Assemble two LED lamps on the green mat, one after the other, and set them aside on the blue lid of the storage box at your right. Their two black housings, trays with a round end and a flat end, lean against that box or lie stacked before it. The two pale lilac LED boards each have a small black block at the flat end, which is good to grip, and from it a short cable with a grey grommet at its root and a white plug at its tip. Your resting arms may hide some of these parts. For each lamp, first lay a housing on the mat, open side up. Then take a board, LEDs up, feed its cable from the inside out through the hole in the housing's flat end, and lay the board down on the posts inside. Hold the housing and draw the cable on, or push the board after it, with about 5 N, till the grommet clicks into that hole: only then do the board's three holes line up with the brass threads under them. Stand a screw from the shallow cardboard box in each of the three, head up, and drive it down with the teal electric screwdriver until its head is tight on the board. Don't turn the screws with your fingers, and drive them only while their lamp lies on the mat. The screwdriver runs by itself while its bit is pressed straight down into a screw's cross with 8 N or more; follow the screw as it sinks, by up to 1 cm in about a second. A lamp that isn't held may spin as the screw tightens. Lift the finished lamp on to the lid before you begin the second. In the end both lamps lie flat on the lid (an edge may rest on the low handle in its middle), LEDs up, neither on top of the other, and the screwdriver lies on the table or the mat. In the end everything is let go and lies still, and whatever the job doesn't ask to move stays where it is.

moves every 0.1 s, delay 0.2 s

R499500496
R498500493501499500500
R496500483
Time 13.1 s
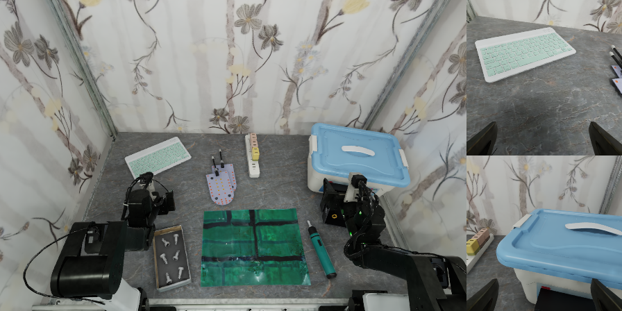C550 R592673365498507600600497503095 L438701366499548588599491505095

R494498477501498500500
R492497472498497499461
R490501471493496499461
R490512472484496498479
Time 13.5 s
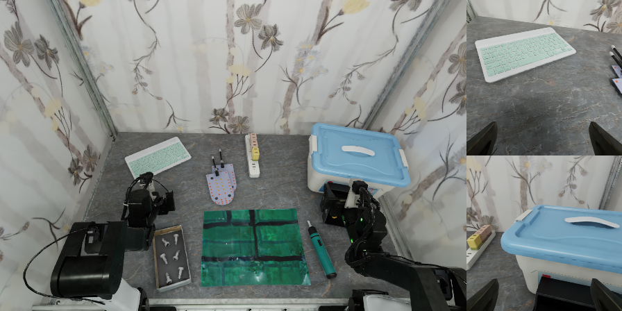C550 R592674359497507600600497503086 L438701366499548588599491505095

R489525474475496497500
R490536475468496496500
R491536476465496496500
R492534473465497496500
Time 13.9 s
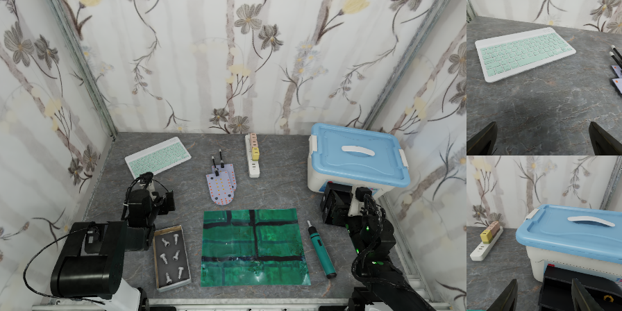C550 R589671351494514599600496507056 L438701366499548588599491505095

R492533471466496496500
R492531468467497496500
R495528468468497495500
R494523467469497495500
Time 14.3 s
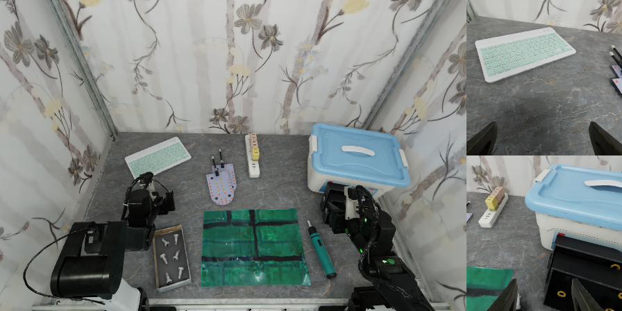C550 R586678344490543590599496513056 L438701366499548588599491505095

R496521468470498495500
R496519467471498495500
R496520467471498496500
R497517466472499496500
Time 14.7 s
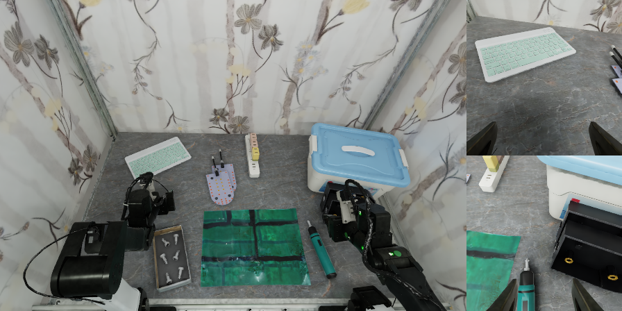C550 R584684337489567573598497518056 L438701366499548588599491505095

R497515467473499496500
R498508476481500497500
R499506478482500497500
R499505480484500498500
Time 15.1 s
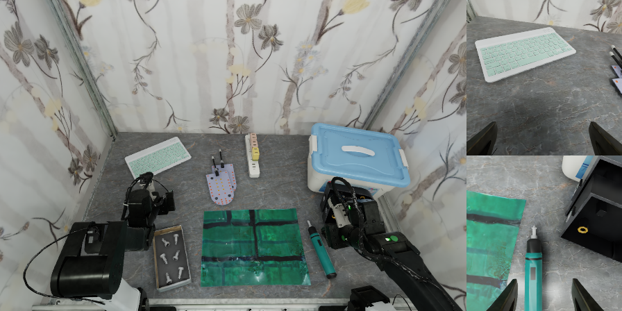C550 R582690328490586551597498522056 L438701366499548588599491505095

R498504481484500498500
R498502485489500499500
R498501487490500499500
R498500489491500499500
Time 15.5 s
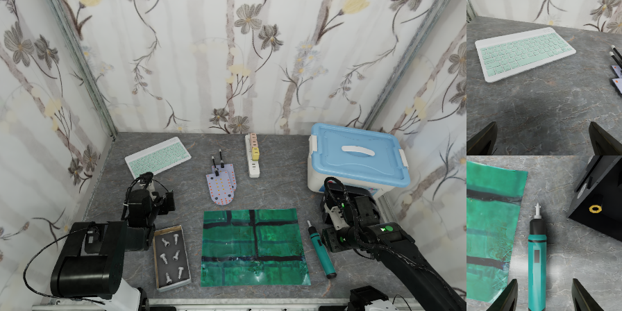C550 R581693323492593536597500523056 L438701366499548588599491505095

R497500490490500499500
R497501490490500499500
R498499492493500499500
R498499492494501499500
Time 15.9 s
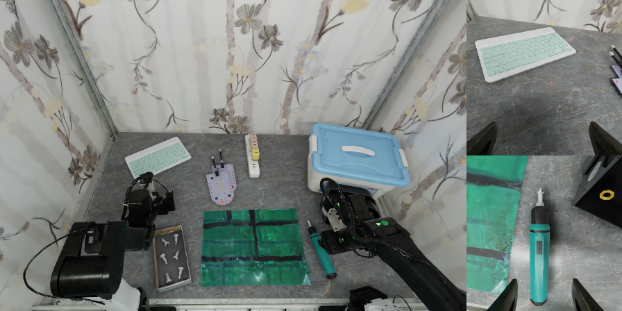C550 R581695321493596528597500524056 L438701366499548588599491505095

R498499493494501499500
R499498495495501500500
R499497497497501500500
R499495498
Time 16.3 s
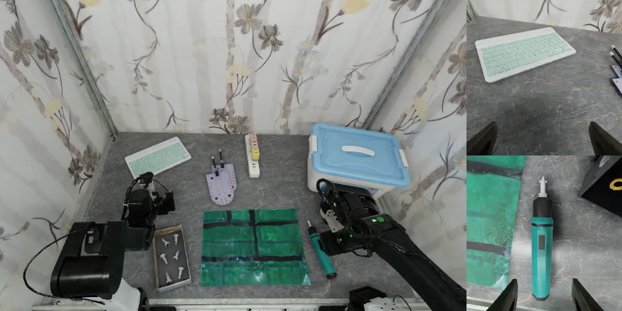C550 R581697319494598521597500524056 L438701366499548588599491505095

R500494498
R500494498
R500494498
R500495498
R500497498
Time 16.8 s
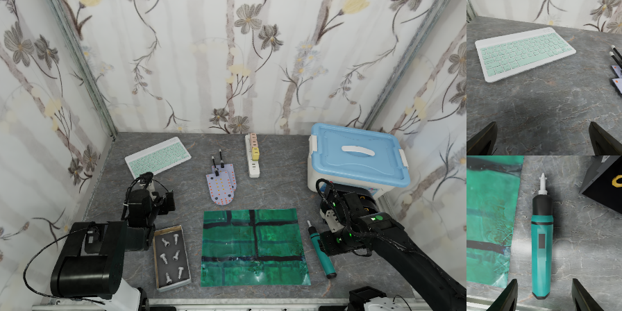C550 R581697319495598520597500524056 L438701366499548588599491505095

R500499498
hold
hold
hold
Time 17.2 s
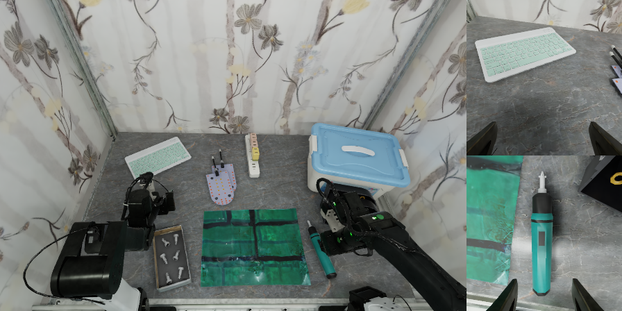C550 R581696318495598519597501523056 L438701366499548588599491505095

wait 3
R498502506502500501500
R496504512504500502500
R494511517506501502500
R493519519506501503500
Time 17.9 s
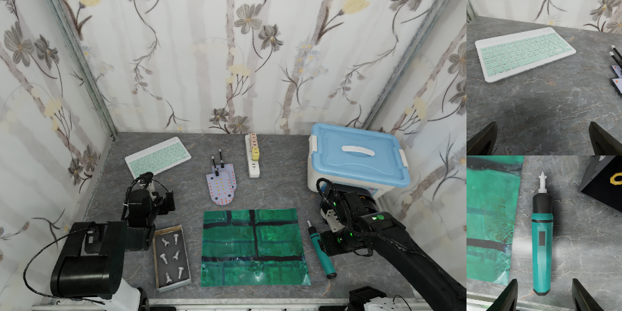C550 R581696319495598520597501523056 L438701366499548588599491505095

R494529511501501502500
R497534503498501501500
R499532497494501499500
R500529492491500498500
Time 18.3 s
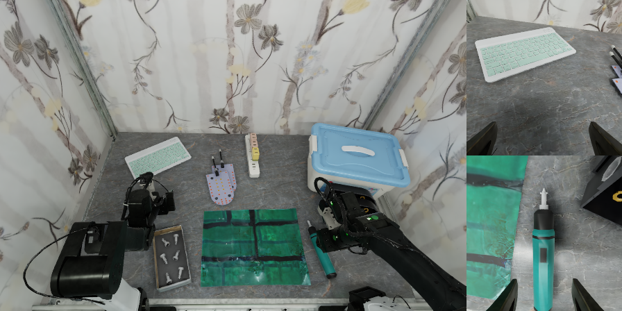C550 R579699323493597524597501523056 L438701366499548588599491505095

R500521494492500499500
R501520494491500498500
R501519494491500498500
R501519495490500498500
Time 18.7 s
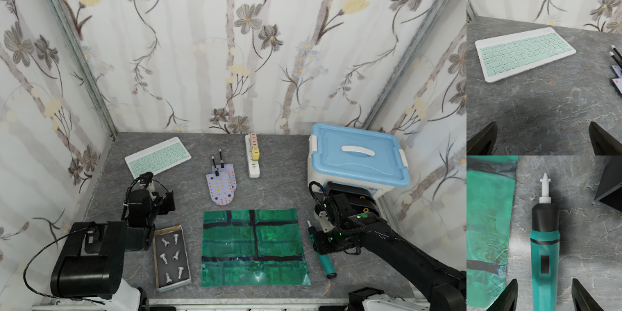C550 R579706322495598517597501522056 L438701366499548588599491505095

R501516497491500498500
R500512499493500498500
R500511500494500499500
R500510499494500499500
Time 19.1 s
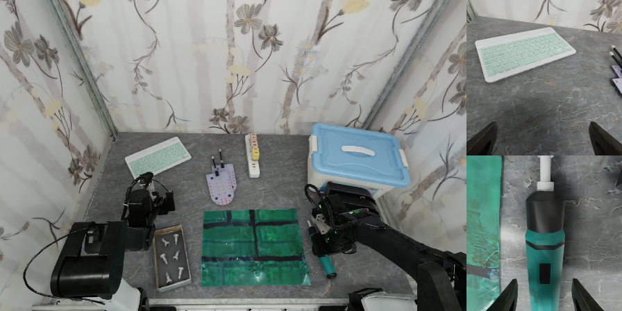C550 R579711320498600507597501522056 L438701366499548588599491505095

R501510499494500499500
R501510498494500499500
R501508498496500499500
R501506498
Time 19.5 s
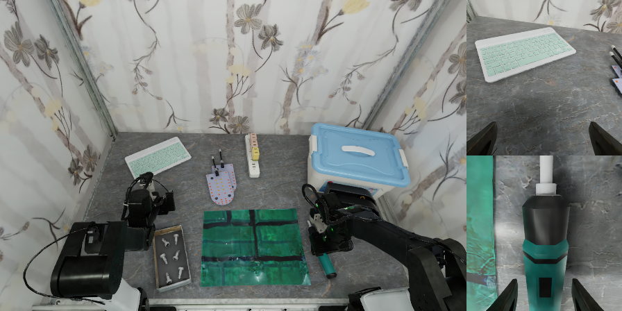C550 R579714321499600502597501522056 L438701366499548588599491505095

R501504497
R501504497
R501504497
R501504497
R501504497
R501503498
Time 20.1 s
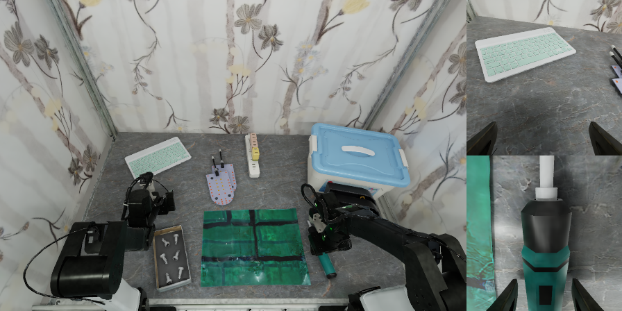C550 R579714321499600501597501522056 L438701366499548588599491505095

R501502498
R501501498
hold
hold
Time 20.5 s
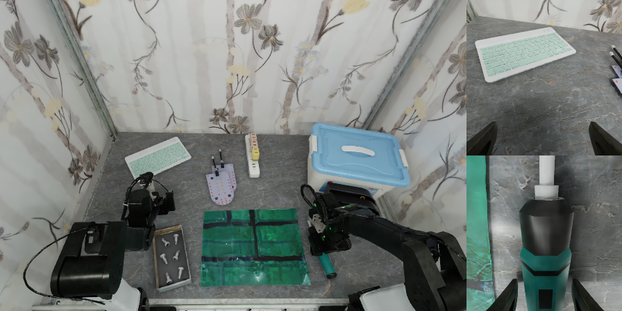C550 R579715321499600500597501522056 L438701366499548588599491505095

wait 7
R500501498499500500463
R500501499500500500463
R500500499500500500481
R500500499500500500487
R500500499500500500487
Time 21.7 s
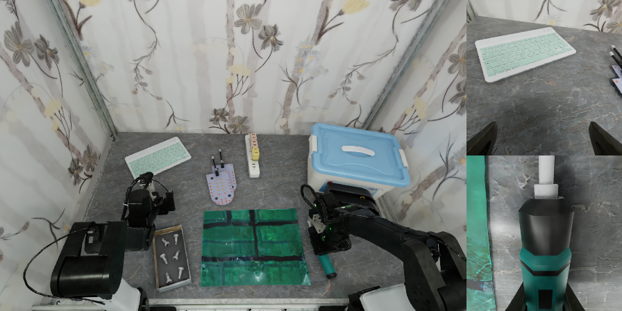C550 R579715321499600500597501522032 L438701366499548588599491505095

R500500499500500500487
R500497499502500501490
R500494500504500501490
R499487501509499503490
R497479505514498504490
R491475511517493504490
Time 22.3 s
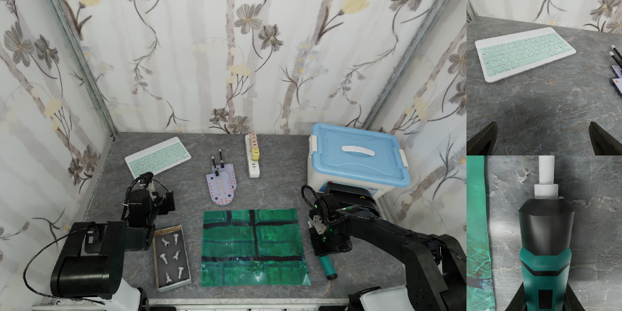C550 R579715320499600501597501522033 L438701366499548588599491505095

R485474516517488504490
R476483517511481501490
R471489518507476499490
R466491522506473499490
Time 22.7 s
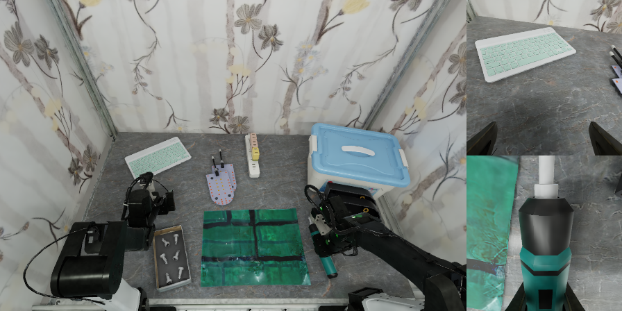C550 R578709320495599513597501526033 L438701366499548588599491505095

R463489528506472499490
R461488531507472500490
R460488531506472499490
R460489530506474500490
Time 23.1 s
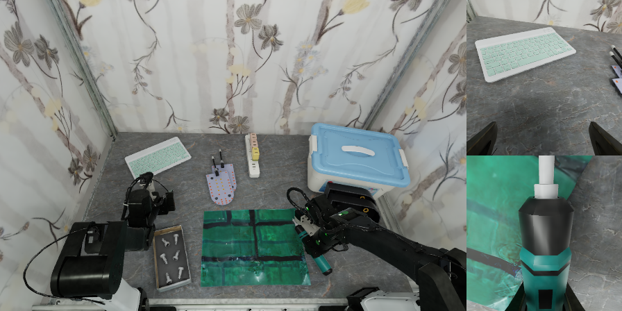C550 R569709322494599510585500552033 L438701366499548588599491505095

R460490529505476500490
R460490528505476500490
R458490527505475500490
R458490525504473499490
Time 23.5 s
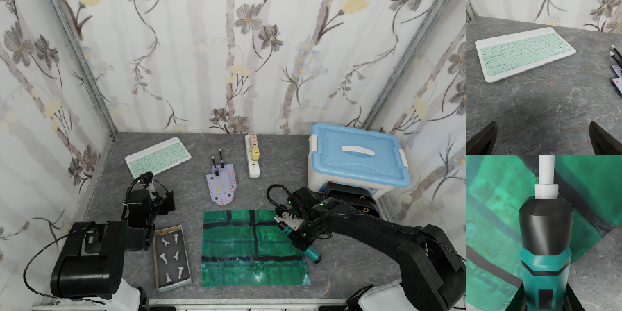C550 R558709327493599509570499572033 L438701366499548588599491505095

R459491523504472499490
R460492522503471498490
R461492521503471498490
R461492521502470498490
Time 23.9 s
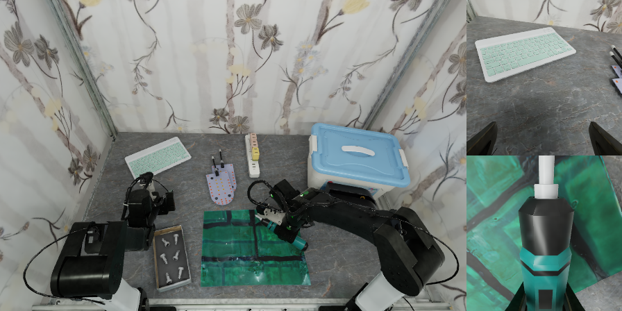C550 R546708333492599508549497587033 L438701366499548588599491505095

R461492520502470498490
R461493519502470498490
R461493518501470498490
R462494516501469497490
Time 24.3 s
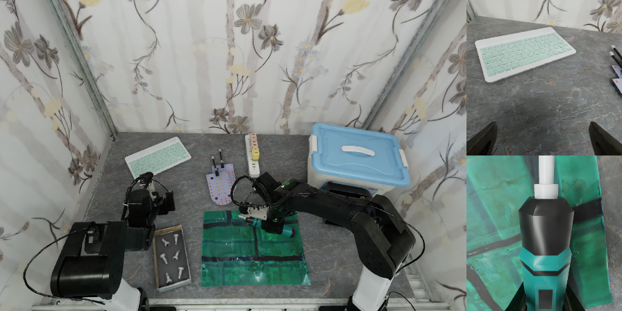C550 R536708339493600506527496596033 L438701366499548588599491505095

R462494516501469497490
R463494515500469497490
R465494513500470497490
R475495509500477498490
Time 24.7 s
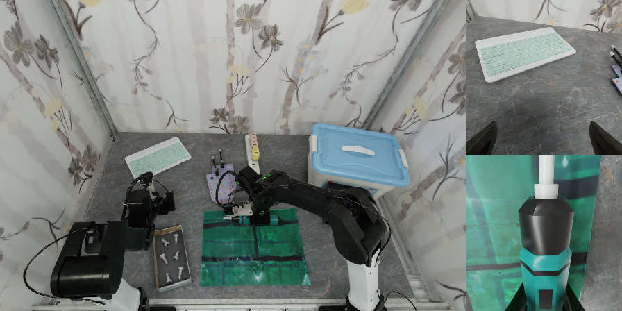C550 R524708344493600504499495600033 L438701366499548588599491505095

R480496505500480497490
R483497504499482497490
R481497506499483498490
R483497505500486498490
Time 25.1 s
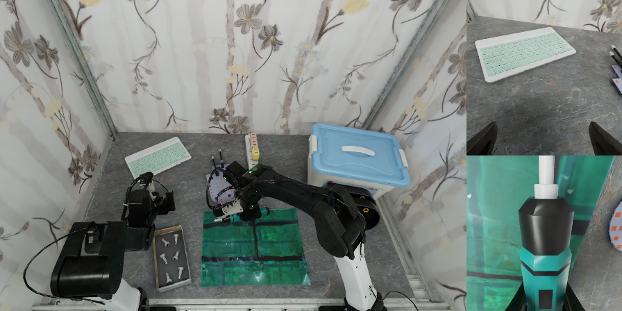C550 R515708348495600502474496596033 L438701366499548588599491505095

R487499503499487498490
R489500501499488497490
R489502501498488497490
R491502500499490497490
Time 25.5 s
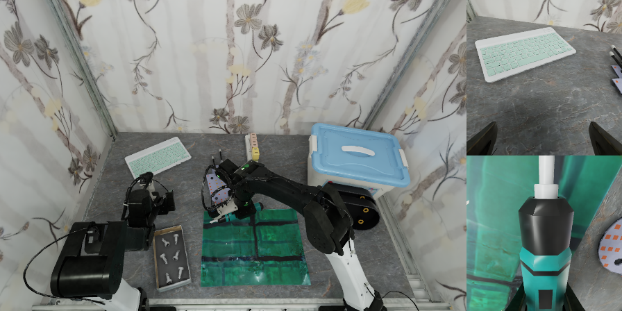C550 R510708350497600501462498593033 L438701366499548588599491505095

R492502501499493498490
R493502502500495499490
R493500503501497500490
R494499502
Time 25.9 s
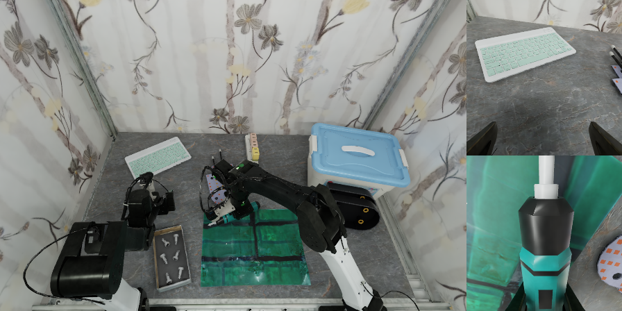C550 R509710350499600499456501590033 L438701366499548588599491505095

R495498502
R495498502
R495498502
R495498502
R495498502
R496498502
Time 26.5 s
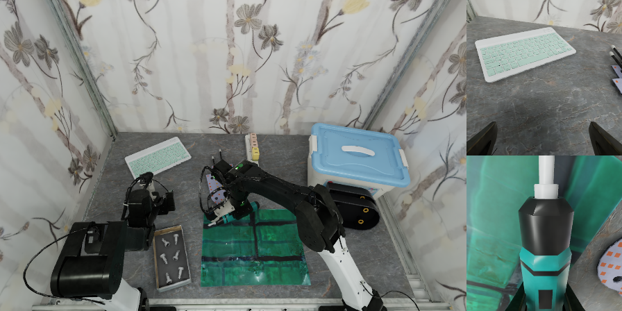C550 R508711351499600499455501589033 L438701366499548588599491505095

R498499501
hold
hold
hold
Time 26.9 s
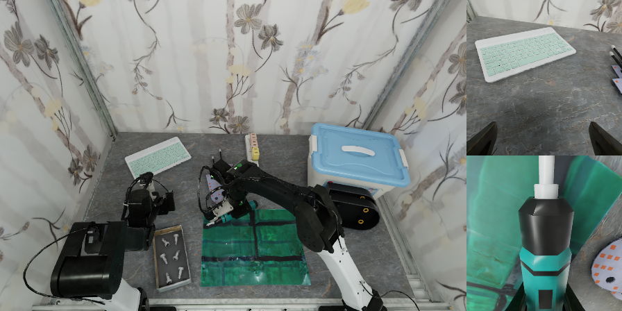C550 R507710351498600500454499589033 L438701366499548588599491505095

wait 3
R500501499
R500502500
R500505500499500499490
R500509500
R500511500498500498490
R500511499
R500508500
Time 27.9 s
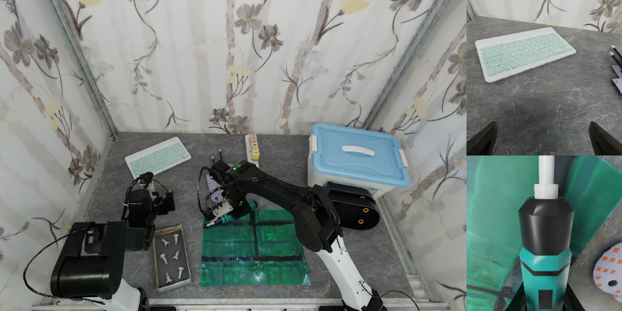C550 R507712351499600499454501589033 L438701366499548588599491505095

R500505499
R500502500
hold
R500502500500500500522
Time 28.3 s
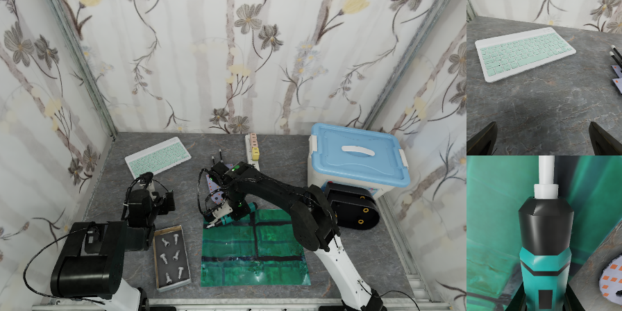C550 R507714351501600498454502589033 L438701366499548588599491505095

R500502500500500500522
R500502500500500500516
hold
R500502499
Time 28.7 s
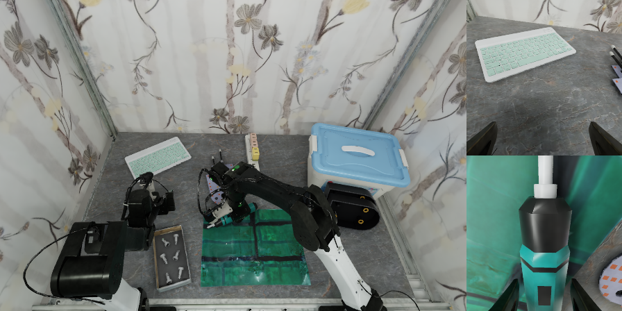C550 R507714351501600498454502589053 L438701366499548588599491505095

R501502499
R501502499
R501502498
R501498499
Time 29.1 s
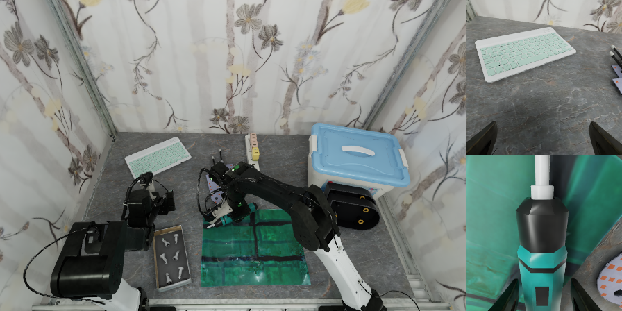C550 R507714351500600498454502589053 L438701366499548588599491505095

R501493499500500500500
R499482504505500504500
R497471509509501507500
R503460514516503511480
R507447521523504515480
R519448520525506515489
R526454520525507514500
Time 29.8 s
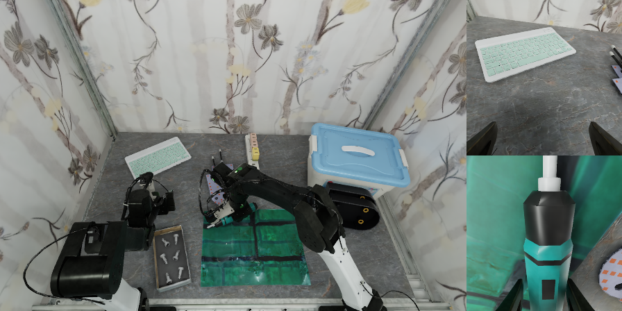C550 R509712351498600503454496589039 L438701366499548588599491505095

R528465520523508511500
R530473516520508509500
R530475513519507508500
R534475508518506508500
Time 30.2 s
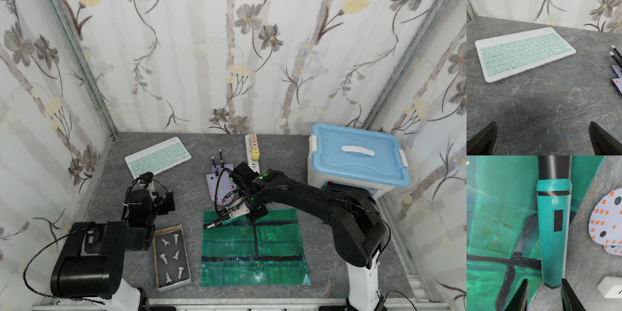C550 R519703351490597521459477588034 L438701366499548588599491505095

R526474510516505507500
R527473510516505507500
R529475509517505507500
R537477504517505506500
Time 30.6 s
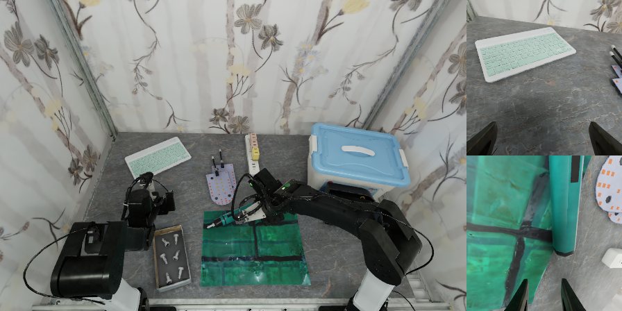C550 R530701349489594531464467587034 L438701366499548588599491505095

R530477506515505506500
R528476508516504507500
R530477507517504507500
R538479503517504506500
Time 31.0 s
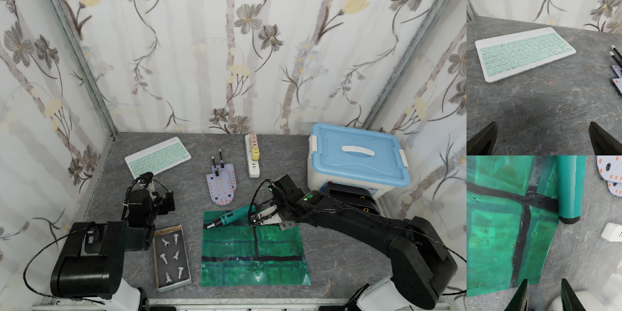C550 R542698347488590542469456584034 L438701366499548588599491505095

R529478505515503506500
R528477506516503506500
R530479505517502507500
R537480500517502507500
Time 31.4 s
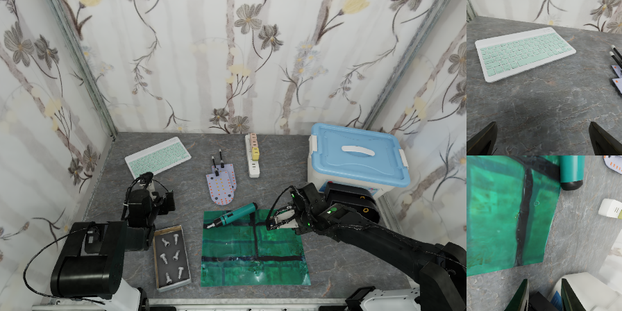C550 R554695345487584552474447581034 L438701366499548588599491505095

R527480502515501506500
R523477503516499507500
R525478502517498508500
R532480498518498509500
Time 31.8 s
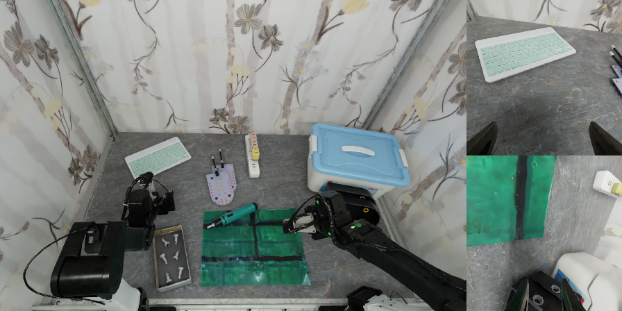C550 R567693343487578562480437575034 L438701366499548588599491505095

R533475499521498510500
R530472501524495510500
R524471502523494509500
R523469504523495507500
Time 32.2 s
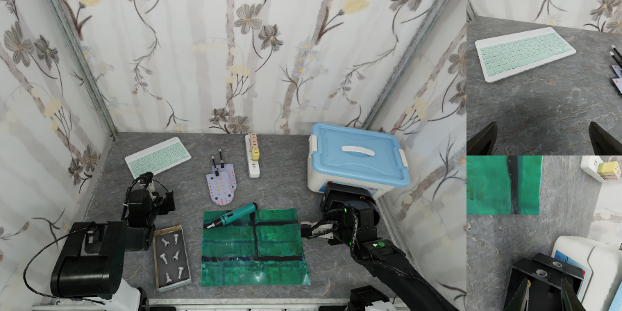C550 R578691340485570570487428568034 L438701366499548588599491505095

R523467506523496506500
R523468506523497505500
R525473506520500503500
R522478505516501501500
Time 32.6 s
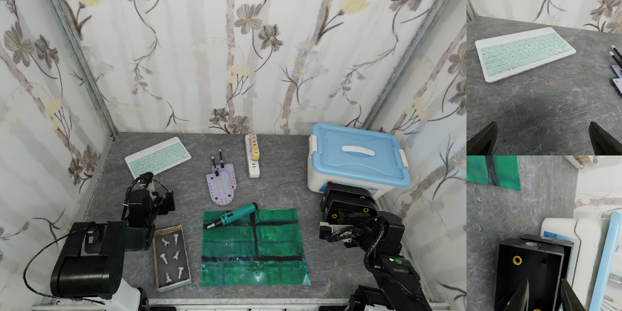C550 R593687340484554583497416554034 L438701366499548588599491505095

R520481505514502500500
R518482505512503499500
R515485504510503499500
R511485504509502499500
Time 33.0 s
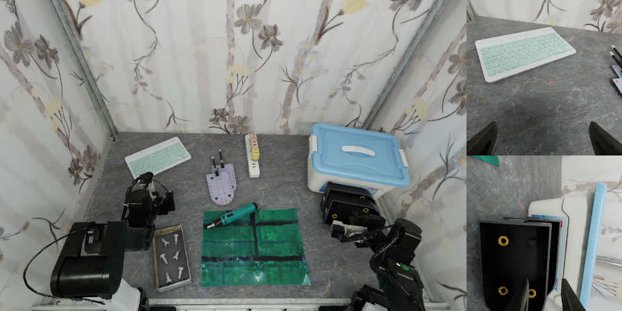C550 R601684340488545589503411545034 L438701366499548588599491505095

R508489503507502499500
R507492503505502499500
R507494502504502500500
R508495502503503500500
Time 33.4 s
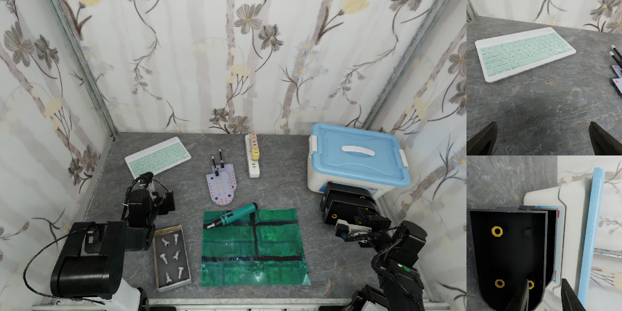C550 R605684340491542590505410543034 L438701366499548588599491505095

R509495501503503500500
R508495501503503500500
R507494501503503499500
R504493502504502499500
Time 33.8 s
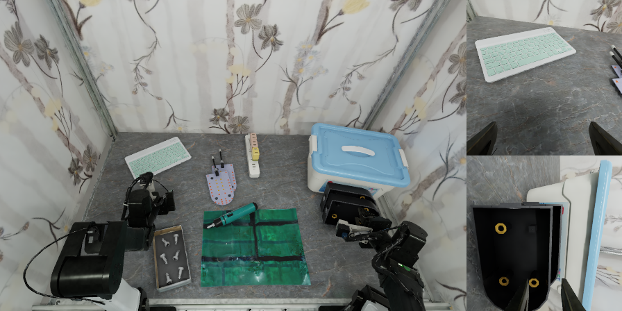C550 R606686340493544589507411545034 L438701366499548588599491505095

R504492502504502499500
R504492502504502499500
R505491502504502499500
R504491502504502499500
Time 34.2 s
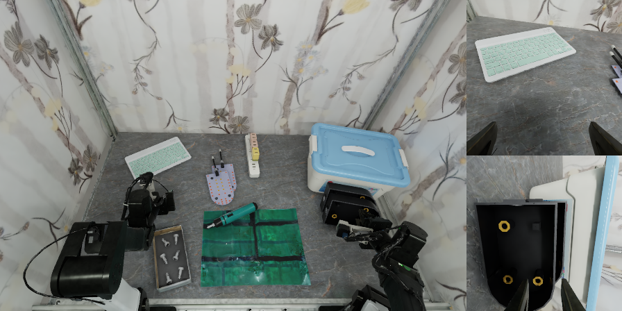C550 R607687340493546589508412546034 L438701366499548588599491505095

R504491502504501499500
R503493502504501499500
R502495502
R500497501
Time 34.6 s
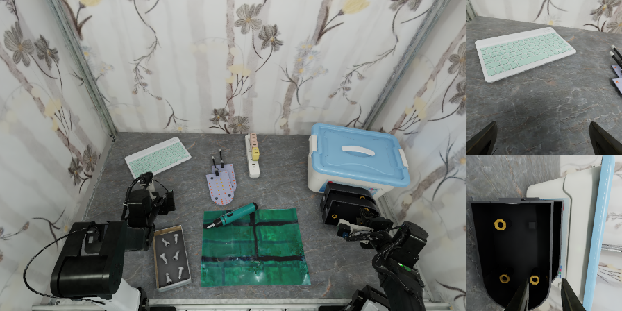C550 R608686340495544590507410544034 L438701366499548588599491505095

hold
hold
hold
hold
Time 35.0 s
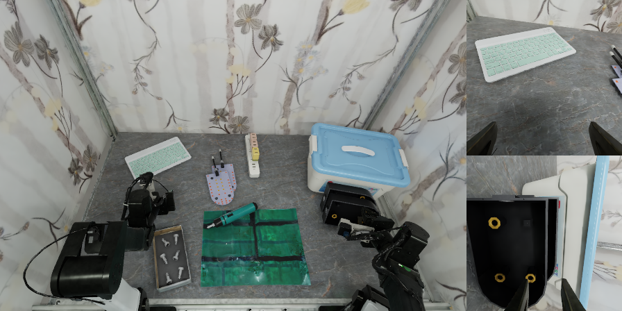C550 R608685341495542591507410542034 L438701366499548588599491505095

R504489506506503498500
R510478512513505495500
R510477516517507493500
R508479518519507492500
R501496515512504495500
R498507510505502498500
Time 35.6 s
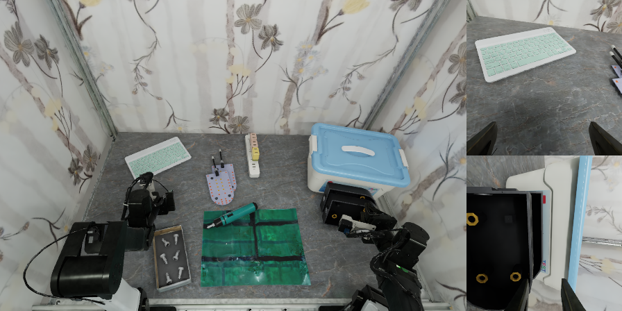C550 R610681343500532595505405532034 L438701366499548588599491505095

R500503507504502499500
R499501505502501499500
R499503504499500500500
R498506507496499501500
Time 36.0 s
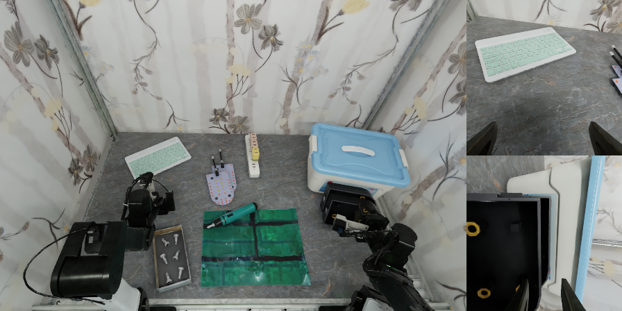C550 R608686346500530595505405530034 L438701366499548588599491505095

R499508510495499501500
R500506514495499501500
R501500516496499501500
R502496516498499500500
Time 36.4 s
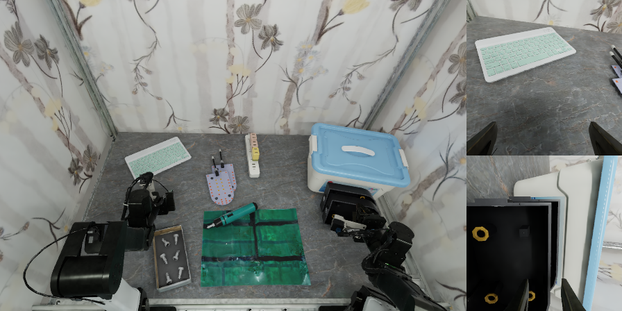C550 R607689347498535594507406535034 L438701366499548588599491505095

R502495513
R501498511498499500500
R501498511
R501497513498499500500
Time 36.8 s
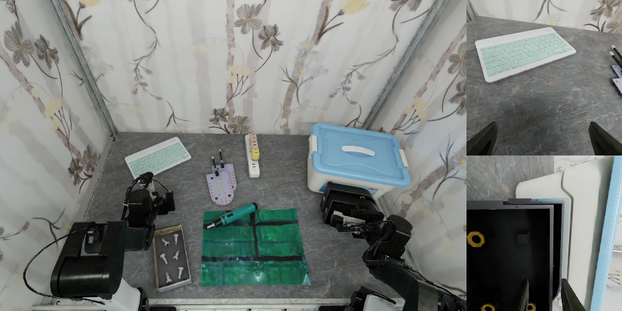C550 R607690350496538592508408538034 L438701366499548588599491505095

R500498510
R500498509
R500499508498499500500
R500500507
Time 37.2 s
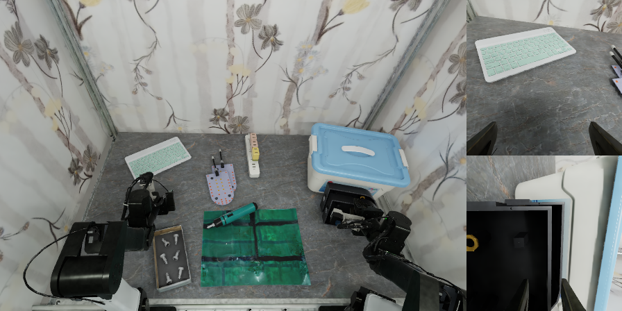C550 R607691352495539592508408539034 L438701366499548588599491505095

R500498506
R500498505
R500499504
R499499504
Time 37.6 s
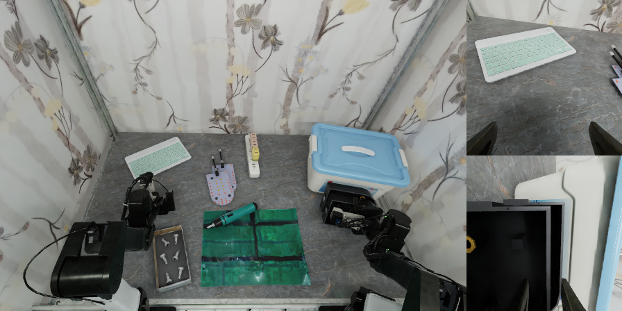C550 R608691353495540592508409540034 L438701366499548588599491505095

R499499503
hold
hold
hold
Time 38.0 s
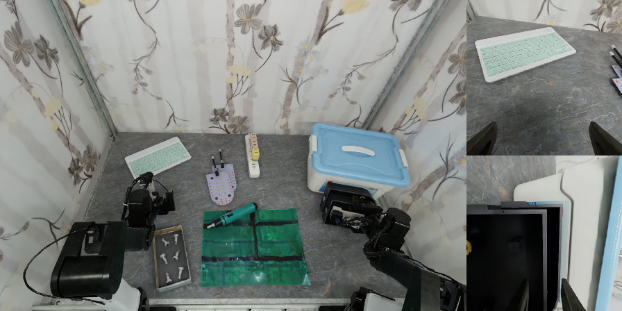C550 R607690354494540591508409541034 L438701366499548588599491505095

hold
hold
hold
R501500501500500499466
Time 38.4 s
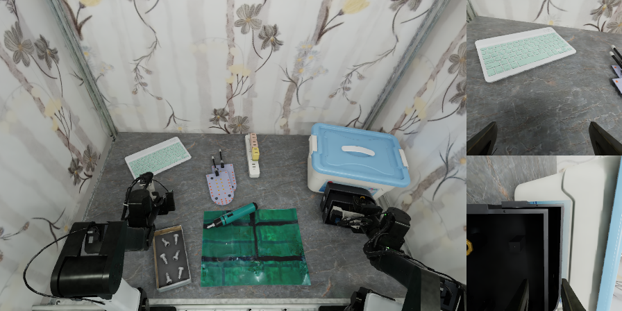C550 R607691354494541591508409541034 L438701366499548588599491505095

R500499500500500499466
R500499500500500499487
hold
hold
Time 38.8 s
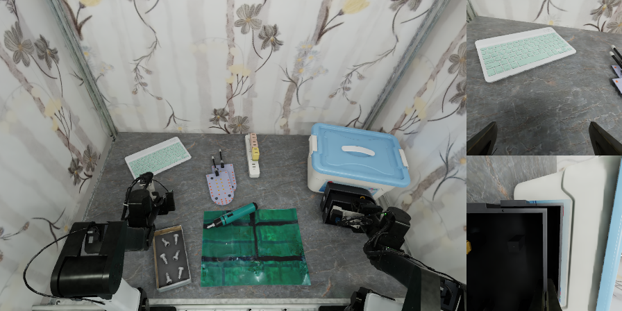C550 R608690354495541591508409541004 L438701366499548588599491505095

hold
R498497498502500499497
R497494496504499499497
R492487490506500498497
R488481485509500497497
R485479483509504497497
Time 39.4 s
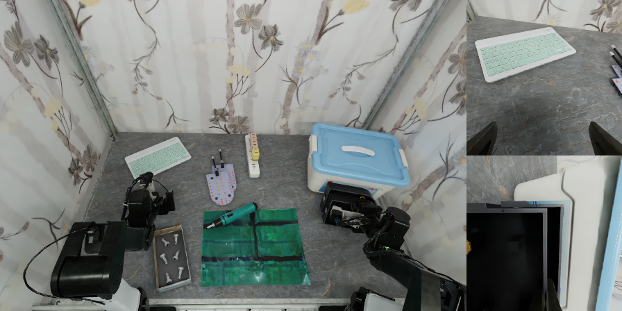C550 R607690354495541591507409541004 L438701366499548588599491505095

R485483483506508499497
R487495484499515502497
R492504485493522505497
R497512485488527507496
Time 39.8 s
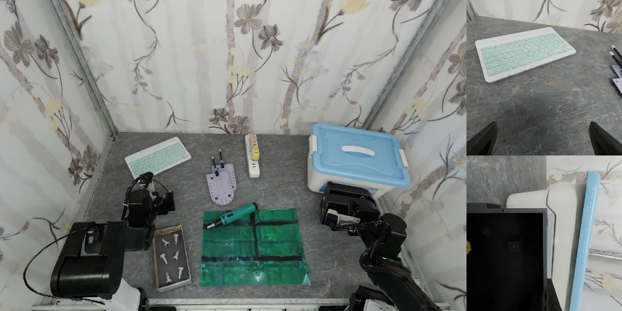C550 R601684350496534594502406534004 L438701366499548588599491505095

R503513485486532507496
R507504487489535507497
R507498488492536507497
R507499488494537508497
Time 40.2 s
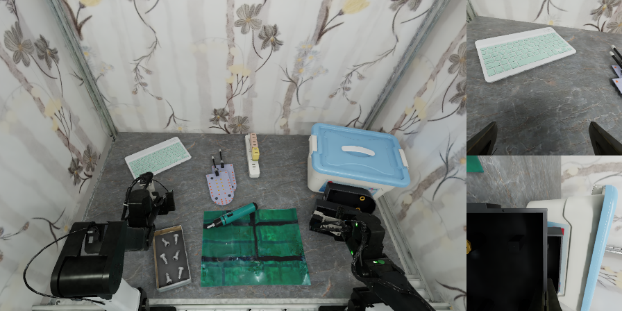C550 R591687345509547588510412546004 L438701366499548588599491505095

R507501487494537509497
R505501486495536510497
R504500486496536510496
R501500485497535510496
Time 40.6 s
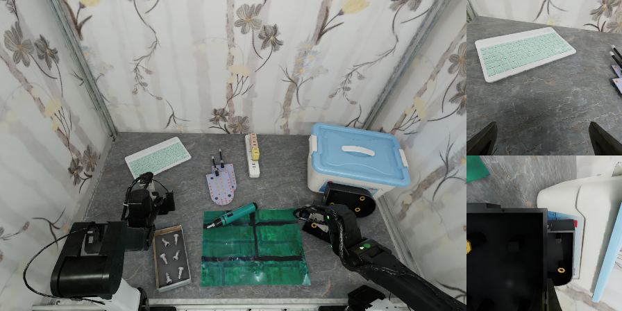C550 R587688342528558576526419552004 L438701366499548588599491505095

R500502484497534510496
R500503483497534510496
R500503483497533510496
R498503483497532510496
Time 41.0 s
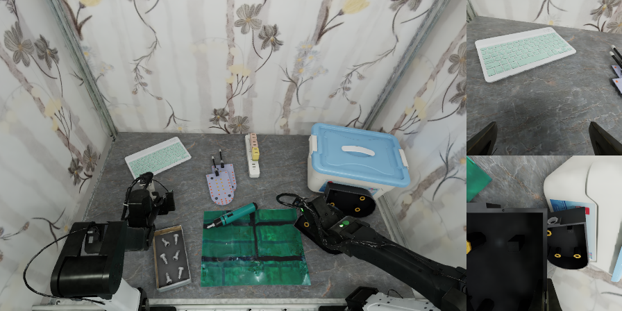C550 R583689340541568561548427549004 L438701366499548588599491505095

R496504482497531511496
R494506481497530512496
R493507481496530512496
R492507482497530512496
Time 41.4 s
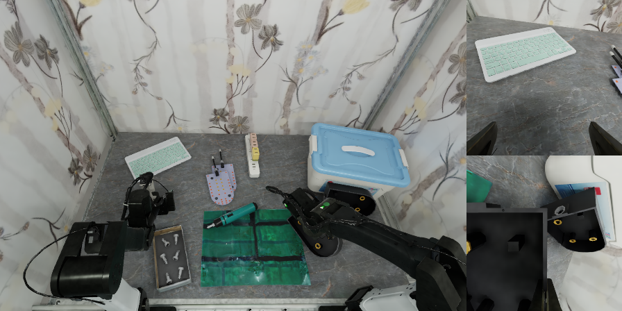C550 R579690338548574546567435536004 L438701366499548588599491505095

R491507482497529512496
R490507482497529512496
R489507482497528512496
R489506483498528512496
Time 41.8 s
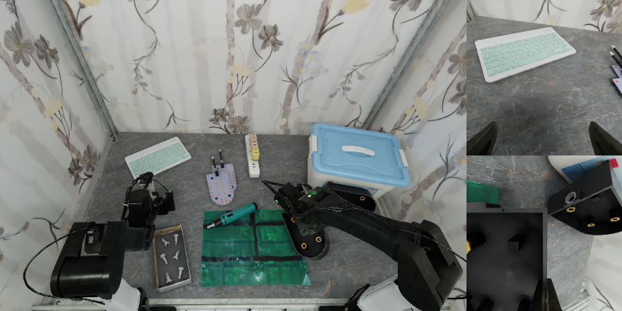C550 R574691336547582532582446518004 L438701366499548588599491505095

R488506483498528512496
R488506483498528512496 L500496500501500500500
R487507484499528512496 L500492500502500500500
R487507484500528512496 L507486503501499500460
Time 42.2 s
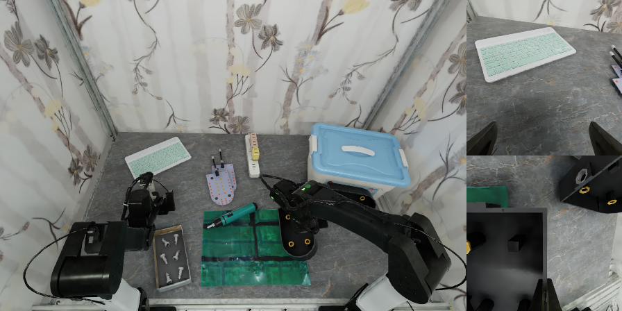C550 R568693334541588521591458497004 L438701366499548588599491505095

R486507485501528511496 L514480506500499500460
R486506487501528511496 L526481513494498500460
R486506489502527510496 L533484518489496499477
R490505491501522508496 L525493514488495499487
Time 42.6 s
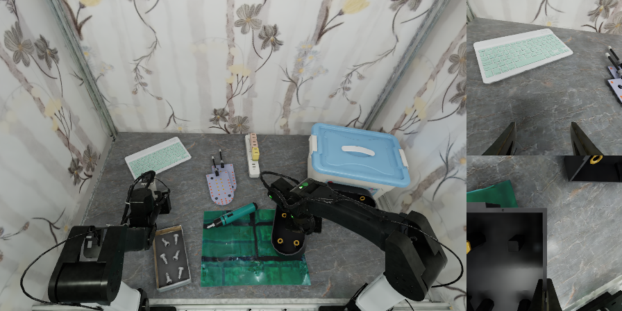C550 R563695331533593514592471474004 L441698367500548588600491505052

R490505493502520507496 L523504509483493500500
R490505494503520507496 L523514506478492501500
R490505494503519506496 L524515508478492501500
R490505494504520506496 L530514507477493501500
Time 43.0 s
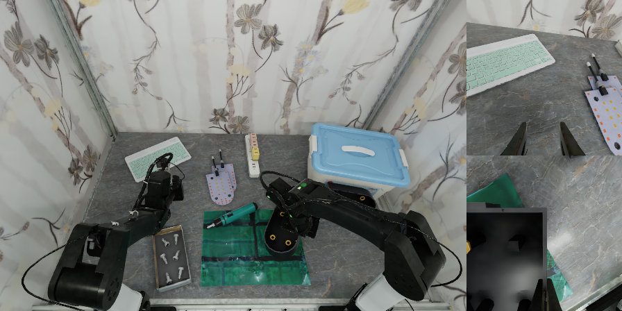C550 R559696330527596511588481456004 L452692374501554584599491505034

R491505494504521506496 L528516505475491501500
R492506494504520506496 L525516504476492502500
R493506495504520506496 L526515503476492502500
R494506495505521506496 L526516502475492502500
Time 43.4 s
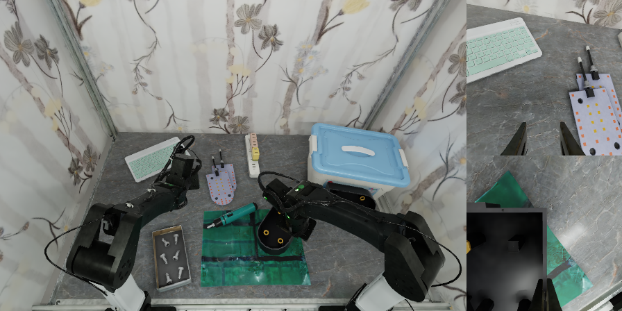C550 R555696329522597512582489443004 L463692380499567574599491510034

R495505496505520506496 L525515501476493502500
R495505496505519505496 L525515499476493503500
R496504497504518504496 L521515495477494503500
R497503497504516504496 L518515495478494503500
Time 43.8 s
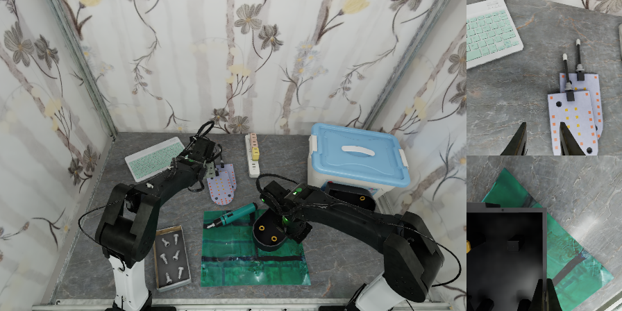C550 R551698329517598514570498429004 L477693387497580559598492516034

R499504497503514503496 L514515491480495503500
R502504496502511502496 L507514488484496503500
R503505495500508500496 L506514487485497503500
R504505495499506499496 L506512489487498503500
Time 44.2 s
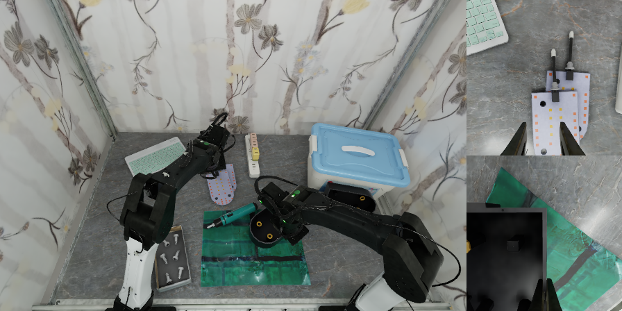C550 R549699329515598516561504421004 L484694391495588547598495521034

R505506494499504498496 L508511493488498502500
R505507494498503498496 L507511492489498502500
R505508494498503497496 L506511491489498502500
R506509494498503497496 L506511491489499502500
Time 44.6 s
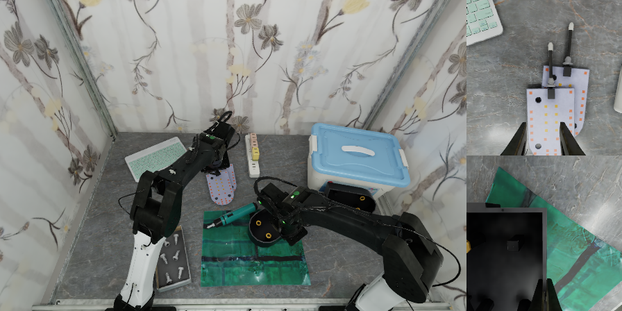C550 R548699329514598516558505419004 L487694391494591541597497522034

R507510493497503496496 L506511492490499502500
R507509494497503496496 L505511491491499503500
R508508494497503496496 L502511490492499503500
R508507494498503497496 L500510489493499503500
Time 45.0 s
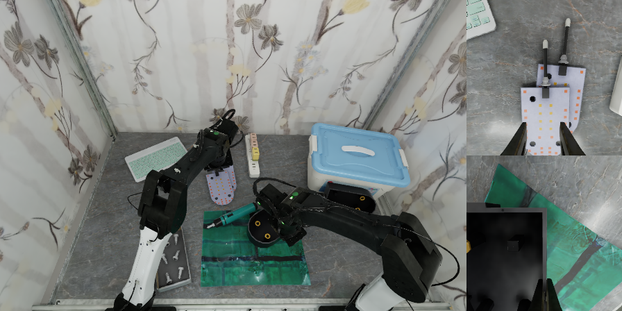C550 R548700329514598516558505419004 L489695392494593536597497524034

R508506495498503497496 L498509490494499502500
R508506494498503497496 L498508492495499502500
R507504495498502497496 L499508493495499502500
R506503496499501497496 L499507494496500502500
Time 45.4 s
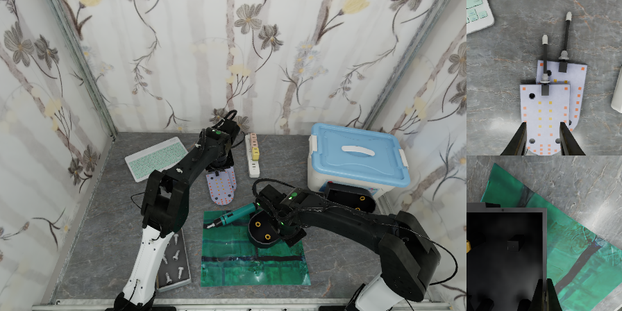C550 R548701329515598516557505418004 L490696391493594533597499524034

R505502497 L500505496
R504501498 L500502497
R503500500
R502500501
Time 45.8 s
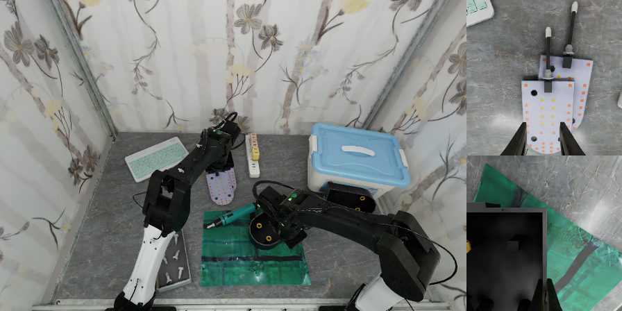C550 R549702327516598514556503417004 L490697390491595530597501524034

R502502500499499498496 L503501502499499499500
R501505500498499497496 L505503503498499500500
R501504500498499498496 L505503502
L502503499
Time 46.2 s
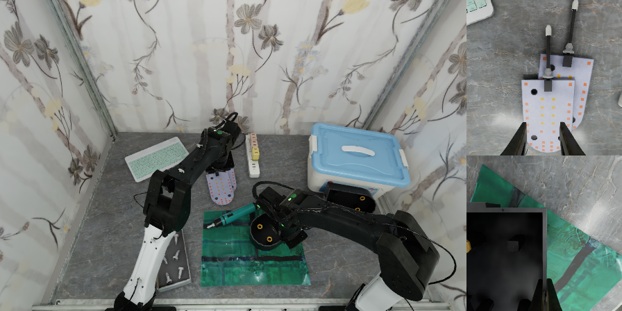C550 R550702327518598513556501417004 L490697390491595529597501525034

R499498502 L499502496
R498497502 L499500498
R498497502
R498497502
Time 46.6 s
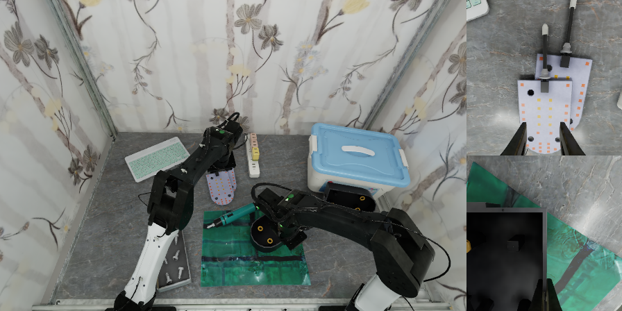C550 R550704326520597511556498417004 L491698390491596527597502525034

R498497502
R498497502
R498497502
R498497502
R499498502
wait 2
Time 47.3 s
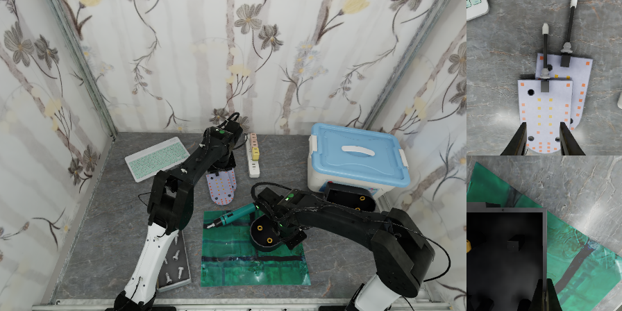C550 R550703327519597512556499417004 L491698390491596527597502525034

hold
R499501501501500501496 L502500510505500498500
R497503503 L505500519509501496500
R496507503502499502496 L506506527513501495500
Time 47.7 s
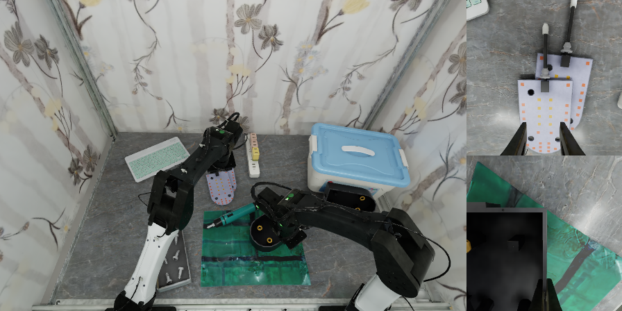C550 R550703327519597512557499418004 L491698390491596527597502525034

R495511504502499502496 L505509532516502495500
R497515502 L500512526513501497500
R501519498500499500496 L495509520511501498500
R502518496 L494499516509500499500
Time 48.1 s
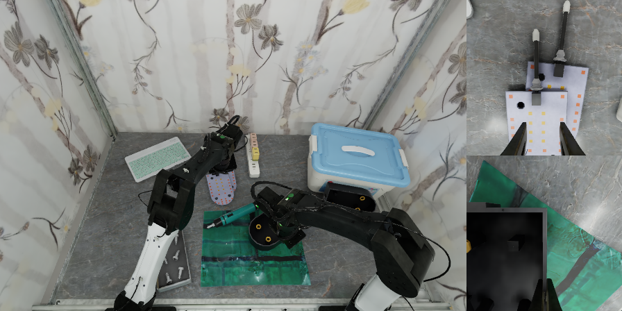C550 R548703328517598514557501418004 L493705394494594533597498524034

R502516496498500498496 L493497510506500500500
R502514496 L493493507504500501500
R503513496 L493497505503501502500
R503511495 L493501504
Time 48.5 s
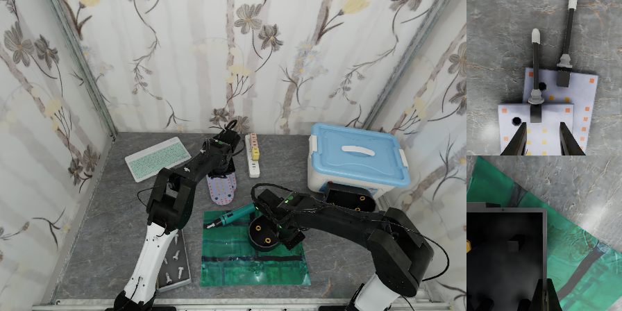C550 R549706328517598514557501418004 L492710395495593535597496525034

R503510495 L493501504
R503509496 L494502505502500502500
R502509496 L494502506
R502509496 L494504507501500502500
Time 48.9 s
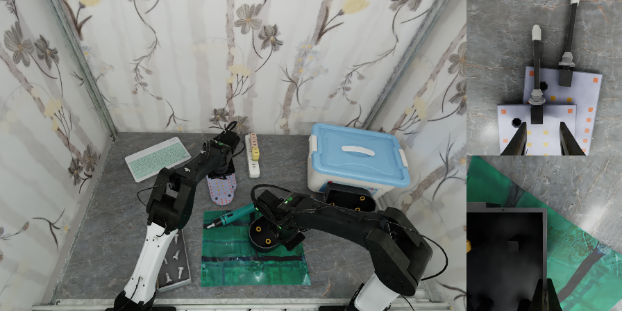C550 R549707327518598513557501418004 L492711395494594535597497524034

R502507497 L494505506
R501505498499500499520 L494506506
R500502500499500499520 L494507506
R500501500499500499515 L494506506
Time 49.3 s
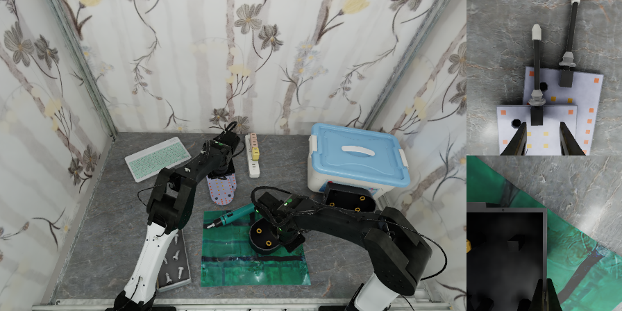C550 R550708327518597513558500418004 L492712395494594534597497524034

L495506506
L495505506
L495505506
L495505506
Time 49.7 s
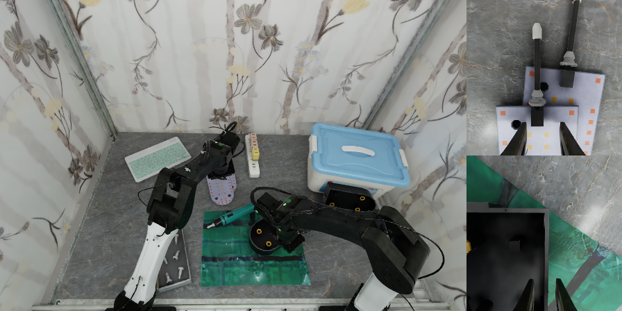C550 R550709327519597512558499418023 L492712395494594534597497525034

L495504506
L495504506
L496502504
L498500503
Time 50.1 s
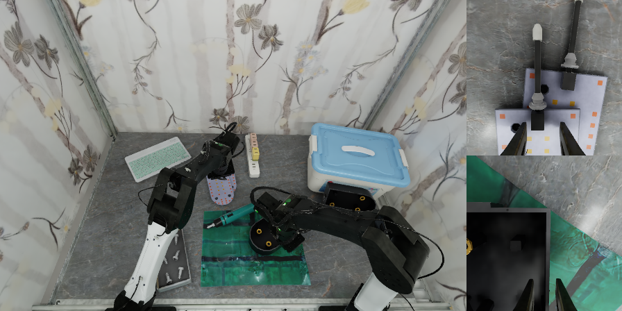C550 R549709327519597512558499418023 L491713396494594534597497525034

hold
hold
hold
hold
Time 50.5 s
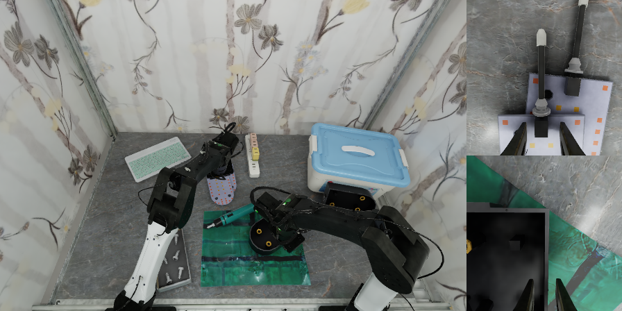C550 R550709327519597512558498418023 L490714396493593535597498524034

R500496500501500502500 L500499500500500500466
R500492500503500503500 L501499500500500500466
R501482499505498505500 L501499500500500500487
R502472499507497506500 L501499500500500500488
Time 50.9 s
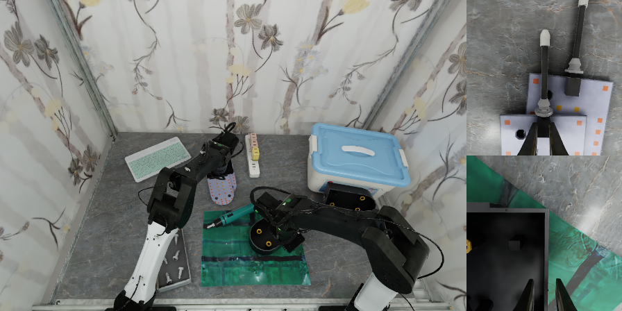C550 R550709327519597512558498418023 L490714396492593535597499524013

R504469496507491504500 L501499500500500500488
R507472493506486501500 L500499500499500500488
R508483490503480495500 L500499499
R510490488501477491500
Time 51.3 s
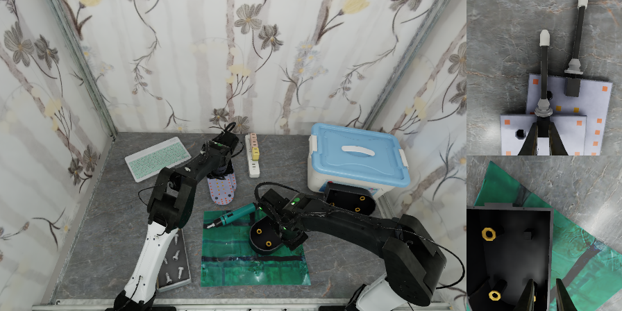C550 R549701327513597519561507421023 L490714397493593536597498524013

R510495487500475488500 L499501497
R510497487499474487500 L499501497
R510496488499474488500
R509495488499474488500
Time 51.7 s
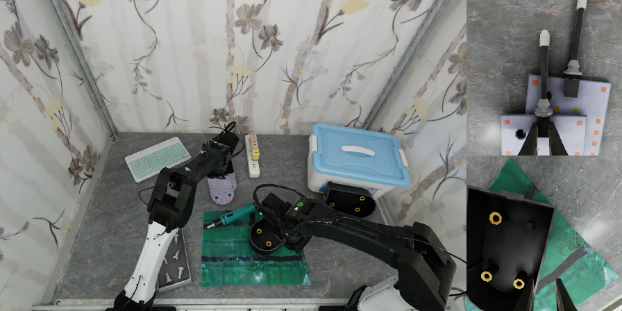C550 R549698324516596523577503436023 L490713397492593535597499524013

R509495488500474488500
R509495488500474488500
R510496489500474488500 L501496499501500500490
R510496489500474488500 L501492499
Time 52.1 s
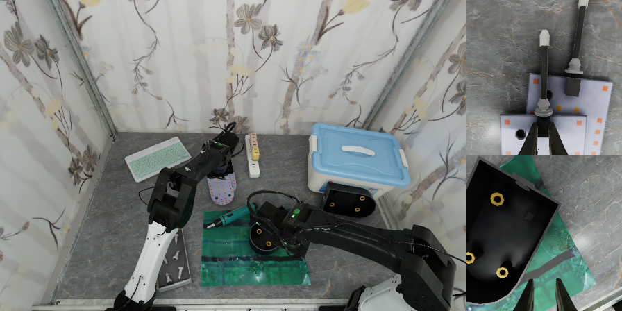C550 R550697320520594526590492458023 L490714396492593535597499524013

R509495489500474488500 L502482496503501499490
R509495489499474488500 L503472493504502498490
R509495490499475488500 L508461485504507498490
R509496490500475487500 L514450480504510498490
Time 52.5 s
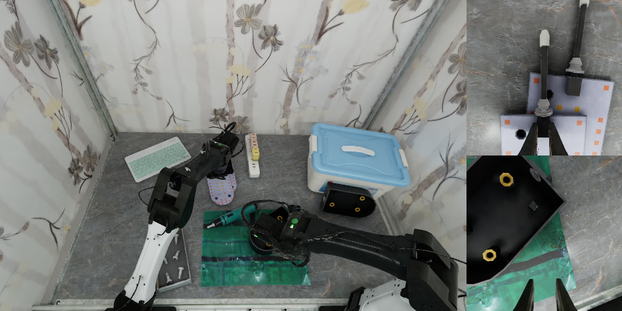C550 R551696317523593530596482479023 L490714396492594534597499524013

R509497493500482491500 L516453485504510498490
R508497494500483491500 L522457479502513498490
R509496494500483492500 L524466471499516499490
R507497494500484492500 L521472470498516500490
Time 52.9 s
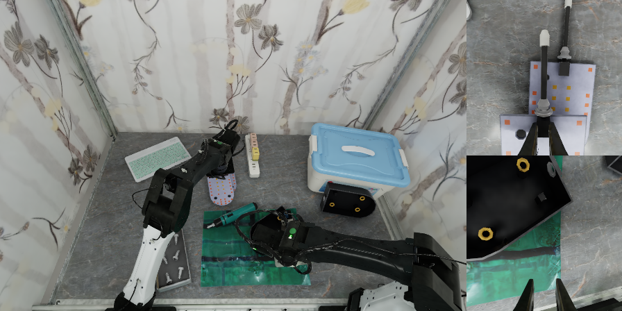C550 R551696313526590534596471503023 L491706392494593536598499519013

R508497492500482492500 L523473465498518500490
R508497493500481491500 L525472463498519500490
R508497493500484492500 L521474468498517499490
R507497494500483492500 L523476467498518499490
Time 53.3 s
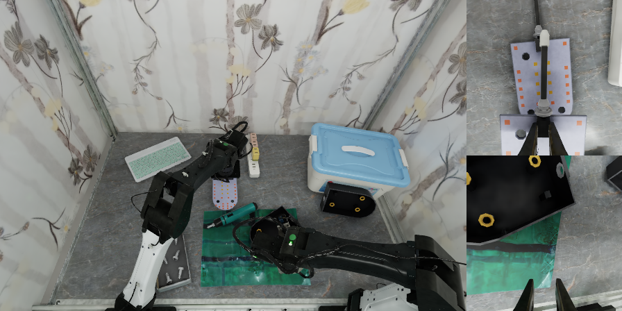C550 R552695311527588538591463520023 L498701384498594533600501503013

R507497493500482491500 L524478464497519500490
R507497494500484492500 L519481468497517500490
R508497493500483492500 L523481465497518500490
R508497493500482491500 L523481462497520500490
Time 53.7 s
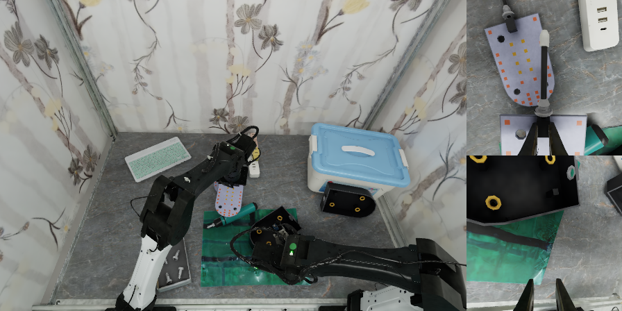C550 R552694308527586542582456536023 L505698375502595530599503485013

R508498493500484492500 L518482467498516499490
R507497494499483492500 L521482464497518499490
R508497493499482491500 L523482462497519499490
R508497494499484493500 L519484468497516499490
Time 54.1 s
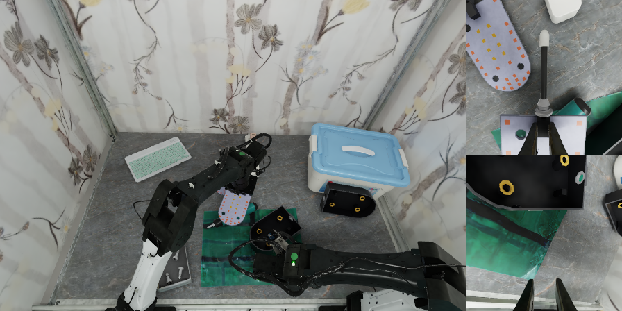C550 R552694305527585546571451550023 L512696366504597525595504468013

R508498493500483492500 L521484464497518499490
R508498493500482491500 L522484462497519499490
R507499494500484492500 L518483468497516499490
R507499494499484491500 L520484465497518499490
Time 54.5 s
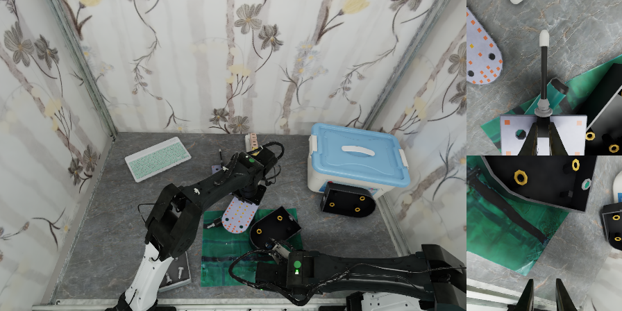C550 R553693303525584549560447560023 L517696358506598520589504455013

R508498494499483491500 L522484463497519499490
R507499494500485492500 L519483470498516498490
R507500495500487493500 L522484468497517498490
R507501496500490494500 L522485469497517498490
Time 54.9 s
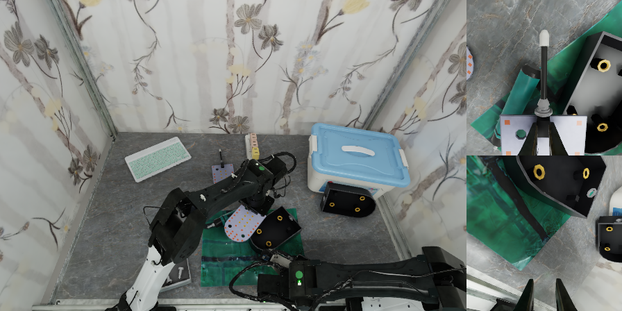C550 R553693300523582552542443571023 L524696347506599514578504438013

R507501497500492495500 L521487471497515498490
R506502498500495497500 L518494473496514499490
R506502499500497498500 L514499476496512500490
R506502499 L511502481496510501490
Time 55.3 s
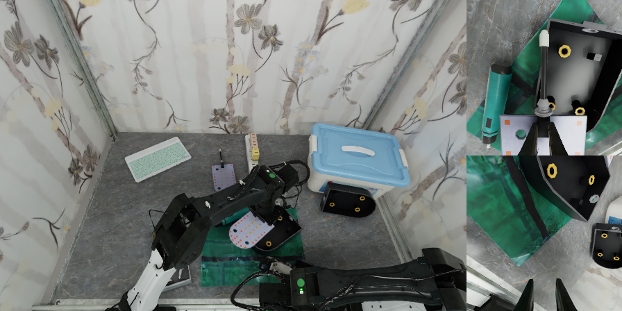C550 R554693298522581554532441575023 L530694339508599511568503427013

R505502499 L509505484496508501490
R505502500 L508507487496506501490
R506502500 L506507489496504501490
R506502500 L506507491496503501490
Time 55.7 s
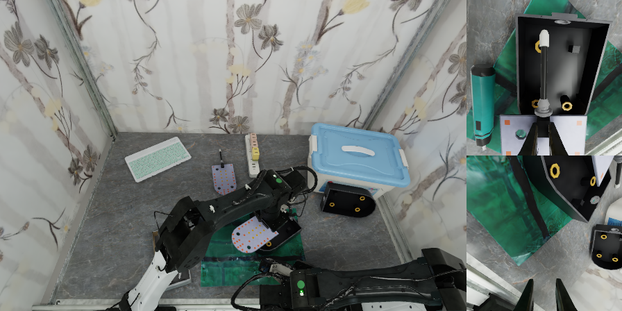C550 R554693298522581554530441575023 L533695334507599508561502421013

R506502500 L506506492497503501490
R504501501 L505506493497503500490
L504506493497502500490
L504503494497502500490
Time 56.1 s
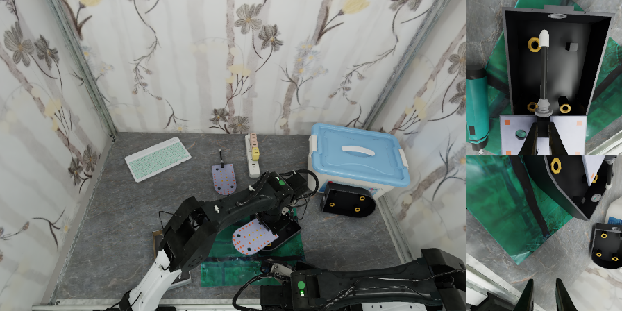C550 R555694298523581554529441575023 L533697333505600506559501420013

L503503494
L504501494
L503500494
L503499494
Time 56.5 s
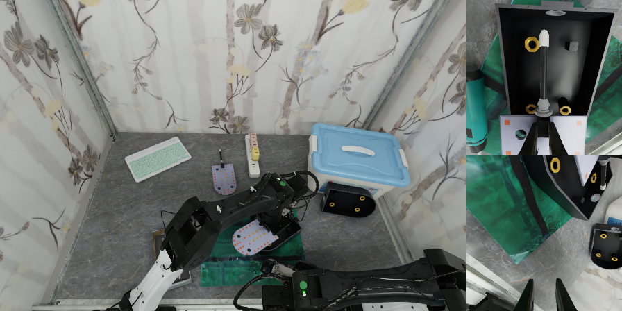C550 R555693298522581555529441575023 L534699333504600505559501419013

L504499494
L503499495
L503500496
L501501497
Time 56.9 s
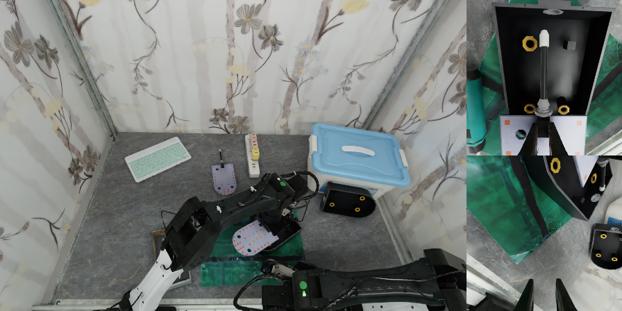C550 R555693298522581555529441575023 L534699332505600504558500419013

L500501499
hold
hold
hold
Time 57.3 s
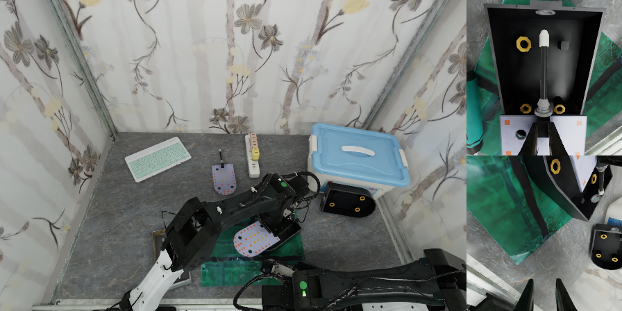C550 R555694298522581555529441575023 L535698332506600503558499418013

L501501502501500499490
L504502503502500498490
L505504504503501496490
L505507504504501495490
L503510502504501496490
L503506502504501496490
L504499504505501495490
L504495504504500495490
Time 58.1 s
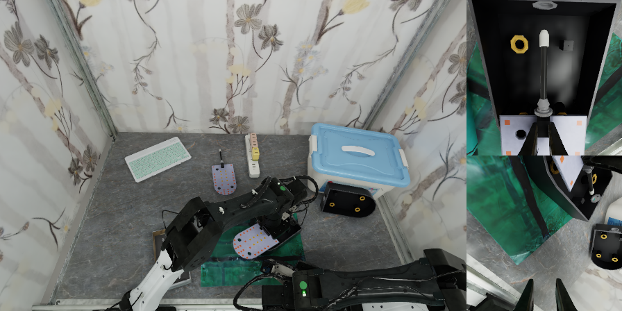C550 R555694298522581555529441575023 L535704331506600503557499418013

L503493504504500496490
L503490504504500496490
L503490504504500497490
L503490504503500497490
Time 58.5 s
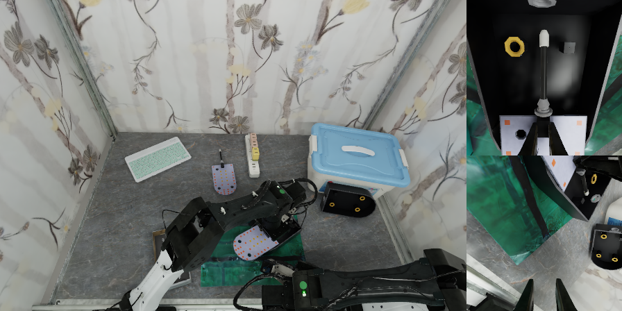C550 R555694298522581555529441575023 L535706331507600504557499418013

L505491505503500497490
L508491507503500497490
L510492509503500497490
L512494510503500498490
L509500508
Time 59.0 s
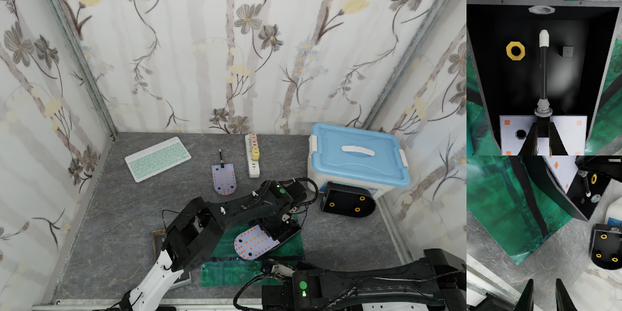C550 R555694298522581555529441575023 L536705332509600505556499417013

L507503507
L506503506
L508501507
L509500508
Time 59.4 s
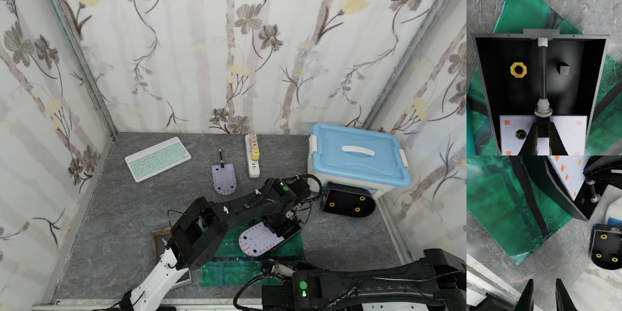C550 R555694298522581555529441575023 L540705334510599506556499417013

L510501508502500499490
L510502508
L509502508
L510501508502500499490
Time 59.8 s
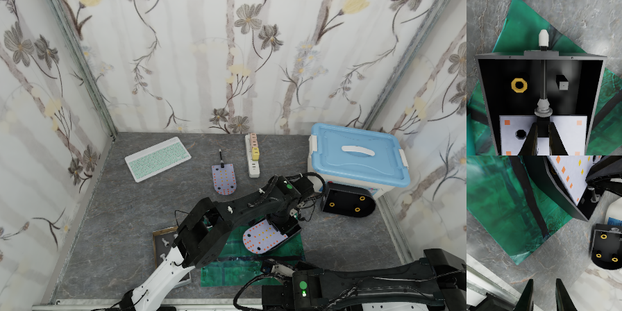C550 R555694298522581555529441575023 L543705337511599506556499417013

L508501507
L506501506502500499490
L507501506
L505500505
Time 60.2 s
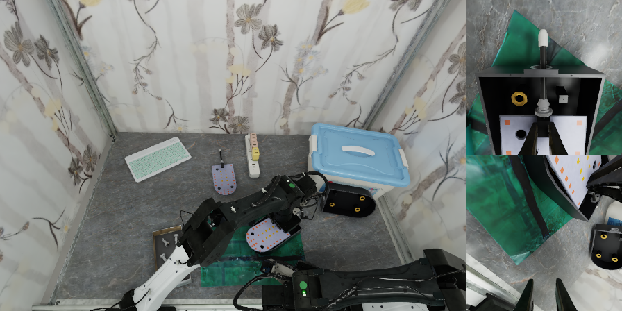C550 R555694298522581555529441575023 L546706339511599507556499417013

L506500506502500499490
L505500505502500499490
L503500504
L502500503
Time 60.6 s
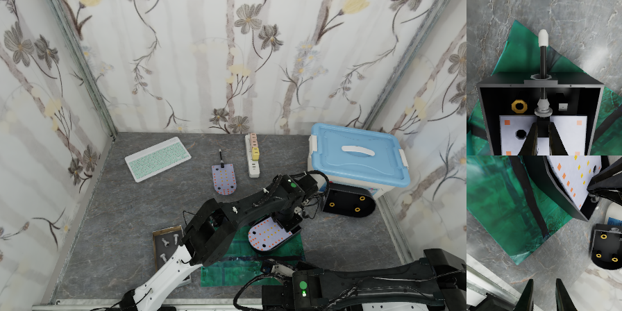C550 R555694298522581555529441575023 L548707340513599507556499417013

L502499503
L502499503
L502499503
L501500502
L502499502
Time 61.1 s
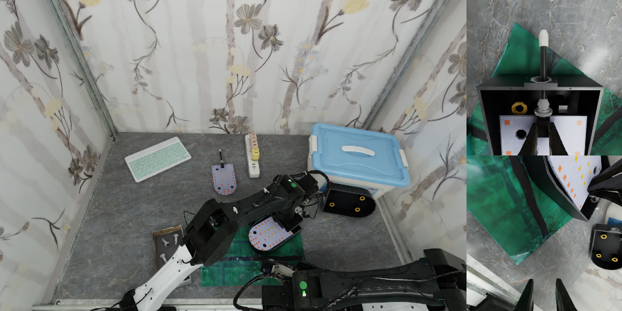C550 R555694298522581555529441575023 L548707340513599508556499417013

L501500502
L501500502
L501500501
hold
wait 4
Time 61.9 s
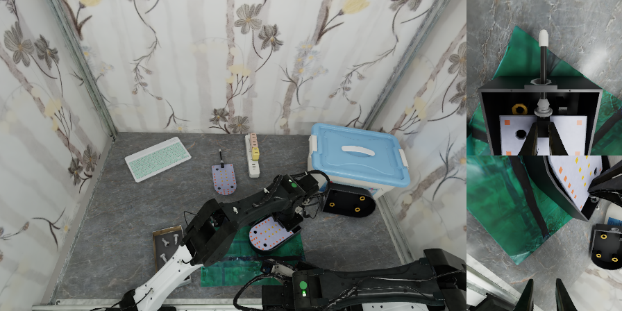C550 R555694298522581555529441575023 L549707341513599508556500417013

hold
R497500501 L500500501
R493501503 L501501501
R485502507501499501500 L505501504501500498490
R476504511501498502500 L508501507502500497490
R464505515501497504500 L513500510503500495490
R456505518501496506500 L515500513504500493490
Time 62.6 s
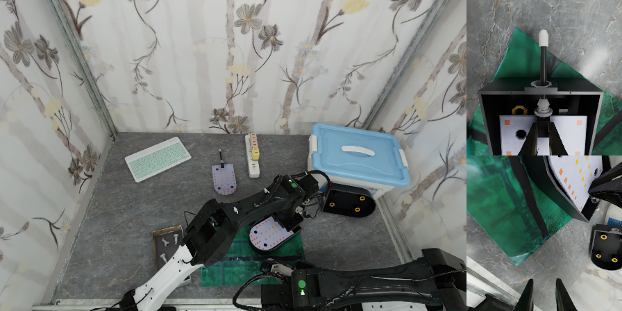C550 R554694299523581555528441575023 L549707341514599509556500417013

R450505520502494507500 L514499512505500491490
R449505520502493508500 L511498510506500491490
R455504517502493508500 L508498507505500492490
R459503516502494507500 L507499506504500492490
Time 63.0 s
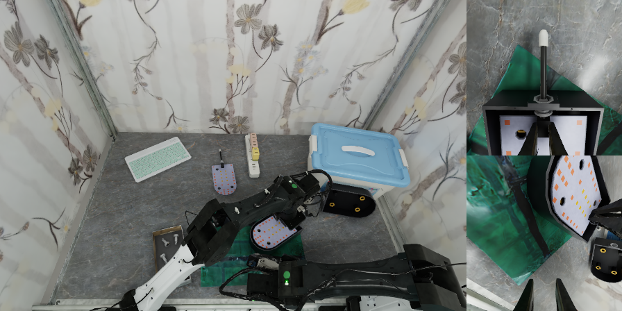C550 R544696304519581555528442576023 L552708343518598512556500417013

R464502514502496506500 L506499506504500493490
R466502513502497505500 L505499505504500493490
R471502512502497505500 L505500504503500493490
R478501508502498504500 L505499505503500494490
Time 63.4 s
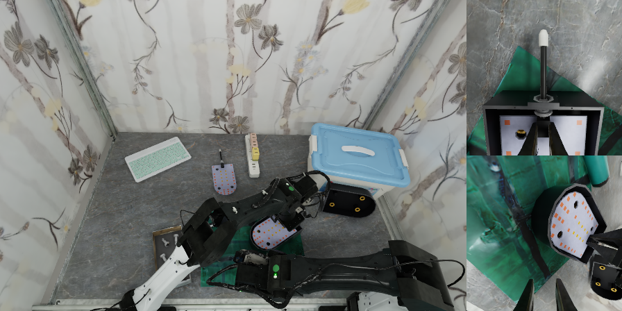C550 R535698308512581557527442577023 L552708343522596515556500417013

R481500508501499503500 L504500504502499495490
R481500508501499503500 L502500503501499497490
R481501508501500503500 L501501502501499497490
R482502508 L500501501
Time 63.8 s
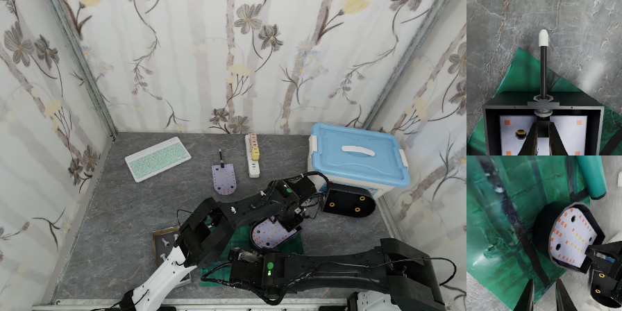C550 R531699309510581557526442577023 L552708343524596516555500417013

R482502507 L499502501
R484502507 L498502500
R485501507 L498502500
R488501506 L498502500
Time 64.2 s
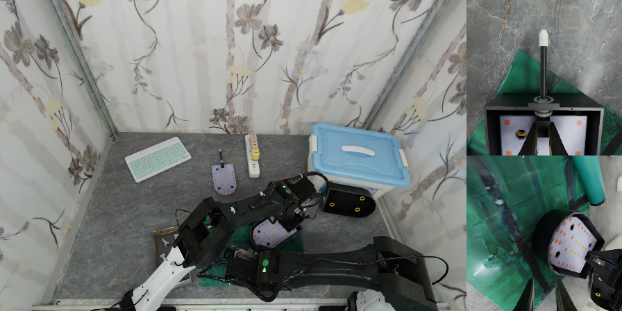C550 R528699311510581558526442577023 L552708343525595517555500417013

R488501505 L498502500
R489500503 L498502500
R490500503 L498502500
R490500503 L498502499
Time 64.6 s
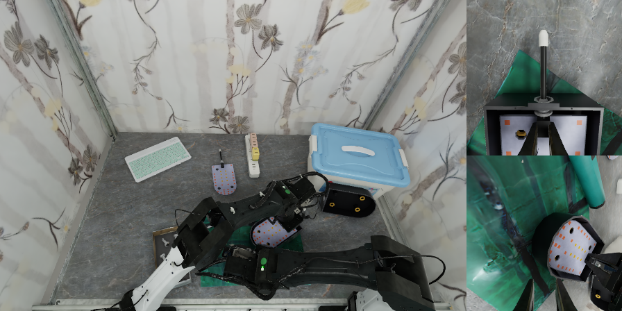C550 R527700312510581558527442577023 L552708343526595518555500417013

R490500503 L499502499
R492500503 L499502499
R495500502 L499502499
R498500501 L499502499
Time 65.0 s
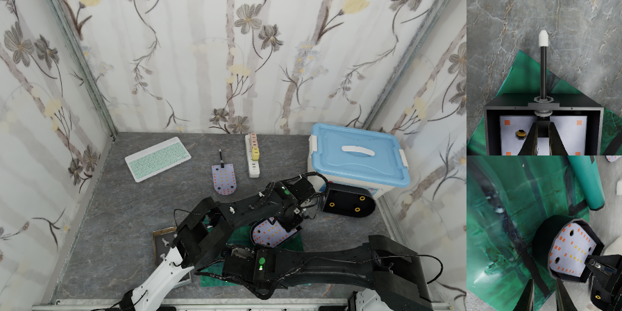C550 R526700312509581558527442577023 L552708343527595518555500417013

L499502499
L499501499
L499502499
L499501499
R500502502500502500500 L499501499
R499504503 L499501499
R501508506500504499500 L499501499
R503510507500505499500 L499502499
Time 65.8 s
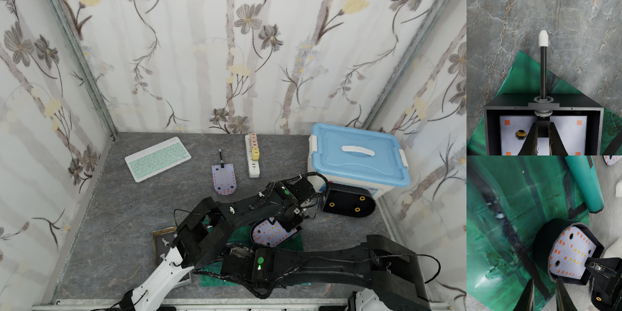C550 R525700313509581558527442577023 L552708343527595518556500417013

R504512508499505498500 L499501499
R505512508499505498500 L499501499
R504512508499505498500
R504512507499505497500
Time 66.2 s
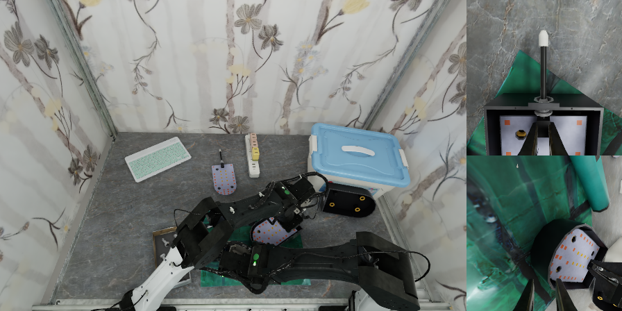C550 R526704315513581557528442576023 L552708343527595518556500417013

R503510506499504498500
R503508505499504498500
R502505502499503499500
R501503501
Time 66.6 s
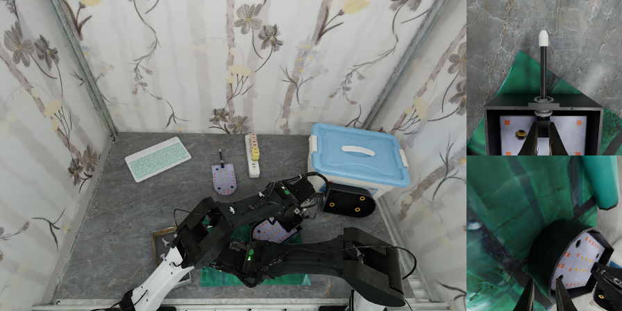C550 R527707318519581556529441576023 L552708343527595518556500417013

R502502499
R502501499
R502501498500501500485
R502501498500501500485
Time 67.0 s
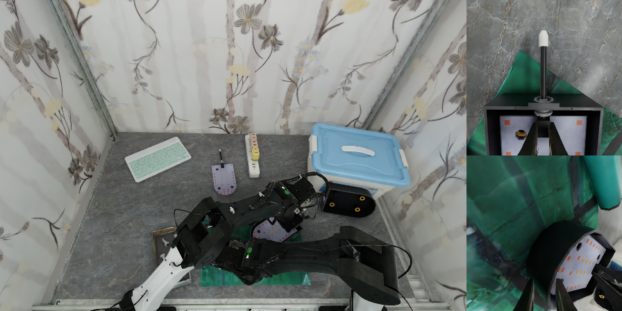C550 R527708319520581555529441575023 L552708343527595518556500417013

R502501498500501500493
R502501499
R502501499
R502501499
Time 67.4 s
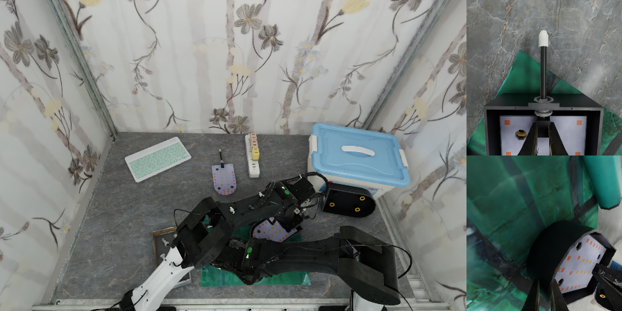C550 R527708319520581555530441575012 L552708343527595518556500417013

R502501499500500499504
R502501499
R502501499 L501500501
R501501499499500500500 L503499502
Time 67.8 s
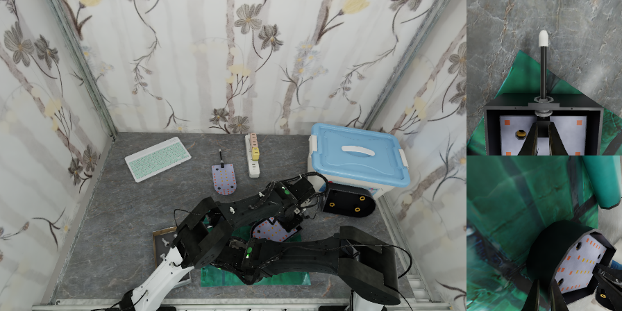C550 R527708319520581555531441575012 L552708343527595518556500417013

R498501498499500501500 L508497505501500497490
R495501498499499502500 L512495507503500495490
R491501496498499504500 L516491510504500493490
R486501495498499506500 L520488513506500491490
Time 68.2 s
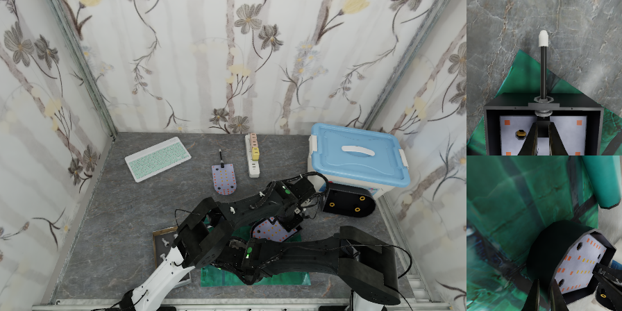C550 R527708319520581555531441575012 L552708343526595518556500417013

R482501494497498508500 L525484516507500488490
R477501492497498510500 L529481519509500486490
R474501491496497511500 L532478521510500484490
R469501490495497513500 L537475524511500482490
R466501489495496514500 L538473525512500482490
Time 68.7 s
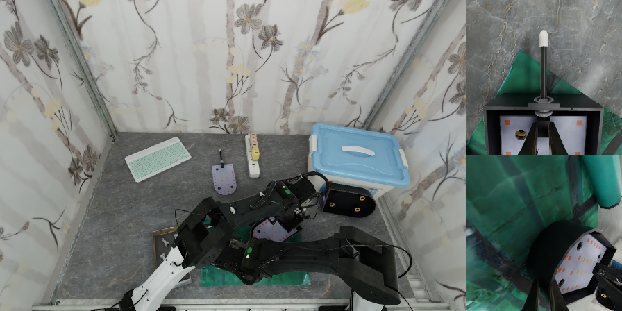C550 R527708319520581555531441575012 L552708343526595518556500417013

R463501488495496516500 L540471526512501481490
R463501489495496516500 L539471525512501481490
R462501488495496516500 L539471525513501481490
R464500489495496515500 L537472524512501482490
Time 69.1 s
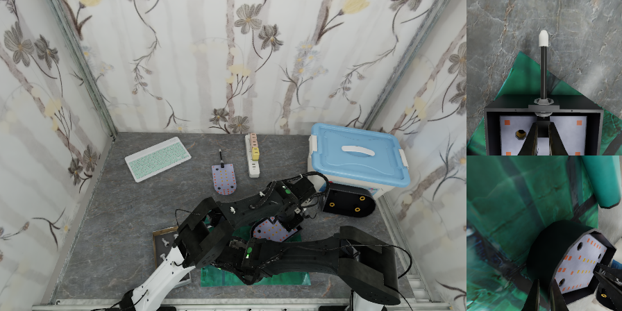C550 R527708319520581555532441575012 L553708344527595518556500417013

R466500489496496514500 L536472524512501482490
R472500491496496512500 L533475521511501484490
R477499492497496509500 L529478519509501485490
R485499494498497506500 L523483515507501489490
R490499496499498503500 L518486511506501491490
R493499496499498502500 L516488510505501492490
R495499497499498501500 L512491508504501494490
R496499498 L510493506503501495490
R497500498499499500500 L508495504502501496490
R499500499 L505496503502501497490
R500500499 L504498502501501498490
R501500499 L502499501500501499490
R501501500 L499501499500501500490
hold
hold
R500501498
R500501498
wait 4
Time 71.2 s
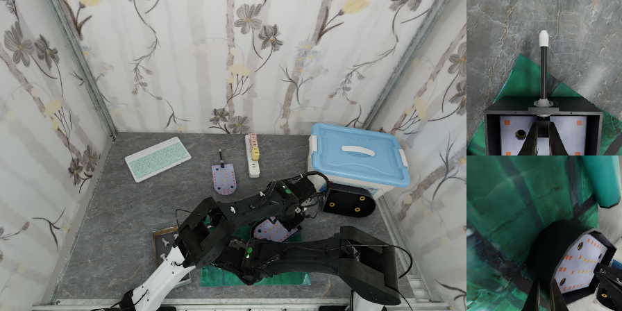C550 R527708319519581555532441574012 L553708344527595518556500417013

hold
hold
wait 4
R501501499499500499514 L499501499500501501514
R501501499499500499510 L499501499499500501512
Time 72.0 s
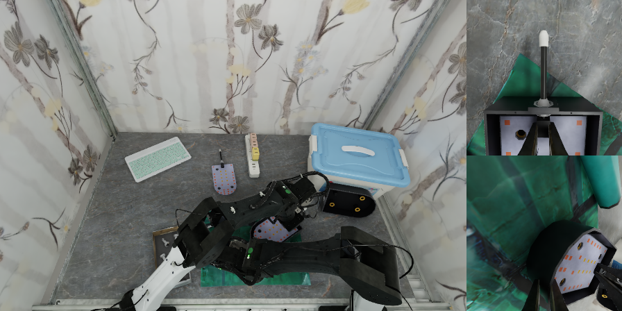C550 R527708319519581556532441574012 L553708344527595518556500417013

R500500500500501499506 L499501499500500501510
R498498502 L497501502
R498498502 L497501503
R497498503 L497501502
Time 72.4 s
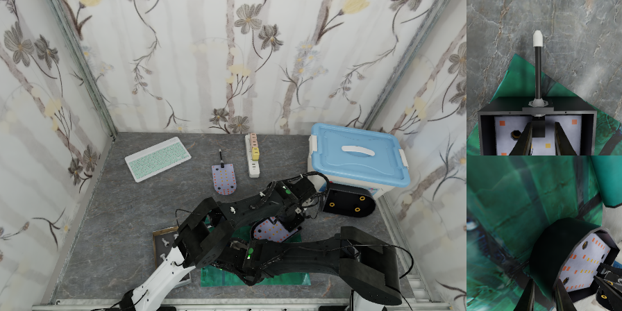C550 R528709318520582554530443576022 L554708343528594516555498417024

R496497503502502502500 L497501502
R496496503502502502500 L497501502
R498497502 L497501502
R498495500502500502500 L498497502501500501500
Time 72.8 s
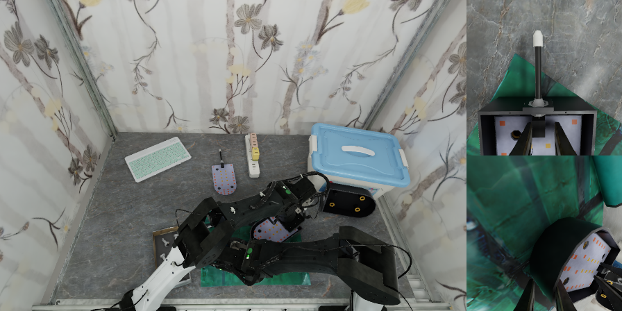C550 R527709318520582554530442576022 L554708343528594517555498417024

R499493498502499503500 L498493502501500500500
R497486496503498509500 L493484502502506499500
R494480493505497516500 L488476502504511498500
R499477492506497521500 L474474503504516499500
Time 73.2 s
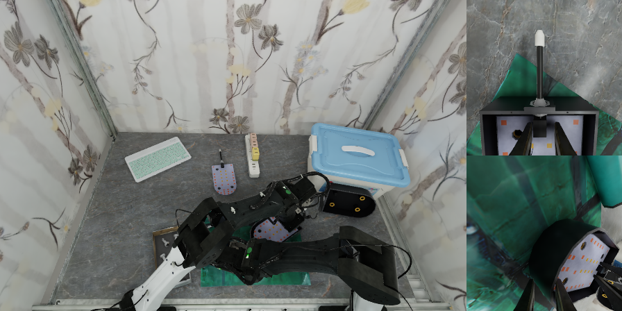C550 R527708318520582554531442575022 L554708343528595517555499417024

R501478492506498524500 L465471506504519499500
R502483495505499522500 L470469508504519497500
R506489497504499520500 L472468508504516495500
R509493498503499519500 L475468507504512494500
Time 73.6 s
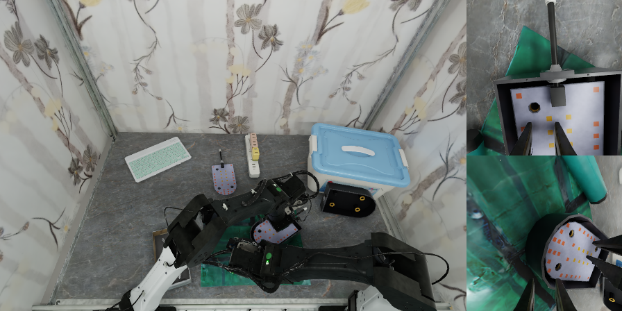C550 R530703316506581558539444573022 L542708344522596515546503411024

R514494498503499518500 L471469508504509495500
R508494499502498516500 L479469512505506494500
R506494502502498516500 L476471512505509494500
R506495503502497516500 L473472509505513495500
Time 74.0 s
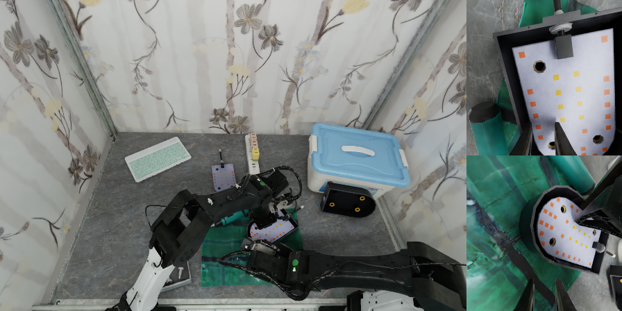C550 R536701314495579561548448571022 L530707344520597510538502407024

R510495503502496517500 L467473507505516497500
R505494502502496515500 L475473508506515496500
R501493504502495516500 L474474506506516496500
R499494505502494517500 L471476503506517497500
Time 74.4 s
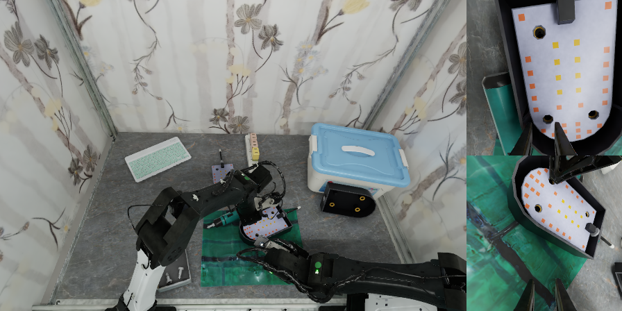C550 R542700316486577563555453569022 L518705345519598507530502405024

R503495506502494518500 L467476500506519498500
R499494504502493516500 L477475502506517496500
R494491506503492517500 L478475501506518496500
R493490507504492518500 L476476499506519496500
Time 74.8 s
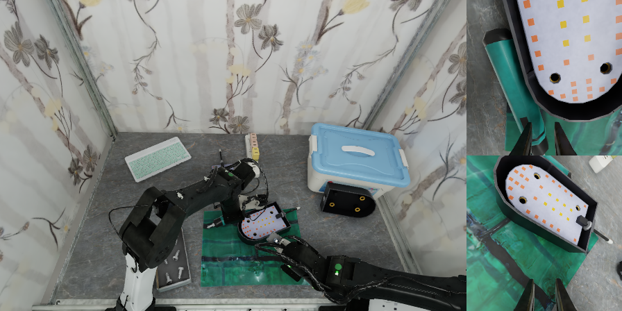C550 R547700317477574563561460568022 L505705344515599505518503402024

R496489510504492521500 L469477496505520498500
R492489506504492517500 L480477499505516496500
R489486508506491518500 L480478499506517496500
R487484510507491519500 L477480496506519497500
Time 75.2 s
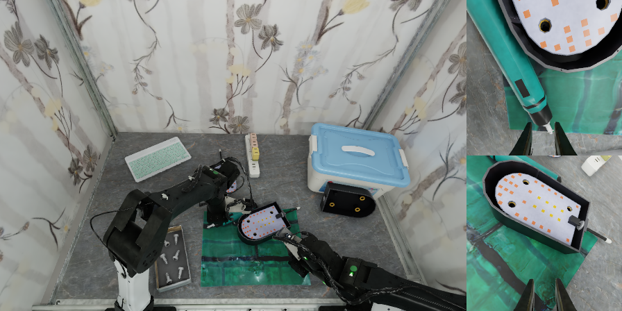C550 R551699320468569564567469567022 L493703343512599503504503400024

R492482515508493521500 L469480493505521498500
R492476519511493522500 L466479493506522499500
R489471520513492523500 L466480492506523499500
R488468520515492522500 L467482490506523500500
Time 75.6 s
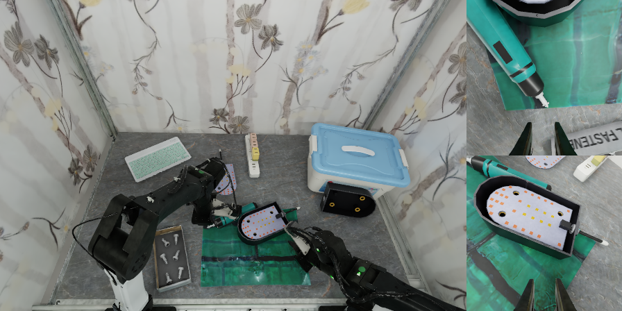C550 R553698324459563566572478566022 L482702340509600501490502401024

R491468524516494521500 L468482488506523500500
R495469527516495520500 L468483486506523501500
R498470528516497519500 L470484485505523500500
R500480524512498515500 L474485486505523501500
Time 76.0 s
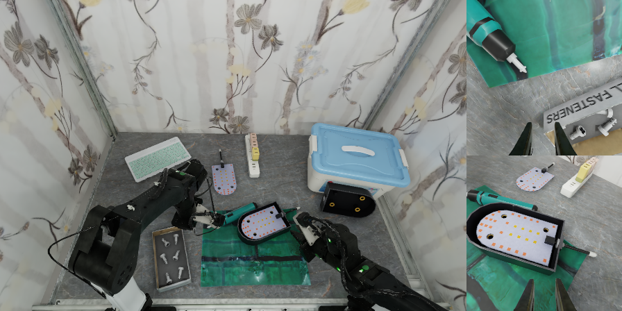C550 R554695330452553570576486563022 L471700336505600500474502403024

R500488519508498512500 L479487488504523500500
R500491515507498510500 L485488489504521500500
R499491512506498508500 L490489493504517499500
R497492506506498506500 L492490494504514499500
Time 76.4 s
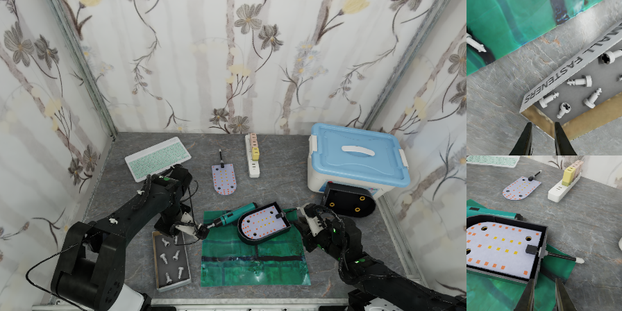C550 R559697339451547573581494558022 L459699329500600500455500411024

R496492503505497504500 L494490495503511498500
R497493501505498503500 L495491496503508497500
R498495500504498502500 L496491497503507497500
R498496500503498502500 L497491497504506497500
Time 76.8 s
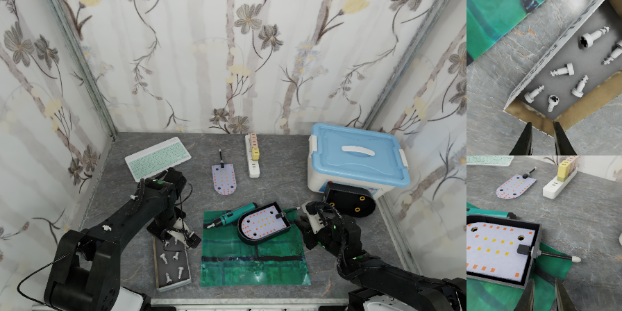C550 R560699341452548573583497556022 L455699326497600499445497417024

R499498500503498501500 L498491497504506497500
R498497500503498501500 L500491499504505496500
R497494500504498502500 L501492500503502496500
R496491500505497502500 L502494501503499496500
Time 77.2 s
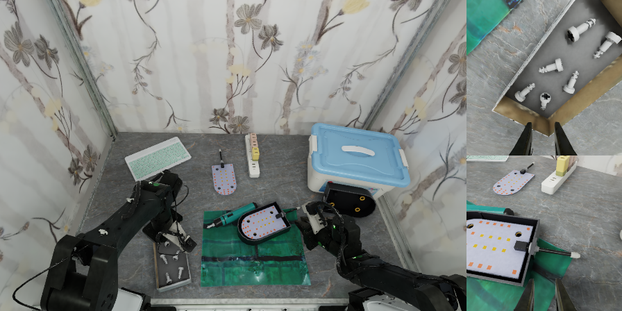C550 R561701341453550572583498556022 L452699324496600498441496419024

R496491501505497502500 L504494501503499496500
R496491501505497502500 L504493502503500496500
R496491500505497502500 L505492503504500495500
R496491500505497502500 L505492504504500495500
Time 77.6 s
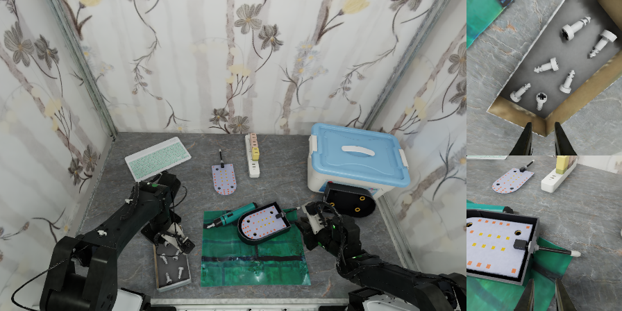C550 R561701341453551572583499555022 L451699324496600497441495419024

R497492500505498502500 L505492503504500496500
R498494500504498501500 L506492503504500495500
R498495501 L506493503503500496500
R499497501 L506494503502500496500
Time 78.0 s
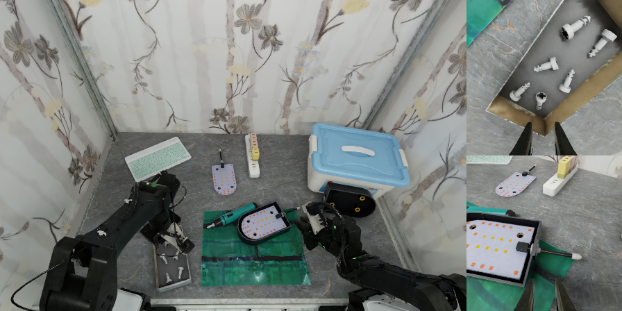C550 R561700341451548573582499557022 L451699324496600498441496419024

L504497502501500497500
L503498502
L502497503
L501498503
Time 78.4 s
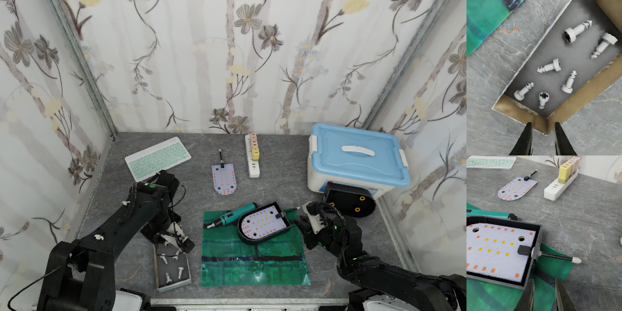C550 R560699341450546573582498557022 L452698324499600499442499419024

L501498503
L501498503
L500498503
hold
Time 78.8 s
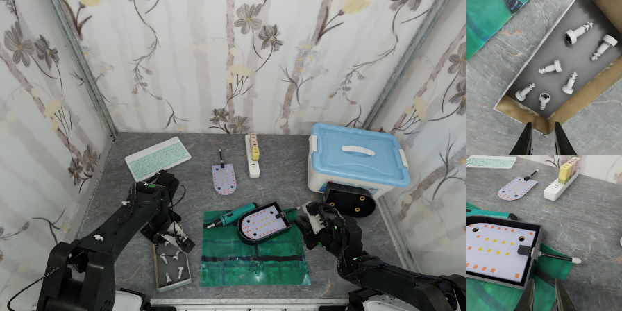C550 R560699341450546573582497558022 L452698324500600499442499419024

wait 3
R503500504499506501500
R506498509499512501500
R504497513499519503500
R501496517499523504500
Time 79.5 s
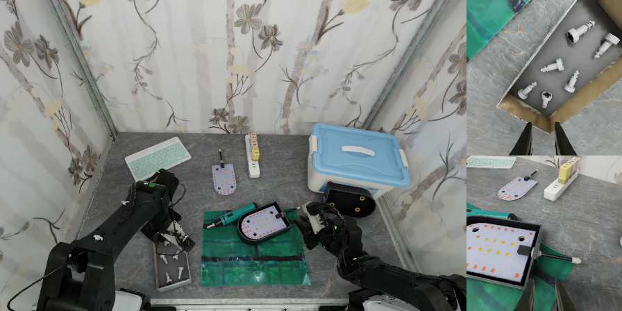C550 R560699342451546574582497557022 L453697324500600500442500419024

R491496515499519504500
R484494515499515504500
R482491512500509503500
R483492509501505503500
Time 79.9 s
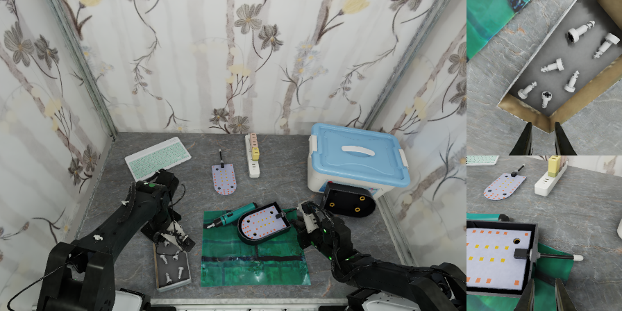C550 R557701343460549577589499546022 L453697324500600500442500419024

R492495508500504502500
R497500506499503501500
R499502506499503501500
R499506505498503500500
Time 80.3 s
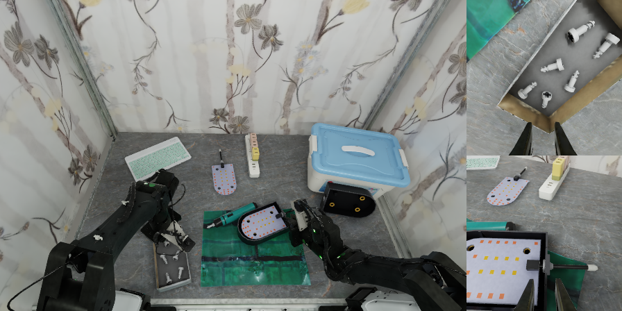C550 R552700344462549578590500544022 L453697325500600500442500419024

R499508506497503499500
R499507506497503499500
R498503507
R498502506
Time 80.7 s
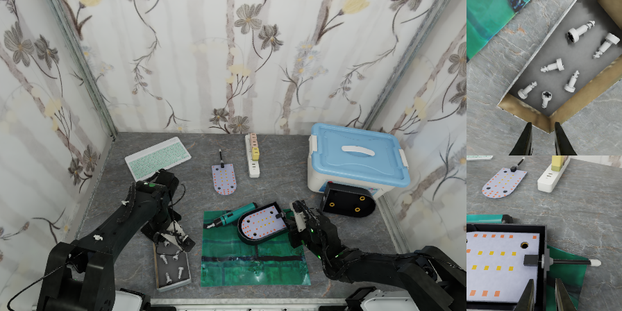C550 R553704344463553576590499544022 L453697325500600500442500419024

R498501505
R498499505
R499499504499502501477
R499499504499502501477
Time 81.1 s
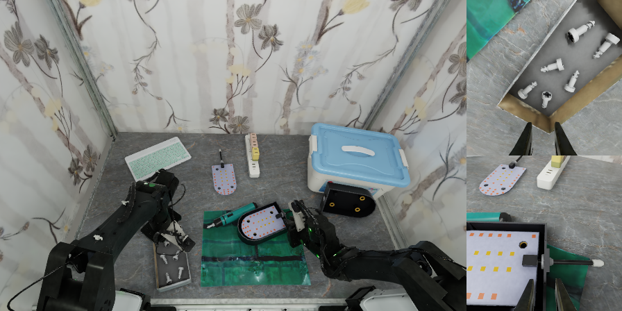C550 R553705344464554576590499544022 L453697325500600500442500419024

R499499504499502501493
R499499503
R499499503
R500499502
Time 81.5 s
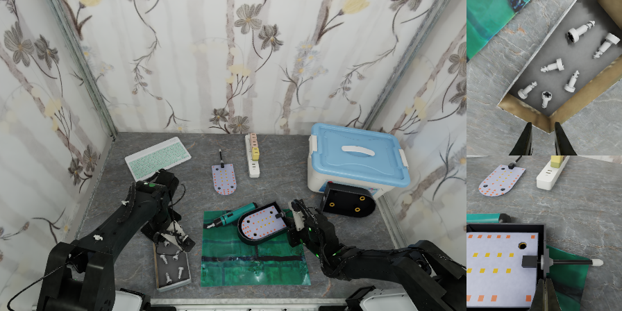C550 R552705345464554576590499543003 L453697325500600500442500419024

hold
hold
L499501505505498501500
L499502511509497502500
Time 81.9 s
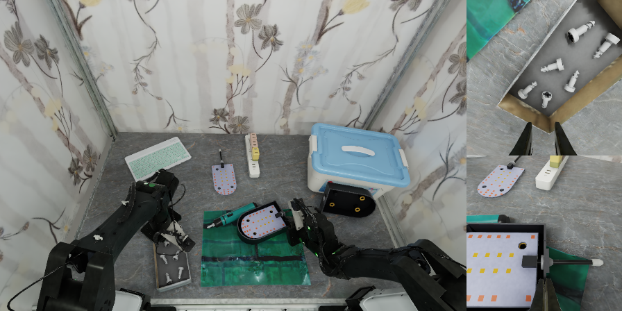C550 R552705345465554576591500542003 L453697325500600500442500419024

L498504516516494503500
L497505516521492504500
R500499500 L497508509523492504500
R500498500 L498508506524492504500
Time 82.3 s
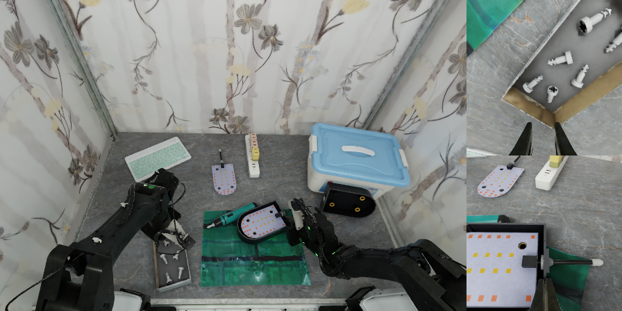C550 R552705345465554576591500542003 L452698327497600508443505418024

R503497499500498500497 L499510500520494503500
R505496498501497500497 L500509497515496503500
R508495495501493500497 L501509497508497502500
R509495493501490500497 L501509497503499501500
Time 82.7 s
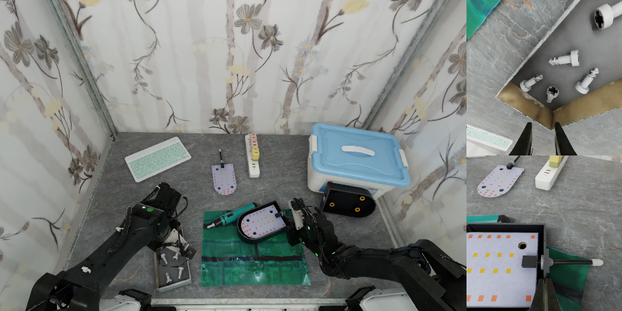C550 R552705345465555576591500542003 L450701325492596526446517418024

R510496490501487500497 L501512499499499501500
R506497488502483500497 L501516498496499502500
R500498487503482501497 L501521498492499503500
R495498487503481501497 L502521498492499503500
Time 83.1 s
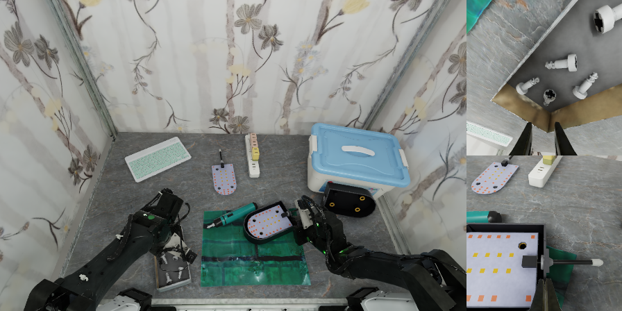C550 R558704345464556574590500544003 L450702324489596528446518418024

R491497487503482502497 L502517500493499502500
R490497488503485502497 L503509503
R491498490503489502497 L504506505499499500500
R493498492503492501497 L504506505499499500500
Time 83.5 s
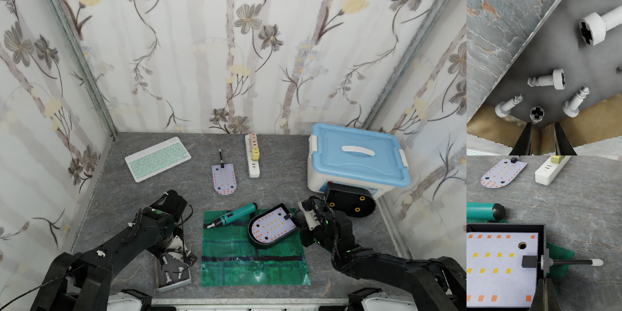C550 R560704344457556571585500552003 L450709322485598516445506416024

R496498494503495502497 L504508504498499501500
R497499495502495502497 L503508504498499501500
R497500494502495502497 L503508503498499501500
R496501494501495501497 L503508502498499501500
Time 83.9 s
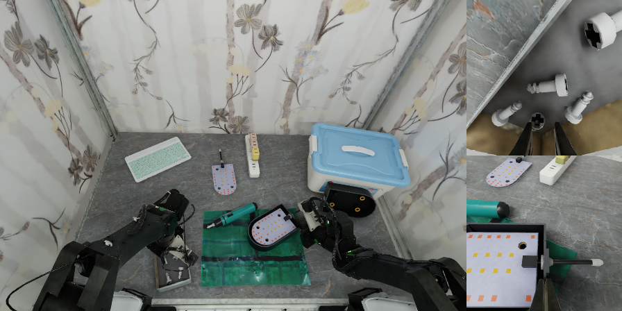C550 R560704343455555570584500554003 L450711323484598513445502416024

R495501494501495501497 L503505502
R495500494501495501497 L503503503
R496500494501495501497 L503501503
R496500494501495501497 L503501503
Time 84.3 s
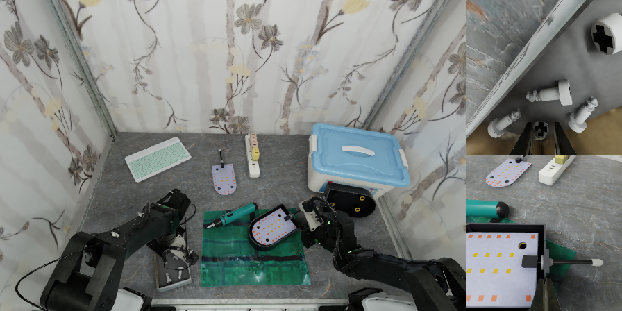C550 R560704343455555570584500554003 L450713323483598510446499416024

R495500494501495501497 L503501503
R495500494501496501497 L503501502
R496500495501496501497 L502501502
R497500496
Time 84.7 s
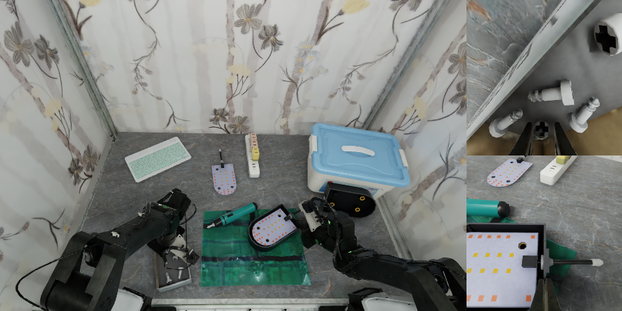C550 R560704343454555570583500555003 L450713323483598510446499416024

R498500498
hold
hold
hold
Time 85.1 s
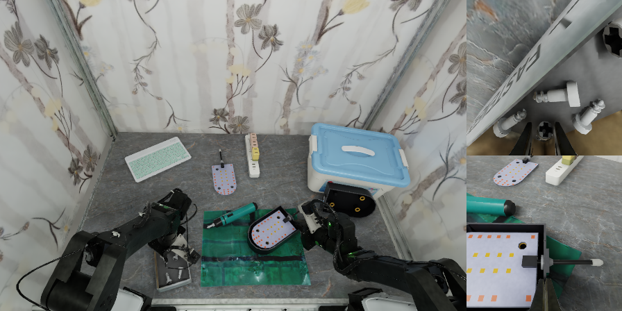C550 R559705342451554568581500558003 L451713324483598511446500416024

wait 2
L500502499
L500503499498500500500
L500502499498500500483
L500501499499500500483
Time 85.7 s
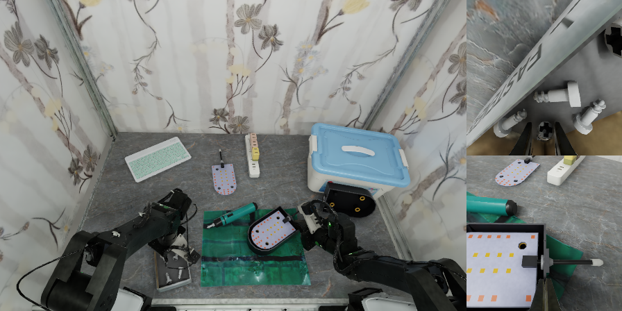C550 R559705341450554568581501559003 L451713324483598511446500416024

L500499500500500500491
L500499500500500500491
L500499500500500500491
L500496500502500499490
L501492501504500498490
L501483501509500496490
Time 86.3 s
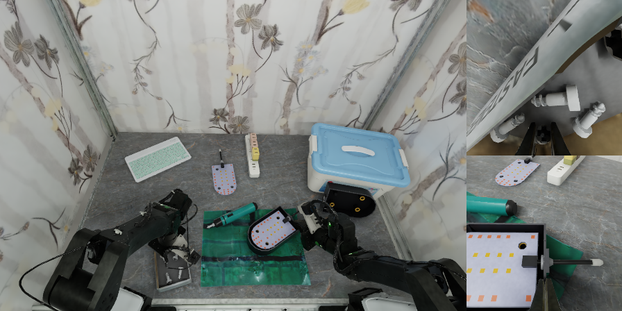C550 R559705341450554568581501559003 L451714324483598510446499416016

L501475500514499494490
L504472499517495491490
L507473497517491489490
L512478498514487487490
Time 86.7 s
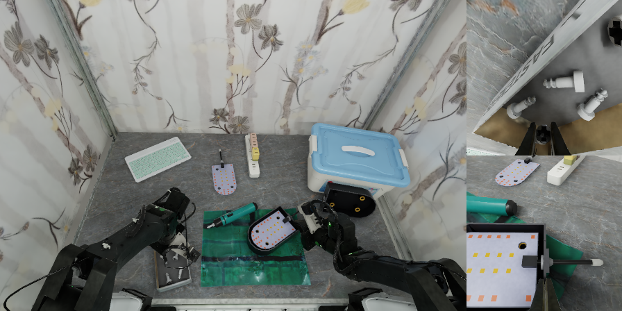C550 R559705341450554568581501559003 L451708326487597521447511416016

L517483499512484485490
L523486501510482482490
L528486503510482480490
L533485506511482478490
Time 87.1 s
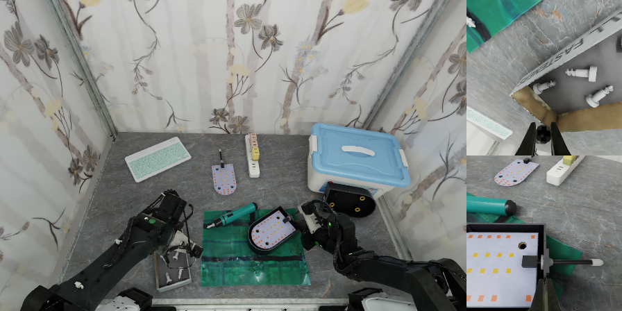C550 R559705341451554568581500558003 L454700326494593536456529415016

L536484509512482476490
L537484511511482474490
L537485512511482473490
L537486512510483472490
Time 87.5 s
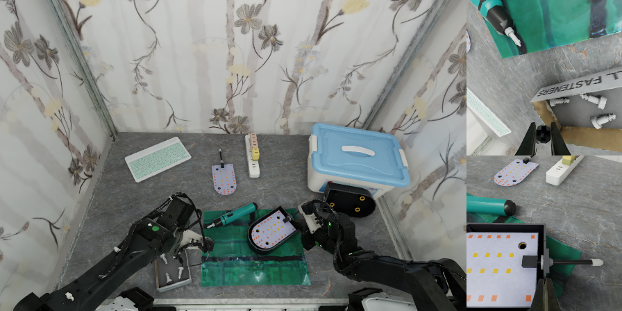C550 R559705342451554568581500558003 L464695327504589545477544413016

L538486511509484471490
L539485512509485470490
L541484512508486468490
L541484512507487467490
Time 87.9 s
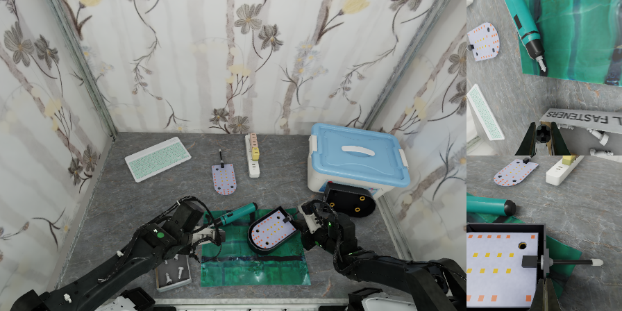C550 R559705342451554568581500558003 L473693328515584551498552415016

L541483512506488467490
L541483512505489466490
L542483511504490466490
L542484511502491466490
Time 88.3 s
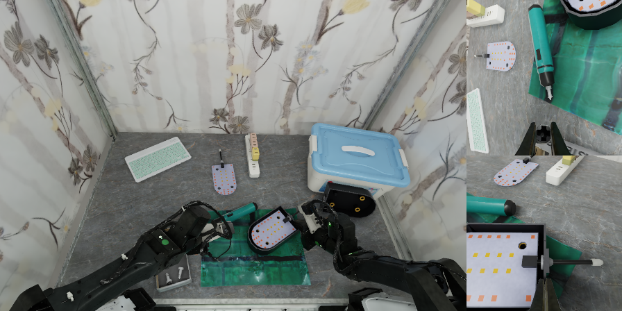C550 R559705342451554568581500558003 L485691330530575559524553419016

L542482511502492465490
L542481510501493465490
L542480509500494465490
L542480508499495465490
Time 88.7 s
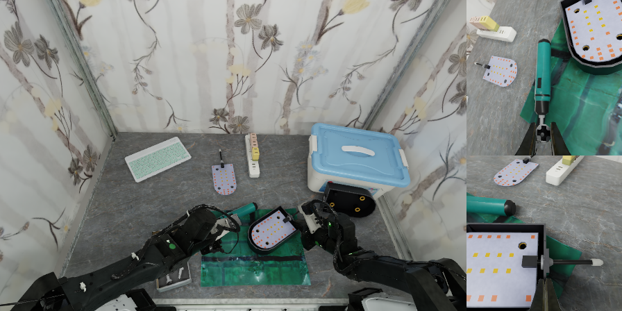C550 R559705342451554568581500558003 L495691331543566561545543422016

L541479507499496464490
L539479506498497464490
L539477506498498464490
L539475506497499464490
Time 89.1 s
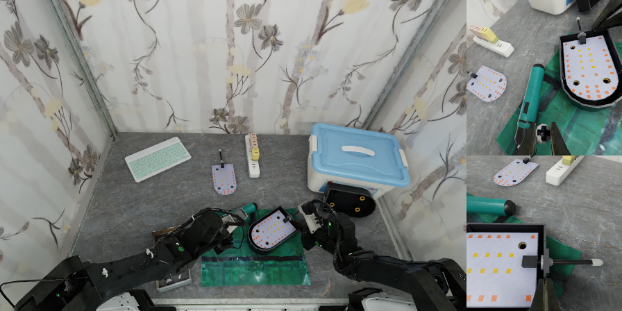C550 R559705342451554568581500558003 L505691332556556561559526423016

L539475505496500464490
L537475504495502464490
L536476503494502465490
L531482502494502470490
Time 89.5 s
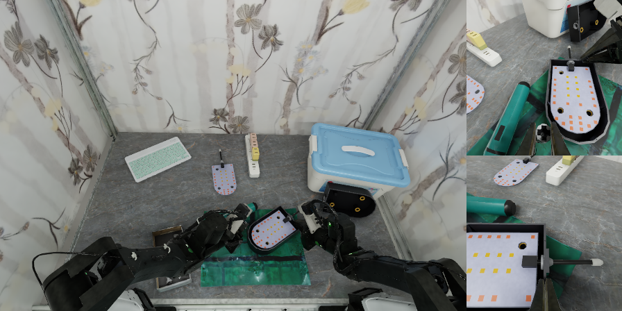C550 R559705342451554568581500558003 L514692334566546559565506424016

L528487502495502475490
L521491502498502482490
L516492503500502488490
L513490503502501491490
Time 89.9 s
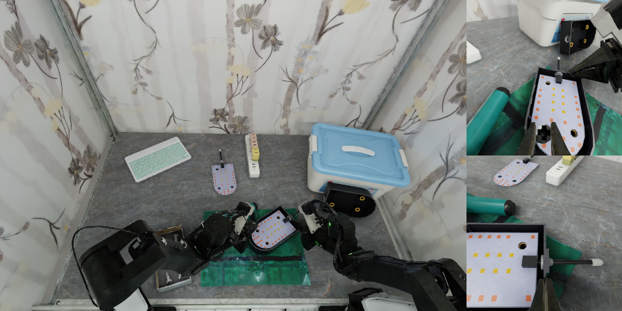C550 R559705342451554568581500558003 L523696334575538554564481425016

L511486504503501492490
L509489503504501494490
L508490504504501495490
L507492504504501496490
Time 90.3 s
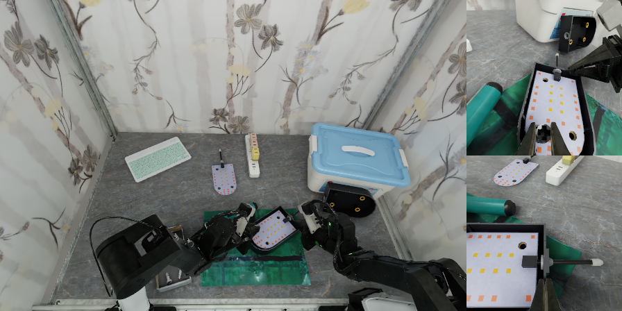C550 R559705342451554568581500558003 L525699334576539553563477426016

L507492504503501496490
L507491503504501496490
L507491503504501496490
L507493503503501496490
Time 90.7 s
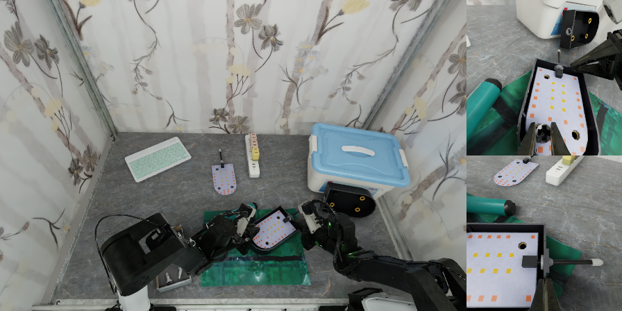C550 R559705342451554568581500558003 L525701334575540552564477426016

L506493503503501496490
L505493502503501496490
L504493501503501497490
L503493501503501497490
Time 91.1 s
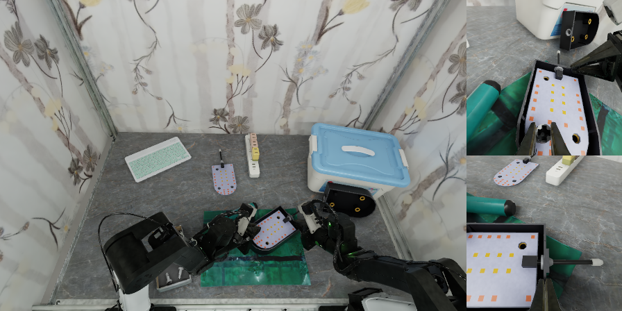C550 R559705342451554568582500558003 L526702335576540552563477426016

L503493501503501497490
L503493501503501497490
L503493501502501497490
L503493501502501497490
L502494501502501498490
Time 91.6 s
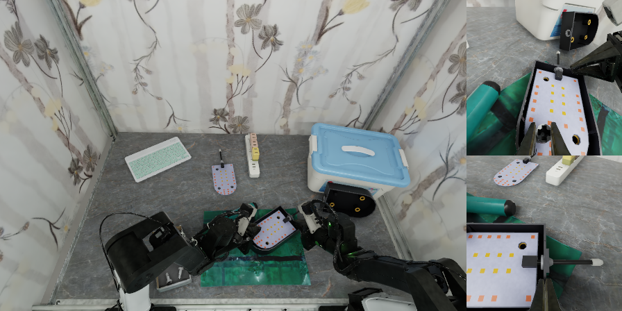C550 R559705342451554568581500558003 L526702335576539552563476426016

L502495501
L501497501
L500498501
hold
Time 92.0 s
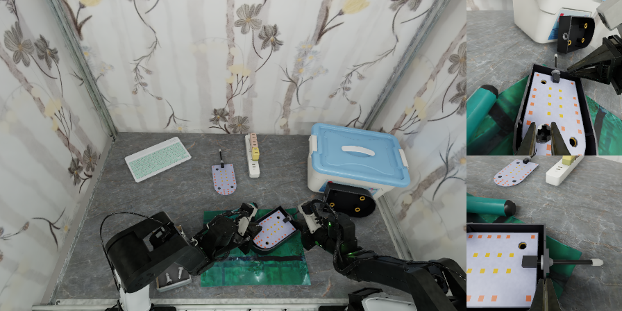C550 R559704342451554568581500558003 L527700335577537552562476425016

hold
L500499501
L501499501
L501500502
L502500503
L501501503
L501503502
L500504501
L500503501
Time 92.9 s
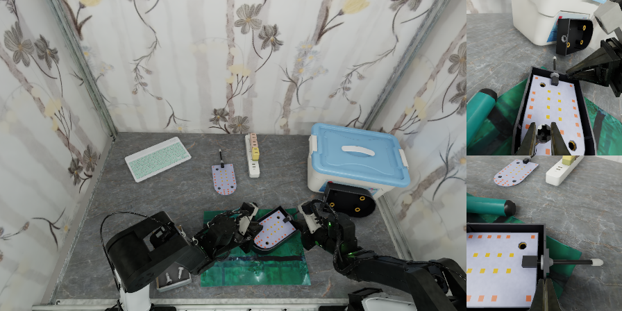C550 R559704342451554568582500558003 L528700335578536552561476425016

hold
hold
hold
hold
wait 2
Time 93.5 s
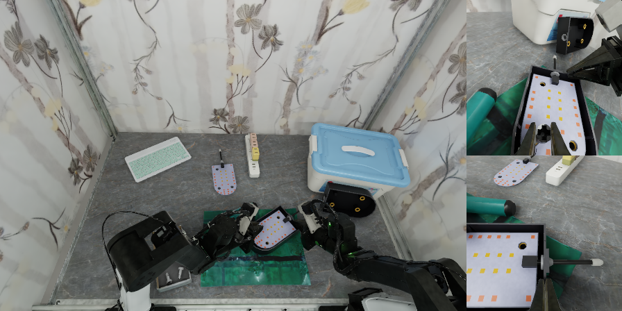C550 R559704342451554568582500558003 L528700335578536552561476425016

hold
L499501501
hold
L499502502500499500490
L499502502
L499502502
L499502502499499500490
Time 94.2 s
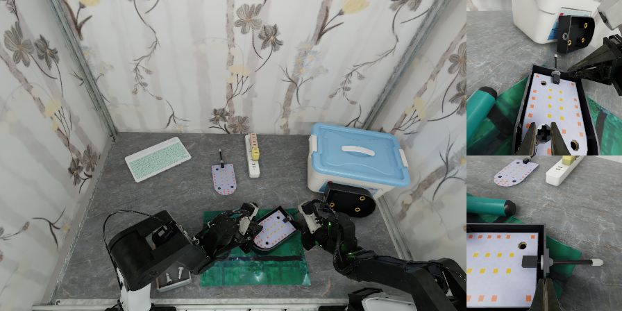C550 R559704342451554568582500558003 L528701335577537552561477425016

L499502502
L500503501
L500505501499499501490
L500505501
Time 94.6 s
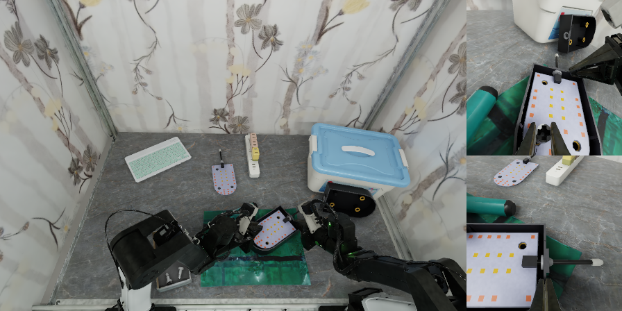C550 R559704342451554568581500558003 L528702336577537552562476425016

L500503501
L500503501
L499502500
L499502500
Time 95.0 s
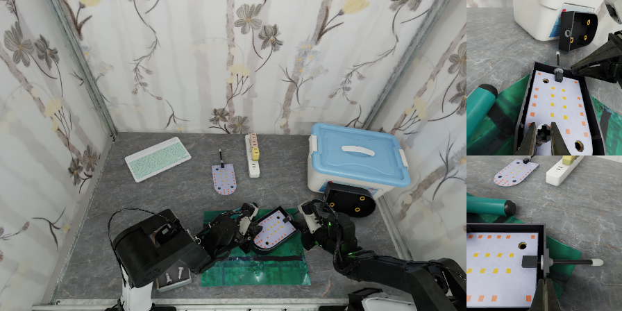C550 R559705342451554568581500558003 L528703336577538552562476425016

L499502500
L499502500
L499502500
hold
L500502499
L500502499
hold
L499502500
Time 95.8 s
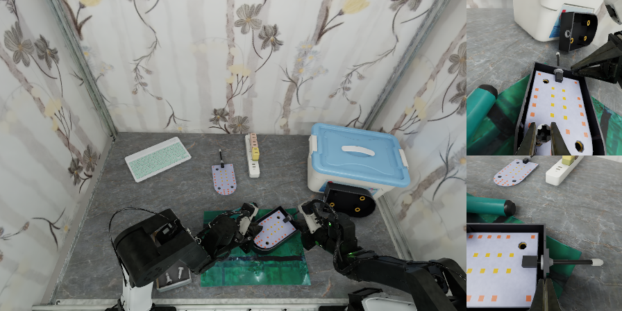C550 R559705342451554568582500558003 L528703336577537552562476425016

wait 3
L499501500499500501514
L499501500499500501507
L499502500499500501505
L500502499
hold
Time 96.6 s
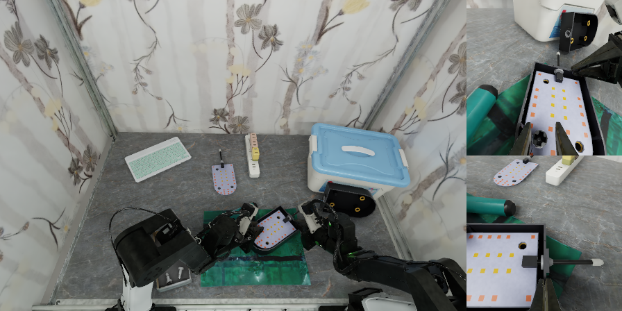C550 R559705342451554568582500558003 L528703336577537552562477425025

hold
hold
L498498498
L497494497500500500500
L491489495499498499500
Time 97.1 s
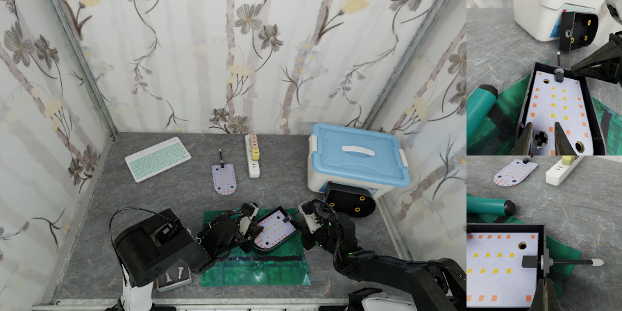C550 R559705342451554568582500558003 L528703336577538552562477425024

L486483493499497499500
L476480491496494500500
L471480491493491501500
L465489491489488504500
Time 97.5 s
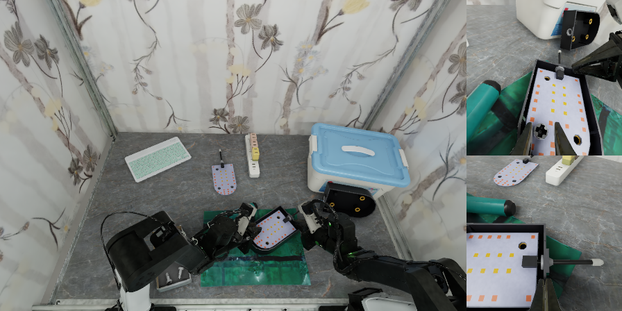C550 R559705342451554568582500558003 L525701335575540552564476427024

L460500491484485507500
L455509490481484510500
L452513489479483512500
L451515489478483512500
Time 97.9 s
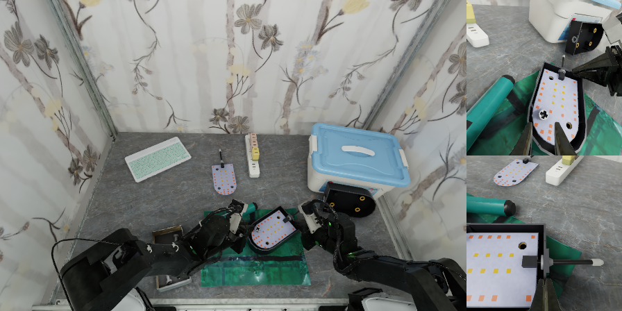C550 R559705342451554568582500558003 L517694332569545556571470436024

L451514488478483512500
L453510489479483512500
L456505489480483511500
L456503489480483510500
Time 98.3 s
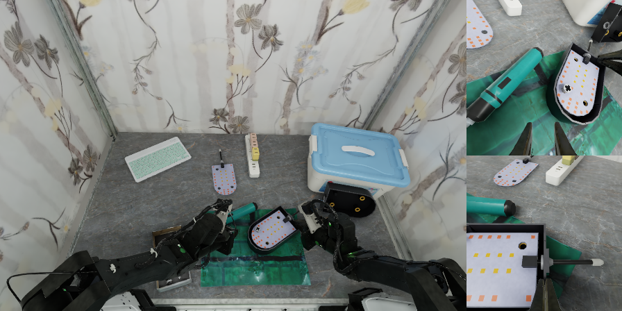C550 R559705342451554568582500558003 L504696329555563555583467455024

L455504488480483510500
L454504487480483510500
L456503486480484510500
L457501485481485510500
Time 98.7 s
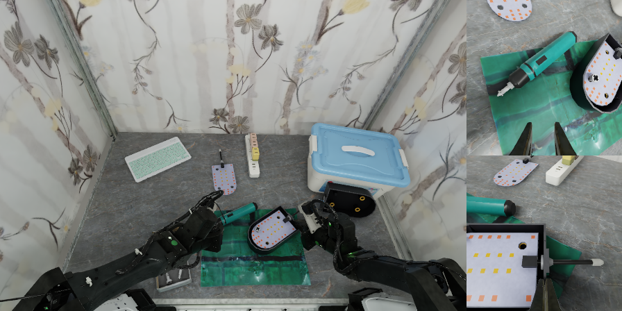C550 R559705342451554568582500558003 L492697327539578549592469476024

L458500484481485509500
L458500482480485509500
L459499482480485508500
L459500481480486508500
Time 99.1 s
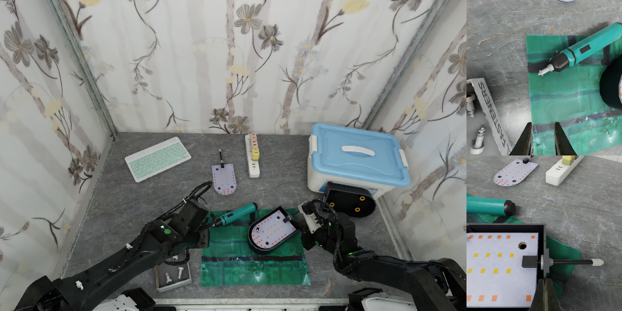C550 R559705342451554568582500558003 L479697324522589539597477498024

L460502480479486508500
L460503479478487509500
L462501480479487508500
L474500483484492506500
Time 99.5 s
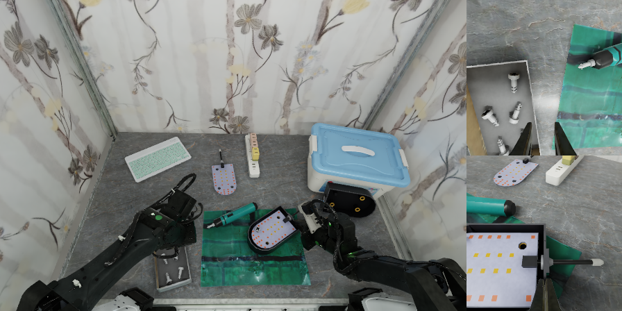C550 R559705342451554568582500558003 L466696321510596524597486518024

L478500482486494505500
L481500482487496505500
L480500484487495505500
L482499486488496505500
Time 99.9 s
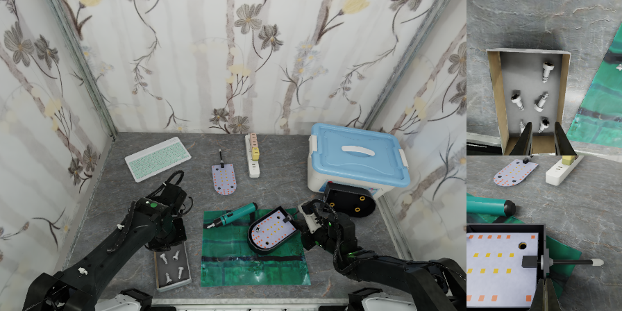C550 R559704342451554568582500558003 L458696318501600510595496531024

L488499489492499504500
L489499491493499503500
L489500492493499503500
L487500494492498504500
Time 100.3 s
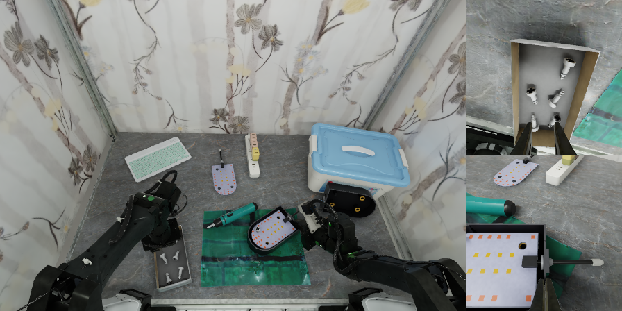C550 R559704342451554568582500558003 L454697315498600501593502537024

L487501494492498504500
L490500495494499503500
L492500496495500503500
L494501498496500502500
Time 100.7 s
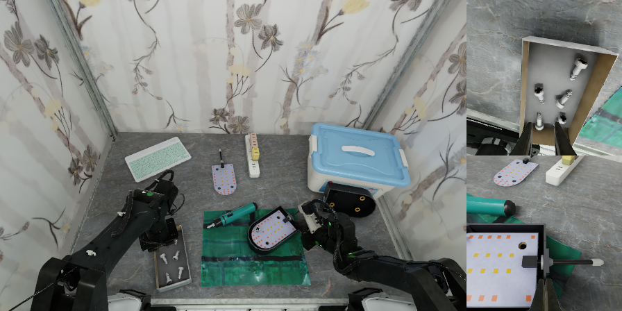C550 R559704342451554568582500558003 L451697315496600494592506540024

L495501498497500502500
L496500498497500502500
L496499498
L496498498
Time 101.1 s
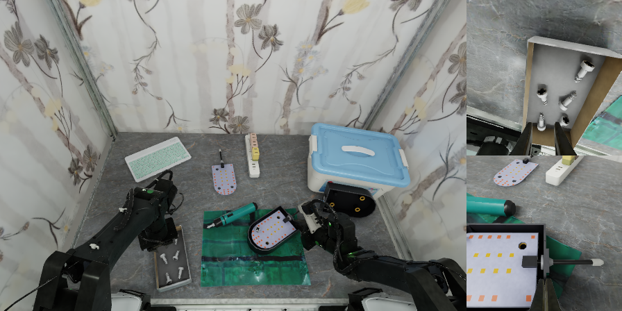C550 R559704342451554568582500558003 L450698315495600491591508541024

L496498497
L496498497
L497499497
L498499497
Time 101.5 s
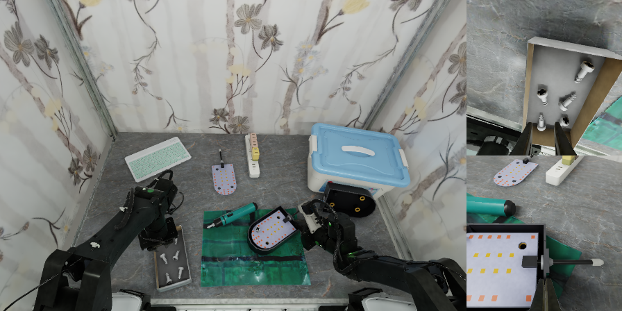C550 R559704342451554568582500558003 L450698315495599491591509541024

L499499498
hold
hold
hold
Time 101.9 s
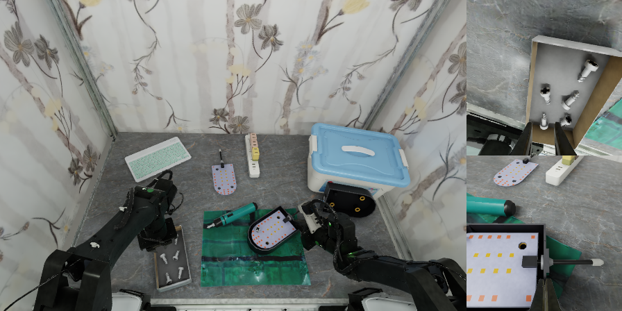C550 R559704342451554568582500558003 L450698314494599490591510540024

hold
L500501501503499499500
L500502501505499499500
L501503507513495498500
L502503513520492497500
L502503512525489497500
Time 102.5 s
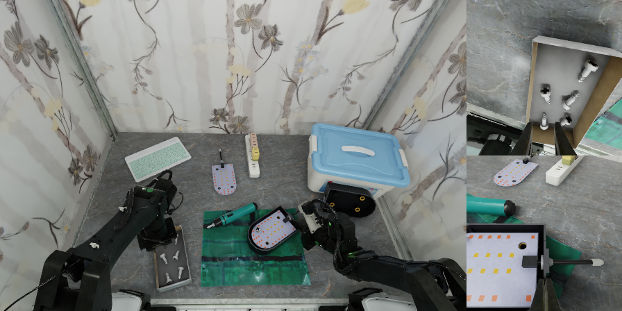C550 R559704342451554568582500558003 L449698315494599491591509540024

L502503512527488497500
L502504508528487497500
L502504507529487496500
L500504507529486496500
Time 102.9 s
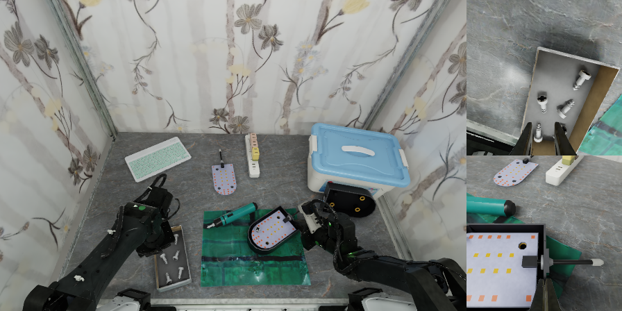C550 R559704342451554568582500558003 L449699315495599511587499548024

L499503508530485496500
L499503508529486497500
L498503506528487497500
L500503505523490496500
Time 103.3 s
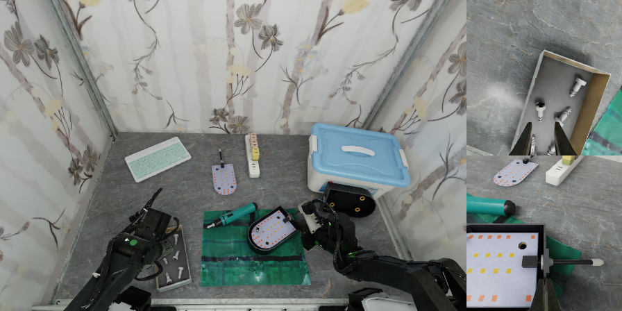C550 R559704342451554568582500558003 L448700313495594533583485554024

L502504504518493496500
L504503505512497496500
L505504504507499497500
L505504505503499499500
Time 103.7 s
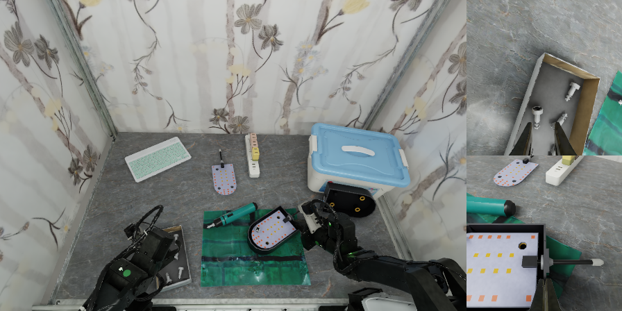C550 R559704342451554568582500558003 L449702312494584554579471554024

L505505506500499500500
L504511505494499504500
L503513506490499506500
L504512507488499507500
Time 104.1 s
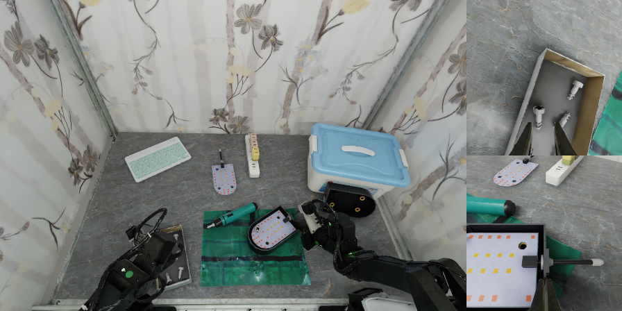C550 R559704342451554568582500558003 L449704311492585552580474554024

L504509507489499507500
L504508505491500506500
L503508504493500505500
L502507503494499505500
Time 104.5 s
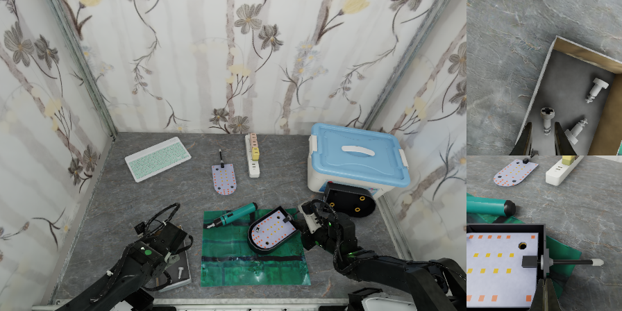C550 R559704342451554568582500558003 L449709311484592537582492557023

L501508502493499505500
L500506502495499504500
L501504502497499503500
L502504503498500503500
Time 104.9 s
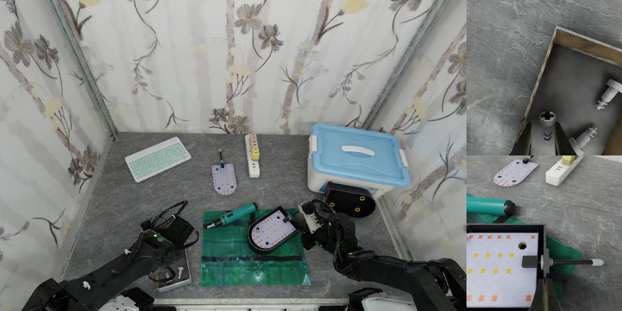C550 R559704342451554568582500558003 L449712312477594525582505557023

L502502503
L501501503
L501499503
L501499503
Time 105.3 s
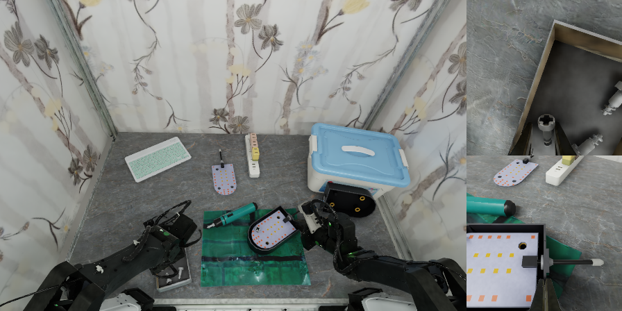C550 R559704342451554568582500558003 L449714312473594520582511557023

L501499503
L501499503
L502499503
L502500502
L501500502
hold
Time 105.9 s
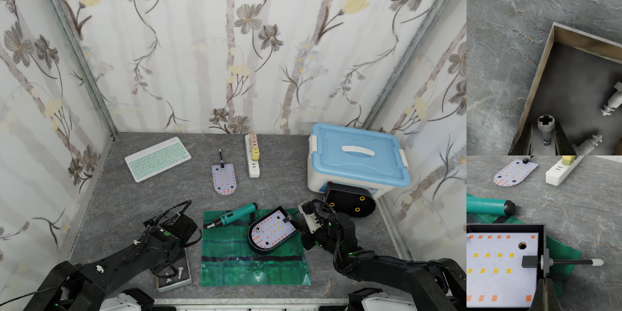C550 R559704342451554568582500558003 L449714312473594520582511557023

hold
hold
hold
L500500499500499500483
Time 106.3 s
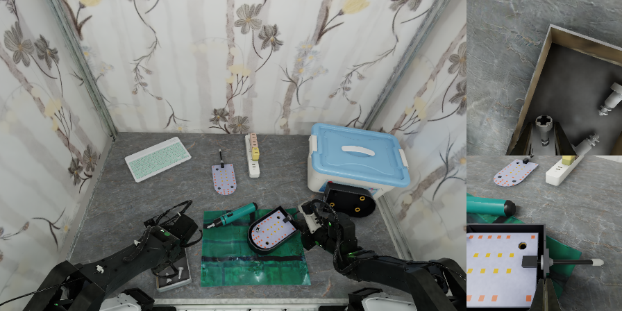C550 R559704342451554568582500558003 L449714312473594521581511557023

L500500499500499500483
L499500499499500500491
L499500499499500500492
L500500499499500500492
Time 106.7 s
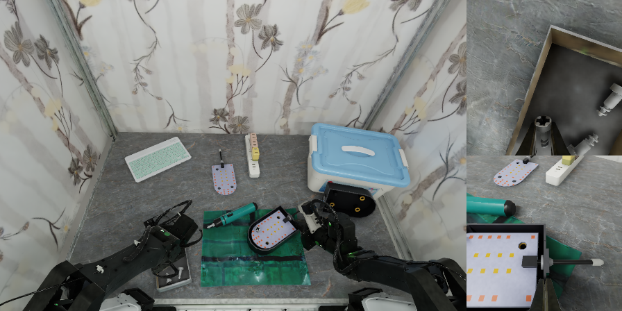C550 R559704342451554568582500558003 L449714312473594521581510558016

L501499500502501499490
L502497501504501497490
L501493502510500494490
L500490501513500491490
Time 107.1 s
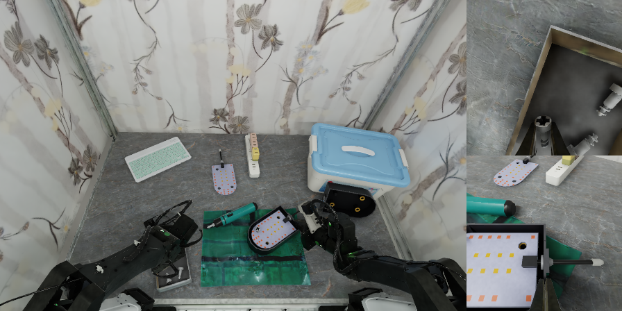C550 R559704342451554568582500558003 L450713313474594522581509558016

L499488499516500489490
L500487499518501488490
L500488499519501488490
L500488500519500488490
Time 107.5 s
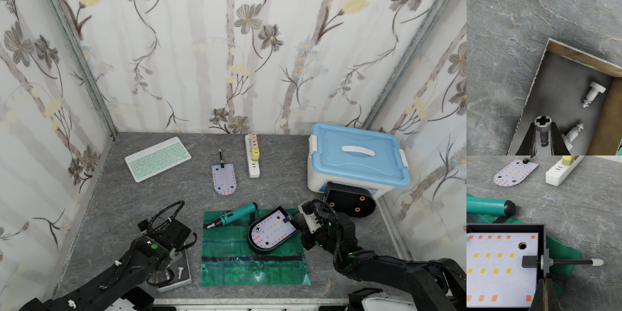C550 R559704342451554568582500558003 L450710313481592535581495558016

L502488500518501489490
L504488499516502490490
L508490498512505495490
L511493496507507500490
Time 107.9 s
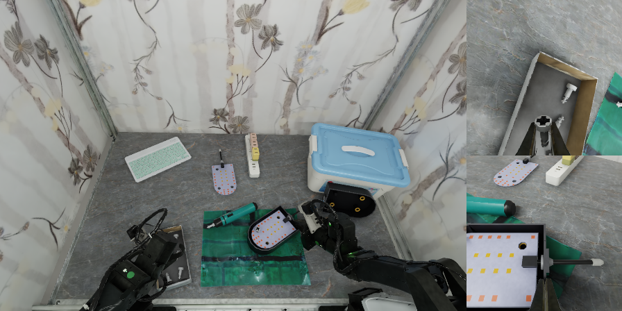C550 R559704342451554568582500558003 L451703314496580559578465552016

L521496494501512505490
L528496494498515507490
L534495495496518509490
L537492497497519508490
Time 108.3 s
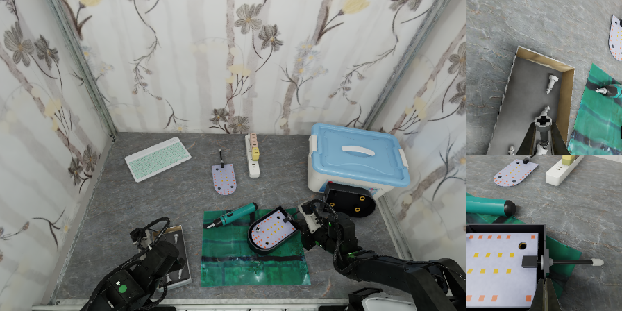C550 R559704342451554568582500558003 L456701312504576564584462539016

L539492497498520507490
L541492497498521507490
L543494497497522507490
L545495496497523507490
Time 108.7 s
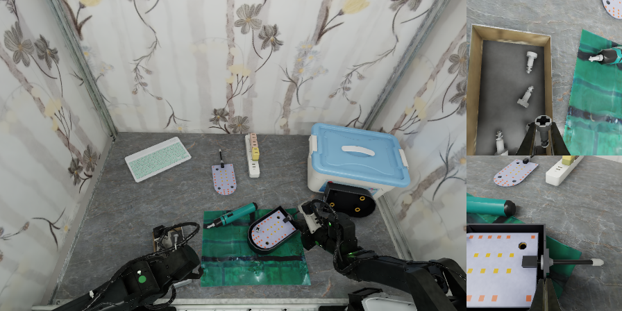C550 R559704342451554568582500558003 L466701308508582556595476522016

L546499495496525507490
L547501493495526507490
L549504492495526506490
L550507492495526505490
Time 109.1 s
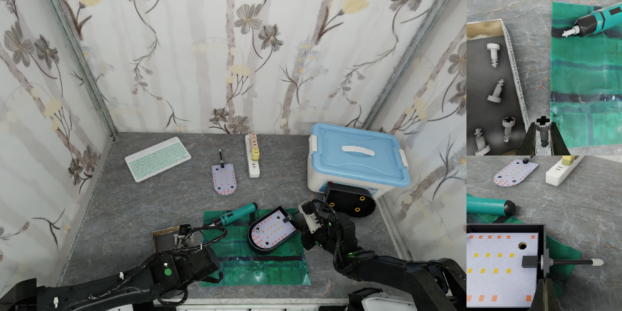C550 R559704342451554568582500558003 L477702307508587549600490501016

L539505494496519502490
L533508495496516502490
L530509495496514502490
L528511495496513503490
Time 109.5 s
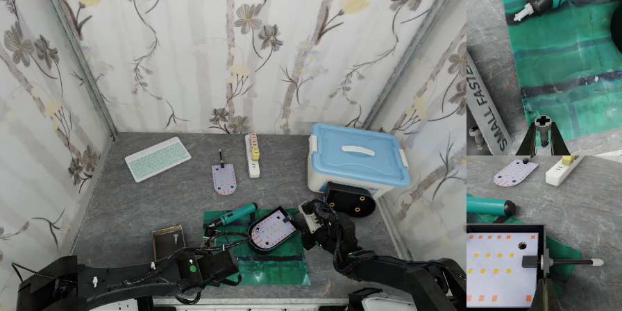C550 R559704342451554568582500558003 L487705305509590543598499481016

L523512495496510503490
L518511496496508503490
L515511496497506503490
L512509497497505502490
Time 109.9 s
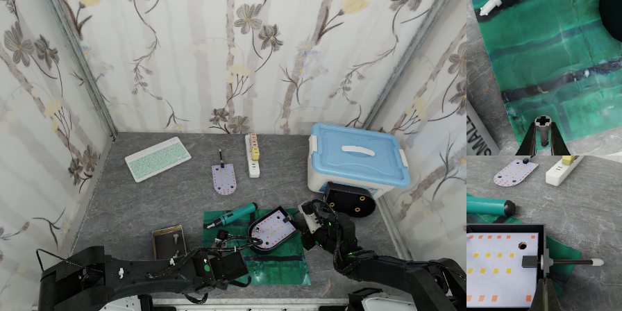C550 R559704342451554568582500558003 L492709304507592539596505472016

L510508497497504501490
L509507498497503501490
L509508499497502502490
L508506499497502501490
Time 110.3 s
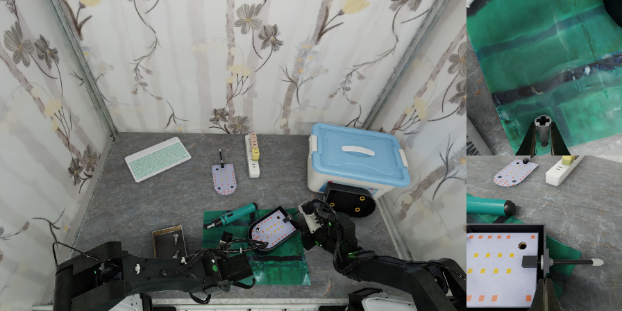C550 R559704342451554568582500558003 L493713303504593537595509469016

L508505498497502501490
L507505498498502501490
L507504498
L506504498
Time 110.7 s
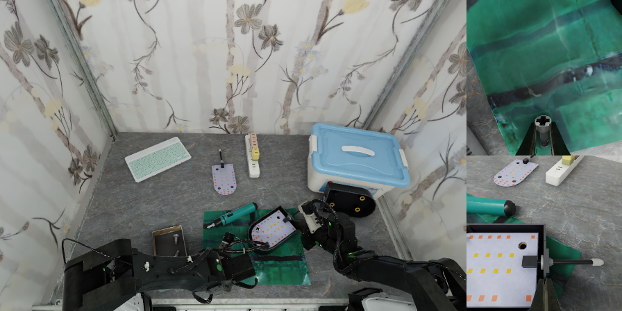C550 R559704342451554568582500558003 L494714303501593536594511469016

L506502498
L506501498
L506501499
L506501499
L505501499
L504501498
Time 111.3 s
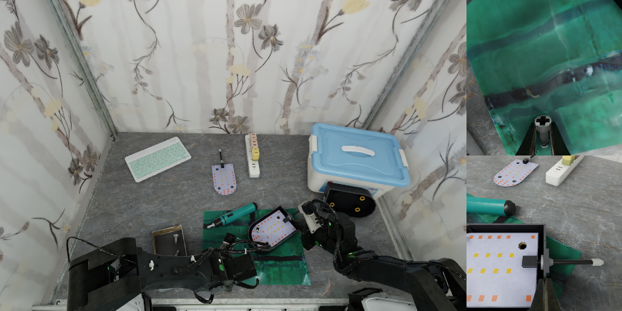C550 R559704342451554568582500558003 L494715303500594535594512468016

L503501498
L502500499
hold
hold
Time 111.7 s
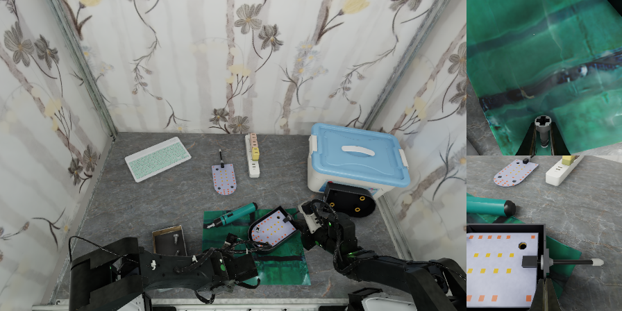C550 R559704342451554568582500558003 L495715303501594534594511467016

L499500500500500500514
L499500500500500500505
hold
hold
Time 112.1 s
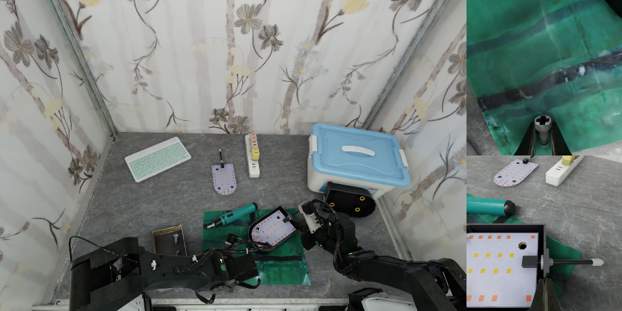C550 R559704342451554568582500558003 L496715303501594534594511467021

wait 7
L499498500500499499500
L499496500500500498500
L499493500499500497500
L500489500497500496500
L499490501491499498504
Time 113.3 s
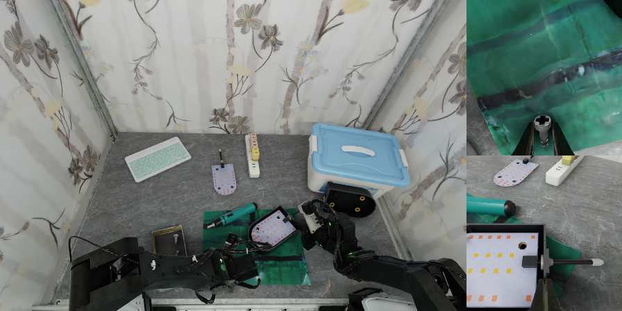C550 R559704342451554568582500558003 L496715303502594534594511467021

L497492501486499500500
L499493500480500503500
L499496498476502505500
L495501489472504508500
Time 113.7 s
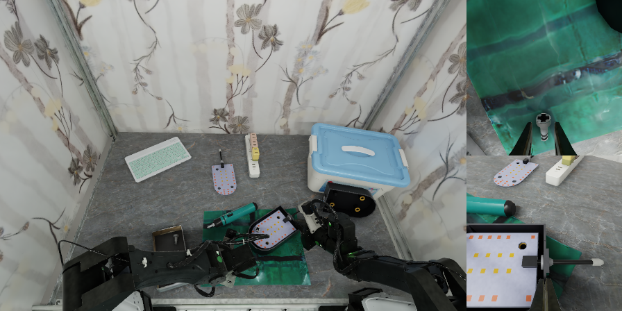C550 R559704342451554568582500558003 L496712304505596527595504468024

L489503480470506510500
L486501476469506510500
L487498476468505510500
L490497485473503508500
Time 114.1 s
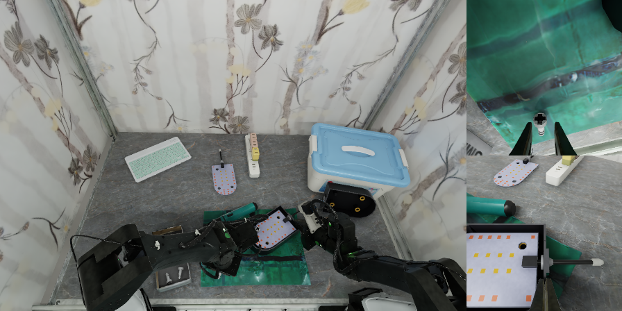C550 R559704342451554568582500558003 L497711305501600504594500466024

L494498491479501507500
L495498495484500506500
L495498495488500505500
L495499496492500504500
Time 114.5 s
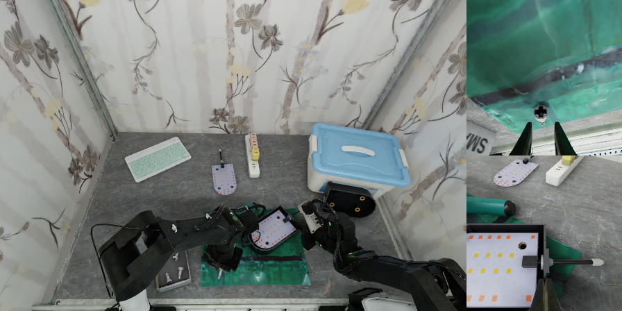C550 R559704342451554568582500558003 L497711304496598482593498464024

L496500498494499503500
L498501500495498503500
L499501503496498502500
L498501501496498503500
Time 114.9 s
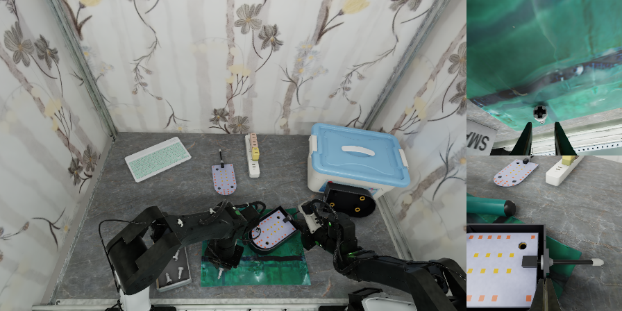C550 R559704342451554568582500558003 L497710304494597478593497464024

L496500498496498503500
L496500496496499503500
L495500496496499503500
L495501496496499503500
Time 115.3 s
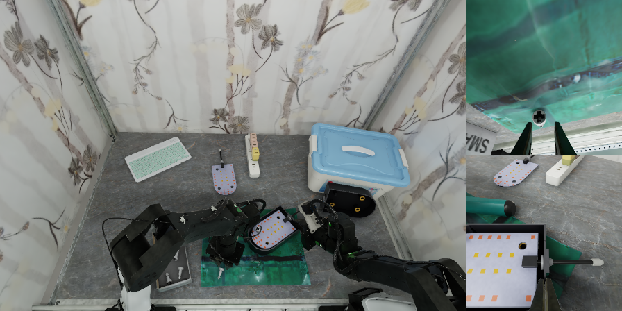C550 R559704342451554568582500558003 L498711306495597477594497465024

L495500496497499503500
L496500496497499502500
L497500497
hold
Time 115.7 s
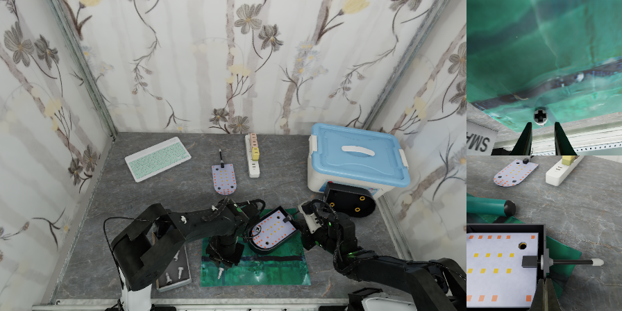C550 R559704342451554568582500558003 L497711305494597476594498465024

hold
hold
hold
hold
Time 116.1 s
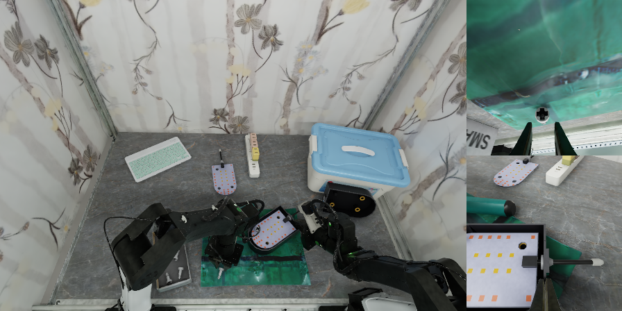C550 R559704342451554568582500558003 L497711305493596474594498466024

L501500500500498500500
L501500500500496500500
L500501500500495500500
L500503500500494500500
L499506500499495502500
L498509499498497502500
L498509499499498502500
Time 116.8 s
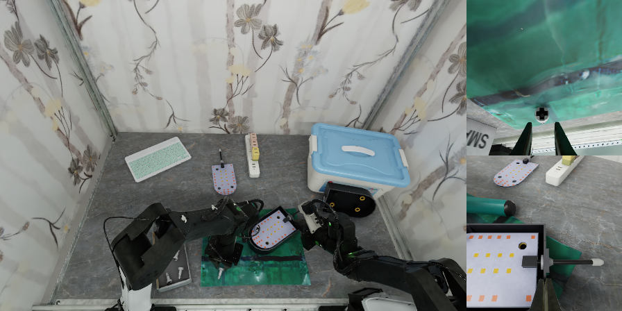C550 R559704342451554568582500558003 L497711305493596473595498469024

L499508500499498502500
L500508500499498502500
L500509500
L501508501499499502500
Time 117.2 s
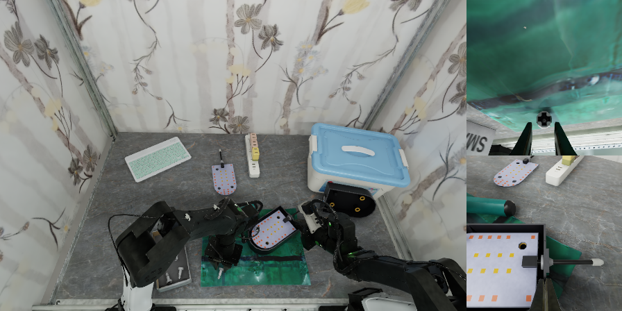C550 R559704342451554568582500558003 L496713304491595471595500470024

L503506502
L503504503
L502502502
L502501502
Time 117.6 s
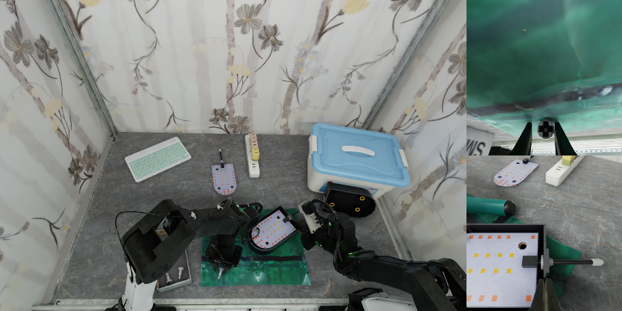C550 R559704342451554568582500558003 L495715304489594469595501470024

L503501502
L503501502
L502501502
L502501501
hold
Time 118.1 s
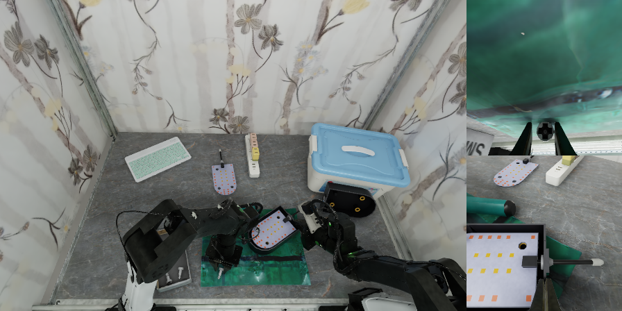C550 R559704342451554568582500558003 L496715304489594469595501470024

hold
hold
hold
hold
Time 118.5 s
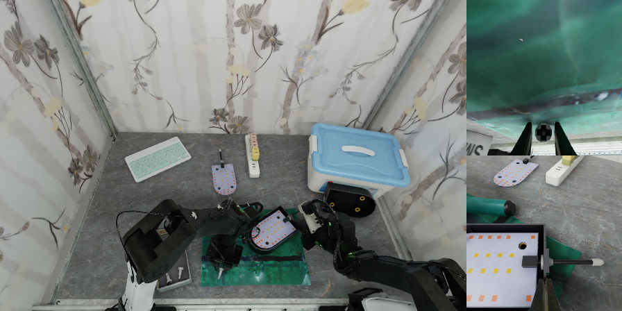C550 R559704342451554568582500558003 L496715304490595470596501471024

L499500500500500500483
L499500500500500500483
L499500500500500501491
L499500500500500501492
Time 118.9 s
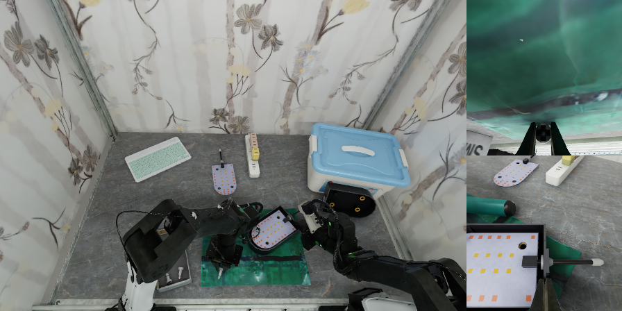C550 R559704342451554568582500558003 L496715304490595470596501471016

L499500500500500500492
L499496500501500499490
L499491500502500498490
L500478501506502495490
L501466503510504493490
L508451506514506488490
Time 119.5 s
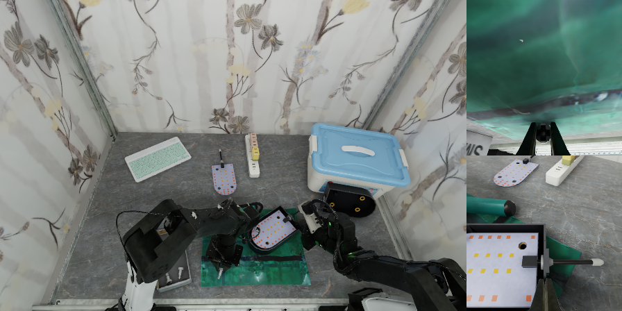C550 R559704342451554568582500558003 L496715305490595470596501471016

L513444506517507486490
L517448509519509486490
L520452514521510486490
L522461519522511485490
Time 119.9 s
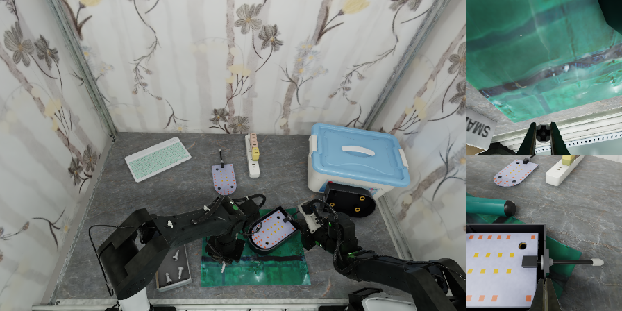C550 R559704342451554568582500558003 L500702306502599483594493468016

L525467522523511484490
L528470522524511482490
L531471522525511481490
L531474520526512480490
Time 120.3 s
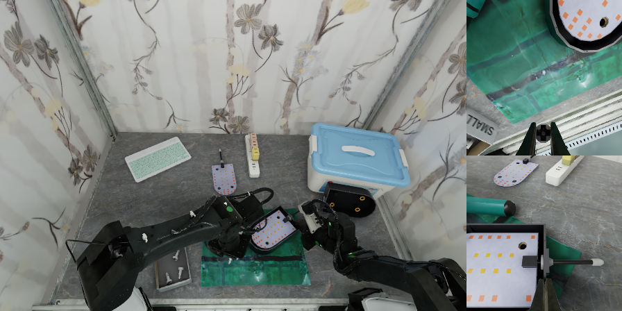C550 R559704342451554568582500558003 L504693309511599498591489459016

L530476519526512481490
L530478519527512480490
L533477520527511479490
L534476520528511478490
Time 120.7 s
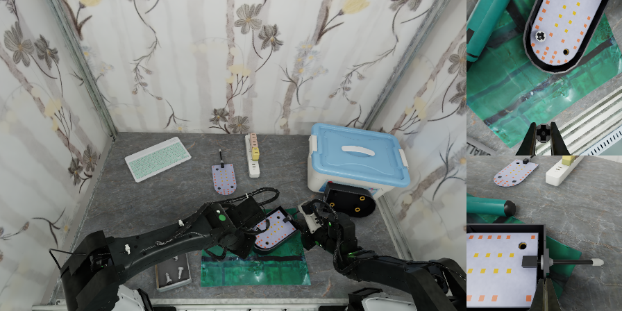C550 R559704342451554568582500558003 L512688314529594517583484447016

L535474520529511477490
L535472520529512476490
L535470519530511475490
L536468519530511474490
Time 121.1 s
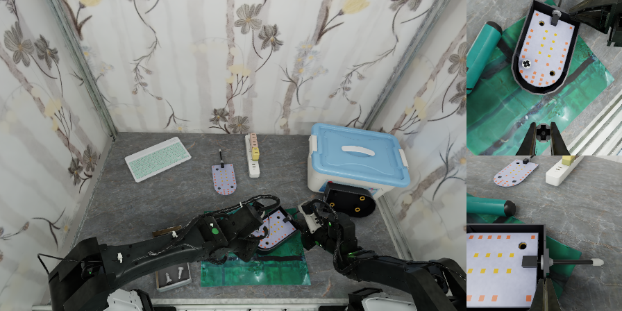C550 R559704342451554568582500558003 L518688317544584531575485436016

L536466518531511474490
L536463517531511473490
L535461516531511472490
L533463514531511472490
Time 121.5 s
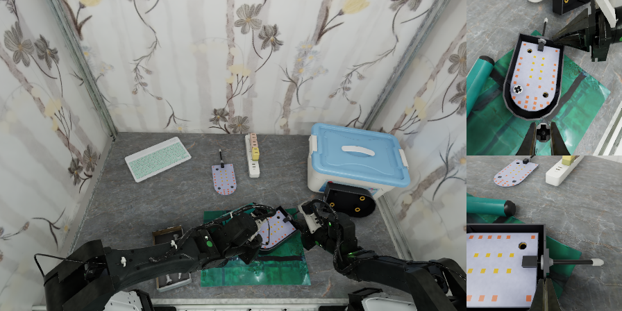C550 R559704342451554568582500558003 L524689320560569541566488426016

L531466512531511473490
L525479510526510478490
L521487507522509482490
L514494506516506487490
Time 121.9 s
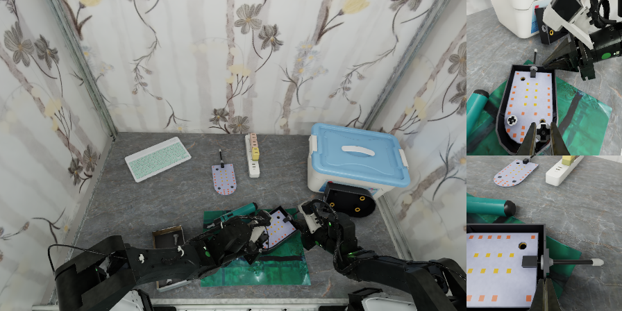C550 R559704342451554568582500558003 L530689323573549547557494418016

L509495505511504491490
L506493505508502493490
L505492504506502494490
L503492503505502495490
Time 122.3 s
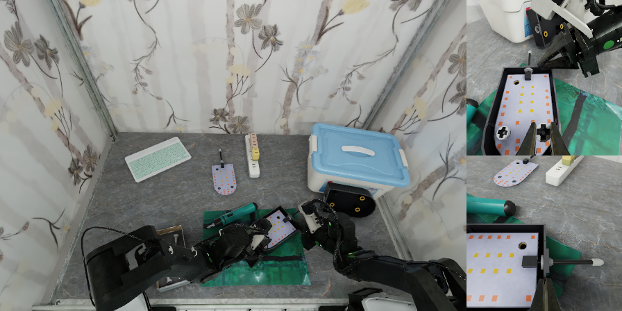C550 R559704342451554568582500558003 L533696324577543547552499415016

L503495503505501496490
L503495503504501497490
L503496502504501497490
L503495502504501497490
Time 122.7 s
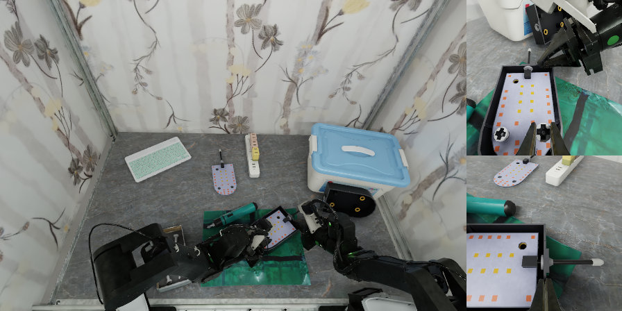C550 R559704342451554568582500558003 L533698324577543547552499415016

L503495503504501497490
L503495503504501497490
L504494503504501497490
L505491503505501496490
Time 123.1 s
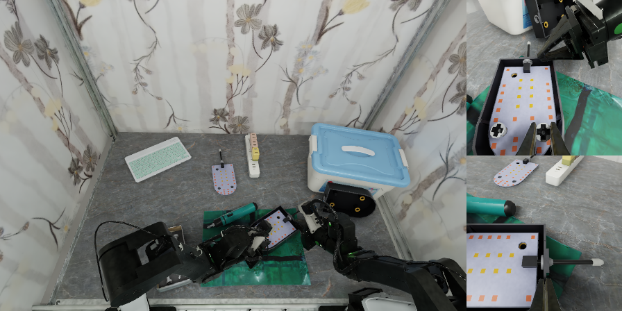C550 R559704342451554568582500558003 L533701324576546546552499415016

L505489504505501496490
L504489503505501496490
L504489503505501496490
L504489503504501496490
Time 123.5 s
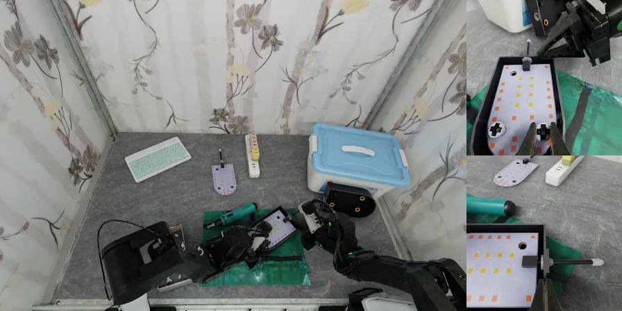C550 R559704342451554568582500558003 L533702324576546546552499415016

L504489503505501496490
L504489503504501496490
L503490503504501496490
L502492502502501497490
L501495501
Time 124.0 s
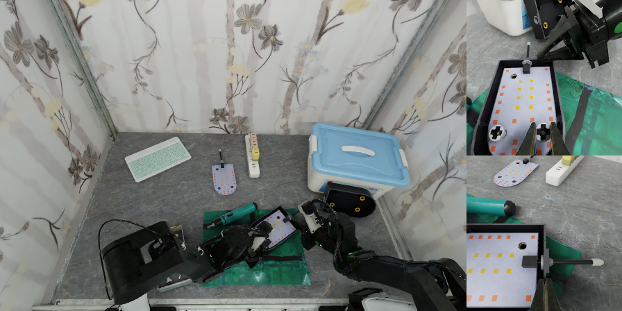C550 R559704342451554568582500558003 L534701324577544546551500414016

hold
hold
hold
hold
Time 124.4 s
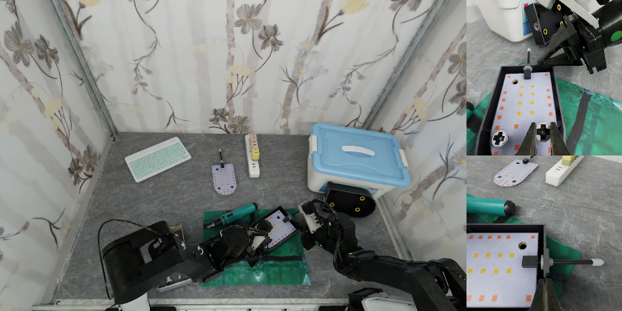C550 R559704342451554568582500558003 L534700325578542547551501414016

hold
L499501500
L499502500
L499504500500499501490
L499506500
L499507500499499502490
L499509500
L499510501499499503490
L499511501498499503490
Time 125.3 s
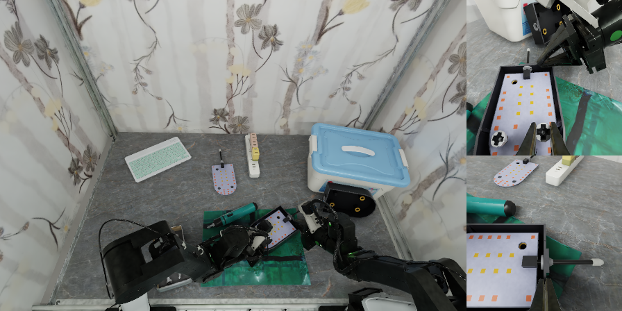C550 R559704342451554568582500558003 L534700325578542546551501414016

L500510501499499503490
L501509501
L501508501
L501506502
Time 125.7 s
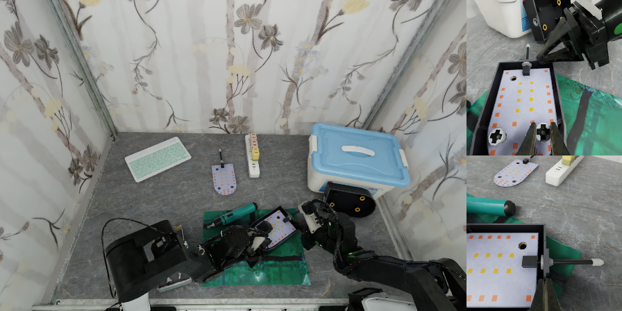C550 R559704342451554568582500558003 L534702325577544546551501414016

L502504502
L501503501
L501503501
L501503501
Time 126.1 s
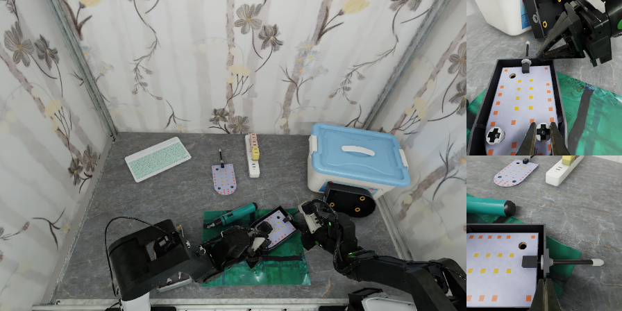C550 R559704342451554568582500558003 L534703325577544546551501414016

L501503501
L501503501
L501503501
L500502500
hold
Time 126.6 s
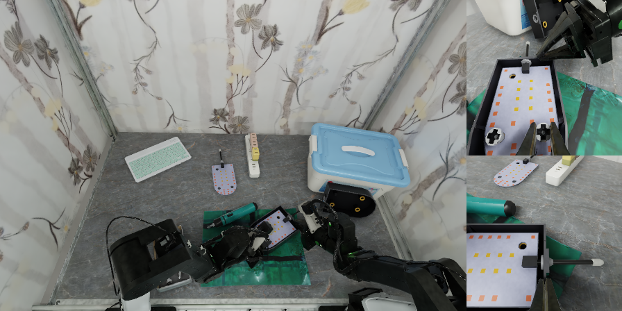C550 R559704342451554568582500558003 L534703325577544546551501414016

hold
hold
L500501501499500501514
L500501501499500501508
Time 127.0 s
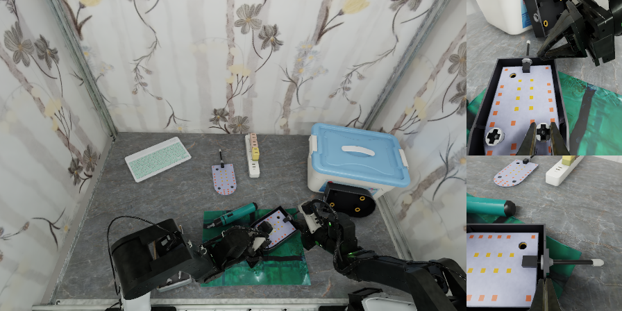C550 R559704342451554568582500558003 L534704325577544546551501414016

L500500500499500501505
hold
L501498500
L501497500
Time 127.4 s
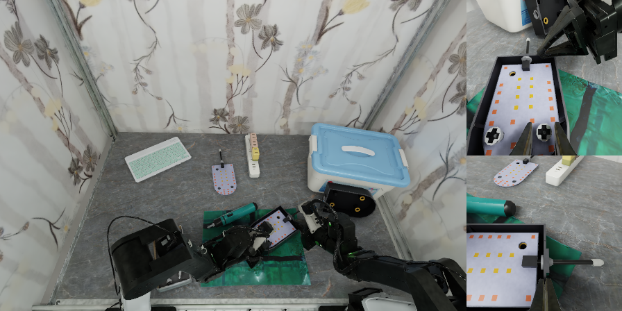C550 R559704342451554568582500558003 L534705325576546546551501414023

L501497500
L499493499501500498500
L498490499501500497500
L491484498500498497500
L484478497500496496500
L471481497496492498500
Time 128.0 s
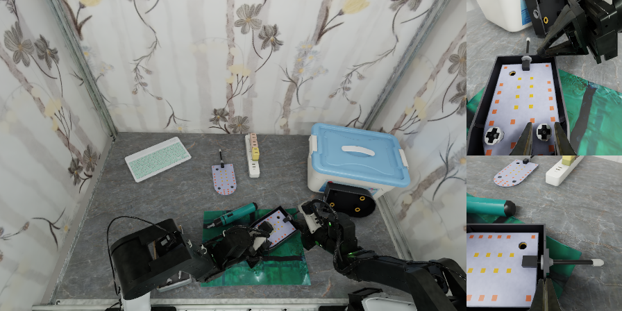C550 R559704342451554568582500558003 L534704325576546546551501414023

L461488500492487500500
L452500503487483504500
L447508505484480506500
L458514502486485507500
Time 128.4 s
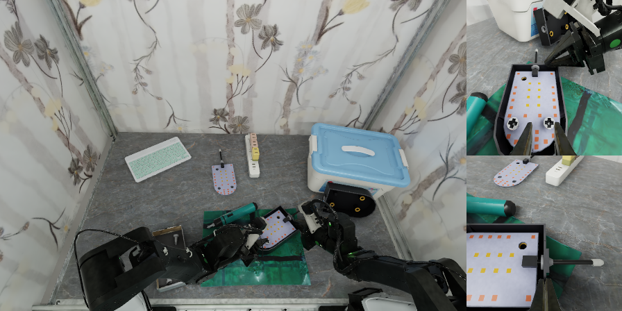C550 R559704342451554568582500558003 L528695325575543550557498418023

L456518501485484508500
L453519500483483509500
L460517500486486507500
L457514500485485507500
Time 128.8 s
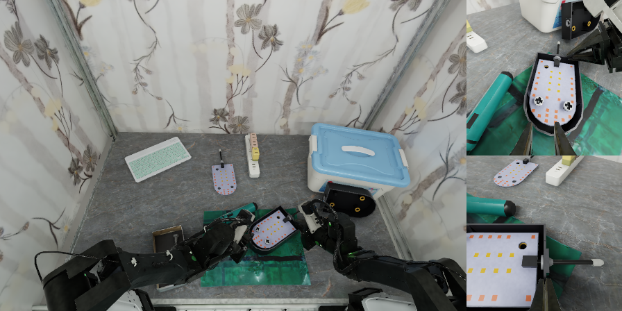C550 R559704342451554568582500558003 L516694326565551556569491428023

L454516500484484507500
L461514499486486506500
L460510499486485506500
L458509499485484506500
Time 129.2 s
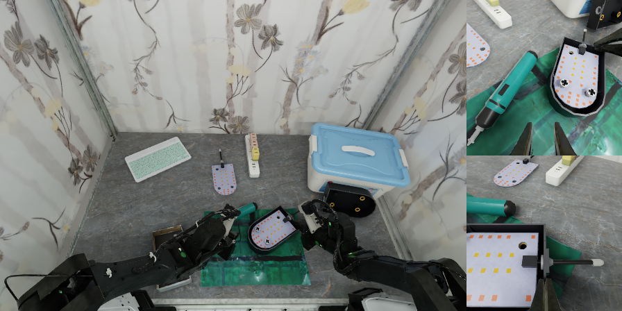C550 R559704342451554568582500558003 L505695328554561558579487440023

L466506501488486505500
L464503501488486504500
L461504500486485505500
L467503500488487504500
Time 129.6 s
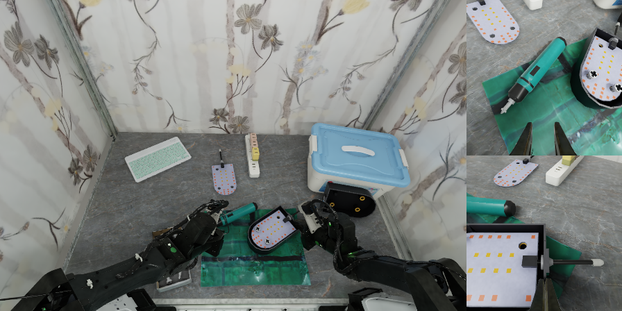C550 R559704342451554568582500558003 L494696329543569558587485453023

L466502498487486503500
L463504497485485504500
L468504497488488503500
L466502497487487503500
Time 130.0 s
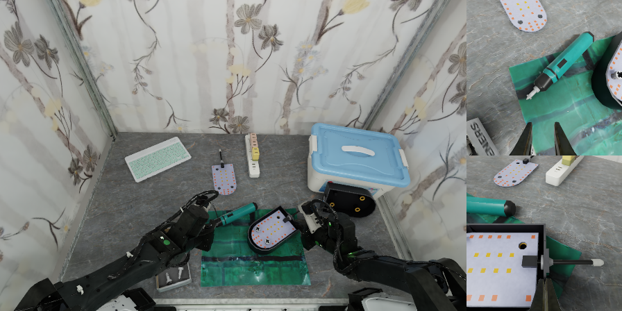C550 R559704342451554568582500558003 L485696330532576556593485467023

L465503495486487503500
L470501497488488503500
L472503496489489503500
L475506493488491503500
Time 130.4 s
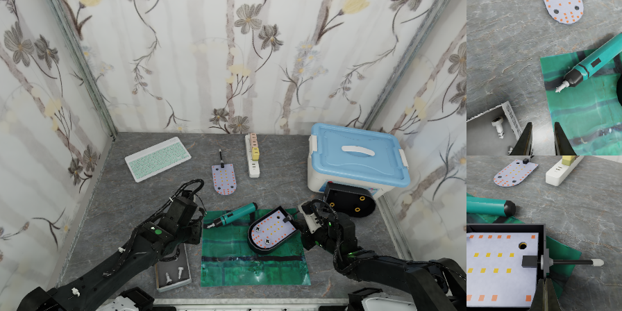C550 R559704342451554568582500558003 L472696332519584551598486485023

L474507494488490503500
L478505495489491502500
L484505495490494502500
L487506495491495502500
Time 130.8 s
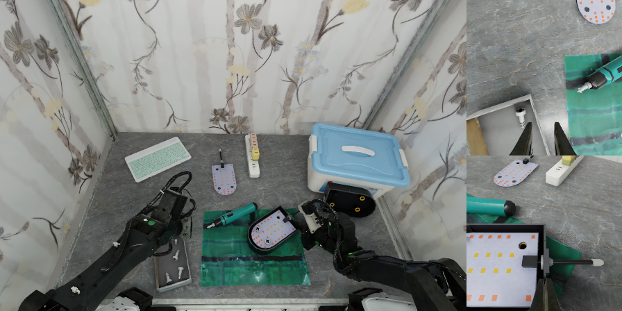C550 R559704342451554568582500558003 L464695332512588545599488497023

L488507495492496502500
L489506495492496501500
L489505496493496501500
L493504496494497501500
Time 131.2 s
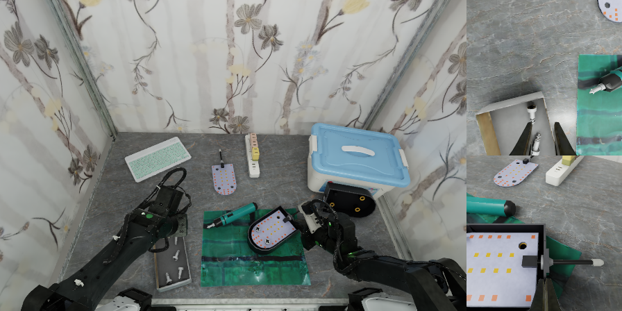C550 R559704342451554568582500558003 L460696332507591540599490504023

L494505496494498501500
L495507495493498501500
L495506496494499501500
L497504496496499500500
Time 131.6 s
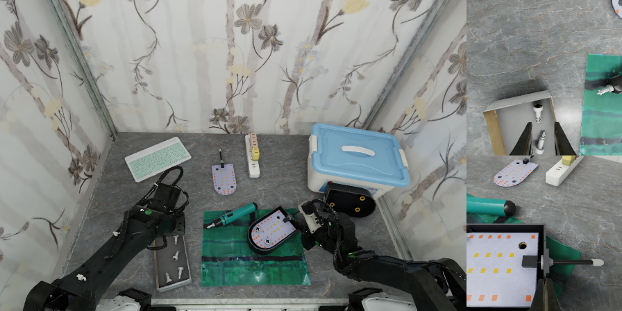C550 R559704342451554568582500558003 L458697332505593537599491507023

L498503496497500500500
L499502496
L499502496
L499502496
L499502497
L500501498
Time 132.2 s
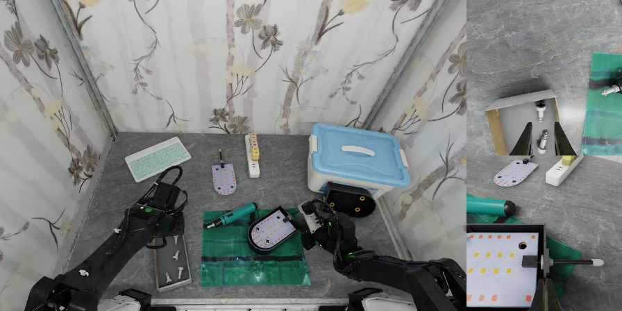C550 R559704342451554568582500558003 L457698331504594534599492509023

hold
hold
hold
hold
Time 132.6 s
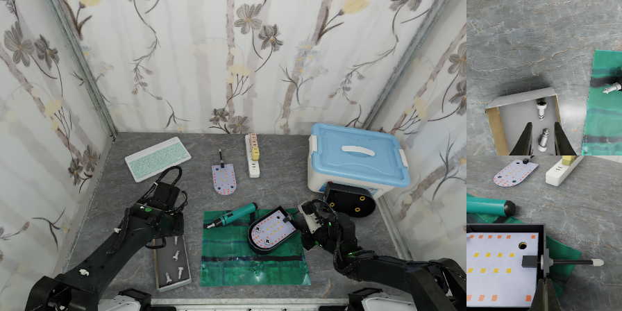C550 R559704342451554568582500558003 L457698331504594533599492509023

L503501506503497497500
L505501512506495494500
L505505512507493492500
L503511510507491492500
L499518500503492494500
L497519495500494496500
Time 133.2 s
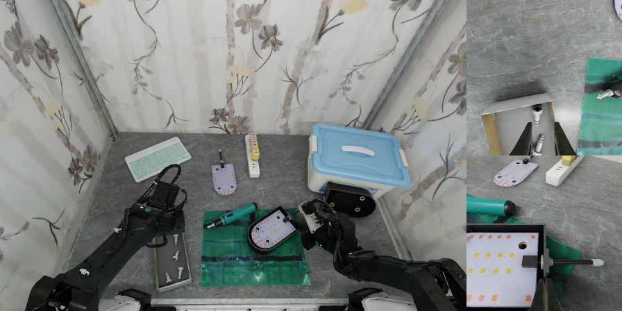C550 R559704342451554568582500558003 L458698333507593537599488511023

L497516496499495498500
L498514497498497499500
L499516498496498500500
L499520497493498501500
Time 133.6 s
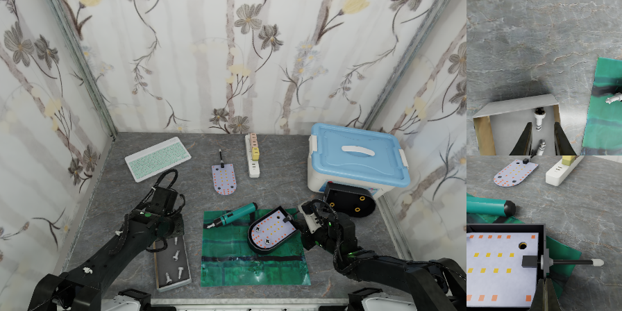C550 R559704342451554568582500558003 L457702332508593536598486516023

L499522497492498501500
L499519499493498501500
L500513501496498501500
L501507504
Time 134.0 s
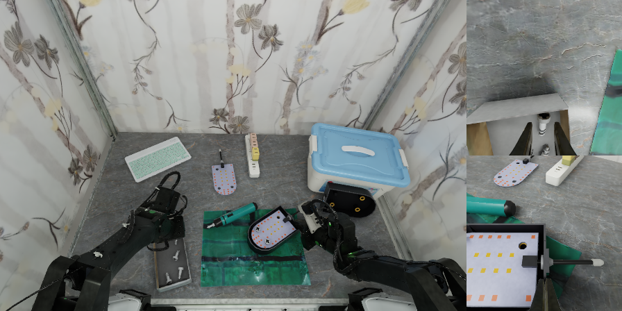C550 R559704342451554568582500558003 L456709331505596527598490517023

L501505505499498500500
L502505505499498500500
L502507504498498500500
L501506502
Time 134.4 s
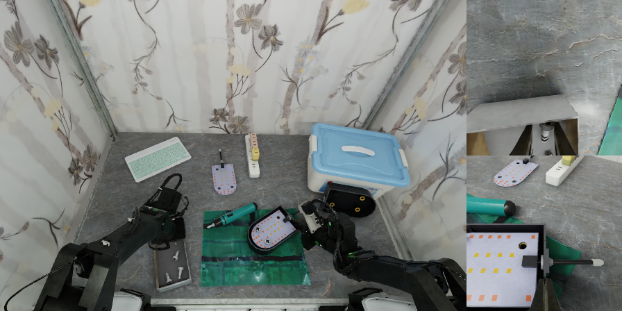C550 R559704342451554568582500558003 L456712330504597523598492517023

L501505502499498500500
L501504503
L502503503
L501502503
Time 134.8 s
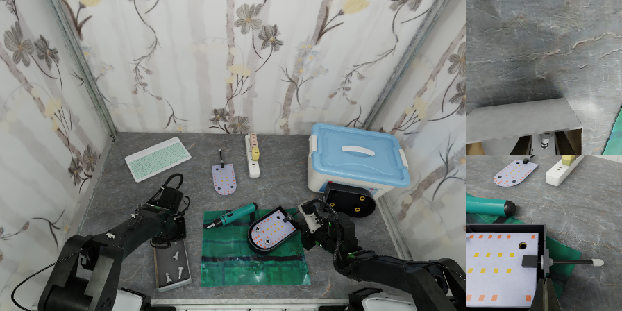C550 R559704342451554568582500558003 L456714330503598520598493518023

L501500503
L501500502
L501501502
L501501502
L501501502
hold
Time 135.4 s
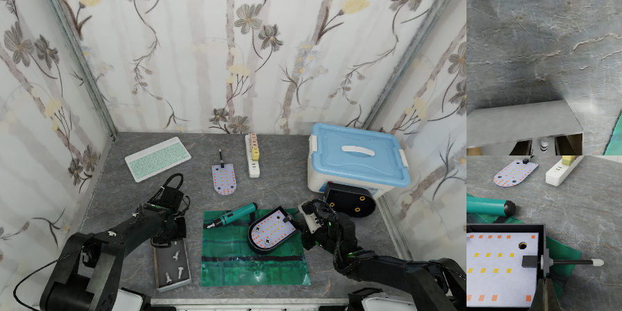C550 R559704342451554568582500558003 L456714331503598520598493518023

hold
hold
hold
L499501498
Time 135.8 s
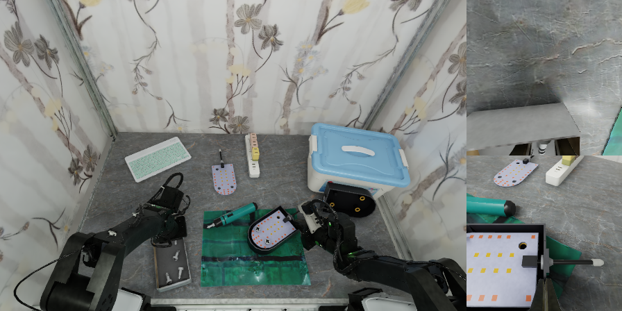C550 R559704342451554568582500558003 L457714331504598521598492520023

L499501498
L499501498499500500484
L499501498499500500484
L500501498499500500491
L500501498499500500492
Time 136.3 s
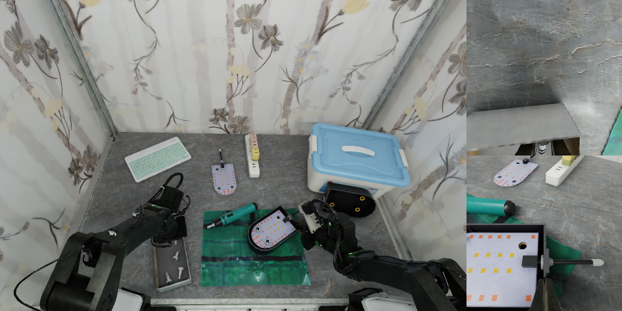C550 R559704342451554568582500558003 L457714332504598521598492520016

L500501498499500500492
L500497499501500500490
L500493499503500499490
L500482499508500498490
L501472499513501496490
L510465494514504496490
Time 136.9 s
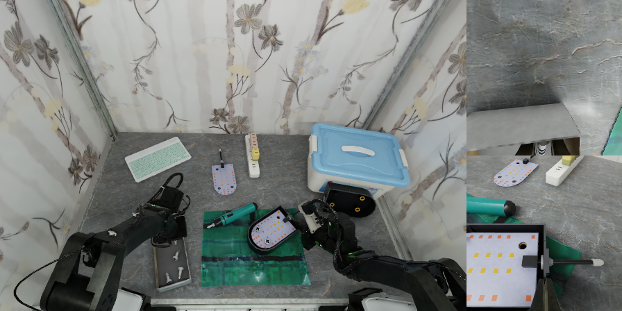C550 R559704342451554568582500558003 L457714331504598522598492520016

L518465488513507496490
L528477479506511498490
L530488473501512500490
L528495473498511502490
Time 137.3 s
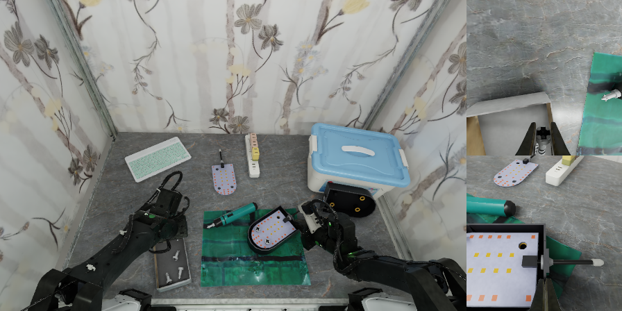C550 R559704342451554568582500558003 L461703331511593536598484512016

L527498474497510502490
L529498476498509502490
L532497477499509501490
L535498481500509499490
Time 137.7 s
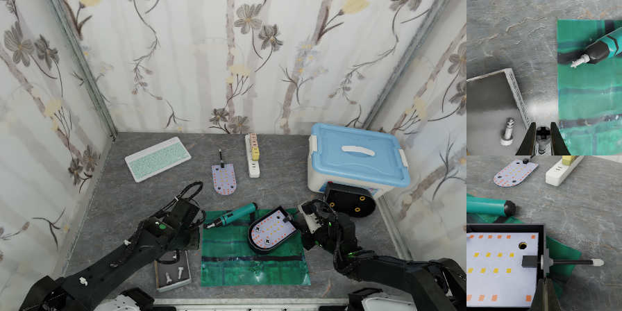C550 R559704342451554568582500558003 L472702322515594532599485496016

L537499486500508498490
L540499490502508496490
L533496497503505496490
L532499496503506496490
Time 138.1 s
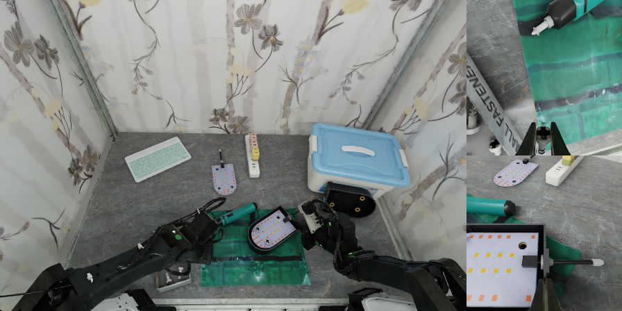C550 R559704342451554568582500558003 L483704313518595525598486483016

L531503495502507497490
L531506493502508498490
L526503496502507498490
L519503499502504499490
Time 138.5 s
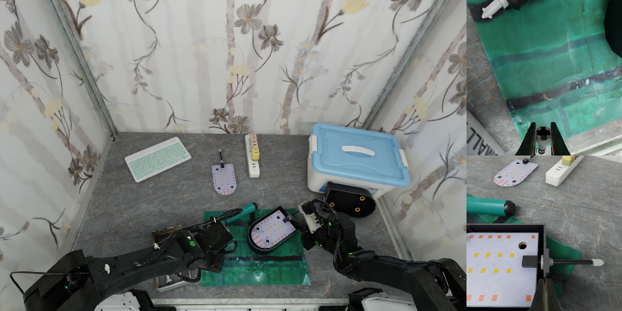C550 R559704342451554568582500558003 L490707309520596522596486476016

L515503501501503500490
L512505500500503501490
L510504500500502501490
L509501501
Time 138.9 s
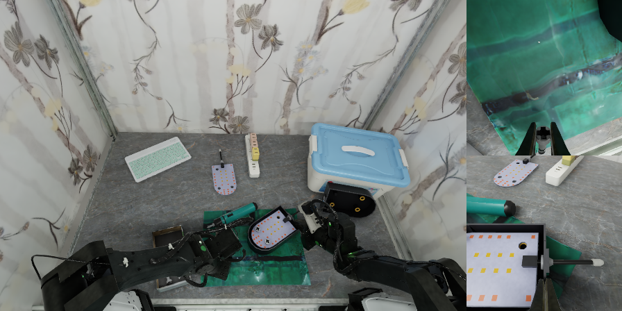C550 R559704342451554568582500558003 L494712305518597518594489469016

L509500502501501500490
L508501503501501500490
L507503504500501502490
L507502504
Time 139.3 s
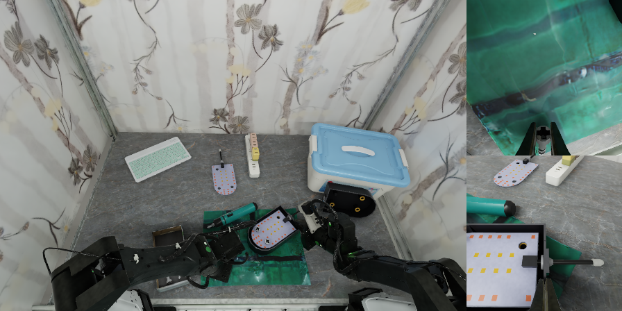C550 R559704342451554568582500558003 L495714304515598516594491467016

L507500504501500500490
L506499504
L506499504
L506499504
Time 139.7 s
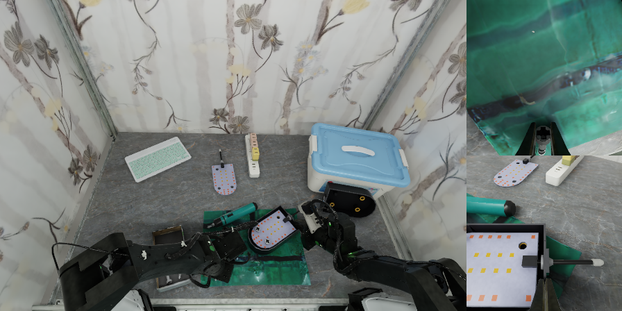C550 R559704342451554568582500558003 L495716304512598514594493467016

L506499504
L506499504
L506499504
L506499504
L506499504
L506499504
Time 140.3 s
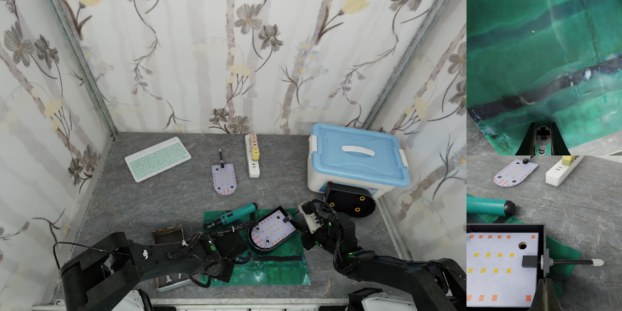C550 R559704342451554568582500558003 L495716304512598514594494467016

L506499504
L506499504
L506499504
L506499504
L506499504502500498514
L506499504502500498505
L506499503
L502499503501500499495
L502499502
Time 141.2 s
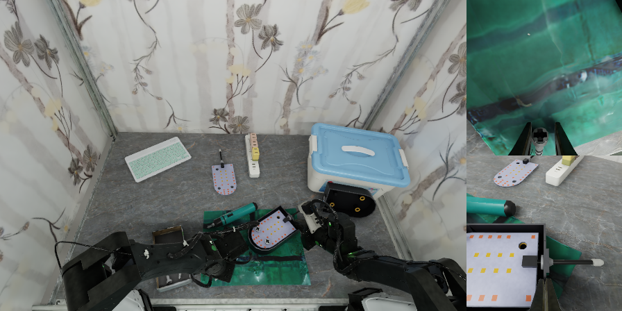C550 R559704342451554568582500558003 L496716304512598514594493467023

hold
hold
L498500498
L496500497
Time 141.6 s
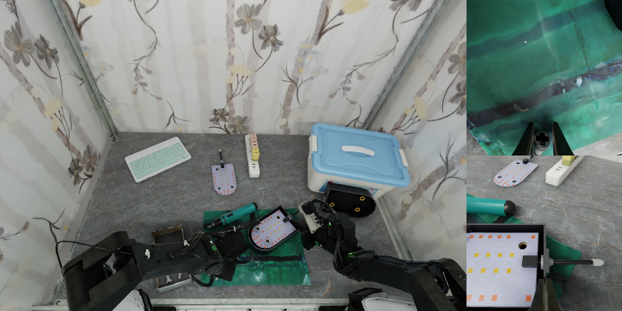C550 R559704342451554568582500558003 L497716305514598516594492467020

L496500497
L496500498
L496498497
L497496497500501500500
L498492498500501499500
L498488498498501499500
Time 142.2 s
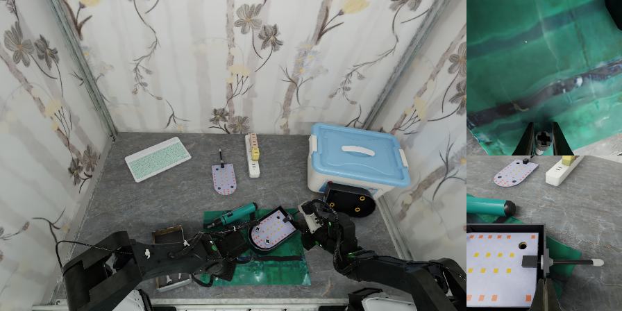C550 R559704342451554568582500558003 L497716305514598516594492467020

L499487499493501501505
L501487499488501503505
L498490495483502507500
L490497486478504512500
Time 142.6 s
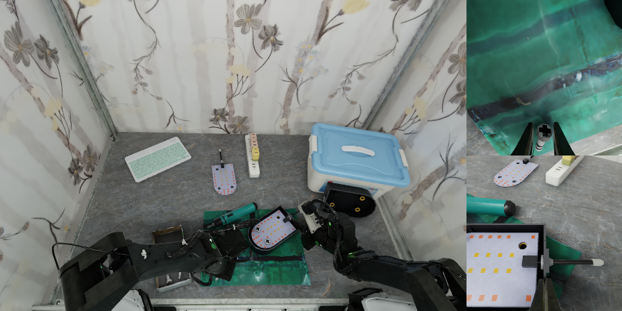C550 R559704342451554568582500558003 L497713305513598513594491467023

L482501478474506515500
L479499475473506516500
L483497479479504512500
L490496486482503510500
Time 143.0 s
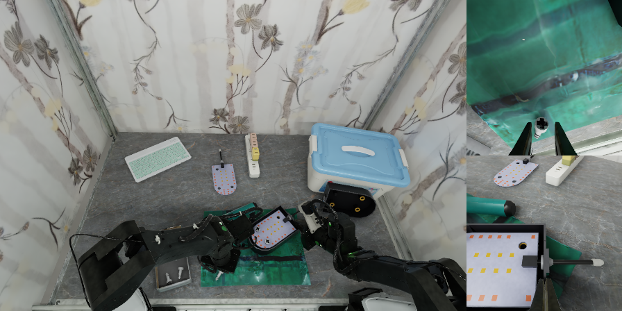C550 R559704342451554568582500558003 L497711305505600495594494467024

L494496493485501508500
L497497498487501507500
L497498498491500505500
L497499497493500504500
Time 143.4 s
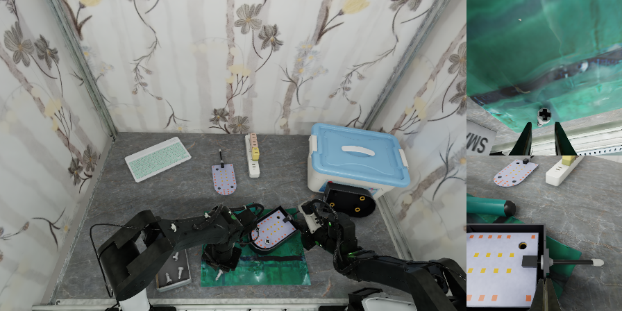C550 R559704342451554568582500558003 L496711304496598481594497465024

L499500498495500502500
L501500501496499502500
L500500501496499502500
L499500499497499502500
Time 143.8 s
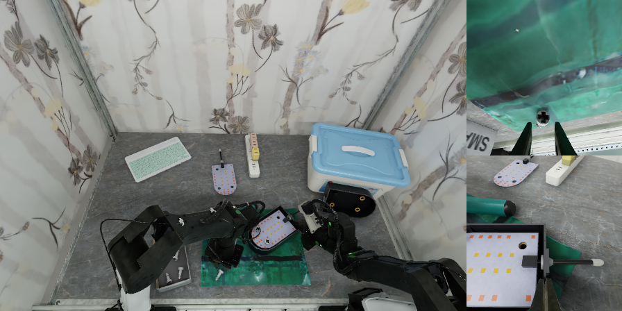C550 R559704342451554568582500558003 L497711305494597477594498465024

L497500497496499502500
L495500496496499502500
L495500496496499502500
L496500496497499502500
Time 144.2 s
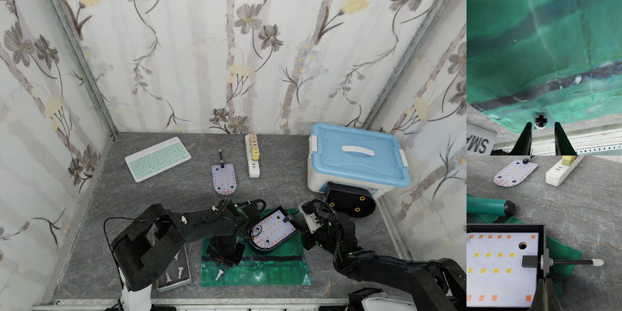C550 R559704342451554568582500558003 L498711306494597477594498466024

L497500496497500501500
L498499497
hold
hold
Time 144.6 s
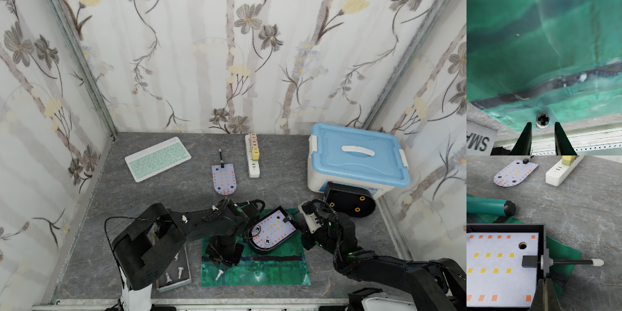C550 R559704342451554568582500558003 L497711305493597475594498466024

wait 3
L500500500502502500500
L500499500503503499500
L500498498506507497500
L499497497508511496500
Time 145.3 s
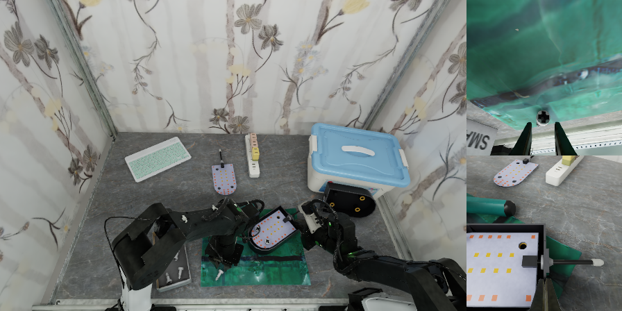C550 R559704342451554568582500558003 L497711305493596474594498466024

L499495496511515494500
L499493497513516493500
L500494500512513494500
L501496502510510495500
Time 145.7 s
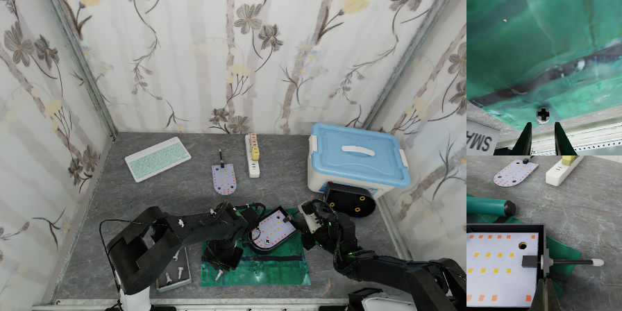C550 R559704342451554568582500558003 L496710303493597478590497457024

L502500503507506497500
L501503503505504499500
L500507502503503501500
L500510501501502502500
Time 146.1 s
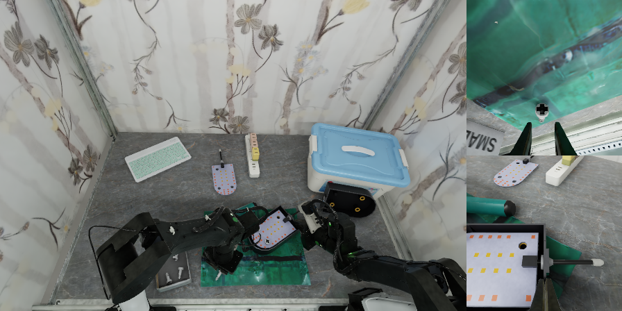C550 R559704342451554568582500558003 L496709303495599484586496449024

L500511501501502502500
L500512501500502503500
L501511501501502502500
L502511502501502503500
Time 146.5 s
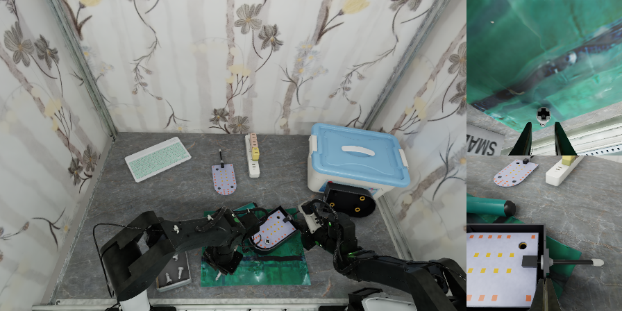C550 R559704342451554568582500558003 L496711302493598483586498449024

L503508503
L504507503501501501500
L504506503
L504504503
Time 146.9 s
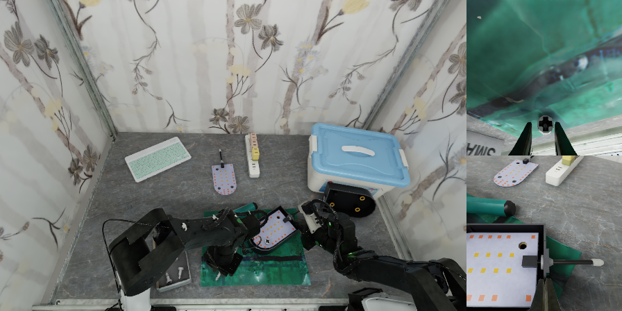C550 R559704342451554568582500558003 L495714302489598481586500448024

L504503503
L504502503
L504502503
L504502503
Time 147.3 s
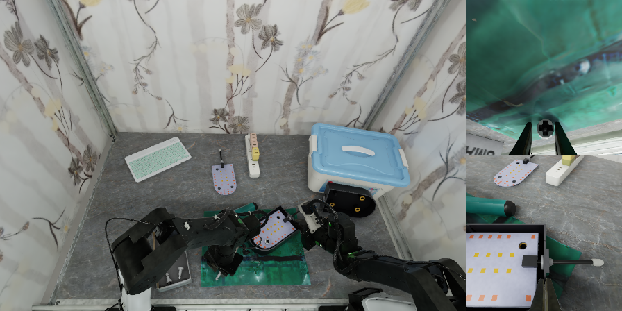C550 R559704342451554568582500558003 L495715302488597481586500448024

L504502503
L503502502
L502501501
hold
hold
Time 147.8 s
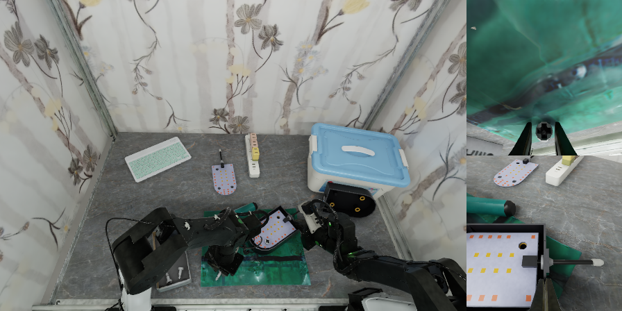C550 R559704342451554568582500558003 L496715303489598482585500448024

hold
hold
L499500500500500501482
L499500499500500501482
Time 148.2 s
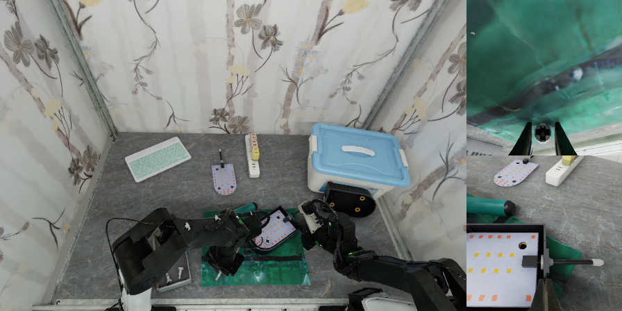C550 R559704342451554568582500558003 L496716303489598483585500448024

L499500499500500501491
L499500499500500501492
L499500499499500501492
L499496500501500499490
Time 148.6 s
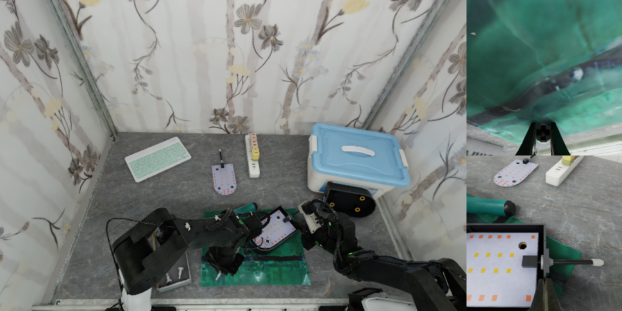C550 R559704342451554568582500558003 L496716303489598483585501447016

L500492501502500498490
L504481506507500494490
L509471512512500490490
L519461521518501485490
L526458527521501482490
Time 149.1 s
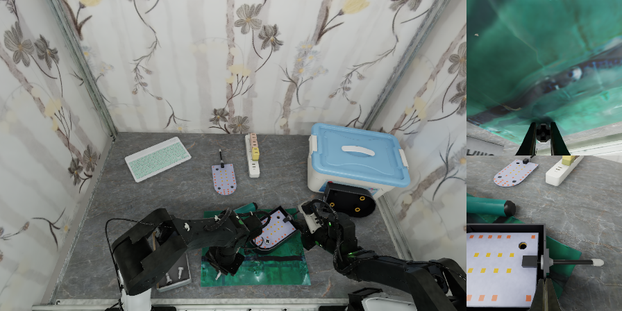C550 R559704342451554568582500558003 L497714304490598486585501447016

L533461532522501481490
L538462535523501480490
L542465537524501479490
L543465538525501478490
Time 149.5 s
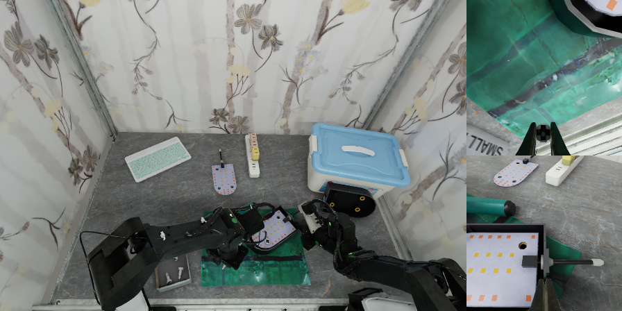C550 R559704342451554568582500558003 L501705308502600500584499445016

L534471530520500481490
L535470531521501480490
L537469533523502479490
L540469535525502478490
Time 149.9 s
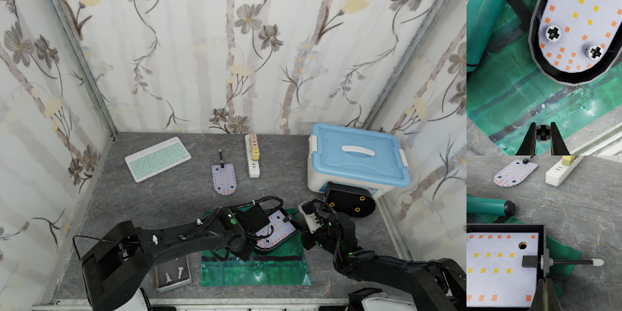C550 R559704342451554568582500558003 L511699317518596520583497444016

L541469535526502477490
L541468536527502476490
L542467536528502475490
L542466536529502474490
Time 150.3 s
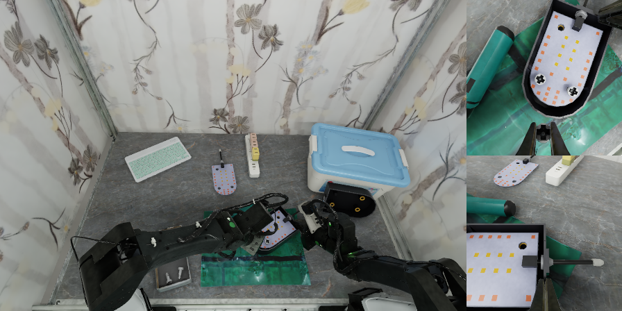C550 R559704342451554568582500558003 L519695324531589535581495442016

L542465536530502474490
L541467536529502474490
L540469535529502475490
L538468533529502475490
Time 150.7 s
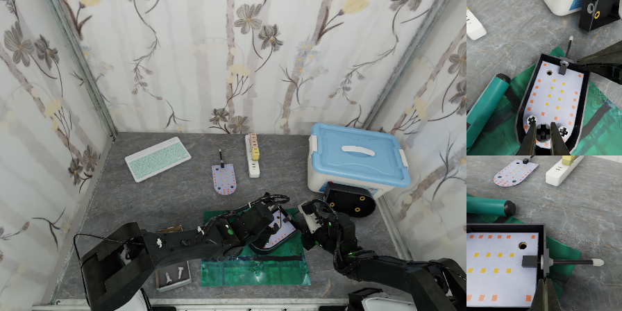C550 R559704342451554568582500558003 L529692333546572552578494438016

L536466533530502474490
L531472530526501477490
L527479526523501480490
L518488520517500486490
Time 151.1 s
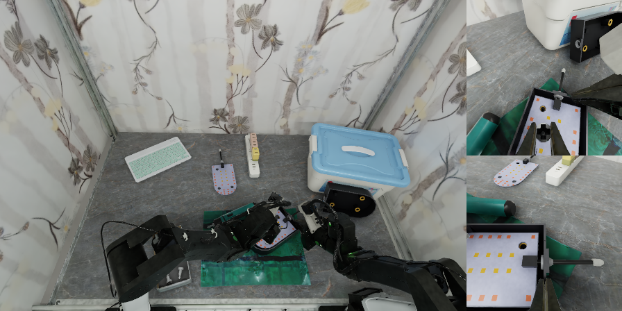C550 R559704342451554568582500558003 L540692342559548565575496434016

L511492516512500489490
L507491513509499492490
L505486512507499492490
L504487511506499493490
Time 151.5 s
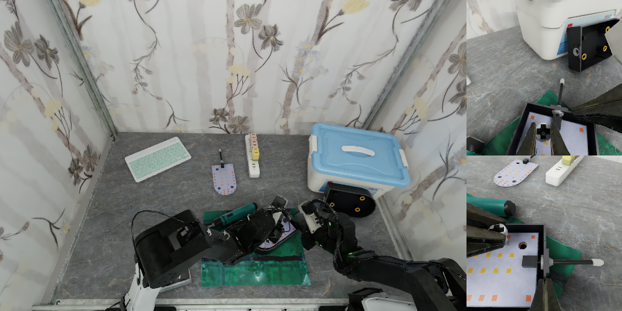C550 R559704342451554568582500558003 L546698345563539568574499432016

L503488510505499494490
L503489510504499495490
L503489510504499495490
L503489510504499495490
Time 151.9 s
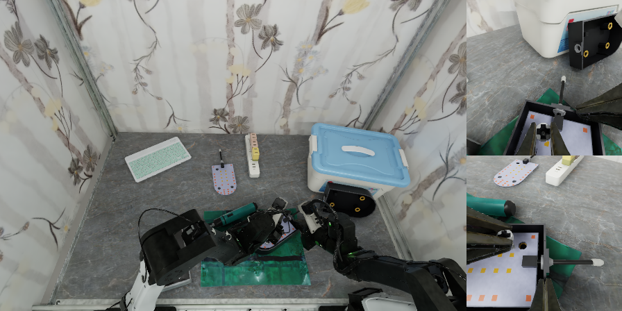C550 R559704342451554568582500558003 L546700346562539568574499432016

L503491510504499495490
L503492510504499496490
L504489510504499495490
L502490509504499495490
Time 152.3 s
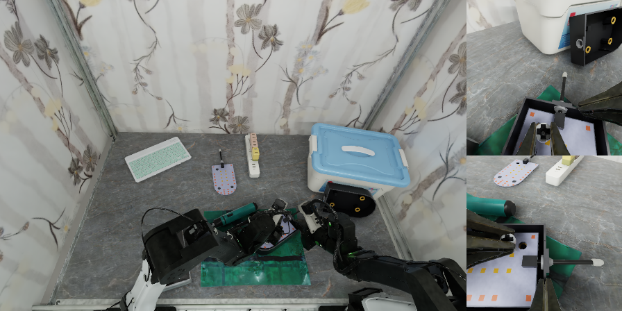C550 R559704342451554568582500558003 L546702346562540568574500433016

L501489508503499495490
L501489508503499496490
L501490508503499496490
L501489508503499496490
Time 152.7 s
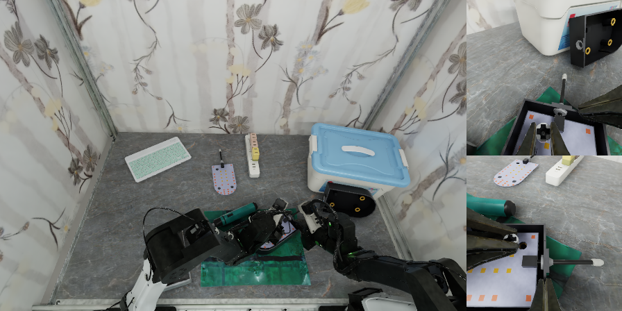C550 R559704342451554568582500558003 L546702346562539568574500433016

L501490507503499496490
L502490505503500496490
L503491503503500497490
L503493501502500498490
L502495500
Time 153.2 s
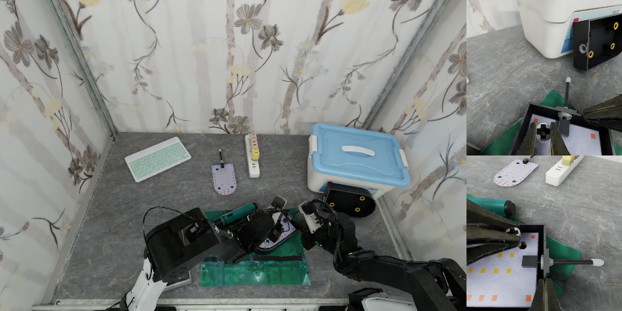C550 R559704342451554568582500558003 L546701348562537569575499433016

hold
hold
hold
L500501499
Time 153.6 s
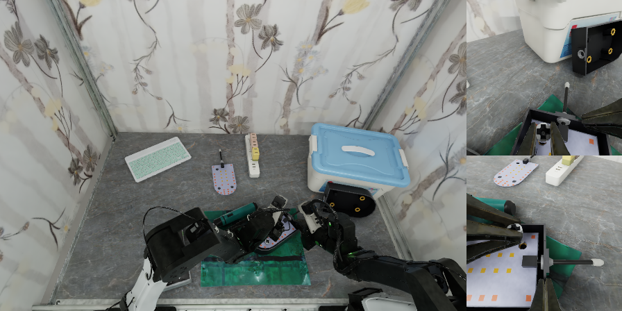C550 R559704342451554568582500558003 L547700348563535570575499433016

hold
L500503500
L500505500
L500506500
L500508500499500501490
L500508500
L500507500
L501507500499500501490
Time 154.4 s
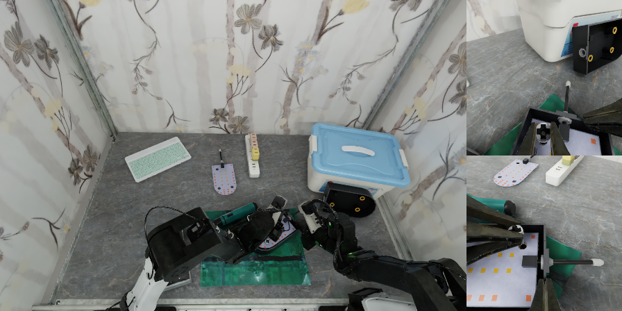C550 R559704342451554568582500558003 L547701348562535570575499434016

L501507501
L502507501499500501490
L501507500
L501506500
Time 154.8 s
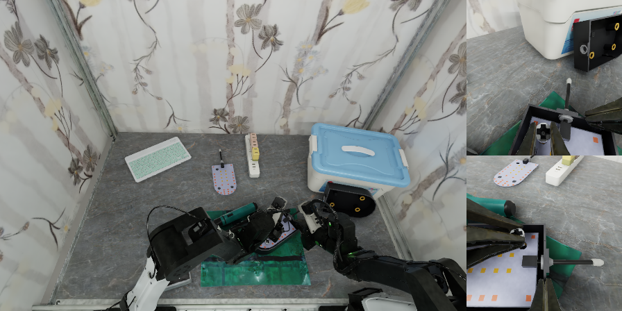C550 R559704342451554568582500558003 L547702349562536570575499434016

L500505500
L500504500
L500503500
L500502500
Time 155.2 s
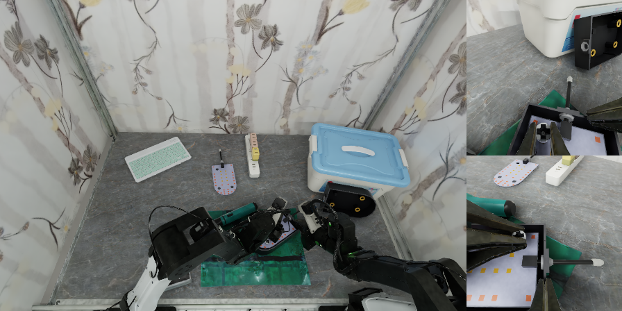C550 R559704342451554568582500558003 L547704349562537569575500434016

L500502500
L500502500
hold
hold
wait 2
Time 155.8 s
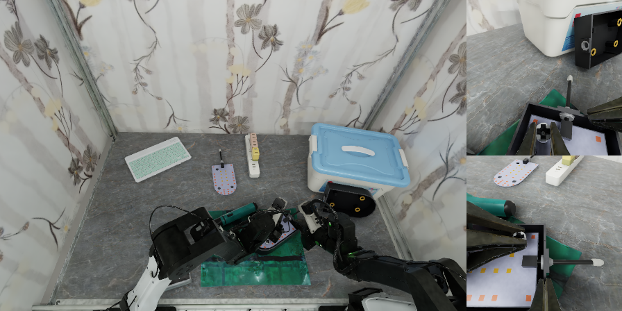C550 R559704342451554568582500558003 L547704349562537569575500434016

L500500500499500501514
L500500500499500501508
L500501500499500501505
L499503499
L499503499
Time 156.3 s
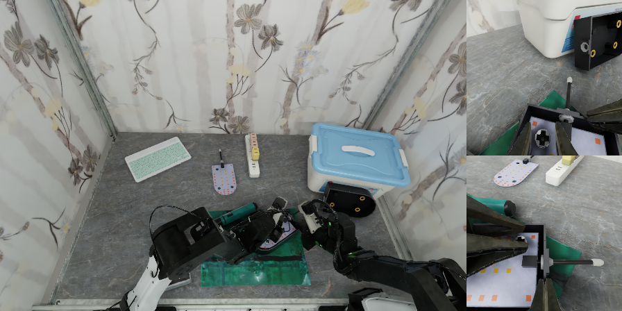C550 R559704342451554568582500558003 L547703349562536570575500434024

L499503499
L499502499
L499497498500501500500
L498493497
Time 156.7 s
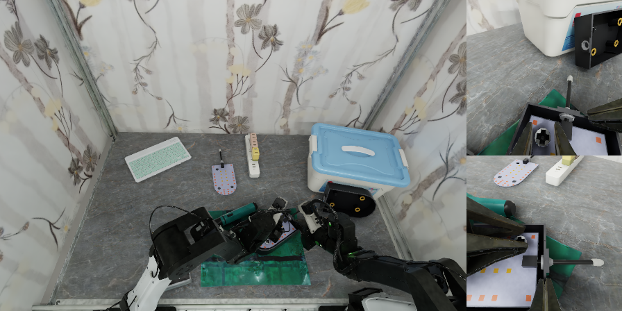C550 R559704342451554568582500558003 L547704349562537569575500434023

L493486495
L488481493499502500500
L479477492497504504533
L472475494494506507533
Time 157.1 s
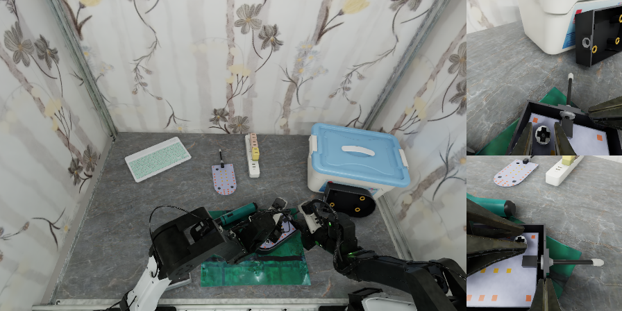C550 R559704342451554568582500558003 L546704348561539569575500434023

L465483495491507512518
L460495493488509517500
L457507489485511521500
L456512486483512524500
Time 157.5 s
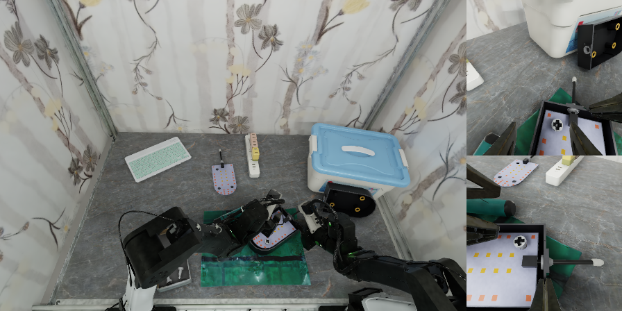C550 R559704342451554568582500558003 L540696349561543567574500432055

L457510485482513524500
L460503486483513522500
L460499486483513521500
L459500484483513521500
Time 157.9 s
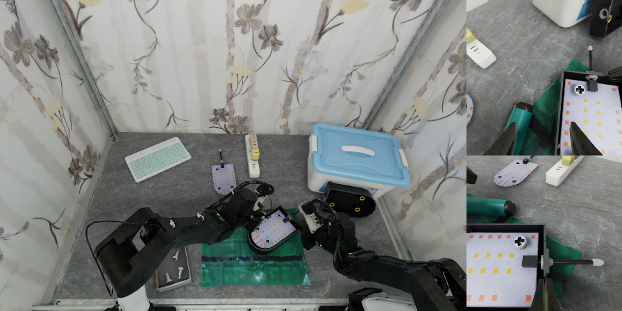C550 R559704342451554568582500558003 L525696349553566553568504427055

L457501483483513522500
L458500482483513521500
L468500482487511515500
L471501483487510513500
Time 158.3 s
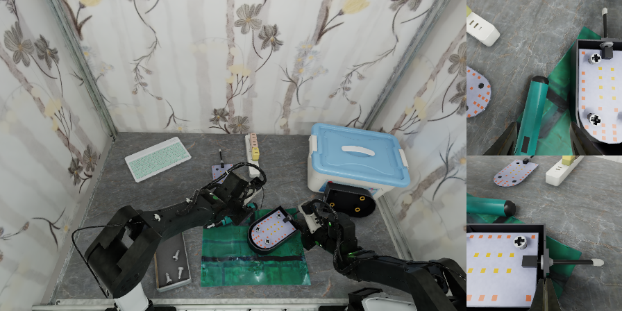C550 R559704342451554568582500558003 L514695349542582538561506421055

L474504482488509513500
L476501486489508512500
L480502489490507510500
L482507489490506509500
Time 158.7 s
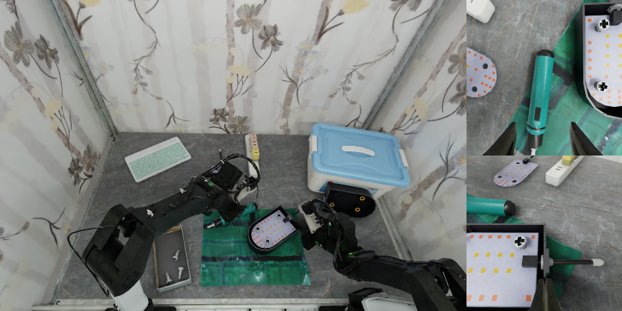C550 R559704342451554568582500558003 L506693347533590528555505416055

L483508489490505508500
L485507489491505507500
L487505491492505506500
L489504492493504505500
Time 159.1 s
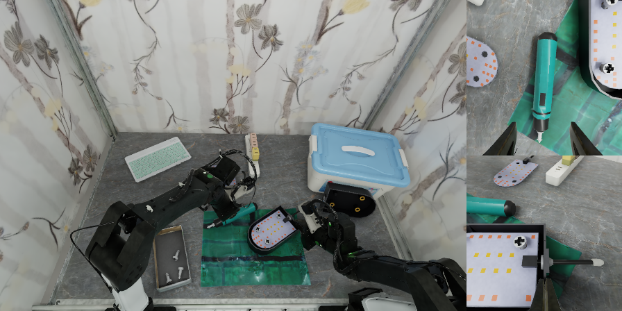C550 R559704342451554568582500558003 L501694347526594521551504414055

L491505492493504504500
L492506492493503504500
L494506493494503503500
L496504494495502502500
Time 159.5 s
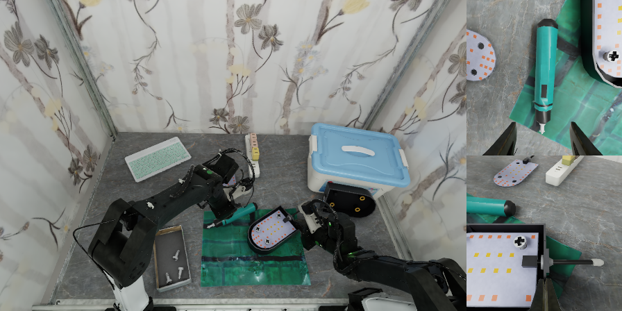C550 R559704342451554568582500558003 L498694346523596516548503413055

L497503494496502501500
L497502495497501500500
L498502495497501500500
L498502495497501500500
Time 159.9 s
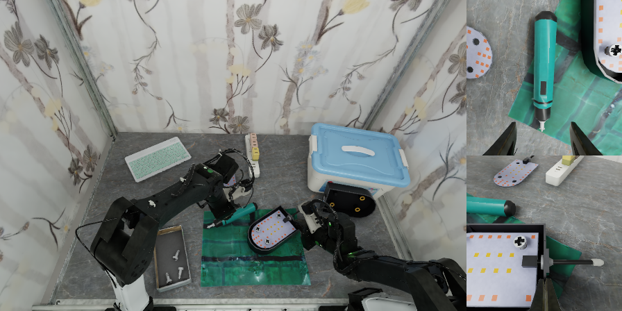C550 R559704342451554568582500558003 L497695346521597514547502412055

L498502495
L499502496
L499502497
L500501498
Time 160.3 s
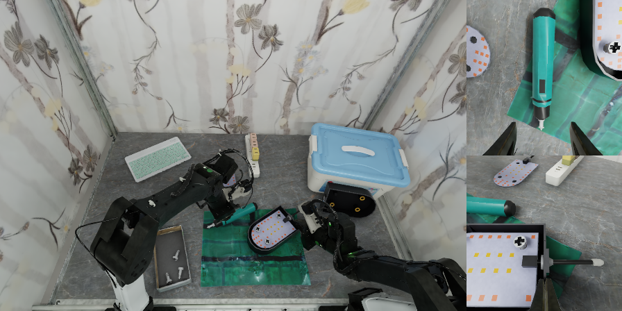C550 R559704342451554568582500558003 L497695345521597512547501412055

hold
hold
hold
hold
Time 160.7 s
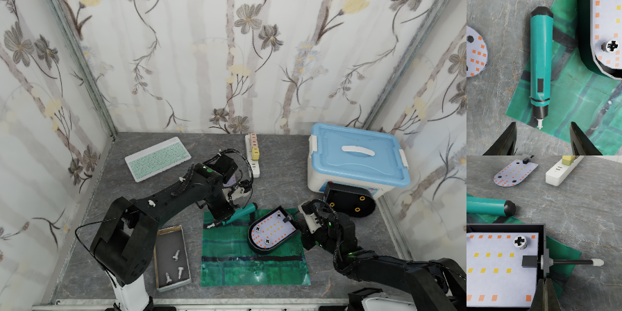C550 R559704342451554568582500558003 L497695344521597511547500412055

L501504501499500502500
L502507502499500503500
L506514505498500507500
L509518509498501510500
L511520511499501512500
L510522509499501514500
L505519506499500512500
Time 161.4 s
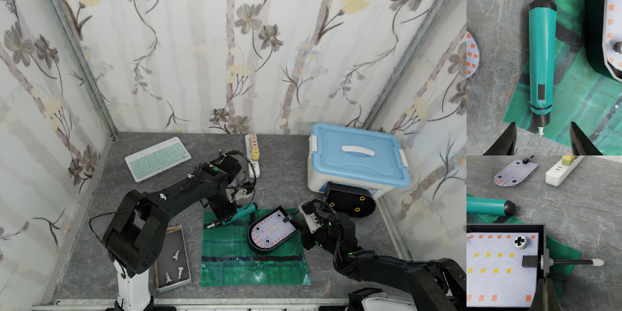C550 R559704342451554568582500558003 L498700346517598507546499411055

L502515505499499510500
L499513503499498508500
L499512502499498507500
L500510501499498505500
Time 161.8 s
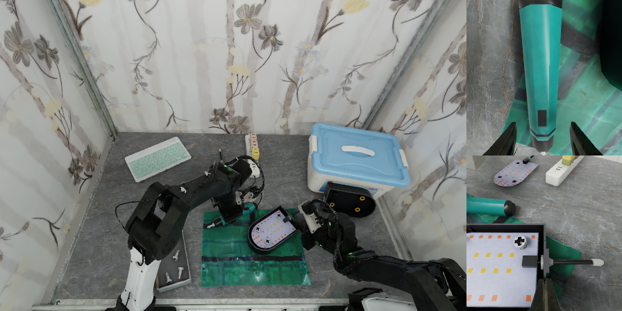C550 R559704342451554568582500558003 L501707348506600503544500410055

L500509500499499504500
L500507501500499504500
L500507501500499504500
L501507501500499504500
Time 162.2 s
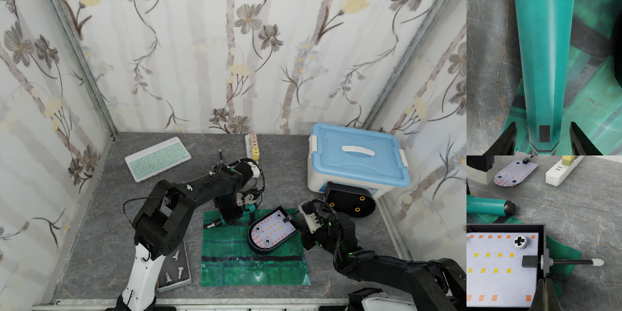C550 R559704342451554568582500558003 L501712348502600501544500410055

L501506500500499503500
L501505500500499503500
L501503500
hold
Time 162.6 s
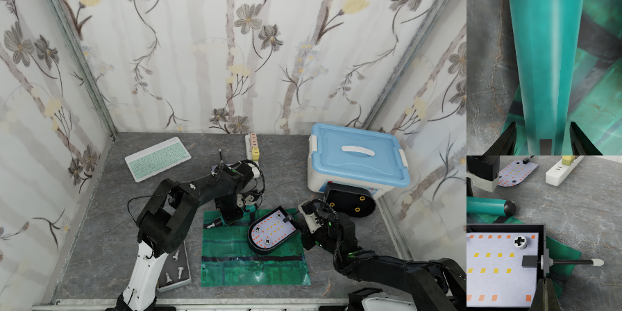C550 R559704342451554568582500558003 L501714348500600499544499410055

hold
hold
hold
hold
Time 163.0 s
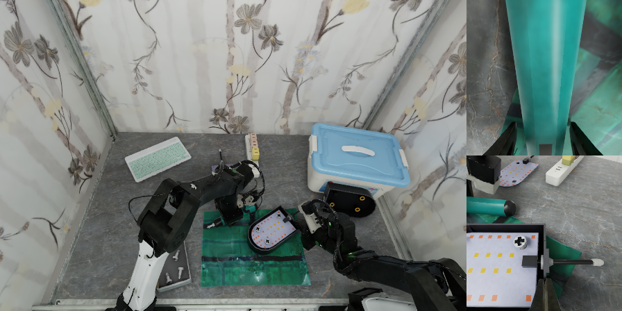C550 R559704342451554568582500558003 L501715348500600498544499410055

hold
hold
hold
hold
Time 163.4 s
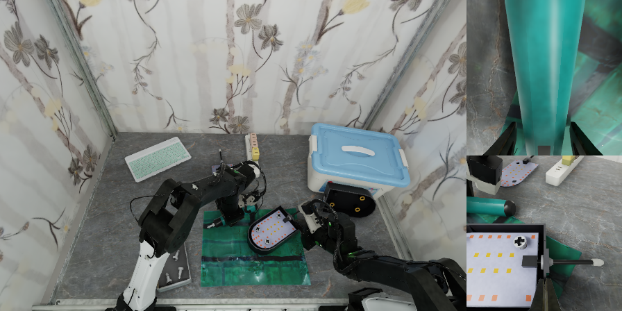C550 R559704342451554568582500558003 L501715348499600500545500411055

hold
hold
L500500500500500500463
L500500500500500500463
L500500500500500500480
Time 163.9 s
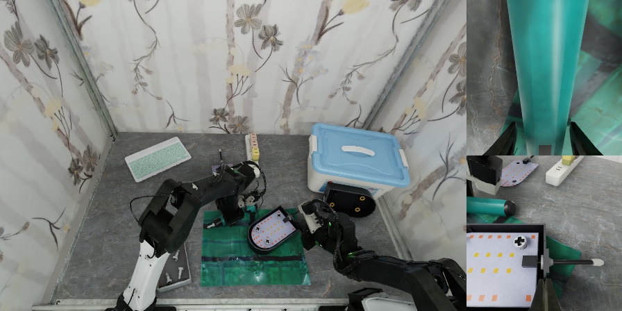C550 R559704342451554568582500558003 L501715348498600500545501411047

L500500501500500500487
L500500501500500500487
L500500501500500500487
L500496501501500499490
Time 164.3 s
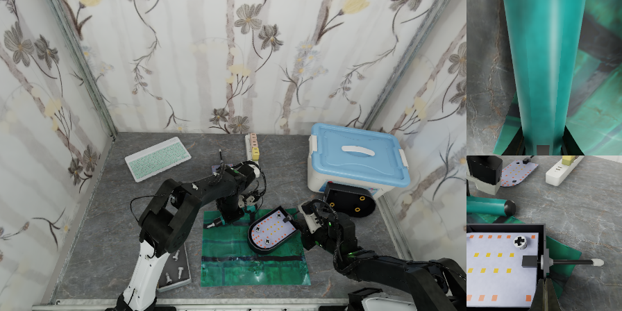C550 R559704342451554568582500558003 L501715348498600499545500411033

L500492501
L503481502504500495490
L507470503507499491490
L512454503511498485490
L517439502514498479490
L523432503517498474490
L527434505518498472490
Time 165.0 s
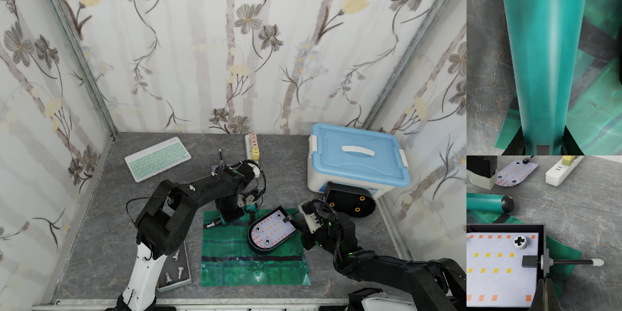C550 R559704342451554568582500558003 L501711348501600502546501411033

L528443504518498472490
L529449504518498472490
L529453504518498471490
L530453505520498469490
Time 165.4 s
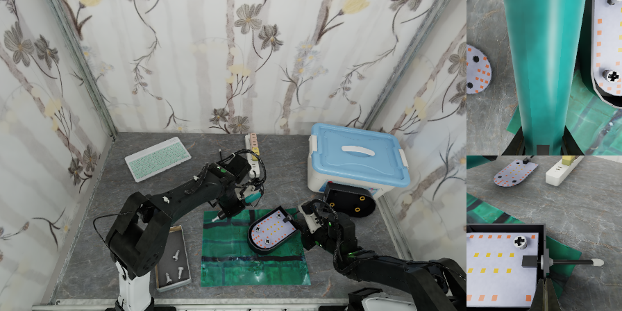C550 R559704342451554568582500558003 L506695348521596518549505413033

L530452506521498468490
L531450506522499467490
L532448506523499466490
L532447506524499465490
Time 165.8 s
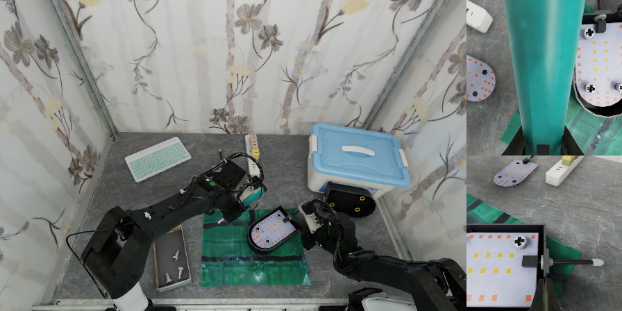C550 R559704342451554568582500558003 L509690346538587530553506416033

L531446506525499465490
L530443506525499464490
L529441506526499464490
L527438505527498463490
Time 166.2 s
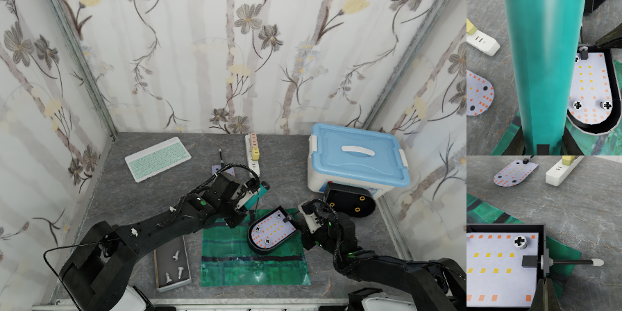C550 R559704342451554568582500558003 L514687344554573542557505418033

L525435503528498462490
L522433502528498462490
L519430502529497461490
L517427501529497461490
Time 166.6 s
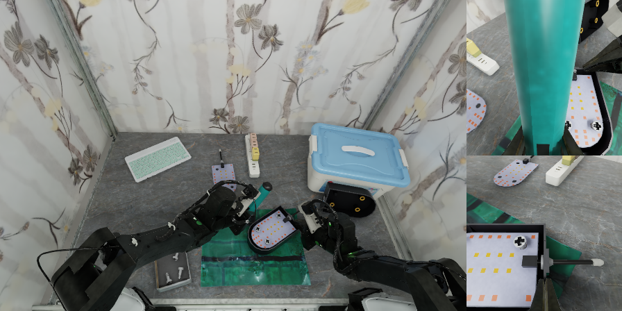C550 R559704342451554568582500558003 L519686342566556550559504419033

L514429499529496460490
L511435497527496461490
L509451494523497466490
L507461492520498471490
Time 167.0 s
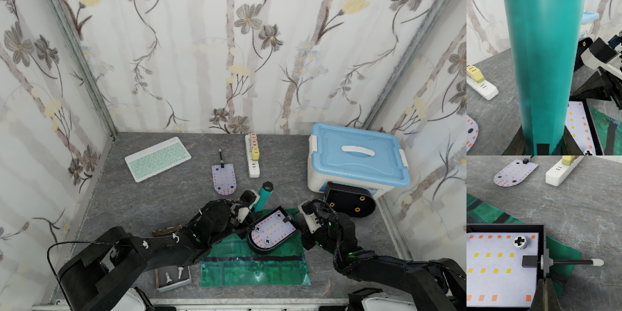C550 R559704342451554568582500558003 L524680340576527560561502421033

L505469493515498478490
L502472495512499483490
L500472497510499486490
L499474498509499488490
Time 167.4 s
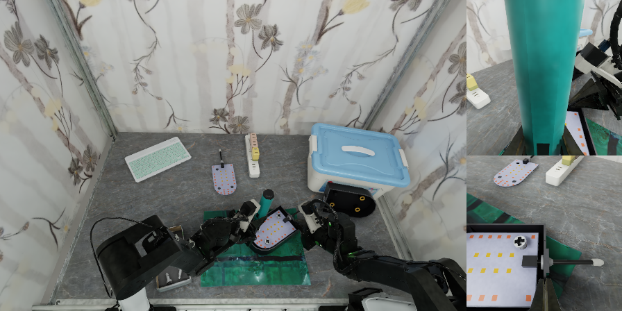C550 R559704342451554568582500558003 L528684338578513562562501422033

L498475497508500489490
L498478496507500491490
L498478497506500491490
L498479497506500492490
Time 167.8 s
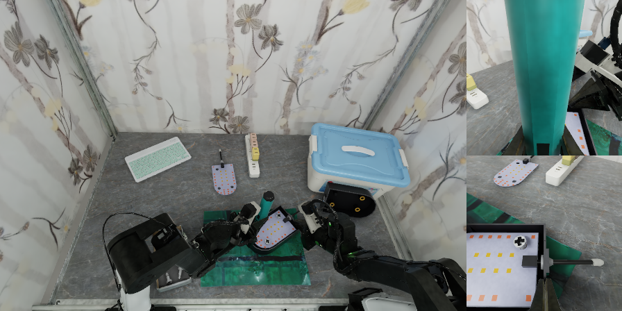C550 R559704342451554568582500558003 L529685338577512562563501422033

L498481497506500492490
L498483497505500493490
L498484497505500493490
L497485498505500494490
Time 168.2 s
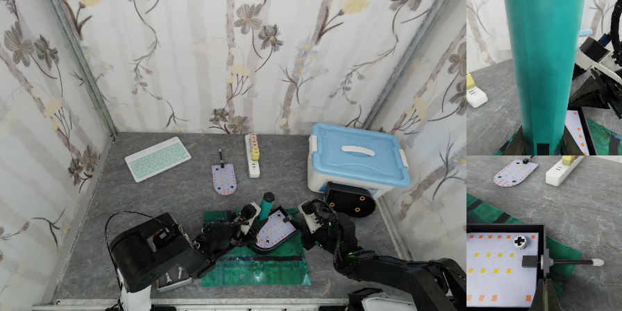C550 R559704342451554568582500558003 L529686338578512562562500422033

L497484498505500494490
L497484498505500494490
L497484498505500494490
L497484498505500494490
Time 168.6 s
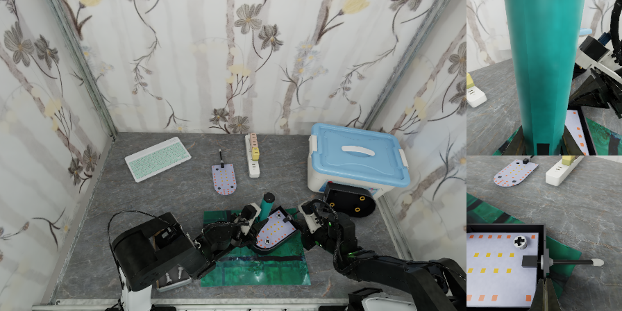C550 R559704342451554568582500558003 L529687338578512562562500422033

L497483498505500494490
L496483498505500494490
L497484498505500494490
L498484499504500495490
L499485500504500495490
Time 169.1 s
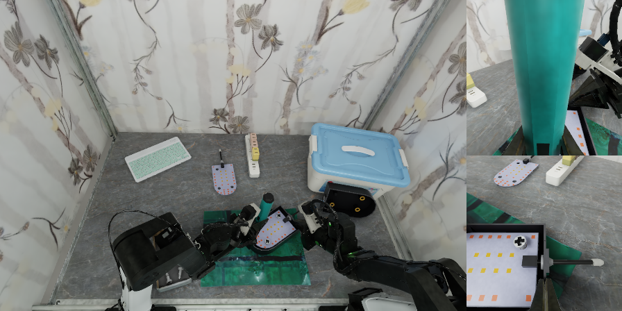C550 R559704342451554568581500558003 L529686338578511562562500422033

L500486500503500496490
L500487500503500496490
L501490500502500497490
L500492501
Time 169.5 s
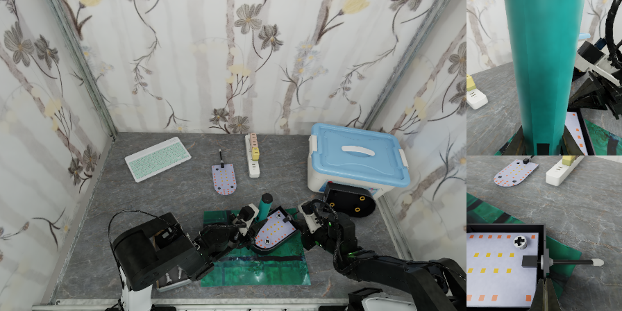C550 R559704342451554568581500558003 L528685337578509562562500422033

L500494500
L500496500
L501496500
L500498501
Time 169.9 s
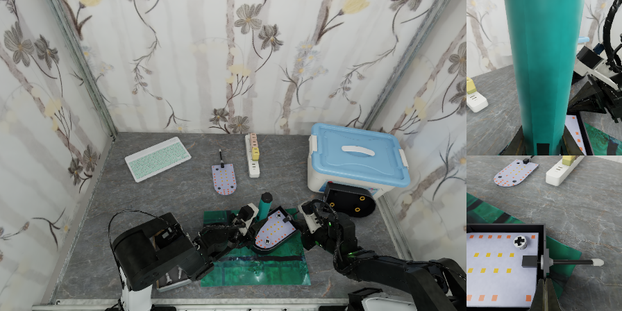C550 R559704342451554568581500558003 L528684337578506562562500422033

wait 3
L501499500
L500498500501500499490
L500500500
L500502499
L500505499
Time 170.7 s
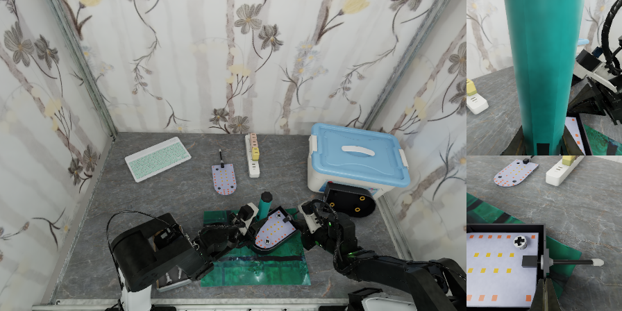C550 R559704342451554568581500558003 L528683337578505562562500422033

L499510499
L499515499
L499522499498500503490
L500526499497500504490
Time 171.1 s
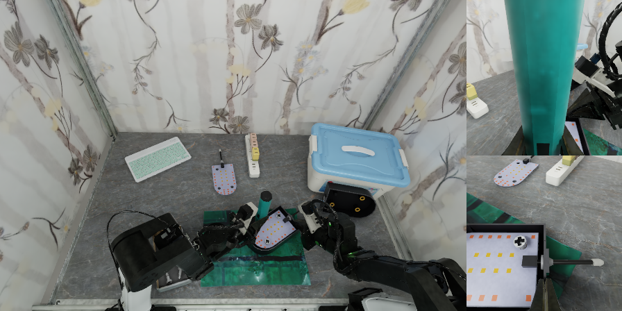C550 R559704342451554568581500558003 L528681337578502562562500422033

L500526499497500505490
L500522500497500504490
L500521500497500504490
L500520500497500504490
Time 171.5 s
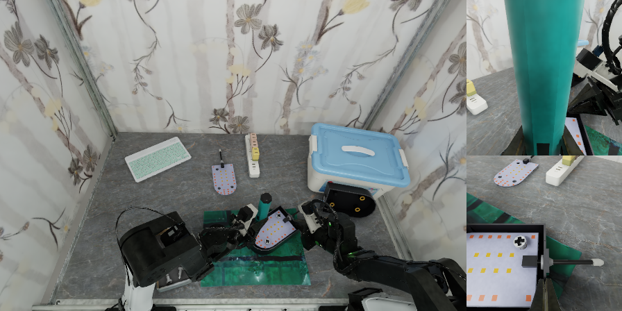C550 R559704342451554568581500558003 L529684337578503562562500422033

L501520500497500504490
L501520500497500504490
L501520501497500504490
L502519501498500504490
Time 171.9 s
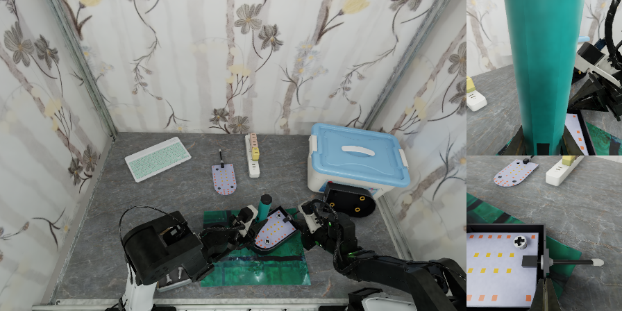C550 R559704342451554568581500558003 L529686337578505562562500422033

L502518501498500504490
L502518501498500504490
L502517501497500504490
L502517501497500504490
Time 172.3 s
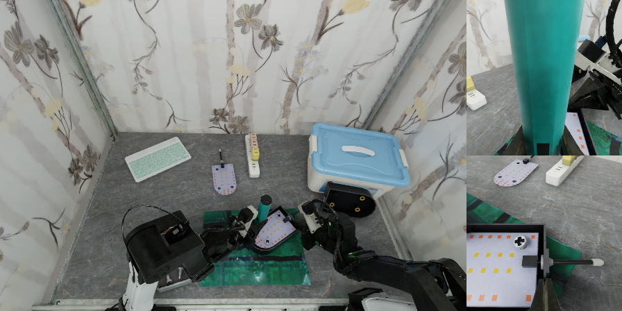C550 R559704342451554568581500558003 L529687337578505562562500422033

L502518501497500504490
L502518501497500504490
L501517501497500504490
L500517501497500505490
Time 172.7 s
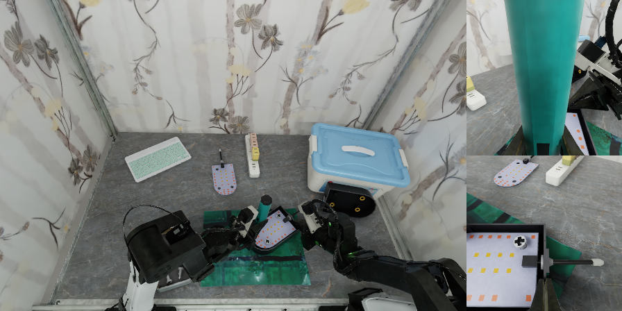C550 R559704342451554568582500558003 L529687337578505562562500422033

L500516500497500505490
L500516500497500505490
L499516499497500505490
L499516499496500505490
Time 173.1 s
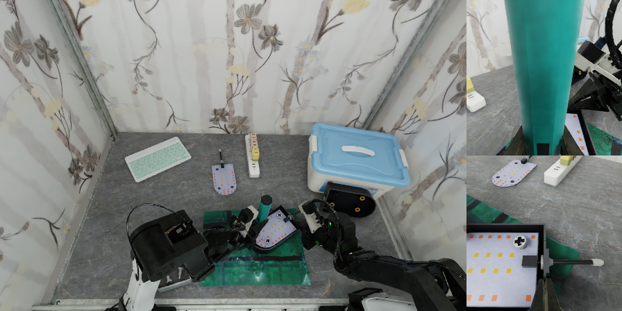C550 R560704342452554569582500557003 L529687338578503562562500422033

L499516499496500505490
L499516499496500505490
L499516499496500505490
L499515499496500505490
L499515499496500505490
L499515499496500505490
L499515499497500505490
L498515499497500504490
L498515498498500504490
L498514498498500503490
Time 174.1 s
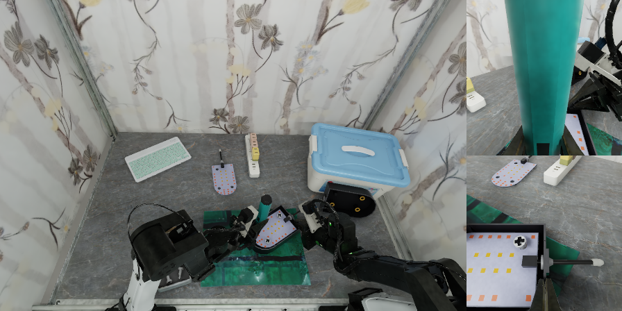C550 R560704342452554569582500557003 L529687338578503562562500422033

L498514498498500503490
L497514498498500503490
L497514498498500503490
L497514498498500504490
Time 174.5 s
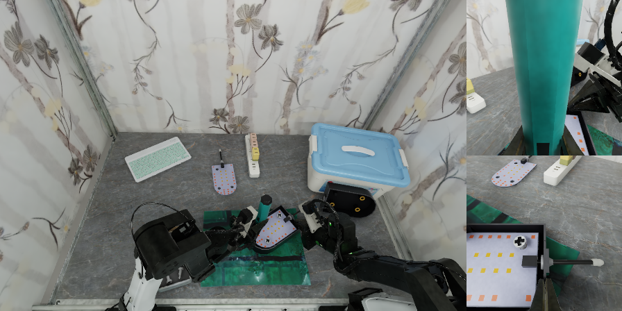C550 R560704342452554569582500557003 L529687338578501562562499422033

L498514498497500504490
L498514498497500504490
L497514498497500504490
L497514498497500504490
L497514498498500504490
L497514498497500504490
L497514498497500504490
L498514498498500504490
L497514498497500504490
L497514497497500504490
L497514498497500504490
L497515498497500505490
L498515498497500505490
L498516498496500506490
L498517498495500507490
L497518498495500508490
L497519498494500508490
L498518498494500508490
L497517498495500508490
L497517498495500508490
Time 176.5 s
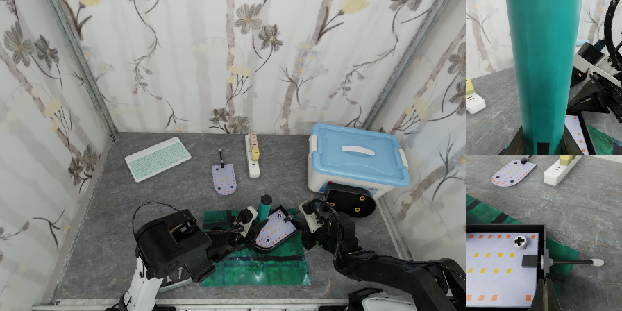C550 R560704342452554569582500557003 L529687338578501562562499422033

L497517497495500507490
L497517497495500507490
L497517497496500506490
L497517497496500506490
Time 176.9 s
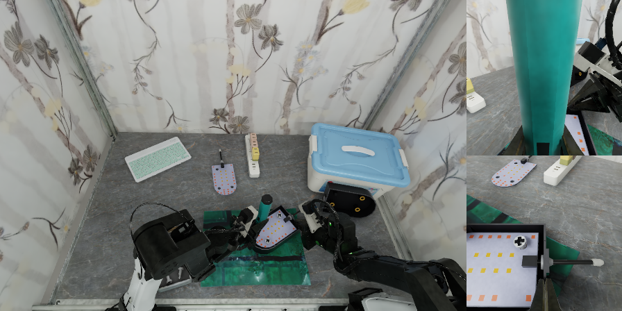C550 R560704342452554569582500557003 L529687338578502562562500422033

L497516498496500506490
L497516497496500505490
L497515498496500505490
L497515498497500505490
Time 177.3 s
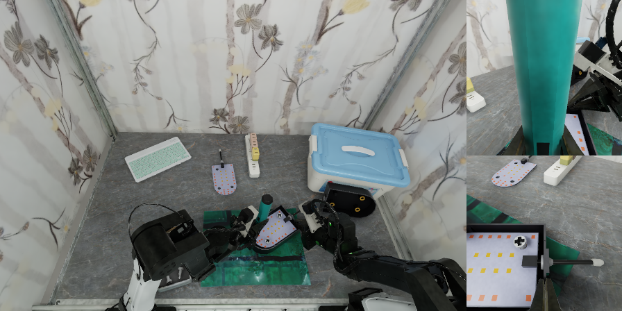C550 R560704342452554569582500557003 L529687338578503562562500422033

L498510498498500503490
L498510499498500503490
L498509499498500502490
L498508500
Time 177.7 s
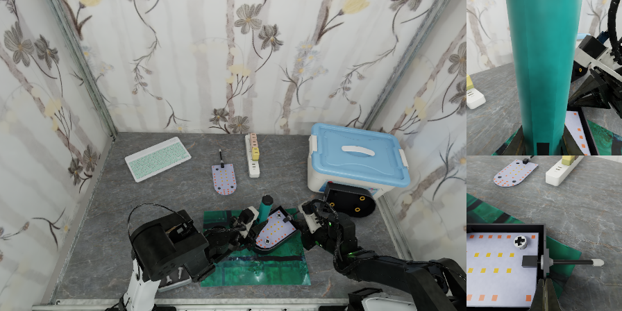C550 R560704342451554568582501558003 L529689338578505562562500422033

R502500501 L499507500
R502500501 L499505500
R502500501 L500504500
R503500501 L500504500
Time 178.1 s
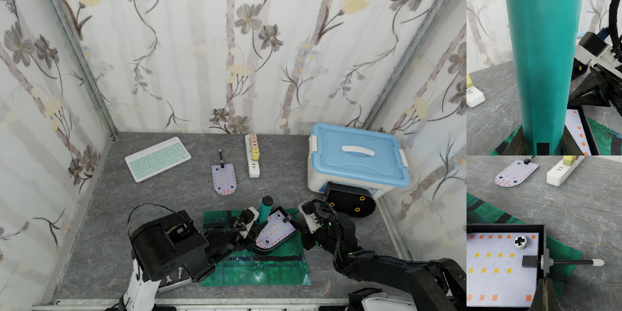C550 R559704342450554568581501558003 L529690337578507562562500422033

R503500501 L500502500
R503500501 L500502499
R503500502 L500503500
R503500501 L500503500
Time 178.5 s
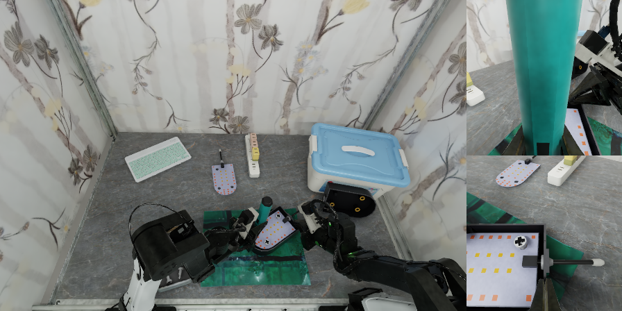C550 R559704341450554568581501559003 L529690337578507562562500422033

R503500501 L500503500
R503500501 L500504499
R503500501 L500504499
R503500501 L500503500
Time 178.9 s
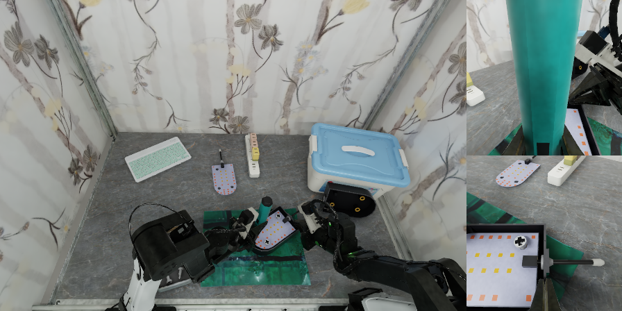C550 R559704341450554568581501559003 L529690337578507562562500422033

R503500501 L500503500
R502500501 L500503500
L500503500
L500502500
L500501500
L500499500
L500498500500500500490
L500496500
L500494500
L500489500
L500485500
L500480500
L500473500
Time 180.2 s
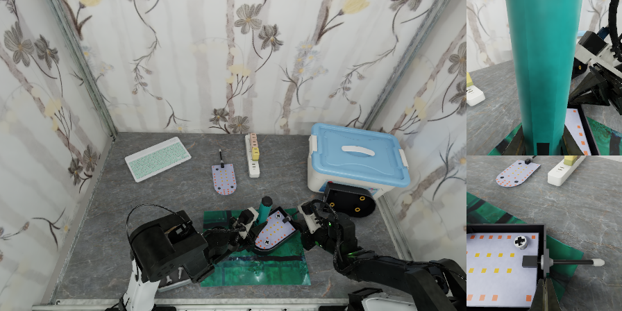C550 R559704341450554568581501559003 L529690337578508562562500422033

R502500501 L500471501502499497490
R503500502 L500468502503499495490
R504500503 L500469503505499494490
R505500503500503500497 L500468504506499493490
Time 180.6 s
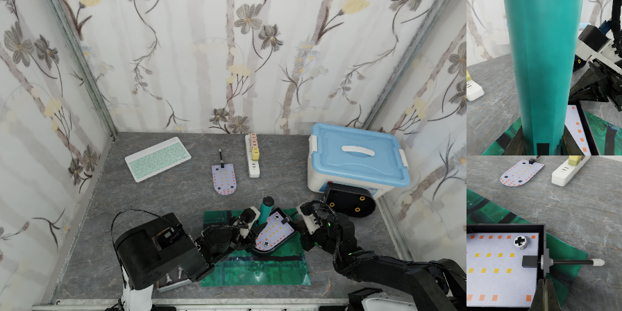C550 R558704341448554566580501561003 L529690336578515561561500421033

R505500503500503500497 L501468504506499492490
R505500503500503500497 L501467504507499491490
R504500503500503500497 L501468504507499491490
R504500503500503500497 L501467504507499491490
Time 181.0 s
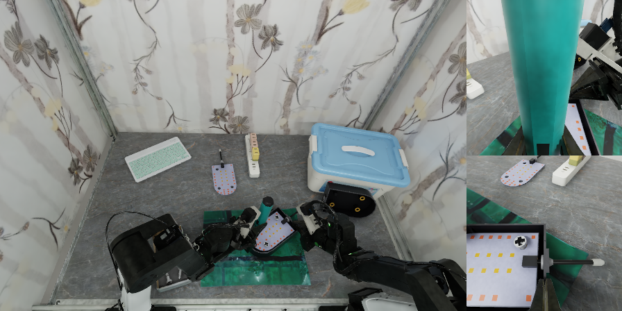C550 R558704340448554566579501561003 L528690336578517561562500421033

R504500503 L501468504507499491490
R504500503 L501469504506499492490
R503500503 L501471504506499492490
R503500503 L501474504506499492490
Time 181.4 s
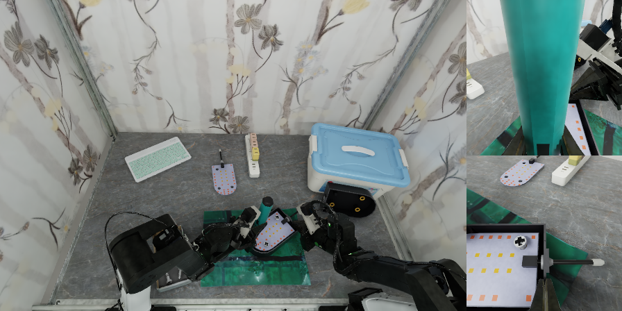C550 R558704341448554566580502560003 L528689336578517561561500421033

R502499502 L501477504506499493490
L501478504505499493490
L502479503505499494490
L502481503505499494490
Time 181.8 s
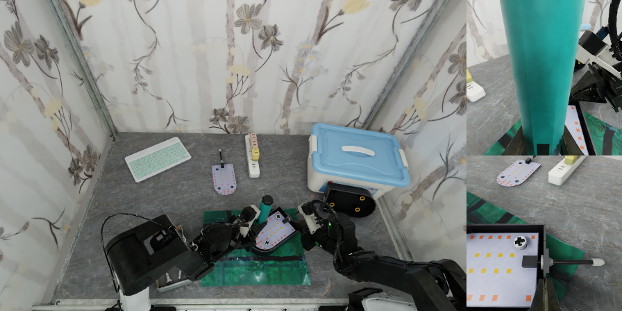C550 R559704341450554568581502558003 L528688336578516561562499421033

R490500495500494501497 L504480501505500494490
R487500493499492501498 L505480500505501493490
R488500494499493501498 L505481500505501494490
R489500494499493501498 L505483500504501495490
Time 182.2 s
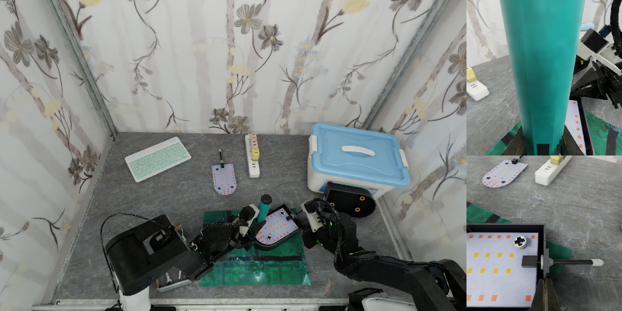C550 R562704343456554572585499553003 L527688337577516562563500422033

R490500495499494501498 L504488500502501496490
R491500495499494501498 L503492500501501497490
R492501495499495501498 L503496500
R494501496499496501497 L503499500
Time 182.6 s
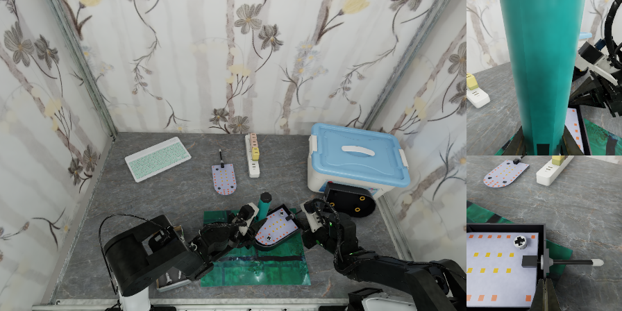C550 R562704343455554571584499554003 L528684337577510563563500423033

R497500498 L502501500
L501502500
L500504500
L500504500
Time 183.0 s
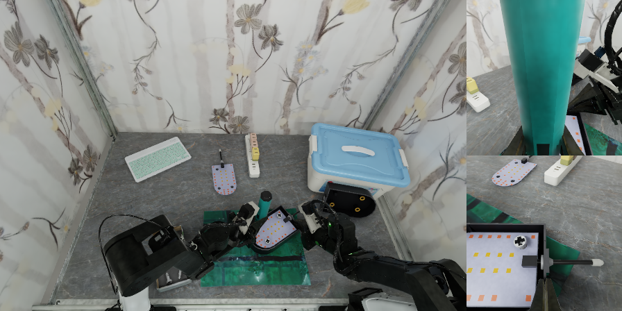C550 R560704342452554569582500557003 L528682337577508563563500422033

L500504500
L500503499
L501503499
L501503499
L500503500
L508504488500504501490
L521505465501511500490
L527505454502515500490
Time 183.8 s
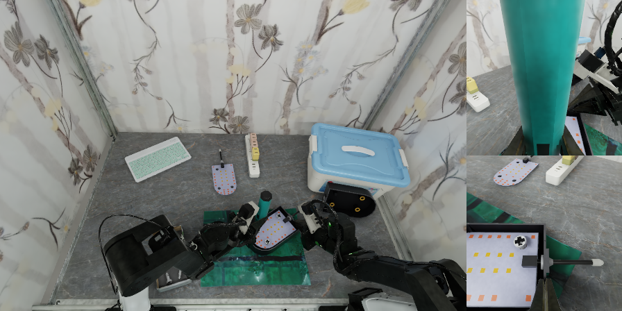C550 R559704342451554568582500558003 L528682337577508563563499422033

L519506464502511500490
L506506484501505501490
L497506498
L495506500
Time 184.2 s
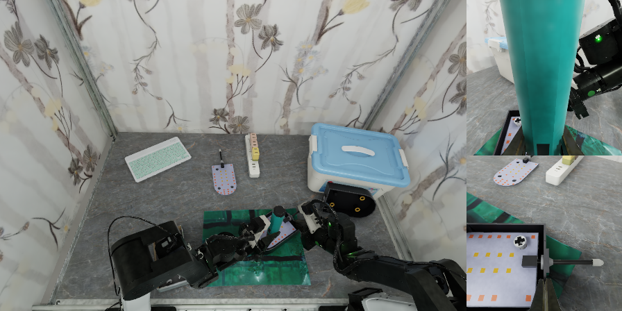C550 R559704342451554568582500558003 L537682325586506551551499414033

L495507501
L495507501
L495507501
L496506501
L498504501
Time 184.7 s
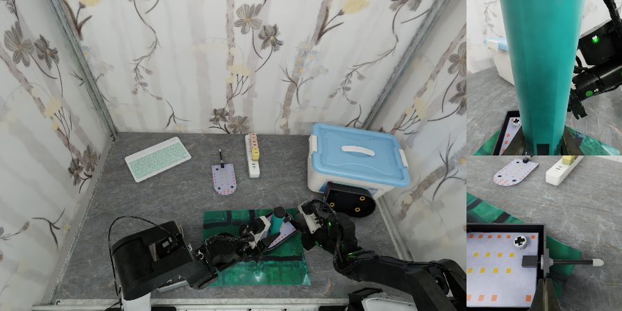C550 R559704342451554568582500558003 L536682325586506551551499414033

hold
hold
hold
hold
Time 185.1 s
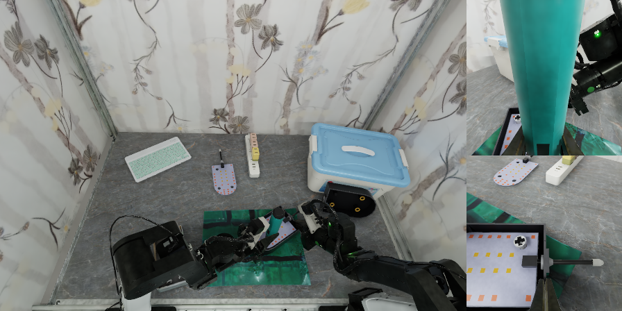C550 R559704342451554568582500558003 L536683325586507551551500414033

hold
L499499500500500499490
L499499500501500498490
L499500500
L499501500
L499504499
L500506500
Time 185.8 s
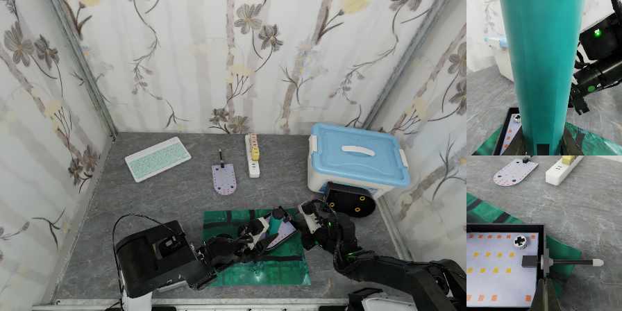C550 R559704342451554568582500558003 L536684325586506551552500414033

L500511500500500501490
L501511500
L500506500499500501490
L501508500
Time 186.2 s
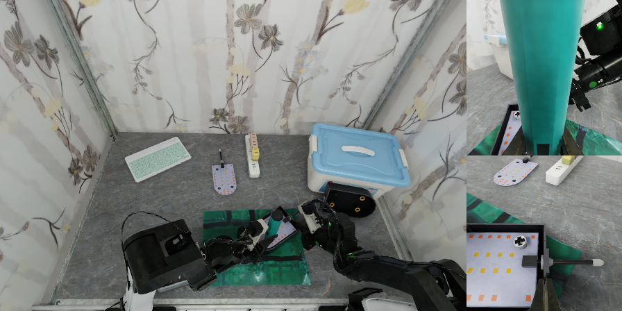C550 R559704342451554568582500558003 L535686325585506552552500414033

L501512500498500503490
L501513500498500504490
L502516500497500504490
L503517500497501505490
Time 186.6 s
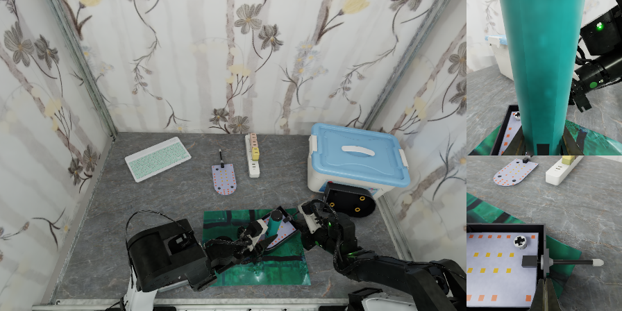C550 R559704342451554568582500558003 L535686325585505552552500415033

L503517500497501505490
L503518500496501505490
L503518500496501506490
L503517500496501506490
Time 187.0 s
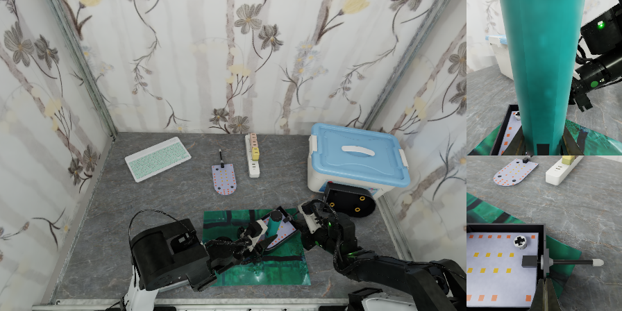C550 R559704342451554568582500558003 L535687326585504552552500415033

L502518500496500506490
L502518500496500506490
L503518500496500506490
L503517500496501506490
L502517500496501506490
L501517499496501506490
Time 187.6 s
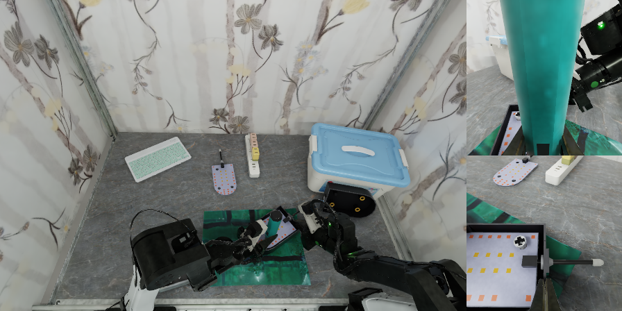C550 R560704342452554569582500557003 L536687326585504552552500415033

L501516499496501506490
L500517498496501506490
L500516498497501506490
L500516498497501506490
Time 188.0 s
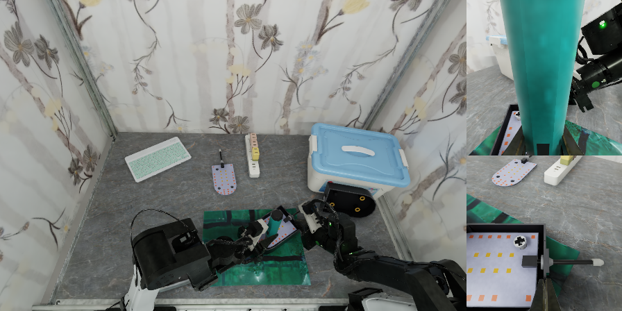C550 R560704342452554569582500557003 L536687326585504553553500415033

L500516498497501506490
L500516498496501505490
L500516498496501506490
L500516498496501506490
L500516498497501506490
L500516498497501505490
L499515498497501504490
L499515498498501504490
L498515497498501503490
L498515497498501503490
L498514497498501503490
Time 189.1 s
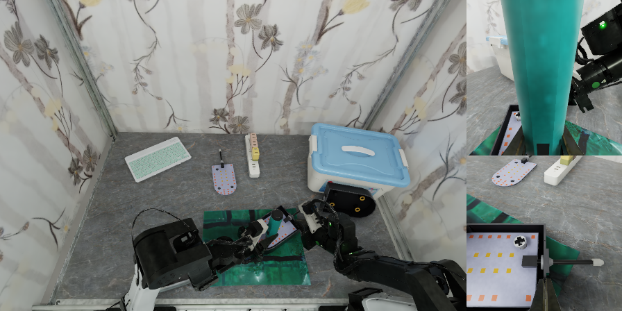C550 R560704342452554569582500557003 L536687326585503553553500415033

L498514497498501504490
L498515497497501504490
L498515497497501504490
L498515497497501505490
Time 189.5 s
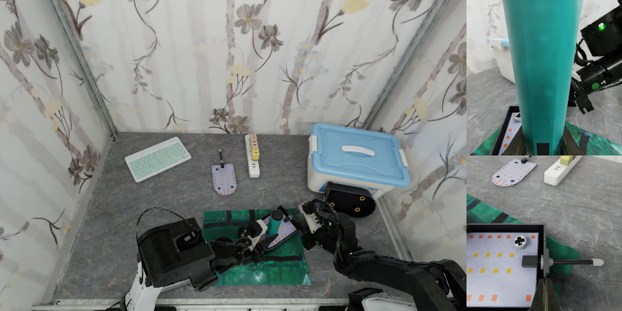C550 R560704342452554569582500557003 L536687326585501553553500415033

L498515497497501505490
L498515497497501505490
L498514497497501505490
L498514497497501505490
L498514497497501505490
L498514497497501505490
L498512497498501504490
L498512497498500504490
L498511498498500504490
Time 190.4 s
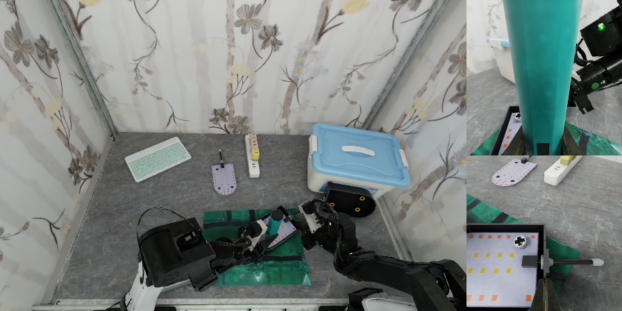C550 R560704342452554569582500557003 L536687326585501552552500415033

L499508498498500503490
L498507499
L498506499
L499505500
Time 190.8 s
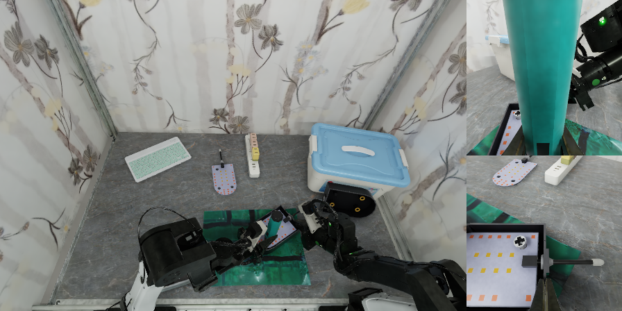C550 R560704342452554569582501557003 L536689326585503552552500415033

L499503500
L499502500
L498502500
R502500501
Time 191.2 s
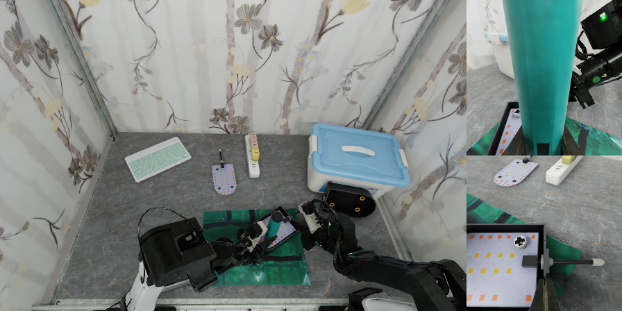C550 R559704341451555568582501558003 L536690326585504552552500415033

R502500501 L499499501
R502500502 L500498502
R502500502
R502500501
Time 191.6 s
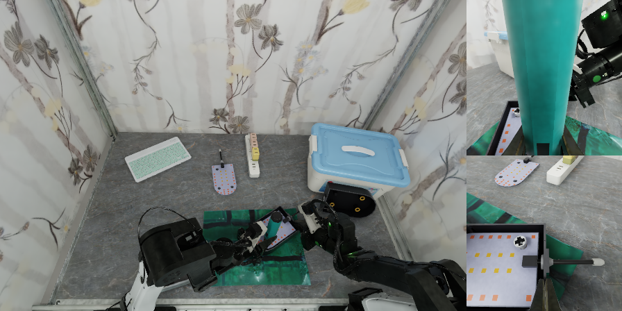C550 R559704341451554568582502558003 L536690326585505552552500415033

hold
hold
hold
hold
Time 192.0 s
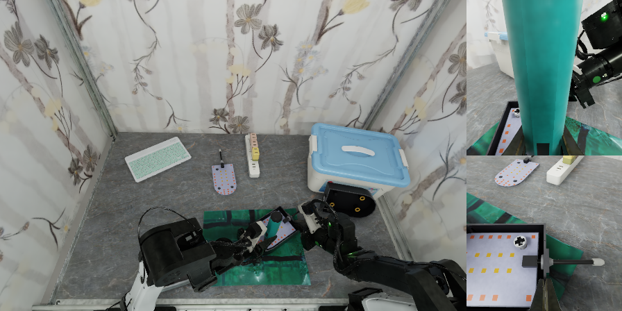C550 R559704341451555568582502558003 L536690326585504552552500415033

L500502501
hold
L500499501
L501498501
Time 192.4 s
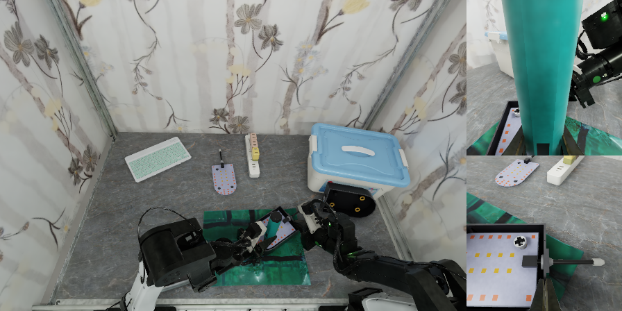C550 R559704341451554568581502558003 L535690326585505552552499415033

L501497501
L501496501
L501494501
L502489501
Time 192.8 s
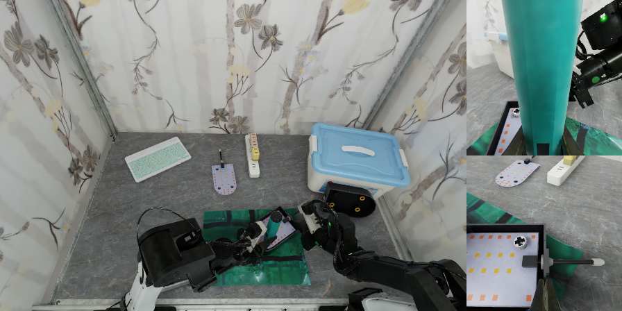C550 R559704341450554568581502558003 L535690325585505552552499414033

L502485501
L501478501
L501475501502500497490
R502501500 L501472501503500496490
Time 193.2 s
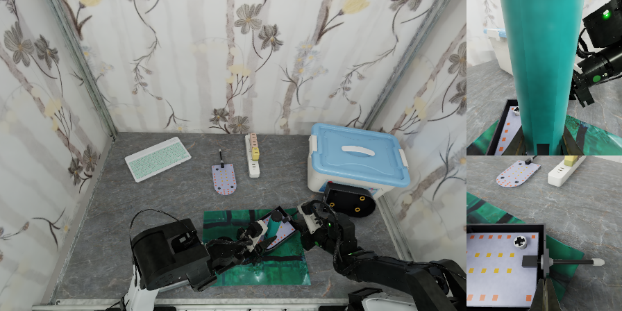C550 R559704341450554568581501559003 L535690325585509552552499415033

R503502501 L501470501504500495490
R503502501 L501470501504500494490
R503502501 L502471502505500493490
R504501501 L502473502505500492490
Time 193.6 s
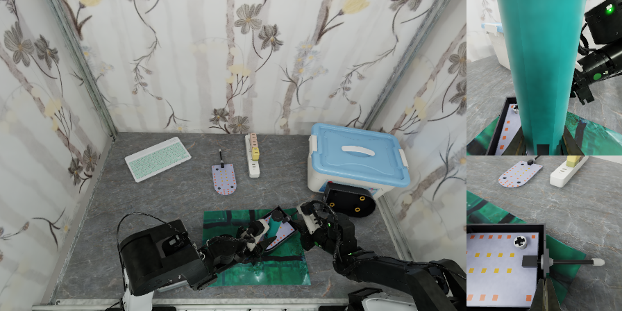C550 R558704341449554568580501560003 L535689325585514551552499415033

R504501501 L503472502506500491490
R503501501 L503470502506500491490
R503501501 L503470502506500491490
R503501501 L503471502506500491490
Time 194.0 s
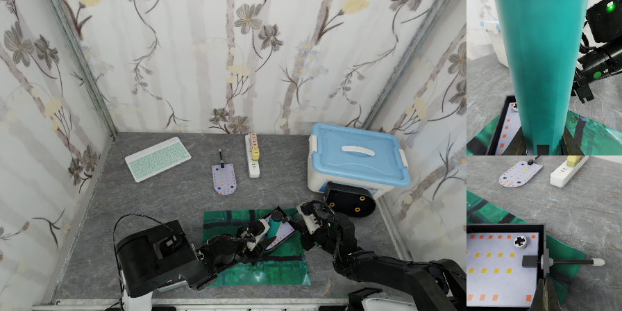C550 R558704341449554567580501560003 L535690325585515551552499415033

R503501501 L503473501505500491490
R502501501 L503475501505500492490
R502501501 L503476502505500492490
R502501501 L502476502505500492490
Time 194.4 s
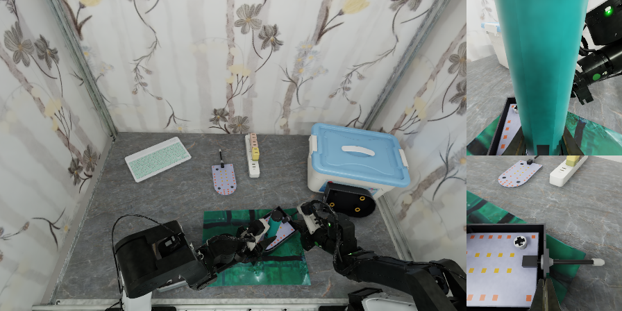C550 R558704341449554567580501559003 L535689325585514551552499415033

L502479502504500493490
R498500499 L503480501504500493490
R497500499 L503482501504500493490
R495500497499497501498 L502483501504500494490
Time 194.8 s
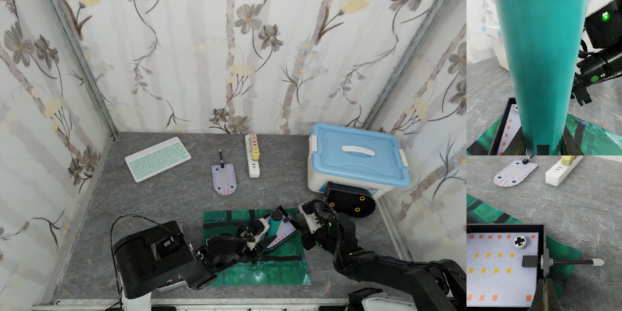C550 R560704342452554569582501557003 L535687325585513552552500415033

R493500496499496501498 L502485502503500495490
R493500496499496501498 L502490501502500497490
R493500496499496501498 L502493501
R495500497499497501498 L502495501
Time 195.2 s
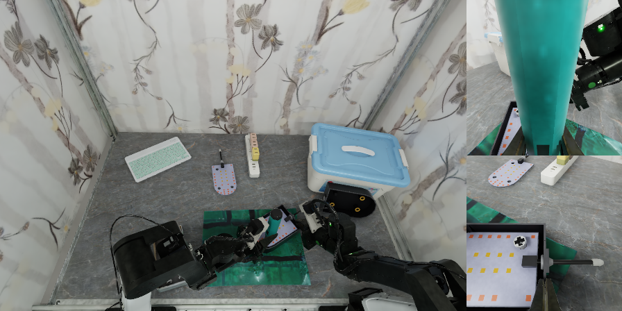C550 R561704342454554570583500555003 L535684325585508552552500415033

R495500497499497501498 L501497501
R495500497499497501498 L502498501
R496500498
R496500498
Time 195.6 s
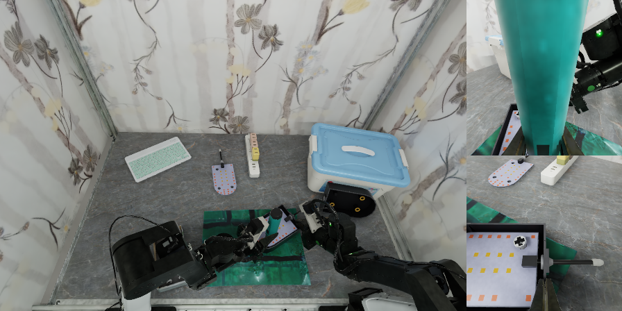C550 R561704342454554570583500555003 L535683325585507552552500415033

R496500498
R496500498 L500502499
R497500498 L500502499
R497500498 L499502500
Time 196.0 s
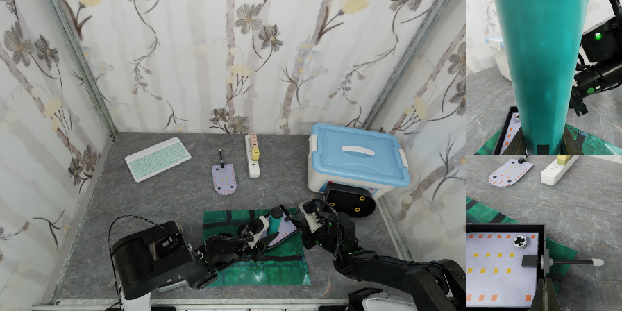C550 R561704342453554570583500556003 L536682326585506552552500415033

R498500499 L499502500
L499502500
L500502499
L499502500
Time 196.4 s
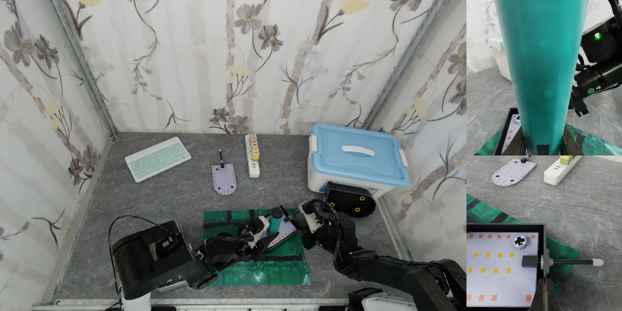C550 R560704342452555569582500557003 L536682325585506552552500415033

L500502500
L499502500
L500503499
L503502505
L511503518499497501490
L522503536498495502490
L529505554498492504490
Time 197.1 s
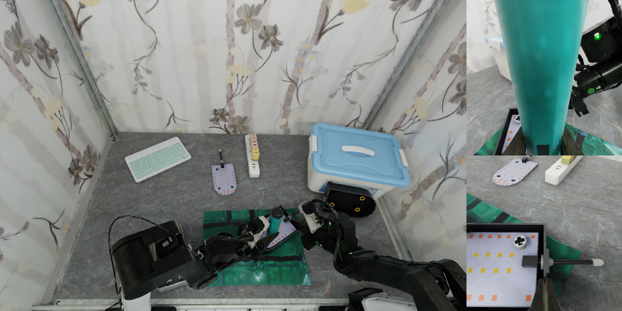C550 R560704342452555568582500558003 L536682325585506552552500414033

L527516561496491507490
L521525556494492509490
L513529541493494509490
L506529522494496508490
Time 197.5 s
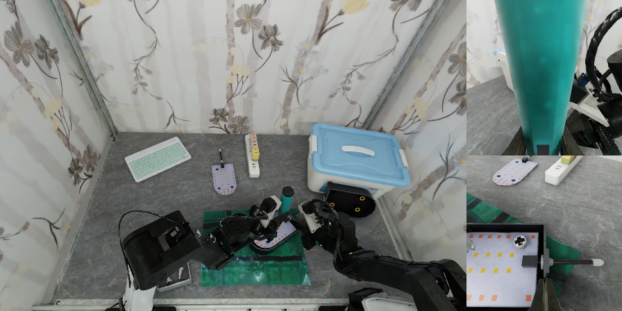C550 R560704342452555568582500558003 L545676342582502557558500418033

L502526509495498507490
L500522504496499505490
L500518504497499504490
L501516504498499503490
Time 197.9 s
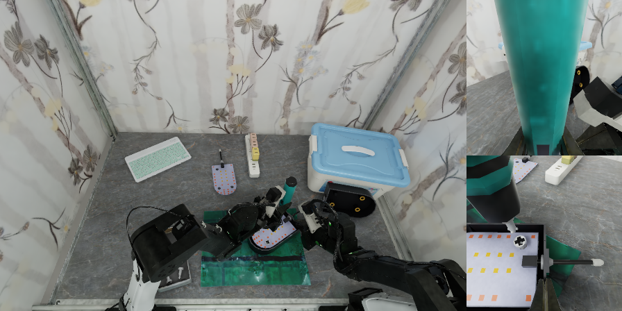C550 R560704342452555568582500558003 L548679348580508560560500420033

L501515504498499502490
L500513504
L500507503
L499500502
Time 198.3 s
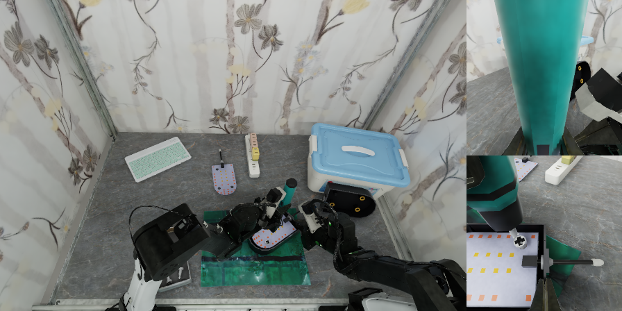C550 R560705342452555568582500558003 L548683349579511560560500420033

L500497502
L500498501
L500498501
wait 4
L500500500
L499501501
L499503501
L499505501
L500506500
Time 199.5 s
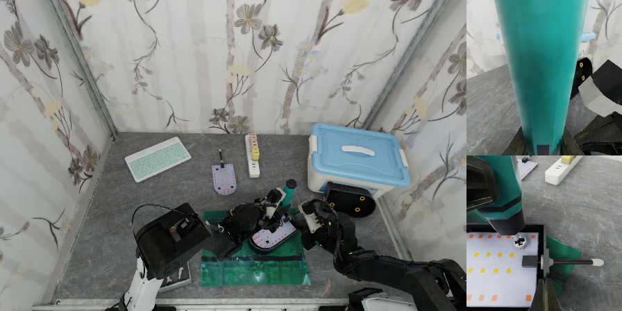C550 R560705342452555568582501558003 L548684349579512560561500420033

L500507499
L500508499
L500509499500500500490
L500508499
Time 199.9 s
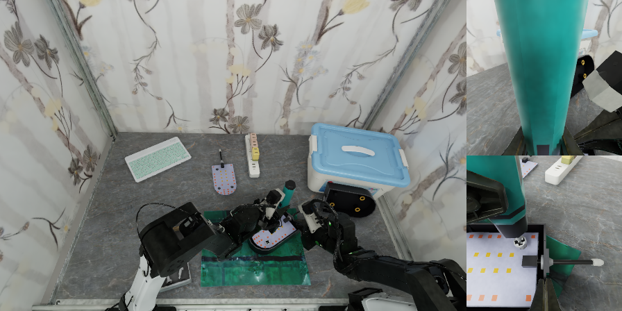C550 R560705342452555568582501558003 L548687350579512560561500421033

L500511499
L500514499498500503490
L500515499497500504490
L500517499497500504490
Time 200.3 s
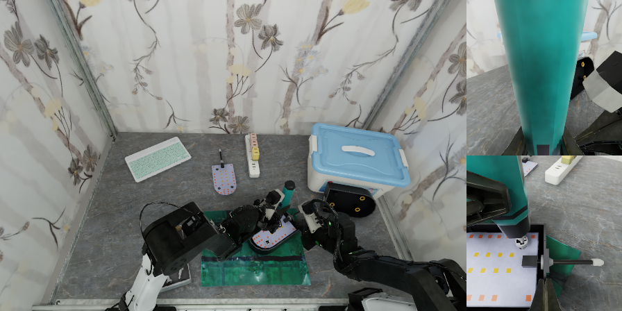C550 R560705342452555568582501558003 L548687350579510561561500421033

L500520499497500505490
L500521499496500505490
L500521499496500505490
L500521499496500506490
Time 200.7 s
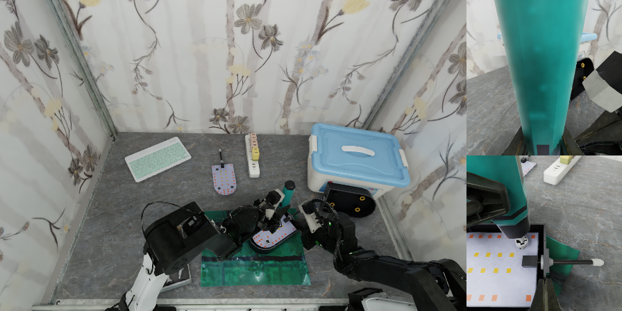C550 R560705342452555569582501557003 L548687350579509561561500421033

L499521498496500506490
R498500499 L499521498496500506490
R498500499 L499521498496500506490
R498500499 L499521498496500506490
R498500498 L499521498496500506490
R498500499 L499521498496500506490
R498500499 L499520498496500506490
R498500499 L499520498496500506490
R498500499 L499520498496500506490
L499520498496500506490
L499520498496500506490
L499520498496500506490
L499520498496500506490
L499520498496500505490
L499520498496500505490
L498520498497500504490
L498519497497500504490
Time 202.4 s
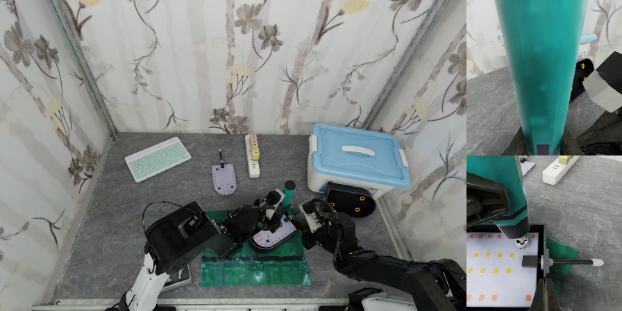C550 R560705342453555569583501556003 L548687350579508561561500421033

L498519497497501504490
L497519497497501504490
L497519497497501505490
L497519497497500505490
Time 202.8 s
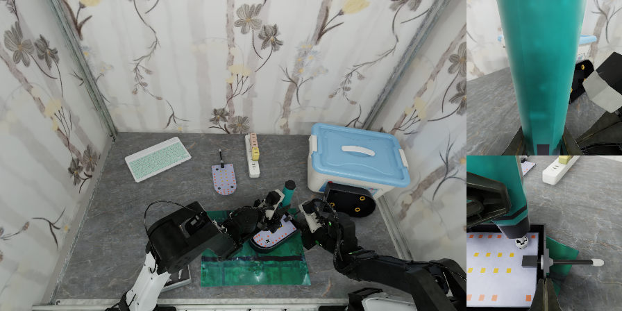C550 R560705342453555569583501556003 L549687351579507561561500421033

L497519497496500505490
L497519497496500505490
L497519497496501505490
L497519497496501505490
L497519497496500505490
L497519497496500505490
L497519497496500505490
L497519497496500505490
L497519497496500505490
L497519497496501505490
L497519497496501505490
L497519497496500506490
L497520497496500506490
L497521497495500507490
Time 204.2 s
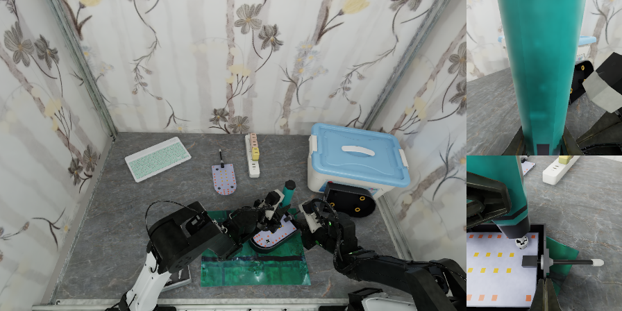C550 R560705342453555569583500556003 L549687351579506561561500421033

L497522497494500508490
L497522497494500508490
L497523497494500509490
L497523496494501509490
L497522496494501508490
L497522497494500508490
L497522497494500508490
L497521497494500508490
L497521497494500508490
L497517497495500506490
L497516497496500506490
L497513498497500505490
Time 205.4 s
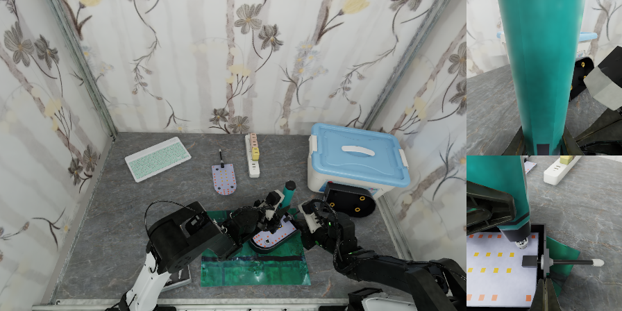C550 R560705342452555569582500557003 L548688350579509560561500421033

L498512498497500504490
R502500500 L498511498498500504490
R502500500 L498510498498500503490
R503500500 L498509498499500503490
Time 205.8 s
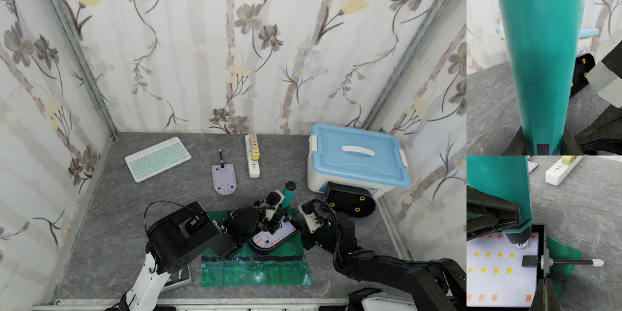C550 R559705342452555568582500558003 L548689350579511560561500421033

R503500501 L498508498
R503500501 L498507498
R503500501 L498506499
R504500501 L498505500
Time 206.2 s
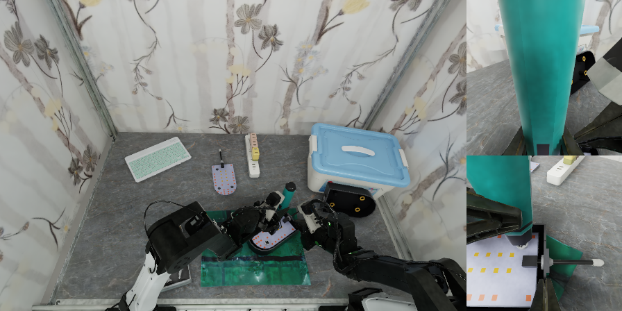C550 R559705342451555568581500558003 L548690350579513560561500421033

R504500501 L499505500
R504500501 L499505500
R503500501 L499506499
R503500501 L499506500
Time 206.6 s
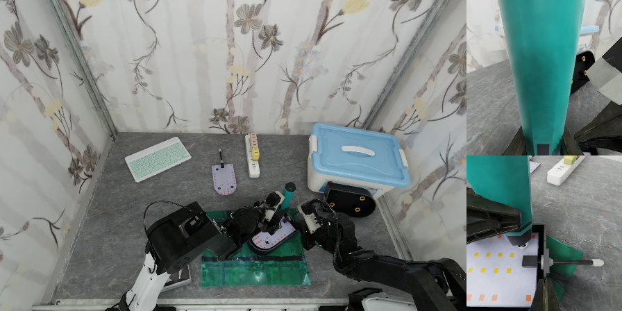C550 R559705341451555568581500559003 L548690350579513560561500421033

R503500501 L499506500
R503500501 L499506500
R503500501 L499506499
R502500501 L499506500
R502500501 L499506500
L499506500
R502500501 L499506500
L499506500
L499505500
L499504500
L500502500499500501490
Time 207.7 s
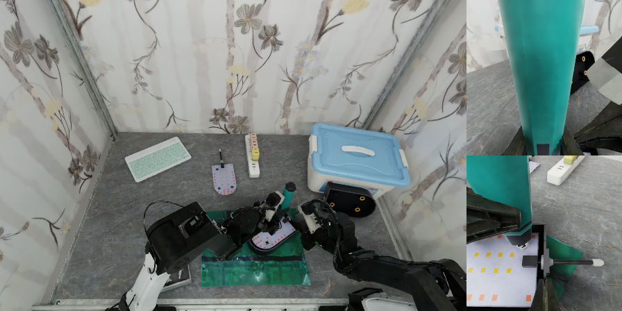C550 R559705341451555568581501558003 L548690350579513560561500420033

L501501500
R502500502 L501496502500500500490
R502500502 L501495502
R502500502 L501493502
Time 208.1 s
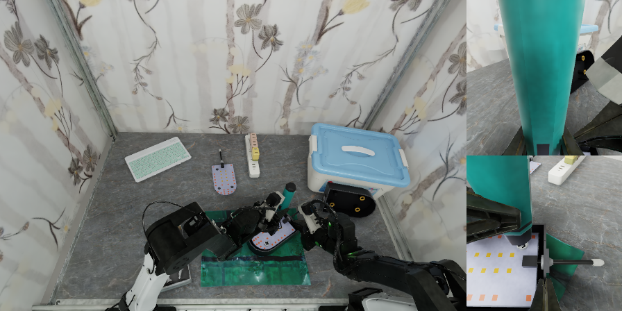C550 R559705341450555567581501559003 L548690349579513560560500420033

R503500503 L501488502
R502500503 L501483502
R503500503 L501475502502499497490
R503500503 L501469502502499497490
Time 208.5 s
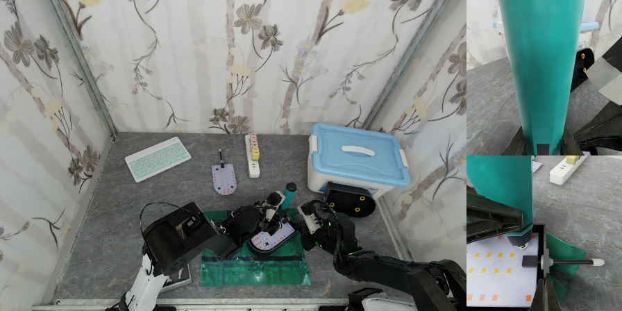C550 R559705341449555567580502559003 L548690349579516559560500420033

R504500504502503499497 L501460503503499495490
R505499504502503499497 L502460503504500495490
R506499506502504498497 L503458504505499493490
R508499506502505498497 L503458505506499491490
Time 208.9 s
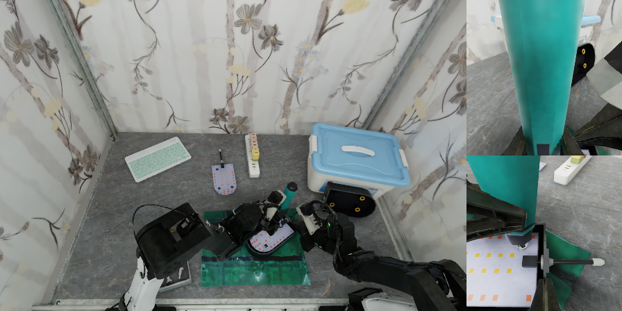C550 R557705340447554565579503561003 L547690349578522559560500420033

R508499507502505498498 L503459505507499490490
R508499506502505498498 L504458505508499490490
R508499506502505498498 L504458505508499489490
R508499506502505498498 L504458506508499489490
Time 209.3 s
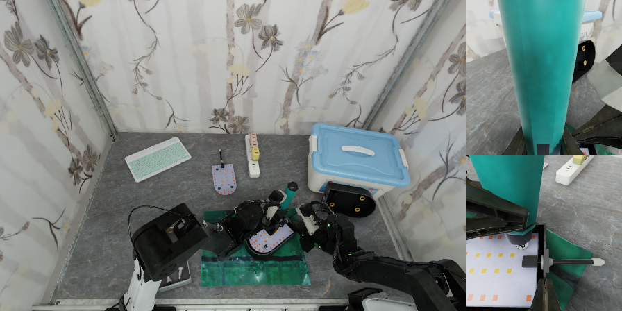C550 R557705340447554565578503562003 L547690348577525558560500420033

R508499506502505498498 L504458505508499489490
R508499506501505498498 L504460505508499490490
R507499505501504499498 L503464505507499490490
R503500502 L504466505507500491490
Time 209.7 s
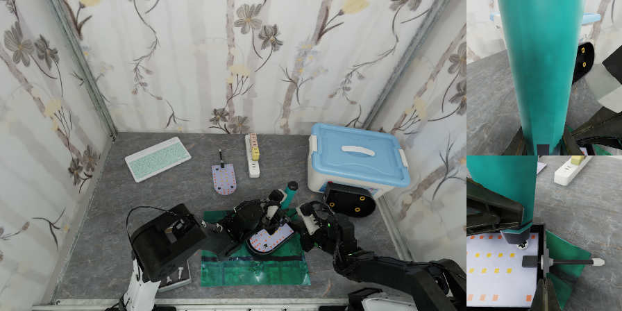C550 R558704340448554566580502560003 L547689348577525558560500420033

R490503493498494501497 L506462505508500489490
R485504490497491502497 L506462505508500488490
R484504489496490502497 L506465505508500489490
R486504490496491502498 L506468505508500490490
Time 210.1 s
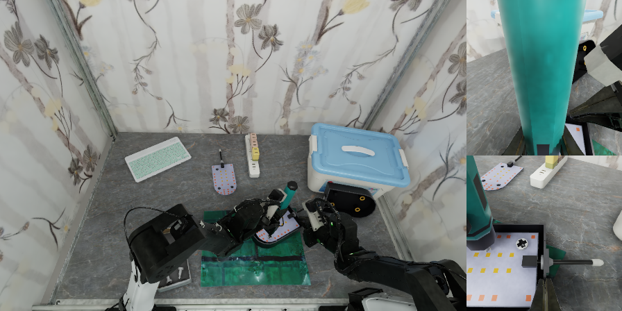C550 R563703344458553574586497550003 L546689348577526559561500421033

R487505490496491502498 L505471505507500490490
R489504491497493502498 L504476504506500492490
R492503493497494502497 L502483502504500494490
R495502496498497501498 L502490500503501496490
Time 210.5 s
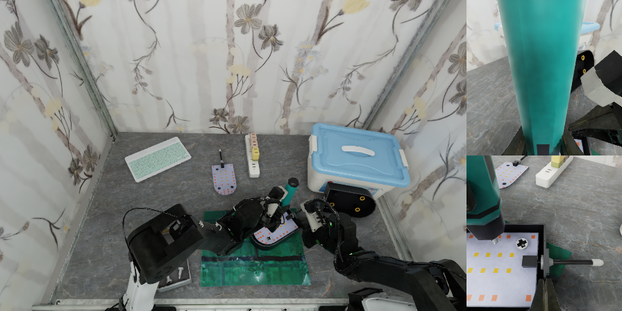C550 R561704343455553572584498554003 L547684349578520560561500421033

R498501498 L501495500
hold
L500503499
L500504499
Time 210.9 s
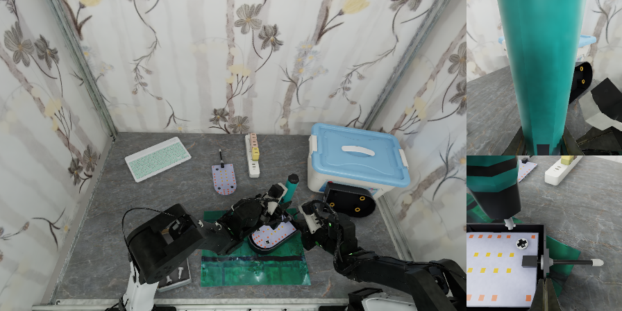C550 R560705342452554569582500557003 L548679350578514561561500421033

L500505499
L500504499
L500504499
L500504499
L500504499
L500504499
L499502499
L498500500
L493498501498500504490
L487498502496500506490
L478501504493501512490
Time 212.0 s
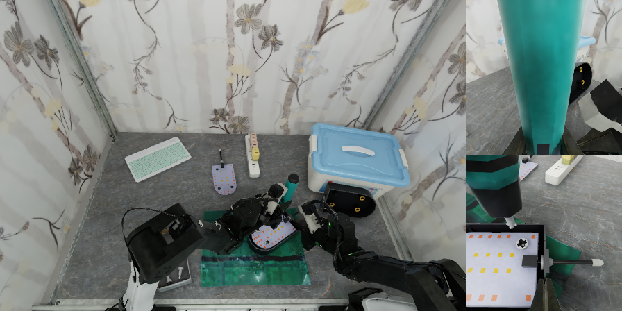C550 R560705342452554569582500557003 L548679350579513560561500420033

L471508504490502516490
L467520502487502521490
L466530499485503524490
L468536496483504526490
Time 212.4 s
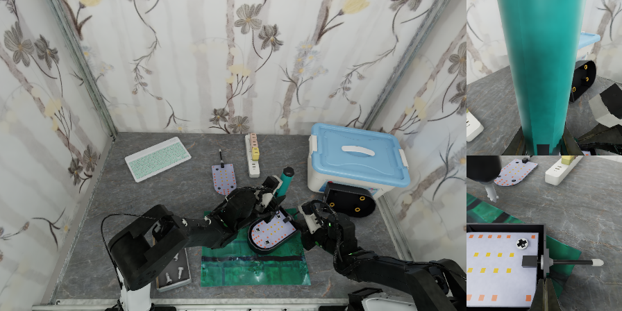C550 R560705342452554569582500557003 L541675353577521560561502421033

L470536495482505527490
L470532494483505526490
L469530492483505526490
L469531490483504526490
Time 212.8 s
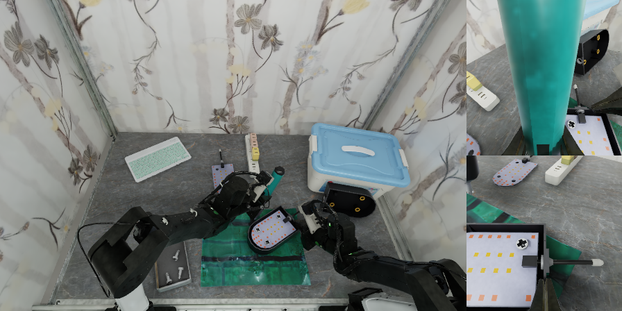C550 R560705342452554569582500557003 L531681355571545555559504420033

L468531488482504526490
L468531487482504526490
L467534486481504527490
R501496501502500501497 L468538485480504528490
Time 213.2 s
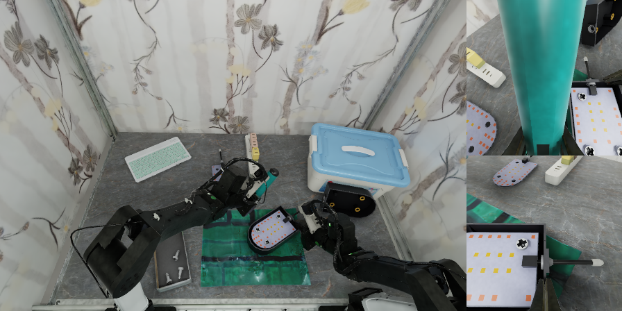C550 R560705342452554569582500557003 L523685356560565547556507418033

R501492501503500501497 L467545484479504529490
R501480501507500502497 L465549482478503530490
R501469502511500503497 L463549481478502531490
R504459504512501504497 L464544480479502529490
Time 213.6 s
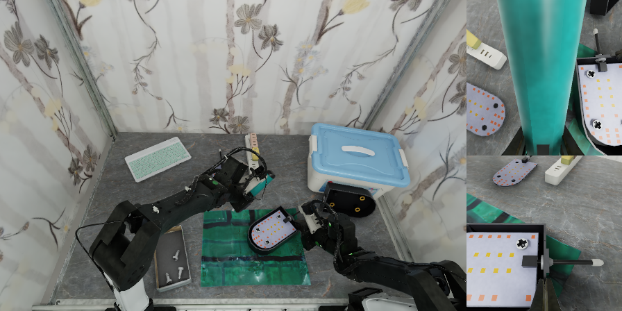C550 R560704341452554569582500557003 L517689356547580537552508415033

R507457504509502503497 L467539480481502527490
R508464504506501502497 L469534480483501524490
R509462506503502501497 L471532480483501523490
R510463505 L472531480483501523490
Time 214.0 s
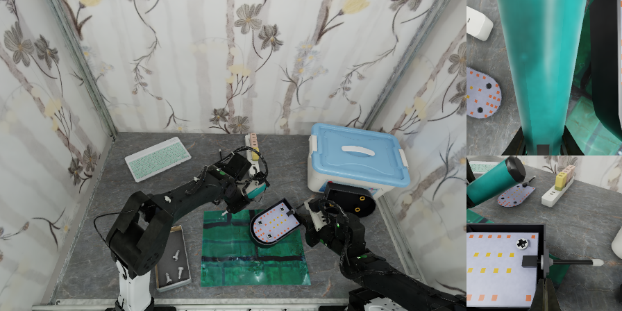C550 R561692342452544576583496555003 L511696355530592525548507413033

R511461504499501500497 L473531479483501523490
R511458504499501500497 L472531477483501523490
R511459503499500500497 L471530474483501523490
R511460502498500500497 L471528473483501523490
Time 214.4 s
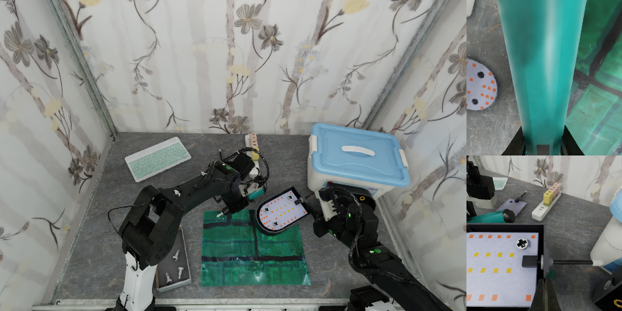C550 R565679345456542579586496550003 L508701354517597517547507412033

R512461503498500499497 L475527476485501520490
R513460504499501499497 L479526478486501517490
R513461505499501499497 L483525480488501514490
R516465509499502500497 L485525480488501513490
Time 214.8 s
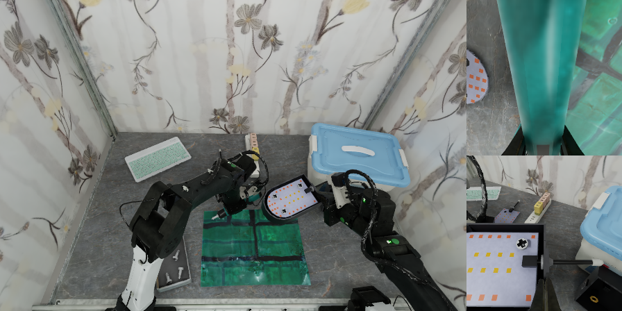C550 R570667347459543580589497546003 L504705353507599510546506411033

R520469512498502500497 L486525480488501512490
R521471513498502500497 L486525480488501512490
R524474516499503499497 L486522479489500512490
R525475518499503499497 L486520479489500511490
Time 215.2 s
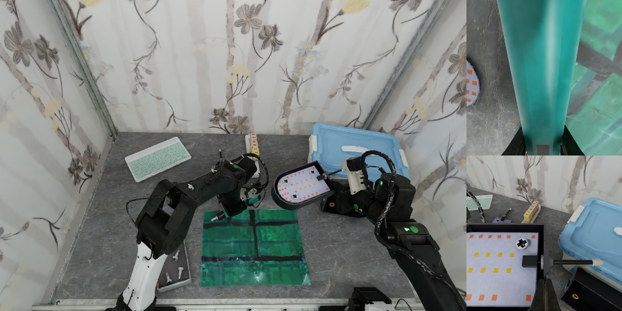C550 R578653351466544583592498539003 L504709353502600507545505411033

R526478520499504500497 L486517479489500511490
R529482523500505500497 L486516480490500510490
R530484524500505499497 L486515479490500510490
R531486525501505499497 L486514479490500510490
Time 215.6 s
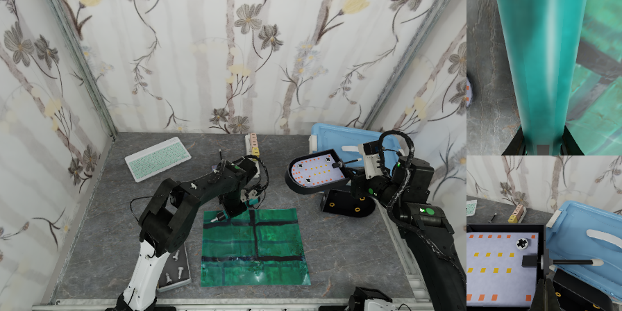C550 R588646357474547584595499530003 L504711353501600505545504411033

R532488527501506499497 L485514479490500510490
R532490528502506499497 L485514479490500510490
R533491530502507498497 L486513480491500509490
R525491523503505498497 L488508483492500508490
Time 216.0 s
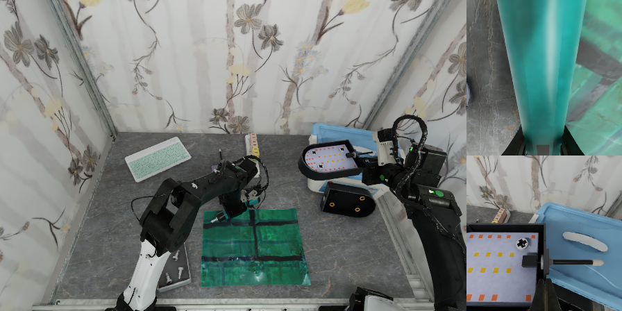C550 R599643364482550585598500520003 L503713353500600504545504411033

R527492525504506498497 L490503487494500506522
R530492527504507498497 L491503489495499505522
R536492534504509498497 L493503492496499503516
R540494537504510498497 L497502496
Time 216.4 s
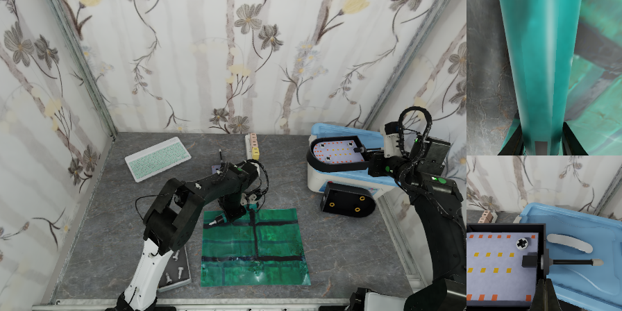C550 R607645371489552584599501513003 L502714350495600499544502410045

R540496537504511499497 L499502498
R538496535504510499497
R536495536504509499497 L501498501501500499500
R535495538504507498497 L501494501502500498500
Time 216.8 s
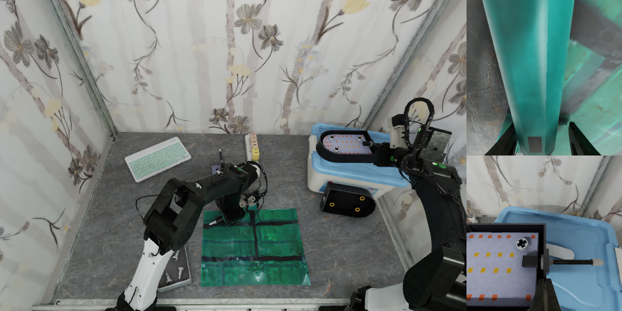C550 R618647380498555583600500502003 L500715348492600497545500410053

R533495537505506498497 L501491501503500498500
R532496536504507498497 L501484501504500497500
R530497533504507499497 L501479501505500496500
R527495530504506499497 L501475501506500495500
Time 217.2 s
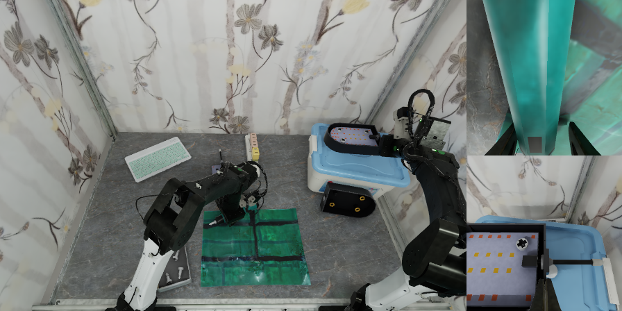C550 R627649390504557582600500495003 L500715348492600496545500411053

R524496525504506499497 L501471502507500495500
R518496517504504499497 L502475503506500495500
R516497515503503499497 L502478503505500495500
R514498514503503499497 L501482501505500496500
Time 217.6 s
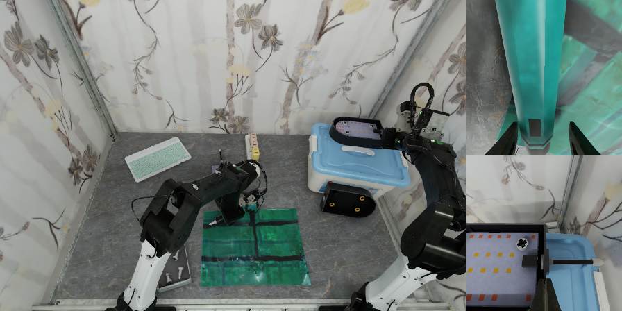C550 R633650397509557582599500489003 L500712348494600498545501411053

R515498515503503499497 L501482501505500496500
R514500513502502499497 L501480502505500496500
R513500512502502499497 L502480503505500496500
R512500511 L502481503505500496500
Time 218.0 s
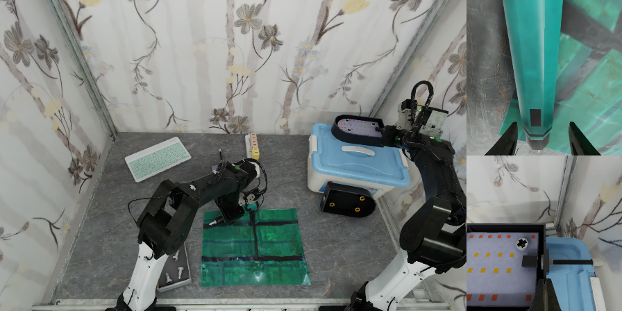C550 R636651401512557581599500486003 L500710348495600500545502411053

R511501510502502500497 L502482503505500496500
R510503509 L502483503505501496500
R509502507 L502484503504500496500
R508500506 L502485503504500497500
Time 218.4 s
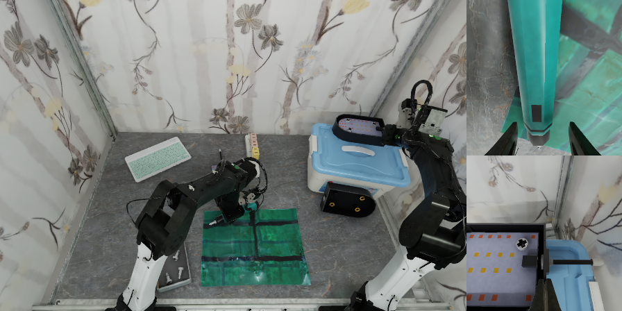C550 R637652402513558581599499485003 L500709348495600500545502411053

R507498506 L502486503504500497500
R507498506 L501487502504500497500
R506498506 L501492501503500498500
R506498506 L500498500
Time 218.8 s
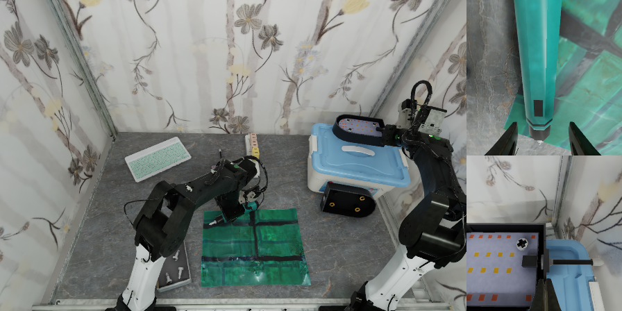C550 R638653403513558580599500484003 L500706348497600503545504411053

R506497506 L501502501
R504496506 L500503501
R502494505 L501503501
R500493503 L501503501
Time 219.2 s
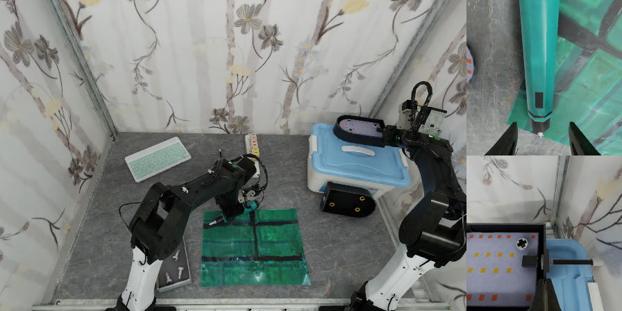C550 R639654403514558580599500483003 L500704348498600504545504411053

R499494502 L500503500
R498497501 L500503500
R498499500 L500503499
L500502500
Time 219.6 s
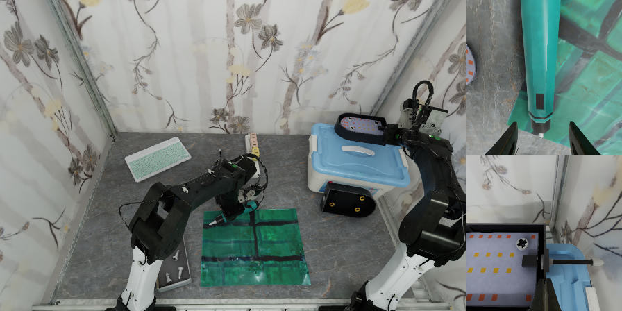C550 R640653404515556581598499483003 L501704348499600505545505411053

L500502500
L500502499
L500502499
L500502500
L500502499
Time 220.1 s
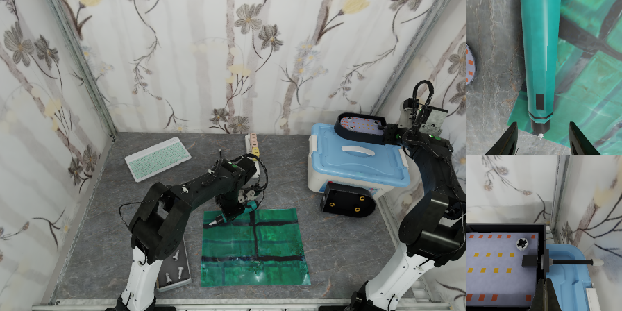C550 R640653404514556582599500483003 L501704348499600505545505411053

R500500500 L500502500
R500500501501500499497 L500502500
R500503502 L500502500
R501506502
R501511501
R501516499
R500519498
R500519497
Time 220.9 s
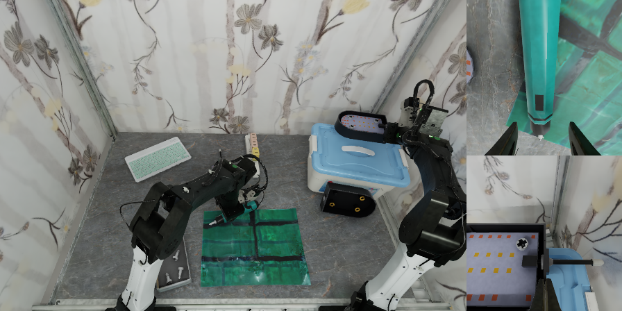C550 R640652405515554583599499483003 L501705348499600504545505411053

R500516497498500501497
R500513497
R499512497
R498514497
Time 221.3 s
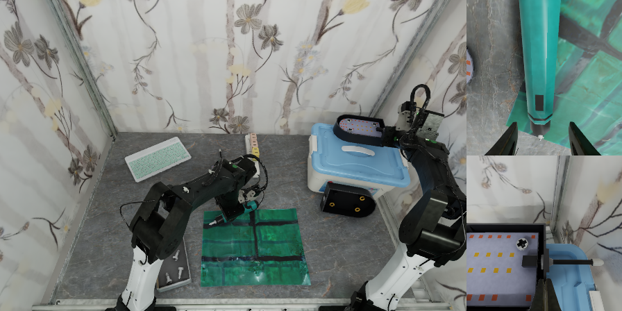C550 R640656405514555582599499483003 L501705348499600504545504411053

R498513496
R499510496
R499507497
R499506497
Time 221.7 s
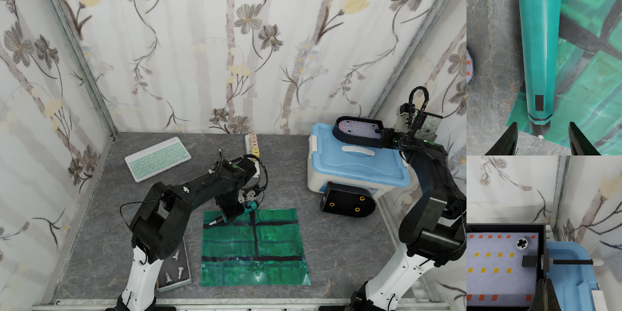C550 R640658405514555582599500483003 L501705348498600504545504411053

R499506497
R499507496
R499506496
R499502497
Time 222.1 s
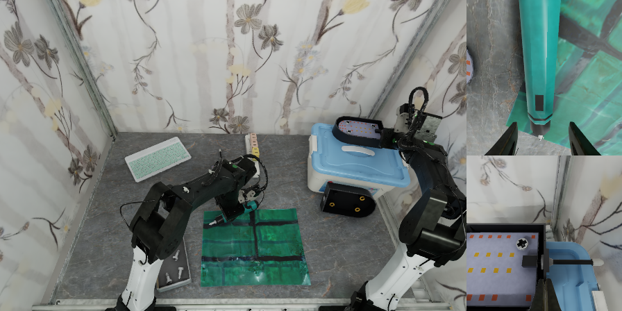C550 R640658405514555582599500483003 L501705348498600504545504411053

R499497499
R500496499
R500497498
R500497498
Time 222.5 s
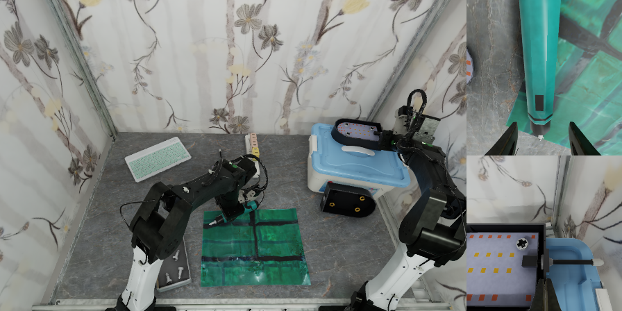C550 R640660404514556582599500483003 L501705348499600504545505411053

R500497499
R500497499
R500497499
R500497499
R500497499
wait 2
R500501500499500500519
R500501500499500500519
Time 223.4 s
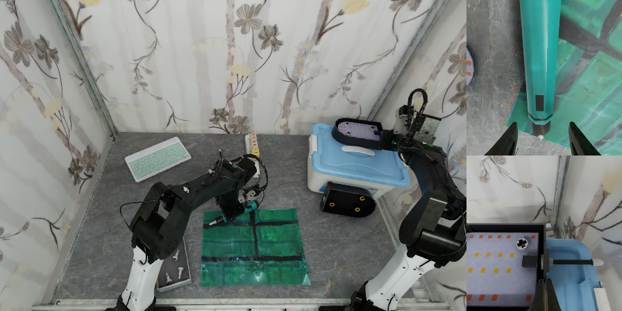C550 R639659404514556582599500483003 L501704348499600504545505411053

R500501500498500500514
R501506500497500501500
R501511499496501501500
R500515498495501501500
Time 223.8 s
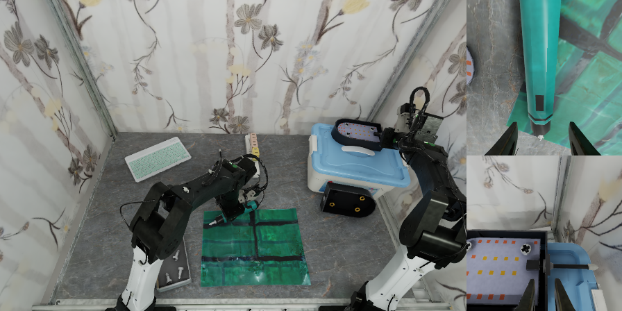C550 R639656404514553584599500484021 L501704348499600504545505411053

R500508499497501501500
R501500500499501500500
R502487502502501499500
R503476503504501498500
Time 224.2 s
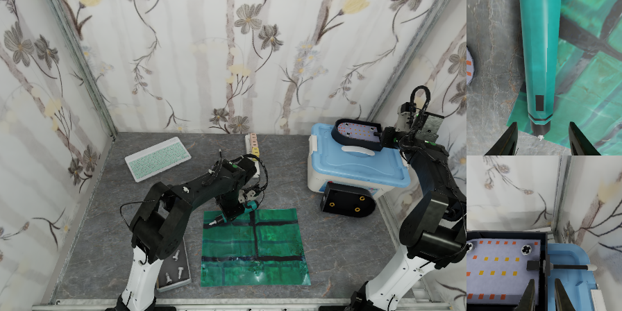C550 R639656404514554583599500484021 L501704348499600504545505411053

R503479503504501498500
R502487501
R500493498501500498500
R500491496501500497500
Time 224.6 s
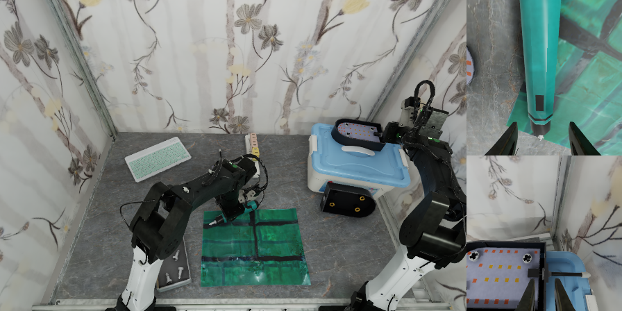C550 R640650405514550585599499484021 L501704348499600504545505411053

R498485491502498491513
R495480486503496485513
R491482479502493479507
R489487476501491475500
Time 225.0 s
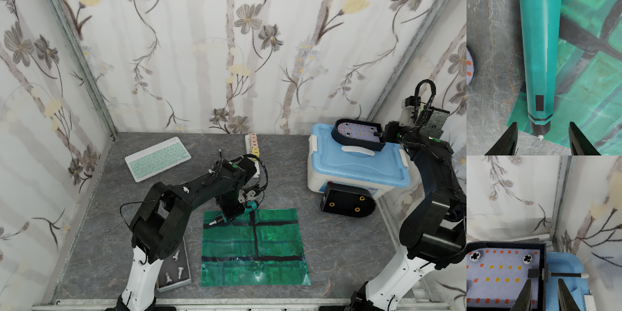C550 R639649404515549586599497485030 L501704348499600504545505411053

R487496475499489473500
R484503474497489472500
R482505474496488471500
R481505474497488471500
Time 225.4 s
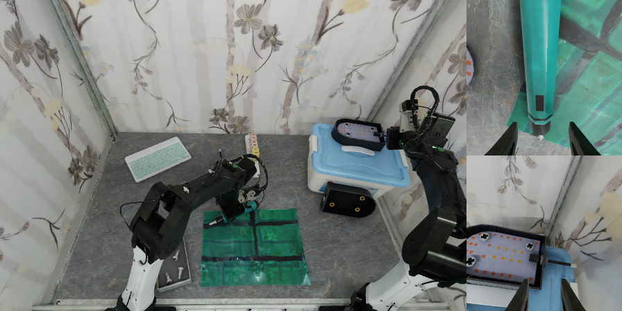C550 R636645397516546587598480492033 L501704348499600504545505411053

R482504474497488471500
R482505474497488471500
R482506474497488471500
R482508474497488471500
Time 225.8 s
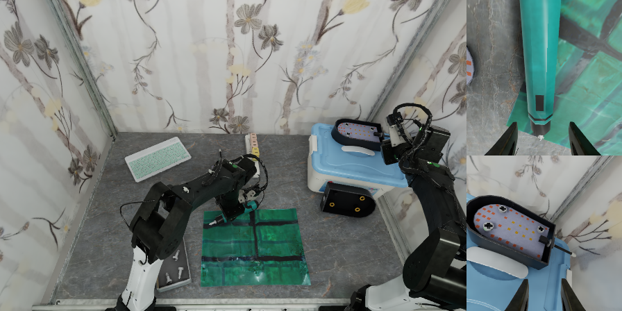C550 R629647386516546587588454508033 L501704348499600504545505411053

R483511474497488471500
R483512474497489471500
R483515474497489471500
R483516474497489471500
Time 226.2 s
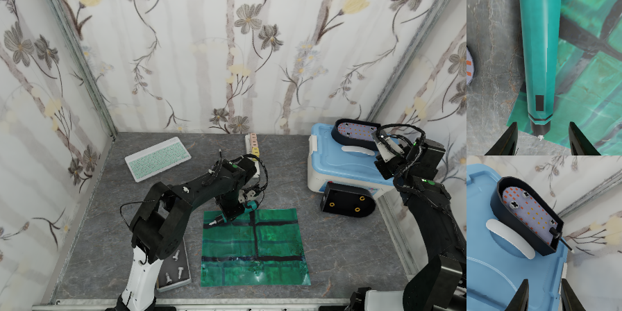C550 R623650376516544588572434520033 L501704348499600504545505411053

R484518475497489471500
R484520476498489471500
R484524477499490471500
R485528477501490470500
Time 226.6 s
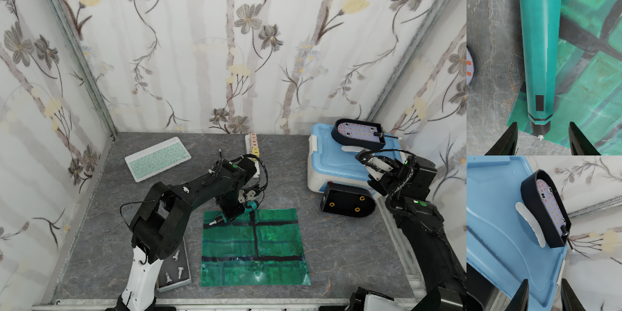C550 R616655367516543589550419530033 L501704348499600504545505411053

R487532480502492472500
R489533483503493475500
R491526489504495479500
R494523492503496484500
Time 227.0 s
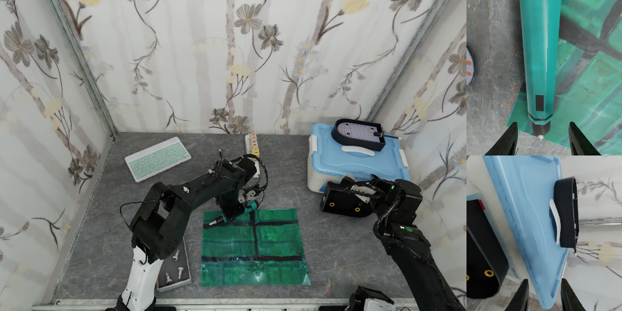C550 R611666358516540590524410535033 L501704348499600504545505411053

R495520495502497489500
R496519495501498492500
R496519495500498494500
R497518496500499495500
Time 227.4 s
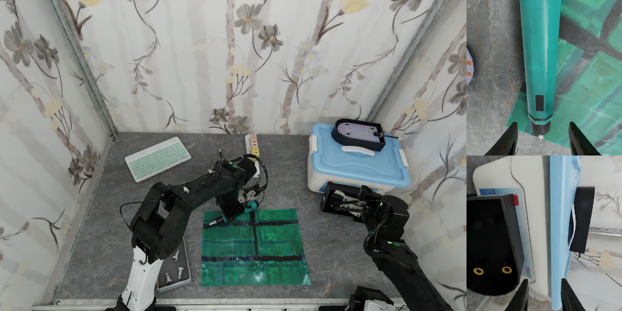C550 R608675355516537591510407536033 L501704348499600504545505411053

R498516496498500497500
R498515497497500498500
R499516497497500499500
R499518497496500499500
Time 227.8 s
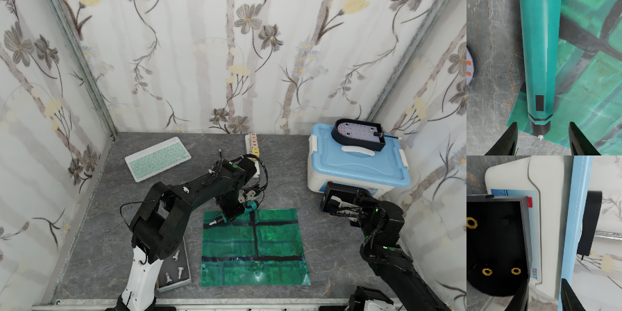C550 R607678353515537592507407536033 L501704348499600504545505411053

R499520496495500499500
R498519496495500500500
R498517496496500499500
R499516496496500499500
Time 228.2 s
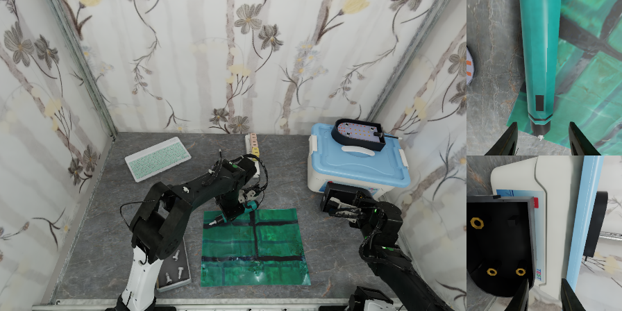C550 R606681353515539591507408538033 L501704348499600504545505411053

R499514497497500499500
R500511497
R500511497
R500511497
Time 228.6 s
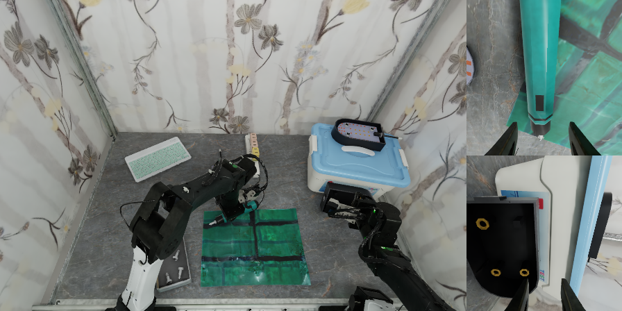C550 R606682353515540590507408539033 L501704348499600504545505411053

R500509498
R500504499
hold
hold
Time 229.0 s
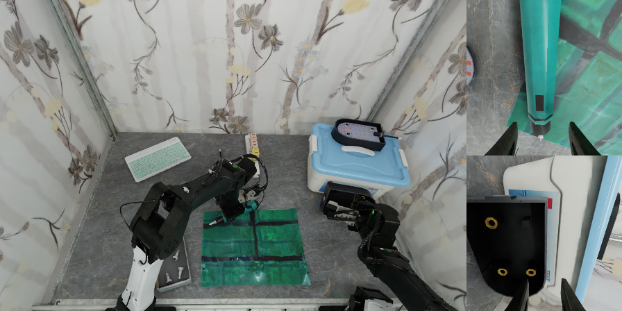C550 R606685352515542589507409541033 L501704348499600504545505411053

hold
hold
hold
R500488507507500500500
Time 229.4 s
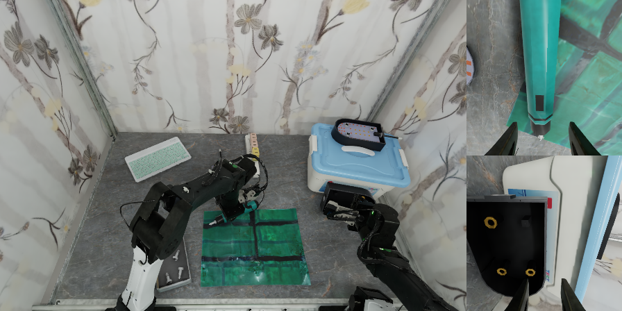C550 R606685352515542590507409541033 L501704348499600504545505411053

R501476513514500499500
R501478517516500499500
R502484518516500499500
R501502513508500501500
R501512508502500502500
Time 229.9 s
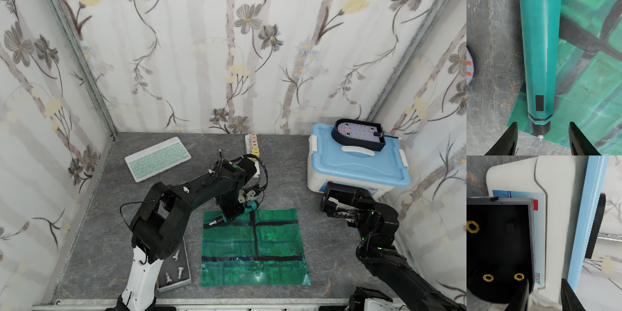C550 R606682355516535593505406534033 L501704348499600504545505411053

R501507505
R501504505501500502500
R501503505500500502500
R502504508499500502500
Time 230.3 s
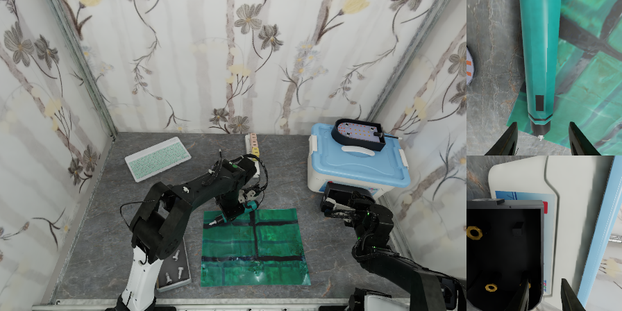C550 R607686357515533593505406533033 L501704348499600504545505411053

R503503511498501502500
R504501515498501502500
R504496518
R503497516500500502500
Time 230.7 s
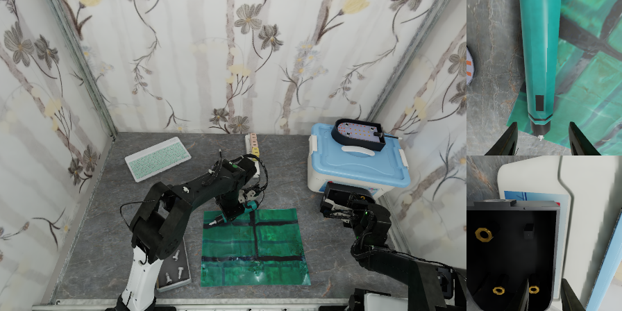C550 R607690358515537592506407536033 L501704348499600504545505411053

R502497512
R503496511500501502500
R503495513
R503497513
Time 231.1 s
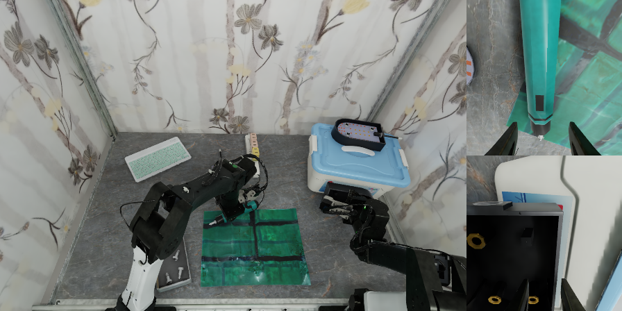C550 R607691362515539591506408538033 L501704348499600504545505411053

R503499511499501502500
R503498510
R502495509
R502497507
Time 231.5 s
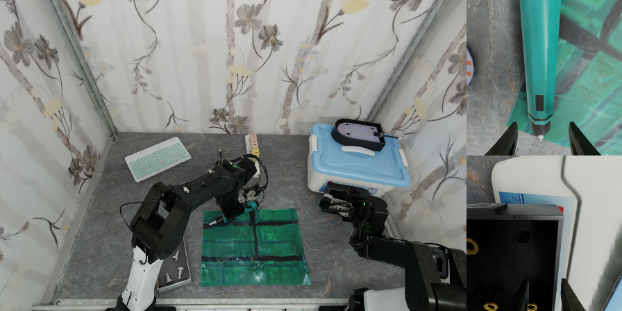C550 R607691364515540591506408539033 L501704348499600504545505411053

R502498505
R502498505
R502497505
R502497505
R501498504
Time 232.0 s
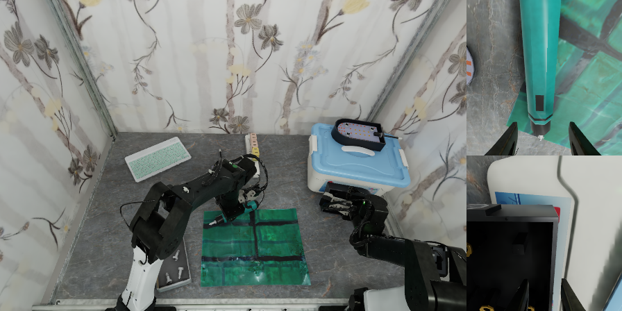C550 R608691365515539591506408539033 L501704348499600504545505411053

hold
R501502500
hold
hold
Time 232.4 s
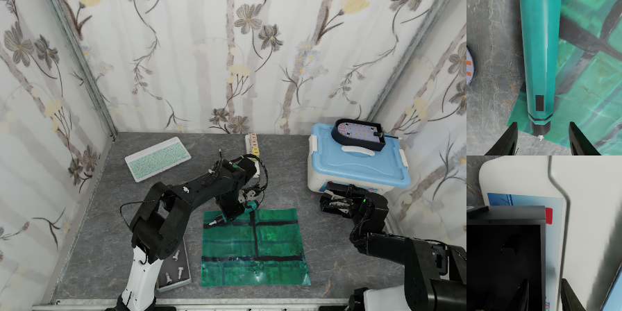C550 R608690366515539591507408538033 L501704348499600504545505411053

hold
hold
R500499500500500500466 L500496500501500499500
R500499500500499500466 L500492501502499498500
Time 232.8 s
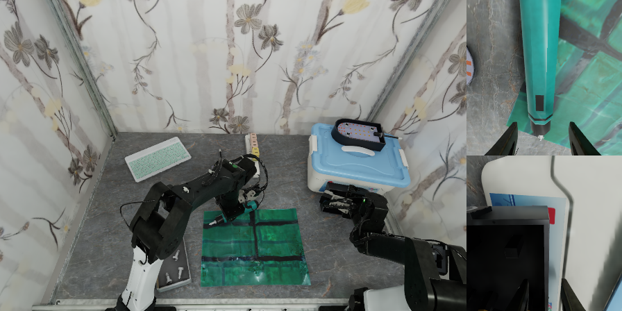C550 R608691366515540591508408539033 L501704348499600504545505411053

R498497497501499500487 L501485507505495496480
R496496493502499499500 L501479513508490494480
R492493485503499499500 L501476523511483492489
R489490477504499499500 L502474533514478490500
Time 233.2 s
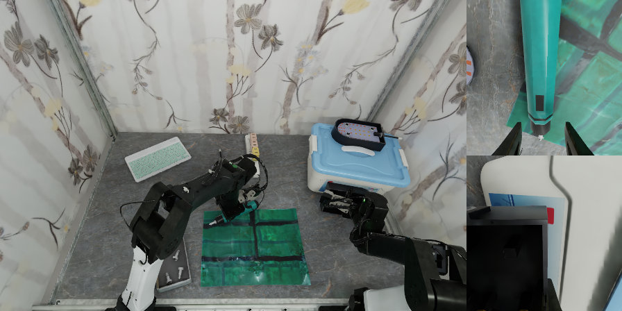C550 R608690366515539591508408539004 L501704348499600505546505411039

R484487474503503500497 L499475542515474489500
R482485475502507501497 L498477547515472489500
R484488478498514502497 L498479548515471490500
R489495478494520503497 L498483547514470490500
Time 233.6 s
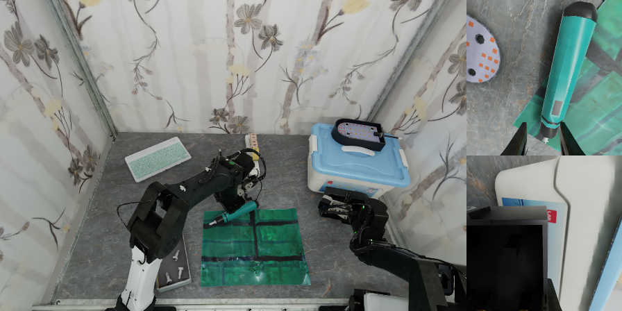C550 R604688360515539591507408538004 L500702355502599512562508422034

R494502479489525503497 L498489546513470491500
R498499481489529503497 L496496545512470492500
R500494481490531504497 L494499545511470493500
R501495479490532504497 L494498545511470492500
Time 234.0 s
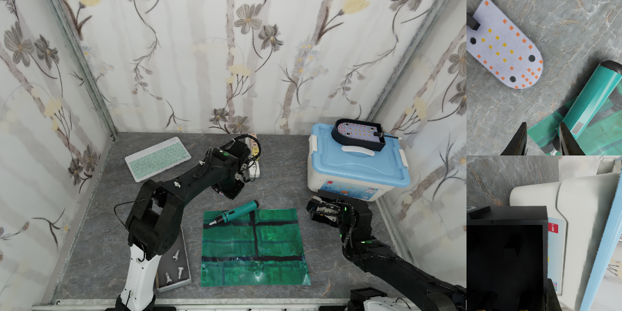C550 R595687355524546585514411544004 L500697367505597525581511442034

R501501477489533505497 L494495546512470492500
R501504475489532505497 L493494547512470492500
R500504473490532505497 L492494546512470492500
R500502472491531505497 L491495545512470493500
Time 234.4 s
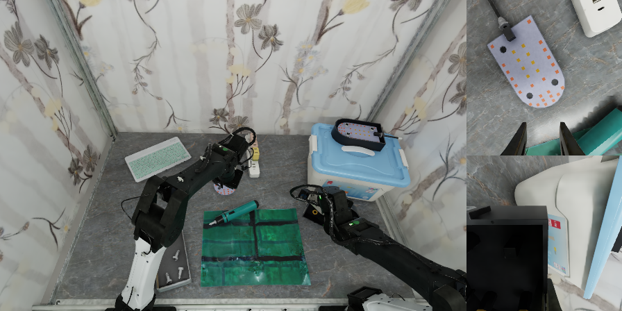C550 R590685352540557571531418548004 L499698378502594533594510466034

R498500472491530505497 L492497543511472494500
R498499472491530505497 L494497543511475494500
R497499472492529506497 L494498539510478495500
R496500471492528507497 L493500534508481496500
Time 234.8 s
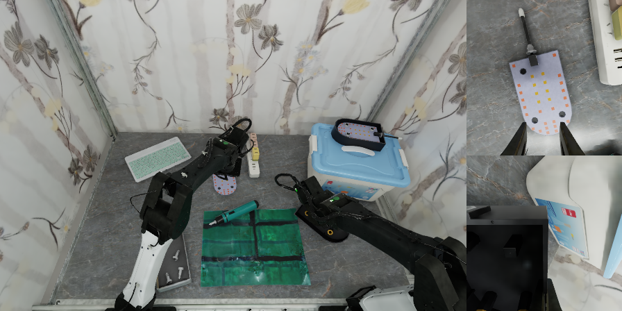C550 R585686349550567555548426547004 L498697388498591541599507489034

R494502470491527508497 L491502525506485497500
R492502471491527509497 L491503517504488499500
R490502471491526509497 L490503510502491500500
R489502471491526509497 L492500508502494500500
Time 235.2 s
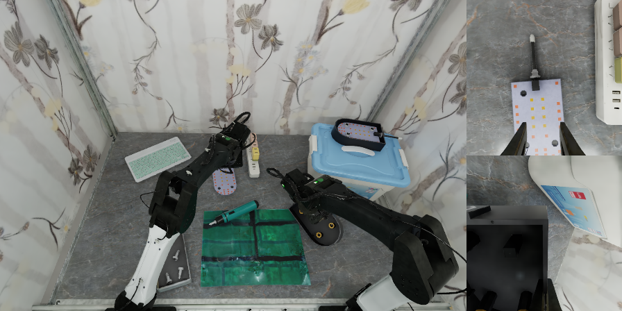C550 R581685346555575536567434534004 L499698399495588547600502506034

R488502471491525510497 L492500506502495500500
R488502472491525510497 L492499506502496500500
R488502472492525510497 L493499506502496500500
R487502473493525510497 L494499506502497500500
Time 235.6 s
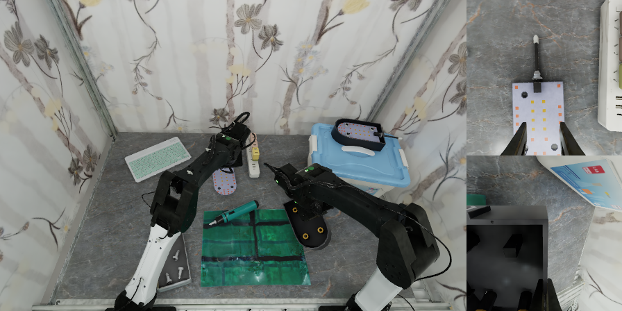C550 R575686342551584517583447516004 L498698399493588547599502511034

R487503474493525510497 L496500504
R487503475493524510497 L499500503
R486503476495524511497 L501500502
R486503476496525511497 L502500501
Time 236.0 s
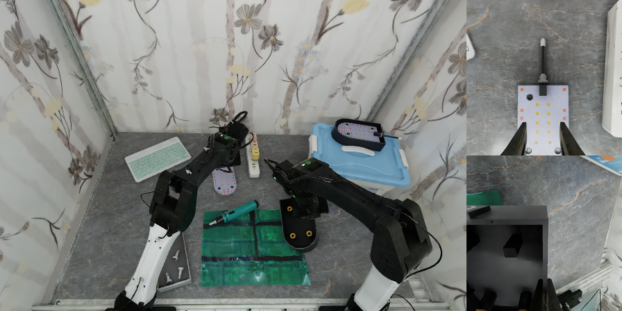C550 R569688339541591505591459496004 L496698400491588548599502514034

R485503477497525511497 L502501501
R485503479498525511497
R484504480500525512497
R484505481501525512497
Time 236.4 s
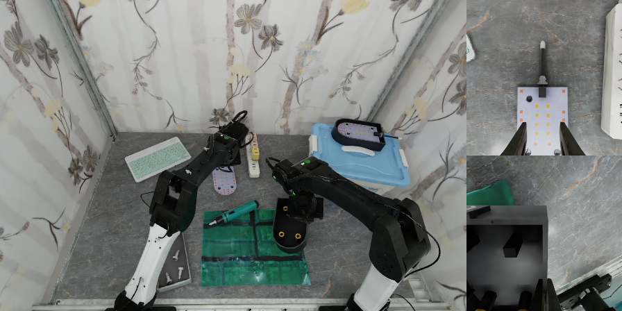C550 R564689335529595496592471474004 L496698401492587549599501514034

R484506481502525512497
R483506483504525512497 L500502499
R481507485506525512497
R480509488507525511497 L500502499
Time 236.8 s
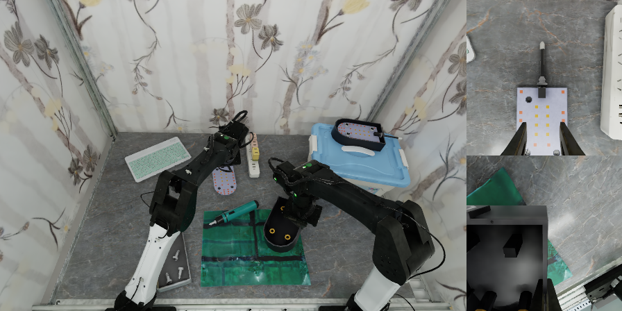C550 R559692332517598493585482451004 L496698401492587549599501514034

R478508494508525512497 L500502499
R478506500509524512497 L500502499
R484503501506518509497 L500502499
R487503499505515507497
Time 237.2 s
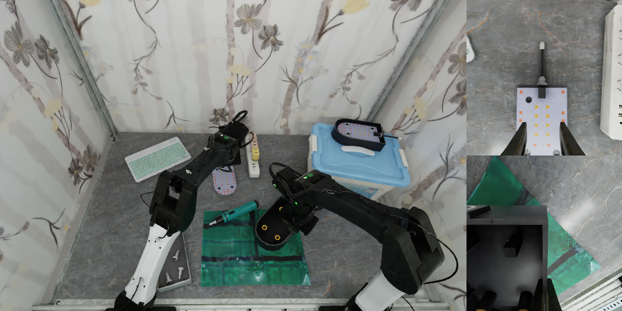C550 R554696330507600497574493433004 L497698401492587549599501514034

R491505495504512505497
R493507491503511504497
R496505490501507503497
R498504491500504501497
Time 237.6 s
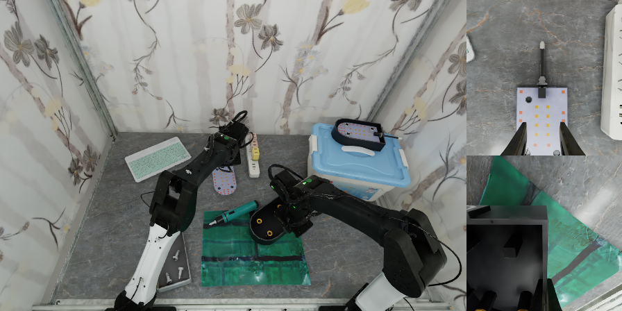C550 R549699331499600503560503420004 L496698401492587549599501514034

R500504491
R502505488498500499497
R504506487497500498497
R504504489497499498497
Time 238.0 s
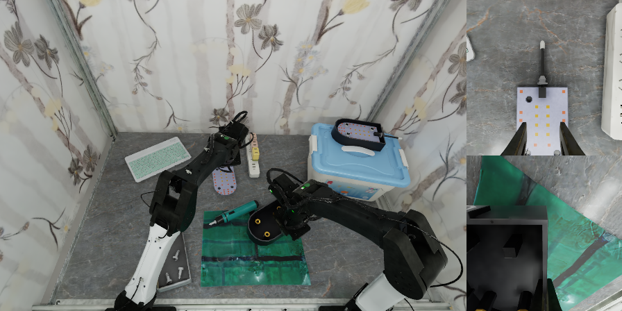C550 R548701330497600505555505417004 L496698401492587548599501514034

R504503490
R504503490
R504503490
R504503490498499499497
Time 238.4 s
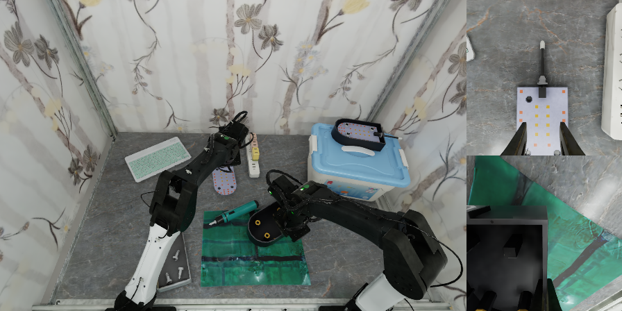C550 R548701330498600504555505416004 L496698401492587548599501514034

R504503490
R503501492
R501498496
R501496498
R501497498
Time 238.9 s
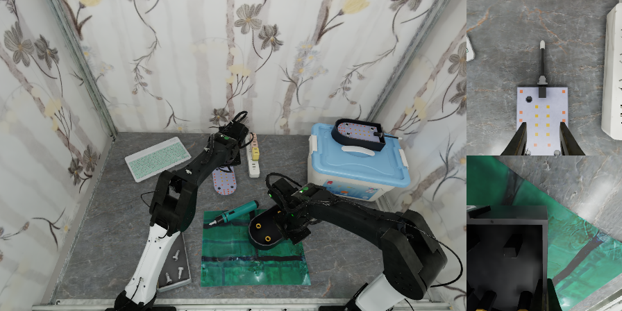C550 R548703328499600502555502417004 L496698401492587548599501514034

R501498498
R502500498
R501501499
hold
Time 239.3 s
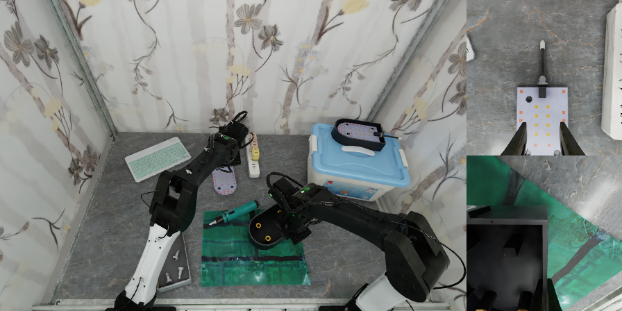C550 R548702328498600503555503417004 L496698401492587548599501514034

hold
R501503499498499499497
R502505498497498498497
R502506498497498498497
R501505499498498498497
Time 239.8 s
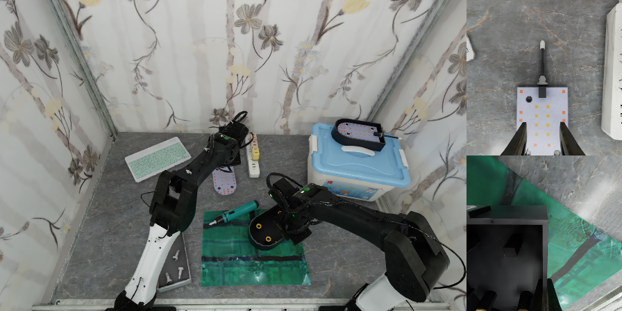C550 R549702327499600502555503417004 L496698401492587548599501514034

R501505500498498498497
R500505500498498498497
R500505501
R500505501
R500504501
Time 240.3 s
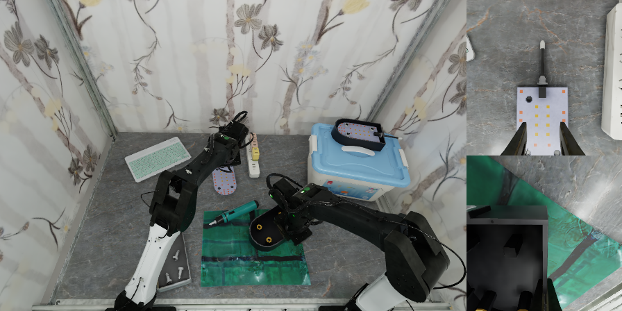C550 R549702326499600501556501417004 L496698401492587548599501514034

R499501502
R499499503
R499499503
R499499502
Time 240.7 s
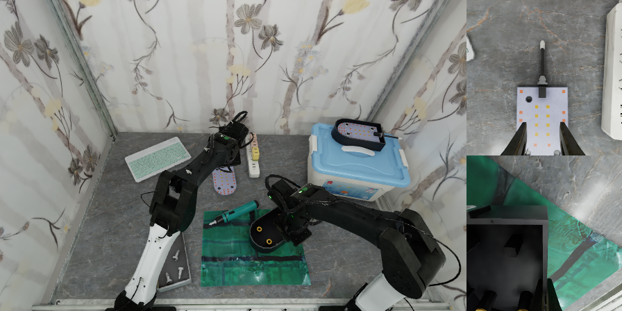C550 R549703326501600499557499418004 L496698401492587548599501514034

hold
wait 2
R499501502501500501497 L502500506503500499500
R497503504 L504500513506501498500
R497507505502500501497 L503507521509501497500
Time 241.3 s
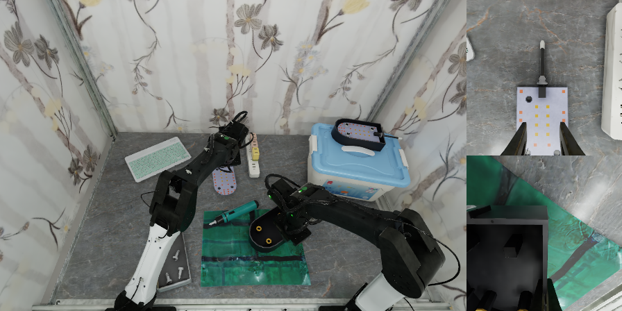C550 R549703326501600499557499418004 L496698401492587549599501514034

R496511506502499502497 L502512528511501497500
R498513504 L496520525508500498500
R500515500501500500497 L492523521505499499500
R503514497 L492516514503499500500
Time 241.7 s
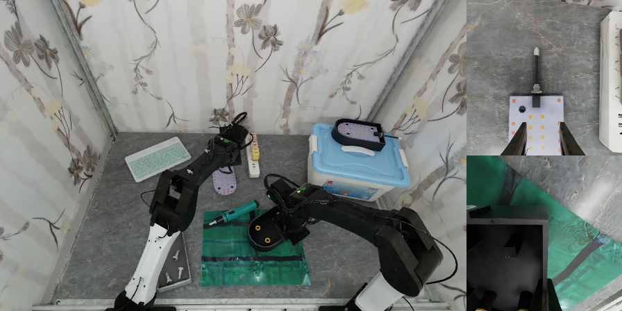C550 R548704328500600501557501418004 L498702405495584554599498513034

R503512496 L494510508502500501500
R504510496499500499497 L496507504501500501500
R504509496 L497508503500500501500
R504508496 L497510503
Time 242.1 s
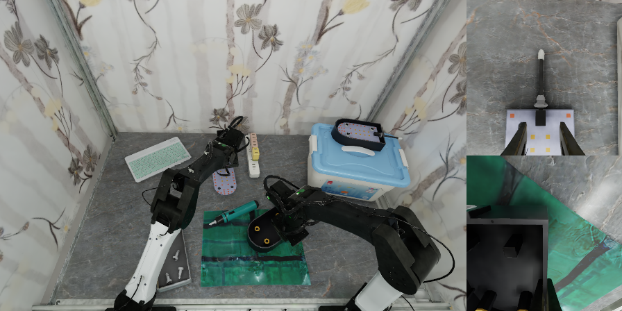C550 R548707328500600501558501418004 L495708408494584554599498515034

R504507496 L497509503500500502500
R504506496 L497509503
R504506496 L497508503499500502500
R503505497 L497508503
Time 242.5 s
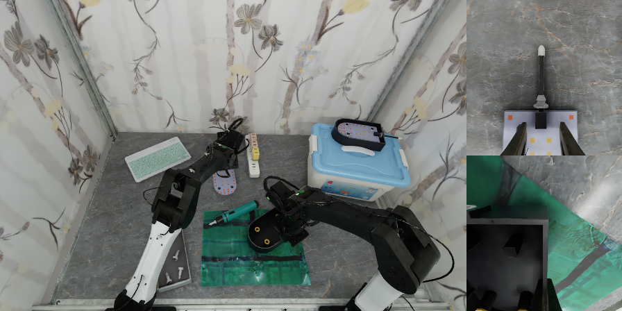C550 R548708327500600500558501418004 L495711408493584554599498515034

R501502499 L497507503
R500501501500500500521 L498503504
R500501500500500500521 L498501505
R501501500499500499515 L498501505
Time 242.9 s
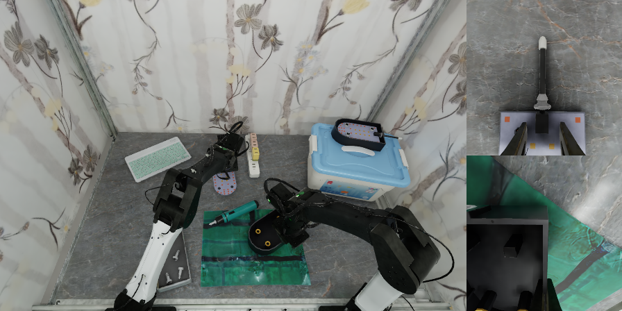C550 R549709327500600500558500418004 L495715407493585552599500515034

R502501499 L498501505
R502501498 L498501504
R502500499 L498501503
L498501503
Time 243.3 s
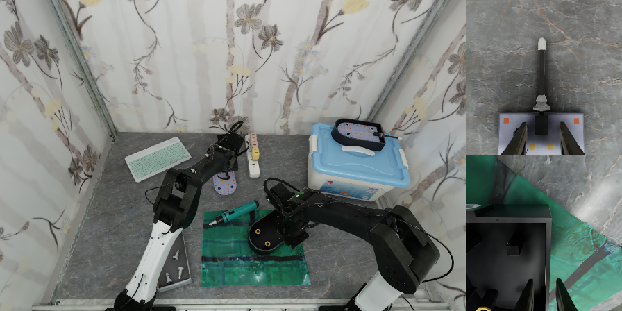C550 R549709327500600500558500418023 L495715408493585552599499515034

L498501503
L498500503
L497501503
R499498501 L498501502
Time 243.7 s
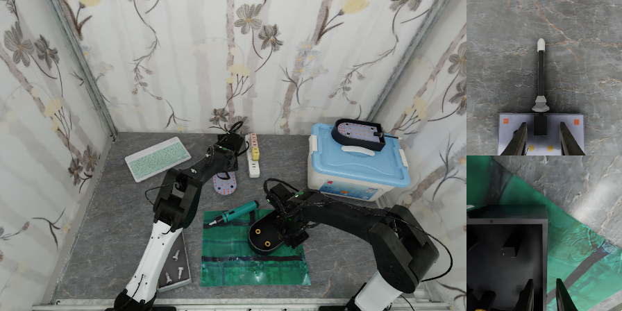C550 R549709326501600499558499419023 L495715408493585553599499514034

R499498501 L498501502
R499499501 L498501501
L498500501
hold
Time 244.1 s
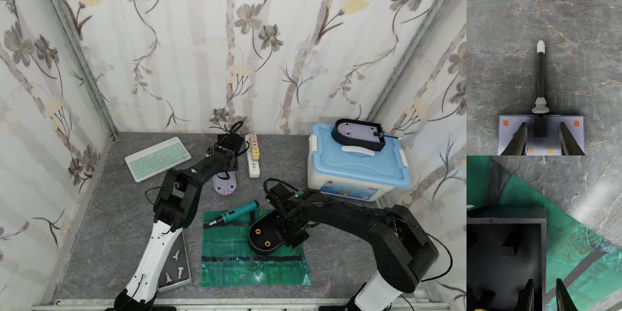C550 R549709326501600499558498419023 L495715408493584553599500514034

hold
hold
hold
hold
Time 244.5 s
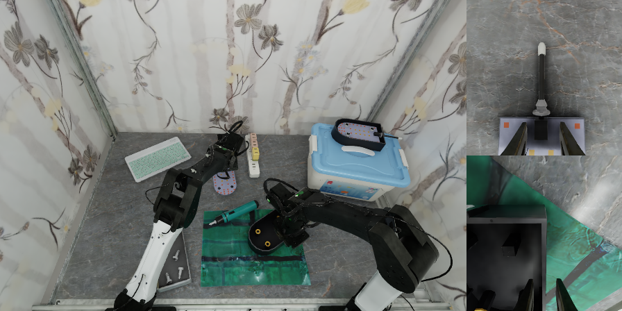C550 R549709326501600499558498419023 L495715409492584553599500514034

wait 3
R500496501502500501500 L499501499499500500466
R500492501503500502500 L499501499499500501466
R500482500506500504500 L501501498498501500486
R499472499509499506500 L502501497499501500488
R499468491510495506500 L502501497499501500488
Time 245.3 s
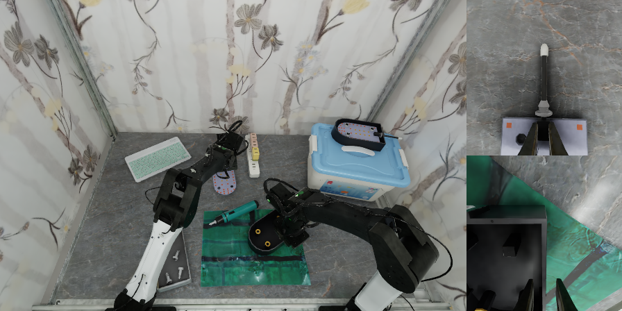C550 R549709327501600500558499419023 L494715409492584553599500515013

R499472481509491503500 L502501497499501500488
R502485469505485495500 L502501497
R505494463502482489500 L502501498
R508499461501480485500 L501501498
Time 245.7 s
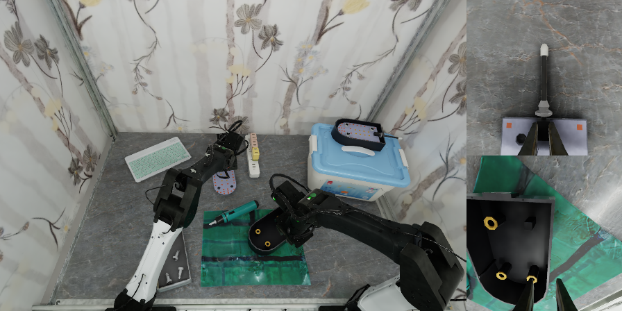C550 R547698325494599511562512422023 L494715409492584553599500515013

R511500462501479484500 L501501498
R510498464502478485500 L501501498
R509497467502477486500 L501501498
R509498470502477486500 L501501498
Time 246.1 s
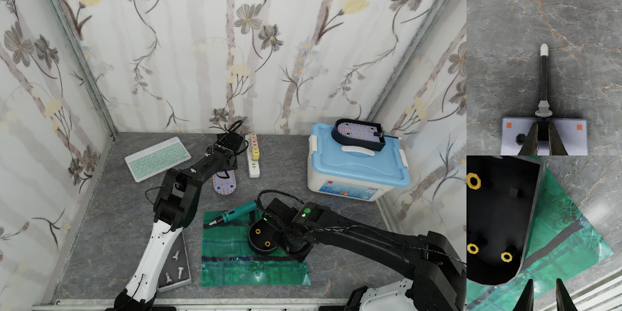C550 R546697314503599512578505438023 L494715409492584553599501515013

R509498472502477486500 L501501498
R509498475502477486500 L501497497
R509498476502476486500 L501493497500500499490
R509497479502476485500 L503483495502502499490
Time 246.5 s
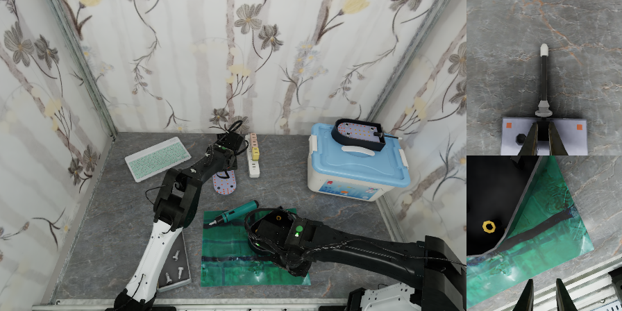C550 R545696304512598516591496459023 L494715409492584553599501515013

R509497482502476485500 L504474493503504498490
R509497484502476485500 L510466483503509498490
R507496486502476486500 L518459476503514498490
R506496491502483489500 L519459483505512498490
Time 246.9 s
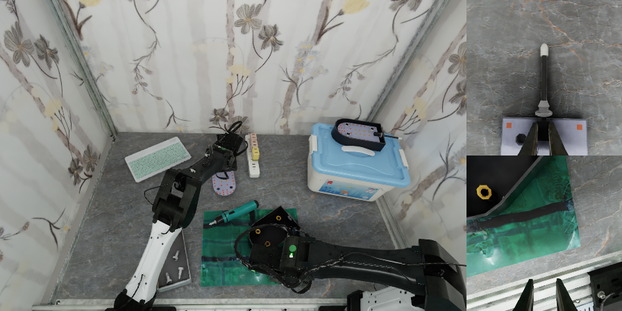C550 R546696297519596522597485483023 L494714407492585552599501513013

R505497494502485490500 L524458482506513497490
R506497495502485490500 L524458481507513497490
R505497494502484490500 L521458478507512497490
R505496494502483490500 L525456478508513497490
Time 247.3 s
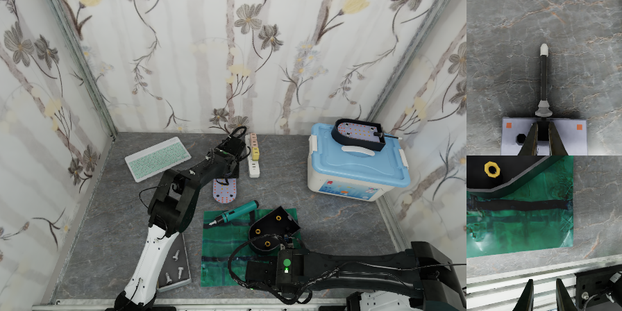C550 R546695293523594527597476499023 L497713398497588547600503501013

R505496495502482489500 L528455478508514496490
R505496496502483490500 L527457479508513496490
R506496496502482489500 L528460476507515496490
R506496497502482489500 L528463474507516496490
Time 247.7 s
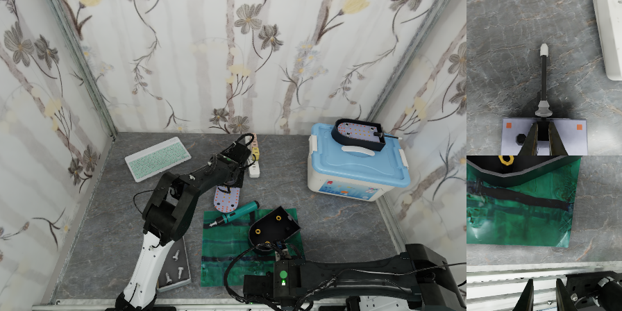C550 R546695291526591533593468517023 L503710384502590543599505485013

R506496497502483489500 L526463475506516496490
R506496499502483489500 L527462475506516496490
R506496499502482489500 L529461475506516495490
R506496500502482489500 L527464473505516496490
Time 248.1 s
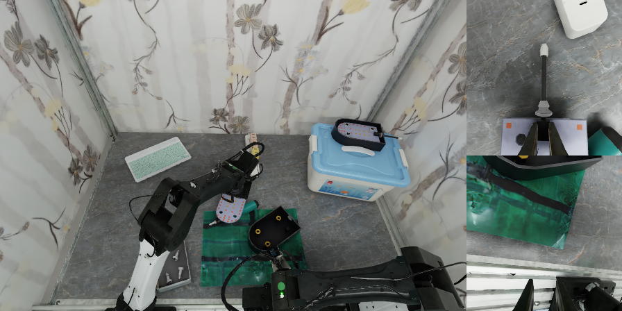C550 R547694289527589537587461530023 L508709374507592539596505471013

R507496501503482489500 L527465471505516496490
R508496502503482488500 L526467469504517496490
R509497502503482488500 L525467470504516496490
R510497503503482487500 L525467470504516496490
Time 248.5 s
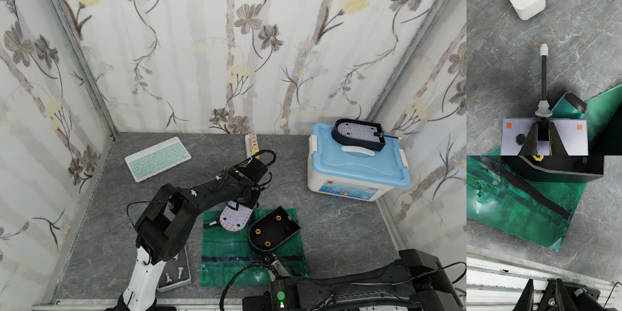C550 R547693288526586544577454544023 L517705362514593535588504453013

R511498504503481487500 L526467469504517496490
R512499505503482487500 L525468470503516496490
R512499507503481487500 L525469468503516496490
R511498508503481487500 L524470469502516496490
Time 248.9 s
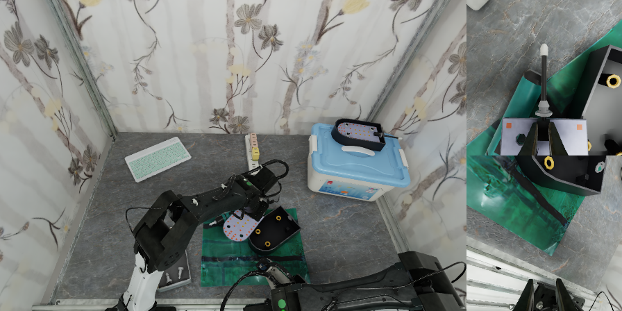C550 R547693288525583550564447556023 L523703350518594529578504438013

R510497509502482489500 L523470473503514496490
R508497507502486492500 L518470483504510495490
R508497507502487493500 L517472486503509494490
R508497508502487493500 L518473488503508494490
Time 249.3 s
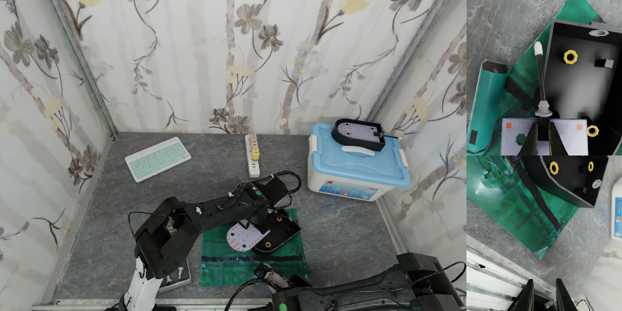C550 R548693290526580554550441563023 L528702340519595523569504427013

R509498508502487493500 L519474487502508494490
R508498507502488494500 L520473489503508493490
R506499506502491496500 L518473497504505492490
R506500505502493496500 L515476502505503493490
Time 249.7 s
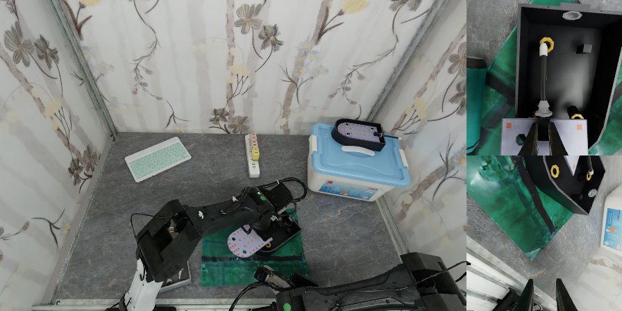C550 R550692292524578558537437568023 L530702333518597518561503421013

R506501504501494496500 L514479504505502494490
R508501504501494496500 L515481504504502494490
R508501504501495497500 L515483505504502494490
R508501503501497498500 L515485506504501494490
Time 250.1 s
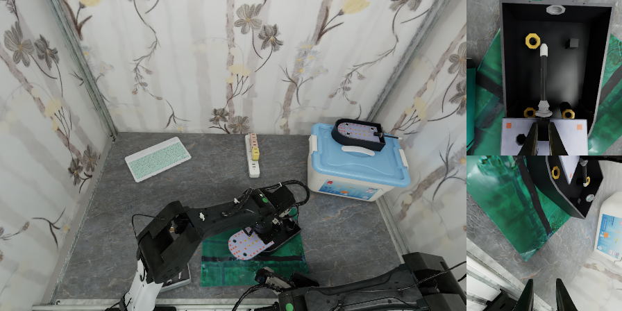C550 R551692292524576560531435570023 L531702331519597516559502419013

R507502503501499498500 L513489506504500495490
R506502502 L513489506504500495490
R506502502 L513488507504500495490
R505502502 L513487507504500495490
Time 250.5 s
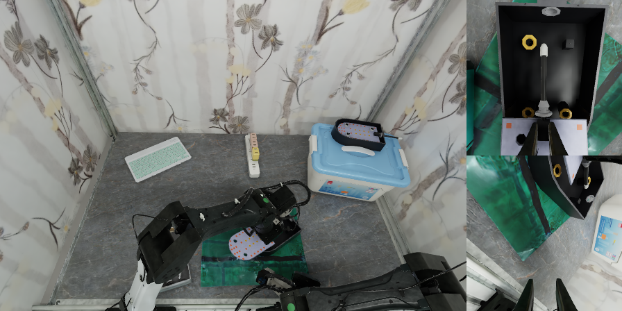C550 R552692293524576561527435571023 L531702330519597515558502418013

R505502502 L513486507504500494490
R505501502 L513486508505500494490
R505501502 L513486508505500494490
R504501501 L513486507504500494490
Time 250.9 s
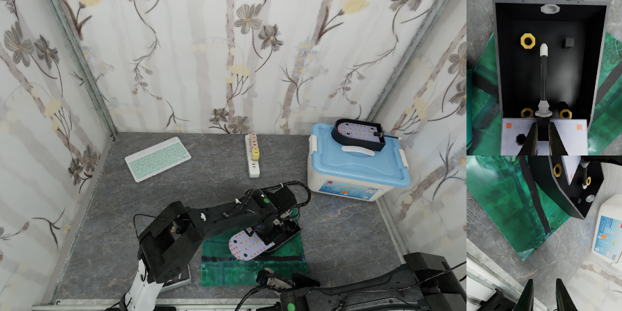C550 R552693293524576561527435571023 L531702330518597515558502418013

R502500501 L511488507504500495490
L507492505503500496490
L503495503
L501497501
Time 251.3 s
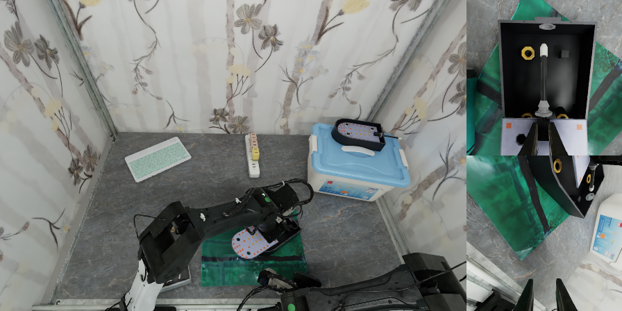C550 R553693293525575561525434571023 L534700331522596517557502418013

L499497500
L499498499
L498498499
L498498499
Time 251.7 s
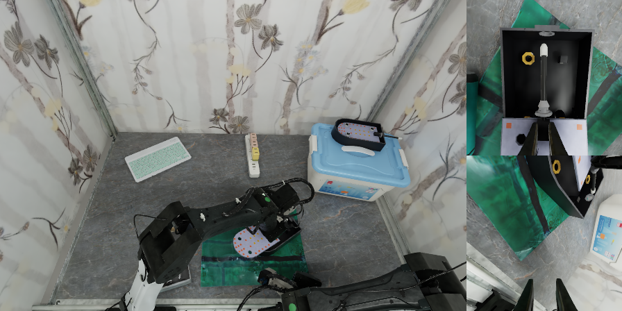C550 R553693293524575562526434570023 L535699332523595518557502418013

L498498499
L498498499
L498498499
L498500499
L498501499
L499502499
hold
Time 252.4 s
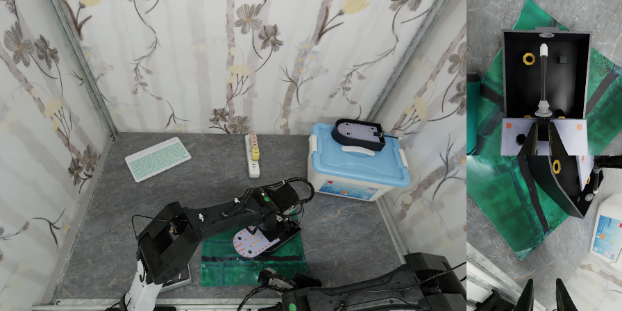C550 R553693293524575562526434571023 L535699332524595519557502418013

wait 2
L502501501501500499490
L504501503503501498490
L505503503505501496490
L505504503506502495490
L504505503506502495490
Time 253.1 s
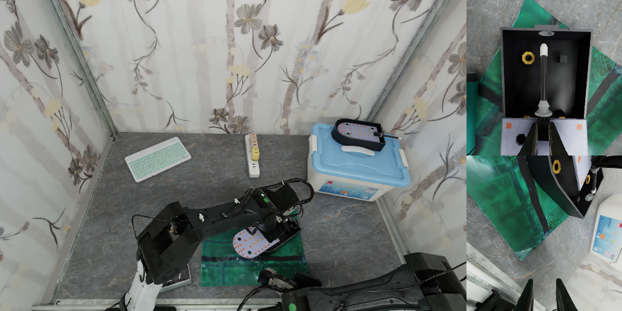C550 R553693293524575562526434571023 L535700332524595519557502418013

L505505503505501495490
L505503504504501496490
L505502504503501498490
L505499504503500498490
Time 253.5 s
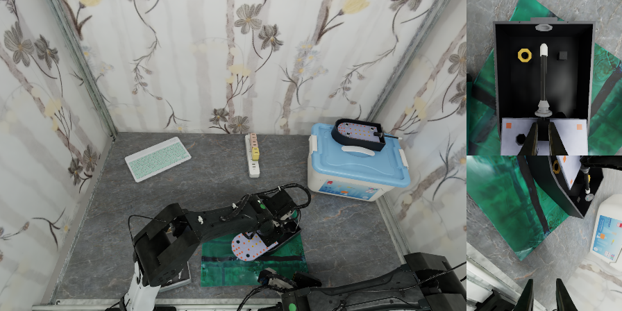C550 R553693293524575562526434571023 L534703331527594521556502417013

L504499504
L504500504
L503500504
L505501505
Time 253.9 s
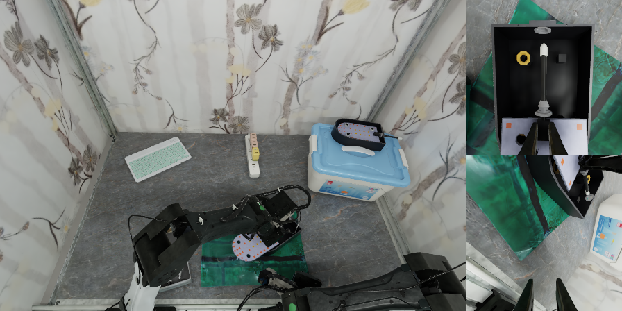C550 R553693293524575562526434571023 L535703331528593522556503417013

L507502506
L510502508
L513503510
L515504512
L515509511
L513512510
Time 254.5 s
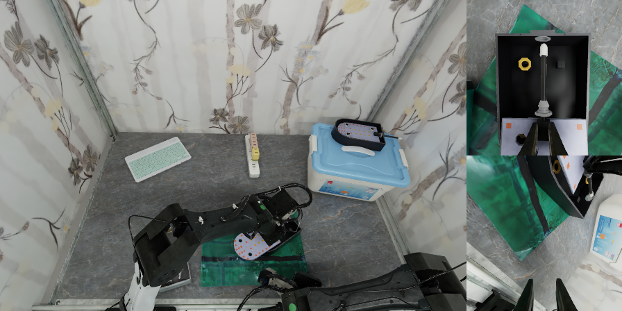C550 R553693293524575562526434571023 L536702332530593523556503417013

L512513510
L513512510
L512512510500500502490
L512514510500500502490
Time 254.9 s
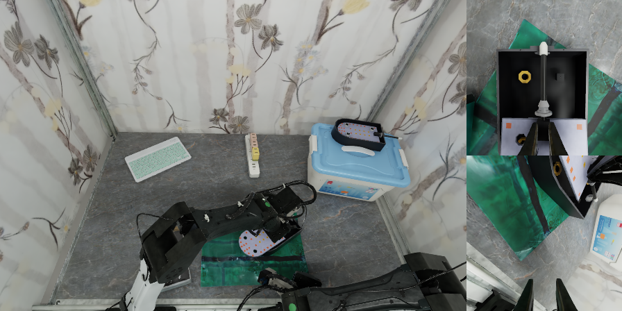C550 R553693293524575562526434571023 L541702335531592524556503417013

L511515510
L511514509500500501490
L508513507
L507513507
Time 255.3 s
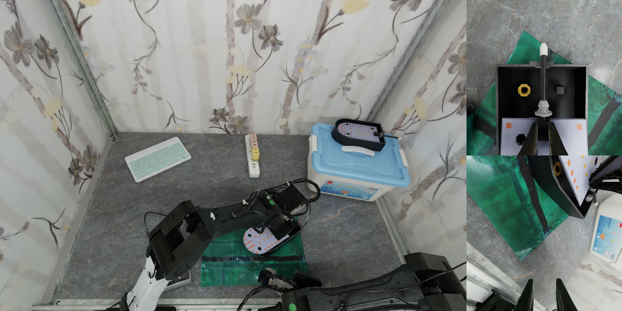C550 R553693293524575562526434571023 L545703337532591525556503417013

L509513509
L511514510501500501490
L508514508
L507514507
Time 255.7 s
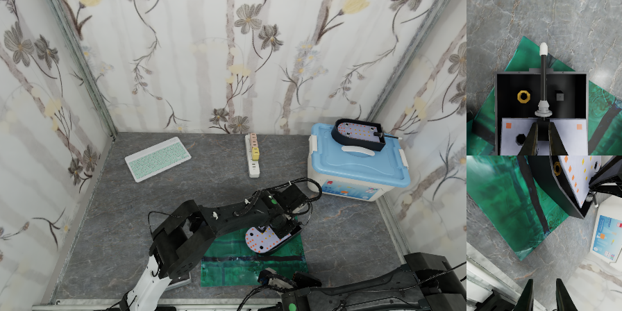C550 R553693293524575562526434571023 L546703338533591525556503417013

L507513508
L507513507
L505513506
L504513505
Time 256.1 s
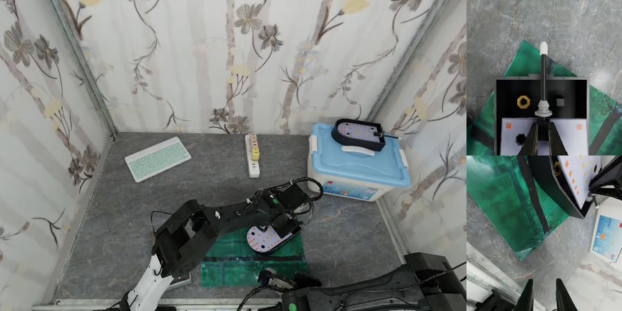C550 R553693293524575562526434571023 L547703339533591525556503417013

L504513505
L504513505
L503512504
L500510502
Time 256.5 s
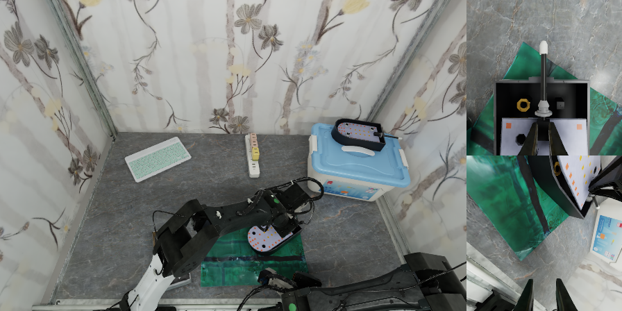C550 R553693293524575562526434571023 L548704340533591526556503417013

L498509500
L497509499
L497509499
L496509499
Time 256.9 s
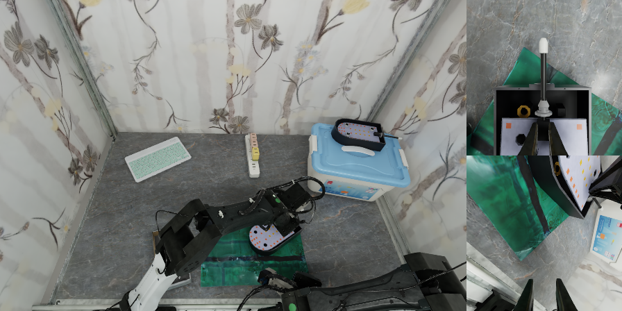C550 R553693293524575562526434571023 L549704341533590527556504417013

L496508498
L495508497
L495507497
L495507498
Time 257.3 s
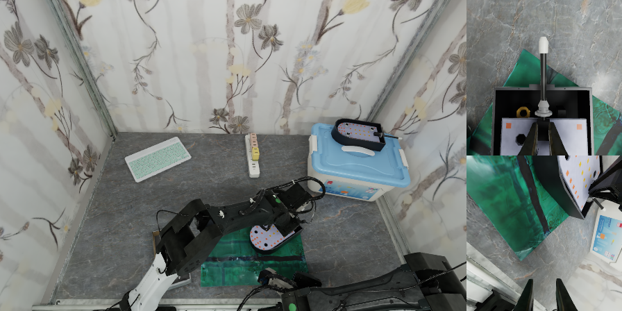C550 R553693293524575562526434571023 L550704341534590527556504417013

L495507498
L495507498
L495507497
L495507497
L495506498
L496504498
L496501498
L495497497
L490495494498500502490
L485492491498500503490
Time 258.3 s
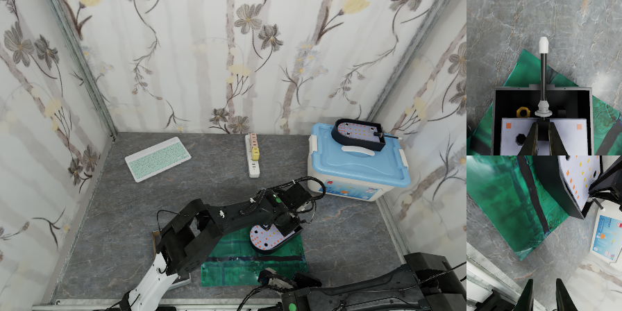C550 R553693293524575562526434571023 L550704341534590527556504417013

L477490486498500503490
L469488480497500504490
L465487479497499504490
L469484480498499503490
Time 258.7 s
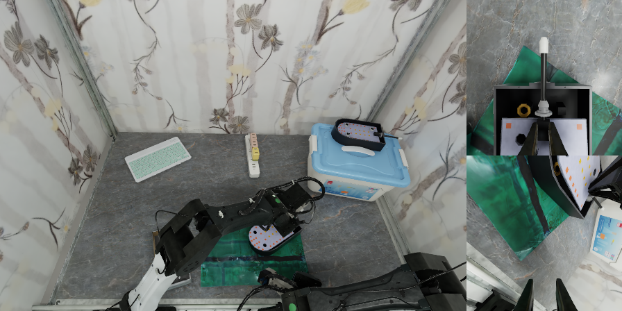C550 R553693293524575562526434571023 L548705340532591526555504417013

L476479485
L481476488
L485477489
L487478491
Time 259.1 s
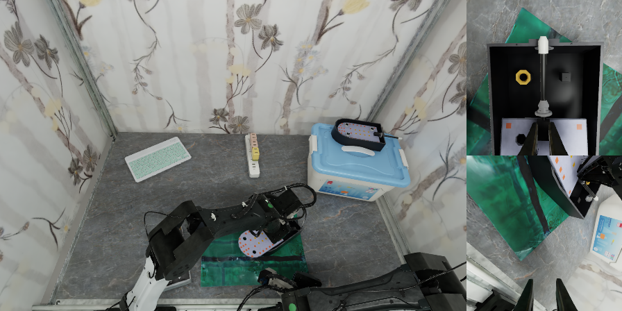C550 R553693293524575562526434571023 L540707335527593523555505417013

L491479493501500497490
L494482495501500497490
L495486495500500497490
L495486495500500497490
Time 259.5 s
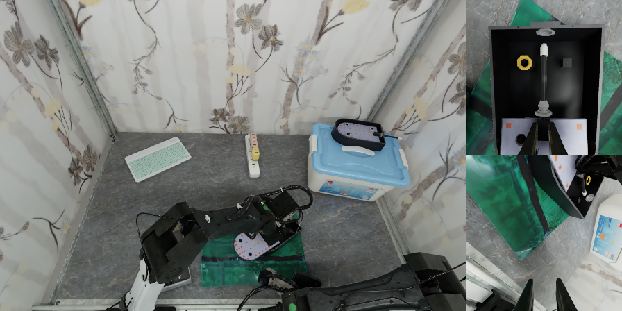C550 R553693293524575562526434571023 L537706333526594523556505417013

L496488496
L497490496
L497490496
L497490496
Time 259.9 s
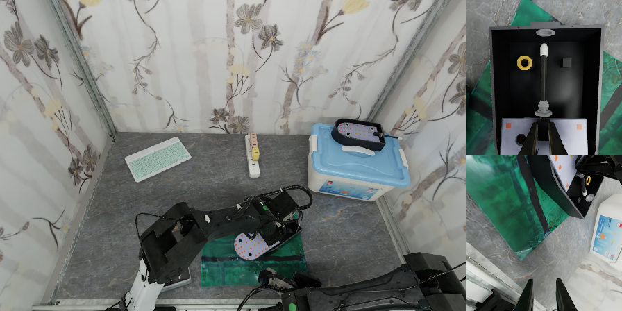C550 R553693293524575562526434571023 L537706333527593524556505417013

L497490496
L497490496
L497490496
L497491496
L498491497
L500492499
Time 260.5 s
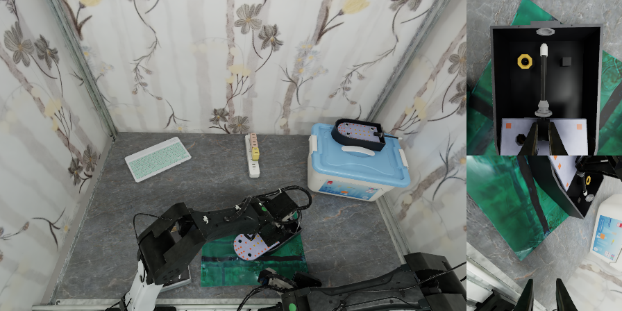C550 R553693293524575562526434571023 L536706333528593524556505417013

L502492500
L504492502
L505493502502500497490
L504494503502500498490
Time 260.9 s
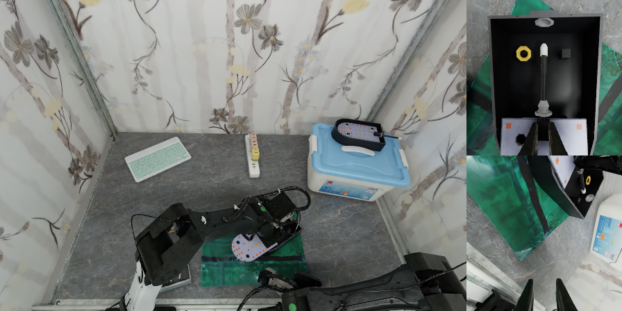C550 R553693293524575562526434571023 L535705331526594522555504417013

L504496503
L503498503
L503498503
L503498503
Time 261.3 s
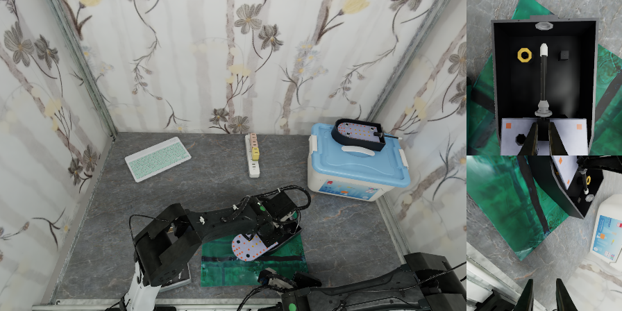C550 R553693293524575562526434571023 L535704331527593523555504417013

L503498503
L503498502
L503499501
L502499501
L502499501
hold
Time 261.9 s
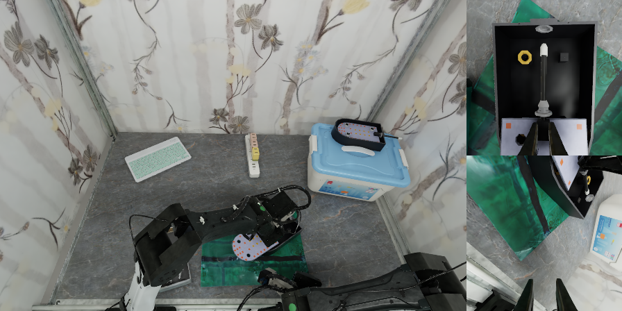C550 R553693293524575562526434571023 L535704332528593523555504417013

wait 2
L501499500
L500499500
L500499499
L502500500
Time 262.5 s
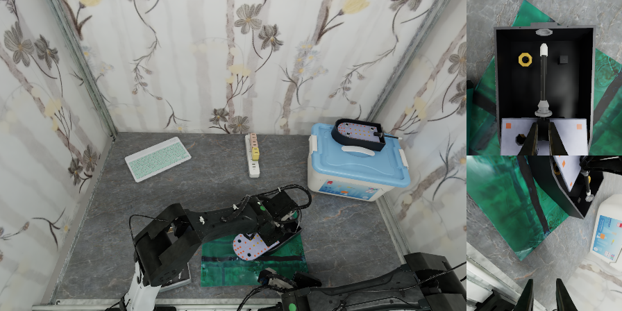C550 R553693293524575562526434571023 L536703332529593524555504417013

L503500501
L504502502
L505506502
L504510502498500503490
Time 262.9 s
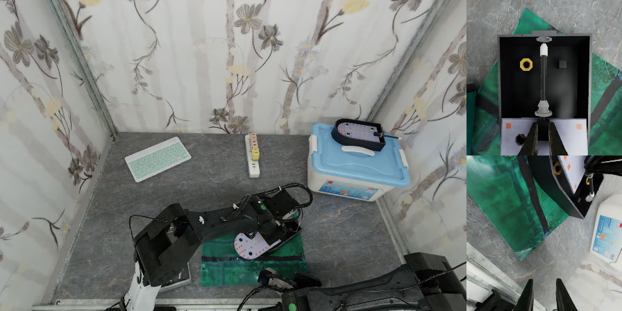C550 R553693293524575562526434571023 L537702333530592525555504417013

L504515502497500504490
L502519501496500505490
L501521501496500506490
L502520501496500506490
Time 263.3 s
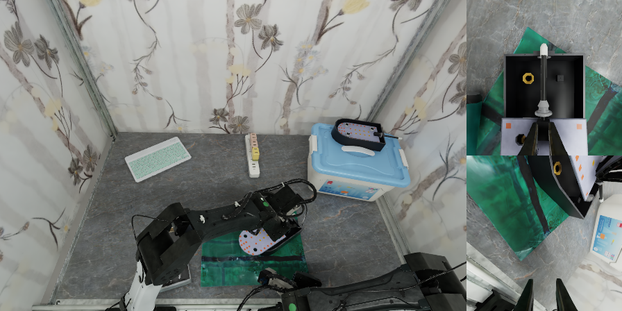C550 R553693293524575562526434571023 L541699335533591527556504417013

L502519501496500505490
L503519502497500505490
L504520502497500505490
L505521504497500504490
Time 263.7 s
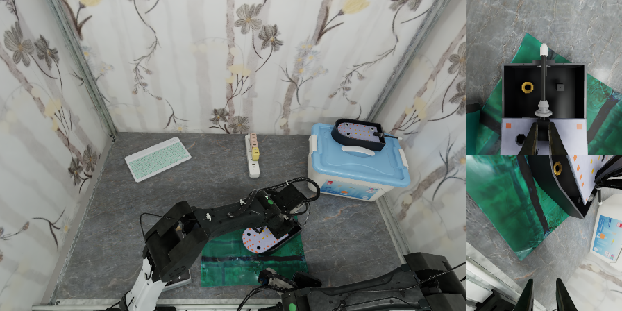C550 R553693293524575562526434571023 L544700337533591526556504417013

L505522504497500504490
L503521503497500504490
L503520502497500504490
L502520502498500503490
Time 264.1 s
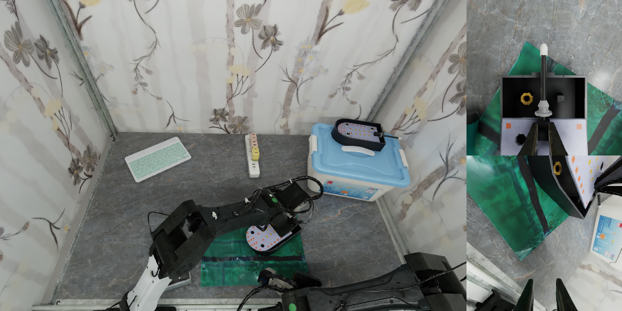C550 R553693293524575562526434571023 L547701339533591527556504417013

L502520502498500503490
L501520501497500504490
L502519502498500503490
L501518502498500503490
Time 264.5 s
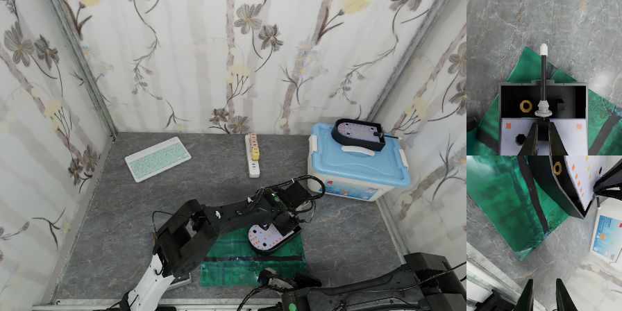C550 R553693293524575562526434571023 L548702340533590527556504417013

L498518500498500503490
L498518500498500503490
L498518499498500504490
L498518499498500504490
L498518499498500504490
L497516499498500503490
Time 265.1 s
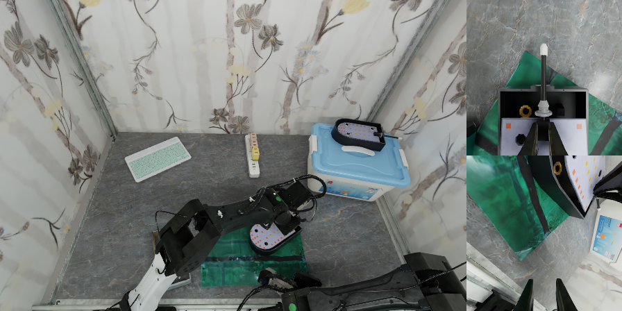C550 R553693293524575562526434571023 L550702341534590527556504417013

L497511498498500503490
L496511498498500503490
L496511498498500503490
L494510497498500503490
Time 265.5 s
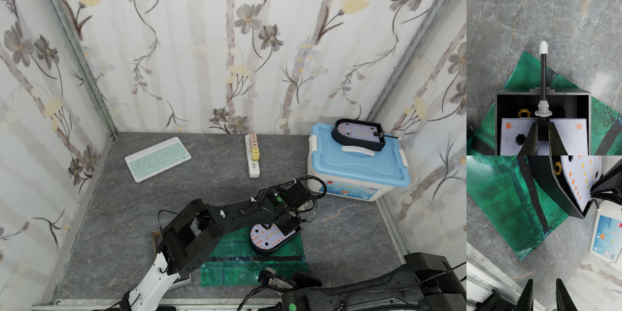C550 R553693293524575562526434571023 L551704342533590527556504417013

L495510497498500503490
L495510497498500503490
L495510497498500503490
L495510497498500503490
L495509497498500503490
L494509497498500503490
L494509496498500503490
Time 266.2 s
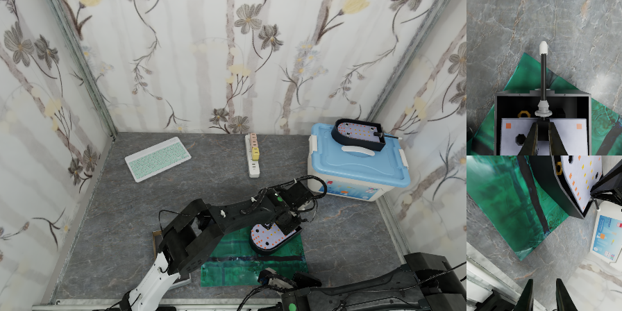C550 R553693293524575562526434571023 L551704342534590527556504417013

L494509496498500503490
L495508496498500503490
L495506497498500503490
L496503497498500503490
L496500498498500503490
L491497495498500503490
L487494492498500503490
L479493486497500504490
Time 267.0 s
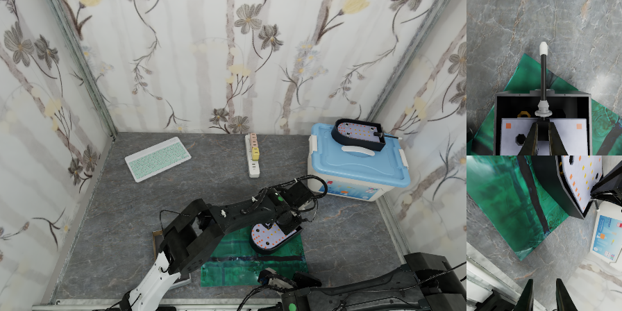C550 R553693293524575562526434571023 L551704342533590527556504417013

L472491481497500504490
L466489478497500504490
L462487476497500504490
L467481479
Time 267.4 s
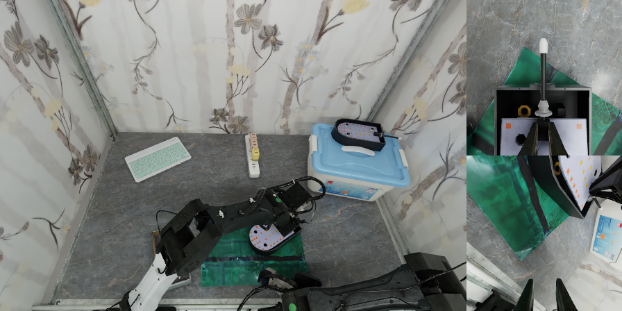C550 R553693293524575562526434571023 L548705340532591526556504417013

L477473484501500498490
L484473488
L489477492502500497490
L491480493502501497490
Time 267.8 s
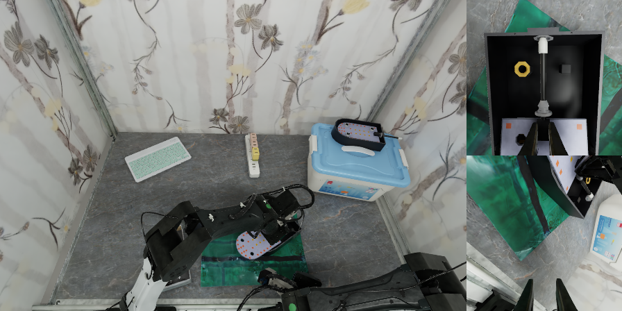C550 R553693293524575562526434571023 L537707333525594522556504417013

L492480493502500497490
L494483495502500497490
L496486496
L498487498
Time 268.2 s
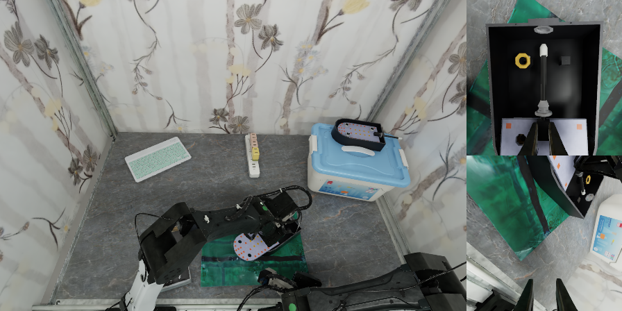C550 R553693293524575562526434571023 L536706332527594523555504417013

L499488498
L501489499
L502489500
L503489501
L504489501
L504489501
L504489501
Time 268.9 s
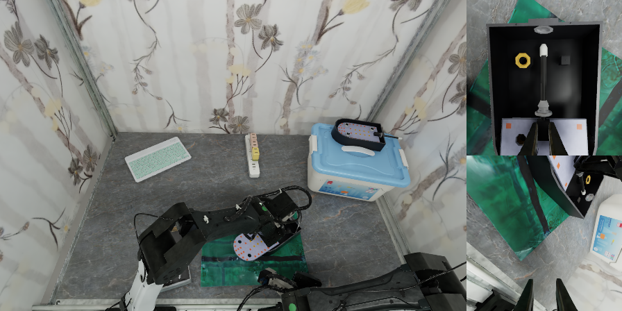C550 R553693293524575562526434571023 L536706332527594523556504417013

L504489501
L504489501
L504489501
L504489501
L504489501
L504490502
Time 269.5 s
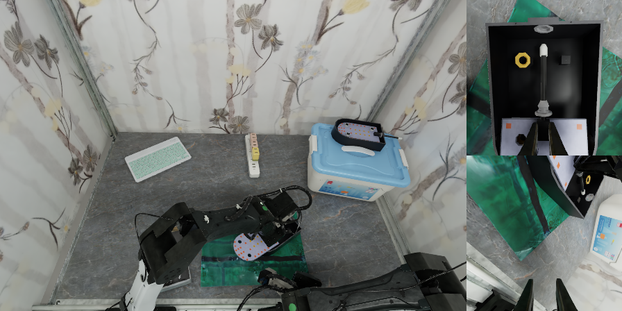C550 R553693293524575562526434571023 L536706332526594522555504417013

L505490502501500497490
L505490503501500497490
L505490503501500497490
L505492503502500497490
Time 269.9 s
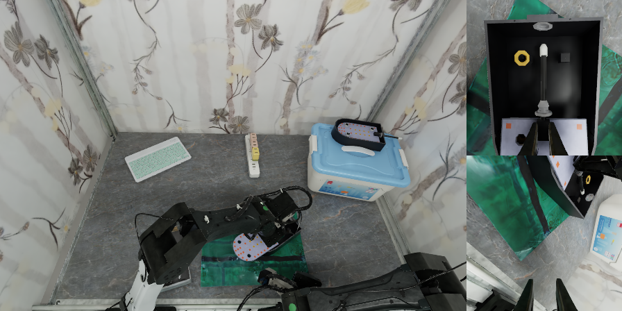C550 R553693293524575562526434571023 L536706332525594522555505417013

L503494502
L502495502
L502495502
L502495501
L502495501
L501496501
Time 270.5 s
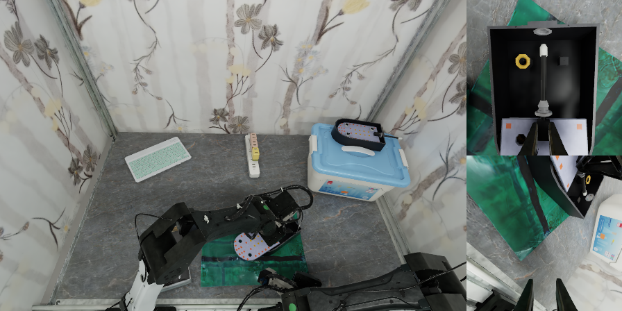C550 R553693293524575562526434571023 L536705332526594522555505417013

hold
hold
L499502499
L498503499
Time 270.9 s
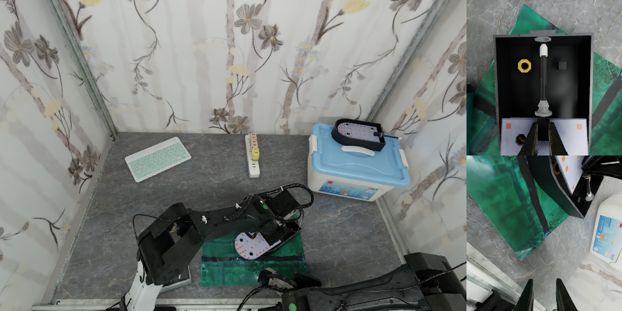C550 R553693293524575562526434571023 L537703333528593524555504417013

L498503499
L498503499
L498502499
hold
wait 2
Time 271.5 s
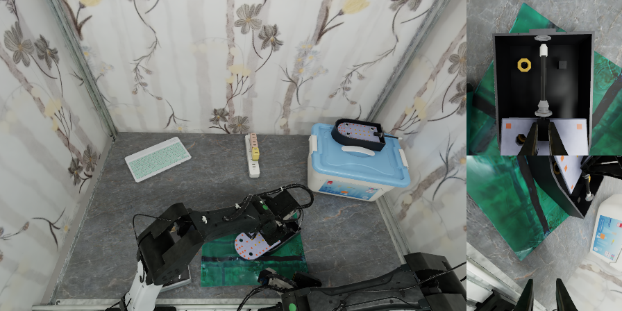C550 R553693293524575562526434571023 L537703333528593524555504417013

hold
L500501500
hold
L501501501
L502501502
L503501502
L504501503
L505501504
L506501504
L507502505
L507503505
L507505505
L507507505
L506509505
L506511505
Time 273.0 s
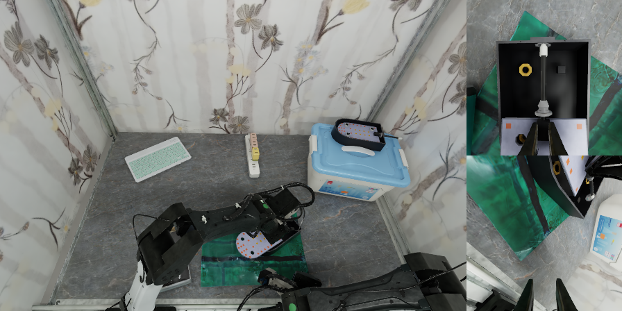C550 R553693293524575562526434571023 L538702333529592525555504417013

L506510505
L507509506
L506509505
L506509505
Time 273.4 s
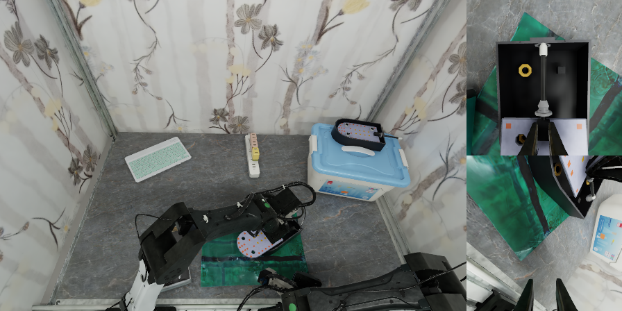C550 R553693293524575562526434571023 L539702334529593524555504417013

L505510504
L505510504
L505509504
L505509504
L503508503
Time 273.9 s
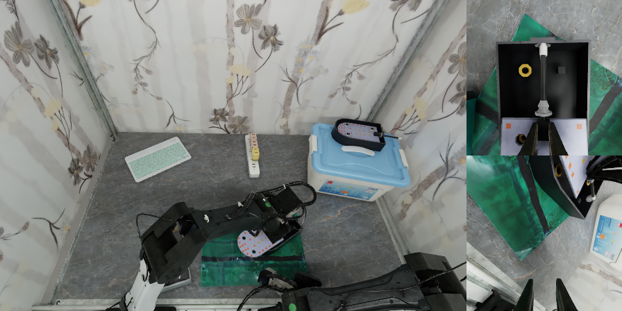C550 R553693293524575562526434571023 L539702334529593524555504417013

L501505502
L500502502
L501499501
L500499501
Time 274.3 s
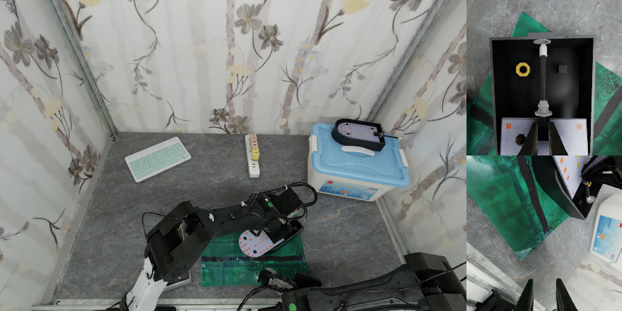C550 R553693293524575562526434571023 L540705335528593523555505417013

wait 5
L499500500
L499499500
hold
L499498500
L500499500
L501499501
L502499502
L503500502
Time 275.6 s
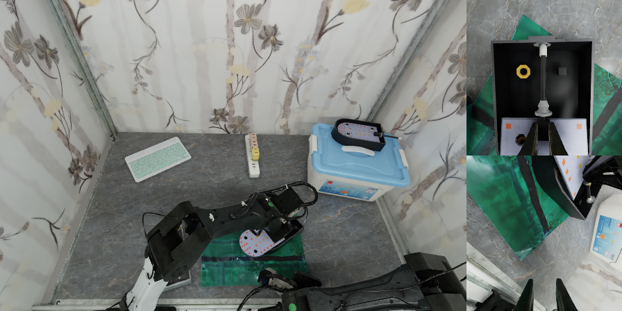C550 R553693293524575562526434571023 L541704335528593524555504417013

L502502501
L501502501
L501502501
L502502501
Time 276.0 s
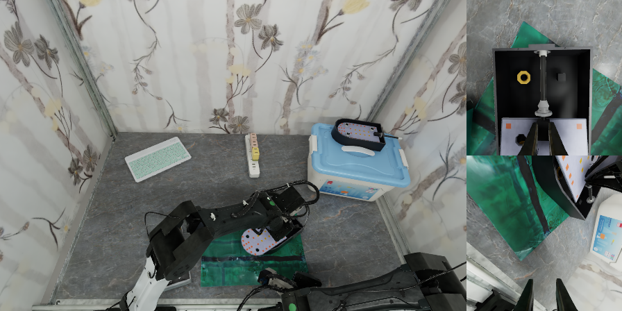C550 R553693293524575562526434571023 L542704336529593524555504417013

L502502502
L502502501
L501502501
L501502501
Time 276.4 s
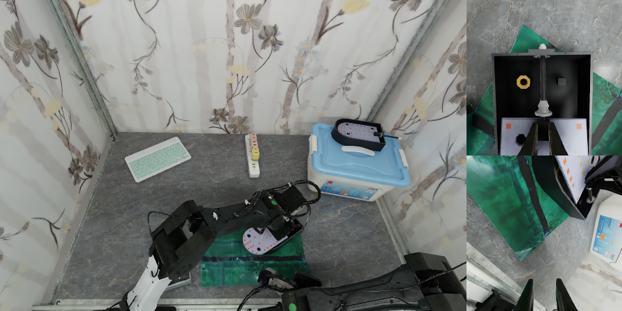C550 R553693293524575562526434571023 L543704337529593524555504417013

L501502501
L501502501
hold
L499501500
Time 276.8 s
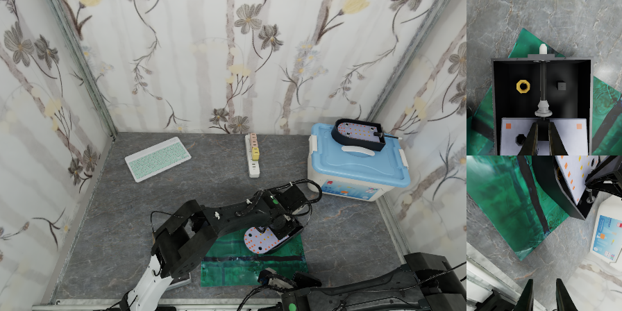C550 R553693293524575562526434571023 L545704337529593524555504417013

hold
hold
L498501499
L498502499
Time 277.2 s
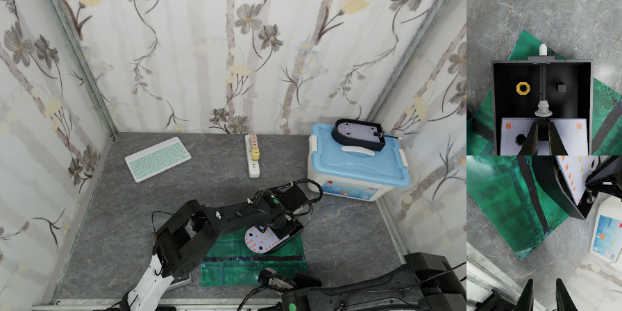C550 R553693293524575562526434571023 L545704338529593524555504417013

L499502500
L499501500
hold
hold
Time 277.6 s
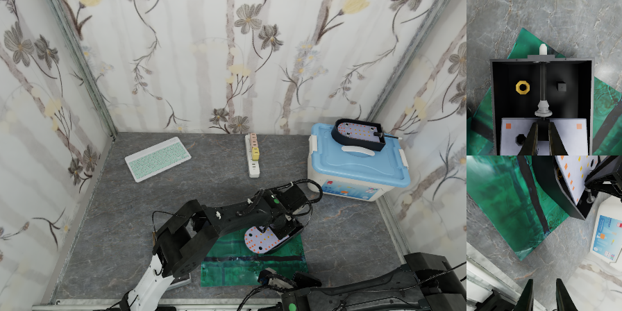C550 R553693293524575562526434571023 L545705338528593524555505417013

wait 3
L500500501
L502500502
L502500503499499499490
L504501504
L505503505
L508504506500499499490
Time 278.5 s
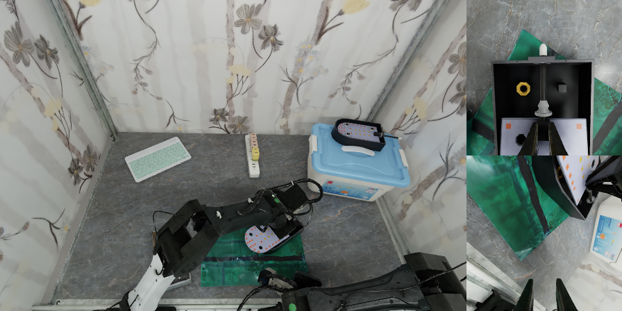C550 R553693293524575561526434571023 L545704338528593524555505417013

L509505506
R497500502 L510505506500499498490
R494501504500500501500 L511504506
R486503510501499502500 L511504507500500497490
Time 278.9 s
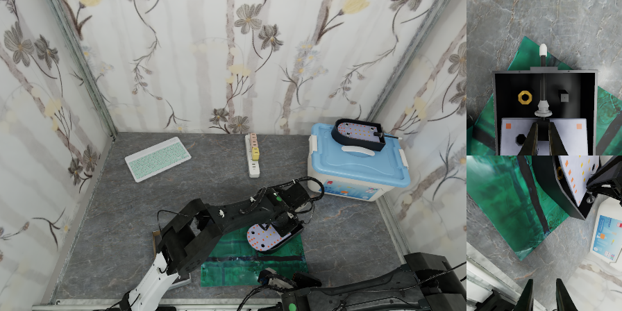C550 R553693293524575561526434571023 L547705340528593524556505417013

R478504515501497503500 L512503508501500497490
R468506521502496503500 L512503508501499497490
R460505525502495504500 L514502509502500496490
R456506527503494505500 L514502509503500495490
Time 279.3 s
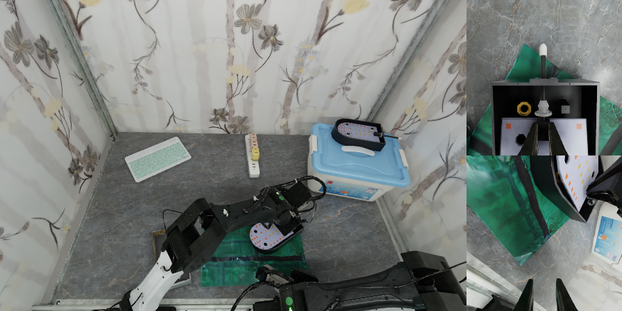C550 R551694296525576560527435571023 L550707342529593524556504417013

R455506529503493506500 L514501508503500494490
R456505526503492506500 L512501507504500493490
R459503523503491506500 L510501506504500493490
R462502519503491505500 L508502505504500493490
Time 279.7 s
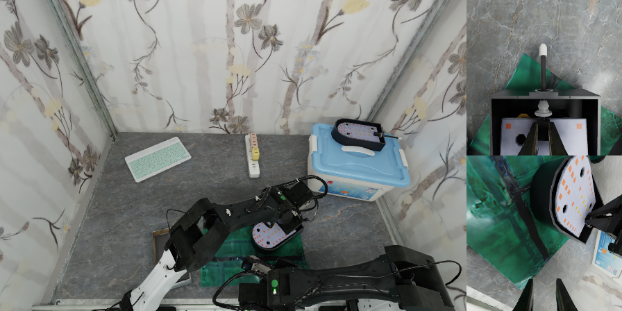C550 R541697303521577561528436571023 L552707344531591526556504417013

R468501516504493504500 L505503503503499495490
R474500513503494504500 L504500503503499495490
R479499512503496503500 L502500502503499495490
R482499512503497503500 L502501501503500495490
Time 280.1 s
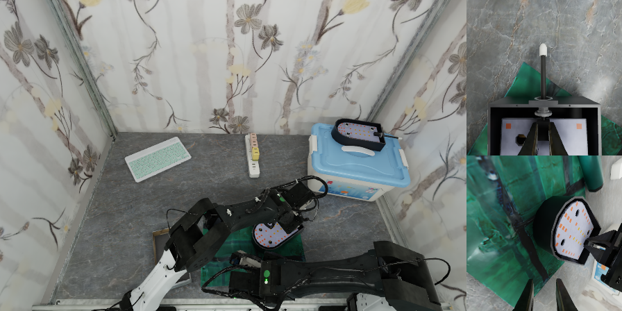C550 R534699308515577562526436573023 L554708345535589528556504417013

R482499512503498503500 L501501500503500495490
R483500511503499502500 L501501500503500495490
R484499511503499502500 L501501500503500495490
R486499509503499502500 L501501500502500496490
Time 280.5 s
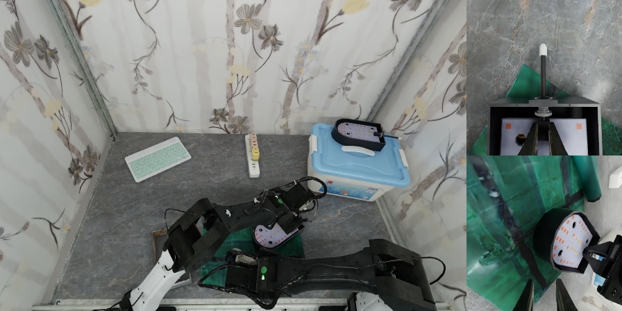C550 R530699310513577563525436573023 L555708345537588529556504417013

R489499509503500502500 L500502499502500496490
R490499509503501502500 L499503499502500496490
R490499508502501502500 L498503499502499497490
R491498507 L498503499
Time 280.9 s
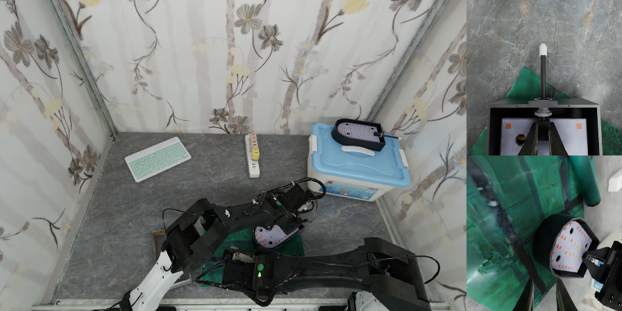C550 R528700312513577563525436573023 L555708345540586531556504417013

R492498505 L497503498
R492498504 L497503497
R492498504 L497503498
R492498504 L497503498
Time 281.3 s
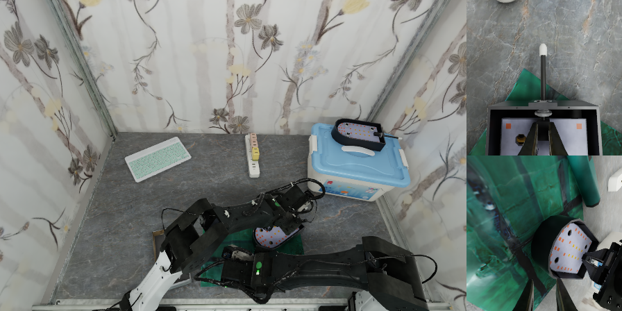C550 R528700312513577563526436573023 L555708345542585532556504417013

R493499504 L497503498
R496499503 L497503498
R498500502 L497503498
L497503498
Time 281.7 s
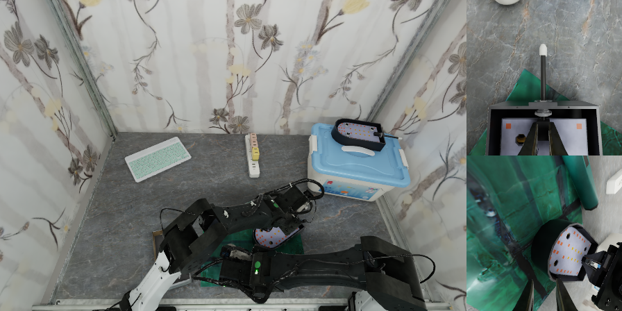C550 R526700313512576563527436572023 L555708345543584533556504417013

L497503498
L497503498
L497503498
L497503499
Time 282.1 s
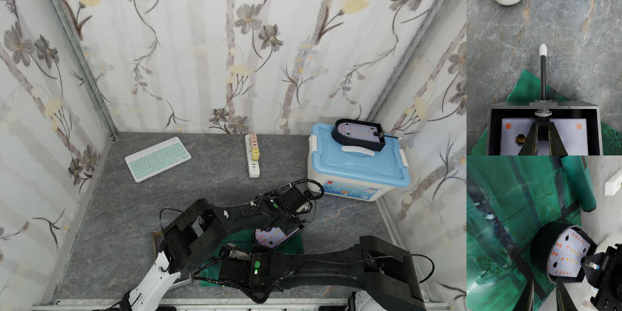C550 R525700313512576564527435572023 L555708345543584533557504418013

L497503499
L497503499
L498503498
L498503498
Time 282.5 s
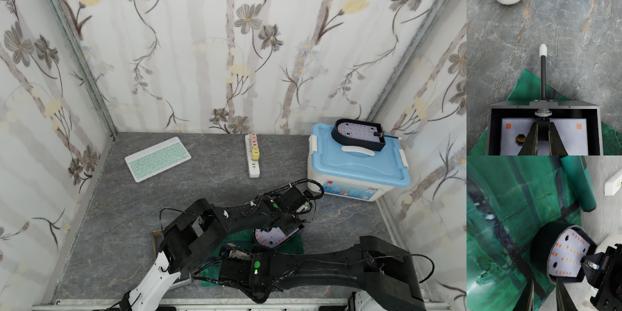C550 R525700313512576564527435572023 L555708345543584533557504418013

L498502499
R500502501 L497502499
R500504503501500501500 L497502499
R502508505 L498502499
R506511506500501500500 L498502499
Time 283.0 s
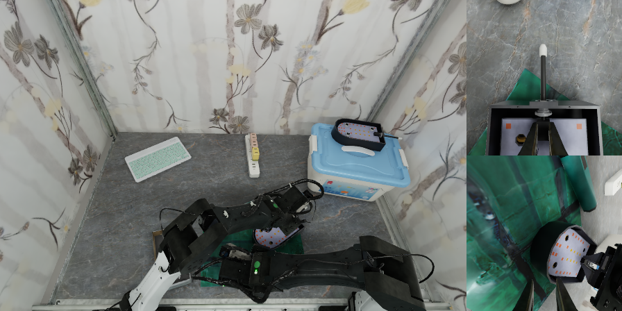C550 R525700314512576564527435572023 L555708345543584533557503418013

R512515506499502496500 L498502499
R515517505499503494500 L498502499
R514518506498503493500 L498502500
R513517506498503494500
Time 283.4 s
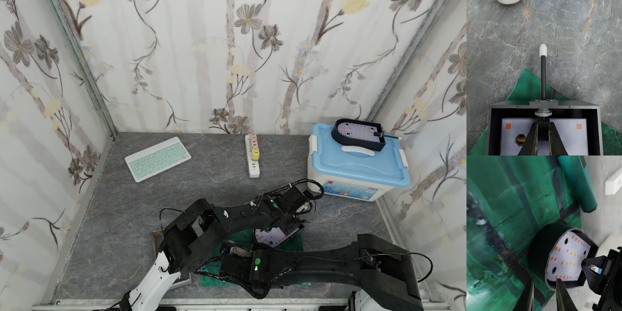C550 R526702316513576564529435571023 L555708345543584533557503418013

R511515506499503495500
R508512505499503496500
R506509502499501497500
R505506501
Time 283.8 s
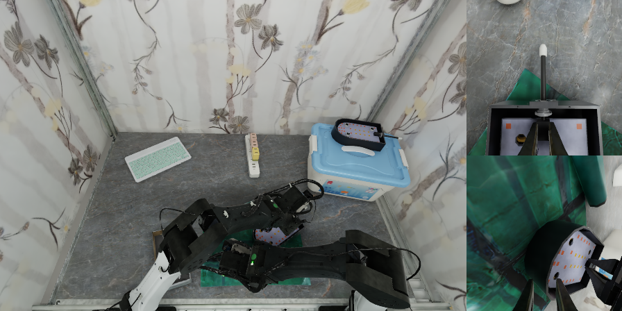C550 R529706319519576563528435570023 L555708345543584533557503418013

R503502500
R503502499
R503502499500500499485
R503502498500500498485
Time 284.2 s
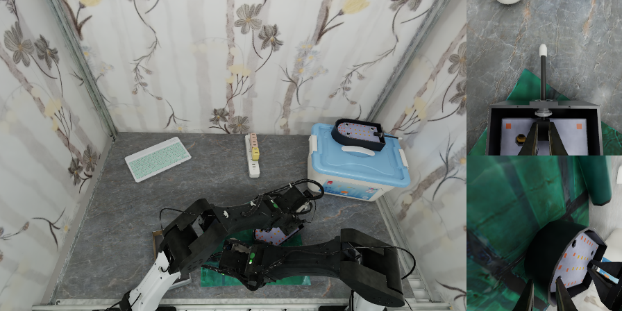C550 R529708319521576562528435570023 L555708345543584533557504418013

R503502499500500498492
R504502499
R504502499
R503502499
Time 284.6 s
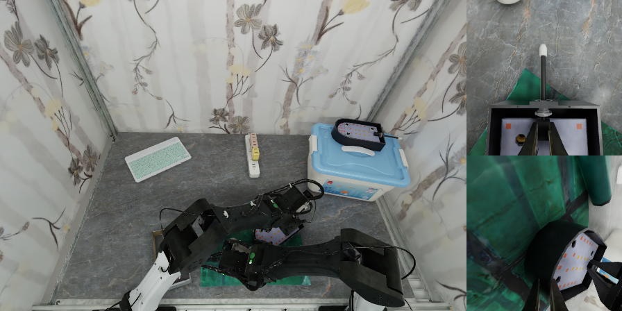C550 R529708320520575562528434570012 L555708345543584533557504418013

R503502499499500499506
R504502499
R503502499 L501500500
R501502498 L502499501500500499490
R498502497499500501500 L505497503501500498490
R495502496499500502500 L509494505502500496490
R491502496498499504500 L512490507503501494490
R486502495497499506500 L516486509504501492490
R481502493497499509500 L518483511505501491490
R476502492496498511500 L521480512506501490490
R472502490496498512500 L524476514507501488490
R468502489495497514500 L527473516508501486490
R465502488495497516500 L530469518509501485490
R462502487494497517500 L532466520511501483490
R462502488495497517500 L534463521511501482490
R462502488495497517500 L536461522511501481490
R464502489495497516500 L537461522512501481490
R466501489495497515500 L537460522512501480490
R472501491496497512500 L537461522512501481490
R479500493497498509500 L537461522511501481490
R487499495498499505500 L535463520511501482490
R495499497499499502500 L533466519510501483490
R499500498499500500500 L527471516508501485490
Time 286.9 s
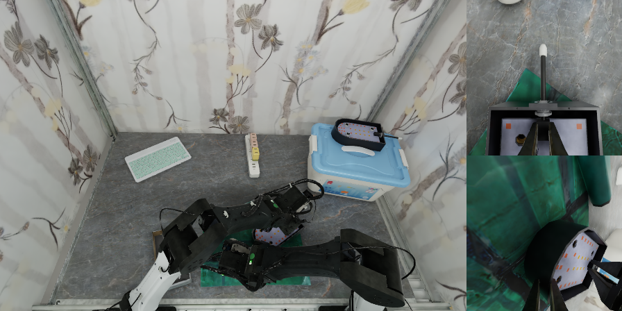C550 R529708319520575563528434570011 L555708346543584534557504418013

R503501500499501499500 L523476513507501488490
R503501500 L518481510505501490490
R503501500 L515485508504501492490
R503502499 L513489506503501494490
R503502499 L513489506503501494490
R503502499 L510491505502501495490
R503502499 L509493504502501496490
R503502499 L507495503501501496490
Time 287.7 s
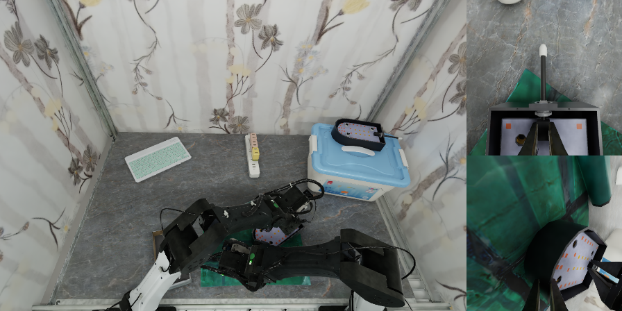C550 R529708319520575563528434570011 L555708346542584534557504418013

R503502499 L506497501501501497490
R503502499 L506498501
R503502499 L504499501500501498490
R503502499 L502501500500501499490
R503502499 L503501499
R503502499 L503501500
R503502499 L503501500
R503502499 L503501500
R503502499 L503501500
R503502499 L503501500
R503502499 L503501500
R503502499 L503501500
R503502499 L503501500
R503502499 L502501500
R503502499 L502501500
R503502499 L502501500
R503502499 L502501500
R501502499 L505498502501500498490
R500502498498500500500 L507495504502500497490
R495502497498500502500 L511490507504500494490
R491501496498499504500 L516484510505500491490
R485501494497499507500 L520478513507500488490
R480501493496498509500 L525473516509500486490
R475501492495498511500 L529467518510500483490
R470501490495497514500 L533461521512500481490
R465501489494497516500 L536455523513500479490
R460500488494496518500 L539450525514500477490
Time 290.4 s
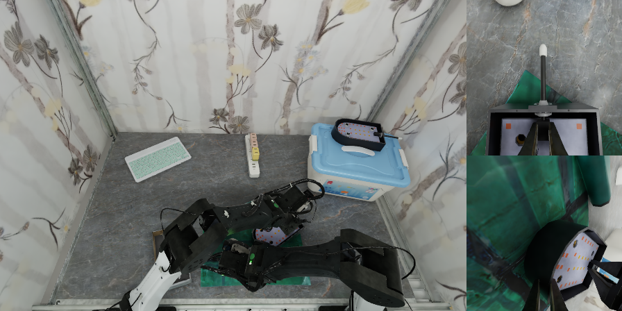C550 R529708319520575563528434570011 L556708346543584534557504418013

R455500486493496520500 L542447527515500475490
R455500487493496520500 L541447527515500475490
R455500487494496520500 L541447527515500475490
R451500485493495521500 L544443529516500474490
R451499485493495522500 L544443529516500474490
R451499485493495521500 L543443529516500474490
R451500485493495521500 L543443529516500474490
R451499485493495521500 L543443529516500474490
R451499485493495521500 L543443529516500474490
R451499485493495521500 L543443529516499474490
R451500485493495521500 L543443529516499474490
R451500485493495521500 L543443529516499474490
R451499485493495521500 L543443529516500474490
R451499485493495521500 L544443528516500474490
R451500485493495521500 L543443528516500474490
R451500485493495521500 L543443529516499474490
R451499485493495521500 L543443529516499474490
R500500500500500500500 L500500500500500500490
hold
R498501499 L501498501
R497501498 L502498502
R497501498499500502514 L502498502501500499514
R497501498499500502511 L501498502501500499512
R495500499499500502506 L502497502501500499510
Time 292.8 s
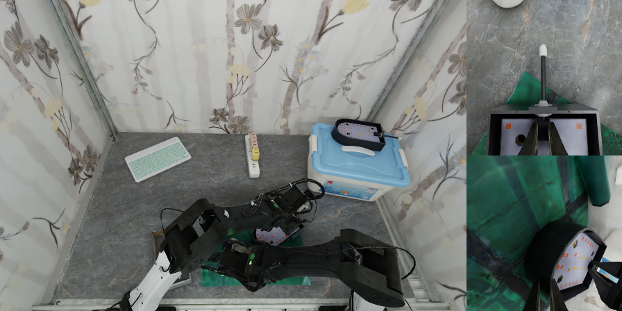C550 R529708319520575563528434570013 L556708346544584534556504417013

R492498500500500503500 L501497502
R492497500500500503500 L501497502
R492497500500500503500 L501497502
R492497500500500503500 L501497502
R494497500 L501498502
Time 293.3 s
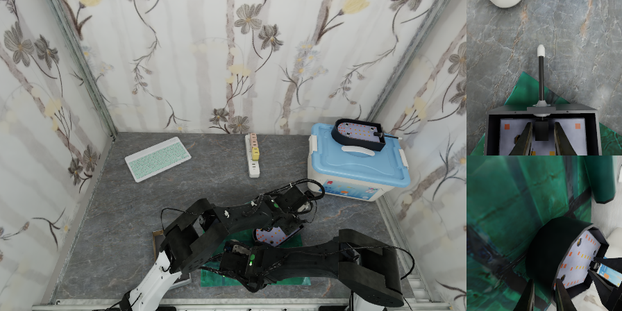C550 R530709319521575562527434570022 L556708346544584533555504417024

R496495498500499503500 L501494502
R497493496501498504500 L501490502501499498500
R495485493502497510500 L500480502502499496500
R494477490503496515500 L499471502503498495500
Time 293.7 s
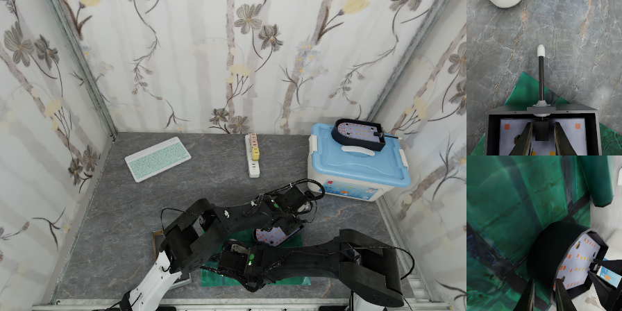C550 R528708319520576562528435571022 L556708346544584533555504417024

R501472489503497522500 L488463504502496494500
R508473490504498526500 L478455507502494493500
R518482494503499524500 L467454510500492493500
R520489497502499522500 L462454513499490493500
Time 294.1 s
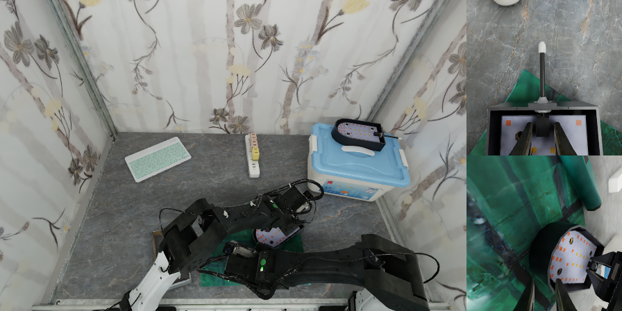C550 R528702316506576564534438570022 L554708345543584533556504417024

R518493500501499519500 L462460512498490493500
R516494503501498518500 L462468508496490494500
R515494506501498517500 L462473503494490495500
R514494507501497517500 L461474501494490495500
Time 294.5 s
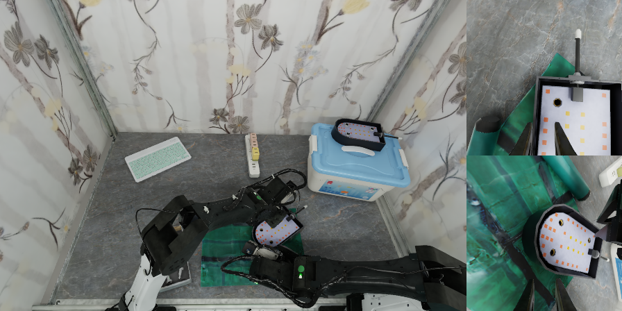C550 R536699313491575565546445570022 L540702349539585536565502424024

R507495506502497513500 L473473500496492495500
R505495506502496514500 L473473498496492495500
R504496507501495515500 L470474496495491495500
R508496508501495517500 L461477493493489496500
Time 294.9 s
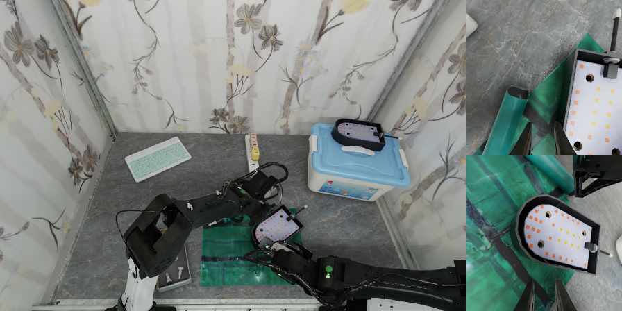C550 R542698315480573565554453570022 L527701351534588534572498431024

R503494507502495514500 L470476496496491495500
R499493507502494515500 L471477494496491495500
R498492509503494517500 L470478490495490496500
R501492512503494519500 L463480487493489496500
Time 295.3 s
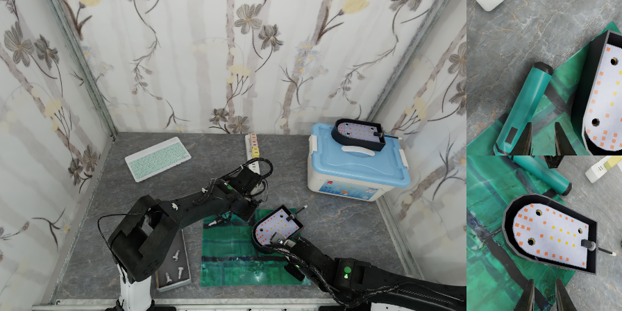C550 R547698317470570564559461570022 L516700350530590531579495439024

R500488515505494521500 L459479486492487497500
R496484516506493522500 L459481483492486497500
R494482516507493521500 L462482481492487497500
R493478519510493522500 L463485477492487497500
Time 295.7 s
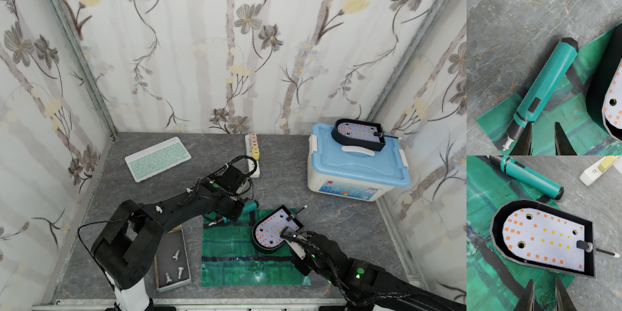C550 R551697321460565565566471570022 L503699347525593527586492450024

R494474523512494522500 L463486475492486498500
R495472523513495521500 L466486475492486498500
R497472527514496520500 L468486473492486498500
R501473531514498519500 L468488470492486498500
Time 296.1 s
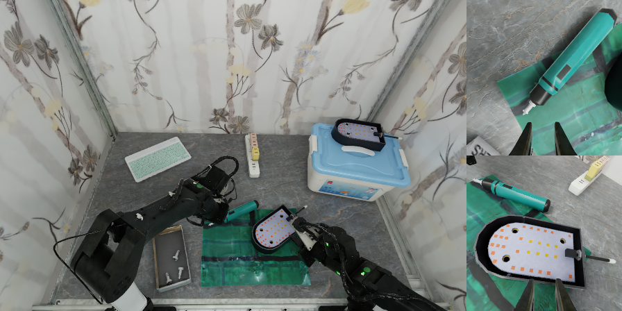C550 R553695328451555568572482567022 L490699341520596522592489463024

R504477531513499518500 L469489469492486498500
R506486527510501514500 L471490465491486498500
R506493522506501511500 L473491463491486498500
R507499520503502509500 L474492461491486499500
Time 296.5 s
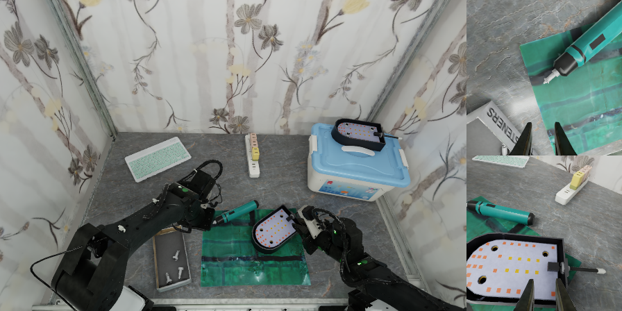C550 R557695336447547571577490563022 L481698334516597516596489475024

R506503513501502506500 L476493458491486499500
R505500509502502503500 L479494459492486499500
R502496506503501502500 L482495461492487499500
R502496505503501501500 L486495467493489499500
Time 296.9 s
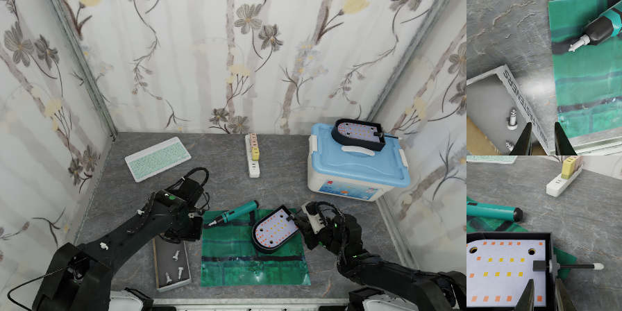C550 R561701341449549571580499559022 L471698322512599508599489491024

R501495504503500502500 L490495472494490499500
R501491505504500502500 L492496476494491499500
R500489505505500502500 L494496478495492499500
R499488505506500502500 L495496481496494499500
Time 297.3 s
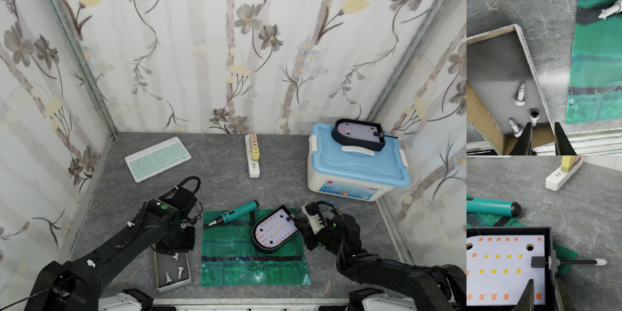C550 R561703341449551570581500559022 L467699314510599503600490500024

R499488505506500502500 L496495483496495499500
R499488505505500502500 L497495485497495499500
R499490504505500502500 L497495485497495499500
R499492503504500501500 L498495486498496499500
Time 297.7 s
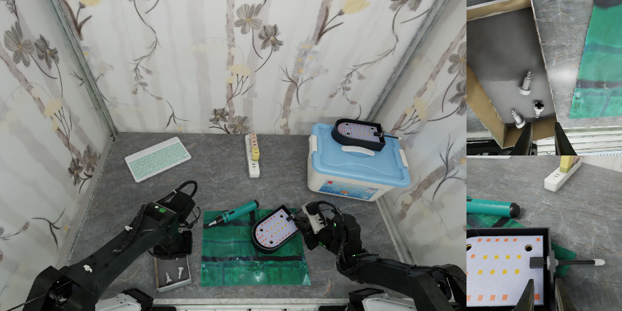C550 R561702342450550570581500559022 L465700309508600498599492507024

R499493502503500501500 L499496489498497498500
R500496500 L500497491498498498500
L500497493
L501496493
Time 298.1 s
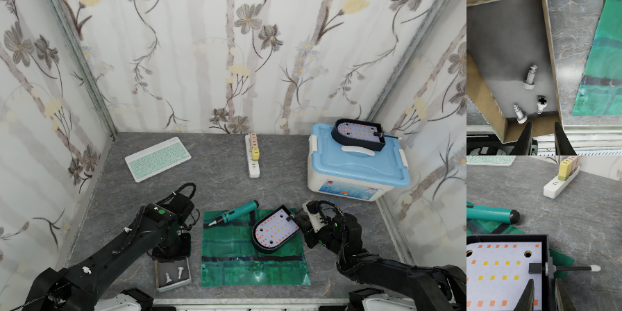C550 R561700343449547572581498558022 L464700307507600496599493509024

R500503499 L501496494
R500503499 L501496494
R501503499 L501496494
R501503499 L501496494
R501503499 L500496495
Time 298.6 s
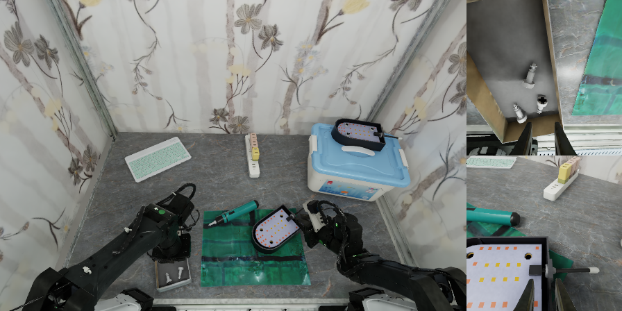C550 R561699343449546573581498559022 L464700307507600496599493510024

R500503499 L500496496
R500503499 L500497498
R500503499
R500502499
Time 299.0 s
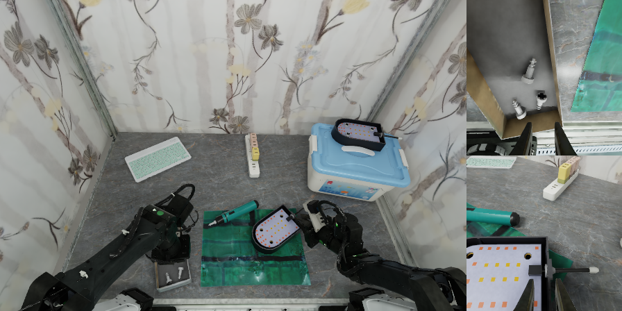C550 R561699343449546573581498558022 L464699305509599495599492510024

hold
hold
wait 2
L499498500500501501500
L498498500
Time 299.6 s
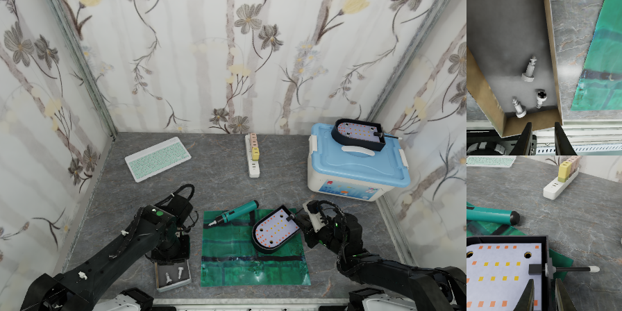C550 R561700343449547572581499558022 L464699305509599495599492511024

L498498500
L499498501
L500498502
L500498502
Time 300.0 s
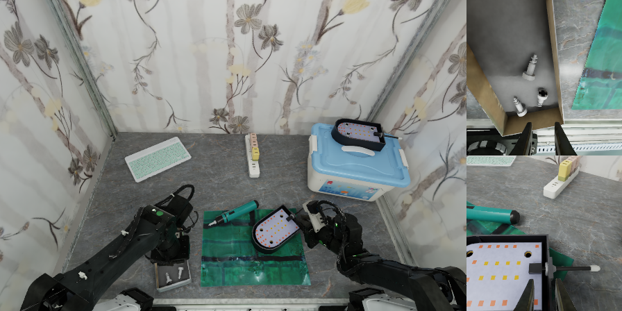C550 R561700343449547572581499558022 L464699305509599494599492511024

L500498503
L500498503
L501498503
L501498503
L501498502
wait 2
R501499500
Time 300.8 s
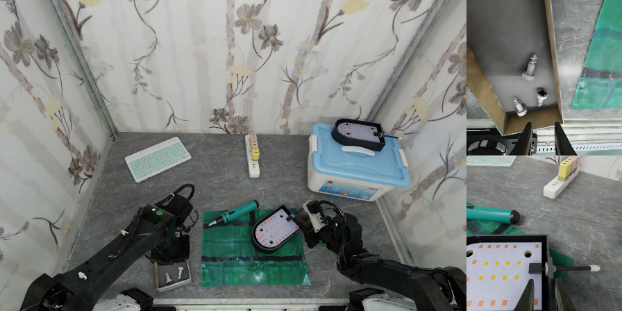C550 R561700343449547572581499558022 L464699305509599494599492510024

R503497501501500499500
R503496501
R502497501
R500498501
hold
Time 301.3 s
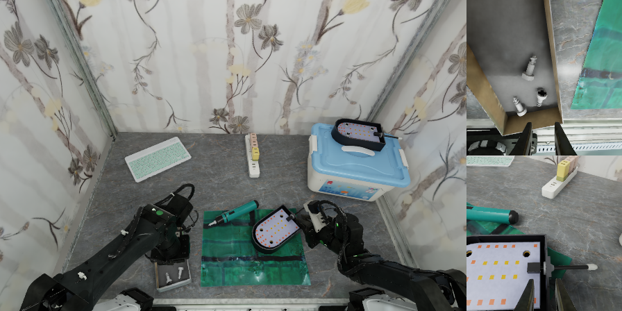C550 R562700343450547572582499558022 L464699305509599494599492510024

hold
R500498501
R500498501
R500497501
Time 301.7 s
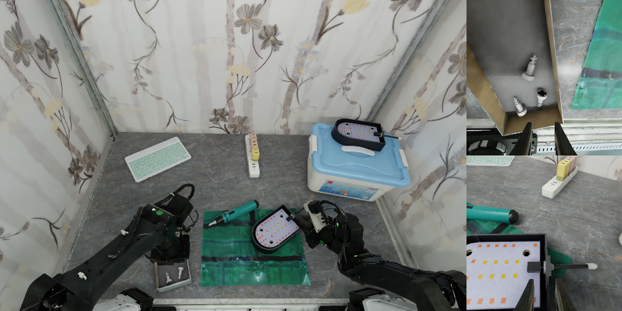C550 R562700343450547572582499558022 L464699305509599494599492510024

R499497502
R500497502
R500498502
hold
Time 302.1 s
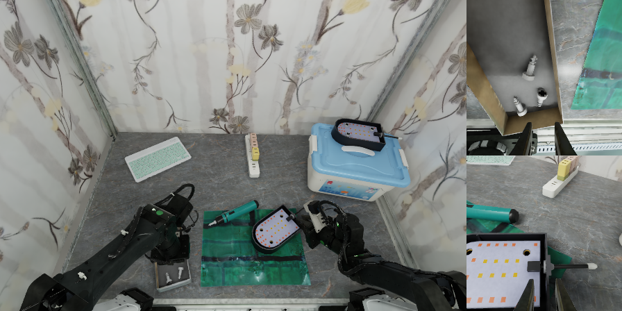C550 R562700342449547572581498558022 L464699305509599494599492510024

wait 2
R500499502 L503501504503500497500
R499499503500499500500 L507502508507501494500
R499500504 L509505509512501489500
R499501504499498499500 L510510508516502486500
R500504502 L505514500513501487500
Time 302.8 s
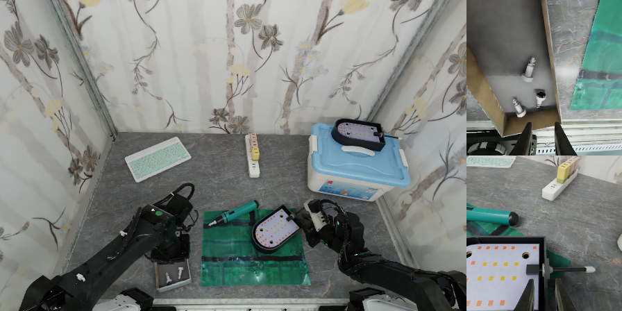C550 R562699344449547572581498559022 L464698306511599498599490509024

R500505501498499499500 L502514496511500489500
R500511499495499499500 L501513496505500493500
R499514499494499499500 L500512496501500496500
R499516499494499498500 L502514499495500500500
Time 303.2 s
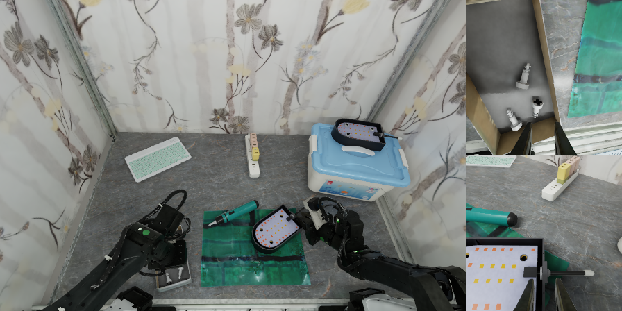C550 R562699345448547571580497560022 L464701305520597511598479508024

R500517497493500498500 L502518499490500502500
R500512497495500499500 L502522498486500504500
R500508499497500499500 L503520499486500504500
R500507499497500499500 L504514502489500502500
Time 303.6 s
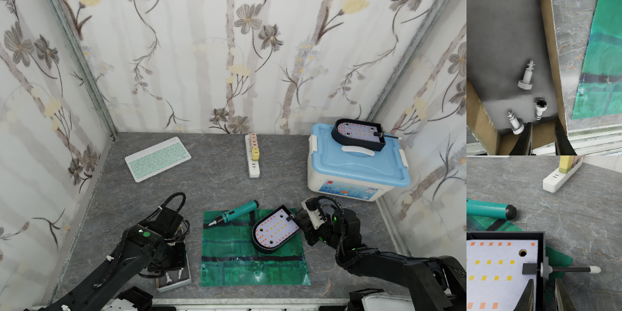C550 R562703345449552569580500560022 L463705304518598505598482509024

R500506498 L506509505493500501500
R500505498 L505509504493500500500
R500505498 L504510502492500501500
R500505497 L504509501493500501500
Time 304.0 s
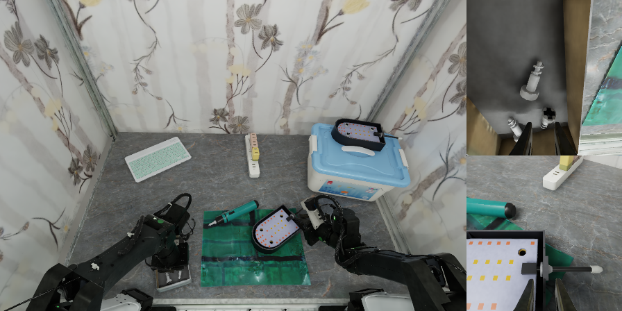C550 R562703345449553568580500560022 L463710303511599490599490511024

R501505498 L503508501494500500500
R501504498 L502508500494500501500
R501503499 L502506500496500500500
R500502499 L502504500
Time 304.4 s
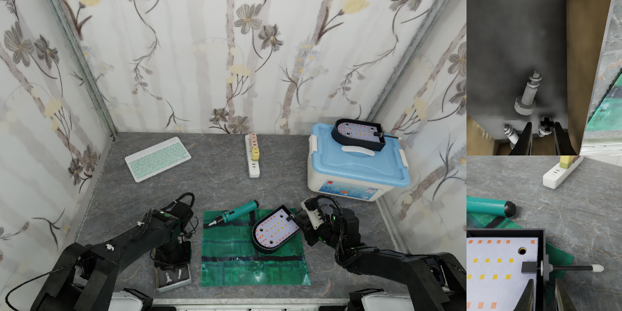C550 R562704345449553567580501560022 L464712304509598484599493512024

L501503499
L502502500
L502502500
L502502500
L501502499
L501502499
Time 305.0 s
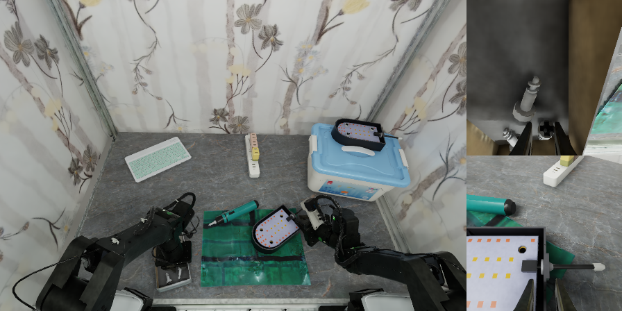C550 R562705345449554567580501560022 L464713304508598482599494512024

hold
hold
hold
hold
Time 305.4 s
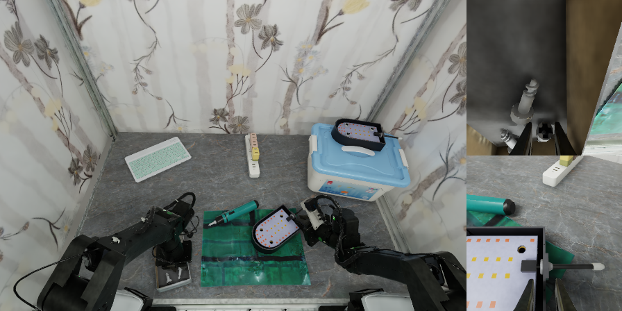C550 R562705345449554567580501560022 L464713304509598481599493512024

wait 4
R500500499500500500477 L500501498499500500483
R500500500500500500477 L500501498499500500483
R500500500500500500493 L499501498499500500491
L499500499499500500491
L499500499500500500491
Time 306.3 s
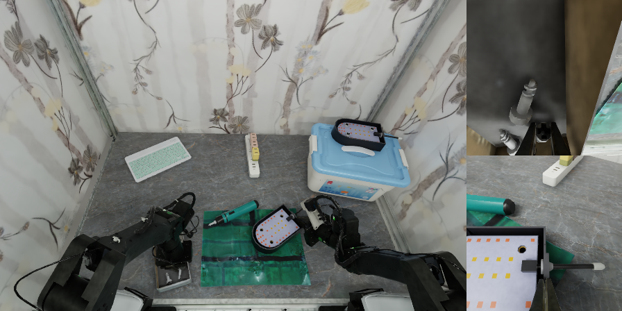C550 R562705345449554567580501560003 L464714304510598481599492512016

hold
L499498499502500500490
L500496500504500499490
L500490500509500497490
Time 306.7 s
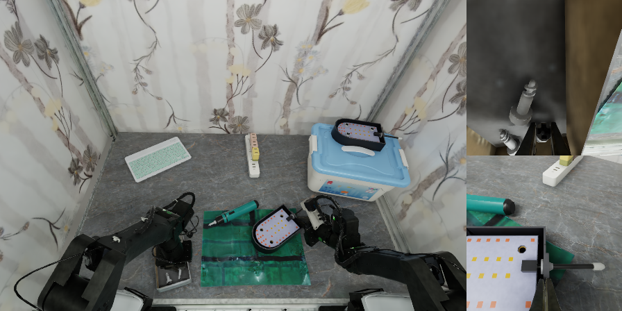C550 R562705345449554567580501560003 L464714304510598481599492512016

L500484500514500495490
L501477503520499492490
L501474505523499491490
L505473510523499491490
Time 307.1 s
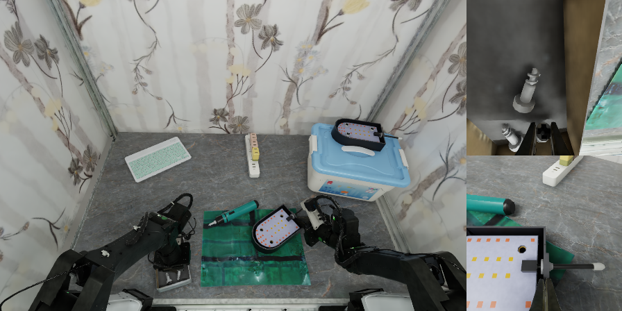C550 R562705345449554567580501560003 L464711303514598489599487511016

L509473514523500492490
L518473520523502493490
L525472525524504493490
L532472530525505493490
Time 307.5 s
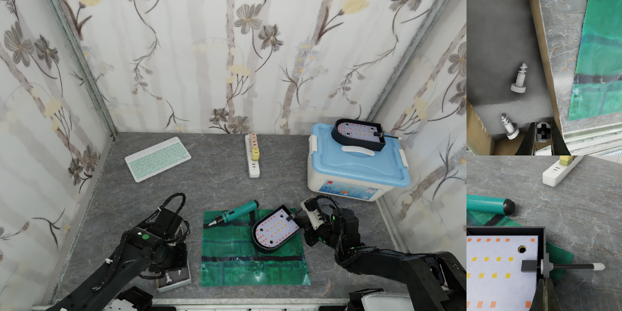C550 R562705345449554567580501560003 L465704305523597510597476507016

L535470534525506493490
L529473531522504493490
L532470533523504492490
L537467534524506491490
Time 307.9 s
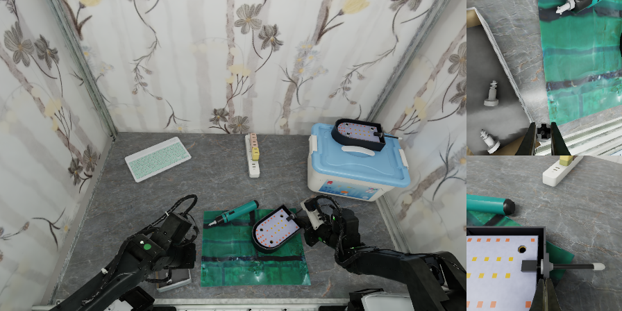C550 R562705345449554567580501560003 L473699308530592524595471492016

L534470530521505491490
L538468531523506490490
L542465533526508489490
L536468528523507490490
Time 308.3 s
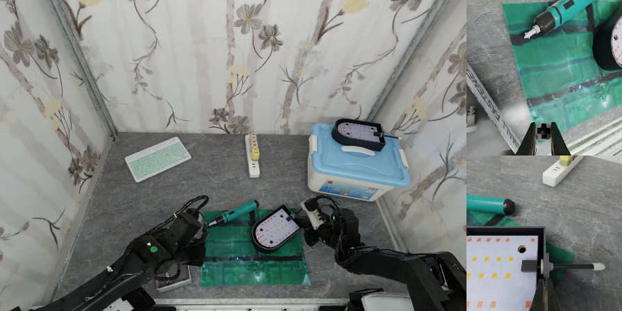C550 R562705345449554567580501560003 L482696313537586535593469479016

L539468529524507489490
L542468530526508487490
L536472525522507489490
L538471525524507488490
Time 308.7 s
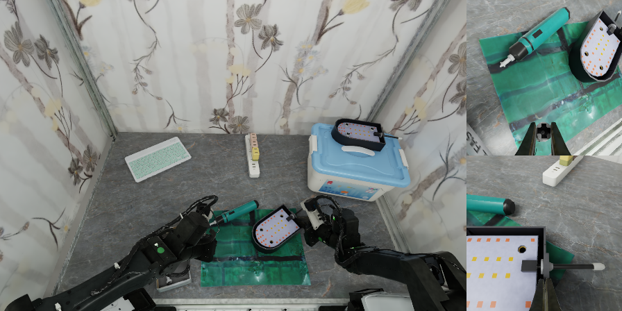C550 R562705345449554567580500560003 L491692318545578544588468465016

L542467527526508486490
L536470522522507488490
L538468523524507487490
L542464524527508484490
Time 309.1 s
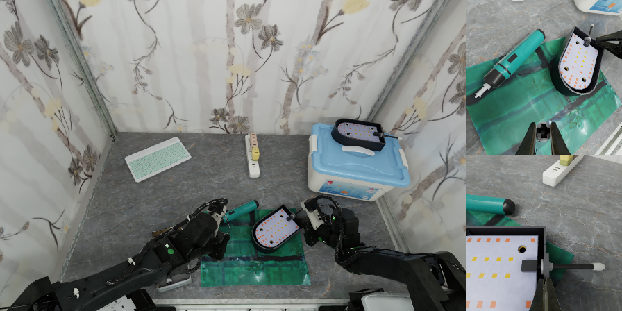C550 R562705345449554567580500560003 L501692323554568549582469453016

L549464525529510482490
L551463526530510481490
L553458526532510479490
L554455524533511477490
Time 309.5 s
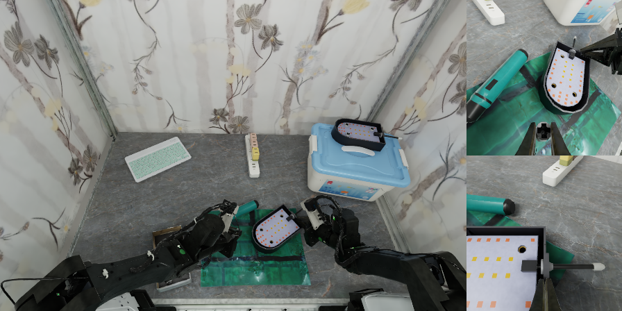C550 R562705345449554567580500560003 L510692327563557553576472441016

L549467520527510480490
L542476517522509484490
L532472513518506486490
L526472512514504488490
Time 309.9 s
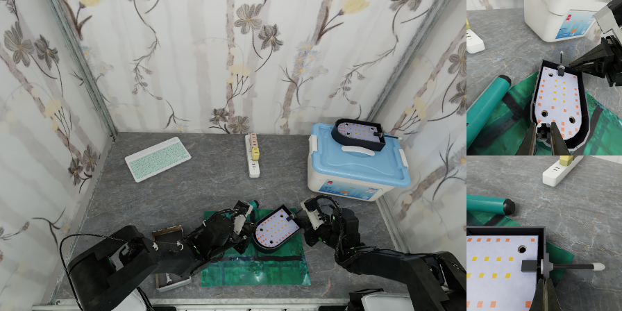C550 R562705345449554567580500560003 L521695333571543555568478430016

L522473510510502489490
L519481509507502492490
L516487507505501494490
L514485506505501494490
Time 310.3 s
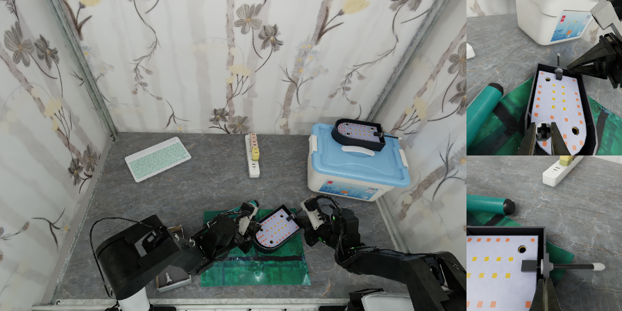C550 R562705345449554567580500560003 L526698335575538555564481426016

L514483506506501494490
L514482506506501494490
L514483507505501494490
L514485506505501494490
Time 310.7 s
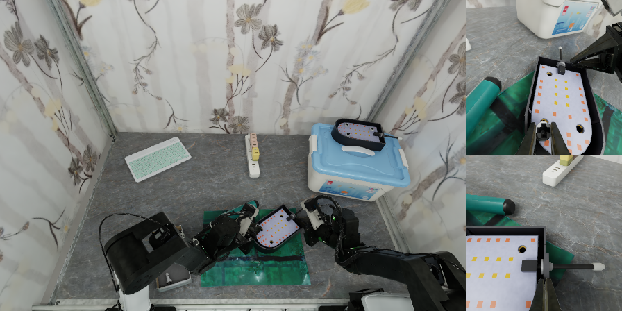C550 R562705345449554567580500560003 L526702335574541554564481426016

L513486506505501494490
L511488505504500495490
L510491504503500496490
L510491504503500497490
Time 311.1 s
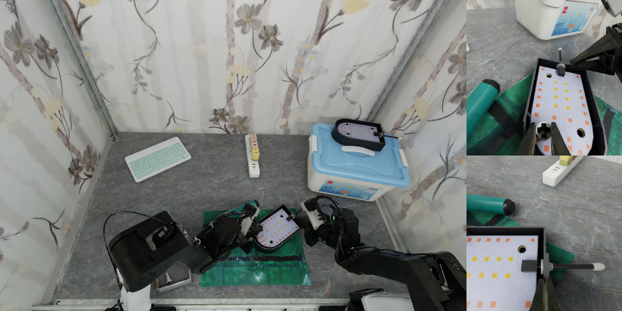C550 R562705345449554567580500560003 L528702336574540554564481426016

L509491504503500497490
L509491503503500497490
L508491503503500497490
L508490503503500497490
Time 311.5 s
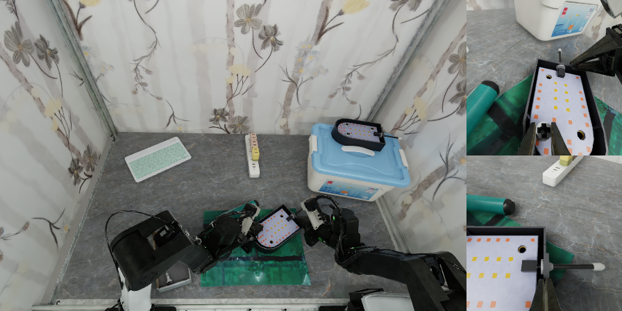C550 R562705345449554567580500560003 L528702336574540554564481426016

L508491503503500497490
L507491503503500497490
L505491503503500497490
L503491503502500497490
L503491503502500497490
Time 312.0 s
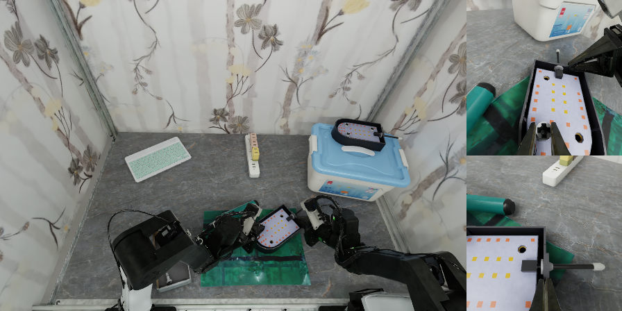C550 R562705345449554567580500560003 L529702336575539553563481425016

L502492503502500498490
L502493502
L501495501
L500496501
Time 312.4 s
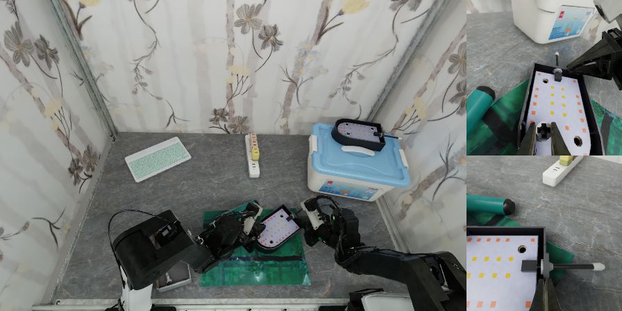C550 R562705345449554567580500560003 L530701337576538554563481425016

L500497501
L500497500
L500497500
L500497501
L500497500
L500497500
L500497500
L500498500
L500498500
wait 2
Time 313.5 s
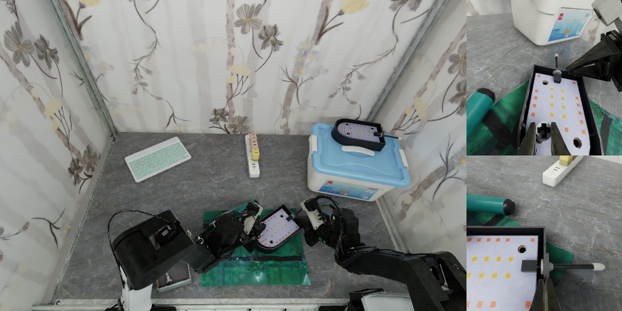C550 R562705345449554567580500560003 L530701337576537554563481425016

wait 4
L500502500
L500503500
L500504499
L501506499
L501507499499500501490
L501510499
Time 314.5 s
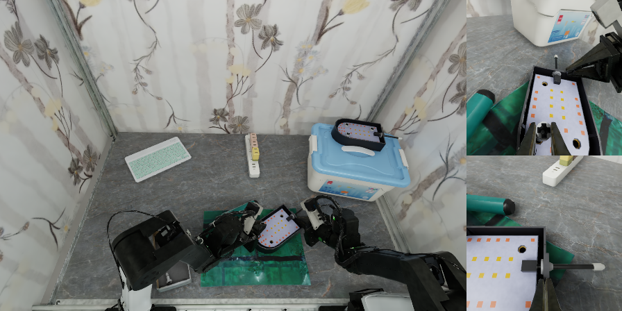C550 R562705345449554567580500560003 L530700337576536554563481424016

L501512499498500502490
L501513499498500503490
L501515499497500503490
L500516499497500503490
L500518498497500504490
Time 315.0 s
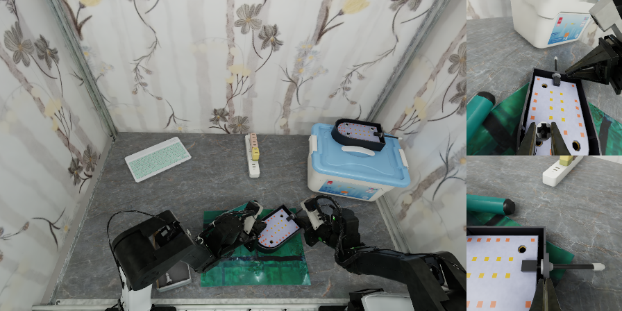C550 R562705345449554567580500560003 L531699337576536554563481424016

L499517498497500504490
L500516498497500503490
L500516498497500503490
L500515498497500503490
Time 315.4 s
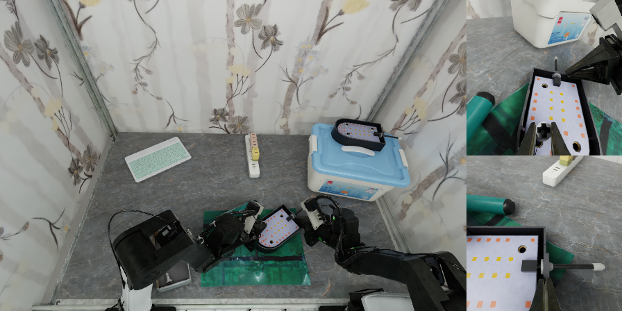C550 R562705345449554567580500560003 L531700337576536554563481424016

L499512498498500503490
L499506499
L499504500
L499504500
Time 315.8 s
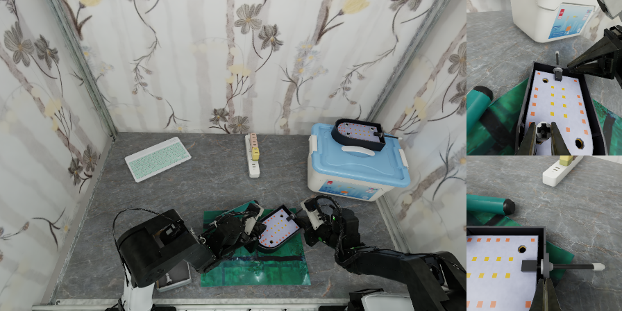C550 R562705345449554567580500560003 L531703337575538553563481425016

L499503500
hold
hold
hold
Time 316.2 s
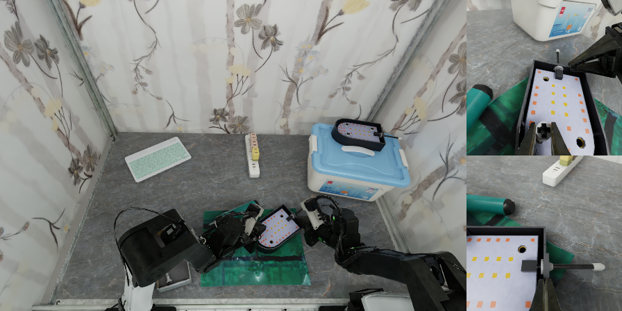C550 R562705345449554567580500560003 L531703337575539553563481425016

L500501500500500500514
L500501500500500500507
L500501500500500500505
hold
hold
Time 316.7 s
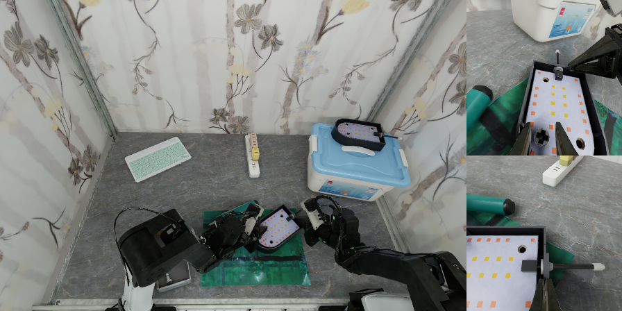C550 R562705345449554567580500560003 L531703337575539553563481425025

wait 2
L498498499
L497494498500500499500
L491489495
L484483492499499500500
L473481488495497503500
L467480487492495505500
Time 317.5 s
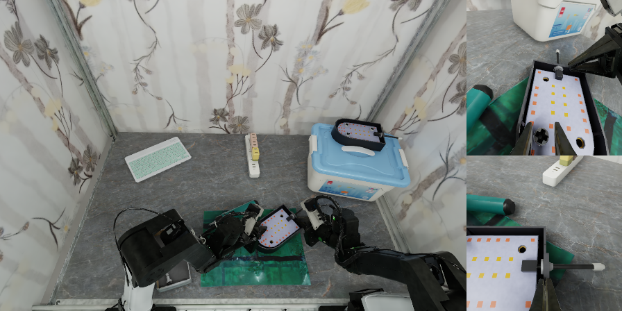C550 R562705345449554567580500560003 L530703336575539553563481425024

L459489487488493509500
L451503486483491514500
L445514483479490518500
L443520481476490520500
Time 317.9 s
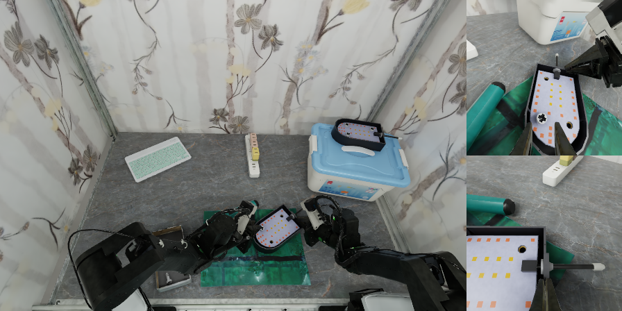C550 R562705345449554567580500560003 L524694333573541554565480427024

L442521479476490521500
L443518479476490521500
L446511478477490519500
L446507478477490518500
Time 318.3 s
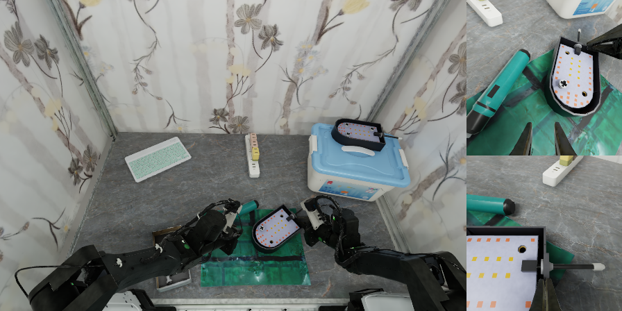C550 R562705345449554567580500560003 L508696329558564551576480438024

L446507477477490518500
L445507475477490518500
L446506473477491517500
L446503472477491517500
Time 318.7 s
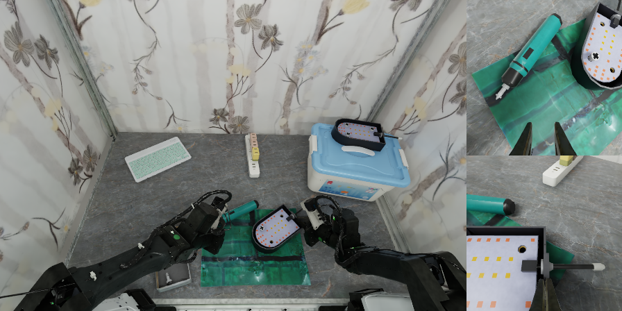C550 R562705345449554567580500560003 L493697326540581542585483451024

L447501472478492516500
L450500472479493516500
L462501475483496512500
L467501476484497511500
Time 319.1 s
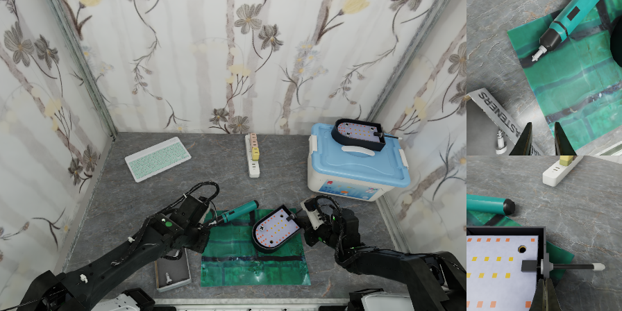C550 R562705345449554567580500560003 L478697322522593529593489464024

L470501478485497510500
L471500481486497509500
L476499483489498507500
L480500484490499507500
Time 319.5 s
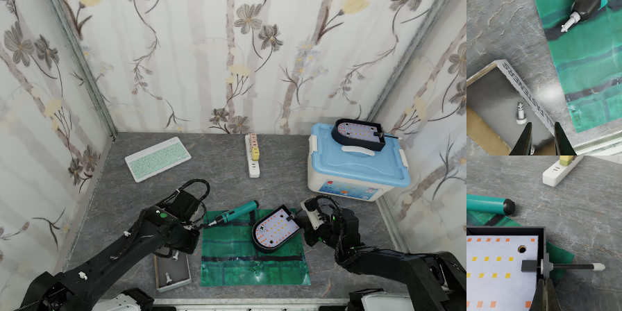C550 R562705345449554567580500560003 L469698318512598518595494469024

L483500485490499506500
L484499487491499506500
L485499488492499506500
L486498488493499505500
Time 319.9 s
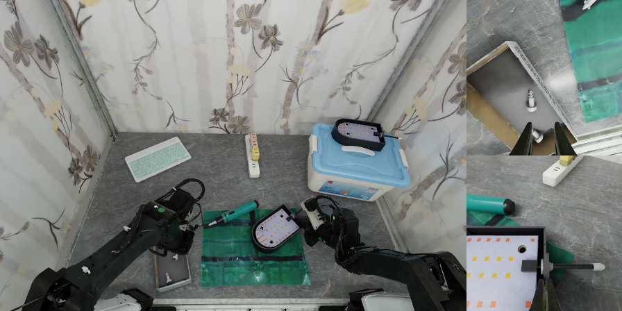C550 R562705345449554567580500560003 L464699315505600508596497472024

L487498489493499505500
L488499491494498504500
L491500493494498504500
L492499494495499503500
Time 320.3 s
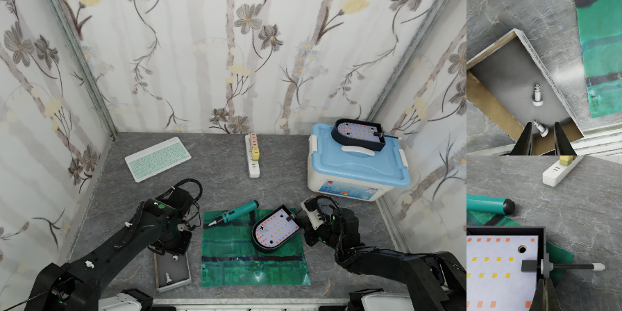C550 R562705345449554567580500560003 L461699314502600503596499473024

L494498494496499502500
L494497494497499502500
L495496493
L495496493
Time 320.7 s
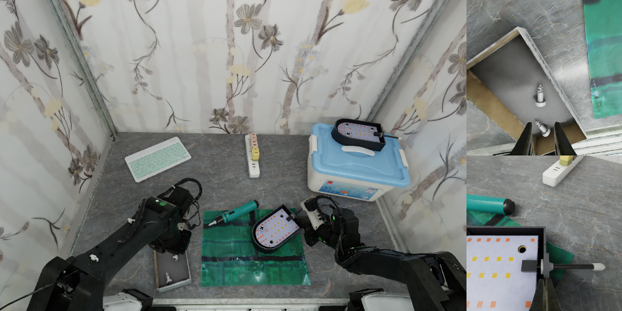C550 R562705345449554567580500560003 L461700314500600501597500474024

L495496493
L495497494
L496498496
L498498498
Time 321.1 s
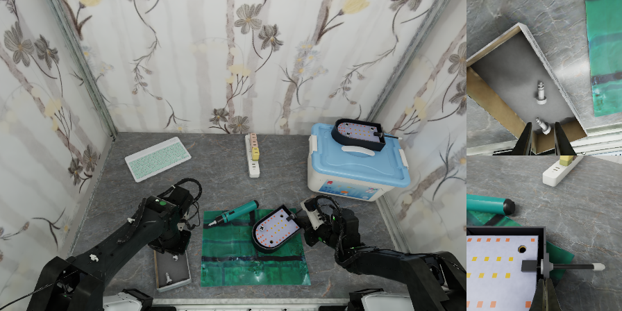C550 R562705345449554567580500560003 L460699313499600499597500474024

hold
hold
hold
hold
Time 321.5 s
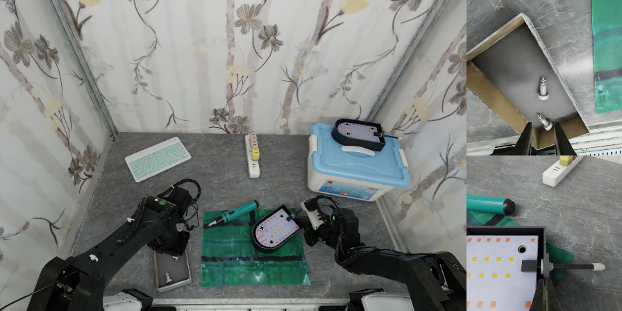C550 R562705345449554567580500560003 L459699312498600497597501475024

L503500506506500497500
L505502511510500496500
L506505514515499493500
L506509515519499491500
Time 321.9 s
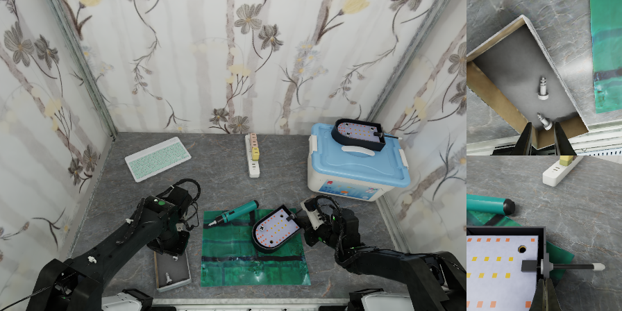C550 R562705345449554567580500560003 L459698313499600500597501475024

L503514507518499492500
L501514503518498492500
L500515499512499494500
L499516497507499496500
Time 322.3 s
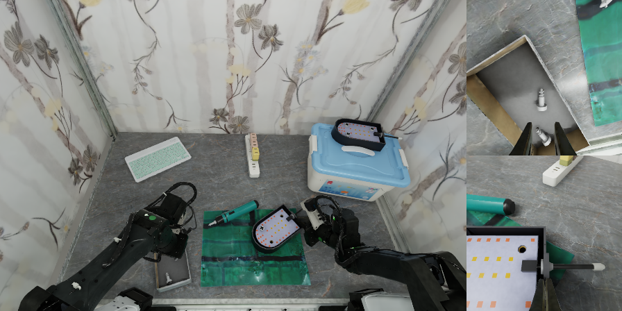C550 R562705345449554567580500560003 L460700314507598517597498475024

L500518499499499500500
L500520499493499502500
L500523500489499504500
L501522500488499504500
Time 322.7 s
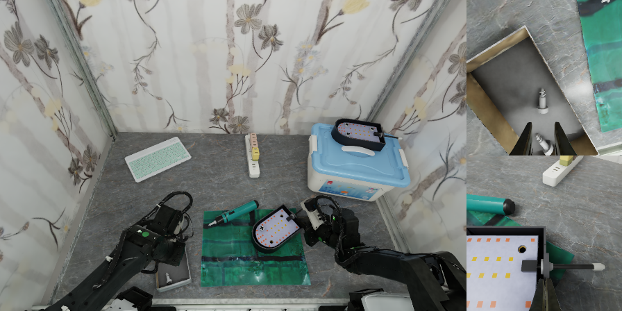C550 R562705345449554567580500560003 L459703312509597523597497474024

L502517503491499503500
L504508506496499501500
L504507507497499501500
L503508505496499501500
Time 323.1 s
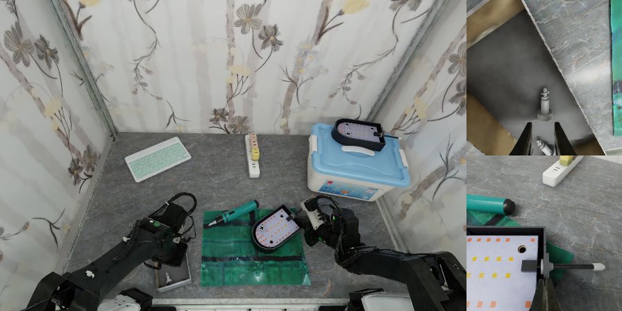C550 R562705345449554567580500560003 L458710310503600508597499475024

L502511503494499502500
L502511502495499502500
L502510503496499501500
L502509503496499501500
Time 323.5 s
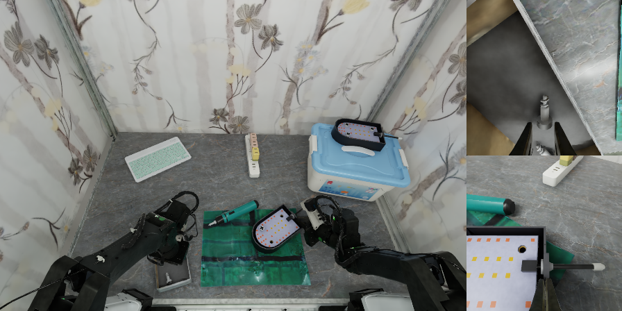C550 R562705345449554567580500560003 L458712311500600502597500475024

L502507503
L502505503
L502504502
L502504502
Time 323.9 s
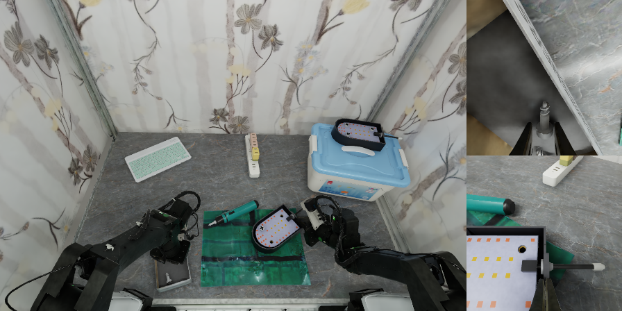C550 R562705345449554567580500560003 L458714311499600498597501475024

L501503501
L501502500
hold
hold
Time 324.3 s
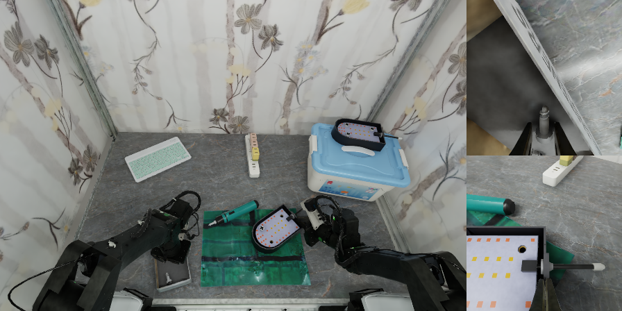C550 R562705345449554567580500560003 L459714312499600498597501475024

hold
L500501499500500500483
L500501499500500500483
L500501499500500500491
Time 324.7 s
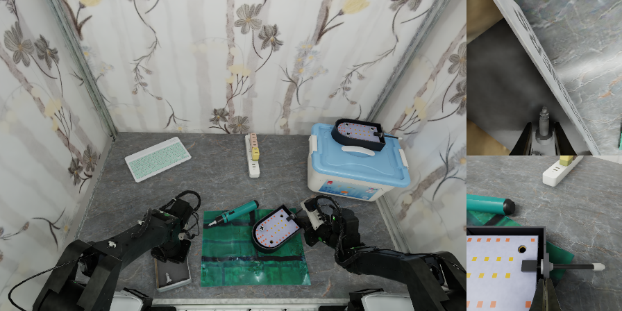C550 R562705345449554567580500560003 L459714312499600499597501476020

L500501499499500500492
L499501498499500500492
L500498499502500499490
L500495499504500499490
L500487500510500496490
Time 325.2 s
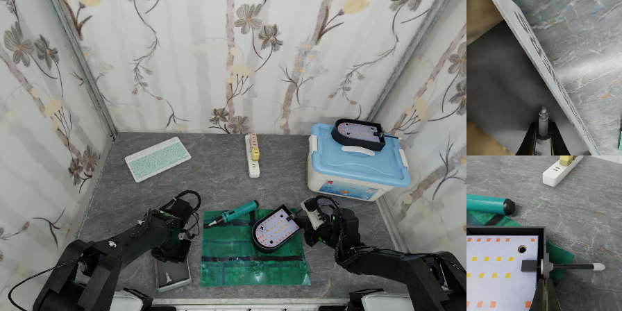C550 R562705345449554567580500560003 L459714312499600499597501476016

L500481499515500494490
L501475500519499492490
L503473500519499492490
L509477501514495493490
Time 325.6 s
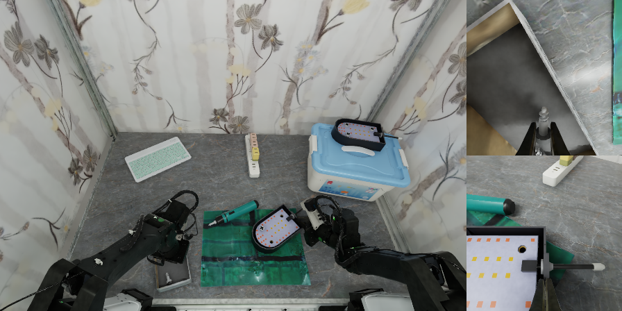C550 R562705345449554567580500560003 L459710313504599510597499476016

L515482500508492495490
L523490501499486497490
L529491505495480498490
L534491511493475499490
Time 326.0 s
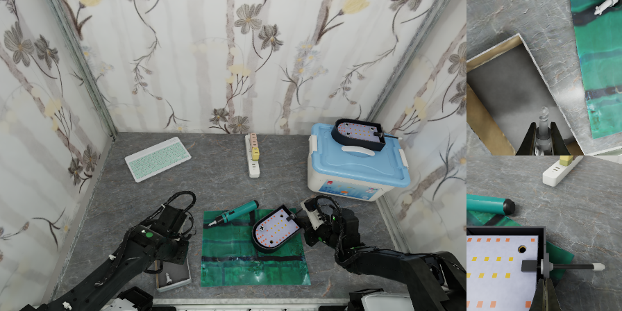C550 R562705345449554567580500560003 L463703313511596525598494480016

L535493512493473499490
L530497509493470498490
L524500506493469497490
L526503505493470497490
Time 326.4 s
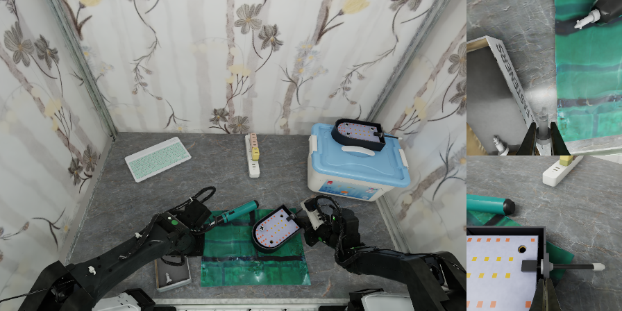C550 R562705345449554567580500560003 L475702316508598517600493499016

L532506507492471496490
L535511507492476497490
L532514506493481497490
L526513505495486497490
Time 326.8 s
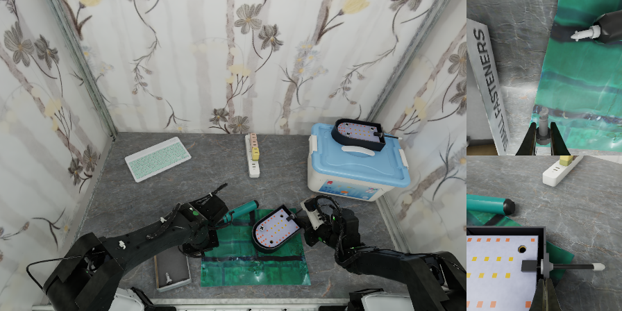C550 R562705345449554567580500560003 L483705318505599510596493527016

L520512504496491499490
L515511503497495500490
L512511502497498501490
L509509500
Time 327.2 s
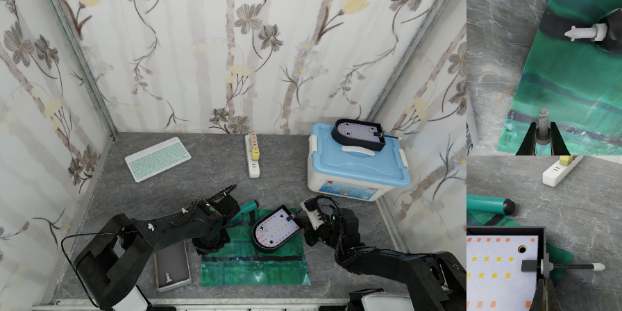C550 R562705345449554567580500560003 L490710319504600504591495541016

L506507500498500501490
L505506500498501502490
L504507500498502503490
L503506499498502502490
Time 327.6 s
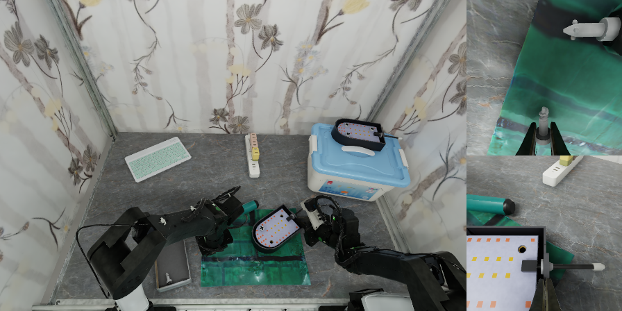C550 R562705345449554567580500560003 L492714320502600501590498543016

L502505499498502502490
L502504499
L502502499
L502501499
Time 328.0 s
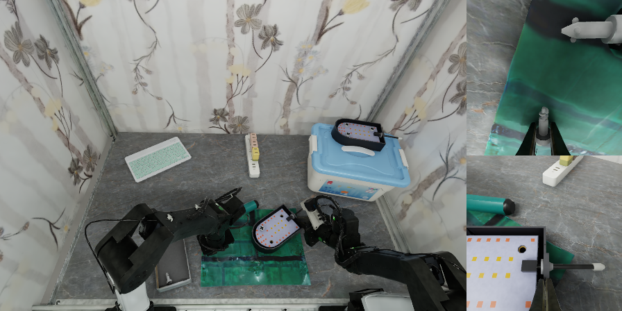C550 R562705345449554567580500560003 L492716320500600499590500543016

L502501499
L502501499
L502501499
L502501499
L501501499
L501501498
L501501498
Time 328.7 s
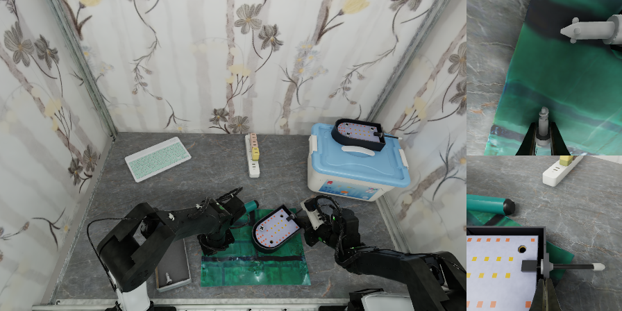C550 R562705345449554567580500560003 L492716320500600498590501543016

L501501498
hold
hold
L500501499499500500514
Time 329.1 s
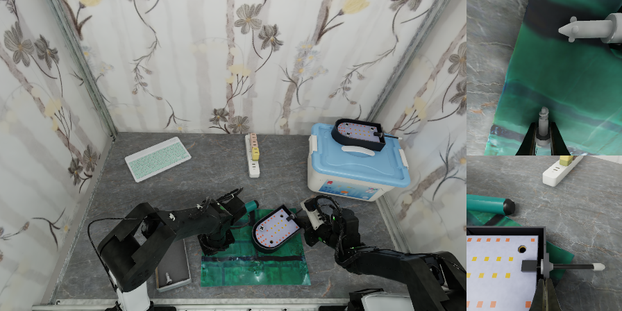C550 R562705345449554567580500560003 L492716320499600499591501542016

L500501499499500500505
hold
L502500501
hold
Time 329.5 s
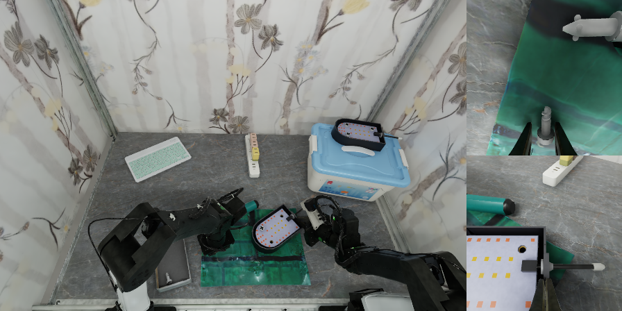C550 R562705345449554567580500560003 L492716320498600498591502542022

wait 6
L500498500501500499500
L501495500
L494488494499500501500
L488481488497500503500
L495477495499500501500
L501474504502499500500
L504477509504500499500
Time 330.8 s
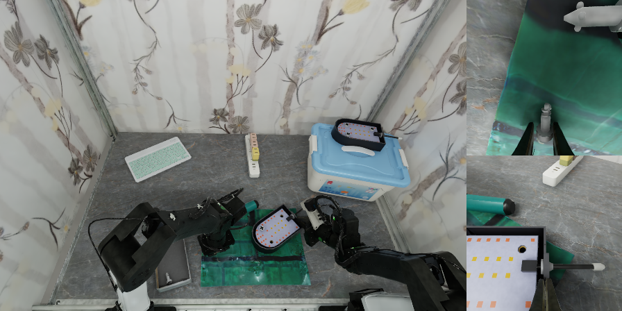C550 R562705345449554567580500560003 L492716318498600495591503541020

L501482506504512499500
L495488501503524501500
L494489500503544501500
L494489500503559501500
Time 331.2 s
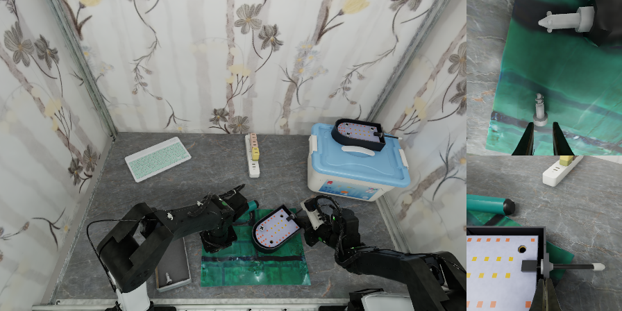C550 R562705345449554567580500560003 L494712320501600496593501536020

L494489501503570501500
L495489501503575500500
L496489501504578500500
L497489502504579500500
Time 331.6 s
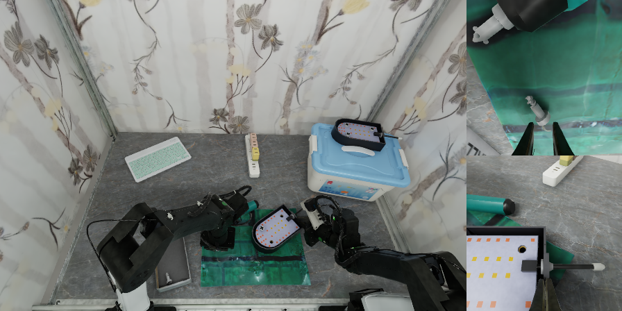C550 R562705345449554567580500560003 L493712319500600496599500484020

L497489502504580500500
L496489502504581500500
L496489503504581500500
L496489503504581500500
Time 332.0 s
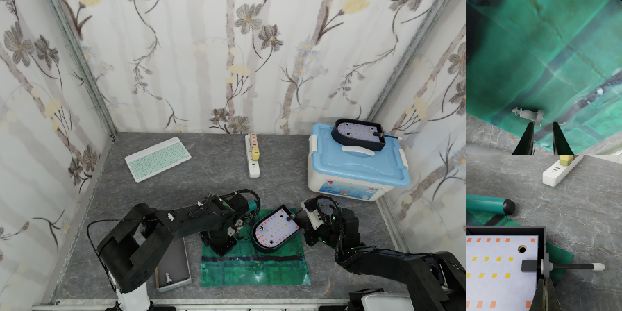C550 R562705345449554567580500560003 L493712319499600496561497421020

L496489503504581500500
L496489503504581499500
L496489502504581499500
L496489502504581499500
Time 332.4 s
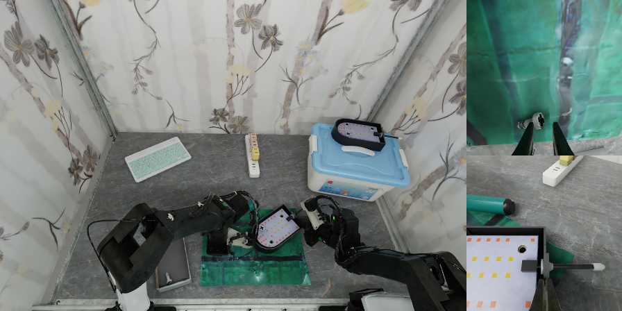C550 R562705345449554567580500560003 L493712320499600497488497401020

L495489502504571500500
L495489502504561500500
L494489508509538503500
L493489514515520506500
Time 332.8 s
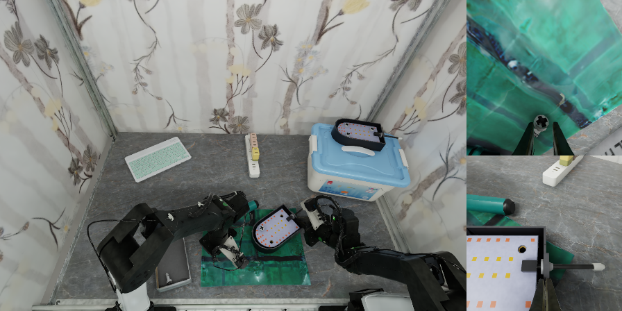C550 R562705345449554567580500560003 L493712320500600497424498435020

L493489513515508505500
L493489511518502506500
L492489509520499507500
L493490505522498508500
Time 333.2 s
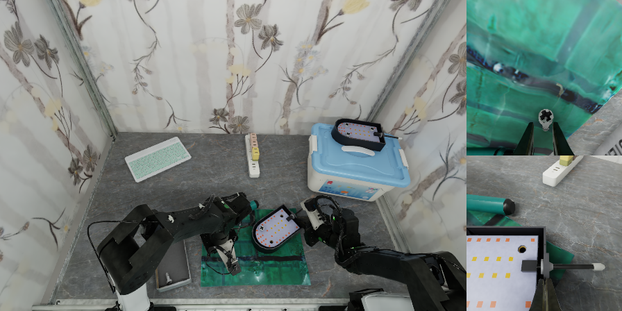C550 R562705345449554567580500560003 L494712323497600506411500454020

L494489503524497508500
L494490502518497506500
L494490501513498503500
L494490501508498501500
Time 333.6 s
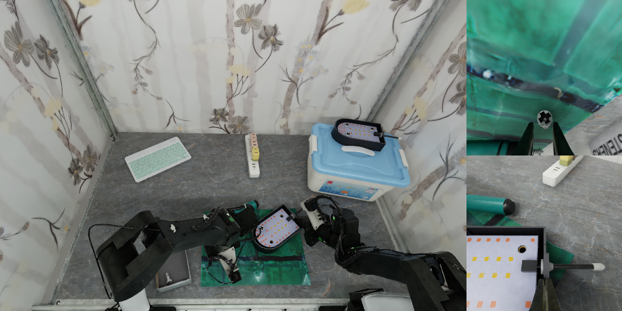C550 R562705345449554567580500560003 L494712321489597521409499458020

L494492499505499501500
L495492496504500500500
L496492497503500500500
L495492498504499500500
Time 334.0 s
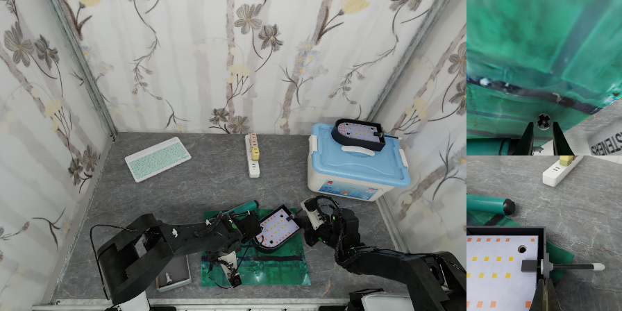C550 R562705345449554567580500560003 L494712321487596525409499459020

L495491500504498500500
L494491501504498500500
L494491501504498500500
L494491501504498500500
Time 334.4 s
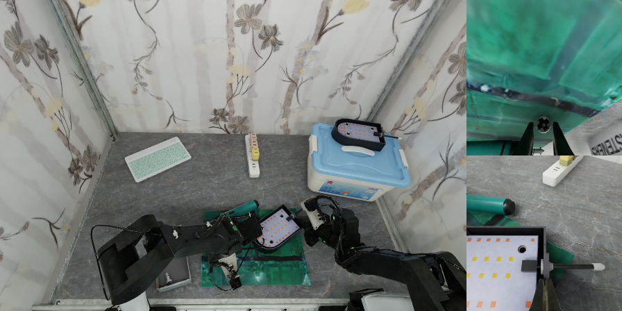C550 R562705345449554567580500560003 L494713320487596525408498461020

L495492501503498500500
L495494501
L496498500
L496500499
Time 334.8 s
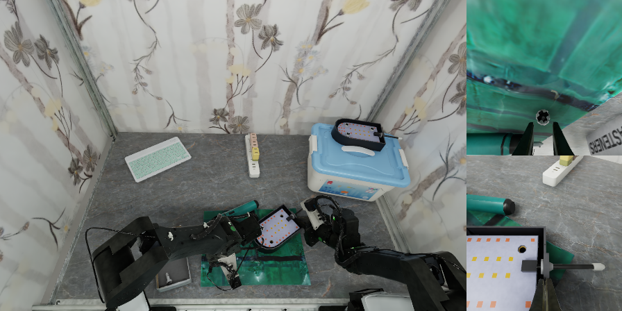C550 R562705345449554567580500560003 L494711320488595528409500460020

L498500499
hold
hold
hold
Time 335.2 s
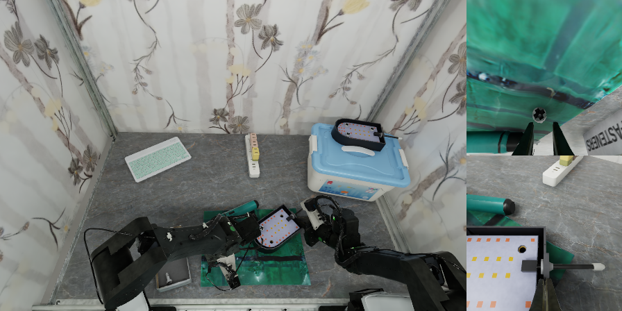C550 R562705345449554567580500560003 L493710320487595528409500459020

hold
L503500502501497497500
L505500504503495495500
L506500505503494494505
L507501506504493494505
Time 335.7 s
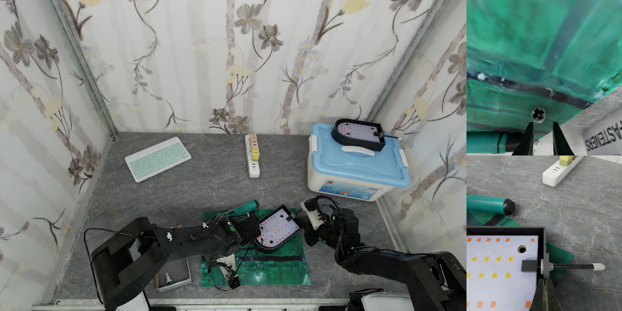C550 R562705345449554567580500560003 L493710320487595528409500458020

L505502505503495495500
L503504504502497497500
L501507503500498500500
L502508503
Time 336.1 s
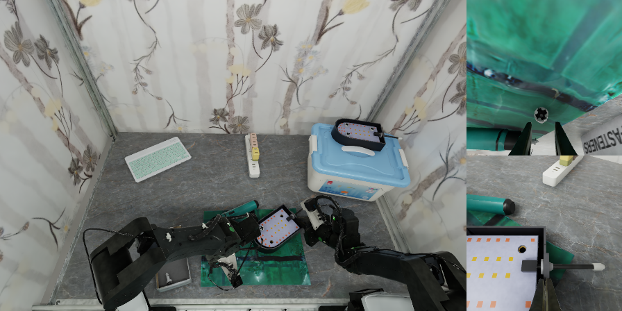C550 R562705345449554567580500560003 L493710320488595529411503454024

L503509502
L503511502499499502500
L502514502498499503500
L502514503498500503500
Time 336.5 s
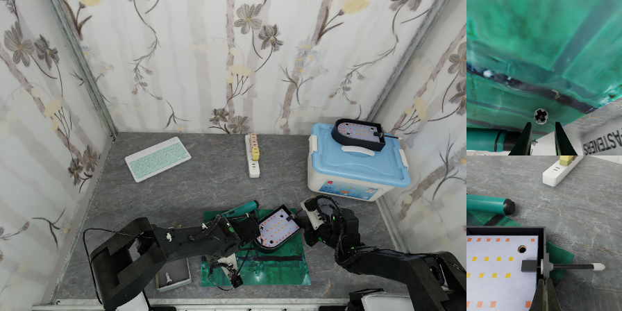C550 R562705345450554567580500560003 L493711320488595529412504453024

L504510504
L505508504499500501500
L505507504
L505506504
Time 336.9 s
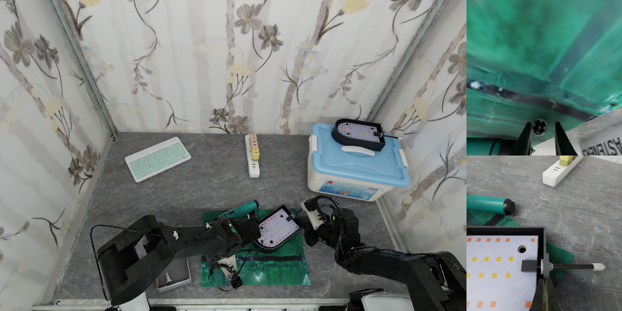C550 R562705345450554567580500560003 L493714320485595528412500452024

L506504504
L506503504
L506503504
L506503504
L505503504
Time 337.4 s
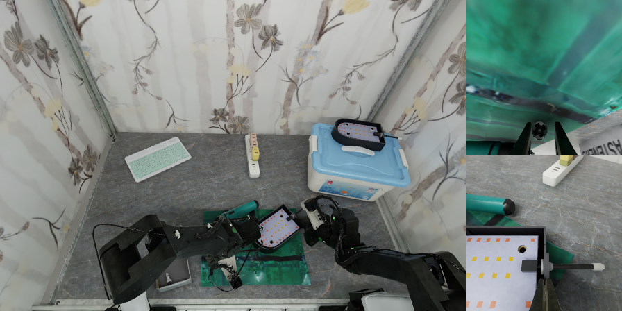C550 R562705345450554567580500560003 L492714320485595527412499452024

L503502503
L502501502
hold
hold
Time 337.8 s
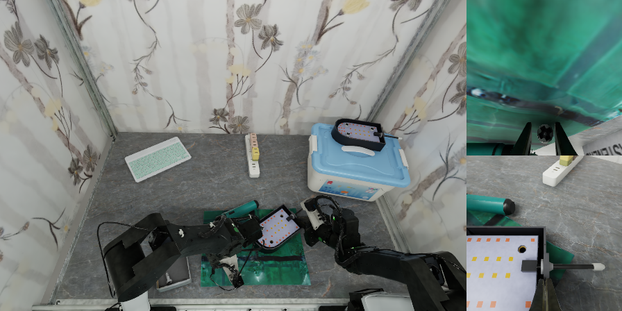C550 R562705345450554567580500560003 L494715321485595527412499452024

hold
hold
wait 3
L500500500500500500482
L500500500500500500482
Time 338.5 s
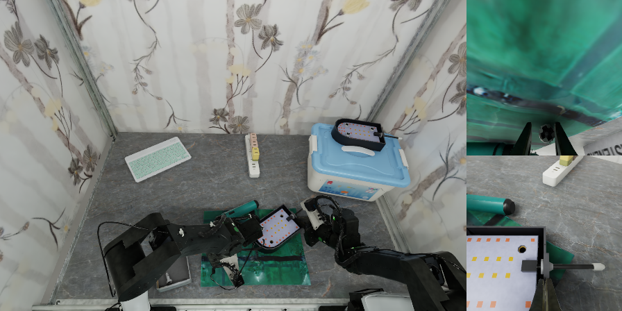C550 R562705345450554567580500560003 L494715321485595527412500452024

L500500500500500500491
L500500500500500500492
L500500500500500500492
hold
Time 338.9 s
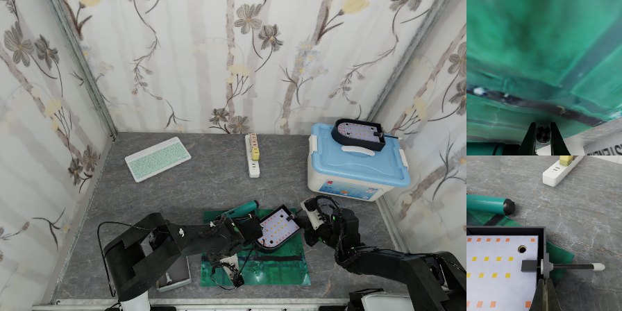C550 R562705345450554567580500560003 L494715321485595527412500452016

L500496500501500499490
L500492500502500497490
L503481500502498493490
L506470500502496489490
L510458500501492484490
L513452499499489481490
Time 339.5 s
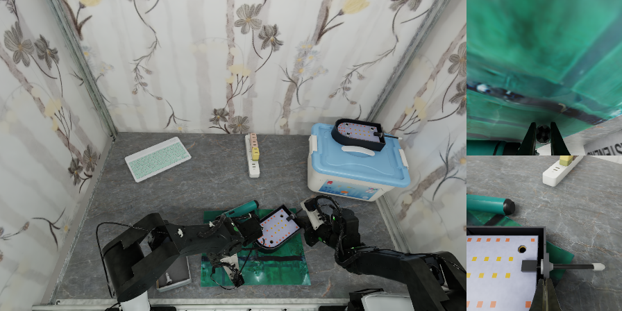C550 R562705345450554567580500560003 L494714321487595528412502452016

L517452498496486479490
L517455495493484479490
L518463492491483479490
L518470490489483479490
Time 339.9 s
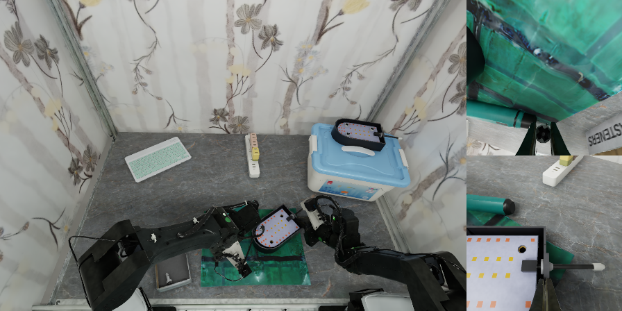C550 R562705345450554567580500560003 L499700323501596529419518444016

L521476490489483477490
L523477492490483476490
L526476495492483474490
L530474500494482472490
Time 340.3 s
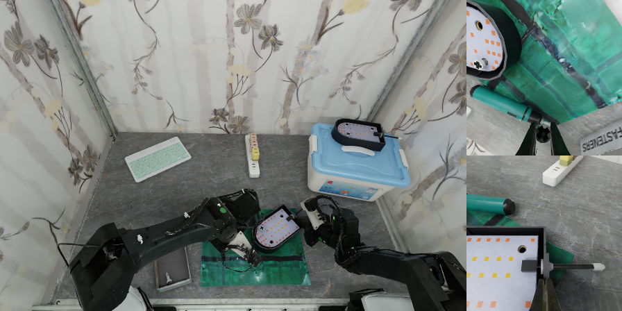C550 R562705345450554567580500560003 L503693323514597522433526430016

L532474503495482471490
L531476504495482471490
L530480503494483471490
L528482502494483471490
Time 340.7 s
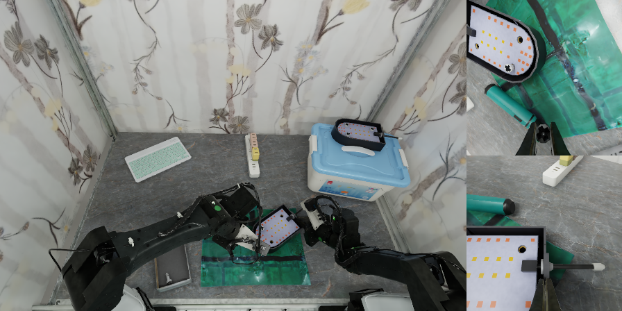C550 R562705345450554567580500560003 L510689323531593520453534419016

L528482503494483471490
L529480504495483470490
L530479506495483469490
L530479506495483469490
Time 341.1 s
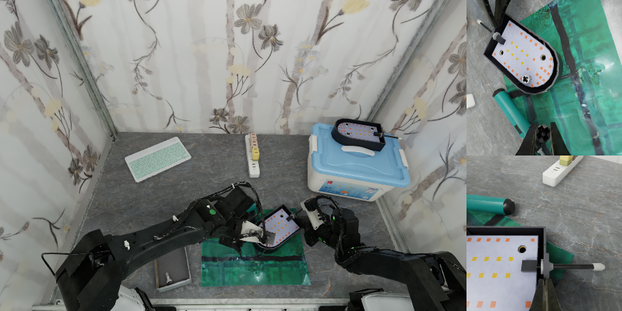C550 R562705345450554567580500560003 L516687324547586522475536410016

L529479506496483469490
L529477506496483468490
L529476506497483467490
L530473506497484467490
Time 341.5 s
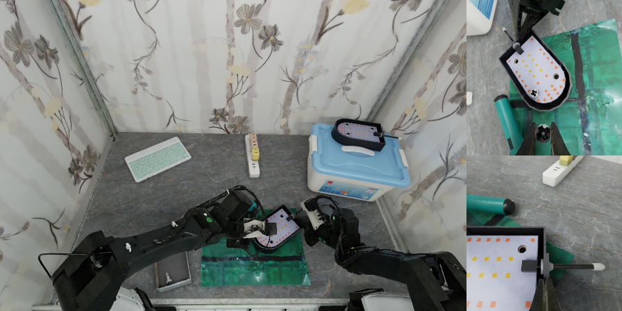C550 R562705345450554567580500560003 L521688326559576526499533406016

L530473505498484466490
L529473506498484467490
L526477506498483467490
L525480507497483468490
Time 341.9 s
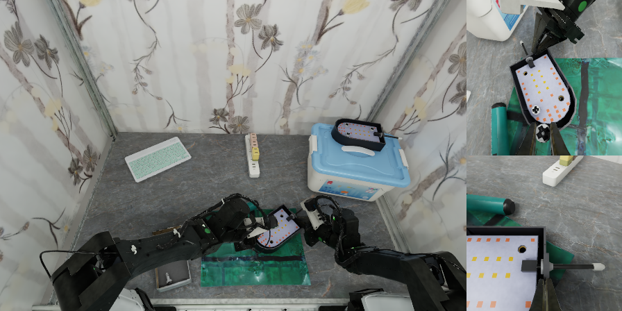C550 R562705345450554567580500560003 L526688327569564533519527406016

L523483507497482468490
L522482507497482468490
L519489504497485472490
L516495501497487477490
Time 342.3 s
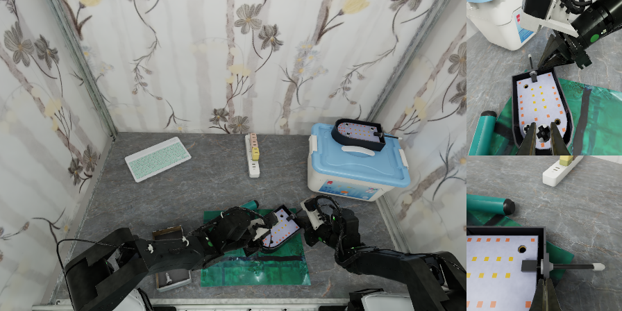C550 R562705345450554567580500560003 L532689327576550541539516409016

L511501498498492485490
L507502497499495490490
L505500497499497493490
L504499497500498495490
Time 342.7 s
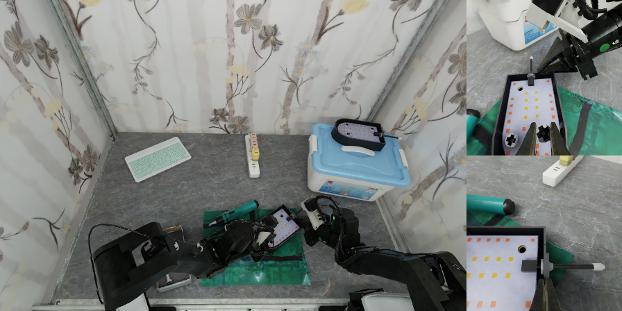C550 R562705345450554567580500560003 L537695327577542548551504414016

L503501496500499496490
L503501497500500496490
L503500498500500497490
L503499497501500497490
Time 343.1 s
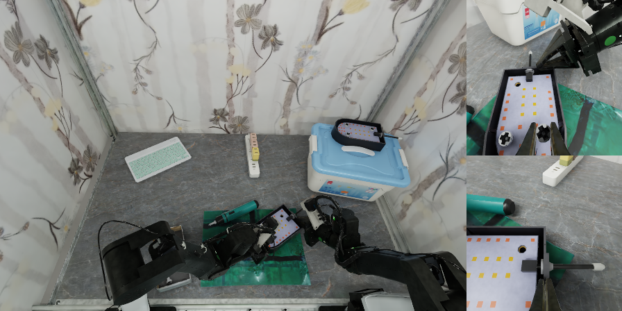C550 R562705345450554567580500560003 L537698326576543548552503415016

L504497498501500496490
L504498498501500496490
L504498498501500496490
L505494498501500496490
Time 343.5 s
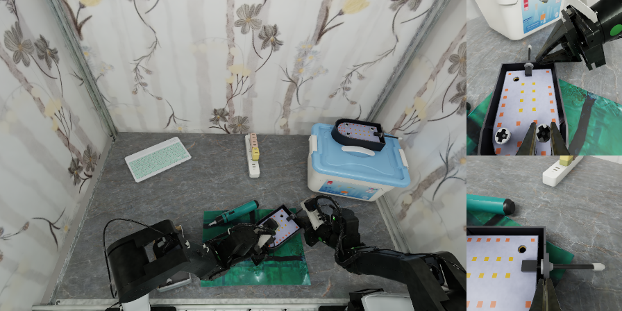C550 R562705345450554567580500560003 L537701326575545548552503415016

L504494498501500496490
L504493498501500496490
L504493498501500496490
L504493498501500496490
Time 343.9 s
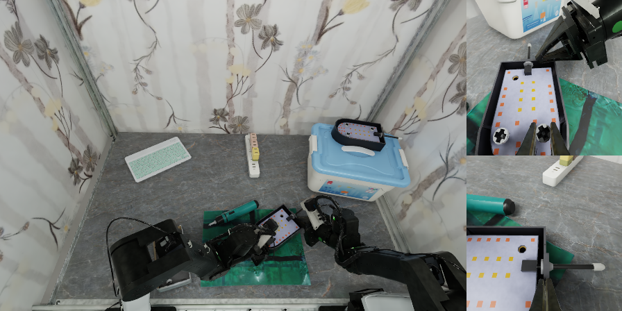C550 R562705345450554567580500560003 L537702326575545548552502415016

L504493498501500496490
L503493498501500496490
L503493499501500497490
L501495500
L500497500
hold
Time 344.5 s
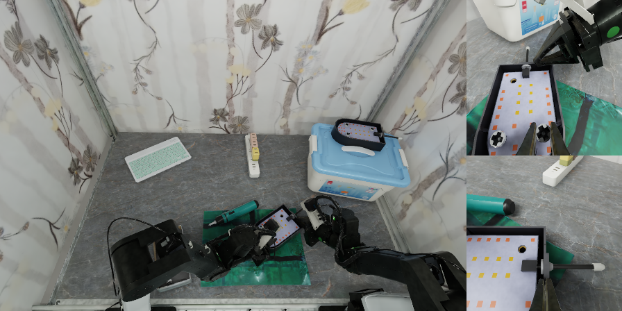C550 R562705345450554567580500560003 L538701326577543548552502415016

hold
hold
hold
L499500500
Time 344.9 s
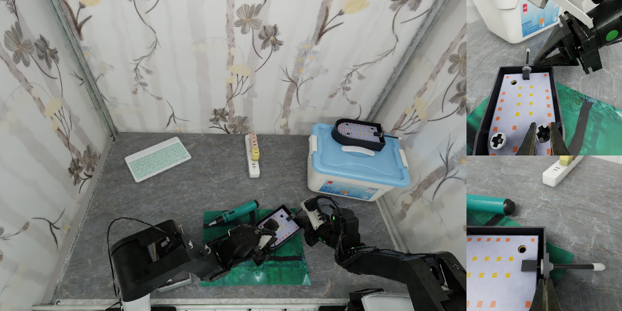C550 R562705345450554567580500560003 L538700326577542548552502415016

L498501500
L498502500
L498503501
L499502502
L499503502500499500490
L499505501
L498506501499500502490
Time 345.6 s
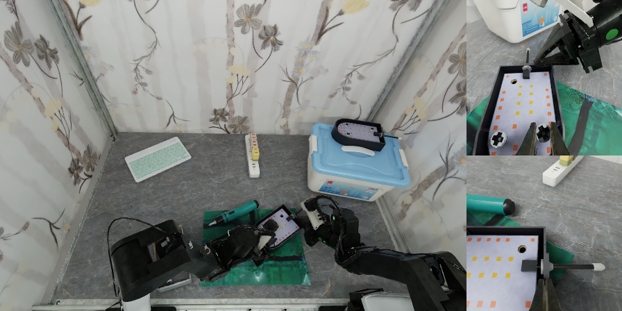C550 R562705345450554567580500560003 L538700326577542548552502415016

L498509502
L499511501498500503490
L499512501498500503490
L500512501498500503490
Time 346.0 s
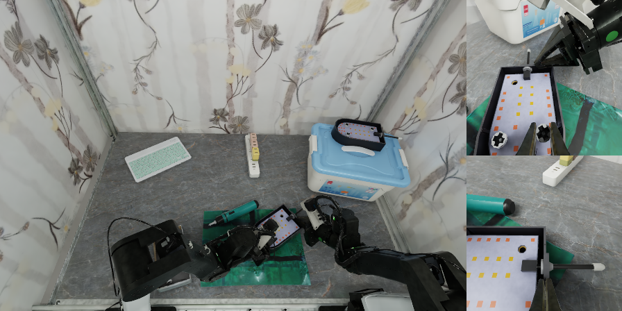C550 R562705345450554567580500560003 L538700326577542548553502415016

L500510501
L500508501
L500506502
L500506502
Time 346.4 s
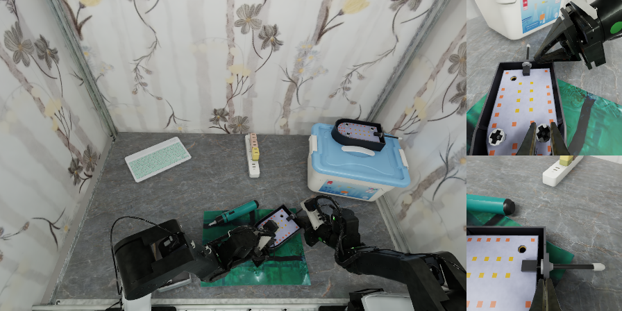C550 R562705345450554567580500560003 L538702326576544548553502415016

L500505502
L500505502
L500504502
L501504501
L501504500
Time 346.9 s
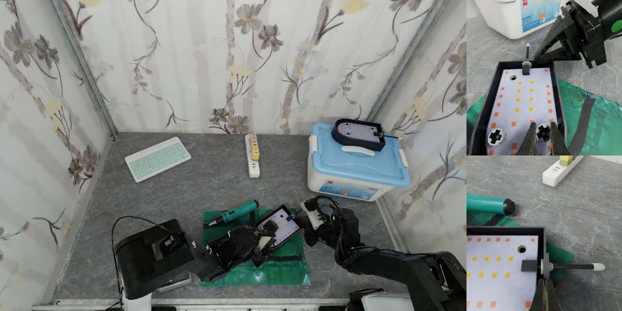C550 R562705345450554567580500560003 L538703326576544548553502415016

L500503500
hold
hold
hold
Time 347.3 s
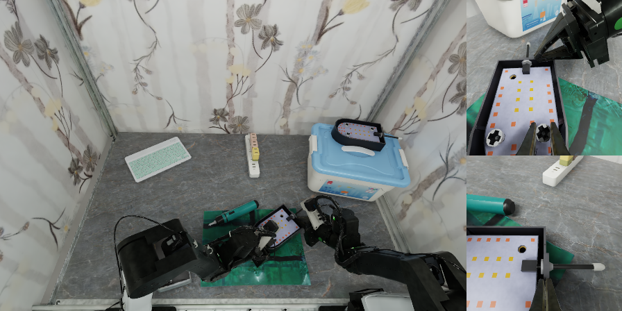C550 R562705345450554567580500560003 L538703326576544548553502415016

L500501500500500501514
L500501500500500501508
L499500500500500500505
L501498500
L501497501
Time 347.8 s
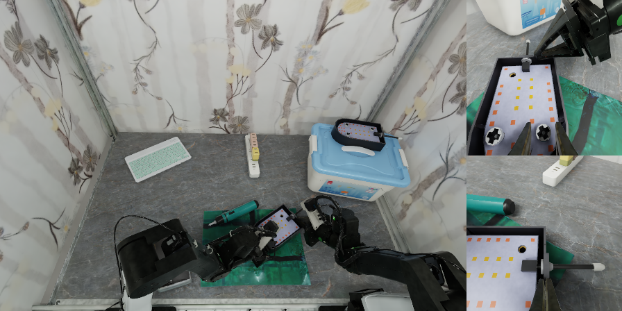C550 R562705345450554567580500560003 L538704326575546548553502415025

L501497501
L501497501
L500494500
L498490499502500498500
L493484496502502498500
L487478494503504498500
L477477490504508502500
L470482488505511507500
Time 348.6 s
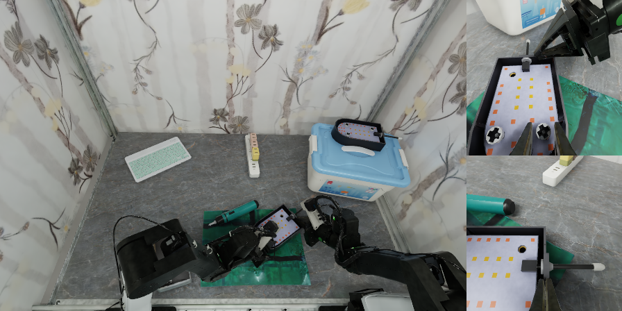C550 R562705345450554567580500560003 L537703326575545548553502415023

L465493484504516513500
L462503480504519518500
L459510477503522521500
L457515474502523523500
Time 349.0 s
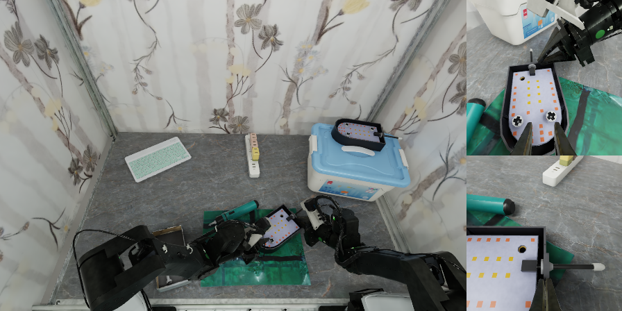C550 R562705345450554567580500560003 L529694325578545544546507411023

L456516472501524524500
L456517470501524524500
L456516470500525524500
L457512471501525522500
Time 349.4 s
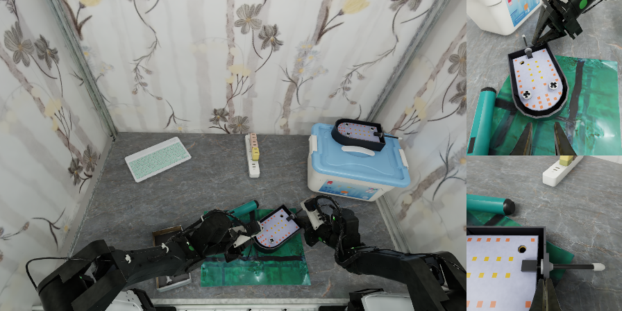C550 R562705345450554567580500560003 L518694322575557533528518406023

L458508473501525521500
L459505472501526520500
L458504471501526520500
L457504471501526520500
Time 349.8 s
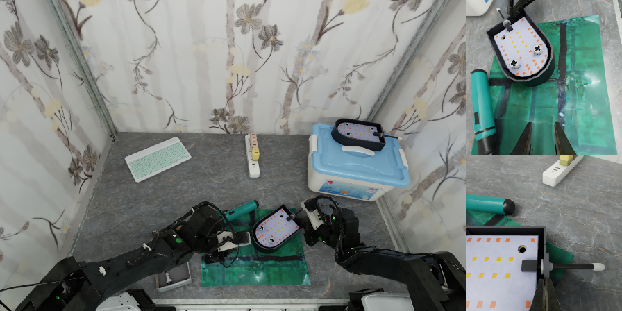C550 R562705345450554567580500560003 L505696317567571521506523403023

L456504470500525520500
L456503470500525520500
L456502470500525520500
L455501471500525520500
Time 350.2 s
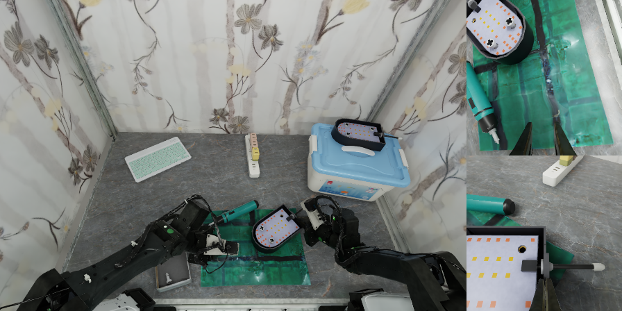C550 R562705345450554567580500560003 L494697313555583511481525405023

L453501472501524521500
L452501473501523521500
L451501473501523521500
L451500474500523521500
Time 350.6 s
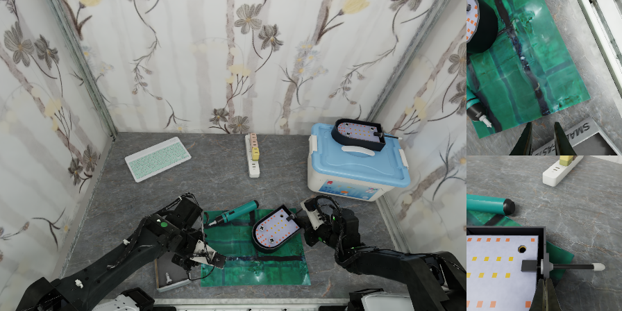C550 R562705345450554567580500560003 L482697308541591503458522412023

L451500475500523521500
L454499476500521520500
L463498479499517516500
L467498480498515514500
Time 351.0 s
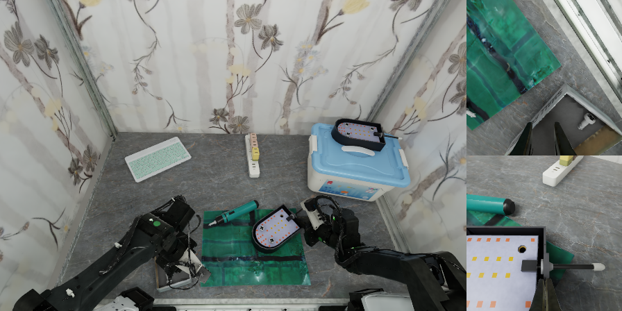C550 R562705345450554567580500560003 L471697304524597501439515423023

L471500481496514513500
L473500482496512512500
L476499483496511511500
L478499483496509510500
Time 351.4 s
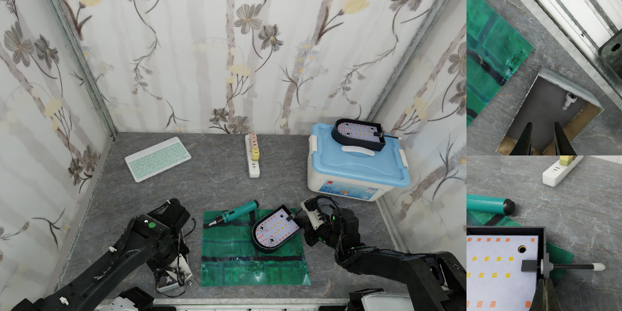C550 R562705345450554567580500560003 L463697302512599500428509432023

L483499484495506508500
L484500484494505507500
L484502484492505508500
L484502484492505508500
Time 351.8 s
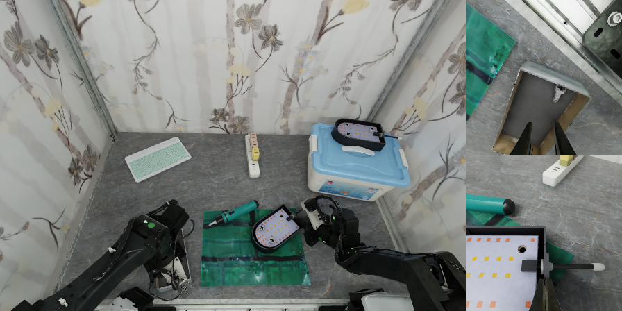C550 R562705345450554567580500560003 L460697301505600500423504437023

L487503484491503507500
L490503485490502506500
L491502485491501505500
L491500486492501504500
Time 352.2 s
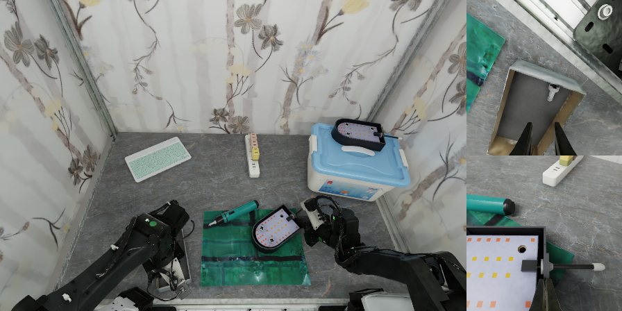C550 R562705345450554567580500560003 L458698301501600497421499439023

L492498487494501503500
L492497487495501503500
L493497487495501503500
L493498488495501502500
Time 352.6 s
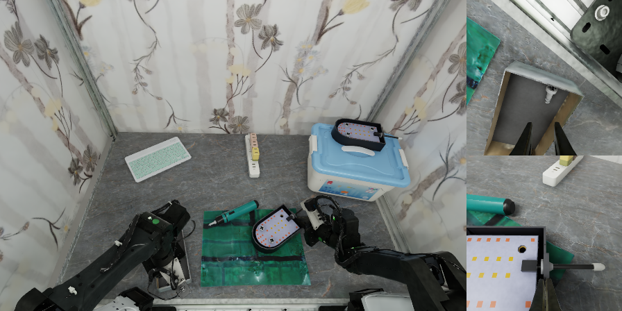C550 R562705345450554567580500560003 L457699300499600494421496439023

L495498491496501502500
L497498494
L499498497
hold
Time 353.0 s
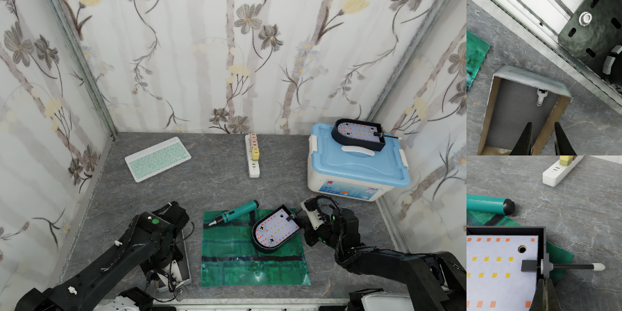C550 R562705345450554567580500560003 L456699298497599490421492440023

hold
hold
hold
L501500500501496500500
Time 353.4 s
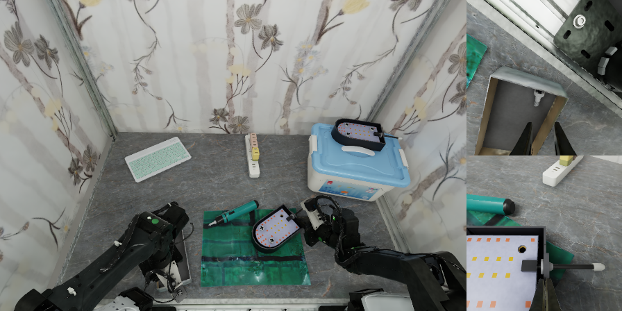C550 R562705345450554567580500560003 L456699297497599489421491440023

L501500501501491500500
L501500501501484500500
L501501500500478501500
L502501500500473501500
L502501500500470501500
L502501500501469501500
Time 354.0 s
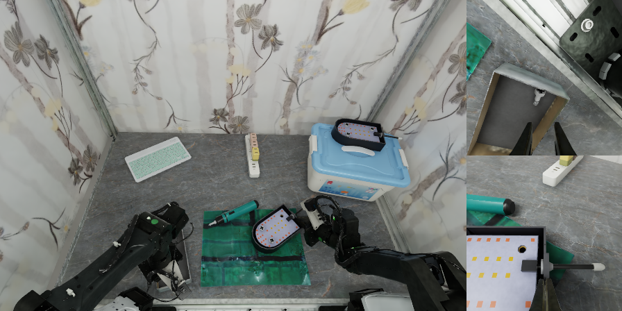C550 R562705345450554567580500560003 L456698297497599490428491431023

L502501500501468500500
L502501500501468500500
L502502500500468500500
L503502499500468500500
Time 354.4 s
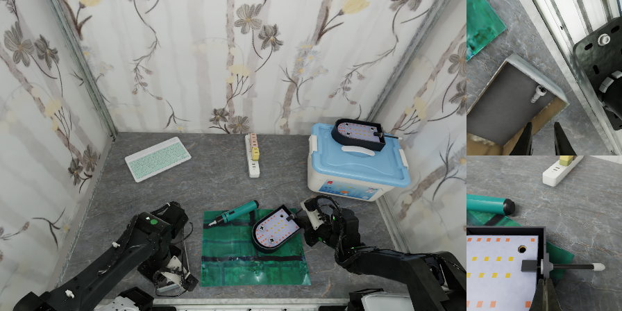C550 R562705345450554567580500560003 L455698297497600491449491414023

L503503499500468500500
L503503499500468499500
L503503500500468499500
L503503500500468499500
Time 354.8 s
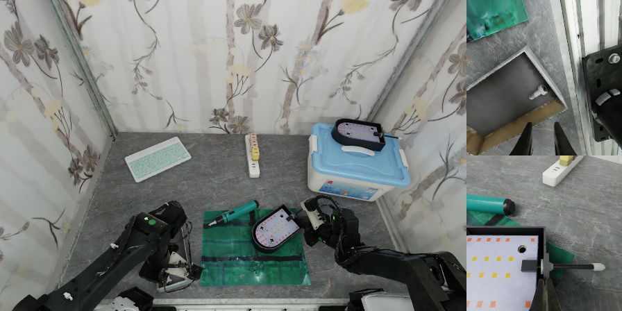C550 R562705345450554567580500560003 L455698297498600491475491404023

L503504499500468500500
L503504499500468500500
L503504499500468500500
L503505499500468500500
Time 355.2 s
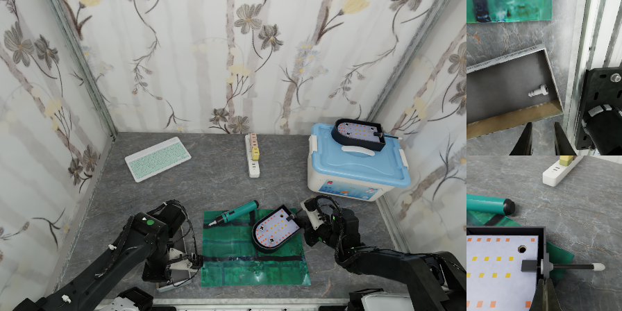C550 R562705345450554567580500560003 L455697297499600492503492400023

L503505500500467500500
L502506500500467500500
L502506500500468500500
L502506500501468500500
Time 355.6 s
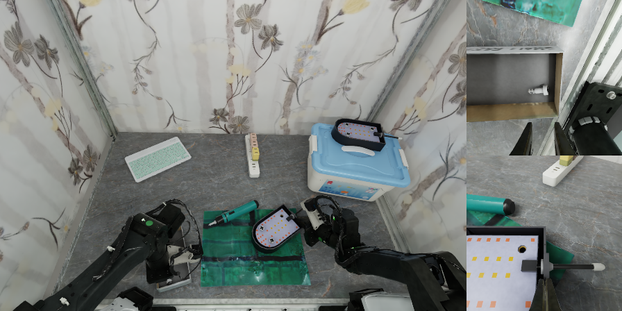C550 R562705345450554567580500560003 L455697297500600492530493405023

L502506500501468500500
L502506500501468500500
L502506501501468500500
L502507501501468500500
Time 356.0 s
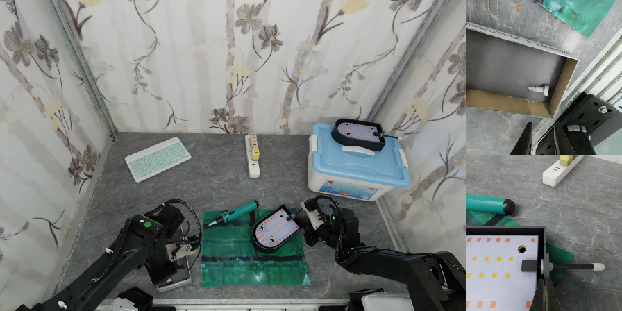C550 R562705345450554567580500560003 L455697296500600493553494415023

L502507501501468500500
L502507501501468500500
L502506501501468500500
L502506501501468501500
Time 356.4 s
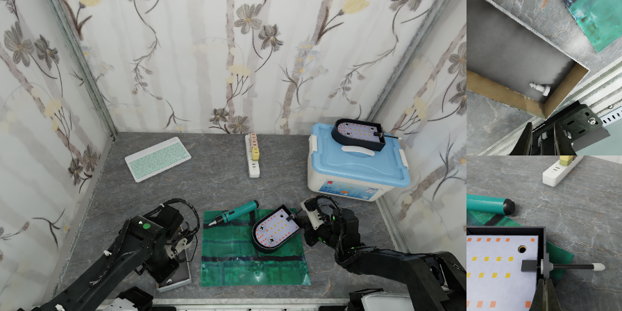C550 R562705345450554567580500560003 L455697296501600494574495433023

L502506502501468501500
L502506502501468501500
L501506502502469501500
L501506502502469501500
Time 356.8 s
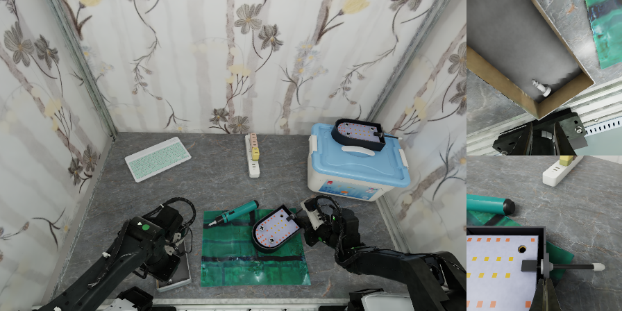C550 R562705345450554567580500560003 L455697296501600494592497460023

L500507502502469502500
L500507502502469502500
L500507502502469502500
L500507503502468502500
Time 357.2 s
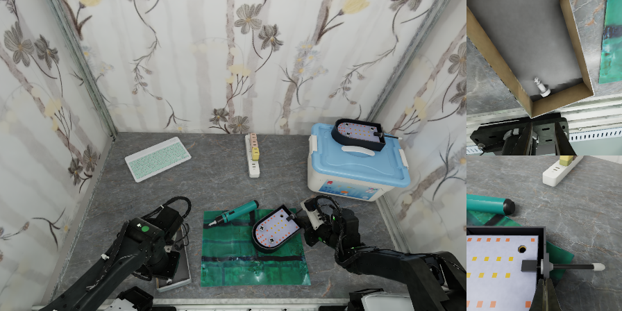C550 R562705345450554567580500560003 L456697295502600495599498487023

L499506504502468503500
L499507503502469503500
L498507503502469503500
L498507503502473503500
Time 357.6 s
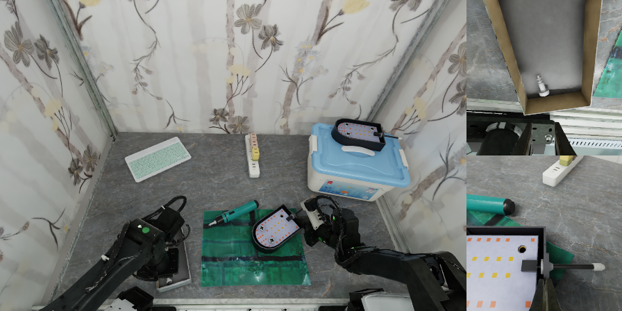C550 R562705345450554567580500560003 L456697295502600496599499512023

L498506503502478503500
L498506503502486502500
L498506503502491502500
L498506503502495502500
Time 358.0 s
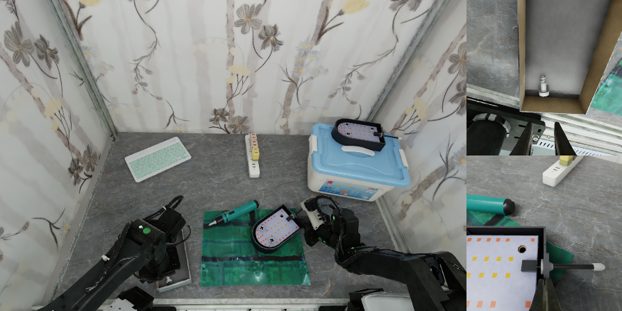C550 R562705345450554567580500560003 L457697295501600496593500537023

L498506503502496502500
L498506503502497502500
L499505503
L499504502
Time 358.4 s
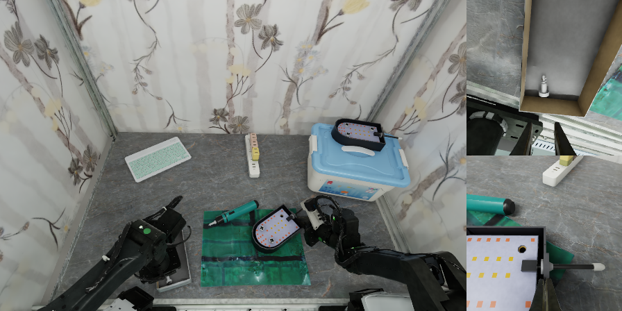C550 R562705345450554567580500560003 L457697295501600497591501542023

L500502502
hold
hold
hold
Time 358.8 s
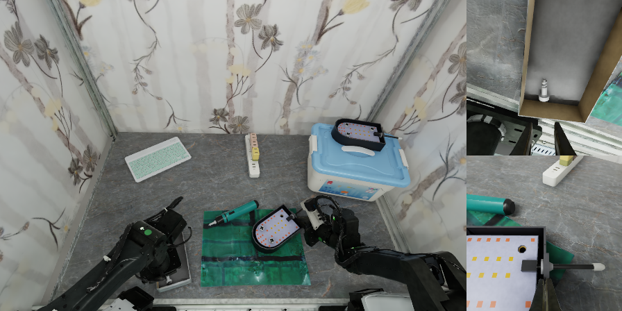C550 R562705345450554567580500560003 L456698296500600498590501543023

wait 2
L502501503503502498500
L505502507506503495500
L508504512512504491500
L511504515517505487500
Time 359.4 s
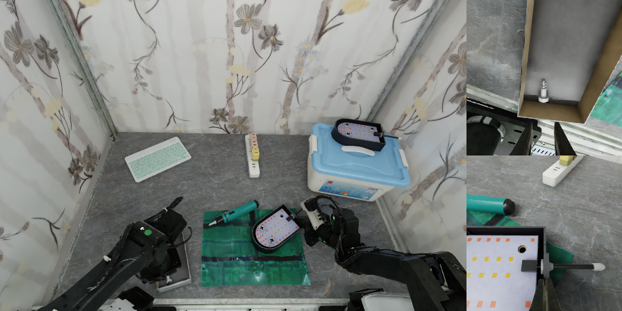C550 R562705345450554567580500560003 L456699296500600499590500543023

L511506515520506485500
L511506514522506483500
L509507511520505484500
L508507509518504486500
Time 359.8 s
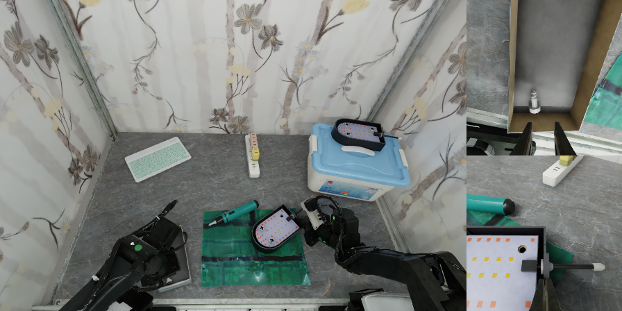C550 R562705345450554567580500560003 L457702298510598515591485539023

L504507504511503491500
L503505504507502494500
L503502505501501497500
L504502504497501499500
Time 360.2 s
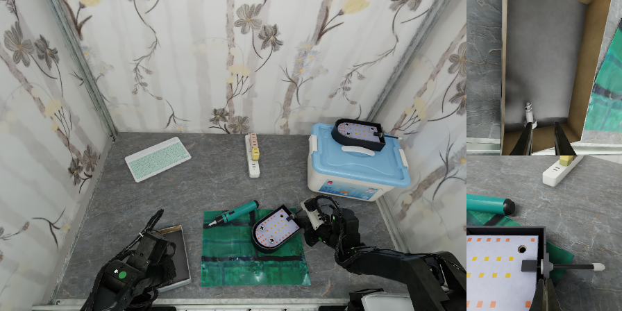C550 R562705345450554567580500560003 L457705299520593530589470535023

L504505502490502502500
L503507501485502504500
L503505502484501504500
L505500506487501503500
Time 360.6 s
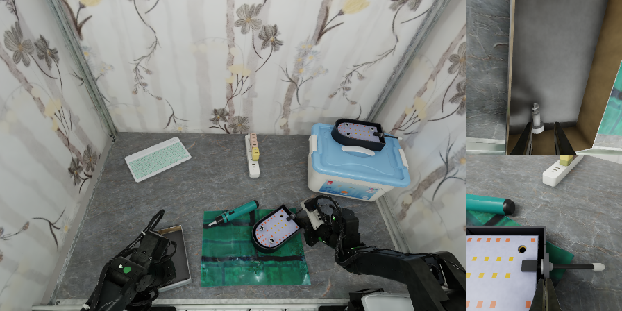C550 R562705345450554567580500560003 L456710297516597520589477539023

L505499506490501502500
L505500505490501501500
L504501503490501501500
L504501503490501501500
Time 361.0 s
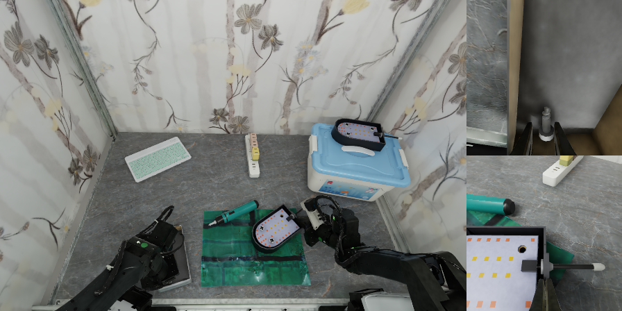C550 R562705345450554567580500560003 L455713296508600500590493542023

L503500503492500501500
L503500503493500500500
L503499504496500499500
L503499503
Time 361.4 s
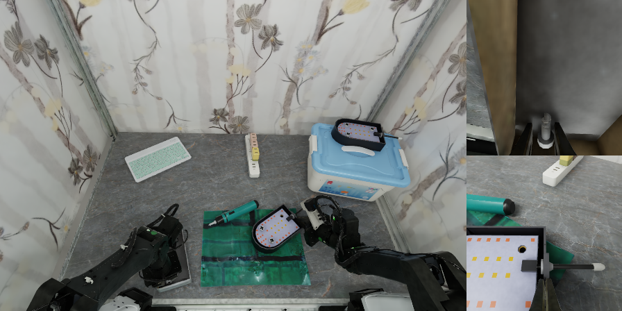C550 R562705345450554567580500560003 L456714296504599488591501542023

L503499503
L503499503
L503499503
L503499503
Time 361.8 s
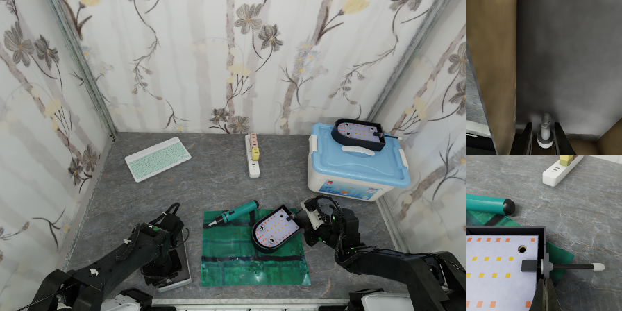C550 R562705345450554567580500560003 L456714296504599486590503542023

L503499503
L503499503
L502499503
L502499503
L502499503
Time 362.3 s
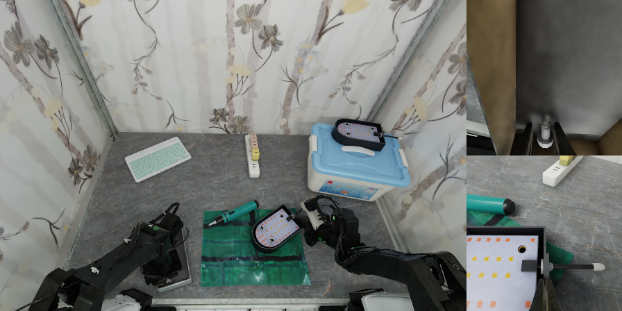C550 R562705345450554567580500560003 L456714296504599485591503542023

L502499503
L502499503
L501499502
hold
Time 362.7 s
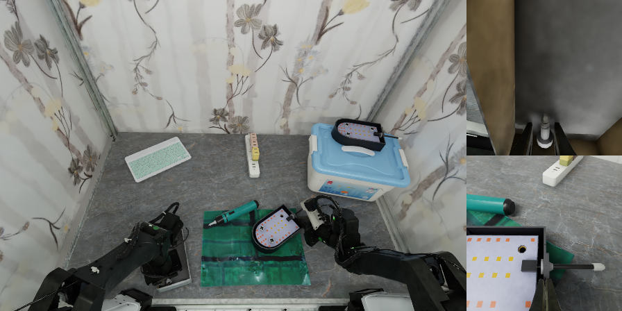C550 R562705345450554567580500560003 L456714296505599485591502542023

hold
L499499497
L498499497
L498499497499500501484
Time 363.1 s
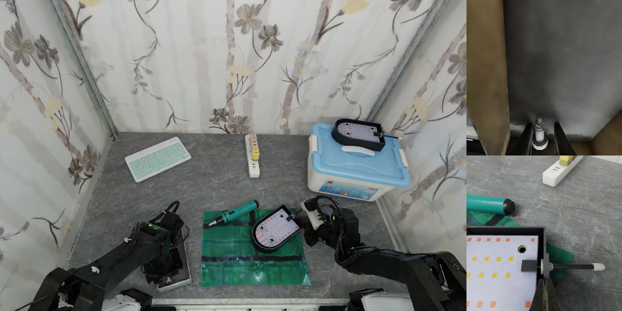C550 R562705345450554567580500560003 L457714297506599487591500542023

L499499497499500501484
L499499498499500501492
L499499498499500500493
L499500498499500500493
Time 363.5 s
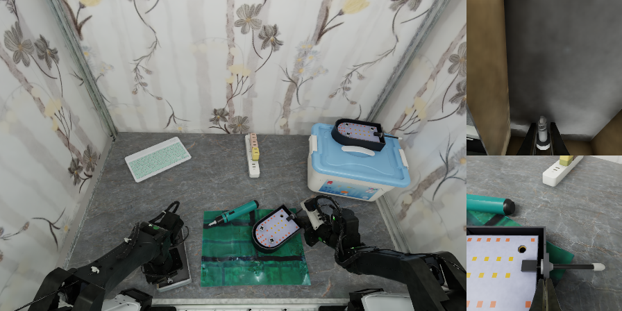C550 R562705345450554567580500560003 L457714297506599486591501542015

L500499500502500499490
L500498501504500499490
L501495503509500496490
L501493503513500495490
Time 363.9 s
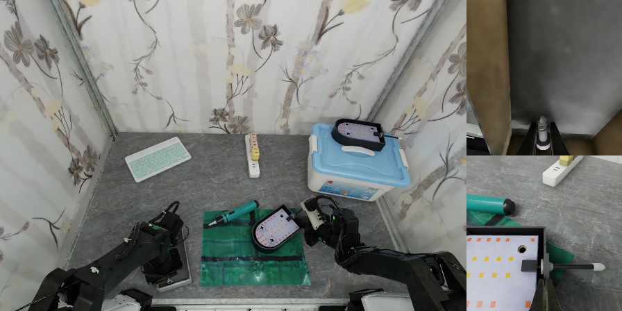C550 R562705345450554567580500560003 L457714297506599487591500542015

L501492501517500493490
L501492500518501493490
L501492501519501493490
L502492502519501493490
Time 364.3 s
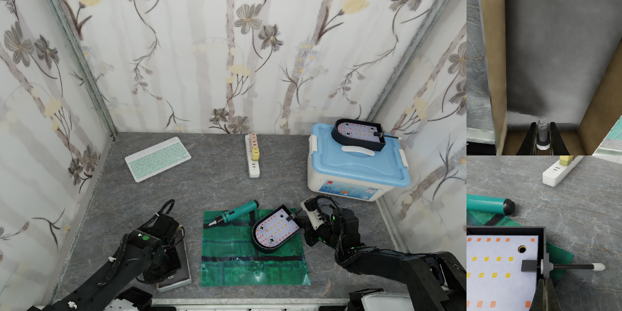C550 R562705345450554567580500560003 L458709299513599505590487541015

L502493506517494493490
L503493510515489493490
L511492515510483493490
L519492519505479492490
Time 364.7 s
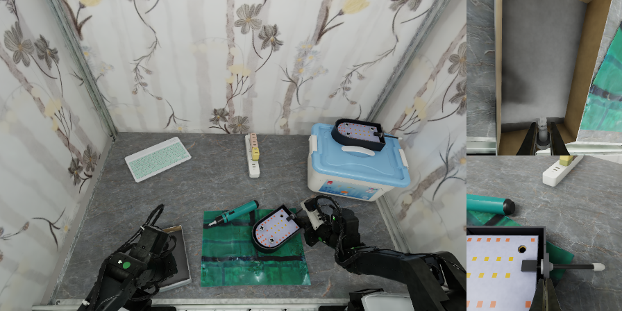C550 R562705345450554567580500560003 L458704301522594528588469537015

L532493519498479493490
L540492520492479493490
L534490520495483494490
L537492520494482494490
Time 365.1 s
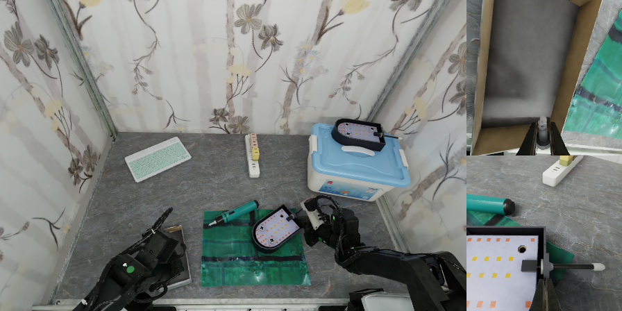C550 R562705345450554567580500560003 L464704301521594528582468547015

L540495517492483495490
L548497517488483496490
L551502517485482496490
L550507516485481495490
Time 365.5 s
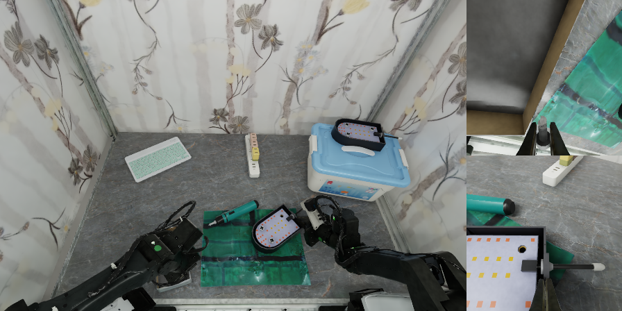C550 R562705345450554567580500560003 L475702304518597517574475562015

L549507515487482494490
L539507511491485494490
L533511509492488496490
L527513508493491498490
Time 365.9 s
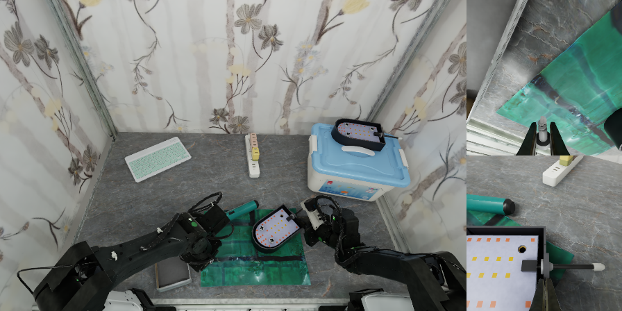C550 R562705345450554567580500560003 L489705309516599503563487576015

L526515508493493499490
L519511505495495499490
L513511503496497500490
L510512503497498501490
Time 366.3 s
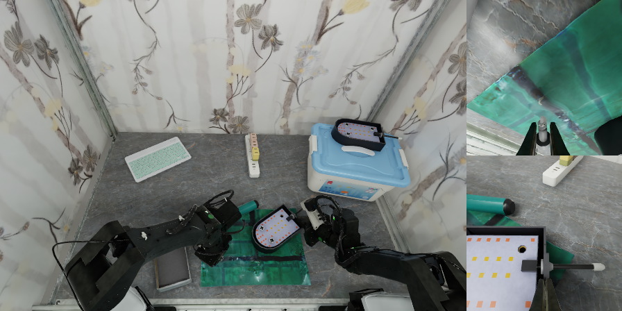C550 R562705345450554567580500560003 L495708312515599497557493582015

L509514502497499502490
L507514501497499502490
L506512501
L505511501498499501490
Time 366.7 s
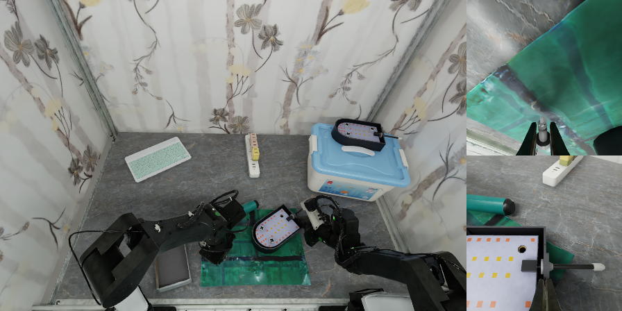C550 R562705345450554567580500560003 L498711313514599494556497583015

L505511501498500501490
L505511500498500501490
L504510500498500501490
L504508500
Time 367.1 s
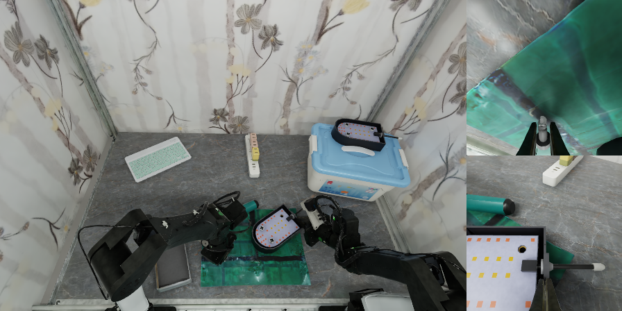C550 R562705345450554567580500560003 L498714313512599492556500583015

L504506500
L504505500
L504504500
L503504500
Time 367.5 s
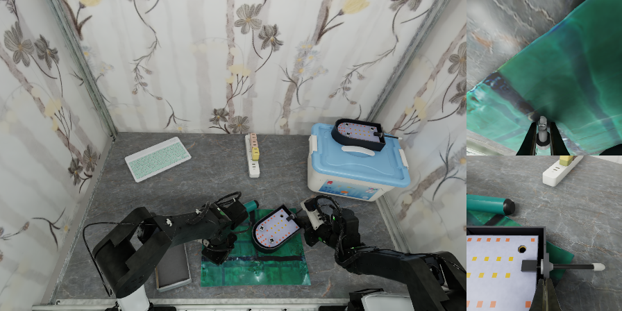C550 R562705345450554567580500560003 L498715313511599491556501583015

L503505499
L503504499
L502503499
L501502499
hold
L500501499500499500514
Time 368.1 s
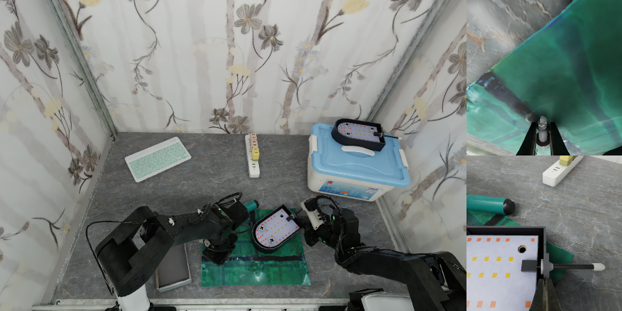C550 R562705345450554567580500560003 L499716313511599491556501583015

L499501499500499501506
hold
L498501499
L498501500
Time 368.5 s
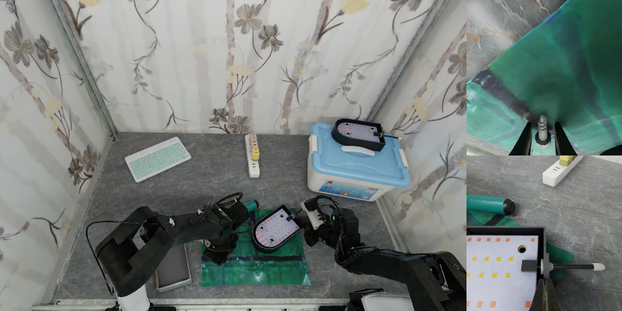C550 R562705345450554567580500560003 L499716313512599491556501583022

L498501499
L498500499
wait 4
L499497499500500499500
L499495499
L499489499502500499500
L499484500504500499500
L495481500506500505500
L492479501507499511500
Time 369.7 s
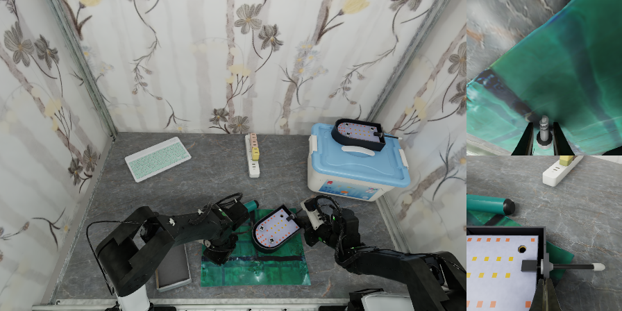C550 R562705345450554567580500560003 L499716313511599491555501583021

L496482503506499512500
L501483506506499509500
L500490506505511505500
L496496503503524504500
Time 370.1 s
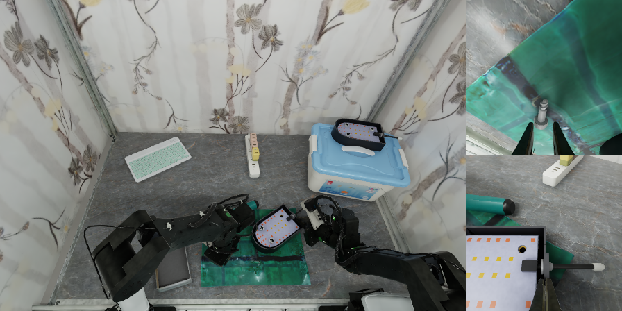C550 R562705345450554567580500560003 L499711312505600494556502583021

L495499503502544503500
L497499503502560502500
L499499504502572501500
L500498504502578501500
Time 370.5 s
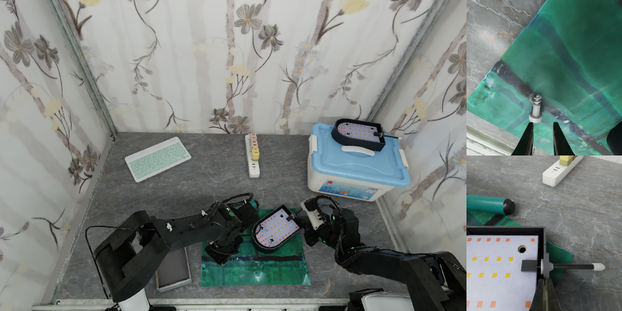C550 R562705345450554567580500560003 L499709312501600497574502568021

L501498505502580500500
L501497505503582499500
L502497505503582499500
L502497505503583499500
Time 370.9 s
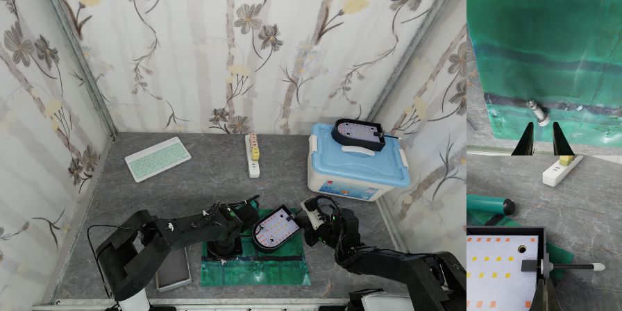C550 R562705345450554567580500560003 L498710312499600496599502513021

L502497505502583499500
L502497506502583499500
L503497506502583499500
L503497506502583498500
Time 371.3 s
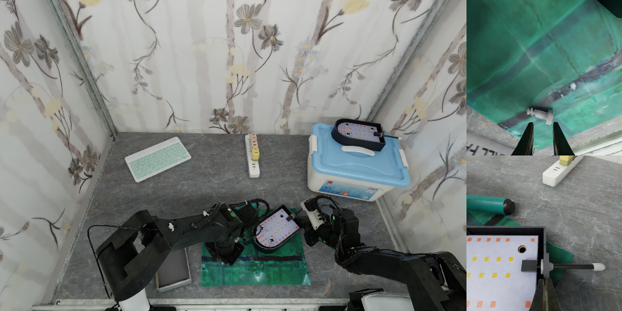C550 R562705345450554567580500560003 L497710312498600497575500433021

L504497506502584498500
L505497505502584498500
L505497505502574498500
L505497504501563498500
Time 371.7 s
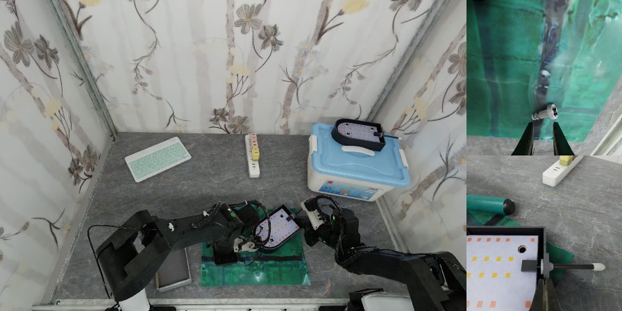C550 R562705345450554567580500560003 L497710313497600498507499400021

L499497507504540503500
L494497509508521509500
L495497508511510514500
L497497506512504516500
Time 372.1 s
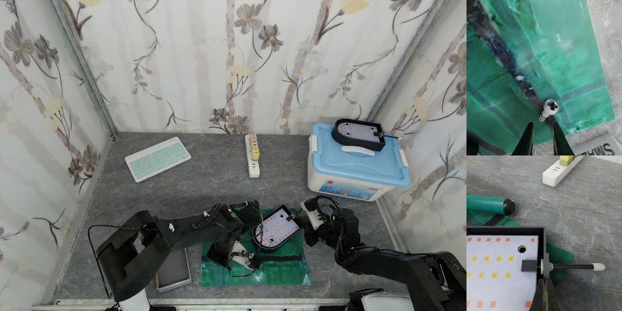C550 R562705345450554567580500560003 L496710314495600501454499411021

L501497504513503517500
L502496503513501517500
L504497502510500512500
L505497503506500506500
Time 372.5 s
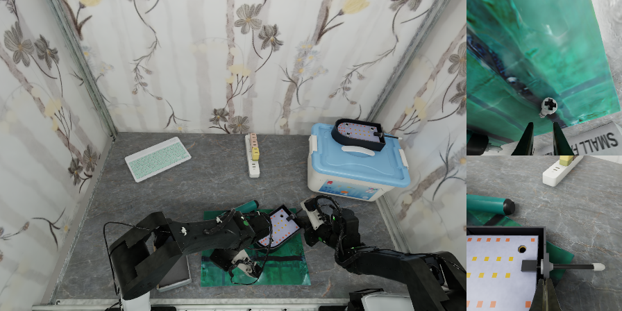C550 R562705345450554567580500560003 L497710313480597511447499415021

L504498503503500502500
L506498502
L509500501501502500500
L509500501
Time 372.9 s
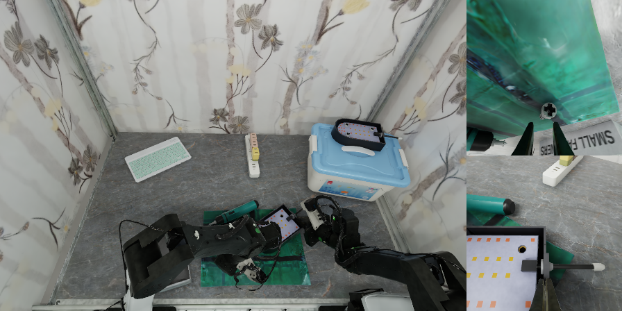C550 R562705345450554567580500560003 L498710312473595516446499416021

L507499501
L505498502
L503498503
L503498503
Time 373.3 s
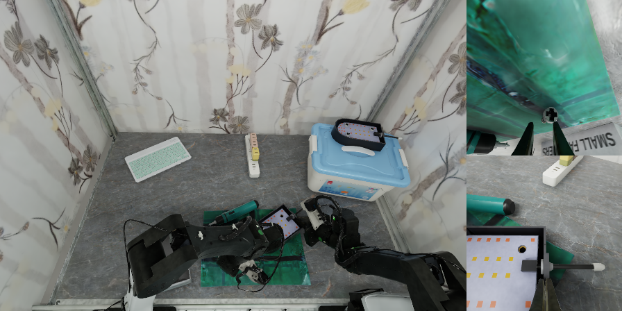C550 R562705345450554567580500560003 L500711312473595517445499417021

L503498502
L502499502
hold
hold
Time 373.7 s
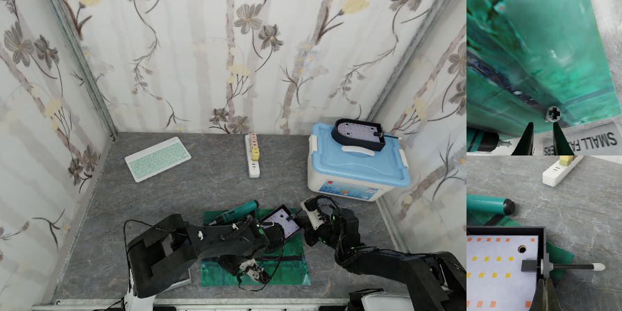C550 R562705345450554567580500560003 L500710313473595517445500417021

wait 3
L500496500500500498500
L500492500501500496500
L498485500500500492500
L497478500499500489500
L494475500496501484500
L491477501492500482500
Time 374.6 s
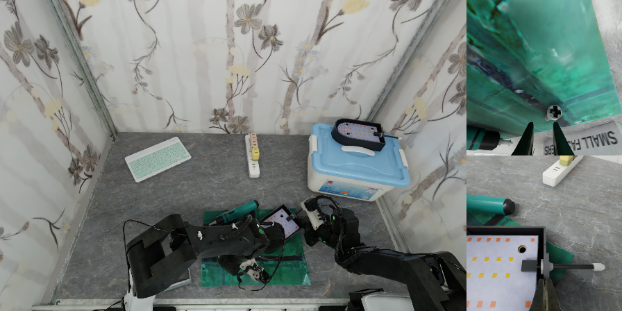C550 R562705345450554567580500560003 L500709313475595518444501417021

L491485497486503480500
L496490493483506479500
L499494491483507481500
L501495491485507482500
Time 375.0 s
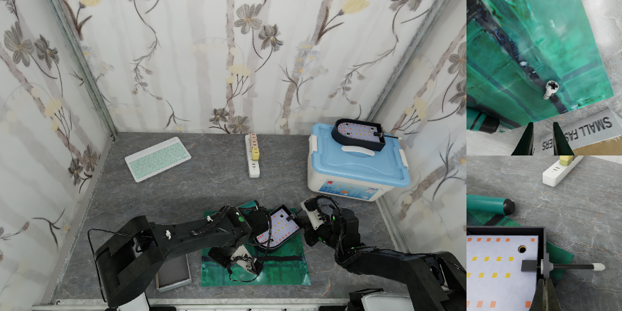C550 R562705345450554567580500560003 L497702314486598513447504416021

L503496492489505485500
L502497495493503489500
L502497498497501492500
L501497500499499493500
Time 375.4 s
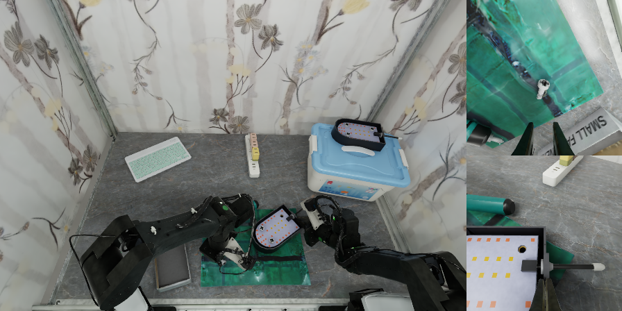C550 R562705345450554567580500560003 L494702313500600498444498417021

L501497500499499494500
L502497499500500494500
L503496498500500494500
L503496498500500494500
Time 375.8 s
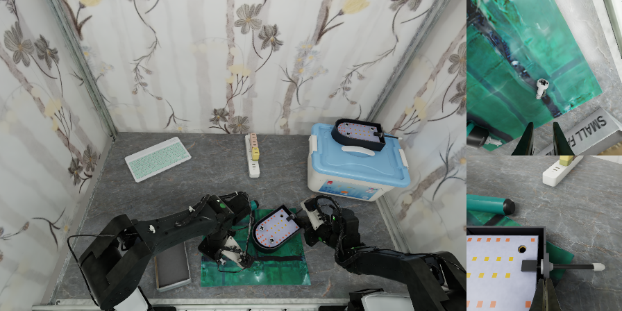C550 R562705345450554567580500560003 L493702314501600496445497417021

L503496498500500495500
L503497498500500495500
L503497499500500495500
L502498500500500497500
hold
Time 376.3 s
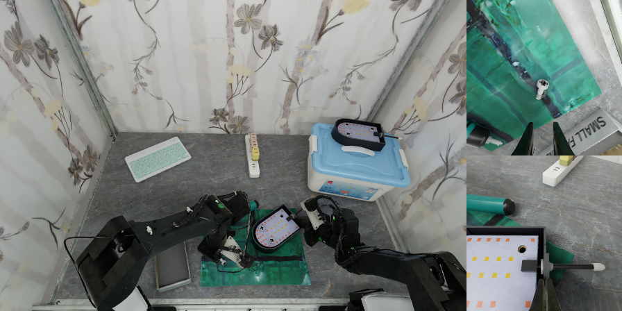C550 R562705345450554567580500560003 L493701313504600496445499417021

hold
hold
hold
hold
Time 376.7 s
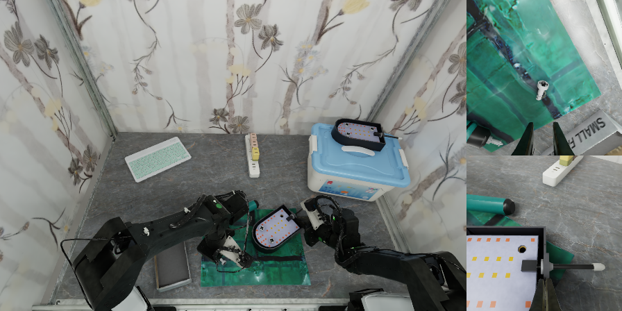C550 R562705345450554567580500560003 L494701313506600496445500417021

L501502503504501502500
L501503506507502503500
L503507508513506506500
L504510508517508509500
L507512505519511511500
L509514503520513512500
L508516499517512511500
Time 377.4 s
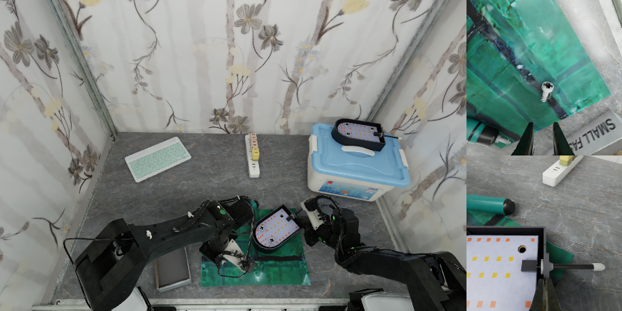C550 R562705345450554567580500560003 L495702314502600505439505421021

L505518496514511511500
L501516496509507509500
L500512496506505507500
L499510499503502506500
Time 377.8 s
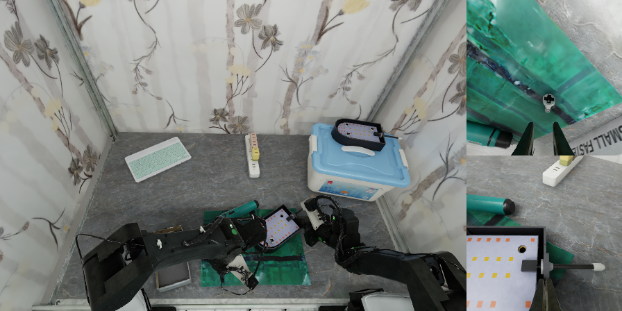C550 R562705345450554567580500560003 L499706311496598519427510433021

L498509501502500505500
L497513502501499507500
L498515502501499507500
L498513502501499506500
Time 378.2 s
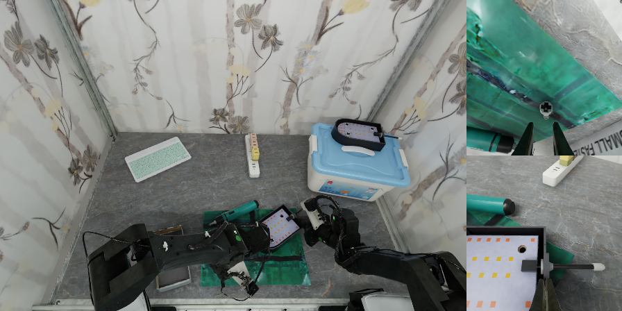C550 R562705345450554567580500560003 L499708310494598520424509435021

L500511503501499505500
L501509503501500505500
L501511503501500506500
L502510503501500505500
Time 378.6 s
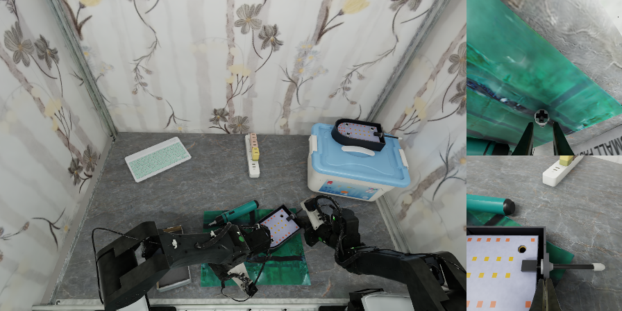C550 R562705345450554567580500560003 L498711309490598519424504435021

L503508504502500504500
L502507503501500504500
L502505503502500504500
L502503504502500503500
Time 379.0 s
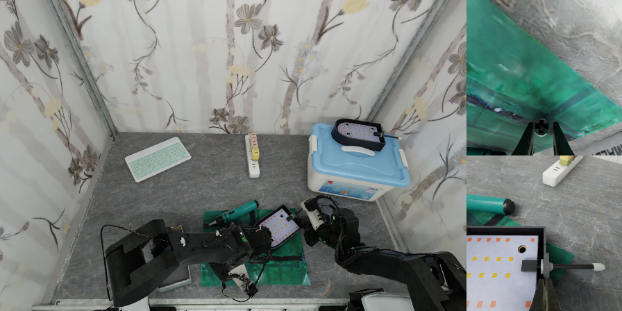C550 R562705345450554567580500560003 L498714309487598517424501435021

L502502504502500503500
L502501503502500502500
L502501503502500502500
L501501502502500502500
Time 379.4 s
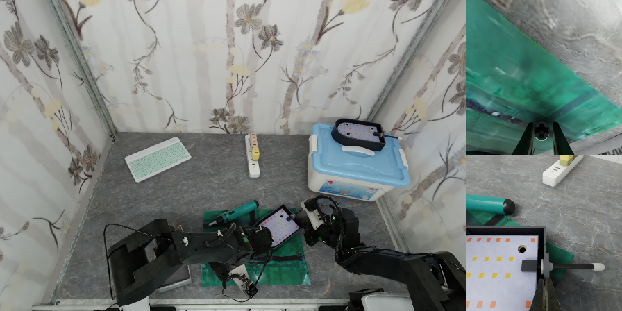C550 R562705345450554567580500560003 L499715309486598517424500435021

hold
hold
hold
hold
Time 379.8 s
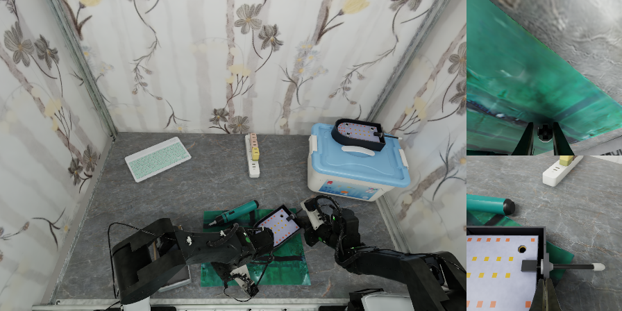C550 R562705345450554567580500560003 L499715310485597518423500436021

hold
L499500499500499501486
L499500499500500501486
L499501500500500500492
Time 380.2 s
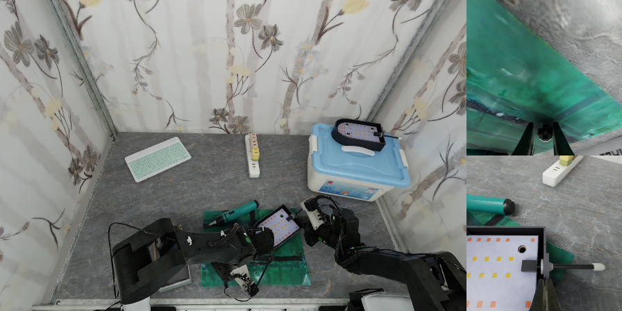C550 R562705345450554567580500560003 L499715310484597519424500435018

L499501500500500500492
L499501500499500500492
L500497500500500498490
L500493500501500497490
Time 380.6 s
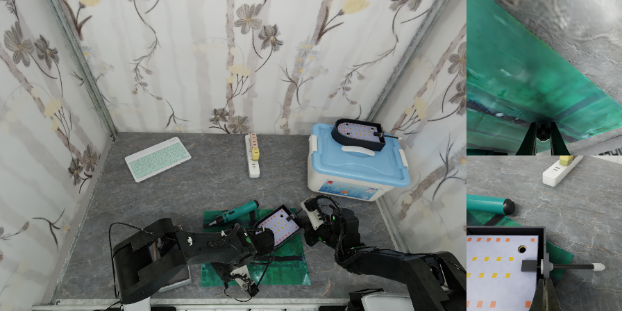C550 R562705345450554567580500560003 L499715310484597519424500435016

L503484502502498493490
L506475505503495488490
L512468509503491483490
L516466511501488479490
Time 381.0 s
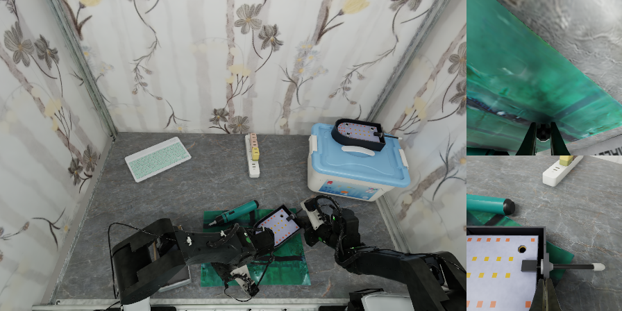C550 R562705345450554567580500560003 L500714310486597520424502435016

L521471512499485478490
L528473512498483475490
L533473513498483473490
L536472516499482471490
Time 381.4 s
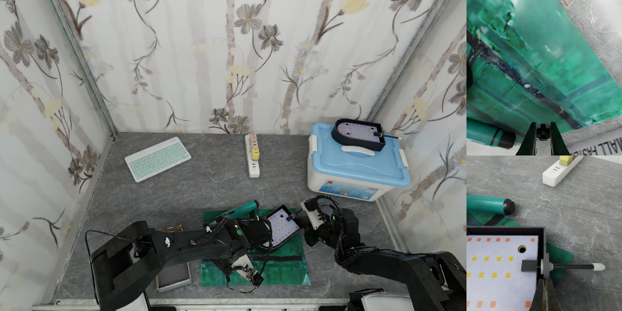C550 R562705345450554567580500560003 L502706313498598521434514427016

L538471520500482470490
L539470522501482470490
L540470524502482469490
L539469525502482469490
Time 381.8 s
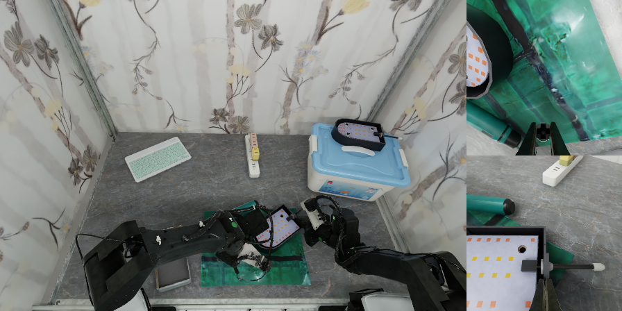C550 R562705345450554567580500560003 L508702317513597520451524416016

L539469526502482468490
L538469526503482467490
L537470525503482467490
L535472524503482468490
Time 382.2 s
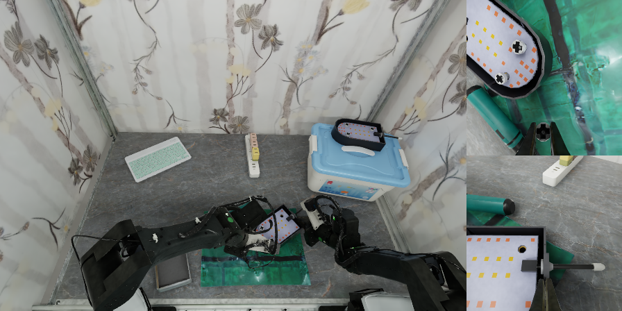C550 R562705345450554567580500560003 L516698323530592524474532409016

L533473524502482468490
L533472526503482468490
L532473526503482468490
L531474526503482468490
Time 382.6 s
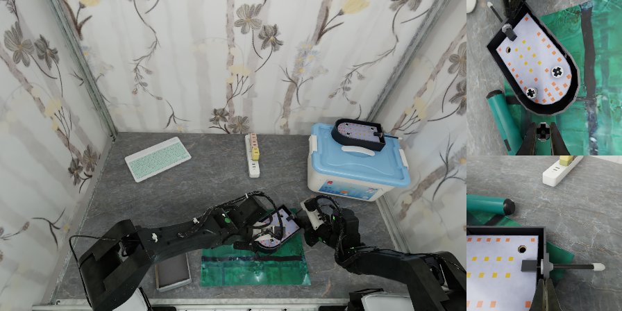C550 R562705345450554567580500560003 L523696328543585531495536407016

L530476527503482468490
L529478528502481469490
L528480528502481469490
L527479528503481469490
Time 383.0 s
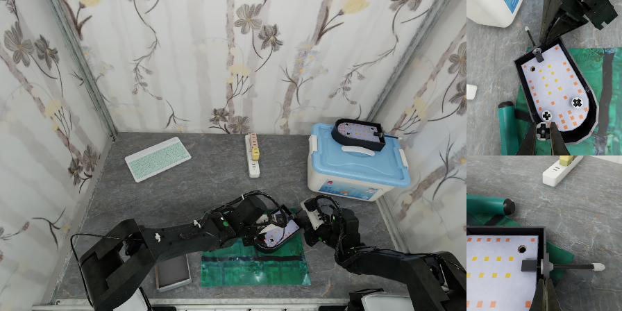C550 R562705345450554567580500560003 L530692333556573540520534408015

L525479527503481469490
L525478527504480469490
L525477525504480469490
L524477523504480469490
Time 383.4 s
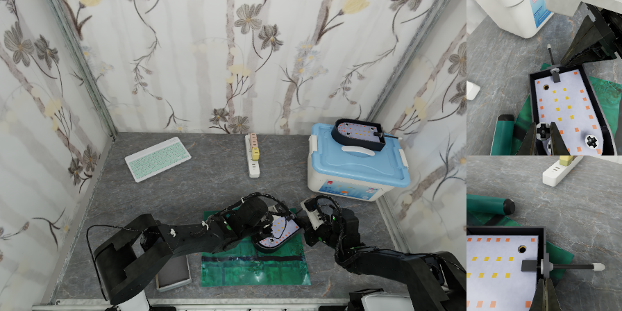C550 R562705345450554567580500560003 L536693340562560551546525415015

L522478523504480469490
L521477524504480468490
L520481522504483472490
L521482519504485475490
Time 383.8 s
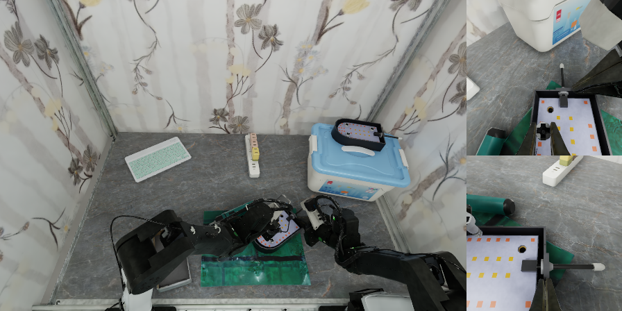C550 R562705345450554567580500560003 L542695345562548562565513425015

L520482515505490481490
L517483511505494486490
L513486508504497489490
L510488507504498492490
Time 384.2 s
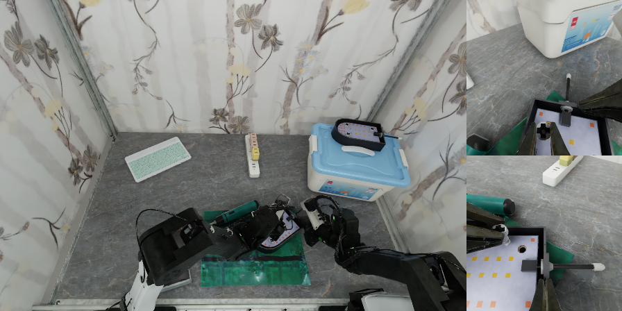C550 R562705345450554567580500560003 L546699348559542569574504433015

L508489506504498493490
L508489506504499493490
L508489506504499494490
L508488505505499493490
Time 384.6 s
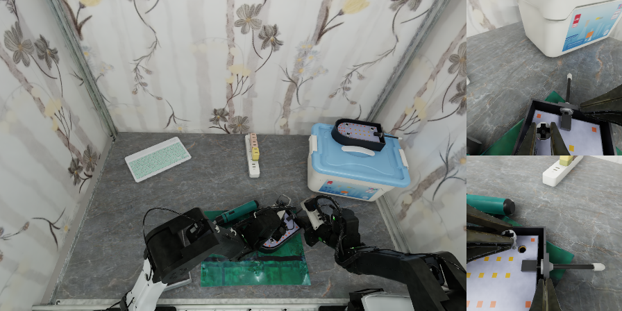C550 R562705345450554567580500560003 L548701349559542570576503435015

L507490505504499494490
L506493504504499495490
L505493504503500495490
L505492503503500495490
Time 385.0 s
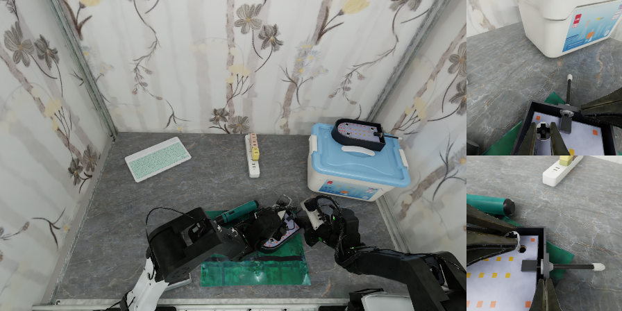C550 R562705345450554567580500560003 L548702349559541570576502435015

L504491503503500496490
L504491503503500496490
L504492503503500496490
L504492503503500496490
L504492503503500496490
L503492502503500496490
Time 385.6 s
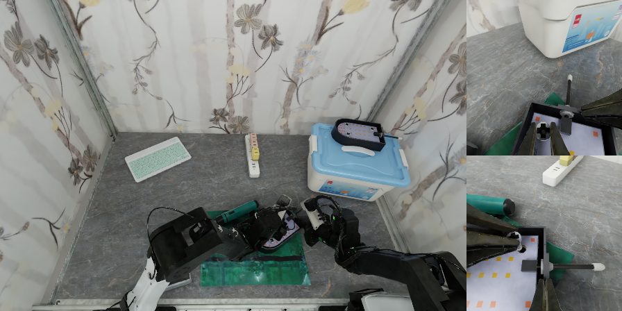C550 R562705345450554567580500560003 L549702349559540570576502435015

L503491502502500497490
L502492502502500497490
L501495501
L501496501
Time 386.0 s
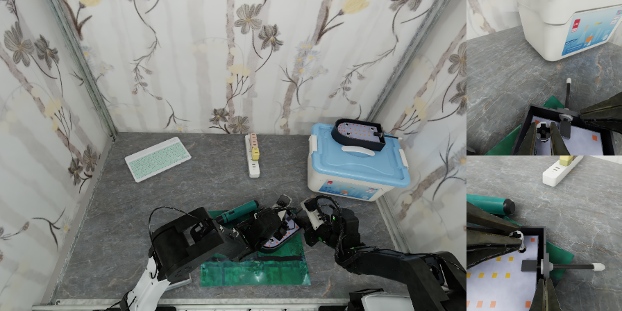C550 R562705345450554567580500560003 L549701350560538571576501435015

L500498501
hold
hold
hold
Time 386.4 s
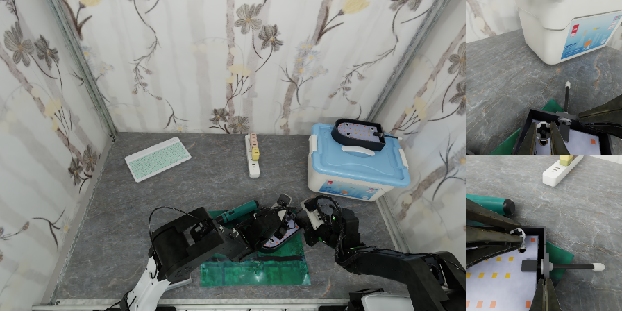C550 R562705345450554567580500560003 L550700350560536571576501435015

hold
L499500499
L499501498
L498502498500500501490
L497502499
L497502499
L497502499
L497502498
L497502498
L497502499
L497502499
L497501499
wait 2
L500497501
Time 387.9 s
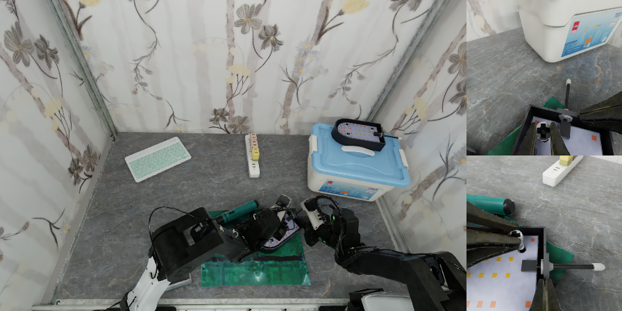C550 R562705345450554567580500560003 L549701350560537571576501435015

L500497501
L500497500
L501497500
L501497500
L500497500
L501497500
L501497500
L501498500
hold
L501499500499500500490
L501501500
L502503500
L502504501499500501490
L502506501
L502506501
L502507501
L502507501
L502506501
L502506501
L502507501
L502506501
L502507501
L501508500
L499508499
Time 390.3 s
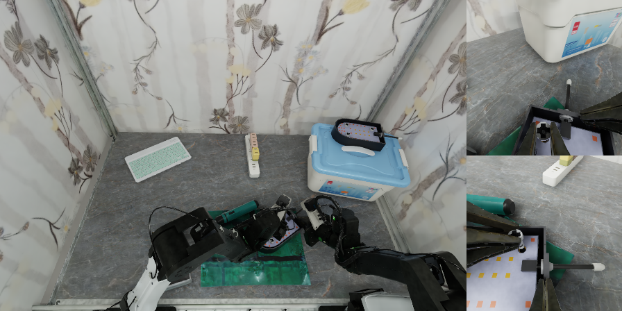C550 R562705345450554567580500560003 L549701350560536571576501435015

L499506499
L499503499
L499503499
L499502499
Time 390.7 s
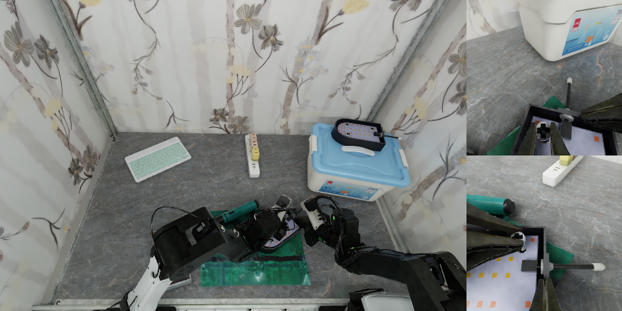C550 R562705345450554567580500560003 L550702350560537571576502435015

L499502499
L499502499
L499502499
L499502499
L499502499
L499502499
L499502500
L500502499
L500502499
L499502499
L499502498
L499502497
L498502497499500501490
L498502497
L498501498
L499501499
L499501499
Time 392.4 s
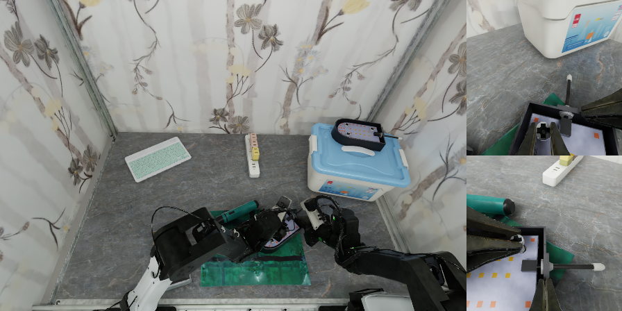C550 R562705345450554567580500560003 L549703349559539571576502435015

L499502500
L499502500500500500490
L499502500
L499502500
L499502500
L499502500
L499502500
L499502499
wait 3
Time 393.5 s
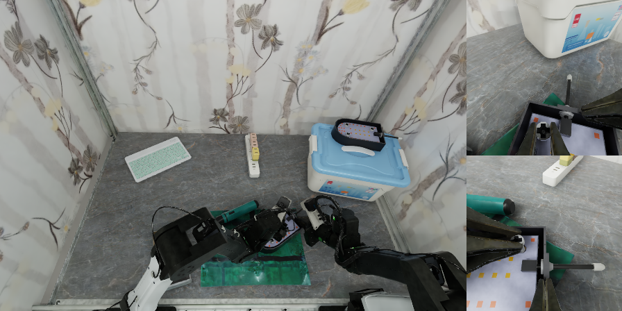C550 R562705345450554567580500560003 L549703349559538571576502435015

hold
L499501500499500501514
L499501500499500501508
L500501500499500501505
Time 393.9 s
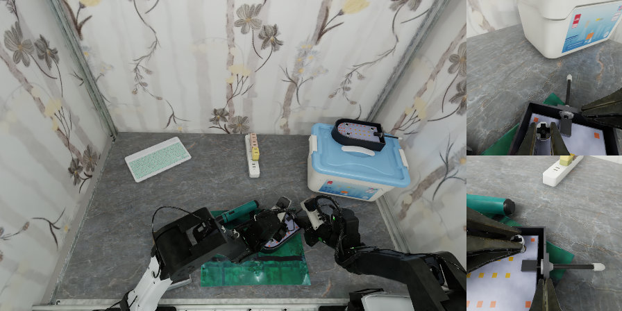C550 R562705345449554567580500560003 L549703349560538571576502435016

L501498500
L502496501
L502495501
L502495501
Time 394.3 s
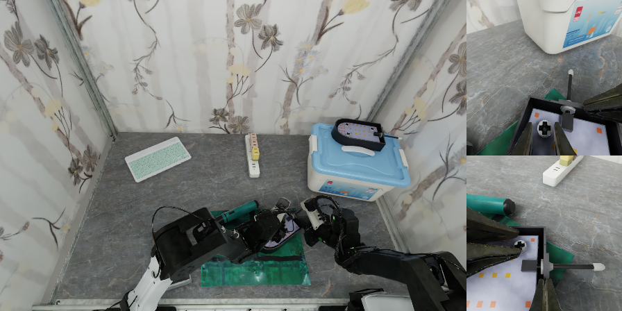C550 R562705345449554567580500560003 L548705349559540570576503435023

L501492500
L500489499501500498500
L495483497501501499500
L490476495500502499500
L481472495497504503533
L474471495495506506533
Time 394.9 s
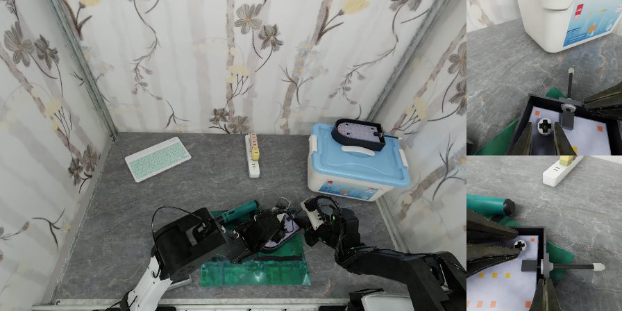C550 R562705344449554567580500560003 L548705348559541570576503435023

L465477499492507511518
L460488499489509516500
L458497495487510520500
L457502491485512522500
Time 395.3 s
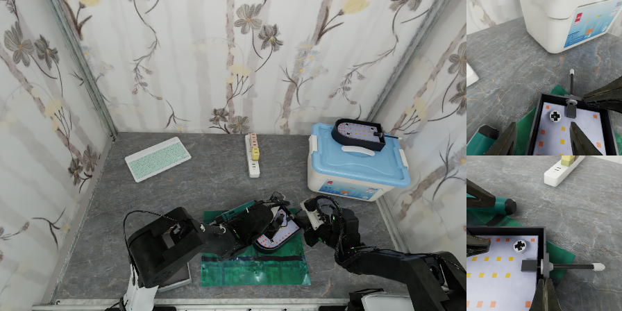C550 R562705344449554567580500561003 L540697348559548565573502432055

L459501490485513522500
L460495492485514520500
L460491492486514519500
L459490491486514519500
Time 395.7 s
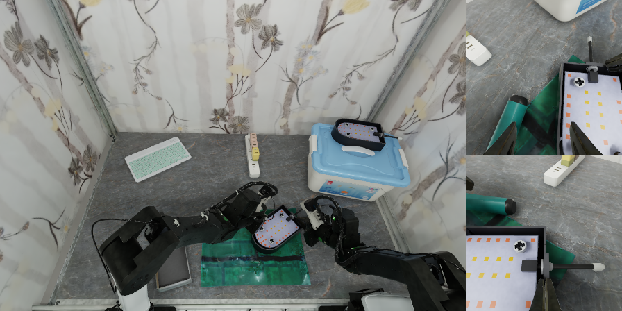C550 R562705344449554567580500561003 L526698348551568552568505426055

L458490489486514520500
L459491488486514519500
L470491488489512514500
L472493487490511512500
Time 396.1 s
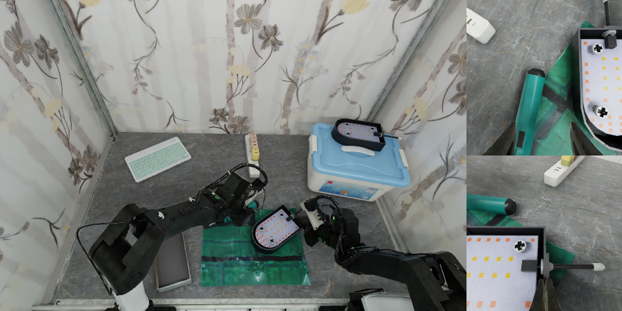C550 R562705344449554567580501561003 L514697349541584537560506420055

L475495488490510511500
L476495491491509511500
L480495494492507509500
L483500493492507508500
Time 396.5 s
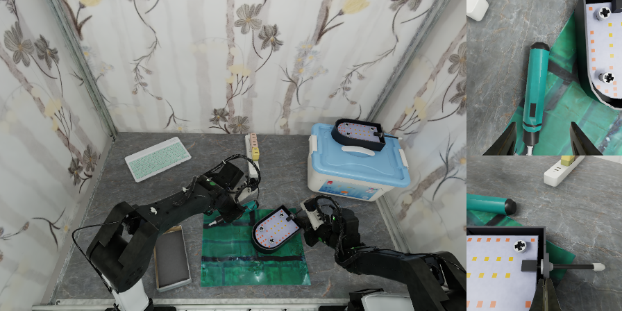C550 R562705344449554567580501560003 L506695347533591525553504415055

L485502493493506507500
L486501494493505506500
L488499496494505506500
L490498497495505505500
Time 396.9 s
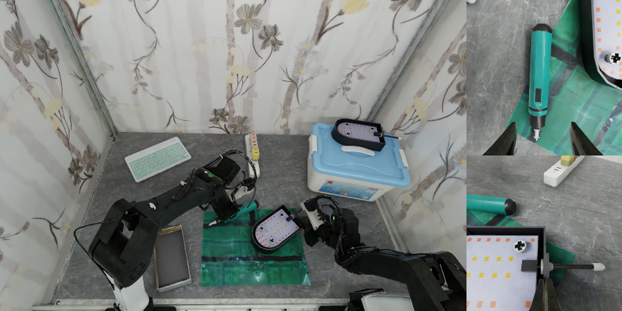C550 R562705344449554567580501560003 L501695347526595518549503413055

L491499497496504504500
L491500497496504504500
L493499498497503503500
L496498499498502502500
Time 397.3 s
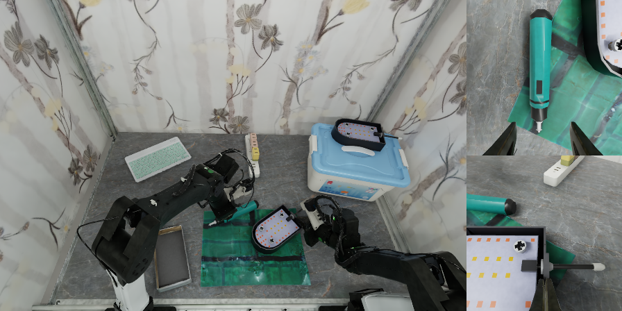C550 R562705344449554567580501560003 L498696346523596514547502411055

L497497499
L498497500
L498497501
L499497501
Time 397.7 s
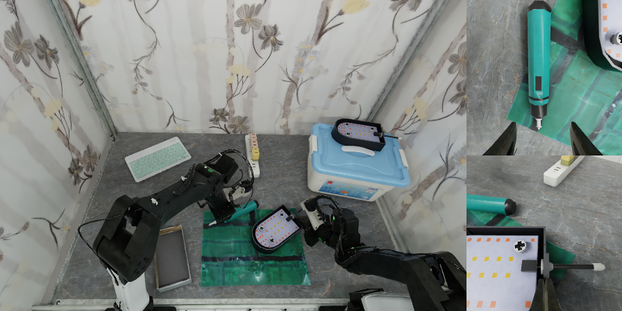C550 R562705344449554567580501560003 L497696346521597512546501411055

hold
hold
hold
hold
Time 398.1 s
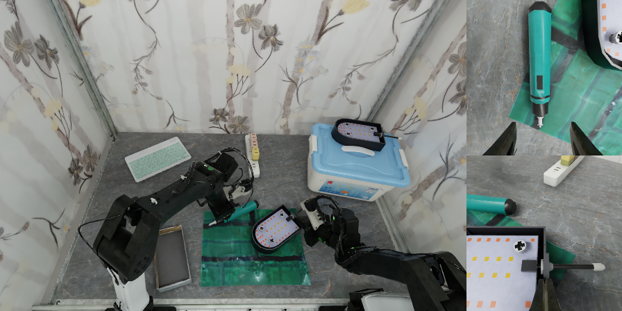C550 R562705344449554567580501560003 L497695346521597512545501411055

hold
hold
L502503502499500501500
L504506503499500502500
L507514506498500506500
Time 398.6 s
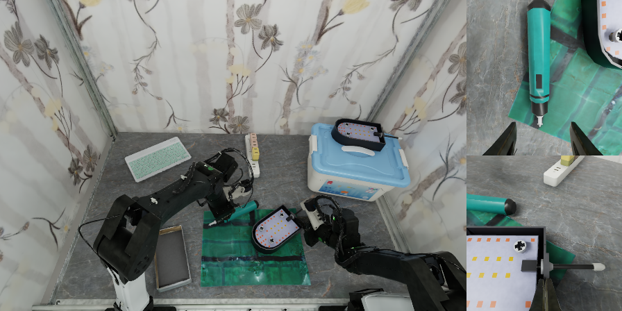C550 R562705344449554567580501560003 L497695346520597511545501410055

L510520506497500510500
L511524508497499513500
L512526506497499514500
L507523503497498513500
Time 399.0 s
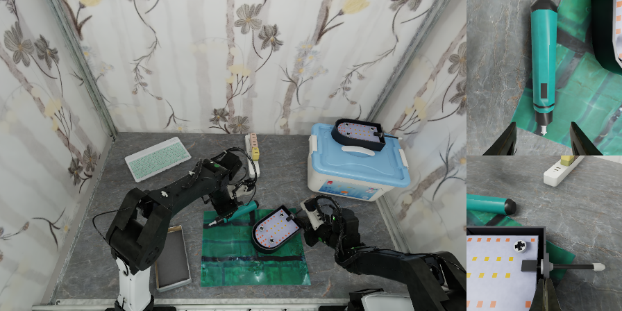C550 R562705344449554567580501560003 L499700349516598508544501410055

L502519502497498511500
L498517499497498509500
L497515497497498507500
L497513496497498505500
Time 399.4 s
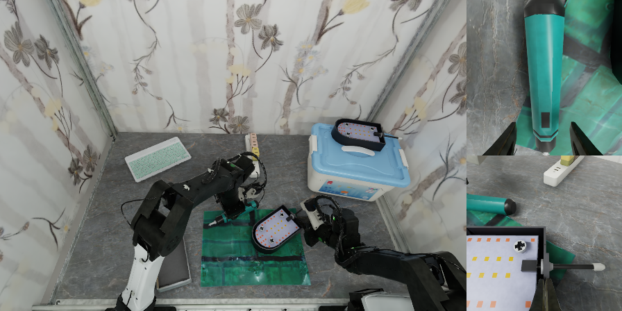C550 R562705344449554567580501560003 L503707351506600505543502410055

L498512495498499504500
L499510496498499504500
L500510496498499504500
L500511496498499504500
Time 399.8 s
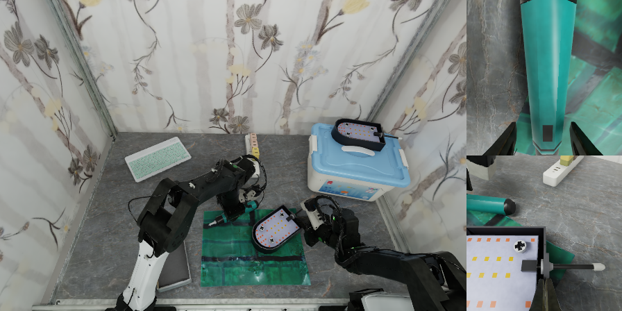C550 R562705344449554567580501560003 L502711352502600502544501410055

L500510496499499503500
L499509496499499503500
L500506496499499503500
L499505496499499503500
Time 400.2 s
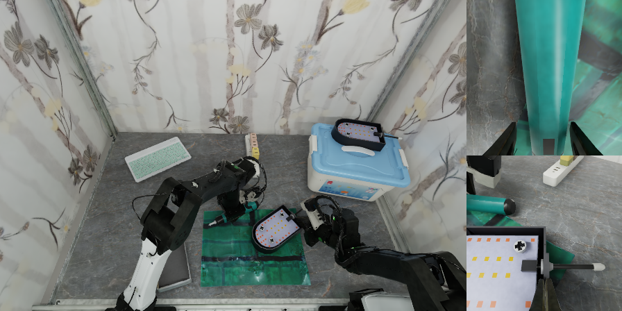C550 R562705344449554567580501560003 L502714352500600500544500410055

L500504496
L500502496
L500502497
L500502497
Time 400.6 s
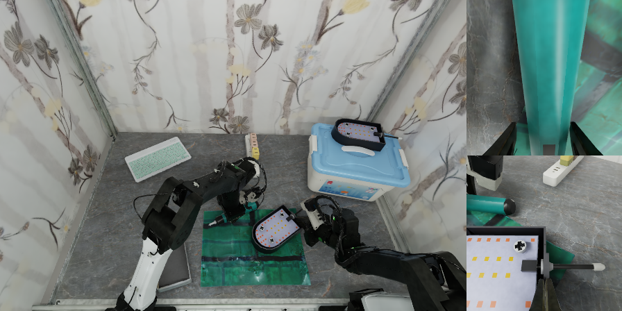C550 R562705345449554567580501560003 L502715352500600499544499410055

L500502497
L499501497
L499501498
hold
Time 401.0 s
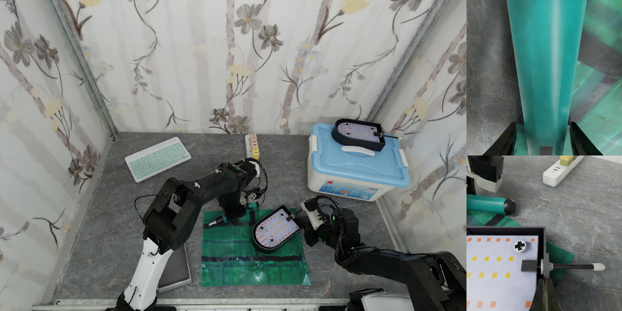C550 R562705345449554567580501560003 L503715351499600500544500410055

hold
hold
hold
L499501499500500500463
L499501500500500500463
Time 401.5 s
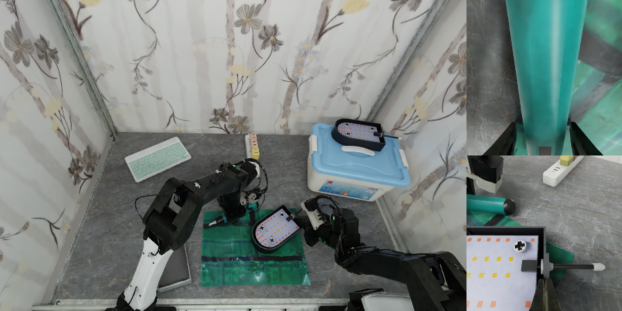C550 R562705345449554567580501560003 L503715351498600500545501410055

L499501499500500500480
L499500500500500500487
L499500500500500500487
L499500500500500500487
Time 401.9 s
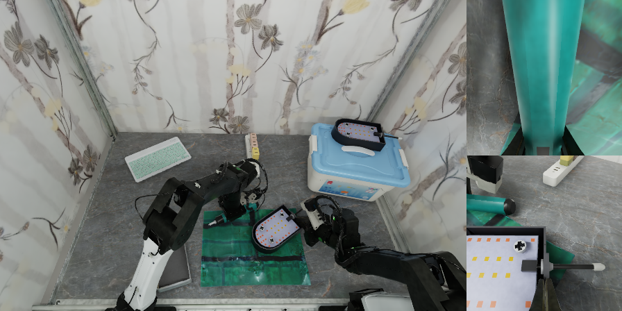C550 R562705345449554567580501560003 L503715351498600499544500410033

L499497500501500499490
L500493500
L503481501504500495490
L506470501507499491490
L512454502511498485490
L519439503514498479490
L528430508518498473490
L533429509519498471490
L533436508519498470490
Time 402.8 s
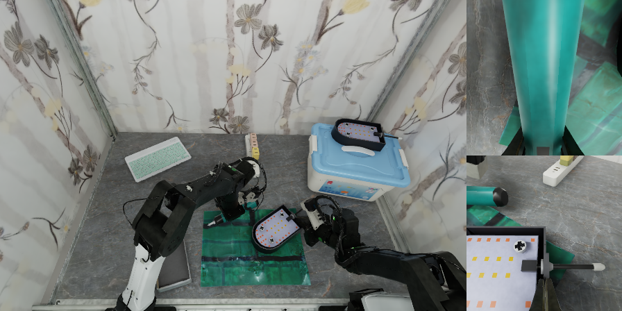C550 R562705345449554567580501560003 L503708349506600505546502411033

L534443506519498470490
L532448505519498470490
L534447507520498469490
L535446508522499467490
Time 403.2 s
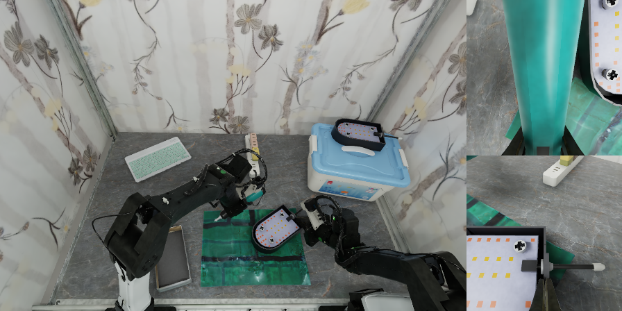C550 R562705345449554567580501560003 L508695349526595520550505413033

L535444509523499466490
L534443508524499465490
L535441508524499464490
L535439508525499464490
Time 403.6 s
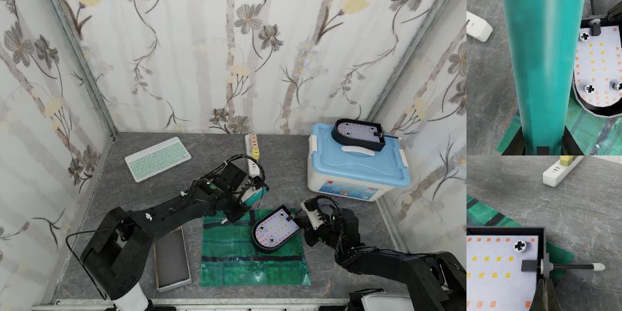C550 R562705345449554567580501560003 L512690346543584532553505415033

L534436508526499463490
L533434507527499463490
L531432506527499462490
L528429506528498461490
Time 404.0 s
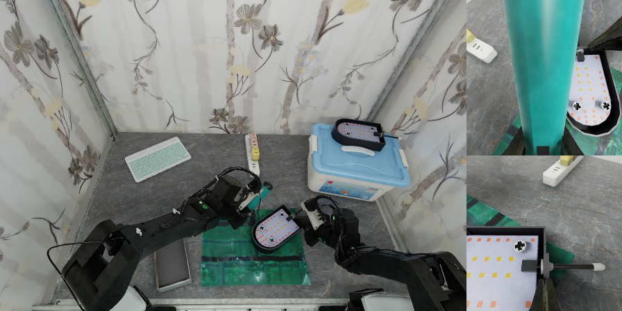C550 R562705345449554567580501560003 L517687344558569543556504418033

L525427505529497461490
L520429507525498467490
L518426506525497466490
L517427504526497465490
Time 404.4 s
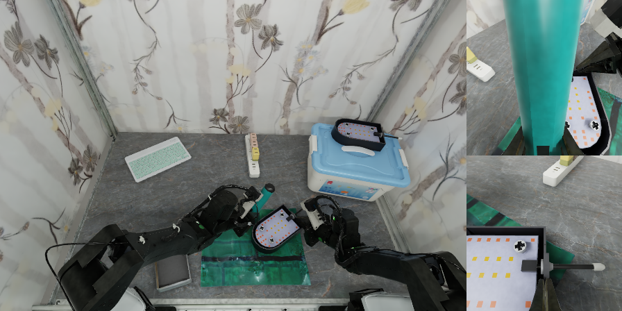C550 R562705345449554567580501560003 L522686342570549552558503419033

L515434498526497463490
L514440494526497463490
L512451494522498467490
L511456494520498470490
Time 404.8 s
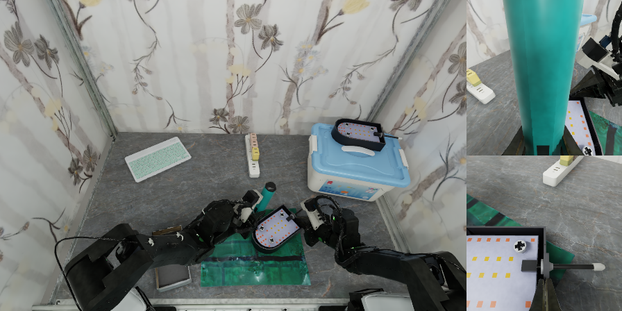C550 R562705345449554567580501560003 L526680341576528558560503420033

L509462496516499476490
L506467498513499481490
L504469499510499485490
L503471499509499487490
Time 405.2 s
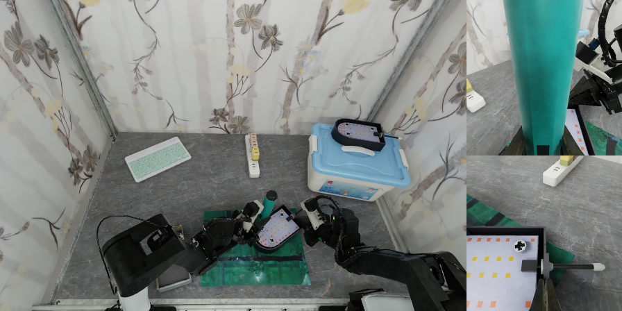C550 R562705345449554567580501560003 L531684338579513560561501420033

L502470499508500488490
L502473499507500489490
L501476500507500491490
L501478500506500492490
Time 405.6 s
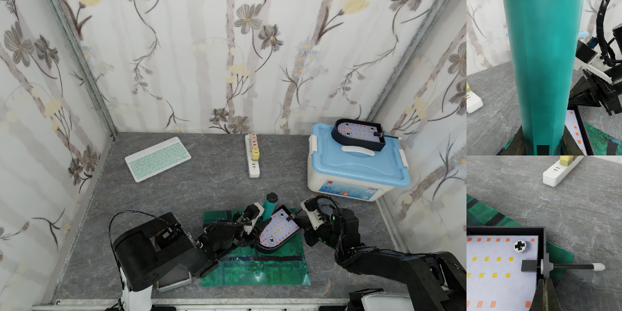C550 R562705345449554567580501560003 L532685338579510561561501421033

L501481500505500493490
L501483500505500493490
L501486499504500494490
L501487499504500494490
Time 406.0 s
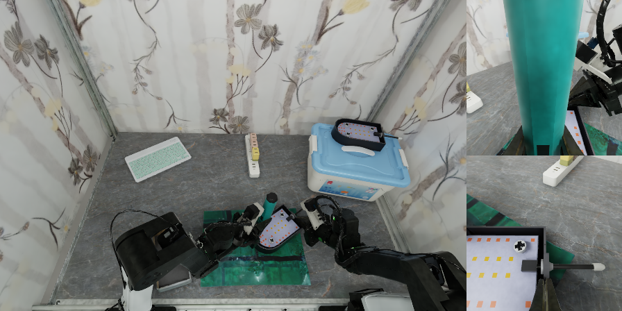C550 R562705345449554567580501560003 L532685338579510561561500421033

L501486500504500495490
L501486500504500495490
L501486499504500495490
L501486500504500495490
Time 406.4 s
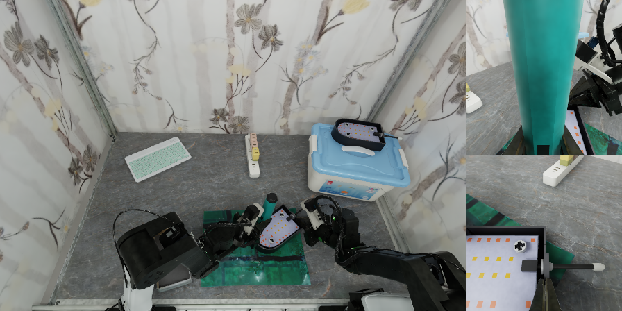C550 R562705345449554567580501560003 L532686338579509561561500421033

L501486500504500495490
L501486499504501495490
L501486499504501495490
L501486499504501495490
L501486500504500495490
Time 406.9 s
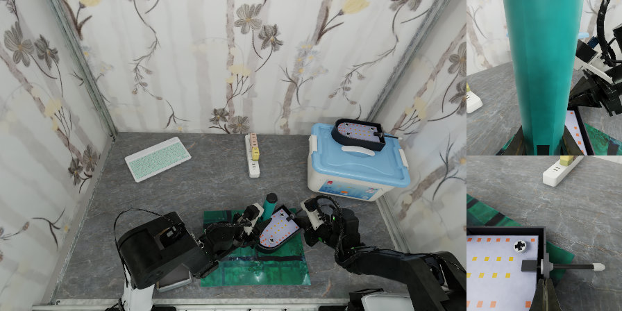C550 R562705345449554567580501560003 L532686338579509561561500421033

L500487500503500496490
L500490500502500497490
L500494500
L500495500
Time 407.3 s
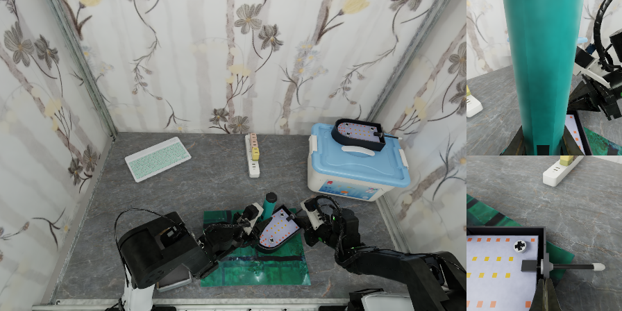C550 R562705345449554567580501560003 L532684338579505561561500421033

L500496500
L500497500
L500497500
L500497500
L500497500
L500498500
L500498500
L500498500
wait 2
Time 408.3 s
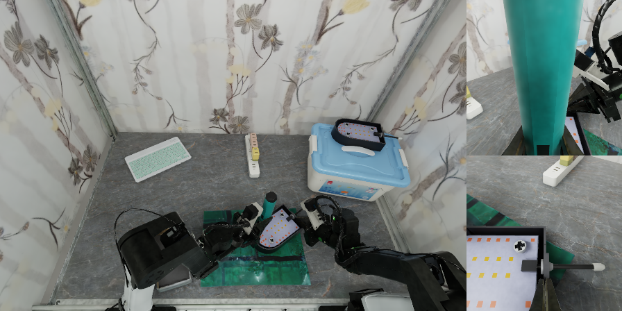C550 R562705345449554567580501560003 L532683338579504561561500421033

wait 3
L500501500500500500490
L500500500501500499490
L499502500
L499504499
L499507499
L498511499
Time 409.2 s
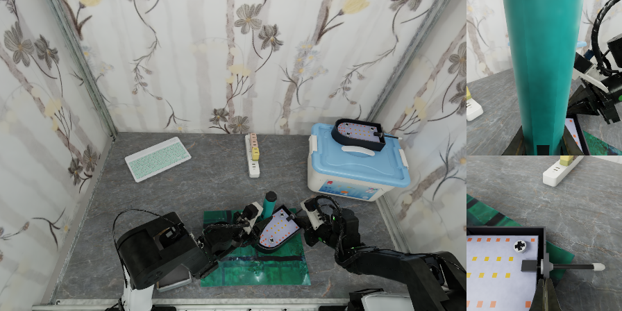C550 R562705345449554567580500560003 L532682338579503561561500421033

L499516500
L499518500499500502490
L500519500
L500517500499500502490
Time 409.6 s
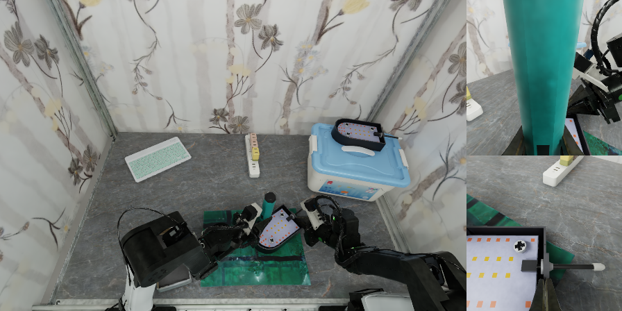C550 R562705345449554567580500560003 L532682338579502561561500421033

L500516500
L500515501499500502490
L501514501499500502490
L501515501
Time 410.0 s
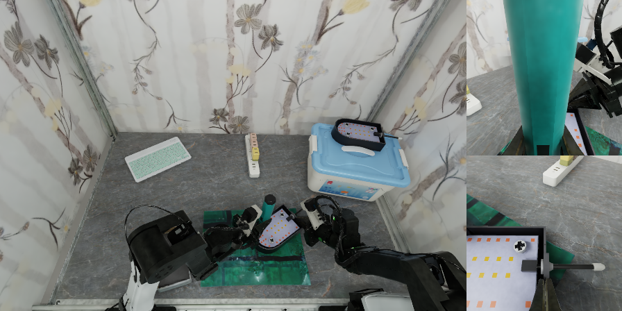C550 R562705345449554567580500560003 L532686338579504561561500421033

L501518501498500503490
L502520502497500504490
L502521502497500504490
L502521502497500505490
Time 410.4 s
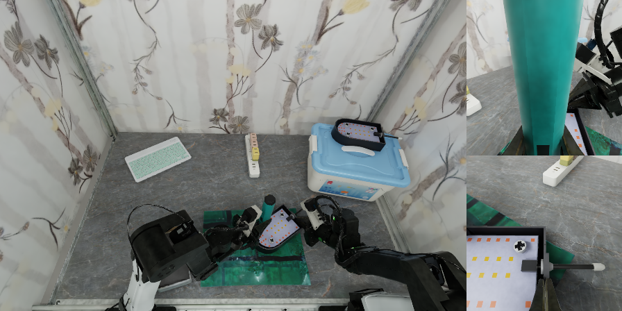C550 R562705345449554567580500560003 L532686338579503561561500421033

L502521502497500505490
L501520502497500505490
L501520501497500505490
L501520501497500505490
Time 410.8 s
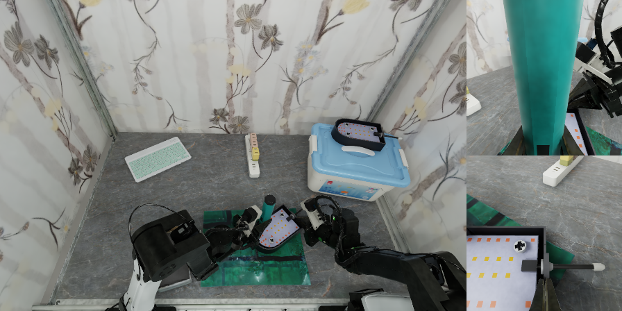C550 R562705345449554567580500560003 L532687338579503561561500421033

L501520502497500505490
L501520501497500505490
L501520501497500505490
L501519501496500505490
L501519501496500506490
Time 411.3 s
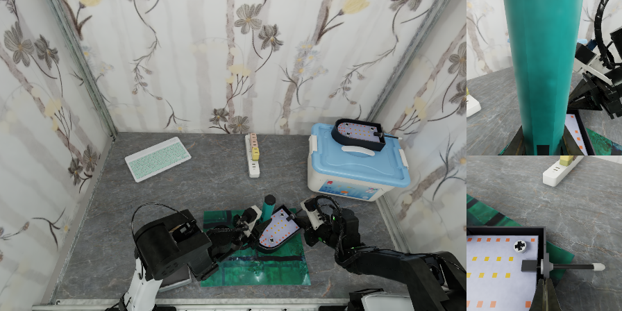C550 R562705345449554567580500560003 L532687338579501561561500421033

L500519501496500506490
L500520500496500506490
L500519500496500506490
L500519500496500506490
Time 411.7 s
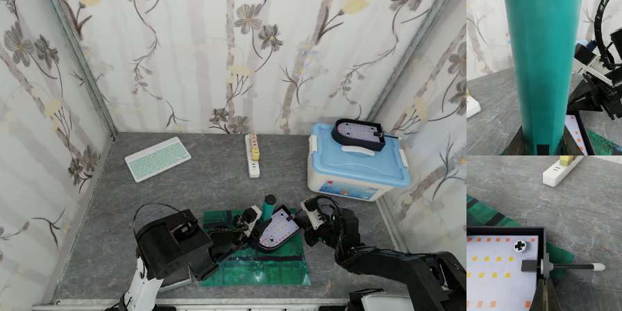C550 R562705345449554567580500560003 L532687338579501561561500421033

L500519500496500506490
L500519500496500506490
L499519500496500506490
L499518499496500505490
L499517499497500505490
L498516499498500504490
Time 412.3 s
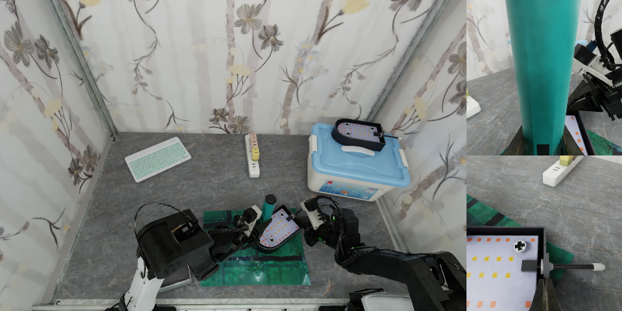C550 R562705345449554567580500560003 L532687338579500561561500421033

L498515498498500503490
L498515498498500503490
L498515498498500504490
L498514498498500504490
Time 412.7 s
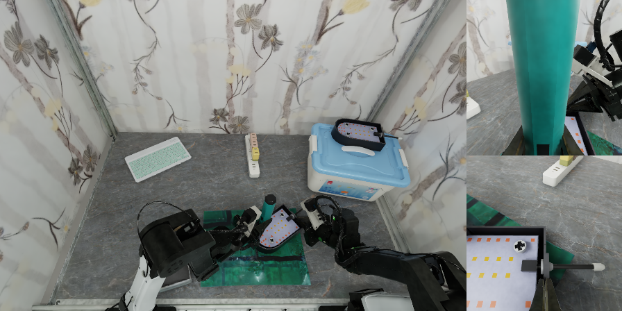C550 R562705345449554567580500560003 L532687338579499561561500421033

L497512498498500503490
L497510498498500503490
L497509498498500503490
L497508498498500503490
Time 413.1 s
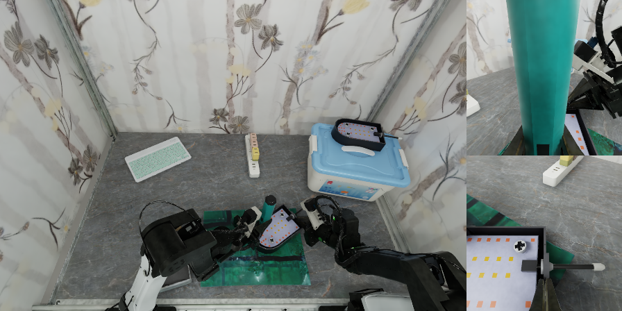C550 R562705345449554567580500560003 L532688338579500561561500421033

L497507498
L498506498
L498505499
L498504499
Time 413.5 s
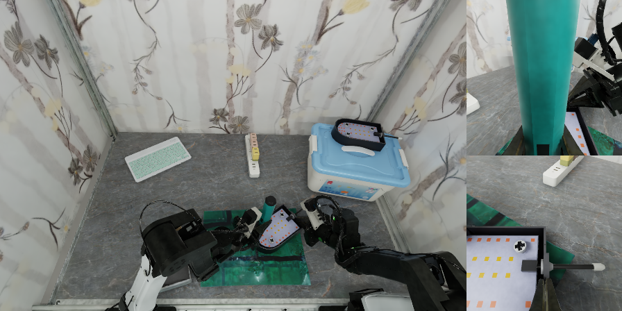C550 R562705345449554567580500560003 L532689338579501561561500421033

L498503499
L499502500
L499503500
L500505501
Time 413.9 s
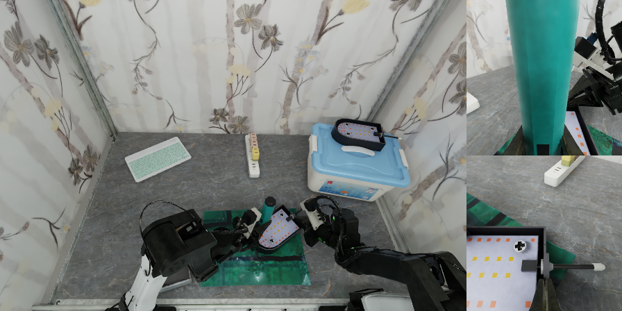C550 R562705344449554567579501561003 L532689338579501561561500421033

L500504501
L500504501
L501502501
L501504501
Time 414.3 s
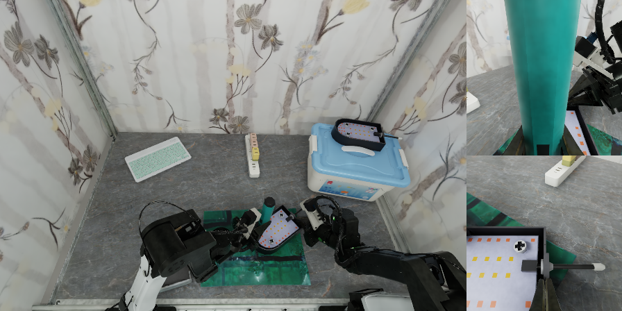C550 R561705344448554567579501561003 L532689337579502561561500421033

L501503501
L501502501
L501503501
L501503501
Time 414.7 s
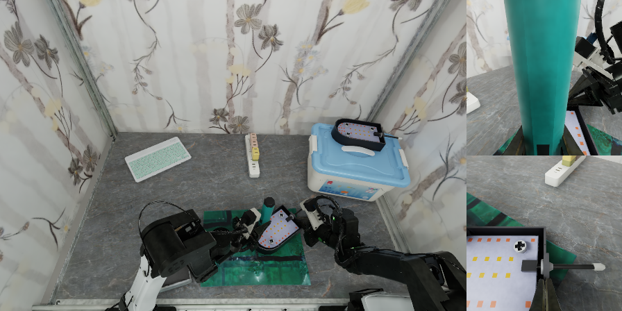C550 R561705344448554566579501561003 L532689337579502561561500421033

L501502500
L501502500
L501501500
L501500501
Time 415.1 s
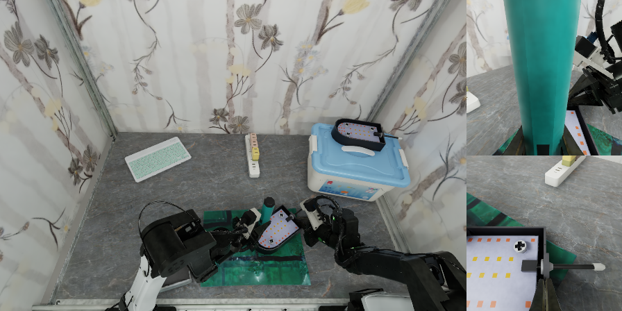C550 R561705344448554567579501561003 L532689337579502561561500421033

L501499500
L500497500
L501497500500500500490
L500493500
L500490500
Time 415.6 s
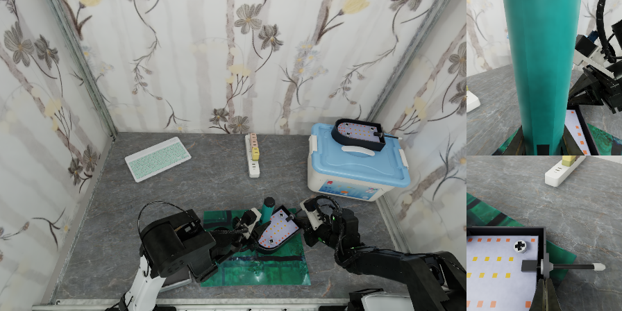C550 R561705344448554567579501561003 L532689337579503561561500421033

L500486501
L500480500
L500477500
L500474500502500497490
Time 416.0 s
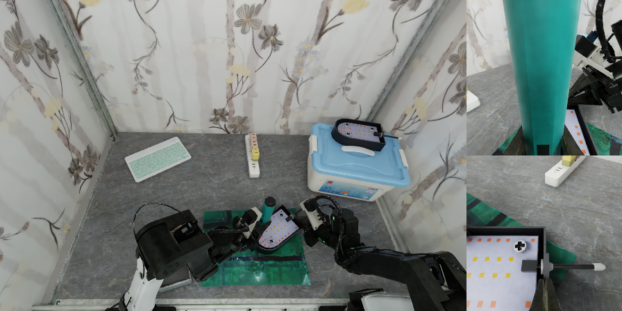C550 R561705344448554566579501561003 L532689337579505561561500421033

L500473499503500496490
R502500500 L500473500504500495490
R502500500 L500476500504500494490
R502500501 L500476500504500493490
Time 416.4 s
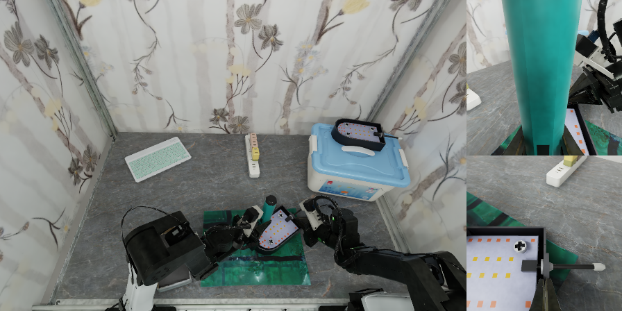C550 R561705344448554566579501561003 L532688337579509561561500421033

R502500501 L500475500505500493490
R502500501 L500475500505500493490
R502500501 L500475500505500493490
R502500501 L500475500505500493490
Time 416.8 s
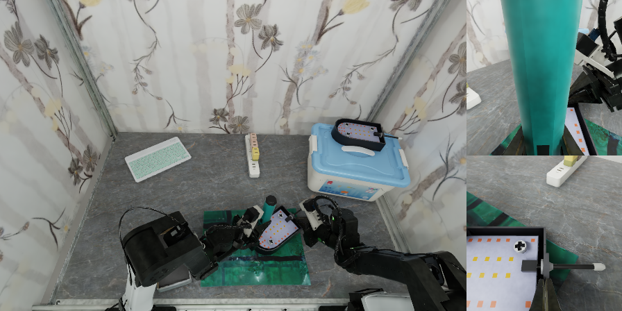C550 R561705344448554566579501561003 L532688337579510561561501421033

R502500501 L500476500505500493490
R502500501 L501478501505500493490
L502479502505500493490
L502480502505500493490
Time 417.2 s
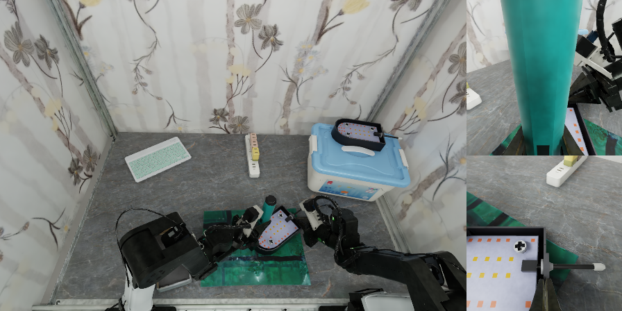C550 R561705344448554566579501561003 L531687337579510560561501421033

R498500499 L502481502504500494490
R497500498 L502481502504500494490
R497500498 L503483501504500494490
R497500498 L503485501504500495490
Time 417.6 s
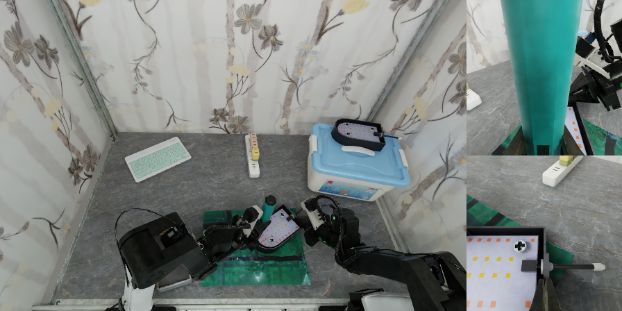C550 R562705345449554567580501560003 L531687337579509560561500420033

R497500498 L502489501502500496490
R498500499 L501494502
L501497502
L502498501
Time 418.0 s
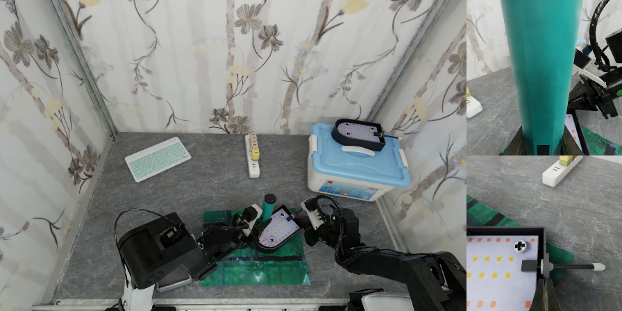C550 R562705345449554567580501560003 L531683337579504561561500420033

L502499501
hold
hold
hold
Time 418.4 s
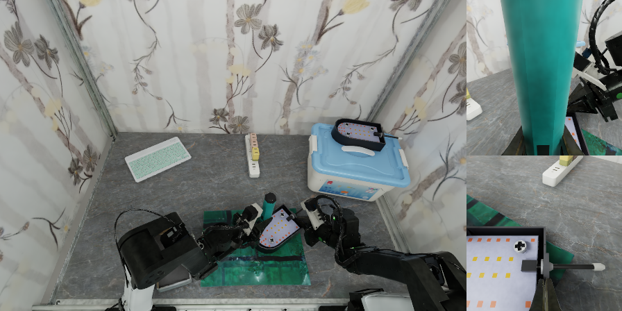C550 R562705345449554567580501560003 L532682337579503561561500420033

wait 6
L508502489500503501490
L524504469499510502490
L530504460499513502490
L523505469499510502490
L509506486499505503490
L501507499499501503490
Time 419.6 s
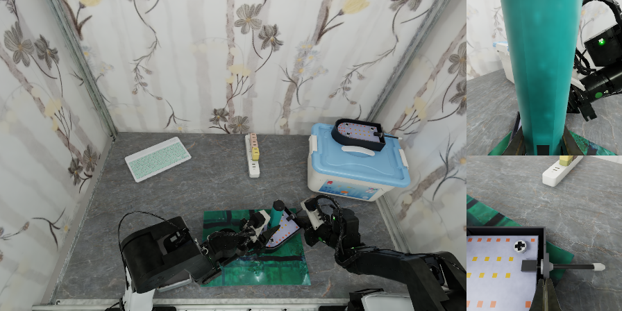C550 R562705345449554567580501560003 L538682329584502554554500416033

L499507501
L499505501
L499504502
L499504502
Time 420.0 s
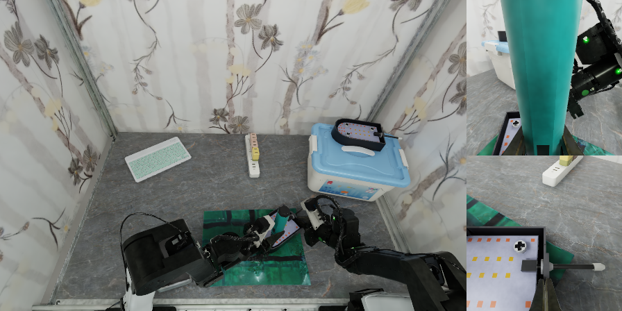C550 R562705345449554567580501560003 L540682326586503551551500414033

L499503501
hold
hold
hold
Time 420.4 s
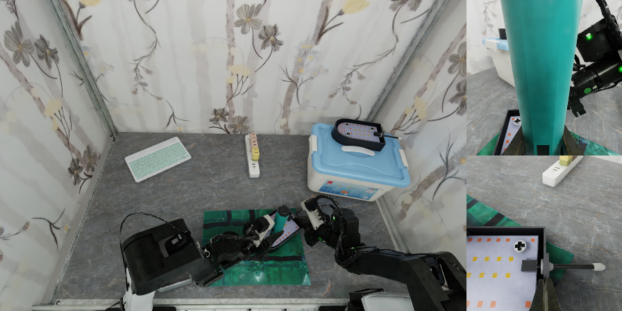C550 R562705345449554567580501560003 L540683327586505552552500414033

hold
L500499499501500499490
L499501498
L499501498
L499504498
L498507498
L499511498
L499515498
L499517498499500502490
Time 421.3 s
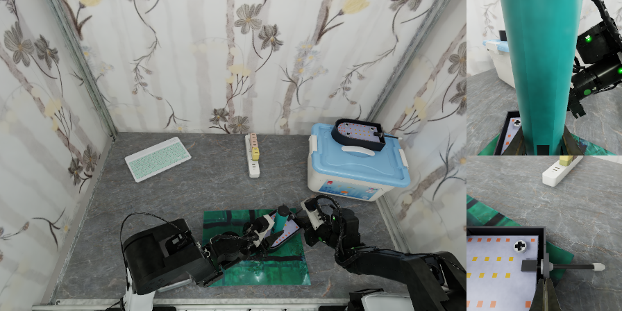C550 R562705345449554567580501560003 L540683327586504552552500414033

L499516498
L499513498
L499514498499500502490
L500514498
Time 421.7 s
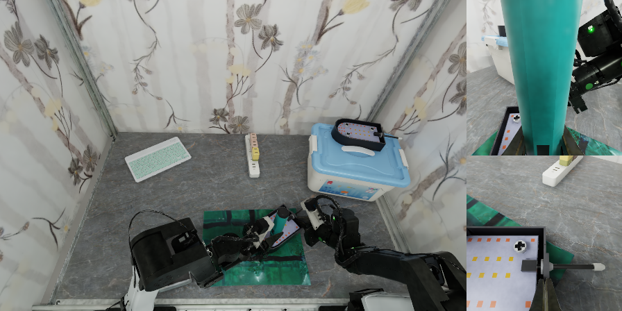C550 R562705345449554567580501560003 L540686327586505552552500414033

L500515498499500503490
L500518499498500504490
L501520499498500505490
L501521499498500505490
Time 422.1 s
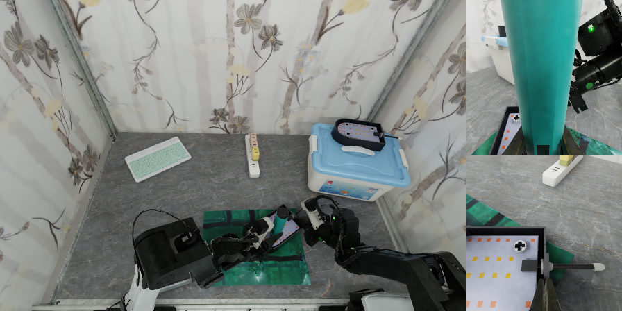C550 R562705345449554567580501560003 L540686327586504552552500414033

L500522499498500505490
L500522498497500505490
L500522498497500505490
L500522498497500506490
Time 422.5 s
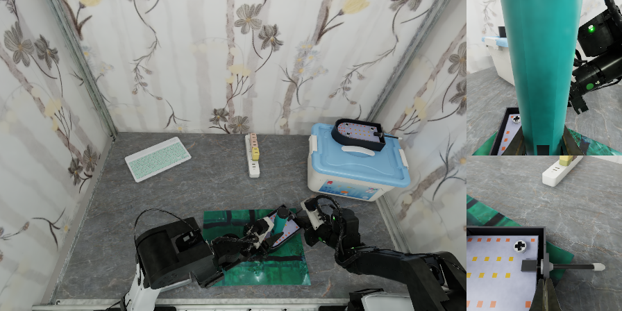C550 R562705345450554567580501560003 L540687327586503552552500414033

L500522498497500506490
L500522498497500506490
L499521499497500506490
L499521499497500506490
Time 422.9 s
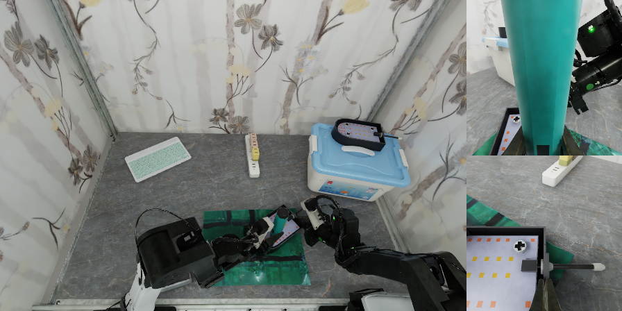C550 R562705345450554567580500560003 L540686327586503552552500414033

L499521499497500507490
L499521499496500507490
L499521499496500507490
L499521499496500507490
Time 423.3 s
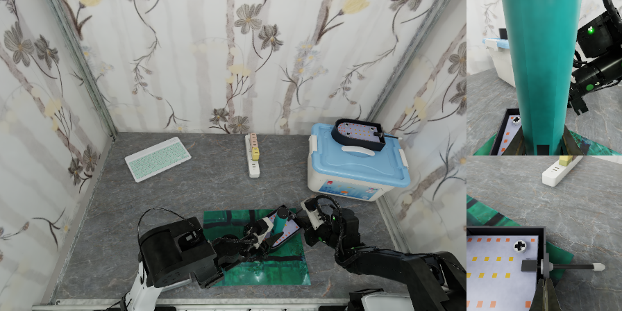C550 R562705345450554567580500560003 L540686327586502552552500414033

L499521499496500507490
L499521499496500507490
L499521499496500507490
L499520499496500507490
L499520499496500507490
L499520499497500506490
L499520499497500506490
L498518498498501505490
L497515498498501504490
L497511498499501502490
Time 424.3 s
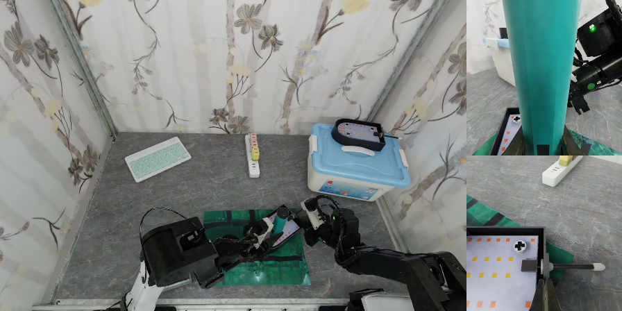C550 R562705345450554567580500560003 L540688328585502552552500415033

L497509497
L497508496
L498507496
L498506496
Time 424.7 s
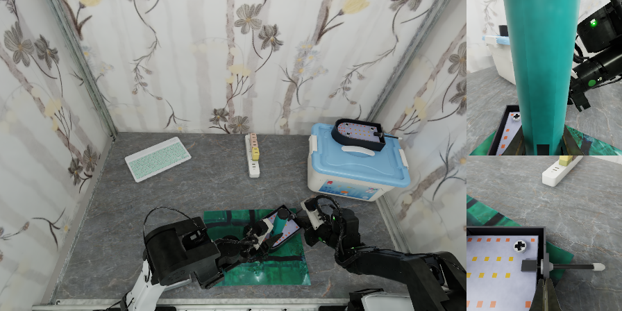C550 R562705345450554567580500560003 L540689328585503552552500415033

L497505496
L497504497
L497504497
L497503497
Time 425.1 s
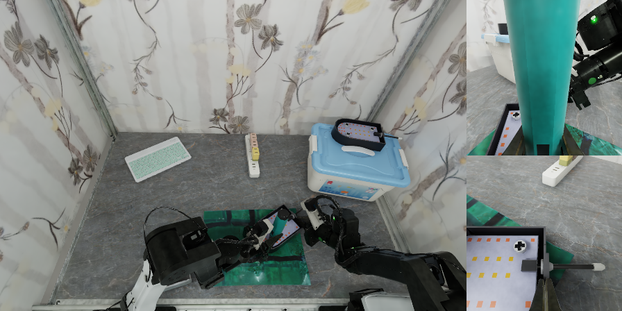C550 R562705345450554567580500560003 L540690328585503552552500415033

L498506497
L498505498
L499506499
L499505500
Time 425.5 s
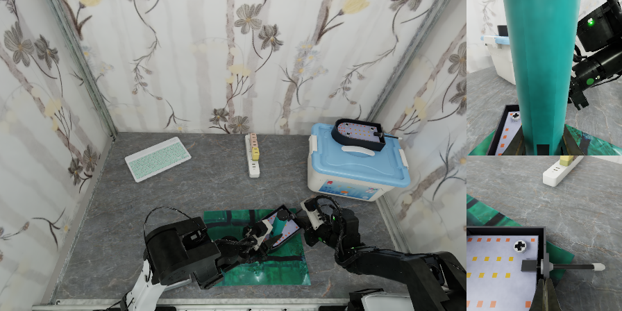C550 R562705345449554567580500560003 L540689327586502551551501414033

L499505500
L499505501
L500504500
L500504501
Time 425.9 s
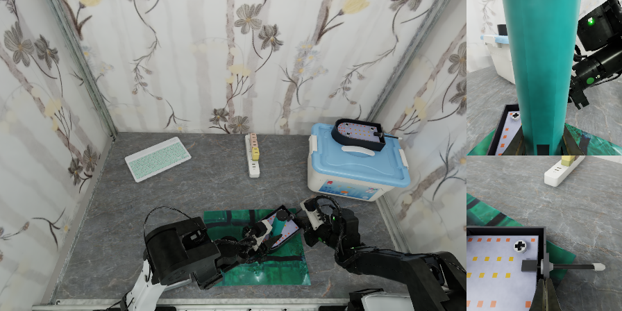C550 R562705344449554567580501561003 L540689327586502551551500414033

L500503501
L500504501
L500503500
L500503500
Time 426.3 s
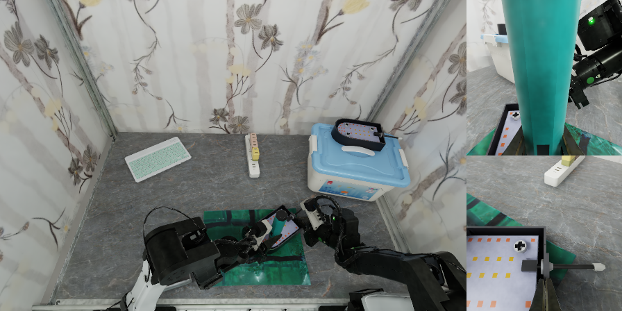C550 R562705344449554567580501561003 L540689327586503551551500414033

L500504501
L500502500
L500503500
L500503501
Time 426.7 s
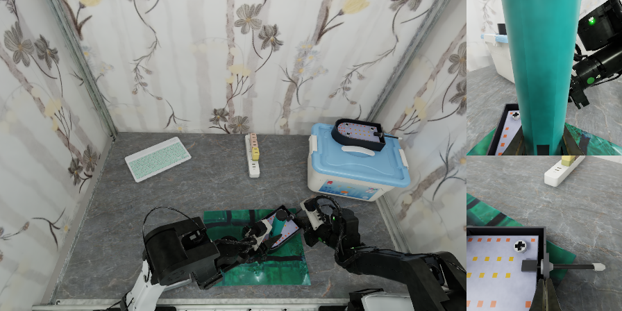C550 R562705344449554567580501561003 L539689327586503551551500414033

L500503501
L500502500
L500502500
L500502500
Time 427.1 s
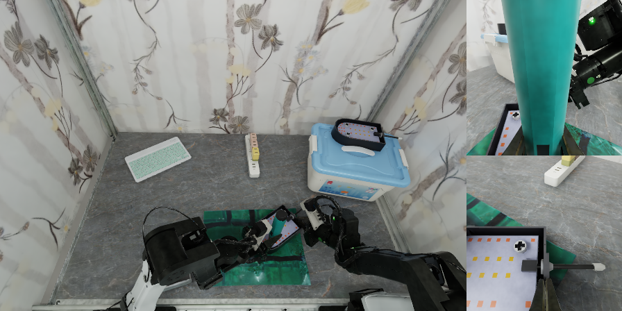C550 R562705344449554567580501561003 L539690327586503551551500414033

L500503500
L500504500
L500501501
L500500501
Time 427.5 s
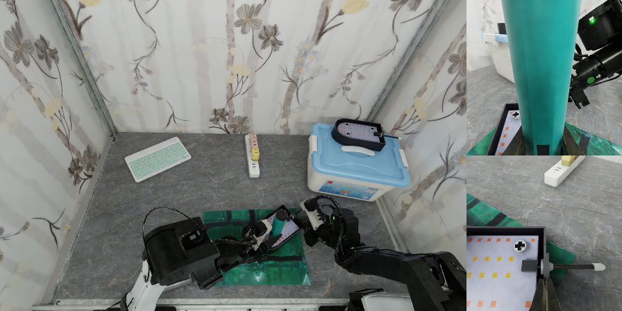C550 R562705344449554567580501561003 L539690327586503551551500414033

L500499501
L501497500
L501496500
L501495501
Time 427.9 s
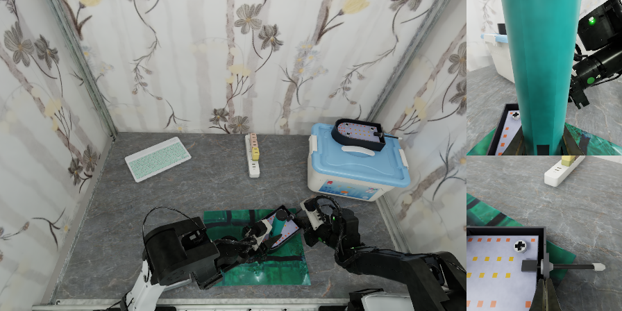C550 R562705344449554567580501561003 L540689327586503551551500414033

L500489501
L500486500
L500480500
L500477499501500497490
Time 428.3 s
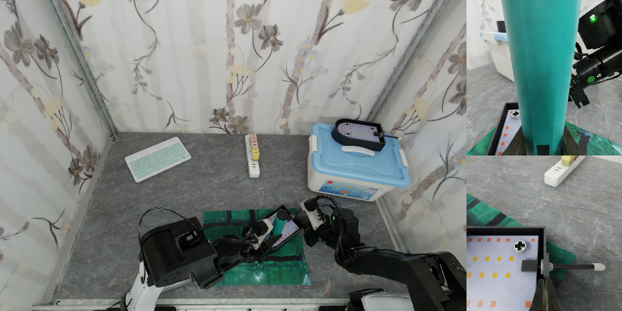C550 R562705344449554567580501561003 L540689327586506551551500414033

L499475499502500496490
L499473500503500495490
L499475500503500494490
L499475500503500494490
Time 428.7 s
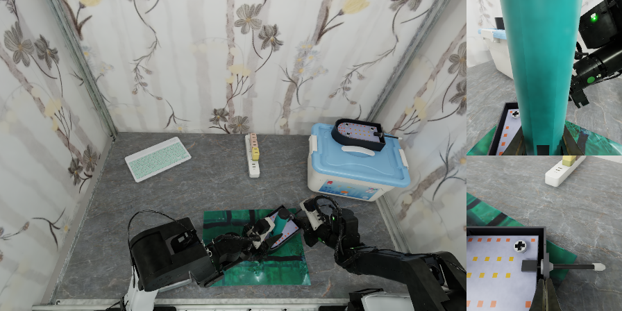C550 R561705344448554566579501561003 L540688327586510551551500414033

L499476500504500493490
L500475500504500493490
L500475500504500492490
L500475500504500492490
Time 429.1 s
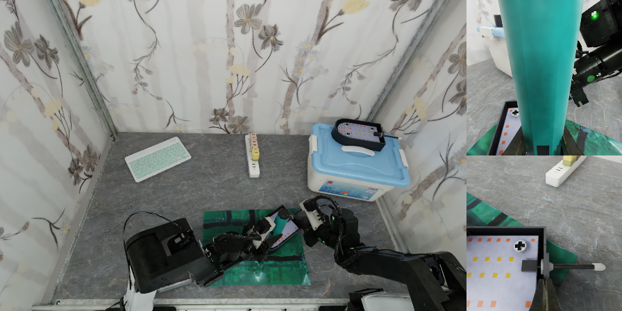C550 R561705344448554566579501561003 L540689327585512551551500414033

L500475500504500492490
L500476500504500492490
L500477500504500492490
L501479501504500493490
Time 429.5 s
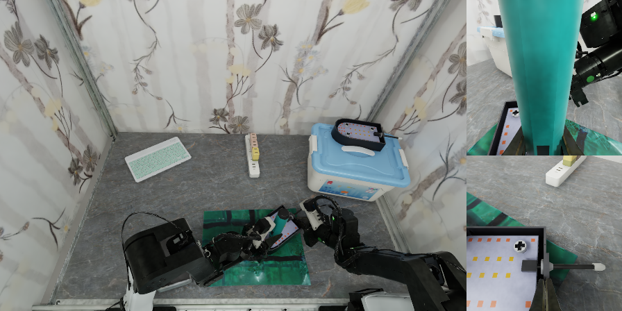C550 R561705344448554566579501561003 L539688327585512551551500414033

L502481502504500493490
L503480502504499493490
L503481502504499493490
L502482502504499494490
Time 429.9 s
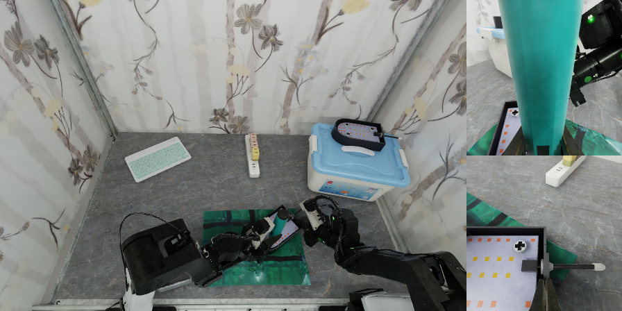C550 R561705344448554566579501561003 L539687326586511550550500414033

L502484503503499495490
L502488502502500496490
L502492502
L502495501
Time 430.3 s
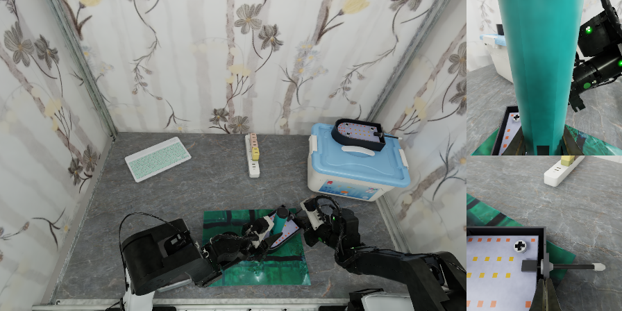C550 R562705344449554567580501560003 L539684326586507551551500414033

L502498501
hold
hold
hold
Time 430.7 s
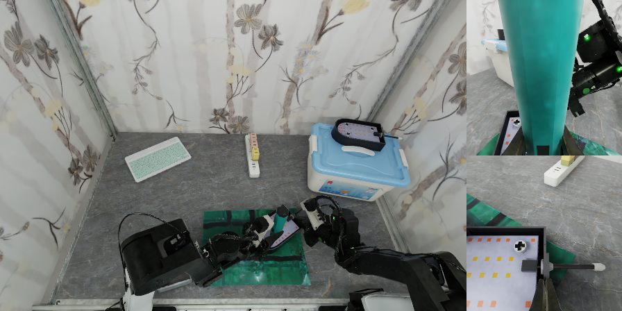C550 R562705344449554567580501560003 L539683326586505551551500414033

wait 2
L500502500
L500502500
hold
L500502500
hold
L503502505500499501490
L511502519500497501490
L521503537499495502490
L527510552498493504490
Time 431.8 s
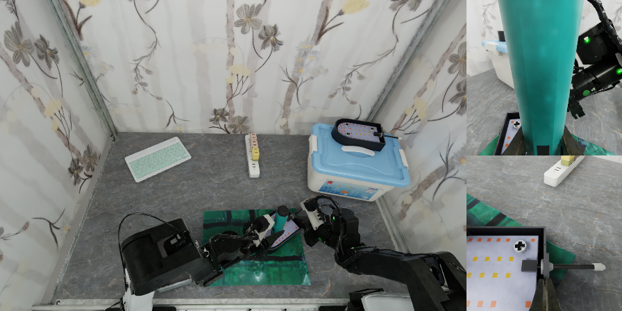C550 R562705344449554567580501560003 L540681327586503551551500414033

L527521557496492508490
L522528551494493509490
L515530535494495510490
L507529517494497509490
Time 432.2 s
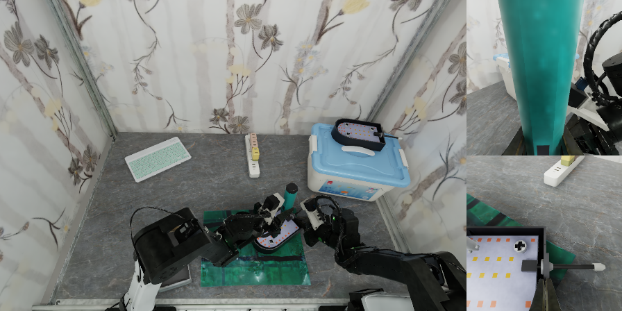C550 R562705344449554567580501560003 L549676344582498558558500418033

L502527505494499508490
L501524500495500506490
L501521500496500505490
L501519500497500505490
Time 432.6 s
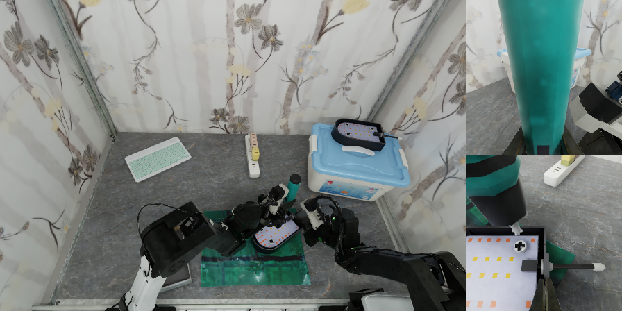C550 R562705344449554567580501560003 L551678351580502560560500420033

L501519501497499504490
L500517501497499504490
L500512500498500503490
L500504500
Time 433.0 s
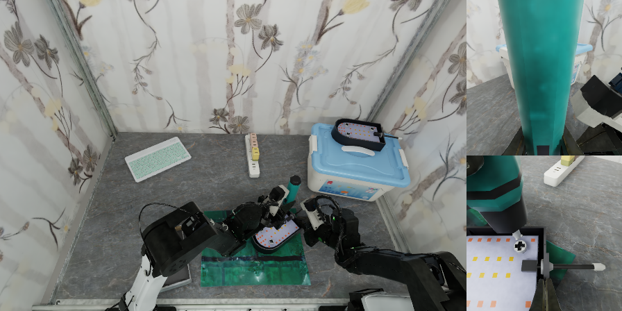C550 R562705344449554567580501560003 L551681351580505560560500420033

hold
L500498500
L500498500
L500498500
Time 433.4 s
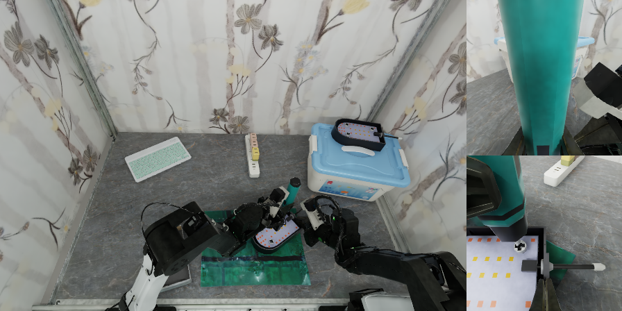C550 R562705344449554567580501560003 L551684351580508560560500420033

L500498500
L500498500
L500498500
L500498500
L500498500
hold
L500498500
L500498500501500498490
L499500500
L498502500
L498506501
L497509501
L497510501
L497509500
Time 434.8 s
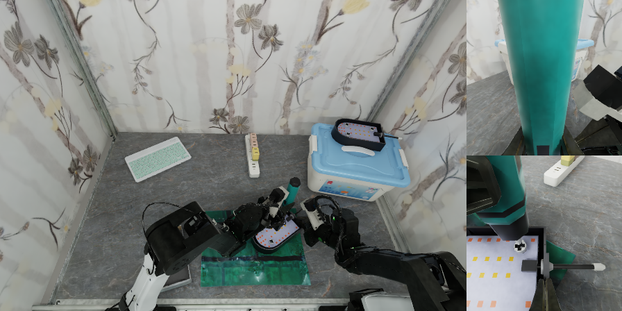C550 R562705344449554567580501560003 L551684351580506560560500420033

L498510499
L498512499500500501490
L498515499
L498515500499500502490
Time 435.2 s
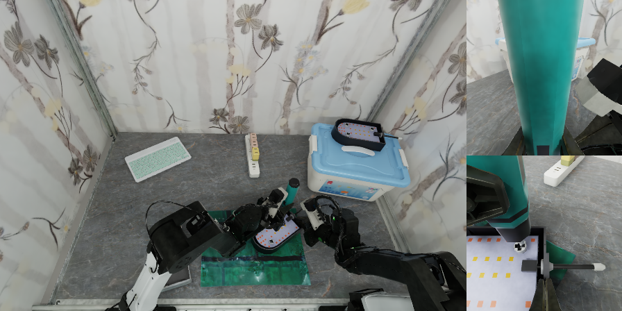C550 R562705344449554567580501560003 L551685351580506560560500420033

L498513500
L499514500498500503490
L499516500498500503490
L499517500498500504490
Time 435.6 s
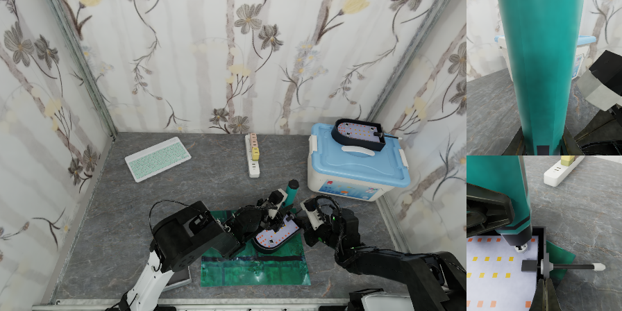C550 R562705344449554567580501560003 L551687351580506560560500420033

L499518500497500504490
L499518500497500504490
L499518500497500504490
L499518500497500504490
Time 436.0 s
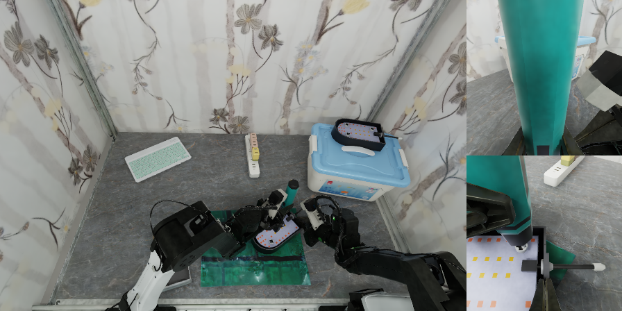C550 R562705344449554567580501560003 L551687351580505560560500420033

L499518500497500504490
L499518500497500504490
L499518500497500504490
L499517500497500505490
L499517500497500505490
L498517499497500505490
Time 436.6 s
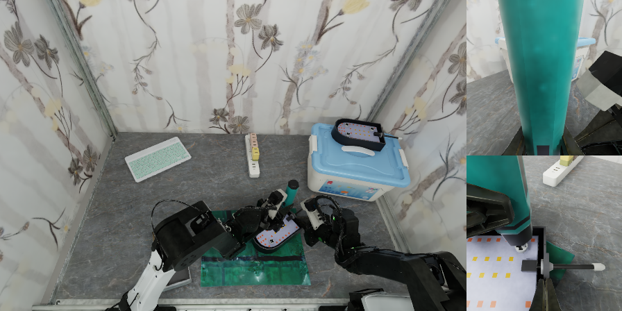C550 R562705345449554567580501560003 L551687352580504560560500420033

L498516499497500505490
L498516499497500505490
L498516499497500505490
L498516499497500505490
L498516499497500505490
L498516499497500505490
L498516499497500505490
L498516499497500505490
L498516499497500505490
L498515499497500504490
L498515499497500504490
L498515499497500504490
L498514499498500503490
L497512499498500503490
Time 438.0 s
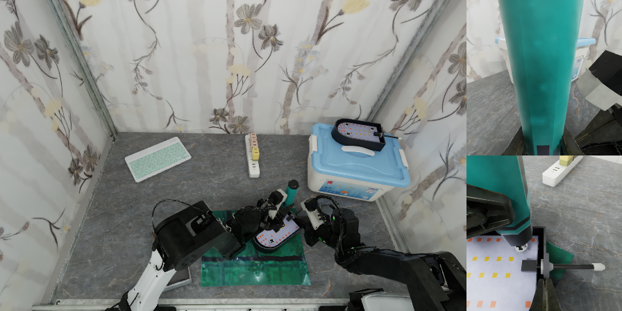C550 R562705345450554567580500560003 L552687352580504560560500420033

L497511499
L497511498
L497511499
L497511499
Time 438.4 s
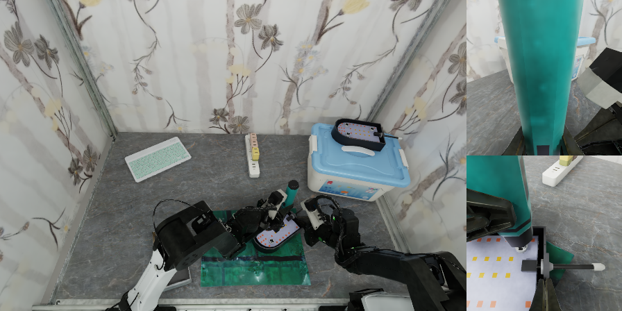C550 R562705345450554567580500560003 L552688352580504560560500420033

L497511498
L497511498
L497511499
L497511499
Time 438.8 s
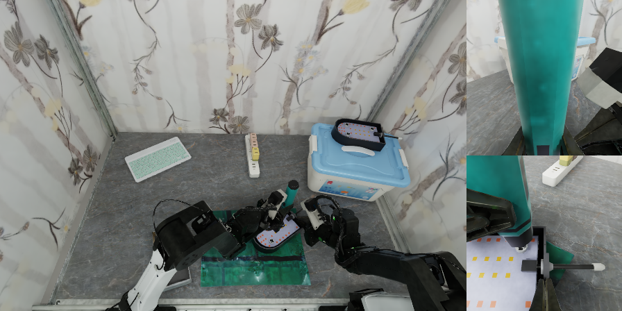C550 R562705345450554567580500560003 L552688352580504560560500420033

L498511499
L498510499
L498509499
L499509499
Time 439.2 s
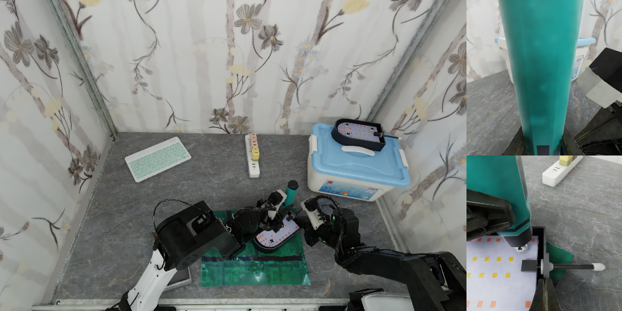C550 R562705345450554567580500560003 L551688352580504560560500420033

L499509499
L499509499
L499509499
L499509499
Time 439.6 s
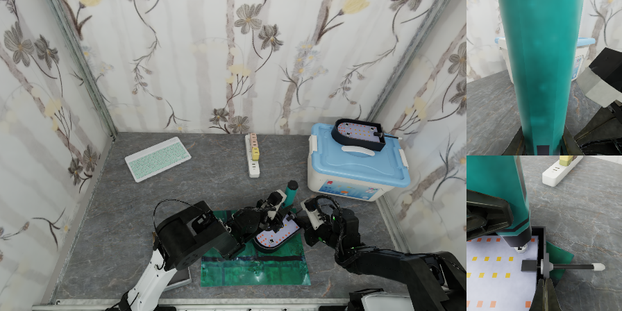C550 R562705345450554567580500560003 L551688352580503560560500420033

L499509499
L499509499
L499509499
L499509499
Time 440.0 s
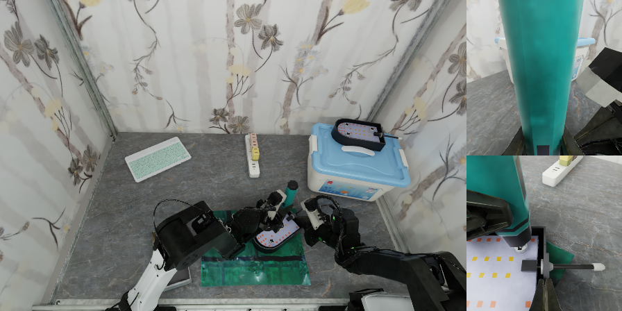C550 R562705345450554567580500560003 L551688352580503560560500420033

L499509499
L499509499
L499509499
L500509499
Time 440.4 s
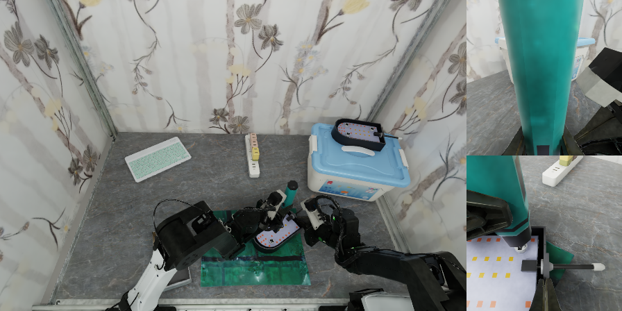C550 R562705345450554567580500560003 L551688351580503560560500420033

L500509499
L500509499
L500509499
L500509499
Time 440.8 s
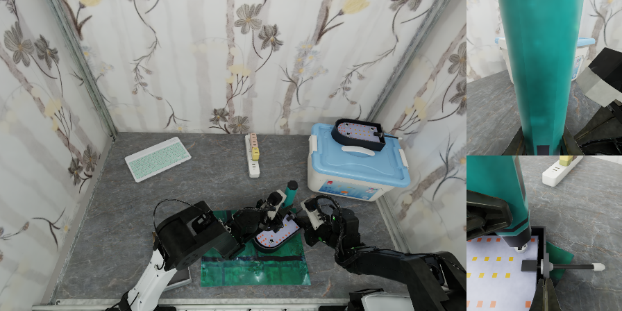C550 R562705345450554567580500560003 L551688351580503560560500420033

L500509499
L500508499
L500509499
L500509499
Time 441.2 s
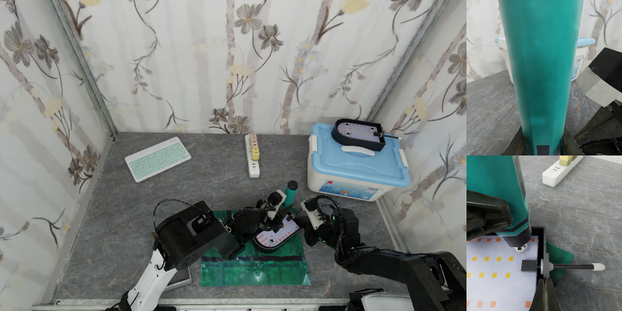C550 R562705345450554567580500560003 L551688351580503560560500420033

L500508499
L500508499
L500508499
L500507499499500502490
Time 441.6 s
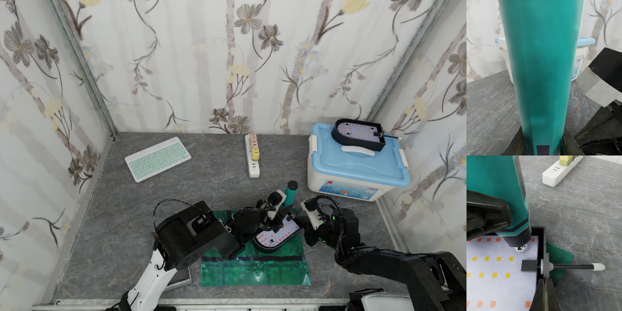C550 R562705345450554567580500560003 L551688351580503560560500420033

L500506499
L500503500
L500501500500500501490
L501498500
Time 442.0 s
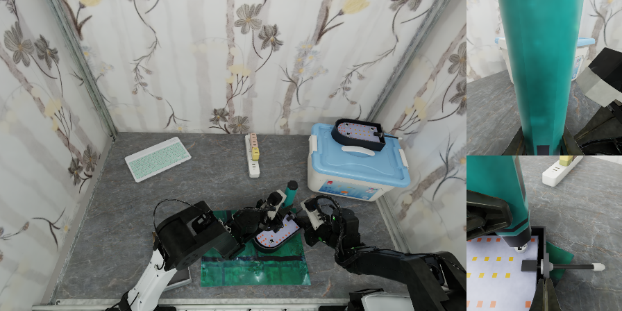C550 R562705345450554567580500560003 L551688351580503560560500420033

L501496500
L501494500
L501491500
L501486500
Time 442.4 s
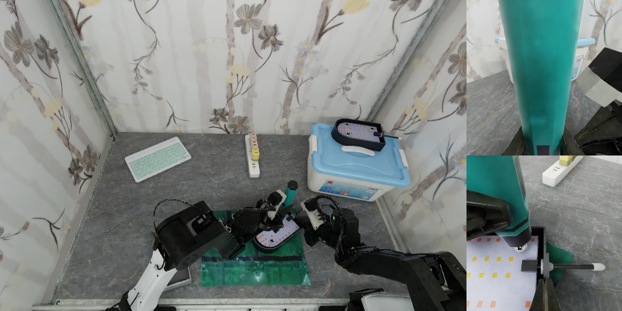C550 R562705345450554567580500560003 L551688351580503560560500420033

L501480500
L501474500
L501466500
L501462500503500496490
L501458501504500494490
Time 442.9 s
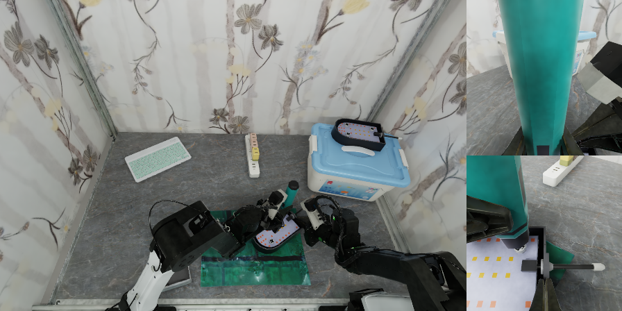C550 R562705344449554567580501560003 L551689351580510559560500420033

R502500501 L501458501506500492490
R502500501 L502457502506500491490
R502500501 L502455502507500490490
R502500501 L502454502507499490490
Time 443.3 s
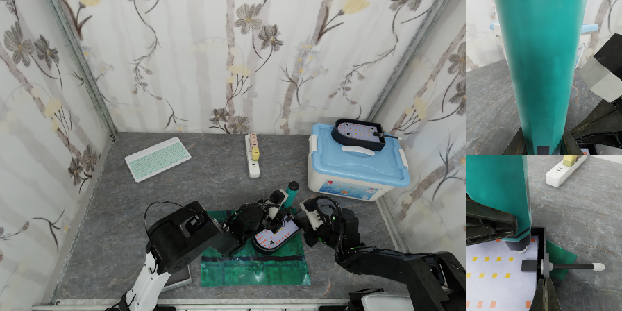C550 R561705344448554566579501561003 L551690351580515559559500420033

L502456502507499490490
L502457503507499490490
L503458502508499490490
L503460502507500491490
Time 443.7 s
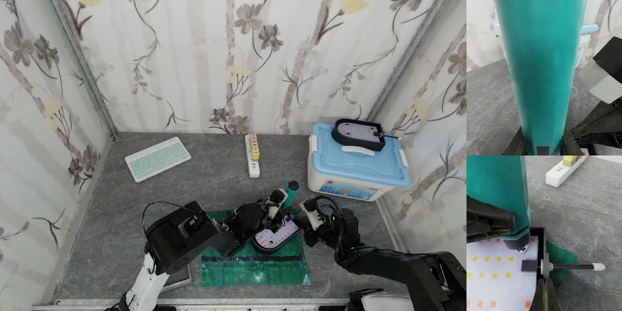C550 R561705344448554566579501561003 L550689351580515559559500420033

L503463502507500491490
L503464502507500491490
L504466502507500491490
L504470501507500491490
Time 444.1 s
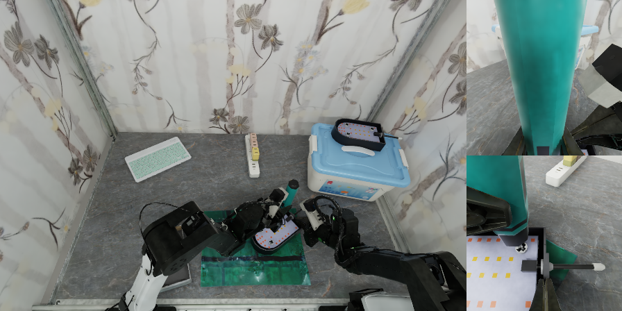C550 R561705344448554566579501561003 L550688351579515559560500420033

L504473501506500492490
L504477501506501493490
L504481501505501494490
L503486500504501496490
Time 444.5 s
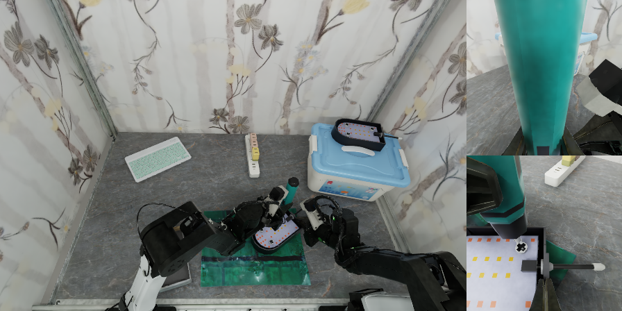C550 R561705344449554567579501561003 L550684351579512560560500420033

L502493499
hold
L501502499
L500502499
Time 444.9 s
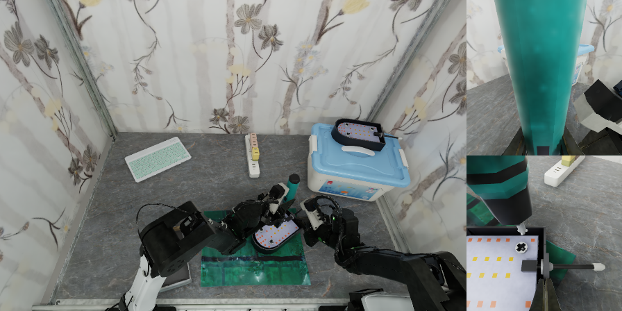C550 R561705344449554567580501561003 L551679352580505560560500420033

L500503499
L500503499
L500503499
L500503500
L500503500
L500503500
L500503499
L500504499
L500506499498500501490
L499510499498500502490
L499513499497500503490
L498514499497499503490
L498517498496499504490
L498519499496499504490
L497521499496499505490
L497522499496499504490
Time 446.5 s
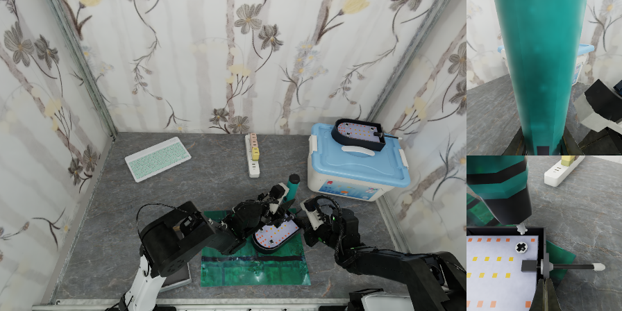C550 R562705344449554567580501560003 L551679352580505560560501420033

L497523499496499504490
L497523499496499504490
L497524499496499504490
L497524499496499504490
L497524499496499504490
L497524499496499504490
L497524499496499504490
L497523499496499504490
L497520499497499504490
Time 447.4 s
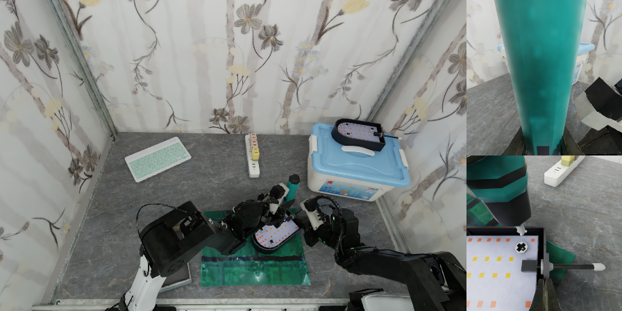C550 R562705344449554567580501560003 L551680352580506560560501420033

L498511500
L500503500
hold
hold
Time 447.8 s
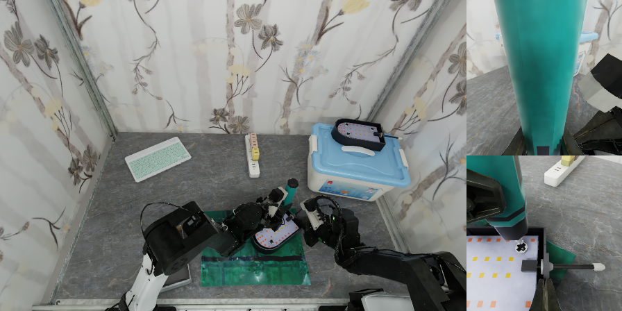C550 R562705344449554567580501560003 L550686351579511560561501421033

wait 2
L501499499500500499490
L501500499
L501501498
L501502498
L500503498
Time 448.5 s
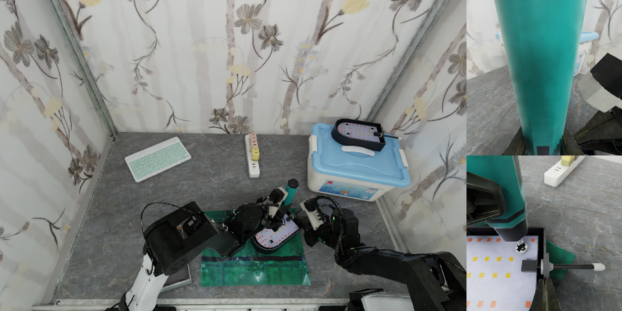C550 R562705344449554567580501560003 L550686351579511561561501421033

L500502499
L499501500
L499502500
L500504500
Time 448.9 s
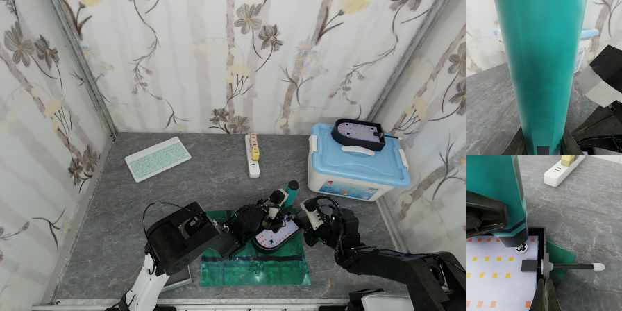C550 R562705344449554567580501560003 L550688351579512561561501421033

L500506500501500499490
L500509500
L500511500499500501490
L500514500
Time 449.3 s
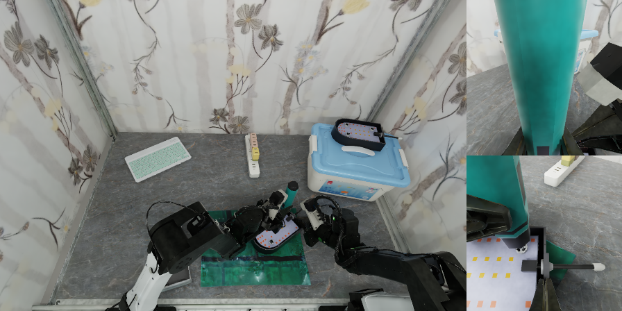C550 R562705344449554567580501560003 L551688351579511561561500421033

L500516501498500503490
L500517501498500503490
L500518501497500504490
L500518501497501504490
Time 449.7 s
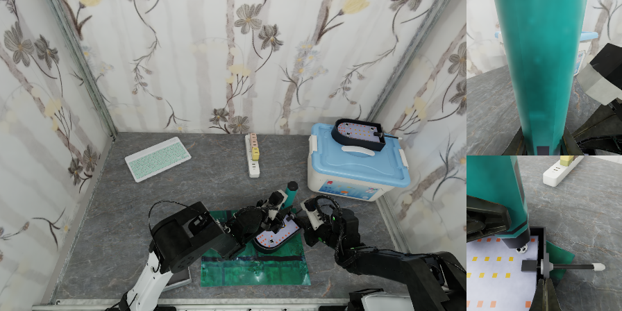C550 R562705344449554567580501560003 L551688351579509561561500421033

L500518500497501505490
L500518500497500505490
L500518501497500505490
L500518501497500505490
L500518500497500505490
L500517500497500505490
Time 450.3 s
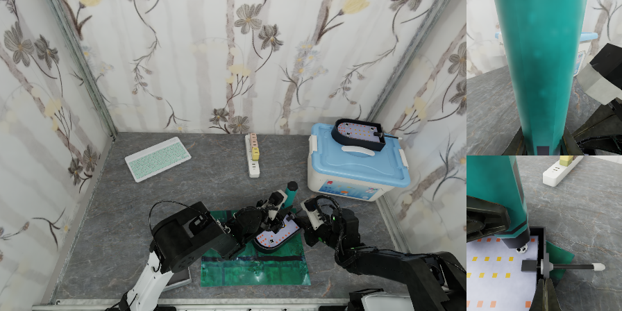C550 R562705345449554567580501560003 L551688351579508561561500421033

L500517500497500505490
L499517500497500505490
L499517500497500505490
L499517500497500505490
L499517500497500505490
L499517500497500505490
L499517500497500505490
L499517500496500505490
L499517500497500505490
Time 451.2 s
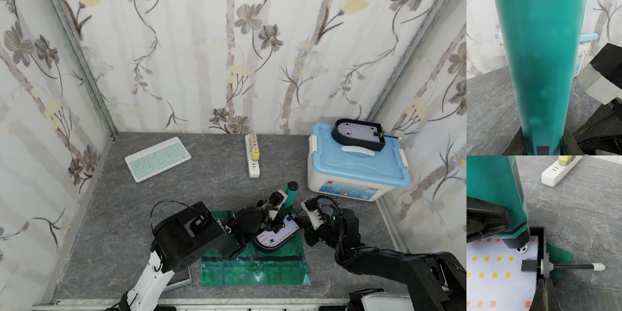C550 R562705345450554568580500559003 L551688351579507561561500421033

L499516500497500504490
L498516500497500504490
L498516499498500504490
L498516499498500503490
L498516499498500503490
L498516499498500504490
L498516499497500504490
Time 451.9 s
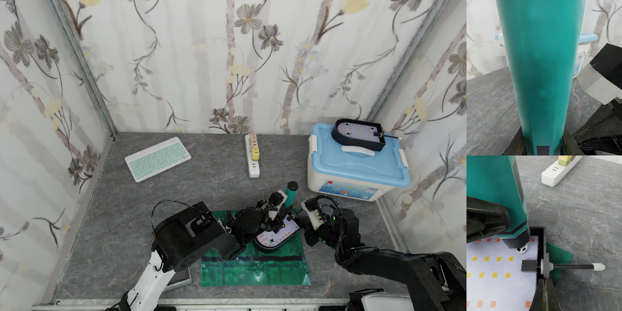C550 R562705345450554568580500559003 L551688351579506561561500421033

L498516499497500505490
L498516499497500505490
L498516499497500505490
L498516499497500505490
L498515499497500504490
L498515499497500504490
L498515499497500504490
L498515499497500505490
L498515499497500505490
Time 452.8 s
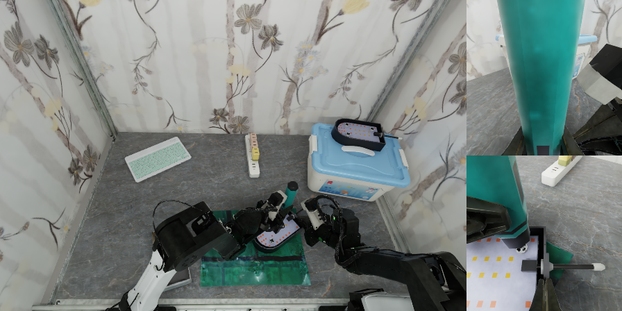C550 R562705345450554568580500559003 L551688351579505561561500421033

L498515499497500505490
L498515499497500504490
L498514499497500504490
L498514499497500504490
L498514499497500504490
L498511499498500504490
L499507499
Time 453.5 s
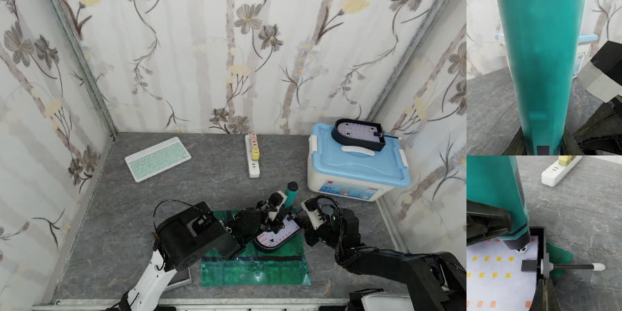C550 R562705345450554568580500559003 L551689351579506561561500421033

L499507499
L499507498
L498507499498500502490
L498507499498500503490
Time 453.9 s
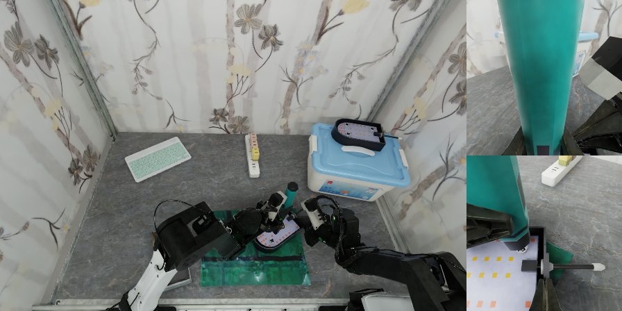C550 R562705345450554568580500559003 L551690351579507561561500421033

L498508499498500503490
L499508499498500503490
L498508499498500503490
L498508499498500503490
L498508499498500503490
L499506499
L499504499499500502490
L499502500
L500500500500500501490
L500498501
L501496501
L501493501
L501490500
L501484500
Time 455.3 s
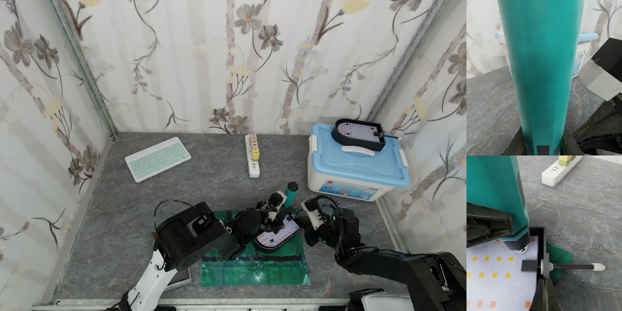C550 R562705345450554568580500559003 L551690351579506561561500421033

L500479500
L500470499
L499465499
L499461499502500497490
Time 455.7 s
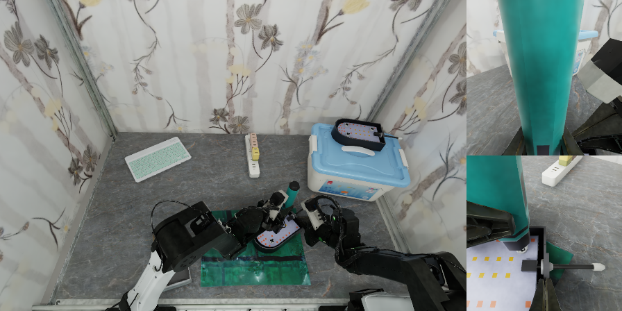C550 R562705345450554567580500560003 L552689351579510561561500421033

R502500501 L499459500504500495490
R503500502 L500459500505500493490
R504500503500503500497 L500458500506500492490
R504500503500503500497 L500459500506500492490
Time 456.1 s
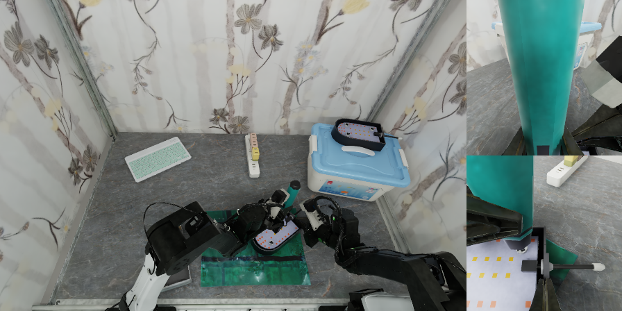C550 R561705344448554566578501562003 L551689351578516560561500421033

R504500503500503500497 L500458500507500491490
R504500503500503500497 L500458500507500491490
R504500502 L501458500507500491490
R503500502 L500461500506500491490
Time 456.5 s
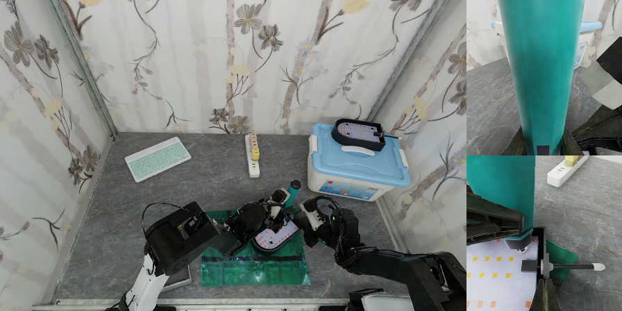C550 R561705344447554566578501562003 L551689351578517560561500421033

R502500502 L500464501506500491490
R502500502 L501466501506500491490
R502500501 L502469501506500491490
L503473501506500492490
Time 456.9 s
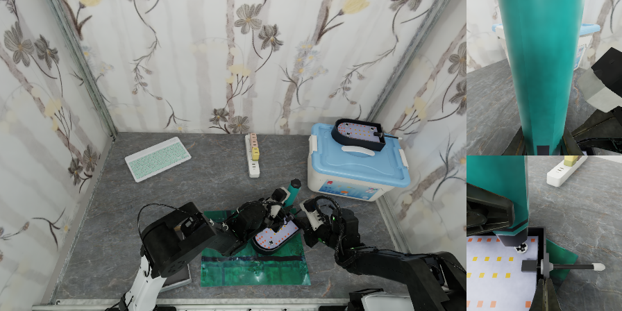C550 R561705344448554566579501562003 L551687351578517560561500421033

L503478502505500493490
L502482502504500494490
L502486502503500495490
L502489501502500497490
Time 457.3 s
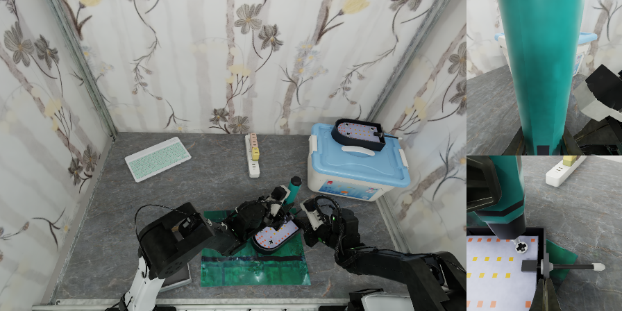C550 R561705344448554566579502561003 L551683351579512560561500421033

L502493501
L501496501
L501497501
L501498501
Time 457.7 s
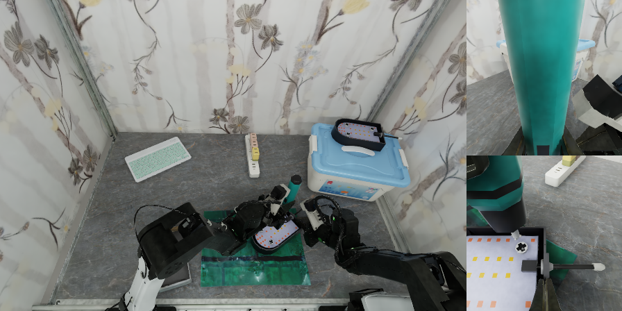C550 R561705344448554566579502561003 L551680351579509561561500421033

hold
hold
hold
L500502500
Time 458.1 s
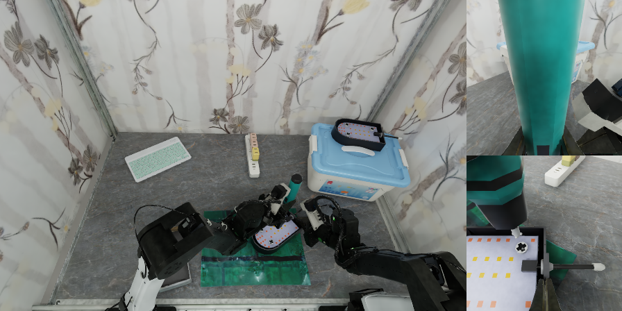C550 R561705344448554567580501561003 L551679351579508561561500421033

L500503500
L500503500
L500503500
L500503500
L499500500
L499498500
L493497501499501503490
L487496503497501505490
L477503505494501511490
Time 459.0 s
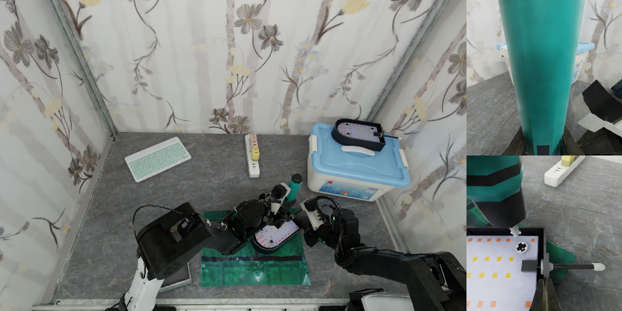C550 R561705344448554567580501560003 L551679351579508561561500421033

L469512506491502517490
L465527505487503523490
L463540501484504527490
L464550497482504529490
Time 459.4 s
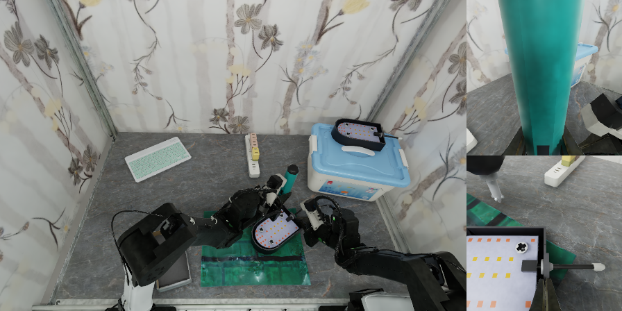C550 R561705344448554567580501561003 L545672354578513561561501421033

L466551495481505530490
L467546494481505529490
L468538495482506528490
L467535494483506527490
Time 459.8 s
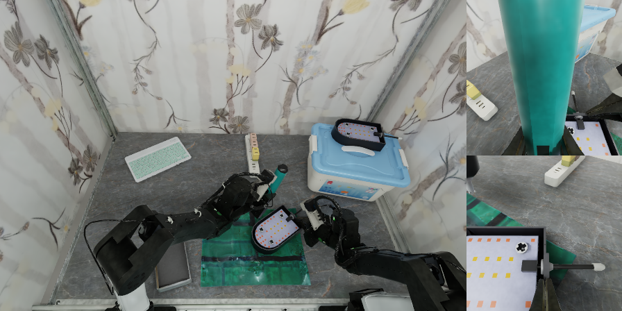C550 R561705344448554567580501561003 L535678356573536558561504420033

L467535492482506527490
L467538489482505527490
L467539487481505527490
L466543486480505528490
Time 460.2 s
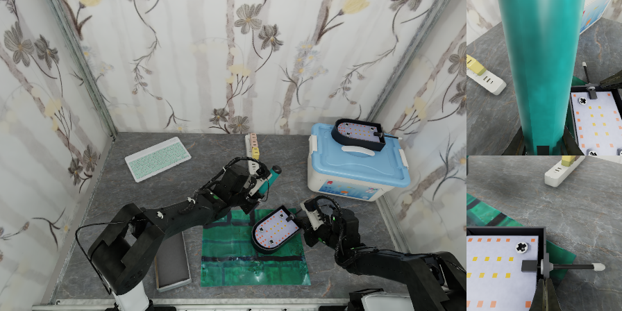C550 R561705344448554567580501561003 L526684358562562548557507418033

L465548487479505529490
R499496500501500501497 L464554486478504530490
R500492500503500501497 L463556483477503531490
R500480500507500502497 L462555481477503532490
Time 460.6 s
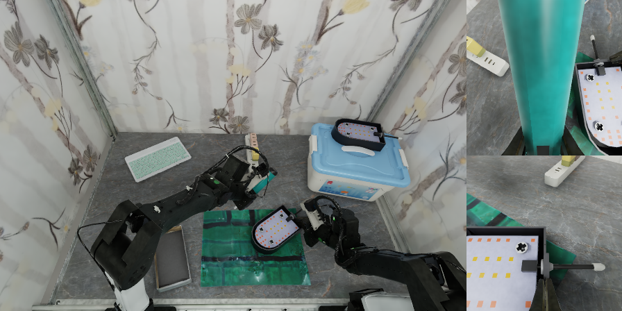C550 R561705344448554567580501561003 L519686358550578539553509416033

R500469501510500502497 L462551481477503531490
R501455503512500503497 L464548481478503530490
R501444506513500504497 L464545479479502529490
R500446507511500504497 L467541478481502525490
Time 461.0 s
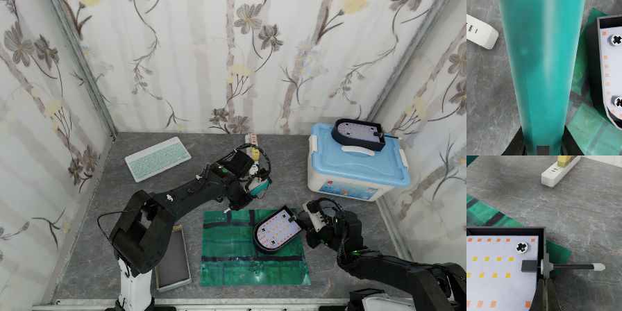C550 R564702343451553569581498559003 L513695357531592526549508413033

R501444508508500504497 L469538477482502523490
R502442508506501503497 L471536476482502522490
R505438506505501503497 L473534477483502521490
R505436504505501503497 L476535478484501519490
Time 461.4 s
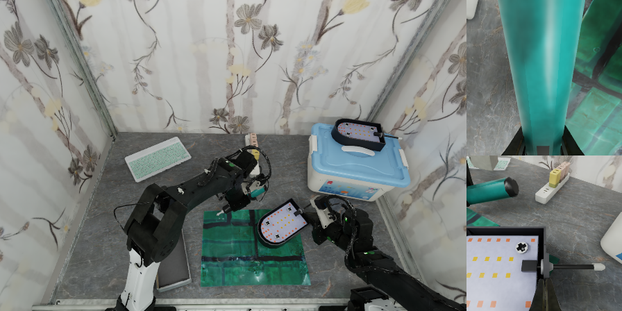C550 R566693343453548574583495556003 L509700356516597517547508412033

R505437503503501503497 L478534479485501516490
R504439501503500503497 L481534481486501514490
R506439500503501504497 L484533481486501513490
R508439500503501504497 L485533482487501512490
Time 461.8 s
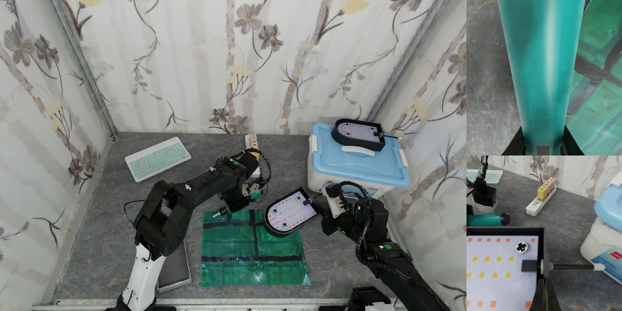C550 R571677345458547577586494550003 L506705355506599511546507411033

R508438500504501504497 L484532481487501511490
R511439501504502504497 L484530480487501511490
R514442502504502504497 L485528481488501510490
R515447503504503504497 L485526481488501510490
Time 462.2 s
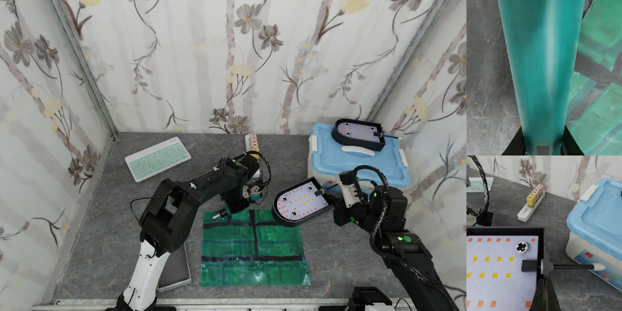C550 R576665346463549579589495545003 L506708356503600508546506411033

R519452506504504503497 L485524481489501510490
R521456507504505503497 L485522481489501510490
R523458509504505503497 L485522481489501509490
R526462511506506503497 L485522481489501509490
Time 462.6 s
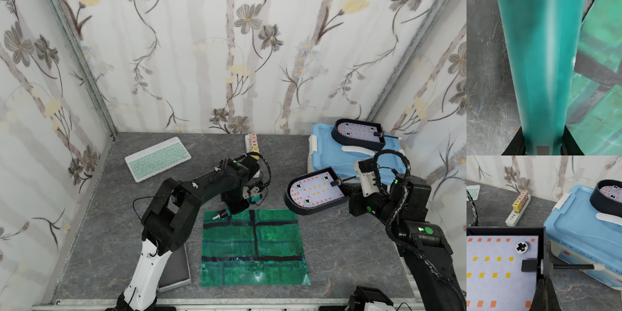C550 R587654347473551581594497534003 L506710356502600507546505411033

R527465514507507502497 L484522480489501509490
R528467516507507502497 L485519481490501509490
R529468520508508501497 L488512485492501507522
R531468522509509500497 L492505489495500504522
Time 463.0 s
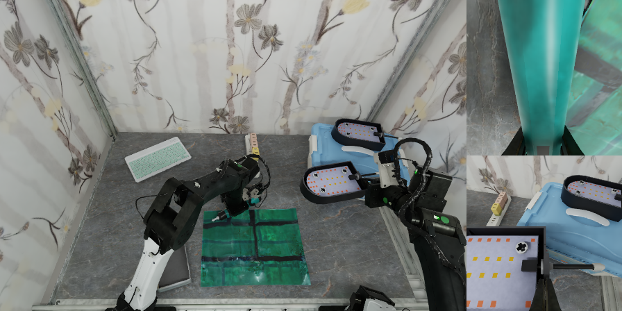C550 R599650350484554582598499520003 L505713354499600503545503411033

R533469524511510499497 L494503492496500503516
R524467521512507498497 L496503495
R526466524513508498497 L498503497
R529466527513510498497 L499502499
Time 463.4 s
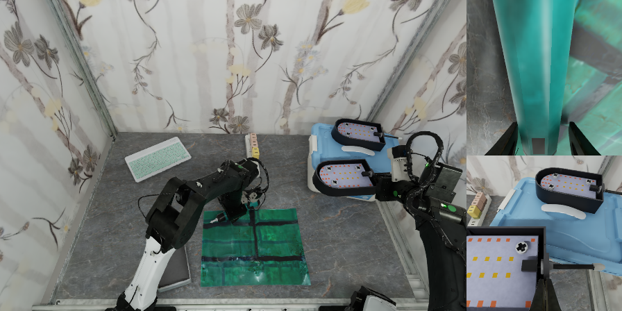C550 R611652354494558581600500508003 L502714351495600498545501411053

R536467532512512498497
R527467526512509498497
R526468527512509498497 L501497501501500499500
R523469527512508498497 L501494501502500499500
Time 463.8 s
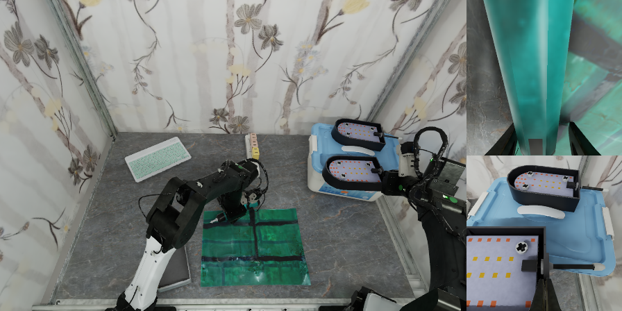C550 R620654359503559580600499496003 L502715351494600497545500411053

R525470530512508499497 L501492501503500498500
R522469527512507499497 L501491501503500498500
R517469525511505499497 L501485501504500497500
R512468523511503498497 L501479502505500496500
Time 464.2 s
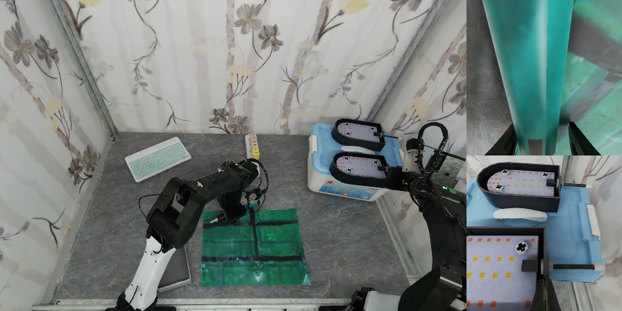C550 R628657363511562578599499487003 L502715351494600497545500411053

R510469523511502498497 L502475502506500495500
R508471521511501499497 L503472503506500495500
R508473519511501499497 L503472503507500495500
R506474517510500499497 L502474503506500495500
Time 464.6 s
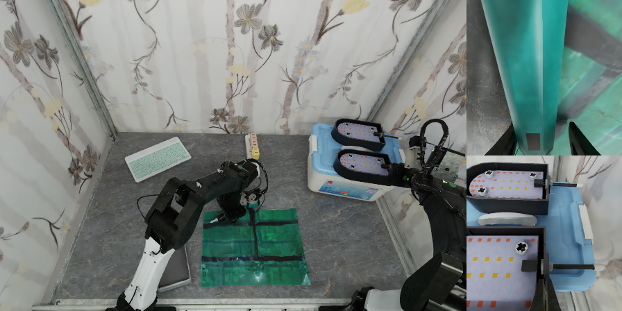C550 R632658367514563577599499483003 L502714350495600498545500411053

R503475516509499499497 L502476502506500495500
R501477515508499499497 L502476502505500496500
R500477514508499499497 L501478502505500496500
R500477513508499499497 L501481502505500496500
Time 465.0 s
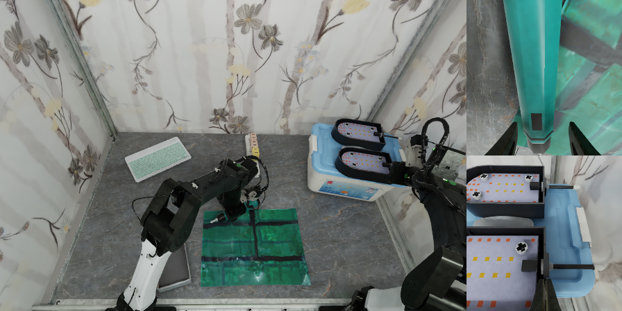C550 R633659368514562577598500482003 L502710351497600500545502411053

R500477512508499499497 L501482502504500497500
R500477512508499499497 L501483502504500497500
R499477512508499499497 L501484502504500497500
R499477512508499499497 L501484502504500497500
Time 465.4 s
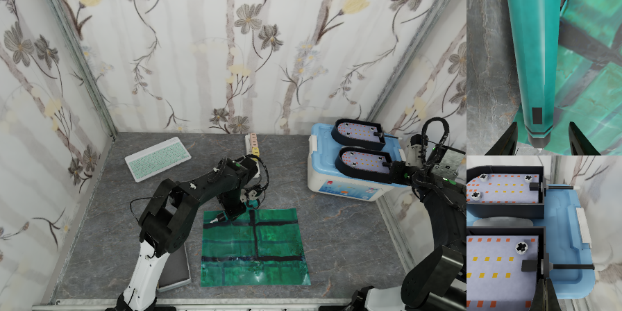C550 R633659368514562577598500482003 L502709351497600501545502411053

R499478511508499499497 L501486501504500497500
R500479509508499499497 L501492501
R499483507507499499497
R498489505505498500497 L500503500
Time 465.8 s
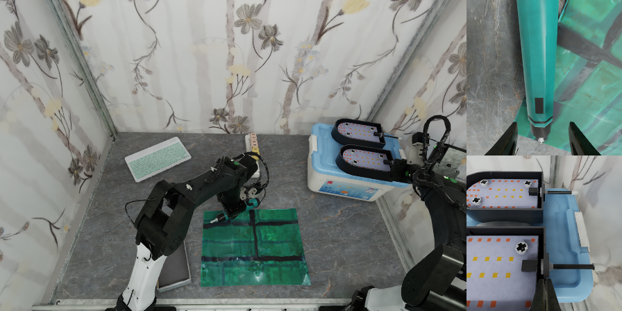C550 R634656370515561578598500482003 L502704351500600504545504411053

R497494502503498500497 L500503500
R497496501 L501503501
R498497500 L501502502
R499498499 L501502501
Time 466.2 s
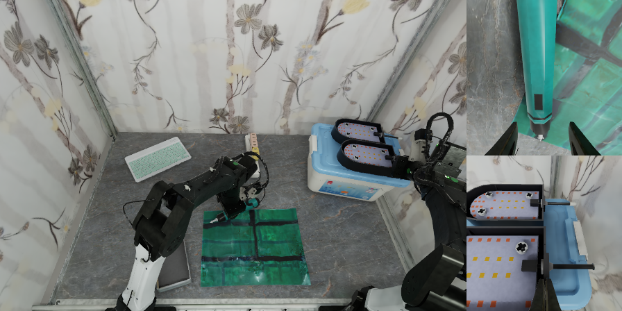C550 R634654371514557581598500482003 L502704350500600504545504411053

R499498499
hold
hold
hold
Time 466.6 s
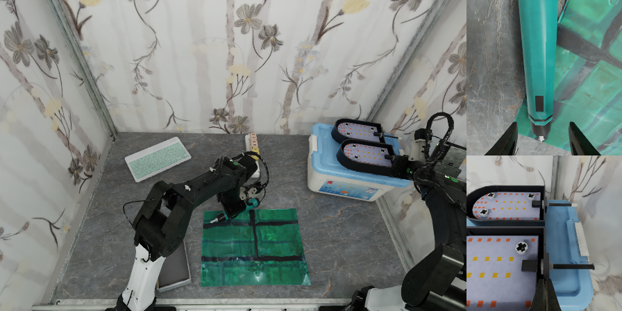C550 R634654372514557581599501483003 L502704351500600505545504411053

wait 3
R500499500 L499498499
R501500501501500499497 L499495498498500501500
R501503502 L498487498
R502506502502500499497 L497479498499500500500
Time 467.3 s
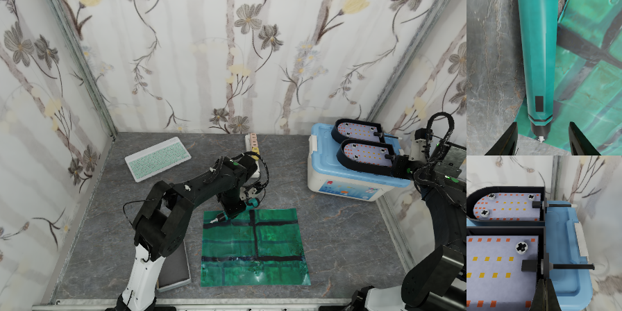C550 R634653372514556582599500483003 L502704351500600505545504411053

R501512501 L491472495
R500519500 L484468490500501501500
R499523498498500501497 L477463484
R499523498497500501497 L470463480
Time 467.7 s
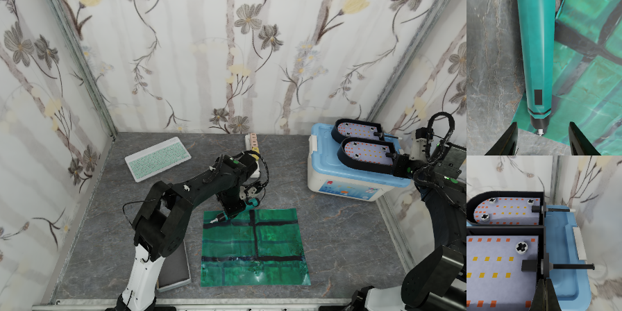C550 R634653372515554583599499483003 L501702350499600504544504410053

R499519498497500501497 L468470480
R499518498497500501497 L469476483
R499517498497500501497 L477484489499499500500
R499516498497500501497 L483488492500499499500
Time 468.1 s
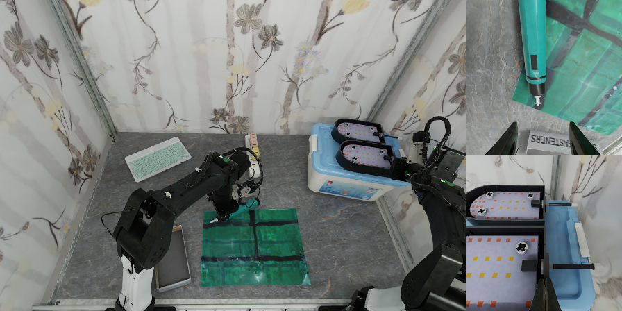C550 R634656372514554583599500483003 L495692344500600505543504410053

R499515498497500501497 L489491496
R499515498 L493492497
R499515498497500501519 L496492499
R499515498497500501519 L496493499
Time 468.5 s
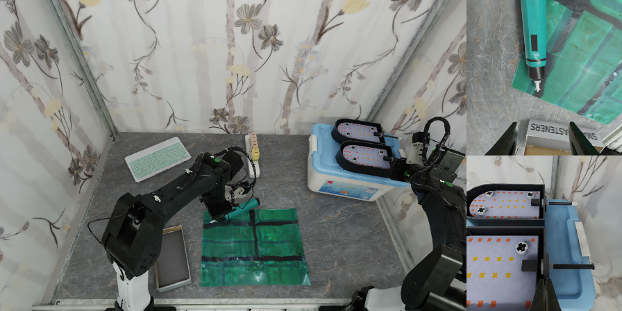C550 R634656372514554583599500483003 L490690342499600504544504410053

R499515497497501501514 L496493499
R499518495495501502500 L496493499
R499517495494501503500 L497494499
R500512496495501502500 L498496499
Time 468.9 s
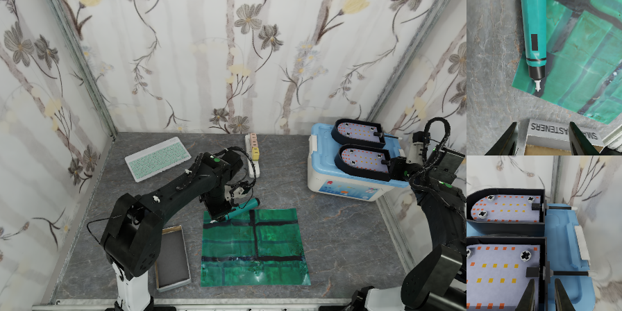C550 R634656372514552584599499484021 L490689342499600505544504410053

R500502497497501501500
R500493499500501500500
R501481501503501498500
R502469503506500496500
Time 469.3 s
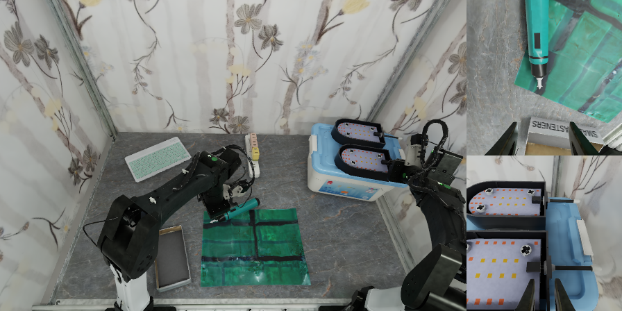C550 R634658372514554583599500483021 L489688342500600506544505410053

R502467502506500496500
R502468501505501496500
R500473493503500498500
R499476487
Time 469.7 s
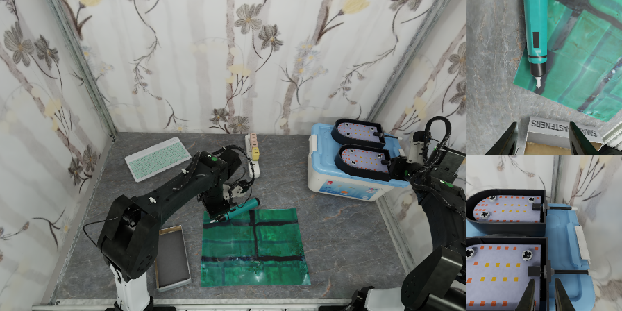C550 R634653372515552584599499483021 L489688342500600505544504410053

R499480488
R498482487
R499485486
R499488485
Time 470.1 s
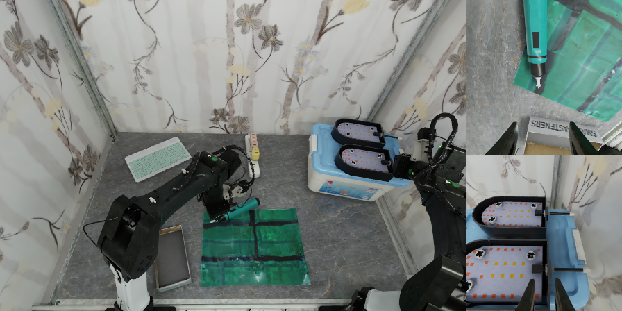C550 R632648370515550585599499483021 L489688342500600505544504410053

R499489486
R498491488
R499495492
R499497492
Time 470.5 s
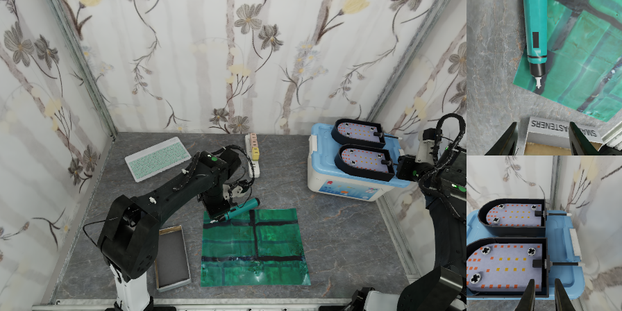C550 R632645366515549586598499483021 L489688342500600505544504410053

R500497491
R500496489
R499497490
R499499493
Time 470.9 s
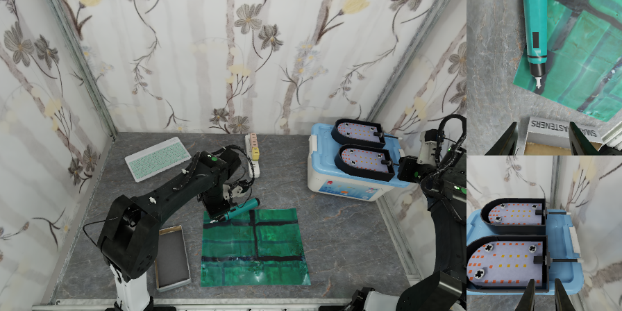C550 R632644364515549586598500483021 L489688342500600505544504410053

R499502496
R500504497
R501504497
R501504497
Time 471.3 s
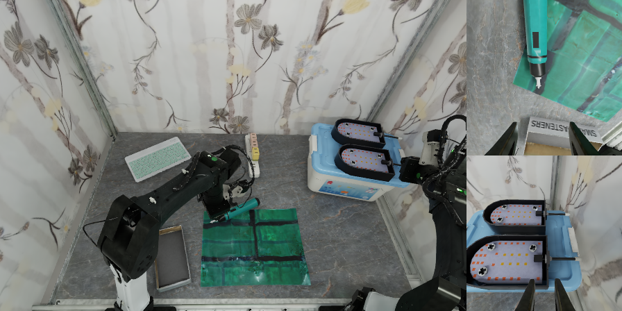C550 R631642363515549586598499483021 L489688342500600505544504410053

R501503498
R500501499
hold
hold
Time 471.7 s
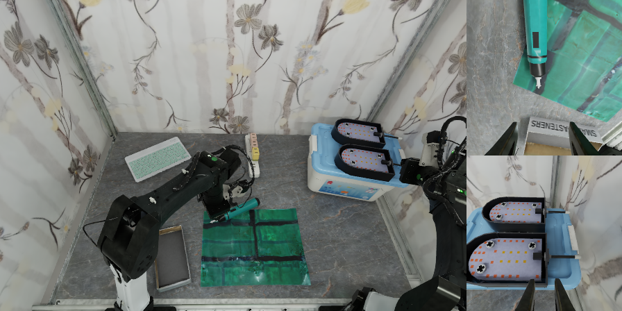C550 R632643362515550586599499483021 L489688342500600505544504410053

hold
hold
hold
hold
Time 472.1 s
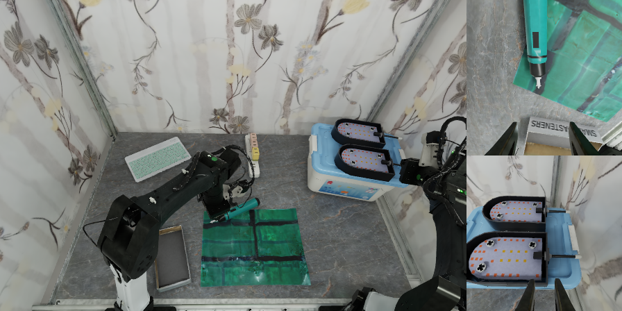C550 R631644362515550585599499484021 L489688342500600505544504410053

hold
hold
hold
hold
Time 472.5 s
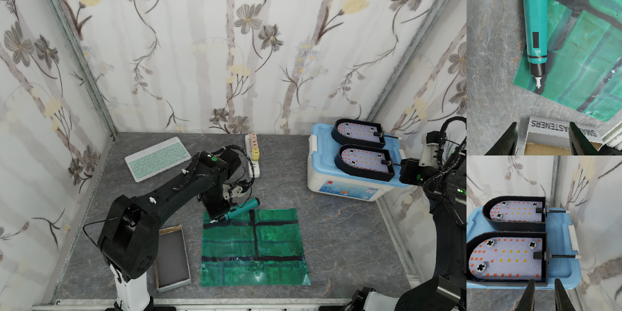C550 R631644362515550585599499484021 L489688342500600505544504410053

hold
hold
hold
hold
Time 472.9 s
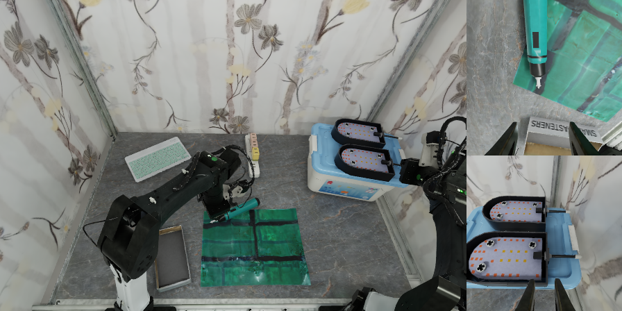C550 R631644362515550585599499484021 L489688342500600505544504410053

done
